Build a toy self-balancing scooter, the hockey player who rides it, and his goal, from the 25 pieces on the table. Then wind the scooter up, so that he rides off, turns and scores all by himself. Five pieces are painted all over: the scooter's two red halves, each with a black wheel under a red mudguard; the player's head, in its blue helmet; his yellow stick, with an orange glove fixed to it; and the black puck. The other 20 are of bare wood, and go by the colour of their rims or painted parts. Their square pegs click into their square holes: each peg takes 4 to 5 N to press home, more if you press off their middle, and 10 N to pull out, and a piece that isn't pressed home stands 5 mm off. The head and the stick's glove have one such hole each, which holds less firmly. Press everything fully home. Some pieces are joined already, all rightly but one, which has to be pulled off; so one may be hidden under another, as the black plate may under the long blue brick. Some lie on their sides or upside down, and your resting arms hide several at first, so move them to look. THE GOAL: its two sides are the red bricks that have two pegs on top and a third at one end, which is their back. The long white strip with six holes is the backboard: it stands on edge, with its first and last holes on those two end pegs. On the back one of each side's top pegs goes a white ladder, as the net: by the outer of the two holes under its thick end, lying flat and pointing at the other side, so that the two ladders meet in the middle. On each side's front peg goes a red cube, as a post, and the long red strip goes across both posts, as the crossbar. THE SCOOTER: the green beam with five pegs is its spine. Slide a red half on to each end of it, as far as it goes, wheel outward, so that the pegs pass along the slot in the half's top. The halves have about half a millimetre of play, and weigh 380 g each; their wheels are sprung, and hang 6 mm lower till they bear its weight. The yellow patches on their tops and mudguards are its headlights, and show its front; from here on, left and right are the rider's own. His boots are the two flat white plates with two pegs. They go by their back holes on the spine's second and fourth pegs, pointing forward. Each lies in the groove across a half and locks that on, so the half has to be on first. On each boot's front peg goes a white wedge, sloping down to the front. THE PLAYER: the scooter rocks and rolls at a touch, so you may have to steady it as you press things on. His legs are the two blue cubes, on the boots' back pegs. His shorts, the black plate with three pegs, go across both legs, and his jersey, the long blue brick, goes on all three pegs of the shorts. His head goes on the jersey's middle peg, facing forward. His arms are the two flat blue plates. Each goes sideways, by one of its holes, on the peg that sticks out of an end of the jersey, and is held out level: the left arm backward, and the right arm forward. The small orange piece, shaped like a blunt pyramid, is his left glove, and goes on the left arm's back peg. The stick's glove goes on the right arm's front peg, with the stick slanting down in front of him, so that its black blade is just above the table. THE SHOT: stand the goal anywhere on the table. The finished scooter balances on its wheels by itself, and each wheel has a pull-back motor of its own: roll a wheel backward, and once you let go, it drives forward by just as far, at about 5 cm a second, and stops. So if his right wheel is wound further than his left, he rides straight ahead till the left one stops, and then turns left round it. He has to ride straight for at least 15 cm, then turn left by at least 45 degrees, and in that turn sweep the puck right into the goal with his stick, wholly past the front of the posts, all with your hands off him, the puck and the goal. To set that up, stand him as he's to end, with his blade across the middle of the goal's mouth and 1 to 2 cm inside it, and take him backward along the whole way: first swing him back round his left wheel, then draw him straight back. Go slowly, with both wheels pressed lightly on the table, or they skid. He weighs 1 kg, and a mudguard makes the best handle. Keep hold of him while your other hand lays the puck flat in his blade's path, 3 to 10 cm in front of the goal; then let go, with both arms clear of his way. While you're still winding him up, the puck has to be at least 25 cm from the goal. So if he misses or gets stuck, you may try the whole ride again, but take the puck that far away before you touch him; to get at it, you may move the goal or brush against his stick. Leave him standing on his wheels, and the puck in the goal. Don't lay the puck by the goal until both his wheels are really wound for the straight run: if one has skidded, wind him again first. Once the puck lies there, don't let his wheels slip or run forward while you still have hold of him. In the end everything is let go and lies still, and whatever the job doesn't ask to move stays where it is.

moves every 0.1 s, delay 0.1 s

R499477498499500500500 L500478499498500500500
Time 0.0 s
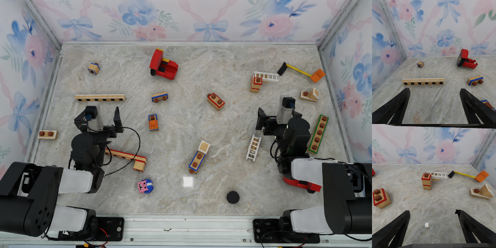C567 R578693349498537593600501502093 L432682343497512599600505503092

R499454497498500500500 L501455498497500500500
R495434490492500500464 L503442494491500499464
R493427485486500499464 L505448491482500499464
R491452474476501499480 L506486487470500500480
R493481466469502499500 L507515484463500501500
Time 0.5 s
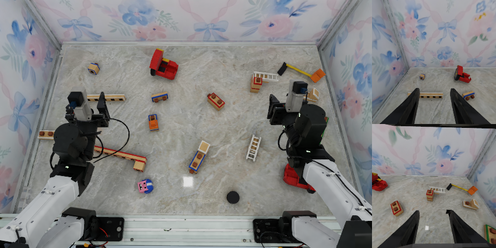C567 R576666348497535594600501503057 L433655342497507600600503503057

R496502463466503498500 L505526483464500501500
R497500462467503498500 L503516481468499501500
R497486463471503498500 L503499480474499500500
R497476466475504498500 L503489481478499499500
R497475467475504498500 L503488481479499499500
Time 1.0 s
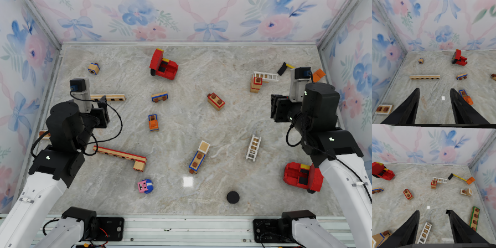C567 R572655339497561579600501503057 L435656337498542591600504501056

R497479466474504498500 L503491481478499499500
R498481465474504498500 L504493481478499500500
R498478464475503497500 L504490480478499500500
R498476463475503497500 L504488480479499499500
R499477464476503497500 L503488480480499499500
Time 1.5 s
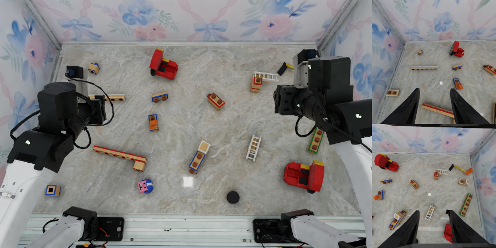C567 R568641332498578563600501503057 L437648333498561579600503500056

R502488469481503497500 L502494482485499500500
R505501474486503497500 L503493480483500499500
R506508479490503497500 L504490480482500499500
R505505487494503498500 L505484482483500499500
R504502493496502498500 L504490484487500499500
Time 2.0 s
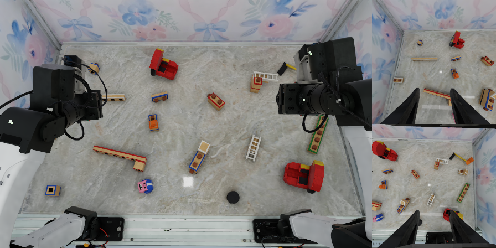C567 R567636325499587550600500502057 L438642330498575566600502501056

R504500495498502499500 L504496482487501499500
R503499497 L503497483488501499500
R503498498 L504493487489501499500
R503498498 L503492488490500499500
R503498498 L503492488491500499500
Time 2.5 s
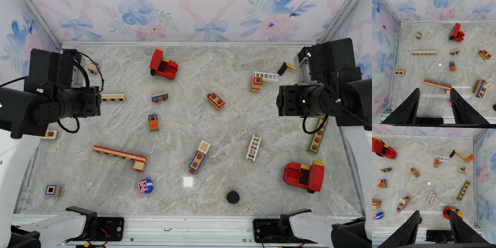C567 R567636324500588548600500501057 L439639326498583556600502501056

R503498498 L503493487491500499500
R502498498 L504493487491500499500
R502498498 L503495489493501499500
R502498498 L503498491495501499500
R502498499 L502500492497501500500
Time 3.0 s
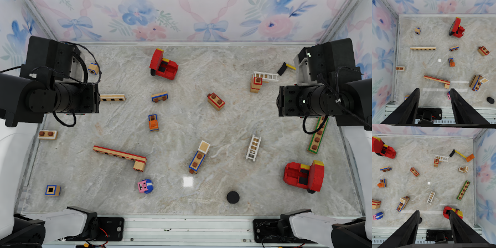C567 R567637324500588548600500501057 L440636324499587549600501501056

R502498499 L501499495
R502498499 L502498496
R503498499 L501498497
R503498499 L501498497
R503498499 L501498497
R502498499 L501498497
R502498499 L501498497
R502498499 L501498497
R502498499 L501497498
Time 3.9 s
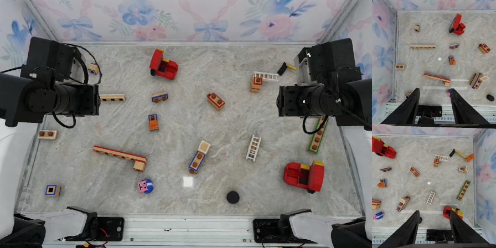C567 R567637324500588547600500501057 L440637323499588547600501500056

R502498499 L501497499
R502498499 L501497500
R502498499 L501498500
R502497499
R501498499
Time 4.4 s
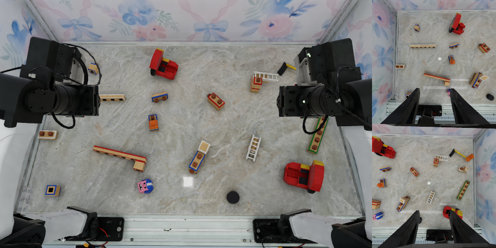C567 R567637324500588547600500501057 L440636323499588547600501500056

R501498500
R501497500
R502497500
R502497500
R502498500
R501498500
hold
hold
R501498500
R501498500
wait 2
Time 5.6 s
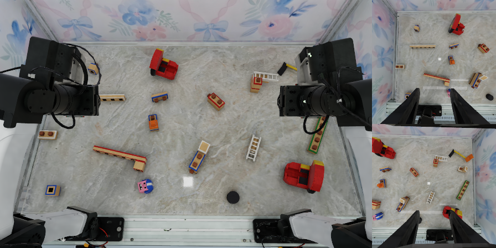C567 R567636323500588548600499500057 L440636323499588547600501500056

hold
hold
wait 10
R495513506503496501500 L496507505499494499484
R489525512505492502500 L493515511499489498484
R484536518508489503500 L489522516498484498491
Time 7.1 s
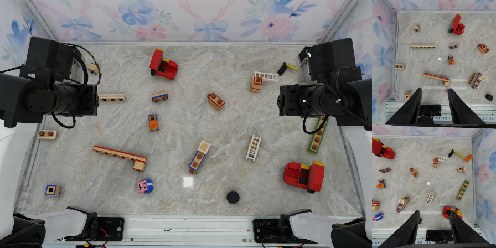C567 R567638324501588548600499500057 L440636323499588547600500502045

R485523517509490503500 L490520515498487499500
R482518521513488505500 L487520518499485499500
R479518524515487506500 L486520519500484499500
R478527524514485506500 L484524520500481499500
R481519520512487504500 L487520516500485500500
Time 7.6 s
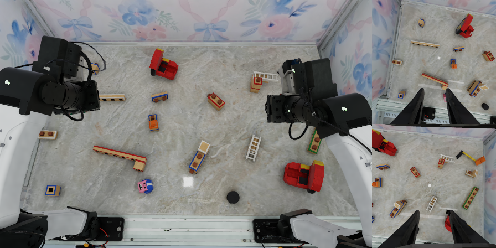C567 R564653328494586551600501510057 L438644328495590543598498517041

R480517523513487505500 L486520517500484500500
R479518524515486505500 L485520518500483500500
R477527524515484506500 L482524520500481500500
R481518519513487505500 L485521516499484500500
R480515521514486505500 L485521515499484500500
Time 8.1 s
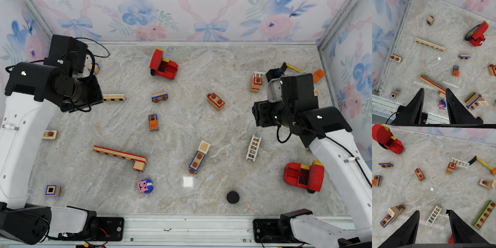C567 R558666334484581556597503523057 L434651333489591539594497535041

R478516524515486506500 L484521516500483500500
R476527525515484506500 L482524517499481500500
R481523519511487504500 L484522513499485501500
R481522521512487504500 L484522513499484501500
R480519523514486505500 L484523514499483500500
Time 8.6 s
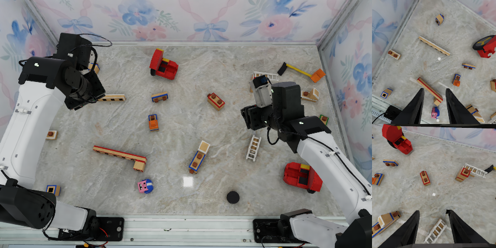C567 R552677340473574561593504536057 L431658339484592535586496551041

R478527524515485506500 L481525516498481500500
R483522517512487505500 L484522513498485501500
R483520518513487505500 L484520513499484501500
R482517521515487506500 L484518514500483501500
R480525523516485506500 L481520517500481500500
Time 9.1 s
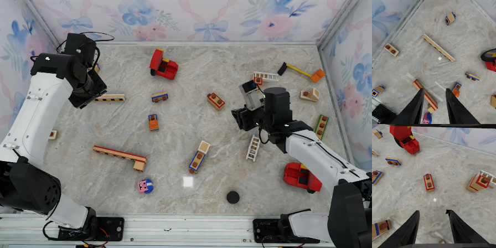C567 R546688346462567564588504548057 L428666344480594528576496565041

R485521516512488504500 L483516514500484501500
R484519516513487505500 L483516514500484501500
R482515519516486506500 L483515514500483501500
R480524520516485506500 L482518517500481501500
R485520512512487504500 L483516513499485501500
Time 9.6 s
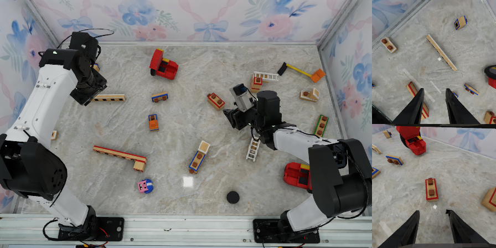C567 R540701353451559564581503559057 L425673350477595523562496578041

R491504506511491503500 L481522514498482501500
R494488504510494503500 L479525517498478500500
R497487503509495503500 L481520514498481501500
R499492499505496502500 L479526513497479501500
R499494498504497502500 L478528513496477500500
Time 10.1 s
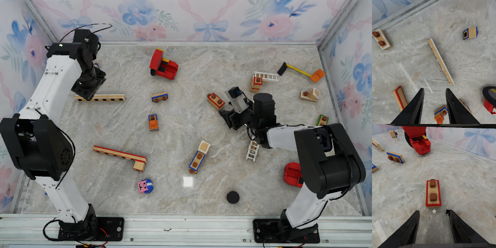C567 R538706356445554564576501564057 L420682357475596516544496590041

R499496497503497501500 L481521510497481501500
R499496497503497501500 L480525508495480501500
R499497497503497501500 L482524504494481500500
R499497497503497501500 L482522507495481500500
R499497497503497501500 L485518500495486501500
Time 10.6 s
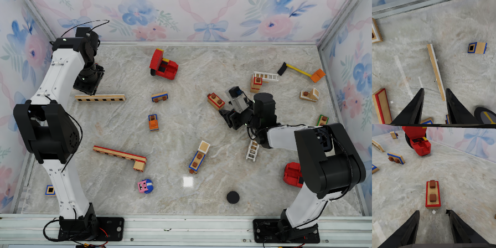C567 R538705356445553564576500565057 L416690366475596510523496597041

R499497497503497501500 L486517495494487501500
R500497497503497501500 L488515495494489501500
R500498496502498501500 L488514498494489501500
R501500496 L488515496494490500500
R501500496 L488515493493491500500
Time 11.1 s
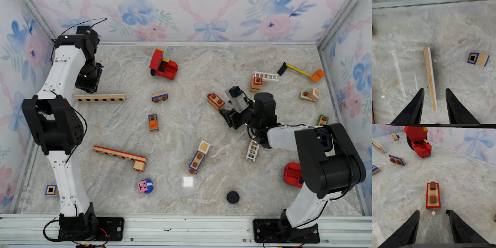C567 R537704357444552565576500565057 L413695370474596507509496599041

R501500496 L489514491493492500500
R501500496 L490513493493493500500
R501500496 L491514493493493500500
R500500496 L492513491493494500500
R501500496 L493511489493496500500
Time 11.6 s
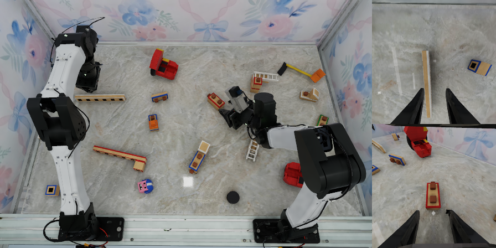C567 R537704357444552565576500565057 L411697372474597504501496600041

R500500496 L494509487493497500500
R500499497 L494507489494498500500
R500499497 L494507489494498500500
R500499497 L494507489494498500500
R500499497 L495508489494498500500
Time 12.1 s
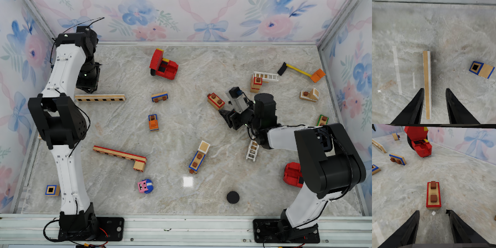C567 R537705356444552565576500565057 L411698371475597502499497600041

R500499498 L495508489494499500500
R500498498 L495509490494499500500
R500498500 L495509489494499500500
R501498500 L495509490494499500500
R501498500 L495509489494499500500
R501498500 L494509490494499500500
L494509489494499500500
L494509489494499500500
L495509490494499500500
R500498500 L495508490494499501500
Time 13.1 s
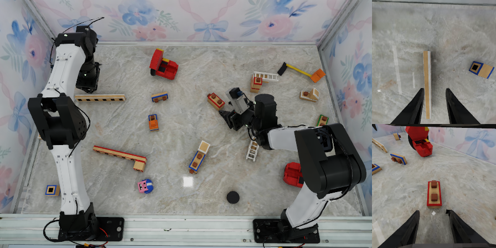C567 R538705356443552564575500566057 L411698371475597502499497600041

R500498500 L495508490494499501500
R500498500 L495508489494499501500
R500498500 L494508489494499501500
R500498500 L494508489494499501500
R500498501 L494508489494499501500
R500498501 L494508489494499501500
R500498501 L494508489494499501500
L495508490495499501500
L495508492495499501500
L497506494496499501500
L498504495
L498501497
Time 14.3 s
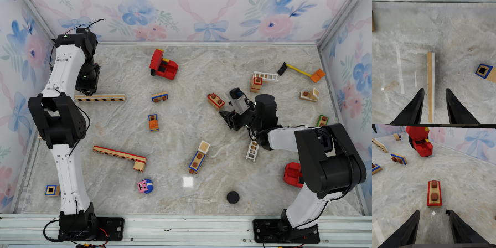C567 R538705355443551564575500566057 L410700369475597498498502600041

L498498499
L498498499
L498498499
L498498500
L498498500
L498498500
L498499500
L498499500
R494504506 L495509498
R491508510500499500500 L493518497
R488511513 L492523496
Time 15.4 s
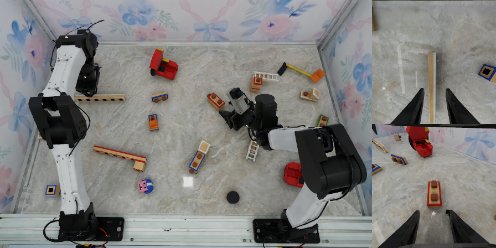C567 R538704356443551565575499566057 L410702368475597495498504600041

R487515514499498500500 L492515501504500501500
R488517510 L493506507506501501500
R489515508 L494499509507501501500
R489513507 L494494511508502501500
R489513506 L495495509507501501500
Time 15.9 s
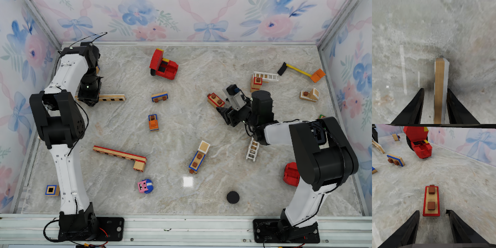C567 R535706360442550564574499567057 L408713365475597492497508600040

R490514506 L494498508506501501500
R491514506 L494500508505501501500
R492514507 L493503506504501501500
R494512506 L493502506504501501500
R495512504 L494502506504500501500
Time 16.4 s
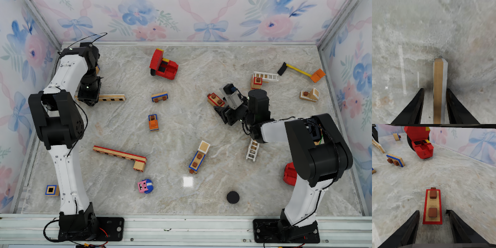C567 R533707362441550564573499568057 L408713365475597493498507600040

R496511502 L494502506504500501500
R496511502 L494502506504500501500
R496512502 L494502505504500501500
R497512502 L494502505504500501500
R497512502 L494502505503500501500
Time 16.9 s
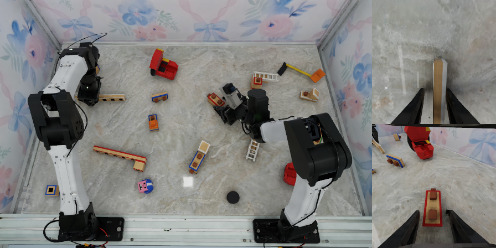C567 R533707362441550564573499568057 L408713365475597494498506600040

R497512502 L494502505503500501500
R497512502498502499500 L494502505503500501500
R497512502 L494502505503500501500
R497510501 L494502505503500501500
R498507502 L494502505503500501500
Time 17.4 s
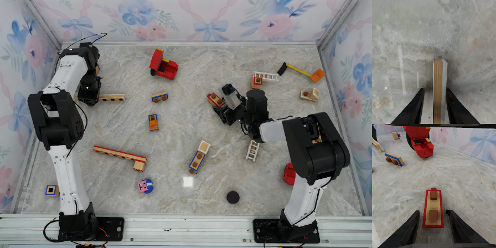C567 R532709362442550564573498568057 L408713366475597494498506600040

R499506502 L494502505503500501500
R498506502 L494502505503500501500
R498506502 L494502505503500501500
R498506502 L494502505503500501500
R498506502 L494502505503500501500
R498506501 L494502505503500501500
R499506501 L494502505503500501500
R499504500 L494502505503500501500
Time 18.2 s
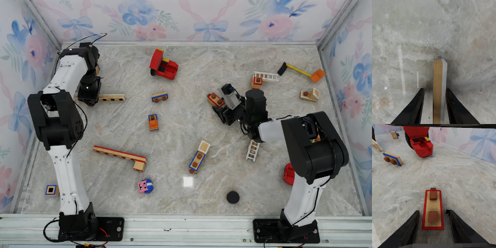C567 R532710363442551564574499568057 L408713366475597494498506600040

R500502501 L494502505503500501500
R500502501 L494502505503500501500
R500502500 L494502505503500501500
R500502500 L494502505503500501500
R500502500 L494502505503500501500
R500502500 L494502505
R500503500 L494502505
R500502500 L494502505
R499502500 L494502505
L495502505
L494502505
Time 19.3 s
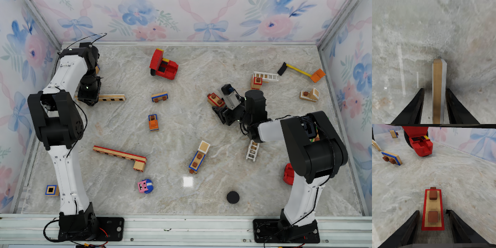C567 R532710363443551564574499567057 L408713366475597494498505600040

L494502505
L494502505
L495502505
L495502505
L495502505
L495502505
L495502504
L495502504
L495502504
R501500500500500500460 L495502504502500501460
R500500500500500500460 L495502504502500501460
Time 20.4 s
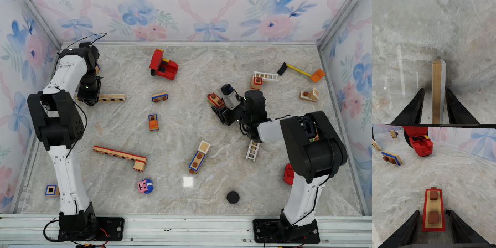C567 R532710363443551564574499567048 L408713367475597496498504600029

R500500500500500500463 L496501500501500501482
R500500500500500500471 L498501499500501501486
R501500500500500500470 L500501499499501501486
R500500500500500500470 L500501499499501501486
hold
hold
hold
hold
L499501499
L499501499
L499501499
L499501499
L499501499
L498501499
L498501499
L499501499
hold
L499501499
L498501499
L498501499
L499501499
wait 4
L499501499
L499501499
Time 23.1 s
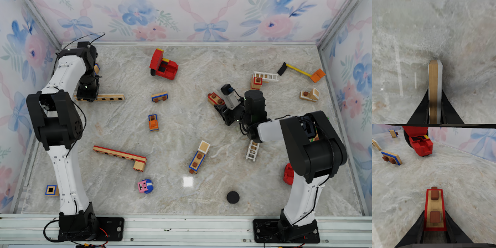C567 R532710363443551564574499567031 L406713368475597497497502600015

hold
L499501499
L500486498500501500490
L501471498
L501457498501502500490
L503457500
L511453497505506498490
L519449493506511497490
L523442492509513496490
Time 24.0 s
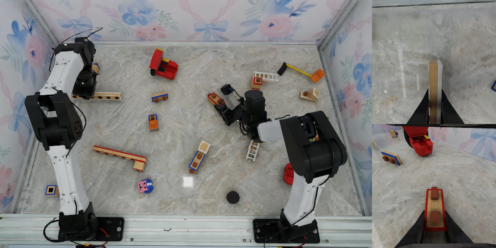C567 R532710363443551564574499567031 L405707366471596495501506600015

L530432494513518496490
L534431495515521496490
L529446498513518496490
L530453499513519496490
L532458498513522496490
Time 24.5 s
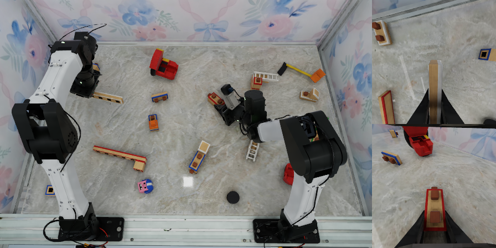C567 R532710363443551564574499567031 L413691361471596505523502597015

L535459494513525496490
L538453495515527496490
L539453498517528496490
L539457498516529496490
L539463497515529496490
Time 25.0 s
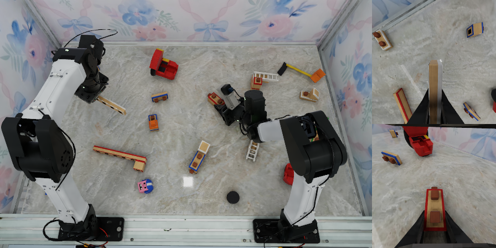C567 R532710363443551564574499567031 L422684355472594517551499586015

L539466497514529496490
L539468496515529496490
L538467496515529496490
L538468496516530496490
L538468497516530496490
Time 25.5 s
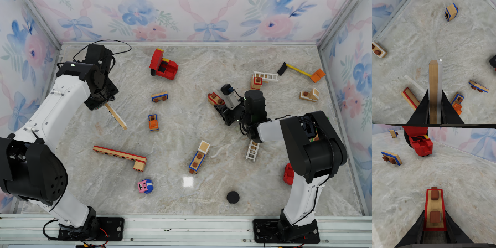C567 R532710363443551564574499567031 L432680349477593530577498563015

L539470497516530497490
L539471497516530497490
L539472497516530497490
L539473497516530497490
R500485500 L536473499516527496490
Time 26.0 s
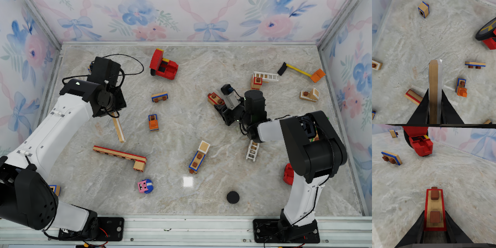C567 R532710363443551564574499567031 L441678343485590542594501533015

R500470499 L533473500515524496490
R500456499499500501490 L531473501515522495490
R499455500 L527473503514517493490
R496452496499500505490 L527474501514517493490
R493457488494500507490 L528474500514518493490
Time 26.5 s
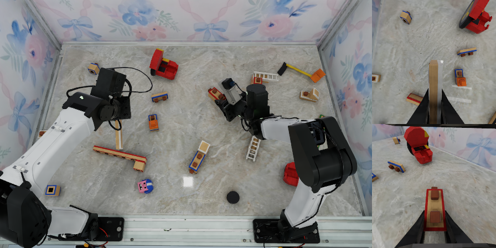C567 R531700364443550565574499567031 L447678340491587549599505509015

R492458480490499510490 L531475498514520494490
R491464484492499509490 L528474501513516493490
R489464479489499511490 L530473500514519494490
R488467473484499511490 L531474498515521494490
R490473473485498510490 L530475497514519494490
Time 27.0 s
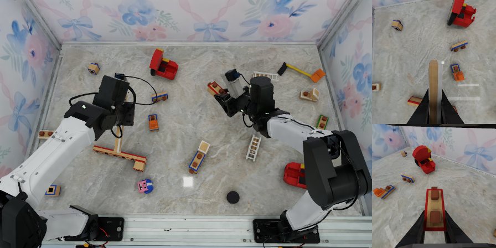C567 R529688360439550561575512565031 L451679337496585553599510491015

R490472473484499510490 L531474498515520494490
R492477473484499510490 L531473500515520493490
R492481472483499509490 L530474499515519493490
R493484477487499507490 L527473500513516492490
R494484480489499506490 L526472502513514492490
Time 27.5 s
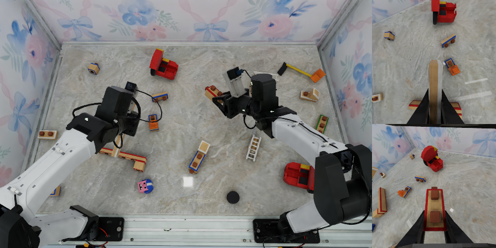C567 R527682352434554552574531560031 L456680333502582557595516473015

R495485482490499506490 L525473502513513491490
R496484482491499505490 L525474501512513491490
R496483483493499505490 L524474500512512491490
R495482484494498505490 L524473501512512490490
R495482485494498505490 L524473501512512490490
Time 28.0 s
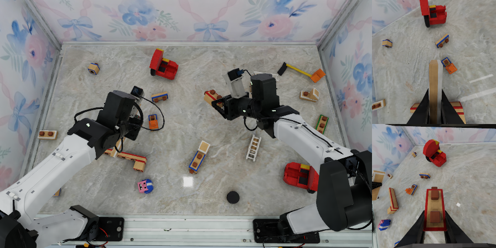C567 R526681348433558546573542554031 L459680332506580559591521463015

R495483485494498505490 L524473501511512490490
R496484487496498504490 L523473502511510489490
R496485489498498503490 L522473503510508489490
R497485492500498503490 L520473504510506488490
R497485494501498503490 L519472504509505488490
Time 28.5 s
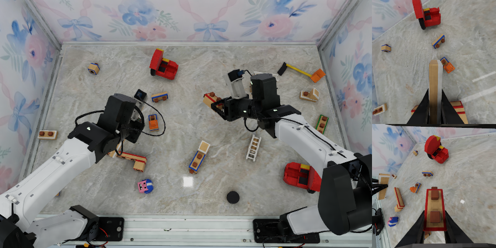C567 R525680345431559542572547551031 L460680331508580560587523457015

R497485494502498503490 L519472504509505488490
R497485494502498503490 L518473504509505488490
R498485495502498502490 L518473504509505488490
R498485495502498502490 L518473504509505488490
R498485495502498502490 L518472504509505488490
R498485495502498502490 L518473504509505487490
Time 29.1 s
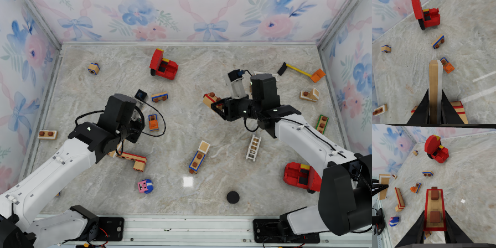C567 R525680345431559542572548550031 L460680331509579561587523457015

R497485495502498502490 L517475504508504489490
R497485495502498502490 L515480503506504490490
R497486496502498502490 L514482503506504491490
R498490496502498502490 L514482503506503491490
R499492496 L513482503506503491490
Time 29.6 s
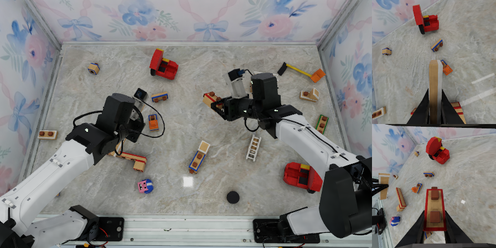C567 R525678344431559542572548551031 L462678331511577562587522457015

R499492496 L513482503505503491490
R499492496 L513483503505503491490
R499492496 L513483503505503491490
R499492497 L513482503506503491490
R499492497 L513482503506503491490
R499494497 L513483503505503491490
R499495497 L513483503505503491490
R499496497 L513483503505503491490
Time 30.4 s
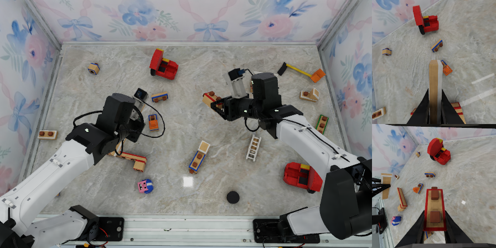C567 R524677344430558542571548552031 L462678331512577563587522457015

R499496497 L513483503505503491490
R500496498 L513483503505503491490
R500496498 L511483502505503492490
R498493486492500503490 L514488497507509497490
R496489475485500505490 L518494492509515502490
R495486466478502507490 L521501486510520507490
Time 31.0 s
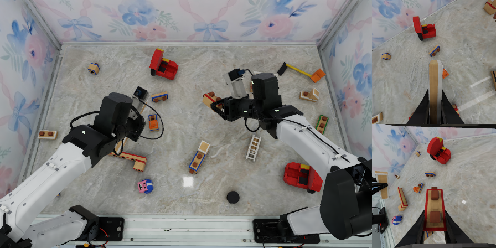C567 R524677343430558541571550550031 L465674331519573566586520454015

R494485462475502507490 L521504485511523509490
R495488459472503507490 L520502486513524510490
R497492458469503506490 L520501488514524510490
R498495457468504505490 L521500487515524510490
R499494457468504504490 L522500487515524510490
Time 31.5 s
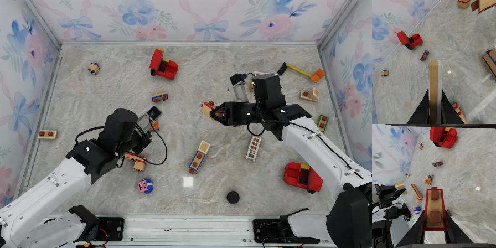C567 R523672331426562527567567531031 L472677324530568567568534435015

R499494456468504503490 L521500487515524510490
R500493457468504503490 L521499487516524510490
R500492457468505503490 L520499487516523509490
R501493457468505502490 L521500486517523509490
R501492457468505501490 L521500486517523509490
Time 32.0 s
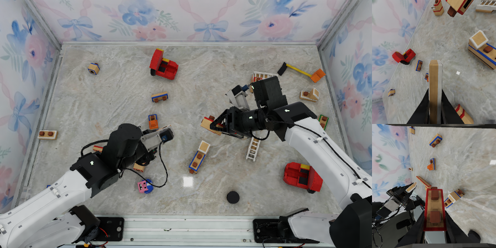C567 R522669318425565509566575501031 L479679317542562566541552425015

R501491458468505500490 L521500485518523509490
R502491459468505500490 L520499485518523509490
R503491459468505499490 L520498485518523509490
R503491460468506498490 L520498485519522509490
R503491461468506498490 L521498484519522508490
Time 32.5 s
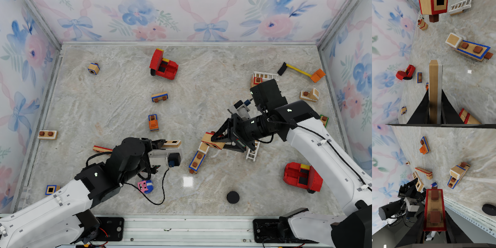C567 R522667306425565491565571471031 L486682310553556563512569429015

R503491462468506497490 L520499483519522508490
R503491463467506497490 L520499484519522508490
R502491465467506496490 L521498484520522508490
R502492467467506495490 L521498484520522508490
R502494470466506494490 L522500483520522508490
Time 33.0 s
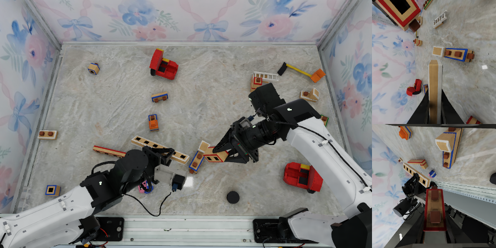C567 R523664296426563476564555446031 L493683303564551558485582445015

R502497473465506493490 L522502484519521508490
R502499479472504495490 L524505483519521509490
R501500483480502496490 L525505484519521509490
R501498487487501498490 L527506486518520509490
R501498490490501499490 L526506489517518508490
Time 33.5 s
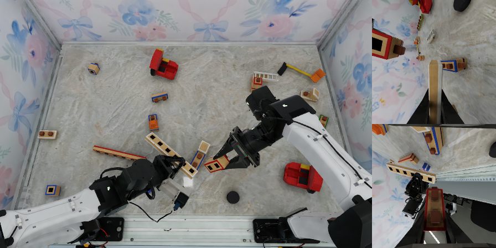C567 R523664290427559465563536431031 L501685297572547550464588470015

R501499491491500499490 L524504491514516507490
R499503491490501499490 L517499495510511503490
R497507490488501498490 L512493499507506500490
R496510489488501498490 L510490501505504498490
R496512489487501498490 L509491501503503498490
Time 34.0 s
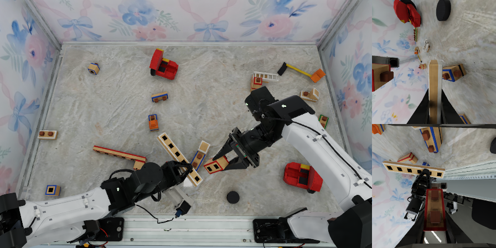C567 R522664290427558464562534430031 L505689294575548545452587487015

R497514489487501497490 L508492501502502498490
R497514489487501497490 L507493501
R497514489487501497490 L507493501
R499513490488501498490 L507493501
R500510491489501498490 L507493501
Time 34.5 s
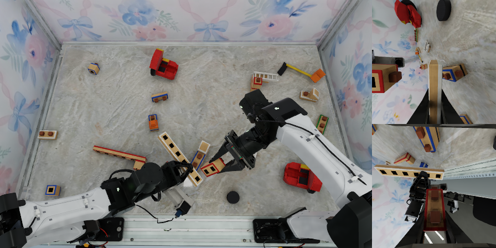C567 R520666289428558462562530428031 L506689294575548545452587488015

R501508491490501498490 L507493501
R501507491491501498490 L507494501
R502507490491500498490 L505496500
R502507490491500498490 L503499500
R502506490491500499490
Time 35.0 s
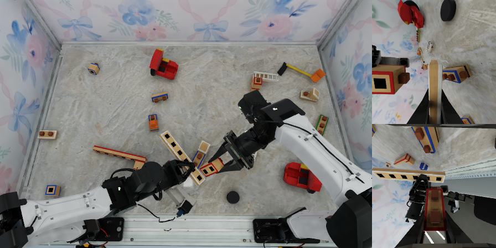C567 R520667289428557462562529427031 L507687294577546545454588489015

R502506490491500498490
R503506490491500498490
R503506490491500498490
R503506490491500498490
R503506490491500498490
R503506490491500498490
R502506490491500498490
R502505491492500499490
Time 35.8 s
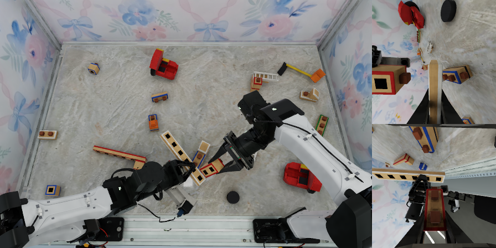C567 R520668288428557461562528426031 L508687294577546545454588490015

R502505491492500499490
R502504492493500498490
R502504492493500498490
R502504493493500498490
R502504493493500498490
R502504492494500498490
R502503492494500498490
R502503492494500499490
R503503493494500499490
R503503493494500499490
R503503492494500499490
R501506492494499499490
R499509492494499498490
R498511493495499499490
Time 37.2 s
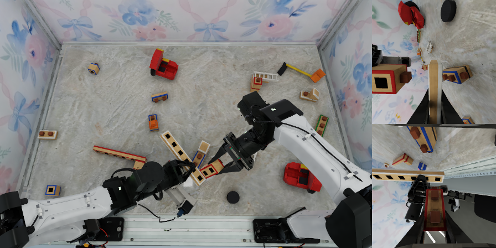C567 R520668288428556460562527426031 L508687294577546545454588490015

R497513494495499499490
R497514495495499499490
R498512496495499499490
R499509496495500499490
R500506495495500499490
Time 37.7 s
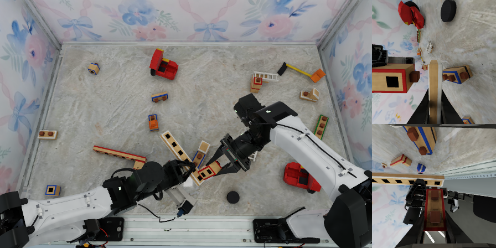C567 R518671288428556459563527427031 L508687294577546545454588490015

R501505494495500499490
R501505494495500499490
R501505493495500498490
R502505493495500498490
R502504493495500498490
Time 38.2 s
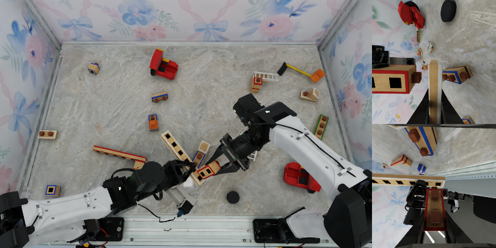C567 R518672288428556459563527427031 L508687294577546545454588490015

R502504494495500499490
R502504494495500499490
R502504494495500499490
R502504494495500498490
R502504494495500498490
R502504494495500499490
R502504494495500499490
R502504494495500499490
R502503495496500499490
R502503495496500499490
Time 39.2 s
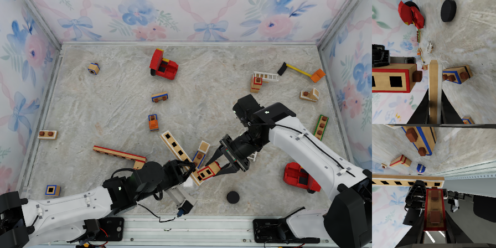C567 R518672287428556458563526427031 L508687294577546545454588490015

R502503495496500499490
R502503495496500499490
R501502495496500499490
R501502495496500499490
R501502496496500499490
R501502496497500499490
R501502496497500499490
R502502496497500499490
R501502496497500499490
R501502496497500499490
R501501497497500499490
R501501497497500499490
R501501497497500499490
R501501497497500499490
R501501497497500499490
R501501497497500499490
R501501497497500499490
R501501497
R501500498
hold
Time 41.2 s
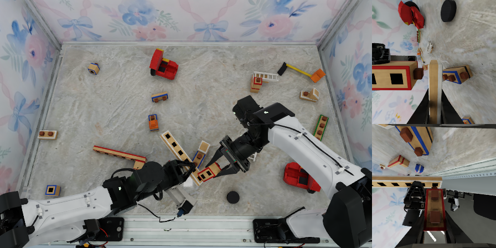C567 R518673287429555457563523426031 L508687294577546545454588490015

hold
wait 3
R499503499
R497506499
R498506499
R498504501
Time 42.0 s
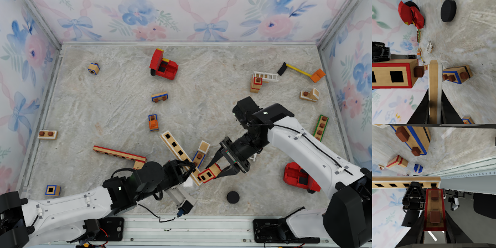C567 R518673286429555456563522426031 L508687294577546545454588490015

R498501502
R498501502
R498501502
R498501502
R498500502
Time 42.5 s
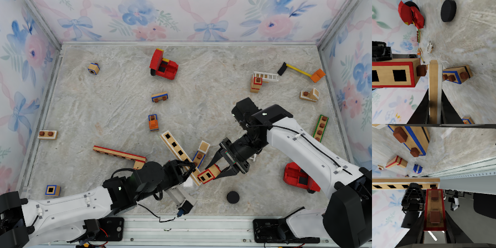C567 R518674286429555456563522426031 L508687294577546545454588490015

R498500502
R499500502
R499500502
R499500502
R498500502
R499500502
R499500502
hold
R499500501
R499500501
R499500501
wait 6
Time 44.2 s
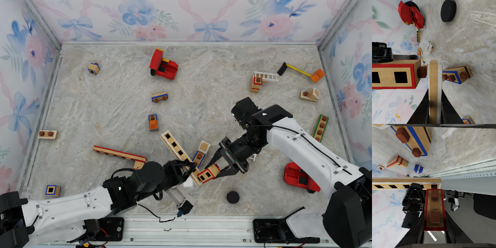C567 R518674286429555456563523426031 L508687294577546545454588490015

hold
R499501500
R499502500
R498503500
R498503500
R498503500
R498503500
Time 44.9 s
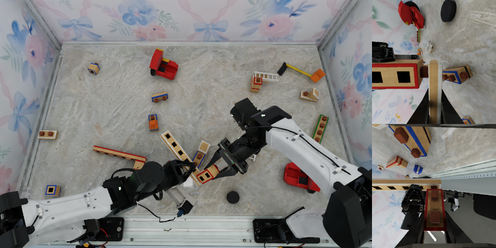C567 R517675286429555456563523426031 L508687294577546545454588490015

R498502501
hold
hold
hold
R499506500 L501495500500500498490
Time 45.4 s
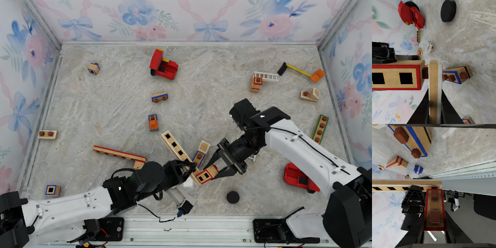C567 R517675286429555456563523426031 L508687294577546545454588490015

R498510499501500499490 L503491501501500497490
R498512500502500498490 L507482502502500493490
R500512500502500497490 L510473504503500490490
R502512501502500495490 L514460505505500485490
R504514501503499494490 L517449506507500481490
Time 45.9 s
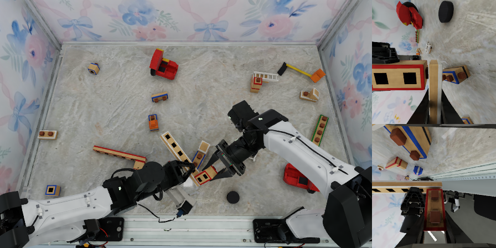C567 R516677285429555457563523426031 L507688294576547544452587489015

R504514501503499494490 L519443507507500479490
R505516502503499493490 L520437507508500477490
R505515501504500492490 L520438507508500477490
R505514500505500491490 L519440507508501478490
R504513501503499491490 L519440507508501478490
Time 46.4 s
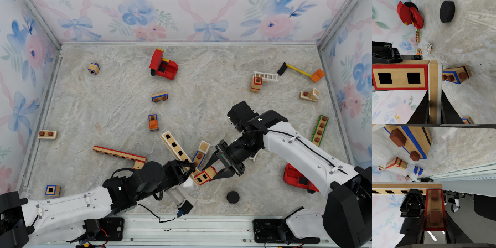C567 R516678285428555457563523426031 L508688294577547544453588489015

R504513502502498491490 L519440507508501478490
R504513503501497492490 L519440507508501478490
R504513503500497493490 L519439507508501478490
R505514502500497495490 L519440507508500478490
R506514502501498497490 L519440507508500478490
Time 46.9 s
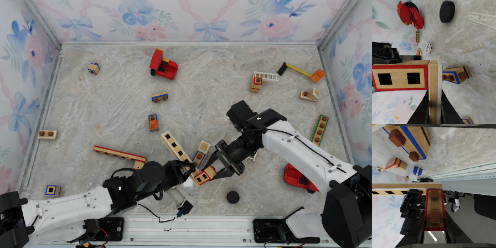C567 R516678286429555456563521425031 L507688294577547544453588489015

R507514501503499497490 L520439507509501478490
R507514500504500497490 L519440507509501478490
R507515499506500495490 L520439507509501478490
R506513499506501494490 L520438507509501478490
R505512500506501492490 L520438507509501478490
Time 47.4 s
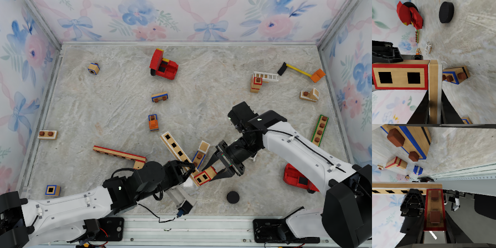C567 R516678285427553456562523425031 L507688294577547544453587488015

R504512501506500490490 L519439508509500478490
R504513502504498491490 L518440508509499478490
R505513503502497493490 L518440508509499478490
R504513503503497493490 L518440508509499478490
R504514503503497493490 L518440508509499478490
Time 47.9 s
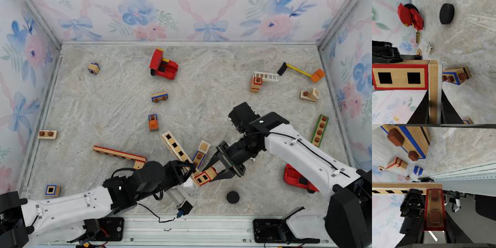C567 R516678285428554457562523425031 L508688293577547543453587489015

R503510503503498495490 L515452507507499482490
R503507502502498496490 L512462506506499486490
R502505502502499497490 L510470506505499488490
R502506503503498496490 L510470506505499489490
R502505503502499497490 L508476505504499491490
R502503503502499497490 L506480504504499492490
R502502502502499498490 L504484504503499494490
R501501502502499498490 L503487503503499495490
R501501503 L502490503503499496490
R501500502 L501492503502499497490
R501499502 L500495502502499498490
R500498502502499499490 L499498502502499499490
R500498502 L499498502
R500498502 L499498502
R500498502 L499498502
R500498502 L499498502
R500499502 L499499502
R500499502
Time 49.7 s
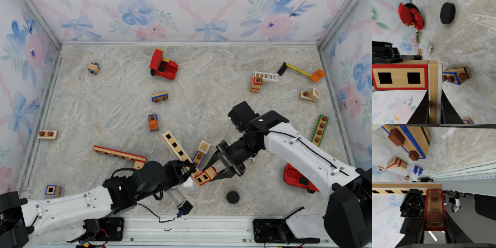C567 R516677285428555457562523425031 L508687294577547543453588489015

hold
hold
hold
hold
L498501500
L499502500
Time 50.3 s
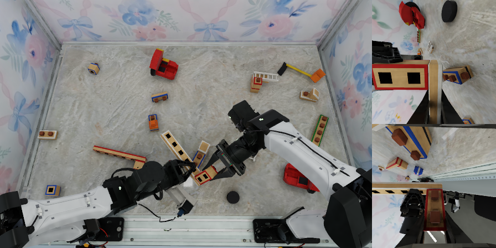C567 R516677286429556457563523426031 L508687294577545544454588490015

L499502499
L499502499
L499502499
L499502499
L499502499
L499502499
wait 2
L500501499499500501520
L500501499499500501520
L500501499499500501517
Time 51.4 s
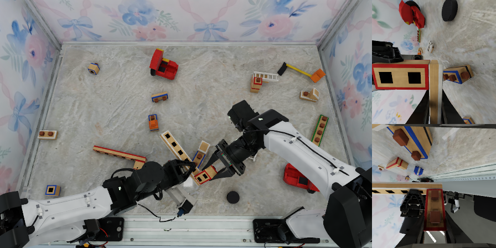C567 R516677286429556457563524426031 L508686294577544545455589490025

L498505498
L497507498498500503500
L497507498498500503500
L497507498498500503500
L497507498498500503500
L497507498498500503500
L497507498498500503500
L485500491497500503506
L474493485497500502506
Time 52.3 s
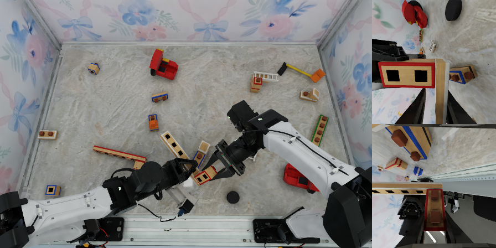C567 R516677286429556457563523426031 L508685294578543545456589491035

L465487480497500501500
L471496483496500503500
R508494511506504501490 L482501492490498499500
R515486522512508503490 L489506499484497495500
R515484523512508503490 L492511501483497496500
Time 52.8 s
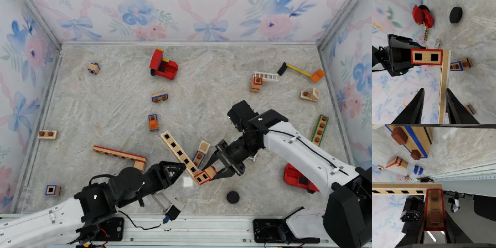C567 R516676286428555458562524425031 L499677290580539546461591490040

R518479526516508504490 L493504503482497491500
R519477527519508504490 L496500502480497488500
R515480524517506504490 L497502500483498490500
R517476525521505503490 L498500500482498488500
R518475527523505502490 L498497502480498486500
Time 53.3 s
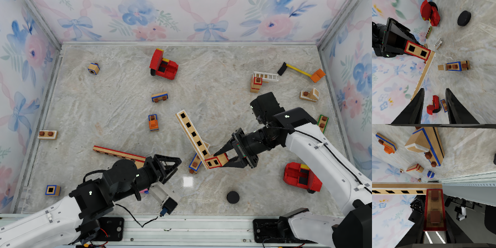C567 R524670295422558477551538423031 L497676292581539544472592471040

R522472531527506501490 L497493506478496483500
R524470532529506500490 L498489506477495481500
R523469530530503498490 L499488504477496479500
R523471529531502496490 L499487504477496479500
R522473527531501494490 L499487506477496479500
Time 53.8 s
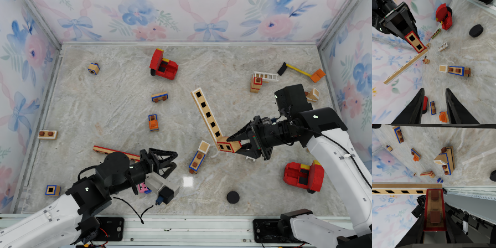C567 R533661304421562500544557431031 L495673296585533542493585448040

R522474525531500492490 L499487506477496479500
R520473526531498491490 L499487506477496479500
R518473527531496489490 L498489506477496479500
R513477526530493488490 L498490507476496479500
R509480524529491486490 L498491508476496479500
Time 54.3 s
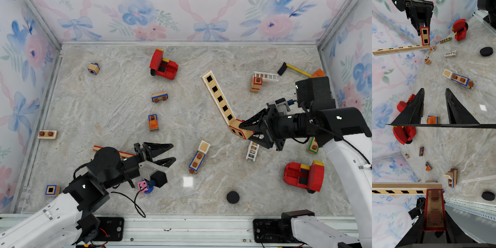C567 R540653312427566519551571450031 L494667299588522543518569429040

R501487524526488486490 L498490508476496480500
R494492524524485485490 L497489508477496480500
R482503521518480486490 L497488508477495479500
R474510518515478487490 L497489509477495479500
R468515513511478489490 L497491509477495481500
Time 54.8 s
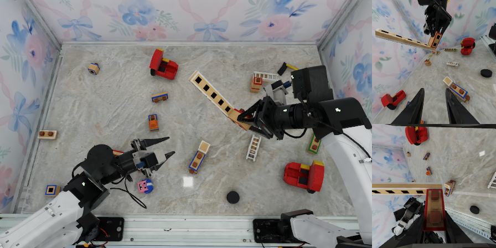C567 R538652317434572522568569476031 L492662303588512546537541417040

R466518508508479491490 L496492510479495482500
R471513508507484494490 L496493508483496485500
R483505510507490497490 L496493510482496484500
R492497512508495499490 L495492511480495483500
R497492514509498500490 L494492513478494482500
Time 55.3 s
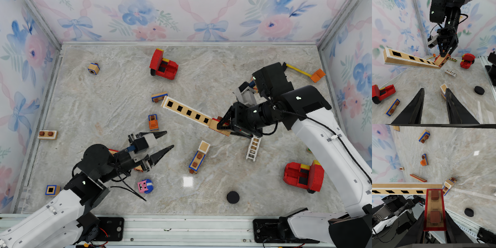C567 R527660315438579506578562492031 L491658306587505549548513413040

R498491514508499501490 L494490513478493481500
R497492513508499501490 L494488515478492481500
R497492512507499501490 L493487516478492480500
R497492512507499501490 L493486517478491480500
R497492512507499501490 L493483517479491479500
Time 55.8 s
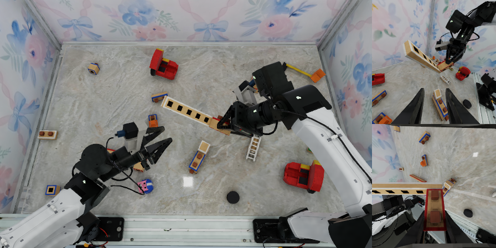C567 R527660315439579507579561493031 L490655309584501555554479418040

R497492512507499501490 L493480518479491479500
R497493512507499502490 L493478518480491479500
R497493512507499502490 L498481519484493483500
R497493512507499502490 L503487518488495488500
R497493512507499502490 L505492517491496492500
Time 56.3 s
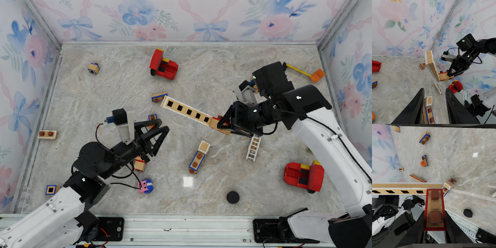C567 R527660315439579507579561493031 L488650314578498563553449432040

R497493512507499502490 L506493514495497494500
R497493511506499501490 L506490512497497494500
R498494509505499501490 L506488511499497495500
R499496506503500501490 L506488511499498495500
R499500504 L505487511500498495500
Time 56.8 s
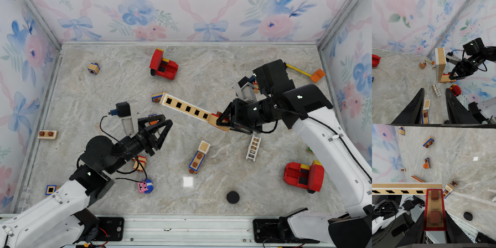C567 R526658317438578510578563498031 L490651318576500565552441439040

R500500503 L504489509500498496500
R500500503 L503491506501499497500
R500501502 L502491504502499498500
R500501502 L502491504502499498500
R500501502 L502492504
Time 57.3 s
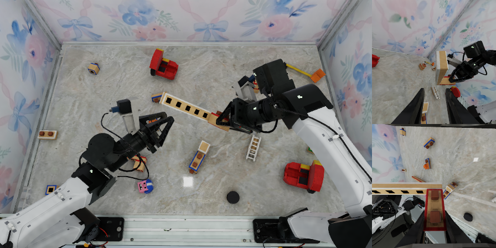C567 R526658318438577511578563498031 L491650319575499566552439440040

R500501502 L502492504
R500501502 L501492504
R500501502 L501492504
L501492504
L501492504
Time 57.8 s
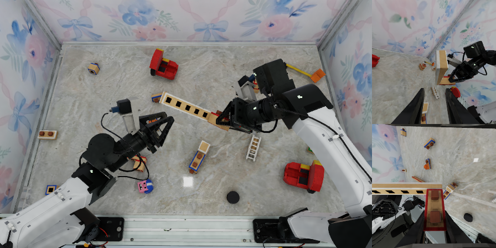C567 R526658318437577511578563498031 L491650319575499566552439440040

L501492504
L502492504
L501493504
L501496503
L500498502
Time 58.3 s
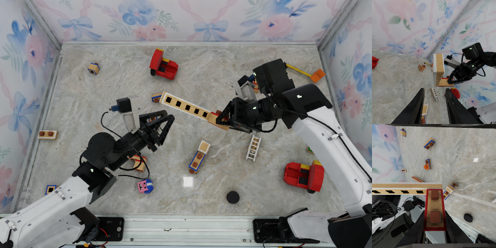C567 R526658318437577511578563498031 L491648320575497566551439440040

L500498502
L500498502
L500498502
L500498502
L500499502
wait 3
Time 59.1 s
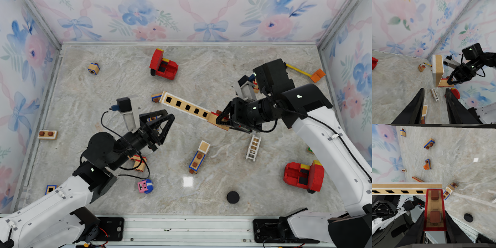C567 R526658318438577511578563498031 L491648320575497566551439439040

hold
L507498504500498498500
L512497507501497497500
L516497508501497496500
L511495506501497496500
L507493506502497496500
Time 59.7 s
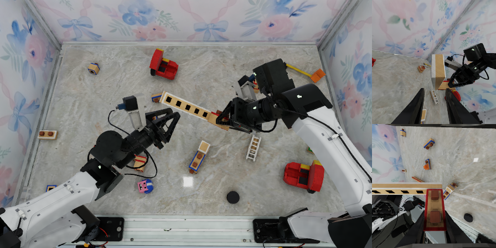C567 R526658318438577511578563498031 L495649322574497567551438441040

L505492506502498497500
L507494506
L507497505
L508498505
L508499504
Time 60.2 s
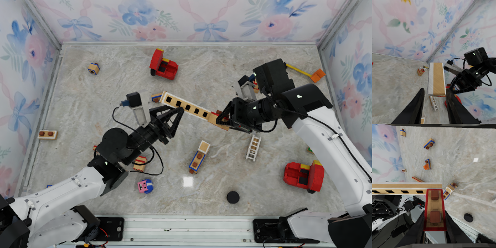C567 R526658318438577511578563498031 L498647325572493569551438441040

L506500502
L504500500
L502500499
L502500499
L502501499
L502501498
L502501499
L502501498
L502501498
L502501498
L502502498
L502502498
L502502499
L501502499
L501502499
L501501499
L501501499
L501501499
L501502499
L501502499
L501501499
L501502499
L501502499
L501501499
L501501499
L501502499500501500460
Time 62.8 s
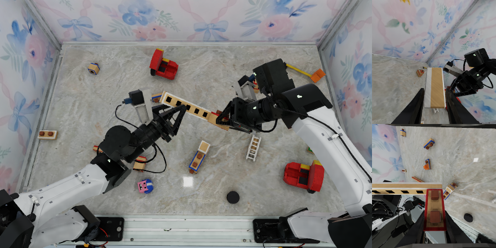C567 R526658318438577511578563498031 L499646326572493569551438441040

L501502499500501500460
L501502499500500500482
L501501499500500500486
L501501499500500500486
L501501499500501500486
L502501498
L502501498
L501501499
L501501499
L501501499
L501501499
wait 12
R500500500500499500520
R500500500500499500520
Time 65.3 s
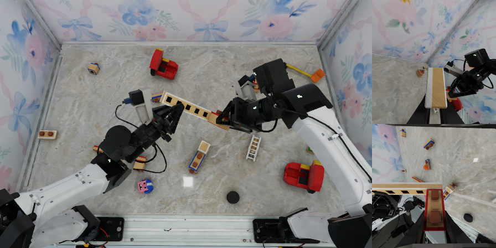C567 R526658318438577511578563498032 L499646326572493569551437441015

R500500500500499500518
hold
hold
hold
R510487498
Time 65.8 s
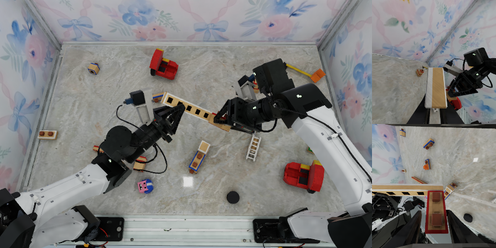C567 R526658318438578511578563498050 L500647326572493569550437441015

R519475496
R527466495501500500500
R520476492
R516484494505500498506
R514488499512500496506
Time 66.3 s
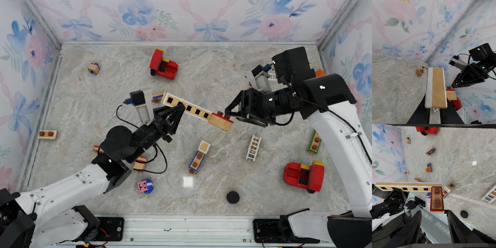C567 R533649320438577515577563499051 L500647326572493569550437441015

R516488512519503494500
R519490523524505492500
R520498535525507490500 L490505509496496503490
R521507544524509488500 L479510518492492506490
R517508538519508490500 L480510517491492506490
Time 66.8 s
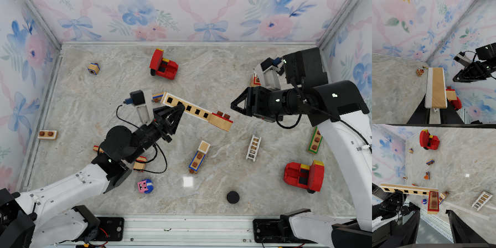C567 R537646325443576532581557509055 L499648327571495570552437442015

R517508540518508490500 L479509518490492507490
R518508543518509490500 L480506519490492506490
R518509542517509490500 L481504520491492506490
R519515544515510489500 L478504521490491506490
R520518546515510489500 L479505520490491506490
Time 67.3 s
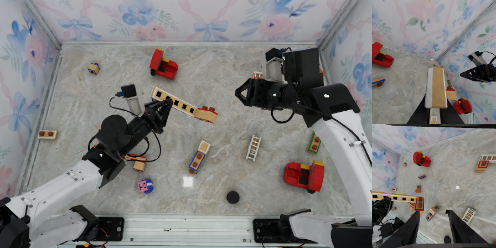C567 R542649338455574549588546512055 L490653334563509577563436456015

R521519547515511489500 L478505520490491506490
R523522547514512488500 L477505520490491506490
R524522546514512488500 L477506520489491507490
R524523546514512488500 L477508520489491507490
R520515534511510491500 L484507515491493506490
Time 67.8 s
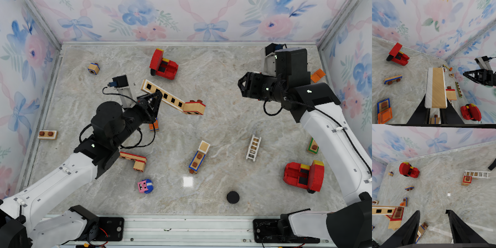C567 R548659352469572562594533508055 L481656341554522581571437470015

R520517532510510491500 L491508509493495505490
R521519531510510490500 L497507504495497504490
R524527533509511489500 L498503504497498502490
R520523525507510491500 L498499504
R521525523506510491500 L499497505
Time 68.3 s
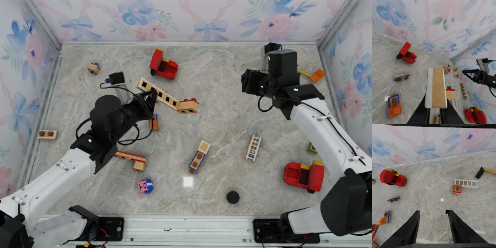C567 R554668363482570569597523502055 L478658343550529582575437477015

R521524523507510491500 L500497504
R524531525506510490500 L500497504
R520527518504509492500 L499497504
R520529515503509491500 L499497504
R519529513504508491500 L499497504
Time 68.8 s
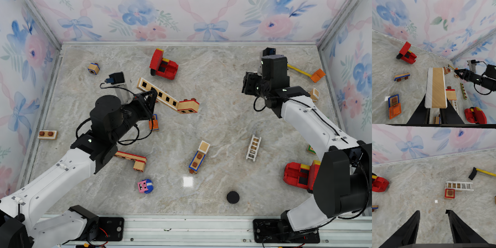C567 R559680369494571571599513495055 L478658343550529582575438477015

R520533513503508491500 L499497504
R518530509502508492500 L499497504
R517526507501507493500 L499497504
R515519506502506494500 L499497504
R514518505502506495500 L499497504
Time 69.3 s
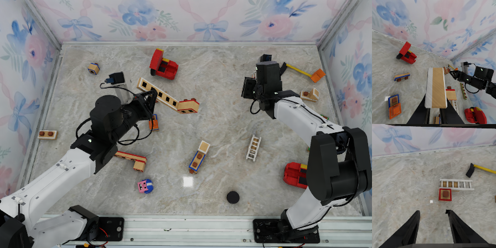C567 R563691373503572570599505490055 L478658343550529582575438477015

R513520502501506495500 L500497504
R512519500500505496500 L500497504
R511516500500505496500 L499497504
R511513500501505496500 L499497504
R511513500501505496500 L499497503
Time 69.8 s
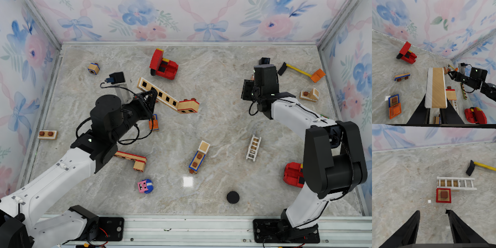C567 R565697374507572569599502488055 L478658344550529582575438477015

R511513500501504497500 L500496503
R510514499500504497500 L500496503
R510512499500504497500 L499496504
R509509498500504497500 L499496504
R508507498501504497500 L499496504
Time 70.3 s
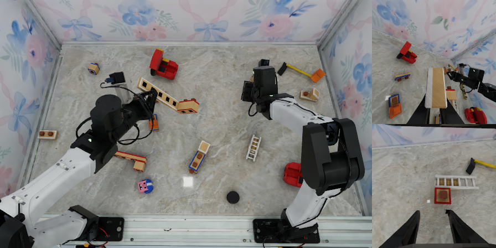C567 R566700374508573568599501487055 L478659344549530582575438477015

R508505499501504498500 L500496503
R508505499501504498500 L500496503
R508505498501503498500 L500496503
R508505498501503498500 L499496503
R508505498501503498500 L499496504
R507506498501504498500 L499497503
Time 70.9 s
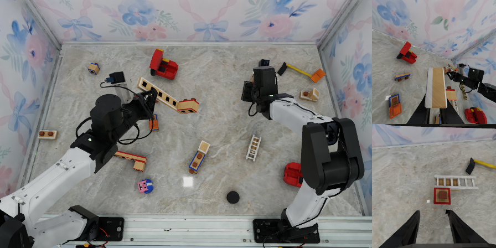C567 R566700374509573568599500487055 L478658344549530582575438477015

R507505498501503498500 L500499502
R506505498501503498500 L500499502
R505503499501503499500 L500499502
R505503499501503499500 L499499502
R505503499501503499500 L499499502
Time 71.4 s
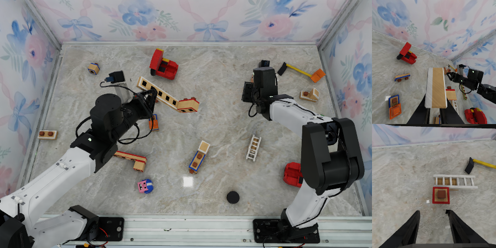C567 R566700374510572568599500486055 L478658344549529582575438478015

R505503499501503499500 L499499502
R505503499500503499500 L500499502
R505504499500503499500 L500499502
R505504499500503498500 L500499502
R505504499500503499500 L500499502
R505503499500503499500 L500498502
R505503499
R505503499
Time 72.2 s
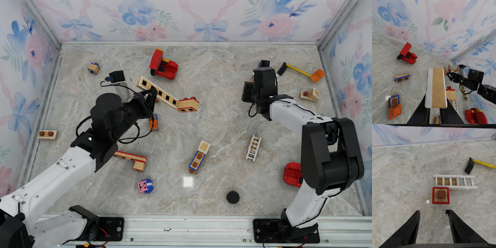C567 R567700374510572569599500486055 L478658344549530582575438478015

R505503499
R505503499
R505503499
R504503499
R503503499
R502502499
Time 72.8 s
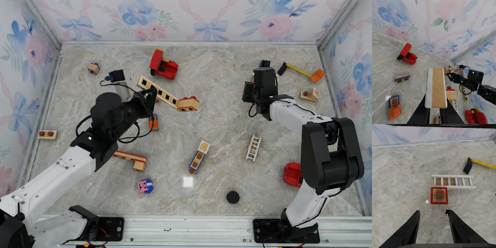C567 R567701374511572568599499485055 L478657345548530582575438478015

R501502499
hold
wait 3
R504508506
R506513512
R507516515
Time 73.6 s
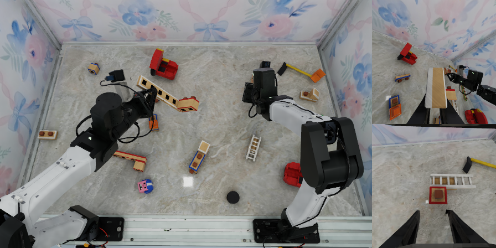C567 R568703374512572568599498484055 L478658345548530582575438478015

R505511516
R500500519504498501500
R497492521506498501500
R495491521505497501500
R496494519504497501500
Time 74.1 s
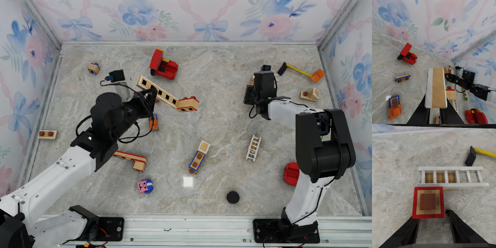C567 R571711376514574566598497481055 L478658345548530582575438478015

R497496517503497501500
R497497515503497501500
R496496514503497500500
R495493513503497500500
R495493511502497500500
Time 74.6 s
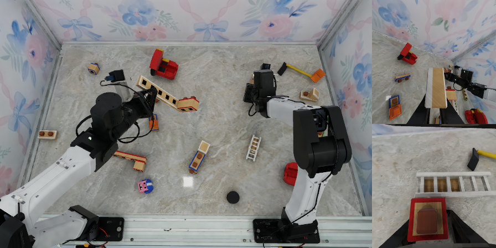C567 R572712379514573567598498481055 L478658345548530582575438478015

R495493509502497500500
R496493508502497500500
R496493507502497500500
R496493507502497500500
R495493507502497501500
R496493507501497501500
R496493507501497501500
R496493507501497500500
R495493507501497500500
R495493507501497500500
R495493507501497500500
R495493507501497500500
R495493506501497500500
R496494505
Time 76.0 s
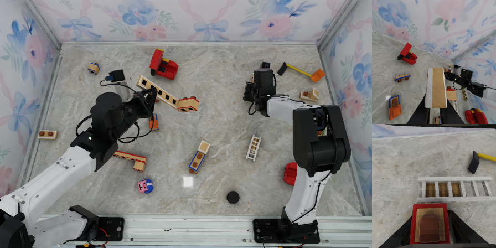C567 R572711381514572568598498482055 L478658345548530582575438478015

R497498502
R497500500
R497499500
R498499500
R498500500
R497500500
R498499500
R498499500
R498499500
R497499500500499501460
R498499500500499501460
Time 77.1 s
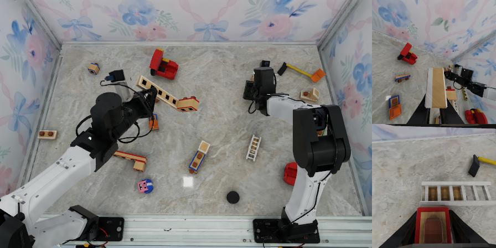C567 R571711382513572569599498483047 L478658345548530582575438478015

R498499500500499501463
R498499500500499500470
R498499500500499500470
R499500500500499500470
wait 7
R498484500 L505501499503504502490
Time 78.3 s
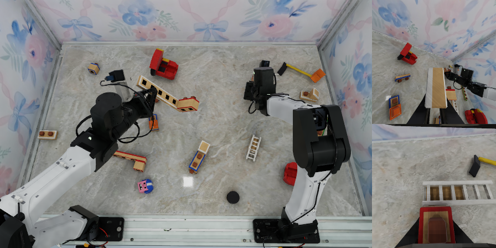C567 R571711382513572569599498484031 L478658345548530582575438478015

R498469500501500501490 L510501498507507503490
R498455500 L515502498510510504490
R498453500 L514502497509510503490
R496442502508500502490 L516504495510511504490
R495437502511500503490 L517506493510512504490
R493435501513500504490 L519507492511514505490
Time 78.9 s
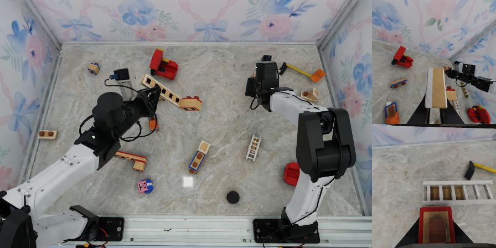C567 R570702381511573568599499485031 L481657346554524581575442467015

R493444500511500504490 L517507492509512504490
R492445498512500504490 L518505491510513504490
R491445495512500505490 L519504491511513504490
R490441493513500506490 L521505490512514504490
R490448493511501506490 L518506490510512504490
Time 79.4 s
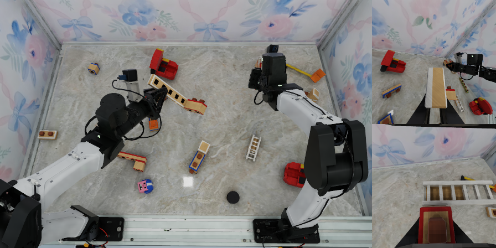C567 R569686382508565576599503486031 L487657345563518576572449452015

R490450491511500506490 L517506490510512504490
R490452488510500507490 L518505490511513504490
R489448485511500508490 L520506490512514505490
R490454486510500507490 L517507490510512504490
R489452485511500507490 L517504489511513504490
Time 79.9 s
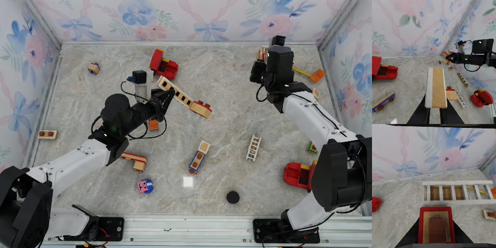C567 R566669380504556583599510488031 L492659345571514569567458439015

R489453482511499508490 L518502489512513504490
R488451479512499509490 L520502489513515504490
R490457482510499508490 L517502491511512503490
R490455480511499508490 L518499491512513503490
R488455478511498509490 L519494492514513503490
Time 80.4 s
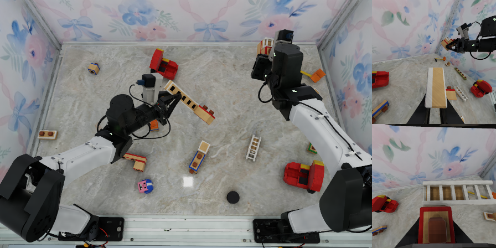C567 R562655375498547588598518492031 L497662343579511561560467428015

R487453473511497510490 L521493492515515503490
R489458477510498509490 L518494492513512502490
R489458475510498510490 L518497490512513502490
R488461473510497511490 L519498490513513503490
R487460469510496512490 L521498491514514504490
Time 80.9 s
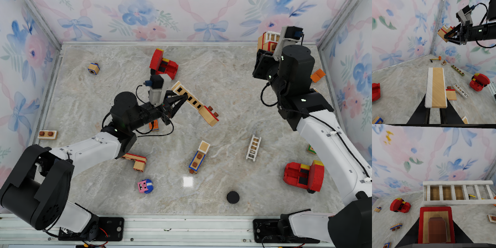C567 R558641368491537593596526498031 L503661343586507551551477417015

R489464473509497510490 L517498491512512503490
R489462471509496511490 L517499490512512503490
R488465468509495512490 L517500490512513503490
R486465464509494513490 L520501490513514504490
R489470469508495511490 L517502491511512503490
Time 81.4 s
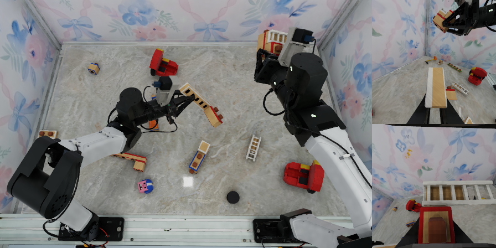C567 R554630358483527595593536506031 L508661342591505541541490409015

R488469467508494512490 L512501491508509502490
R487472465507493513490 L507502491505506501490
R485472459507492515490 L504501493503505501490
R488475466506493513490 L504501494503504501490
R488477464505492514490 L504502494502503501490
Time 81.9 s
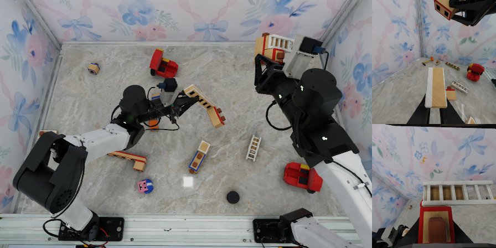C567 R549620346472517595587546518031 L511661341594504535535496406015

R486481462504490514490 L503502495502503501490
R484485458503489515490 L503503495
R481486454502487516490 L503503495
R481488453500486518490 L503503495
R484493461499487516490 L503503495
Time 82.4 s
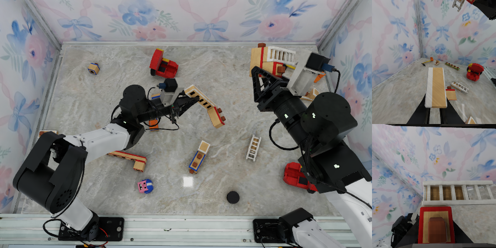C567 R543615332458507590576558531031 L511661341594504534534497406015

R482502463496486515490 L503503495
R479509463493484515490 L502503496
R481509469493486512490 L502503497
R480513472491486512490 L501503498
R479518474489486511490 L501503499
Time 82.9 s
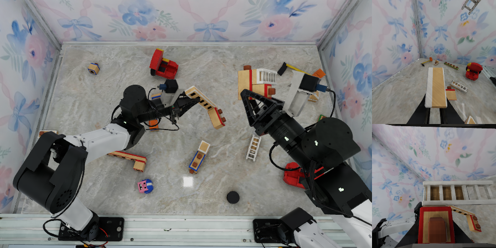C567 R535617319441505581560570539031 L512661340595504532532499405015

R481519478490488510490 L501502499
R480523481488489508490 L501503499
R480524484487490507490 L501503499
R481524486487491506490 L500502499
R480531490486492503490 L500502499
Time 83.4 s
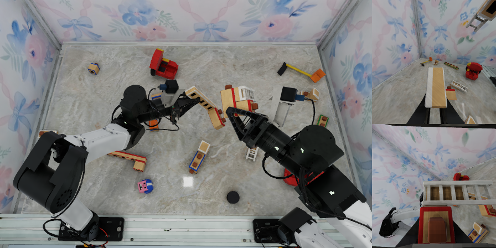C567 R527627313429513570549580535031 L512661340595504532532499405015

R480535494485493501490 L500502499
R480538495484493500490
R482539496484494499490
R485537496485496499490 L500502499
R487531496488497499490 L500502499
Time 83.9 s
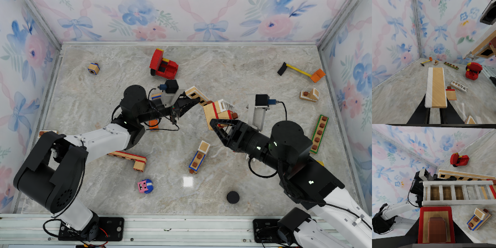C567 R519643312425529559549584522031 L512661340595504532532499405015

R489526496490497500490 L500502499
R493517497493498501490
R496507497497499502490 L503503495500501500490
R498498497 L506503491502502500490
R499496497 L507503489502503501490
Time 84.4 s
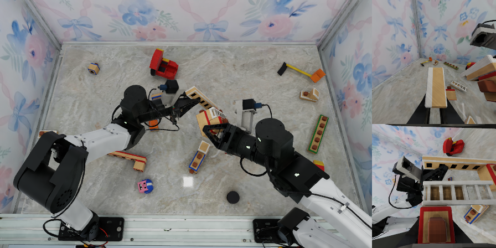C567 R516653312424538553552585513031 L512661339595503531531499405015

R499495497 L506505489502503501490
R499496497 L504505491502502502490
R499495497 L503505491
R499495497 L503505491501502502490
R499495497 L503504491501502501490
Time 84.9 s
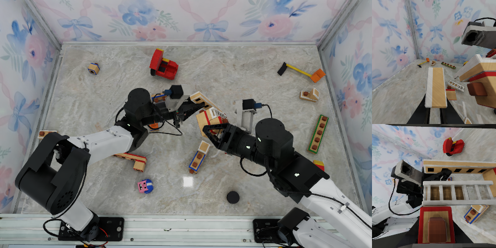C567 R516653312424538553552585513031 L515661336596503528527502404015

R499495497 L501503494
R499495497 L499503496
R499495498 L498502498
R500494499 L498502498
R500494500 L498502498
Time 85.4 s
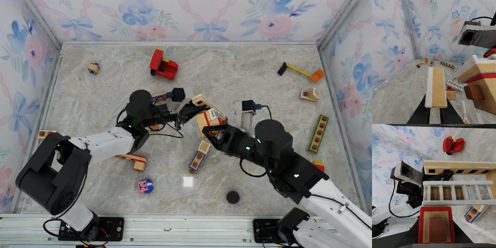C567 R515653311424538552551585512031 L516662334597503526526504403015

R500495500 L498502499
R500496500 L498502498
R500496500 L498502498
R500496500 L498502499
R500496500 L498502499
R500497500 L498502499
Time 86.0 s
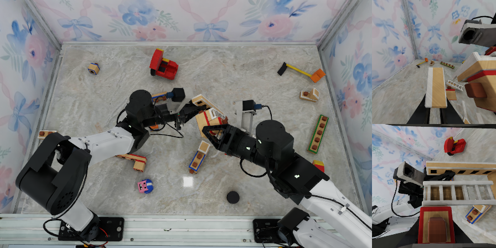C567 R515652311423537552550586513031 L516662334597503526526504403015

L498502499
L498502499
L498502499
L498501499
hold
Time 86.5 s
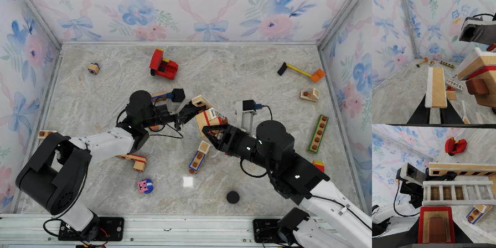C567 R515652311423536552549586514031 L516662334597504526526503403015

L499498500
L499497500
L499497500
L499497500
L499497500
L499497500
L499497500
L499497500
L499498500
L500497497501499499490
L501496494501499498490
L501495492501498497490
L503491491501498496490
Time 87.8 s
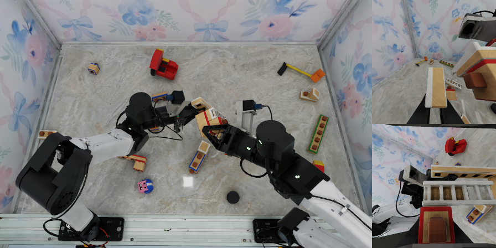C567 R515652311423536553549586514031 L516664333596504526526503403015

L503488491501498495490
L502487494501497495490
L501488497501497495490
L500489500500498496490
L500490501500498497490
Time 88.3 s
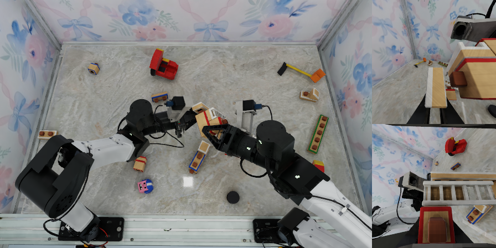C567 R515652311423536553549586514031 L517664329597501526526503404015

L500492501
L500492501
L500493501
L500493501
L500493501
L500493501
L500493501
L500493501
L500493501
L501495500
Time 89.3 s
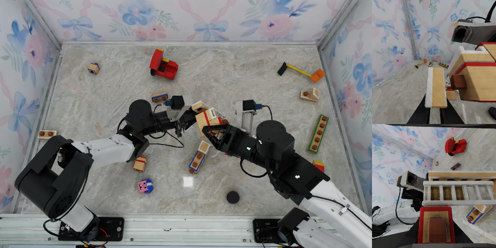C567 R515652311423536553549586514031 L517662330596500527527502404015

L501497500
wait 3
L502499497
L503499495
L502499495
L500500497
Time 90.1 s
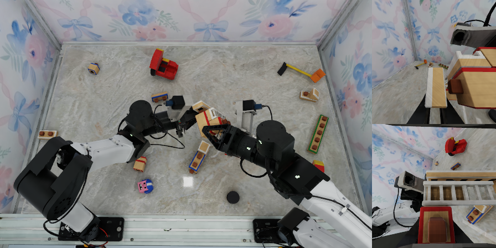C567 R515652311423536553549586514031 L517661329596499528528502404015

hold
L499502500
L499502500
hold
hold
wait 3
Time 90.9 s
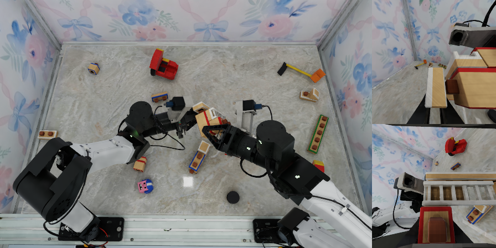C567 R515652311423536553549586514031 L517661328596499528528502404015

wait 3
L500500499
L501500497
L501500496
L502499494
L502499496
L501499497
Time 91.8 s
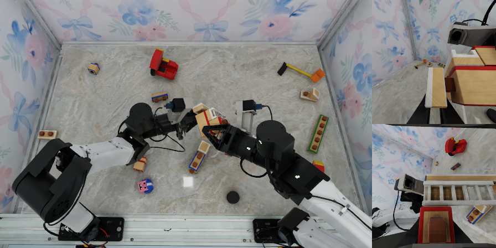C567 R515652311423536552549586514031 L517662327596500528528502404015

L501499498
L501499498
L501499498
L501499498
L501499498
L501499498
L501499498
L501499498
L501499498
L501499498
L501499498
L501500498
L501500499
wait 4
R501497502501501500490 L502502497499502501490
R500494503502501501490 L502504495499503501490
R500491504503501502490 L503506493498504501490
R500488505504501502490 L504508492498504502490
R500486505505501503490 L505510490498505502490
R499484505506501503490 L505511489497505502490
R499483505506501503490 L505512488497505503490
R499482505506501503490 L505512487497505503490
R499486504505501503490 L505510488498505502490
R500488504504502502490 L505507489498505502490
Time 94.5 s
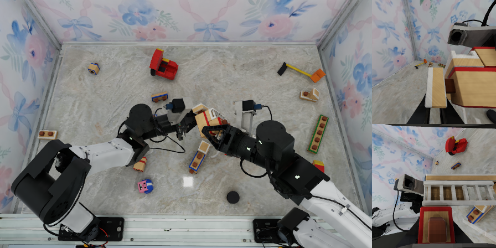C567 R515652311422536552549586514031 L517662327596499529529501404015

R500491505503502502490 L505504490499504501490
R501494505502502501490 L505502491500504501490
R502497505501502500490 L504500491500504500490
R502499504 L504500492501504500490
R502498504 L504499492501504500490
R502498504 L504499492501504500490
R502498504 L504500491501504500490
R502498504 L504500491501504500490
R502498504 L504500491501504500490
R502498504 L504500491501504500490
R501498504 L504500491501504500490
R501498504 L504500492501504500490
R501498504 L504500492500504500490
R503500506501503499490 L503498494501503500490
R504501508501505499490 L502497495
R506502509500506498490 L502495494502504499490
R507504510500507498490 L503493492502504499490
R508505511500507498490 L503492490503505498490
R509506512500508497490 L503491489503505498490
R509506512500508497490 L503491488503505498490
R509507512499508497490 L503490488504505498490
R508504511500507498490 L503492488503505499490
R506502510501506498490 L503495489502505499490
R505499509501505499490 L504497489501505500490
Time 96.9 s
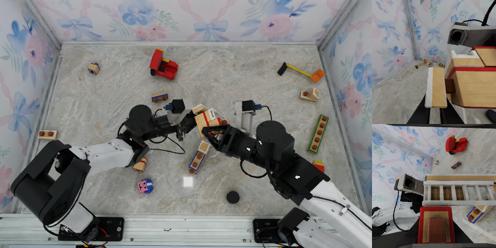C567 R515652310422536551549586514031 L517662327596499529529501404015

R504497508502505500490 L504499490501504500490
R503496508502504500490 L504499490501504500490
R503496508502504500490 L504499490501504500490
R503496508502504500490 L504499490501505500490
R503496508502504500490 L504499490501505500490
R503496508502504500490 L504499490501505500490
R503496508502504500490 L504499490501505500490
R503496508502504500490 L504499490501505500490
R503496508502504500490 L504499490501505500490
R503496508502504500490 L504499490501505500490
R503496508502504500490 L503499493501505500490
R503496508502504500490 L502499496501505500490
R503496508502504500490 L501499499501505500490
R503496508502504500490 L500499502501505500490
R503496508502504500490 L499499504501505500490
R503496508502504500490 L499499507501505500490
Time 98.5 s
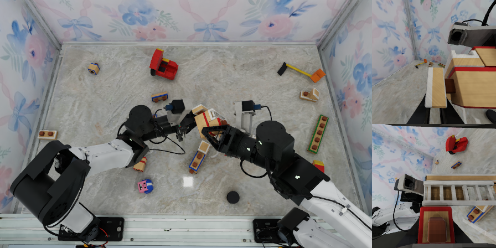C567 R515652310422536551549586514031 L517662326596499529529501404015

R504497508502504500490 L499500507500504500490
R504498507502504500490 L500502506500503500490
R503499506501503499490 L501504505500503501490
R502499504 L502504504500503501490
R502499503 L502504504500503501490
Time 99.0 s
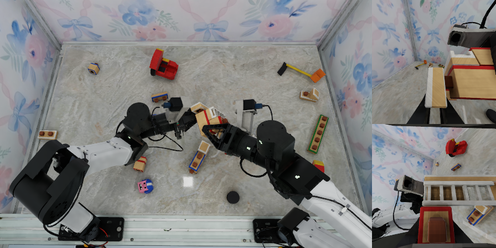C567 R515651311423535553549586514031 L516660327596498528528502404015

R502499503 L502504503500503501490
R501499503 L502504503500503501490
R501499503 L502505503500503501490
R501499503 L502505503500503501490
R501499503 L502505503500503501490
R501499503 L502504503500503501490
R501499502 L502505503500503501490
R501499502 L503505503500503501490
R501499502 L503505503500503501490
R501499502 L503505503500503501490
R501499502 L503504503500503501490
R501499502 L503505503500503501490
L502504502500503501490
L501504501499503501490
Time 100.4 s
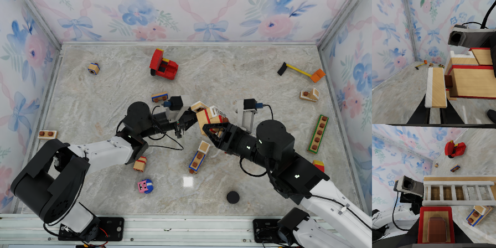C567 R515651312424535555550586514031 L516660328596498528528502404015

L501504500499503501490
L502505500499503501490
L502505500499503501490
L502505500499503501490
L502505500499503501490
L502505500499503501490
L501505500
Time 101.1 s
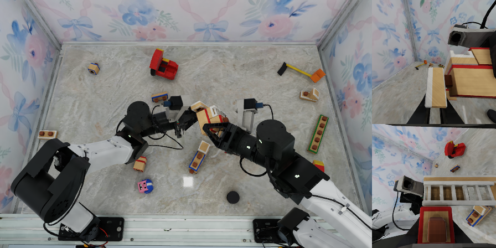C567 R516651312424535555550586514031 L516660328596498528528502404015

L501504500
R499498499 L500503500
R499498499 L500503500
R499498499 L500503500
R499498499 L500503500
R499499499 L500503500
R499498499 L500503500
R499498499 L500503500
R499498499 L500503500
L500503500
L502503503
L503502505
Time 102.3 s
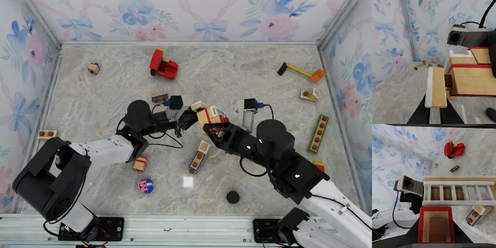C567 R516652313425536555550585513031 L516661328597498526526502403015

R499498499 L504501508
R498498498 L504500509
R498499498 L503500508
R498500497 L501501507
R497501496 L500501507499497501490
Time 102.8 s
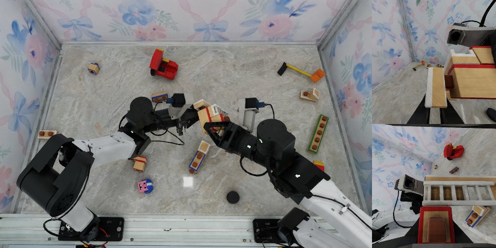C567 R516651313426535557551585513031 L518660329597498523523502403015

R497501496 L499502507499497501490
R497501496 L499501507499496500490
R497501496 L499501506500496500490
R497501496 L499501506500496500490
R497501496 L499501506500496500490
R497501496 L499501507500496500490
R497501496 L499501507500496500490
R498501496 L499501506500496500490
R498501497 L499501506500496500490
R498501497 L498501506500496500490
R498501497 L498501506500496500490
R498501497 L498501506500496500490
R498501497 L498501506500496500490
R498501497 L498501506500496500490
R498501497 L499501506500496500490
R498501497 L499501506500496500490
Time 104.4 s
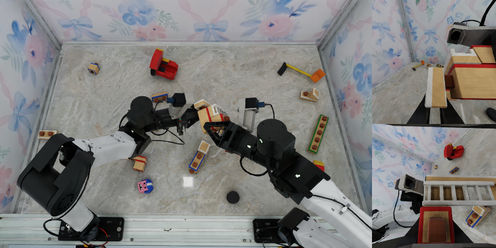C567 R516651313425535557550585513031 L518661329597499522522502403015

R499502497 L498501506499497500490
R499503498 L498500505499497500490
R500504498 L498500505499497500490
R500505498 L498499505499497500490
R500505498 L498499505499497500490
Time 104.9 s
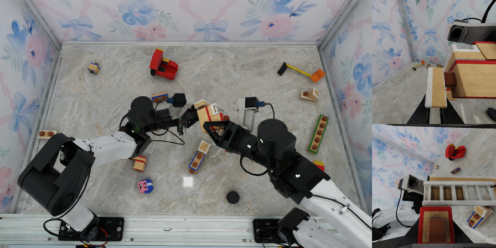C567 R516650313425534556549586515031 L518661329597499523523502403015

R500505498 L498499505499497500490
R500505498 L498499505499497500490
R500505498 L498499505499497500490
R500505498 L498499505499497500490
R500505498 L498500505
R501506498 L499499504
R501506498 L499499503
R501506498 L499499503
R501506498 L499499502
R501506498 L499499502
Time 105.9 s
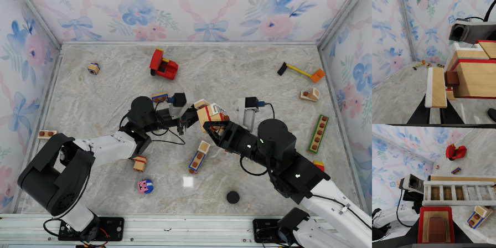C567 R516650313424533556549586515031 L518661330597499524524502403015

R501505498 L499494504501499500490
R501505498 L500490504502499500490
R501505498 L500490505
R501505498 L499489504
R501505499 L499490503
R501505499 L498491502
R501504499 L498490502
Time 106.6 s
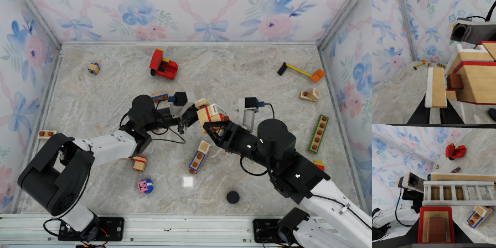C567 R516650313424534556549586514031 L519661330597500524524502403015

R500504499 L498490502
R500503499 L498490502
R500503499 L498490502
R501503500 L498490502
R501503500 L498490502
R501503500 L498490502
R500503499 L498490502
R500503499 L498491502
R501503499 L498493502
R501503500 L499496501
R501503500 L499498501
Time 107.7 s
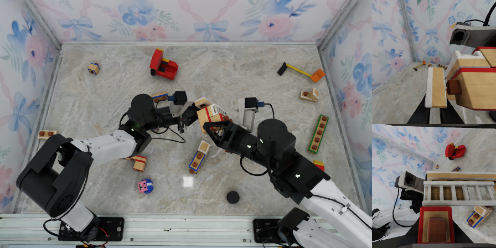C567 R516650313425534556549586514031 L519659331597499524524503403015

R500503499 L499498501
R500503499 L498497502
R500503499 L498498501
R501503500 L499497501
R501503500 L499498501
R501503500 L499498501
R500503499 L498497501
R500503499 L498498501
R500503499 L498498501
R501503500 L499497501
R501503500 L499497501
R501503500 L499497501
R500503499 L498497501
R500503499 L498498501
R501502500 L499497501
R501502500 L499498501
L499498501
L499498501
L499498501
L499498501
L499498500
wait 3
L500501499
L500504498
L500505498
L499504499
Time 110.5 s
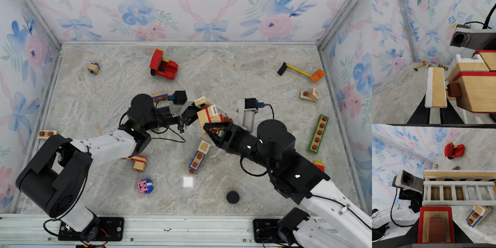C567 R516651313425535556550586514031 L519659331597499524524503403015

L499505498
L499504498
L499505498
L499504498
L499504498
L499504498
L499505498
L499505498
L499505498
L499506498
L499506498
L499506498
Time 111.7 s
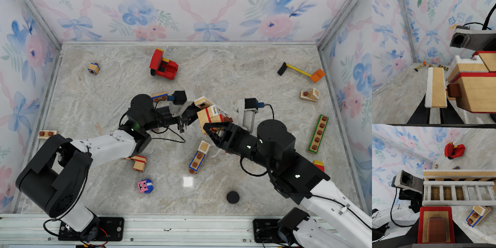C567 R516651313425535556550586514031 L519659331597498525525504403015

L499506499
L499506499
L500506499
L500506499
L500506499
L500506499
L500506499
L499506499
L500506499
L500504499
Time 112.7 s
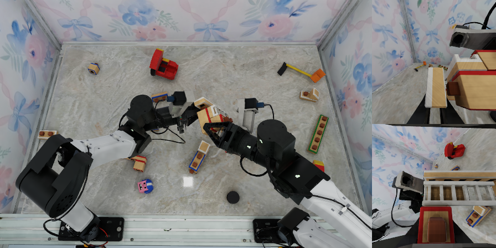C567 R516651313425535556550586514031 L518659331597498525525504403015

L500503500
L500503500
L500503500
L500503500
L500503500
L500503500
L500503500
L501502500
L501502500
L501502500
hold
L501502500
L501502500
L501502500
L501502500
L500502500
L500502500
hold
L500502500
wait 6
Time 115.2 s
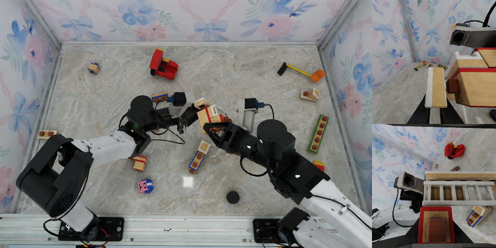C567 R516651313425535556550586514031 L518660330597499525525504403015

hold
L501501499
L501502499
L501502499
hold
hold
L501499499
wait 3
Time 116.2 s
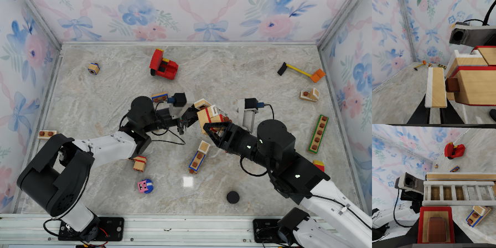C567 R516651313425535556550586514031 L518660330597499524524503403015

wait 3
L501500499
L501499498
L501499497
L501499496
L500498496
L500496496
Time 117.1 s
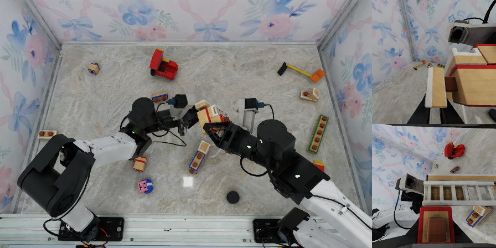C567 R516651313425535556550586514031 L519661329597500525525503403015

L500495497
L500493497
L500493498
L500493498
L500492497
L500492498
L500493498
L500493497
L500493497
L500492497
L500493498
L500492497
L500493497
L500493497
L500492497
L500492497
L500492497
L500492497
L500493497
L500493497
L500493498
L500493498
L500493498
L500493498
L500493498
L499493500
L498493503
L497493506
L497493508
L498493507
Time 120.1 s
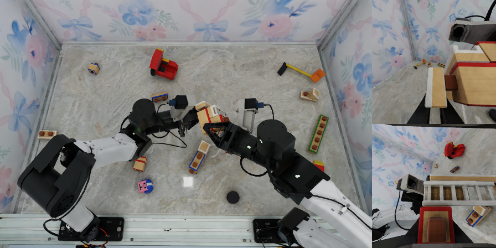C567 R516651313425535555550586514031 L519662329597500525525502403015

L499493506
L499494506
L499495506
L499495506
L499495506
L499495506
L499495506
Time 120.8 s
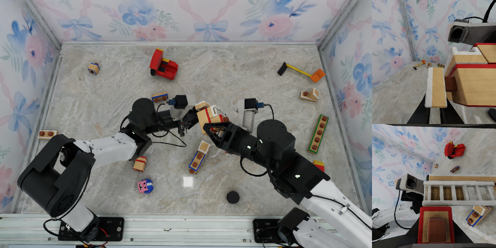C567 R516651313424535555550586514031 L519661329597500524524503403015

L499497506
L499500505
L500502503
L500503502
L500503502
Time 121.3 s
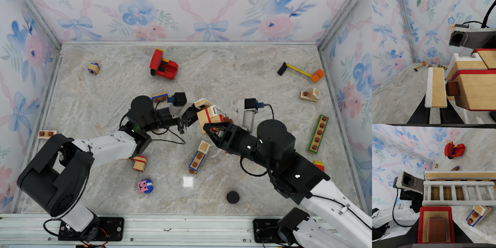C567 R516651313424535555550586514031 L519660330597498524524504403015

L500504502
L500504502
L500504502
L500504502
L500504502
L500504502
L500504502
L500504502
L500503502
L501503501
L501503501
L501504501
L501504501
L501504501
L501503500
L501503500
L501503500
L501503500
L500503500
L500502500
L500502500
hold
L500502499
L499503498
L499503498
L499503498
L499503498
L499503498
L499503498
L499503498
L499503499
L499502499
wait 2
L500500498
L500500497
L500500496
L501498496
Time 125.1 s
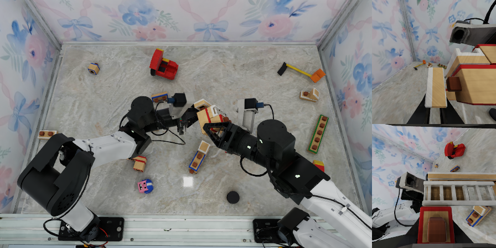C567 R516651313424535555550586514031 L518661330597500524524503403015

L501497495
L502495494
L502494494
L502493494
L502491496
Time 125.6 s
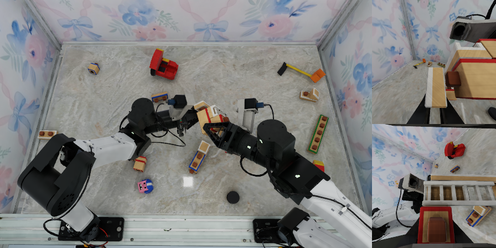C567 R516651313424535555550586514031 L518663330597501525525502403015

L501491496
L501491496
L502491496
L501491496
L501491496
L502491496502501499490
L502491496
L501491496
L502491496
L502491496
L502491496
L502491496
L501491496
L501491496
L500491497
L500492498
L500493498
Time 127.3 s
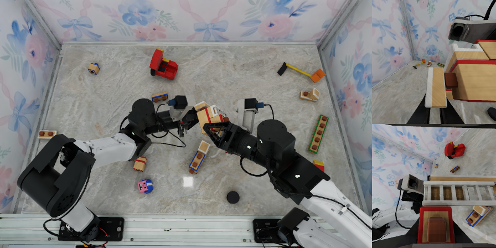C567 R516651313424535555550586514031 L519663329597501525525502403015

L500493498
L500493498
L500493498
L500493498
L500493498
L500494499
L500496499
L501498499
hold
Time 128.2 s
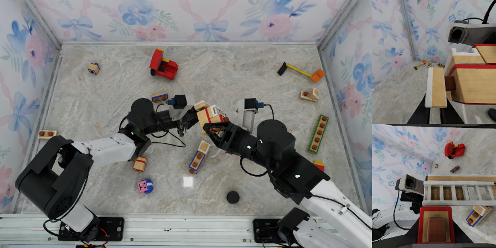C567 R516651313424535555550586514031 L518661329597500525525503403015

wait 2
L501498499
hold
R501502501499501500490 L502497497501502499490
R502504502499502499490 L502495496502503498490
R502506503498502499490 L503493494502504498490
R503508503498503498490 L504490492503505497490
R503509503497503498490 L505489491504505497490
R503510503497503497490 L505487489504506497490
R504511504497503497490 L505486489504506497490
R504512503497503497490 L505486488504505497490
R503508503498503498490 L505489489504505497490
R503505504499502499490 L505493490503505498490
R503502504 L504496491502504499490
R502499504501502500490 L504498491501504499490
R502497504 L504500491500504499490
R502497504 L504500491500504499490
R502497504 L504500491500504499490
R502497504 L504500491500504499490
R502497504 L504500491500504499490
R502497504 L504500492500504500490
R502497504 L503500492501504500490
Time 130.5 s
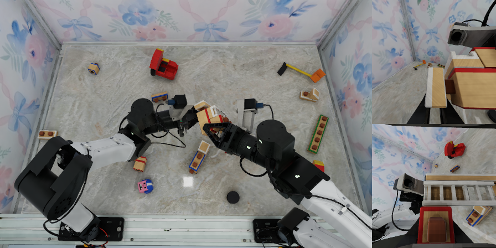C567 R516651312424535555550586513031 L519660329597500525525502403015

R501497504 L503500492501504500490
R501497504 L503500492501503500490
R502494506503503501490 L503502494500503500490
R503491508504504502490 L502503496499503500490
R503487509505504502490 L502505494499504500490
R504484511506505503490 L503507492499505501490
R504483512507506503490 L503508491499505501490
R505481513507506503490 L503509489499505501490
R505480513507506504490 L504510488498506501490
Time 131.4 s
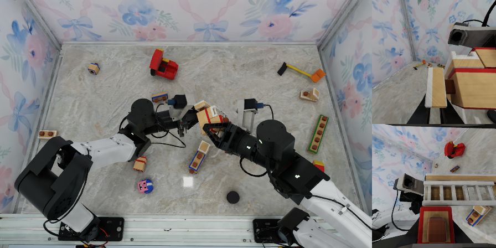C567 R516651312424535555550586513031 L519661329597500526526502403015

R505479513508506504490 L504510488498506502490
R504482512507506503490 L504508489499505501490
R504486511506505503490 L504506489500505501490
R504488510505505502490 L504504489500505501490
R504491509504504501490 L504502490501505500490
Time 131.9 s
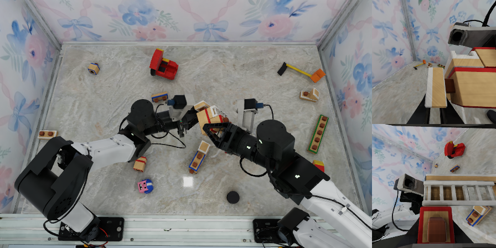C567 R516651312424535555550586513031 L518661329597499526526501403015

R503494508503504501490 L504501490501505500490
R503495508502504501490 L504500490502505500490
R503495508503504501490 L504500490502505500490
R503495508503504501490 L504500490502505500490
R503495508503504501490 L504500490501505500490
R503495508503504501490 L504500490501505500490
R503495508503504501490 L504500490501504500490
R503495508503504501490 L504500490502504500490
R503495508503504501490 L504500491501504500490
R503495508503504501490 L504500490501505500490
R503495508503504501490 L504500490501505500490
R503495508503504501490 L503500494501505500490
R503495508503504501490 L503500497501505500490
R503495508503504501490 L502500500501505500490
R503495508503504501490 L502499503501505500490
R503495508503504501490 L502499505501505500490
R503495507502504501490 L501500508501505500490
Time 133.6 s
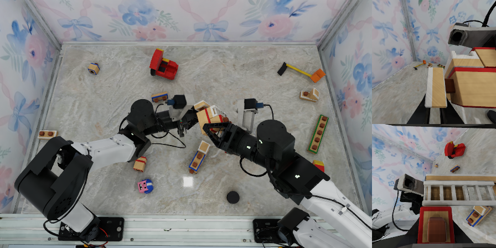C567 R516651313424535556549586514031 L518660329597499526526502403015

R503498506501503500490 L501503507500504500490
R503500504 L501505505500504501490
R502501503 L500506504500503501490
R502500503 L500506504500503501490
R502500503 L500505504
R502500503 L500505504
R502500503 L500506504
R502500503 L500506504
R502500503 L500506504
R502500503 L500505504
R502500503 L500505504
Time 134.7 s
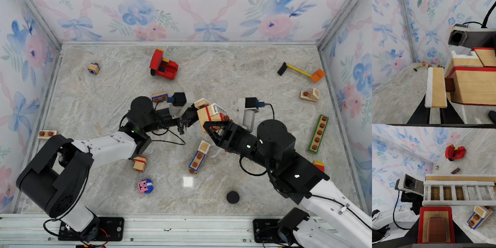C567 R516650314425534557549586514031 L519659330597498524524502403015

R502499502 L500504503
R502498501 L500503502
R502498501 L500503502
R502498501 L500503502
R502498501 L500503502
R502498501 L500503502
R502498501 L499503502
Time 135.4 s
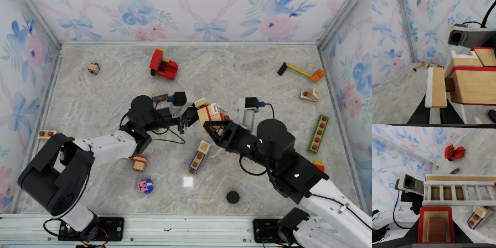C567 R516650314425534557550586514031 L519660330597498523523502403015

R501498501 L499503502
R501498501 L499503502
R501498501 L499503502
R501498500 L499502502
R500498500 L499502501
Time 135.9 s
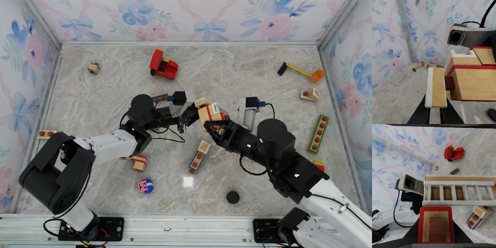C567 R516651314426534558550586513031 L519660330598498522522503402015

R499498499
R499498498
R499498498
R499498498 L502501503
R499498498 L503500505
R499498498 L505499508
R498498497 L505498509
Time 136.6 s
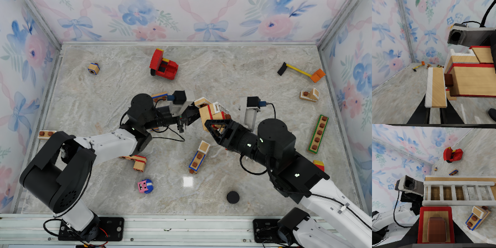C567 R517651315427534559550585513031 L519660331598498521521503402015

R497498496 L504498508
R496498495500497501490 L502499506
R495499494500497501490 L500501506498498501490
R495499495500497501490 L500503506498497501490
R496499495500497501490 L500503506497497501490
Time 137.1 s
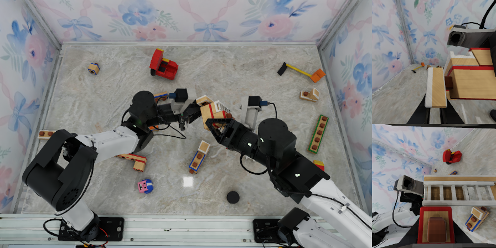C567 R518650316428534561551585512031 L520659332598497520520504402015

R496499495500497501490 L500503506498497501490
R495499495500497501490 L500503506498497501490
R495499495500497501490 L500503506498497501490
R496499495500497501490 L500503506498497501490
R496499495500497501490 L500503506498497501490
R495499495500497501490 L500503506498497501490
R495499495500497501490 L500503505498497501490
R495499494500496501490 L500503505498497501490
R495499494500496501490 L499502505498497501490
R495499494500496501490 L499501505
R495499494499496501490 L499500504
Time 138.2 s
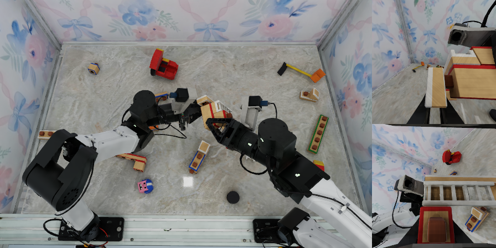C567 R518650316429534561551585512031 L520659332598498520520503402015

R495499494499496501490 L499499504
R495499494499496501490 L499499504
R495500493499496501490 L499498505
R495500493499496501490 L499499504
R495500494499496500490 L499498504
R495500494499496500490 L499498504
R495500494500496500490 L499498505
R495500494499496500490 L499499504
R495501493499496500490 L499499504
R495501494499496500490 L498499504
R495501494499496500490 L498499504
R495501494499496500490 L499498504
R495501494499496500490 L499499504
R495501494499496500490 L499499504
R495501494499496500490 L498499504
R496501494500497500490 L498499504
R497502496 L498499504
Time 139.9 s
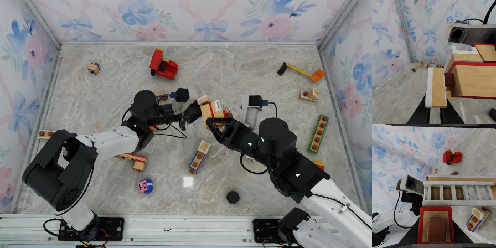C567 R518649316428533561550586513031 L521660332598499520520503402015

R499503497 L498499505
R499503497 L498499505
R499503497 L498499505
R499503497 L498499505
R499503498 L498499505
R499503498 L498499504
R500503498 L498499504
R500503498 L498499503
R500503498 L498499503
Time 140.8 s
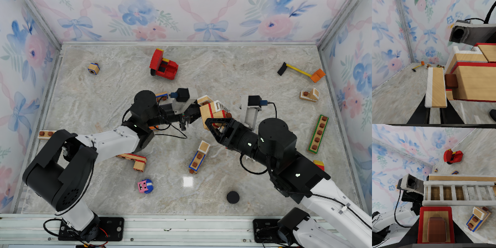C567 R517649316428533560550586513031 L521660332598499520520503402015

R500503498 L499499502
R500503498 L500496504501500500490
R500503498 L502493505
R500503498 L502493505
R500503499 L500497504
R500504499 L499501502
R500505500 L499502501
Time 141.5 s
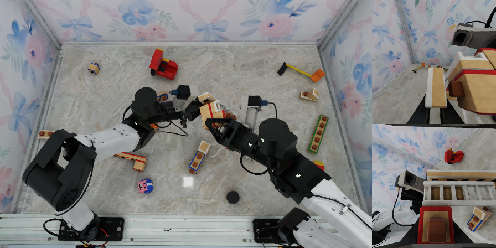C567 R517649315427533560550586514031 L521658333598498520520504402015

R500505500 L499501501
R500504500 L499501501
R500504500 L499501501
R500504500
R501504500 L499501501
R501504500 L499501502
R501504500
R501504500
R501504500
R501504500
R501505501
R501504500
R500503500
R500502500
R500502501
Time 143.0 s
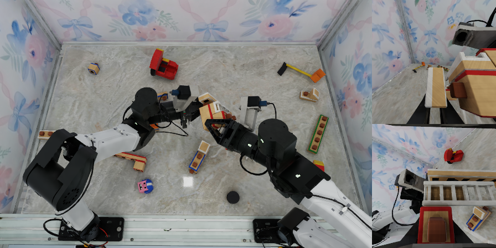C567 R517649315427533560550585514031 L521658333598499520520504402015

R500502501
R500502500
R500502501
R501502501
R500502501
R500502500
R500502500 L499500497
R500502501 L498500495
R500502501 L498500496
R500502500 L497501496
R500502501 L497501496
R501502501 L497500496
R500502501 L497501496
L497500496
R500502500 L497501496
R500502500 L497500496
R500502500 L497501496
R500502501 L497500496
R501502501 L497501496
R501502501 L497501496
R500502500 L497501496
R500502500 L497501496
R500502500 L497501496
R500502500 L498500496
R500502500 L498498497
R500502500 L499495498
R501502501 L498494499
R500502501 L498494499
R500502501 L499494499
R500502500 L499494498
R500502500 L499494499
R500502500 L499494499
R500502501 L499494499
R500502501 L499494499
R501502501 L499494499
R500502501 L499494499
R500502500 L499494499
R500502500 L499494499
R500502501 L499494499
R500502501 L499495499
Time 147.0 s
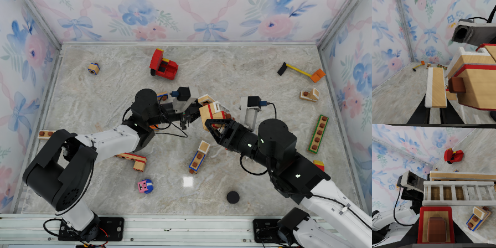C567 R517649315427533560550585514031 L521659333598500520520503402015

R500502500 L499497499
R500502500
R500502501
R501502501
R501502501 L500500499
R500502500 L501500498
R500502500 L501500497
R500502500 L501500496
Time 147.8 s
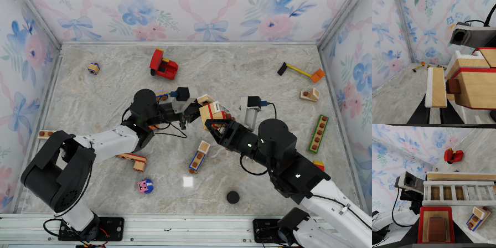C567 R517649315427533560550585514031 L521658332598499520520504402015

R500502501 L502500495
R500502500 L502500495
R500502500 L503499495
R501502501 L503499496
R501502501 L503500498
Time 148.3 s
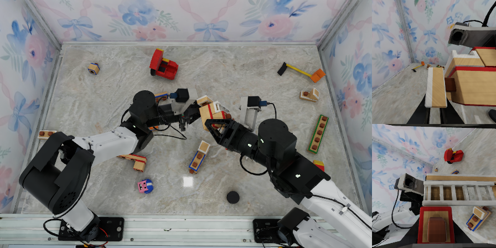C567 R517649315427533560550585514031 L520658331598499521521503402015

R500502501 L502500498
R500502500 L502501498
R500502500 L502500498
R500502500 L503500498
R500502500 L503500498
R500502501 L503500498
R501502501 L503500498
R501502501 L502500498
R500502500 L502500498
R500502500 L502500498
R500502500 L502500498
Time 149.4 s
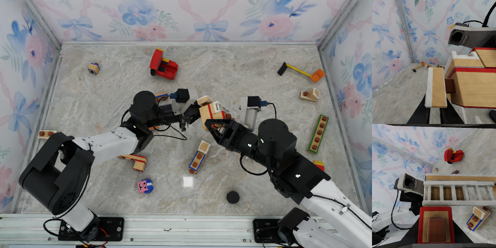C567 R517649315427533560550585514031 L520658331598499521521504402015

R501502501 L502500498
R500502501 L502500498
R500502501
R500502500
R500502500
R500502501
R501502501
R501502501
R500502500
R500502500
R500502501
R500502501 L502500497501503500490
R500502501 L503499496502504500490
R500502501 L504499494502504500490
R500502502 L505498492502505499490
R499502502 L506498490502506499490
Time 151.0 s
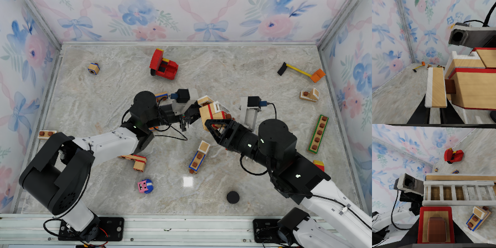C567 R517649315427533560550585514031 L521658331598499522522504402015

R499502501 L507497489502506499490
R499502501499499500490 L507497488502506499490
R499502501 L507497488502506499490
R500501503500501500490 L505499490502505499490
R501500504500502500490 L504500491501504500490
R501500504 L504500491501504500490
R501500504 L504500491501504500490
R500500503 L504500491501504500490
R500500503 L504500491501504500490
R500500503 L504500491501504500490
R500500503 L504500492501504500490
R500500503 L504500492501504500490
R500500503 L504500492500504500490
R500499503 L503500494500504500490
R500498503501501501490 L503500495500503500490
R499497504 L504500493501504500490
R499497504 L506500491501505500490
R499496504 L507500490501506500490
R498496504502500501490 L507500488501506500490
R498496503 L507501487501506500490
R498496503 L508501487501506500490
R500497505501501501490 L506500489501505500490
R502498507501503501490 L504500490501504499490
R502498506501503501490 L505500490500504499490
R502498506 L505500490500504500490
R502498506501503501490 L505500490500505500490
R502498506501503501490 L505500490500505500490
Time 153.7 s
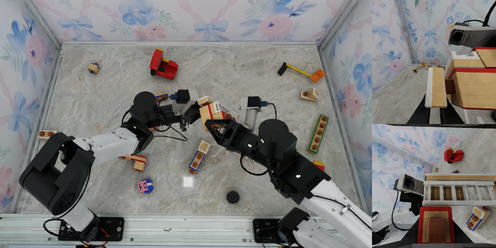C567 R517649315427533560550585514031 L521658331598499522522505403015

R502498507501503501490 L505500490500505500490
R502498507501503501490 L505500490500505500490
R502498506 L505500490500505500490
R502498506501503501490 L505500490500505500490
R502498506501503501490 L504500494500505500490
R502498506501503501490 L503501497500505500490
R502498506 L502501499500505500490
R502498506501503501490 L502501502500505500490
R502498506501503501490 L501501505500505500490
R502498507501503501490 L500501507500505500490
R502498506 L500502507500504500490
R502499506 L500503507500503500490
R502500505 L500505507
R502500505 L500505507
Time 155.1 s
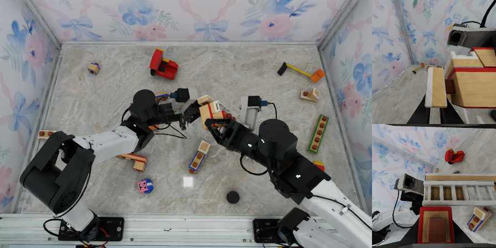C567 R517649315427532560550586515031 L521657331598498519519506402015

R502500505 L500504507
R502500505 L500504507
R502500505 L500504507
R502500505 L500504507
R503500505 L500504506
R502499503 L500503505
R502499502 L499502504
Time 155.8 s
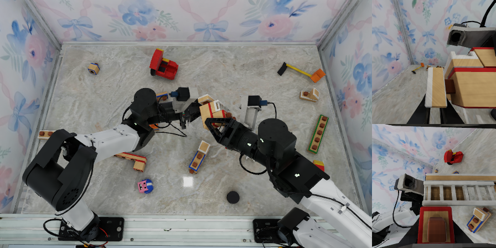C567 R517649316428533561550586513031 L521658332598498518518506402015

R502498501 L498502503
R502498501 L498502503
R502498501 L498502503
R502498501 L498502503
R502498501 L498502503
R502498501 L499502503
R501498501 L499502503
R501498501 L499502503
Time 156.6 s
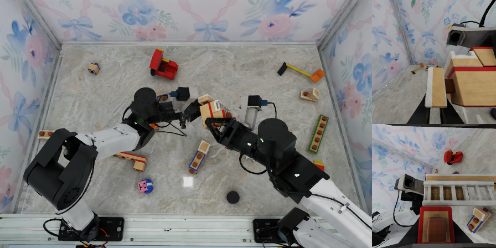C567 R517649316428532561550586513031 L521658332599498517517506402015

R501498501 L498502503
R501498501 L498502503
R501499501 L498502503
R501498501 L498502503
R501498501 L498502503
R501498501 L499502503
R501498501 L498502503
R501495502502501500490 L500503499499500501490
R501492503503501501490 L501505496498500502490
R501489504504501502490 L502507495498501503490
R500486504505501502490 L503509493498502503490
R500484504506501503490 L504511492497502503490
R500482505506501503490 L505512490497503504490
R500481505506501503490 L505513490497503504490
R500481505507501504490 L505514489497503504490
R501484505506501503490 L505511489497502503490
R501487505505501502490 L504509490498502503490
R502490504504502501490 L504508491498502502490
R502493504503502501490 L504506491
R503496505502502500490 L503504491499501502490
R503497505502502500490 L503503491
R503496505502502500490 L503503492
R503497504502502500490 L503504492
R503496504502502500490 L503504492
R503496505502503500490 L503504492
R503496505502503500490 L503504491
R503496505502502500490 L503504491
R503496505502503500490 L503503492
R503496504502502500490 L503503492
R503496504502502500490 L503503492
R503496504502502500490 L503503492
R503496505502502500490 L503503492
R502496504502502500490 L502502492
R502495504503502500490 L502501492
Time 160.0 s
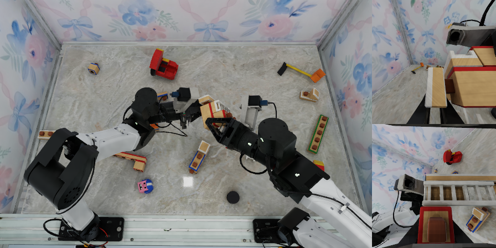C567 R518650316428533561550586512031 L522659332599499517517507402015

R501494504503502501490 L501501492
R501494504503502501490 L501500492
R501494504503502501490 L501500492
R501490505504502501490 L502502494
R502487507505503502490 L502504496497501500490
R502484507506503503490 L503506494497502501490
R502480508507503503490 L503508492497503501490
R502478509508504504490 L504510490497504501490
R502476509509504504490 L504512489496504502490
R502475509509504504490 L504512488496504502490
R502475509509504505490 L505513487496504502490
R502478509508504504490 L504511488497504501490
R502481508507504503490 L504509488497504501490
R502484508506504502490 L503507489498504501490
R503487508505504502490 L503505489498503500490
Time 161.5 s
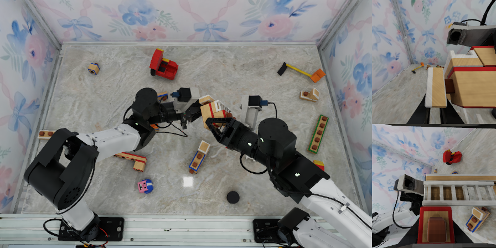C567 R518650316428533561550586512031 L522659332598499518518507402015

R503490508504504501490 L503503489499503500490
R503492507504504501490 L503502489499503499490
R503492507504504501490 L503501490499503499490
R503492507504504501490 L503502490499503500490
R503492507504504501490 L503501489499503500490
R503491508504504501490 L503502490499503500490
R503491507504504501490 L503501489499504500490
R503491507504504501490 L503501489499504500490
R503492507504504501490 L503501489499504500490
R503491507504504501490 L503501489499504500490
R503492507504504501490 L502501493499504500490
R503492507504504501490 L501501496499504500490
R503491507504504501490 L500501499499504500490
R503492507504504501490 L499501502499504500490
R503491507504504501490 L499501504499504500490
R503492507504503501490 L498501507499504499490
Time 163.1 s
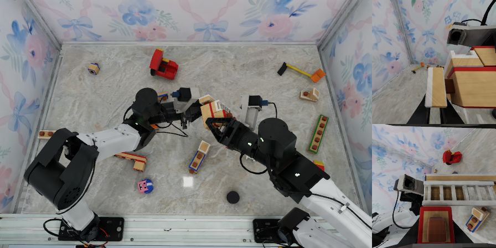C567 R518650316428533561550586512031 L522659333598499518518507402015

R503493507503503500490 L498503507499503500490
R503494506503503500490 L498504506
R502494506503503500490 L497504506
R502494505503503500490 L497504506
R503494505503503500490 L497504506
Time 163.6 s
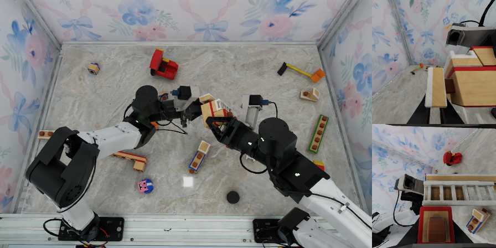C567 R518649317429532562550586513031 L522658333599498515515507401015

R503495505503503500490 L497505505
R503495505503503500490 L497505505
R503495505503503500490 L497504505
R503494505503503500490 L497504505
R503494505503503500490 L498504505
R503494505503503500490 L498504504
R503494505503503500490 L498504504
R503494505503503500490 L497504505
R502495505502503500490 L497504505
R502495504502503500490 L497504505
R502494504502502500490 L498504504
R503494504502502500490 L497504504
R503494504502502500490 L498504504
R502494504502502501490 L498504504
R502494504502502501490 L498504503
R503494504502502501490 L499504503
R503494504502502501490 L499504503
R502494504502502501490 L498504503
R502494504502502501490 L498504504
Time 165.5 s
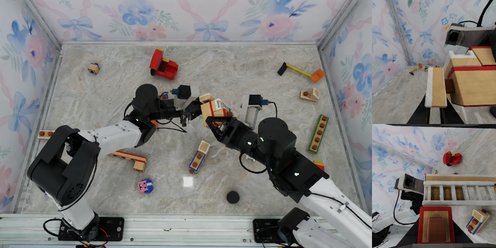C567 R518649317429532562550585513031 L522658333599498513513507401015

R503494504502502501490 L498504504
R503494504502502501490 L498503503
R502494504502502501490 L499503503
R502494504502502501490 L499503503
R503494504502502501490 L498504503
R503494503502502501490 L498504504
R503494504502502501490 L498503504
R503494503502502501490 L498503503
R503494504502502501490 L498503503
R503494504502502501490 L499504503
R503491505503503501490 L500504500
R504487507505504502490 L501505497498498502490
R504483508506504503490 L500507496498499502490
R505480509507505503490 L500510495497499503490
R505478509508505504490 L500511494497500503490
R505476510508505504490 L501513492497500503490
R505475510509505504490 L501514492497500503490
R505474510509505504490 L501515491497500503490
R505478509508505504490 L501512491497500503490
R505481509507505503490 L501510492498500503490
R505484508506505502490 L500509492498500502490
R505487508505504502490 L500507492
R505490507504504501490 L500505492499499501490
R505492507503504501490 L500504493
R505492507503504501490 L500504493
R505492507503504501490 L500503492
R505491507503504501490 L500503492
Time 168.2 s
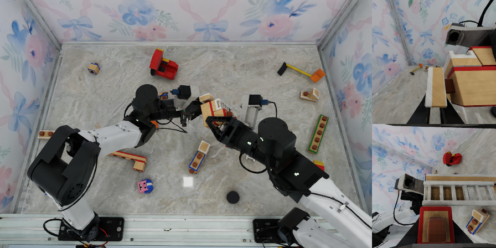C567 R518649317429533562550585513031 L522658333599498514514507401015

R505492507503504501490 L500503492
R504492507503504501490 L500503492
R504492507503504501490 L500503492
R504491507503504501490 L500503492
R504492506503504501490 L500503492
R506489508504505501490 L500503494
R507487511505506502490 L500502497499499500490
R509485512506507502490 L500504495499500500490
R510483514506508502490 L500504493499501500490
R511482515507509502490 L500506491
R511481516507510503490 L500507490498502501490
R512480516507510503490 L500507489
R512480516507510503490 L500508488498502501490
R511483514506509503490 L500507489
R509485513505508502490 L500506489499501501490
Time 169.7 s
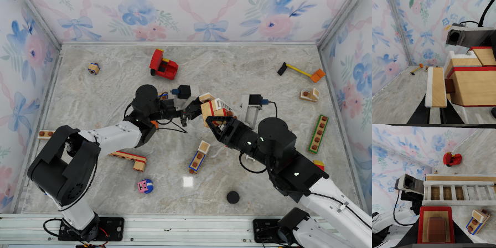C567 R518649317429532563551585513031 L522658333599497514514507401015

R508487511505507502490 L500505489
R507490510504506501490 L501503489
R506490509504506501490 L501503489
R506490509504506501490 L501503489
R507490509504506502490 L501503489
R507490509504506501490 L501503489
R507490509504506501490 L501503489
R507490509504506501490 L501503489
R507490509504506501490 L501503489
R507490509504506501490 L501503489
R507490509504506501490 L501503489
R507490509504506501490 L500502493
R507490509504506501490 L499501496
R507490509504506501490 L499500499
R507490509504506501490 L499500502
R506490509503506501490 L498499504
R506492508503505501490 L497501505
R504494505501503501490 L499502503
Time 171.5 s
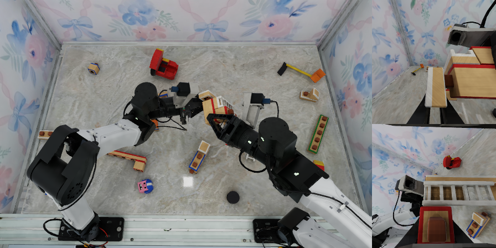C567 R519648319432530567551585513031 L521657335599497515515507401015

R499496499 L503501499
R496498496499497501490 L504501497
R488504487496491500490 L502499504
R485508483495488500490 L501498508501496499490
R484510482494487499490 L501498509501495499490
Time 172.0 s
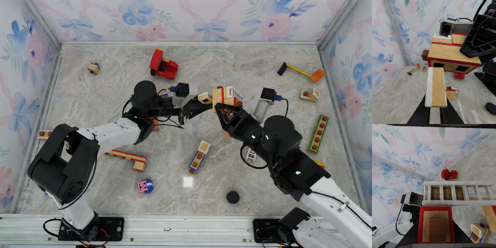C567 R524644325441525576551585512031 L521658333600498508508506401015

R483510481494487499490 L501498510501494499490
R483511481493487499490 L501496510501494499490
R483511481493487499490 L501495510501493499490
R482511480493487499490 L501495510501493499490
R482511480493486499490 L501495510501493499490
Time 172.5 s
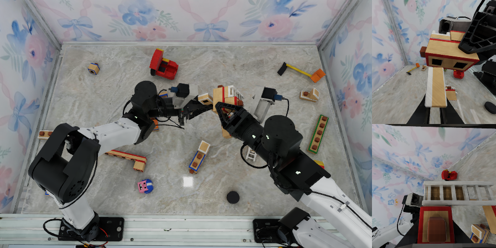C567 R524644325441524577551585513031 L521659333600499507507506400015

R482511480493486499490 L500495511501493499490
R482511480493486499490 L500495511501493499490
R482511480493486499490 L500495510501494499490
R482511480493486499490 L500495510501494499490
R482511480493486499490 L500495510501494499490
R482511480493486499490 L500495510501494499490
R482511480493486499490 L500495510501494499490
R485511482493488499490 L500495510501494499490
R487510485494490499490 L500495509501495499490
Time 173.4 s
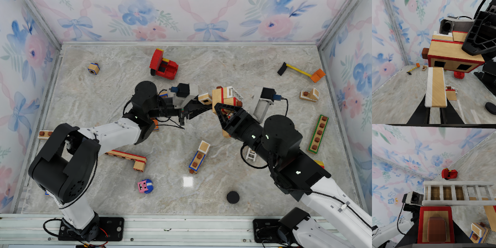C567 R523644324439526575551585512031 L521659333600499509509506401015

R489508487495491500490 L500496506501496499490
R490507488496492500490 L500497503
R491506489496492500490 L500498501
R491506489496493500490
R491506489496493500490
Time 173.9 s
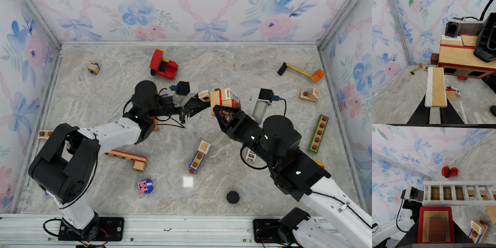C567 R523645323438527574552585512031 L521658335599498512512506401015

R491506489496493500490
R491506489497492500490
R491506489497492500490
R492505491497493500490
R493505492497494500490
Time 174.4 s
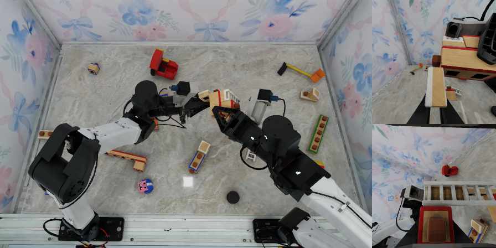C567 R522645323437527573551585512031 L522658335599498513513506401015

R494505492497495500490
R494505492497495500490
R494505492497495500490
R494505492497495500490
R494505492497495500490
R494505492497495500490
R494505493497495500490
R496504495498496500490
hold
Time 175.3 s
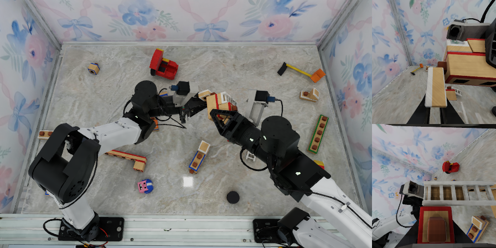C567 R521646321434529570551585513031 L522657335599498513513507401015

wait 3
R499501499
R498501499
R498501498
R498501498 L508492507
R498501499 L516482515
R499501499 L515482515
R498504498 L513486511
R495512495496497498490 L509497505
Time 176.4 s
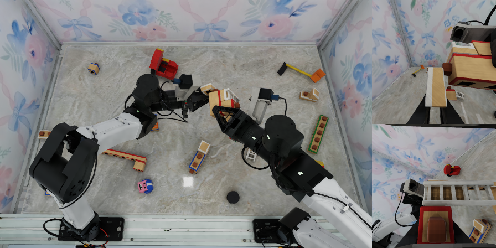C567 R521644322434526571550586515031 L524652338599497513513508401015

R498511499497500498490 L505507504
R500509502 L503509506
R501507503 L502508506
R502507504 L502507506
R502506504 L502506506
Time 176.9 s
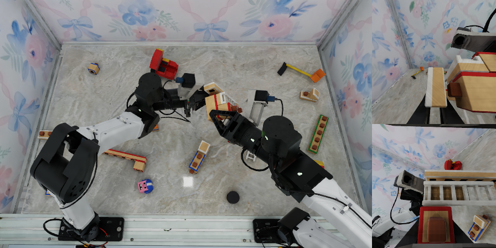C567 R520645320432528568550586514031 L525652338599497512512508401015

R502506504 L502506506
R502506504 L502505506
R502506504 L502505506
R502506504 L502505506
R502506504 L502505506
R502506504 L502506505
R502505504 L501506504
R501504503 L500504503
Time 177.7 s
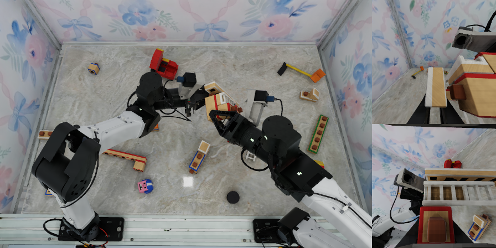C567 R520645320432529568550585514031 L526652338599497512512507401015

R502503502 L500502502
R502502502 L500501502
R502502502 L500501502
R502502502 L500501502
R502502502 L500501502
R502502502 L500501502
R502502502 L500501502
R502502502 L499501502
R501502501 L499501502
R501502501
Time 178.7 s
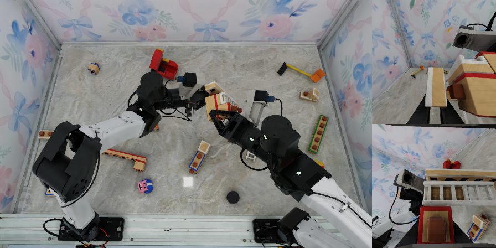C567 R520646320433529568551585513031 L526653339599498512512507401015

R500502501
R500502500
R500502500 L498501500502501500490
L497501499504503500490
L498501498503503500490
L499500497503502500490
L499498497503502500490
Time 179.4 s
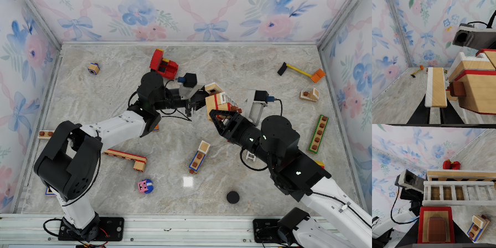C567 R520646320433529569551585513031 L526654339599498512512507401015

L499497497503502500490
L499497497
L499497497
L499497498
L499498498
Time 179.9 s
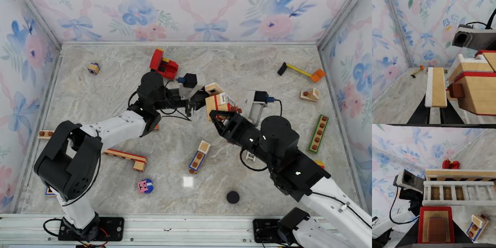C567 R520647320433530568551585512031 L526654339599498511511508401015

L499498498
L499498498
L499499498
L499499499
L499498499
L499498498
L499499499
L499499499
L499499499
L499499499
L499499499
L499499499
hold
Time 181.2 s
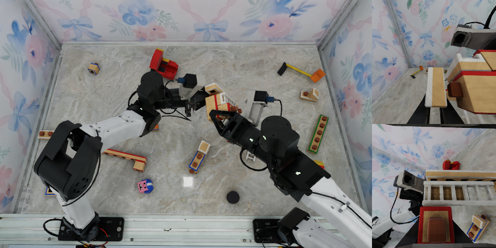C567 R520646320433529569551585513031 L526654338599498510510509401015

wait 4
L498500499
L497501498
L498501498
L498501497
L499501497
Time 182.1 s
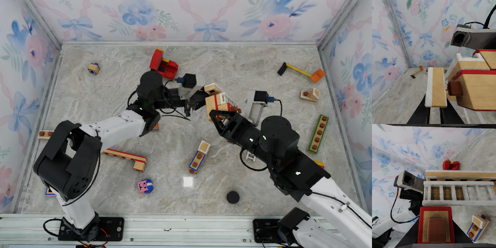C567 R520646320433529569551585513031 L525654338600498510510509401015

L499501497
L498501497
L498501497
L499501497
L499501497
L498501497
L498501497
L499501497
L499501497
L499501497
L498501497
L499501497
L499501497
L499501497
L498501497
L498501497
L499500498
L499499498
L499499498
L499499498
L499499498
L499499498
L499499497
L499499496
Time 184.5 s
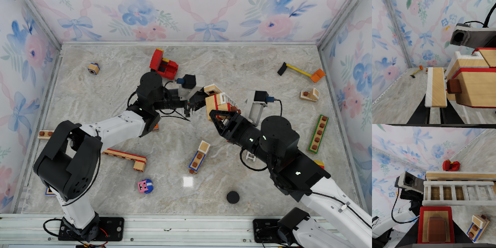C567 R520646320433529569551585513031 L525654338600498510510509401015

L500498495
L500496495
L499494496
L499493496
L499492496
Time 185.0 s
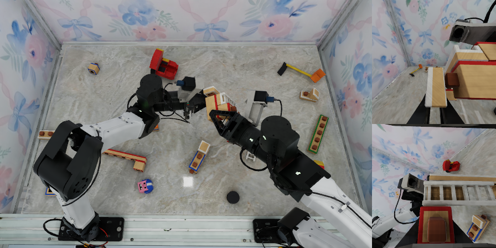C567 R520646320433529569551585513031 L525656337600499510510508401015

L499490497
L500489497
L500489498
L500489498
L500490498
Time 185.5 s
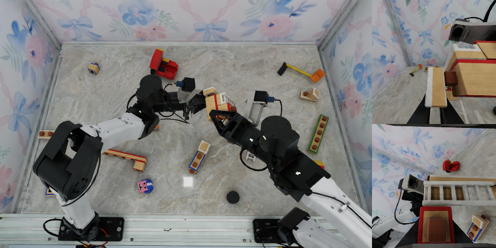C567 R520646320433529569551585513031 L525657337600499510510508401015

L500490498
L500490498
L500490498
L500490498
L500491498
L501494498
L501498499
hold
L501502499
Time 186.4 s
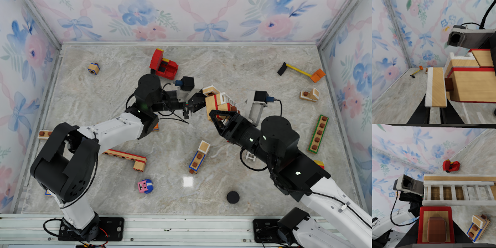C567 R520646320433529569551585513031 L524654337599498510510510401015

L501502499
L501502499
L501502499
L501502499
L501502499
L501501499
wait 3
R500498501501500501490 L502501497500502500490
R500497501 L503501495
R499495501502500501490 L504502493500504500490
R499493501503499502490 L506503492500504501490
R499492502503499502490 L507504490500505501490
R498491502503499502490 L508505489500505501490
R498491501503499502490 L507505489500505501490
R497490501504499502490 L507505488500505501490
R499493502503500502490 L506504489500505501490
R501495503502501501490 L505502490500504500490
R503498504501502500490 L504501491500504500490
R502497504 L504501491500504500490
R502497504 L504501491500504500490
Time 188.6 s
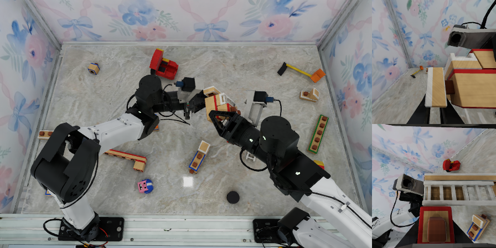C567 R520647320433530568551585513031 L525654336599498511511511401015

R502497504 L504501491500504500490
R502497504 L504501491500504500490
R502497504 L504501491500504500490
R502497504 L504500491500504500490
R502497503 L504501491500504500490
R502497503 L503501492500504500490
R502497503 L503500492500504500490
R502497503 L504500491500504500490
R502497503 L504501491500504500490
R502497503 L504500491500504500490
R502497503 L503500492500504500490
R502497503 L503500492500504500490
R502497503 L503500491500504500490
R502497503 L504500491500504500490
R502497503 L503500491500504500490
R501497503 L503500491500504500490
R501497502 L503500491500505500490
R501497502 L503500491500505500490
R501497502 L503500490500505500490
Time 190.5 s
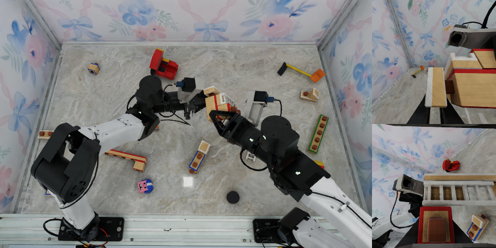C567 R520647320433530568551585513031 L525654337599498512513510401015

R501497502 L503500490500505500490
R501497502 L503500490500505500490
R501497502 L503500491500505500490
R500497502 L503500490500505500490
R500494502503502501490 L503502493500504501490
R501490503504502502490 L502504495499504501490
R501487504505502503490 L503506493499504501490
R500484505506502503490 L504508491498505502490
R500482505506502504490 L505509489498506502490
R500480505507502504490 L505511488498506502490
R500479505507502504490 L505512487498506502490
R500479505507502504490 L506512487497506502490
R500482505506502504490 L505510487498506502490
R501485505505502503490 L505507487499506502490
R501488505504503502490 L504505488499506501490
R502491505503503502490 L504504488500506501490
R502494505503503501490 L504502488500505501490
R503495505502503501490 L504501489501505500490
R503495505502503501490 L504501489501505500490
R503495504502503501490 L504501488501506500490
R503494504502503501490 L504501488501506500490
R503494504502503501490 L504501488501506500490
R503494504502503501490 L504501488501506500490
R503494505502503501490 L504501488501506500490
R503494505502503501490 L504501488501506500490
R503494504502503501490 L504501488501506500490
R503497495502502501490 L500501503500504502490
R503500485501501500490 L497501518499501503490
R503503476500500500490 L494500531499500504490
R501506477 L487512534495497511490
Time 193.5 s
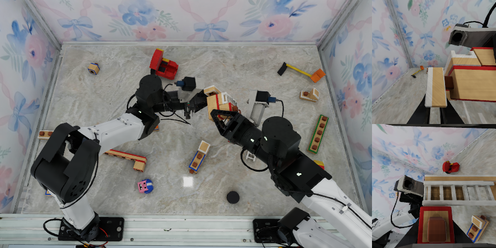C567 R522645320435527571551585513031 L525653337599498511511511401015

R496514480496496499490 L480530536491494519490
R494520486493496498490 L474547535486491525490
R493522487492495497490 L472550529485491528490
R493520487493495498490 L472547526486492529490
R492520486493494498490 L470545525487492530490
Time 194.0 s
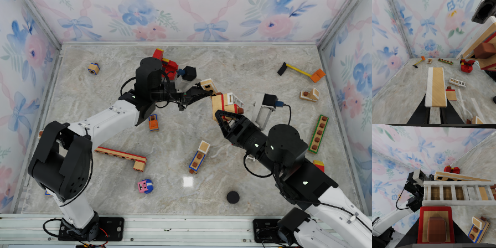C567 R523642319437524574550585515031 L521659344598518512511507401015

R492520486493494498490 L471545523488492527490
R492520486493494498490 L473551519488492524490
R492520486493494498490 L476557516488493521490
R492520486493494498490 L480551514489494517490
R491520486493493498490 L483541514492495512490
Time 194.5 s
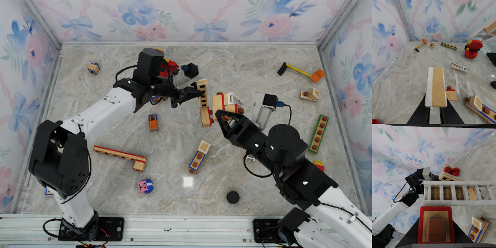C567 R524642319438524575550585515031 L515668348590542514514502401015

R491520486492493498490 L486530514495495508490
R493518487493494498490 L488525514497495506490
R493515488494494499490 L489526514496496505490
R493514488494494499490 L489529513496496505490
R493514488494494499490 L489531513496496504490
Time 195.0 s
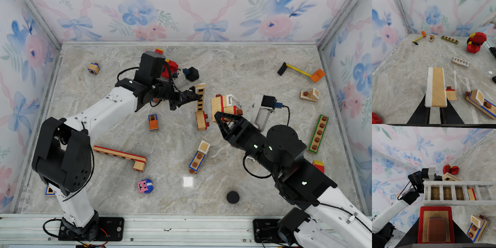C567 R523644318437525574551585514031 L513673348587547513515501401015

R493513488494495499490 L489531513496496504490
R493513489495495499490 L489528512496496504490
R493513488495494499490 L489525513496496504490
R494513489495495499490 L489523512496495504490
R494513489495495499490 L489522512496495503490
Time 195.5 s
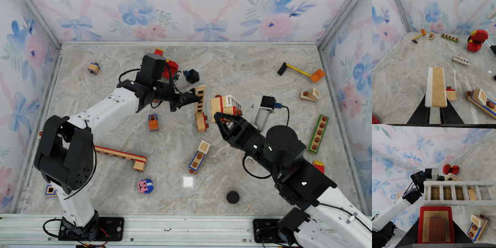C567 R523644318437525573550585514031 L513675348587547513514501401015

R494513489495495499490 L489522512496495503490
R494513489495495499490 L489522512496496504490
R494513489495495499490 L489520512496496504490
R495511491495495499490 L489520512496495504490
R497506494497497499490 L489520512496495504490
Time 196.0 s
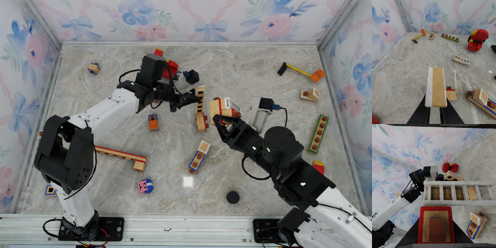C567 R522646317436528572551585513031 L513676348587547513514501401015

R499502496 L489520512496495504490
R500500497 L489520512496496503490
R500500498 L489520511496496503490
R499499498 L491518510496496503490
L493515508497497503490
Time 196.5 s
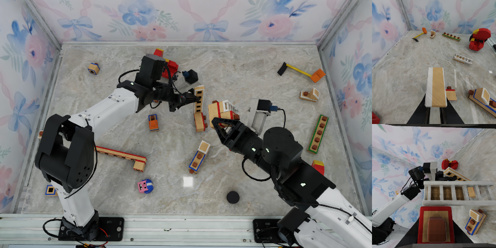C567 R522647316435529570551585512031 L512677350587548514516501401015

L494514507497497502490
L494513507497497502490
L494513507497497502490
L494514506497497502490
L493514506497497503490
L493514506496497503490
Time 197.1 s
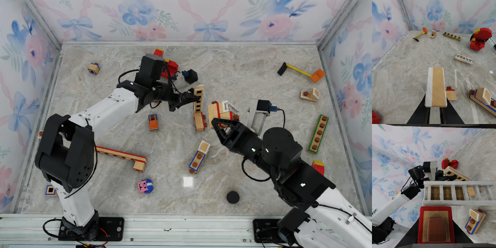C567 R521648315434530569551585512031 L512678350586548515516501401015

L493513506496498502490
L494513506496498502490
L494513506496498502490
L494513505496498502490
L494513506496498502490
L494513506496498502490
L494513506496498502490
L494513506496498502490
L494513506496498502490
L495511505497498502490
L497505503
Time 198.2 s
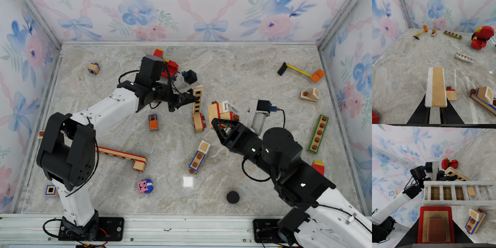C567 R521648315434530569551585512031 L511680351586549515517499401015

L499500502499499501514
L499500501499499501514
L499500501499499501512
hold
hold
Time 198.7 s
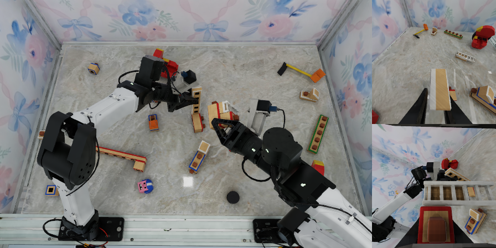C567 R521648315434530569551585512031 L511681351586550514517498402028

hold
hold
hold
L499504501
L499507501
L499508500
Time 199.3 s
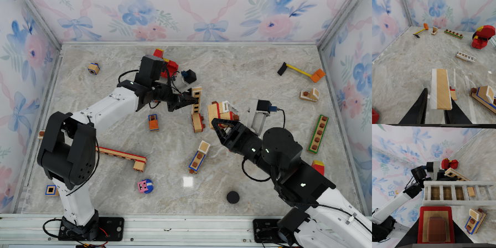C567 R521648315434530569551585512031 L511681351585550515518498402028

L498511500
L498513500
L498514500
L498513498
L499511497
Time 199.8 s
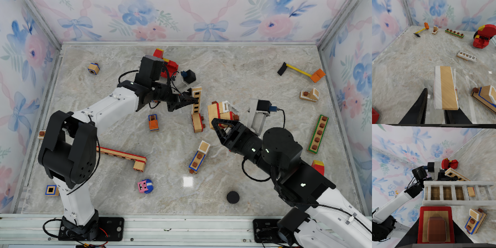C567 R521648315434530569551585512031 L510682352585550515518498402028

L499509497
L499508498
L499508498
L499508497
L499508497
L499508497
L499508497
L499508497
L500507498
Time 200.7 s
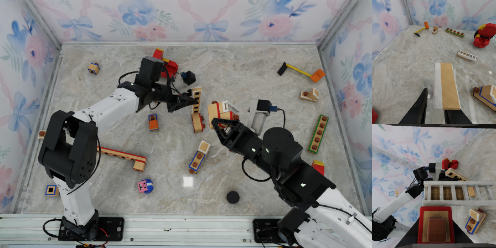C567 R521647315434530569551585512031 L510683352585550515519498402028

L500504499
hold
hold
hold
L502502497
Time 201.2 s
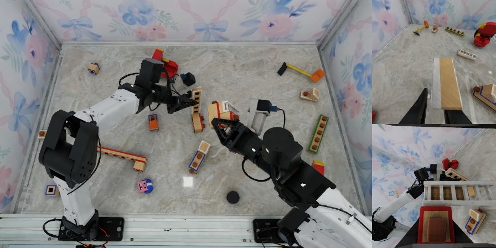C567 R521647315434530569551585512031 L510685351585550515519498402028

L503503495
L503502495
L502499498501500500494
L502497499501500500494
L502496499
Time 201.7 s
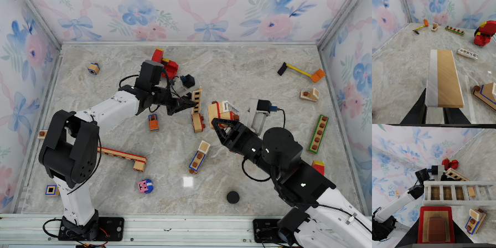C567 R521647315434530569551585512031 L510686351585551515519498402024

L502496499
L502496499
L502496499
L502496499
L502497499
L502496499
L502496499
L502496499
L502497499
L502496499
L502496499
L502496499
L502496499
L502496499
L501497499
L501496499
L500496500
L500497500
L500497500
L500497500
L500497500
L500497500
L500497500
L500497500
L500497500
L500497500
L500497500
L500497500
L500497500501500499478
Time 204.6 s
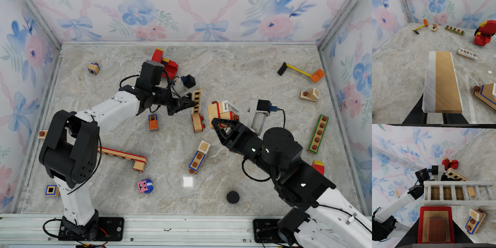C567 R521647315434530569551585512031 L510686350585551515519498402023

L500497500501500499478
L500497500500500500486
L500497499500500500486
L500497499500500499486
L500497499
L500497499
L500497499
L500497499
L500497499
L500497499
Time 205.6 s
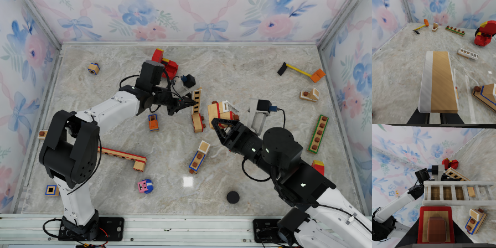C567 R521647315434530569551585512031 L510686351585551515519497402015

L500498499
L500498500
L501498500
L501498500
L501498500
L501498500
L501498500
hold
L501498500
L501498500
L501498500
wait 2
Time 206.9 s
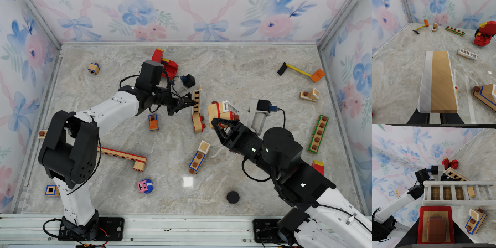C567 R521647315434530569551585512031 L510686351585551516520498402015

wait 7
R496503498499496500490 L500485499
R492506495497493500490 L500470499501500499490
R488509493496490500490 L500456499
R490509495497492499490 L501461501
R487512494496490499490 L504470495503499492490
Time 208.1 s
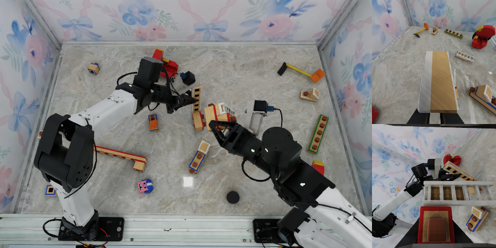C567 R519648313430530565550586514031 L510678350585549516519499402015

R485514492496487499490 L505484488503498486490
R487512494497490499490 L507492482503497481490
R493508497499493499490 L511488485506496477490
R497503500501497499490 L513477491510495474490
R499502501 L513467494513495471490
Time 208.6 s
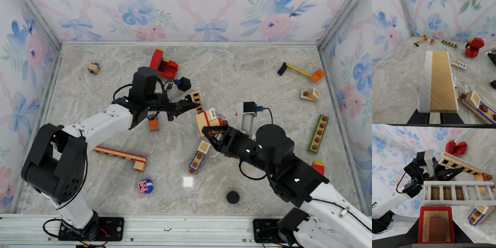C567 R515652311423534555548586515031 L512676342592535519521497402015

R500502503 L511465495513495476490
R500502503 L508467495511496481490
R500502503 L506474496509496487490
R501502503 L503480498506495491490
R500502503 L502486500505494493490
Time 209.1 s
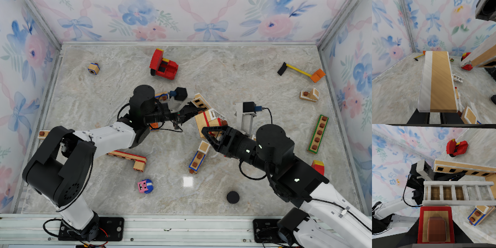C567 R515651310423534554548586515031 L516670336597512522522501402015

R501502503 L501490502504494494490
R501502503 L501493502503494495490
R501502503 L500495502502494496490
R501502503 L500496504502494497490
R501502503 L499496506502494497490
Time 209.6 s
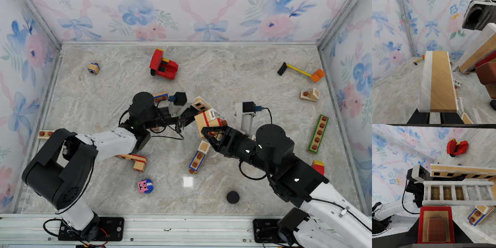C567 R514652310423534554548586516031 L517667333597506523522502403015

R501502503 L498495508502494498490
R500502501 L498497509501494498490
L498498509501495499490
L498498509501495499490
L498499509501495499490
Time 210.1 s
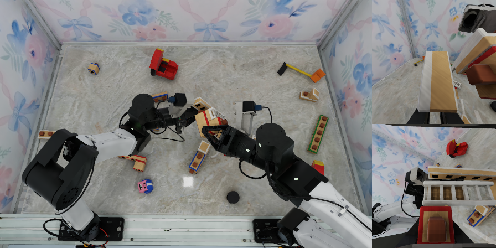C567 R515652311423533555549586516031 L517666332597504523523503403015

L498499509501495499490
L498499509501495500490
L498500509500495500490
L498500509500495500490
R500502500 L498500509500495500490
L498500509500495500490
L498500509500495500490
R500502500 L498500508500495500490
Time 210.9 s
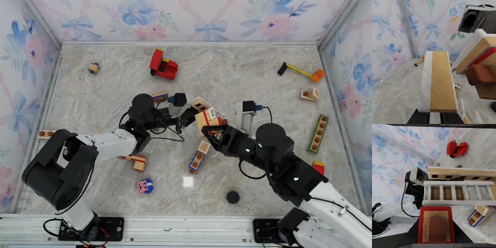C567 R515651311423533555549586516031 L517666333597504524524504403015

R500502500 L499500506500496500490
R500502500 L499500504
L499500503
hold
hold
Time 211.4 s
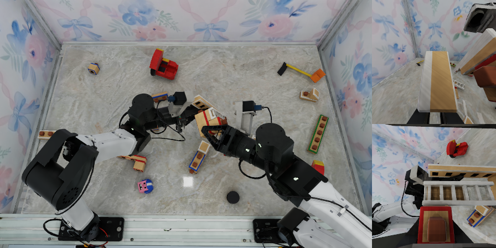C567 R515652311423533555549586516031 L517666334596504527527504404015

hold
L501499498500500499490
L503499495501500498490
L504498492
L504498490501501497490
L504497490501500497490
L503496492502500497490
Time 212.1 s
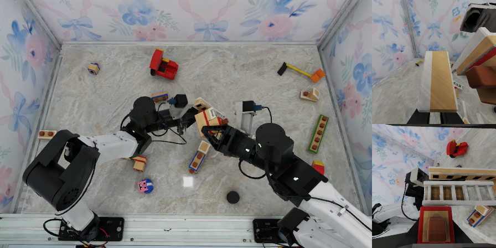C567 R515652311423533555549586516031 L518667332596503527527503404015

L502495495502500497490
L501495498
L500496499
hold
hold
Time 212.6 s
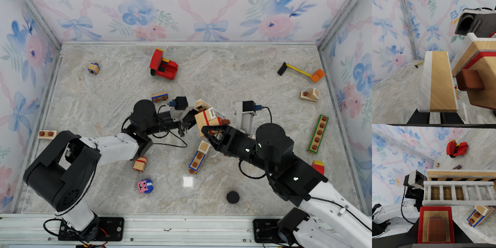C567 R515652311423533555549586516031 L519666331596501527527504404015

hold
hold
L500501497
L501501494
L501501495
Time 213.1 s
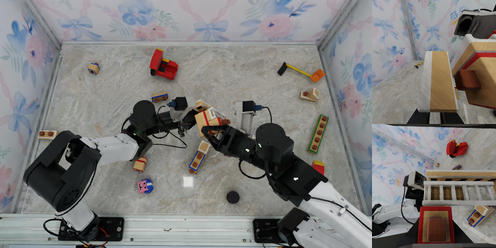C567 R515652311423533554549586516031 L519666330596500527527504404015

L501500497
L500497500
L499497501
L499498500
L499498500
L499498501
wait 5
L500499499
L500499498
L501500497
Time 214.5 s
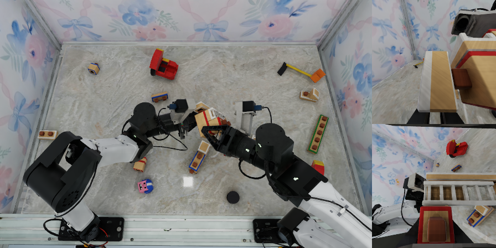C567 R515652311423534554549586516031 L519666329596500527527504404015

L501501496
L502501495
L502501495
L502501496
L501501497
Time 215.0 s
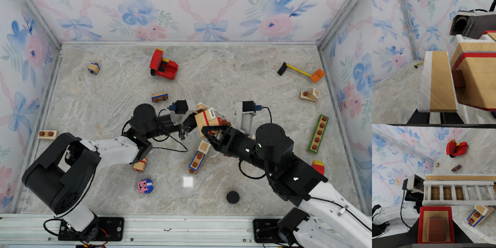C567 R515652311423534554549586516031 L519665328596500527527504404015

L501501497
L501502497
L502501497
L502501497
L502501497
L502502497
L502501497
L501501498
L501501498
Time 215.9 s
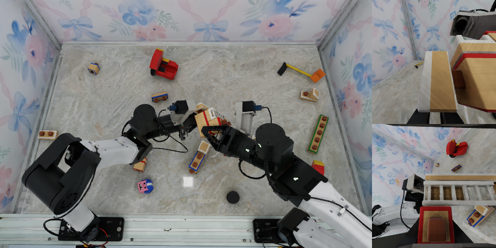C567 R515652311423534554549586516031 L519665328596500528528504404015

L501501498
L501501498
L501501498
L501501498
L501501498
L501501498
L501501498
L501501498
L501501498
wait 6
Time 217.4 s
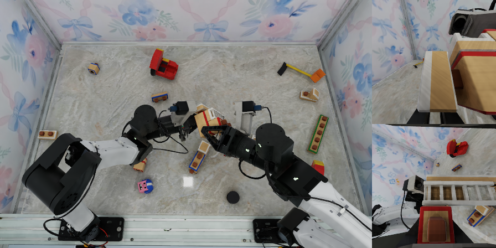C567 R514652311423533554549586516031 L519666327596500527527504404015

L499500502
L499500502
L499500502
R501499502500501500490 L501500494501500501490
R502498504501502501490 L504500486502502501490
R504495508502504501490 L506500480503505501490
R507493512503507501490 L509499475504509501490
R509490518505510501490 L512499468505514501490
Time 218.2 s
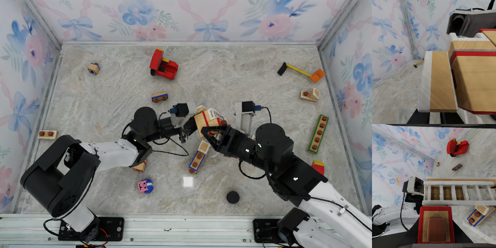C567 R514652311422534554548586516031 L519666326596500528528503404015

R512487522506512502490 L514498462507517501490
R513485524507513502490 L515498459507519501490
R514483526508515502490 L516497455508521501490
R514483526508515502490 L515498455508522501490
R514483526508514502490 L515498455508524501490
R514483526508514502490 L515497456509523501490
R514483526508514502490 L515497457511522501490
R514483526508514502490 L515497457511520501490
R514483526508514502490 L515497458510519501490
R514483526508514502490 L515498457509518501490
R514483526508514502490 L515498457508517501490
R514483526508514502490 L515498456506518500490
R514483527508515502490 L516498456505519500490
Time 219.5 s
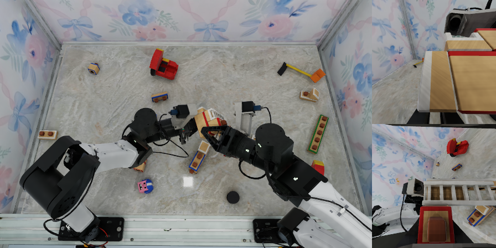C567 R514652311422534553548586516031 L519666325596501528528504404015

R515483527508515502490 L517498456505521500490
R515483527508515502490 L516497455505522500490
R515483527508515502490 L516497456506523500490
R515483527508515502490 L516497456507524501490
R515483527508515502490 L516497456508523501490
R514483527508515502490 L516497457508521500490
R514483527508515502490 L517497457508521501490
R515483527508515502490 L516497457508521501490
R512486522506512502490 L513497467506517501490
R509489517505510501490 L511498474505513500490
R507491514504508501490 L509498480504510501490
R507491514504508501490 L509498480504510501490
R506493512503507501490 L508498484503508500490
R505494510503505501490 L506498488503506500490
R504495508502504501490 L505498491502505500490
R503496506502504501490 L504498493502504500490
R503497505501503500490 L503498496501503500490
R502498503501502500490 L502498499501501500490
R501499501500501500490 L501499501500500500490
L501499502
L501498502
L501499501
L501499501
L501499501
L501498501
L501499501
L501499501
L501499502
L501498501
L501499501
L501499501
L501499501
L501498501
L501499501
L501499502
L501499502
L501498501
L501498501
L501499501
L501499501
L501499501
L501499501
L501498501
L501499501
L501498501
L501498502501500500520
L501498502501500500520
L501498502501500500517
R497496497501497502490 L501499502
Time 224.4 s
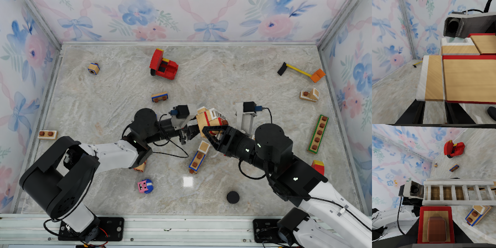C567 R515653312425536556550585513031 L520666325596501527527504404034

R495495496502496502490 L500500502
R495495496502496502490 L500501502
R495495496502496502490 L488501499
R495495496502496502490 L476501495
R495495496502496502490 L465502492
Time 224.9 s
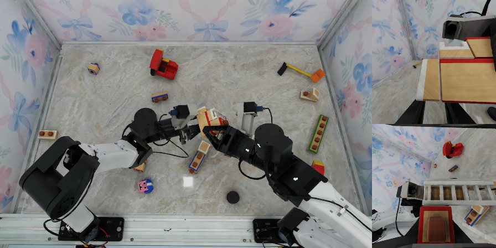C567 R516654312426536556551585513031 L519665324596500526526505404034

R495495496502496502490 L459505491
R496495497502496502490 L471506494
R497496498502497502490 L485508495
R504497513503504497490 L494509498
R512498528504511492490 L496510498497500502500
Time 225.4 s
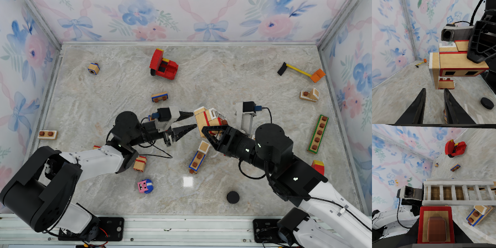C567 R515652311424534555549586514031 L509663322596498527527506404034

R513498528504512492490 L496510499497499502500
R517505534503515488490 L496511500497499502500
R519515536501516485490 L496511500497499502500
R518517533500515485490 L496511500497499502500
R521522534499516483490 L496511500497498502500
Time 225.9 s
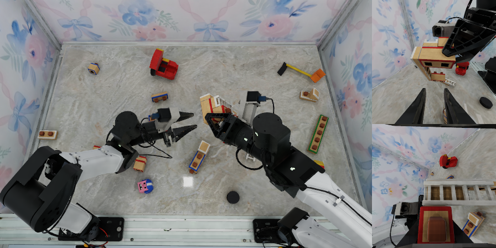C567 R518652322435538566558581511031 L509663322596498526526506404034

R523523534498516482490 L496511501497498502500
R521520530499514484490 L496509501497498502500
R524524531498515482490 L496507502498498502500
R526528531497515481490 L496507502498498502500
R524524527497513482490 L497507502498498502500
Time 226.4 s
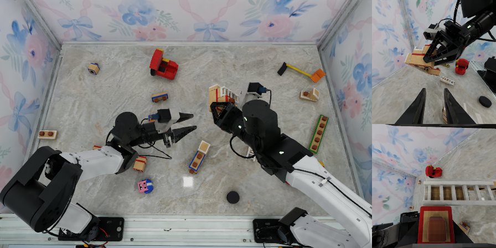C567 R524658333453548574571570499031 L509664321597499526526506404034

R527527527496513481490 L497507502497498501500
R529530526495514479490 L497507502497498501500
R526526523496512481490 L496508502497498501500
R529531523494513480490 L496508502497498502500
R532534521494513478490 L497508502497498502500
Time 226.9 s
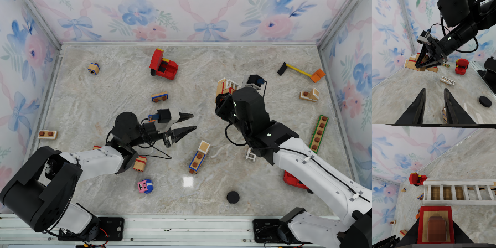C567 R530667344474557578582556486031 L509664321597499526526506404034

R529530519494512480490 L497508502497498502500
R531534517493512478490 L497508502497498502500
R534536516492512477490 L497508502497498501500
R532532514493510479490 L497508502497498501500
R534536512491510478490 L497507502497498501500
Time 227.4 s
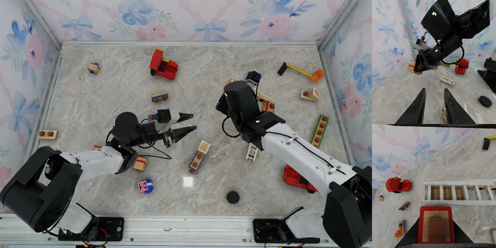C567 R537677352494565576588539474031 L509664321597499526526506404034

R536538510490510476490 L497506502497498501500
R532534508491509478490 L497506502497499501500
R534539505489509477490 L497506502497499501500
R535541502488509477490 L498506502497499501500
R534539502489509478490 L498506501497499501500
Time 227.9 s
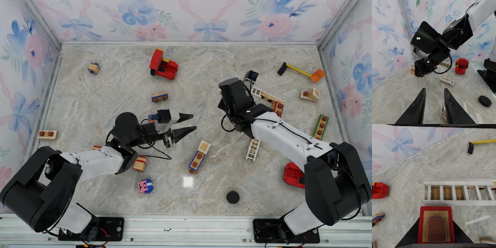C567 R545688358513570570591520464031 L508664321597499526526506404034

R529539498490507481490 L498506501497499501500
R524535494492505485490 L498506501497499501500
R520531493494504488490 L498506501497499501500
R518527494496504490490 L498506501497499501500
R518527493495504490490 L499506501
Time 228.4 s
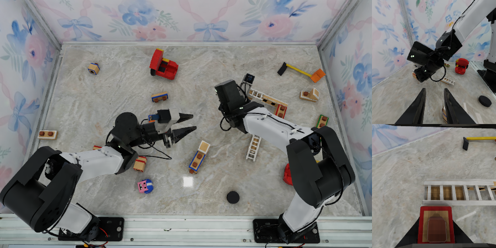C567 R549699360523572566591507460031 L508664321597499526526506404034

R519529490494504490490 L499505501
R520529488494503490490 L499504501
R520527488494503490490 L499504501
R520527488494503490490 L499503501
R519526488494504490490 L499503502
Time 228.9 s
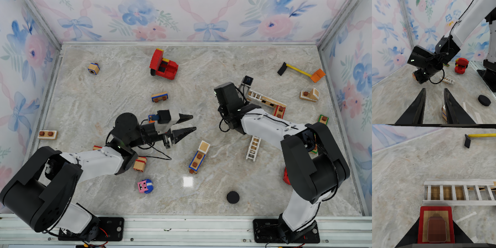C567 R549702361524571566591507460031 L508665321597499526526505404034

R519525487494504490490 L499503502
R519523486493504490490 L499503502
R518520486493503491490 L499503502
R518519486494503491490 L499503502
R518518486494503491490 L499503502
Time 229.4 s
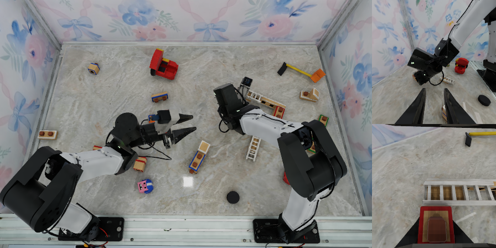C567 R549704361525571566591506459031 L508665321597500526526505404034

R518518486494503491490 L499503502
R518518486493503491490 L499503502
R518518486493503491490 L500502501
R518518486493503491490
R518518486493503491490
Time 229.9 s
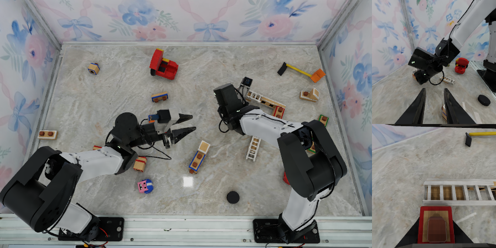C567 R549704361524571566591507459031 L508665321596500526526504404034

R518518486493503491490
R517517486493503492490
R513514488494502493490
R508507493497502496490
R504502497499501497490
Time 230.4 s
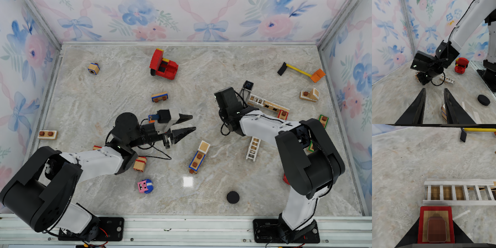C567 R553709359530572562590499457031 L508666321596500527526504404034

R503502497
R502502497
R502502497
R501502497
R502502497
R501502497
R501502497
R501502497
R501502497
R501502497
R501502497
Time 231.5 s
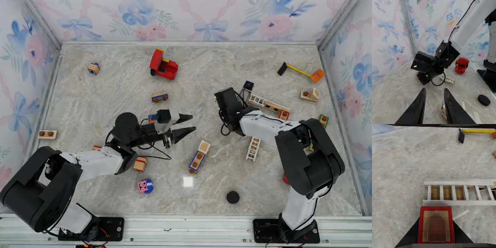C567 R553708359531572562590498457031 L508666321596500527527504404034

R501502497
R500502498
R500502499
hold
hold
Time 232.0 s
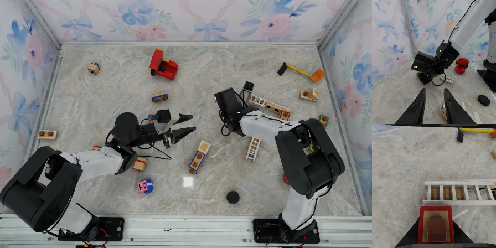C567 R554709358532572561590497456031 L508666321596500527527504404034

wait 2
R499500500500500500520
R499500500500500500520
R499500500500500500518
R497501500
R496501499
R497501499
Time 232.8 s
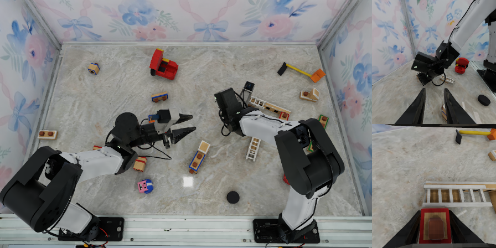C567 R555709358534571562590496456050 L508666321596500527527504404034

R490484484498499503506
R483467468498499503506
R488466462491499506500
R496470463485500510500
R508486467477501513500
R512497468472501514500
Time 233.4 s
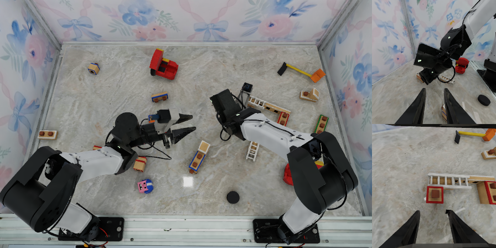C567 R551700349531576557591494459055 L508666321596500527527504404034

R509498466471500516500
R504495465471499518500
R501491465472498518500
R500489465472497518500
R500489463472497518500
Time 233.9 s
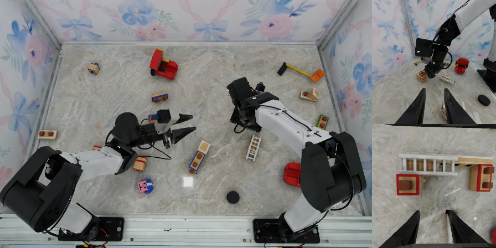C567 R558701340521594528591492458055 L508666321596500527527504404034

R501491462471497518500
R498494469478497515500
R497496470478497514500
R495498471479497513500
R496496474479498513500
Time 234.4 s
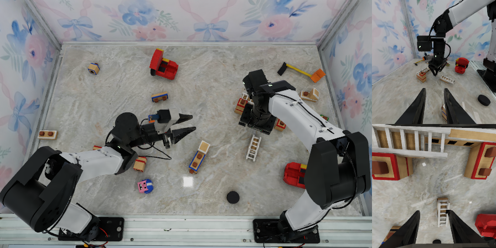C567 R561699332507600504592495462055 L508666321596500527527504404034

R496495480484499511500
R495494481486500510500
R495494482487500510500
R496494482486500510500
R497494483486500510500
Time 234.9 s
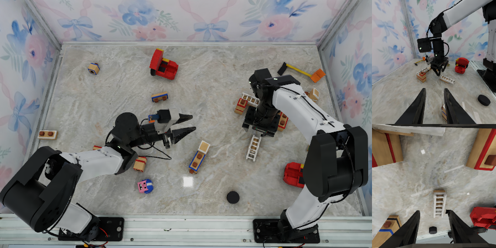C567 R562699327500599489593496464055 L508666321596500527527504404034

R497494482486501510500
R495493483488501509500
R494493486490501508500
R493493489493501507500
R493493492494501506500
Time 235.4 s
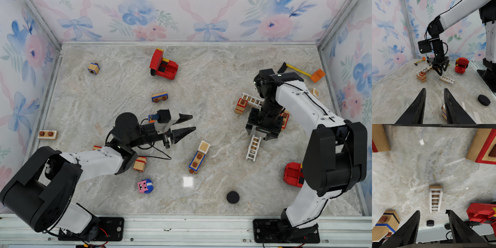C567 R563699324497598480594496465055 L508666321596500527527504404034

R493494492495502505500
R494494493495502505500
R494494493496502505500
R493494493496502505500
R493494493496502505500
R493494493496502506500
R493494493496502506500
R493494493496502505500
R494494493496503505500
R494494493496503505500
R493494493496503505500
R493494493496503505500
R493494493496503505500
R493494493496503505500
R493494493496503505500
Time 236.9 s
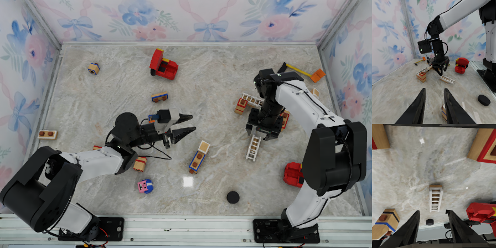C567 R563699323496598478594496466055 L508666321596500527527504404034

R494495494496502505500
R496496496497502503500
R498497498498501502500
hold
hold
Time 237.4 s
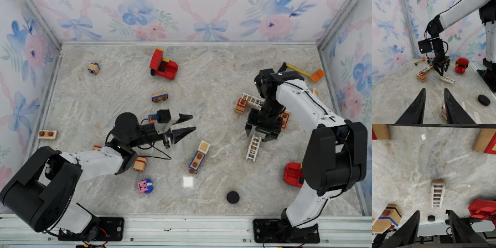C567 R562698322493597476594498465055 L508666321596500527527504404034

hold
hold
hold
hold
hold
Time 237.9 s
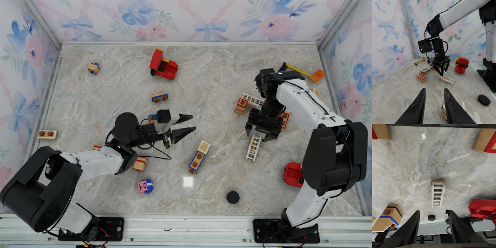C567 R561698322492597475594499465055 L508666321596500527527504404034

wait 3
R501510496500501500500
R502518492
R503525489
R502524489501502500500
R500519495503502500500
R499515499504502501500
R498511501504501501500
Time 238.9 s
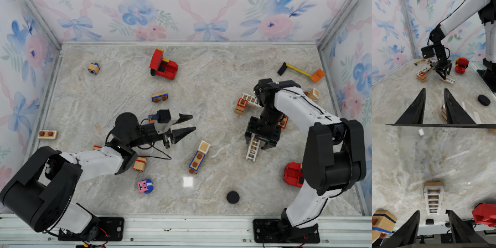C567 R562706317492596472593497464055 L508666321596500527527504404034

R498510500504501500500
R499510499
R499511497
R498510497
R498507498
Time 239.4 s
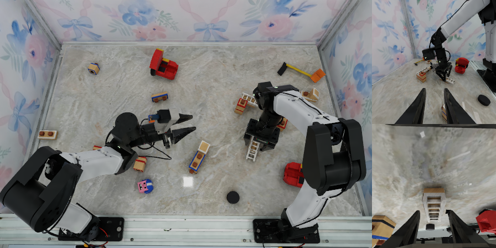C567 R562709317491596474593498463055 L508666321596500527527504404034

R498505499
R498503498
R498503497
R498503497
R499503496
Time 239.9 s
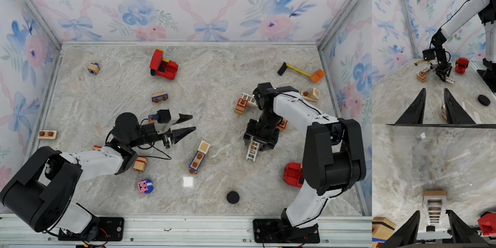C567 R562710318491596475593499462055 L508666321596500527527504404034

R499503496
R499503496
R498502496
R498502496
R499501497
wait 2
R499501498
R499501498
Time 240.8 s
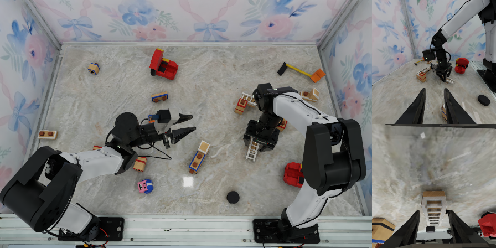C567 R562711317491596475592499462055 L508666321596500527527504404034

hold
hold
R499499499501499500460
R499499499501499500460
R499498500501500500463
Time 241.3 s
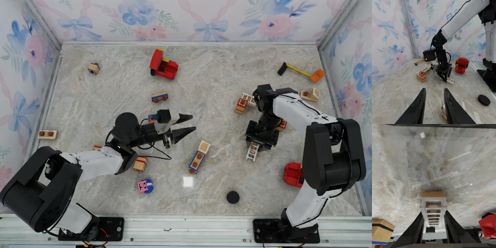C567 R562711317491596475592498462035 L508666321596500527527504404034

R500498500501500500470
R500498500501500500470
R500498501501500500470
R500498501
R499498501
R499498501
R500498500
R500498500
R500498500
R499498501
R499498501
R500498501
R500498501
R499498501
R499498500
R500498500
R500498501
R499498501
R499498500
R500498500
R500498501
R500498500
R499498500
R499498501
R499498501
R500498500
R500498500
R500498500
R500474502
R500451502502501501490
R502445510505509501490
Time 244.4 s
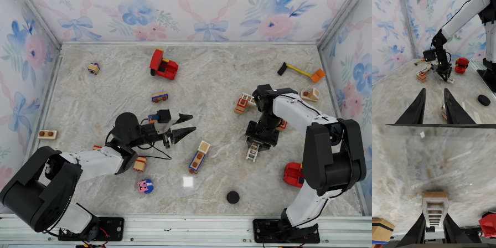C567 R562710317491596474592498462031 L508666321596500527527504404034

R504451517508516501490
R507466516505522500490
R509477516503526500490
R510481519503528501490
R509481522504529501490
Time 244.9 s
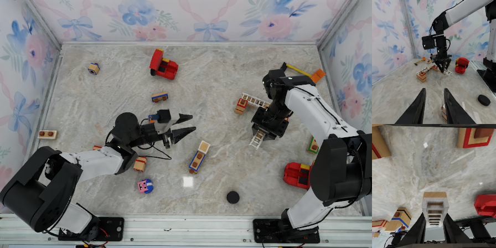C567 R564695323488598485583502445031 L508666321596500527527504404034

R510480524504529501490
R510480525505529502490
R511481524504529502490
R512484523503529503490
R512485525503529503490
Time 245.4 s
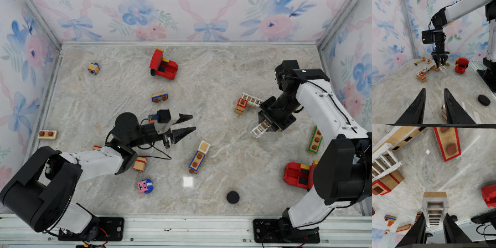C567 R568690330483598494559506420031 L508666321596500527527504404034

R513486525502529503490
R514489525501529503490
R514492525501529503490
R515496524499529504490
R516497524499529504490
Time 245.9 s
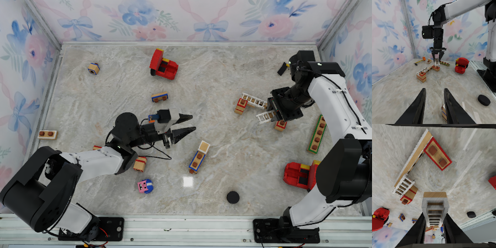C567 R573685337480598503528509405031 L508666321596500527527504404034

R517498526499530504490
R518498526499529504490
R518501526498529505490
R519502526498529505490
R519507524496529505490
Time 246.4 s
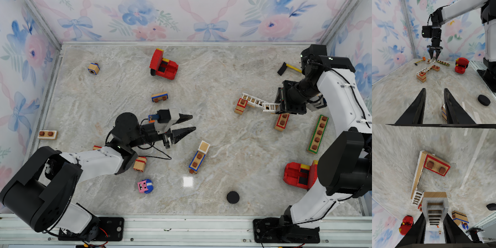C567 R579684344477597508493507400031 L508666321596500527527504404034

R520510523496529505490
R515514520496522504490
R512517515497516503490
R508516513499510502490
R506514511500507502490
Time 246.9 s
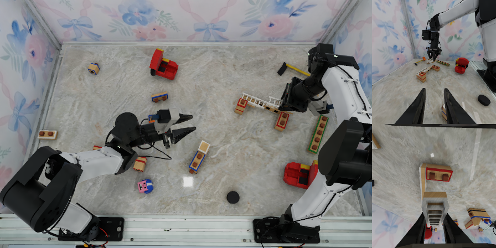C567 R584688348475596509466501406031 L508666321596500527527504404034

R506514509499506501490
R506517506498505501490
R506519504497504501490
R506519503497504501490
R506517504498504501490
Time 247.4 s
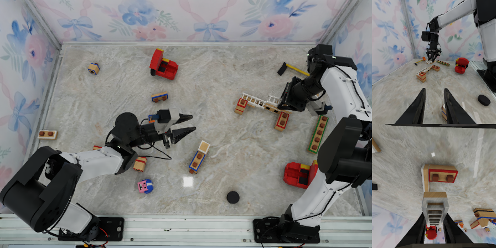C567 R585691350475596511461501408031 L508666321596500527527504404034

R505515503498503501490
R505512503
R505510503
R505510502
R504509502
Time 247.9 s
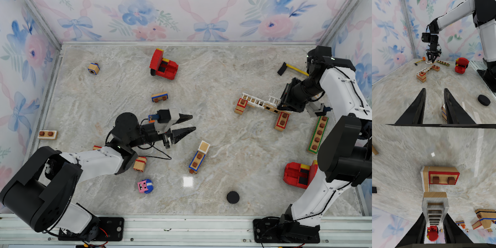C567 R586693351475596511459500409031 L508666321596500527527504404034

R504509502
R504509502
R504509502
R504509502
R503507502
R502504501
hold
R501498501
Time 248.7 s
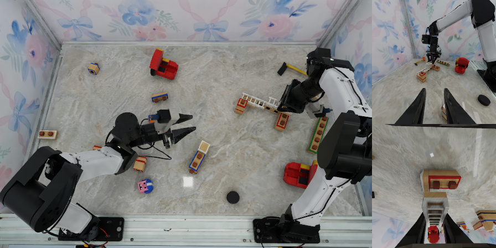C567 R586695351475596510459498409031 L508666321596500527527504404034

R501498501
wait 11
R500502499
R500505498
R500508497501500499490
R500510495
R500511493
R500506496
R501501499
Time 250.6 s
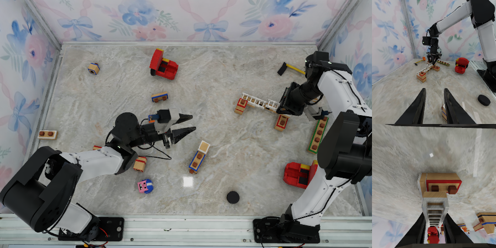C567 R587699350474596509458497409031 L508666321596500527527504404034

R501498499
R500498498
R500498497
R500498497
R500498497
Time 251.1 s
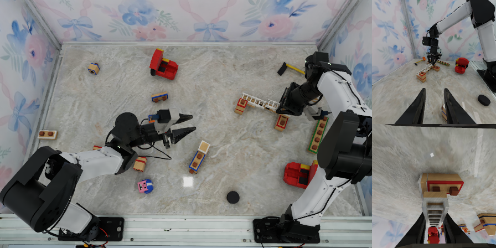C567 R587699350475596510458498409031 L508666321596500527527504404034

R500498497
R500498497
R500498497
R500498497
R500497497
R500496499
R500495500
R500497501
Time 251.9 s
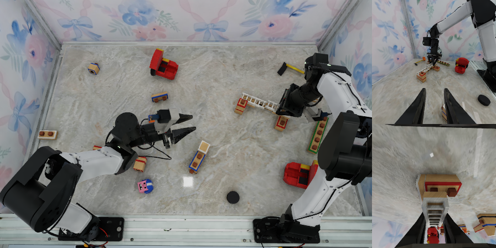C567 R587699350474596510458498409031 L508666321596500527527504404034

R500498500
R500498500
R500498500
R500498500
R500498500
R500498500
R500498499
R500498499
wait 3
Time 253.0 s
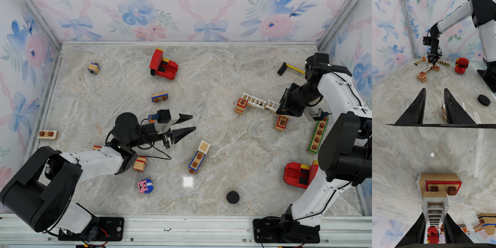C567 R587699350475596511458499409031 L508666321596500527527504404034

hold
R500502500
R501505500
R501505501
R501503501
R501502501
R500502501
R500502501
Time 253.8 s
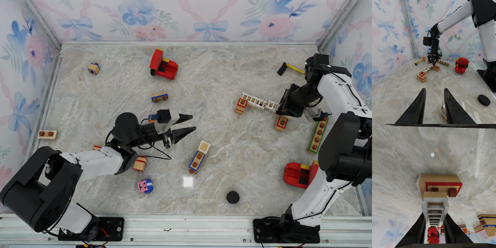C567 R587699350475596511458499409031 L508666321596500527527504404034

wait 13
R500503500
R500504500
R500505500
R500506499
R499508498
R499509498
R499509497
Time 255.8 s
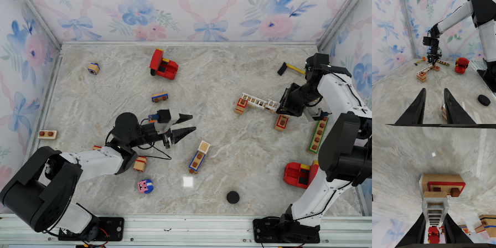C567 R587699351475596513458501409031 L508666321596500527527504404034

R499509496
R499509496
R499508495
R499508495
R499508495
R499508495
R499508495
R499508495
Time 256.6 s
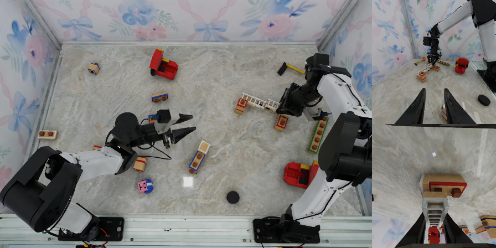C567 R587700351475596513458502409031 L508666321596500527527504404034

R499507496
R499505498
R499504498
R500504498
R499504497498501500490
R499504495497501500490
R498505492495501501490
R498507490494501501490
R497508488494501501490
R497509486493501501490
R497510486493501501490
R497511485493501501490
R498510488494501501490
R498509491495501500490
R499509494497501500490
R500508496498501500490
R500508496
R500508496
R499508495
R499508495
R499508495
R499508495
R499508495
R499508495
R499506495497501500490
R499504495497501500490
R498505493496501501490
R498507491495501501490
R497508489494501501490
R497509487493501501490
R497510486493501501490
R497511486493501501490
R497510489494501501490
R498509491496501500490
R499509494497501500490
R500508497498501500490
R500508497
R499508497
R499508496
R499508496
R499508496
R499508496
R499508496
R499508496
R499500497
R499492498
R499492498
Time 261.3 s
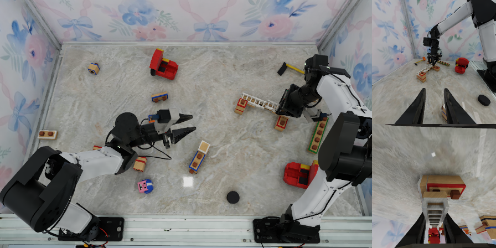C567 R587701350475596512457500410031 L508666321596500527527504404034

R499492499
R500493501
R500494502
R500494503
R500494503
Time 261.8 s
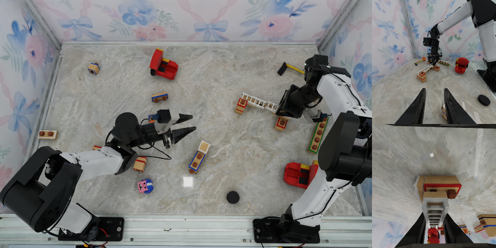C567 R587700349475596510457498410031 L508666321596500527527504404034

R500494503
R500494503
R500494503
R500495503
R500496502
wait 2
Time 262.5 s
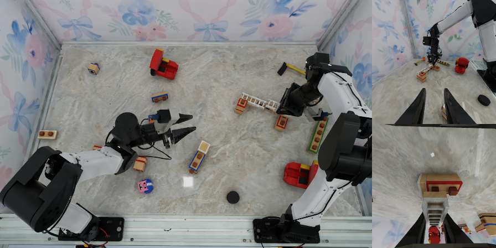C567 R587699350475596511457499410031 L508666321596500527527504404034

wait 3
R500503500
R500506500
R500505500
R500505500
R500504499
R500504499
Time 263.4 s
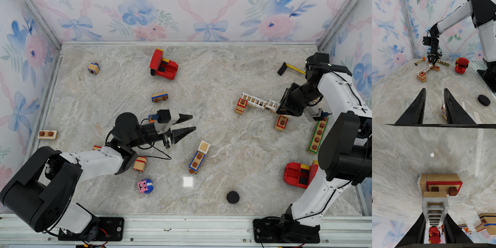C567 R587699350475596511457499410031 L508666321596500527527504404034

R500504499
R500504499
R499504499
R499504499
R500504499
R500504499
R500504499
R500504499
R500504499
R500504499
R500504499
R499504498
R499503498
R500503498
R500503498
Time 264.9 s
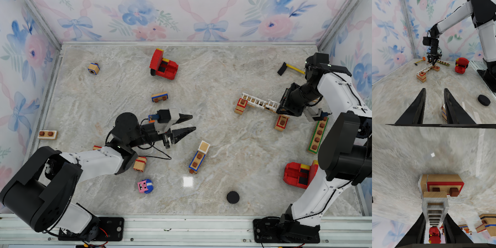C567 R587700350475596511456499410031 L508666321596500527527504404034

R500502497
R499502498
R499502498
R499502498
R500502498
R500502498
R500502498
R500502498
R499502498
R499501498
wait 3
R500501500
R500502500
R500503500
R500504500
R499504500
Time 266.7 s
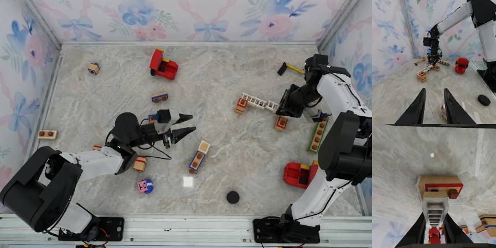C567 R587701350475596511456499410031 L508666321596500527527504404034

R499504501
R500503500
R500502500
hold
hold
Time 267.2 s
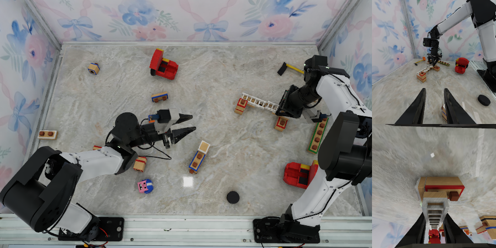C567 R587702350475596511456499410031 L508666321596500527527504404034

hold
R500507499
R500513498
R500515495498499500490
R500516493496499500490
R500518490494499500490
R500522488493500500490
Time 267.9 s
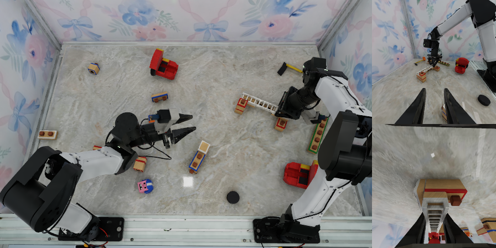C567 R587704350475596511456499410031 L508666321596500527527504404034

R500524486492500500490
R500527484491500500490
R500526484491499500490
R500526484491499500490
R500526485491499500490
R499526485491500500490
R499519489493500500490
R499513493496500500490
R500506497498499500490
R500500501501499500490
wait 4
R500499500500500500520
R500497500500500500520
R499497500500500500518
R500497500
R500497500
R500497500
R500497500
R500497500
R500497500
R500497500
R500497500
R500497500
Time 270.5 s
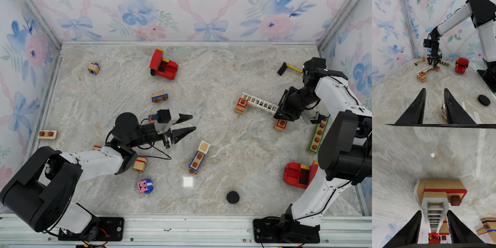C567 R587704349475596511456499410050 L508666321596500527527504404034

R500497501
R500497501
R500497502
R500497502
R500497502
R500497502
R500497502
R500497502
R500497502
R500497502
R500497502
R500497502
R500497502
R500498501
hold
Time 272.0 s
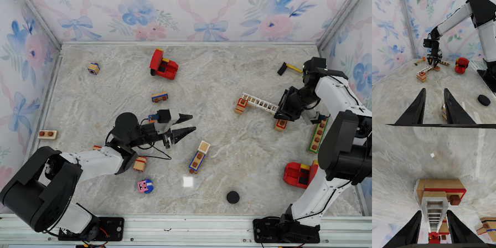C567 R587703349475596511457499410050 L508666321596500527527504404034

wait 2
R503487499 L495502508493496501506
R506475497 L491504517486492501506
R509464496 L487505523479489501500
R510459494 L485502526477487501500
R509468492 L483501525476486500500
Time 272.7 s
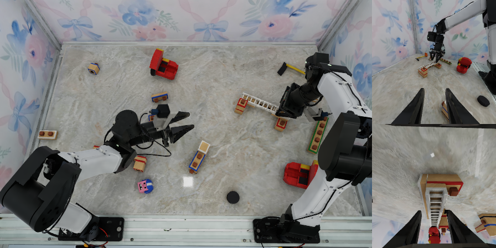C567 R587697350475596511457499410050 L506668325594506533533492406040

R507481491 L483503523475486500500
R504493491 L481507522474485500500
R502497494 L480508521474485501500
R503497496 L478507519474485500500
R503497498 L478506517475484500500
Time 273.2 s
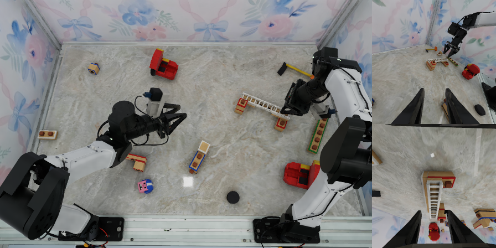C567 R588692349475596511457499410050 L499671334587519546550466420040

R503497498 L477507515475484499500
R503497498 L476509513475484499500
R503497498 L475509512475483499500
R504497499 L474509510476483499500
R503497498 L474507508477482499500
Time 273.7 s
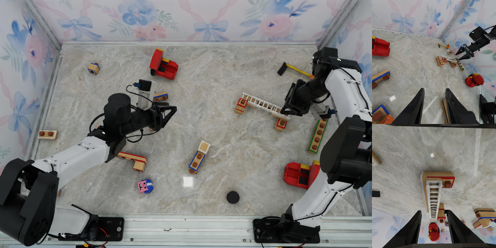C567 R588692349475596510457499410050 L490675340576535554564445445040

R503497498 L473507506477482499500
R503497498 L472507504477481499500
R503497498 L471508503478481499500
R503497498 L471509500478481499500
R503497499 L470509499478481499500
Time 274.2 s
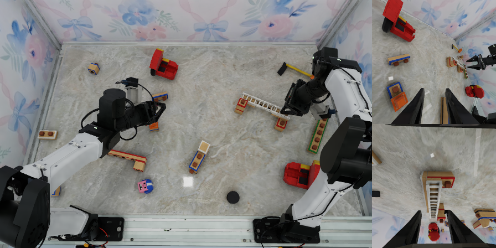C567 R589692349475596510457499410050 L480680342564550558572434478040

R503498499 L470508497478480500500
R501499499 L469507495479480500500
L469507492479480500500
L468508490479479500500
L469509488479479501500
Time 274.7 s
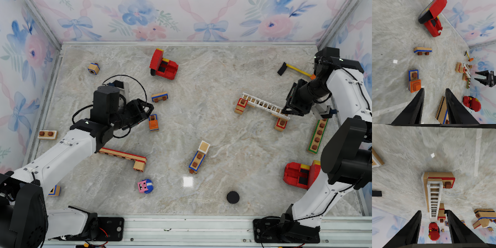C567 R589691349475596511457499410050 L469684342550566557573433513040

L469509486479479501500
L469508483479479501500
L467508481480478502500
L468508479480478503500
L468507477480478503500
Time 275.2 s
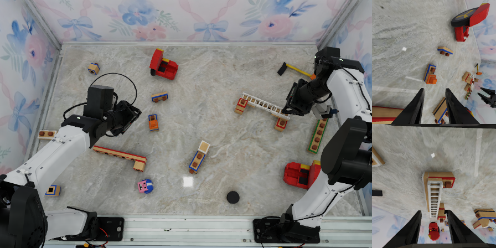C567 R589691349475596511457500410050 L458689338535580549566442547040

L468507476479478503500
L468507474479478504500
L469508471479478505500
L470509468478478505500
L470511466477479506500
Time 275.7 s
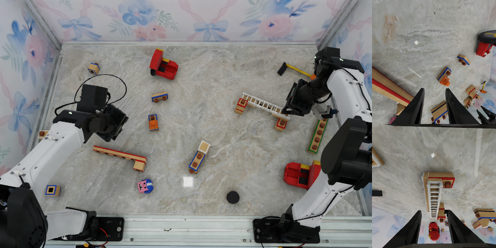C567 R589691348475596511457500410050 L448692331521590537552457574040

L469511465476479507500
L478509472482485506500
L480511471481486506500
L482511471482488506500
L482511473482488506500
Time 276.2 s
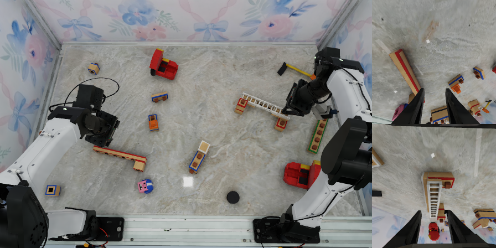C567 R589691348475596511457499410050 L440694324510597522538475589040

L485508478486491505500
L487506479487492505500
L489505481488493504500
L489506481487493504500
L489506481487494504500
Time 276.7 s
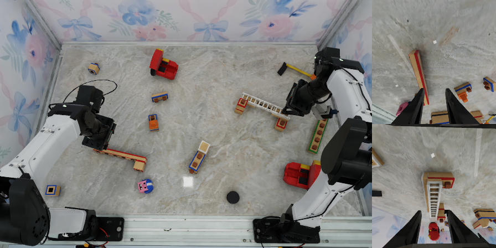C567 R589691348475596511457499410050 L436696319505599512529486595040

L490506481488494505500
L490505480488495505500
L491504481489495504500
L492503484490496504500
L493502486492497503500
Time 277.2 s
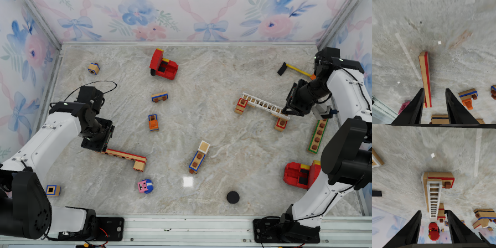C567 R589691348475596511457499410050 L434698317503600505524494597040

L494501488493498503500
L495501488493499502500
L495501488493499502500
L495501488493499502500
L496501488493499502500
L496500488493499502500
L496500489494499502500
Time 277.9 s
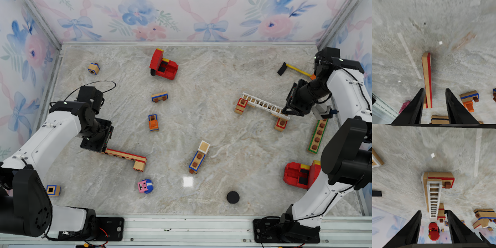C567 R589691348475596511457499410050 L434698316502600503523497597040

L496500490495499502500
L496501491496499502500
L497500491496499502500
L497500491496500502500
L497501491496500502500
L497501491496500502500
L497500491496500502500
L497501491496500502500
L497501491496500502500
L497501491496500502500
L497500491496500502500
L497500491496500502500
L498500492496500501500
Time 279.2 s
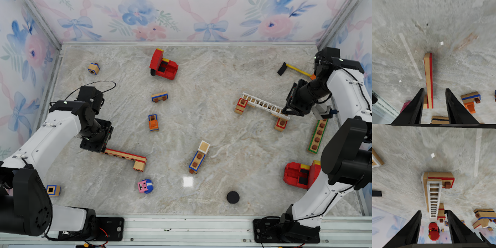C567 R589691348475596511457499410050 L433698315501600502523498597040

L498500493497500501500
L499500494497500501500
L499500494497500501500
L497511493497499501500
L495519492497499501500
L495525492497499501500
L495526491496500501500
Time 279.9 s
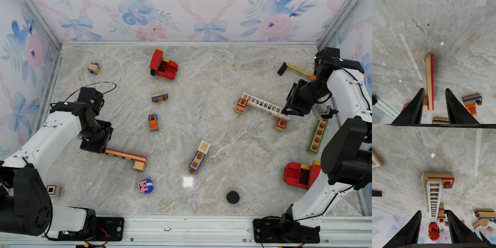C567 R589691348475596511457499410050 L433701315501600501522499598040

L496522495
L497518496
L498516496
L498515495
L498515494
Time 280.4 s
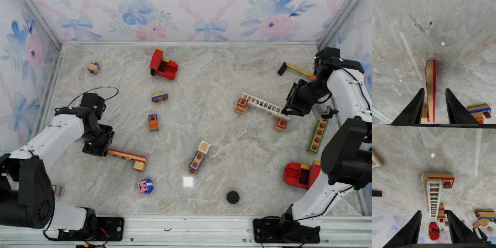C567 R589691348475596511457499410050 L432707314501600500521500598040

L498515493
L498514493
L498510493
L498508493
L498506492
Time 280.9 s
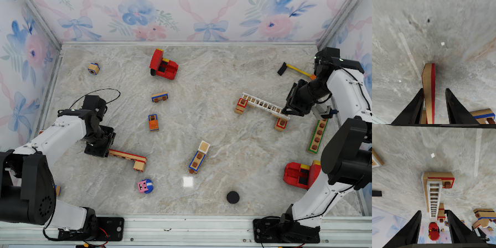C567 R589691348475596511457499410050 L432710315501600500521499598040

L498506492
L498506491497500501500
L498506491497500501500
L498506491497501501500
L498505490496501501500
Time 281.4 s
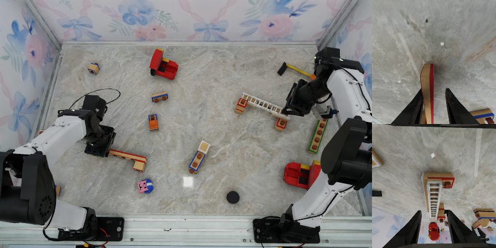C567 R589691348475596511457499410050 L432710315501600501521499598040

L498505491497500501500
L498505490496500501500
L498505490496501501500
L498505490496501501500
L498505490496501501500
L498505490496501501500
L498505490496500501500
L498505491497500501500
L498504493
L498502494
L499502496
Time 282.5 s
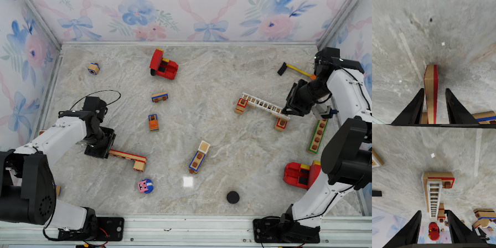C567 R589691348475596511457499410050 L432711314500600500522500598040

L499502496
L499501496
L499501496
L499502496
L499501496
L499502496
L499502496
L499502496
L499501496
L499501496
L499501496
L499501497498500500460
L499501497498500500460
L500501497499500500482
L500501498499500500486
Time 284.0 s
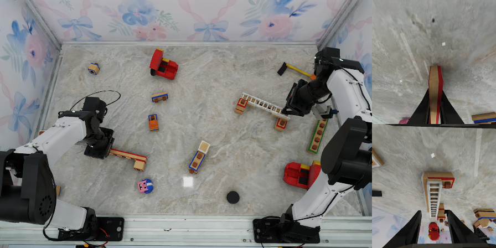C567 R589691348475596511457499410050 L432711313500600499522501598015

L500500498499500500486
L500500498499500500486
L500500498
L500500498
L500500498
L500500498
L500501498
L500501498
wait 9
R494496497503496500506 L501485499500501500490
R488492494506492499506 L503470499
R482488491509489498500 L504456501502502499490
R484486496510490498500 L504457508505501499490
R481484498512488498500 L515458511509506496490
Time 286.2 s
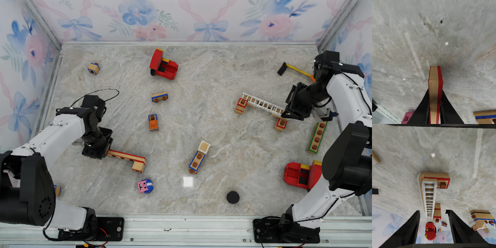C567 R587690345476596513461503408055 L431706311500600495522505598015

R479486497513486498500 L526463510510510494490
R479488496512486498500 L531467511511512492490
R476485495513484498500 L537463515514514490490
R475483497515483498500 L539461517516515488490
R478485497514485498500 L537463517515514489490
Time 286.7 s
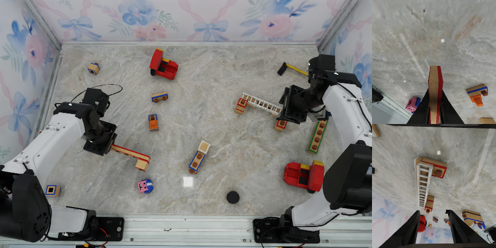C567 R580685341475595521476515404055 L439697313504600502533497594015

R477485497515484498500 L539461518516514488490
R476484498515483498500 L540460518516515488490
R477486498514485499500 L538461517516514488490
R476484498515484499500 L540458518517514487490
R475484497515484498500 L542456518517515486490
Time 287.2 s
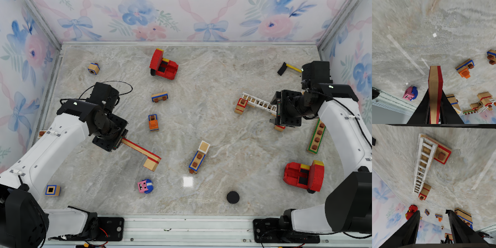C567 R572680337472591530494530405055 L451688316514598511547484587015

R477485498514485498500 L540458518517514487490
R476483498515484498500 L542456519518515486490
R476483497516484498500 L544454519519516486490
R477485497515485498500 L541455520518515486490
R475483497515484499500 L544452521519516485490
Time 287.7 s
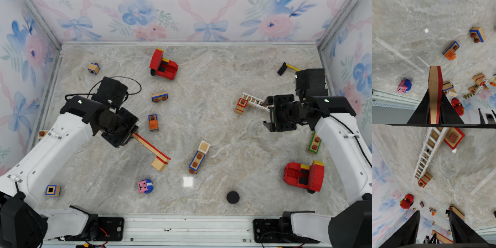C567 R563675333468587538512543411055 L463680318526595516559471576015

R475482498516483499500 L545452521519516484490
R477484499515485499500 L543455519518515485490
R475483497516484498500 L546455519518516485490
R474482497517483498500 L547455520518517485490
R476483498515485499500 L545457519518516485490
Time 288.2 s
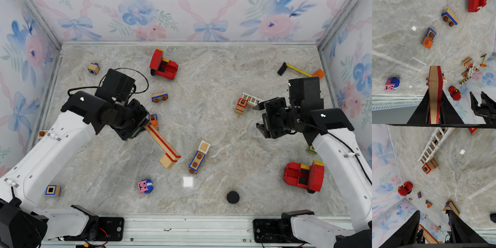C567 R555670329462582544528555421055 L475670322539589522566456561015

R476482498516485499500 L546454519519516484490
R474481498517484499500 L548451518519517484490
R475483498516485499500 L546451518518516484490
R473479497517483499500 L536459516516512486490
R470477496519481498500 L524467512513508489490
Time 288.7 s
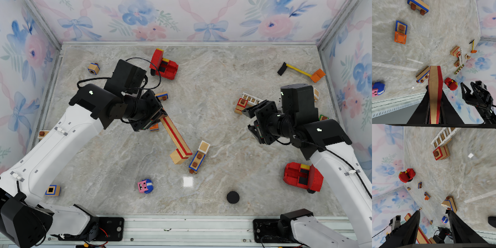C567 R547666325456576548543565437055 L487662326551582524570444544015

R466475493521479498500 L517472509510506491490
R464474491522478498500 L516473509510505491490
R465474492523478499500 L516473509510504491490
R465474493523478499500 L515474508509504491490
R465474493523478499500 L515474508509504491490
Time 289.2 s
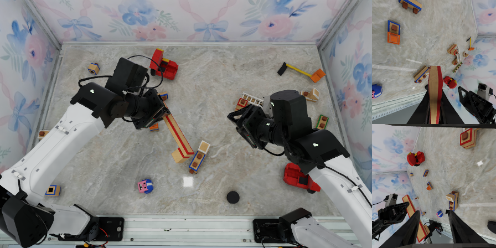C567 R535659319445568549558573463055 L488661326553581524570442541015

R464472492523478499500 L515474508509504491490
R463471492524478499500 L515474509510503491490
R463469491524478500500 L514474509510503492490
R464468492524479500500 L513475508509503492490
R467467494523481501500 L511477507508503493490
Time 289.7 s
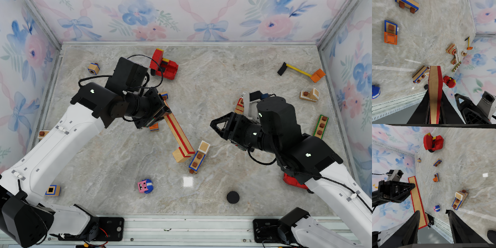C567 R522654313434561544566575496055 L489661327555580525569440540015

R473467497521485502500 L511477507508503493490
R474471503518489503500 L511478507508502494490
R475475507515492504500 L510479507508502494490
R475479510513493504500 L510479507508502494490
R477481511511495504500 L510479507508502494490
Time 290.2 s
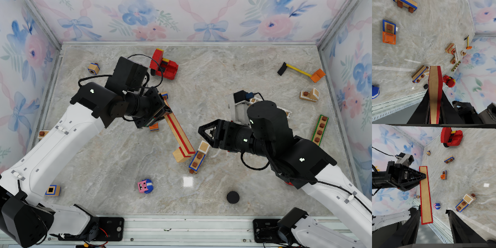C567 R514651309428556541567572517055 L490660327555580525569440540015

R479480511511496504500 L510479507508502494490
R480479509510496505500 L510479507508502494490
R481478510510497505500 L510479507508502494490
R481479510510497505500 L509481506507502494490
R483480510510497504500 L506485504505501496490
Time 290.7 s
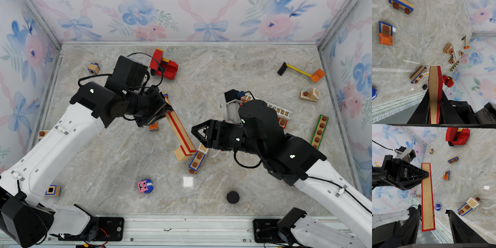C567 R510651310427556539566572522055 L491658328557577527568437537015

R485479509509498504500 L503491501503501497490
R488479509508499504500 L501493500
R489479508508499505500 L500494499
R490480508507499505500 L500495499
R490481508507499505500 L500495500
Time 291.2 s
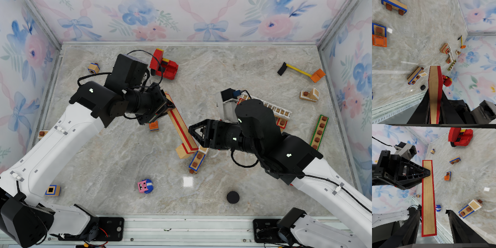C567 R508651311426555539566571525055 L492656329559576528567435535015

R490482507507499504500 L500495500
R490482507507499504500 L500495499
R490482507507499504500 L500495500
R491482507507499504500 L500495500
R491482507507499504500 L500495500
R491482507507499504500 L500495500
R491482507506499504500 L500495500
R491482507506499504500 L499495500
R491484507506499504500 L499496499
R492486506505499503500 L499496499
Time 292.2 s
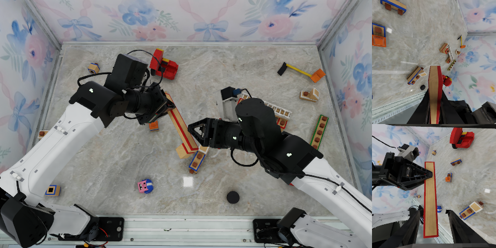C567 R508650311425553540565571526055 L492656329560575528567434535015

R493488505505500503500 L499496499
R493488505504500503500 L499496499
R493488504504500503500 L499496499
R494489504504500503500 L499496499
R494489504504500503500 L499496499
R494488505504500503500 L499496499
R494489504504499503500 L499497499
R494489504504499503500 L499498499
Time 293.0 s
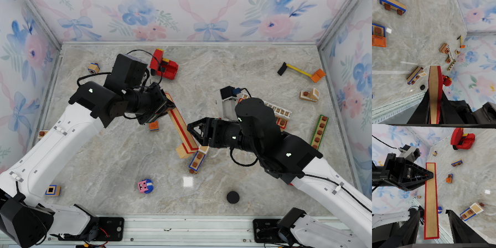C567 R507649311425553540565571527055 L492656329560575528567434534015

R494489504504500503500
R494489504504499503500
R494489504503500503500
R494489504503500503500
R494489504503499503500
R494489504503500503500
R494489504503499503500
R494489503503499503500
R494489504503500503500
R494489503504499503500
R494489504503499503500
R494489504503500503500
R494489503503499503500
R493489503503499503500
R494489504503499503500
R494489503503499503500
R494489504503499503500
R494489503504499503500
R494489503504500503500
R493490503504499503500
R494490504503500503500
R494490504503500503500
R494490504503499503500
R494490504503500503500
R494490504503500503500
R494490503503499503500
R494490504503499503500
R494490504503500503500
R494490503503499502500
R494490503503499502500
R494490504503500503500
R494490503503499503500
R494490504503499503500
R494490504503500503500
R494490503503499502500
R494490503503499502500
R494490504503500503500
R494490504503500503500
R495490504503500503500
R495490504503500503500
R494490504503500503500
R494490503503499503500
R494490503503499503500
R494490504503500503500
R494490503503500502500
R494490503503499503500
R495490504503500503500
R495490504503500503500
R494490503503499503500
R487495508503499503500
R480498512503499504500
R477501514503500504500
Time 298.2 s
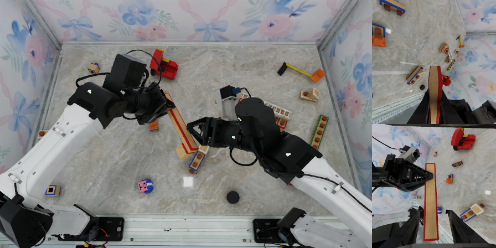C567 R506649312425552541564571528055 L492655328560575529566433534015

R477500513504500504500
R484494510504501505500
R486493510504501505500
R487495509503501504500
R486498509502501503500
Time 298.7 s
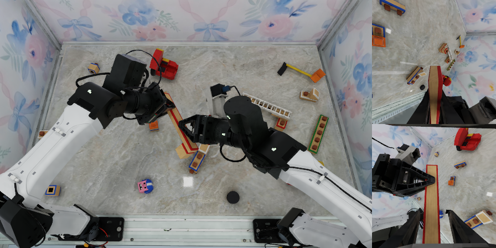C567 R501651315424551541563571530055 L492655328560575529566433534015

R486500508
R487498509501501503500
R487496509502501504500
R488494508502501504500
R490492506502501504500
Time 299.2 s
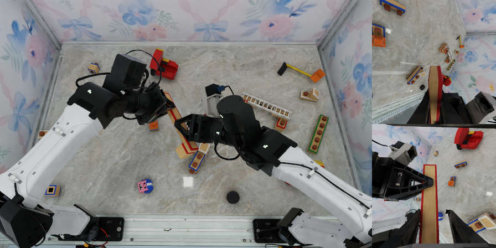C567 R499654317424552540564571529055 L492655328560575529566433534015

R491491505502501504500
R492490505502501503500
R493491505502501503500
R493491505502501503500
R493490504502501503500
R493490504502500503500
R493490504502500503500
R493490504502500503500
R493490504502500503500
R493490504502500504500
R493490504502500503500
R494491504502500503500
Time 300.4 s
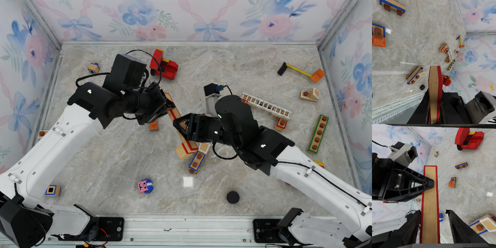C567 R498654317424551541564571529055 L492655328560575529566433534015

R494492503502500503500
R495493503502500503500
R495493503501500503500
R495494502
R495494502
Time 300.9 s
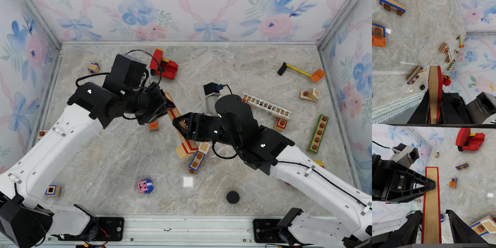C567 R497654318424550541563572530055 L492655328560575529566433534015

R495494502
R495494502
R495494502
R495494502
R496494502
R497495501
R498496500
R499498500501500501460
R499498500501500500460
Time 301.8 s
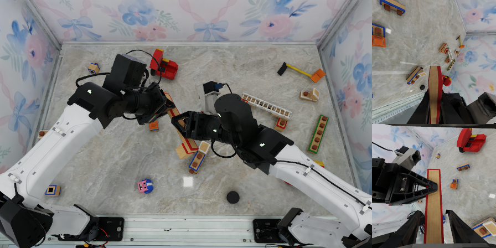C567 R497653318423549542562573530047 L492655328560575529566433534015

R499499500501500500463
R499499500500500500470
R499499500500500500470
R499499500501500500470
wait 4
L500500501500500500520
L500500500500500500520
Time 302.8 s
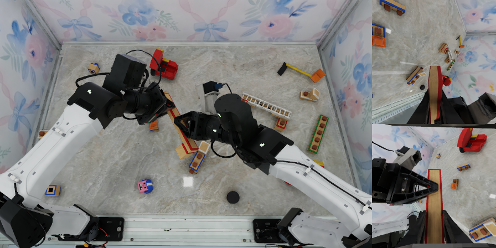C567 R496652318423548542562573530031 L492655328560574529566433534016

L500500500500500500517
hold
R502499502
R501499502
R515502504500501496490 L491489497500500501540
R530506506501501492490 L482479493501500501540
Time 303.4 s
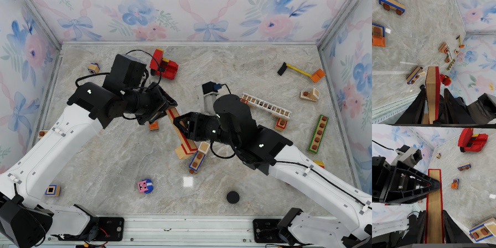C567 R496652318423548541562572530031 L492655328561574528566433534043

R543509508501501488490 L475468488501501501540
R539506504501500489490 L478469489502502500519
R539504499501498489490 L492484496504507501510
R539505497500497488490 L507503503504511502500
R546506500500497487490 L515514511505514503500
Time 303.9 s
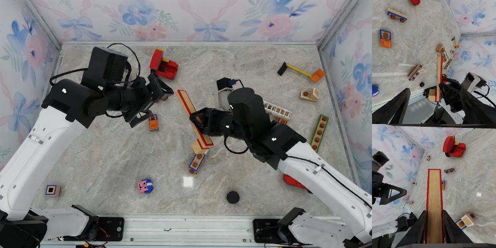C567 R509656323432557546572564528031 L486645327562572532565431530092

R538505498500497489490 L515515513505512503500
R537506496500497489490 L518513517508513502500
R538507494500496488490 L520511518510514501500
R544507497500497487490 L523512519511516501500
R537504496500497489490 L521511516509514501500
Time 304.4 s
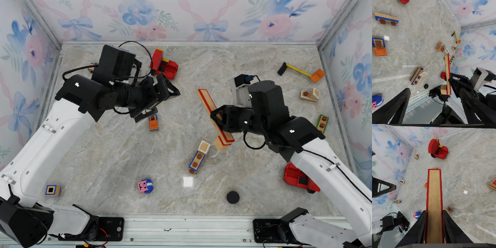C567 R525659327442566547581552527031 L490650330564572528570431517092

R536504495499496489490 L521511516510514501500
R537505494499496489490 L522510517512514500500
R544507497499497487490 L525511519513515500500
R535507495499497490490 L522510516511513500500
R534508494498496489490 L522513515511514500500
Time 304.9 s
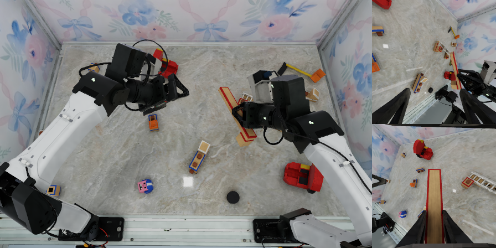C567 R540661330453573549588539526031 L496654335567569525572431499092

R536509495498496488490 L522512515512514500500
R543510498498498487490 L524515517513515499500
R535511497497498489490 L521515514510513500500
R535514497497497488490 L521516513510514500500
R537515498497496488490 L522517513511514500500
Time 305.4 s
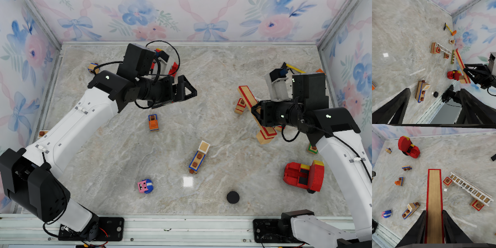C567 R555663332463578551593526526031 L502659339571567524571432481092

R544514501498497487490 L525518514513516499500
R534511499498497489490 L522515512511513499500
R519513500500488493490 L524519513514515499500
R508515503502480496490 L527523514517518499500
R505517507504475499490 L532530515519521499500
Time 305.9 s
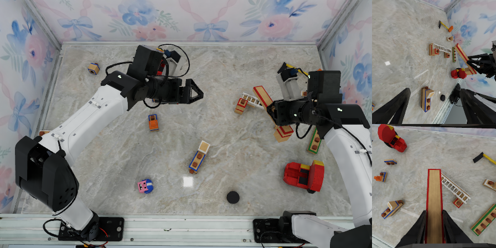C567 R568668335472582551594513530031 L507664343574563521566435463092

R501517510506472501490 L534536515520523499500
R497514510508469503490 L533537513521523499500
R495513510509468503490 L532534512523524498500
R495511511510468504490 L532532510525524497500
R494509511511468504490 L531532509525523496500
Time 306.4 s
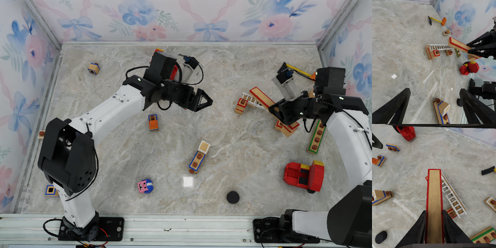C567 R571676341460580545581508557031 L517677348579559515553446435092

R494509510511468505490 L531533507525523495500
R494509509510468505490 L530535505525523495500
R494505502506476505490 L528537502525523495500
R492501494502484506490 L527539500525522496500
R491497487499491506490 L526540498525522495500
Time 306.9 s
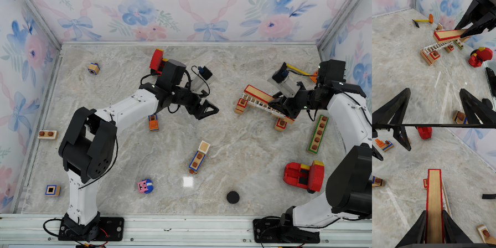C567 R572681348447575540559498581031 L525689350585552510532465412092

R491496486497494507490 L525540496525522495500
R493497487496497507490 L523540494524521495500
R494498487496498507490 L520538493522519495500
R494499487495498507490 L517530493519516495500
R494505489496496506490 L513520495513512496500
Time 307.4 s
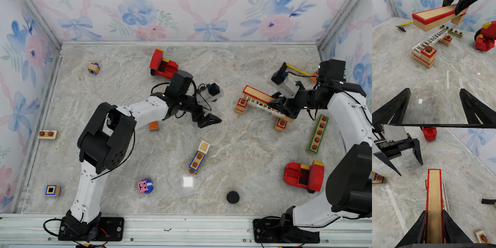C567 R572680348445574539554496584031 L532701349588547504510489401092

R495510490496495506490 L509514496508508497500
R495513491496495507490 L506512496504505498500
R496514491496495507490 L505512496502504499500
R496512491496495507490 L505514495500504500500
R495511490496495507490 L504515494499503500500
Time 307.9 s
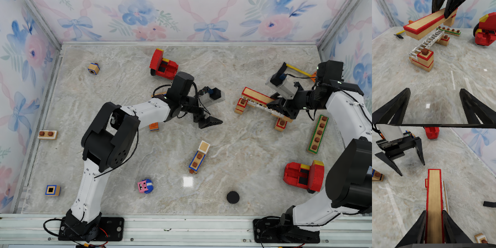C567 R572683349444574537551495586031 L534702349590544504504499400092

R494511490496495507490 L504515494498503500500
R494511490496495507490 L504516494498503500500
R495508489496496507490 L504516494498503501500
R495505489496497507490 L504516494498503501500
R495502488496498507490 L504516494498503501500
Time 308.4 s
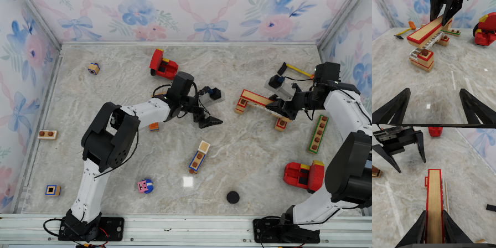C567 R572687350442574535546494588031 L534702349590543503504500400092

R494502488495499507490 L503516494498503501500
R494502487494499507490 L504516494498503501500
R494502487494499507490 L504516494498503501500
R494502487494499507490 L504516494498503501500
R494502487494500507490 L503516494498503501500
R494502487494500507490 L504516494498503501500
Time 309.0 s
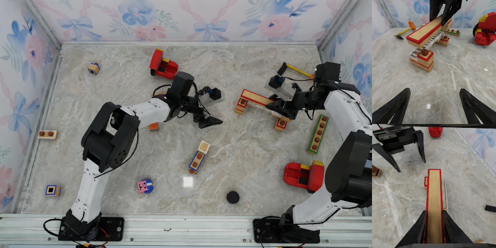C567 R572687350442573536546493589031 L534702349590543503504500400092

R494502487494500507490 L503515495498502501500
R494502486494500507490 L503512496
R494503486493500507490 L503510496
R494503486493500506490 L503510496
R495504486493500506490 L503510496
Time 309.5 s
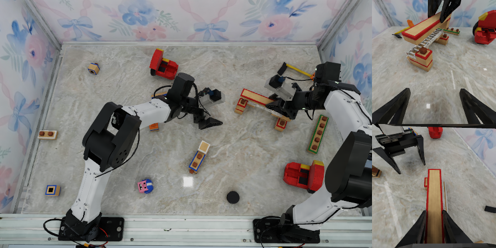C567 R572686350441572536546493589031 L534703349590544503503499400092

R495504486494500506490 L503510496
R495503487494500506490 L503510497
R496504487494500506490 L502509497
R496504487494500505490 L501506499
R496504487494500505490 L501502500
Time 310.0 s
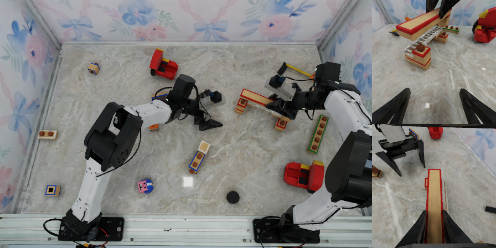C567 R572686350441572536546493589031 L534705348590544501502498400092

R496504487494500505490
R496504487494500505490
R496504487493500505490
R495504487493500505490
R495504487494500505490
R496504487494500505490
R496504487494500505490
R496504487494500505490
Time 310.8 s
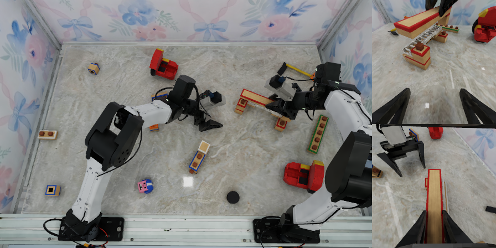C567 R572686350441572536546493589031 L534706348590544501502498400092

R496504488494500505490
R496504487494500505490
R496504488494500504490
R496504489495500504490
R496504490495500504490
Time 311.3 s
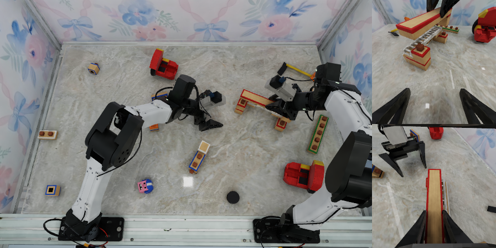C567 R571686349440572535546495589031 L535706348590544501502498400092

R496504490495500504490
R496503491495500504490
R497503491495500504490
R495503491496499504490
R494503491497499505490
R495503491497499505490
R495503491496499505490
R496502492497499504490
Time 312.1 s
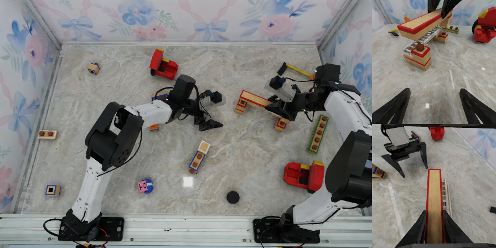C567 R571687348439571534545496589031 L535706348590544501502498400092

R497503493497499504490
R497503493497499503490
R497503493497499503490
R497503493497499503490
R497503493496500503490
R497503493496500503490
R497503493496500503490
R497503493496500503490
R497503493496500503490
R498503493497500503490
R498503494497499502490
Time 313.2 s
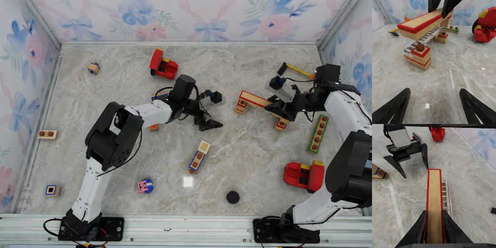C567 R570686348437570534545497589031 L535706348590544501502498400092

R499503496
R499502497
hold
hold
hold
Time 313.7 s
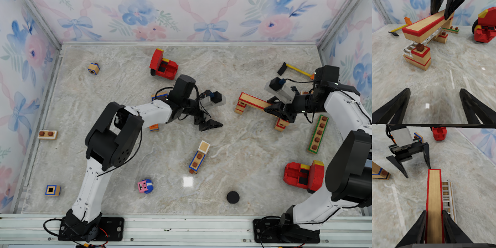C567 R570687347437570532545500589031 L535706348590544501502498400092

R500503500
R501505501501499501490
R501508502
R502508502
R501506501
R501503501
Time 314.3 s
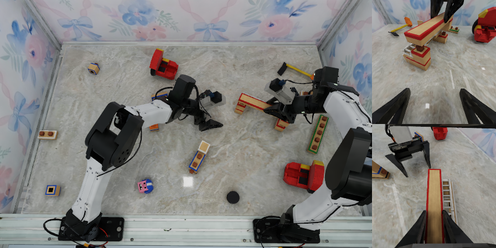C567 R570689347436570531544501590031 L535706348590544501502498400092

hold
hold
hold
hold
hold
R500501501
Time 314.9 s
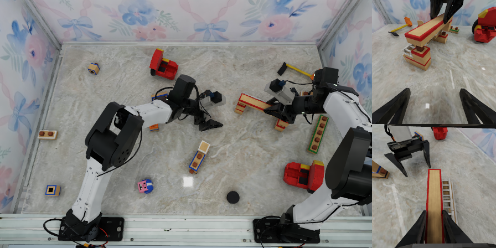C567 R570689347436570532544500590031 L535706348590544501502498400092

hold
hold
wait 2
R500504501
R501507502
R501506501
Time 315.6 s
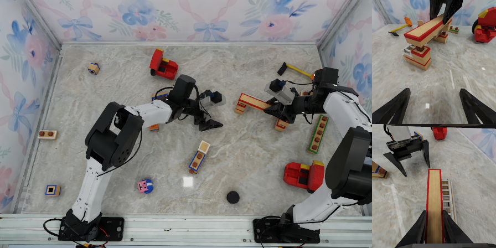C567 R570690347436570532544500590031 L535706348590544501502498400092

R500504501
hold
hold
hold
hold
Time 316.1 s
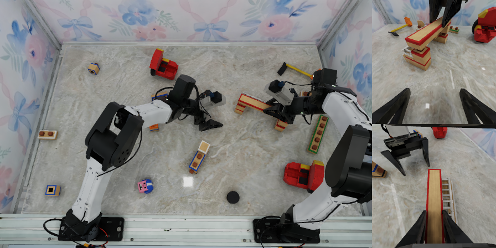C567 R570691348436570532544500590031 L535706348590544501502498400092

hold
R500501500
R500503500
R500504500
R500506500
R500504500
R500503500
R500503500
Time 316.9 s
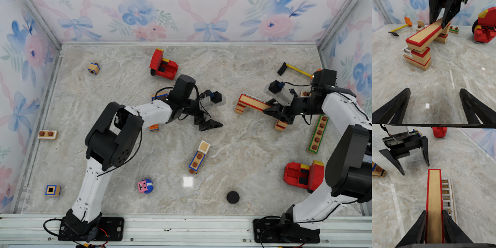C567 R571692348436569532544500590031 L535706348590544501502498400092

R500503500
R500502500
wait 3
R500502500
R499503500
R499504500
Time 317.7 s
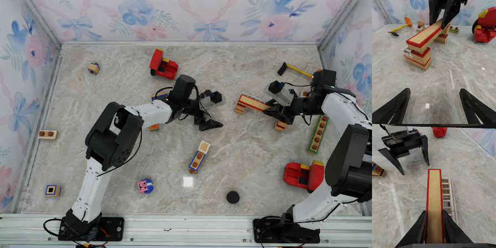C567 R571693348436570532544500590031 L535706348590544501502498400092

R499504500
R499503500
R499502500
R499502500
R499502500
R499502500
R500502500
R500502500
R500502500
hold
R499502500
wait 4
R501508498499500498490
R502514496498501497490
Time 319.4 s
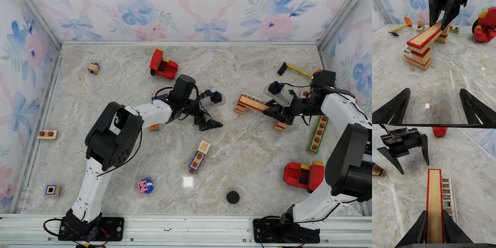C567 R571693348435569532544500590031 L535706348590544501502498400092

R504521491494501495490
R508528487491502493490
R510535482486502490490
R513543476483503488490
R513547473481503487490
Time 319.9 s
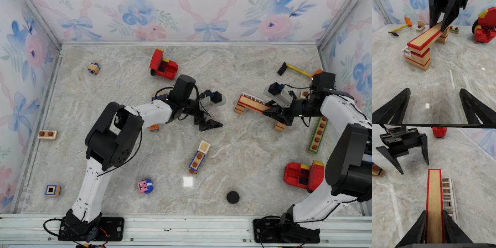C567 R571694348435568533544499590031 L535706348590544501502498400092

R515551470479503486490
R515550470479503486490
R515550470479503486490
R515549470479503486490
R515549470479503486490
R511537479485502489490
R508524487490502493490
R504511494496501496490
R501498501501500499490
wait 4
R500493500500500499490
R500485500500500500490
R500485500
R500485501
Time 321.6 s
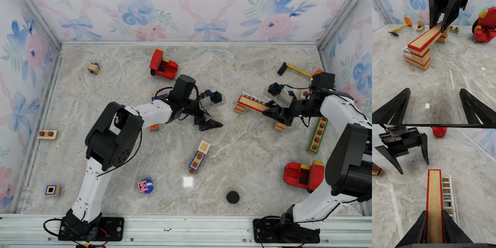C567 R570695348435568533545499590031 L535706348590544501502498400092

R500486502
R500486502
R500486503
R500487503
R500487504503500500490
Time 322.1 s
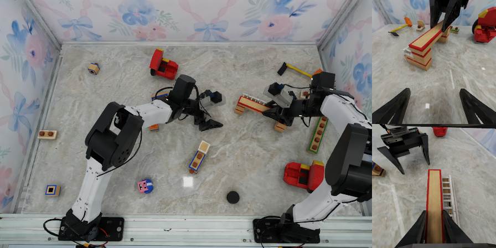C567 R570694347435569532545501590031 L535706348590544501502498400092

R500487504503500500490
R500487504503500500490
R500487504503500500490
R500487504503500500490
R500487504503500500490
R500488504504500500490
R500489504504500500490
R500490504504500500490
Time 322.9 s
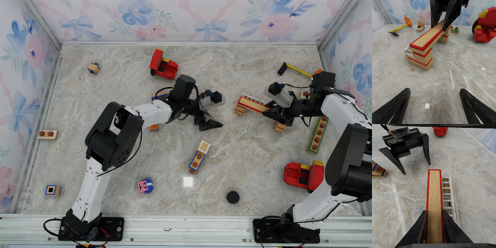C567 R570694347435569531545502589031 L535706348590544501502498400092

R500490504504500500490
R500490504504500500490
R500490505504500500490
R500490505504500500490
R500490505504500500490
R500491504504500500490
R500491504504500500490
R500492504504500500490
R500493504503500500490
R500494504503500500490
R500494504503500500490
R500489511503504499490 L487494505499496502500
R500483517502508499490 L474488510499492504500
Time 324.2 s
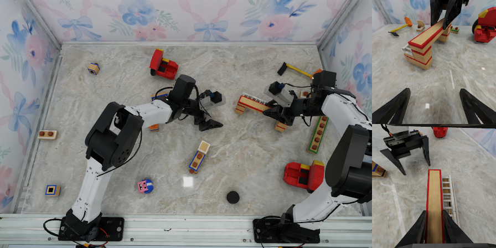C567 R570693347435569532545501589031 L535706348590544501502498400092

R500479523503510498490 L465484513498489506500
R501479526503512498490 L458475517499487507500
R502482527503513498490 L457467521501486507500
R503486526503514498490 L459468517501486507500
R503501521503511498490 L459473514499486508500
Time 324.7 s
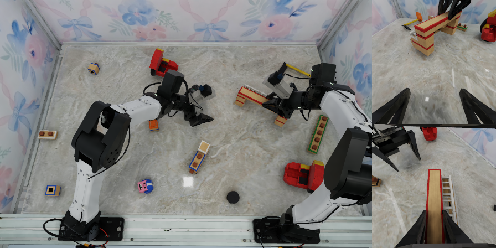C567 R570688353440571538554502584031 L523701353586550511514497401092

R503512516504507499490 L458479512498486509500
R504521512504504499490 L459482511497487509500
R503523507503503499490 L468487507497490507500
R502519505 L472488505498491506500
R502515506 L476488503498492506500
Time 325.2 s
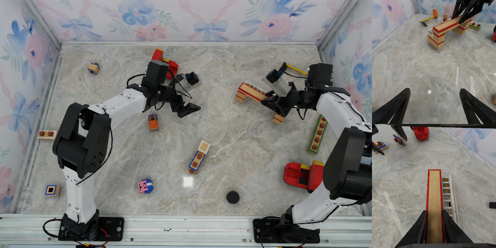C567 R570690356444571543560499580031 L510695359580556522528498404092

R502512506 L477486502499493505500
R501512504 L479485502499494504500
R501512503 L482484502500494504500
R501513503 L482486502500494503500
R501513502 L484486502500495503500
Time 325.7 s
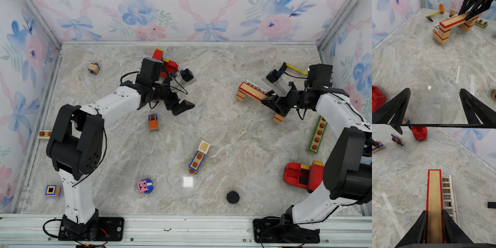C567 R570691357444570544561498580031 L505694361575560526534498406092

R501513502 L485485502500495503500
R501513502 L486485502500496503500
R501513502 L487484502501496502500
R501513502 L490482503502497501500
R501512502 L492481503503497500500
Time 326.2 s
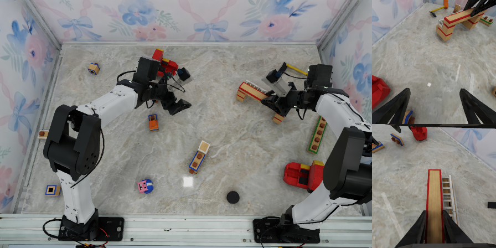C567 R570691357444570545561498579031 L501694361573563527537496407092

R501508502 L494481502503498500500
R501503502 L495482502503498500500
L495483502503498500500
L495483501503498500500
L495483501503498500500
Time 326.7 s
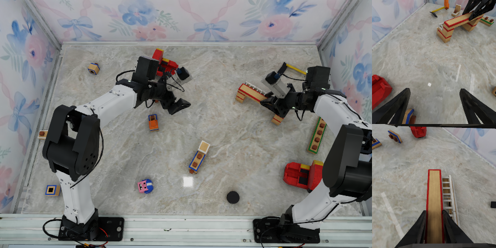C567 R570694357445570544561498579031 L501694362572563528538497408092

L495483501502498500500
L495483501502498500500
L495484501
L495484501502498500500
L495484501503498500500
L495484501503498500500
L495484501503498500500
L495484501
L495484501
L496486501
L496493500
L497502499
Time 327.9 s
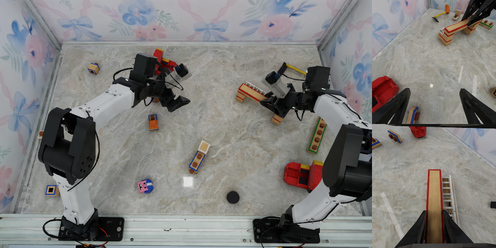C567 R570694357445570545561498579031 L500688362573561531539501408092

L498507498497500501500
L499507498497500501500
L499507498
L499506499
L499505499
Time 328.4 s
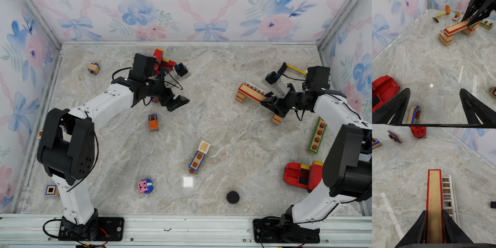C567 R570694357445570545561498579031 L500688362572562531539500408092

L500505499
R500500500500500500520 L500505499
R500500500500500500520 L500505499
R499500500500500500518 L500505499
R499501498 L500505499
R499501497 L500505499
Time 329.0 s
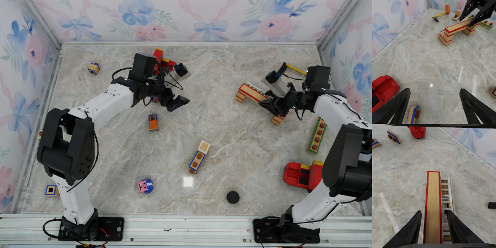C567 R571693358445570546561496579050 L500688362572562531539500408092

R499502496 L500504500
R508491490 L490497508501497500464
R516481483 L480489517502494500464
R522470477 L472482524504491500480
R519470482 L478482520504493499500
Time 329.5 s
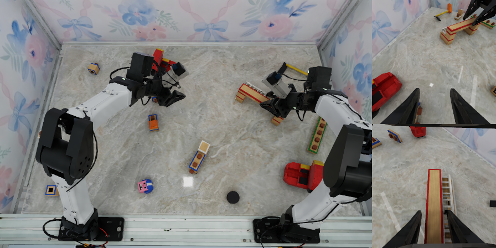C567 R573693356445571544561498579050 L496688364571563533542500409056

R517468492499503499538 L478480521505493499500
R513472498497506499538 L475478523505492499500
R516474501495510498520 L471475527506490499500
R521479503493514497500 L466476529505489500500
R524483504492517497500 L461480529504488500500
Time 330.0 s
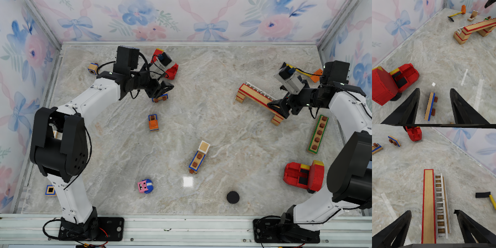C567 R579685356448571547565498576088 L485685372566562542552502415056

R524487505491518497500 L461483527504489500500
R524491505490519497500 L462488525503489501500
R525494505489519497500 L462492523502489501500
R526498505488519497500 L462494523501489501500
R526504505487519498500 L460498522500489501500
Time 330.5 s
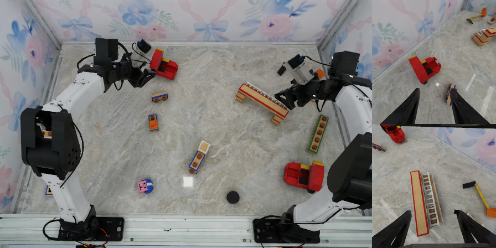C567 R585679360459576551578500562088 L468681382558561554565505424056

R527508504487520498500 L459503522499489501500
R526509502487520498500 L459509521498489501500
R527508502488520498500 L459515519497489501500
R527507503488520498500 L459520517496489501500
R527507503489520498500 L459521516496489501500
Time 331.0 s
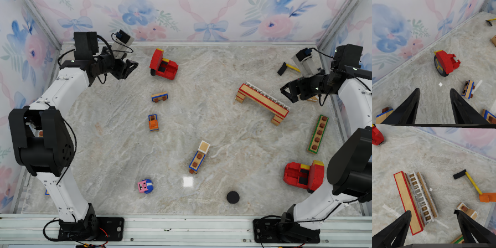C567 R593681364471582550589505545088 L451679389549561563575506435056

R527509502489520498500 L458520516496489501500
R527509501489520498500 L457519516496489501500
R527509501489520498500 L458520515496490501500
R528510501489520498500 L458522512496490500500
R528511500489520497500 L458525510495490500500
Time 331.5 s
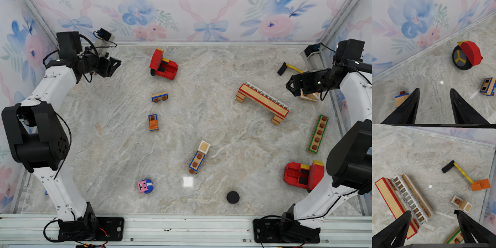C567 R600683367482586547597507525088 L434683393539563567584505446056

R527512500489520497500 L458527509495490500500
R527513499489520497500 L459528509494490500500
R527514498489520497500 L459530507494490500500
R528514497489520497500 L460531506494490500500
R528517496489520497500 L463536503493491500500
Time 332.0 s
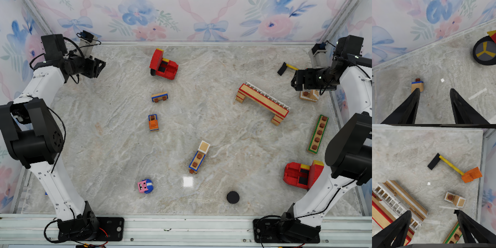C567 R607687370492590542600507504088 L417689395530566568591503458056

R527517495489519497500 L466537502493492499500
R524517494490517497500 L472537501493493499500
R521514494491515497500 L478533501494494499500
R520514494492514497500 L487524502496497500500
R519514494492512497500 L494516503497498500500
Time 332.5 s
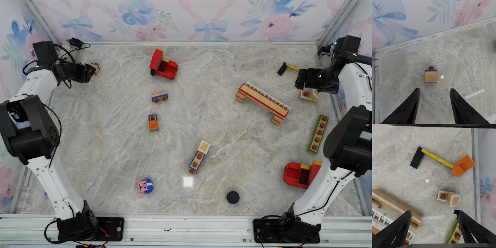C567 R613693371500594535599505486088 L405699395524571566594500467056

R518514493492511497500 L498511504
R516513493492510497500 L498510504
R515512492493509497500 L498511503
R514510493493508497500 L499512503
R514510493494507497500 L499513503
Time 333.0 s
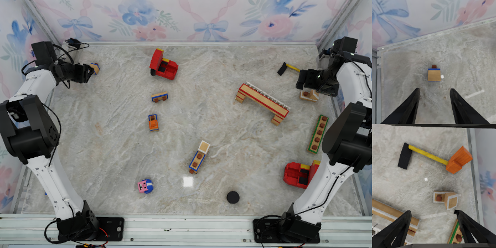C567 R616697371504595530597504477088 L403699395523571566595500468056

R514510494494507497500 L499513503
R513509493494506497500 L499513503
R512506493495505497500 L500513503
R511503493495504497500 L500513503
R510502493496503498500 L499513503
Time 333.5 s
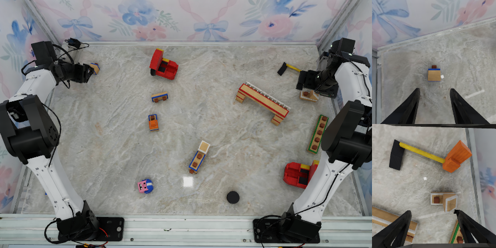C567 R617700371505596527596502473088 L403699395522571566595500468056

R509502493496503498500 L499513503
R509503493496503498500 L499513503
R509503493496503498500 L499513503
R509503493496503498500 L499513503
R509503493496503498500 L499513503
R509503493496503498500 L500513502
R507502493496502498500 L499513502
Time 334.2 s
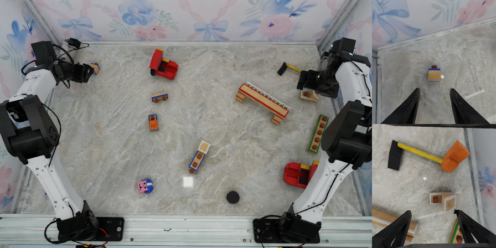C567 R618700371506596526596502471088 L403699395522571566595500468056

R505502495497501499500 L500512502
R502500497 L500509502
L500508502
L499508502
L499508502
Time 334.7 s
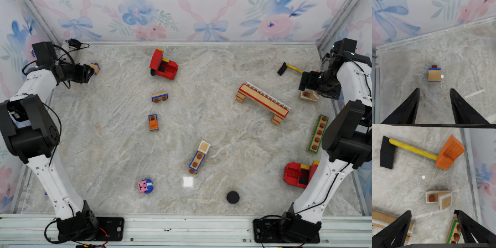C567 R620700370508597524595500470088 L403700395522572566595499468056

L499508502
L500508502
L500508501
L500508501
L500506500
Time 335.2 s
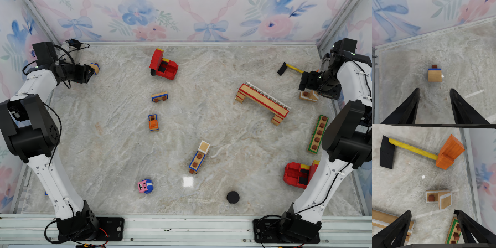C567 R620700369508597523595500470088 L403701395522572566595499468056

L500506501
L500506500
L500506501
L500506500
L500506500
R503510502 L502512505
R506518504500499500500 L504518509
R508524505500498499500 L505521512500499500500
R508523505 L507520512
R505519505 L508513513
R502516504 L507507514
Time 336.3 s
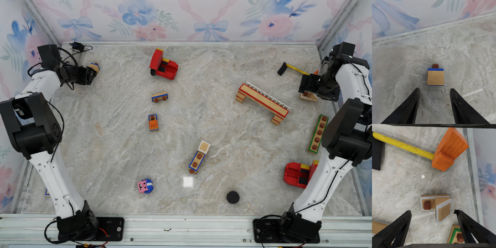C567 R622706370508597522595499470088 L403707397522574564595498470056

R501515503 L505504514
R500516501 L504504513
R499517500 L504506511
R499517500 L505508511
R499517499 L506508510
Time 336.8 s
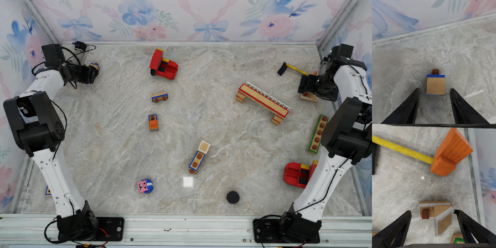C567 R623709372508597524596499470088 L404709400522573565595498470056

R499514499 L505506509
R498510498 L504504507
R498508497 L504502506
R498507497 L503501506
R498507497 L503501505
R498507497 L503501505
R498507497 L503501505
R498507497 L504501505
R498507497 L504501505
R498507497 L503502505
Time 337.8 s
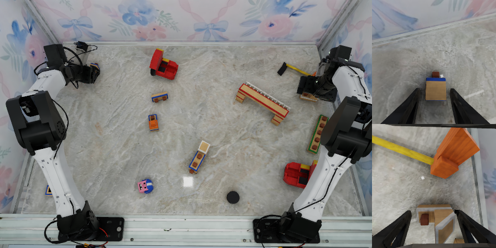C567 R623711373508597524596499470088 L405710401522573565595499470056

R498507497 L503502504
R498505498 L502502504
R499502499 L503502504
L503503504
L503502503
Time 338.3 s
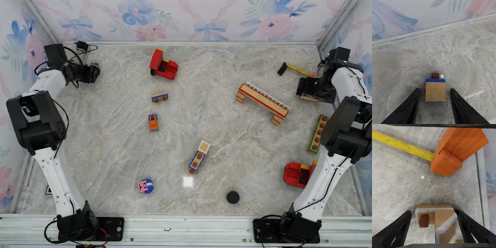C567 R623713372508597523596499471088 L405710401522573565595499470056

L503502503
L503502503
L503502503
L503502503
L503503503
L502503503
L502502502
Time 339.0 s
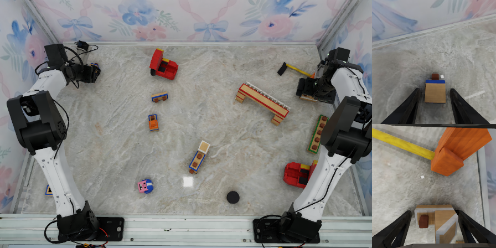C567 R623713372508597523596499471088 L405710402522572565595499469056

hold
hold
R499499500501500501460 L500500501500500500460
R499499500501500500460 L500500501500500500460
R500499500501500500460 L500500501500500500463
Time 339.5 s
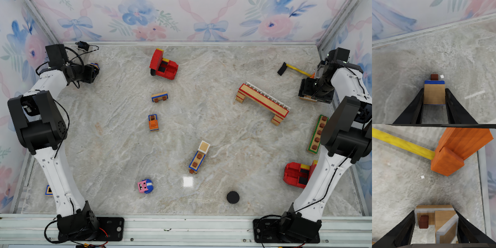C567 R623714372508597523596499471066 L405711402522572565595499469034

R500499500500500500460 L500501501500500500470
R500499500500500500460 L500501500500500500470
R500499500500500500460 L501501500500500500470
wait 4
R499475500501499500490 L500477500
R498452500 L500455500
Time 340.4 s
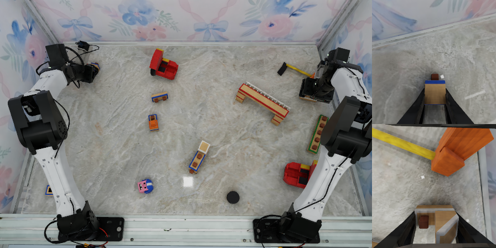C567 R623714372508597523596499471063 L405711402522572565595499470031

R492439500503494499490 L500456500
R487431502507490497490 L500463498
R481434499509487496490 L501475494
R474437496509483495490 L502479494
R468443494508480495490 L501477496
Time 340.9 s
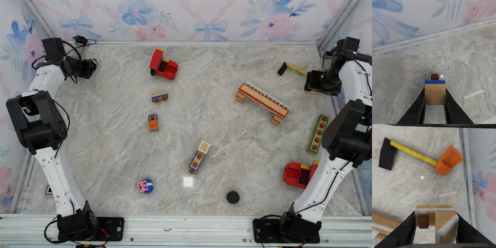C567 R621698372509596526598497479063 L405706403522573565595499470031

R471457494506482496490 L500476497
R469463492505480497490 L500476498
R466466489505478497490 L500476498
R462466485505474496490 L500477499
R461464484506473496490 L500478499
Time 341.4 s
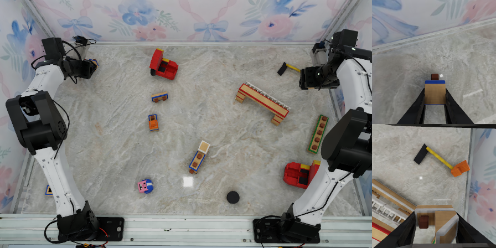C567 R610687368507595532600492502063 L405705402522574564595498470031

R459466485506471496490 L500480499
R459471484505471496490 L500481499
R461478482504471496490 L500480499
R462482480503471496490 L500480499
R463484480503471497490 L500480499
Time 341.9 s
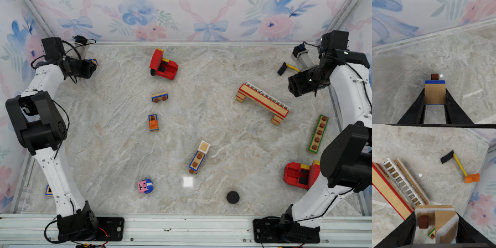C567 R596680362501594535592486535063 L405705402522574564595498470031

R463485480504471497490 L500480499
R464488478503471497490 L500480499
R464490477503471498490 L500482500
R465491478503471498490 L500489500
R466494477503471498490
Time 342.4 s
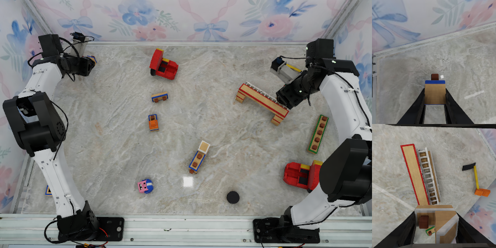C567 R584680353494595532574483565063 L405699402521572566595500470031

R467497476502471499490 L500505499
R468498476502471499490 L500506499
R469500476502471500490 L500506499
R469502474501471500490 L500506499
R470504473501471501490 L500506499
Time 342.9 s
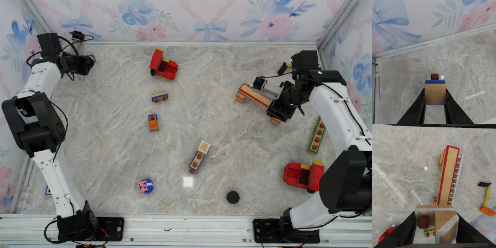C567 R573684343487596525547483587063 L405698402521572566595500470031

R471506473500471501490 L500506499
R472508472499471502490 L500506499
R473510472499471502490 L500506499
R474514469497472503490 L500506499
R475516468496472503490 L500505499
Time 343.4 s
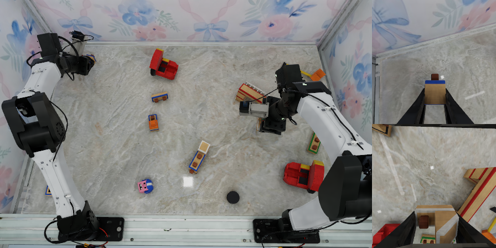C567 R564692331482597514514489598063 L405698402521572566595500470031

R477518468494474503490 L500505499
R480520470493476504490 L500505499
R484516476494482504490 L500505499
R489519483495488504490 L500505499
R491520489496493503490 L500505499
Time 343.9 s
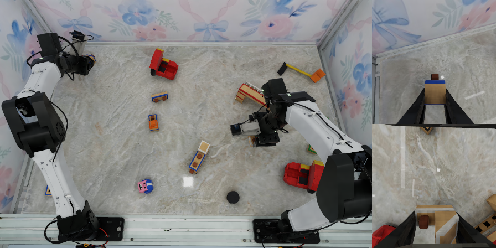C567 R559700321480598501486496599063 L405698402521572566595500470031

R492521492497495503490 L500505499
R492518494498497503490 L500505499
R493514495498497504490 L500505499
R493510496498498504490 L500505499
R493509496498498504490 L500505500
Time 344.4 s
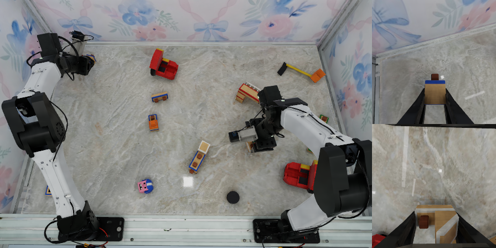C567 R558707320480598498481498598063 L405698402521572566595500470031

R493509494498499503490 L500505499
R493509493497499503490 L500504500
R493509493497499503490 L500504500
R494506494497499503490 L500504500
R494504494497499503490 L500504500
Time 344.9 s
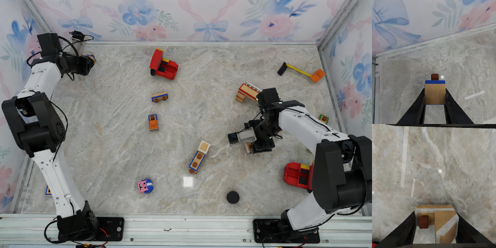C567 R558711320479598498480498598063 L405698402521572566595500470031

R494501494497499503490 L500504500
R494501493497499503490 L500504500
R494500493497499503490 L500504500
R494500493497499503490 L500504500
R494500493497499503490 L500504500
R494500492497500503490 L500504500
R494500492496500503490 L500504500
R494500492496500503490 L500504500
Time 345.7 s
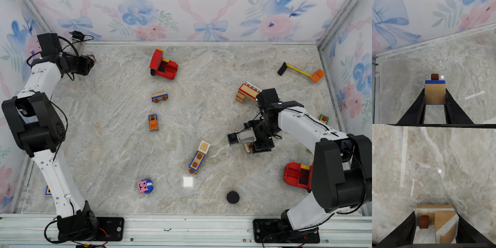C567 R558712320479598499480497598063 L405698402521572566595500470031

R494499492496500503490 L500503500
R494499492496500503490
R494499492496500503490
R494499492496500503490
R494499492496500503490
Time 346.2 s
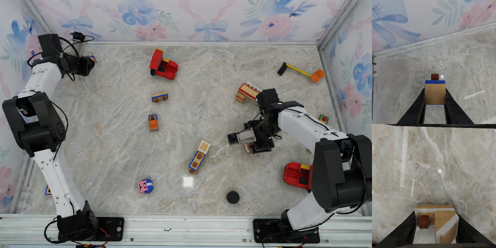C567 R558712320479598499480497598063 L405700402522572566595499470031

R495500493497500502490
R496500494497500501490
R498500496
R499500497
R500500498
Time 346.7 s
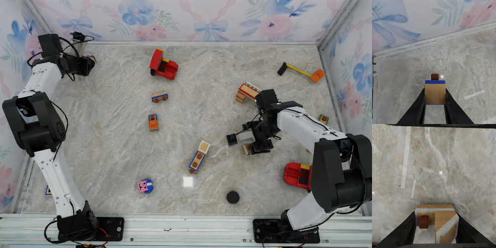C567 R557712319477597496479499598063 L405700402522572565595499470031

hold
hold
R500499499499500500520
R500500499499500500520
R500499499500500500518
hold
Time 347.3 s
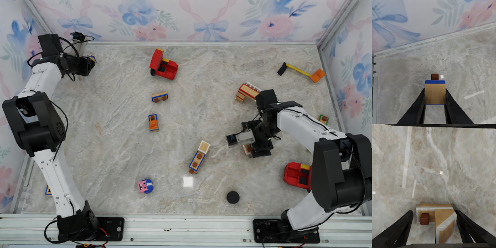C567 R557712318477597496479500598082 L405700402522572565595499470031

hold
hold
L511494490503503501490
L521490481507506502490
L531484472510509503490
L527468484513509503490
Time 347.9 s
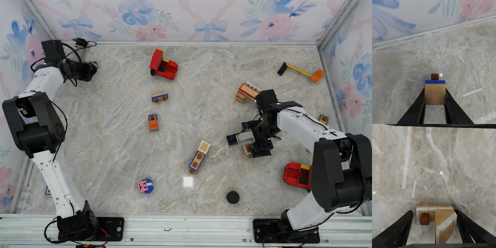C567 R557712318477597496479500598082 L408706396523575562595497468031

L527451493520510504490
L527446493522511505490
L531454481521512505490
L526462487517510504490
L527463487517510504490
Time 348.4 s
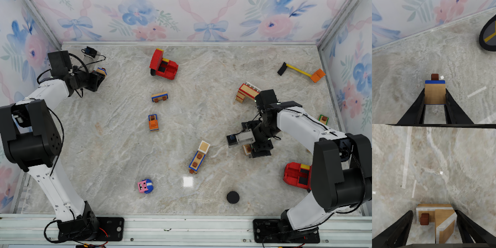C567 R556712318477597496479500598082 L419700387528569567591504458031

L528463485518511504490
L533464477518512504490
L527464484517510504490
L527462486518510504490
L528463483518510504490
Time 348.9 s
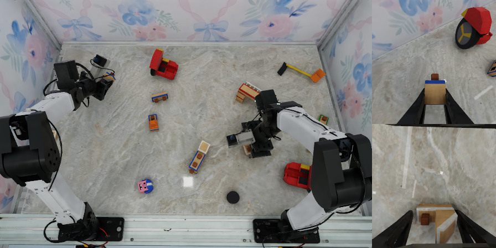C567 R557712318477597495479500598082 L429695379534562571585511449031

L532465475518511504490
L527468482516510503490
R503486501 L527466482517510503490
R506472501499501501500 L527466481518510503490
R509459503 L533468472518511504490
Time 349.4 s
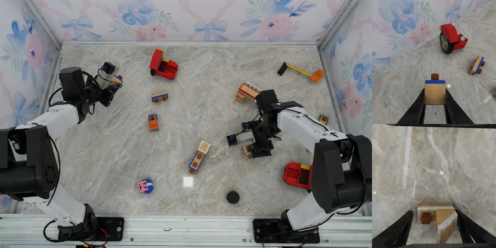C567 R557711317477597495479500598082 L439689371540554574579520442031

R507464506 L527469480516510503490
R502469501499503505474 L527468481517510503490
R496476493496505508474 L526469479517510503490
R492474491495507511486 L532471471517511504490
R493477497497506509500 L526473477515509503490
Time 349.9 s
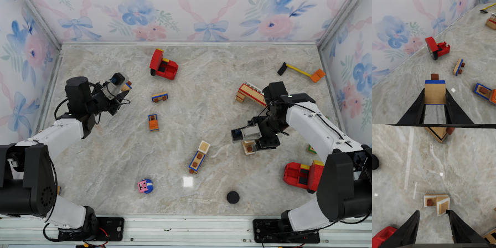C567 R557699317473596494481501598056 L449684361547547575571530436031

R491476498498508511500 L526471479516509503490
R490476497497509512500 L525472477516509503490
R488474496496511514500 L531473470516510503490
R490479498497509511500 L524475477514508502490
R489478498497509512500 L522474478515507502490
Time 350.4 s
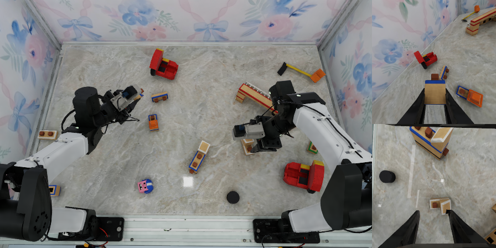C567 R554692313461592493489503599056 L461679352556539573561540431031

R488476498497509512500 L522475477516507503490
R487473497497511514500 L529476470516509503490
R490478499498509511500 L521477477514506503490
R489477499497509512500 L520476479515506502490
R488478498496510513500 L520478477515505503490
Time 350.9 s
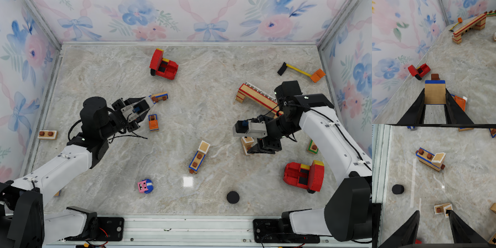C567 R550684311449586495498505600056 L472673342564533570551550430031

R487475496496511515500 L526478471516507503490
R490479498497509512500 L519480477514505502490
R489479496496509512500 L517478479514505502490
R489481495494509513500 L519479478514505502490
R487479494494511515500 L526478471516507502490
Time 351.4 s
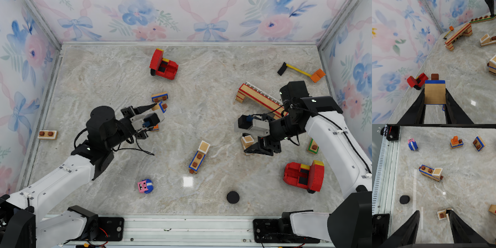C567 R545677309438578498507508599056 L482669334570527566542559431031

R490483495495509512500 L518482477513505501490
R490481496495509512500 L516482479513504501490
R489480497495510513500 L518480478514504501490
R487478496495511515500 L525478471516507502490
R490482498496509512500 L518480477514505501490
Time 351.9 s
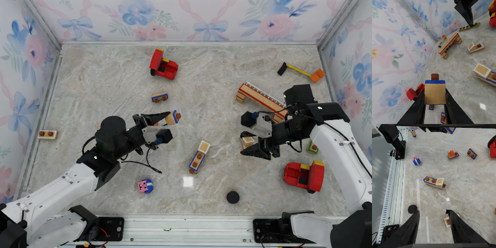C567 R542670306428569501515515598056 L493664323577523559531568434031

R489480500497509513500 L515480480514504500490
R488479500496509514500 L517480479514504500490
R486477498496510515500 L524477472515506501490
R488480501497508512500 L517478478513504499490
R488479502497508513500 L516474481514504499490
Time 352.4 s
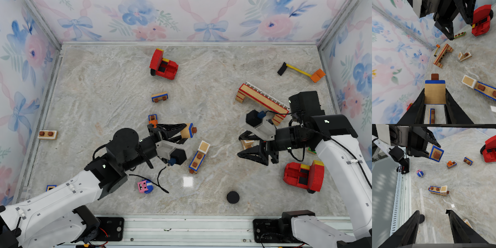C567 R538663302420559506524522595056 L504662312584520551519576438031

R487478501497508514500 L518471481515504498490
R486477499496509515500 L524468476516506498490
R488478501498507513500 L519470482514504497490
R486474502498508515500 L508475494510500497490
R486473503497509515500 L500481503507497497490
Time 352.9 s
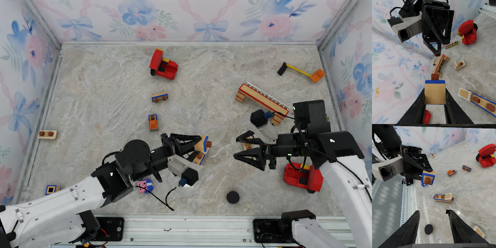C567 R534657299413548513530530591056 L513658303588517544511584446031

R486474501497509515500 L498484504505497497490
R484476505499508513500 L498486503504498497490
R483482510500506510500 L498486502504498496490
R483487513500505508500 L498487502504498496490
R486489516501506506500 L498487502504498496490
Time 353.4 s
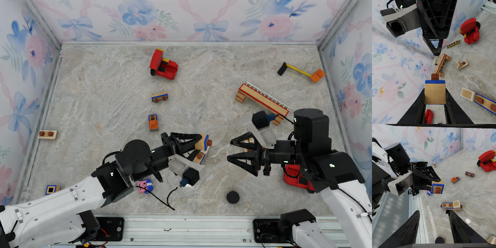C567 R529651296408537516531539587056 L513657304588516545511585448031

R489490516503506505500 L499487502504498496490
R490489515504506504500 L499487502504499496490
R491489515505506504500 L499487501504499496490
R490490514505506503500 L498486501504499496490
R493491514505505503500 L498485501504499496490
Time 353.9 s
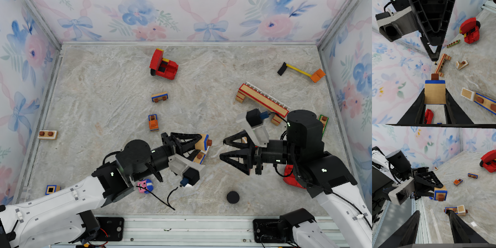C567 R524650296407533518532544584056 L513657304588516545511585448031

R496491514506505502500 L498485501504499496490
R498492514506504502500 L498485501504499496490
R499493512506504501500 L498485501504499496490
R499493512506503501500 L498485501504499496490
R500493512506503501500 L498486501503499496490
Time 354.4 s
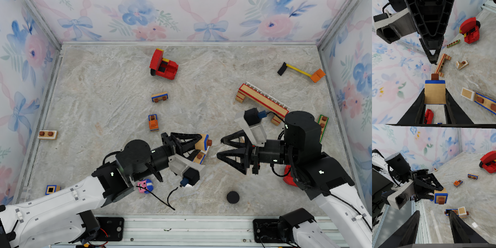C567 R523650297407532519533544584056 L513657304588516545511585448031

R500493511506503501500 L498486501503499496490
R499493511506503501500 L499488501503499497490
R499493510506503501500 L499490501502499497490
R499493511506503501500 L499491501502499497490
R499493511506503501500 L499492501502499498490
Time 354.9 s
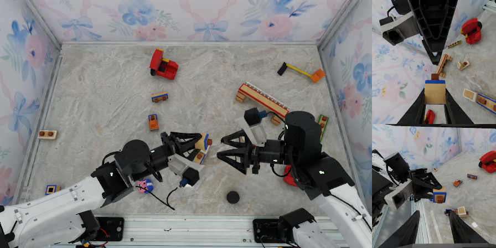C567 R523650297407532520533544583056 L513655304588514546512586450031

R499493511506502501500 L499493501
R499493511506502501500 L499493501
R499493511506502501500 L499493501
R499493510506502501500 L499493501
R499493510506502501500 L499493501
R499493510506502501500 L499494501
R499493511506502501500 L499494500
R499493511506502501500 L499496500
R499494510505502501500 L499497500
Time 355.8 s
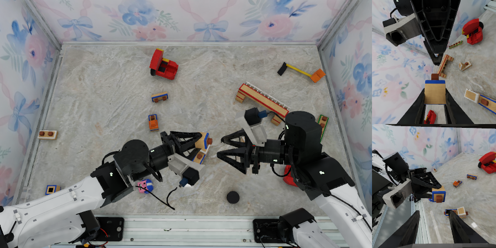C567 R523649297407532520533544584056 L513654304588513546513586451031

R499495509504502501500 L499497500
R499495509504502501500 L499497500
R499495509504502501500 L499497500
R499496508504502501500 L500498500
R499496508504502501500
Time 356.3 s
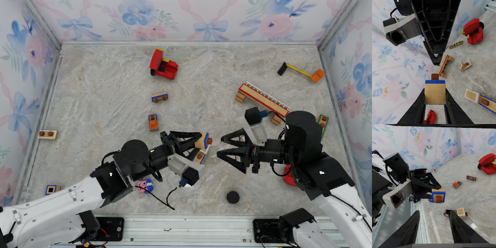C567 R523649298407531521533543584056 L513654304588513546513586451031

R499497508504502500500
R500496508504502500500
R500496508503502500500
R500496508503502501500
R499496507503501501500
R499496507503501501500
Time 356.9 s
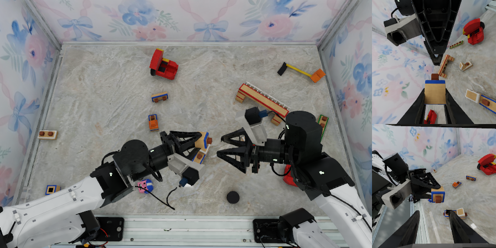C567 R523649298407531521533543584056 L513654304588512546514586451031

R499496507503501501500
R499496507503501501500
R499496507503501501500
R499496507503501501500
R499496507503501501500
R499496506503501500500
R491501507502501502500
R485505507501501504500
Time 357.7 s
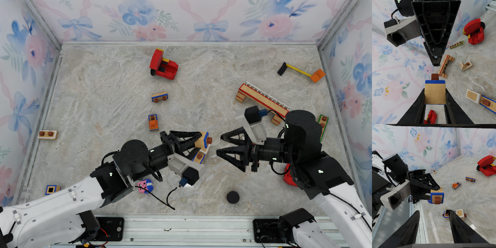C567 R523648299407530522533542585056 L513653304588512547514586451031

R481508508501502505500
R483507509500502505500
R489500510502503504500
R491495510503503503500
R491496507503503502500
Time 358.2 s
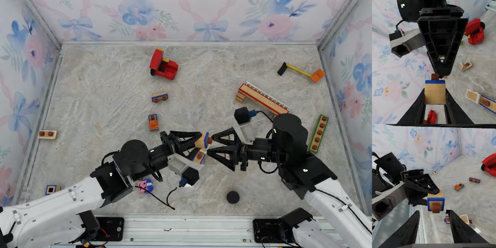C567 R517652301406527521531544584056 L513653304588512546514586451031

R490499506
R491501506
R492502506
R491502506
R493502505
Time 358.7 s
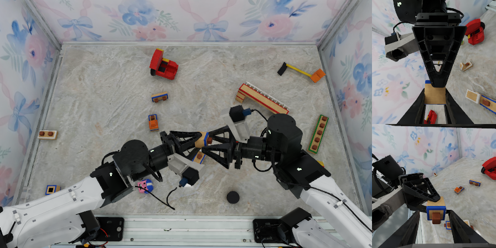C567 R513652302406525522531543584056 L513653304588512546514586451031

R496501504
R499500504
R500500502
hold
hold
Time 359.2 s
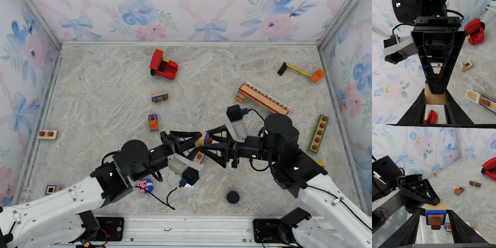C567 R512652302406525523532543584056 L513653304588512546514586451031

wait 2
R499500501501500500460
R499500501501500500460
R500500501500500500463
R500500500500500500471
R500500500500500500471
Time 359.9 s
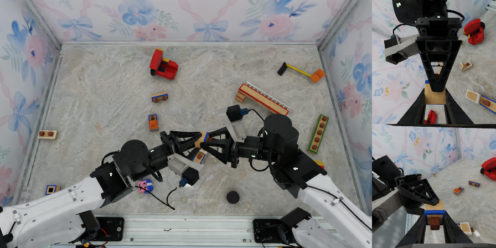C567 R512652303406525524533543584031 L513653304588512546514586451031

R500500500500500500471
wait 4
L499500500499500500520
L499500500499500500520
L500500500499500500518
hold
L500502501
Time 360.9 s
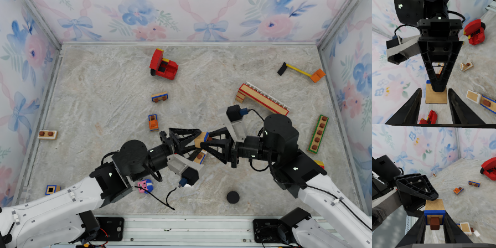C567 R512652303406526524533543584031 L512653304588511546514586452049

L500502501
R502505506497503497490 L487502493499499500540
R504511513495506494490 L474501486498499500540
R506516518492508491490 L462503479497499501525
R505511515493507492490 L470512484495500503500
R509511519493509490490 L491535487486498507500
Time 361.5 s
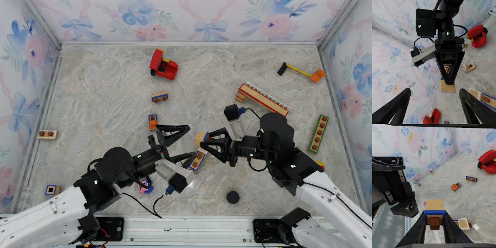C567 R513657305409532525539546580031 L505645299588504547520587455091

R513513523492512488490 L509556489476497510500
R517520526489514484490 L518568487470495511500
R521526526488515482490 L518570488468493510500
R524527522487514481490 L515566491468490509500
R527528520487514480490 L514560492469488507500
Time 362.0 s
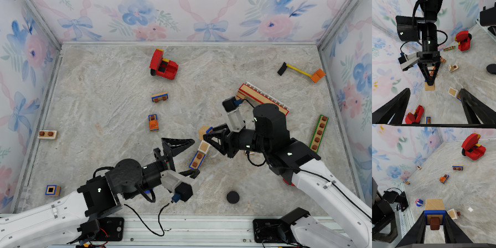C567 R517665313420550532557549566031 L510657292587519545516575436092

R529527516487513479490 L514558492469488507500
R531527513487512478490 L515553491470488506500
R533526509486511478490 L516547492471488505500
R535525507486511477490 L518542491471489503500
R537524503486510477490 L519543490471489503500
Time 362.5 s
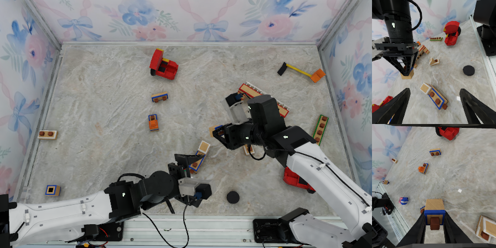C567 R526677319440573533578542547031 L517676286581541543519550416092

R539522500485509477490 L518545488471489504500
R541520497485508476490 L518546486471490504500
R541518495484507476490 L517547486470490505500
R542516491484506476490 L517547485470490505500
R542513488484505477490 L517546484471491505500
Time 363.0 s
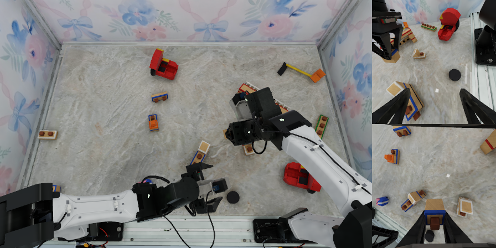C567 R538685320466591524592526531031 L526690282575556536529521407092

R533508488487503482490 L511537486478494504500
R532505487487502483490 L503526490485497504500
R531503487487501483490 L498516494492499504500
R530502488487501484490 L497512496495500504500
R525505489489501487490 L496512497497500504500
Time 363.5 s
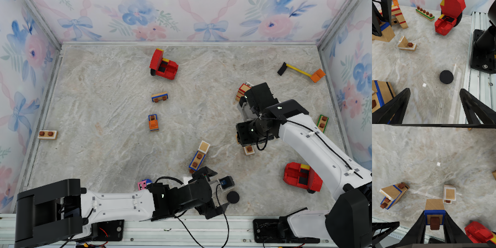C567 R549690318486598512597511523031 L531697279573562529535502406092

R520507489491500490490 L496513498497500504500
R516508490492500492490 L496513498498500505500
R514508492493499493490 L496513498498501505500
R513509491493499494490 L495513498498501505500
R513510491493499494490 L496513498498501505500
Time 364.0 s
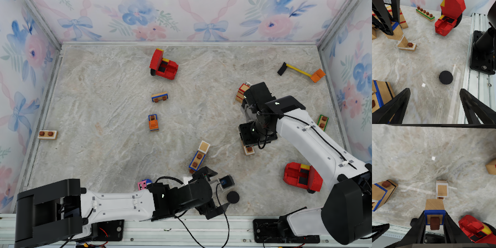C567 R553692317495600506598504522031 L531697279573562528536501407092

R513510490493500494490 L495514498498501505500
R513511489493500494490 L495514498498501505500
R511509490493500495490 L495513498498500505500
R510506491494500496490 L495513498498500505500
R508504493495500497490 L495513499498500505500
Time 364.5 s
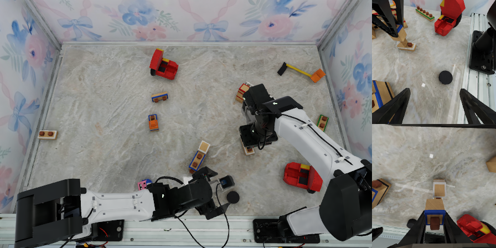C567 R555695316498600504598501521031 L531697279573562528536500407092

R508503493495500497490 L495513498499501505500
R508503492495499497490 L495513498499501505500
R508503492495499497490 L495513499499501505500
R508503492495499497490 L495513499499501505500
R507503492495500498490 L495513498499501505500
R507503492495500498490 L495513498499500505500
R506502493496500498490 L495513499499500505500
R505502493496499498490 L495513498499501505500
R505502493496499498490 L495513498498501505500
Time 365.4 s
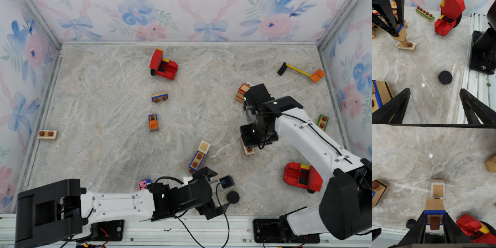C567 R556695316499600504598500521031 L531697278573562528536500407092

R505502493496499498490 L495513498498501505500
R505502493496499498490 L495513499499501505500
R505502493496499498490 L495513499499501505500
R505502493496500498490 L495513499499501505500
R504502494496500498490 L495513499499500505500
R504502494496500498490 L495513499499500505500
R504502494497500499490 L495513499499500505500
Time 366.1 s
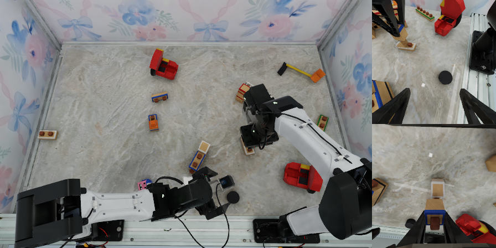C567 R556695316500600503598500522031 L531697278573562528536500407092

R503501495497500499490 L495514498499501505500
R503500495 L495513498499501505500
R503500495 L496513498499501505500
R503500495 L496513498498501505500
R503500495 L496513498498501505500
R503500495 L496513499499501505500
R503500495 L496512499499500504500
R503500496 L496511499499500504500
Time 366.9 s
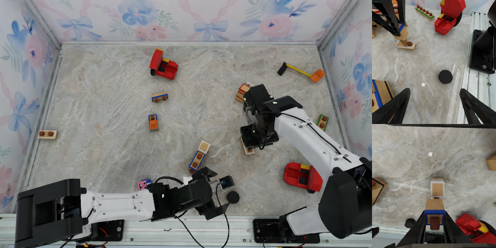C567 R556695315500600502598500522031 L531697278572563528536500407092

R502500497 L496512499499500504500
L496512499499501504500
L497511499499501504500
L497511499499501504500
L496511499499500504500
L496511499499500504500
R500504500 L496511499499500504500
R501508500501501500490 L497511499499501504500
R501511500 L497511499499501504500
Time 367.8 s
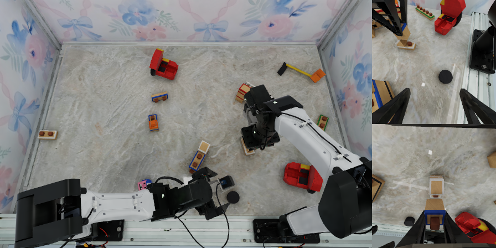C567 R557696314501600500598499522031 L531697278572563528536500407092

R501512501 L497511499499501504500
R501510503502502500490 L497509499499500503500
R501510504503502501490 L497508499499500503500
R501510503503503501490 L497508499499500503500
R501507503502502500490 L497508499499501503500
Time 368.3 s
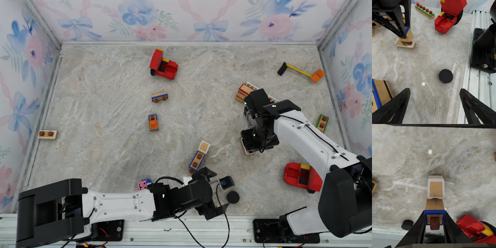C567 R558700313501600499598499521031 L530698278572564528536500407092

R499503504502502500490 L497508499
R499501504 L497508499
R499501504 L497508500
R499500504 L497508500
R499500503 L497508500
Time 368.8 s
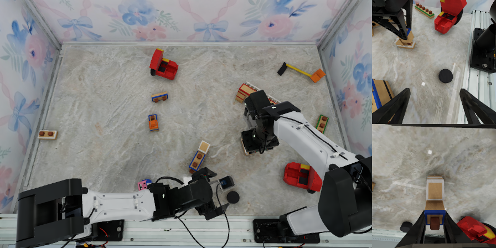C567 R558701313501600500598499521031 L530698278572564527536500407092

R499500503 L497508500
R499500503 L497508500
R499500503 L497507500
R499500503 L498505500
R499500503 L499502500
R499500502
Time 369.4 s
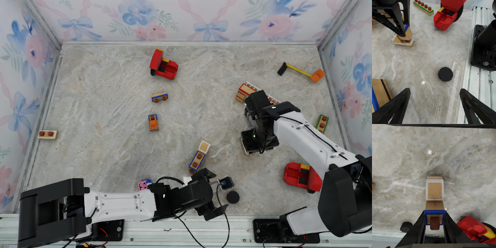C567 R558701313501600500598499520031 L530700278571566526535500406092

hold
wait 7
R499503501
R499506503
R499506503
R500504501
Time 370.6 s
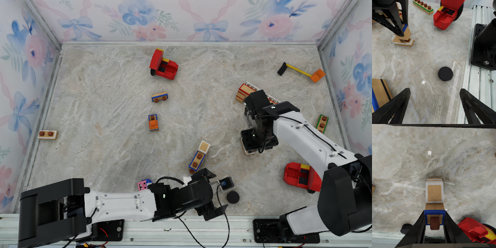C567 R558702314501600501598499519031 L530700278570566526535500406092

hold
hold
hold
R500502499
R500503499
R500504500
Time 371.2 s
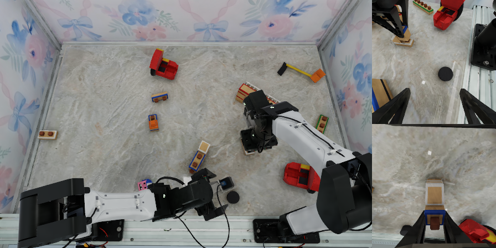C567 R558703315501600501598499519031 L530700278570566526535500406092

R500504500
R499504500
R499505500
R500504500
R500503500
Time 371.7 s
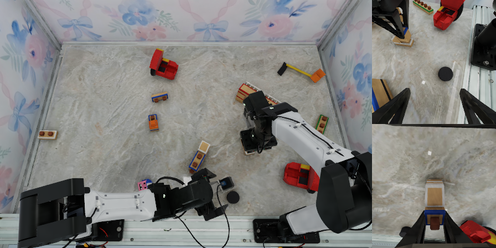C567 R558704315501600501598499519031 L530700278570566526535500406092

hold
hold
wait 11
R501505499
R501510498499500501490
R501511496498500500490
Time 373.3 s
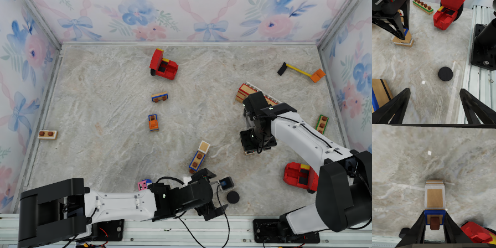C567 R558705315501600501598499519031 L530700278570566526535500406092

R501511494497500500490
R501512492496500500490
R502513490495500499490
R503514488494500499490
R503516487493500499490
R503515487493500499490
R503515487493500499490
R503515487493500499490
R503515487493500499490
R502512490495500499490
R501508493497500500490
R500504497498500500490
R499500500500500501490
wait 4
R499499500500500500520
R500497500500500500520
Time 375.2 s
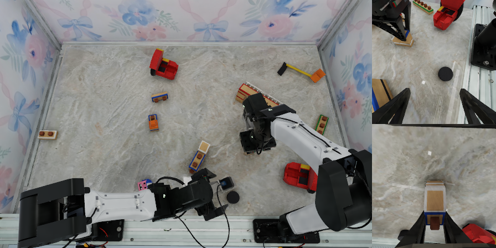C567 R558706315501600501598499519031 L530700278570566526535500406092

R500497500500500500518
R500497501
R499497501
R499497501
R499498501
R500498501
R500497501
R500498501
R500498501
R500498501
R500498501
R499497501
R499497501
R499497501
R500498501
R500498501
R500498502
R500498501
R500498501
R500498501
R499498501
R499498501
R499498501
R500498501
R500498501
R500485501 L499484514498493499464
R500473501 L498467528496486498464
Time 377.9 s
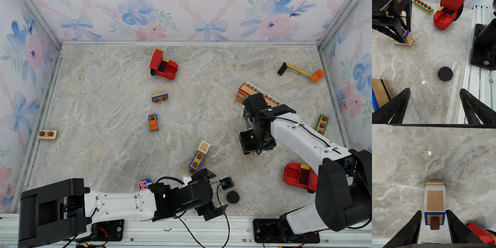C567 R558706315501600501598499519050 L530700278570566526535500406084

R499461502 L494460539494479499480
R499454502 L488459543493476501500
R500465499 L479470541492475505500
R501479496 L472483538490475509500
R502491494 L466493534490474512500
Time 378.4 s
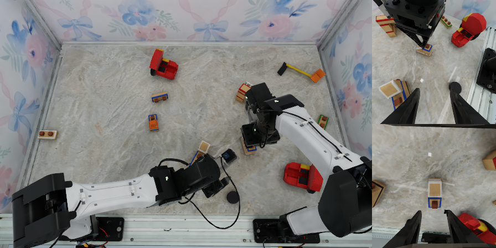C567 R557695316501600502598499519050 L530686293564567537555493417056

R501494497 L464497531490475513500
R500494500 L471502520492482511500
R499494503 L470509517492483512500
R499494504503500501500 L471515515492484513500
R499494504503500501500 L472514515493485512500
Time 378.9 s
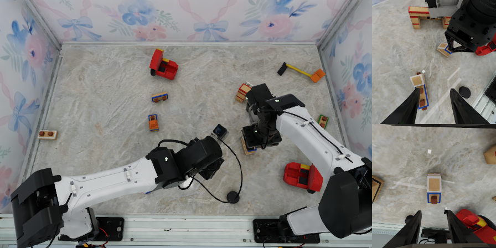C567 R558694314502600499598499519050 L523682303547577544574492434056

R499494504504500501500 L478510511495488509500
R499494504504500501500 L480510508496490509500
R499494504503500501500 L484510506497492508500
R499495504503500501500 L485511507497492508500
R499496504503500501500 L484511507497492508500
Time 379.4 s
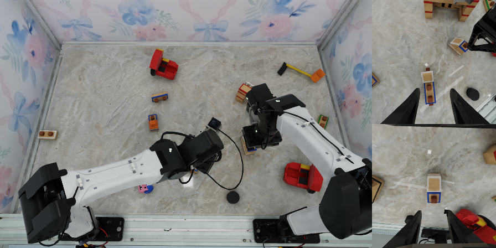C567 R558694314502600499598499519050 L518685307535583543582495443056

R498496504503500501500 L485509508498492508500
R499496504503500501500 L485508507498493507500
R499496504503500501500 L486508507498493507500
R499496504503500501500 L486507505498494506500
R498496504503500501500 L489506504499495505500
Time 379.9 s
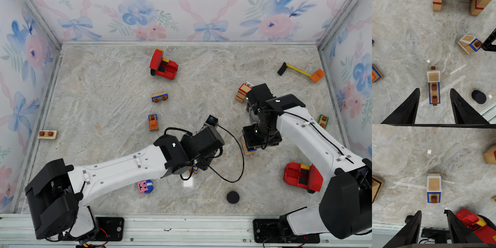C567 R558694314502600499598499519050 L515688309528586542586498448056

R499496504503500501500 L490504502500497504500
R499496504503500501500 L492503502501497504500
R499496504503500501500 L492503502501497504500
R499496504503500501500 L493503502501498503500
R499496504503500501500 L493503502500498503500
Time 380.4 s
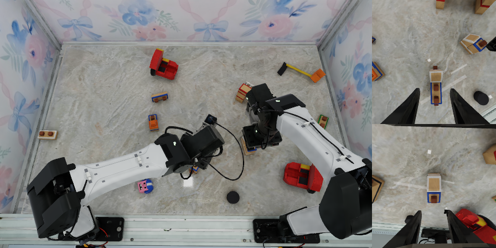C567 R558694314502600499598499519050 L514688310526587542586499450056

R499496504503500501500 L493502502500498503500
R498496504503500501500 L493502502501498503500
R498496504503500501500 L494502502501498503500
R499496504503500501500 L494502501501498503500
R499496504503500501500 L494502501500498503500
R499496504503500501500 L494502502500498503500
R499496504503500501500 L493502502501498503500
R499496504 L494503501501498503500
R499496504 L493503501500498503500
R498497504 L493503501500498503500
R499498503 L493503502501498503500
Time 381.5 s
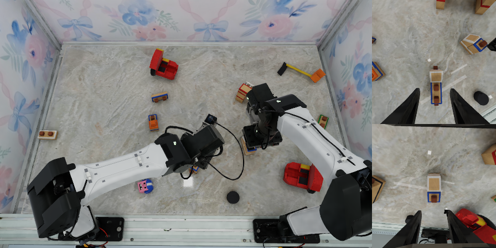C567 R558693314501600500598499519050 L514688310526587542587499450056

R499499503 L493503501501498503500
R499500502 L493503501500498503500
R499500502 L493503501500498503500
R499499502 L493503501500498503500
L493503501501498503500
L493503501501498503500
L494503501501498503500
L494503501500498503500
L494503501
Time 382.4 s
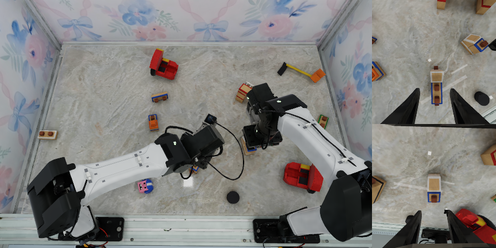C567 R558693314501600501598499519050 L514688310525587542587499450056

L495503501
L495502501
L496502501
L496501501
L496501501
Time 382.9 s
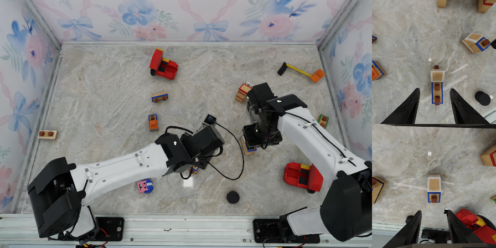C567 R558693315501600501598499518050 L513689310524588542587500450056

L496501501
L496501501
L502509503
L508516505
L511520506501498501500
L512517506
L511510508502498498500
L510506508502499497500
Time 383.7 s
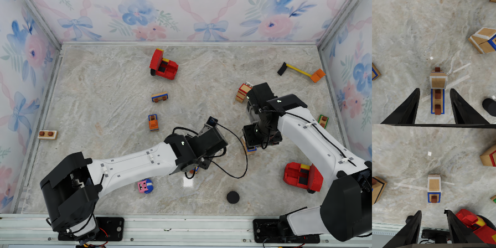C567 R558693315501600501598499518050 L515696311520589541588503452056

L509505508502499497500
L507505507502500497500
L507506506
L506507506
L505508506
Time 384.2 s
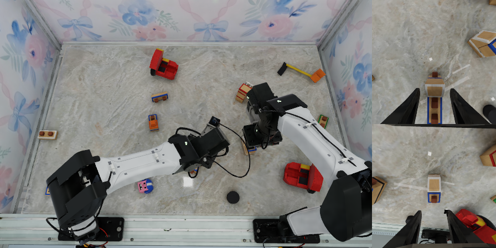C567 R558693315501600501598499518050 L517698312521588542588502453056

L503507504
L502505503
L501502502
L501502501
L501502501
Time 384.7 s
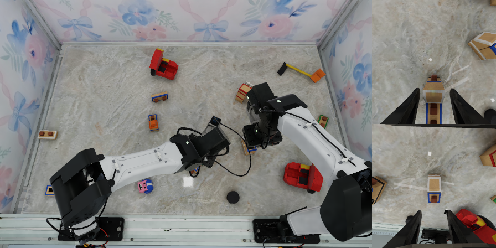C567 R558693315501600501598499518050 L518699313522588543588501453056

L500502501
L500502501
L500502501
L500502501
L500502501
L500503500
L500503499
L499503498
L498504498
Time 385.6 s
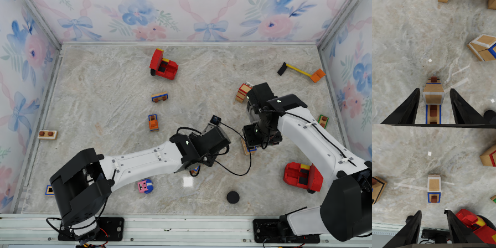C567 R558693315501600501598499518050 L519699314523587544588501453056

L498504498
L498504498
L498504498
L498504498
L498504498
L498504498
L498503498
L498503498
L499503498
L498503498
L498503498
L499503498
L499503498
L499503498
L499502498
L499503499
L499502498499500501460
L499503498499500501460
L499502498499500501463
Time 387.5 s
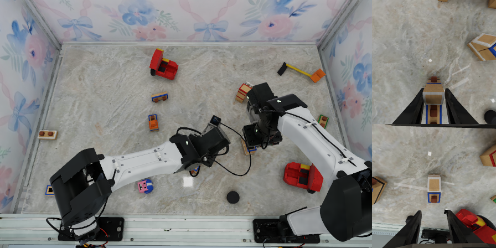C567 R558693315501600501598499518050 L518699314523587544588501453034

L499502498499500501471
L499502498499500501471
L499503498499500501471
L499502498
L499503498
L499502498
L499503498
L499502498
L499502498
L499502498
L499502498
L499502498
L499502498
L499502499
L499502499
L499502499
L499502499
L499502499
L499502499
L499502499
L499502499
L499502498
L499502498
L499502499
L499502499
L499502499
L499502499
L499502499
R499497500504496501506 L499487499500500500490
R498493501508493501506 L499472499500500499490
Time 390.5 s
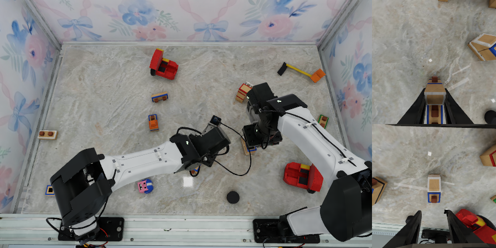C567 R558693315501600502598499518051 L518699314522587543588501453030

R497490501511490501500 L498458499
R499494498509491501500 L501457502502499496490
R499496498508490500500 L502447503504498489490
R499497498509488500500 L500439503506496484490
R498496499511487500500 L500430504507495480490
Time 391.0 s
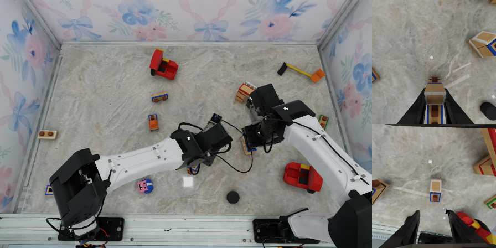C567 R557688316498599515597498526055 L517694313519590540588503452030

R497493500514485501500 L499425505507494476490
R496491502515484501500 L497427505507493474490
R496493502513486500500 L496437503506493476490
R495492503515485500500 L494440501505493475490
R495492504516484500500 L494439500505493473490
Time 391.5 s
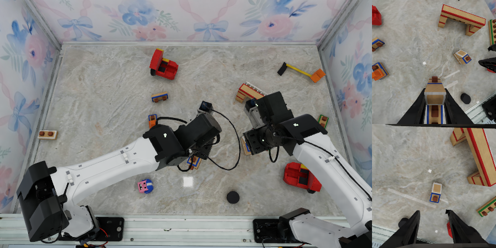C567 R556683316493595531592494540055 L514675313533583545590486459030

R496494503513486500500 L496446501505494476490
R495491505515485501500 L495440501505493473490
R493490506517483501500 L494437500504493470490
R494495503513486501500 L495447500504494474490
R492491504515484502500 L493444499504494472490
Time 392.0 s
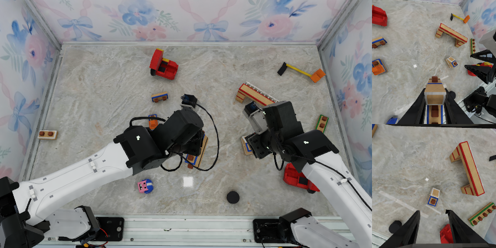C567 R555678316487588546584486552055 L510663312545575548589467467030

R490488506517483502500 L493442497504494470490
R490487505520480503500 L489440495503494467490
R490484506522480503500 L486436494503493464490
R487484505522479504500 L487435493502494463490
R482485504522477504500 L487438492501494462490
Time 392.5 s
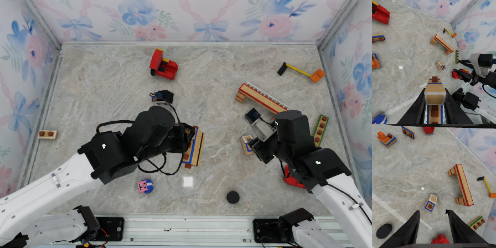C567 R553673316475576560574475562055 L504651310559563550580445477030

R478487501522476504500 L488443491500495463490
R475488498522476505500 L488446489499496463490
R473487496522476506500 L488449488498498463490
R472486496522476506500 L488450487498499463490
R472485496523476506500 L489454486497500463490
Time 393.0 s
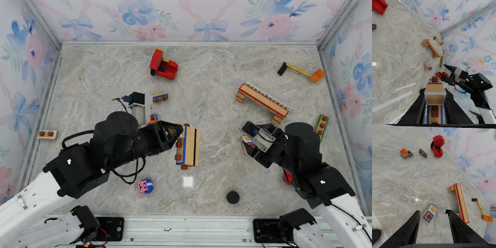C567 R547669314456559567559462572055 L497643306571547552560420490030

R472485495523476506500 L490456485496501464490
R472484494523476506500 L492463486494502465490
R472483493524476506500 L493467486493502466490
R473482492524476507500 L496476488490503469490
R473483491524475507500 L498482490489504471490
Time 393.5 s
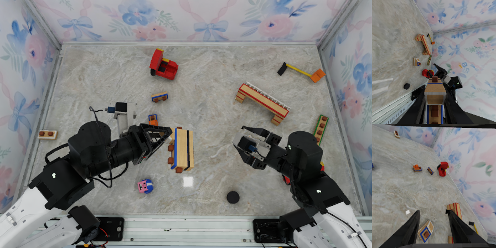C567 R539665311436541565542448574055 L492642303581533548533406509030

R474481490525475507500 L502491495487504474490
R474481489525476507500 L504499497486504477490
R476482488524477506500 L507504500487503482490
R478485488523478506500 L509507503488503486490
R481487489519481505500 L509501504492503488490
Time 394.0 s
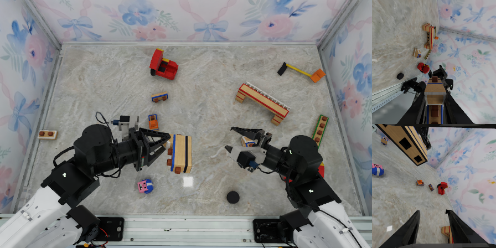C567 R531660308418521554528433569055 L491654303585533540518409538030

R481487488520481505500 L506489502499502489490
R480486486522480505500 L504477500505502489490
R478487484523478506500 L503470499509502490490
R478488482524477506500 L503470499510502490490
R478486481525476506500 L502472499510501491490
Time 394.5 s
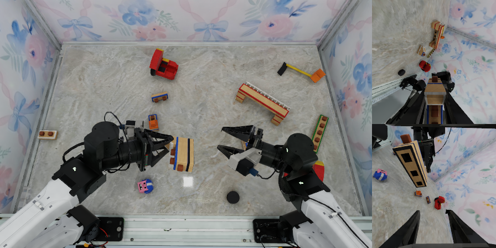C567 R524657306408508538518422560055 L493660304586536535516414549030

R480485480526476507500 L502472500510501491490
R480485481522481506500 L502473499510501492490
R481486484518486505500 L502473499510501492490
R484487487514490504500 L502473499510501492490
R487489493512494503500 L501473500510501492490
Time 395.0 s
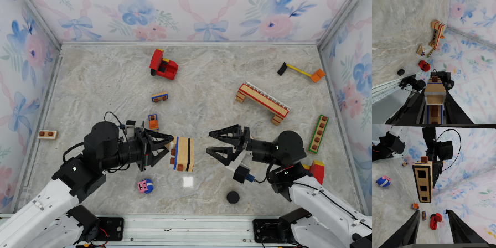C567 R516655301401498517510413548055 L493660304586536535515414549030

R489491497509496502500 L501473500510501492490
R490493497508496502500 L501473500510501492490
R490494499507497502500 L502473499510501492490
R491496500506498502500 L502473499510501492490
R492496500505498502500 L502473499510501492490
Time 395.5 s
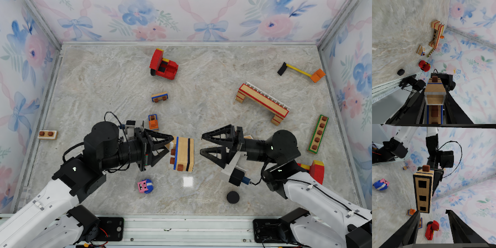C567 R511653300401495510509410542055 L493660304586536535515414549030

R495496501505500502500 L501473500510501492490
R498496501504500501500 L501473500511501492490
R499496501504501501500 L501475500510501493490
R499497501504500501500 L501477499509501493490
R499497501503500501500 L501478499509501494490
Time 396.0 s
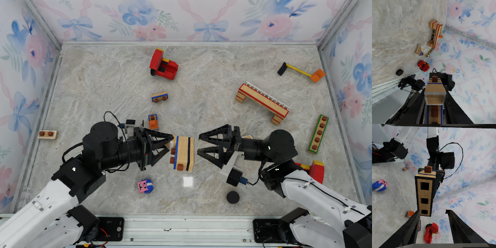C567 R510653299401494509509409541055 L493658304587534536514413548030

R500498501 L501478499509501494490
R500498501 L501478499508501494490
R500498501 L501479499508501494490
R499498500 L501478499509501494490
R499498500 L501478499509501494490
L501478499509501494490
L501478499508501494490
L501478499508501494490
L501480500508501494490
L501484500507501495490
L501485500506501495490
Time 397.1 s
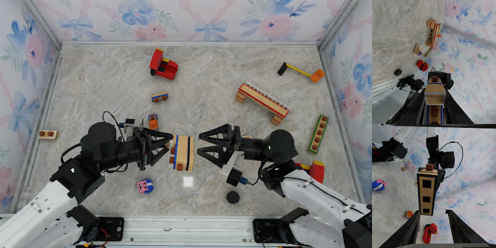C567 R510652300401494509509409539055 L493657304587532537513412546031

L501486499506501496490
L501487499506501496490
L501487499505501496490
L501487500505501496490
L501487500506501496490
L501487499506501496490
L501487500506501496490
L501487499505501496490
L501487499505501496490
L501487499505501496490
L501487500505501496490
L501487499505501496490
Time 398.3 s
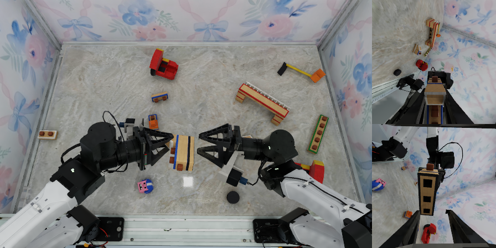C567 R510652300401493509510408538055 L493656304588531536512412545031

L501488500505501496490
L500490500504500497490
L500491500504500497490
L500492500504500497490
L500492500504500497490
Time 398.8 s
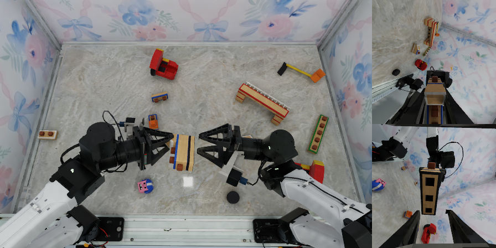C567 R510652300401493509510408538055 L493655304588530536512411544031

L500491500504500498490
L500491500503500498490
L500491500503500498490
L500491500503500498490
L500491500504500498490
L500491500503500498490
L500492501503500498490
L500492501503500498490
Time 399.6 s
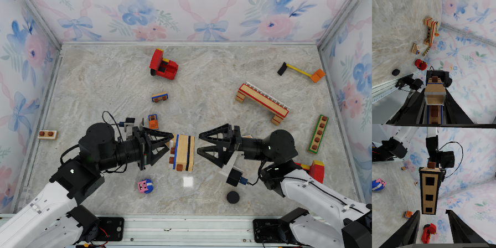C567 R510652300401493508510408538055 L493655304588529537511411544031

L500492501503500498490
R491504501497500501500 L500492501503500498490
R484507501496499502500 L500493501503500498490
R480507502495500503500 L500492501503500498490
R484502504496502505500 L500493501503500498490
R488493505499503505500 L500492501503500498490
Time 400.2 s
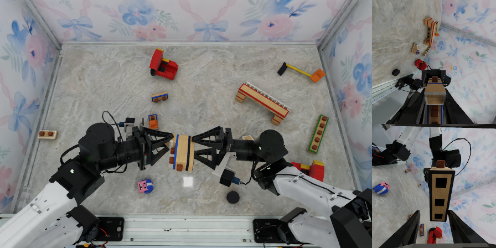C567 R505657299400495505507410544055 L493655304588529537511411544031

R490490506500503505500 L500492501503500498490
R491489505501503504500 L500492501503500498490
R491492505501503503500 L500492501503500498490
R492495505500503502500 L500492501503500498490
R492496505500503502500 L500493500503500498490
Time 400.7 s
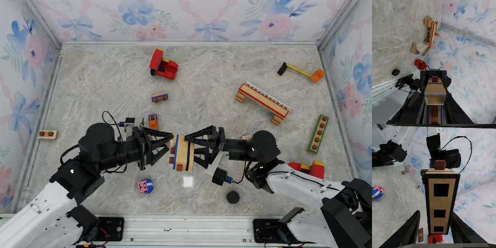C567 R500655299400492506510411544055 L493655304589529537511411543031

R494496504500503502500 L500494500
R497496504 L500496500
R499496504 L501499501
R500497503
R500497503
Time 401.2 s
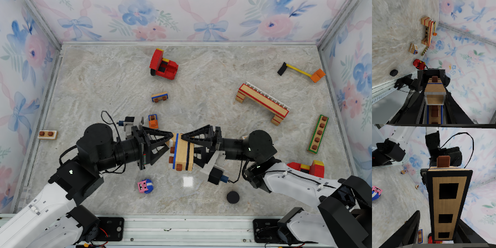C567 R498655300401491506511411544055 L493653304589526537510409541031

R500497503
R500498503
R500498502
R500498502
R500498502
R500498502
R500498502
R500498502
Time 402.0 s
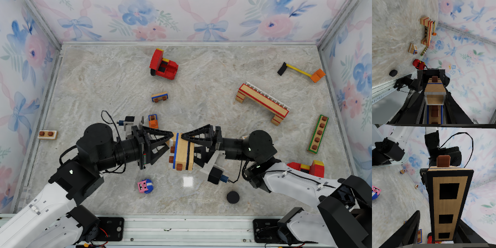C567 R498655300401491507511411544055 L493653304589526537509409541031

R500499501
hold
hold
hold
hold
hold
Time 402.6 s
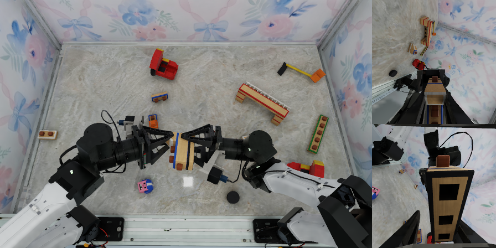C567 R498654300401490508512411544055 L493653304589526537509409541031

hold
hold
hold
hold
hold
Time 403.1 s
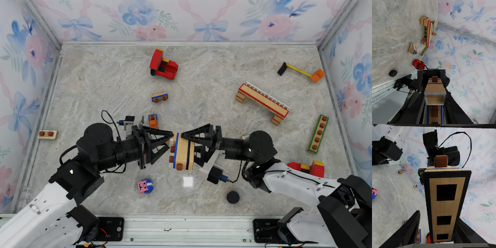C567 R498654301401490508513411544055 L493653304589526537509409541031

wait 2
R500501500499500499460
R500501500499500499460
R500503499499499499463
R500503498499498499470 L500495501
R500503497499498498470 L500495501
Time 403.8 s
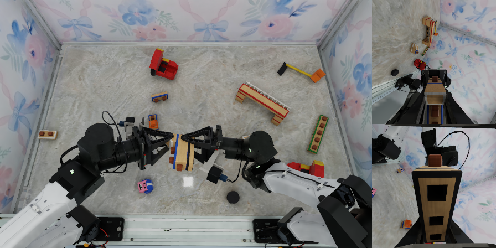C567 R498654301401489510514411543032 L493654304589527537510410542031

R500503497499498498470 L500496501
R500503497 L499496501
R500503497 L499495501
R500503497 L500496501
R500503498 L500496500
R500503498 L500495500
R500503498 L499495501
R500503498 L499495501
R500502499 L500495501
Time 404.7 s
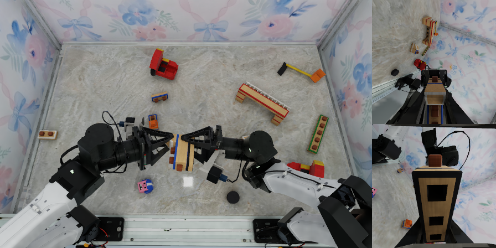C567 R498654301401490510514411543032 L493654304589528537510410542031

R500502499 L500495501
R499502498 L500495501
R499502498 L499495502
R499502498 L500495501
L500495501
L500494501
L499494502
L499494502
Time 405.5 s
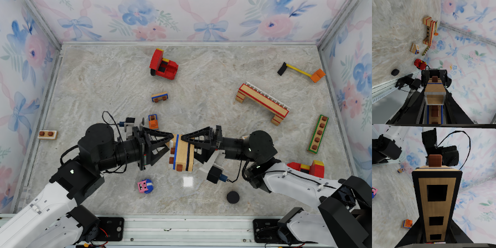C567 R498654301401490509513411544032 L493655304589528536511410543031

L500494501
L500493501
L500493501
L500493502
L500493502
L500493502503499499490
L500493502503499498490
L500493502503499498490
L499493502503499498490
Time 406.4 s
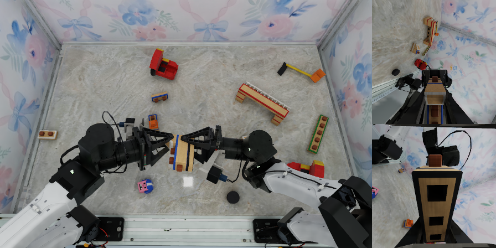C567 R498654301401491509512411544032 L493655304589529536511411543031

L500492502503499498490
R503501501 L496495505502497500490
R505502502500501500490 L493499508501495501490
R505502501 L492499508501495501490
R505503501500501500490 L490499510501493501490
R506504502500502500490 L488499513502491501490
R507504502 L488499514502491501490
R508505503499503498490 L486499516502489503490
R509505504499503497490 L483500518502487505490
R509506504498504496490 L483499519503487505490
R508506504498505498490 L482499519503485504490
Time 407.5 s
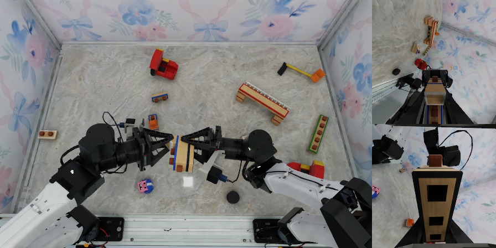C567 R498655301401493509511411544032 L493655303589529536511411544031

R508505505498506500490 L482499519503484503490
R508505505499506502490 L482498520503484501490
R508504505499505504490 L482499520503485500490
R508504505500503504490 L483498520503487499490
R507501505500501505490 L484497520503489499490
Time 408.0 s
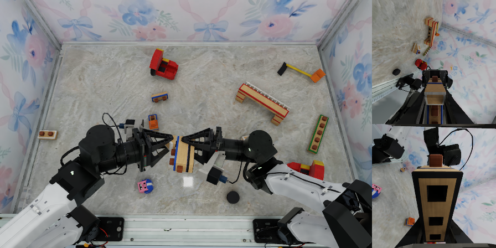C567 R499656301401493511511411545031 L492656304587529539510411544031

R503496501501498504490 L492494512503495499490
R504490503503499504490 L498498503500501501490
R505488504504501502490 L499501500499501503490
R504488505503502501490 L500501500499501505490
R503487507503505501490 L499499499499500505490
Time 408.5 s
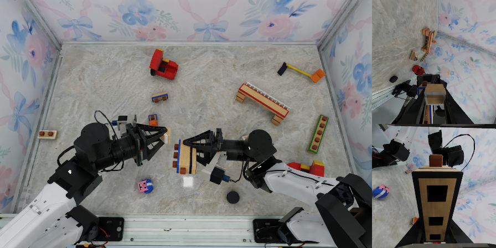C567 R500660300400496505506413549031 L489656309584528546507410543031

R502484508505507502490 L499498500500498505490
R502483509506507504490 L498500501500497503490
R501483510507507506490 L499501500500498500490
R501484510507507507490
R501484510507506507490
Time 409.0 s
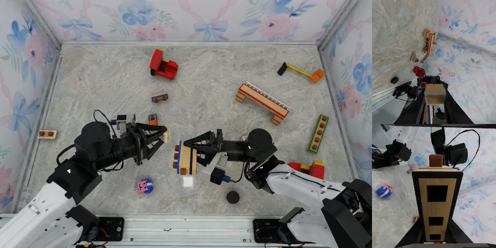C567 R500660299400498506504414550031 L488655309583530547508410542031

R501485509506506506490
R502487509505506505490 L499501498
R502487508505506505490 L499502498
R502487509505506505490 L499502499
R501487508504506505490 L500502499
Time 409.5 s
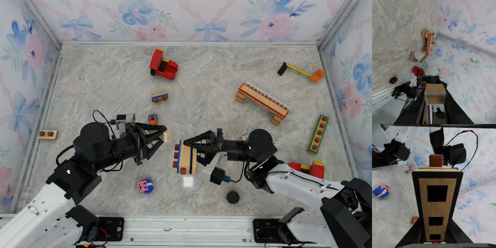C567 R500659300400497506505413549031 L488654309583529548507409542031

R501487508505506505490 L500502499
R502487508505506505490 L500502499
R502487509505506505490 L500503499
R502487509505506505490 L500502499
R502487508505506505490 L500502499
R502487508505505505490 L500502499
R502487508505505505490 L500502499
R501487508505505505490 L500502499
R501487507505505505490 L500502499
R501487507505505505490 L500502499
R501487508505505505490 L500502499
R502487508505505505490 L499502499
R502487508505505505490 L499502499
R501487507505505505490 L499502499
R501487507505505505490 L499503500
R501487507505505505490 L499503500
R502487508505505505490 L500503500
R502487508505505505490 L500503500
R501488507504505505490 L499503500
R501489507503505504490 L499503500
R501490506503505504490 L500503500
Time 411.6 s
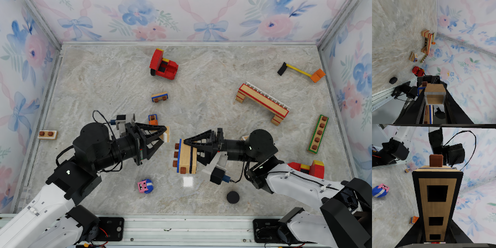C567 R500659300400496507507412547031 L488654309583528548507409542031

R501491506503504504490 L500503500
R501490506503504504490 L499503500
R502490506503504504490 L499503500
R501491506503504504490 L500503500
R501491505503504504490 L500503500
R501491505502504504490 L485508503495497505490
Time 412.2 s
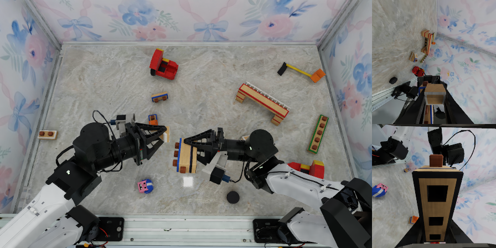C567 R500658300400495508508412547031 L488654309583528548507409542031

R502492506502504503490 L471513506492493510490
R502492506502504503490 L467514506491493512490
R501492506502504503490 L463511505492493514490
R501492505502503503490 L463511504491494515490
R501492505502503503490 L466512502491495514490
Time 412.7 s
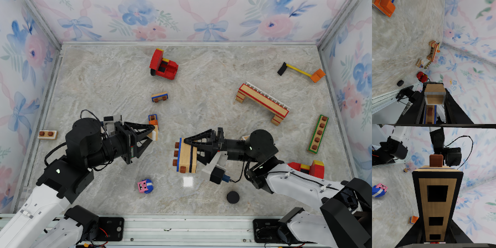C567 R500658300400495508508412547031 L478659312574541553512414550031

R501492505502504503490 L464514501490495514490
R501492505502503503490 L463517501489496515490
R501492505502503503490 L465516501489496514490
R501492505502504503490 L465516501489496514490
R501492505502503503490 L463516500489495515490
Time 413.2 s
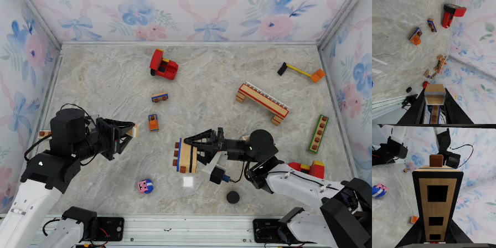C567 R500658300400495508508412547031 L463664315559558555518423561031

R501492505502503503490 L466514501490495513490
R501492505502504503490 L462514502489494514490
R501492504502503503490 L460515502489494515490
R501492505502503503490 L463513502490494514490
R502492506502504503490 L461514502489494515490
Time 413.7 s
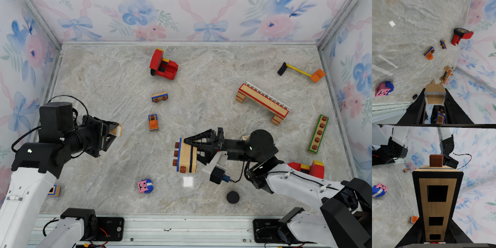C567 R500658300400495508508412547031 L449669318544573553523434572031

R501492505502503503490 L459515502488494516490
R501492504502503503490 L461513503489494515490
R501492505502503503490 L460514502489493515490
R501492505502503503490 L458514501488493515490
R501492505502503503490 L461512501489493514490
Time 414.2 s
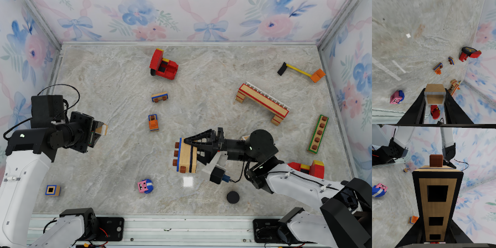C567 R500658300400495508508412547031 L435674320526584547525447581031

R501492504502503503490 L458512502489493515490
R501492505502503503490 L457513502488492516490
R501492504502503503490 L460511502489493514490
R501492504503503503490 L457512502488492515490
R501492504503503503490 L455513501487492516490
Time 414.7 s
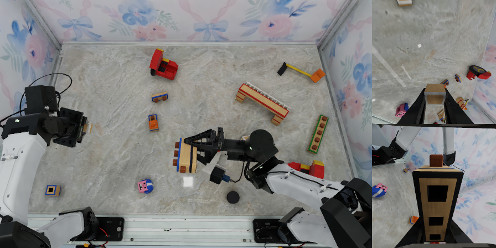C567 R500658301400495508508412547031 L420679323507592539524460589031

R501492504503503503490 L458511501488492515490
R501492504503503503490 L457512501488492515490
R501492504502503503490 L455512501488491516490
R501494503502503503490 L457510501489492515490
R501496502 L455511502488491516490
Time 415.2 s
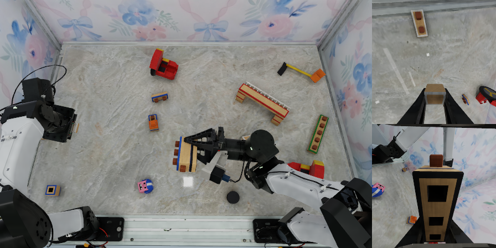C567 R500657301401494509510412546031 L406685326488595528519475595031

R500497502 L453510503488491516490
L456509503489491515490
L454510503488491516490
L455509501488491516490
L456508502489491515490
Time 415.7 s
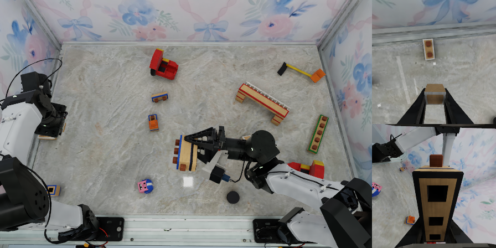C567 R500656302401492510512411544031 L392690329470594515512488599031

L467505498491493512490
L474507496492494509490
L480510496493495508490
L481512497493496506490
L483513496494496506490
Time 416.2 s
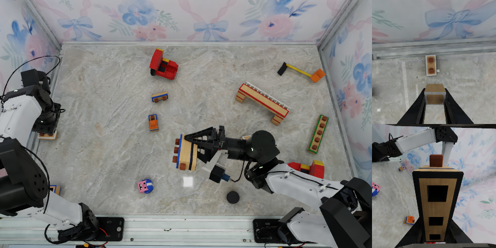C567 R500656302401492511512411544031 L383693330459591507507496600031

L484511495494496505490
L486510495494496505490
L487511493494496504490
L487512493493496503490
L487511492494496503490
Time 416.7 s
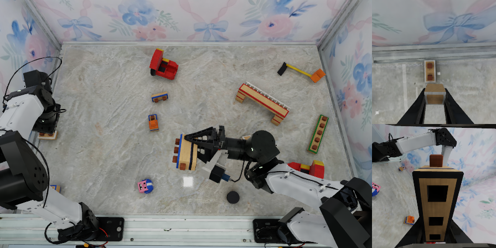C567 R500656302401492511512411544031 L380696331455589505505497600031

L489510492493497503490
L491507492494497503490
L493505492494498502490
L494505491494498502490
L495505491494498501490
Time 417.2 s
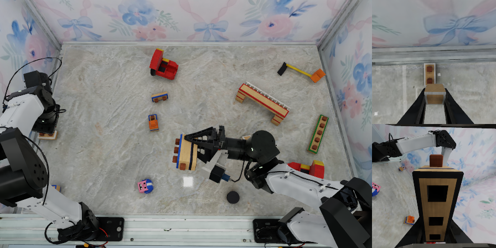C567 R500656302401492511512411544031 L378698332454589504504498600031

L495505491494498501490
L495505491494498501490
L495505491494498501490
L495505491494498501490
L496504491495498501490
L497502493496499501490
L498499496
L499499498
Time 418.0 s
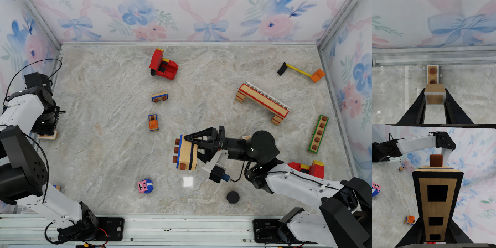C567 R500656302401492511512411545031 L377699330453588500503501600031

L499499498
L499499498
L500499498
L500499498
L500499498
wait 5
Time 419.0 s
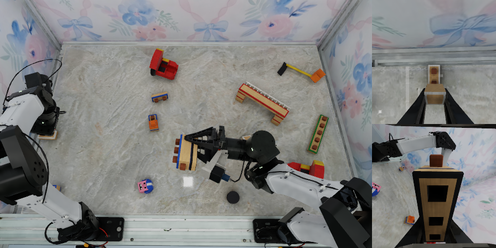C567 R500656302401492511512411545031 L377699329453588499503502600031

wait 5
L498503500
L497506499
L496508498501500501490
L496511498
L498512497500501502490
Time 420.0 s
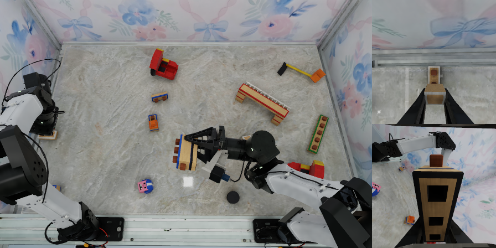C567 R500656302401492511512411545031 L376699330452588499502502600031

L499510497
L500507498
L500506498
L501506497
L501507497
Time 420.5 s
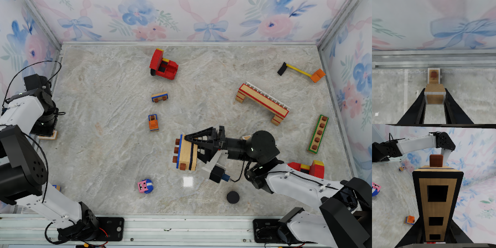C567 R500656302401492511512411545031 L375700330451587500502501600031

L502507497
L502507497
L502507497
L502507497
L502507497
L502507497
L502507497
L501506497
L501504498
hold
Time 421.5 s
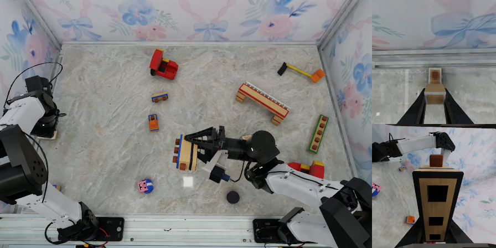C567 R500656302401492511512411545031 L375702329451587499502502600031

hold
hold
L501503499
L501506499
L501505500
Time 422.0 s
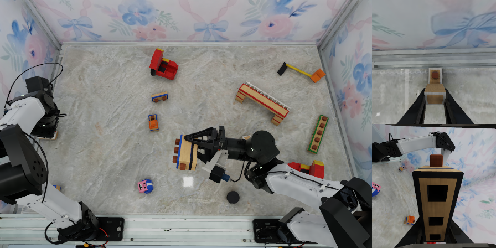C567 R500656302401492511512411545031 L375703329451587499502502600031

L500503501
hold
hold
hold
hold
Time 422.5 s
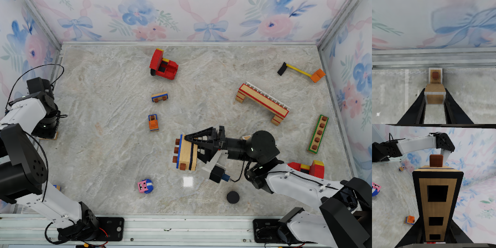C567 R500656302401492511512411545031 L375704329451587499502502600031

hold
L501501500
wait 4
L500502500
L500504500
L500505500
L501505500
L501505500
L502505500
L502505499
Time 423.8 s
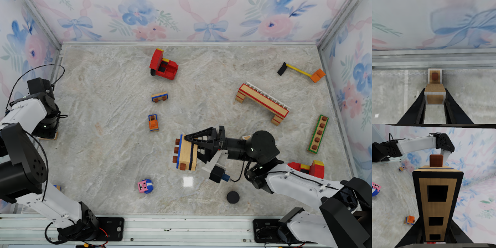C567 R500656302401492511512411545031 L375704329450586500502502600031

L503505499
L503505499
L503505499
L503505499
L503505498
L503505499
L503505499
L503505499
L503505499
L503505499
L503505498
L503501499
L503497498
L503497499
L503497499
L503497500
L503497500
L503497500
L503497500
L503497500
L503497500
L503497500
L503497500
L502497500
L501497501
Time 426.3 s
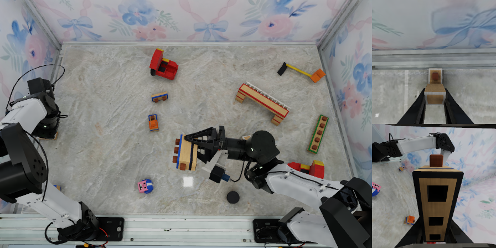C567 R500656302401492511512411545031 L375704329450587499502502600031

L500497502
L500497503
L500497503
L500497503
L499497503
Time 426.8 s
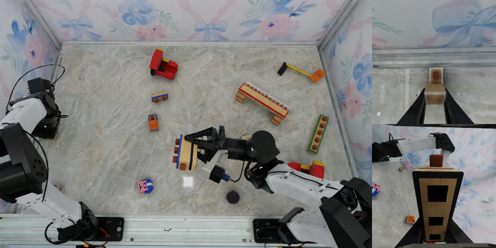C567 R500656302401492511512411545031 L376704328451587498502503600031

L499497503
L499497503
L499497503
L499497503
L499497503
L499497503
L499497503
L499497503
L499497502
L499497501
L499497501
L499497501
L499497501
L499499501
L499501502
L499501502
L499501502
L499501501
L499501502
L499501501
L498501501
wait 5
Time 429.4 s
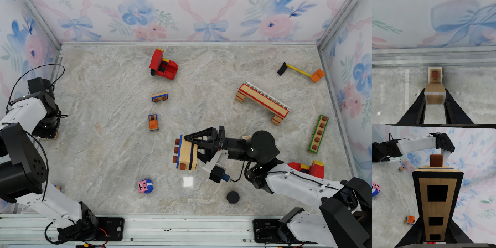C567 R500656302401492511512411545031 L376704329451587499502502600031

hold
hold
L500501498
L500501498
L500501498
L500501498
L500501498
L500501498
L500501498
L500501498
L500501498
L500501498
L500501498
L500501498
L500501498
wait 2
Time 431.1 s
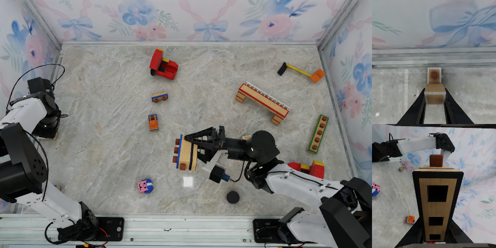C567 R500656302401492511512411545031 L376704329451587500502502600031

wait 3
L500501500
L500502500
L500504500
L500504500
L499503501
L499501502
L499500502
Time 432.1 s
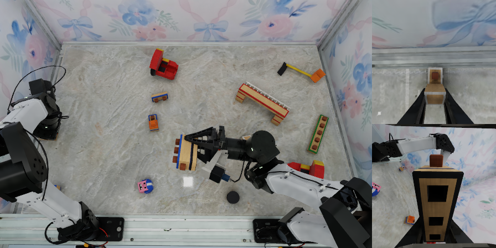C567 R500656302401492511512411545031 L376706328451587498502503600031

L499500502
L499500502
L499500502
L499500502
L499500502
L499500502
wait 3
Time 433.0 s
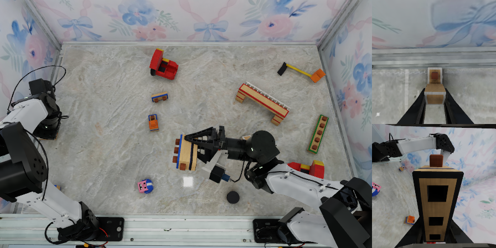C567 R500656302401492511512411545031 L376706329451587499502502600031

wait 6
L502506498500500499490
L503513497501500498490
L506517495499500496490
L509519492497500494490
L513521490495501492490
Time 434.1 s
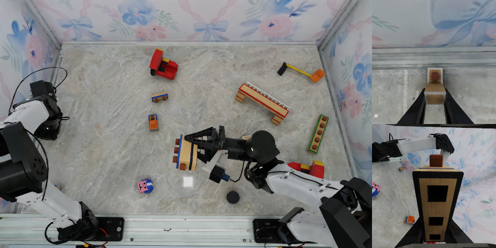C567 R500656302401492511512411545031 L376707329450587500502501600031

L516527486493501490490
L518529485492501489490
L519532482491501488490
L519531482491501488490
L518531483492501488490
L519531484492501488490
L519531484492501488490
L514524489494501491490
L509516493497501494490
L504508498499500497490
L500501501501500500490
L501501501
L502502501
L502502501
L501502501
L501502501
L501502501
L501502501
L501502501
L503505499500500498490
L505508498500500497490
L508514494498500495490
L512520491496501493490
L516526487494501490490
L520532483492501487490
L522535480491501486490
L524538478490502485490
L524538478492502484490
L524538477494501484490
L524538479492501483490
L523537480490501481490
L523537481487501482490
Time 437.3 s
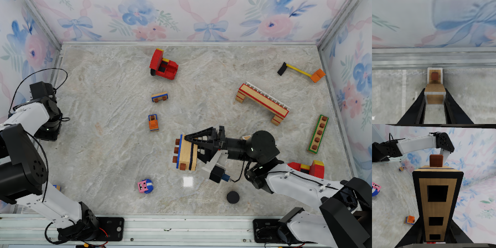C567 R500656302401492511512411545031 L376707328450586502502499600031

L523537482486501483490
L524537482487501485490
L524537482488501488490
L524538481490501489490
L523538479492501489490
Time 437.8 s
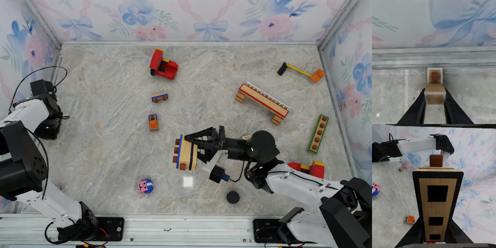C567 R500656302401492511512411545031 L376707329450587499502503600031

L523539477493501489490
L523539477494501487490
L522539477493501485490
L522539477492501482490
L524539479490501482490
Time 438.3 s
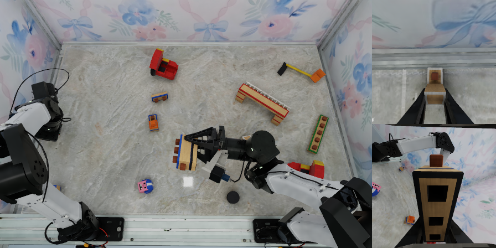C567 R500656302401492511512411545031 L376707329448585502502499600031

L523538480488501482490
L523538480488501483490
L524538480489501483490
L517529486493501487490
L511520492496500491490
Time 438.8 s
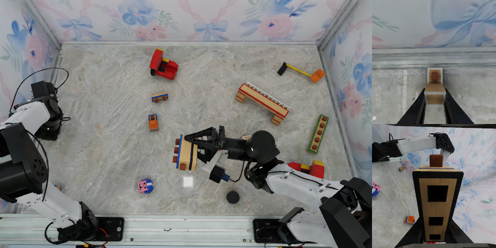C567 R500656302401492511512411545031 L376707329449586501502500600031

L505510497499500495490
L500501503501500498490
L500502502
L501502501
L501502501
L501503501
L501503501
L501503501
L501503501
L501503501
L501502501
L502502502
L502502501
L501494500500500499490
L500485500
L500485499
L499485501
L499487503
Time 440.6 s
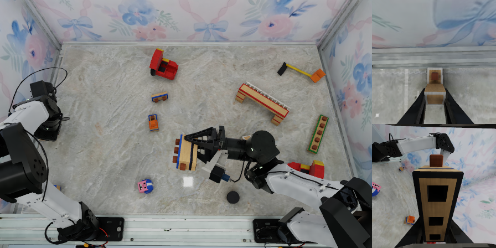C567 R500656302401492511512411545031 L376707328450587499502502600031

L499487504
L498486505503500502490
L498486505503500502490
L498486505503500502490
L498486505503500502490
L498486505503500502490
L498486505503500502490
L498487505503500502490
L498489504503500502490
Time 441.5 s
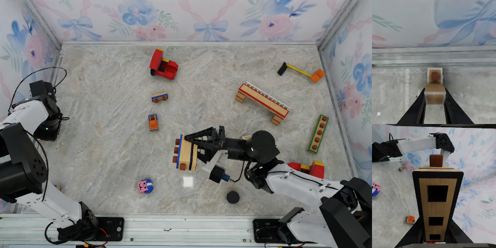C567 R500656302401492511512411545031 L376706328451587499502503600031

L498491502
L498493501
L498494501
L499494501
L499494501
L499494501
L498494501
L498494501
L499495501
L499496501
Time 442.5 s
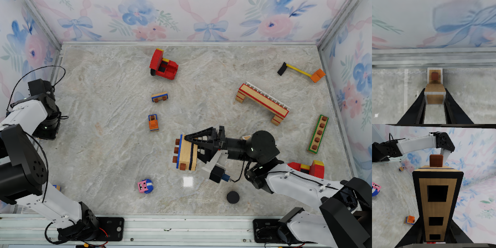C567 R500656302401492511512411545031 L376704328450587500502501600031

L499496501
L499496500
L499496500
R507502506497503498490 L499481501
R514503512495507496490 L501466502501501501490
R519503517493510495490 L501453503501502501490
R517501514495509496490 L501460501
R521504519492513495490 L513470502499510499490
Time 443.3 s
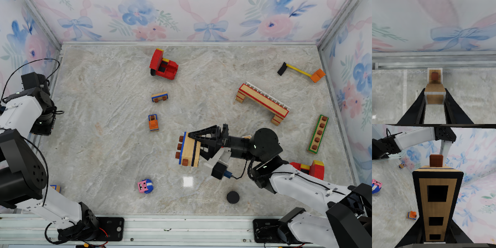C567 R504656305401496517512413548031 L375695330449586503502498600031

R526508524489516493490 L525480504497518498490
R533509531487520492490 L534483509497525497490
R535509533486521491490 L538483514498528497490
R534510533485521490490 L537487513497529497490
R534507534486520490490 L537492512496530497490
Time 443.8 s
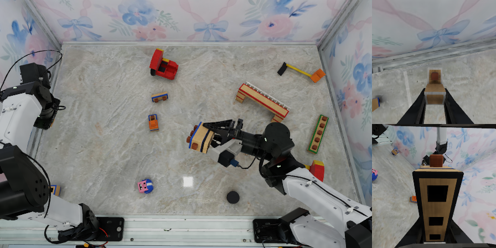C567 R514659314407507536516419557031 L383684334451586514524497597031

R535504534487520490490 L537496511495530497490
R535505533487520490490 L538496510495530497490
R535505531486520490490 L539497509495530497490
R535505529487520490490 L540498508495530497490
R536504530487520491490 L540498508496530498490
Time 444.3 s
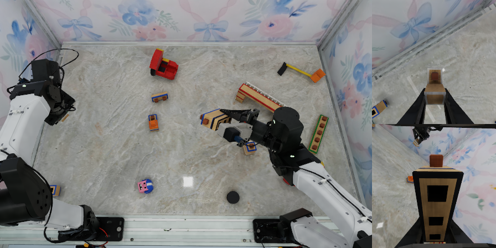C567 R527663327422527556523429566031 L397681338461588526556501583031

R537504530487520491490 L539498507496530498490
R537506531486520490490 L539498506496530498490
R537507531486520490490 L539499505496530498490
R537507530486521490490 L540500504497531499490
R538507529486521491490 L540499504497531499490
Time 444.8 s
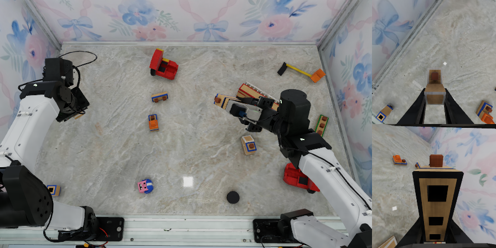C567 R540665339441546567532437571031 L410680340472591532581504559031

R528504520490515494490 L540499502498531499490
R518500511494510497490 L540501501497530499490
R509497503497505499490 L540501500497530499490
R504494502 L541502498497531499490
R502491504 L540501497498531498490
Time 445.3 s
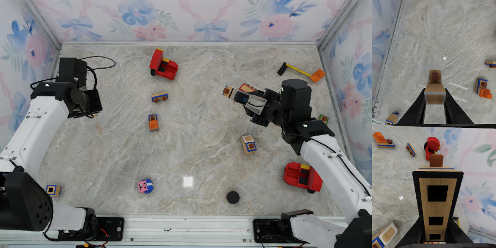C567 R548669344456558568538443573031 L424679341485592536596506526031

R501489505502501501490 L540501497499531498490
R501488505503501501490 L540501496499531498490
R501487506503501502490 L541502494499531499490
R500487506503501502490 L541503492498531499490
R500487506503501502490 L541503491499531499490
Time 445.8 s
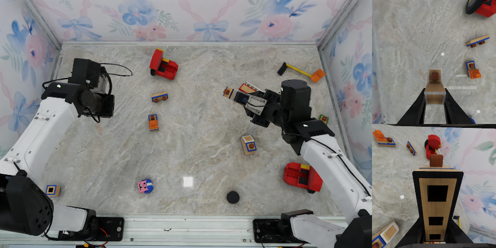C567 R549670344456559568538444573032 L437679340497593537599506491031

R500487506503501502490 L540503490499531498490
R500487506503501502490 L540503489499531498490
R500487505503500502490 L539504488499531498490
R500489505503500501490 L539504487499531498490
R501493503 L539505486499531497490
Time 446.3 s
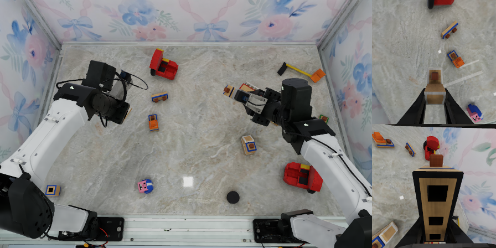C567 R548668345456558569539443572032 L450679337510594534590507456031

R501495502 L539505485499531497490
R501495502 L539506483499531497490
R501495502 L540507482499531497490
R501496502 L539508481499531497490
R501496502 L538510480498531496490
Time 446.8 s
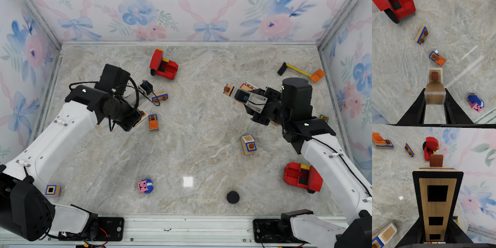C567 R548668345456558569539443572032 L463679332521593529569507428031

R500496501 L537511478498531496490
R500496501 L537513477497531496490
R500496501 L537515475497532497490
R499496501 L536517474496532497490
R499497501 L535518473496532496490
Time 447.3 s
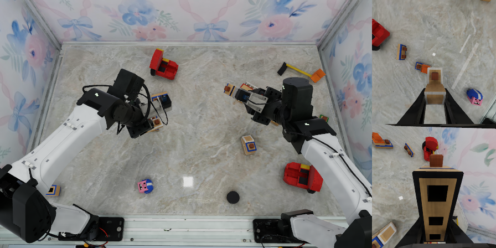C567 R549668345456557569539442572032 L474679325531593521540508408031

R500497501 L534517472496531496490
R500497501 L534517470496531495490
R500497501 L534518468495531495490
R500497501 L532519467494531495490
R500497501 L531520466494531495490
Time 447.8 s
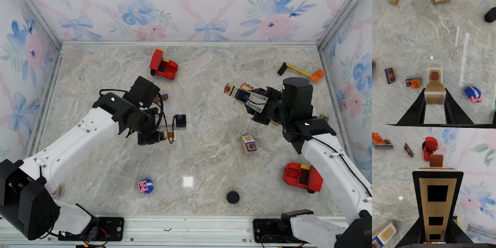C567 R549667345456557569539442572032 L485682317538592509505508400031

R499497501 L530521465494531495490
R499498500 L529521463494531495490
L528523461493531495490
L526524460492531495490
L524527459490531495490
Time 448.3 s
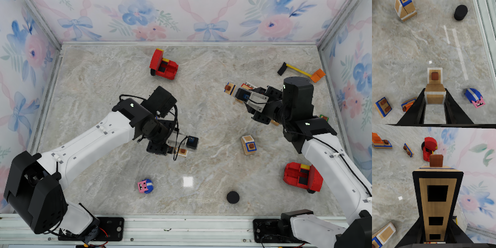C567 R549667345457557570539442572032 L495686307540591494470507405031

L522529459489530495490
L516524466490522496490
L511525474491515496490
L507525481492509496490
L506528484492507497490
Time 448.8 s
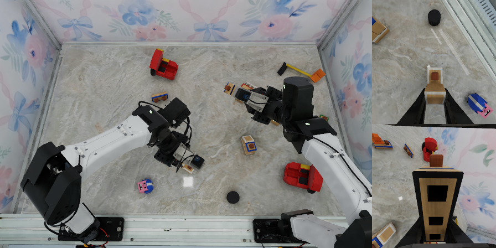C567 R549667345456557570539442572032 L500694298538590479446503416030

L506527486493505497490
L507523487493505497490
L507519487494504496490
L508518488494504496490
L507518486493504497490
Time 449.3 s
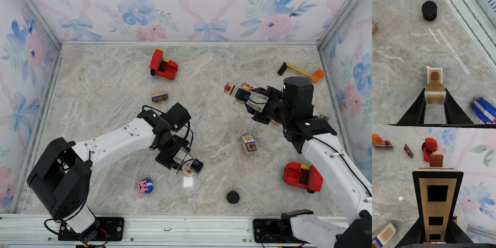C567 R549667345456557570539442572032 L500700297537590476443502418031

L506518486493504497490
L506519486493503497490
L505516486493503497490
L505513487493503497490
L505510487493503497490
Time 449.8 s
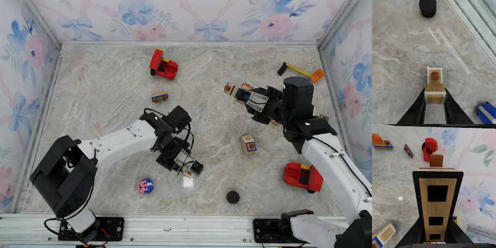C567 R549667345456557570539442572032 L501703297537590476442502419031

L504509486493503498490
L504509486492502498490
L504509486492502498490
L504509486492502498490
L504509486492502498490
L504508486493502498490
L503507488494502498490
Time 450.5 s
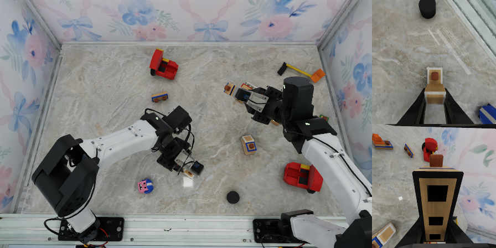C567 R549667345456557570539442572032 L501704296538589474441501419031

L502504491496501498490
L502501495497501498490
L501502495497501499490
L501502495497501499490
L501502496
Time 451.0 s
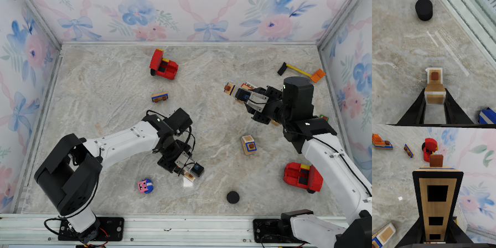C567 R549667345456557570539442572032 L502705295538588472441500420031

L501501496
L501501497
L502501497
L502501497
L502501497
L502501497
L502501497
L501501497
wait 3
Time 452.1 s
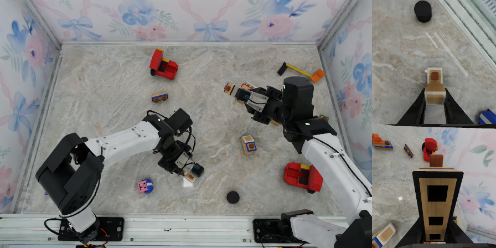C567 R549667345456557570539442572032 L502706294539587470440499420031

hold
L500500499500500500520
L499500500500500500520
L499500500500500500518
L499500500
hold
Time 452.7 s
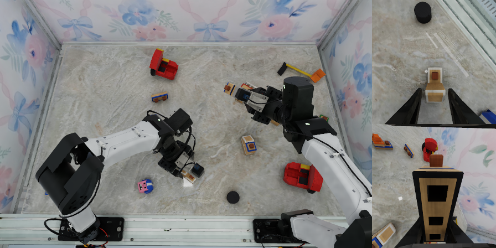C567 R549667345456557570539442572032 L502706294539587470440499420049

hold
L491482506
L482463513
L479452526504494500538
L480446538508488498538
L480455540509484500521
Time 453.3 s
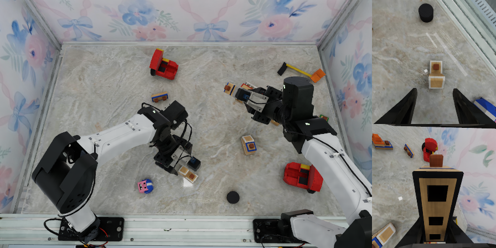C567 R549667345456557570539442572031 L499699299540587471442499418077

L479468541508481503500
L483481532506484505500
L480486534505482506500
L479487537505480507500
L482488533505483506500
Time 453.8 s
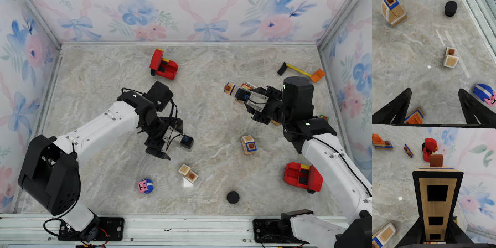C567 R549667345456557570539442572031 L493691312543589484459504409087

L479491536505481506500
L476496538504479507500
L480497533503483507500
L477500536502481507500
L474503538501480508500
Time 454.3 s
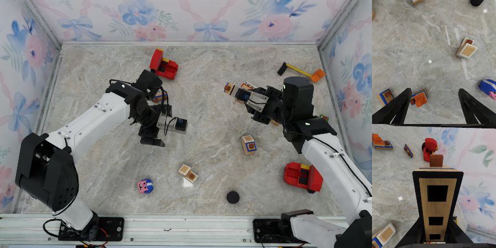C567 R549667345456557570539442572031 L486689323541591495479505402087

L477503531501482507500
L474505533501482508500
L475507531501482508500
L476507531501483508500
L478509526500485508500
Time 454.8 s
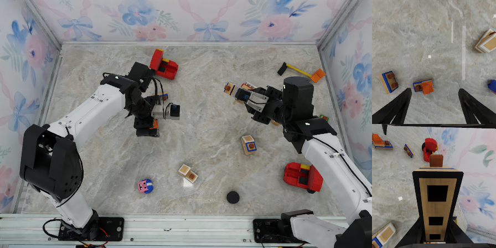C567 R549667345456557570539442572031 L478693332535594500497501400087

L480509523500487507500
L484507520500489506500
L486506517501491505500
L488504516501492505500
L489503515502493505500
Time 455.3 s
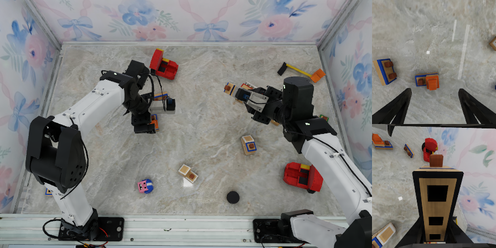C567 R549667345456557570539442572031 L473698337530595500509497400087

L489503516502493504500
L488503515502493504500
L488502516502493504500
L491501515502494504500
L493499513503496504500
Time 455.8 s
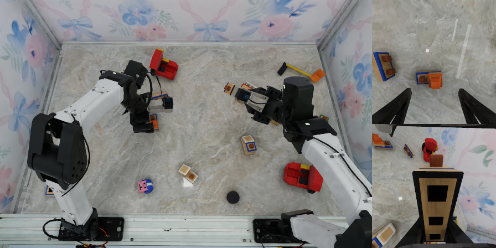C567 R549667345456557570539442572031 L470700338528596500514496401087

L494497512503497503500
L495497511503497503500
L495497510503497503500
L495497510503497503500
L494497510503497503500
L495497510503497503500
L495497510503497503500
L495497510503497503500
L495497510503497503500
L495497510503497503500
L495497509502498502500
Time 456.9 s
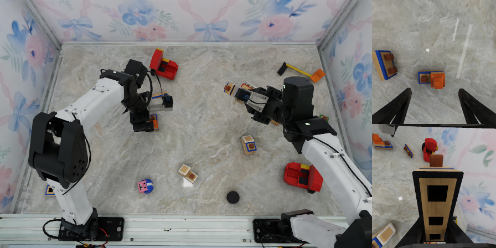C567 R549667345456557570539442572031 L470700340527596501516497401087

L496499506
L497500503
L498501500
hold
hold
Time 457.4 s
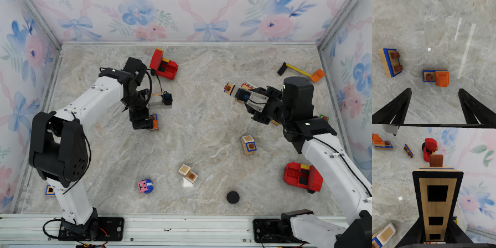C567 R549667345456557570539442572031 L469700342525597503517499401087

L500510499
L501518499500499501500
L501524498
L500526496
L501522497
L502517499
L503515499
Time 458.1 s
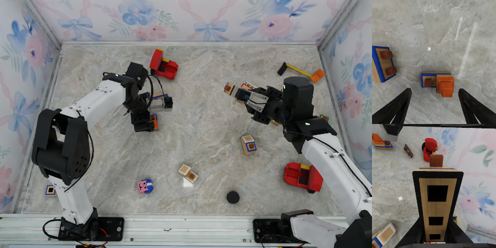C567 R549667345456557570539442572031 L469706342525597503519499402087

L503515497
L503515496
L504515495
L504513495
L503511494
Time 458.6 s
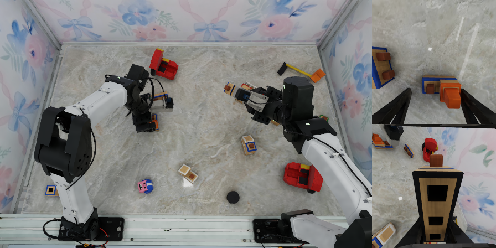C567 R549667345456557570539442572031 L470709343525597505519500402087

L502508493
L502507493
L502506493
L502506493
L501506493
L501506493
L501506493
L501506493
L501506493
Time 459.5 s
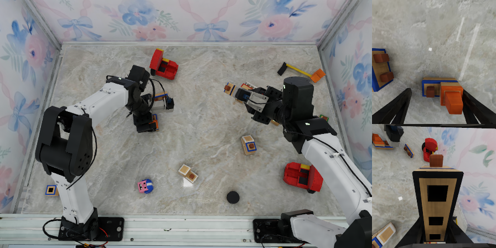C567 R549667345456557570539442572031 L470710343525597505519500402087

L501506493
L501504496
L501501498
hold
L500500500500500500460
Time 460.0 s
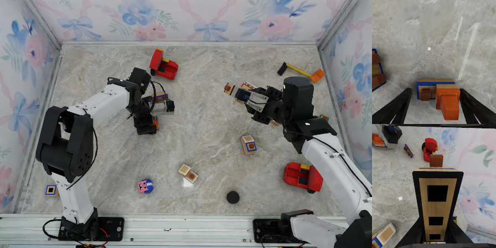C567 R549667345456557570539442572031 L470712342524597503519499402087

L500500500500500500460
L500500500500500500460
L500500500500500500460
L501500500500500500460
L501500500500500500460
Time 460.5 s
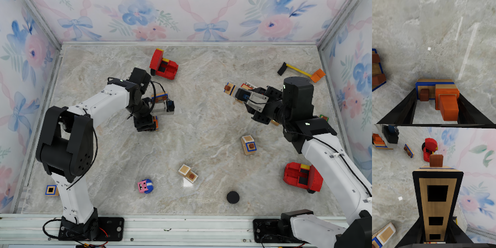C567 R549667345456557570539442572031 L470712342524597503519499402063

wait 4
R489503493501501502490 L500485500
R478507485503502503490 L500470501501499499490
R470509479504503504490 L501455501
R474504486504503504490 L501456503
R477500491506505505490 L504449503505494497490
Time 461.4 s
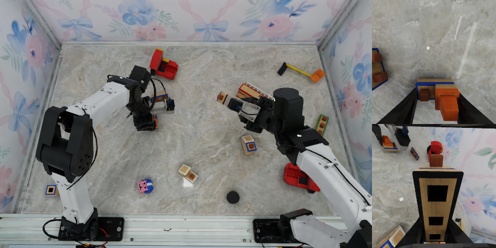C567 R542671338454556569538442572031 L470708342524597502519497402063

R476499491507507506490 L506444501507490495490
R472503486507507507490 L507441500507487494490
R466503482507506507490 L508440502508485492490
R469500486508508508490 L509443502507483491490
R471498488509509508490 L508449501506482491490
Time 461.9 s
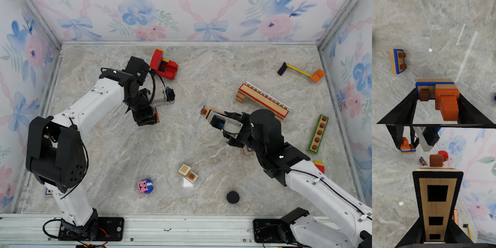C567 R529676330452551571541441570031 L472694342527596509531501405063

R483494496508508507490 L511449498504479490490
R494491504506508506490 L512447498503477488490
R502490510504508504490 L513446497502475487490
R502492509503506503490 L512446496501474486490
R501495506502504502490 L513449495500473485490
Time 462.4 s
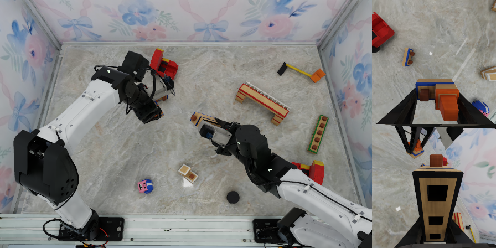C567 R523676326452544576546439564031 L476683340531593518554498416063

R500496505502503502490 L513452493499473484490
R499497504501503502490 L513454493498474484490
R499497504501502502490 L512455493497474484490
R499498504 L512456493496474484490
R499498504 L512457492496474484490
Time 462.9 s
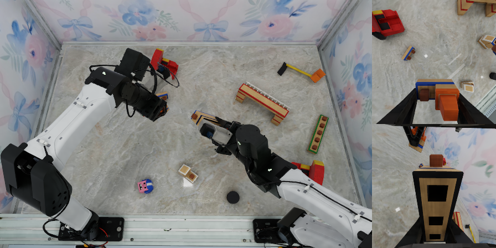C567 R523675326453543577548439563031 L480673338536591523577485438063

R499498504 L512458491495475483490
R499498503 L511458491495475483490
R499498503 L511459492495475483490
R499499503 L511460492494475483490
R500499503 L511461491494476484490
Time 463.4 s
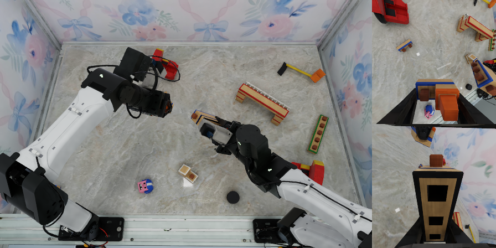C567 R523675327453543577548439563031 L484667334540588525589469467063

R500500503 L510461491493476484490
R500500503 L510462491493476484490
R500500503 L509463491492476484490
R500500503 L509464490492476484490
R500500503 L509464490492476484490
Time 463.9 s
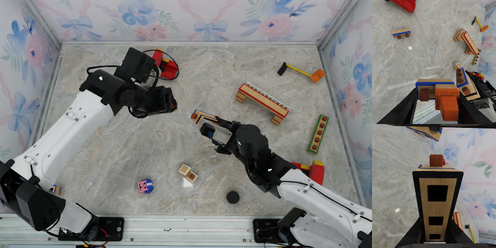C567 R523675327453542577548439563031 L488661331544586525589455499063

R500500503 L509465490491476484490
R500500503 L508465491491477484490
R500500503 L508466491491477484490
R500500502 L508467490490477485490
R500500502 L508468489490477485490
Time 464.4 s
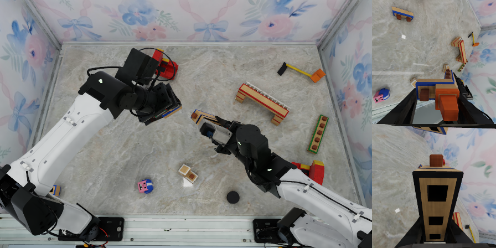C567 R523675327453542577549439563031 L492658328547585524579447532063

L508468490490477485490
L507470490489477485490
L507470491489477485490
R493497498 L504472493493484488490
R488495496501501500490 L502473496498490491490
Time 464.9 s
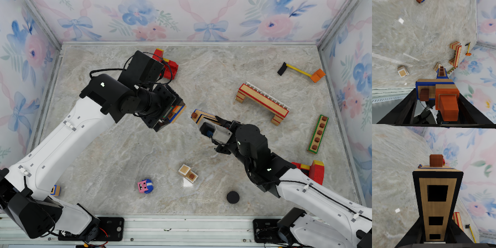C567 R523675327454542578549439562031 L496655325550583523560447560063

R484493495502501501490 L500474498502495493490
R483491495 L499475498504497495490
R486488498503502502490 L499476498504499495490
R488485500503502503490 L499476498505500496490
R488484501503502503490 L498477498505500496490
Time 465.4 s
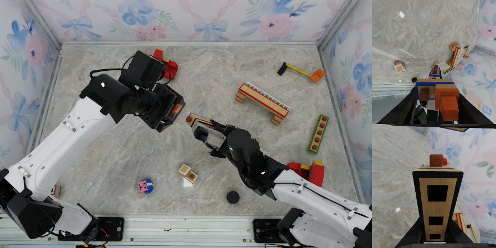C567 R519676325455543578549439562031 L496654324551583522554449567063

R489485500503501503490 L498477498505500496490
R488486500503501503490 L498478498505500496490
R490488500502500502490 L499478498505500496490
R492488501 L499478499505500496490
R494488502 L499478499506500496490
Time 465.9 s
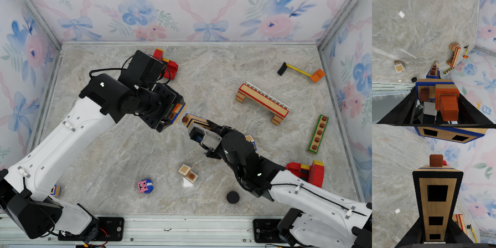C567 R516675324455542579550439561031 L496654324551583522554449567063

R495489501 L499478499506500496490
R495491501 L498478499506500496490
R495491501 L498478499506500496490
R495491501 L498478499506500496490
R495491500 L498478499506500496490
R495491500 L498478499506500496490
R495491501 L499480499505500496490
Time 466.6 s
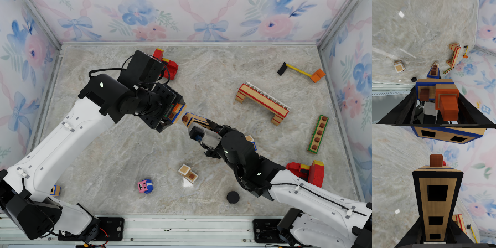C567 R516674324455541579551439561031 L496653324552582523553448567062

R495491501 L500485501504500497490
R495491500 L501493502
R495491500 L501499502
R495491501 L501500502
R495491501 L501500502
R495491500 L501500502
R495491500 L501500502
R495491500 L501500502
R495491500 L501500502
R495491500 L501500502
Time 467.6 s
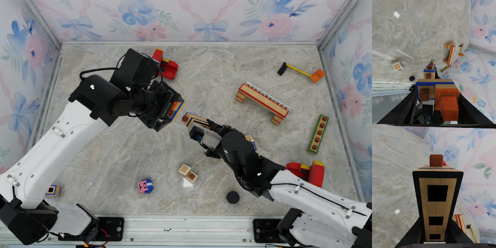C567 R516674324455541579551439561031 L496649323554580526552444564063

R496492500
R498496500 L501501502
hold
hold
hold
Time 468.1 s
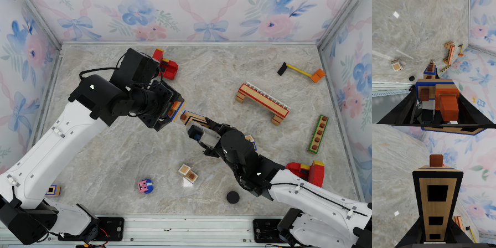C567 R515672324454539580551439560031 L496648324554580527552443564063

hold
hold
hold
L500502500
L500502500
L500502500
L500502500
L500502500
L500502500
L500502500
hold
L500502500
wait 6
R497498501500500502490
R494497501500500503490
R491496501500500504490
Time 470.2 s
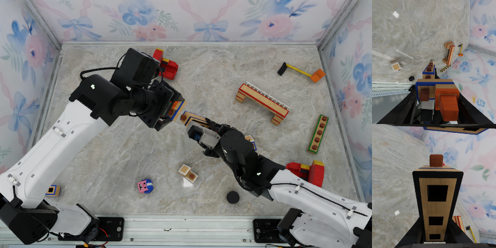C567 R515672324454540579551439560031 L496648324554580527552443564063

R489495502500500505490
R489496503500500505490
R490496503501500505490
R493497503501500504490
R495497503501500503490
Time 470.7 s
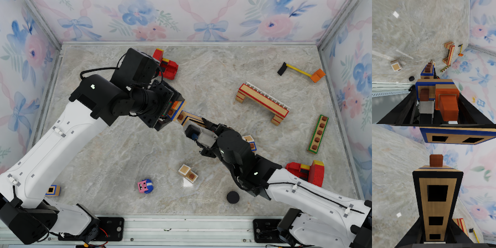C567 R512671324452539579553441561031 L496648324554580527552443564063

R497498503
R497498503
R497498503
R497498503
R497499503
R497499503
R498499502
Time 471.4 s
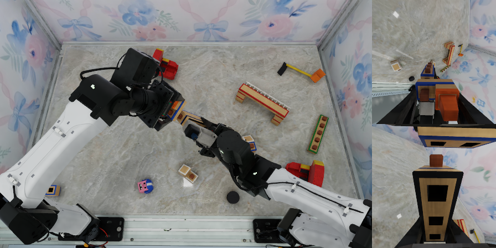C567 R511671324452538579554442561031 L496648324554580527552443564063

R498498502
R498498502
R499498502
R499499501
R499499501
R498499501
R499499501
R499499501
R499499501
R499499501
R499499501
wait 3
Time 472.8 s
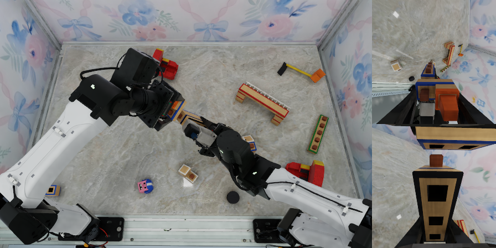C567 R511670324451537579554442561031 L496648324554580527552443564063

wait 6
R499500500
R497498500498498500490
R498498500
R498498500
hold
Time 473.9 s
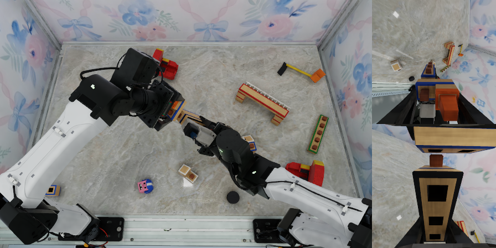C567 R510669325451536579555442561031 L496648324554580527552443564063

R500502499
R501502499
R501502500
R501502500
R501502500
R501502500
R501502500
hold
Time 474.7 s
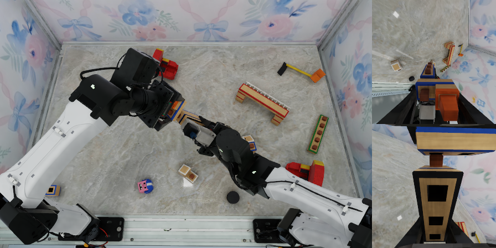C567 R510669324450537578554443562031 L496648324554580527552443564063

hold
hold
hold
hold
hold
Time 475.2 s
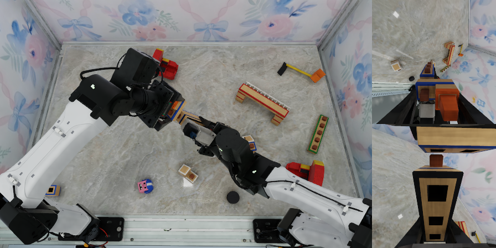C567 R510670324450538578553443562031 L496648324554580527552443564063

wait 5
R499498500
R498497500
R497496500
R497496499
R497499499
R497499498
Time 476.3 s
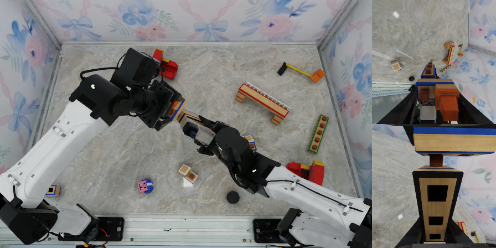C567 R509669325450538578554443562031 L496648324554580527552443564063

R497499498
R497498498
R497498498
R497498498
R497498498
R497498498
R498499499
R498498500
R498499500
R498498500
R498498500
R499498500
R499498500
R499498500
R499498500
R499498500
R499498500
R499498500
R499498500
R499498500
R499499500
R499499500
hold
R496497499501498501490 L501500501
R494495498502497502490 L501500502
R492494497502496503490 L502500503
R491492496502495503490 L503500504501500499490
R491492496502495503490 L504500504
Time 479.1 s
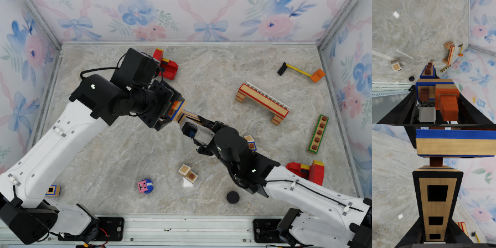C567 R509669324450538577553443563031 L496649324554580526552444564063

R491492495502495503490 L503499505
R490492495502495502490 L503499506
R490492495502495502490 L503498506503500499490
R492491497502496502490 L502500504502500500490
R494490499502498503490 L501501502500500500490
R496489501502500503490 L500503499499500501490
R496490501502500503490 L500502499
R496489501502499503490 L501502499
R496490501502499503490 L501502500
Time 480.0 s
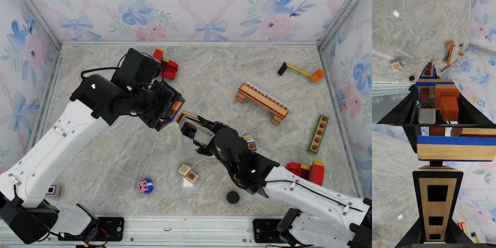C567 R509668324450538578553443562031 L496649324554580526552444564063

R496490501502499503490 L501502500
R496489501502499503490 L501502500
R496489501502499503490 L501502500
R496489501502499503490 L501502500
R496489501502499503490 L501502500
R496489501502499503490
R496489501503499504490
R495488501503499504490
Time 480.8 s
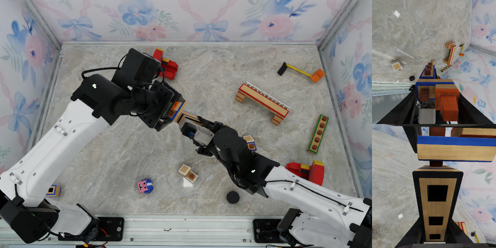C567 R509669324450539577553443563031 L496649324554580525552444565063

R495488502503499504490
R495488502503499504490
R495487501503499504490
R495487501503499504490
R496487502503499504490
R496487502503499504490
R496487502503499504490
R496487502503499504490
R496487502503499504490
R496487502503499504490
R496488501503499504490
R496489501503499504490
R496489501503499504490
R497489501503499504490
R497489501503499504490
R496488501503498505490 L501502499
R496486501503497507490 L501503498499501500490
R492477500505496510490 L503506497498502500490
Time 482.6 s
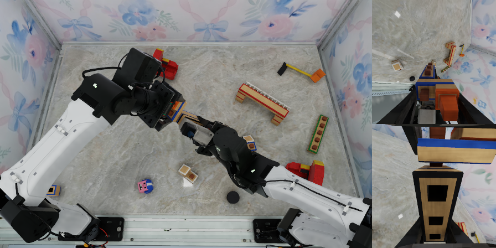C567 R508669324450539577553443563031 L496649324553581525552445565063

R488469498506494512490 L504509496497502500490
R485460497508494514490 L505512496496503501490
R482450497511493517490 L506516494494503501490
R480445496512492519490 L506518493494503501490
R479439495513491520490 L507520492493504501490
R479439496514490520490 L507519492493504501490
R480438497516489519490 L507519492493504501490
R479439496515489520490 L507519492493504501490
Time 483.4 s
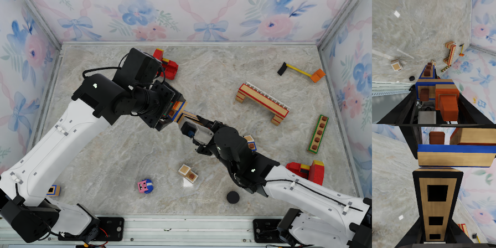C567 R508668324448538577553444564031 L497649324554580526552444565063

R478440496515490522490 L507520492493504501490
R477441494513491523490 L506520491493504502490
R477442493512491523490 L506520491493504502490
R477441492511492523490 L506520491493504502490
R477441492510493522490 L506520491493504502490
R478440492510494520490 L506520491493504502490
R479440493510494519490 L506520491493504502490
R480438494512493518490 L507520492493504501490
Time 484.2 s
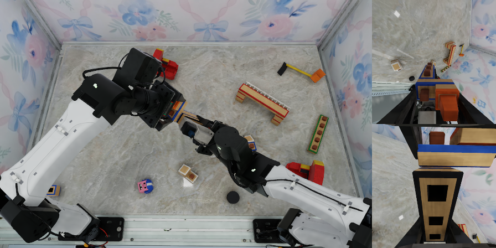C567 R508668324448538577553444564032 L497649324554580526552445565063

R480438496513492517490 L507519492494504501490
R480438497515491518490 L507519492493504501490
R480438497516490519490 L507519492493504501490
R480438496515491520490 L507519492494504501490
R479439495513491521490 L507519492493504501490
R479440495513491521490 L507519492493504501490
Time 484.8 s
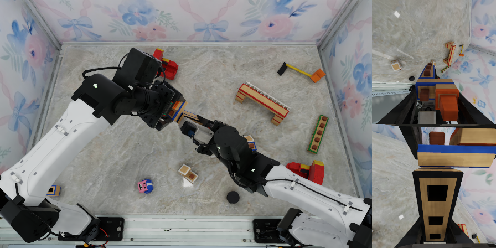C567 R508668324448538577553444564032 L497649324554580526552444565063

R479440495513491521490 L507520492493504501490
R483452496511493517490 L505516493495503501490
R487461497509495514490 L504513494496503501490
R489469498507496512490 L503510495496502501490
R490469498507496512490 L503510495496502501490
R492475499506497510490 L502508496497502500490
R494480499505498508490 L501507497
R496483499504498507490 L501506497498502500490
R497486499504499506490 L500505497
R498489500503499506490 L500504498499501500490
R499491500503499505490 L500503498
R500494500502500504490 L499502498
R501497500501500503490 L499501499
R502498500501500503490 L499501499500501500490
R502497500501500503490 L499501499
R501497499501500503490 L499501499
R500498499501500503490 L499501499
R500497499501500503490 L499501499
R501497499501500503490 L499501499
R501497500501500503490 L499501499
R501497500501500503490 L499501499
R501497499501500503490 L499501499
R501497499501500503490 L499501499
R501497499501500503490 L499501499
R501497499501500503490 L499501499
R501498499501500503490 L499501499
R501497500502500503490 L499501499
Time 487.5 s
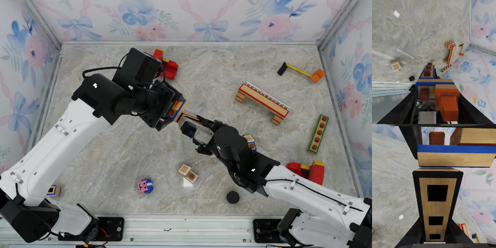C567 R508668324449538577553444564032 L497649324554580525552444564063

R501497500502500503490
R501497499502500503490
R501497499502500503490
R501497500501500503490
R501497500501500503490
R501497500501500503490
R500497499501500503490
R501497499501500503490
R501497499501500503490
R501497500501500503490
R501497499501500503490
R501497499501500503490
R501497499501500503520
R501497500501500503520
R501497500501500503518
R505506498 L500496501
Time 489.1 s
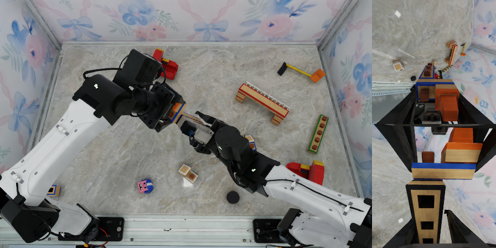C567 R506665324445534576554445564050 L496651323554581524554445564063

R507510499498502497500 L501495501
R508511499498503497500 L500496502
R518506488498503497506 L500495502
R527500478498504497506 L500495502
R536499469497504496500 L500496502
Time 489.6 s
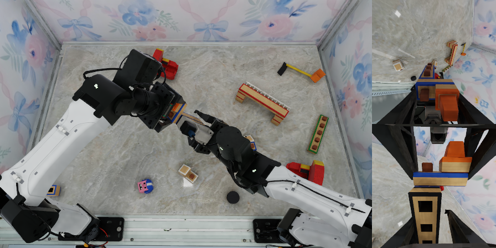C567 R506662323443531576554445563054 L497650323555580523554445564063

R534508475495506494500 L498497503
R539514494492510496500 L496498504502497502490
R545520512489515497500 L495498505502496502490
R548528519485516496500 L499495507503497500490
R548529518482516498500 L501493509504497499490
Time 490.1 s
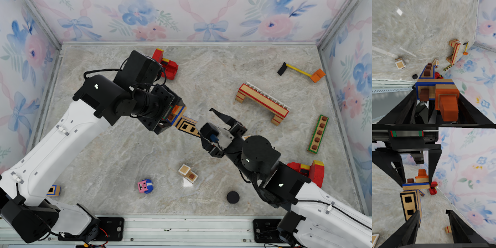C567 R516648319445519581565450557056 L496651321554582521555448565063

R546525516481514501500 L502492509504497498490
R538526511481511501500 L502492509505497498490
R538528509478511503500 L505494509511502500490
R538531508475511506500 L508495509518506502490
R540533507472511509500 L511494509524510503490
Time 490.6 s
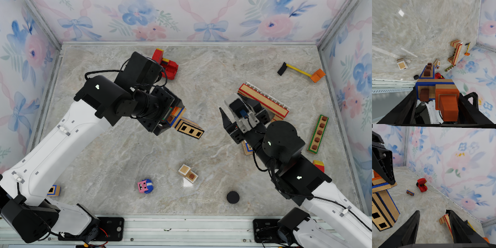C567 R532642328456519588580464548056 L496654321552583520557449564063

R539534504470511511500 L513488511529512502490
R534538500468509512500 L513483514532512501490
R530541497467508513500 L514481516533512501490
R526544494465508514500 L514481517533512501490
R523547492464507515500 L515481518533512501490
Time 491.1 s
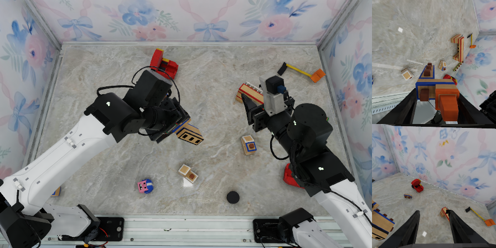C567 R546637333463525589591491540056 L499659318549583528573444539063

R520548491463507515500 L515480518534512501490
R519550490463507516500 L515479518534512500490
R517551488462507516500 L516477518534512499490
R515550486462507517500 L516475519534512499490
R513549485462507517500 L517474519534512499490
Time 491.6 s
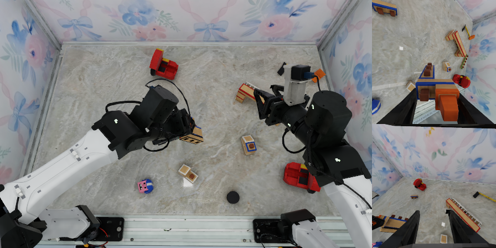C567 R553638334462536586592522531056 L501663317549578538583445507063

R511548483463507518500 L518473518535512498490
R510548482462506518500 L518473517535512498490
R508547481462506519500 L518471517535512498490
R506545481462506519500 L519469518535512497490
R504545479462506519500 L519467518535512497490
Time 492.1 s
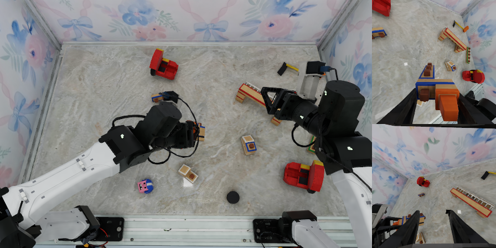C567 R558640334458546578585550516056 L505668316552571547585454474063

R503543478461506519500 L519467517534512496490
R502542478461507519500 L519466516534512496490
R500542477461506520500 L519465515534512496490
R499541476461506520500 L519464514535513496490
R498540476460506520500 L520463513535513495490
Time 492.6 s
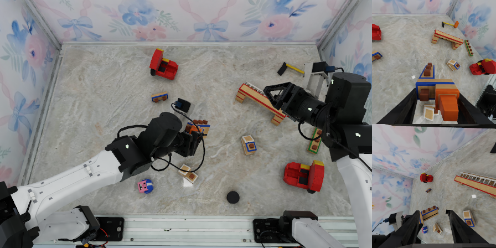C567 R559643334450553569570571496056 L508671317558563553580472446063

R496538476460506520500 L520463513535513495490
R494537476460505519500 L520462512534513494490
R493537475460505519500 L521462512534514494490
R491536475459504519500 L521464511533514495490
R490536474458504519500 L522466510533515495490
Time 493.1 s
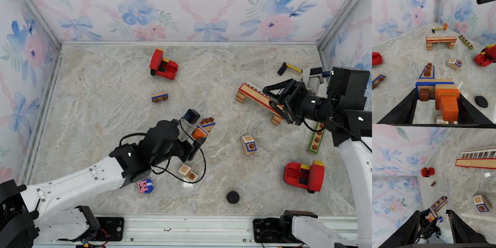C567 R557646333441558556552581472056 L511673317565552556567496426063

R487535474458503518500 L522469509532515496490
R485535474457502517500 L522472508531515496490
R482536473456501516500 L521473508531515496490
R478536472456499516500 L520471508531515496490
R483532471463499511500 L520471508532515496490
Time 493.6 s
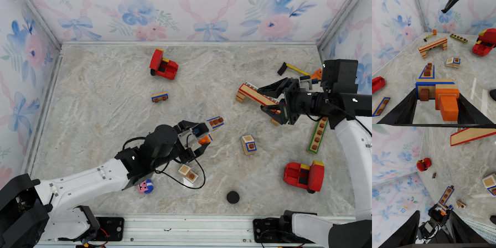C567 R553651333430559540535577447056 L516675316574543552548522415063

R489526472470499507500 L520470508532515495490
R495521473477500504500 L518471508532515495490
R497519475480500503500 L518472508531515496490
R492525476479499503500 L514470507525510494490
R487529476478498503500 L512468507519506491490
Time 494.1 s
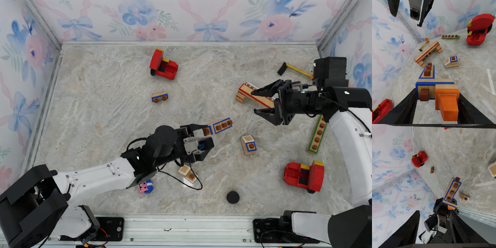C567 R549653332426559532530572438056 L520677315582536545526547416063

R484532477477498503500 L509467508513502490490
R486535478477499502500 L507469509510501489490
R490537478476500501500 L506471509508500490490
R492538478477500501500 L506472510507499490490
R494537478477500501500 L506473510507498490490
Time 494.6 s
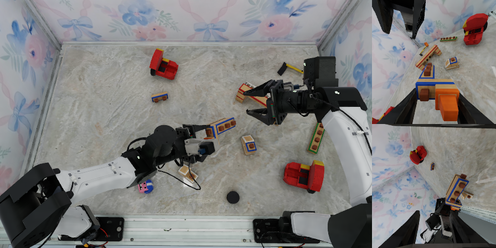C567 R544653332423557529529571436056 L522676314584533543522553418063

R494538478477499500500 L506472510507498490490
R494537477477499500500 L506472510506498490490
R495536477478499500500 L506473510506498490490
R498533476479499500500 L506473510506498490490
R500532476480500499500 L506472510506498490490
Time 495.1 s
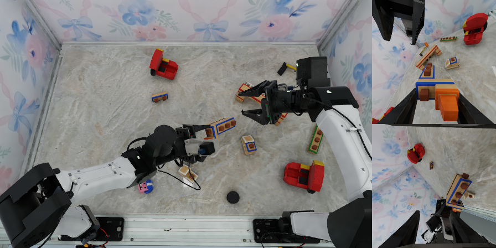C567 R541656333422557527528569434056 L522676314584533543521554418063

R501532475480500499500 L506473510506498490490
R501532475480499499500 L506473510506498490490
R501532475480499499500 L506473510506498490490
R501531475480499499500 L506473510506498490490
R501531475480499499500 L506472510506498490490
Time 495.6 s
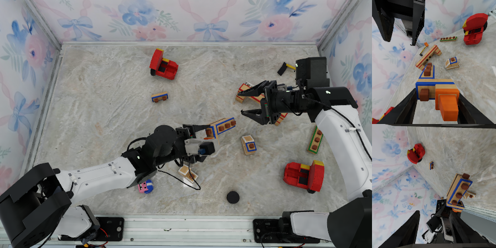C567 R541656333422557527528569433056 L522675315584532543521554418063

R501531475480499499500 L506473509506498490490
R501531475480499499500 L505475509506498491490
R501531475480499499500 L504477508505498491490
R501528476481499499500 L504478508505498492490
R501520479485499499500 L504479508504498493490
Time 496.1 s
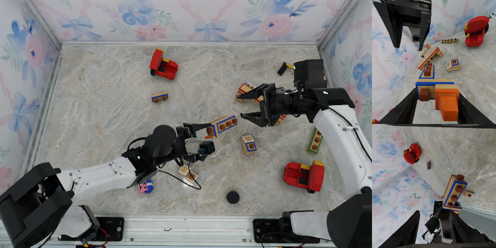C567 R541660332422558523528565430056 L522674315585529544523555420063

R501510482489499499500 L503480507504498493490
R501506485492499499500 L503481507504498493490
R501506485492499499500 L503481507504498493490
R501505486493499499500 L503481507504498493490
R501505486493499499500 L503481507504498493490
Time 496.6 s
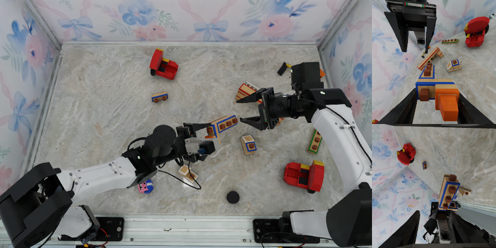C567 R541662330422560520528562426056 L522673315585529544523555420063

R501505486493499499500 L503481507504498493490
R501505486493499499500 L503482507503499494490
R501505486493499499500 L502486506503499495490
R501505487493499499500 L502489505502499497490
R501504490494500499500 L503491503501500497490
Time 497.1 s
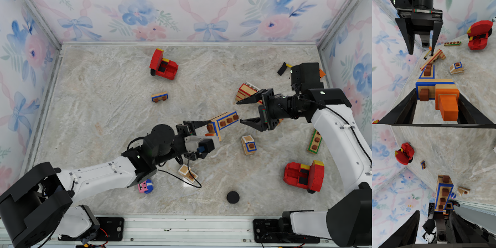C567 R541663329422560519529560425056 L522671316585525546526556421063

R501503493496500500500 L503492502
R500502495 L503492502
R500502496 L503492502
R500501496 L503492502
R500500496 L502493501
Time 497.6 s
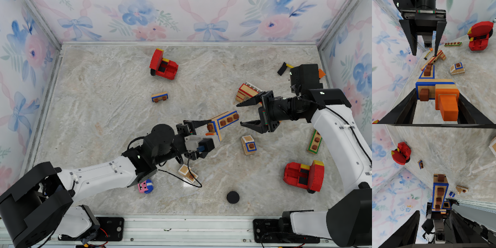C567 R541664328423561517529558424056 L523670317586524546527555421063

R500500496 L501495501
R500500496 L500498500
R500500496
R500500496
R500500497
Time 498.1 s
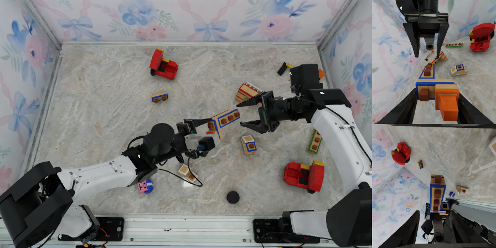C567 R541664328423561517529558424056 L523669317586523546528556422063

R500500497
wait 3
R500498500
R500498500
R500498500
R500498500
hold
hold
R493505502499501501500
R487511503
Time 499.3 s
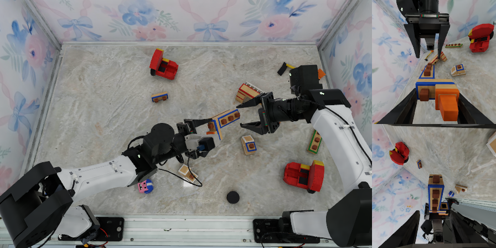C567 R541664327422561515529556423056 L523669317586523546527555421063

R483515504498501502500
R485514507499502503500
R491509510501503502500
R493507510501503502500
R493506510
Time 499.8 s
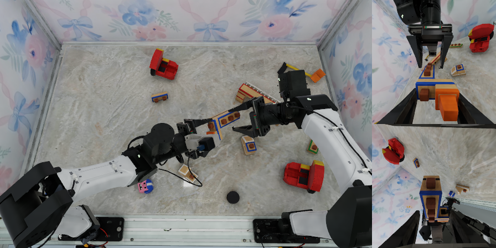C567 R536669326421560514528555421056 L523669317586523546527555421063

R491507508
R491508508
R492509508
R493509508
R495510508
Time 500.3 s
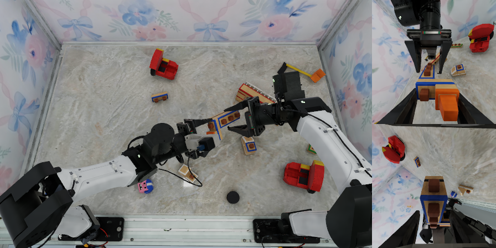C567 R532670327420558514527556421056 L523669317586523546527555421063

R498509508
R500509508
R501509507500502498500
R501509507499502498500
R501509506499502498500
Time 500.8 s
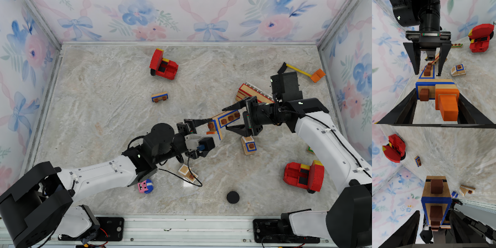C567 R531670327420557515526557422056 L523669317586523546527555421063

R501509506499502498500
R501509506499502498500
R501509506
R501509506
R501509506
R501509506
R501508505
R501506504
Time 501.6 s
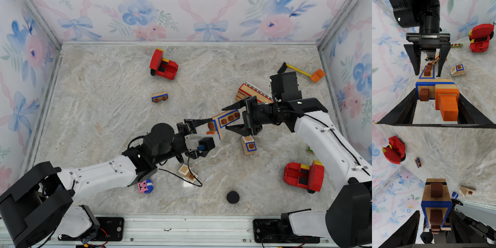C567 R531671328420558515526556421056 L523669317586522546527555421063

R501503502
hold
hold
R500500500500500499460
R500500500500500500460
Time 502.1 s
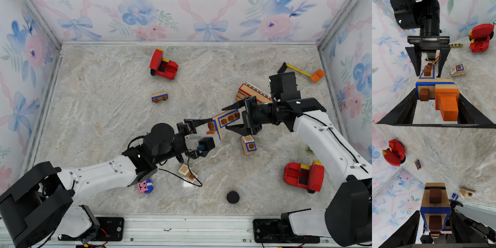C567 R532672329421559516526555421047 L523669317586522546527555421063

R500500500500500500463
R500500500501499500470
R500499500501499500470
R500499500501499500470
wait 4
L500500500500500500520
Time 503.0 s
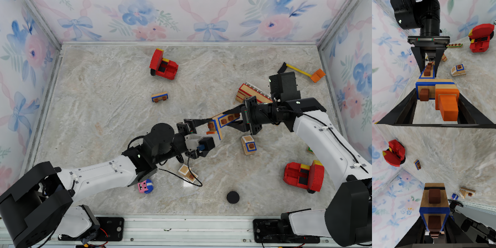C567 R532672329421559516525555420032 L523669317586522546527555421063

L500500500500500500520
L500500500500500500518
L500502499
R499498500 L500506499
R499497500 L500506499
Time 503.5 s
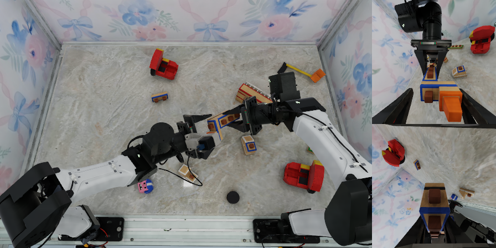C567 R532673329421560515526555421032 L523667317586521546528556422081

R499498500 L486504492499499502506
R500497500 L473501485499499502506
R500498500 L461501479498499502500
R499498500 L467511482496500504500
R499498500 L467528489489495506500
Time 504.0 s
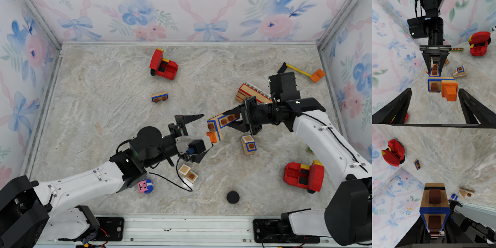C567 R532673329421559515526555421032 L516660314587515547531557424087

R499498500 L467546492482491508500
R500498500 L472552493481491509500
R500498500 L473550500478487507500
R500498500 L473547506477484506500
R510498502502503495490 L471550510474481505500
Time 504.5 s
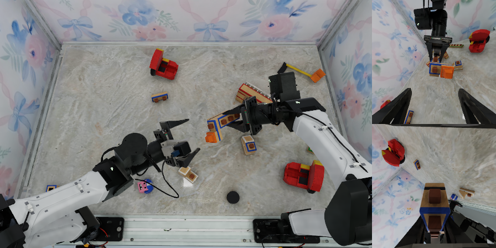C567 R532673329421559515526555421032 L507664312583521552537549421087

R521498505504506490490 L469551512473479505500
R530497506505508486490 L471550513473478505500
R537493509508509484490 L471548514473477505500
R539488510510509484490 L472546515474476504500
R539487511510509483490 L473542518475475504500
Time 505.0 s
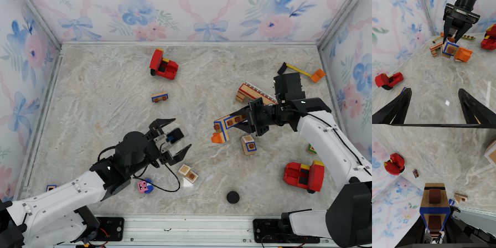C567 R539675330430569521528553420032 L499673317570535562555529422087

R528488508508507487490 L475538520476474503500
R517490506506504492490 L475537521477473503500
R509490504505502496490 L474537520478472503500
R506489504504502498490 L473537520479472503500
R505488504504502499490 L473536520480472503500
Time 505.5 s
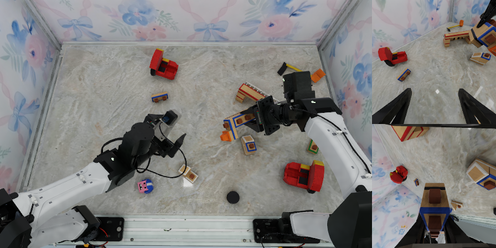C567 R547675331440576527531552421032 L493679325551549570577511437087

R504488504504502499490 L472535520480471503500
R504487504505501499490 L473534521482471504500
R504487505505501500490 L473534521483470504500
R503487504505501500490 L473535521484470504500
R503487504505502500490 L472535521484469505500
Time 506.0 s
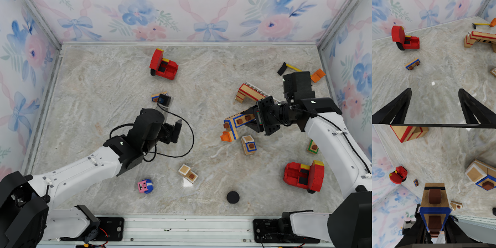C567 R547676331441576527531552421032 L487683336530560574593499463087

R503487504504502500490 L472535523486468505500
R503487504504502500490 L473535524487468506500
R503487504504502500490 L475538526488468506500
R503487504504502500490 L476539526489470507500
R503487504504502500490 L478535516491476507500
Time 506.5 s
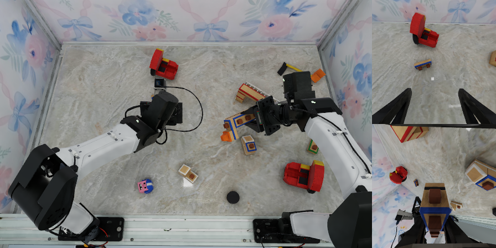C567 R547675331441576527531552421032 L484688350506567574600494497087

R503488504504501500490 L480535510492481508500
R502491504503501500490 L482533506493484508500
R502496502 L485532508493486508500
L485532506493488509500
L485531503493490509500
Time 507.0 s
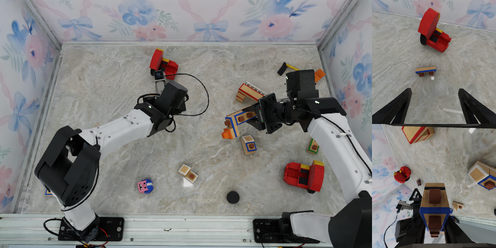C567 R547672332441575530531555422032 L483692358493569572598493516087

L485530500494491509500
L485529499494492509500
L485529499493493509500
L486528499493493509500
L486528499493493509500
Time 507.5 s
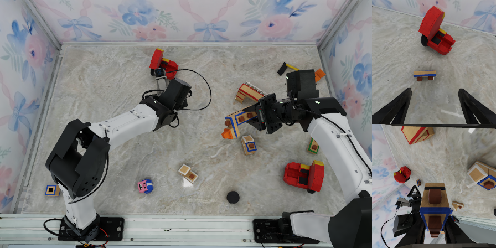C567 R548672332442575530530555422032 L483695362489569571597492523087

L486527495493494510500
L485527492493495510500
L484526491493496510500
L485525491494497510500
L485525491494497510500
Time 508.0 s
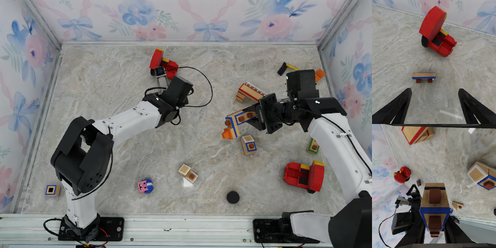C567 R548672332442575530530555422032 L483695364487570571596492526087

L485525491494497510500
L486525491493497509500
L486526491493497509500
L486526491493497509500
L486525491494497509500
L486525491493497509500
L486525491493498509500
L486525491493498509500
L486525491494497509500
L486525491494497509500
L487525490493498509500
L487525490493498509500
L486526491493498509500
L487525490494498509500
L487525490494498509500
L487526490493498509500
L486525491493497509500
L487526490493498509500
L487525490493498509500
L487525491494498509500
L487525490494498509500
L487525491494498509500
L487526490493498509500
L487525490494498509500
L487525490494498509500
L487525490493498509500
L487525491493497509500
L487525491494498509500
L487525491494498509500
L487525491494498509500
L487525491494498509500
L487525491494498509500
L488524491494498509500
L488522491494498508500
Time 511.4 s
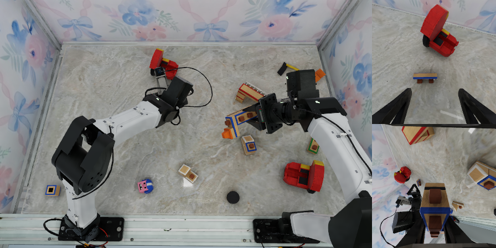C567 R548672332442575530530555422031 L483696364485570570596494527087

L488521491494498508500
L489520491494498508500
L489520491494498508500
L489520491494498507500
L489519492495498507500
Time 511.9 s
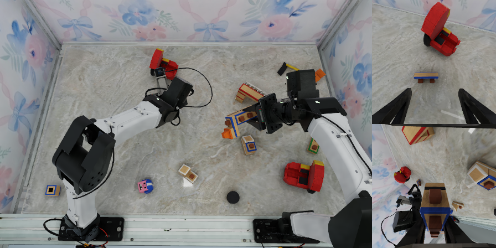C567 R548672332442575530530555422031 L482697363484570569596495527087

L490518492495498507500
L490518492495499507500
L490518492495498507500
L490518492495498507500
L490518492495498507500
L490518492495498507500
L490518492495498507500
L490518492495499507500
L490518492495498506500
L490518492495498506500
L490518492495498506500
L490518492495499507500
L490518492495499507500
L491517492495499506500
L492516493496499506500
L492515493496499505500
L492515493496499505500
L492515493496499505500
L492515493496499505500
L492515493496499505500
L493514493496499505500
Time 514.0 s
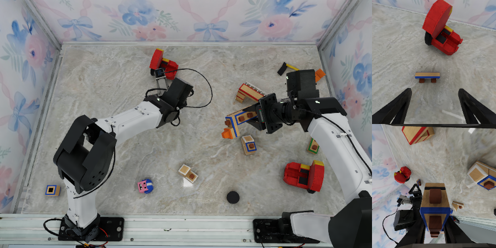C567 R548672332442575530530555422031 L481698363482571569596497528087

L490517500497499504500
L489517507498500502500
L489516512
L491513513
L498509512
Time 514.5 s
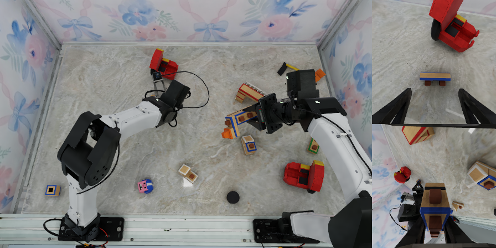C567 R548672332442575530530555422031 L476705364477572565595503530087

L503507510501503498500
L505506509501503498500
L506506509501503498500
L506505510501503498500
L506504511501502497500
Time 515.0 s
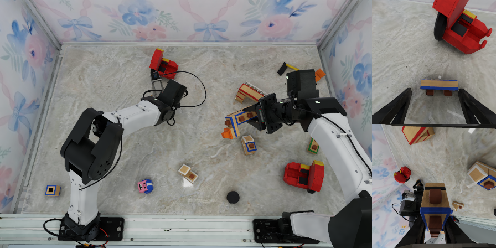C567 R548672332442575530530555422031 L475709366476572565595505530087

L506501511501502497500
L507497510502502497500
L508493510503502496500
L509492509503503496500
L509492508503503496500
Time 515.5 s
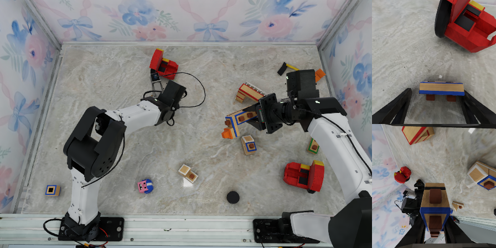C567 R548672332442575530530555422031 L474712367475573564595506530087

L508493508502502497500
L508493507502502497500
L508493507502502497500
L508493507502502497500
L508493507502502497500
L507493507502502497500
L508493507502502497500
L507494506502502497500
L506494506502502497500
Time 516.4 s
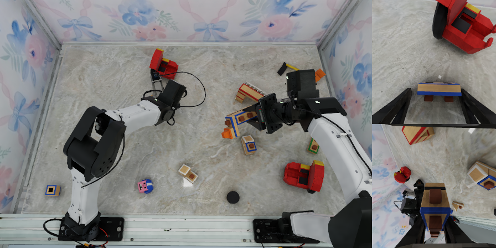C567 R548672332442575530530555422031 L474711367477572565595505529087

L506494506502502497500
L506495505502501498500
L505495505
L505495505
L504495505
L505495505
L505495505
L505495505
L505495505
L505495505
L504495504
L502498503
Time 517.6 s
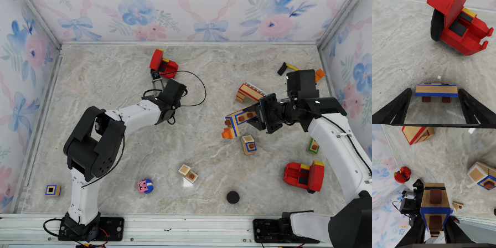C567 R548672332442575530530555422031 L475710368478572566596503529087

L501499501500501499460
L502500501500501499460
L502500500500501499460
L501500500500501499460
L501500500500501499460
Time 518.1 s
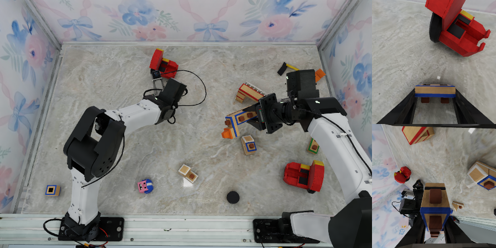C567 R548672332442575530530555422031 L476710369478572566596502529063

L501500500500501499460
hold
hold
hold
hold
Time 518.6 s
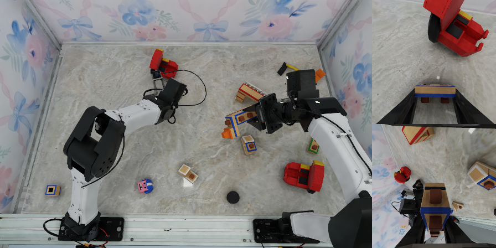C567 R548672332442575530530555422031 L476710369479572566596502528063

hold
hold
R498488499508498500490 L499476498
R496476498515496499490 L500451498500500499490
R495471496519494498490 L502438495502500494490
R494475495519493497490 L506426496505500489490
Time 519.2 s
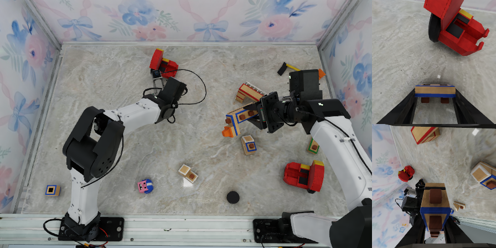C567 R548667332441572536531561427031 L476707368479573565596503528063

R494485495516493496490 L508426494507499485490
R494496496510494496490 L507445494505499488490
R495498497510494496490 L508454489503499486490
R494495497512493496490 L508456484502500484490
R494491496515492495490 L509450481502500481490
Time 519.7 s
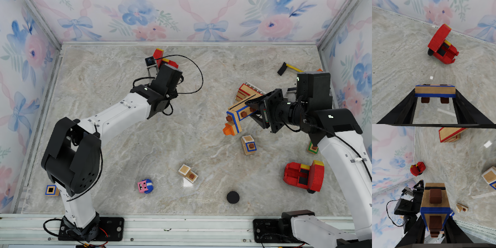C567 R546657331441566546536573442031 L478688367489571569595488528063

R492488496518492495490 L510444476502500479490
R492487496519491494490 L510447472500501478490
R492490498517492495490 L509459471498501480490
R492490499518492494490 L510466467496502479490
R492490499519492494490 L510469462494502478490
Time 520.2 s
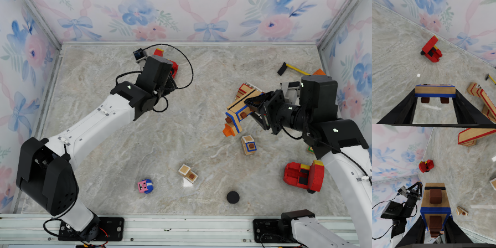C567 R544650329439558554543582461031 L481669361507569572589464527063

R493492499518493494490 L510473464494502481490
R492490500519493494490 L511471461493503480490
R491489501521492493490 L512472458491503479490
R492492501518493494490 L510478461491503481490
R492491501519493493490 L510479458489504481490
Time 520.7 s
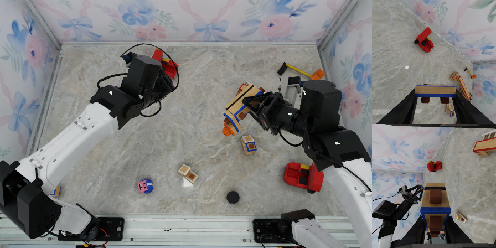C567 R541644327437549560550585482031 L483659350524570567579446528063

R491490501521493493490 L511480454488504480490
R491492501519494493490 L510484459489504483490
R491491501520494493490 L510484455487504482490
R491489502522494493490 L510484452485504481490
R492492502519495494490 L508489458486504484490
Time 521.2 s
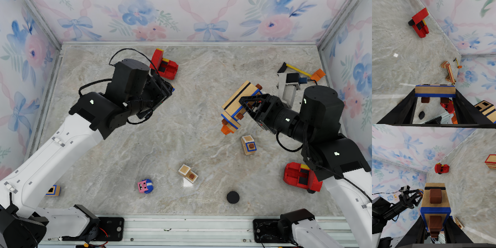C567 R538639326435541564556583504031 L486652338541570558567433532063

R491491502521494493490 L508489454484504484490
R489489501523494492490 L509489451482504483490
R491492502520495493490 L508493458485503487490
R490490501522495493490 L507493454482504486490
R490489502524495492490 L507494451480504485490
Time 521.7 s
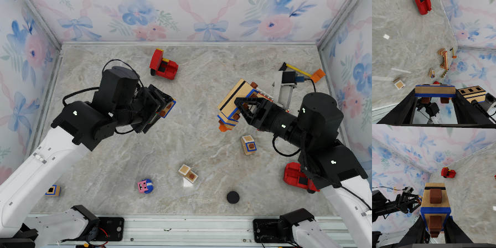C567 R535635324432531566560576526031 L488649324555570546556428542063

R487489500527494491490 L507497447475504485490
R485488499529494491490 L507497444473504485490
R485488500530494491490 L508500446471504487490
R485488500531495491490 L508505448469504489490
R485488500531496491490 L509511454468503492490
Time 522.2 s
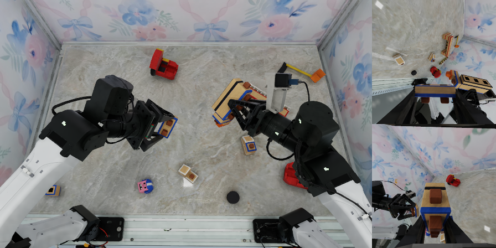C567 R530632322428520567563560550031 L490648310567569526546434559063

R485489499531497491490 L509516458468503495490
R484490499532497490490 L507512469476502497490
R484491499532498490490 L505508478483502498490
R483495499532498490490 L503504484489502499490
R482498499532499490490 L502501487492502499490
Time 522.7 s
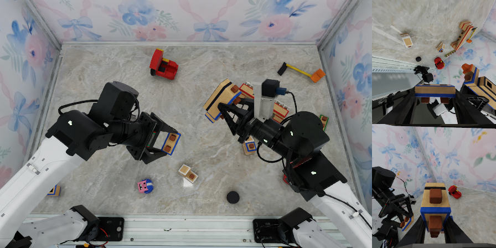C567 R523629320424506565563533570031 L493652301571570507543448574063

R481505500531499490490 L501501488494501499490
R480508500530500489490 L501501489494501499490
R479513500530500489490 L501501490495501499490
R477516498530501488490 L501500490496502499490
R477523498529501487490 L501500490496502499490
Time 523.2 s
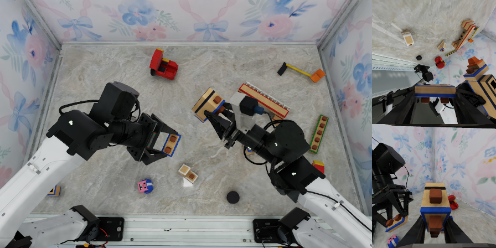C567 R514634318421497561561500579031 L493652300571570505543450575063

R477528498527501487490 L501500490496502499490
R484521499523502490490 L501500490496501499490
R486524499519502491490 L501500491496501500490
R487526499517502491490 L501500491496501500490
R485533498516501489490 L501500491496502499490
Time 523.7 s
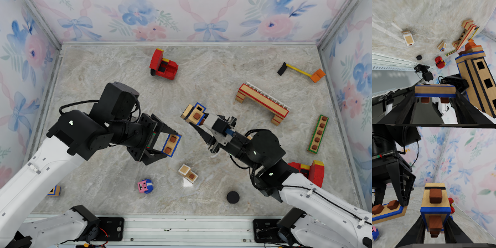C567 R506646316418497558556472578031 L493652300571570505543450575063

R489528499512501491490 L501499491496501499490
R492527498510501492490 L501499491496501499490
R494524498508501493490 L501500491496501500490
R494528497507501493490 L501500491496502500490
R494530497505501493490 L501500491496502500490
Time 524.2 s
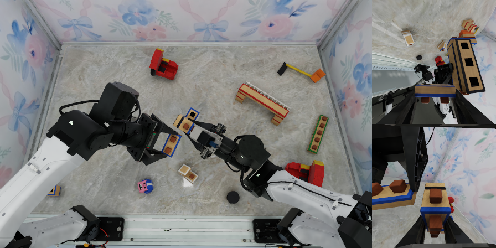C567 R501657316417501556551458575031 L493652300571570505543450575063

R496527498504501494490 L501500491496502499490
R498517498504501496490 L501499491497502499490
R498512496504501497490 L501499491497501499490
R498510493503501497490 L501499491497501499490
R497512492502500496490 L501499491497501499490
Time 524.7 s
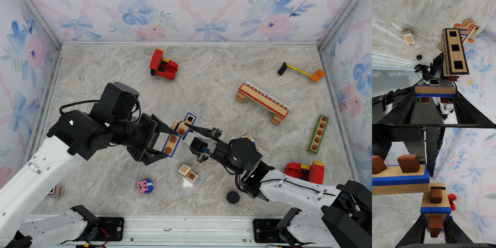C567 R499664315417506556547453574031 L493653300571570505543451575063

R498515492501500495490 L501499491497501499490
R499517493500501494490 L501499491497502499490
R499519492499501493490 L501498492497502499490
R499518493499501494490 L500498494
R501515495499501495490 L499498495
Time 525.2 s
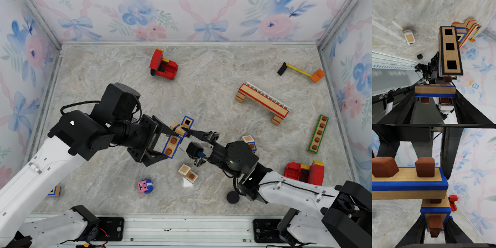C567 R497665313417508555544450575031 L493653299572570503544452576063

R502511497500502497490 L499498495
R503510497 L499498495
R502508497 L499498496
R502508497 L499498496
R502508497 L499498496
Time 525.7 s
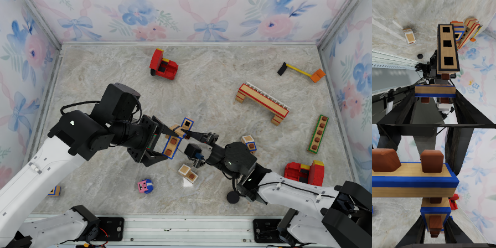C567 R496667312417510555544450575031 L493653299572570503544452576063

R503508497 L499498496
R502508497 L499498496
R502507498 L499498496
R502505498 L499498497
R502505498 L500498498
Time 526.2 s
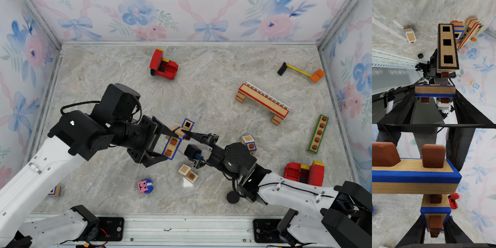C567 R497668312418511556544450575031 L493653298572570502544453576063

R502505498 L500497499
R501504498 L500497500
R501504498 L500497500
R501503499 L500497500
R501502499 L500497500
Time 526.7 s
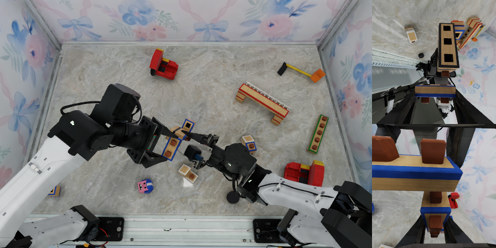C567 R497668312418512556543450575031 L493653298572570501544454577063

R501502499 L500497500
R501502499 L500497500
L500497500
L500497500
L500497501
L501497501
L501498501
L501498501
hold
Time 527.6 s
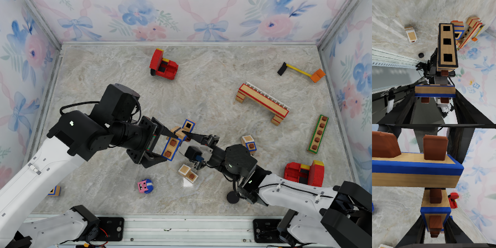C567 R497668312418511556544449574031 L493653298572570501544453577063

R500502500
hold
hold
hold
hold
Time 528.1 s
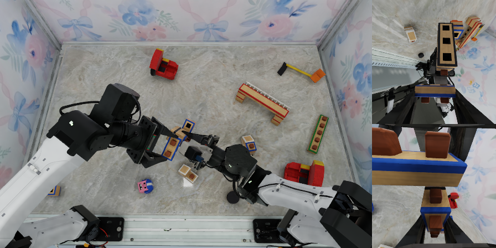C567 R497668312418511556544449574031 L493652298572569501544453576063

hold
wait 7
R497497497498498500490
R494494495496497500490
R494493495497497500490
R494489496498498502490
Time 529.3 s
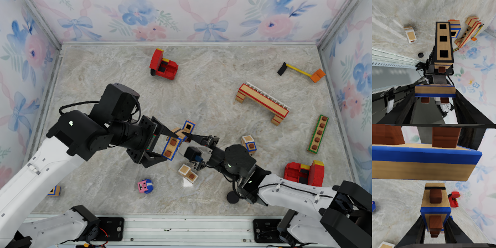C567 R497670311418514556542449575031 L493652298572569501544453576063

R495484499500499504490
R495482500500499505490
R496482501501499505490
R496481501501499505490
R496481501501499505490
R496481501501499505490
R496482501501499505490
R496481501501499505490
R496481501501499505490
R496481501501499505490
R495481501501499505490
R495482501501499505490
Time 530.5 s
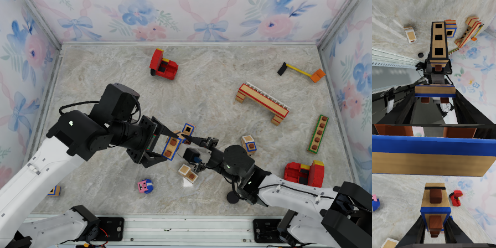C567 R497672310418516555541450577031 L493652298572569501544453576063

R496483501501499504490
R497487500501499503490
R497488500501499503490
R497488500501499503490
R497488501501500503490
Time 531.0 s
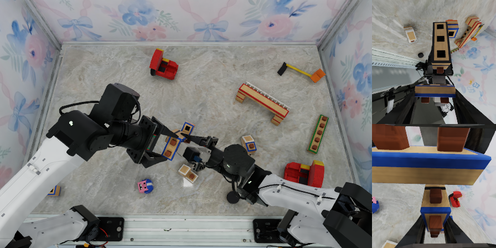C567 R496670310418515555541451576031 L493652298572569501544453576063

R497488501501500503490
R497488500501499503490
R497488500501499503490
R497488501501499503490
R498488501501500503490
R498488501501500503490
R497488500501499503490
R497488501501500503490
R498488501501500503490
R498488501501500503490
R498488501501499503490
R497488501501499503490
R497488501501500503490
R497488500501499503490
R497488501501500503490
R498488501501500503490
R498488501501500503490
R498488501501500503490
R498488501501500503490
R498488501501500503490
R498488501501500503490
R498488501501500504490
R498489500501500504490
R498492500501500503490
R498493500
R499493500
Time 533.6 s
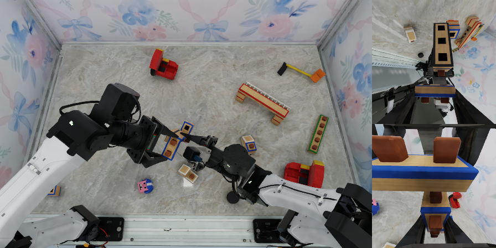C567 R496669310417514554542451576031 L493652298572569501544453576063

R499493500
R499493500
R499493500
R499493500
R499493500
R499493500
R499494501
R499496501
R499497501
R499498501
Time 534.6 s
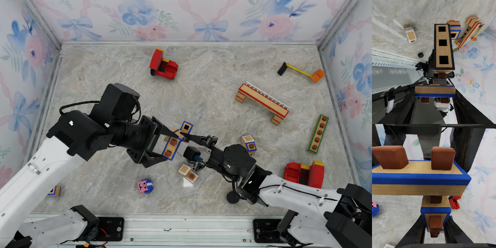C567 R496667310417512554543451576031 L493652298572569501544453576063

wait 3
R499496500
R499493499
R499494498
R500498499
R501504500
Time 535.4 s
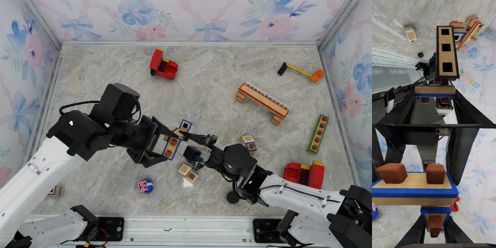C567 R495664310416510554543451576031 L493652298572569501544453576063

R501504500
R501504500
R501504500
R501504500
R501504500
R500504500
R500503501
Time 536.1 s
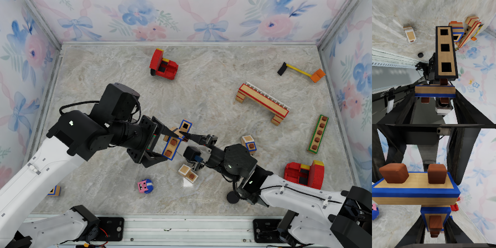C567 R495665310416510554543451576031 L493652298572569501544452576063

R500503501
R501503501
R501503501
R501503501
R501503501
R501503501
R501503501
R501503501
R501502501
hold
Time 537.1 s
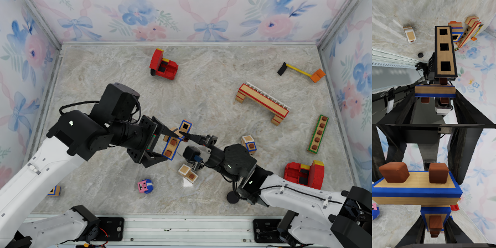C567 R495665310417511554543451576031 L493652298572569501544452576063

hold
R500500500
R500498499
R501497499
R500494498
R500495498
R499498499
R499498499
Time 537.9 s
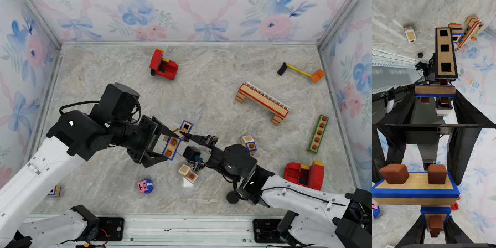C567 R496664309417512555543451576031 L493652298572569501544452576063

R499497499
R499497499
R499497499
R499497499
R499497499
R499497499
R499497500
R499497500
R499497500
R499498499
hold
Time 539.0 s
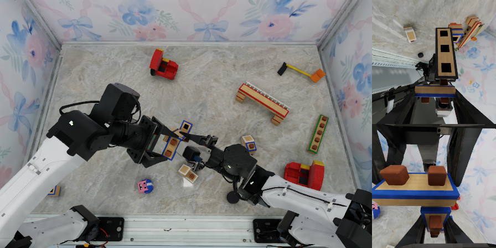C567 R495664309417512555543451576031 L493652298572569501544453576063

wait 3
R499491498501500502490 L499503501500499501490
R497483495503499504490 L498505502500498502490
R496474493505498507490 L496509503499497504490
R495468493506497509490 L494514505499496506490
R493458491508495512490 L492519506498495508490
R491448489511493515490 L489524508498494510490
R491443488512492516490 L488526509497493512490
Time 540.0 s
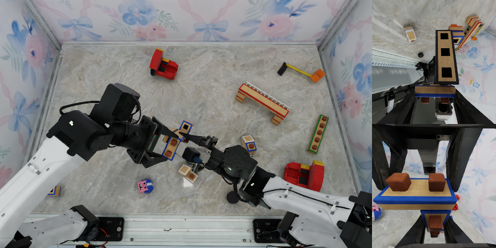C567 R495663308417511555544451576031 L493652298572569501544453576063

R491440487513492518490 L487529509497493513490
R492440488514492517490 L487529508497493512490
R492440488516492517490 L487528509497493512490
R492440488516492518490 L487528508497493512490
R491440487515491519490 L487528508497493512490
R491441487513491520490 L487529508497493512490
R491441486512490520490 L488528508497493512490
R491441486511491519490 L487529508497493512490
R491441486509492518490 L487528508497493512490
R491441486510493517490 L488528508497493512490
R492440487510493516490 L488528508497493512490
R492440488512494515490 L487528509497493512490
R492439489514494515490 L487528509498493512490
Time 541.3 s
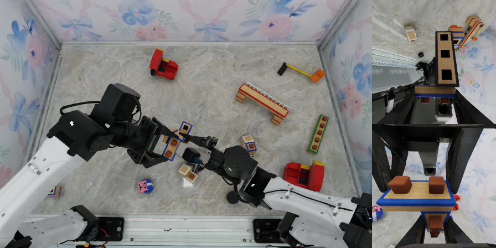C567 R495662308417512555543452576031 L493652297572569501544453576063

R491439490516493517490 L487528509498493513490
R491439490517493518490 L487528509498493513490
R491439489516492519490 L487528509498493513490
R491440489514492519490 L487528509498493513490
R490439489514492519490 L487528510498493513490
R490439489514492519490 L487528510498493513490
R492452492512494515490 L490522508499495510490
R493462495510495512490 L492518506499496508490
R494469497508496510490 L494514505499497506490
R494470497508496510490 L494514505499497506490
R495476498507497508490 L495511503500498505490
R496480499506498507490 L496509503500498504490
R497484500505498506490 L497507502500499503490
R497487501504499505490 L497506502
R498490501504499504490 L498504502501499502490
R498493502503499503490 L498503501
R499496503503500502490 L499501501501499501490
R499498503502500502490 L499500501501500500490
R499499502
R499499502
R499499501
R499499501
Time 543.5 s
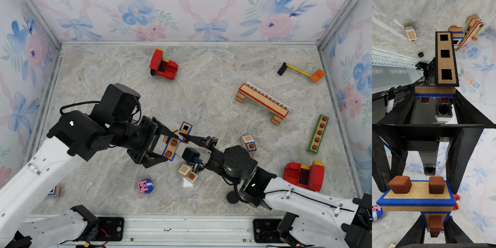C567 R495662308417513555543452576032 L493652297572569501544453576063

R499499501
R499499501
hold
hold
hold
hold
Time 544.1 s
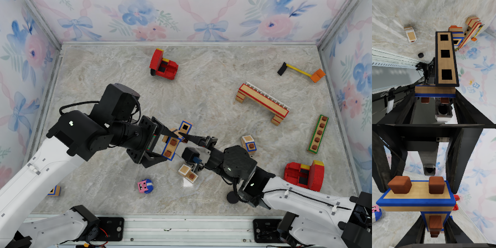C567 R495662308417511555544452576032 L493652298572570501544453576063

hold
hold
hold
hold
hold
hold
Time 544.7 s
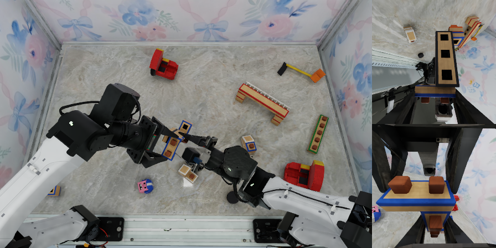C567 R495662308417511555544451575032 L493652298572569501544452576063

hold
L500500500500499500520
L500500500500499500520
L500500500500500500518
R501506501498501497490 L501497499
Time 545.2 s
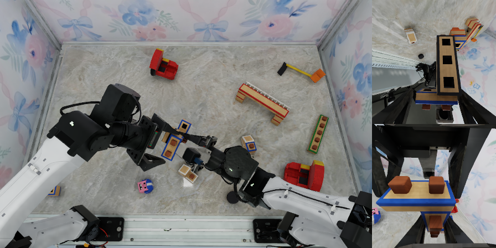C567 R494660308416507554544451575032 L493653298571570502544453576081

R502509502497502496490 L501496498
R502510502497502496490 L501496498
R502509502497502496490 L485480498
R502510502497502496490 L468464497
R502509502497502496490 L463448496507499496474
R502510502497502496490 L467440491515499494474
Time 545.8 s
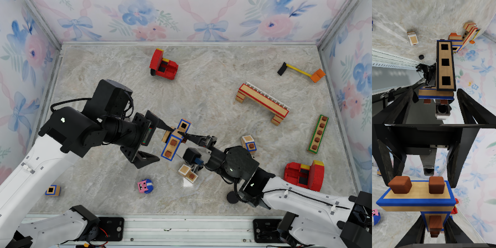C567 R494660307416506554544451575032 L487649300570571506542452577076

R502509502497502496490 L472445484519499494486
R502510502497502496490 L474449486520498495500
R502509502497502496490 L471455493521494497500
R502510502497502496490 L469461497522491499500
R502510502497502496490 L467468498521489502500
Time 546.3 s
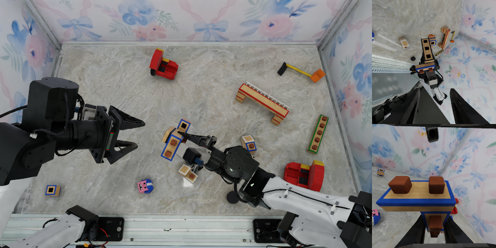C567 R494660307416506554544451575032 L475629298573562528534431564056

R502510502497502496490 L465470499522488503500
R502509502497502496490 L463475501521486506500
R502510502497502496490 L461480503520485507500
R502509502497501496490 L460486504517484510500
R501507501498501497490 L459492506515483511500
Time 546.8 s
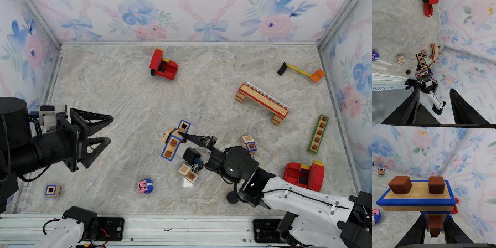C567 R494660307416507554544451575032 L460621298562555557527418550056

R501507501498501497490 L459500505512482513500
R502506502498502497490 L458508507509482514500
R502506502498502497490 L457513507506481515500
R502506502498501497490 L456514507505481516500
R501506501498501497490 L470508505504488512500
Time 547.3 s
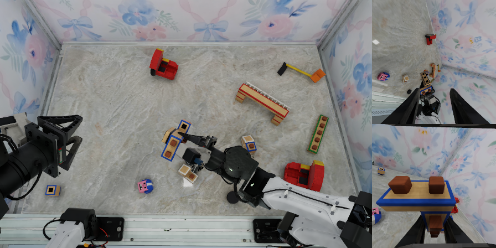C567 R494661307416508554544451575032 L443623299535555576527416548056

R501505501498501497490 L471510505502488512500
R502505502498502497490 L469512505501488512500
R502505502498502498490 L473511504501489511500
R501504501 L470513503499488511500
R501504501 L469515502498488512500
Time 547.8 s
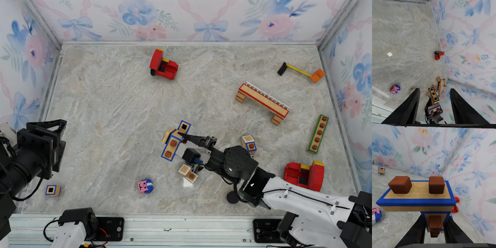C567 R494661307416509554543451576032 L431631300512561579529422556056

R501504501 L472514503498489510500
R501504501 L470518501496489510500
R501504501 L470519500495489510500
R501504501 L472519500495490510500
R501504501 L473522498494491510500
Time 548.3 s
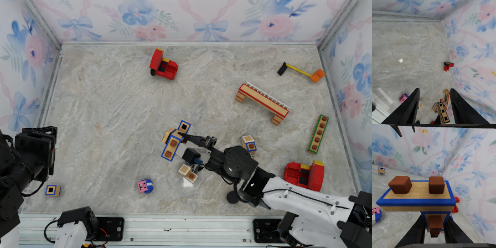C567 R494661307416509554543451576032 L420641299493569572527432568056

R501503501 L472523497493491509500
R501503501 L472523496492491509500
R501503501 L474525495491492508500
R501502501 L476527494489492507500
R501502501 L476528493489492506500
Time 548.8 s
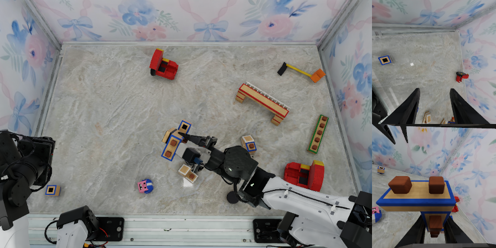C567 R495661308417509554544451576032 L411654296479577560523444580056

R500502500 L478530491487493505500
R500502500 L479533489486493504500
L481531489486494504500
R501502501 L483533487485495503500
R501502501 L484534485485495502500
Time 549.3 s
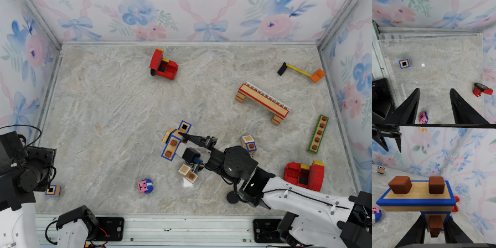C567 R495662308417510554544451576032 L404668291471586542517462591056

L486532485485496501500
L489533483484496500500
L492531483485497499500
L494529482486497499500
L495519487490498499500
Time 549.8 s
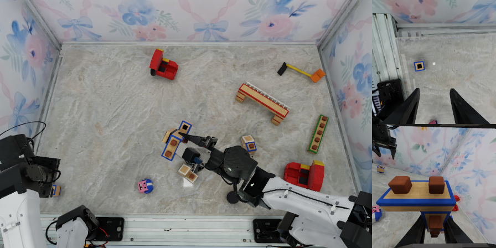C567 R495662308417511555544452576032 L400683284471593521511482598056

L496515489491499499500
L497513490492499499500
R500498500 L499514489492499499500
L500513489493499499500
L499510491494499499500
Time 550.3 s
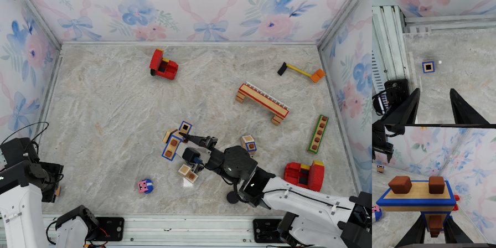C567 R495662308417511555544452576032 L400690280473596510509492599056

L499508492494499499500
L499507492494499499500
L499507492494500499500
L499508492494500499500
L499506493495500499500
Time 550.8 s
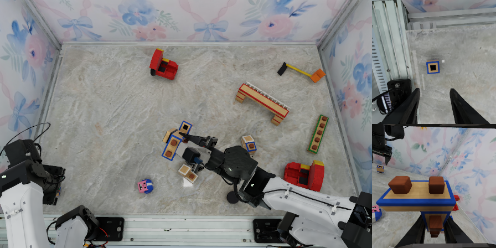C567 R495662308417511555544452576032 L400693278474597505508497600056

L499503495497499499500
L499501496
L499500497
L500500497
L500500497
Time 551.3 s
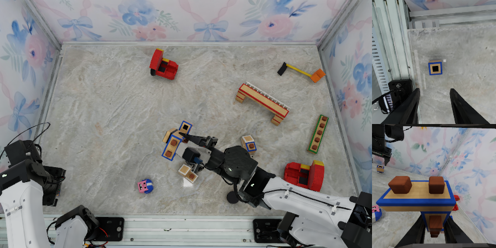C567 R495662308417511555544452576032 L400694277475597502508500600056

L501500497
L500500497
L501501497
L501500497
L501500497
L500500497
L500500497
L500500497
L501500497
L501500497
L500500497
L500500497
L501500497
L501500497
L500500497
L500500497
L501500497
L501500497
L500500497
L500500497
L493509500498497500500
L487516502498494500500
L483520503498492500500
L483518505498493500500
L487510506500495501500
L490507505501497502500
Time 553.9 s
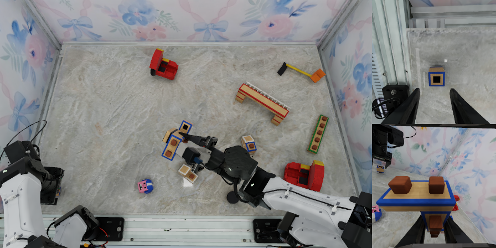C567 R495662308417511555544452576032 L396701277477597497501503600056

L493508502
L495510499
L496510498
L495509498
L495509499
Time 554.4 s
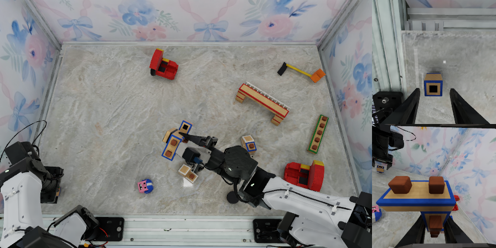C567 R495662308417511555544452576032 L394704278476597499499501600056

L496509498
L497507499
L498504499
L499501499
L499501498
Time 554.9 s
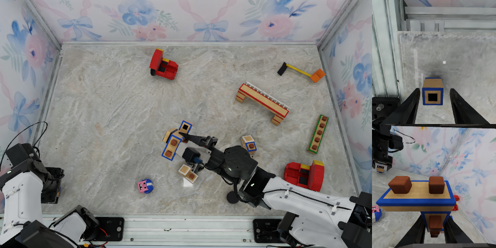C567 R495662308417511555544452576032 L393707279475597499498501600056

L500501497
L500501497
L501501497
L501501496
L501501496
L501501496
L501501496
L501501497
L501501497
L501501497
L501500497
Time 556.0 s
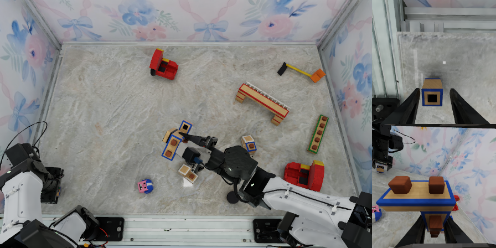C567 R495662308417511555544452576032 L393707279475597499498501600056

L501500497
L501500497
L501500497
L501500497
L501500497
L500500498
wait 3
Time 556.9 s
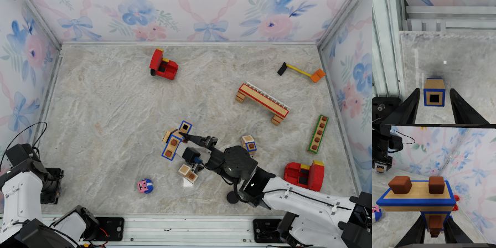C567 R495662308417511555544452576032 L393707278476597498498502600056

L500499501500500500460
L500499501500500500460
L500499501501500500463
L500499501501500500471
L500499501501500500471
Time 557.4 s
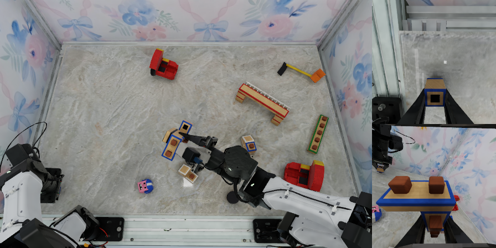C567 R495662308417511555544452576032 L393707278476597497498502600030

L500499501501500500471
hold
hold
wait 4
R501500499500496501490 L501484503
R503499498499492503490 L501470505502501500490
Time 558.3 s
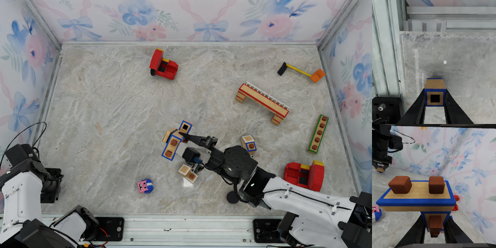C567 R495662308417511555544452576032 L393707278476597498498502600030

R504499496498488504490 L501456508503502500490
R504500496498490504490 L501466506
R504501491497487505490 L510482515505506496490
R504503488496484506490 L519496525509511493490
R505506490496486504490 L517498526509511493490
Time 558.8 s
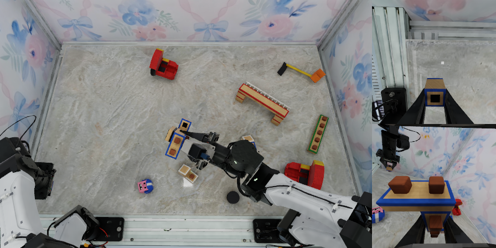C567 R496659308412506546539455580032 L393696281475597503500497600030

R506510488495484504490 L517495534513512494490
R505513486494482504490 L518492541517514494490
R505516488494485503490 L515491538515512496490
R506515487494484503490 L517488540517513496490
R506513485494482504490 L520486542518515495490
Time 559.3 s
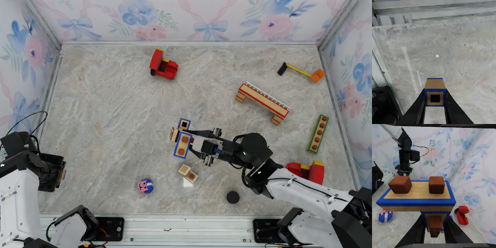C567 R498657307405500532529459587032 L400696290485597517515485598030

R506512488495485503490 L516487537516512496490
R505514489495489501490 L519484538518514495490
R503513489496493499490 L523482541519515494490
R503514492496496498490 L520483535517513496490
R503517496495498497490 L524480536518515495490
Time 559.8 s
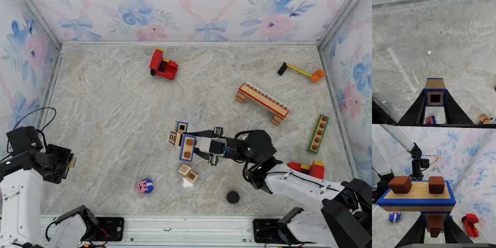C567 R499656304402495518518461590032 L408693300496594533528469591030

R503517498495499497490 L527478537519516494490
R503517498495500497490 L522480532516514495490
R504518499495500497490 L527478532517515494490
R504518500495501497490 L530475533519517493490
R504518499495501497490 L526476529517514495490
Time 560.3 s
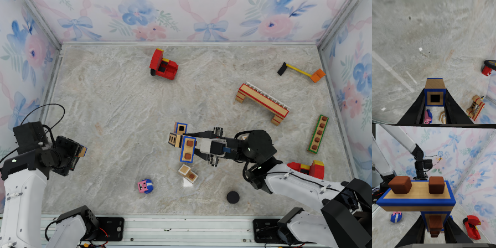C567 R499656303401494516517461591032 L417690308510589545539455580030

R504519500495501497490 L529473529518516494490
R504520500495501496490 L533471528519518493490
R503520500495501496490 L527474525516515494490
R503520500494501496490 L531470524518516493490
R503520500494501496490 L535467523519518492490
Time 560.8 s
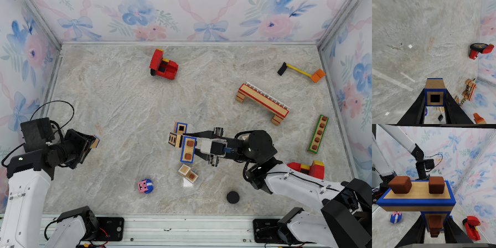C567 R499655303401493516517461590032 L427685314525581553547442566030

R503520500494501496490 L530470521517516494490
R503520500494501496490 L533467519518517493490
R503520500494501496490 L536464518520519492490
R503518500495501496490 L530467516518516493490
R502513501496501497490 L533464513519518492490
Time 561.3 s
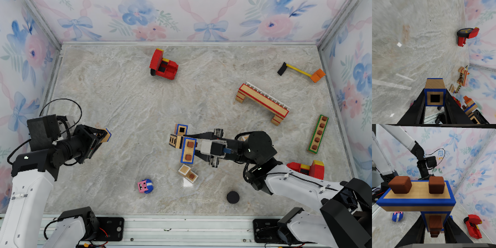C567 R499658303401495516517463591032 L438680317542571556552430550030

R502508502 L537462511519519491490
R501505502 L544458508521523490490
R501505502 L547455505522525489490
R501505501 L546453501523526488490
R501505501 L546452497523526488490
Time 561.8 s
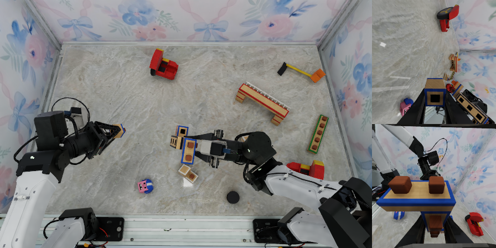C567 R500659303401496516516464592032 L451673317561558554553420528030

R501505501 L545451493523526488490
R501505501 L544451489522527488490
R501505501 L541452486522527487490
R501505501 L539452483522527487490
R500504501 L536454480521526487490
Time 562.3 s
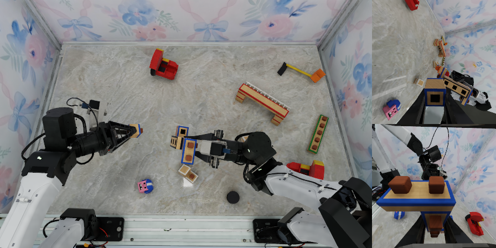C567 R500660303401497516516464592032 L466662313581541542546411500031

R500502501 L532456478520525488490
L526460481518521489490
L524467486516517491490
L523472489514513492490
L521476491513510493490
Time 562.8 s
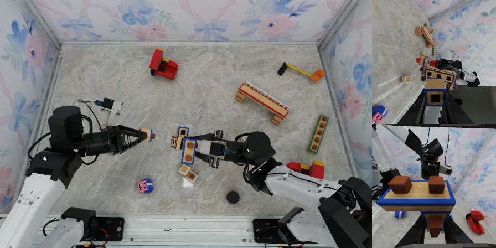C567 R500660303401498516516465592032 L476655306592528526534408480031

L517481493510508494490
L514485495508506495490
L513489496507506496490
L513491496506505496490
L512493497506505496490
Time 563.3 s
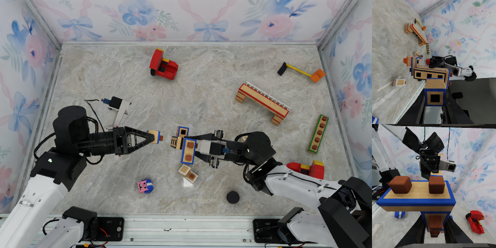C567 R500660303401498517517465592032 L481650303595523521529409471031

L511494498505504497490
L508493500505503497490
L506494501505502497490
L505495502504501497490
L504496501504501498490
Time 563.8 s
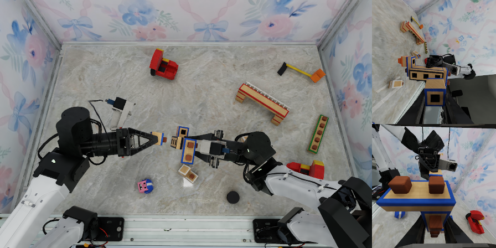C567 R500660303401498517517465592032 L483650302596522519527409469031

L504495501504502498490
L504494501504502498490
L504494500504502498490
L504494500504502498490
L504494500504502498490
L504494500504502498490
L504494500504502498490
L503495501503502498490
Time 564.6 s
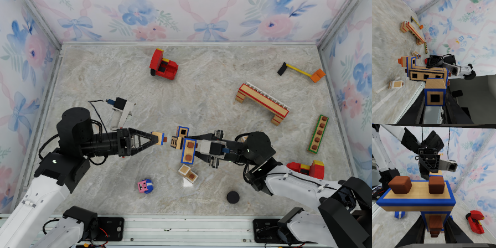C567 R500660303401498517517465592032 L484650302596521519527409469031

L502496501502501498490
L501498500
hold
hold
hold
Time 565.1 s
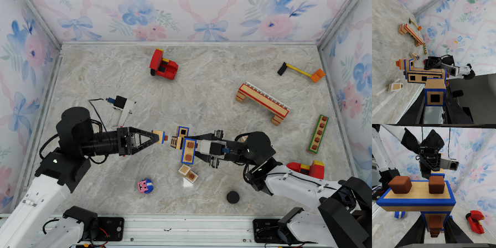C567 R500660303401498517517465592032 L484649303596520519525409466031

hold
hold
hold
hold
hold
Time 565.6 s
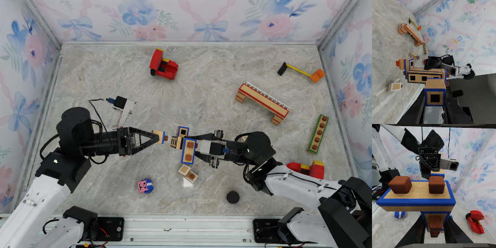C567 R500660303401498517517465592032 L484649303596519519525409466031

hold
hold
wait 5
L503501499501501499490
L505502497
L507502496502502498490
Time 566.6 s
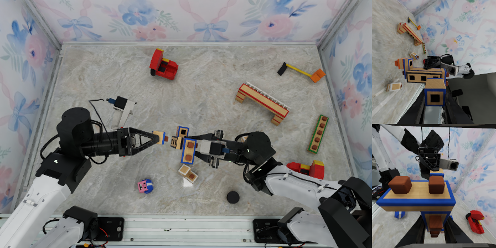C567 R500660303401498517517465592032 L485649302597519518524409466031

L507501497503501497490
L506499500503500497490
L503497502503499498490
L501495504503498498490
L500496504502498499490
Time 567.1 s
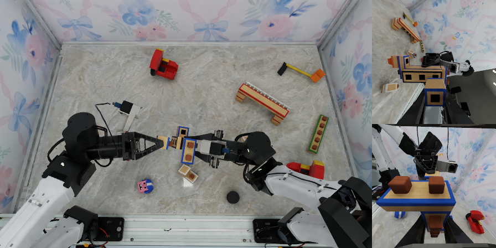C567 R500660303401498517517465592032 L487651300598516514520409464031

L500498504
L499499504
L499499503
L499499503
L499499503
L499499503
L499499503
L499499503
L499499503
L499499503
L500499503
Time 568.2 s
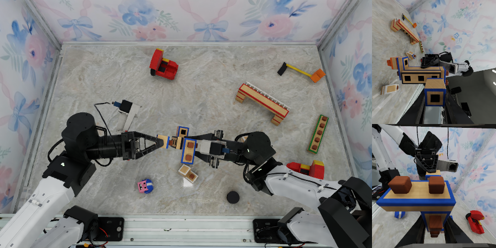C567 R500660303401498517517465592032 L487650300598515515520409464031

L500499502
L500499502
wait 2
L503499501
L505500501
L505500501
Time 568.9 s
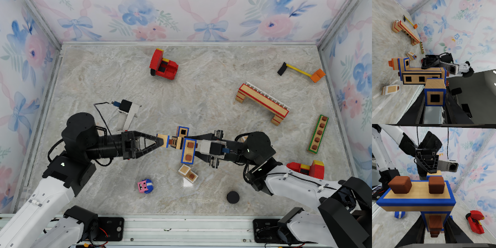C567 R500660303401498517517465592032 L487650301597515516520409464031

L504501500
L502502501
L502502501
L502502500
L502502500
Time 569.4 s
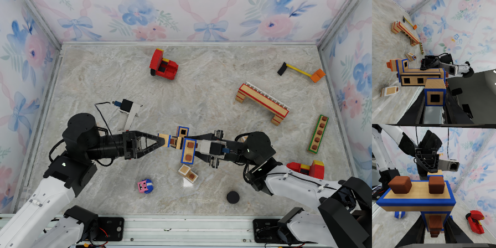C567 R500660303401498517517465592032 L488650301597515517520409463031

L502502500
L501502500
L501502500
L501502500
L501502500
L501502500
L501502500
L501502500
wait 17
L501500499
hold
hold
hold
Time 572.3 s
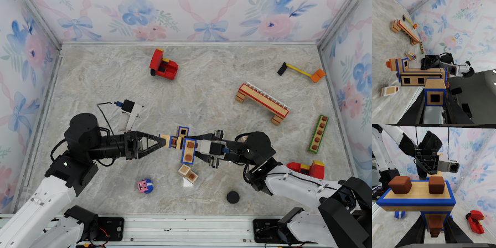C567 R500660303401498517517465592031 L489650301598515516520409463031

hold
L501500501
L502500501
L504501501
L505501501
L503502502
L502502501
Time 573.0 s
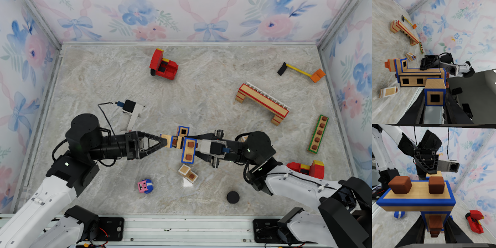C567 R500660304402498517517465592031 L490650301598515516520410462031

L502502500
L502502499
L502502499
L502502499
L502502499
L502502499
L501502499
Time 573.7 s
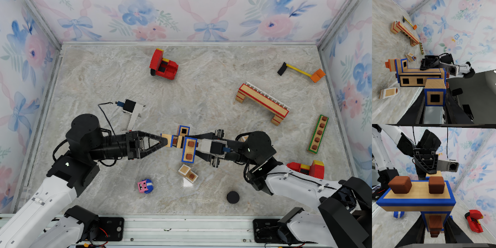C567 R500660304402498518518465592031 L490650301597515517520410462031

L501502499
L501502499
R499498498501498501490 L501502500
R498496497502498501490 L500503502498500501490
R498495496503497502490 L500504502
R497493495503497502490 L499506503497500502490
R497492494504497502490 L500507503497500502490
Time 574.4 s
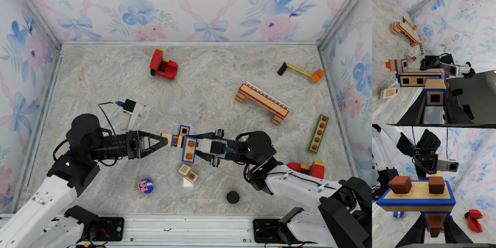C567 R500660304402498518518465592032 L490650301597515517520410462031

R497491493504496502490 L500508503497499503490
R498490495504497503490 L500507503497498502490
R498489496504497503490 L499506505498497502490
R499492498503498502490 L499504504498498502490
R500494500503499502490 L500502502499499501490
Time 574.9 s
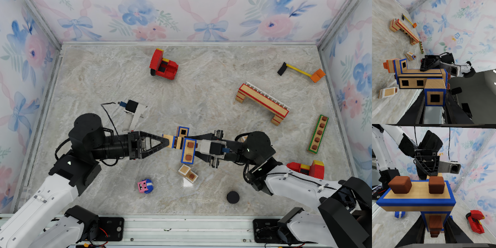C567 R500661303401498517516465592032 L491651301598515515520409463031

R500496502502500501490 L501500501500500501490
R501498503501501501490 L501499501
R500498502
R500497502
R500497501
R500497501
R500497501
R500497501
R500498501
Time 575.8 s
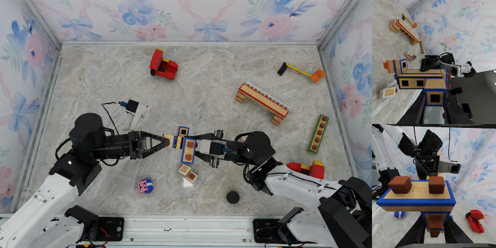C567 R500661304402498517517465592032 L491651301598516516521409463031

R500498501
R500498501
R500497501
R500497501
R500498501
R500498501
R500498500
R500498500
R500498500
R500498501
R500498501
R500498500
R500498500
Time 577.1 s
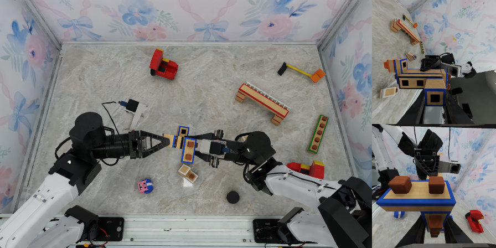C567 R500661304402498518517465592032 L491651301597516516521409463031

R500498500
hold
R499498500
R499498500
hold
R499497500 L503501498500501499490
R499496500 L505503497
R498495499502499501490 L506505495498502499490
R497494499 L505507494497503500490
R496493498502498502490 L505509492496505500490
R495491497503498502490 L505510490495506500490
R494489497503498502490 L505511488495506500490
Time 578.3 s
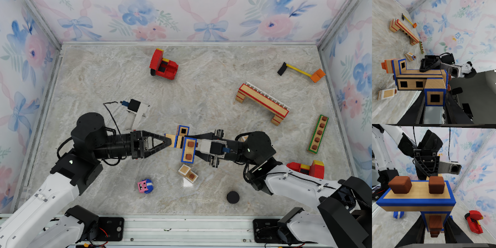C567 R500660304402497518517465592032 L492651301597516515521409463031

R493487495504497503490 L506511486495507500490
R493487495504497503490 L505511486494507499490
R493487496504497503490 L505512486494507497490
R493487496504497503490 L505511487494508498490
R493487495504497503490 L505510487494509500490
R493486495504498503490 L505509487495509502490
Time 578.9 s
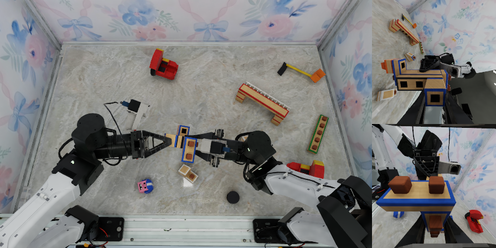C567 R500661304402498518517465592032 L492651302598515516520409464031

R493486495504497503490 L505507486495509503490
R493485495504497503490 L505508485496508504490
R493485494504497503490 L505508484496506504490
R493486493504497503490 L505509483496505502490
R493487493504497503490 L505510482495504501490
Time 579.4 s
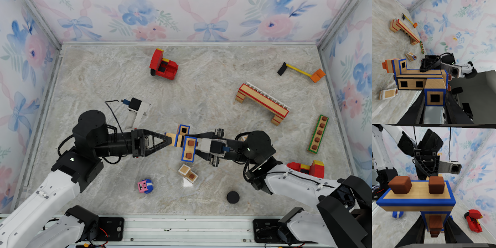C567 R500660305402498518518465592032 L492651302597517515522410463031

R493488494503497503490 L505512483495504500490
R493489494503497502490 L505513484494504498490
R493488495503497502490 L505513486494506497490
R493488495503498502490 L505513487493508497490
R493487495503498503490 L505511487494509499490
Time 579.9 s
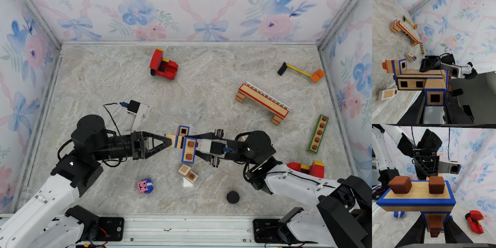C567 R500661304401498517517465592032 L492651301597516518521409463031

R493487495504498503490 L505508486495509501490
R493486495504498503490 L505507485496509501490
R493486495504498503490 L505508486495508501490
R494488496503498503490 L504506489496507501490
R495490497503499502490 L503505491497505500490
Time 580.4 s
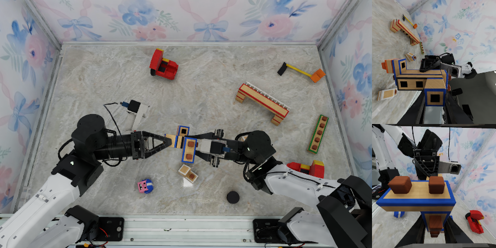C567 R500661304401498517516465592032 L492651301597516517521409463031

R496492497502499502490 L502503493498505500490
R497494498 L501503495498503500490
R498496498501500501490 L500501497499502500490
R499497499 L499499499500501500490
R499497499
R499497499
R499497499
R499497499
R499498499
R499498499
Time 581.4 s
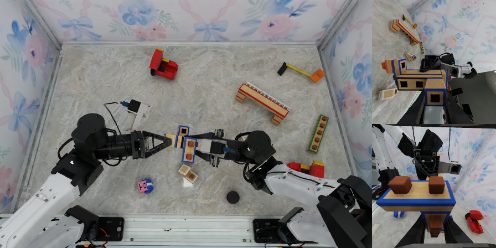C567 R500661304401498517517465592032 L492651301597516516521409463031

R499498499
hold
hold
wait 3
L500501499499500500520
L500501499499500500520
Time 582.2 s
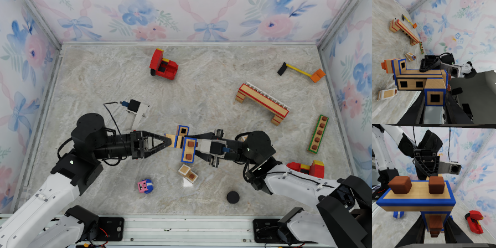C567 R500660304402497517517464592032 L492651301598516516521409463031

L500501499499500500518
R501502501
R502505501497501498490
R502505501497501498490
R501505500497500498490
R501505500497500498490
R501505500497500498490
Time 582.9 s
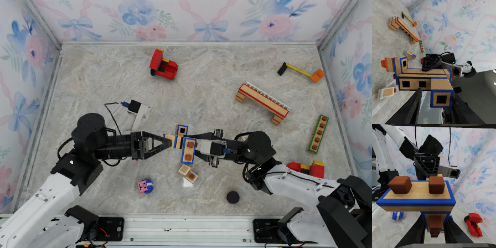C567 R499659303401495516517463591032 L492652301598516514520409464049

R501505500497500498490
R501505500497500498490 L485497500501499500540
R501504500 L471496497501499500540
R501503500 L459494493501500500524
L468496489501503501500
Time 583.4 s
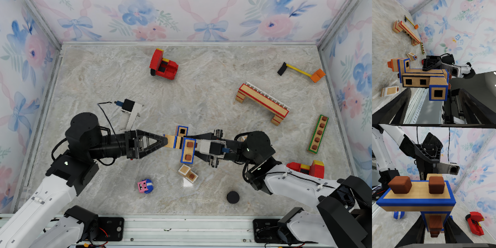C567 R499660303401497516516464592032 L487650302597516519522409464089

R502501510493504499490 L471503491499504509500
R504502520485507498490 L470506496499502516500
R507502528479510497490 L464509501499500521500
R509504533476512497490 L462518500497498524500
R511507533473513497490 L463525496495498526500
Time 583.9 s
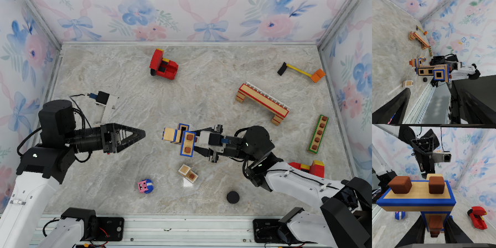C567 R500659308402501520519476595032 L472648306592528526536415462091

R512511532472513496490 L463526495494497527500
R513512530471514496490 L462522496496497528500
R515511529472514497490 L461520498496496528500
R516511527472514497490 L460519500496495528500
R517511526473515498490 L459519502496495528500
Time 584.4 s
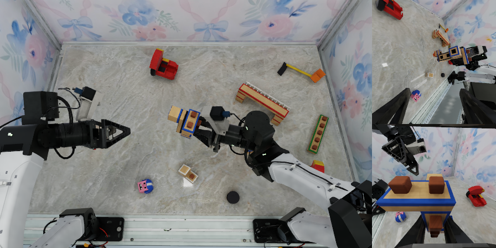C567 R504661319406513532533506594032 L458653310576556532565431468091

R518511524473515498490 L459518504496494528500
R519510522473515499490 L458517505496494528500
R520509520474515499490 L457516505496493528500
R521508519474516499490 L456515506496493528500
R521508517475516499490 L456514507496492528500
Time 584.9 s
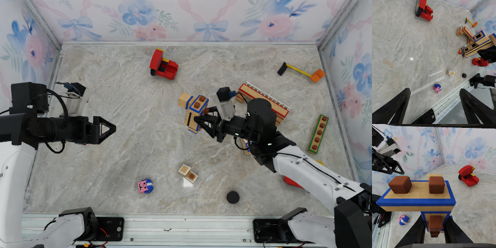C567 R510664328414528542550534580032 L443658314550578538587457475091

R522508516475516499490 L455514508496492528500
R524509514475516500490 L454513508497492528500
R525509513475517500490 L453512510498492528500
R525510510475517500490 L455511512499492529500
R525509509476517500490 L457510515500493529500
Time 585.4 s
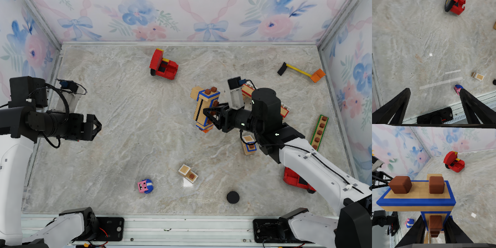C567 R518667334422542547563556554032 L428663318518590539598487484091

R523508506478516500490 L483512513501501519500
R522507505480515500490 L510515511501510510500
R519507503483513500490 L525517507500514503500
R519506502484513500490 L533519505500516499500
R520505502484513499490 L536518506500517497500
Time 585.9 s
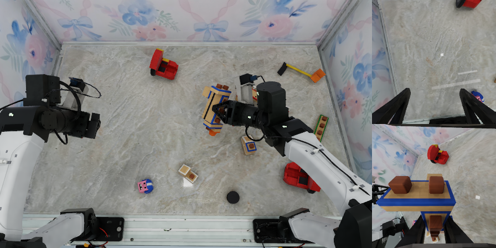C567 R525669336431554548570566526032 L427667323504591542597506479091

R519504502485512499490 L536518506500517496500
R519504502485513499490 L540518506500518495500
R520506501484513500490 L542519506500519494500
R519508499485512500490 L541518505500518494500
R520508499484513499490 L542518505500519494500
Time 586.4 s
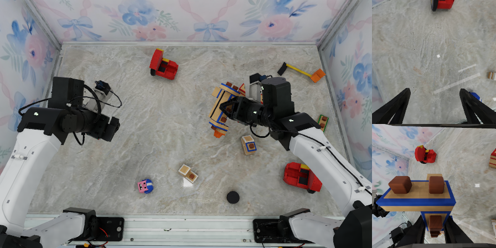C567 R532670337438563548572569502032 L442672325516589542591503458091

R520509498484513499490 L543518506500519494500
R518508498485512499490 L541517505500518494500
R519510497484513499490 L542518505500519494500
R520512495483513499490 L543518504500520493500
R519512495483513499490 L541517504500519494500
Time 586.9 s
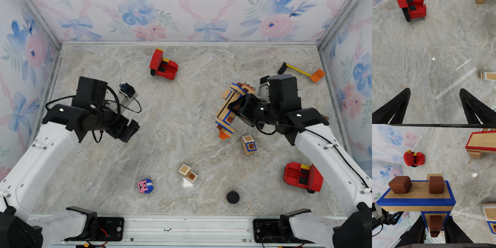C567 R538670336445570545570568480032 L457677328531587538580499439091

R520513494483513498490 L542518503500519494500
R520513493482514498490 L544518503501520493500
R519514493483513498490 L541516502501519493500
R519514492482513498490 L542516503501520493500
R520515491481514498490 L544516503501520493500
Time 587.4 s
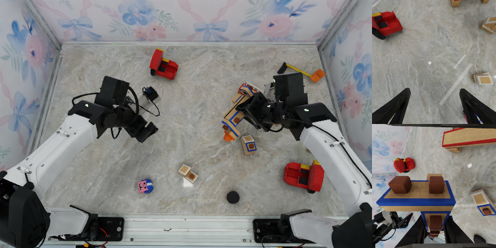C567 R544671334452577541565563458032 L472683331544584532564496423091

R519514491482513498490 L542514503501520494500
R519514489482513498490 L545511505502520493500
R520514487481513497490 L546506508503521492500
R518514487481513497490 L544505508503520492500
R519514486481513497490 L545508506502520492500
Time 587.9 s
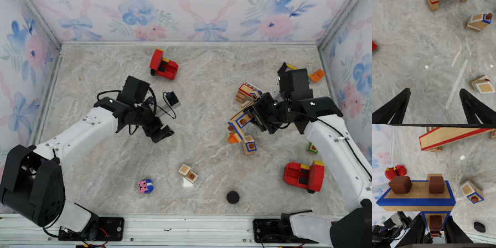C567 R550673332458584535557554438032 L487690333554581521545493411091

R519514484480514497490 L545510504501521492500
R518514484481513497490 L543509503501520492500
R518514484480513497490 L544510503501521492500
R518515482479513497490 L544511501501522492500
R518514482480512497490 L542510501501520493500
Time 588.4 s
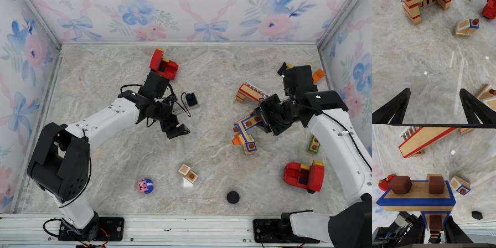C567 R555674329464590526546541421032 L503694336563577510524494403091

R518514480479512496490 L543512499500521493500
R518514479478513496490 L543513498500522493500
R516514480479512496490 L539513498499521493500
R516515479478512496490 L538516495498521494500
R516516478478511496490 L536517492496521495500
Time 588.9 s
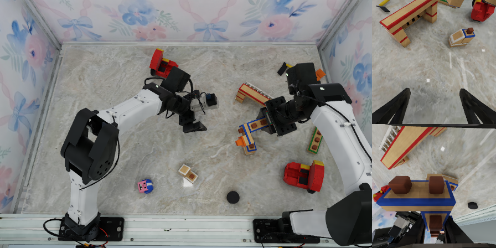C567 R560675325468594515534526410032 L520698340570572499500498400091

R515515478478511496490 L534517492496520495500
R512513480482508496490 L523514488495516497500
R510516482484506497490 L517514486494514498500
R508519483486504497490 L514512487494512498500
R508521484486504497490 L515512489494511498500
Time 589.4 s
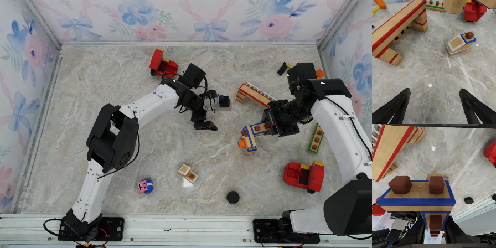C567 R563678323471596506524513404032 L532702342572568488482502402091

R507523484487503497490 L513514487494511499500
R507523483487503498490 L510514486493510499500
R507523483487502498490 L508513486493509499500
R507522483487502498490 L506512487493508500500
R507522484488502498490 L506512488493507500500
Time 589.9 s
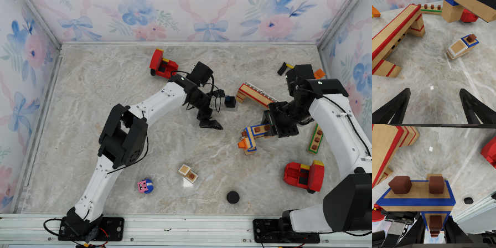C567 R564681322472596502521509403032 L537703343572567483474503404091

R507522483488502498490 L507512488493507500500
R506520483488502498490 L505512486492507500500
R506518484489501498490 L502512485492506500500
R505516484489501498490 L499511485492504501500
R505515484489500498490 L498510486492503501500
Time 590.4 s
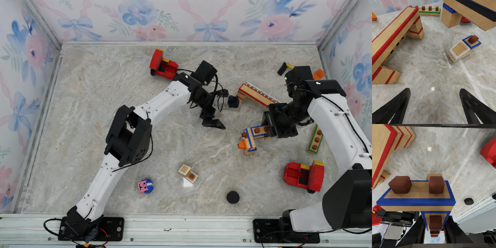C567 R565683322472596501520507402032 L540704344572566480470504405091

R505515483489500498490 L498510487493503500500
R505515483489500498490 L498510487493503500500
R505514483490500498490 L498510487493503500500
R505514483490500498490 L498510487493503500500
R505514483490500498490 L498510487493503500500
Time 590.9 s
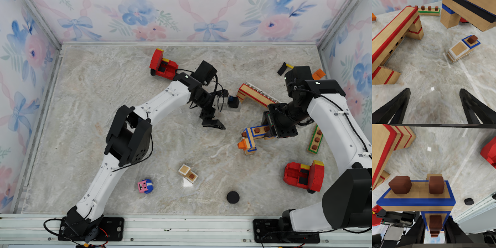C567 R565683322473596501520506402031 L540704343572566479469504405091

R505514483490500498490 L498510488493503501500
R505514483490500498490 L498510490494502501500
R504512485491500499490 L498509493496501502500
R503508488493500499490 L499504497
R502503492496500500490 L500503497
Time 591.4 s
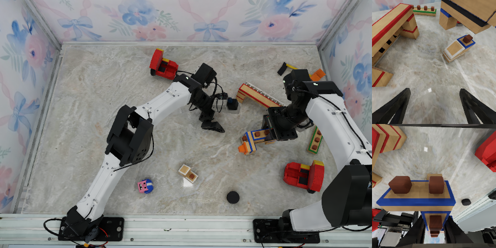C567 R566686319474596495519501402031 L539706341572565475467499405091

R501501495 L500503498
R500501495 L500502498
R500501495 L500502498
R500501495 L500502499
R500501495 L500502499
R500501495 L500502499
R500500496 L500502499
R500500497 L500502499
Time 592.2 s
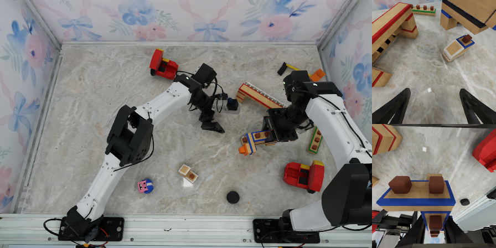C567 R566687319474596494519499402031 L539706340571565474467499406091

R500500497 L500502499
R500500497 L500502499
R500500497 L500502499
R500500497 L500502499
R500500497
R500500497
R500500497
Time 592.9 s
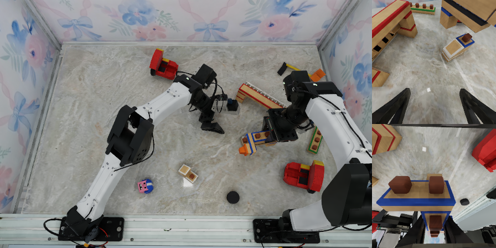C567 R566687318474596494519499402031 L539707340571566474467498406091

hold
hold
hold
hold
hold
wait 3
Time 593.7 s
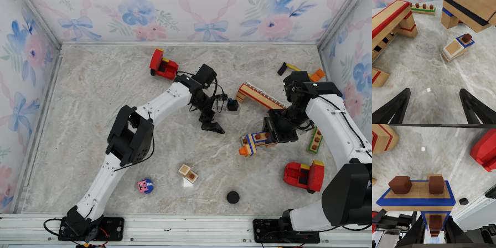C567 R566687318474596493519498402031 L539706340571565474467498406092

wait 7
R500503500
R500506500
R500508500501500499490
R500509503
R499506505503500499490
R499503506503500499490
R499501506503500499490
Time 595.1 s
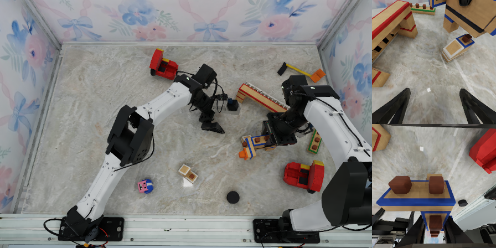C567 R566690316474596491519496402031 L539706340571565474467498406092

R499500505503500499490
R499500504
R499500504
R499499504
R499499504
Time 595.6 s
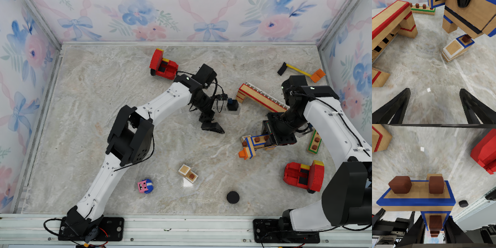C567 R566690317474596492519497402031 L539706340571565474467498406092

R499499504
R499499503
R499499503
R499499503
R499499502
R499499502
R499499502
R499499502
R499499502
R499499502
R500498502
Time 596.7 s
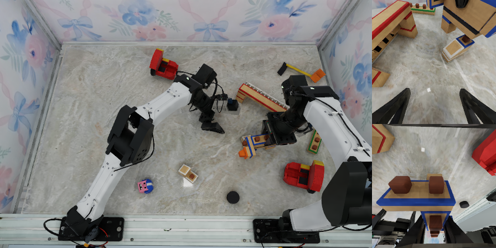C567 R567690317475596493519497402031 L539706340571565474467498406092

R500498501
R499498501
R499498501
R499498501
R499498501
R499498501
R500498501
R500498501
R500498501
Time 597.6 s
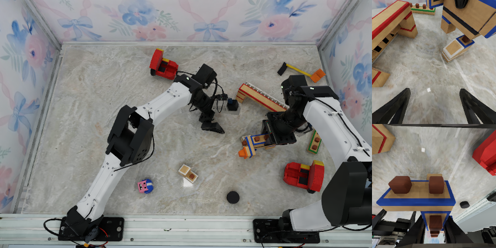C567 R566690317475597493519498402031 L539706340571565474467498406092

R500501501
R499504500
R499504500
R500503500
hold
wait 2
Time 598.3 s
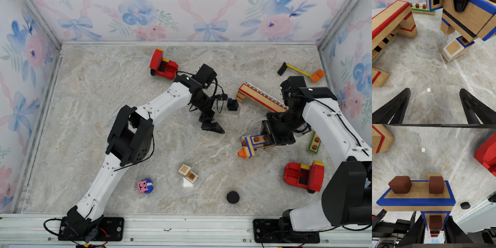C567 R566692317475597493519498402031 L539706340571565474467498406092

hold
R500501500
R500502499
R500504499
R500504499
R500504500
R500504501
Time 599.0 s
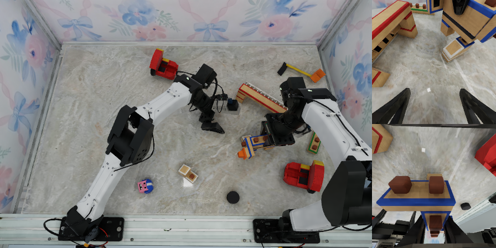C567 R566693317475597493519498402031 L539706340571565474467498406092

R500503500
hold
hold
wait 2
R501506500
R502511499499501499490
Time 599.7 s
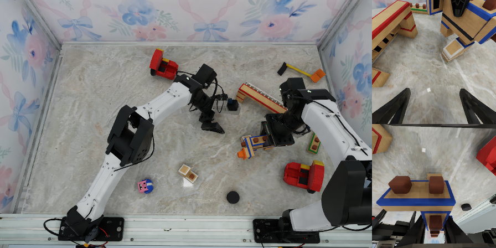C567 R566693317475597494519498402031 L539706340571565474467498406092

R504512498499501498490
R506513497498500496490
R509514496497500495490
R510515495496500493490
R512517494495500492490
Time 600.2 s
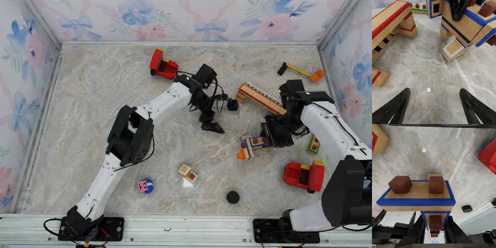C567 R566695317475597494519499402031 L539706340571565474467498406092

R513518494495500492490
R513518494495500492490
R513518494495500492490
R513518494495500492490
R513518494495500492490
R509514495496500494490
R505509497497500496490
R502505499499500499490
R499500500500500501490
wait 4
R500493500
R500485500
R501485500
R501486501
R501489502
R501490502
R501490503
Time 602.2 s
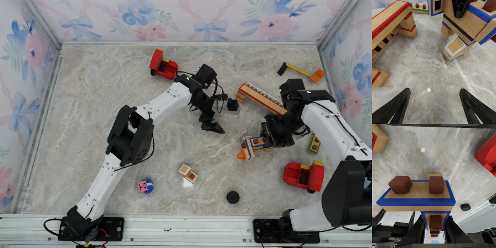C567 R566694316475597493519497402031 L539706340571565474467498406092

R501490503
R501490503
R501490504
R501490504
R501490504
R501490504
R501490504
R501492503
R501495501
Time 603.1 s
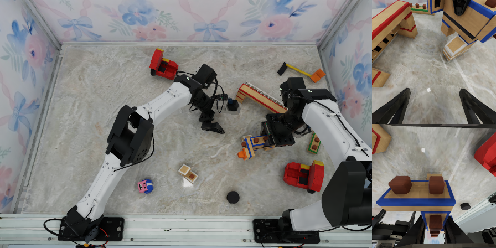C567 R566692317475597493519498402031 L539706340571565474467498406092

R501498500
hold
hold
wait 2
R500485499501500499490 L488493505501497501500
R499470496 L475487510502494503500
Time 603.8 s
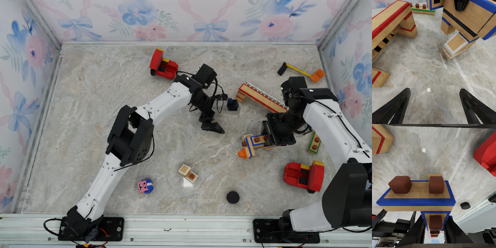C567 R566691317475597494518498402031 L539706340571565474467498406092

R498458493502499500490 L464481515503491505500
R497467492 L469474516505492503500
R493478477501497500490 L467463523509490503500
R489488464501495500490 L465461521509490504500
R486489455503494500490 L460464521509489506500
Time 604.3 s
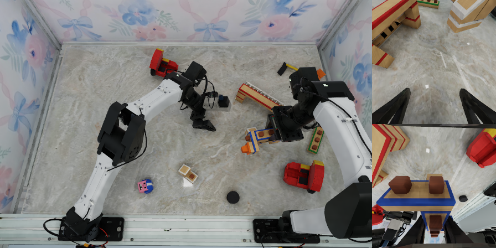C567 R566678316475597500519505402031 L530705343570568478474496404092

R488494463502495500490 L468471516507491505500
R486498465501494501490 L466473514506490506500
R482503467501492501490 L461475515505489507500
R478504462502490501490 L455473516505488508500
R482503471503492501490 L463474514505490506500
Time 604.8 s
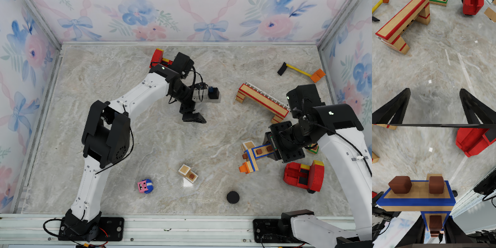C567 R560673301474596504530512405031 L519697348568573488483500401092

R482502475502492501490 L462472514506489506500
R480505478500490501490 L460472513506489507500
R474505475500487501490 L455472513505488508500
R481506481499491501490 L465475510505490507500
R477503483499490501490 L474481506503493505500
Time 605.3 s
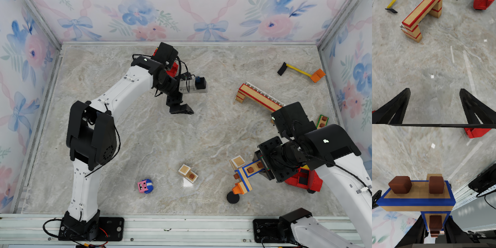C567 R551670290471596504546518413031 L507690354565576499493505400092

R471502485498488501490 L484488502502495504500
R468502486497486500490 L489492499501497504500
R463500491496487500490 L491491499502497503500
R459498496496488500490 L492490500502497503500
R454497497496487500490 L493490500502497502500
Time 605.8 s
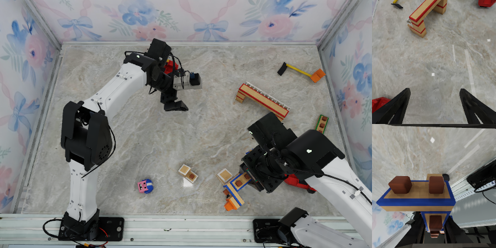C567 R541670283472596496562515423032 L503689355563578502497505400092

R452501498496488499490 L493490500502497502500
R451504501496490498490 L493489500503497502500
R450507503495491497490 L493489500503497502500
R461507503496494498490 L493490500503497502500
R462511505496496498490 L493489500503497502500
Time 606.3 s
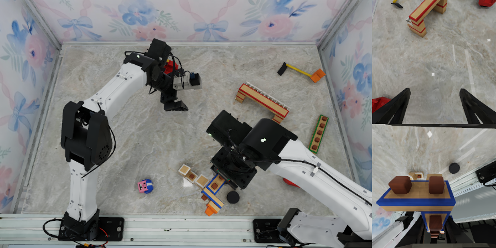C567 R524670282478596486575508435031 L503689355562578502497505400092

R461515504496496497490 L493489500503497502500
R458518504495496496490 L493489501503497502500
R464518502496496496490 L493489501503497502500
R473521501497498497490 L494488500503497501500
R480520501498499498490 L494488500503498501500
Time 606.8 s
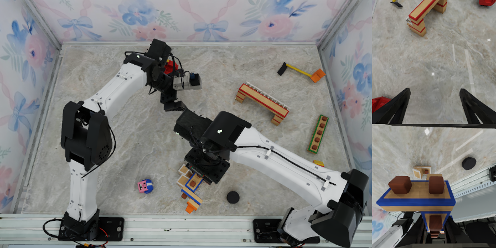C567 R511674284483597481580502440031 L503689355562578502497504400092

R483521501 L494488501503498501500
R483521502498500499490 L494488501503498501500
R485519502 L494488501503497501500
R487518501498500499490 L494488501503497501500
R488517500 L494488501503497501500
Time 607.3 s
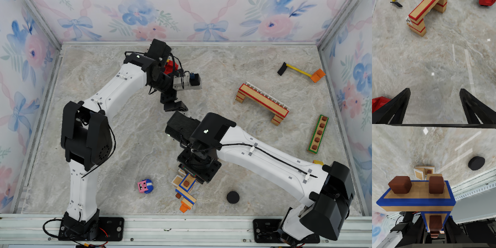C567 R507679285485597480580500440031 L503689355562578501497504400092

R488517499 L494488501503498501500
R488517498498499498490 L494488501503498501500
R489517498498499498490 L494489501503498501500
R491515498 L494489501503498501500
R492511499 L494489501503498501500
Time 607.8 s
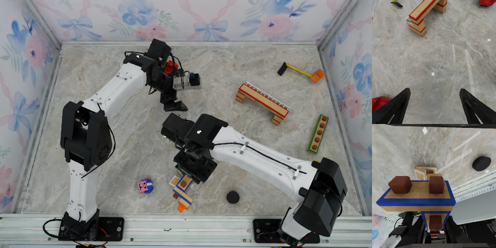C567 R505682285487597479581498441031 L503689355562578502497505400092

R493508498 L494490501503498501500
R494508498 L494490501502498501500
R494508498 L494491501502498501500
R494508498 L495491501502498501500
R494508498 L495491501502498501500
R494508498 L494491501502498501500
R495507498 L494491501502498501500
R497505499 L495490501502498501500
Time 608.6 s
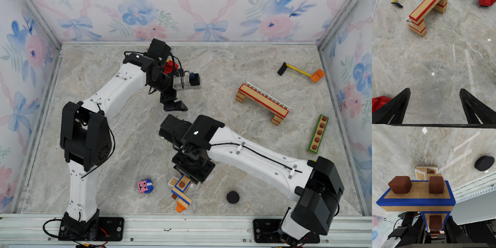C567 R504684285487597478581498441031 L503689355562578502497505400092

R498502500 L495491501502498501500
R500501499 L494491501502498501500
L494491501502498501500
L495491501502498501500
L494491501502498501500
L494491501502498501500
L494491501502498501500
L494491501502498501500
L495491501502498501500
L495491501502498501500
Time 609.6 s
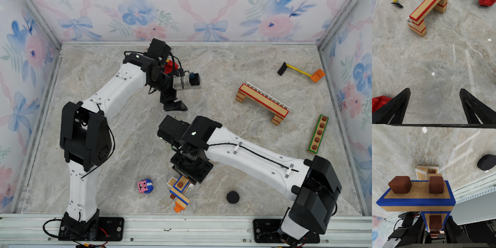C567 R503685285486597478581498441031 L503688355562578502497505400092

L496494500
L496498500
L497500500
L497500500
L497500500
R500505499 L497500500
R500508499 L497500500
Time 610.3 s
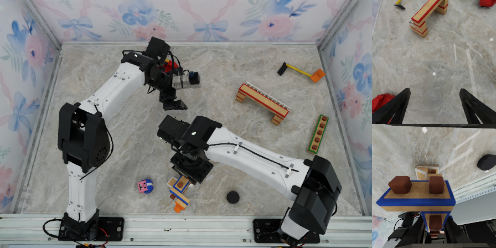C567 R503685285487597478581498441031 L502686355562578504498507400092

R499510500 L497500500
R497510501 L498499500
R496511502 L499498500
R496511501 L500498500
R497510501
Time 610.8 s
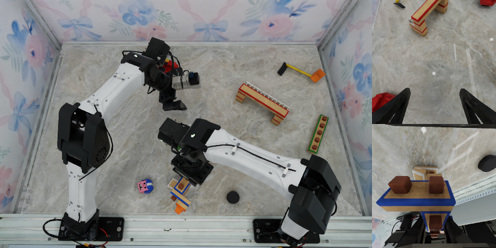C567 R503688284488597477581497441031 L502686355561579504498506400092

R497506502
R497503502
R497502502
R498502502
R498502502
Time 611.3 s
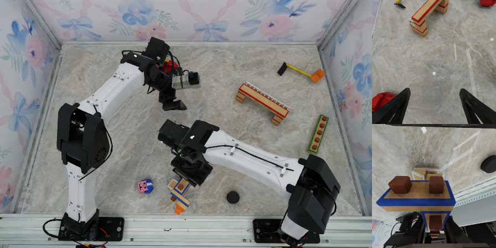C567 R503689284487597478581497441031 L502686355561579504499507400092

R498502501
R498502501
R498502501
R498502501
R498502501
R499502501
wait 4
R500503501
R499506501
R499505502
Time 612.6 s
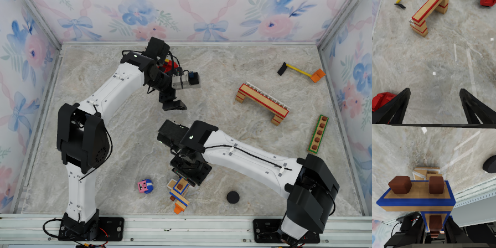C567 R502690285487597478581497441031 L502686355561579505499507400092

R499504501
R499501501
hold
hold
hold
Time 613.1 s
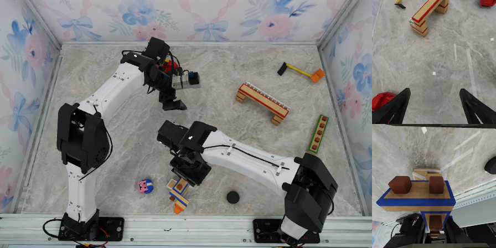C567 R502691285487597478581497441031 L502686355561579505499507400092

R500502501
R500503501
R500505501
R500506500
R500505500
R500503500
hold
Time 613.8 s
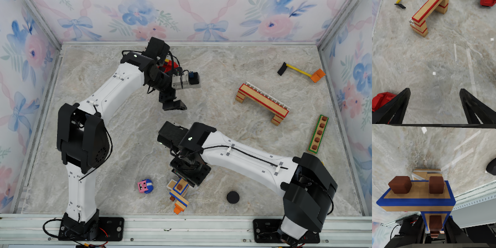C567 R502693285487597478581497441031 L502686355561579505499507400092

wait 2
R502506501498500500490
R504512501497500501490
R506516500496500499490
R508517499496500497490
R511520498497499494490
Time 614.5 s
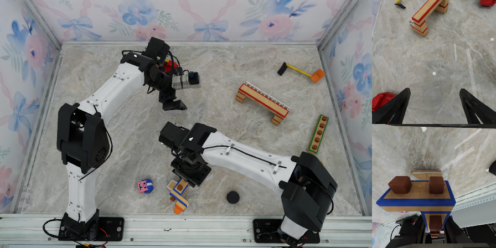C567 R502695285486596476580497441031 L502686355561579505499507400092

R514525497496499492490
R516528497496499491490
R518531496496499489490
R518531494497499489490
R517531493498499489490
R515530494497499488490
R513530497496499487490
R514530499494499488490
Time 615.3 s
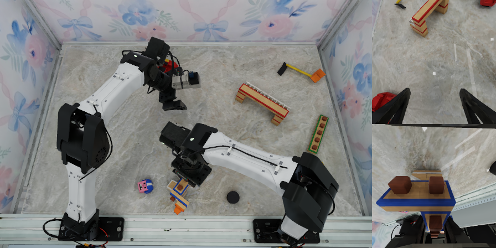C567 R502695285485596477580498441032 L502686355561579505499507400092

R515529500494499489490
R517529499494499491490
R518529499494499492490
R520530497495499493490
R521530494496499493490
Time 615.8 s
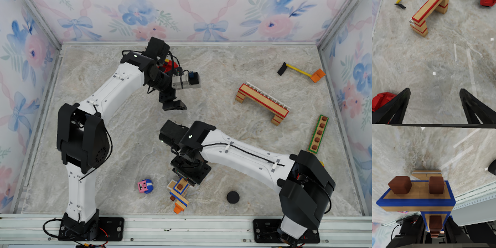C567 R502694285486596474580496441032 L502686355561579505499507400092

R520530493498499492490
R519530492499499490490
R517531491498499487490
R516531492498499486490
R516531495497499486490
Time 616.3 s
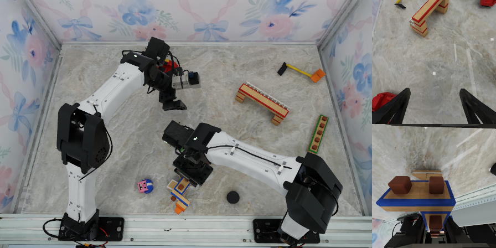C567 R503694285483596476581500441032 L502686355561579505499507400092

R516530497495500487490
R517530497494500488490
R517530496495499488490
R512522497496499492490
R507515498497499495490
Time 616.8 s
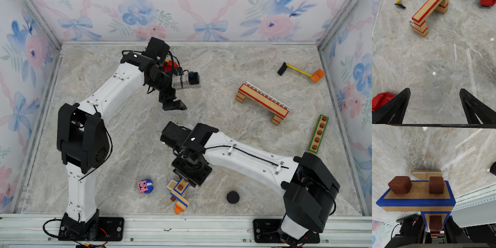C567 R502695285484596476581499441032 L502686355561579505499507400092

R503507499498499498490
R499499500499499501490
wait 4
R500499501500500500520
R500497500500500500520
R500497500500500500518
R501498501
R501498501
R501498502
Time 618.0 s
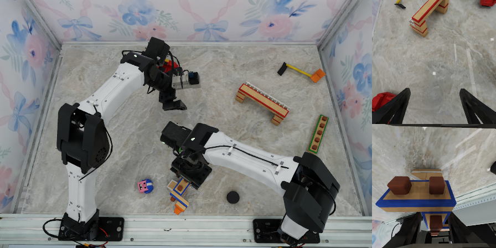C567 R502694284484596476581498441050 L502686355561579505499507400092

R501498502
R501498502
R501498502
R501498502
R501498501
R501498501
R501498501
R500498501
R500498501
R500498501
R500498501
R500498501
R500498501
R500497501
R500497501
R499498501
R499498501
R499497502
R499498502
R499498501
R499498501
R502483505 L496500506500495500460
R504469509 L491499511501489500460
R507457513 L488499515501485501477
R508466510 L489495514502487501500
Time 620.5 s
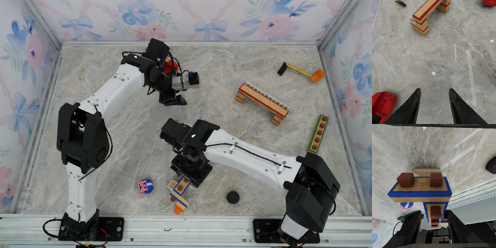C567 R502690286484596476580499440050 L501689355561579505503505400052

R518476514503499501506 L489485519505485500500
R526484520506498503506 L489481521507483499500
R529482530510498506500 L487481522507481500500
R533485534512497506500 L486480524507480500500
R533491534513496505500 L485480526507479500500
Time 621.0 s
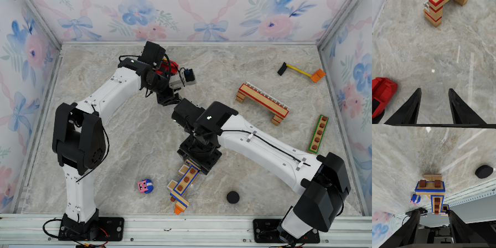C567 R508681295479596481579505438056 L497691360557581515520504402051

R533497534513495504500 L484482526507479500500
R523500525511495502500 L488482520506484499500
R523500525512495502500 L488481520506484499500
R526499526513495502500 L488480521507483499500
R533500530514496502500 L486480523507481500500
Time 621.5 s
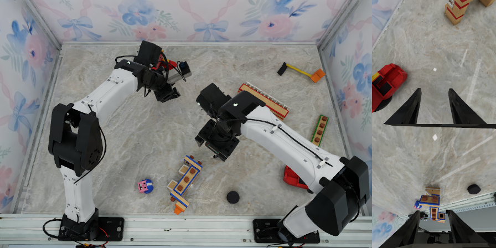C567 R519680305476597490579513440056 L493691366552581527539506408051

R527498526512497501500 L488479520507484500500
R526499524513496500500 L487479521507484500500
R528500524513495499500 L486479521507483500500
R536502526514495499500 L484479523507480500500
R529500523512497499500 L486480520507484500500
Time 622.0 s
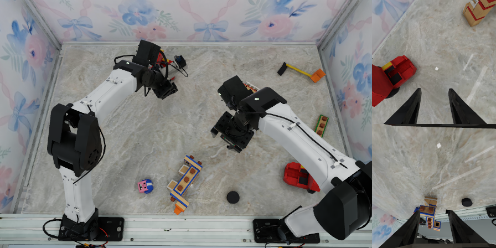C567 R531681314476597499579519442056 L489691371544582537555508417051

R529500521512496498500 L486480520507483500500
R531501520512495497500 L485480521507482500500
R538503521513496496500 L483480523508480500500
R532501518511497497500 L486480520507484500500
R531500517512496496500 L486481521507484500500
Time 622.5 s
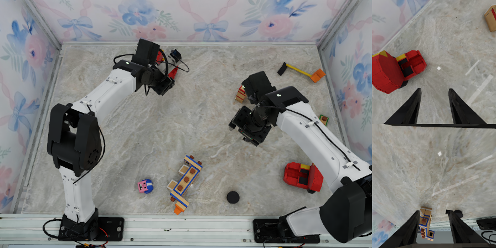C567 R545683320479597508580522444056 L485691375535582545569510428051

R533501516512495495500 L485481523507482500500
R542503517512496494500 L484481526508480500500
R533502514510497495500 L487481524508484500500
R532502513510496494500 L487482526508483500500
R534503512511496493500 L486485527507482500500
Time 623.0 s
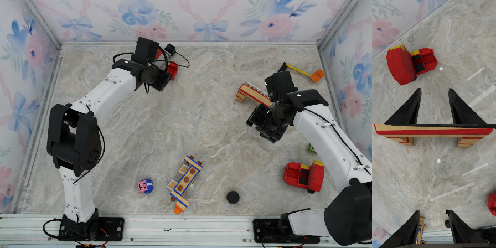C567 R558685325483597515581522446056 L480689379526581552580512441051

R543504511511496492500 L484488529507480500500
R535502510510497494500 L486493523505484501500
R534502509509496493500 L485496522504483501500
R536503507509496492500 L484496523504482501500
R544505506509497491500 L482495524504479502500
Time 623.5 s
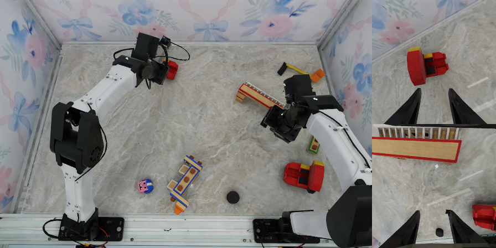C567 R571687326489597520583520448056 L477687385517579559589514456051

R534503505508497492500 L484495519503483502500
R534503504507496491500 L487497512503488502500
R535504502507495491500 L490498507502492502500
R544507499506497490500 L492498506502495502500
R535504500506497491500 L494498506502496502500
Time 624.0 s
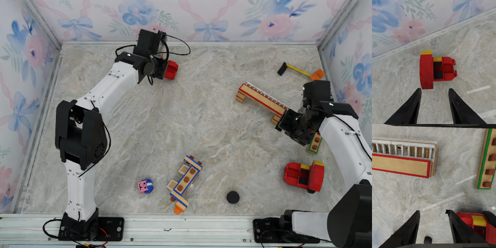C567 R586691325496597522585515449056 L475686390509578562594515468051

R533504499505496490500 L494498506502496502500
R535505497505495490500 L494498506502496502500
R540508493504497490500 L495498506502496502500
R534506495503497491500 L495498506502497502500
R527505496503496492500 L495498506502497502500
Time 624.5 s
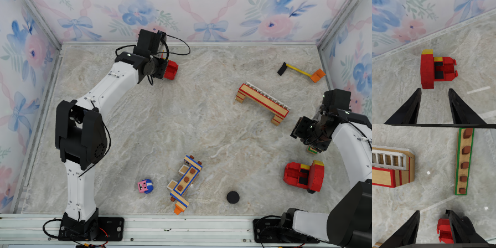C567 R599695321503597522585509449056 L474686390508578562594515469051

R522505498503496492500 L495498506502497502500
R522506496502497493500 L495498506502497502500
R520506496502498494500 L495498505502497502500
R517504498502498494500 L495498506502497502500
R514504499502498495500 L496498505501497501500
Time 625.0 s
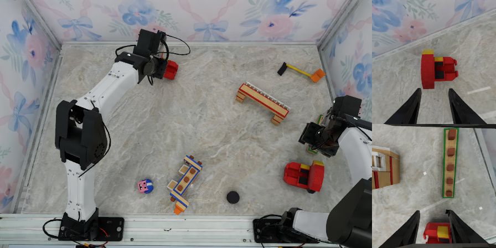C567 R606698318508597521587504450056 L474686390507578562594516469051

R513504499502498495500 L497498505
R513503499502498496500 L497498505
R513504498501499496500 L497498505
R512504499501499496500 L497499505
R509504500501499496500 L497498505
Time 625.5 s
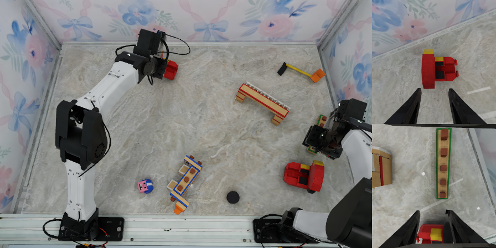C567 R610699316510597521587502451056 L474686390507578562594516470051

R507504500501499497500 L497498505
R506503501501499497500 L497498505
R505503501501499497500 L497498505
R505503502501499497500 L497498505
R505503502 L497498505
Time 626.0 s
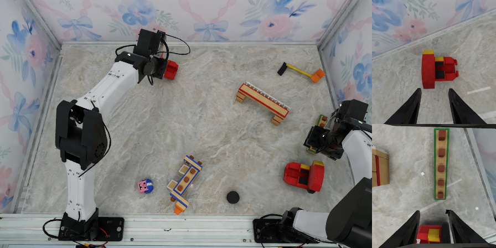C567 R611699316511597520587500451056 L474686390507578562594516470051

R504503502 L497498505
R504503502 L497498505
R504503502 L498499503
R504503502
R504503502
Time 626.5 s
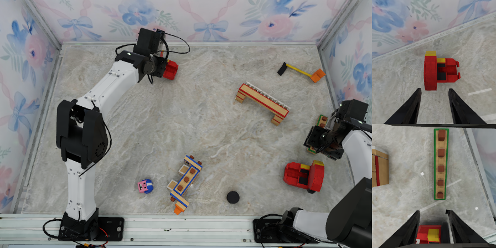C567 R611699316511597520588500452056 L473686391506577563594516472051

R503502501
R503501501
R502500501
hold
hold
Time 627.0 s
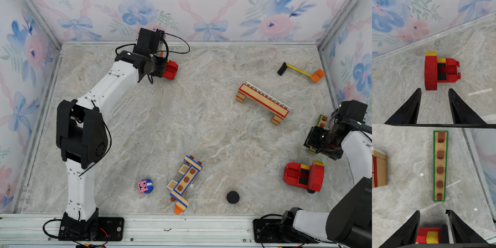C567 R612699316513597521588499452056 L473686391505577563595517472051

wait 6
R505511501 L498506504
R509519502 L496511508
R512524503 L495514510
R511521505 L495513511
R507511507 L498505509
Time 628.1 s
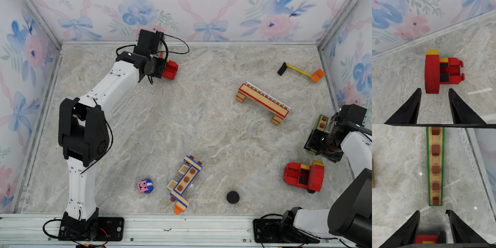C567 R614705315513597519587498451056 L471690392504579562595517473051

R504508508503499500500 L501500510503501499500
R501508508503499500500 L504498510504502499500
R501510506 L504499510504502499500
R500510505 L504502509503502499500
R500509506 L503503509502502500500
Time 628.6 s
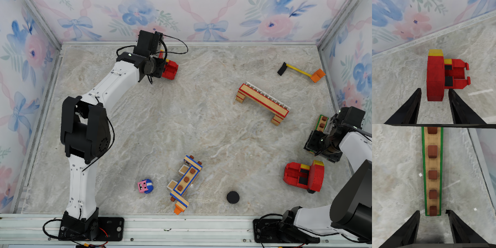C567 R616710316514597520587498451056 L471693394503578562595517474051

R500508506 L503502509502502500500
R500509505 L503502509502502499500
R499507504 L502501506
R499504504 L501499505
R499502503 L502498504
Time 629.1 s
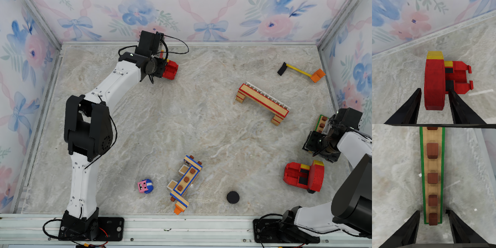C567 R617713317514597521587498452056 L471695396503578562595517474051

R498501503 L502497504502502499500
R498501502 L503497503502502499500
R498501501 L503497503502502499500
R498501501 L503497503502502499500
R497501501 L503497503502502499500
R497501501 L503497503502502499500
R497501501 L503497503
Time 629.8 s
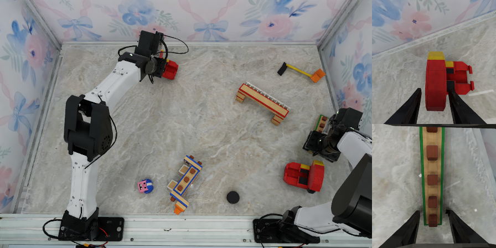C567 R617713318514597521587498452056 L471695397503578563595517474051

R497501501 L502498502
R497501501
R498501501
R498501501
R498501501
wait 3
R499500501500500501460 L500500499500500500460
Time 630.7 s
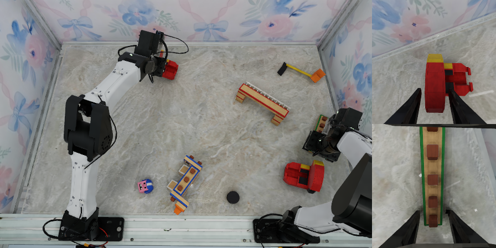C567 R617713318514597521587498452056 L471694397504577563595517473051

R499500501500500501460 L500500499500500500460
R500500501500500501463 L500500500500500500468
R500500501500500500470 L500501499500500500475
R500500501500500500470 L500500499500500500475
R500500500500500500470 L500500499500500500475
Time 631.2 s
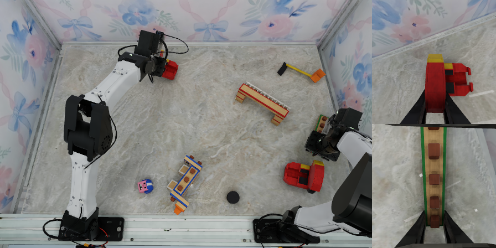C567 R617713318513597521588498452031 L471694397504577564595517473026

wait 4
R500484500 L500494499
R499469500501499500490 L500487499
R499455500 L500481499
R500456502 L500480499
R494456503505491497490 L502469498
R486460498505484495490 L505458498503501498490
R482464496504480495490 L512459487505502496490
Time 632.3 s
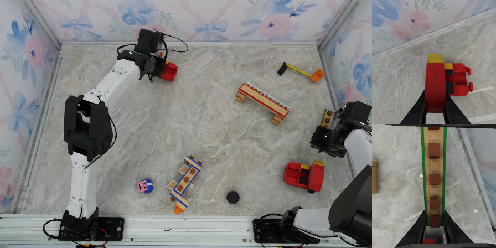C567 R616702318513596523589498454031 L471693395504580560594517471026

R481468497505479494490 L519460478507503493490
R482474496504480495490 L525460468509504491490
R487482496502485497490 L526459473508504491490
R487485495502485497490 L531458474510505490490
R485486494501485497490 L531458476511504488490
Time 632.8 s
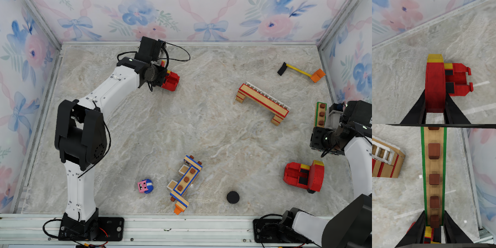C567 R611693317513594530596495474031 L474694384507582556593515468026

R483483493502483496490 L530458470512504486490
R486485495503486497490 L528457478511503487490
R486486494503485497490 L532457479511504486490
R485488493502484497490 L534457479512504485490
R482487491502482496490 L533456472512504484490
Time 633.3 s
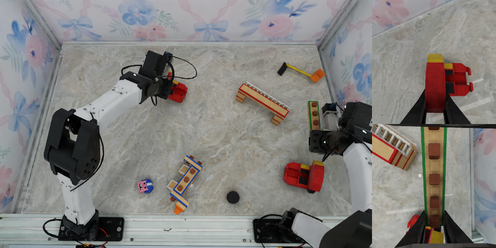C567 R606689315511594533599491491031 L481694371514581556592510463026

R485488493502486497490 L529456479512503486490
R485488493502486497490 L531456479512503485490
R485489492502485497490 L532456480513503484490
R483489491502483496490 L532455475513502483490
R486490492502486497490 L528455482512502485490
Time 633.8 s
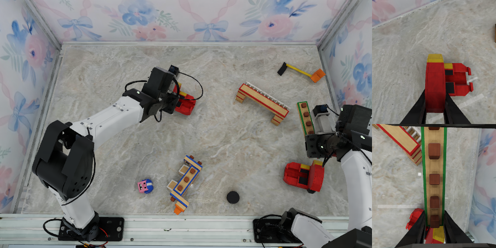C567 R601686312509593536599487508031 L488694358522580556591504458026

R486490492502485497490 L530455482512502484490
R486491491501484497490 L531454481513502483490
R483491490502482497490 L532454475513502482490
R485492492502486498490 L528454483513501484490
R485493491502485498490 L529453484513501483490
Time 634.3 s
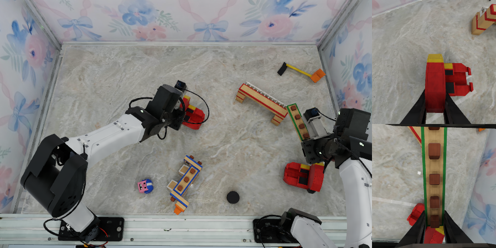C567 R597683310506592539595483525031 L496694343531578554588499452026

R485493490501484497490 L529454483513501482490
R483493488501482497490 L530455477512501481490
R486493491502486498490 L528456483512501483490
R486494490502486498490 L530455483512501482490
R486495489501485497490 L530455482512500481490
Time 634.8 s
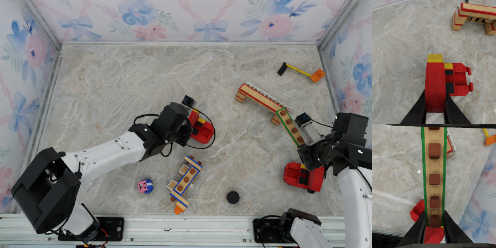C567 R593682307503592540589479541031 L503693331539575553585494447026

R483495488501482497490 L531455476512500480490
R486495490501485498490 L528455482511500481490
R484495487501482497490 L522455496510498482490
R482496484501479497490 L515455509510496484490
R478497481501474496490 L511455513510495485490
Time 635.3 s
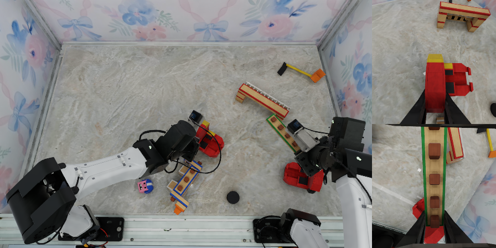C567 R588681303500591540579475556031 L510693320546572552581490443026

R477497479501472496490 L510457513510496486490
R477500478500471496490 L510457512510496486490
R478502478499471496490 L510457512510497486490
R484502483498479498490 L510457511509497486490
R484502490498485499490 L510458511509497486490
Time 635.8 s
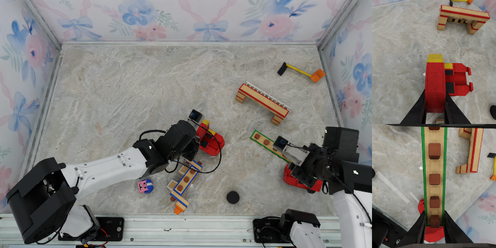C567 R581681296493592539555471578031 L510692320546571553582490443026

R484502496499490500490 L510458511509497487490
R483502499499492500490 L510458511509497487490
R487502500500495500490 L510458511509497486490
R491501502500498500490 L510458511509497486490
R492501503 L510458511509497487490
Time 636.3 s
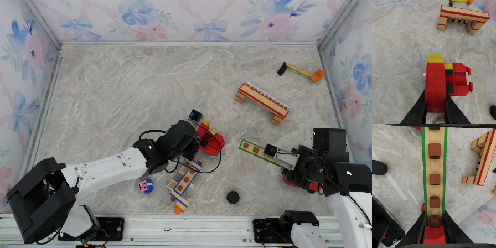C567 R575682295488592536542472586031 L510692320546571553582490443026

R492501503501500500490 L510458511509497487490
R493500503501500500490 L510458511509497487490
R496499503 L510458511509497487490
R499499503 L510458511509497486490
R500498502 L510461510509497487490
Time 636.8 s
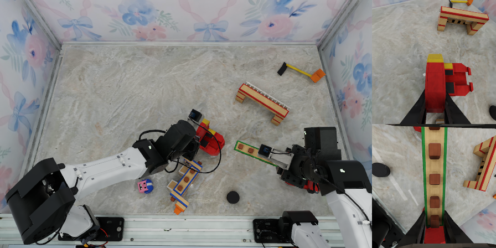C567 R573683296487593535540473588031 L510691321547570554582489444026

R500497502 L509468509508498489490
R500498501 L507478508505498492490
R500498501 L505483506504499494490
R500497501 L505484505504499495490
R500498501 L505484505504499495490
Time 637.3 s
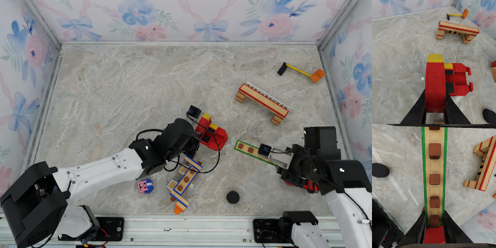C567 R573683296487593535540473587031 L511686322550565558582486445026

R500498501 L505484505504499495490
R500498501 L505484505504499495490
R500498501 L505484505504499495490
R500498501 L505485505504499495490
R500498500 L505485505503499495490
L504488504502500496490
L504491503502500497490
L504493502501500497490
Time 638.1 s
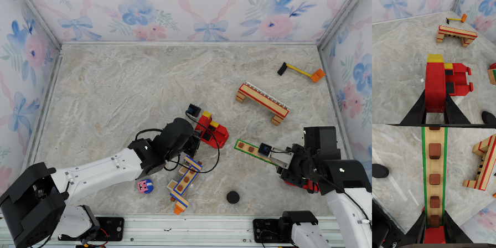C567 R573683296487593535541473587031 L512684323550563559582486445026

L504493502
L504493502
L504493502
L504493501
L503493502
L504493502
L503493502
L504493502
L504493501
L504493501
L504493502
L503493502
L503493502
L503493502
L504493502
L504493501
L504493501
L503493502
L503493502
L503493502
L504493501
L504493501
L504493502
L503493502
R496505502499500501490 L503493502
R493509503498499502490 L504493501
R491511504498500503490 L504493501
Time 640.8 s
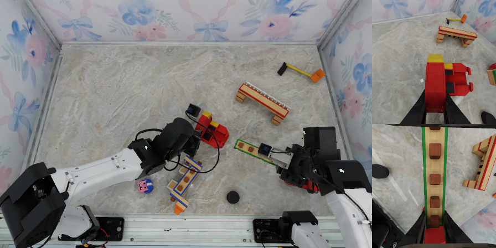C567 R572683296487593535541473587031 L512684323551563559582485445026

R492510506499500503490 L504493502
R492508507500501503490 L503493502
R492507507500501503490 L503493502
R492506507500501503490 L503493502
R492507507500500504490 L504493502
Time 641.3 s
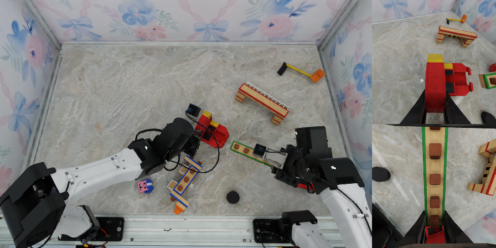C567 R570687296486594532541476588031 L512684323551563559582485445026

R493505506500500503490 L504493501
R494503505500500503490 L504493501
R495501504 L503494501
R496500504 L503494502
R496500503 L503494502
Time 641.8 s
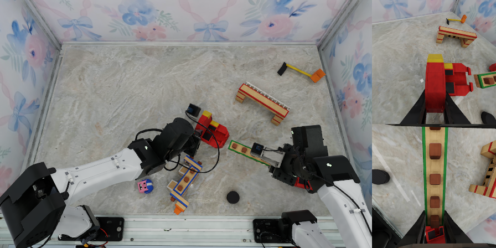C567 R569688297485594532541477588031 L512683323551562559582485445026

R496500503 L503494501
R496500503 L503494501
R496500503 L503494501
R496500503 L503494501
R497500502 L503494501
R498500502 L503494501
L503495501
L503496501
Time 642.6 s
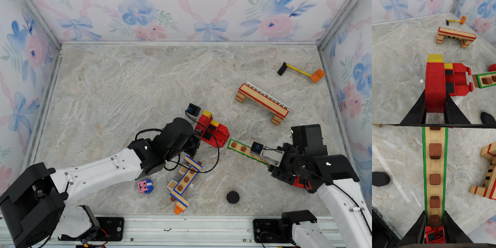C567 R568688298483593532542477588031 L512683323551562560582485445026

L502497501
L502497500
L502498500
L502498500
L501498500
L501499500
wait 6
R502497500501500500490
R503494501502500499490
R503494501
R503494501
R503494501
R503494501
R503494501
R502494501
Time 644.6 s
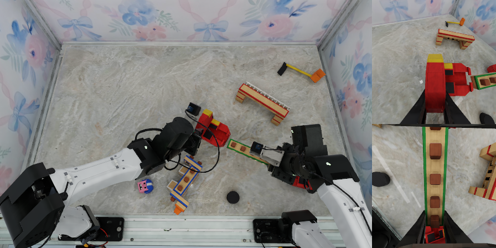C567 R568688298483593532541477588031 L512682323552561560582484445026

R502495502
R501496502
R501496502
R501496502
R501496502
R501496503
R501496503
R501497502
R501498502
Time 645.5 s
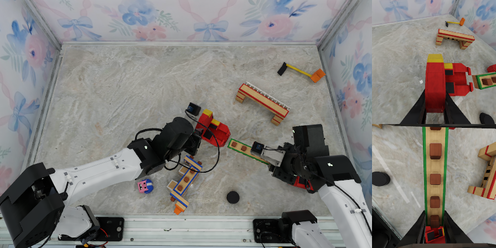C567 R568688298483593533541477588031 L512682323552561560582484445026

R501498502
R501498502
R501498502
R501498502
R501499501
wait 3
R498500503
R496500505
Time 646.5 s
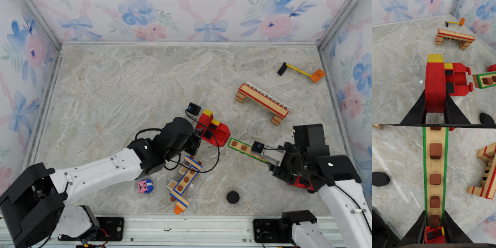C567 R568687298483593533541476588031 L512682323552561560582484445026

R493500506500500501490
R492500507
R492500508
R491500508
R491500508
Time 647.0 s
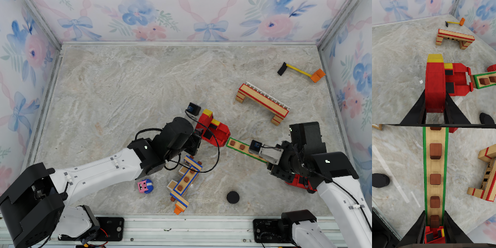C567 R567688299483593532541477588031 L512682323552561560582484445026

R493499507
R496499506
R498499506
R498499505
R498499504
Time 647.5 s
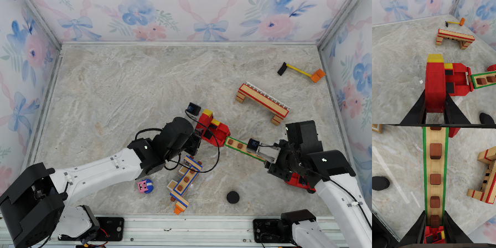C567 R565688300483593532541477588031 L512682323552561560582484445026

R497499504
R497499504
R497499504
R498499504
R498499504
R498499504
R498499504
R497499504
R498499504
R498499504
R499499504
R499499504
R499499504
R498499504
R498499503
R499498503
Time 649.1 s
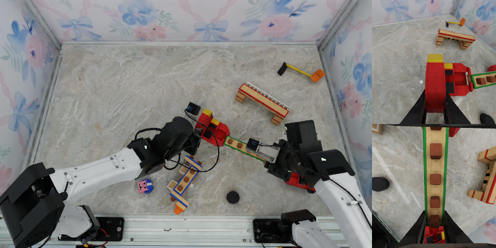C567 R565688300483593532541477588031 L512682324552561560582484446026

R499498503
R499498503
R499499503
R499499502
R502500506 L502500498500502500490
R504501509 L504500495499503499490
R506501512502500500490 L504500494499503499490
R508501514503500499490 L505501493498504500490
R505501512506502501490 L505503491498505500490
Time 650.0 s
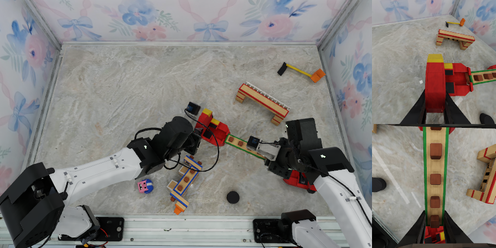C567 R566688302483593532542478588031 L512682324552561560582484446026

R504502512508506503490 L506506488497506501490
R509501516508504501490 L506506486496507501490
R515500521506501498490 L507507484496508501490
R515493521504503493490 L507507483495508501490
R515488520503506488490 L507508481495509501490
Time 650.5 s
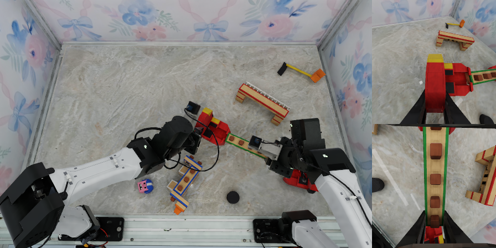C567 R566689304479592533540477589031 L512681324552560561582484446026

R512489512504512490490 L508508481495509501490
R510494504505517493490 L509508479495510501490
R508495502505518494490 L510506480495510501490
R507494502504518494490 L511505480495510500490
R506495502502516494490 L511506479495510500490
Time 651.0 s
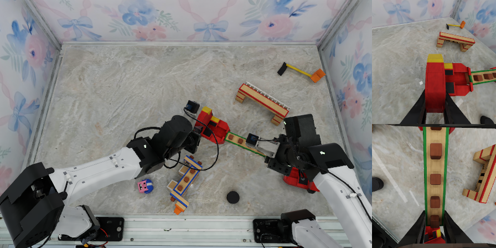C567 R566686304487593533541475587031 L512681325552559562583484446026

R506493503501515493490 L511504480495510500490
R506491504501514493490 L513502480496510499490
R505491504501513492490 L514501480496510498490
R504491503501513493490 L514500481496510498490
R503491503501513493490 L515498481496510497490
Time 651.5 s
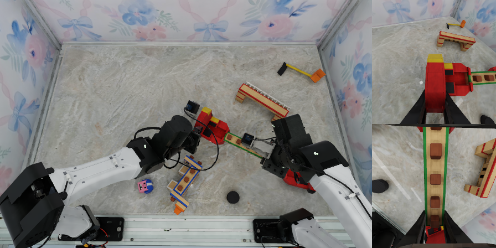C567 R564684301495595531546475585031 L512681325551560561583484446026

R502491503501512493490 L516497481497510497490
R501491503501511493490 L516496482497510496490
R500494504502508496490 L514497483497509497490
R499497505502505499490 L513497485498508497490
R501499506503504499490 L511498486498507498490
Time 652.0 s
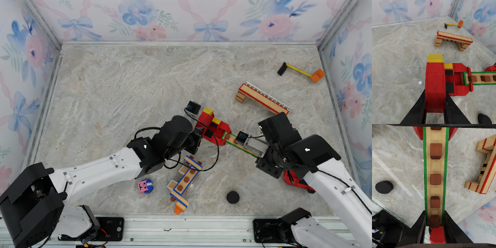C567 R561682300501596528550475583031 L513681324553560560582482445026

R499499506502502500490 L511498488498507498490
R496499506502501502490 L510498489498506498490
R496500506 L510498489499506498490
R493500506502499503490 L509498490499505498490
R491500506502497504490 L508499492499504499490
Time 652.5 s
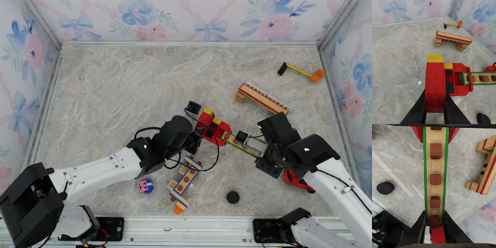C567 R561682300501596528550476583031 L513681324554559560581482444026

R491500505501497503490 L507499492499504499490
R493500505502497503490 L507499492499504499490
R493500505501498503490 L507500492499504499490
R494500504501498502490 L507500492499504499490
R493500504501498503490 L507500492499504499490
R494500504502498502490 L507500492499504499490
R495500504502498502490 L507500492499504499490
R494500504501498502490 L507500492499504499490
R495500504501498502490 L507500492499504499490
R495500504501498502490 L506500493499504499490
R495500504502498502490 L506500493499504499490
R494500505502498503490 L506499494499503499490
R494500505502498503490 L506499494499503499490
R494500505502498502490 L506499494499503499490
R494500505502498503490 L506499494499504499490
R494500505502498503490 L506499494499504499490
R494499505502498503490 L505499495499503499490
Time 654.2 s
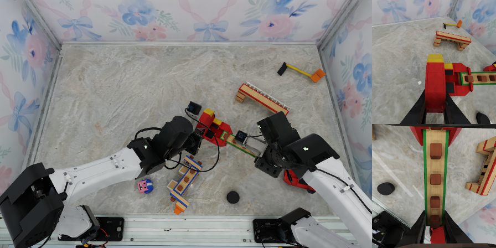C567 R560682300500596527550476583031 L514681323554560559581482444026

R493499505502498503490 L505499495499503499490
R493499505502498503490 L505499495499503499490
R493499505502498503490 L505499495500503499490
R494499506502498503490 L505499495500503499490
R494499506502498503490 L505499495500503499490
R493499506502498503490 L505499495500503499490
R493499506502498503490 L505499496500503499490
R493499506502498503490 L505499496500503499490
R486499506505501506490 L509498493499505498490
R478499506508504509490 L513497489498506496490
R475495508507505507490 L515496487497508495490
R473490510506505505490 L515495487497508495490
R474485516503504503490 L514494490498508495490
R474481521502501502490 L515493490498508494490
R478486525506496507490 L515492490499508494490
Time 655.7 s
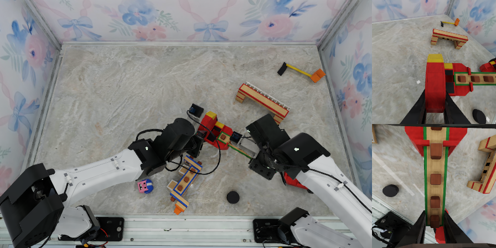C567 R557681299506597525553476581031 L515681321556560557580480443026

R482493527510492512490 L515492489499509494490
R486498527512490515490 L515493490499509494490
R486501528514488517490 L514493490499509495490
R482496525512491512490 L514494489499509495490
R478490523509495506490 L514494489499509494490
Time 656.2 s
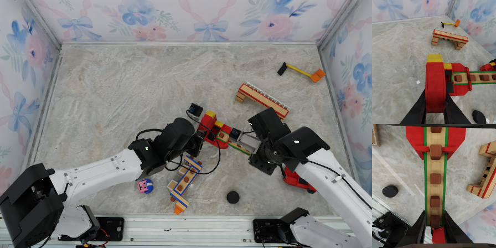C567 R557682302500597524550479584031 L515681322556560558580480444026

R473487519506499502490 L515494489498510494490
R470484518505503500490 L515494489498510494490
R472491514508504505490 L515494488498510495490
R474499512511504511490 L515494487499510495490
R475505513513502516490 L516494486499510495490
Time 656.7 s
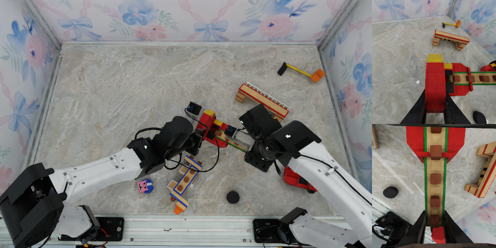C567 R555680303506597524551477583031 L514681322556560557580479444026

R476509515515500518490 L515494487499510495490
R478500520511499512490 L513494490499508495490
R478491524508498507490 L513493491497507493490
R477484528505496502490 L513493492497506492490
R478481529503495500490 L513493491497506492490
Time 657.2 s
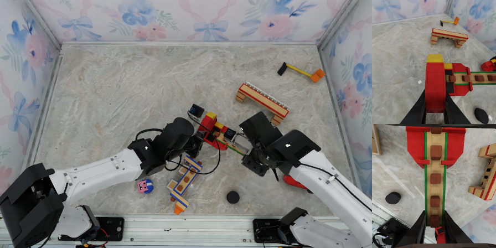C567 R552683302501597526554478581031 L515681321556560556579482441026

R482483525504495501490 L513494491498507493490
R486490522507494505490 L513495490499509494490
R487496520509494509490 L514495489500510496490
R487499521510493511490 L514496488500510496490
R484499518510494510490 L514496488500510496490
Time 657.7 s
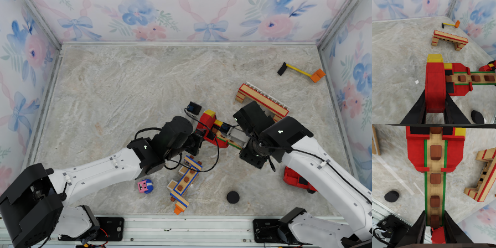C567 R551681305505597523550478584031 L515680322556560557580477445026

R482497516509497509490 L514496488500511496490
R481496513508499507490 L514497488500511496490
R480496512508501507490 L514497488500511496490
R481495513508501507490 L514497488500511496490
R482496513508500507490 L513497488499510496490
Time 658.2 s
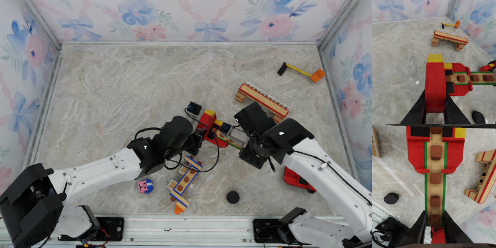C567 R551681305503597525551477583031 L515680322556559557580478444026

R483496514508499508490 L513497488499509496490
R483496514508499508490 L513497488498509496490
R483496514507499508490 L513497488498509495490
R483496514507499508490 L513497488499509495490
R483496514507499508490 L513498488499509496490
R483496514508499508490 L513497488498509496490
R486497511506499506490 L511497490499508496490
R488497509505499505490 L509498492499506497490
R491498508504499504490 L508498493499505497490
R493498506503500503490 L506498495499504498490
R495499504502500502490 L505498496500503498490
R497499502501500501490 L503498498500502499490
R497499502 L503498498
R497499502 L503498498
R497499502 L503498498
R497499502 L503498498
R497499502 L503498498
R497499502 L503498498
R497499502 L503498498
R498499502 L503498498
R498499503 L503498498
R497499502501500501520 L503498498
R497499502501500501520 L503498498
R498499503501500501518 L503498498
R504501499 L494499508501496500490
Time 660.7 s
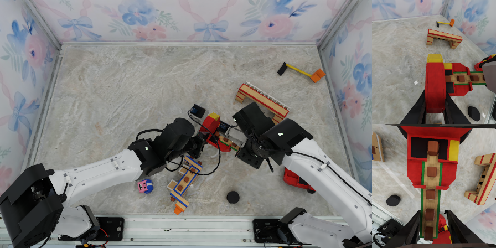C567 R548681306500597526551478583050 L518680319561559553575476439026

R507501500 L488501513501493502490
R508501500500501497500 L487502513501493503490
R510478493500502497500 L487502513501492503490
R510455487500502497500 L487502513501492503490
R520444483506506501500 L487503513501492503490
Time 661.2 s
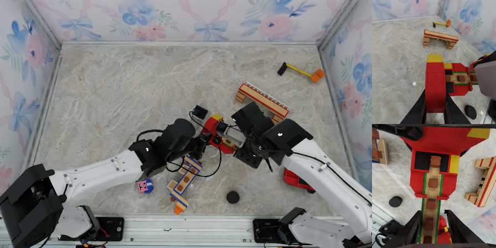C567 R547678306498596527551478583050 L519679318564557552574475437026

R533448480510510504500 L485507512501492504490
R549466471509515504500 L483508514501491505490
R555477473508518503500 L482508515501490505490
R554490476506521502500 L482508516501490505490
R553500477504522502500 L482508516501489505490
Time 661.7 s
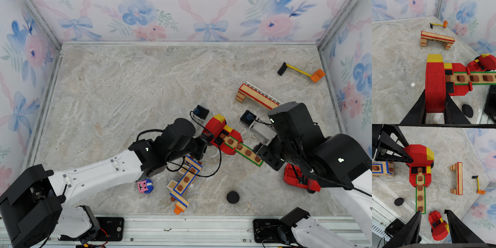C567 R554654304487586549565470570050 L521678317566556550571474435026

R551508477502523501500 L482508516501489505490
R550511477501525502500 L481508517501489505490
R546515478500525502500 L481508517501489505490
R544518479499526502500 L481508517501489505490
R541522480497526502500 L481508517501489505490
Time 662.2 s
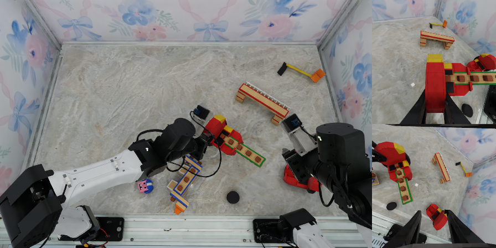C567 R572650299497577563585469542050 L521678317566556549571473435026

R539526481495527502500 L481508517501489505490
R537529482494527503500 L482508516501489505490
R535530482494527503500 L484508513501490505490
R533532483492527504500 L487507511501492504490
R531534483490527504500 L490506508500493503490
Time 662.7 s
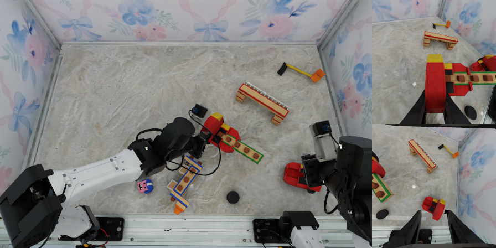C567 R587656294516577562596473510050 L519678319563557552574475437026

R530538483487526505500 L491505506500495503490
R528541483485525506500 L491505506500495503490
R524543484483522506500 L491505506500495503490
R519540485483518506500 L492505506500495502490
R514536485484514506500 L492504507500495502490
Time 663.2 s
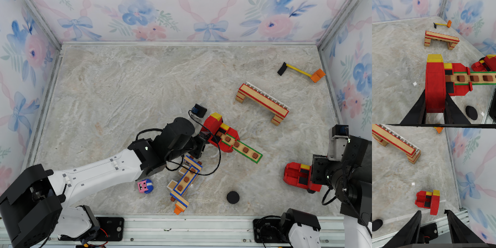C567 R598666292527585546596479482050 L518679319563558552574476438026

R509527485487510504500 L492504507500495502490
R506525485488508504500 L492504507500495502490
R504524484488507504500 L492504506500495502490
R504525483487507504500 L492504506500495502490
R503524483487506504500 L493504505500495502490
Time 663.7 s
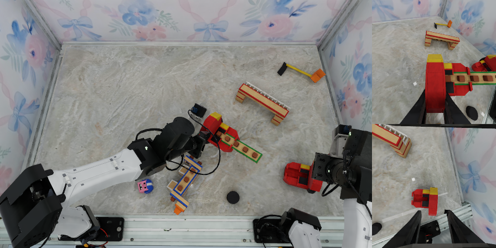C567 R602672292528589535595481474050 L518679319562558553575476438026

R502523483487506504500 L494504504500496502490
R502522482488506504500 L494504504500496502490
R502523481488506504500 L494504504500496502490
R501521481488505504500 L495504504500496502490
R500517482490504503500 L495504504500496502490
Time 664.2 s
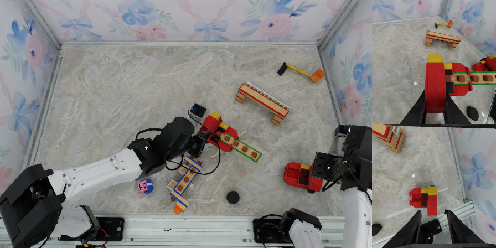C567 R603676291526592528594482470050 L518679320562558553575476439026

R499514482491503503500 L495503504500496502490
R498513482492502502500 L495503504500496501490
R498512482492502502500 L495503504500496501490
R497512482492502502500 L495503504500497501490
R497512482492502502500 L495503504500497501490
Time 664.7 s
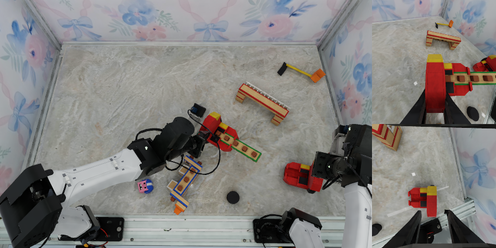C567 R604677291525593526594483469050 L518679320561558553576476439026

R498513482492502502500 L496503504500497501490
R498512482492502502500 L495503504500497501490
R498512482492502502500 L495503504501497502490
R497512482492502502500 L495503504501497502490
R497512482492501502500 L495503504501497501490
R497512482492502502500 L496503503500497501490
R497513482492502502500 L496503503500497501490
R498512482492502502500 L495503503500497501490
R497512482492502502500 L495503504501497502490
R497512482492502502500 L495503504501496502490
R498512482492502502500 L495503504501497501490
R498512482492502502500 L496503503500497501490
R497513482492501502500 L496503503500497501490
R497512482492501502500 L496503503500497501490
R497512482492501501500 L496503503500497501490
R498512482491501501500 L496503504500497501490
R498512482492501501500 L496503503500497501490
R497513482492501502500 L495503504501497501490
R497513482492501502500 L495503503500497502490
R497513482492501502500 L496503503500497502490
R497513482491501502500 L495503503500497501490
R497513482491501502500 L496503504501497501490
R497513482491501502500 L496502504501497501490
R497512482491501502500 L496503504501497501490
R497512482492501502500 L496503504501497501490
R497511483492501502500 L496502503501497501490
R497511484493501502500 L496502504501497501490
R497510484493501501500 L496502504501497501490
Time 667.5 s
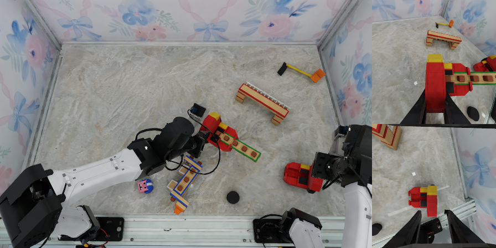C567 R604678291525594525594483469050 L517679320561558553576476439026

R497510484493501501500 L496502503500497501490
R497509485493501501500 L496503503500497501490
R497509485493501501500 L496503503500497501490
R497509485493501501500 L496503503501497501490
R498508485493501501500 L496503504501497501490
R498509485493501501500 L496502504501497501490
R498508485493501501500 L496502504500497501490
R497508485493501501500 L496502503500497501490
R497509485493501501500 L496503503501497501490
R497509485493501501500 L496503504501497501490
R498508485493501501500 L496503504500497501490
R498508485493501501500 L496502503500497501490
R498508485493501501500 L496502503501497501490
R497508485493501501500 L496502504501497501490
R497509485493501501500 L496503504501497501490
R497508485493501501500 L496503504500497501490
R498508485493501501500 L496503503500497501490
R498508485493501501500 L496503503501497501490
R498508485493501501500 L496502504501497501490
R497508485493501501500 L496503504501497501490
R497508485493501501500 L496503504500497501490
R498508485493501501500 L496503503500497501490
R498508485494501501500 L496502503501497501490
R498508485494501501500 L496503504501497501490
R498508485494501501500 L496503504501497501490
R498508485493501501500 L496503504500497501490
R497508485494501501500 L496503503500497501490
R497508485494501501500 L496503503501497501490
R498508485493501501500 L496502504501497501490
R498508485493501501500 L496503504501497501490
R498509485493501501500 L496503504500497501490
R498519490493501502500 L496503503501497501490
R499528493492501502500 L496502503501497501490
R499533496492501502500 L496503504501497501490
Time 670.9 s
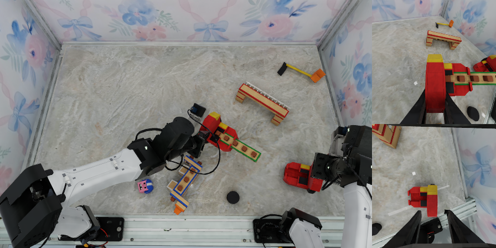C567 R604680291524594524594483469050 L517679320561558553576476439026

R500529498494502501500 L496503504500497501490
R501519497496502500500 L496502504500497501490
R502515496497502499500 L496503503501497501490
R503514495497501499500 L496502503501497501490
R502516493496501500500 L496503503501497501490
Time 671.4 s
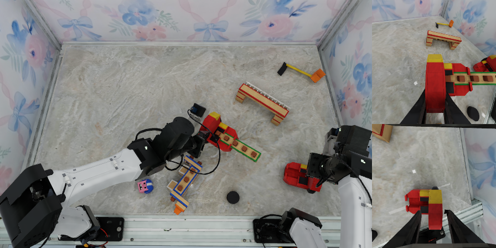C567 R604687293523595521594484469050 L517679320561558553576476439026

R502517491495501500500 L496503504500497501490
R501516492495501500500 L496502504500497501490
R502516491495501500500 L496502503500497501490
R502516491495501500500 L496502503501497501490
R501513490495501500500 L496502504501497501490
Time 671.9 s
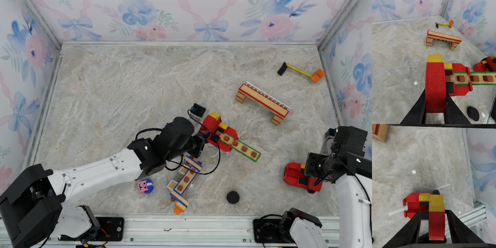C567 R604691294523595521594484469050 L517679320561558553576476439026

R501510489495501500500 L496502504501497501490
R501509488495501500500 L496503504500497501490
R500508487494500500500 L496503503500497501490
R500509487494500500500 L496503503501497501490
R500508487494501500500 L496503504501497501490
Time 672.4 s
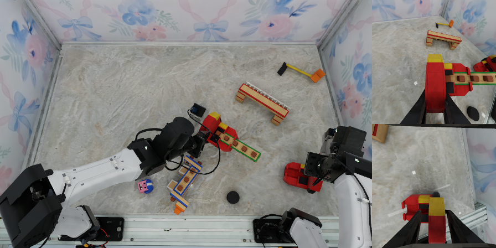C567 R605692295523595522594484469050 L517679320561558553576476439026

R500508487494501500500 L496503504501497501490
R499508486494501501500 L496503504500497501490
R499508486494500500500 L496503503500497501490
R499508486494500500500 L496503503501497501490
R499508486494501501500 L496503504501497501490
R499508486494501501500 L496503503501497501490
R499508486494501500500 L496503504500497501490
R499508486494500501500 L496503503500497501490
R499508486494500500500 L496502503501497501490
R499508486494500500500 L496502504501497501490
R499508486494500501500 L496503504501497501490
R499508486494500501500 L496502504500497501490
R499508486494500501500 L496503503500497501490
R499508487494500501500 L496503503501497501490
R498508487494500501500 L496502504501497501490
R498508488494500501500 L496503504501497501490
R498507488494500500500 L496502503500497501490
R498507488495500501500 L496503503500497501490
R498507488495500500500 L496503503501497501490
R498508486495500500500 L496502503501497501490
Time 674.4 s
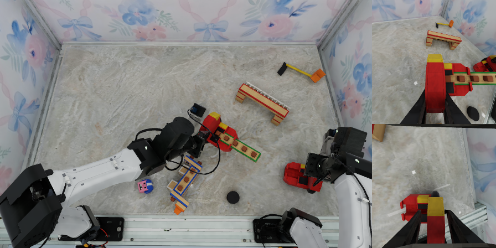C567 R605692294523595521594484468050 L517679320561558553576476439026

R498509485495500500500 L496503504501497501490
R498509484495500500500 L496503504500497501490
R499507486496500500500 L496502504500497501490
R500505488496500500500 L496503503500497501490
R500504489496500500500 L496503503501497501490
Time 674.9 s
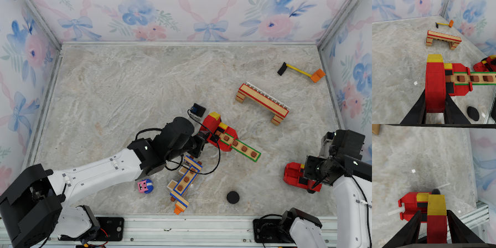C567 R605694292523595520594484469050 L517679320561558553576476439026

R499504490497500500500 L496503504501497501490
R499504490497500500500 L496503504501497501490
R498504490497500500500 L496502503500497501490
R499504490496500500500 L496503503500497501490
R499505491496500500500 L496503503501497501490
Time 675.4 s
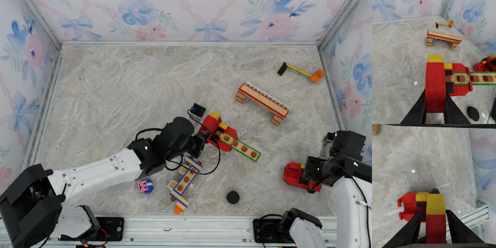C567 R605694292523595520594484469050 L517679320561558553576476439026

R499505491496500500500 L496503504501497501490
R499505491496500500500 L496503504501497501490
R499504491496500500500 L496503504500497501490
R499505490496500500500 L496503503500497501490
R499504491496500500500 L496502503501497501490
R499504491496500500500 L496503503501497501490
R499503492497500500500 L496503504501497501490
R499503492497500500500 L496503504500497501490
R499503492497500500500 L496503504500497501490
R499503492497500500500 L496503503501497501490
R499503492497500500500 L496503503501497501490
R499502493 L496503503501497501490
R500501494 L496502504500497501490
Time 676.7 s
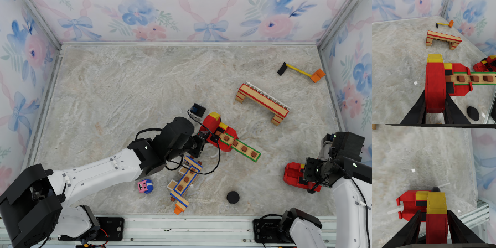C567 R604695291523596519594484469050 L517679320561558553576476439026

R501500497 L496503504500497501490
R501500498 L496503504500497501490
L496503503501497501490
L496502504501497501490
L496503504501497501490
L496502504501497501490
L496503503500497501490
L496503503501497501490
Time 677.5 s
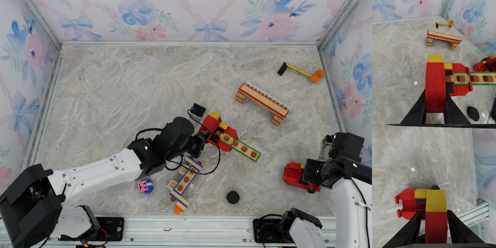C567 R604695290523596518594483469050 L517679320561558553576476439026

L496503503500497501490
L496503503501497501490
L496502504501497501490
L496503503500497501490
L496503504500497501490
L496503503500497501490
L496503503501497501490
L496502504501497501490
L496503504500497501490
L496503504500497501490
L496503503501497501490
R500500500500500500460 L496503504501497501490
R500500500500500500460 L496503504501497501490
R500500500500500500469 L496502503501497501490
R500500500500500500476 L496503503501497501490
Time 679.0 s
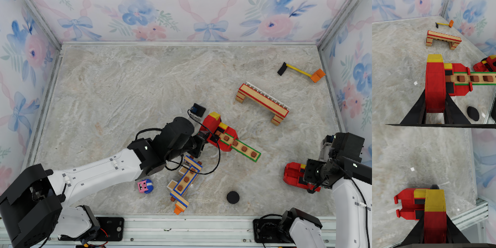C567 R605695290523596517594483469026 L517679320561558553576476439026

R500500500500500500475 L496503503500497501490
R500500500500500500475 L496503504500497501490
L496503504500497501490
L496503503501497501490
L496503504501497501490
L496503504501497501490
L496503504500497501490
L496503503500497501490
L496503503501497501490
L496503504501497501490
L496503504501497501490
L496503503500497501490
L496503503500497501490
L496503503501497501490
L496503503501497501490
L496503504501497501490
L496503504500497501490
L496503504500497501490
L496503503500497501490
L496503503501497501490
L496503504501497501490
L496503504501497501490
L496503504501497501490
L496503503500497501490
L496503503500497501490
L496503503500497501490
L496503503501497501490
R497485502 L483495500502497500490
R495471503 L471488496503497499490
R493456505500501501490 L460482492504497498490
R496460509503502500490 L469487493504498499490
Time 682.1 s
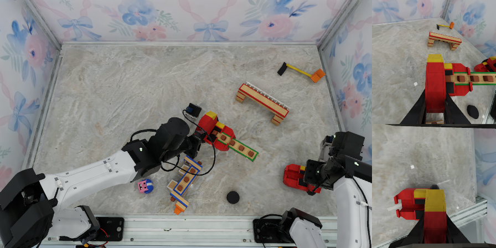C567 R603693288522597514594483471026 L513676319561556556576476440026

R486472515505503500490 L469494494503499501490
R473488517503504501490 L467503495502501503490
R463493521502505502490 L459508493501501505490
R473490521504507502490 L466508494500501505490
R476487524507511501490 L468507500500501506490
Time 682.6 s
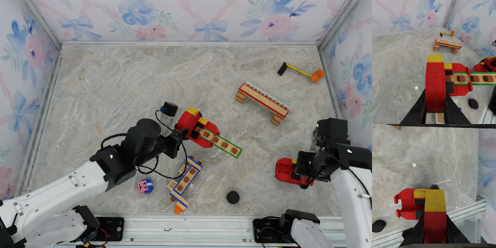C567 R594687293519597513596484475026 L499669318561551561578477441026

R474486526508512501490 L468509504499502507490
R466487530508510501490 L463514506498503509490
R472488525507509502490 L469516504498503509490
R474488526508510502490 L474518508496504509490
R472488528508510502490 L478520514493505509490
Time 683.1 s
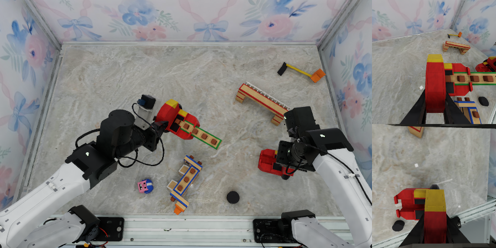C567 R582687300518598512594486470026 L485666323557551564580482443026

R465488532508509502490 L479520520491506510490
R469488527508507503490 L485515519493505508490
R470488528508508503490 L490514522493506506490
R468488528508509503490 L493515524492506505490
R461488532507508503490 L494519530489507505490
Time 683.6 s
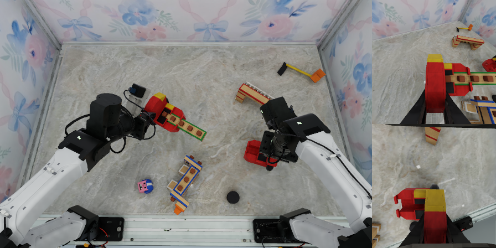C567 R570686307518598512593487465026 L476670332552560561582486444026

R467489526507507503490 L494518523490506504490
R468489526508507504490 L494522521490505503490
R467489526507507504490 L497526520489506502490
R461489529506507504490 L498531526487506502490
R466489525506506504490 L501528519488506501490
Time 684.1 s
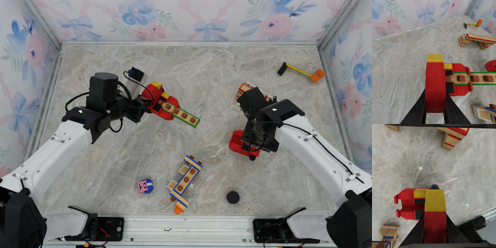C567 R558686315517598513591490461026 L471673345550566556582486444026

R466489524506506504490 L499531517488505501490
R467489522506506505490 L500532514488505500490
R465489524505506505490 L502533516488505500490
R467490522505505505490 L502534513488505499490
R475490516505504504490 L501529505488505499490
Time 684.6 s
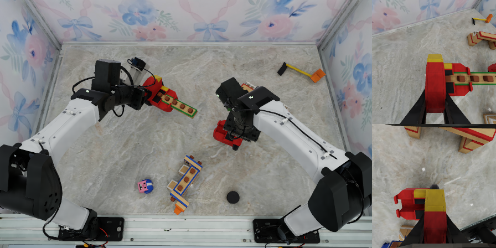C567 R546686323515598515590493457026 L469681357548571552582484445026

R484490510504503503490 L507526498489505499490
R491490506504503503490 L513524494489505499490
R493490506504502502490 L515525493490505498490
R494490506504502502490 L515526492489504498490
R493490506504502502490 L516526491489504498490
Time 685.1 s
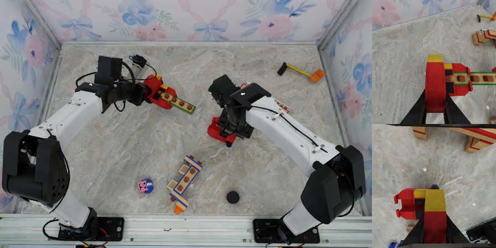C567 R542686325514598515589494455026 L469685361548573549582483446026

R493490506504501502490 L516524492490504498490
R493490506504501502490 L515522493491503498490
R493490506504501502490 L514521494491503498490
R493490506504501502490 L512520494491503499490
R493490506504501502490 L510518494492502499490
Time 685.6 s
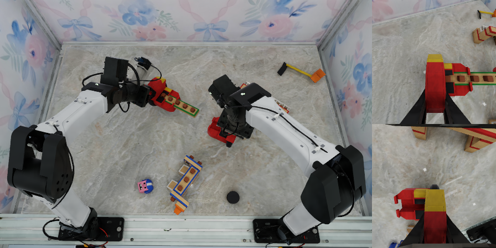C567 R542686325514598515589494455026 L472688361548574546581481445026

R493490506504501502490 L508517493492502499490
R493490506504501502490 L507517492492502499490
R494491506504501502490 L506517492492502499490
R497495504 L506517492492502499490
R500498503 L506517492493502499490
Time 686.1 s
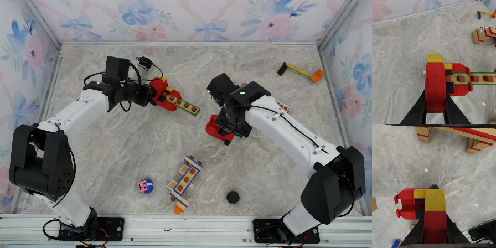C567 R540684326513598517589496454026 L473688361549574546581481445026

R500498502 L506517492493502499490
R500499502 L506517492493503499490
R500498502 L506517492492503499490
R500499502 L506517492492503499490
R500498502 L506517492493503499490
R500498502 L506518491492503499490
R500499502 L506518491492503499490
R500498502 L506518491492503499490
R500498502 L506518491492503499490
R500498502 L506518491492503499490
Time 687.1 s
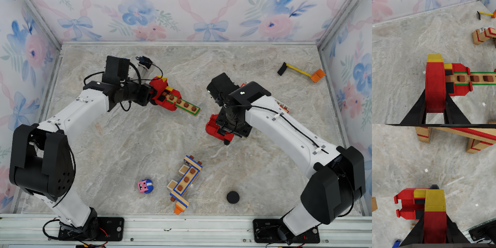C567 R540684326513598517589497454026 L473688361549574546581480445026

R500499502 L505517491493502499490
R500498502 L505512491494502499490
R500499502 L504505492496502499490
R500498502 L503502494497501499490
R500498502 L502502494497501499490
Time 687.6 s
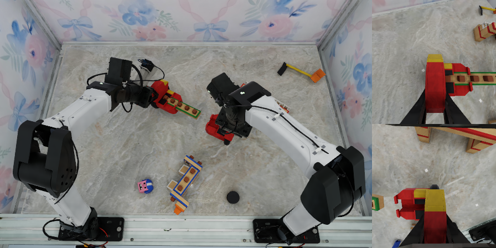C567 R540684326513598517589497454026 L474691361549576542581478445026

R500499502 L502502494
R500499502 L502502494
R500499502 L502502495
R500498502 L502502495
R500498502 L502502495
R500499502 L502502495
R500499502 L502502495
R500499502 L502502495
R500499502 L502502496
R500499502 L502502496
R500499502 L502502496
R500499502 L501502496
R501499502 L501502496
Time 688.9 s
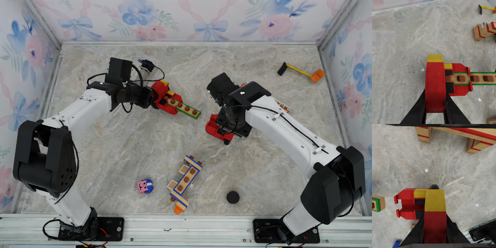C567 R540684326513598517589497454026 L474692360550576542580477445026

L501501496
L501501496
L501501496
L501502496
L501502496
L501501497
L501502497
L501501497
L501501497
L504502496
L506502494499501499490
L509502493499501498490
L509502492
L509503492499500497490
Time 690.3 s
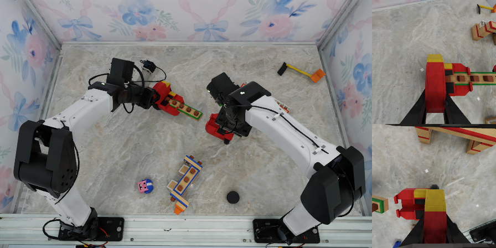C567 R540684326513597518588497454026 L476692359551576540580476445026

L507503492
L504503494
L502502495
L500501496
L500501496
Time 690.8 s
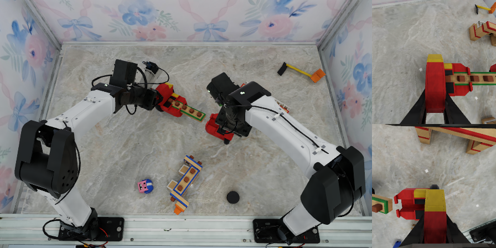C567 R540684326513597518588497454026 L478692358552576539579474445026

L500501496
L500501496
L500501496
L500501496
L500498498
L501495499
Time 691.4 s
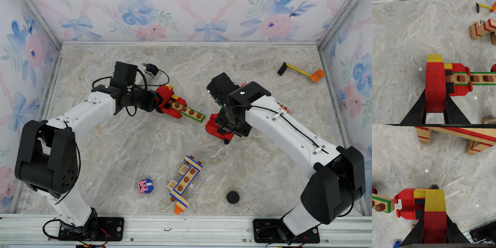C567 R540684326513597518588497454026 L478694357552576539580474445026

L500494500
L500495500
L500495499
L500495500
L500494500
L500494500
L500494500
L500494500
L500494500
L500494500
L500495500
L500495500
L500495500
L500497500
L500498500
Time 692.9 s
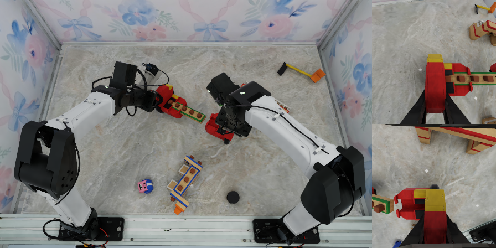C567 R540684326513597518588497454026 L478693357552576539579474445026

L500498500
L503498497
L506497496
L508497495501499499490
L506497497
L504498498
L503499500
L504499500
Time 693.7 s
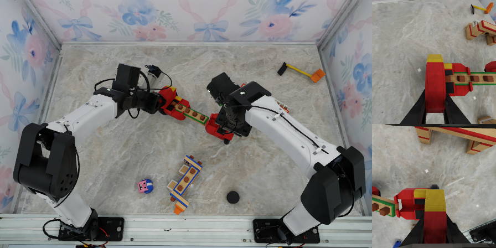C567 R540684326513597518588497454026 L481692355554575539578472445026

L505499499
L503499500
L502499500
R498500500 L501499501
R497500500 L501499501
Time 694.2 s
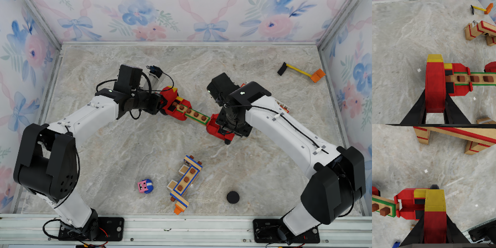C567 R541684326514597518588496453026 L482693354553575539579472445026

R498500500 L501499501
R498500501 L501499501
R498500501
R497500500
R497500500
R497500500
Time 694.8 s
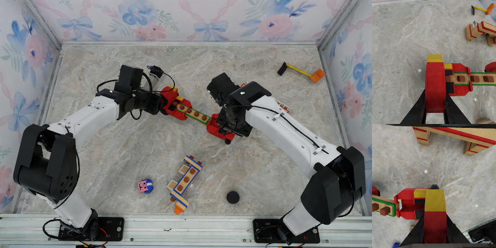C567 R541684326515597518588496453026 L482692354553575540580474445026

R497500500
R497500500
R497500500
R497501500
R497500500
R497500500
R497500500
R497500500
R497501500
R497500500
R497500500
R498500500
R498500500
R498500500
R497500500
R496500500 L502502502
R495500500500499502490 L505504505501500499490
R494499500 L505507508
R494499499499498503490 L506509512501498499490
R492500497498497503490 L504511510500496497490
R489501494497497504490 L502513508499493495490
R487500492497496505490 L502514515500496496490
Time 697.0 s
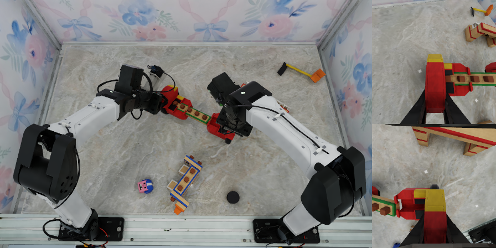C567 R542683327515597519588496453026 L483692355553574542579474445026

R485500490496495506490 L502513523501499498490
R483500490496494507490 L500504526504499503490
R483499490496494507490 L498495524506498507490
R485500490496494506490 L494495514505492507490
R485500489495494506490 L491498505503487506490
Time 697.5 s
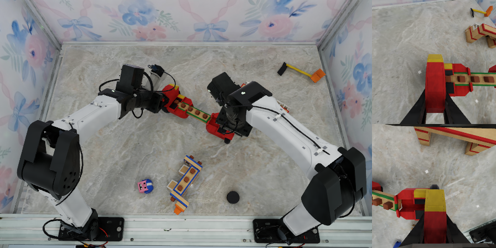C567 R541683327513597519588497453026 L483693357554573542579474444026

R485500489495494506490 L491496502503487506490
R484499491496494506490 L490492501504488507490
R484499492497494506490 L492491503505490508490
R483498493497495507490 L493491502504491508490
R483498494498495507490 L494491501504491507490
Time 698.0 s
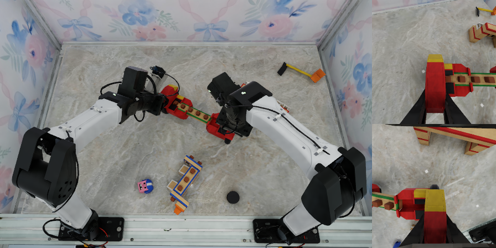C567 R541683326513597519588497453026 L483691355546575547583481448026

R482498495498495507490 L495491499503491507490
R482497496499495507490 L496492498503492507490
R482497497499495507490 L497492497503493507490
R482496498500495507490 L497492496503493507490
R482496499500495507490 L496492496502493507490
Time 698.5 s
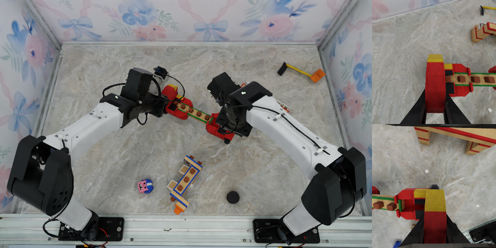C567 R541683326513597519588497453026 L483687352539576551586489451026

R484496500501496506490 L498495496501495505490
R487497502501497505490 L502498496500498502490
R488497502501497505490 L502499499
R489497503502498504490 L504500498499500500490
R491498504502499503490 L506500497499501499490
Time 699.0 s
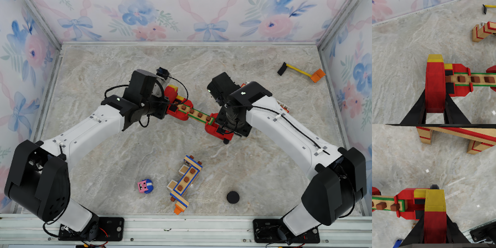C567 R540683326512598519589498454026 L484685350535577553588492453026

R491498505502499503490 L507499497499502499490
R493498506503499502490 L509499496499503498490
R494499507503500502490 L511499494498504498490
R495499508503500501490 L512499493498505497490
R494499507503500502490 L512499493498505497490
R494499507503500502490 L512499494498505497490
R494499507503500502490 L512499494498504497490
R494499507503500502490 L512499494498504497490
R494499507503500502490 L512499494498504497490
R494499507503500502490 L511499494498505497490
R494499507503500502490 L511499494498505497490
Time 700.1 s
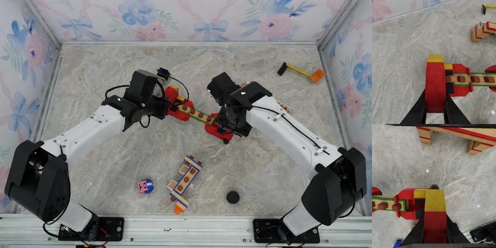C567 R540683327512598519589498454026 L485685350536577553588492453026

R494499506503500502490 L510499495498504498490
R495499506 L508499496499504499490
R496499505 L508499496499504499490
R496499505 L508499496499504499490
R496499505 L508499496499504499490
R496499505 L508499496499504499490
R496499505 L507499496499504499490
R491499505502499504490 L512497489499501497490
R485498505502498507490 L516495482500498495490
R483497506503498508490 L521489479501499497490
R483496507503498507490 L520485481502500500490
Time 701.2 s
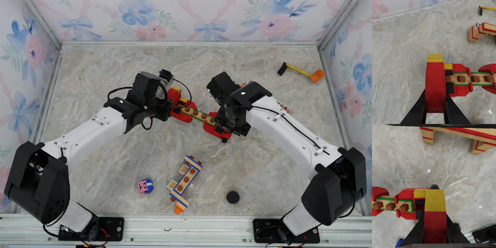C567 R539683327510598519589500454026 L487685347536577553588490454026

R481495511505498508490 L525479487504505502490
R478494513506498509490 L530476489504509502490
R478494514507498510490 L529483495502512498490
R477494515508498510490 L528491500499514492490
R480495514507499509490 L526501503496514487490
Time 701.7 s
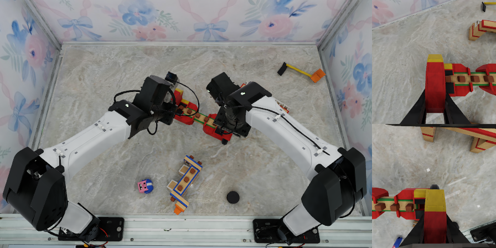C567 R538683326509598518589500455026 L489682345530578556589499454026

R481495514507499509490 L527507504494515484490
R483495514506498509490 L530501500496514487490
R483495513506498509490 L532493495499512492490
R483496513505497509490 L532486489501508496490
R483496512505497509490 L533481484502506498490
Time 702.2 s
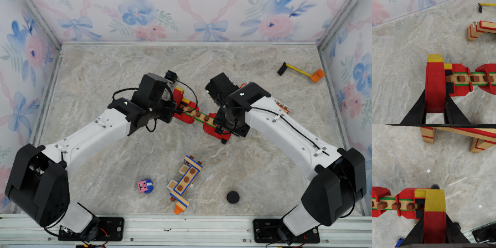C567 R538683326510598520589500453026 L489683346533577554587496451026

R483496512505497509490 L531488482500504495490
R484496512505497508490 L525496482497502491490
R486496512506497507490 L517502486495502488490
R486496512506497507490 L515506487494502486490
R485496512505498508490 L515506488495503486490
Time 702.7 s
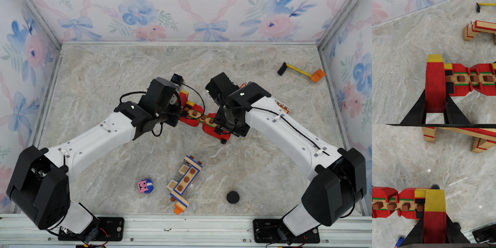C567 R538683326509598520589501455026 L493683343532577555588497453026

R485496512505498509490 L517500491496505489490
R485495513505499509490 L519495492497506492490
R484495513506499509490 L520491494498507494490
R485495513506499509490 L521489494499507495490
R485495513506499509490 L521489494499507495490
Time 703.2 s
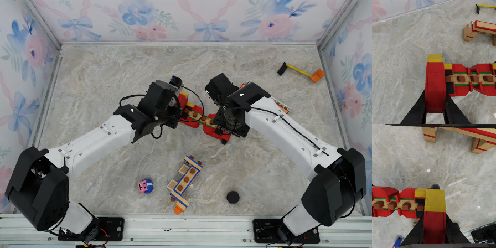C567 R538683326510598519590500456026 L493684342533577555589494454026

R485495513506500509490 L522488495499508495490
R486495513506500509490 L523488497500508495490
R486496513506500509490 L524487497500509495490
R487496514506499508490 L525487498501509495490
R487497514506499508490 L524489498501509495490
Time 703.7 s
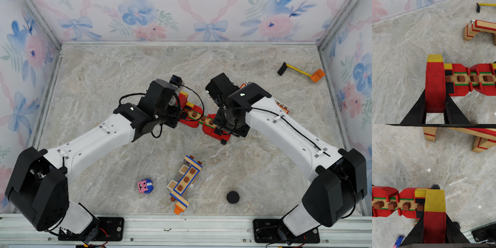C567 R537683326508598519590501455026 L493683342532577554588496453026

R487498514506499508490 L524490497500509494490
R487498514506499507490 L525491497500508494490
R487498513506499507490 L525491497500508494490
R487498514506499507490 L524491497500508494490
R487498514506499507490 L525491497500508494490
R487498513506499507490 L525491497500508494490
R487498513506499507490 L525491497500508494490
R486497509504499507490 L516501493498504493490
R486496504502498507490 L508511490496499493490
R484495505503498508490 L512507487497500494490
R481495507503497509490 L517501485498502496490
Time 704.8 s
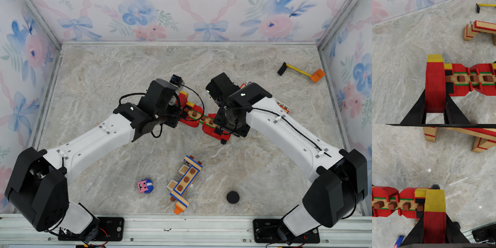C567 R538683326508598519590501456026 L493683342533577555589496454026

R478494510505498512490 L520495488499504498490
R475493513506498513490 L523490490501507500490
R473492515507497514490 L525493493499510496490
R471491517508497515490 L527497496498514493490
R471491518508497516490 L529502498496515489490
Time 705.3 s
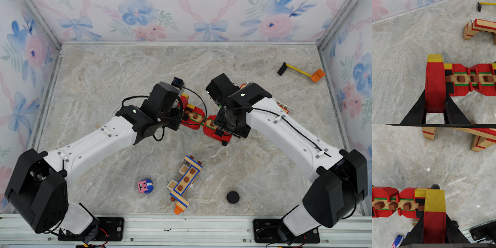C567 R538683325509598518590500456026 L494683340531578555589497455026

R470491518508497516490 L531506498495517487490
R472491518509497515490 L534502496497515489490
R473491518508497515490 L536498493498514492490
R472491517508496515490 L534497491498513493490
R472491517508496515490 L534494490498512494490
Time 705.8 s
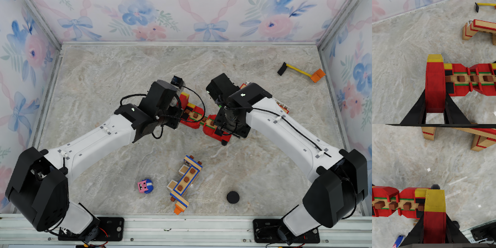C567 R538683325509598518589501455026 L494683341533577554588495453026

R472491517508496515490 L534493487499511495490
R472491517508496515490 L535491486499510496490
R472492517508496515490 L535491485499509496490
R472492517508495515490 L534494486498510494490
R473493517508496515490 L534497487498511492490
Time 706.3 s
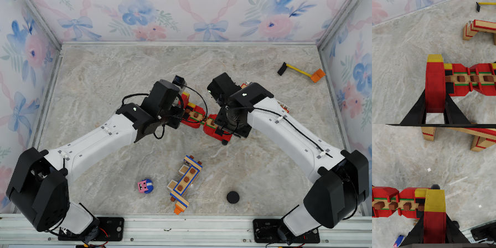C567 R538682325508598519589501455026 L495682341531578555589498454026

R472494517508496514490 L533500488497511492490
R472494517508496514490 L533501488497511491490
R472494517508496514490 L533501488497511491490
R472494518508496514490 L533501488497511491490
R472494517508496514490 L533501488497511491490
R472494517508496514490 L533501488497511491490
R472494517508496514490 L533501488497511491490
R472494517508496514490 L533501488497511491490
R472494517508496514490 L533501488497511491490
R472494517508496514490 L533501488497511491490
R477495514506497512490 L527501490498509493490
R481496512505497509490 L522500492498508494490
R484496510504498508490 L519500493498506495490
R487497508504498507490 L516500494499505496490
R489498507503499505490 L513499495499505496490
R492498505502499504490 L510499496499504497490
R494499504502499503490 L508499497499503498490
R496499502501500502490 L505499498500502499490
R497499502 L505499498
R497499502 L505499498
R497499502 L505499498
R497499502 L505499498
R497499502 L505499498
R497499502 L505499498
R497499502 L504499498
R497499502 L504499498
R497499502 L504499498
R495505504 L506504498
R494510506502499503490 L509509499499502497490
R492515508503499504490 L511513499499503496490
R491519510503499505490 L513517500500504496490
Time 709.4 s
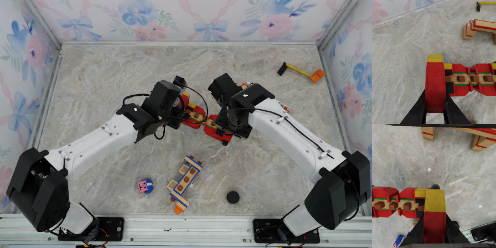C567 R539683325507598518589502455026 L495682341530578555589498454026

R490520514504500505490 L517518502500504495490
R490520517505500505490 L520518504501505494490
R490520517505500504490 L518518505501504494490
R491521516504500504490 L516519505501504494490
R493520514503499503490 L512518505500503496490
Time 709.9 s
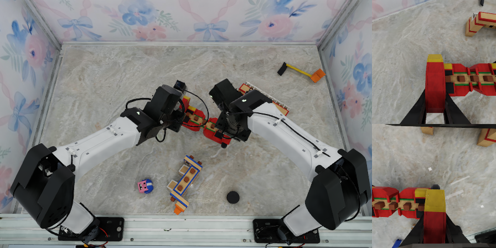C567 R539689325506598519589503455026 L495688341530578555588498453026

R495519513502499502490 L510517505500502497490
R496518511502499501490 L508515505
R495516510 L507513503
R496516509501499500490 L505513504499501498490
R498516508 L503513504499500499490
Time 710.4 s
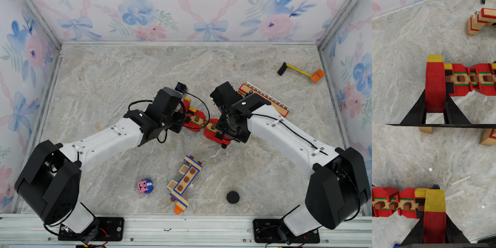C567 R539692325506598519589504454026 L496691342531577555588499453026

R500517507500499499490 L502515505
R501519507499500498490 L500516506500499500490
R500516506 L500514505
R500515506 L500512505
R500513505 L500510505
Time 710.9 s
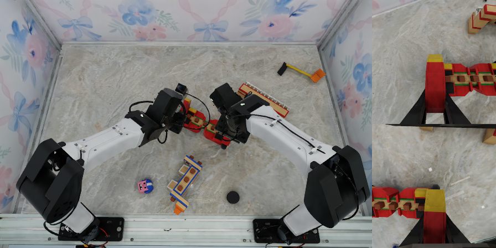C567 R539694326506598519589504454026 L496693342530578555588499453026

R500512505 L500510505
R500512505 L500510505
R500512505 L500510505
R500512505 L501510505
R500512505 L500510505
R500511505 L501509505
R501510504 L502509504
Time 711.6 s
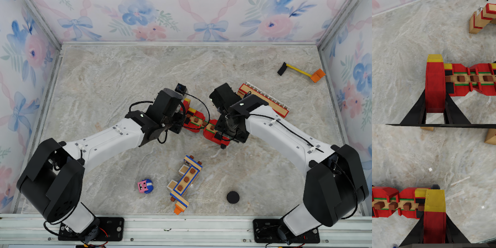C567 R539695326505598519589504455026 L495693342530578555588499453026

R501510503 L502508504
R501510503 L502508504
R501510503499500498519 L502508504500500499519
R501510503499500498519 L502508504500500499519
R501510503499500498517 L502508504500500499517
R507511495496500495500 L493512505499497503500
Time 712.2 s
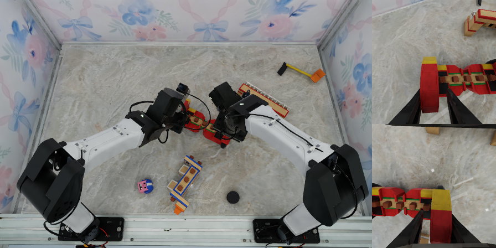C567 R537695328503597523589508455044 L498692342534576555587496451044

R508512494495500495500 L492513504499497503500
R507511493495500496500 L492514504499497504500
R506495491496500496500 L489508499499497504500
R505480488496500496500 L486502495499497504500
R505466486496500496500 L483496491499497504500
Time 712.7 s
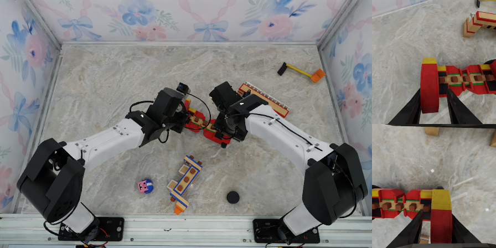C567 R538695329503597522589507455045 L498692342535576555587495451044

R505466485497500497500 L483496490499497504500
R508464497502501501510 L481492488499497505500
R511463509508502505510 L479493486498497506500
R513465514509502505505 L477496485498496507500
R518472523510503505500 L478503489497496507500
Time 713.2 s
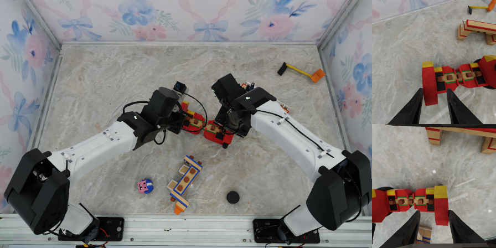C567 R538684331500596527588513454054 L498683338540573556586492449044

R523481526509503503500 L473518495496493511500
R532494525505504500500 L465534503494490515500
R528502512500503497500 L463538505493489516500
R528506512500502496500 L463538505493488516500
R529508514500502496500 L463539505493488516500
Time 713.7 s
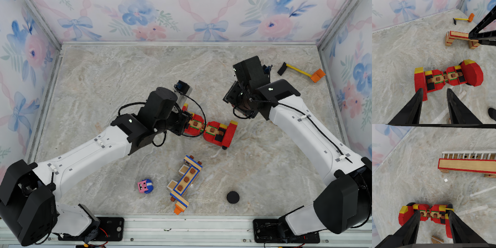C567 R542674346491588547582533454054 L502676335548568555582488444044

R535510521501503496500 L463538506494488517500
R532514513498503495500 L462538506494488517500
R531520512496503495500 L462538506494488517500
R532524513496503495500 L462538506494488517500
R538526518496504495500 L462538506494488517500
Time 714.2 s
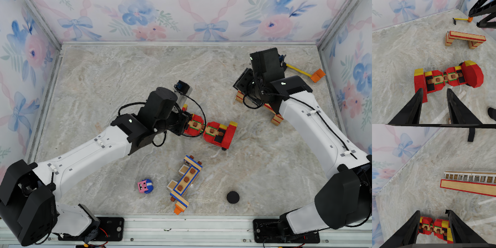C567 R550670358490581558579542456054 L502676335548568555582488444044

R533525511495503495500 L462538506494488517500
R532527510495502494500 L465537504494489516500
R532526510495502494500 L469533503495490514500
R539529514496503494500 L476523503496492511500
R535530508494503495500 L483513503499494509500
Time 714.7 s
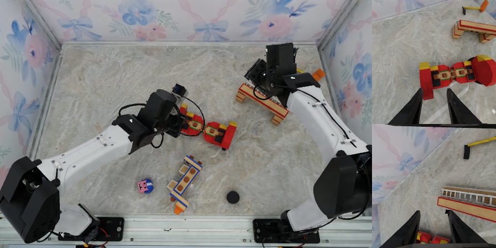C567 R561671369493575566577545456054 L497682335540574553585491448044

R535530507494503495500 L485510504500494508500
R535530507494503495500 L485510505500494507500
R541533510495504495500 L486509505500494507500
R535533504493503495500 L486509505500495507500
R535533503493503495500 L486509504500495507500
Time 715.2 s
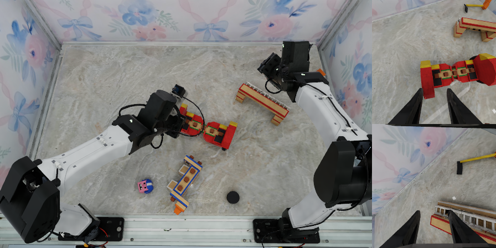C567 R574673378499570571576547455054 L497683334539575553585492448044

R536533503494503495500 L486509504500495507500
R542536505494504495500 L486509504499495507500
R536536501492504496500 L486509504499495507500
R537537499492504496500 L486509504500495507500
R537536499493503496500 L487509505500495506500
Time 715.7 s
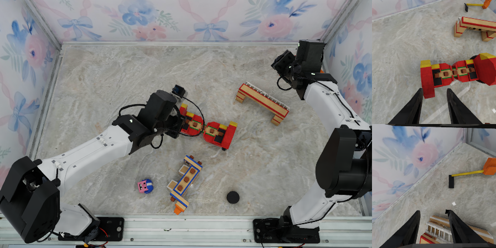C567 R587676384504566575575547454054 L496683334539575553585492448044

R543537501494504495500 L487508505500495506500
R536537497492503496500 L487508505500495506500
R537540495491503496500 L487508505500495506500
R537539495492503496500 L487508505500495506500
R543541496493504496500 L487508505500495506500
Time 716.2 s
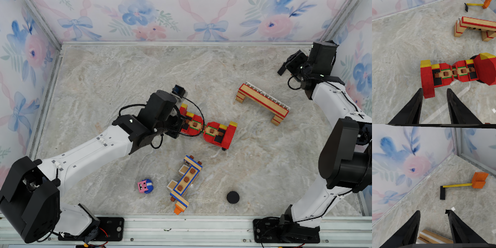C567 R601680389510561578575547454054 L496683334539575553585492448044

R535539493492504497500 L488508504500495506500
R536540492491504497500 L491506503500496505500
R536541491492503497500 L494504501500498503500
R540543491492504497500 L496502501
R536542489491504498500 L498501501
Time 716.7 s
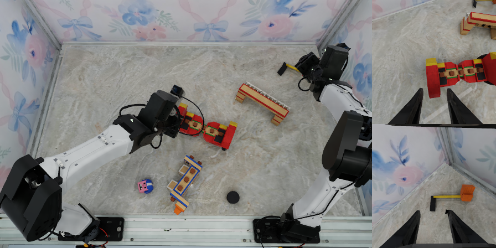C567 R615684391516557581575546453054 L494685335534577554587496451044

R531541487490504498500 L498501500
R524538487490503498500 L498501500
R521537488491502498500
R520538487490502499500
R519539486489502500500
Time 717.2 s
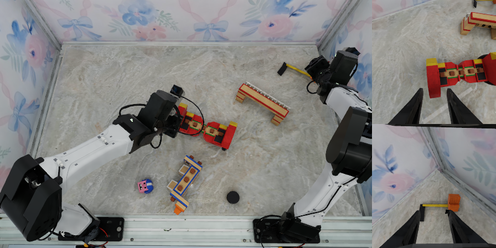C567 R626687391522554581575544451054 L494685335534577554587496451044

R516539485489502501500
R513538486489502501500
R511536486489502501500
R511537486489502501500
R512538485488503502500
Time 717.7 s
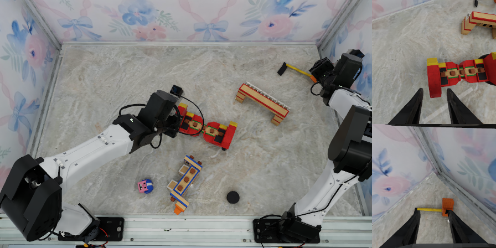C567 R630689391524552582576543451054 L493685336533577555588497452044

R510538485488503502500
R508537485488502502500
R505534486488502502500
R504533486488502502500
R504534485488502503500
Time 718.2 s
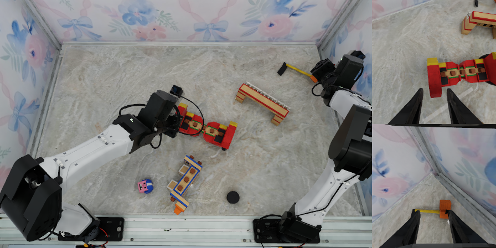C567 R632690391525552582576542450054 L493685336533577555588497452044

R504534485488502503500
R504534485488502503500
R504534485488502503500
R504534485488502503500
R503532486488502503500
R501527487489501503500
R498518490492500502500
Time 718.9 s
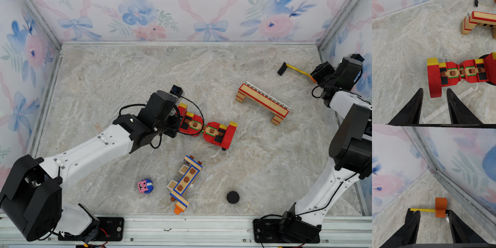C567 R633695390525556579575541448054 L493685336533577555588497452044

R498510493494500501500
R498509494495500501500
R498508494495500501500
R498508494496500501500
R498508494496500501500
R498508494496501501500
R498508494496501501500
R498508494496501501500
R498508494496501501500
R498508494496501501500
R498508494496500501500
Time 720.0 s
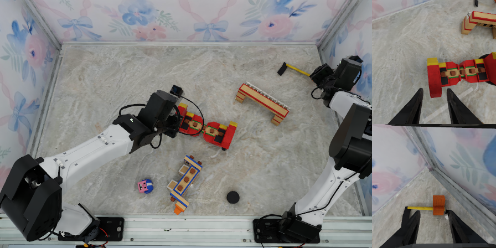C567 R633697389524558578575540447054 L493685336533577555588497452044

R499507495496500501500
R499506496497500501500
R499504497
R499503498
R499502498
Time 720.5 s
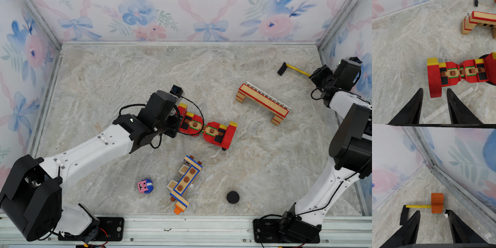C567 R633698388524560576574539446054 L493685336533577555588497452044

R500502498
R499502498
R499502498
R500502498
R499502498
R500502498
R505507505
R509511511
R512512515
R512510514
R509507511
R506504511
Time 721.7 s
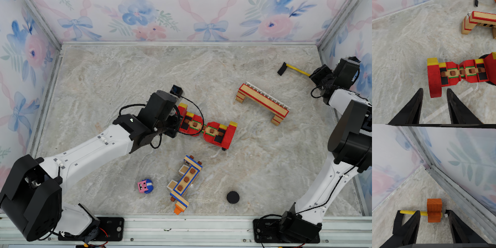C567 R636703392524561575574539445054 L493685336533577555588497452044

R503504510
R503505509
R502505508
R502505509
R502504508
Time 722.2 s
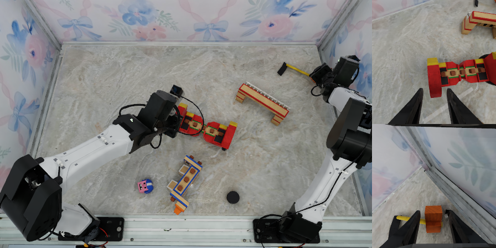C567 R638705395524561575574539445054 L493685336533577555588497452044

R501502506
R500501503
R499500503
R499499503
R500499503
R500499503
R499499503
R499499502
R499500502
R499500502
R499500502
R499500502
R499500502
R499500502
R499500502
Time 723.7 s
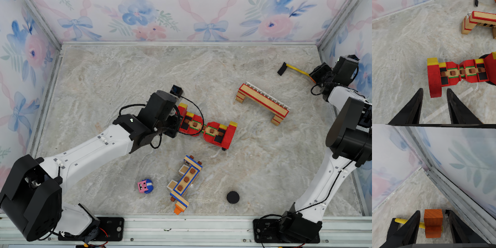C567 R638705396524561575574539445054 L493685335533577555588497452044

hold
R499500501500500500460
R499500501500500500460
R499500501500500500465
R499500501500500500472
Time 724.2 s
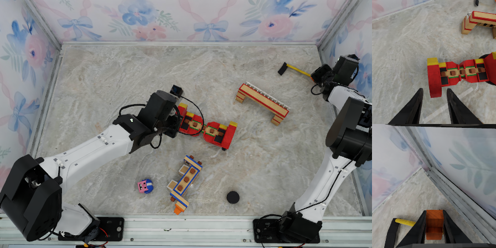C567 R638705396524561575574539445030 L493685335533577555588497452044

R499500501500500500472
R499500501500500500472
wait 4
L489490503504498500489
L478480507507496499489
L468469510511495499494
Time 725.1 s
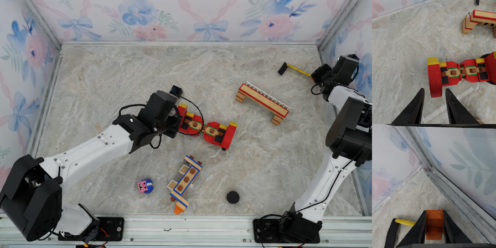C567 R638705396524561575574539445030 L492686335532578554588498452037

L475464511512496497500
L476459510515497498500
L475461508517497500500
L469461507518497501500
L476466507516497500500
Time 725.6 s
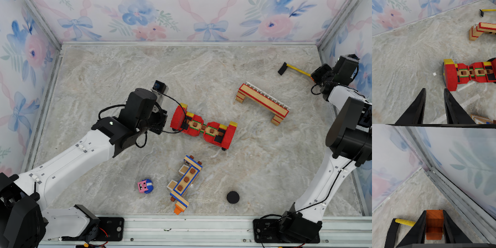C567 R638705396524561576574539445030 L480677338529571565590503457034

R498478497499500501490 L473459508520498502500
R496455495 L470456506523498505500
R485452485497500503490 L470457503524499507500
R476450476496500504490 L474456504524499508500
R469452470496500505490 L481460504522500508500
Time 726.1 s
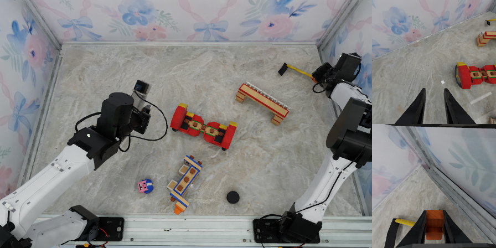C567 R637701394523565572573538443030 L469667338523558578590517461034

R473469474496500504490 L488470504517500506500
R473483470494501506490 L489473502516500507500
R472490466492501507490 L489472501516500508500
R467489460491502508490 L488470499518501509500
R476482469494502505490 L491472500516500506500
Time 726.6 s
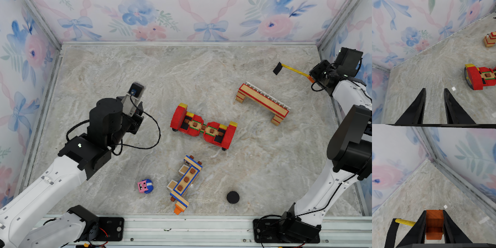C567 R626693386518571568572538441030 L464661338519547586587533463034

R474476470496501505490 L493472499516501507500
R472478468495501505490 L495473499516501508500
R468482461492502507490 L495472498517501510500
R475485468494502506490 L495474499514500507500
R474485467494502506490 L499474498514501507500
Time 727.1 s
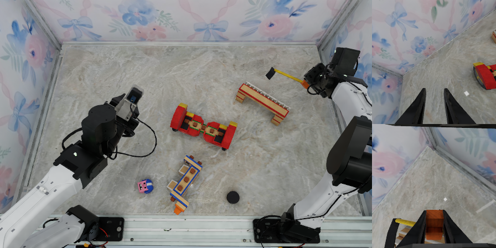C567 R616687377513577562569538439030 L460657337516537592581548466034

R473486464493502506490 L502475497515502508500
R468486458491502507490 L503476495516503510500
R476486466493502505490 L502477496514502508500
R473486465493501506490 L503476496514502508500
R472488462492502506490 L505475496514502509500
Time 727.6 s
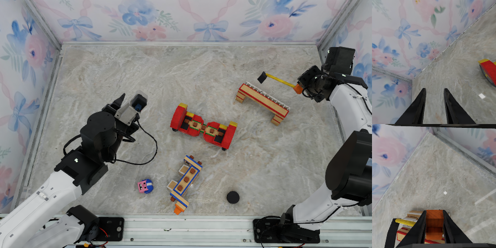C567 R605682368508582556567537436030 L461655336515529594572562469034

R468488457490502507490 L508477494515503510500
R475488464493502506490 L506478495512502507500
R474488463492502506490 L507479495512502508500
R473490461491502507490 L509479494513502509500
R468490456490502508490 L513480493514504510500
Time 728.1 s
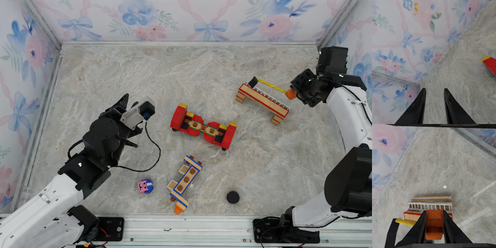C567 R595678359503587549565536433030 L464653334516522596560575473034

R474491463492501506490 L509482494511503507500
R469493465492501507490 L511482495511503507500
R466496466490501509490 L515483494511503509500
R460497464489501510490 L520487492511505511500
R468495470491501509490 L515489494509503508500
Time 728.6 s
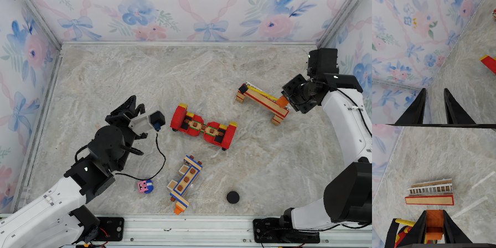C567 R584677349497592540563533430030 L469651331519516597546585476034

R467492471492501509490 L516491494509503508500
R466490471492501510490 L520491493509504509500
R461487469492501511490 L526493490509506510500
R468485475494501509490 L519493493507504507500
R468485474494501509490 L521494492507504507500
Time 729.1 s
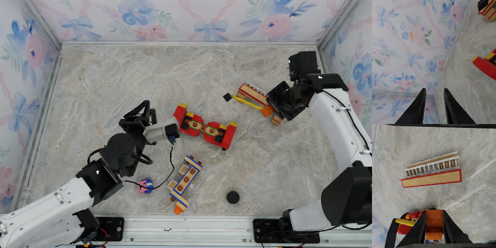C567 R570678341488595529562530427030 L478653328525514596530593479034

R466485473493502509490 L525495490507505507500
R461486469491502510490 L532498486507507509500
R469486474493501509490 L523495490506506506500
R469487473493502510490 L524496489506506506500
R468488472492502510490 L527497487506506506500
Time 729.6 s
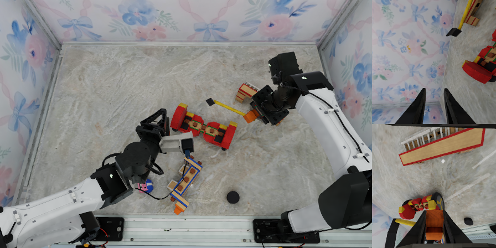C567 R556676335479596520561529426030 L488656324532514594514597480034

R462487469491502510490 L537502482506509508500
R469487473493501509490 L528498487505507505500
R470486474492501509490 L527496487506506504500
R470487474491502510490 L528494486506506502500
R468487473491502510490 L533497482505508503500
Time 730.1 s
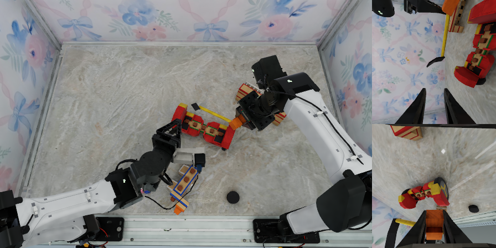C567 R544675328471595512558527424030 L498662318540517590497598482034

R469490473491501509490 L530495485504507502500
R481492479493502506490 L526490494504504499500
R493493486495502504490 L524486501504503496500
R499494490496502503490 L522485504504502495500
R501494491497502502490 L520485503503503495500
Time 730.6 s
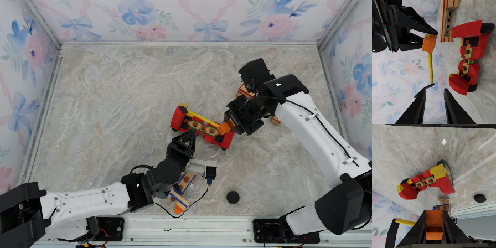C567 R534673323464593506557527422030 L507668314545521587485598484034

R502494492497502502490 L519484502503503494500
R502495492498501501490 L518483502503503494500
R502495492 L518484501503503494500
R502495492 L518485501503503494500
R502495492 L518485501502503494500
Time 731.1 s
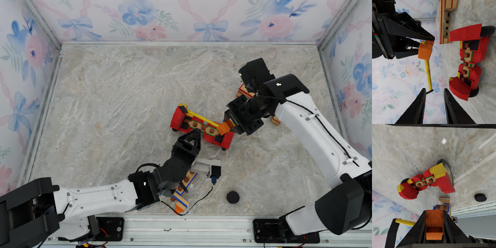C567 R534673323464593506557527422030 L511670315545521586482597485034

R502495492 L516484500502503494500
R502495492498501501490 L514482500502503493500
R502495492 L512482499502503493500
R502495493 L511483499502502493500
R501495493 L510483499502502493500
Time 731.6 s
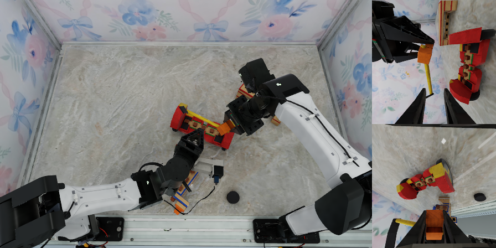C567 R534673323464593505557526422030 L513670315547521586482597486034

R501495494 L510483499502502493500
R501495494 L510483499502502493500
R501495494 L510483499502502494500
R501495494 L510484500502502494500
R501495494 L510484499502502494500
R501495494 L510484499502502493500
R501495495 L509484500502501493500
R501496497 L509484499501501493500
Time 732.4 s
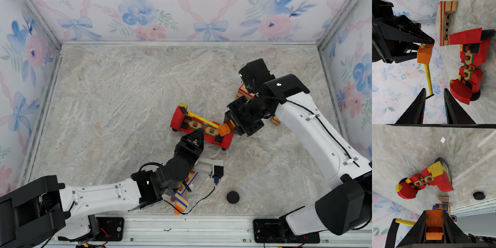C567 R534673322464593504556525421030 L513670315547521586482597486034

R501497498 L509484499501501493500
R501499499 L509484499501502494500
R501499499 L509484499501502494500
R501498499 L509484499501502494500
R501498499 L509484499501501494500
R501499499 L509484499501501494500
L509484499501501494500
L509485499501502494500
L509485499501502494500
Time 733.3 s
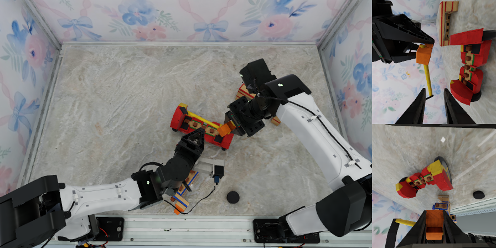C567 R534672321463593504556525421030 L513669315547520586482597487034

R501498499 L507487499501501494500
L506489499501501495500
L506490499501501495500
L506489499501501495500
L506489499501501495500
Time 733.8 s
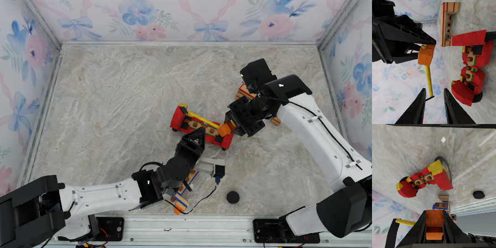C567 R534672321463593505556526421030 L514668315547520586483598487034

L506489499501501495500
L506489499501501495500
L506490499501501495500
L505490499501501495500
L504492500500501496500
L503495500
L508496504499501496500
L511498508499501496500
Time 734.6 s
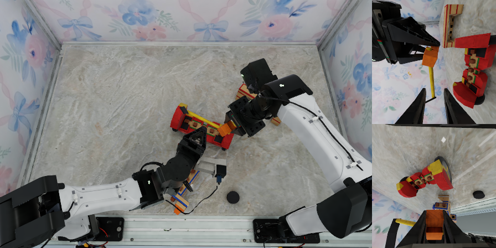C567 R534672321463593505556526421030 L515667315549518586485598488034

L513499511498501496500
L509499509498501496500
L506497509499500496500
L504497509499500497500
L505499510
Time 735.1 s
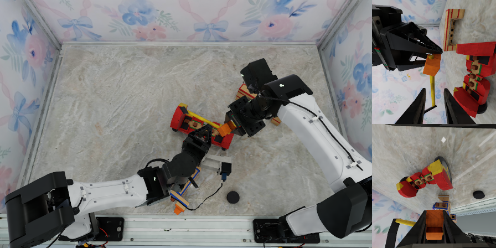C567 R534672321463593505556526421030 L519667317550518584487598486034

L505500511
L505500511
L504500509
L502498507
L501497504
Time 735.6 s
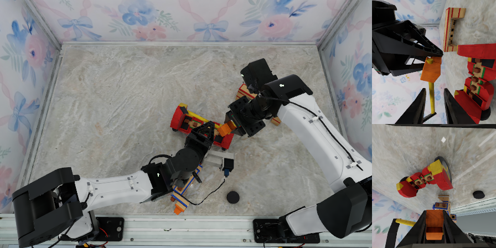C567 R534672321463593505556526421030 L521668320550519584487598486034

L500496504
L500496504
L500497504
L500497504
L500497504
L500497504
L500497504
L500497503
L500498502
hold
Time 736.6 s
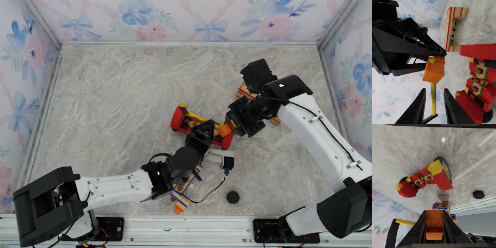C567 R534672321463593504556526421030 L521667321551518584488598486034

hold
L500500500500500499466
L500500500500500499466
L500500500500500500487
L499501500500500500493
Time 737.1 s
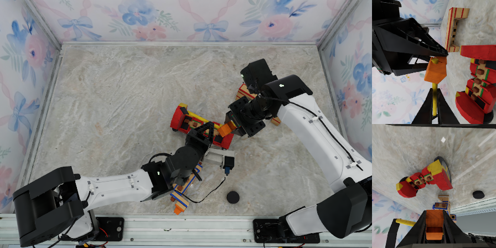C567 R535672321463593504556526421030 L521667321551518584489598486008

L499501500500500500493
L500501500500500500493
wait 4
R500500501500500500520
R500500500500500500520
R500500500500500500518
hold
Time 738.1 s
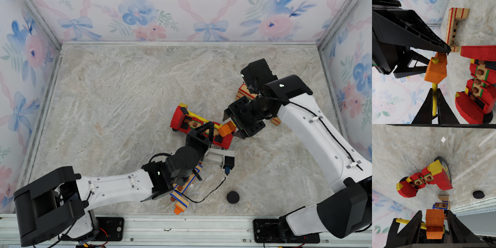C567 R534672321463593504556526421048 L521667321551518584490598486008

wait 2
R506487499
R511473498
R515459498501499501500
R512462499503498501500
R508464490507493501508
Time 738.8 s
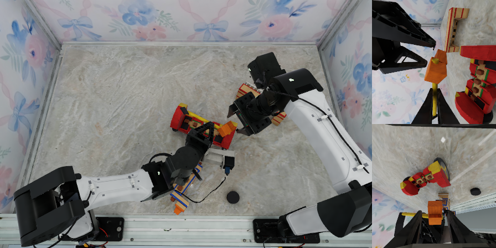C567 R538664322462593506554527420048 L521667321551518584490598486008

R504465482511489501508
R501469485512489502505
R498465486516486502500
R496466486518483502500
R495469486519482501500 L484500500496496499493
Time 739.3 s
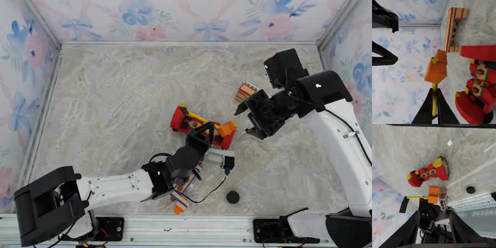C567 R540653316460591513559537429056 L521667321551518584490598486008

R495471486519481501500 L469500500491492498493
R496475488517483500500 L459500500488489498493
R496480490516483499500 L451500499486487497493
R495482491515483499500 L448505499484486498493
R495483492515484499500 L449513498483486500493
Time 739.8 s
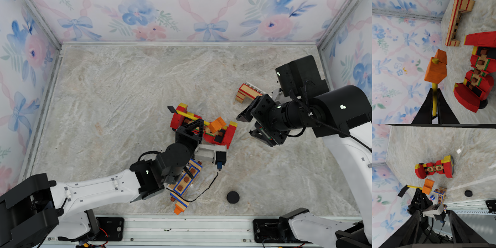C567 R539644310455587522570550449056 L512663322545522586497597477008

R495483492516483498500 L447517498482486501493
R494484491516482498500 L446518497481486501493
R494486493515483498500 L448518496481486501493
R495487494515483497500 L448517494481487501493
R495488494516483497500 L449516493481487500493
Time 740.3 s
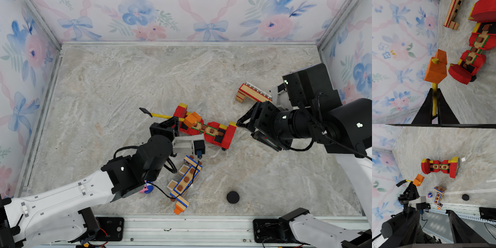C567 R538638305452583527578555471056 L493663323531536588506592461008

R495488494515483497500 L452512494482488499493
R495489494516483496500 L452507494482488498493
R494491495516482496500 L453504493482488498493
R494492496515483496500 L456503492483489498493
R494493497515483496500 L455504491483489497493
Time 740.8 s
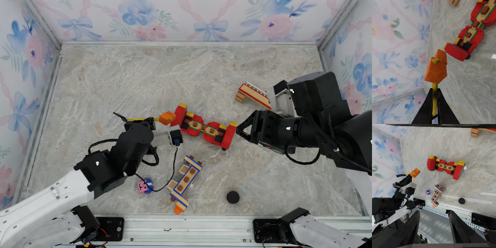C567 R537634301448580529583556494056 L475665324518551584516583446008

R494493498515483495500 L454506490482489497493
R493494499515483495500 L456505490482490498493
R493494499515483495500 L457504489482490497493
R494494499516482495500 L457503488482490497493
R494494499515483496500 L459504487483491497493
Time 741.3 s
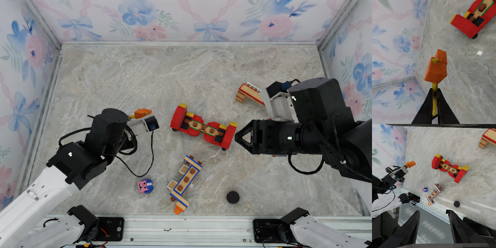C567 R535633297446579530584551517056 L457665324507565576530571436008

R493495500516483496500 L459503486483491497493
R492496500516482495500 L459503486482491496493
R491496501515483495500 L462503486482492496493
R491495502515483496500 L463504487482493497493
R491495502516482496500 L464508486480494497493
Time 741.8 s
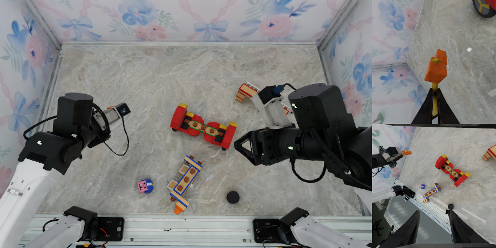C567 R534632294445578530582542539056 L438663325498576565546559433008

R491495502515483496500 L465508485480494497493
R490496502516482496500 L464506485481494496493
R490497502516482495500 L466506485481494495493
R490497503515483496500 L468505485481494495493
R489498503516480495500 L483506485485498496493
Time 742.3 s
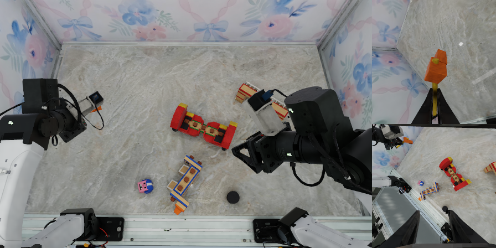C567 R533632292444578528574532560056 L420664325492586550559544432008

R488499503517478494500 L498505484489501497493
R486501502518476494500 L506505484492503497493
R484503502518475493500 L508503487494503498493
R483504504518474493500 L507502489495503498493
R483505505518474493500 L506501489495502498493
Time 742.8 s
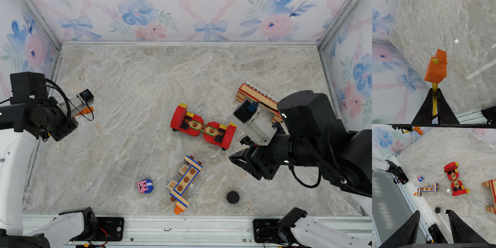C567 R530633290443578525557516580056 L416665323492590543562538431008

R482507506517474492500 L506501490495502498493
R481509505517473492500 L505501490496502498493
R480510505516473492500 L505501490496502499493
R480511506516473492500 L505501490496502499493
R479513506515473492500 L505501490496501499493
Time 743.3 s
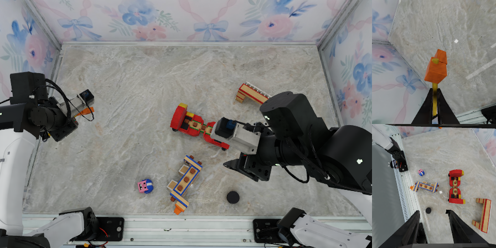C567 R525637288444580519530498595056 L416665323493590543562538431008

R479515505514472492500 L505501490496501499493
R479517505513472492500 L505501490496501499493
R478518504513472492500 L505501490496502499493
R477521504512472492500 L505501490496502499493
R477523504511472492500 L504501492496501499493
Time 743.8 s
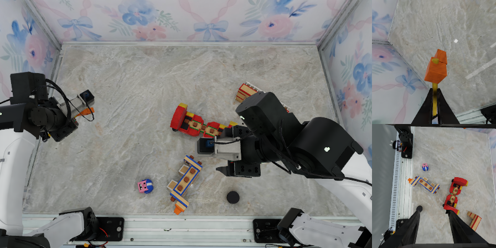C567 R520643288448584512497485599056 L416665323493590542562537430008

R477526504510472492500 L504500493497501499493
R477528504509471492500 L504500493497501499493
R477532502507471491500 L504500494497501499493
R477534502506471491500 L504500494497501499493
R477539501504471490500 L504499494
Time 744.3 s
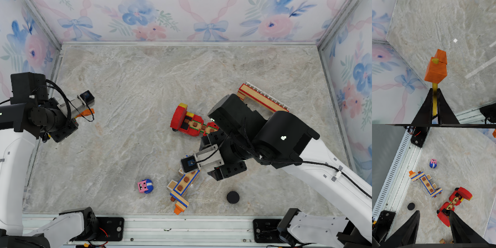C567 R513653288456590502463480591056 L416665322493591541562536430008

R478543500503471489500 L504500494
R480546499501473489500 L504500494
R483545498500476490500 L504500494
R487539498499480492500 L503500494
R490533498499483493500 L503500494
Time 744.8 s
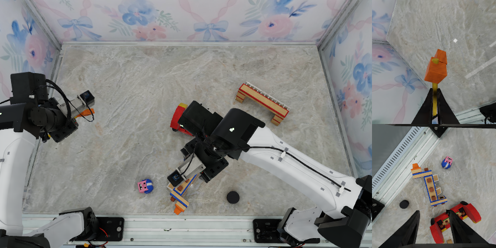C567 R507669287470595489436488576056 L416665322493591541562536430008

R492528498498486494500 L503500494
R494525497498489494500 L503500494
R495523497498491494500 L503500494
R496520497498492495500 L503501495
R497518497498493495500 L503501497
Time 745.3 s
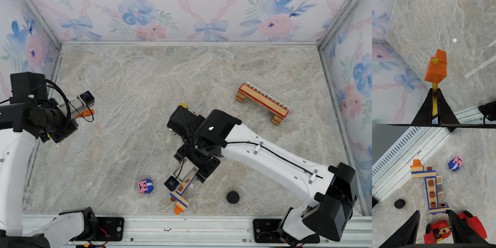C567 R505677287477596484426493567056 L417665321494591540562535430008

R497518497498493496500 L503501498
R497517497498494496500 L502500499
R497518496498494495500
R498516496498495495500
R498514496498495496500
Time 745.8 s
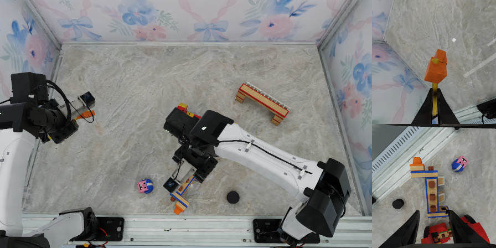C567 R504680287480596482423496564056 L417665321494592539561534429008

R499511497498496497500
R499509497499497498500
R499509497499497498500
R499509497498497497500
R499508497498497497500
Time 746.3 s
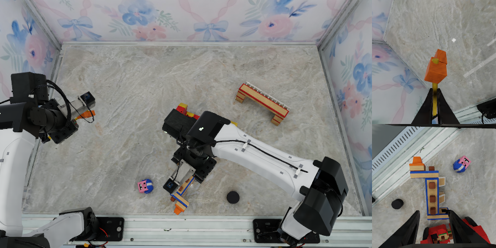C567 R504681287481597482422497563056 L417665321494592539561534429008

R499508497498497497500
R499507497499498497500
R499507497499498497500
R500505497499498498500
R500504498
R500504498
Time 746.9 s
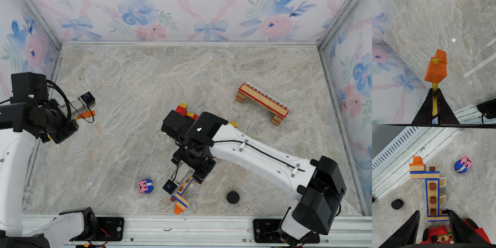C567 R504682286483597481421498562056 L417665321494592539561534429008

R500504498
R500504498
R500504498
R500504498
R500503498
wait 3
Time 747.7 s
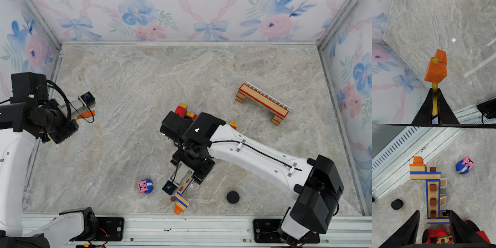C567 R504684286484597480421499561056 L417665321494592539561534429008

hold
R499510497
R498518495
R497523494
R495521496
R493517499
R493515500501502502500
R494513501
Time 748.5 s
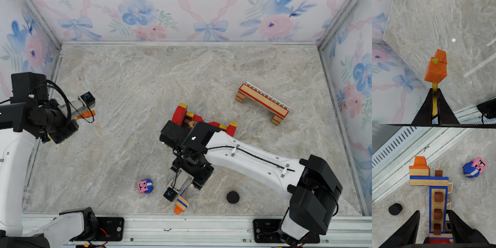C567 R504691283486597479419501559056 L417665321494592539561534429008

R495512501
R495511500
R496511499
R496511499
R497508500
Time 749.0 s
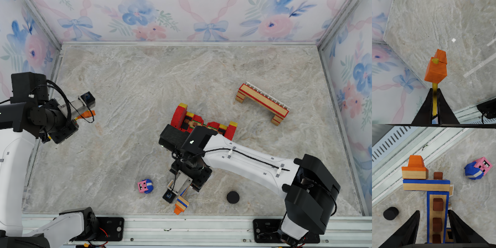C567 R503694282485597479419500559056 L417665321494592539561534429008

R497505501
R497503502
R498503501
R499503501
R499503501
R499503501
R499503500
R499503500
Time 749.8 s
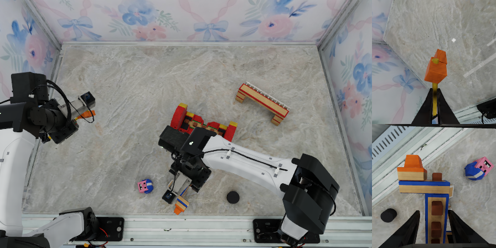C567 R502695282485597480419500559056 L417665321494592539561534429008

R499502500
hold
hold
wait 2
R500501500500501500460
R500501500500501500460
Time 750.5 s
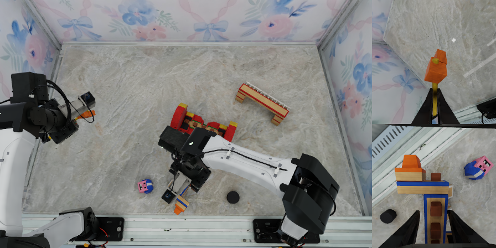C567 R502696282484597480420499560047 L417665321494592539561534429008

R500501500500500500463
R501501500500500500470
R501501500500500500470
R501501500500500500470
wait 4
R500486500 L513501500500505497493
R500471500502499501490 L525501500500510495493
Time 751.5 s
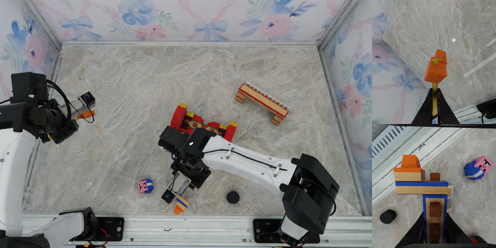C567 R502696282484597480420499560031 L417665321495592539561534428008

R499456500503499501490 L536502499500514493493
R497457501503499502490 L527502498499511494493
R494463503508497506490 L531503497499512493493
R495473502513495508490 L536504497498515492493
R496477502515494508490 L538504497498515492493
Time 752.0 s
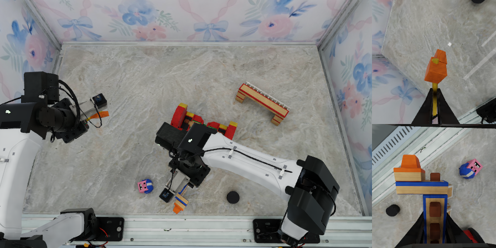C567 R502689283485597483419498559031 L428665321507592539552530421008

R493478504517493510490 L541505496498517491493
R490479508519492512490 L542505496498517490493
R489480510518492512490 L539504497498516491493
R487479511520491513490 L541504498498517490493
R485477512521491514490 L543504499499517490493
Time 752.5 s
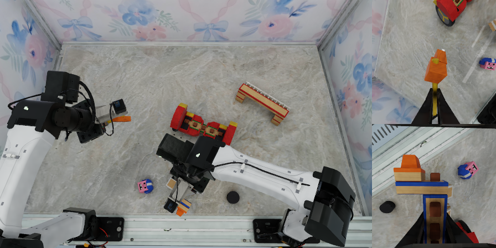C567 R502688282482598497415486551031 L444666320524591533537523410008

R484477512520492514490 L540501500500516490493
R483475512521491514490 L543500501501517489493
R482474514522491515490 L544499502501518489493
R483475513521492514490 L541498502501516490493
R482473513522492515490 L543497502501517489493
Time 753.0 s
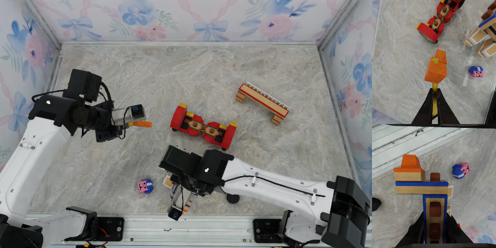C567 R500688283474596513412471537031 L460668319540589524519517403008

R480471514523491516490 L544497501501518488493
R480471514521492516490 L541498501501516489493
R482471513516495514490 L541498501501516489493
R482471513512497513490 L538497501501515489493
R484472511509498511490 L536496501501515489493
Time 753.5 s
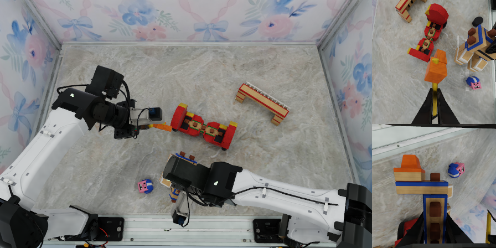C567 R499687284466591525411460524031 L475669319552584513502514401008

R486474509508499510490 L531496500501513491493
R488475508507499510490 L523499496501511492493
R488475508507499509490 L517500493501509493493
R488475507506499509490 L513501491501507494493
R488474507506499509490 L510504490500506495493
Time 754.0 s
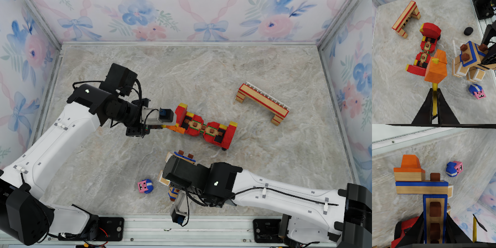C567 R498687285465590526412459522031 L484668319560579506490516402008

R488474507506499509490 L509507488499506496493
R488474507506499509490 L507507488499506496493
R488474507506500510490 L507505488499506496493
R488474507506500510490 L506504489499505496493
R488476506505500509490 L505503491499504496493
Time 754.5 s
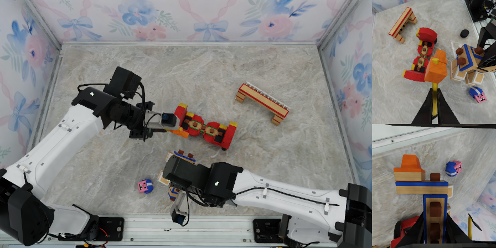C567 R498686285464589527412458522031 L487670317563578503485516402008

R489480506505500507490 L503503492499503497493
R490481505504499507490 L502502493500502497493
R490481505504499507490 L501502494500502498493
R490482505504500507490 L501502494
R490482505504500507490 L501501494
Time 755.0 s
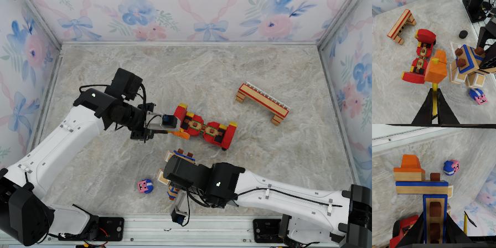C567 R498685285463588528412456521031 L488670316564577502484516403008

R490482505504500507490 L501501494
R490482505504500507490 L501501494
R490482505504500507490 L500501494
R490482505504500507490 L500501494
R491483505503500506490 L500500494
R493485504503500505490 L500498495
R494489503502500503490 L500498495
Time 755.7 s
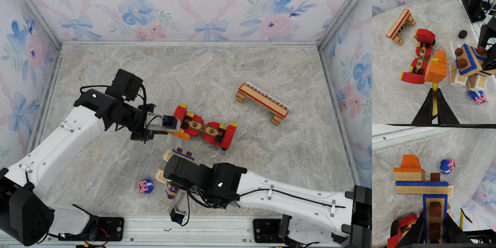C567 R496683286460587530414453520031 L488671316564577502483516403008

R495491503 L500498495
R495492502 L500498495
R495492502 L500498495
R496493502 L500498496
R496493502 L501498498
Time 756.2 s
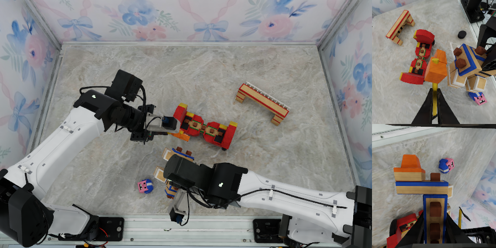C567 R496682286459586531414453520031 L488671315564577501483516403008

R496493502
R496493502
R496493502
R496494502
R498496501
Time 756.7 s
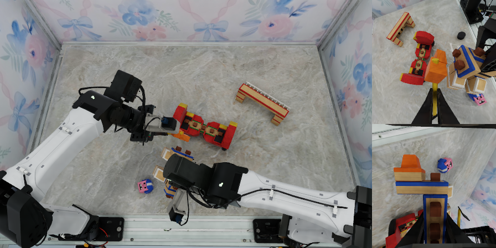C567 R495681286458586531415452519031 L488670314565576501483516403008

hold
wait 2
L499500497499501499493
L498499494498503498493
L498498492498504497493
L496497490497505496493
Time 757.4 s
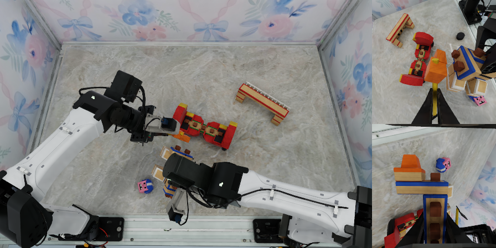C567 R495680287458585531415451519031 L488670314566575500481516403008

L496497490497504497493
L496498492497503498493
L496498494
L496499496
L495499497
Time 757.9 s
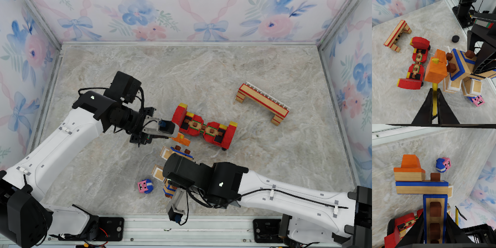C567 R495680287458585531415451519031 L489669311569573495477516404008

L495499498
L495499498
L496499498
L496499498
L496499498
L496499498
L496500498
L496499499
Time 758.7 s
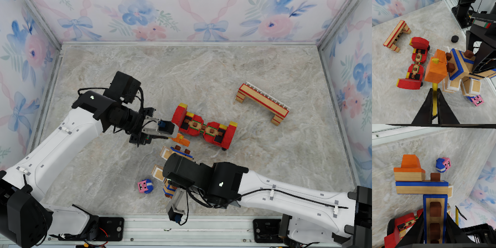C567 R495680287458585531415451519031 L488669311569573495476515404008

L497500499
hold
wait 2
L497501498
L495502496
L495502497
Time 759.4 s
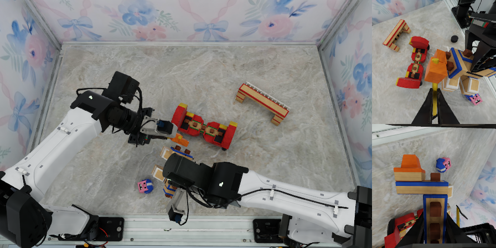C567 R495680287458585531415451519031 L487669311569573495477515404008

L497501498
hold
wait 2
L500501499
L499502498
L499502497
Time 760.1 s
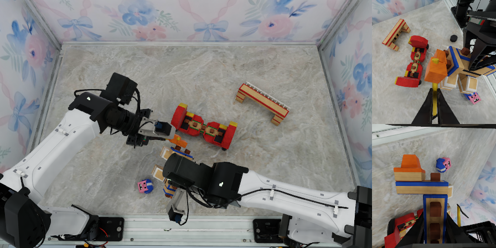C567 R495680287458585531415451519031 L486670310569573495477514404008

L499502497
L499501497
L499501498
hold
hold
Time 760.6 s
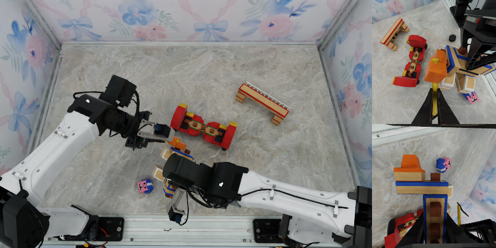C567 R495681287458585531415451519031 L486670309568573494477514404008

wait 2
R500499503501501501490 L498504495500500500493
R500498505 L495507490499500501493
R501495510503503502490 L494509486497500502493
R502492515505506502490 L493511485494501504493
R504489521507509502490 L492514482491502506493
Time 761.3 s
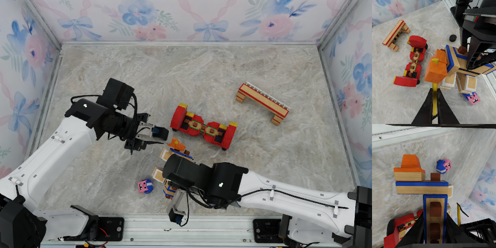C567 R495681286458586530414451518031 L485670308570571496478517404008

R505486527509511503490 L490517477489502508493
R506485530510512503490 L489518475488503509493
R507483532511513503490 L488520473487503509493
R506483530511512504490 L489517476490504509493
R505483530510512504490 L490517477491505508493
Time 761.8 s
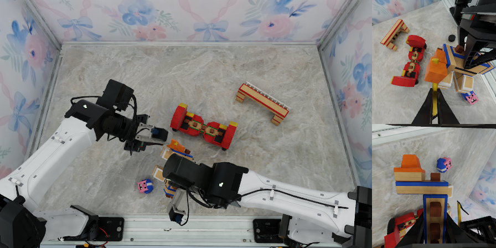C567 R495681287458585531414452518031 L485671307570571495478515404008

R505483530510512504490 L490517476491503508493
R505483529510512504490 L490518476491502507493
R505483530511512504490 L489518475490501507493
R505483530511512504490 L489518475488500508493
R505483530510513505490 L489517476487501509493
R505483530510513505490 L489517476485502510493
R505483530510513505490 L489517476485504511493
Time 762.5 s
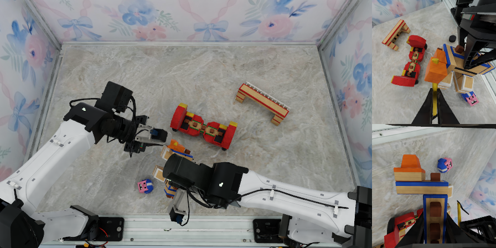C567 R496681286459586531414452517032 L485671307571571497479516404008

R505483530510513505490 L489516477485505512493
R505483530510513505490 L489516477487506512493
R505483530510513505490 L489516478489507511493
R505484530510513504490 L489516478491506510493
R505484530510513504490 L490517478493506509493
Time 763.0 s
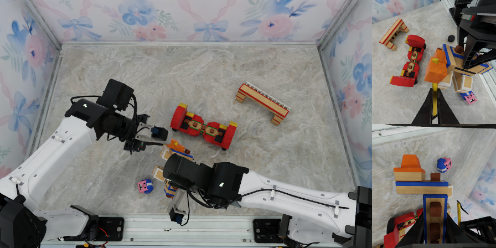C567 R495680287458585531414452517031 L485671307570572494478514403008

R505484530510513504490 L489518477491504508493
R505484530510513504490 L489518476490503508493
R505484530510513504490 L489518476490503509493
R505484530510513504490 L489517476490503509493
R503487523508511504490 L491514482493502508493
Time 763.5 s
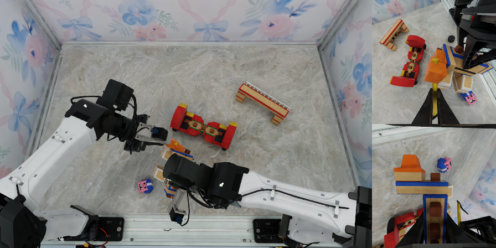C567 R496680287459585531414452517031 L485671307570571494478514403008

R501490518506508504490 L493511487495502506493
R500492514504507503490 L494510490496501505493
R500493514504507503490 L494509490496501505493
R500494511503506503490 L495508493497501505493
R499496508502505503490 L496506495498501504493
R499497506501504502490 L497505497499500503493
R498498503500503502490 L498503499
R498499501499502502490 L499502502501500502493
R497501499499501502490 L499501503
R497501499 L499501502
R497501499 L499501502
R498501499 L499501502
R498501500 L499501502
R498501500 L499501502
R498500500 L499501502
R498501500 L499501503
R498501500 L499501503
L500501503
L500502503
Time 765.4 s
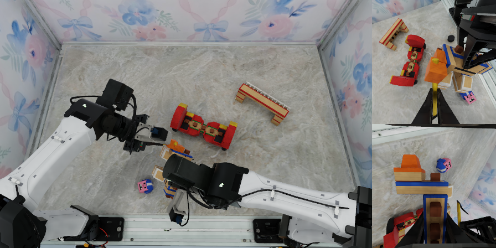C567 R495680286458585531414452517031 L485671307569572494478514403008

L500502503
L500502503
L500502503
L500502503
L500502503
L500502502
L500502502
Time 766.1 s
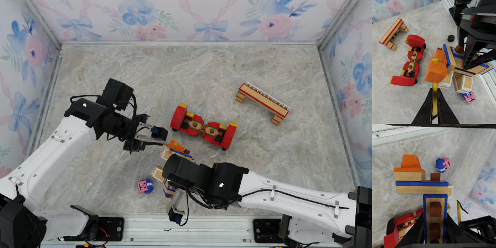C567 R495680286458585531415451518031 L485671307569572494478514403008

L500501502
L500501502
L501501502
L501501502
L501501502
hold
L500501502
hold
L500500502501499500520
L500500502501499500520
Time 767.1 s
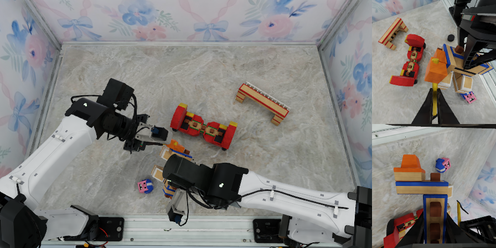C567 R495681286457585531415450518031 L485671307569572494477513404009

L500500501501499500516
hold
L502499499
L502499499
L491488499
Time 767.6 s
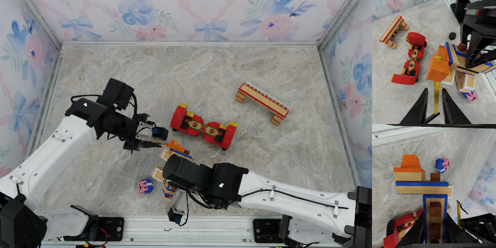C567 R495681286457585531415450519031 L484672308568573496478515404027

L481477499
L472468498499499498500
L477473496498499498500
L476483491495494499540
L474490490494487501540
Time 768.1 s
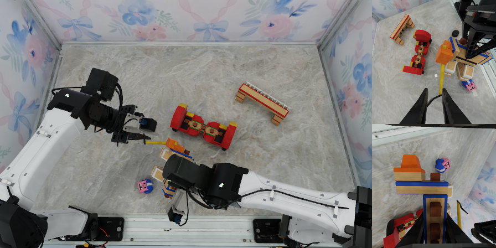C567 R495681286457585531415450519031 L476665312567575500481517403036

L469491493495481502540
L466493497496476503526
R507489508500504503490 L469499496494477504517
R514478515500508506490 L473504496493479504500
R519468522500511509490 L476505497493480503500
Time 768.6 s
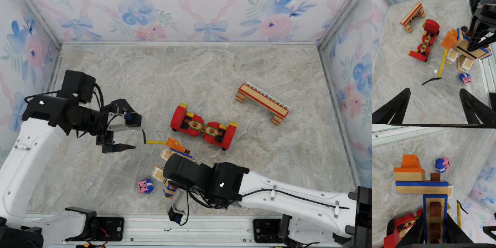C567 R496679287457584532416450520031 L465662312562577514502516401091

R514475516500509508490 L484505495494485502500
R515478516499510507490 L483503496495485502500
R517480517498512507490 L481502498496484502500
R521478521498514507490 L478503498496482502500
R524474524498517509490 L476503499496480503500
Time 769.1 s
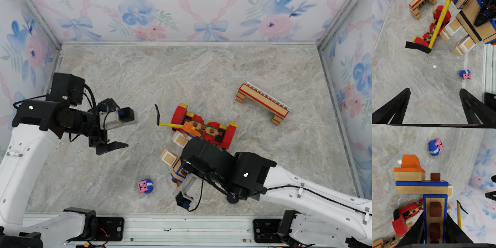C567 R504670296455580539424442531032 L458663314554581521520512403091

R526474524498518509490 L476503499496480503500
R523476522498516509490 L478502500497481503500
R524476522498517509490 L476503500497480503500
R525476521498517510490 L475503500497479503500
R522478519499516509490 L477503501498481502500
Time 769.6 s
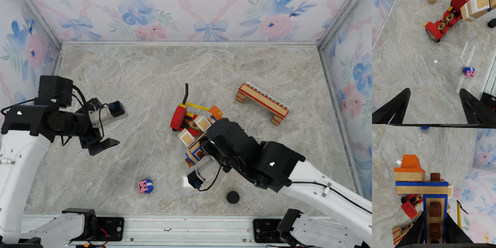C567 R516664305459578548438438548032 L449663315543585530540512409091

R525478519499517509490 L476503501498480503500
R527479519498518509490 L474503502498478503500
R523481517498516508490 L477502502499481503500
R526481516498517508490 L475502503499479503500
R528482515498518509490 L474502503499478504500
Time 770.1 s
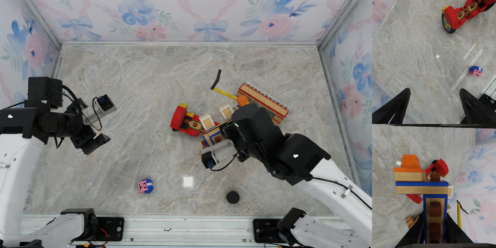C567 R529659312466577555455436562032 L440664317530588536559512420091

R524484513499515508490 L477501503500481503500
R527485513499517508490 L475500504500479503500
R529485513498518508490 L472500505500478504500
R523486512499515508490 L477499504501481503500
R526486511499517508490 L475499505501479504500
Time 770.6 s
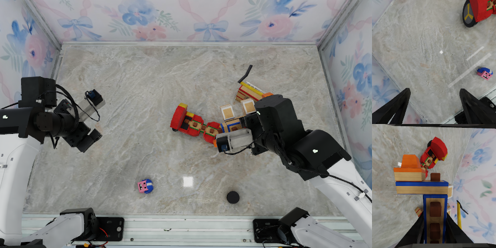C567 R543657317475577559475436573032 L431665318516591538574514435091

R528487510498518508490 L472499507501477504500
R522488509499515507490 L476498507501480503500
R526489509498517507490 L481502507502480502500
R529491507498519508490 L487504508503480502500
R524491506499516507490 L492503507504484501500
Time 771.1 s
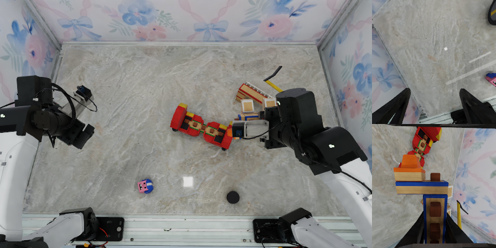C567 R555656320484578560495438579032 L423666319502592538586518452091

R521492506499514506490 L508510503505490497500
R517492505499513506490 L525517500506496494500
R521493506498515506490 L537520498508499492500
R517493506499512505490 L528511500509498493500
R516495505499512505490 L528508503510497492500
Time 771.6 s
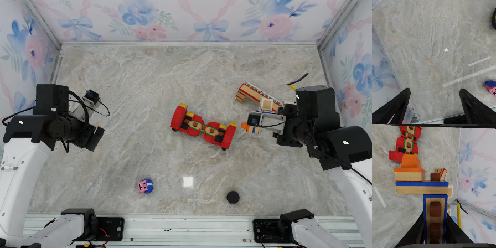C567 R566656320493580560515442580032 L429673318502592540589517457091

R517498505498512506490 L530509505511497491500
R521499505497514506490 L539515503511499490500
R515498505498511505490 L529511503509498492500
R514500505497511505490 L528509505510497491500
R515501505496512506490 L531509507511497491500
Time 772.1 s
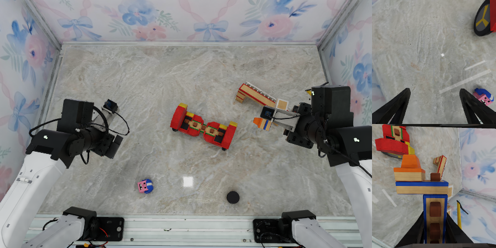C567 R575657320499582557530445578032 L441679317510588546588513455091

R520503505495514506490 L539513504512499490500
R515502505496511505490 L529508505510498491500
R513504505496511505490 L528507507511497490500
R514506505495511505490 L531506508512496489500
R518508505494513506490 L539512505512498488500
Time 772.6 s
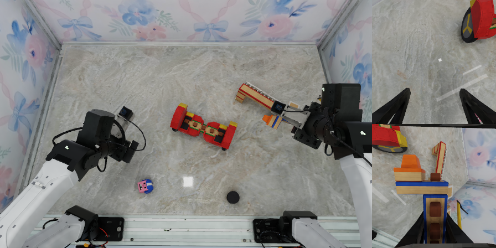C567 R582659320505585552544452576032 L454686316517584551588510453091

R514506505495511505490 L530507505510498490500
R507499504498508505490 L529506508510497489500
R502492503500506505490 L532508509511497489500
R503488503502507505490 L540514506510498488500
R502489504502506505490 L530510505508498490500
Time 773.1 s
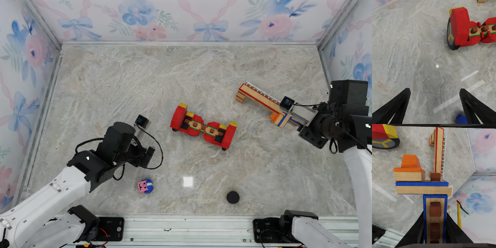C567 R588661319507588547554457572032 L467692315526578556586507450091

R493480502506502505490 L530506508510497489500
R484468501510499505490 L533505509512497487500
R477456500514497505490 L540511505511499487500
R480461501513497504490 L530507505509498489500
R476464502511496506490 L518496508508496490500
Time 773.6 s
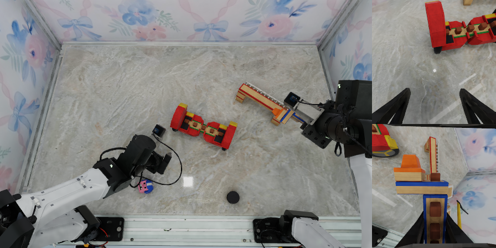C567 R585652318506584555557452567032 L480701314533573559585505447091

R472469503508495507490 L508487511508495490500
R467466504508493508490 L503489508506496492500
R472471504507494508490 L501494504504497495500
R470474506505495509490 L499497502502497496500
R464477508502494510490 L498498501502497497500
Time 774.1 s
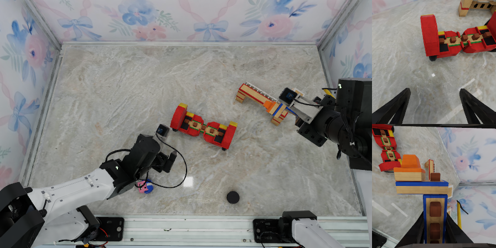C567 R576641318496577563554448566032 L484700316536568564586502449091

R457476510501492510490 L499498501502498497500
R465481511500494509490 L499498501502498497500
R465490512497495508490 L499498501502498497500
R461496513494494508490 L499499501501498497500
R454497517493493508490 L499499501501498497500
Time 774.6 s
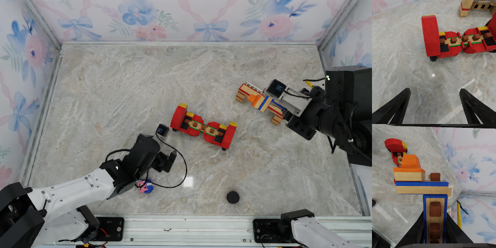C567 R563635320484577562552453571032 L483700316536568564586502449091

R462497515495494507490 L499499501501498497500
R464502514493496507490 L499499500501498497500
R462507513492496506490 L499499500501498497500
R456510516490495505490 L499499500501498497500
R462510513492495505490 L499499500502498498500
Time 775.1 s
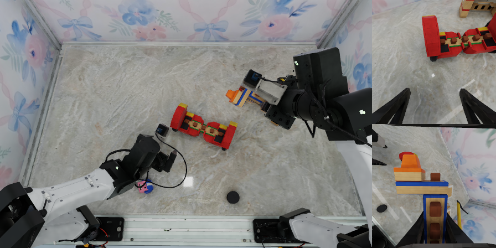C567 R549636324475581553548462579032 L484700316536568564586502450091

R465514512491496503490 L499499500502499498500
R465517510490497503490
R460521513489496502490
R466519511490497502490
R468524509489498501490
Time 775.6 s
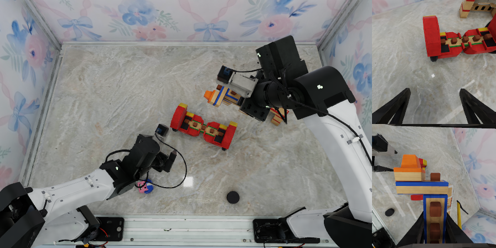C567 R536644329472587541543473586032 L483700316536567565587502450091

R470526507489498500490
R466530508488498499490 L500497501
R471525506490498499490 L500496501
R473529504489498498490 L500497501
R476532503488499498490 L500497501
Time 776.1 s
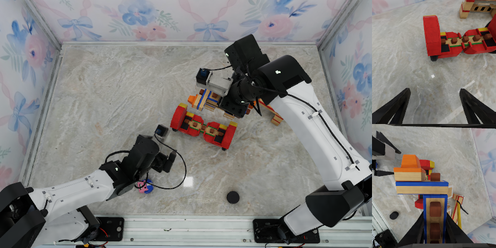C567 R527654332474592529540483590032 L483700316537566565587501450091

R474535503488498498490 L500498501
R478532503489499498490 L500498500
R481530500490499498490 L499498500
R485525500493499500490 L499498500
R487522500495500500490 L499498500
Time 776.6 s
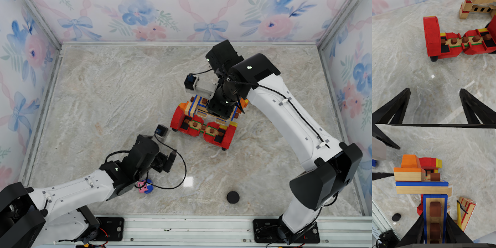C567 R521666333478596518538492592031 L483700316537566565587501450091

R488522499495500500490 L500498500
R489525498494499499490 L500498500
R490527497493499499490 L499498500
R491526497493499499490 L500498500
R491524496494499499490 L500498500
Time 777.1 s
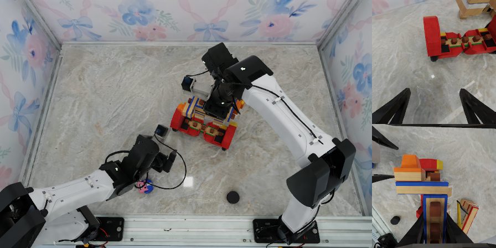C567 R520670334478596517538492592031 L483700316537566565587501450091

R491523496494499499490 L500498500
R491523496494499499490 L500498500
R492521496494500499490 L500498500
R493519496494500499490 L500498500
R493516495494500499490 L500498500
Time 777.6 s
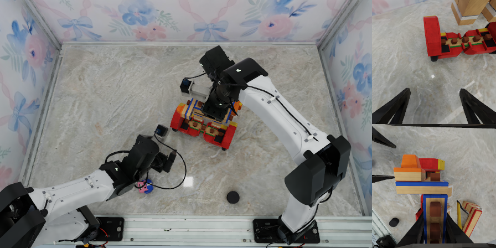C567 R519673334479596516537493592031 L483700316537566566587501450091

R494515495495500499490
R494514495495499499490
R494514495495499500490
R494514494495499499490
R494514494495499499490
R495514494494499499490
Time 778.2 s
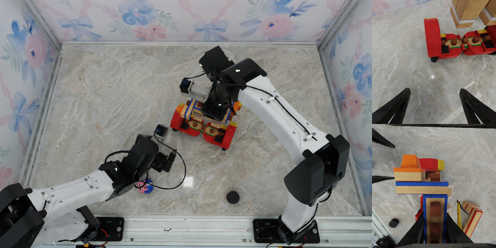C567 R518673335479597515538493592031 L483699316537566566587501450091

R495514494494499499490
R495514494494500499490
R495514494494499499490
R495513494495499499490
R495514494494500499490
R495513494494500499490
R495513494495499499490
R495514494495499499490
R495514494494499499490
R495514494494499499490
R495513494495499499490
R495513494495499499490
R495513494494499499490
R495513494494499499490
R495513494495499499490
R495513494495499499490
R495513494495499499490
R493515494494500499490
R491518493494500499490
R490519493494500499490
R491518494495500499490
R491517495495500500490
R493514496495500500490
R495512496496501500490
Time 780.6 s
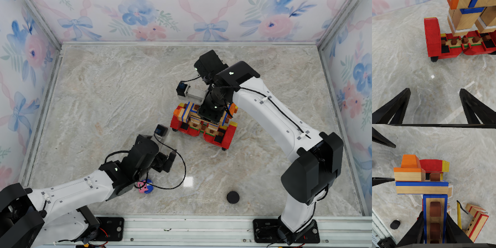C567 R516677334479597513537495593031 L483699316537566566587501450091

R496511496496500499490
R496509496496500500490
R496509496496500499490
R496509496496500499490
R497509496496500499490
R497508496497500500490
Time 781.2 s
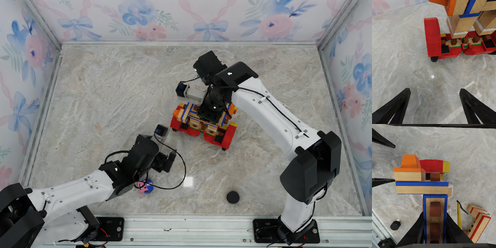C567 R516678334479597512538496593031 L483699316537566566587501450091

R497507496497500500490
R497508496497500500490
R497507496497500500490
R497507495497500499490
R497507495496500499490
R497507495496500499490
R498506496497500499490
R498506496497500499490
R498506496497500499490
R498506496497500499490
R498506496497500499490
R498506496497500499490
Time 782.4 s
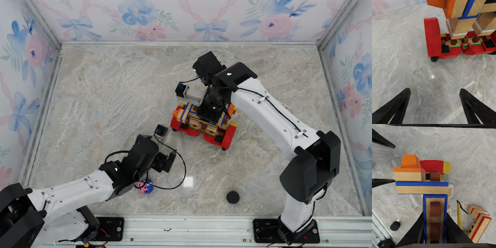C567 R515678333479597512537496593031 L483699316537566566587501450091

R499506497497500500490
R500503497
R500501498
hold
hold
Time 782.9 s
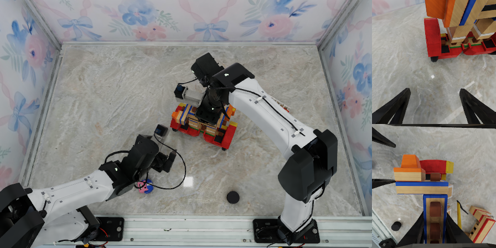C567 R515680333479597510537498593031 L483699316537566566587501450091

hold
R502503499
R502505498
R502505498
R500502500
R499499502
R499498502
R499498501
R499498501
R499498501
R499498501
R499498501
R499498501
R500498502
R500498501
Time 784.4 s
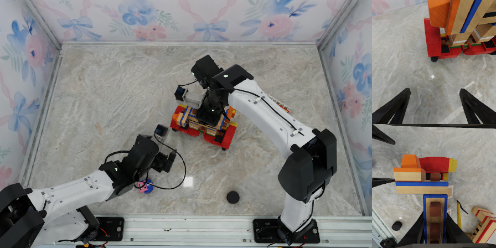C567 R515681332480598509537499593031 L483699316537566566587501450091

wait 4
R501497501
R502496502
R501496501
R502496501
R501496501
R502497501
R501496501
R502496501
R502496502
R502496502
R502496501
R502496501
R502496502
R502496501
R502496502
R502496502
R502496502
R502497501
R501496501
R501496501
R502496502
R502496501
R501496501
R502497501
R502496502
R502496501
R502496501
R502496501
R501497501
R502496502
R501497501
R501497501
R501496501
R501497501
R501496501
R502497501
R501497501
R501497501
R501496501
R502497501
R502497501
R501497501
R502496502
R502496502
R502496502
R502496502
R502496501
R501496502
R501496501
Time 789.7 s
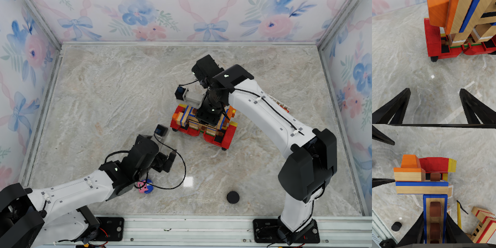C567 R515681332480597509537499593031 L483699316537566566587501450091

R500496501
R500496501
R500496501
R500496501
R500497501
R500497501
R500497501
R500497501
R500497501
R500497501
R500497501
R500497501
R500497501
R500497501
R500497501
R500497501
R499497501
R499497501
R499497501
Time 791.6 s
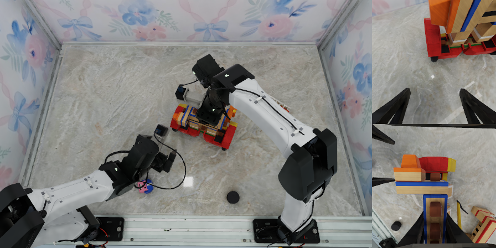C567 R515681332480597509537499593031 L483699316537566566587501450091

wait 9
R500502500
R500503500
R500505500
R500506500
R500508500
R500509500
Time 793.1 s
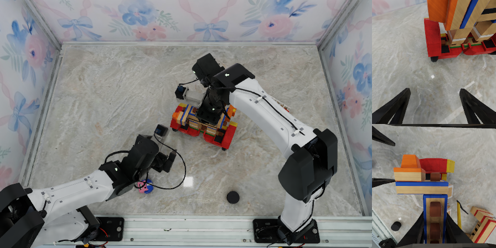C567 R515681333479597510537499593031 L483699316537566566587501450091

R501509499
R502509498
R502508498
R502508498
R501507498
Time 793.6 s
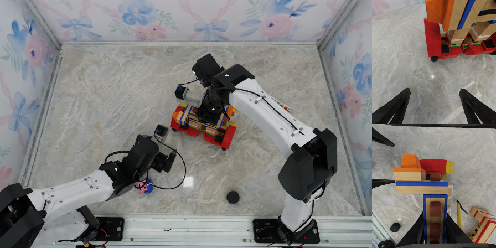C567 R515681333479597510537499593031 L483699316537566566587501450091

R502507498
R502507498
R502507498
R502507498
R502507498
R502507498
R501506498
R501505499
R501505499
R501505499
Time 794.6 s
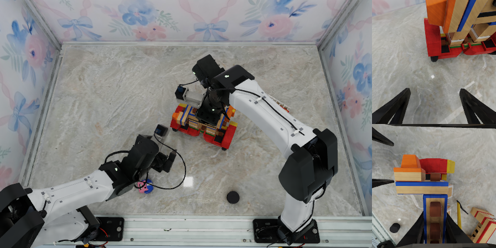C567 R515682333479597510537498593031 L483699316537566566587501450091

R501505499
R501504499
R501505498
R501505499
R501505499
R501505498
R502504499
R501505498
R501505498
R502505498
R502498498
R502492498
R502492498
R502493499
R501496500
R501497500
R500497501
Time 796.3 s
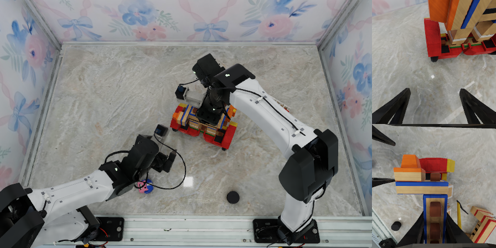C567 R515681332479597509537499593031 L483699316537566566587501450091

R500497501
R500497501
R500497502
R500497502
R500497502
R500497502
R500497502
R500498501
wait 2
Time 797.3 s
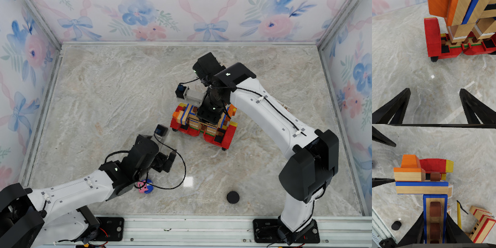C567 R515680333479597510537499593031 L483699316537566566587501450092

hold
R500503500
R499505499501500500490
R499505499
R499505499
R500505499
R500504498
R500504498
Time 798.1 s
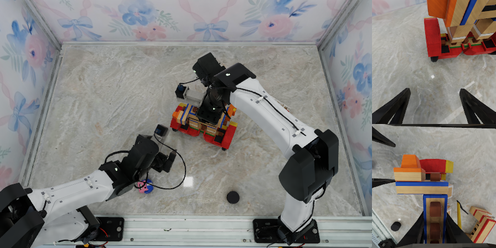C567 R515680333479597510537498593031 L483699316537566566587501450092

R501504498
R501504498
R501504498
R501504498
R501504498
R500503498
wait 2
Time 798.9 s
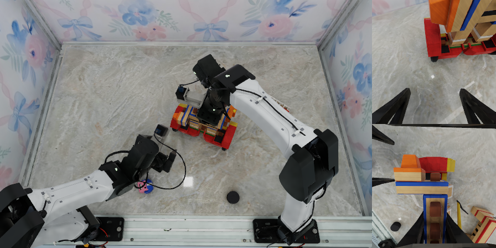C567 R516681333479597510537499593031 L483699316537566566587501450092

hold
hold
hold
hold
hold
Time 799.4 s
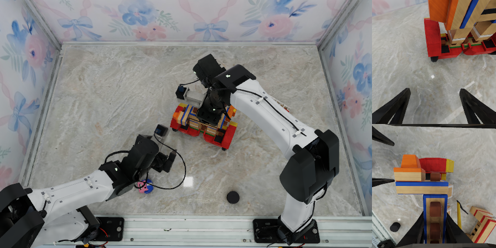C567 R516681333479597511537498593031 L483699316537566566587501450092

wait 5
R500501499
R499501499
R499501499
hold
hold
hold
hold
R499502499
R499503499
R499504500
R499504500
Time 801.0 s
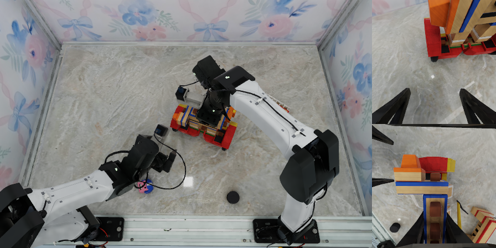C567 R515682332479597510537498593031 L483699316537566566587501450092

R500503500
R500502500
hold
hold
hold
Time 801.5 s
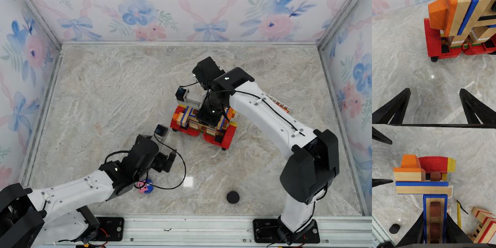C567 R515683333479597511538498593031 L483699316537566566587501450092

R501508499499500498490
R503516499498500497490
R506522497496500495490
R509527494494500493490
R512534491492500491490
R516541488489500488490
R517544486488500487490
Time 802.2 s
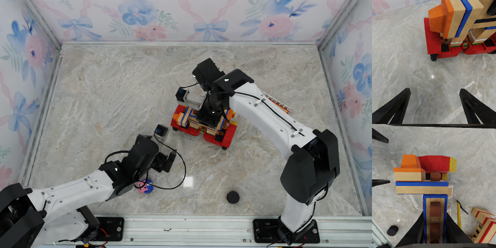C567 R516684333480597512538496592032 L483699316537566566587501450092

R519546484486500486490
R519545484486500487490
R518545484486500487490
R518545484486500487490
R517545484486500487490
R512534488490500490490
R506522492493500494490
R502511495496499498490
R498500498498499501490
R498501498
R499501499
R499501499
R499501499
R499501499
R499501499
R499501499
R499501499
R499501499
R498502499
R498503499
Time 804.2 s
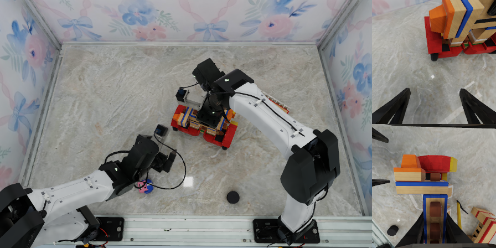C567 R516684333480597512538496592032 L483699316537566566587501450092

R498503499
R498503500
R498503500
R498503500
R498504500
R499504500
R499503500
R499503500
R498503500
R498503500
R498503500
R498503500
R498503500
R499503500
R499503500
R499502500
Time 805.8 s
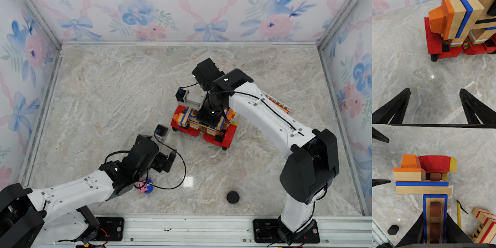C567 R515684333480597511538497593031 L483699316537566566587501450092

R499502500
R499502500
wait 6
R501504499500500499490
R502507498499500498490
R504513496497500497490
R506518493495500495490
R508523491494500494490
R510528489492500492490
R512533486490500491490
R515538484489500489490
R516542481487500488490
R518546479486500487490
R520548477485500486490
R521551476484500485490
R520551473485500484490
R519552471487499484490
R517551474486500483490
R515549478485499482490
R516549482483500483490
R517549484482500485490
R520551481482500487490
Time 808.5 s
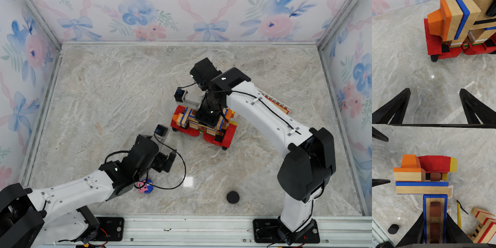C567 R515684333482598510537497593031 L483699316537566566587501450092

R523551480482501489490
R524552475484500490490
R525552472485500490490
R523551470488499488490
R522551467488499486490
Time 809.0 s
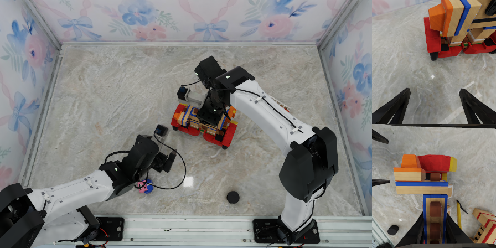C567 R516685334477597510538500592031 L483699316537566566587501450092

R520551468487499482490
R518549470487500482490
R520550475484501483490
R520550479482501483490
R520550479482501483490
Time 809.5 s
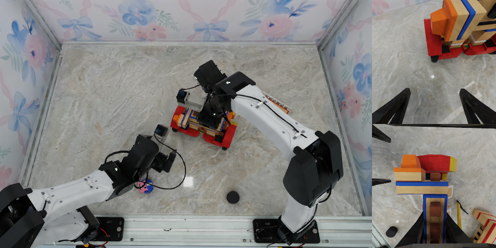C567 R516685332478597512537497593032 L483699316537566566587501450092

R520550478483501483490
R515538482488501488490
R508526488493500492490
R503513494497500496490
R498500499501500499490
R499501498
R499501498
R499502498
R499502498
R499502498
R499502498
R499502498
R499502498
R500502499
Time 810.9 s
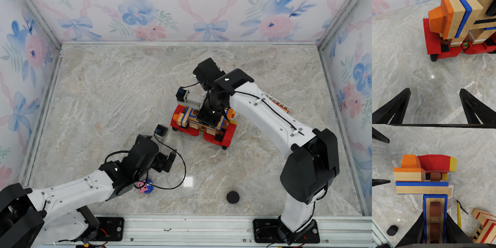C567 R515684333479597511537497593032 L483699316537566566587501450092

R500502499
R501502499
R501502499
R500500500500500500520
R500497500500500500520
R500497500500500500518
R502497502
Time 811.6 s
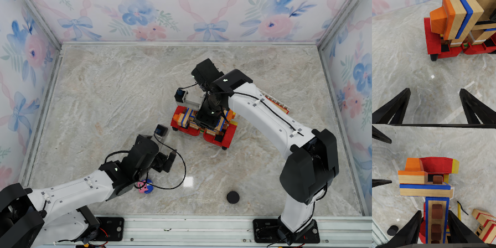C567 R514684332479597511536497593050 L483699316537566566587501450092

R505499502
R506500502
R506501502
R506501502
R506501502
R506501502
R506500502
R505500501
R505501501
R504501501
R504501501
R504501501
R504501501
R504501501
R504501501
R504501501
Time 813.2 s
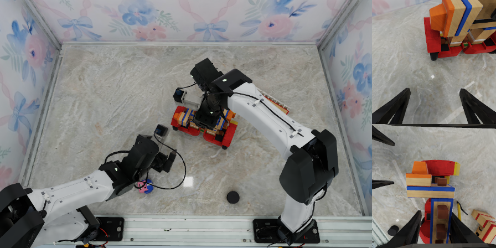C567 R514683332478597511535497593050 L483699316537566566587501450092

R503500501
R503500501
R502500501
R502500501
R502500501
R502500501
R502500501
R505488500 L492479497504505500474
R507476499 L485458495508511501474
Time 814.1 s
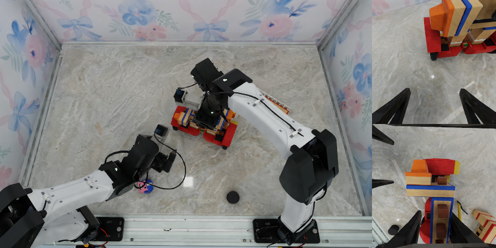C567 R514683332479597511536498593050 L483699316537566566587501450086

R510465497 L476455487508517505485
R511461495 L471468480506521511500
R510473493 L471494470500524518500
R508484492 L473509464496527522500
R507493492 L475516459493528521500
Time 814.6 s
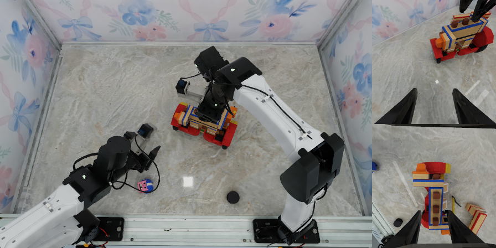C567 R516673333478597512537497593050 L473683312545559567577512438066

R505495494 L477517456492528520500
R503494497 L480519453489529517500
R503494498 L482520452487528515500
R502494498 L489516462489522510500
R502494498 L493515463488520508500
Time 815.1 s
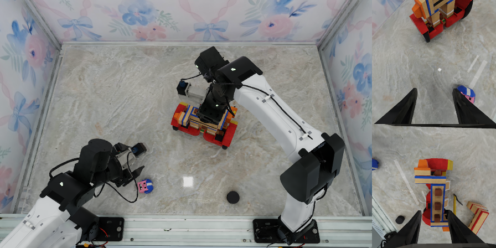C567 R517673332480597510537498593050 L463689299546575548554519418066

R502494499 L495512465488518505500
R502494499 L495510468489516504500
R502494498 L496507474491513502500
R502494498 L499505477491511501500
R502494499 L499504480491509500500
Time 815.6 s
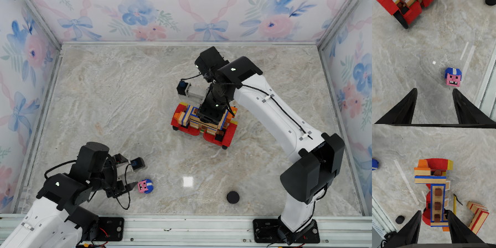C567 R517673332480597510537498593050 L460694289546583531538513408066

R502494499 L500503482491508500500
R502494499 L500502485492507499500
R502494499 L501502485491506499500
R502494499 L501502486491506499500
R502494498 L501502486492506499500
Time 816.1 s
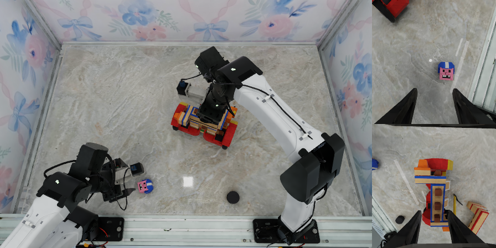C567 R517673332480597510537498593050 L459697285546586522532507406066

R502494498 L502500488493505498500
R501495498 L502499490495504498500
R501495498 L503498492495503498500
R501496498 L503497493496502498500
R501496498 L503497493496502497500
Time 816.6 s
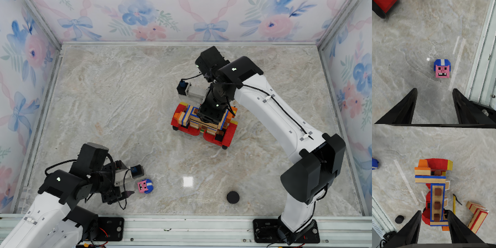C567 R517673332479597510537498593050 L458698283545588517529503404066

R501496498 L503496494497502497500
R501496498 L503496494497502497500
R501496498 L503496494497501497500
R501496498 L503496494497501497500
R501498499 L503496494497501498500
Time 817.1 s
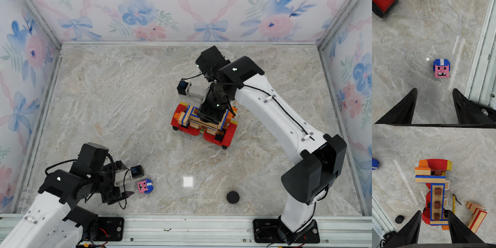C567 R517672332479597511537497593050 L458698283545588516529503404066

L503497494496501498500
R501503499 L503497495496501498500
R501503499 L502497495497501498500
R501503499 L503496495497501497500
R501503499 L503496495497501497500
R501503499 L503496495497501497500
R501503499 L503496495497501497500
R500502500 L503496495497501497500
L503496495497501497500
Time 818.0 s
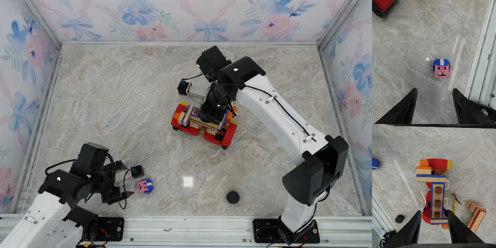C567 R517671331479597511536497593050 L458698283546588516529503404066

L503496495497501498500
L503496495497501498500
L503496495497501498500
L502497496497501498500
L502497496498501498500
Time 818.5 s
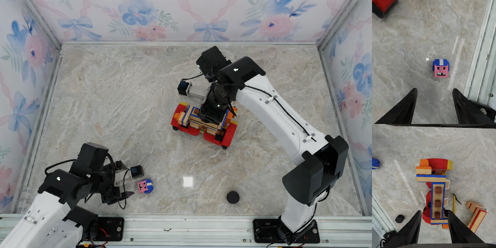C567 R517671331479597511536497593050 L458697283546587516528502404066

L503497496498501498500
L502498496
L511506495
L518512494498501498500
L521517494
L517520497498498500500
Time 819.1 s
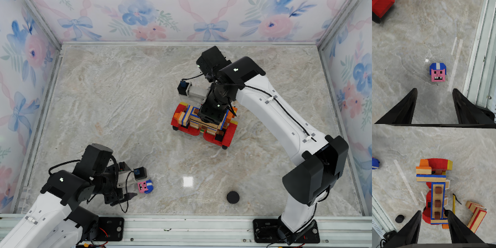C567 R517671331479597511536497593050 L462698281548587514525502403066

L509514501498495500500
L507512504499495500500
L505512505500496500500
L505514502
L504514501
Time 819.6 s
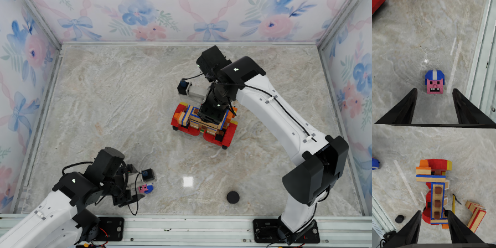C567 R517671331479597511536497593050 L466703281548587513527500404066

L503513501
L503513501
L504513501
L503510500
L501508500
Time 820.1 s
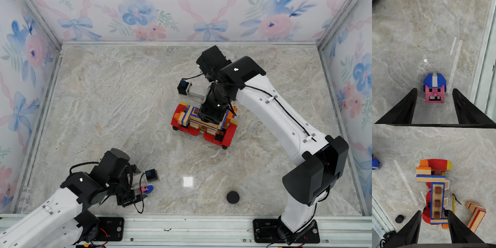C567 R517671331479597511536497593050 L468706281548587513527500404066

L499506500
L498506499
L498507497
L497507497
L497507497
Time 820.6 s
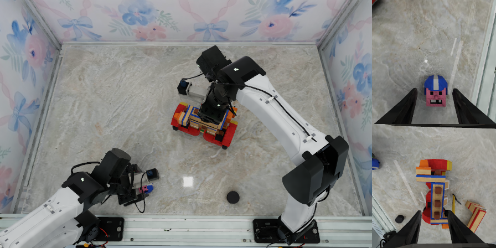C567 R517671331479597511536497593050 L468706282548586514527500404066

L497507497
L497507497
L497507497
L498506497
L499503498
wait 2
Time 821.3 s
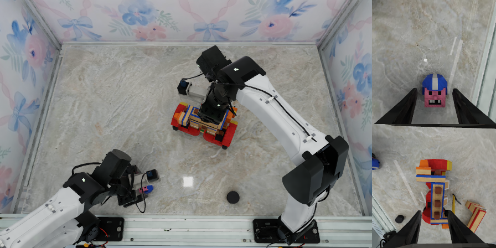C567 R517671331479597511536497593050 L468708282547587513528499404066

L500500500500500500460
L500500500500500500460
L500500500500500500460
L500500499500500500460
L500500499500500500460
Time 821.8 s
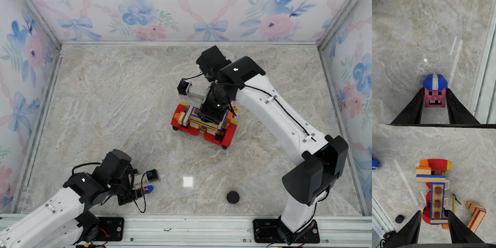C567 R517671331479597511536497593050 L468708282547587513528499404041

L500500499500500500460
hold
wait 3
R507486483504496504517 L501477500500501499490
R514472466508492507517 L502454500500502499490
R518467455511488510509 L508449501502507496490
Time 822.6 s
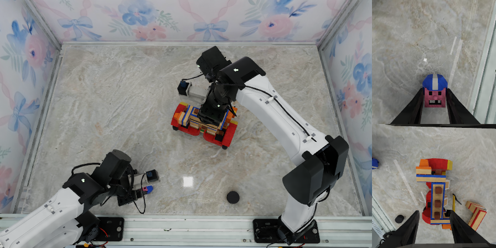C567 R518672330479597511536497593062 L467706281547587513528499404041

R514460454515486514500 L514456500502513493490
R506468464514486514500 L512478492499515495490
R502482466512483513500 L515485489498519494490
R500491465512481512500 L521480492500522491490
R500497462514479512500 L526476496501525488490
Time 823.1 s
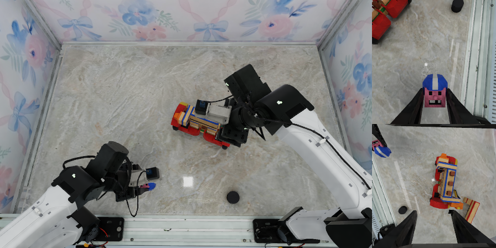C567 R526661314466592521524487596066 L472694282554584509515501401041

R498496462516477513500 L529474497501527486490
R494496467517476514500 L529475498501528485490
R492499471517476514500 L529476498500527484490
R490504474517475513500 L529478499500527482490
R488505475518475513500 L529479499499526481490
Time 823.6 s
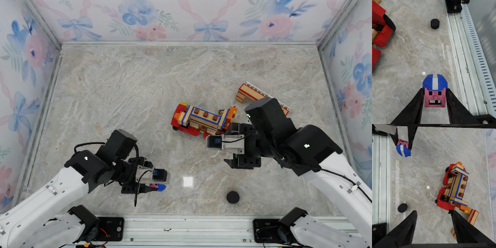C567 R529662300451583525502473596066 L481689281563577490486499401041

R486505477519475513500 L529481501498525479490
R486505478519475513500 L529482503498525477490
R485506480519475512500 L529489506496523476490
R485506481519475512500 L529495507493521476490
R483507482520475512500 L522494505495515480490
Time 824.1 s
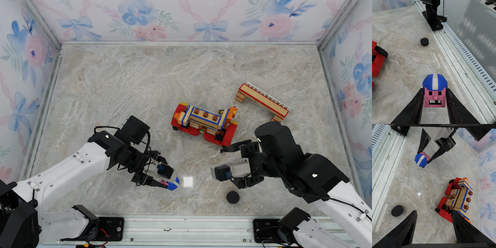C567 R528668291436573524481455587066 L490689283570564467459498409041

R483507482520475512500 L514489503498509485490
R483506483520475512500 L508483501500505488490
R483505484520475512500 L506484502500503491490
R482504484521475512500 L504486502499502493490
R482504484521475512500 L503488501498501494490
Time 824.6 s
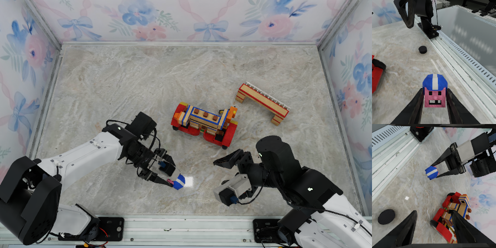C567 R524674285425563519464437569066 L494690283573555459450502413041

R480503485521474512500 L503489502497500495490
R480502487521475512500 L503489502497500495490
R476500491520474511500 L503489502497500495490
R473500494519473510500 L503489502497500495490
R471502498515478508500 L503489502497500495490
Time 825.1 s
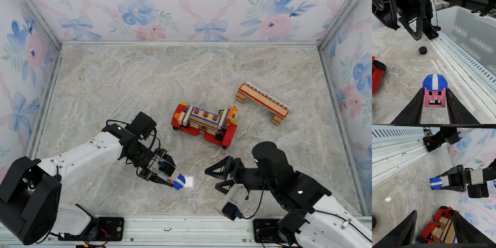C567 R518677282416554509455422543066 L494689283573555459450503414041

R473501499511484508500 L503490502497500496490
R476496499509489508500 L503490502497500496490
R479493499508492508500 L502491501498500496490
R483494499506493507500 L501493500497500497490
R485494499505495506500 L501494500497500498490
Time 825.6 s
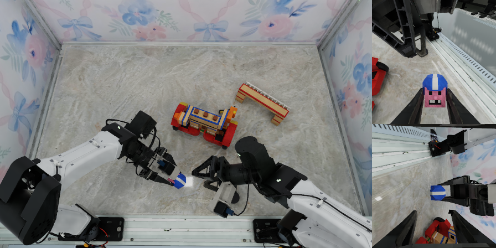C567 R510682283415552500450419530066 L495688284574553459450504414041

R487494500504496505500 L501495499498500498490
R487493499504495505500 L501495499498500498490
R487494501503496505500 L501495499498501498490
R488492501504497505500 L501495499498500498490
R490490499504497505500 L501495500498500498490
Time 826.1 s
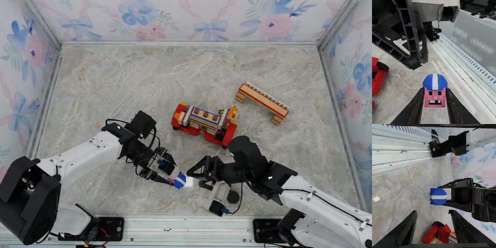C567 R507684283415552498450418528066 L495688284574553459450504414041

R493488499504497505500 L501495499498500498490
R494489500503498505500 L501495499498500498490
R495490500503498504500 L501495499498500498490
R496491499502498504500 L501495499498500498490
R496491498502498504500 L501495499498500498490
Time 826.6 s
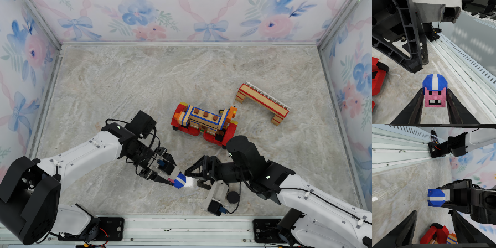C567 R506683283414551497450417527066 L495688284574553459450504414041

R496492498502498504500 L501495500
R496492497502498504500 L500496500
R496492498502498504500 L500497500
R497492498502498504500 L500497500
R497492498502498504500 L500498500
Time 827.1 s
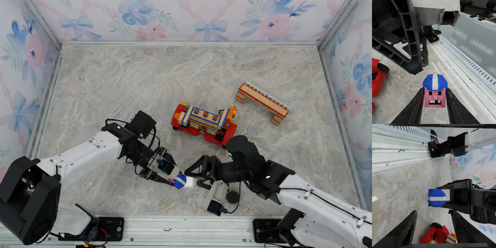C567 R506683283414551498450417526066 L495687284575551459450504414041

R497492498502498504500 L500498500
R496492497502498504500 L500498501
R496492497502498504500 L500498501
R496492497502498504500 L500498501
R497492498502498503500 L500498500
R497493498502498503500 L500498501
R497493498501498503500
R497493498501498503500
R497493498502498503500
R497493498502498503500
R497493498501498503500
R497493498501498503500
R497493498501498503500
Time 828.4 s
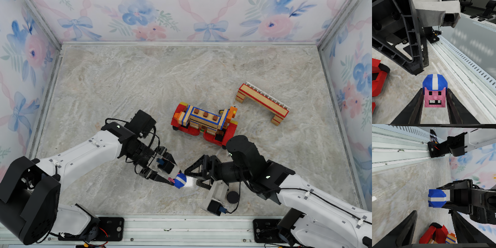C567 R505683284414551498451417526066 L495687284575551459450503413041

R497493497501498503500
R497493497501498503500
R498494498501498503500
R498494498501499503500
R498494498501499503500
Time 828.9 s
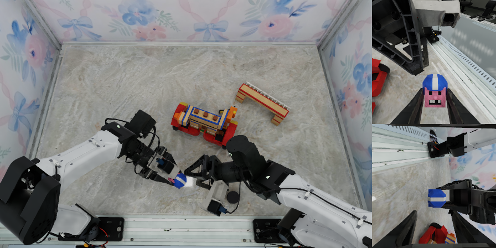C567 R505683284413550498451417526066 L495687284575551458450503413041

R498495497
R491500496499498502500
R485504495498498501500
R481507495497498500500
R482504498
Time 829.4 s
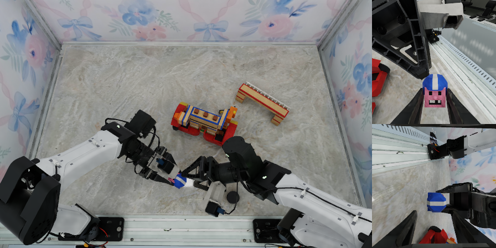C567 R503684282414550495450417525066 L495687284575551458450503414041

R484500502
R487498504501502502500
R489499504501502502500
R489500504
R489500503
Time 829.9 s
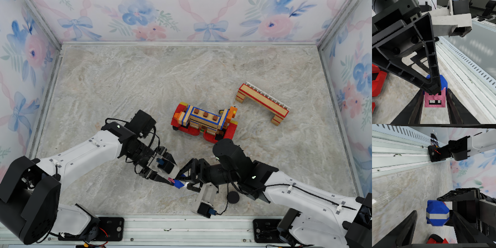C567 R498687281414550493450418526066 L495687284575551458450503413041

R489500503
R492498503
R495497503
R497496503
R497497502
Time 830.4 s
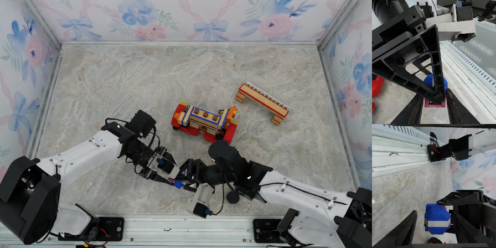C567 R495688281414550493450417525066 L495687284575551458450503413041

R498497502
R498497502
R498498502
R498498502
R498498502
R498498502
R498498502
R499498501
R499498501
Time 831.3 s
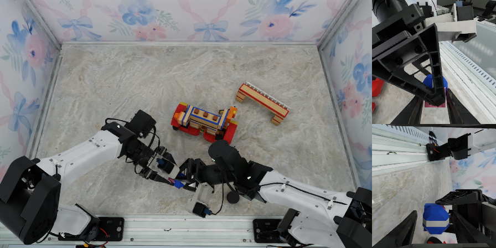C567 R495687282413549494451417526066 L495687284575551458450503413041

hold
hold
R500499500500500500460
R500499499500500500460
R500499500500500500460
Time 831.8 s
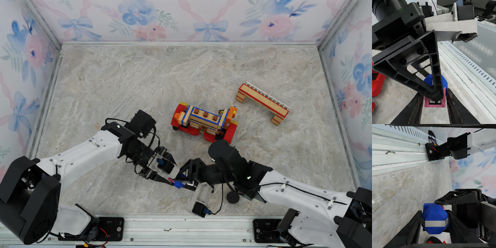C567 R495687282413549494451417526045 L495687284575551458450503413041

R500500500500500500460
R500500500500500500460
R500500499500500500460
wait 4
L500500500500500500519
L500500500500500500519
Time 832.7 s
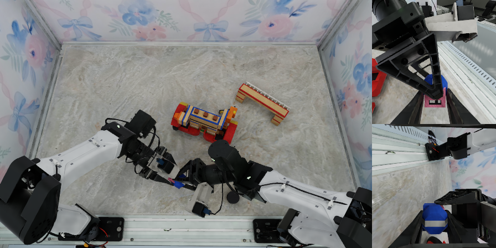C567 R495687282413549494451417526041 L495687284575551458450503414041

L500500500500500500518
hold
hold
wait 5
L489492506500500500533
L477485513500499500533
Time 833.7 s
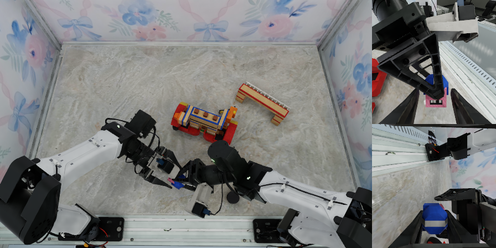C567 R495687282413549494451417526041 L495687284575551458450503414067

L468479517499499500518
L473484507
R513497506497508499490 L489494497497495499500
R526493511495515497490 L504502493496488497500
R538492515492521496490 L513506497497481495500
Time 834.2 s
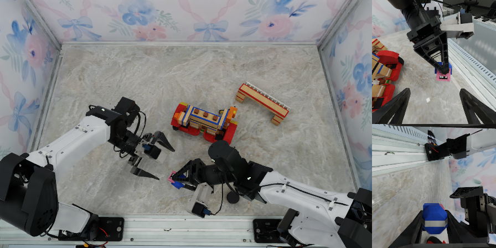C567 R496686282413549496452416527041 L487682292579550465456505410092

R545497517489525493490 L520503505500476493500
R547505516486526491490 L524501514502473492500
R548510515484526489490 L526499520503471491500
R548511514484526489490 L527499525504469492500
R549510514483526489490 L526497529505467492500
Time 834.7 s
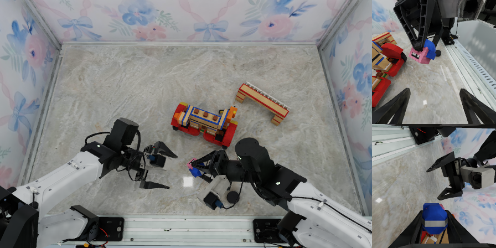C567 R510678290415550519462419545041 L493687289588545484480503402092

R548508513484526490490 L526495531506466491500
R547504514485526491490 L524492534507464490500
R546498514486526492490 L523490534507463489500
R546496515486526493490 L521491534507462488500
R546496514486526493490 L518491534507462488500
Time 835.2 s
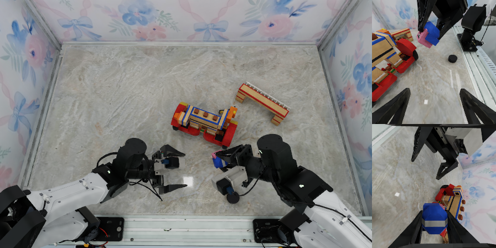C567 R527677297429560537475430567041 L503691292590542512511504401092

R545497512486526493490 L516489535507461487500
R545497511487525493490 L515485535508460486500
R545496511487525493490 L513485534508460485500
R546495511487525494490 L511483533508460485500
R545496511487525494490 L510480534508460484500
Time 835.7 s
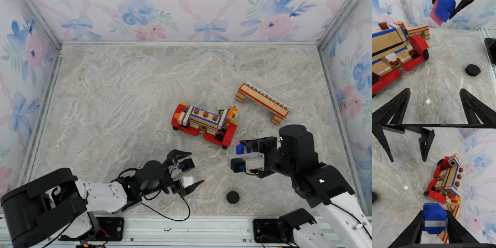C567 R544673304448569550496439579041 L512698296582539542543507410092

R545496510487525494490 L511475534509460482500
R544498510486525494490 L510476532509460482500
R545497510486525494490 L507480529507460483500
R545495510487525494490 L505483527506460484500
R545495509487525494490 L497483522505469486500
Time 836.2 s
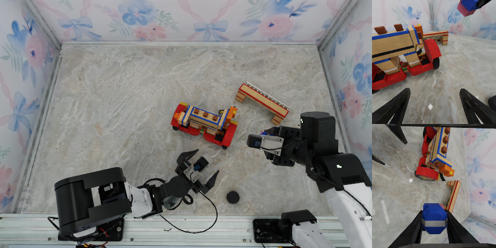C567 R561670312469578554520449584041 L521698302564529571572507431092

R545495508488525495490 L489485517504477489500
R545494508488526495490 L483487512503484492500
R545495508488526495490 L486488508503488494500
R544495508487526495490 L489489506503491494500
R545495508487526495490 L491490505503492495500
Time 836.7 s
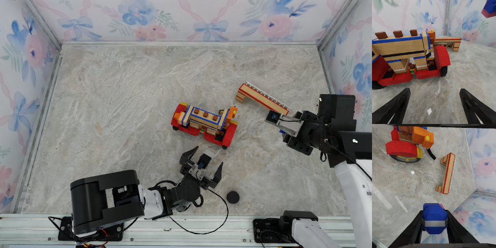C567 R577666318491585551543457579041 L522697306552523582584504445092

R519495508487519498490 L492490504503493495500
R493496507488512502490 L492491504502494495500
R470498503490504505490 L493491503502494495500
R460499500491500507490 L493491503502494495500
R459500499492499508490 L493491503502494495500
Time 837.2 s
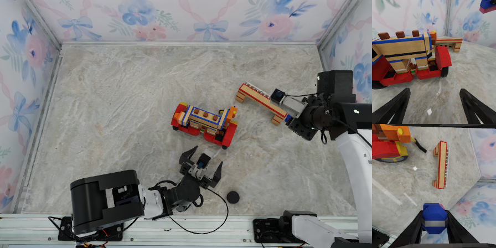C567 R578663324498590543555465576041 L521696306552523582584504446092

R471501498493500506490 L493491503503494495500
R469501500493499507490 L493491503503494495500
R465500500493498508490 L493491503503494496500
R458499503493496509490 L492492503502494496500
R466500501494497507490 L492492503502494496500
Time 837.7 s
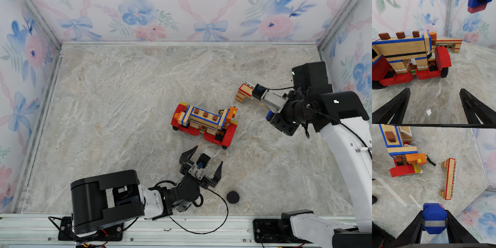C567 R564662326489592538554473580041 L522696306552522582584503446092

R466500501494497507490 L492492503502494496500
R464499501494496508490 L492492503502494496500
R457498503494495509490 L492492503502494496500
R465500501494496507490 L492492503502494496500
R465500501494496507490 L492492503502494496500
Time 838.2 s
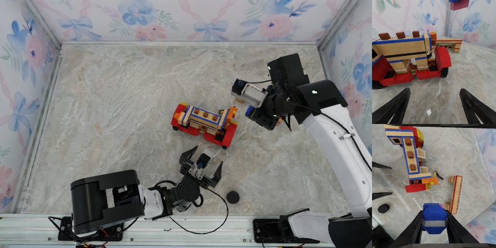C567 R549661328478591534550480584042 L522696306552522582584503446092

R463499503494496508490 L492492503502494496500
R456498505494495509490 L493493503502495497500
R465500502494496507490 L495494502502496497500
R464500502494496507490 L496497501501498499500
R464499503495496508490 L497498500
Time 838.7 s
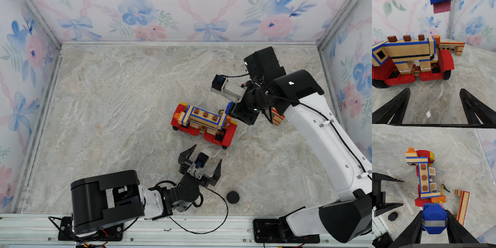C567 R534661330469591528545488588042 L520694307549520585586502450092

R461497505495495508490 L497500499
R464499503495495507490 L497500499
R470504502495496506490 L498500499
R478509501496497505490 L498500499
R482511501496498504490 L498500499
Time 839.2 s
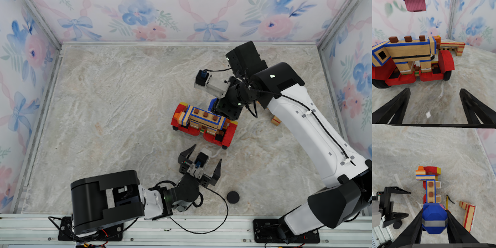C567 R522660332461589524541494591042 L520694308549519585587502450092

R484511502497498504490 L498499499
R486513501496498503490 L498500499
R488514500496498502490 L498500499
R489515499496498502490 L498500499
R489516498495498501490 L498500499
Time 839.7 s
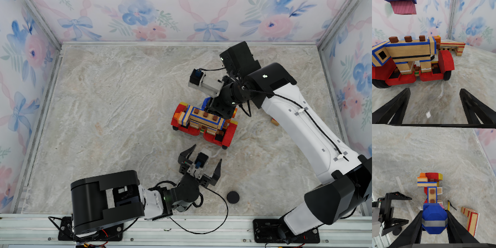C567 R518661334456587524540495591042 L520694307549519585587502450092

R490517498495498501490 L498500499
R492515498495499500490 L498500500
R495513497496499500490 L498499500
R497511496496499500490 L499498500
R498511496496499500490 L499498500
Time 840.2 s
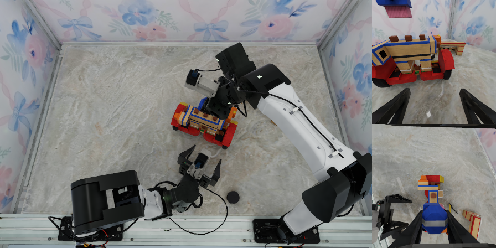C567 R515663334455586523539496592042 L520694307548520585587502450092

R498511496496499500490 L499498501
R498510496496499500490 L499498501
R498510496496499500490 L499498500
R499509496496499500490 L499498500
R499510496496499500490 L499498501
R499510496496499499490 L500498501
R499510495496499499490 L500498501
R499509496496499499490 L500498501
R499510496496499499490 L500498501
R499509496496499499490 L500498501
R499510496496499499490 L500498501
R499510496496499499490 L500498500
R499509496496499499490 L500498501
R499509496496499499490 L500498501
R499509496496499499490 L500498500
R499509496496499499490 L500498500
R499510496496499499490 L500498500
R499509496496499499490 L500498501
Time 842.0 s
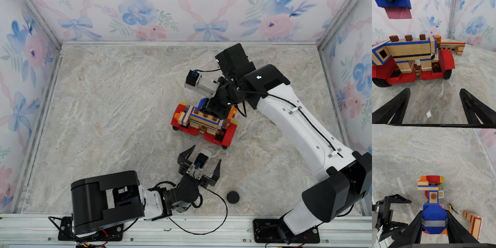C567 R515663334455586523539496592042 L520695307548520585587502450092

R500507496496499500490 L500498500
R500506496497499500490 L500498500
R500505496497500500490 L500498501
R500506496 L500498500
R501506496 L500498500
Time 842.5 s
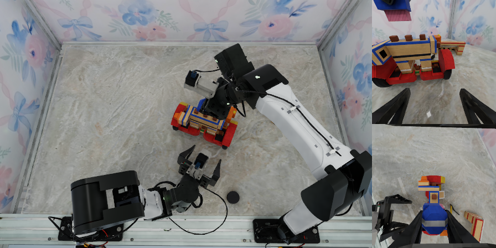C567 R515664334454586522539498592042 L520695307548520585587502450092

R501506496 L500498501
R501505497 L500498500
R501504497 L500498500
R501504497 L500498501
R501504497 L500498500
R501507498497500499490 L500498500
R502510498496500498490 L500498500
R502513498496500497490 L500498501
R503514498495500497490 L500498501
R503510498496500497490 L500498500
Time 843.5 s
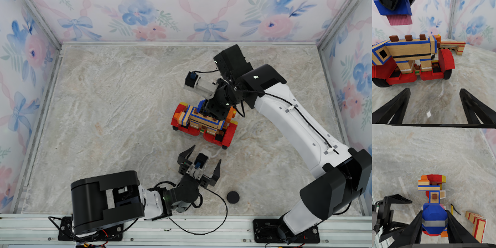C567 R515666334455587520539499592042 L520695307548520585587502450092

R503508498497500498490 L500498500
R502505498 L500498501
R502503499 L500498501
R501503498 L500498500
R501503498 L500498500
R501503498 L500498501
R502503499 L500498500
R502503499
R501503499 L500498501
R501503499 L500498500
R501503499 L500498501
R501503499 L500498501
R501503499 L500498500
R501503499 L500498500
R501503499 L500498500
R501503499 L500498501
R501502499 L500498501
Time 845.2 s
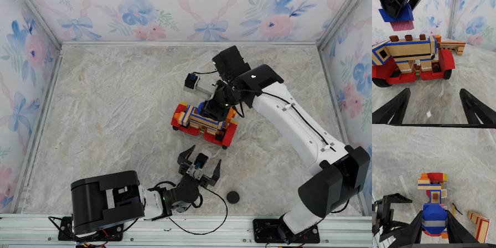C567 R515668334457588518539501592042 L520695307548520585587502450092

L500498500
hold
L500498500
L500498501
L500498500
L500498500
hold
R501503501
R502506502
R502506502
R501503503
R500500505
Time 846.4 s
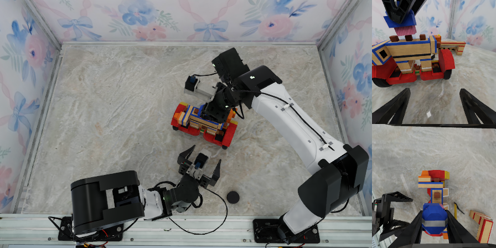C567 R516670333458589516539502592042 L520694307548520585587502450092

R500499505
R500499505
R500499505
R500499505
R500499505
R500499504
R500499503
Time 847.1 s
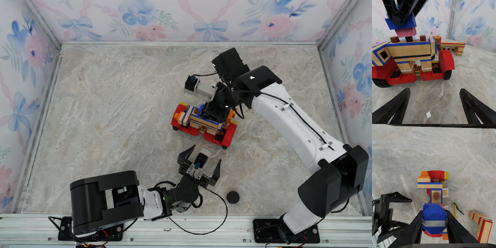C567 R516670333457589516539501592042 L520694307548519585587502450092

hold
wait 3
R500502500
R500504500
R500505500
R500505501
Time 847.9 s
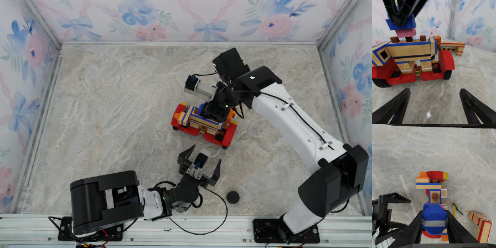C567 R516670334457589517539501592042 L520694307548519585587502450092

R500503501
hold
hold
hold
hold
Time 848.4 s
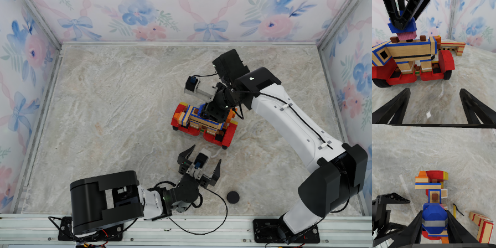C567 R516671334457589517539501592042 L520694307548519585587502450092

R501506499
R501512498499500498490
R503516495497500497490
R505517493496500495490
R507521490494500493490
R509526488492501492490
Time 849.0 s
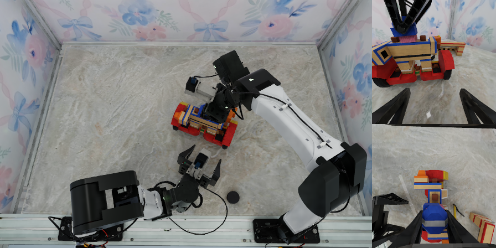C567 R516673334457588517539501592042 L520694307548519585587502450092

R510528486491501491490
R511531485490501490490
R511531485490501490490
R512531485490501490490
R512531485490501490490
R512531485490501490490
R508523489493500492490
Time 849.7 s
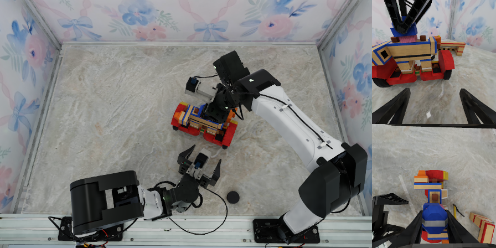C567 R516673334456588518539501592042 L520694307548519585587502450092

R505515492495500495490
R502508495498500497490
R499500498500500499490
R499501498
R499501498
R499501498
R499501498
R499501498
R499501498
R499501498
R499501498
R500499499500500500520
R501497500500501500520
R501497500500501500519
R500497500
R500497500
R500497500
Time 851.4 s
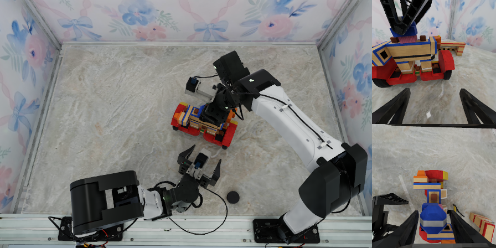C567 R516673334456588517539501592061 L520694307548519585587502450092

R500497500
R500497500
R500497500
R500498500
R500497500
R500497500
R500497500
R500497501
R500497501
R500497501
R500497501
R499497501
R500497501
R499497501
R499497501
R499497501
R500497501
R499497501
R500497501
R499497501
R500497501
R511476496
R522456491
R531453483504504501495
R536459473506508502495
R538470463506510501500
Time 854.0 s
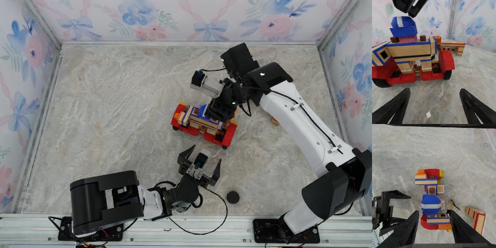C567 R521664333457588520542500591058 L520694307548519585587502450092

R527484472504508500500
R529497480504514500500
R534507483504519499500
R531509487503518499500
R531504493507521501500
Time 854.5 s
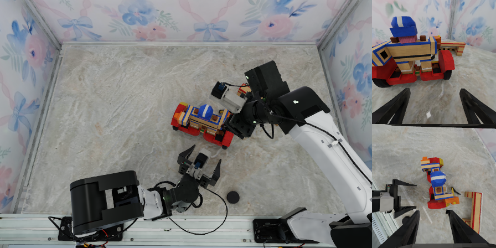C567 R532660320460587529553496585057 L520694307548519585587502450092

R530505500509524502500
R534515500507527502500
R535516503507529502500
R533515509508530503500
R532516511509531503500
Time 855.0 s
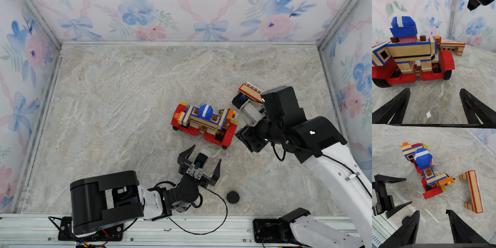C567 R544665316470585543574493567057 L520694307548519585587502450092

R531517514509531503500
R531516515510532503500
R531515517510532504500
R531514517511532504500
R532513518511532504500
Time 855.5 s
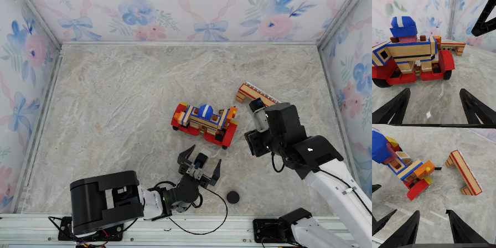C567 R554675318486583554593492537057 L520694307548519585587502450092

R531513518511532504500
R531513518512532504500
R531513517512532504500
R532513518512532504500
R532513519512532504500
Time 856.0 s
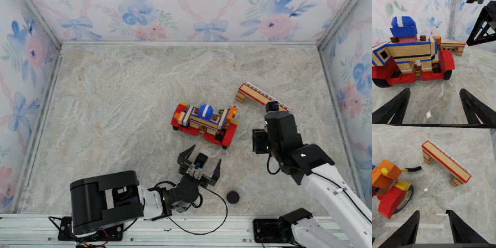C567 R564683321504580561600494502057 L520694307548519585587502450092

R532514520511532503500
R531515520511532502500
R530516523511532501500
R529517524511531500500
R524511520510525500500
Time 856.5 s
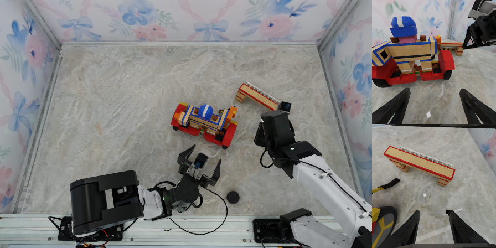C567 R574692328523577560595497468057 L520694307548519585587502450092

R520507519509520499500
R516503518509516499500
R514504519507514498500
R512501519507512498500
R510496519508510498500
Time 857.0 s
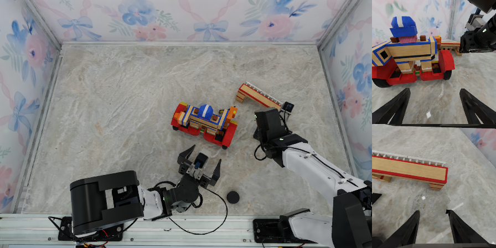C567 R578700332535576555587497450057 L520694307548519585587502450092

R510494517508509498500
R510495515507508498500
R510496514506508497500
R510497513505508497500
R509496512505507497500
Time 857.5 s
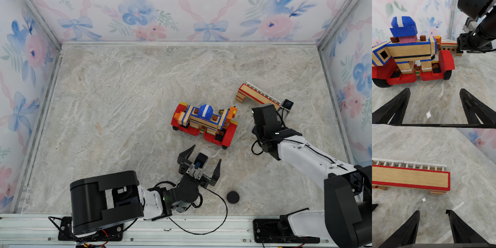C567 R579702336538575554583497445057 L520694307548519585587502450092

R509494510505506498500
R509492508505505498500
R509492506505505498500
R508492506505504497500
R508493505505504497500
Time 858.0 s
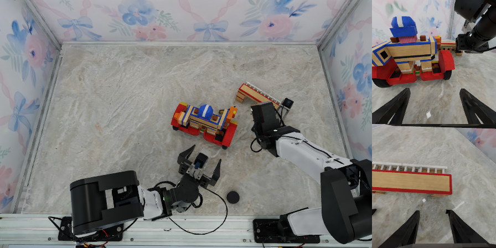C567 R579703337540575553582498443057 L520694307548519585587502450092

R507493505505504497500
R507493505504504497500
R507494504504503497500
R507494504504503497500
R507494504504503497500
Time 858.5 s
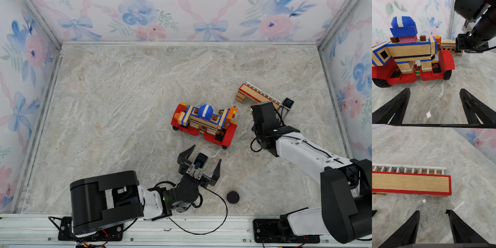C567 R580702338540574554581498442057 L520694307548519585587502450092

R507494504503503497500
R507494504503503497500
R507494504503503497500
R507494503503503497500
R507494503503503497500
R506495503503503498500
R506495503503502498500
R505495503503502498500
R505495503503502498500
R505495503503502498500
R505496503503502498500
R505496503503502498500
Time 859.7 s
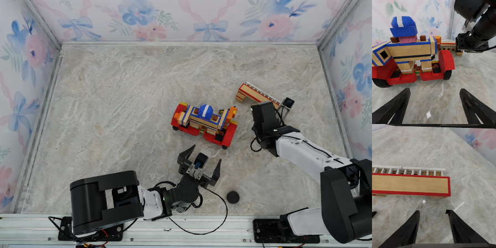C567 R580702338541573554581498441057 L520694307548519585587502450092

R505496502502502499500
R504497501
R504498501
R503497501
R503498501
R509505507
R514510512502503499500
R517514515501503499500
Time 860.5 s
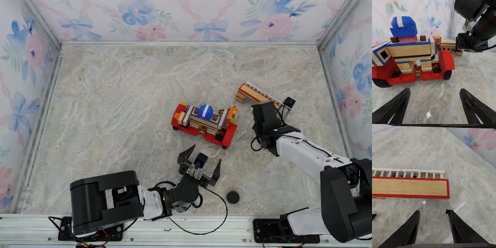C567 R582702339543573554580498440057 L520694307548519585587502450092

R513513514
R508508514
R504505514503498500500
R502504513503498500500
R502504512502498500500
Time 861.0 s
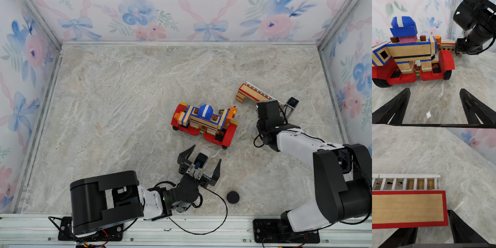C567 R587708342546572552577497437057 L520694307548519585587502450092

R502504511
R503504511
R502504510
R501502508
R500500506
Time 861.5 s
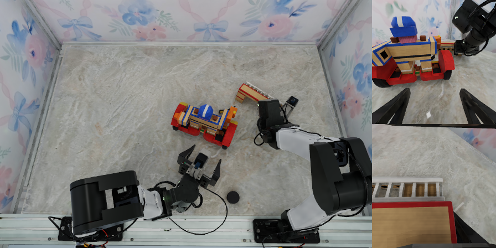C567 R588710345546572552577497437057 L520694307548519585587502450092

R499498505
R499498505
R499498505
R499498505
R499498505
R499498505
R500498505
R500499504
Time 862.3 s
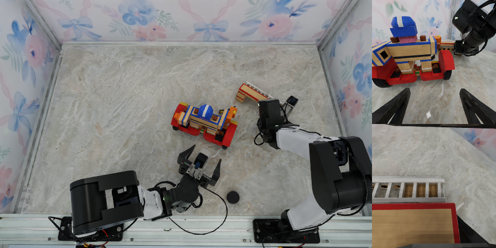C567 R588710345545572553578497438056 L520694307548519585587502450092

R500499503
R500499502
hold
hold
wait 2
R500499501501500501460
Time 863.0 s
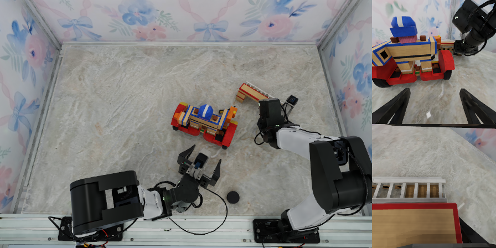C567 R588710346545572553578497438056 L520694307548519585587502450092

R500499501501500501460
R500500500501500500463
R500500500501501500470
R500499500501501500470
R500500500501501500470
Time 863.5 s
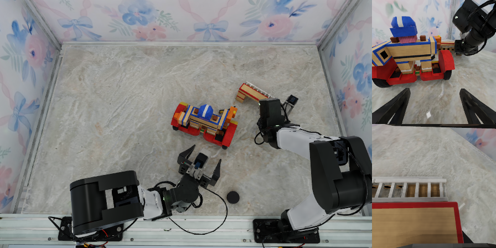C567 R588710346544572554579498438031 L520694307548519585587502450092

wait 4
R500478500
R500456501501500500490
R492446509503493501490
R483440518507487502490
R475452524508481503490
R471466524505477502490
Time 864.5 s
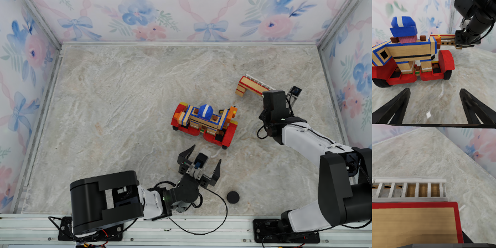C567 R586698349541571558582499443031 L520694307548519585587502450092

R467476523503474501490
R464478525504472500490
R462479528505472500490
R461482529506472500490
R460488529506471500490
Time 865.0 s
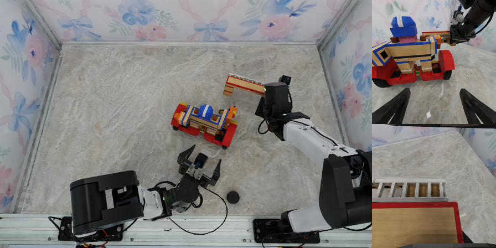C567 R577695355523572565595498468031 L520694307548519585587502450092

R459492528505471500490
R459499526504471499490
R460501525504472500490
R467497521505478501490
R475498515505484502490
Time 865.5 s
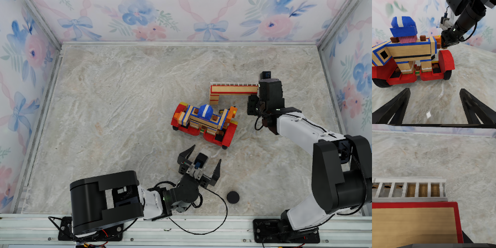C567 R567701361505575566600495498031 L520694307548519585587502450092

R480496513506489502490
R482497512506491503490
R484499510506492503490
R485499508505493503490
R486498507505494503490
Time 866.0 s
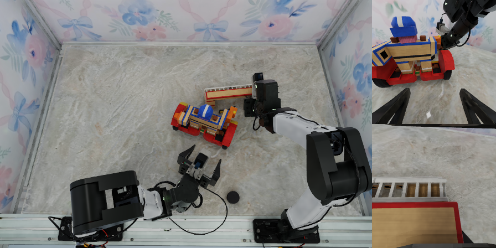C567 R564705363500575566599493508031 L520694307548519585587502450092

R487499505504495503490
R487501503503495503490
R487502502503495503490
R488501502503495503490
R488499501503495503490
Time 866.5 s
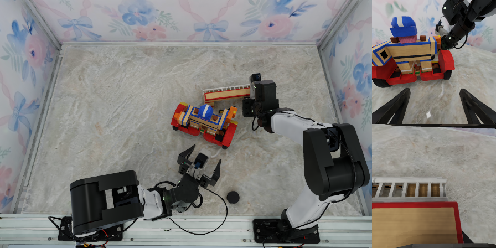C567 R563708364499575567599493510031 L520694307548519585587502450092

R489498500502496503490
R490498499502496503490
R490498499502496503490
R490498499502496503490
R490498499502496503490
R490498499502496503490
R490498499502496503490
R491498499502497503490
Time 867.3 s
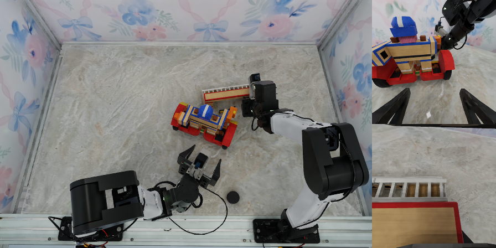C567 R562708365497574567599494512031 L520694307548519585587502450092

R493497500501498502490
R496496501
R499495502
R499495502
R499496502
R500496502
R500495502
R500495502
R500495502
R499495502
R500495502
R500495502
R500496502
R499496502
R499495502
R500495502
R501498496
R501500491
R502501487
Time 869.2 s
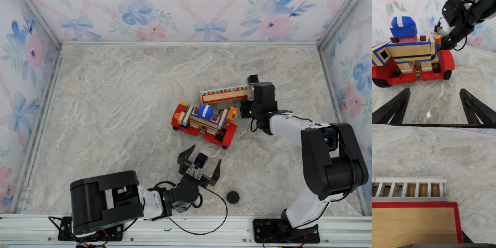C567 R560709364494574567599495514031 L520694307548519585587502450092

R502500486
R503499486
R503499486
R503500486
R503500485
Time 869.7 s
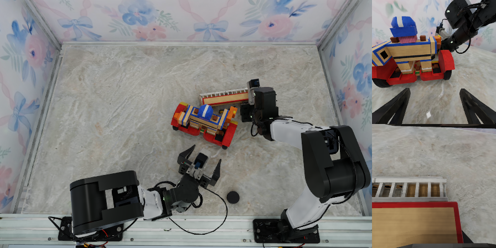C567 R560710361493572569599497513031 L520694307548519585587502450092

R503500485
R503500487
R502500490
R502500492
R502500492
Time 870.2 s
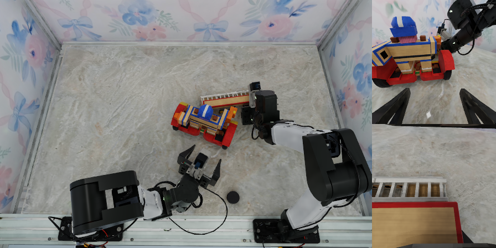C567 R561710359493572569599497513031 L520694307548519585587502450092

R502500492
R502500492
R502500492
R502499492
R502500493
R502500495
R502500497
R502500497
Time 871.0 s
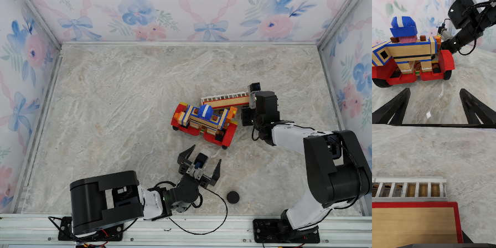C567 R561710357493572569599497514031 L520694307548519585587502450092

R502500497
R502501497
R502501497
R501501497
R501501497
R501501497
R501501497
R501501497
R501501497
R501501498
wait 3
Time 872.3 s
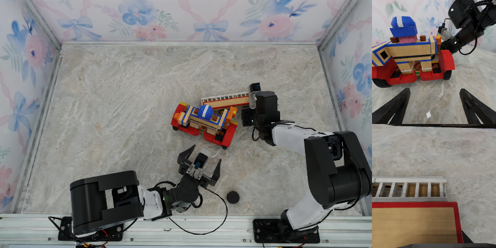C567 R561709357493573568599497514031 L520694307548519585587502450092

R501501499500500500520
R501501499500500500520
R501501499500500500518
hold
hold
hold
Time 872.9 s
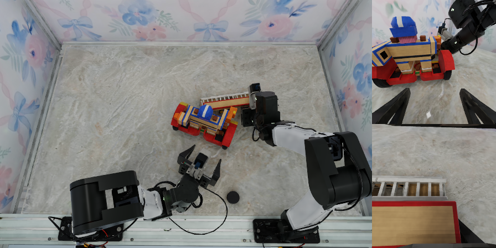C567 R561709357493573568599496514050 L520694307548519585587502450092

R503485485 L499478507501499495500
R505468470 L497457514503498490500
R519453465504504501515 L493438522504496487500
R530449469506509502515 L490431527504496486500
R536459465505512503508 L485437531503495490500
R540470459503514504500 L483443532502496494500
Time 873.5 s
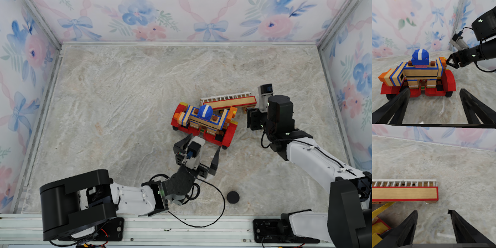C567 R565691347493565576599497511064 L517675313546509588589491455092

R528483454500512505500 L482456530500496498500
R516490454498509506500 L482465527499497501500
R508497455496507506500 L483473524498498502500
R499507454493504506500 L480479524497498504500
R492514454490501505500 L478479525497498504500
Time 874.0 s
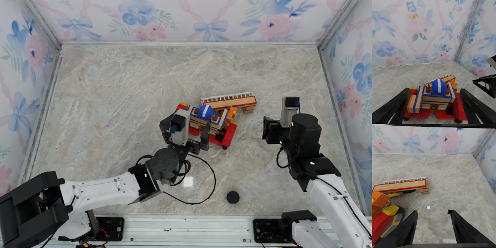C567 R573679331497558582600503501064 L507657325538505592592486463092

R486519454488499505500 L476478526497497504500
R491519467489500503500 L485485517497499503500
R490522468487499502500 L483490517496499504500
R488524467486498502500 L479494519494498506500
R483525462485495501500 L472491523493497507500
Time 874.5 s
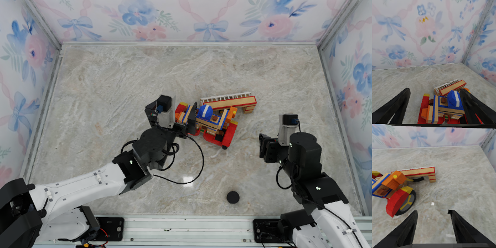C567 R567680317489562578599508507064 L497652333532509594594489469092

R489521470488497501500 L478489518495497504500
R491520471487497499500 L477495516493498505500
R491521470486496498500 L474504516491498507500
R487524466485494497500 L469507519489497508500
R486522464484492496500 L465511520487495508500
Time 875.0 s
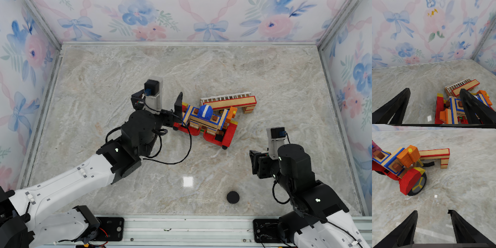C567 R559686306479571568598511518064 L486651341524520595597494476092

R489522464484492495500 L468514517485496508500
R494520469485494494500 L474516513486498507500
R495517470486493493500 L476524511484498507500
R494515470486492492500 L477531510483498507500
R495512474488493492500 L481531510484498507500
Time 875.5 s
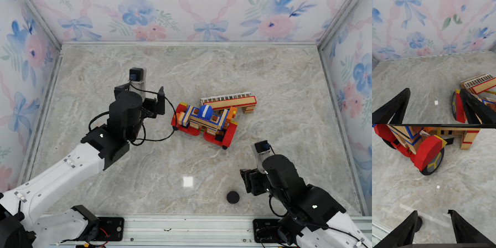C567 R551692293472581552594511533064 L472657347514537592599500485092

R495509475489493491500 L482537509483498507500
R496505477490493490500 L484540508482498507500
R496502480491493491500 L485537507484498505500
R497501483492494491500 L487536506485499505500
R498500486494495491500 L490533504486499504500
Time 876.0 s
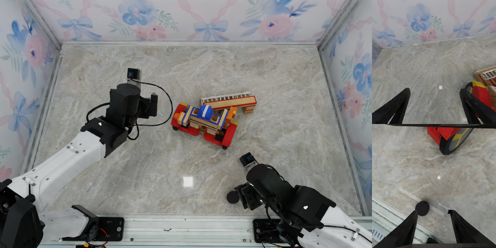C567 R547697282473589536588507548064 L464672350506556582599507489092

R498499487495495492500 L493529505488499503500
R499499490496496493500 L495524505490499503500
R501498493496498493500 L495519505492499502500
R502497497497500495500 L497511504494500501500
R500497496497499494500 L498505505497500500500
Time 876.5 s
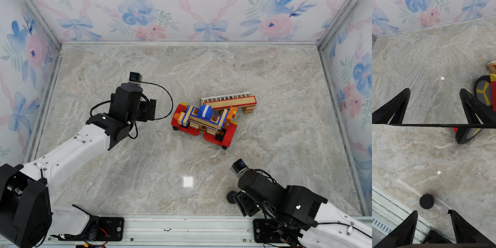C567 R545698277477593528583504555064 L461682350501567574599510489092

R499498494497498494500 L500501505
R498498492497497493500 L500500505
R499498493497497493500 L500500505
R500497494498498494500 L500500505
R499497495498498494500 L500500505
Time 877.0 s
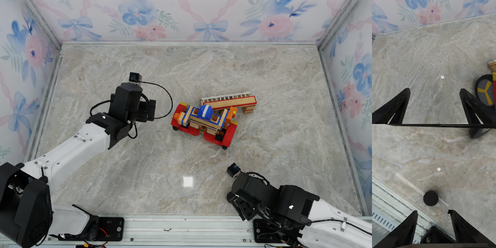C567 R544699273480595523579502561064 L461683350502568573599510489092

R500497496498499494500 L500500505
R501497499499500495500 L500500505
R503496501499502496500 L500500503
R503496501500502497500
R503496501500502497500
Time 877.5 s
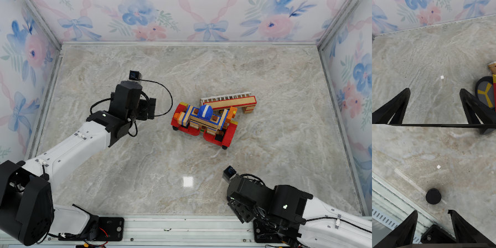C567 R543700272482596520577501564064 L461683351502569573599509489092

R503496502500502497500
R503496502500502497500
R503496502500502497500
R502496502500502497500
R503496502500502497500
R503496502500502497500
R503496502500502497500
R502496502500502497500
R503496502500502497500
R502496502
R503498501
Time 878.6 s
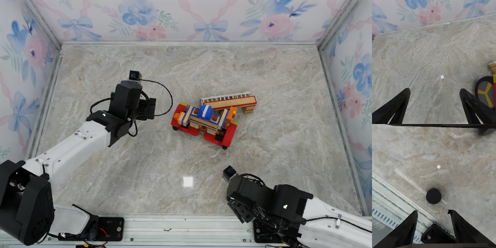C567 R543699272483596520577501564064 L461683351502569572599509489092

R503498501
R503497502
R502497502
R502497502
R502497502
R502498502
R502498502
R502498502
R502498502
R502498502
R502498502
R502498501
hold
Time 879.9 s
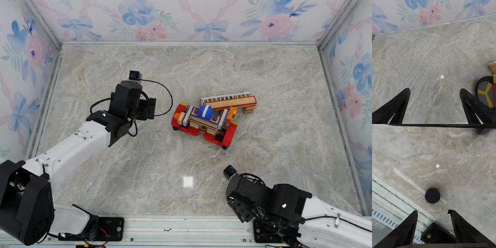C567 R543699272485597520578499563064 L461683351502569572599509489092

hold
hold
hold
hold
hold
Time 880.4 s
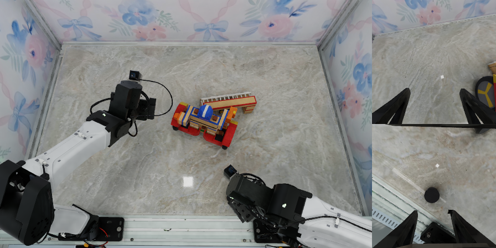C567 R544699272485597520578499563064 L461683351502569572599509489092

R496511502
R492519503
R490525504
R492528503
R494520502
R494515502
R496515502
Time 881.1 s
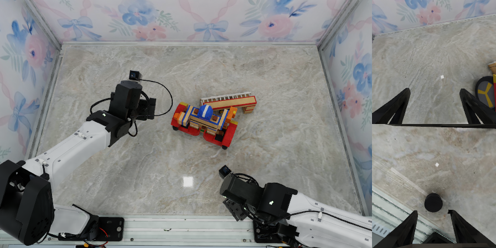C567 R541705273486597520578498562064 L461683351502569572599509489092

R499517501
R500518501
R500516501
R500516501
R500516501
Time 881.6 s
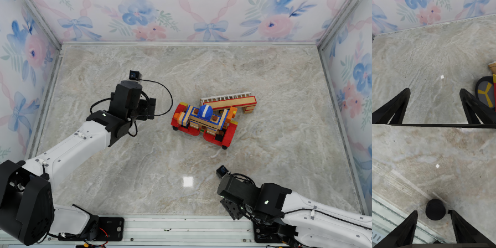C567 R539709274485597520578499562064 L461683351502569572599509489092

R501513500
R502510500
R503508499
R504508499
R505508498
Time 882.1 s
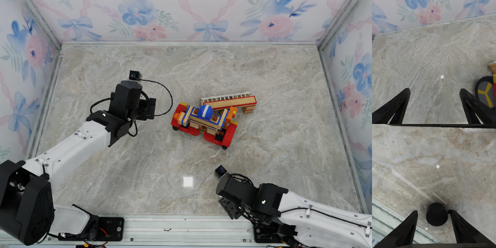C567 R538710275484597521578499562064 L461683351502569572599509489092

R506508498
R506508498
R506508498
R506508498
R506508498
R506508498
R505507498
R502504499
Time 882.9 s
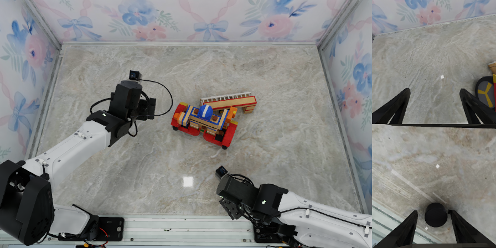C567 R539712274485597521578499562064 L461683351502569572599509489092

hold
hold
R500501499500500500460
R500501499500500500460
R501501499500500500460
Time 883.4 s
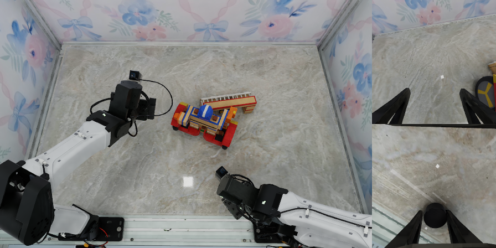C567 R540712274485597521578499562043 L461683351502569572599509489092

R501501499500500500463
R500501499500500500463
R500501499500500500462
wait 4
R504479500500500501490 L506478499504501497460
R507457500 L512455497509502494460
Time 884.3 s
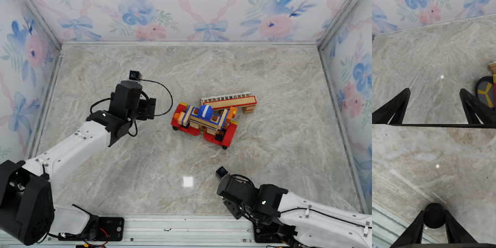C567 R540712274485597521578499562039 L461683351502569572599509489083

R519459503502501504490 L517442495511502491472
R530471507504501506490 L519436491512503490493
R545494504503500504490 L521441489510503490500
R538504497 L514462490505502493500
R532500499499495498490 L515469487503502493500
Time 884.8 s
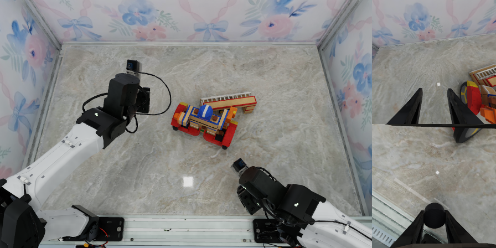C567 R549701279478593530583501556039 L466664351510559580599503486047

R527491505500494498490 L518469485502503493500
R531485512502495500490 L523461482503504491500
R520485507502493500490 L518463485504503492500
R520473512504491500490 L524459481502504490500
R523461518505490500490 L533458475500506490500
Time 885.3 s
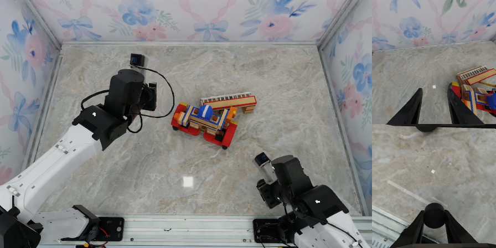C567 R564700283484593532586497551039 L474653347517555582598496482047

R530456524506494501490 L541462472497507490500
R526460521505491500490 L542470472495507492500
R519466516503487501490 L537484474492506494500
R508475509502487502490 L524500482492503498500
R511475512503490502490 L525509481490503500500
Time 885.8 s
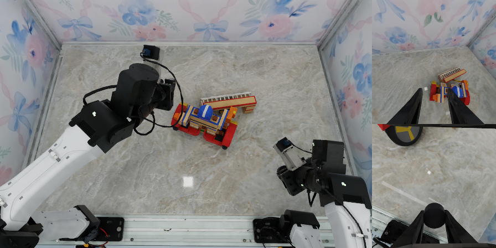C567 R578688291488593536587493549039 L490637339532552579595485472047

R514474513503492503490 L529511480489504501500
R522470518504495503490 L537507477489505500500
R515474515504495503490 L527506481491504500500
R514477514504494503490 L524512481490503501500
R517478514503494504490 L526518481489502503500
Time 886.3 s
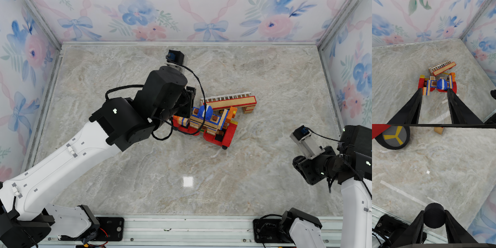C567 R587682297487593535586493550039 L503639333537561570593482467047

R526474518504497504490 L534521479488504504500
R518478516504496504490 L527519481491503504500
R517483515503495504490 L521524482490502505500
R519483515504496505490 L520526482490501506500
R529482519504498505490 L527528481490502507500
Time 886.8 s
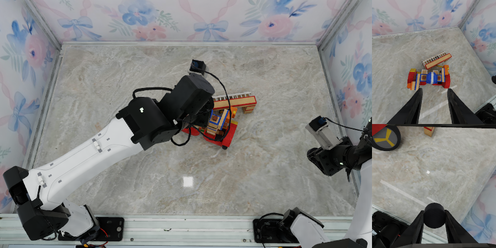C567 R598677302486593535586494550039 L514646328537570561592483465047

R520485516504497505490 L521524484492502506500
R519488516503496505490 L517530484492501507500
R521490517503497506490 L515532485491500508500
R530491520502498506490 L520535483491501509500
R522492516503498506490 L516529485493501507500
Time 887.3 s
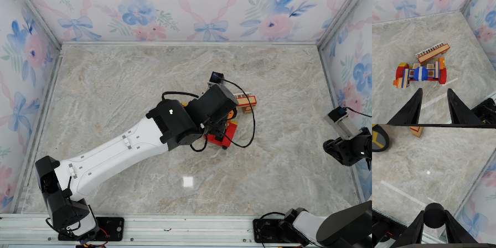C567 R611676308484593534587497550039 L524656323533578553592486463047

R508491510504498504490 L511534484493501509500
R496490504504497504490 L509535485493500509500
R494489503504498504490 L512538486492500510500
R494489503504498504490 L510534487493500509500
R494489503504499504490 L505532488494500509500
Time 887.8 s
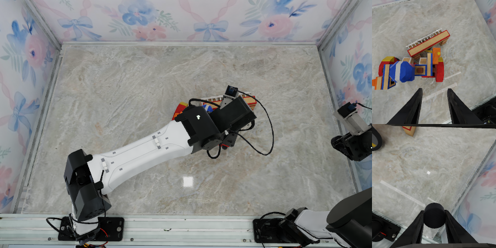C567 R616677311482593534586498550039 L530668319526585546592493462047

R495489503503499503490 L501526488495500507500
R495489503503499503490 L501522490496500506500
R495489503503499503490 L502521490496500506500
R495489503503499503490 L502520491496500506500
R495489503503499503490 L501517491497500505500
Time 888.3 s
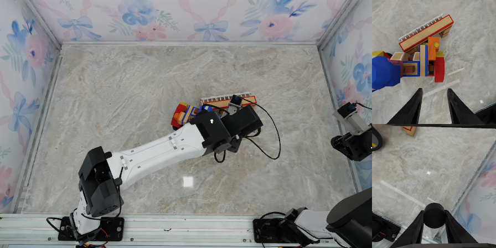C567 R616676311482592534586498551039 L532677317520589541592497461047

R495489503503499503490 L500515491497500505500
R495491502503499503490 L499514491497500505500
R496495501502499503490 L499515492497500505500
R497498500 L499516492497500505500
R498498500 L498513492498499505500
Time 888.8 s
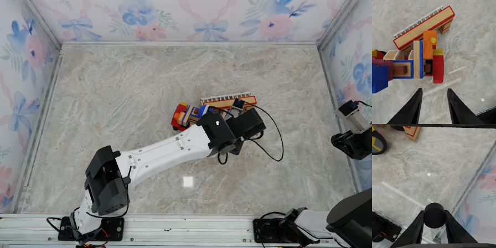C567 R615674311480591536586499551039 L533681316518590540592499461047

R500499500 L498509492498499504500
L498506493498499503500
L497505494499500503500
L497506494499500503500
L497506494499500503500
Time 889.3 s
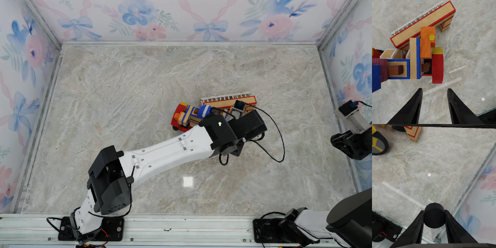C567 R615674311479591536586499552039 L534682316517591539592500461047

L497506494499500503500
L497506494499500503500
L497506494499500503500
L497506494499500503500
L496506495499499503500
L496506496499499503500
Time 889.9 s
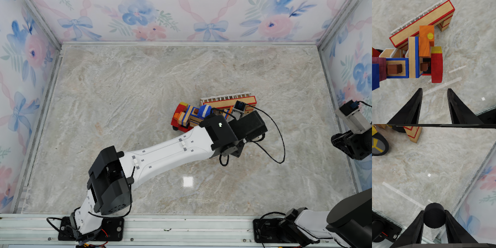C567 R615674311479591536586499552039 L534682315517591539592500461047

L496506499
L496505500
L497504500
L497503500
L497503500
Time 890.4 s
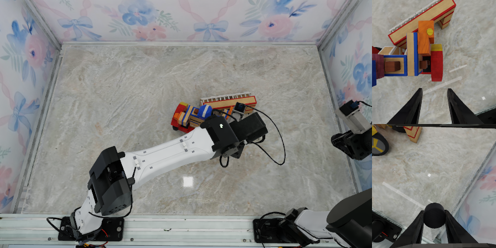C567 R615674311479591536586499552039 L534683314515591538592501461047

L497503501
L497503501
L497503501
L497503501
L497503500
L497503500
L497503500
L497503501
L497503500
L502511504
L506518507
L509522509
L511518510501498500500
L510510511502498498500
L509503512502499496500
L508500512503499495500
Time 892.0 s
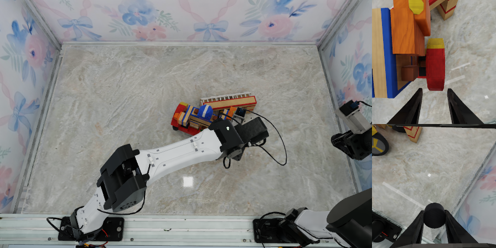C567 R615674311479591536586499552039 L535693315511593536592504461047

L507501512503499496500
L506504510502499497500
L504508510
L502509509
L501506508
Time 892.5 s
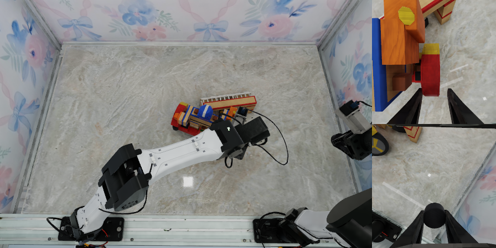C567 R615674311479591536586499552039 L537694316513592537592502462047

L501503507
L500502506
L500503506
L500503506
L500503506
L499502506
L499502506
L499502506
L499502505
L499502505
L499502505
L499502505
L499502505
L499502505
L499502505
L499502504
L499502503
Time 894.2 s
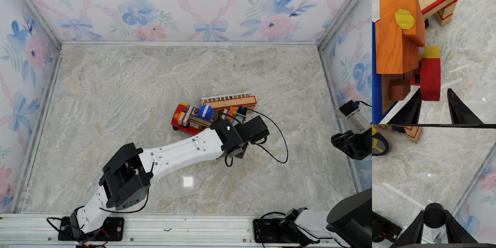C567 R615674311479591536586499552039 L538694317514592538593501462047

L500501502
hold
L500500500500501501460
L500500500500501501460
L501500500500501500474
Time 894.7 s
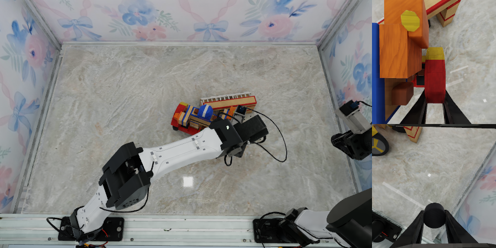C567 R615674311479591536586499552039 L537695318513591538593502463026

L502500499500501500475
L502500499500501500475
L502500499
hold
hold
L502500499
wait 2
L499500497499503499490
L496501494499505498490
L494501491499508498490
L493500487498510499490
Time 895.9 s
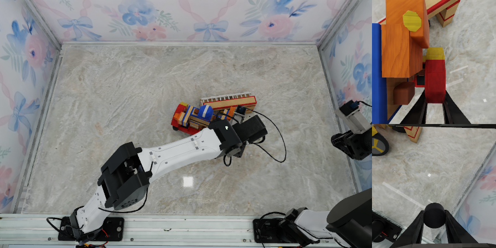C567 R615674311479591536586499552039 L537695318515591539592501462026

L491500484498511500490
L490500484497512500490
L489500483497512500490
L489499483497512500490
L489500484497512500490
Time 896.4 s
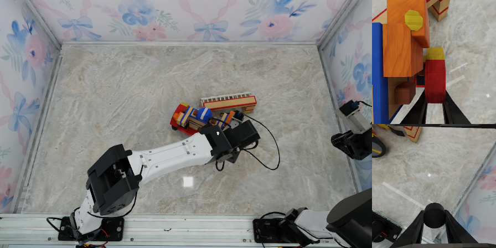C567 R615674311479591536586499552039 L534695314520591537588501452026

L489499484497512500490
L488499484497512500490
L488499484498512500490
L487499484498512500490
L487499485498512500490
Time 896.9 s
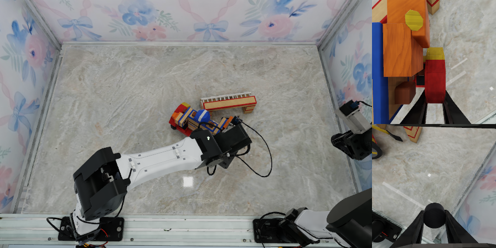C567 R615674311479591536586499552039 L531695310524591535581500442026

L487499485498512501490
L487499485497512501490
L486499485497512501490
L485499485497513501490
L484499485498513500490
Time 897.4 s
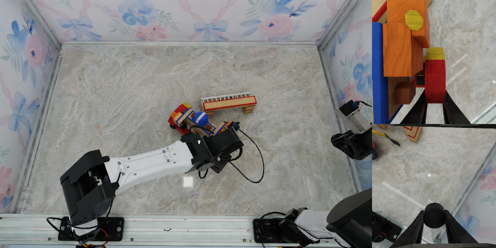C567 R615674311479591536586499552039 L527695306528591532575500434026

L484499485498513500490
L484499486498512500490
L484499487497512501490
L484500487497512501490
L483500487498512501490
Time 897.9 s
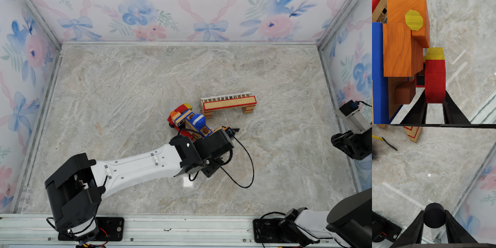C567 R615674311479591536586499552039 L522695303531591528566500425026

L482500487498512500490
L482500488498512500490
L482500488498512500490
L482500489498512501490
L482500489498511501490
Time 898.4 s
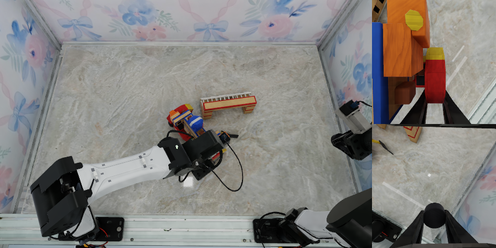C567 R615674311479591536586499552039 L518695300534591524556500417026

L482500489498511501490
L481500490498511500490
L481500490498512500490
L481500490498512500490
L481500491498511500490
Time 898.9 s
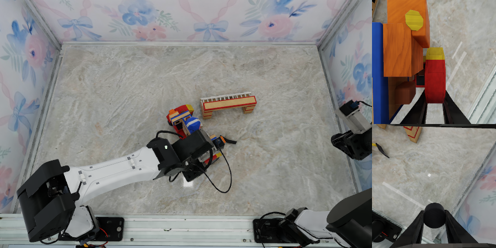C567 R615674311479591536586499552039 L512695298537591519546500411026

L481500491498511500490
L481500491498511500490
L481500492498511500490
L481500492498511500490
L481500492498511500490
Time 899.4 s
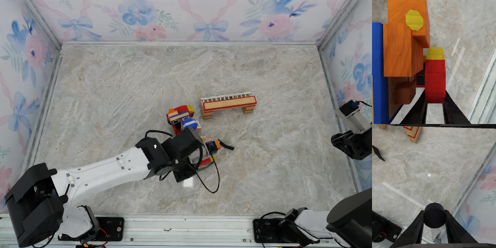C567 R615674311479591536586499552039 L507695297539591515535500406026

L481500493498511500490
L481500493498511500490
L481500493498511500490
L485500494498508500490
L486500494498507500490
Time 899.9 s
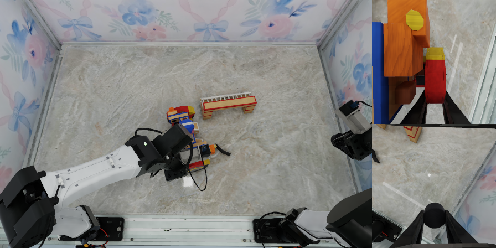C567 R615674311479591536586499552039 L502695296540591509524500403026

L487500494498507500490
L487500494498507499490
L487500494498507499490
L486500494498506499490
L487500494498506499490
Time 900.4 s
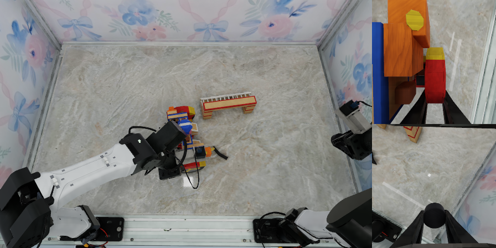C567 R615674311479591536586499552039 L498695296540591506516500401026

L489500494498505499490
L492500494498503500490
L494500495498502500490
L495500495
L500500500500500500490
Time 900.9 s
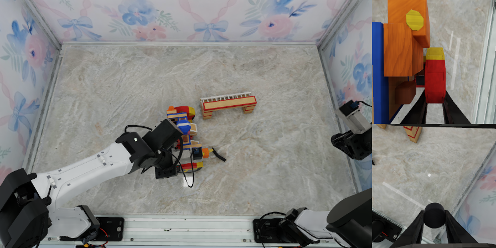C567 R615674311479591536586499552039 L496695296541591505512500401026

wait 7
L495500499
L491500499
L486500498
L482500497
L480500496
L478500496
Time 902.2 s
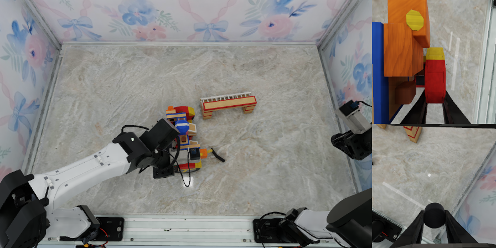C567 R615674311479591536586499552039 L495695296542591504510500401026

L477500496
L476500495
L475501495499498502490
L474501495499497503490
L474502495499497503490
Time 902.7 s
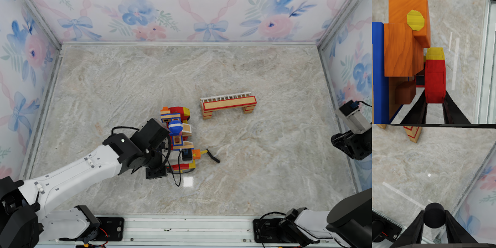C567 R615674311479591536586499552039 L490695295544590504509500400026

L475502494499497503490
L475502494499497503490
L474503494499498503490
L474503494499498503490
L474503494499498503490
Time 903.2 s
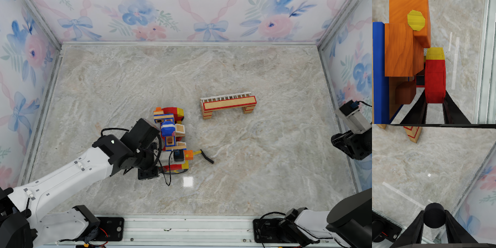C567 R615674311479591536586499552039 L484695295544590504510500400026

L474503494499497504490
L474503494499497504490
L474504493499497504490
L474504493499497504490
L474504493499497504490
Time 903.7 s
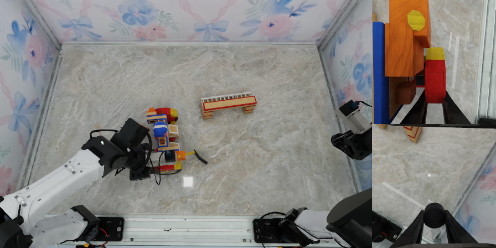C567 R615674311479591536586499552039 L479695294545589504510500400026

L474504493499498504490
L474505493499498504490
L475505493499498504490
L475505493499498504490
L475505493499498505490
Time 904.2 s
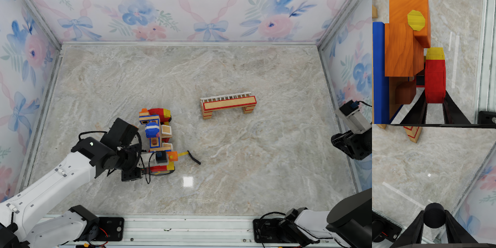C567 R615674311479591536586499552039 L473695294545589504510500400026

L474505493499498505490
L474505492499497505490
L474505492499497504490
L475505492499498504490
L475506492499498505490
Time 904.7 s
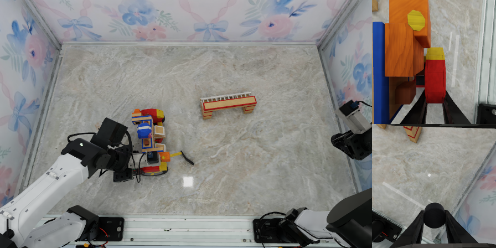C567 R615674311479591536586499552039 L467695293546589504510500401026

L476506492499498505490
L476506492499498505490
L476506492499498505490
L476505492499498505490
L476505492499498505490
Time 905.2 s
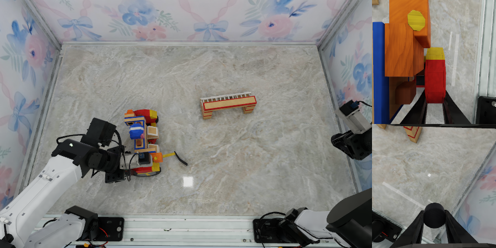C567 R615674311479591536586499552039 L461695293546589504510500401026

L476505492499498505490
L476505492499499504490
L477505492499499504490
L477505492499499504490
L479505492499498504490
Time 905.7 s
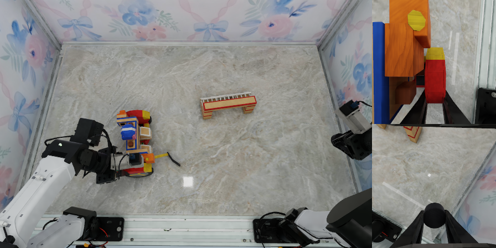C567 R615674311479591536586499552039 L455695292546589504510500401026

L481505492499498504490
L483505492499498504490
L484505492499499504490
L484505492499499504490
L484504492499499504490
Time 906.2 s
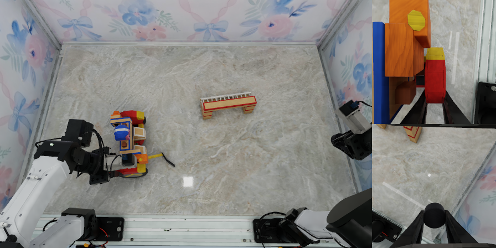C567 R615674311479591536586499552039 L450695291546589505511500401026

L487504493499499504490
L490504493499499504490
L493504494499499504490
L493504494498499504490
L493503494498499504490
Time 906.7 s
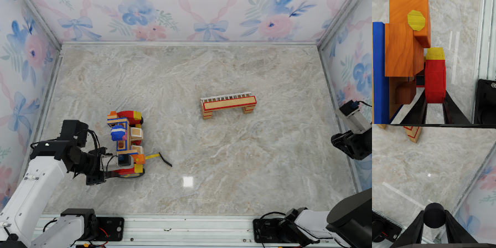C567 R615674311479591536586499552039 L448695291546589505511500401026

L500500500500500500490
hold
hold
hold
L497500499
L497500499
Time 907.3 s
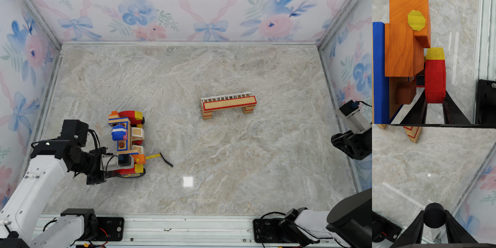C567 R615674311479591536586499552039 L449695291547588504510500400026

L498500499
L498500499
L498500499
L497500499
L497500499
L497500499
L498500499
L498500499
L498500499
L498500499
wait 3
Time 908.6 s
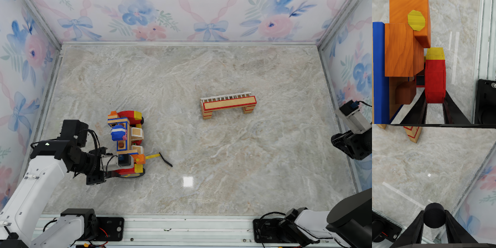C567 R615674311479591536586499552039 L449695291547588505511500401026

hold
hold
hold
hold
hold
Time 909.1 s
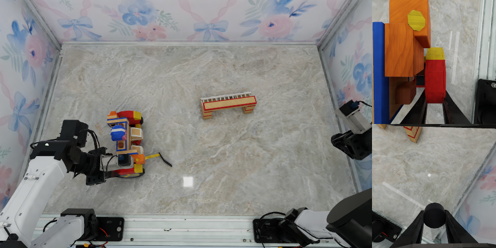C567 R615674311479591536586499552039 L448695291546589505511500401026

hold
R486505504500495499490
R472510507499490498490
R460514510499486498490
R468511506499490498490
R472509506500491497490
R472510507500491496490
R464514509499488495490
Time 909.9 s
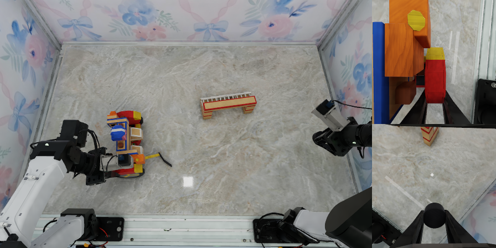C567 R602678315474591531576500565039 L448695291546589505511500401026

R471511507499491496490
R473511507500491496490
R473511508500491496490
R465514509500488495490
R472511506500491496490
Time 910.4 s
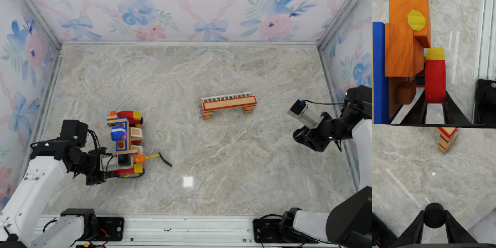C567 R589683319472593525564499577039 L448695291546589505511500401026

R474514507499492497490
R473516508499491497490
R465519510498488496490
R472517507498491497490
R474516507498491497490
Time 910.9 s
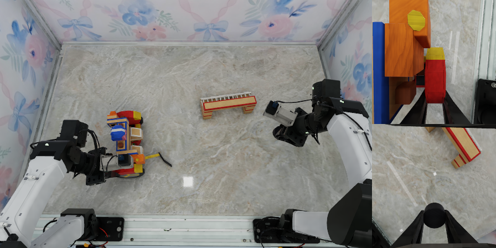C567 R575687322470594519549498587039 L448695291546589505511500401026

R473516509498491496490
R465519511498488496490
R472513510500490497490
R474509514502491497490
R472508517503490496490
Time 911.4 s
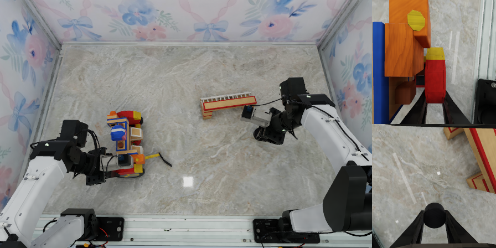C567 R562693323470595510534501594039 L448695291546589505511500401026

R464511519502487496490
R471510513501490497490
R473510512501491497490
R471510514501490497490
R466511515501488496490
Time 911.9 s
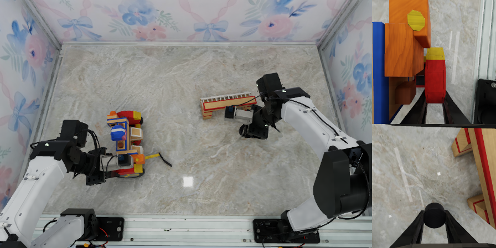C567 R551697328472596506520500598039 L448695291546589505511500401026

R470511511500489497490
R483515506501493497490
R493517505501496498490
R497520505501497498490
R497521502501497498490
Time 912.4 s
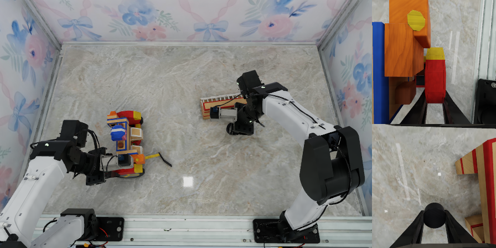C567 R541702331473596502510501599039 L448695291546589505511500401026

R497520500501497498490
R498518498500497498490
R498517498500497498490
R498517498500497498490
R498517496500497498490
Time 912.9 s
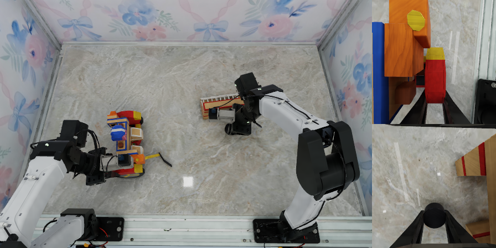C567 R541707333473596503510500600039 L448695291546589505511500401026

R498517496500497498490
R499514496499498498490
R499511496
R500509496
R500508496
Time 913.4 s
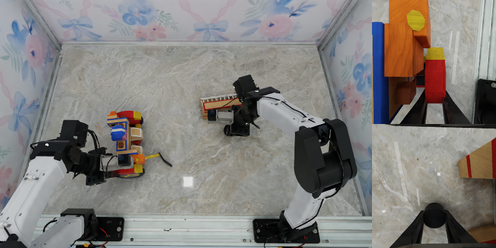C567 R540709333473596503509499600039 L448695291546589505511500401026

R500507496
R500507495
R500507495
R500508495
R500508495
R500508495
R501507495
R500508495
R501507495
R501506496
R501506496
R501506496
R501506496
R501506496
R501505496
R501505496
R501505496
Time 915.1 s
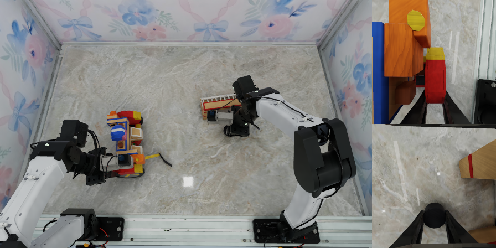C567 R540710333474596503509499600039 L448695291546589505511500401026

R500504497
R500504497
R500504497
R500503497
R500503497
R500503497500499499520
R500503497500499499520
R501503497500499499519
R500502498
R500502498
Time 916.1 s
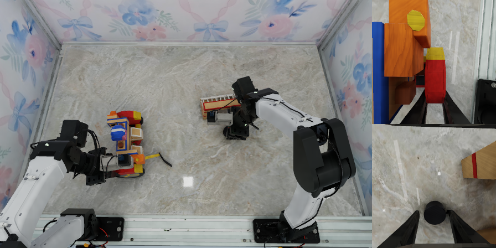C567 R540711332474597503509500600058 L448695291546589505511500401026

R500502498
R507480498
R514457497
R525456498503505505500
R534459502508512510500
R540473500509517514500
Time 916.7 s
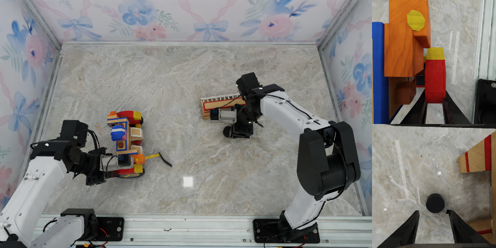C567 R544704332473596504511499599058 L448695291546589505511500401026

R537488498508518515500
R532493501509517516500
R529491506512517517500
R529487510514518518500
R530485512515519518500
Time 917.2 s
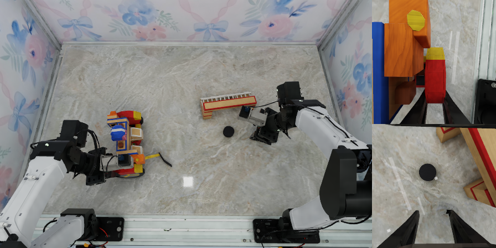C567 R562702330463591518536496593058 L448695291546589505511500401026

R530485512515519519500
R530486511514518518500
R530485510515518518500
R530484511515518518500
R528484510515517517500
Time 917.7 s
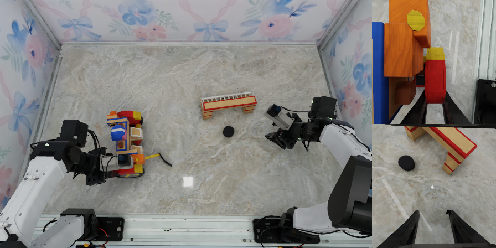C567 R577702331455580540561495579058 L448695291546589505511500401026

R525483511514515515500
R520483510513512512500
R511484509511507509500
R509485508510506508500
R508486507509505507500
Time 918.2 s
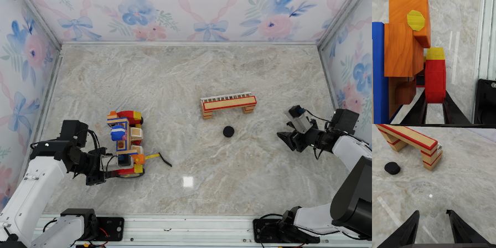C567 R587701332454569556575498566058 L448695291546589505511500401026

R509488505507506507500
R509489504507505506500
R508491504506505506500
R508492503506505506500
R508492503505505506500
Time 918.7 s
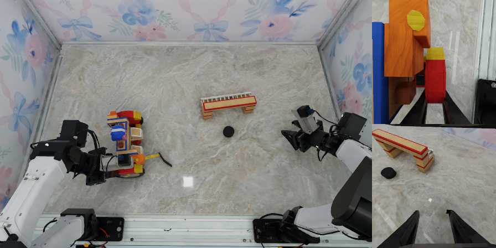C567 R591700333454563563580498560058 L448695291546589505511500401026

R506493503505504505500
R503493503504502504500
R500495502503501503500
R499495501503500503500
R499496501503500503500
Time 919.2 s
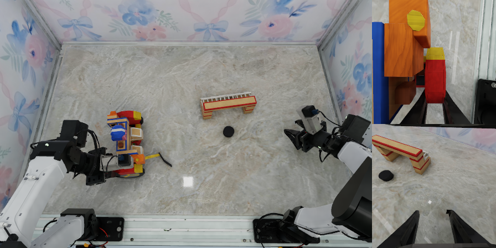C567 R593699334455561566582499557058 L448695291546589505511500401026

R499496501502500503500
R500496501502500503500
R500496501502500503500
R500496501502500502500
R499496501502500502500
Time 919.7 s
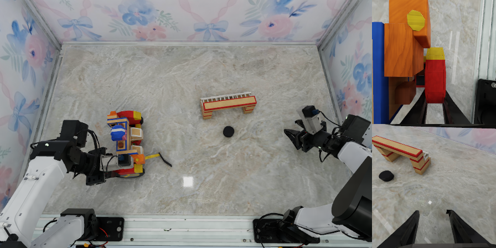C567 R593699334455560566582499557058 L448695291546589505511500401026

R499496501502500502500
R499495501502500502500
R499495501502500502500
R499496501502500502500
R499496501502500502500
R499495501502500502500
R500495501502500502500
R499495501502500502500
R499495501502500502500
R500495501502500502500
R500496501502500502500
R499495501502500502500
R499495501502500502500
R500495501502500502500
R500496501502500502500
R499495501502500502500
R499495501502500502500 L500500500500500500523
R499495501502500502500 L500500500500500500523
R499496501502500502500 L500500500500500500521
R499495501502500502500 L504495502501500497500
R500496501 L506494503501500496500
R500496501 L506494503501500496500
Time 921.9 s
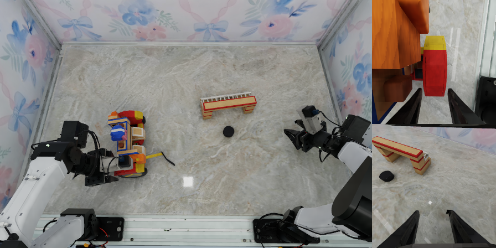C567 R593699334455560566582499557058 L447697291542591505511500401048

R500496501 L500481502501500496500
R500496501 L494469501501500495500
R500496501 L489457501501501495500
R500497501 L488451500502502495500
R500497501 L496464495500503495500
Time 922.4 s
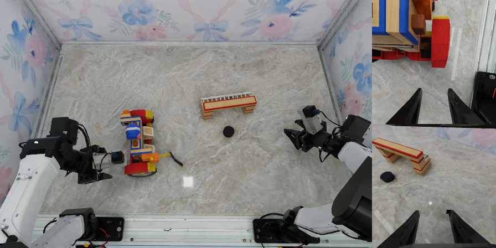C567 R593698334454559566582500557058 L442690292541591507514501401048

R500498500 L504478492499504495500
L509488492498504494500
L509489496499502494500
L508489499500501495500
L508489501501501495500
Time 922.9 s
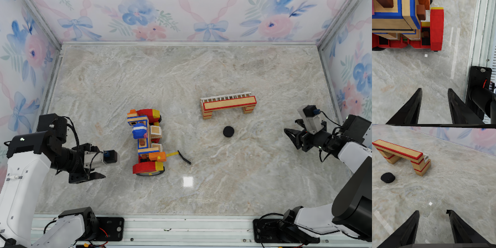C567 R593698334454558567582500557058 L440685291541591505512500401048

L508489502501501495500
L508489502501501495500
L508489502502501495500
L508489502502501495500
L508489502502501495500
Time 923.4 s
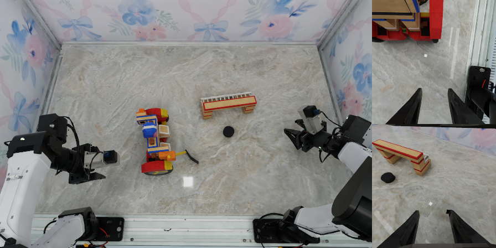C567 R593698334454558567582500557058 L440686290542591504512499401048

L508489502502500495500
L508489502502500495500
L508489502502500495500
L508489502502500495500
L508489502502500495500
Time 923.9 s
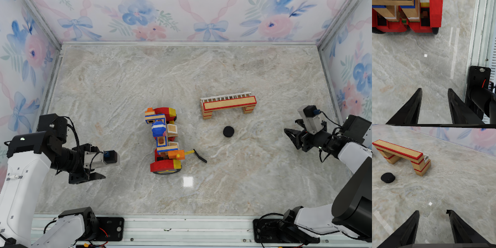C567 R593698334454558567582500557058 L440686290542591504512499401048

L508489502502500495500
L507491502502500495500
L505494501501501497500
L504496501
L503496501
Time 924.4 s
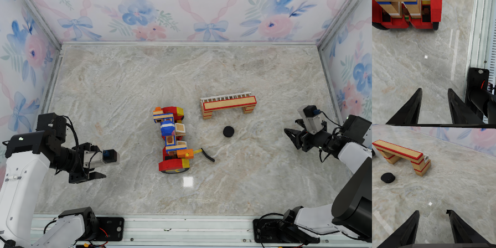C567 R593698334454558567582500557058 L441684291544590505512500401048

L503497501
L503497501
L503497501
L503497501
L503497501
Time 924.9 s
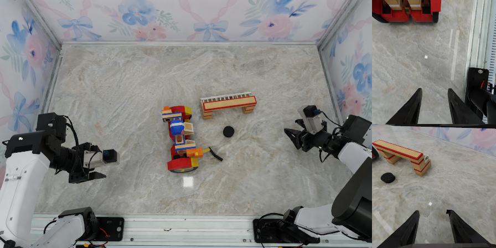C567 R593698334454558567582500557058 L441683291544590505512500401048

L503497501
L502498501
L502499501
hold
hold
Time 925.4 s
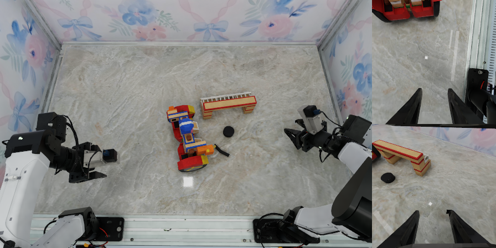C567 R593698334454558567582500557058 L441683291545589505511500401048

hold
hold
hold
hold
hold
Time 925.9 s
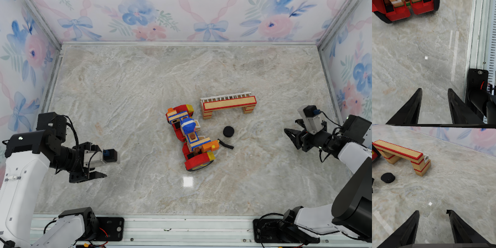C567 R593698334454558567582500557058 L442683291545589505511500401048

hold
hold
hold
hold
hold
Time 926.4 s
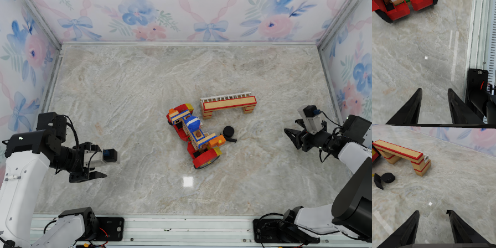C567 R593698334454558567582500557058 L442683291545589505511500401048

hold
hold
hold
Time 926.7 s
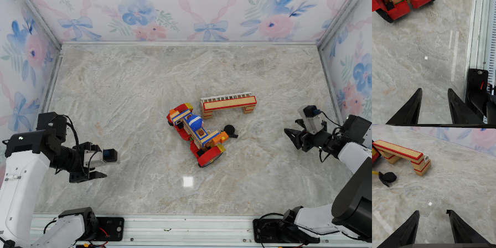C567 R593698334454558567582500557058 L442683291545589505511500401048

hold
hold
hold
hold
hold
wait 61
done
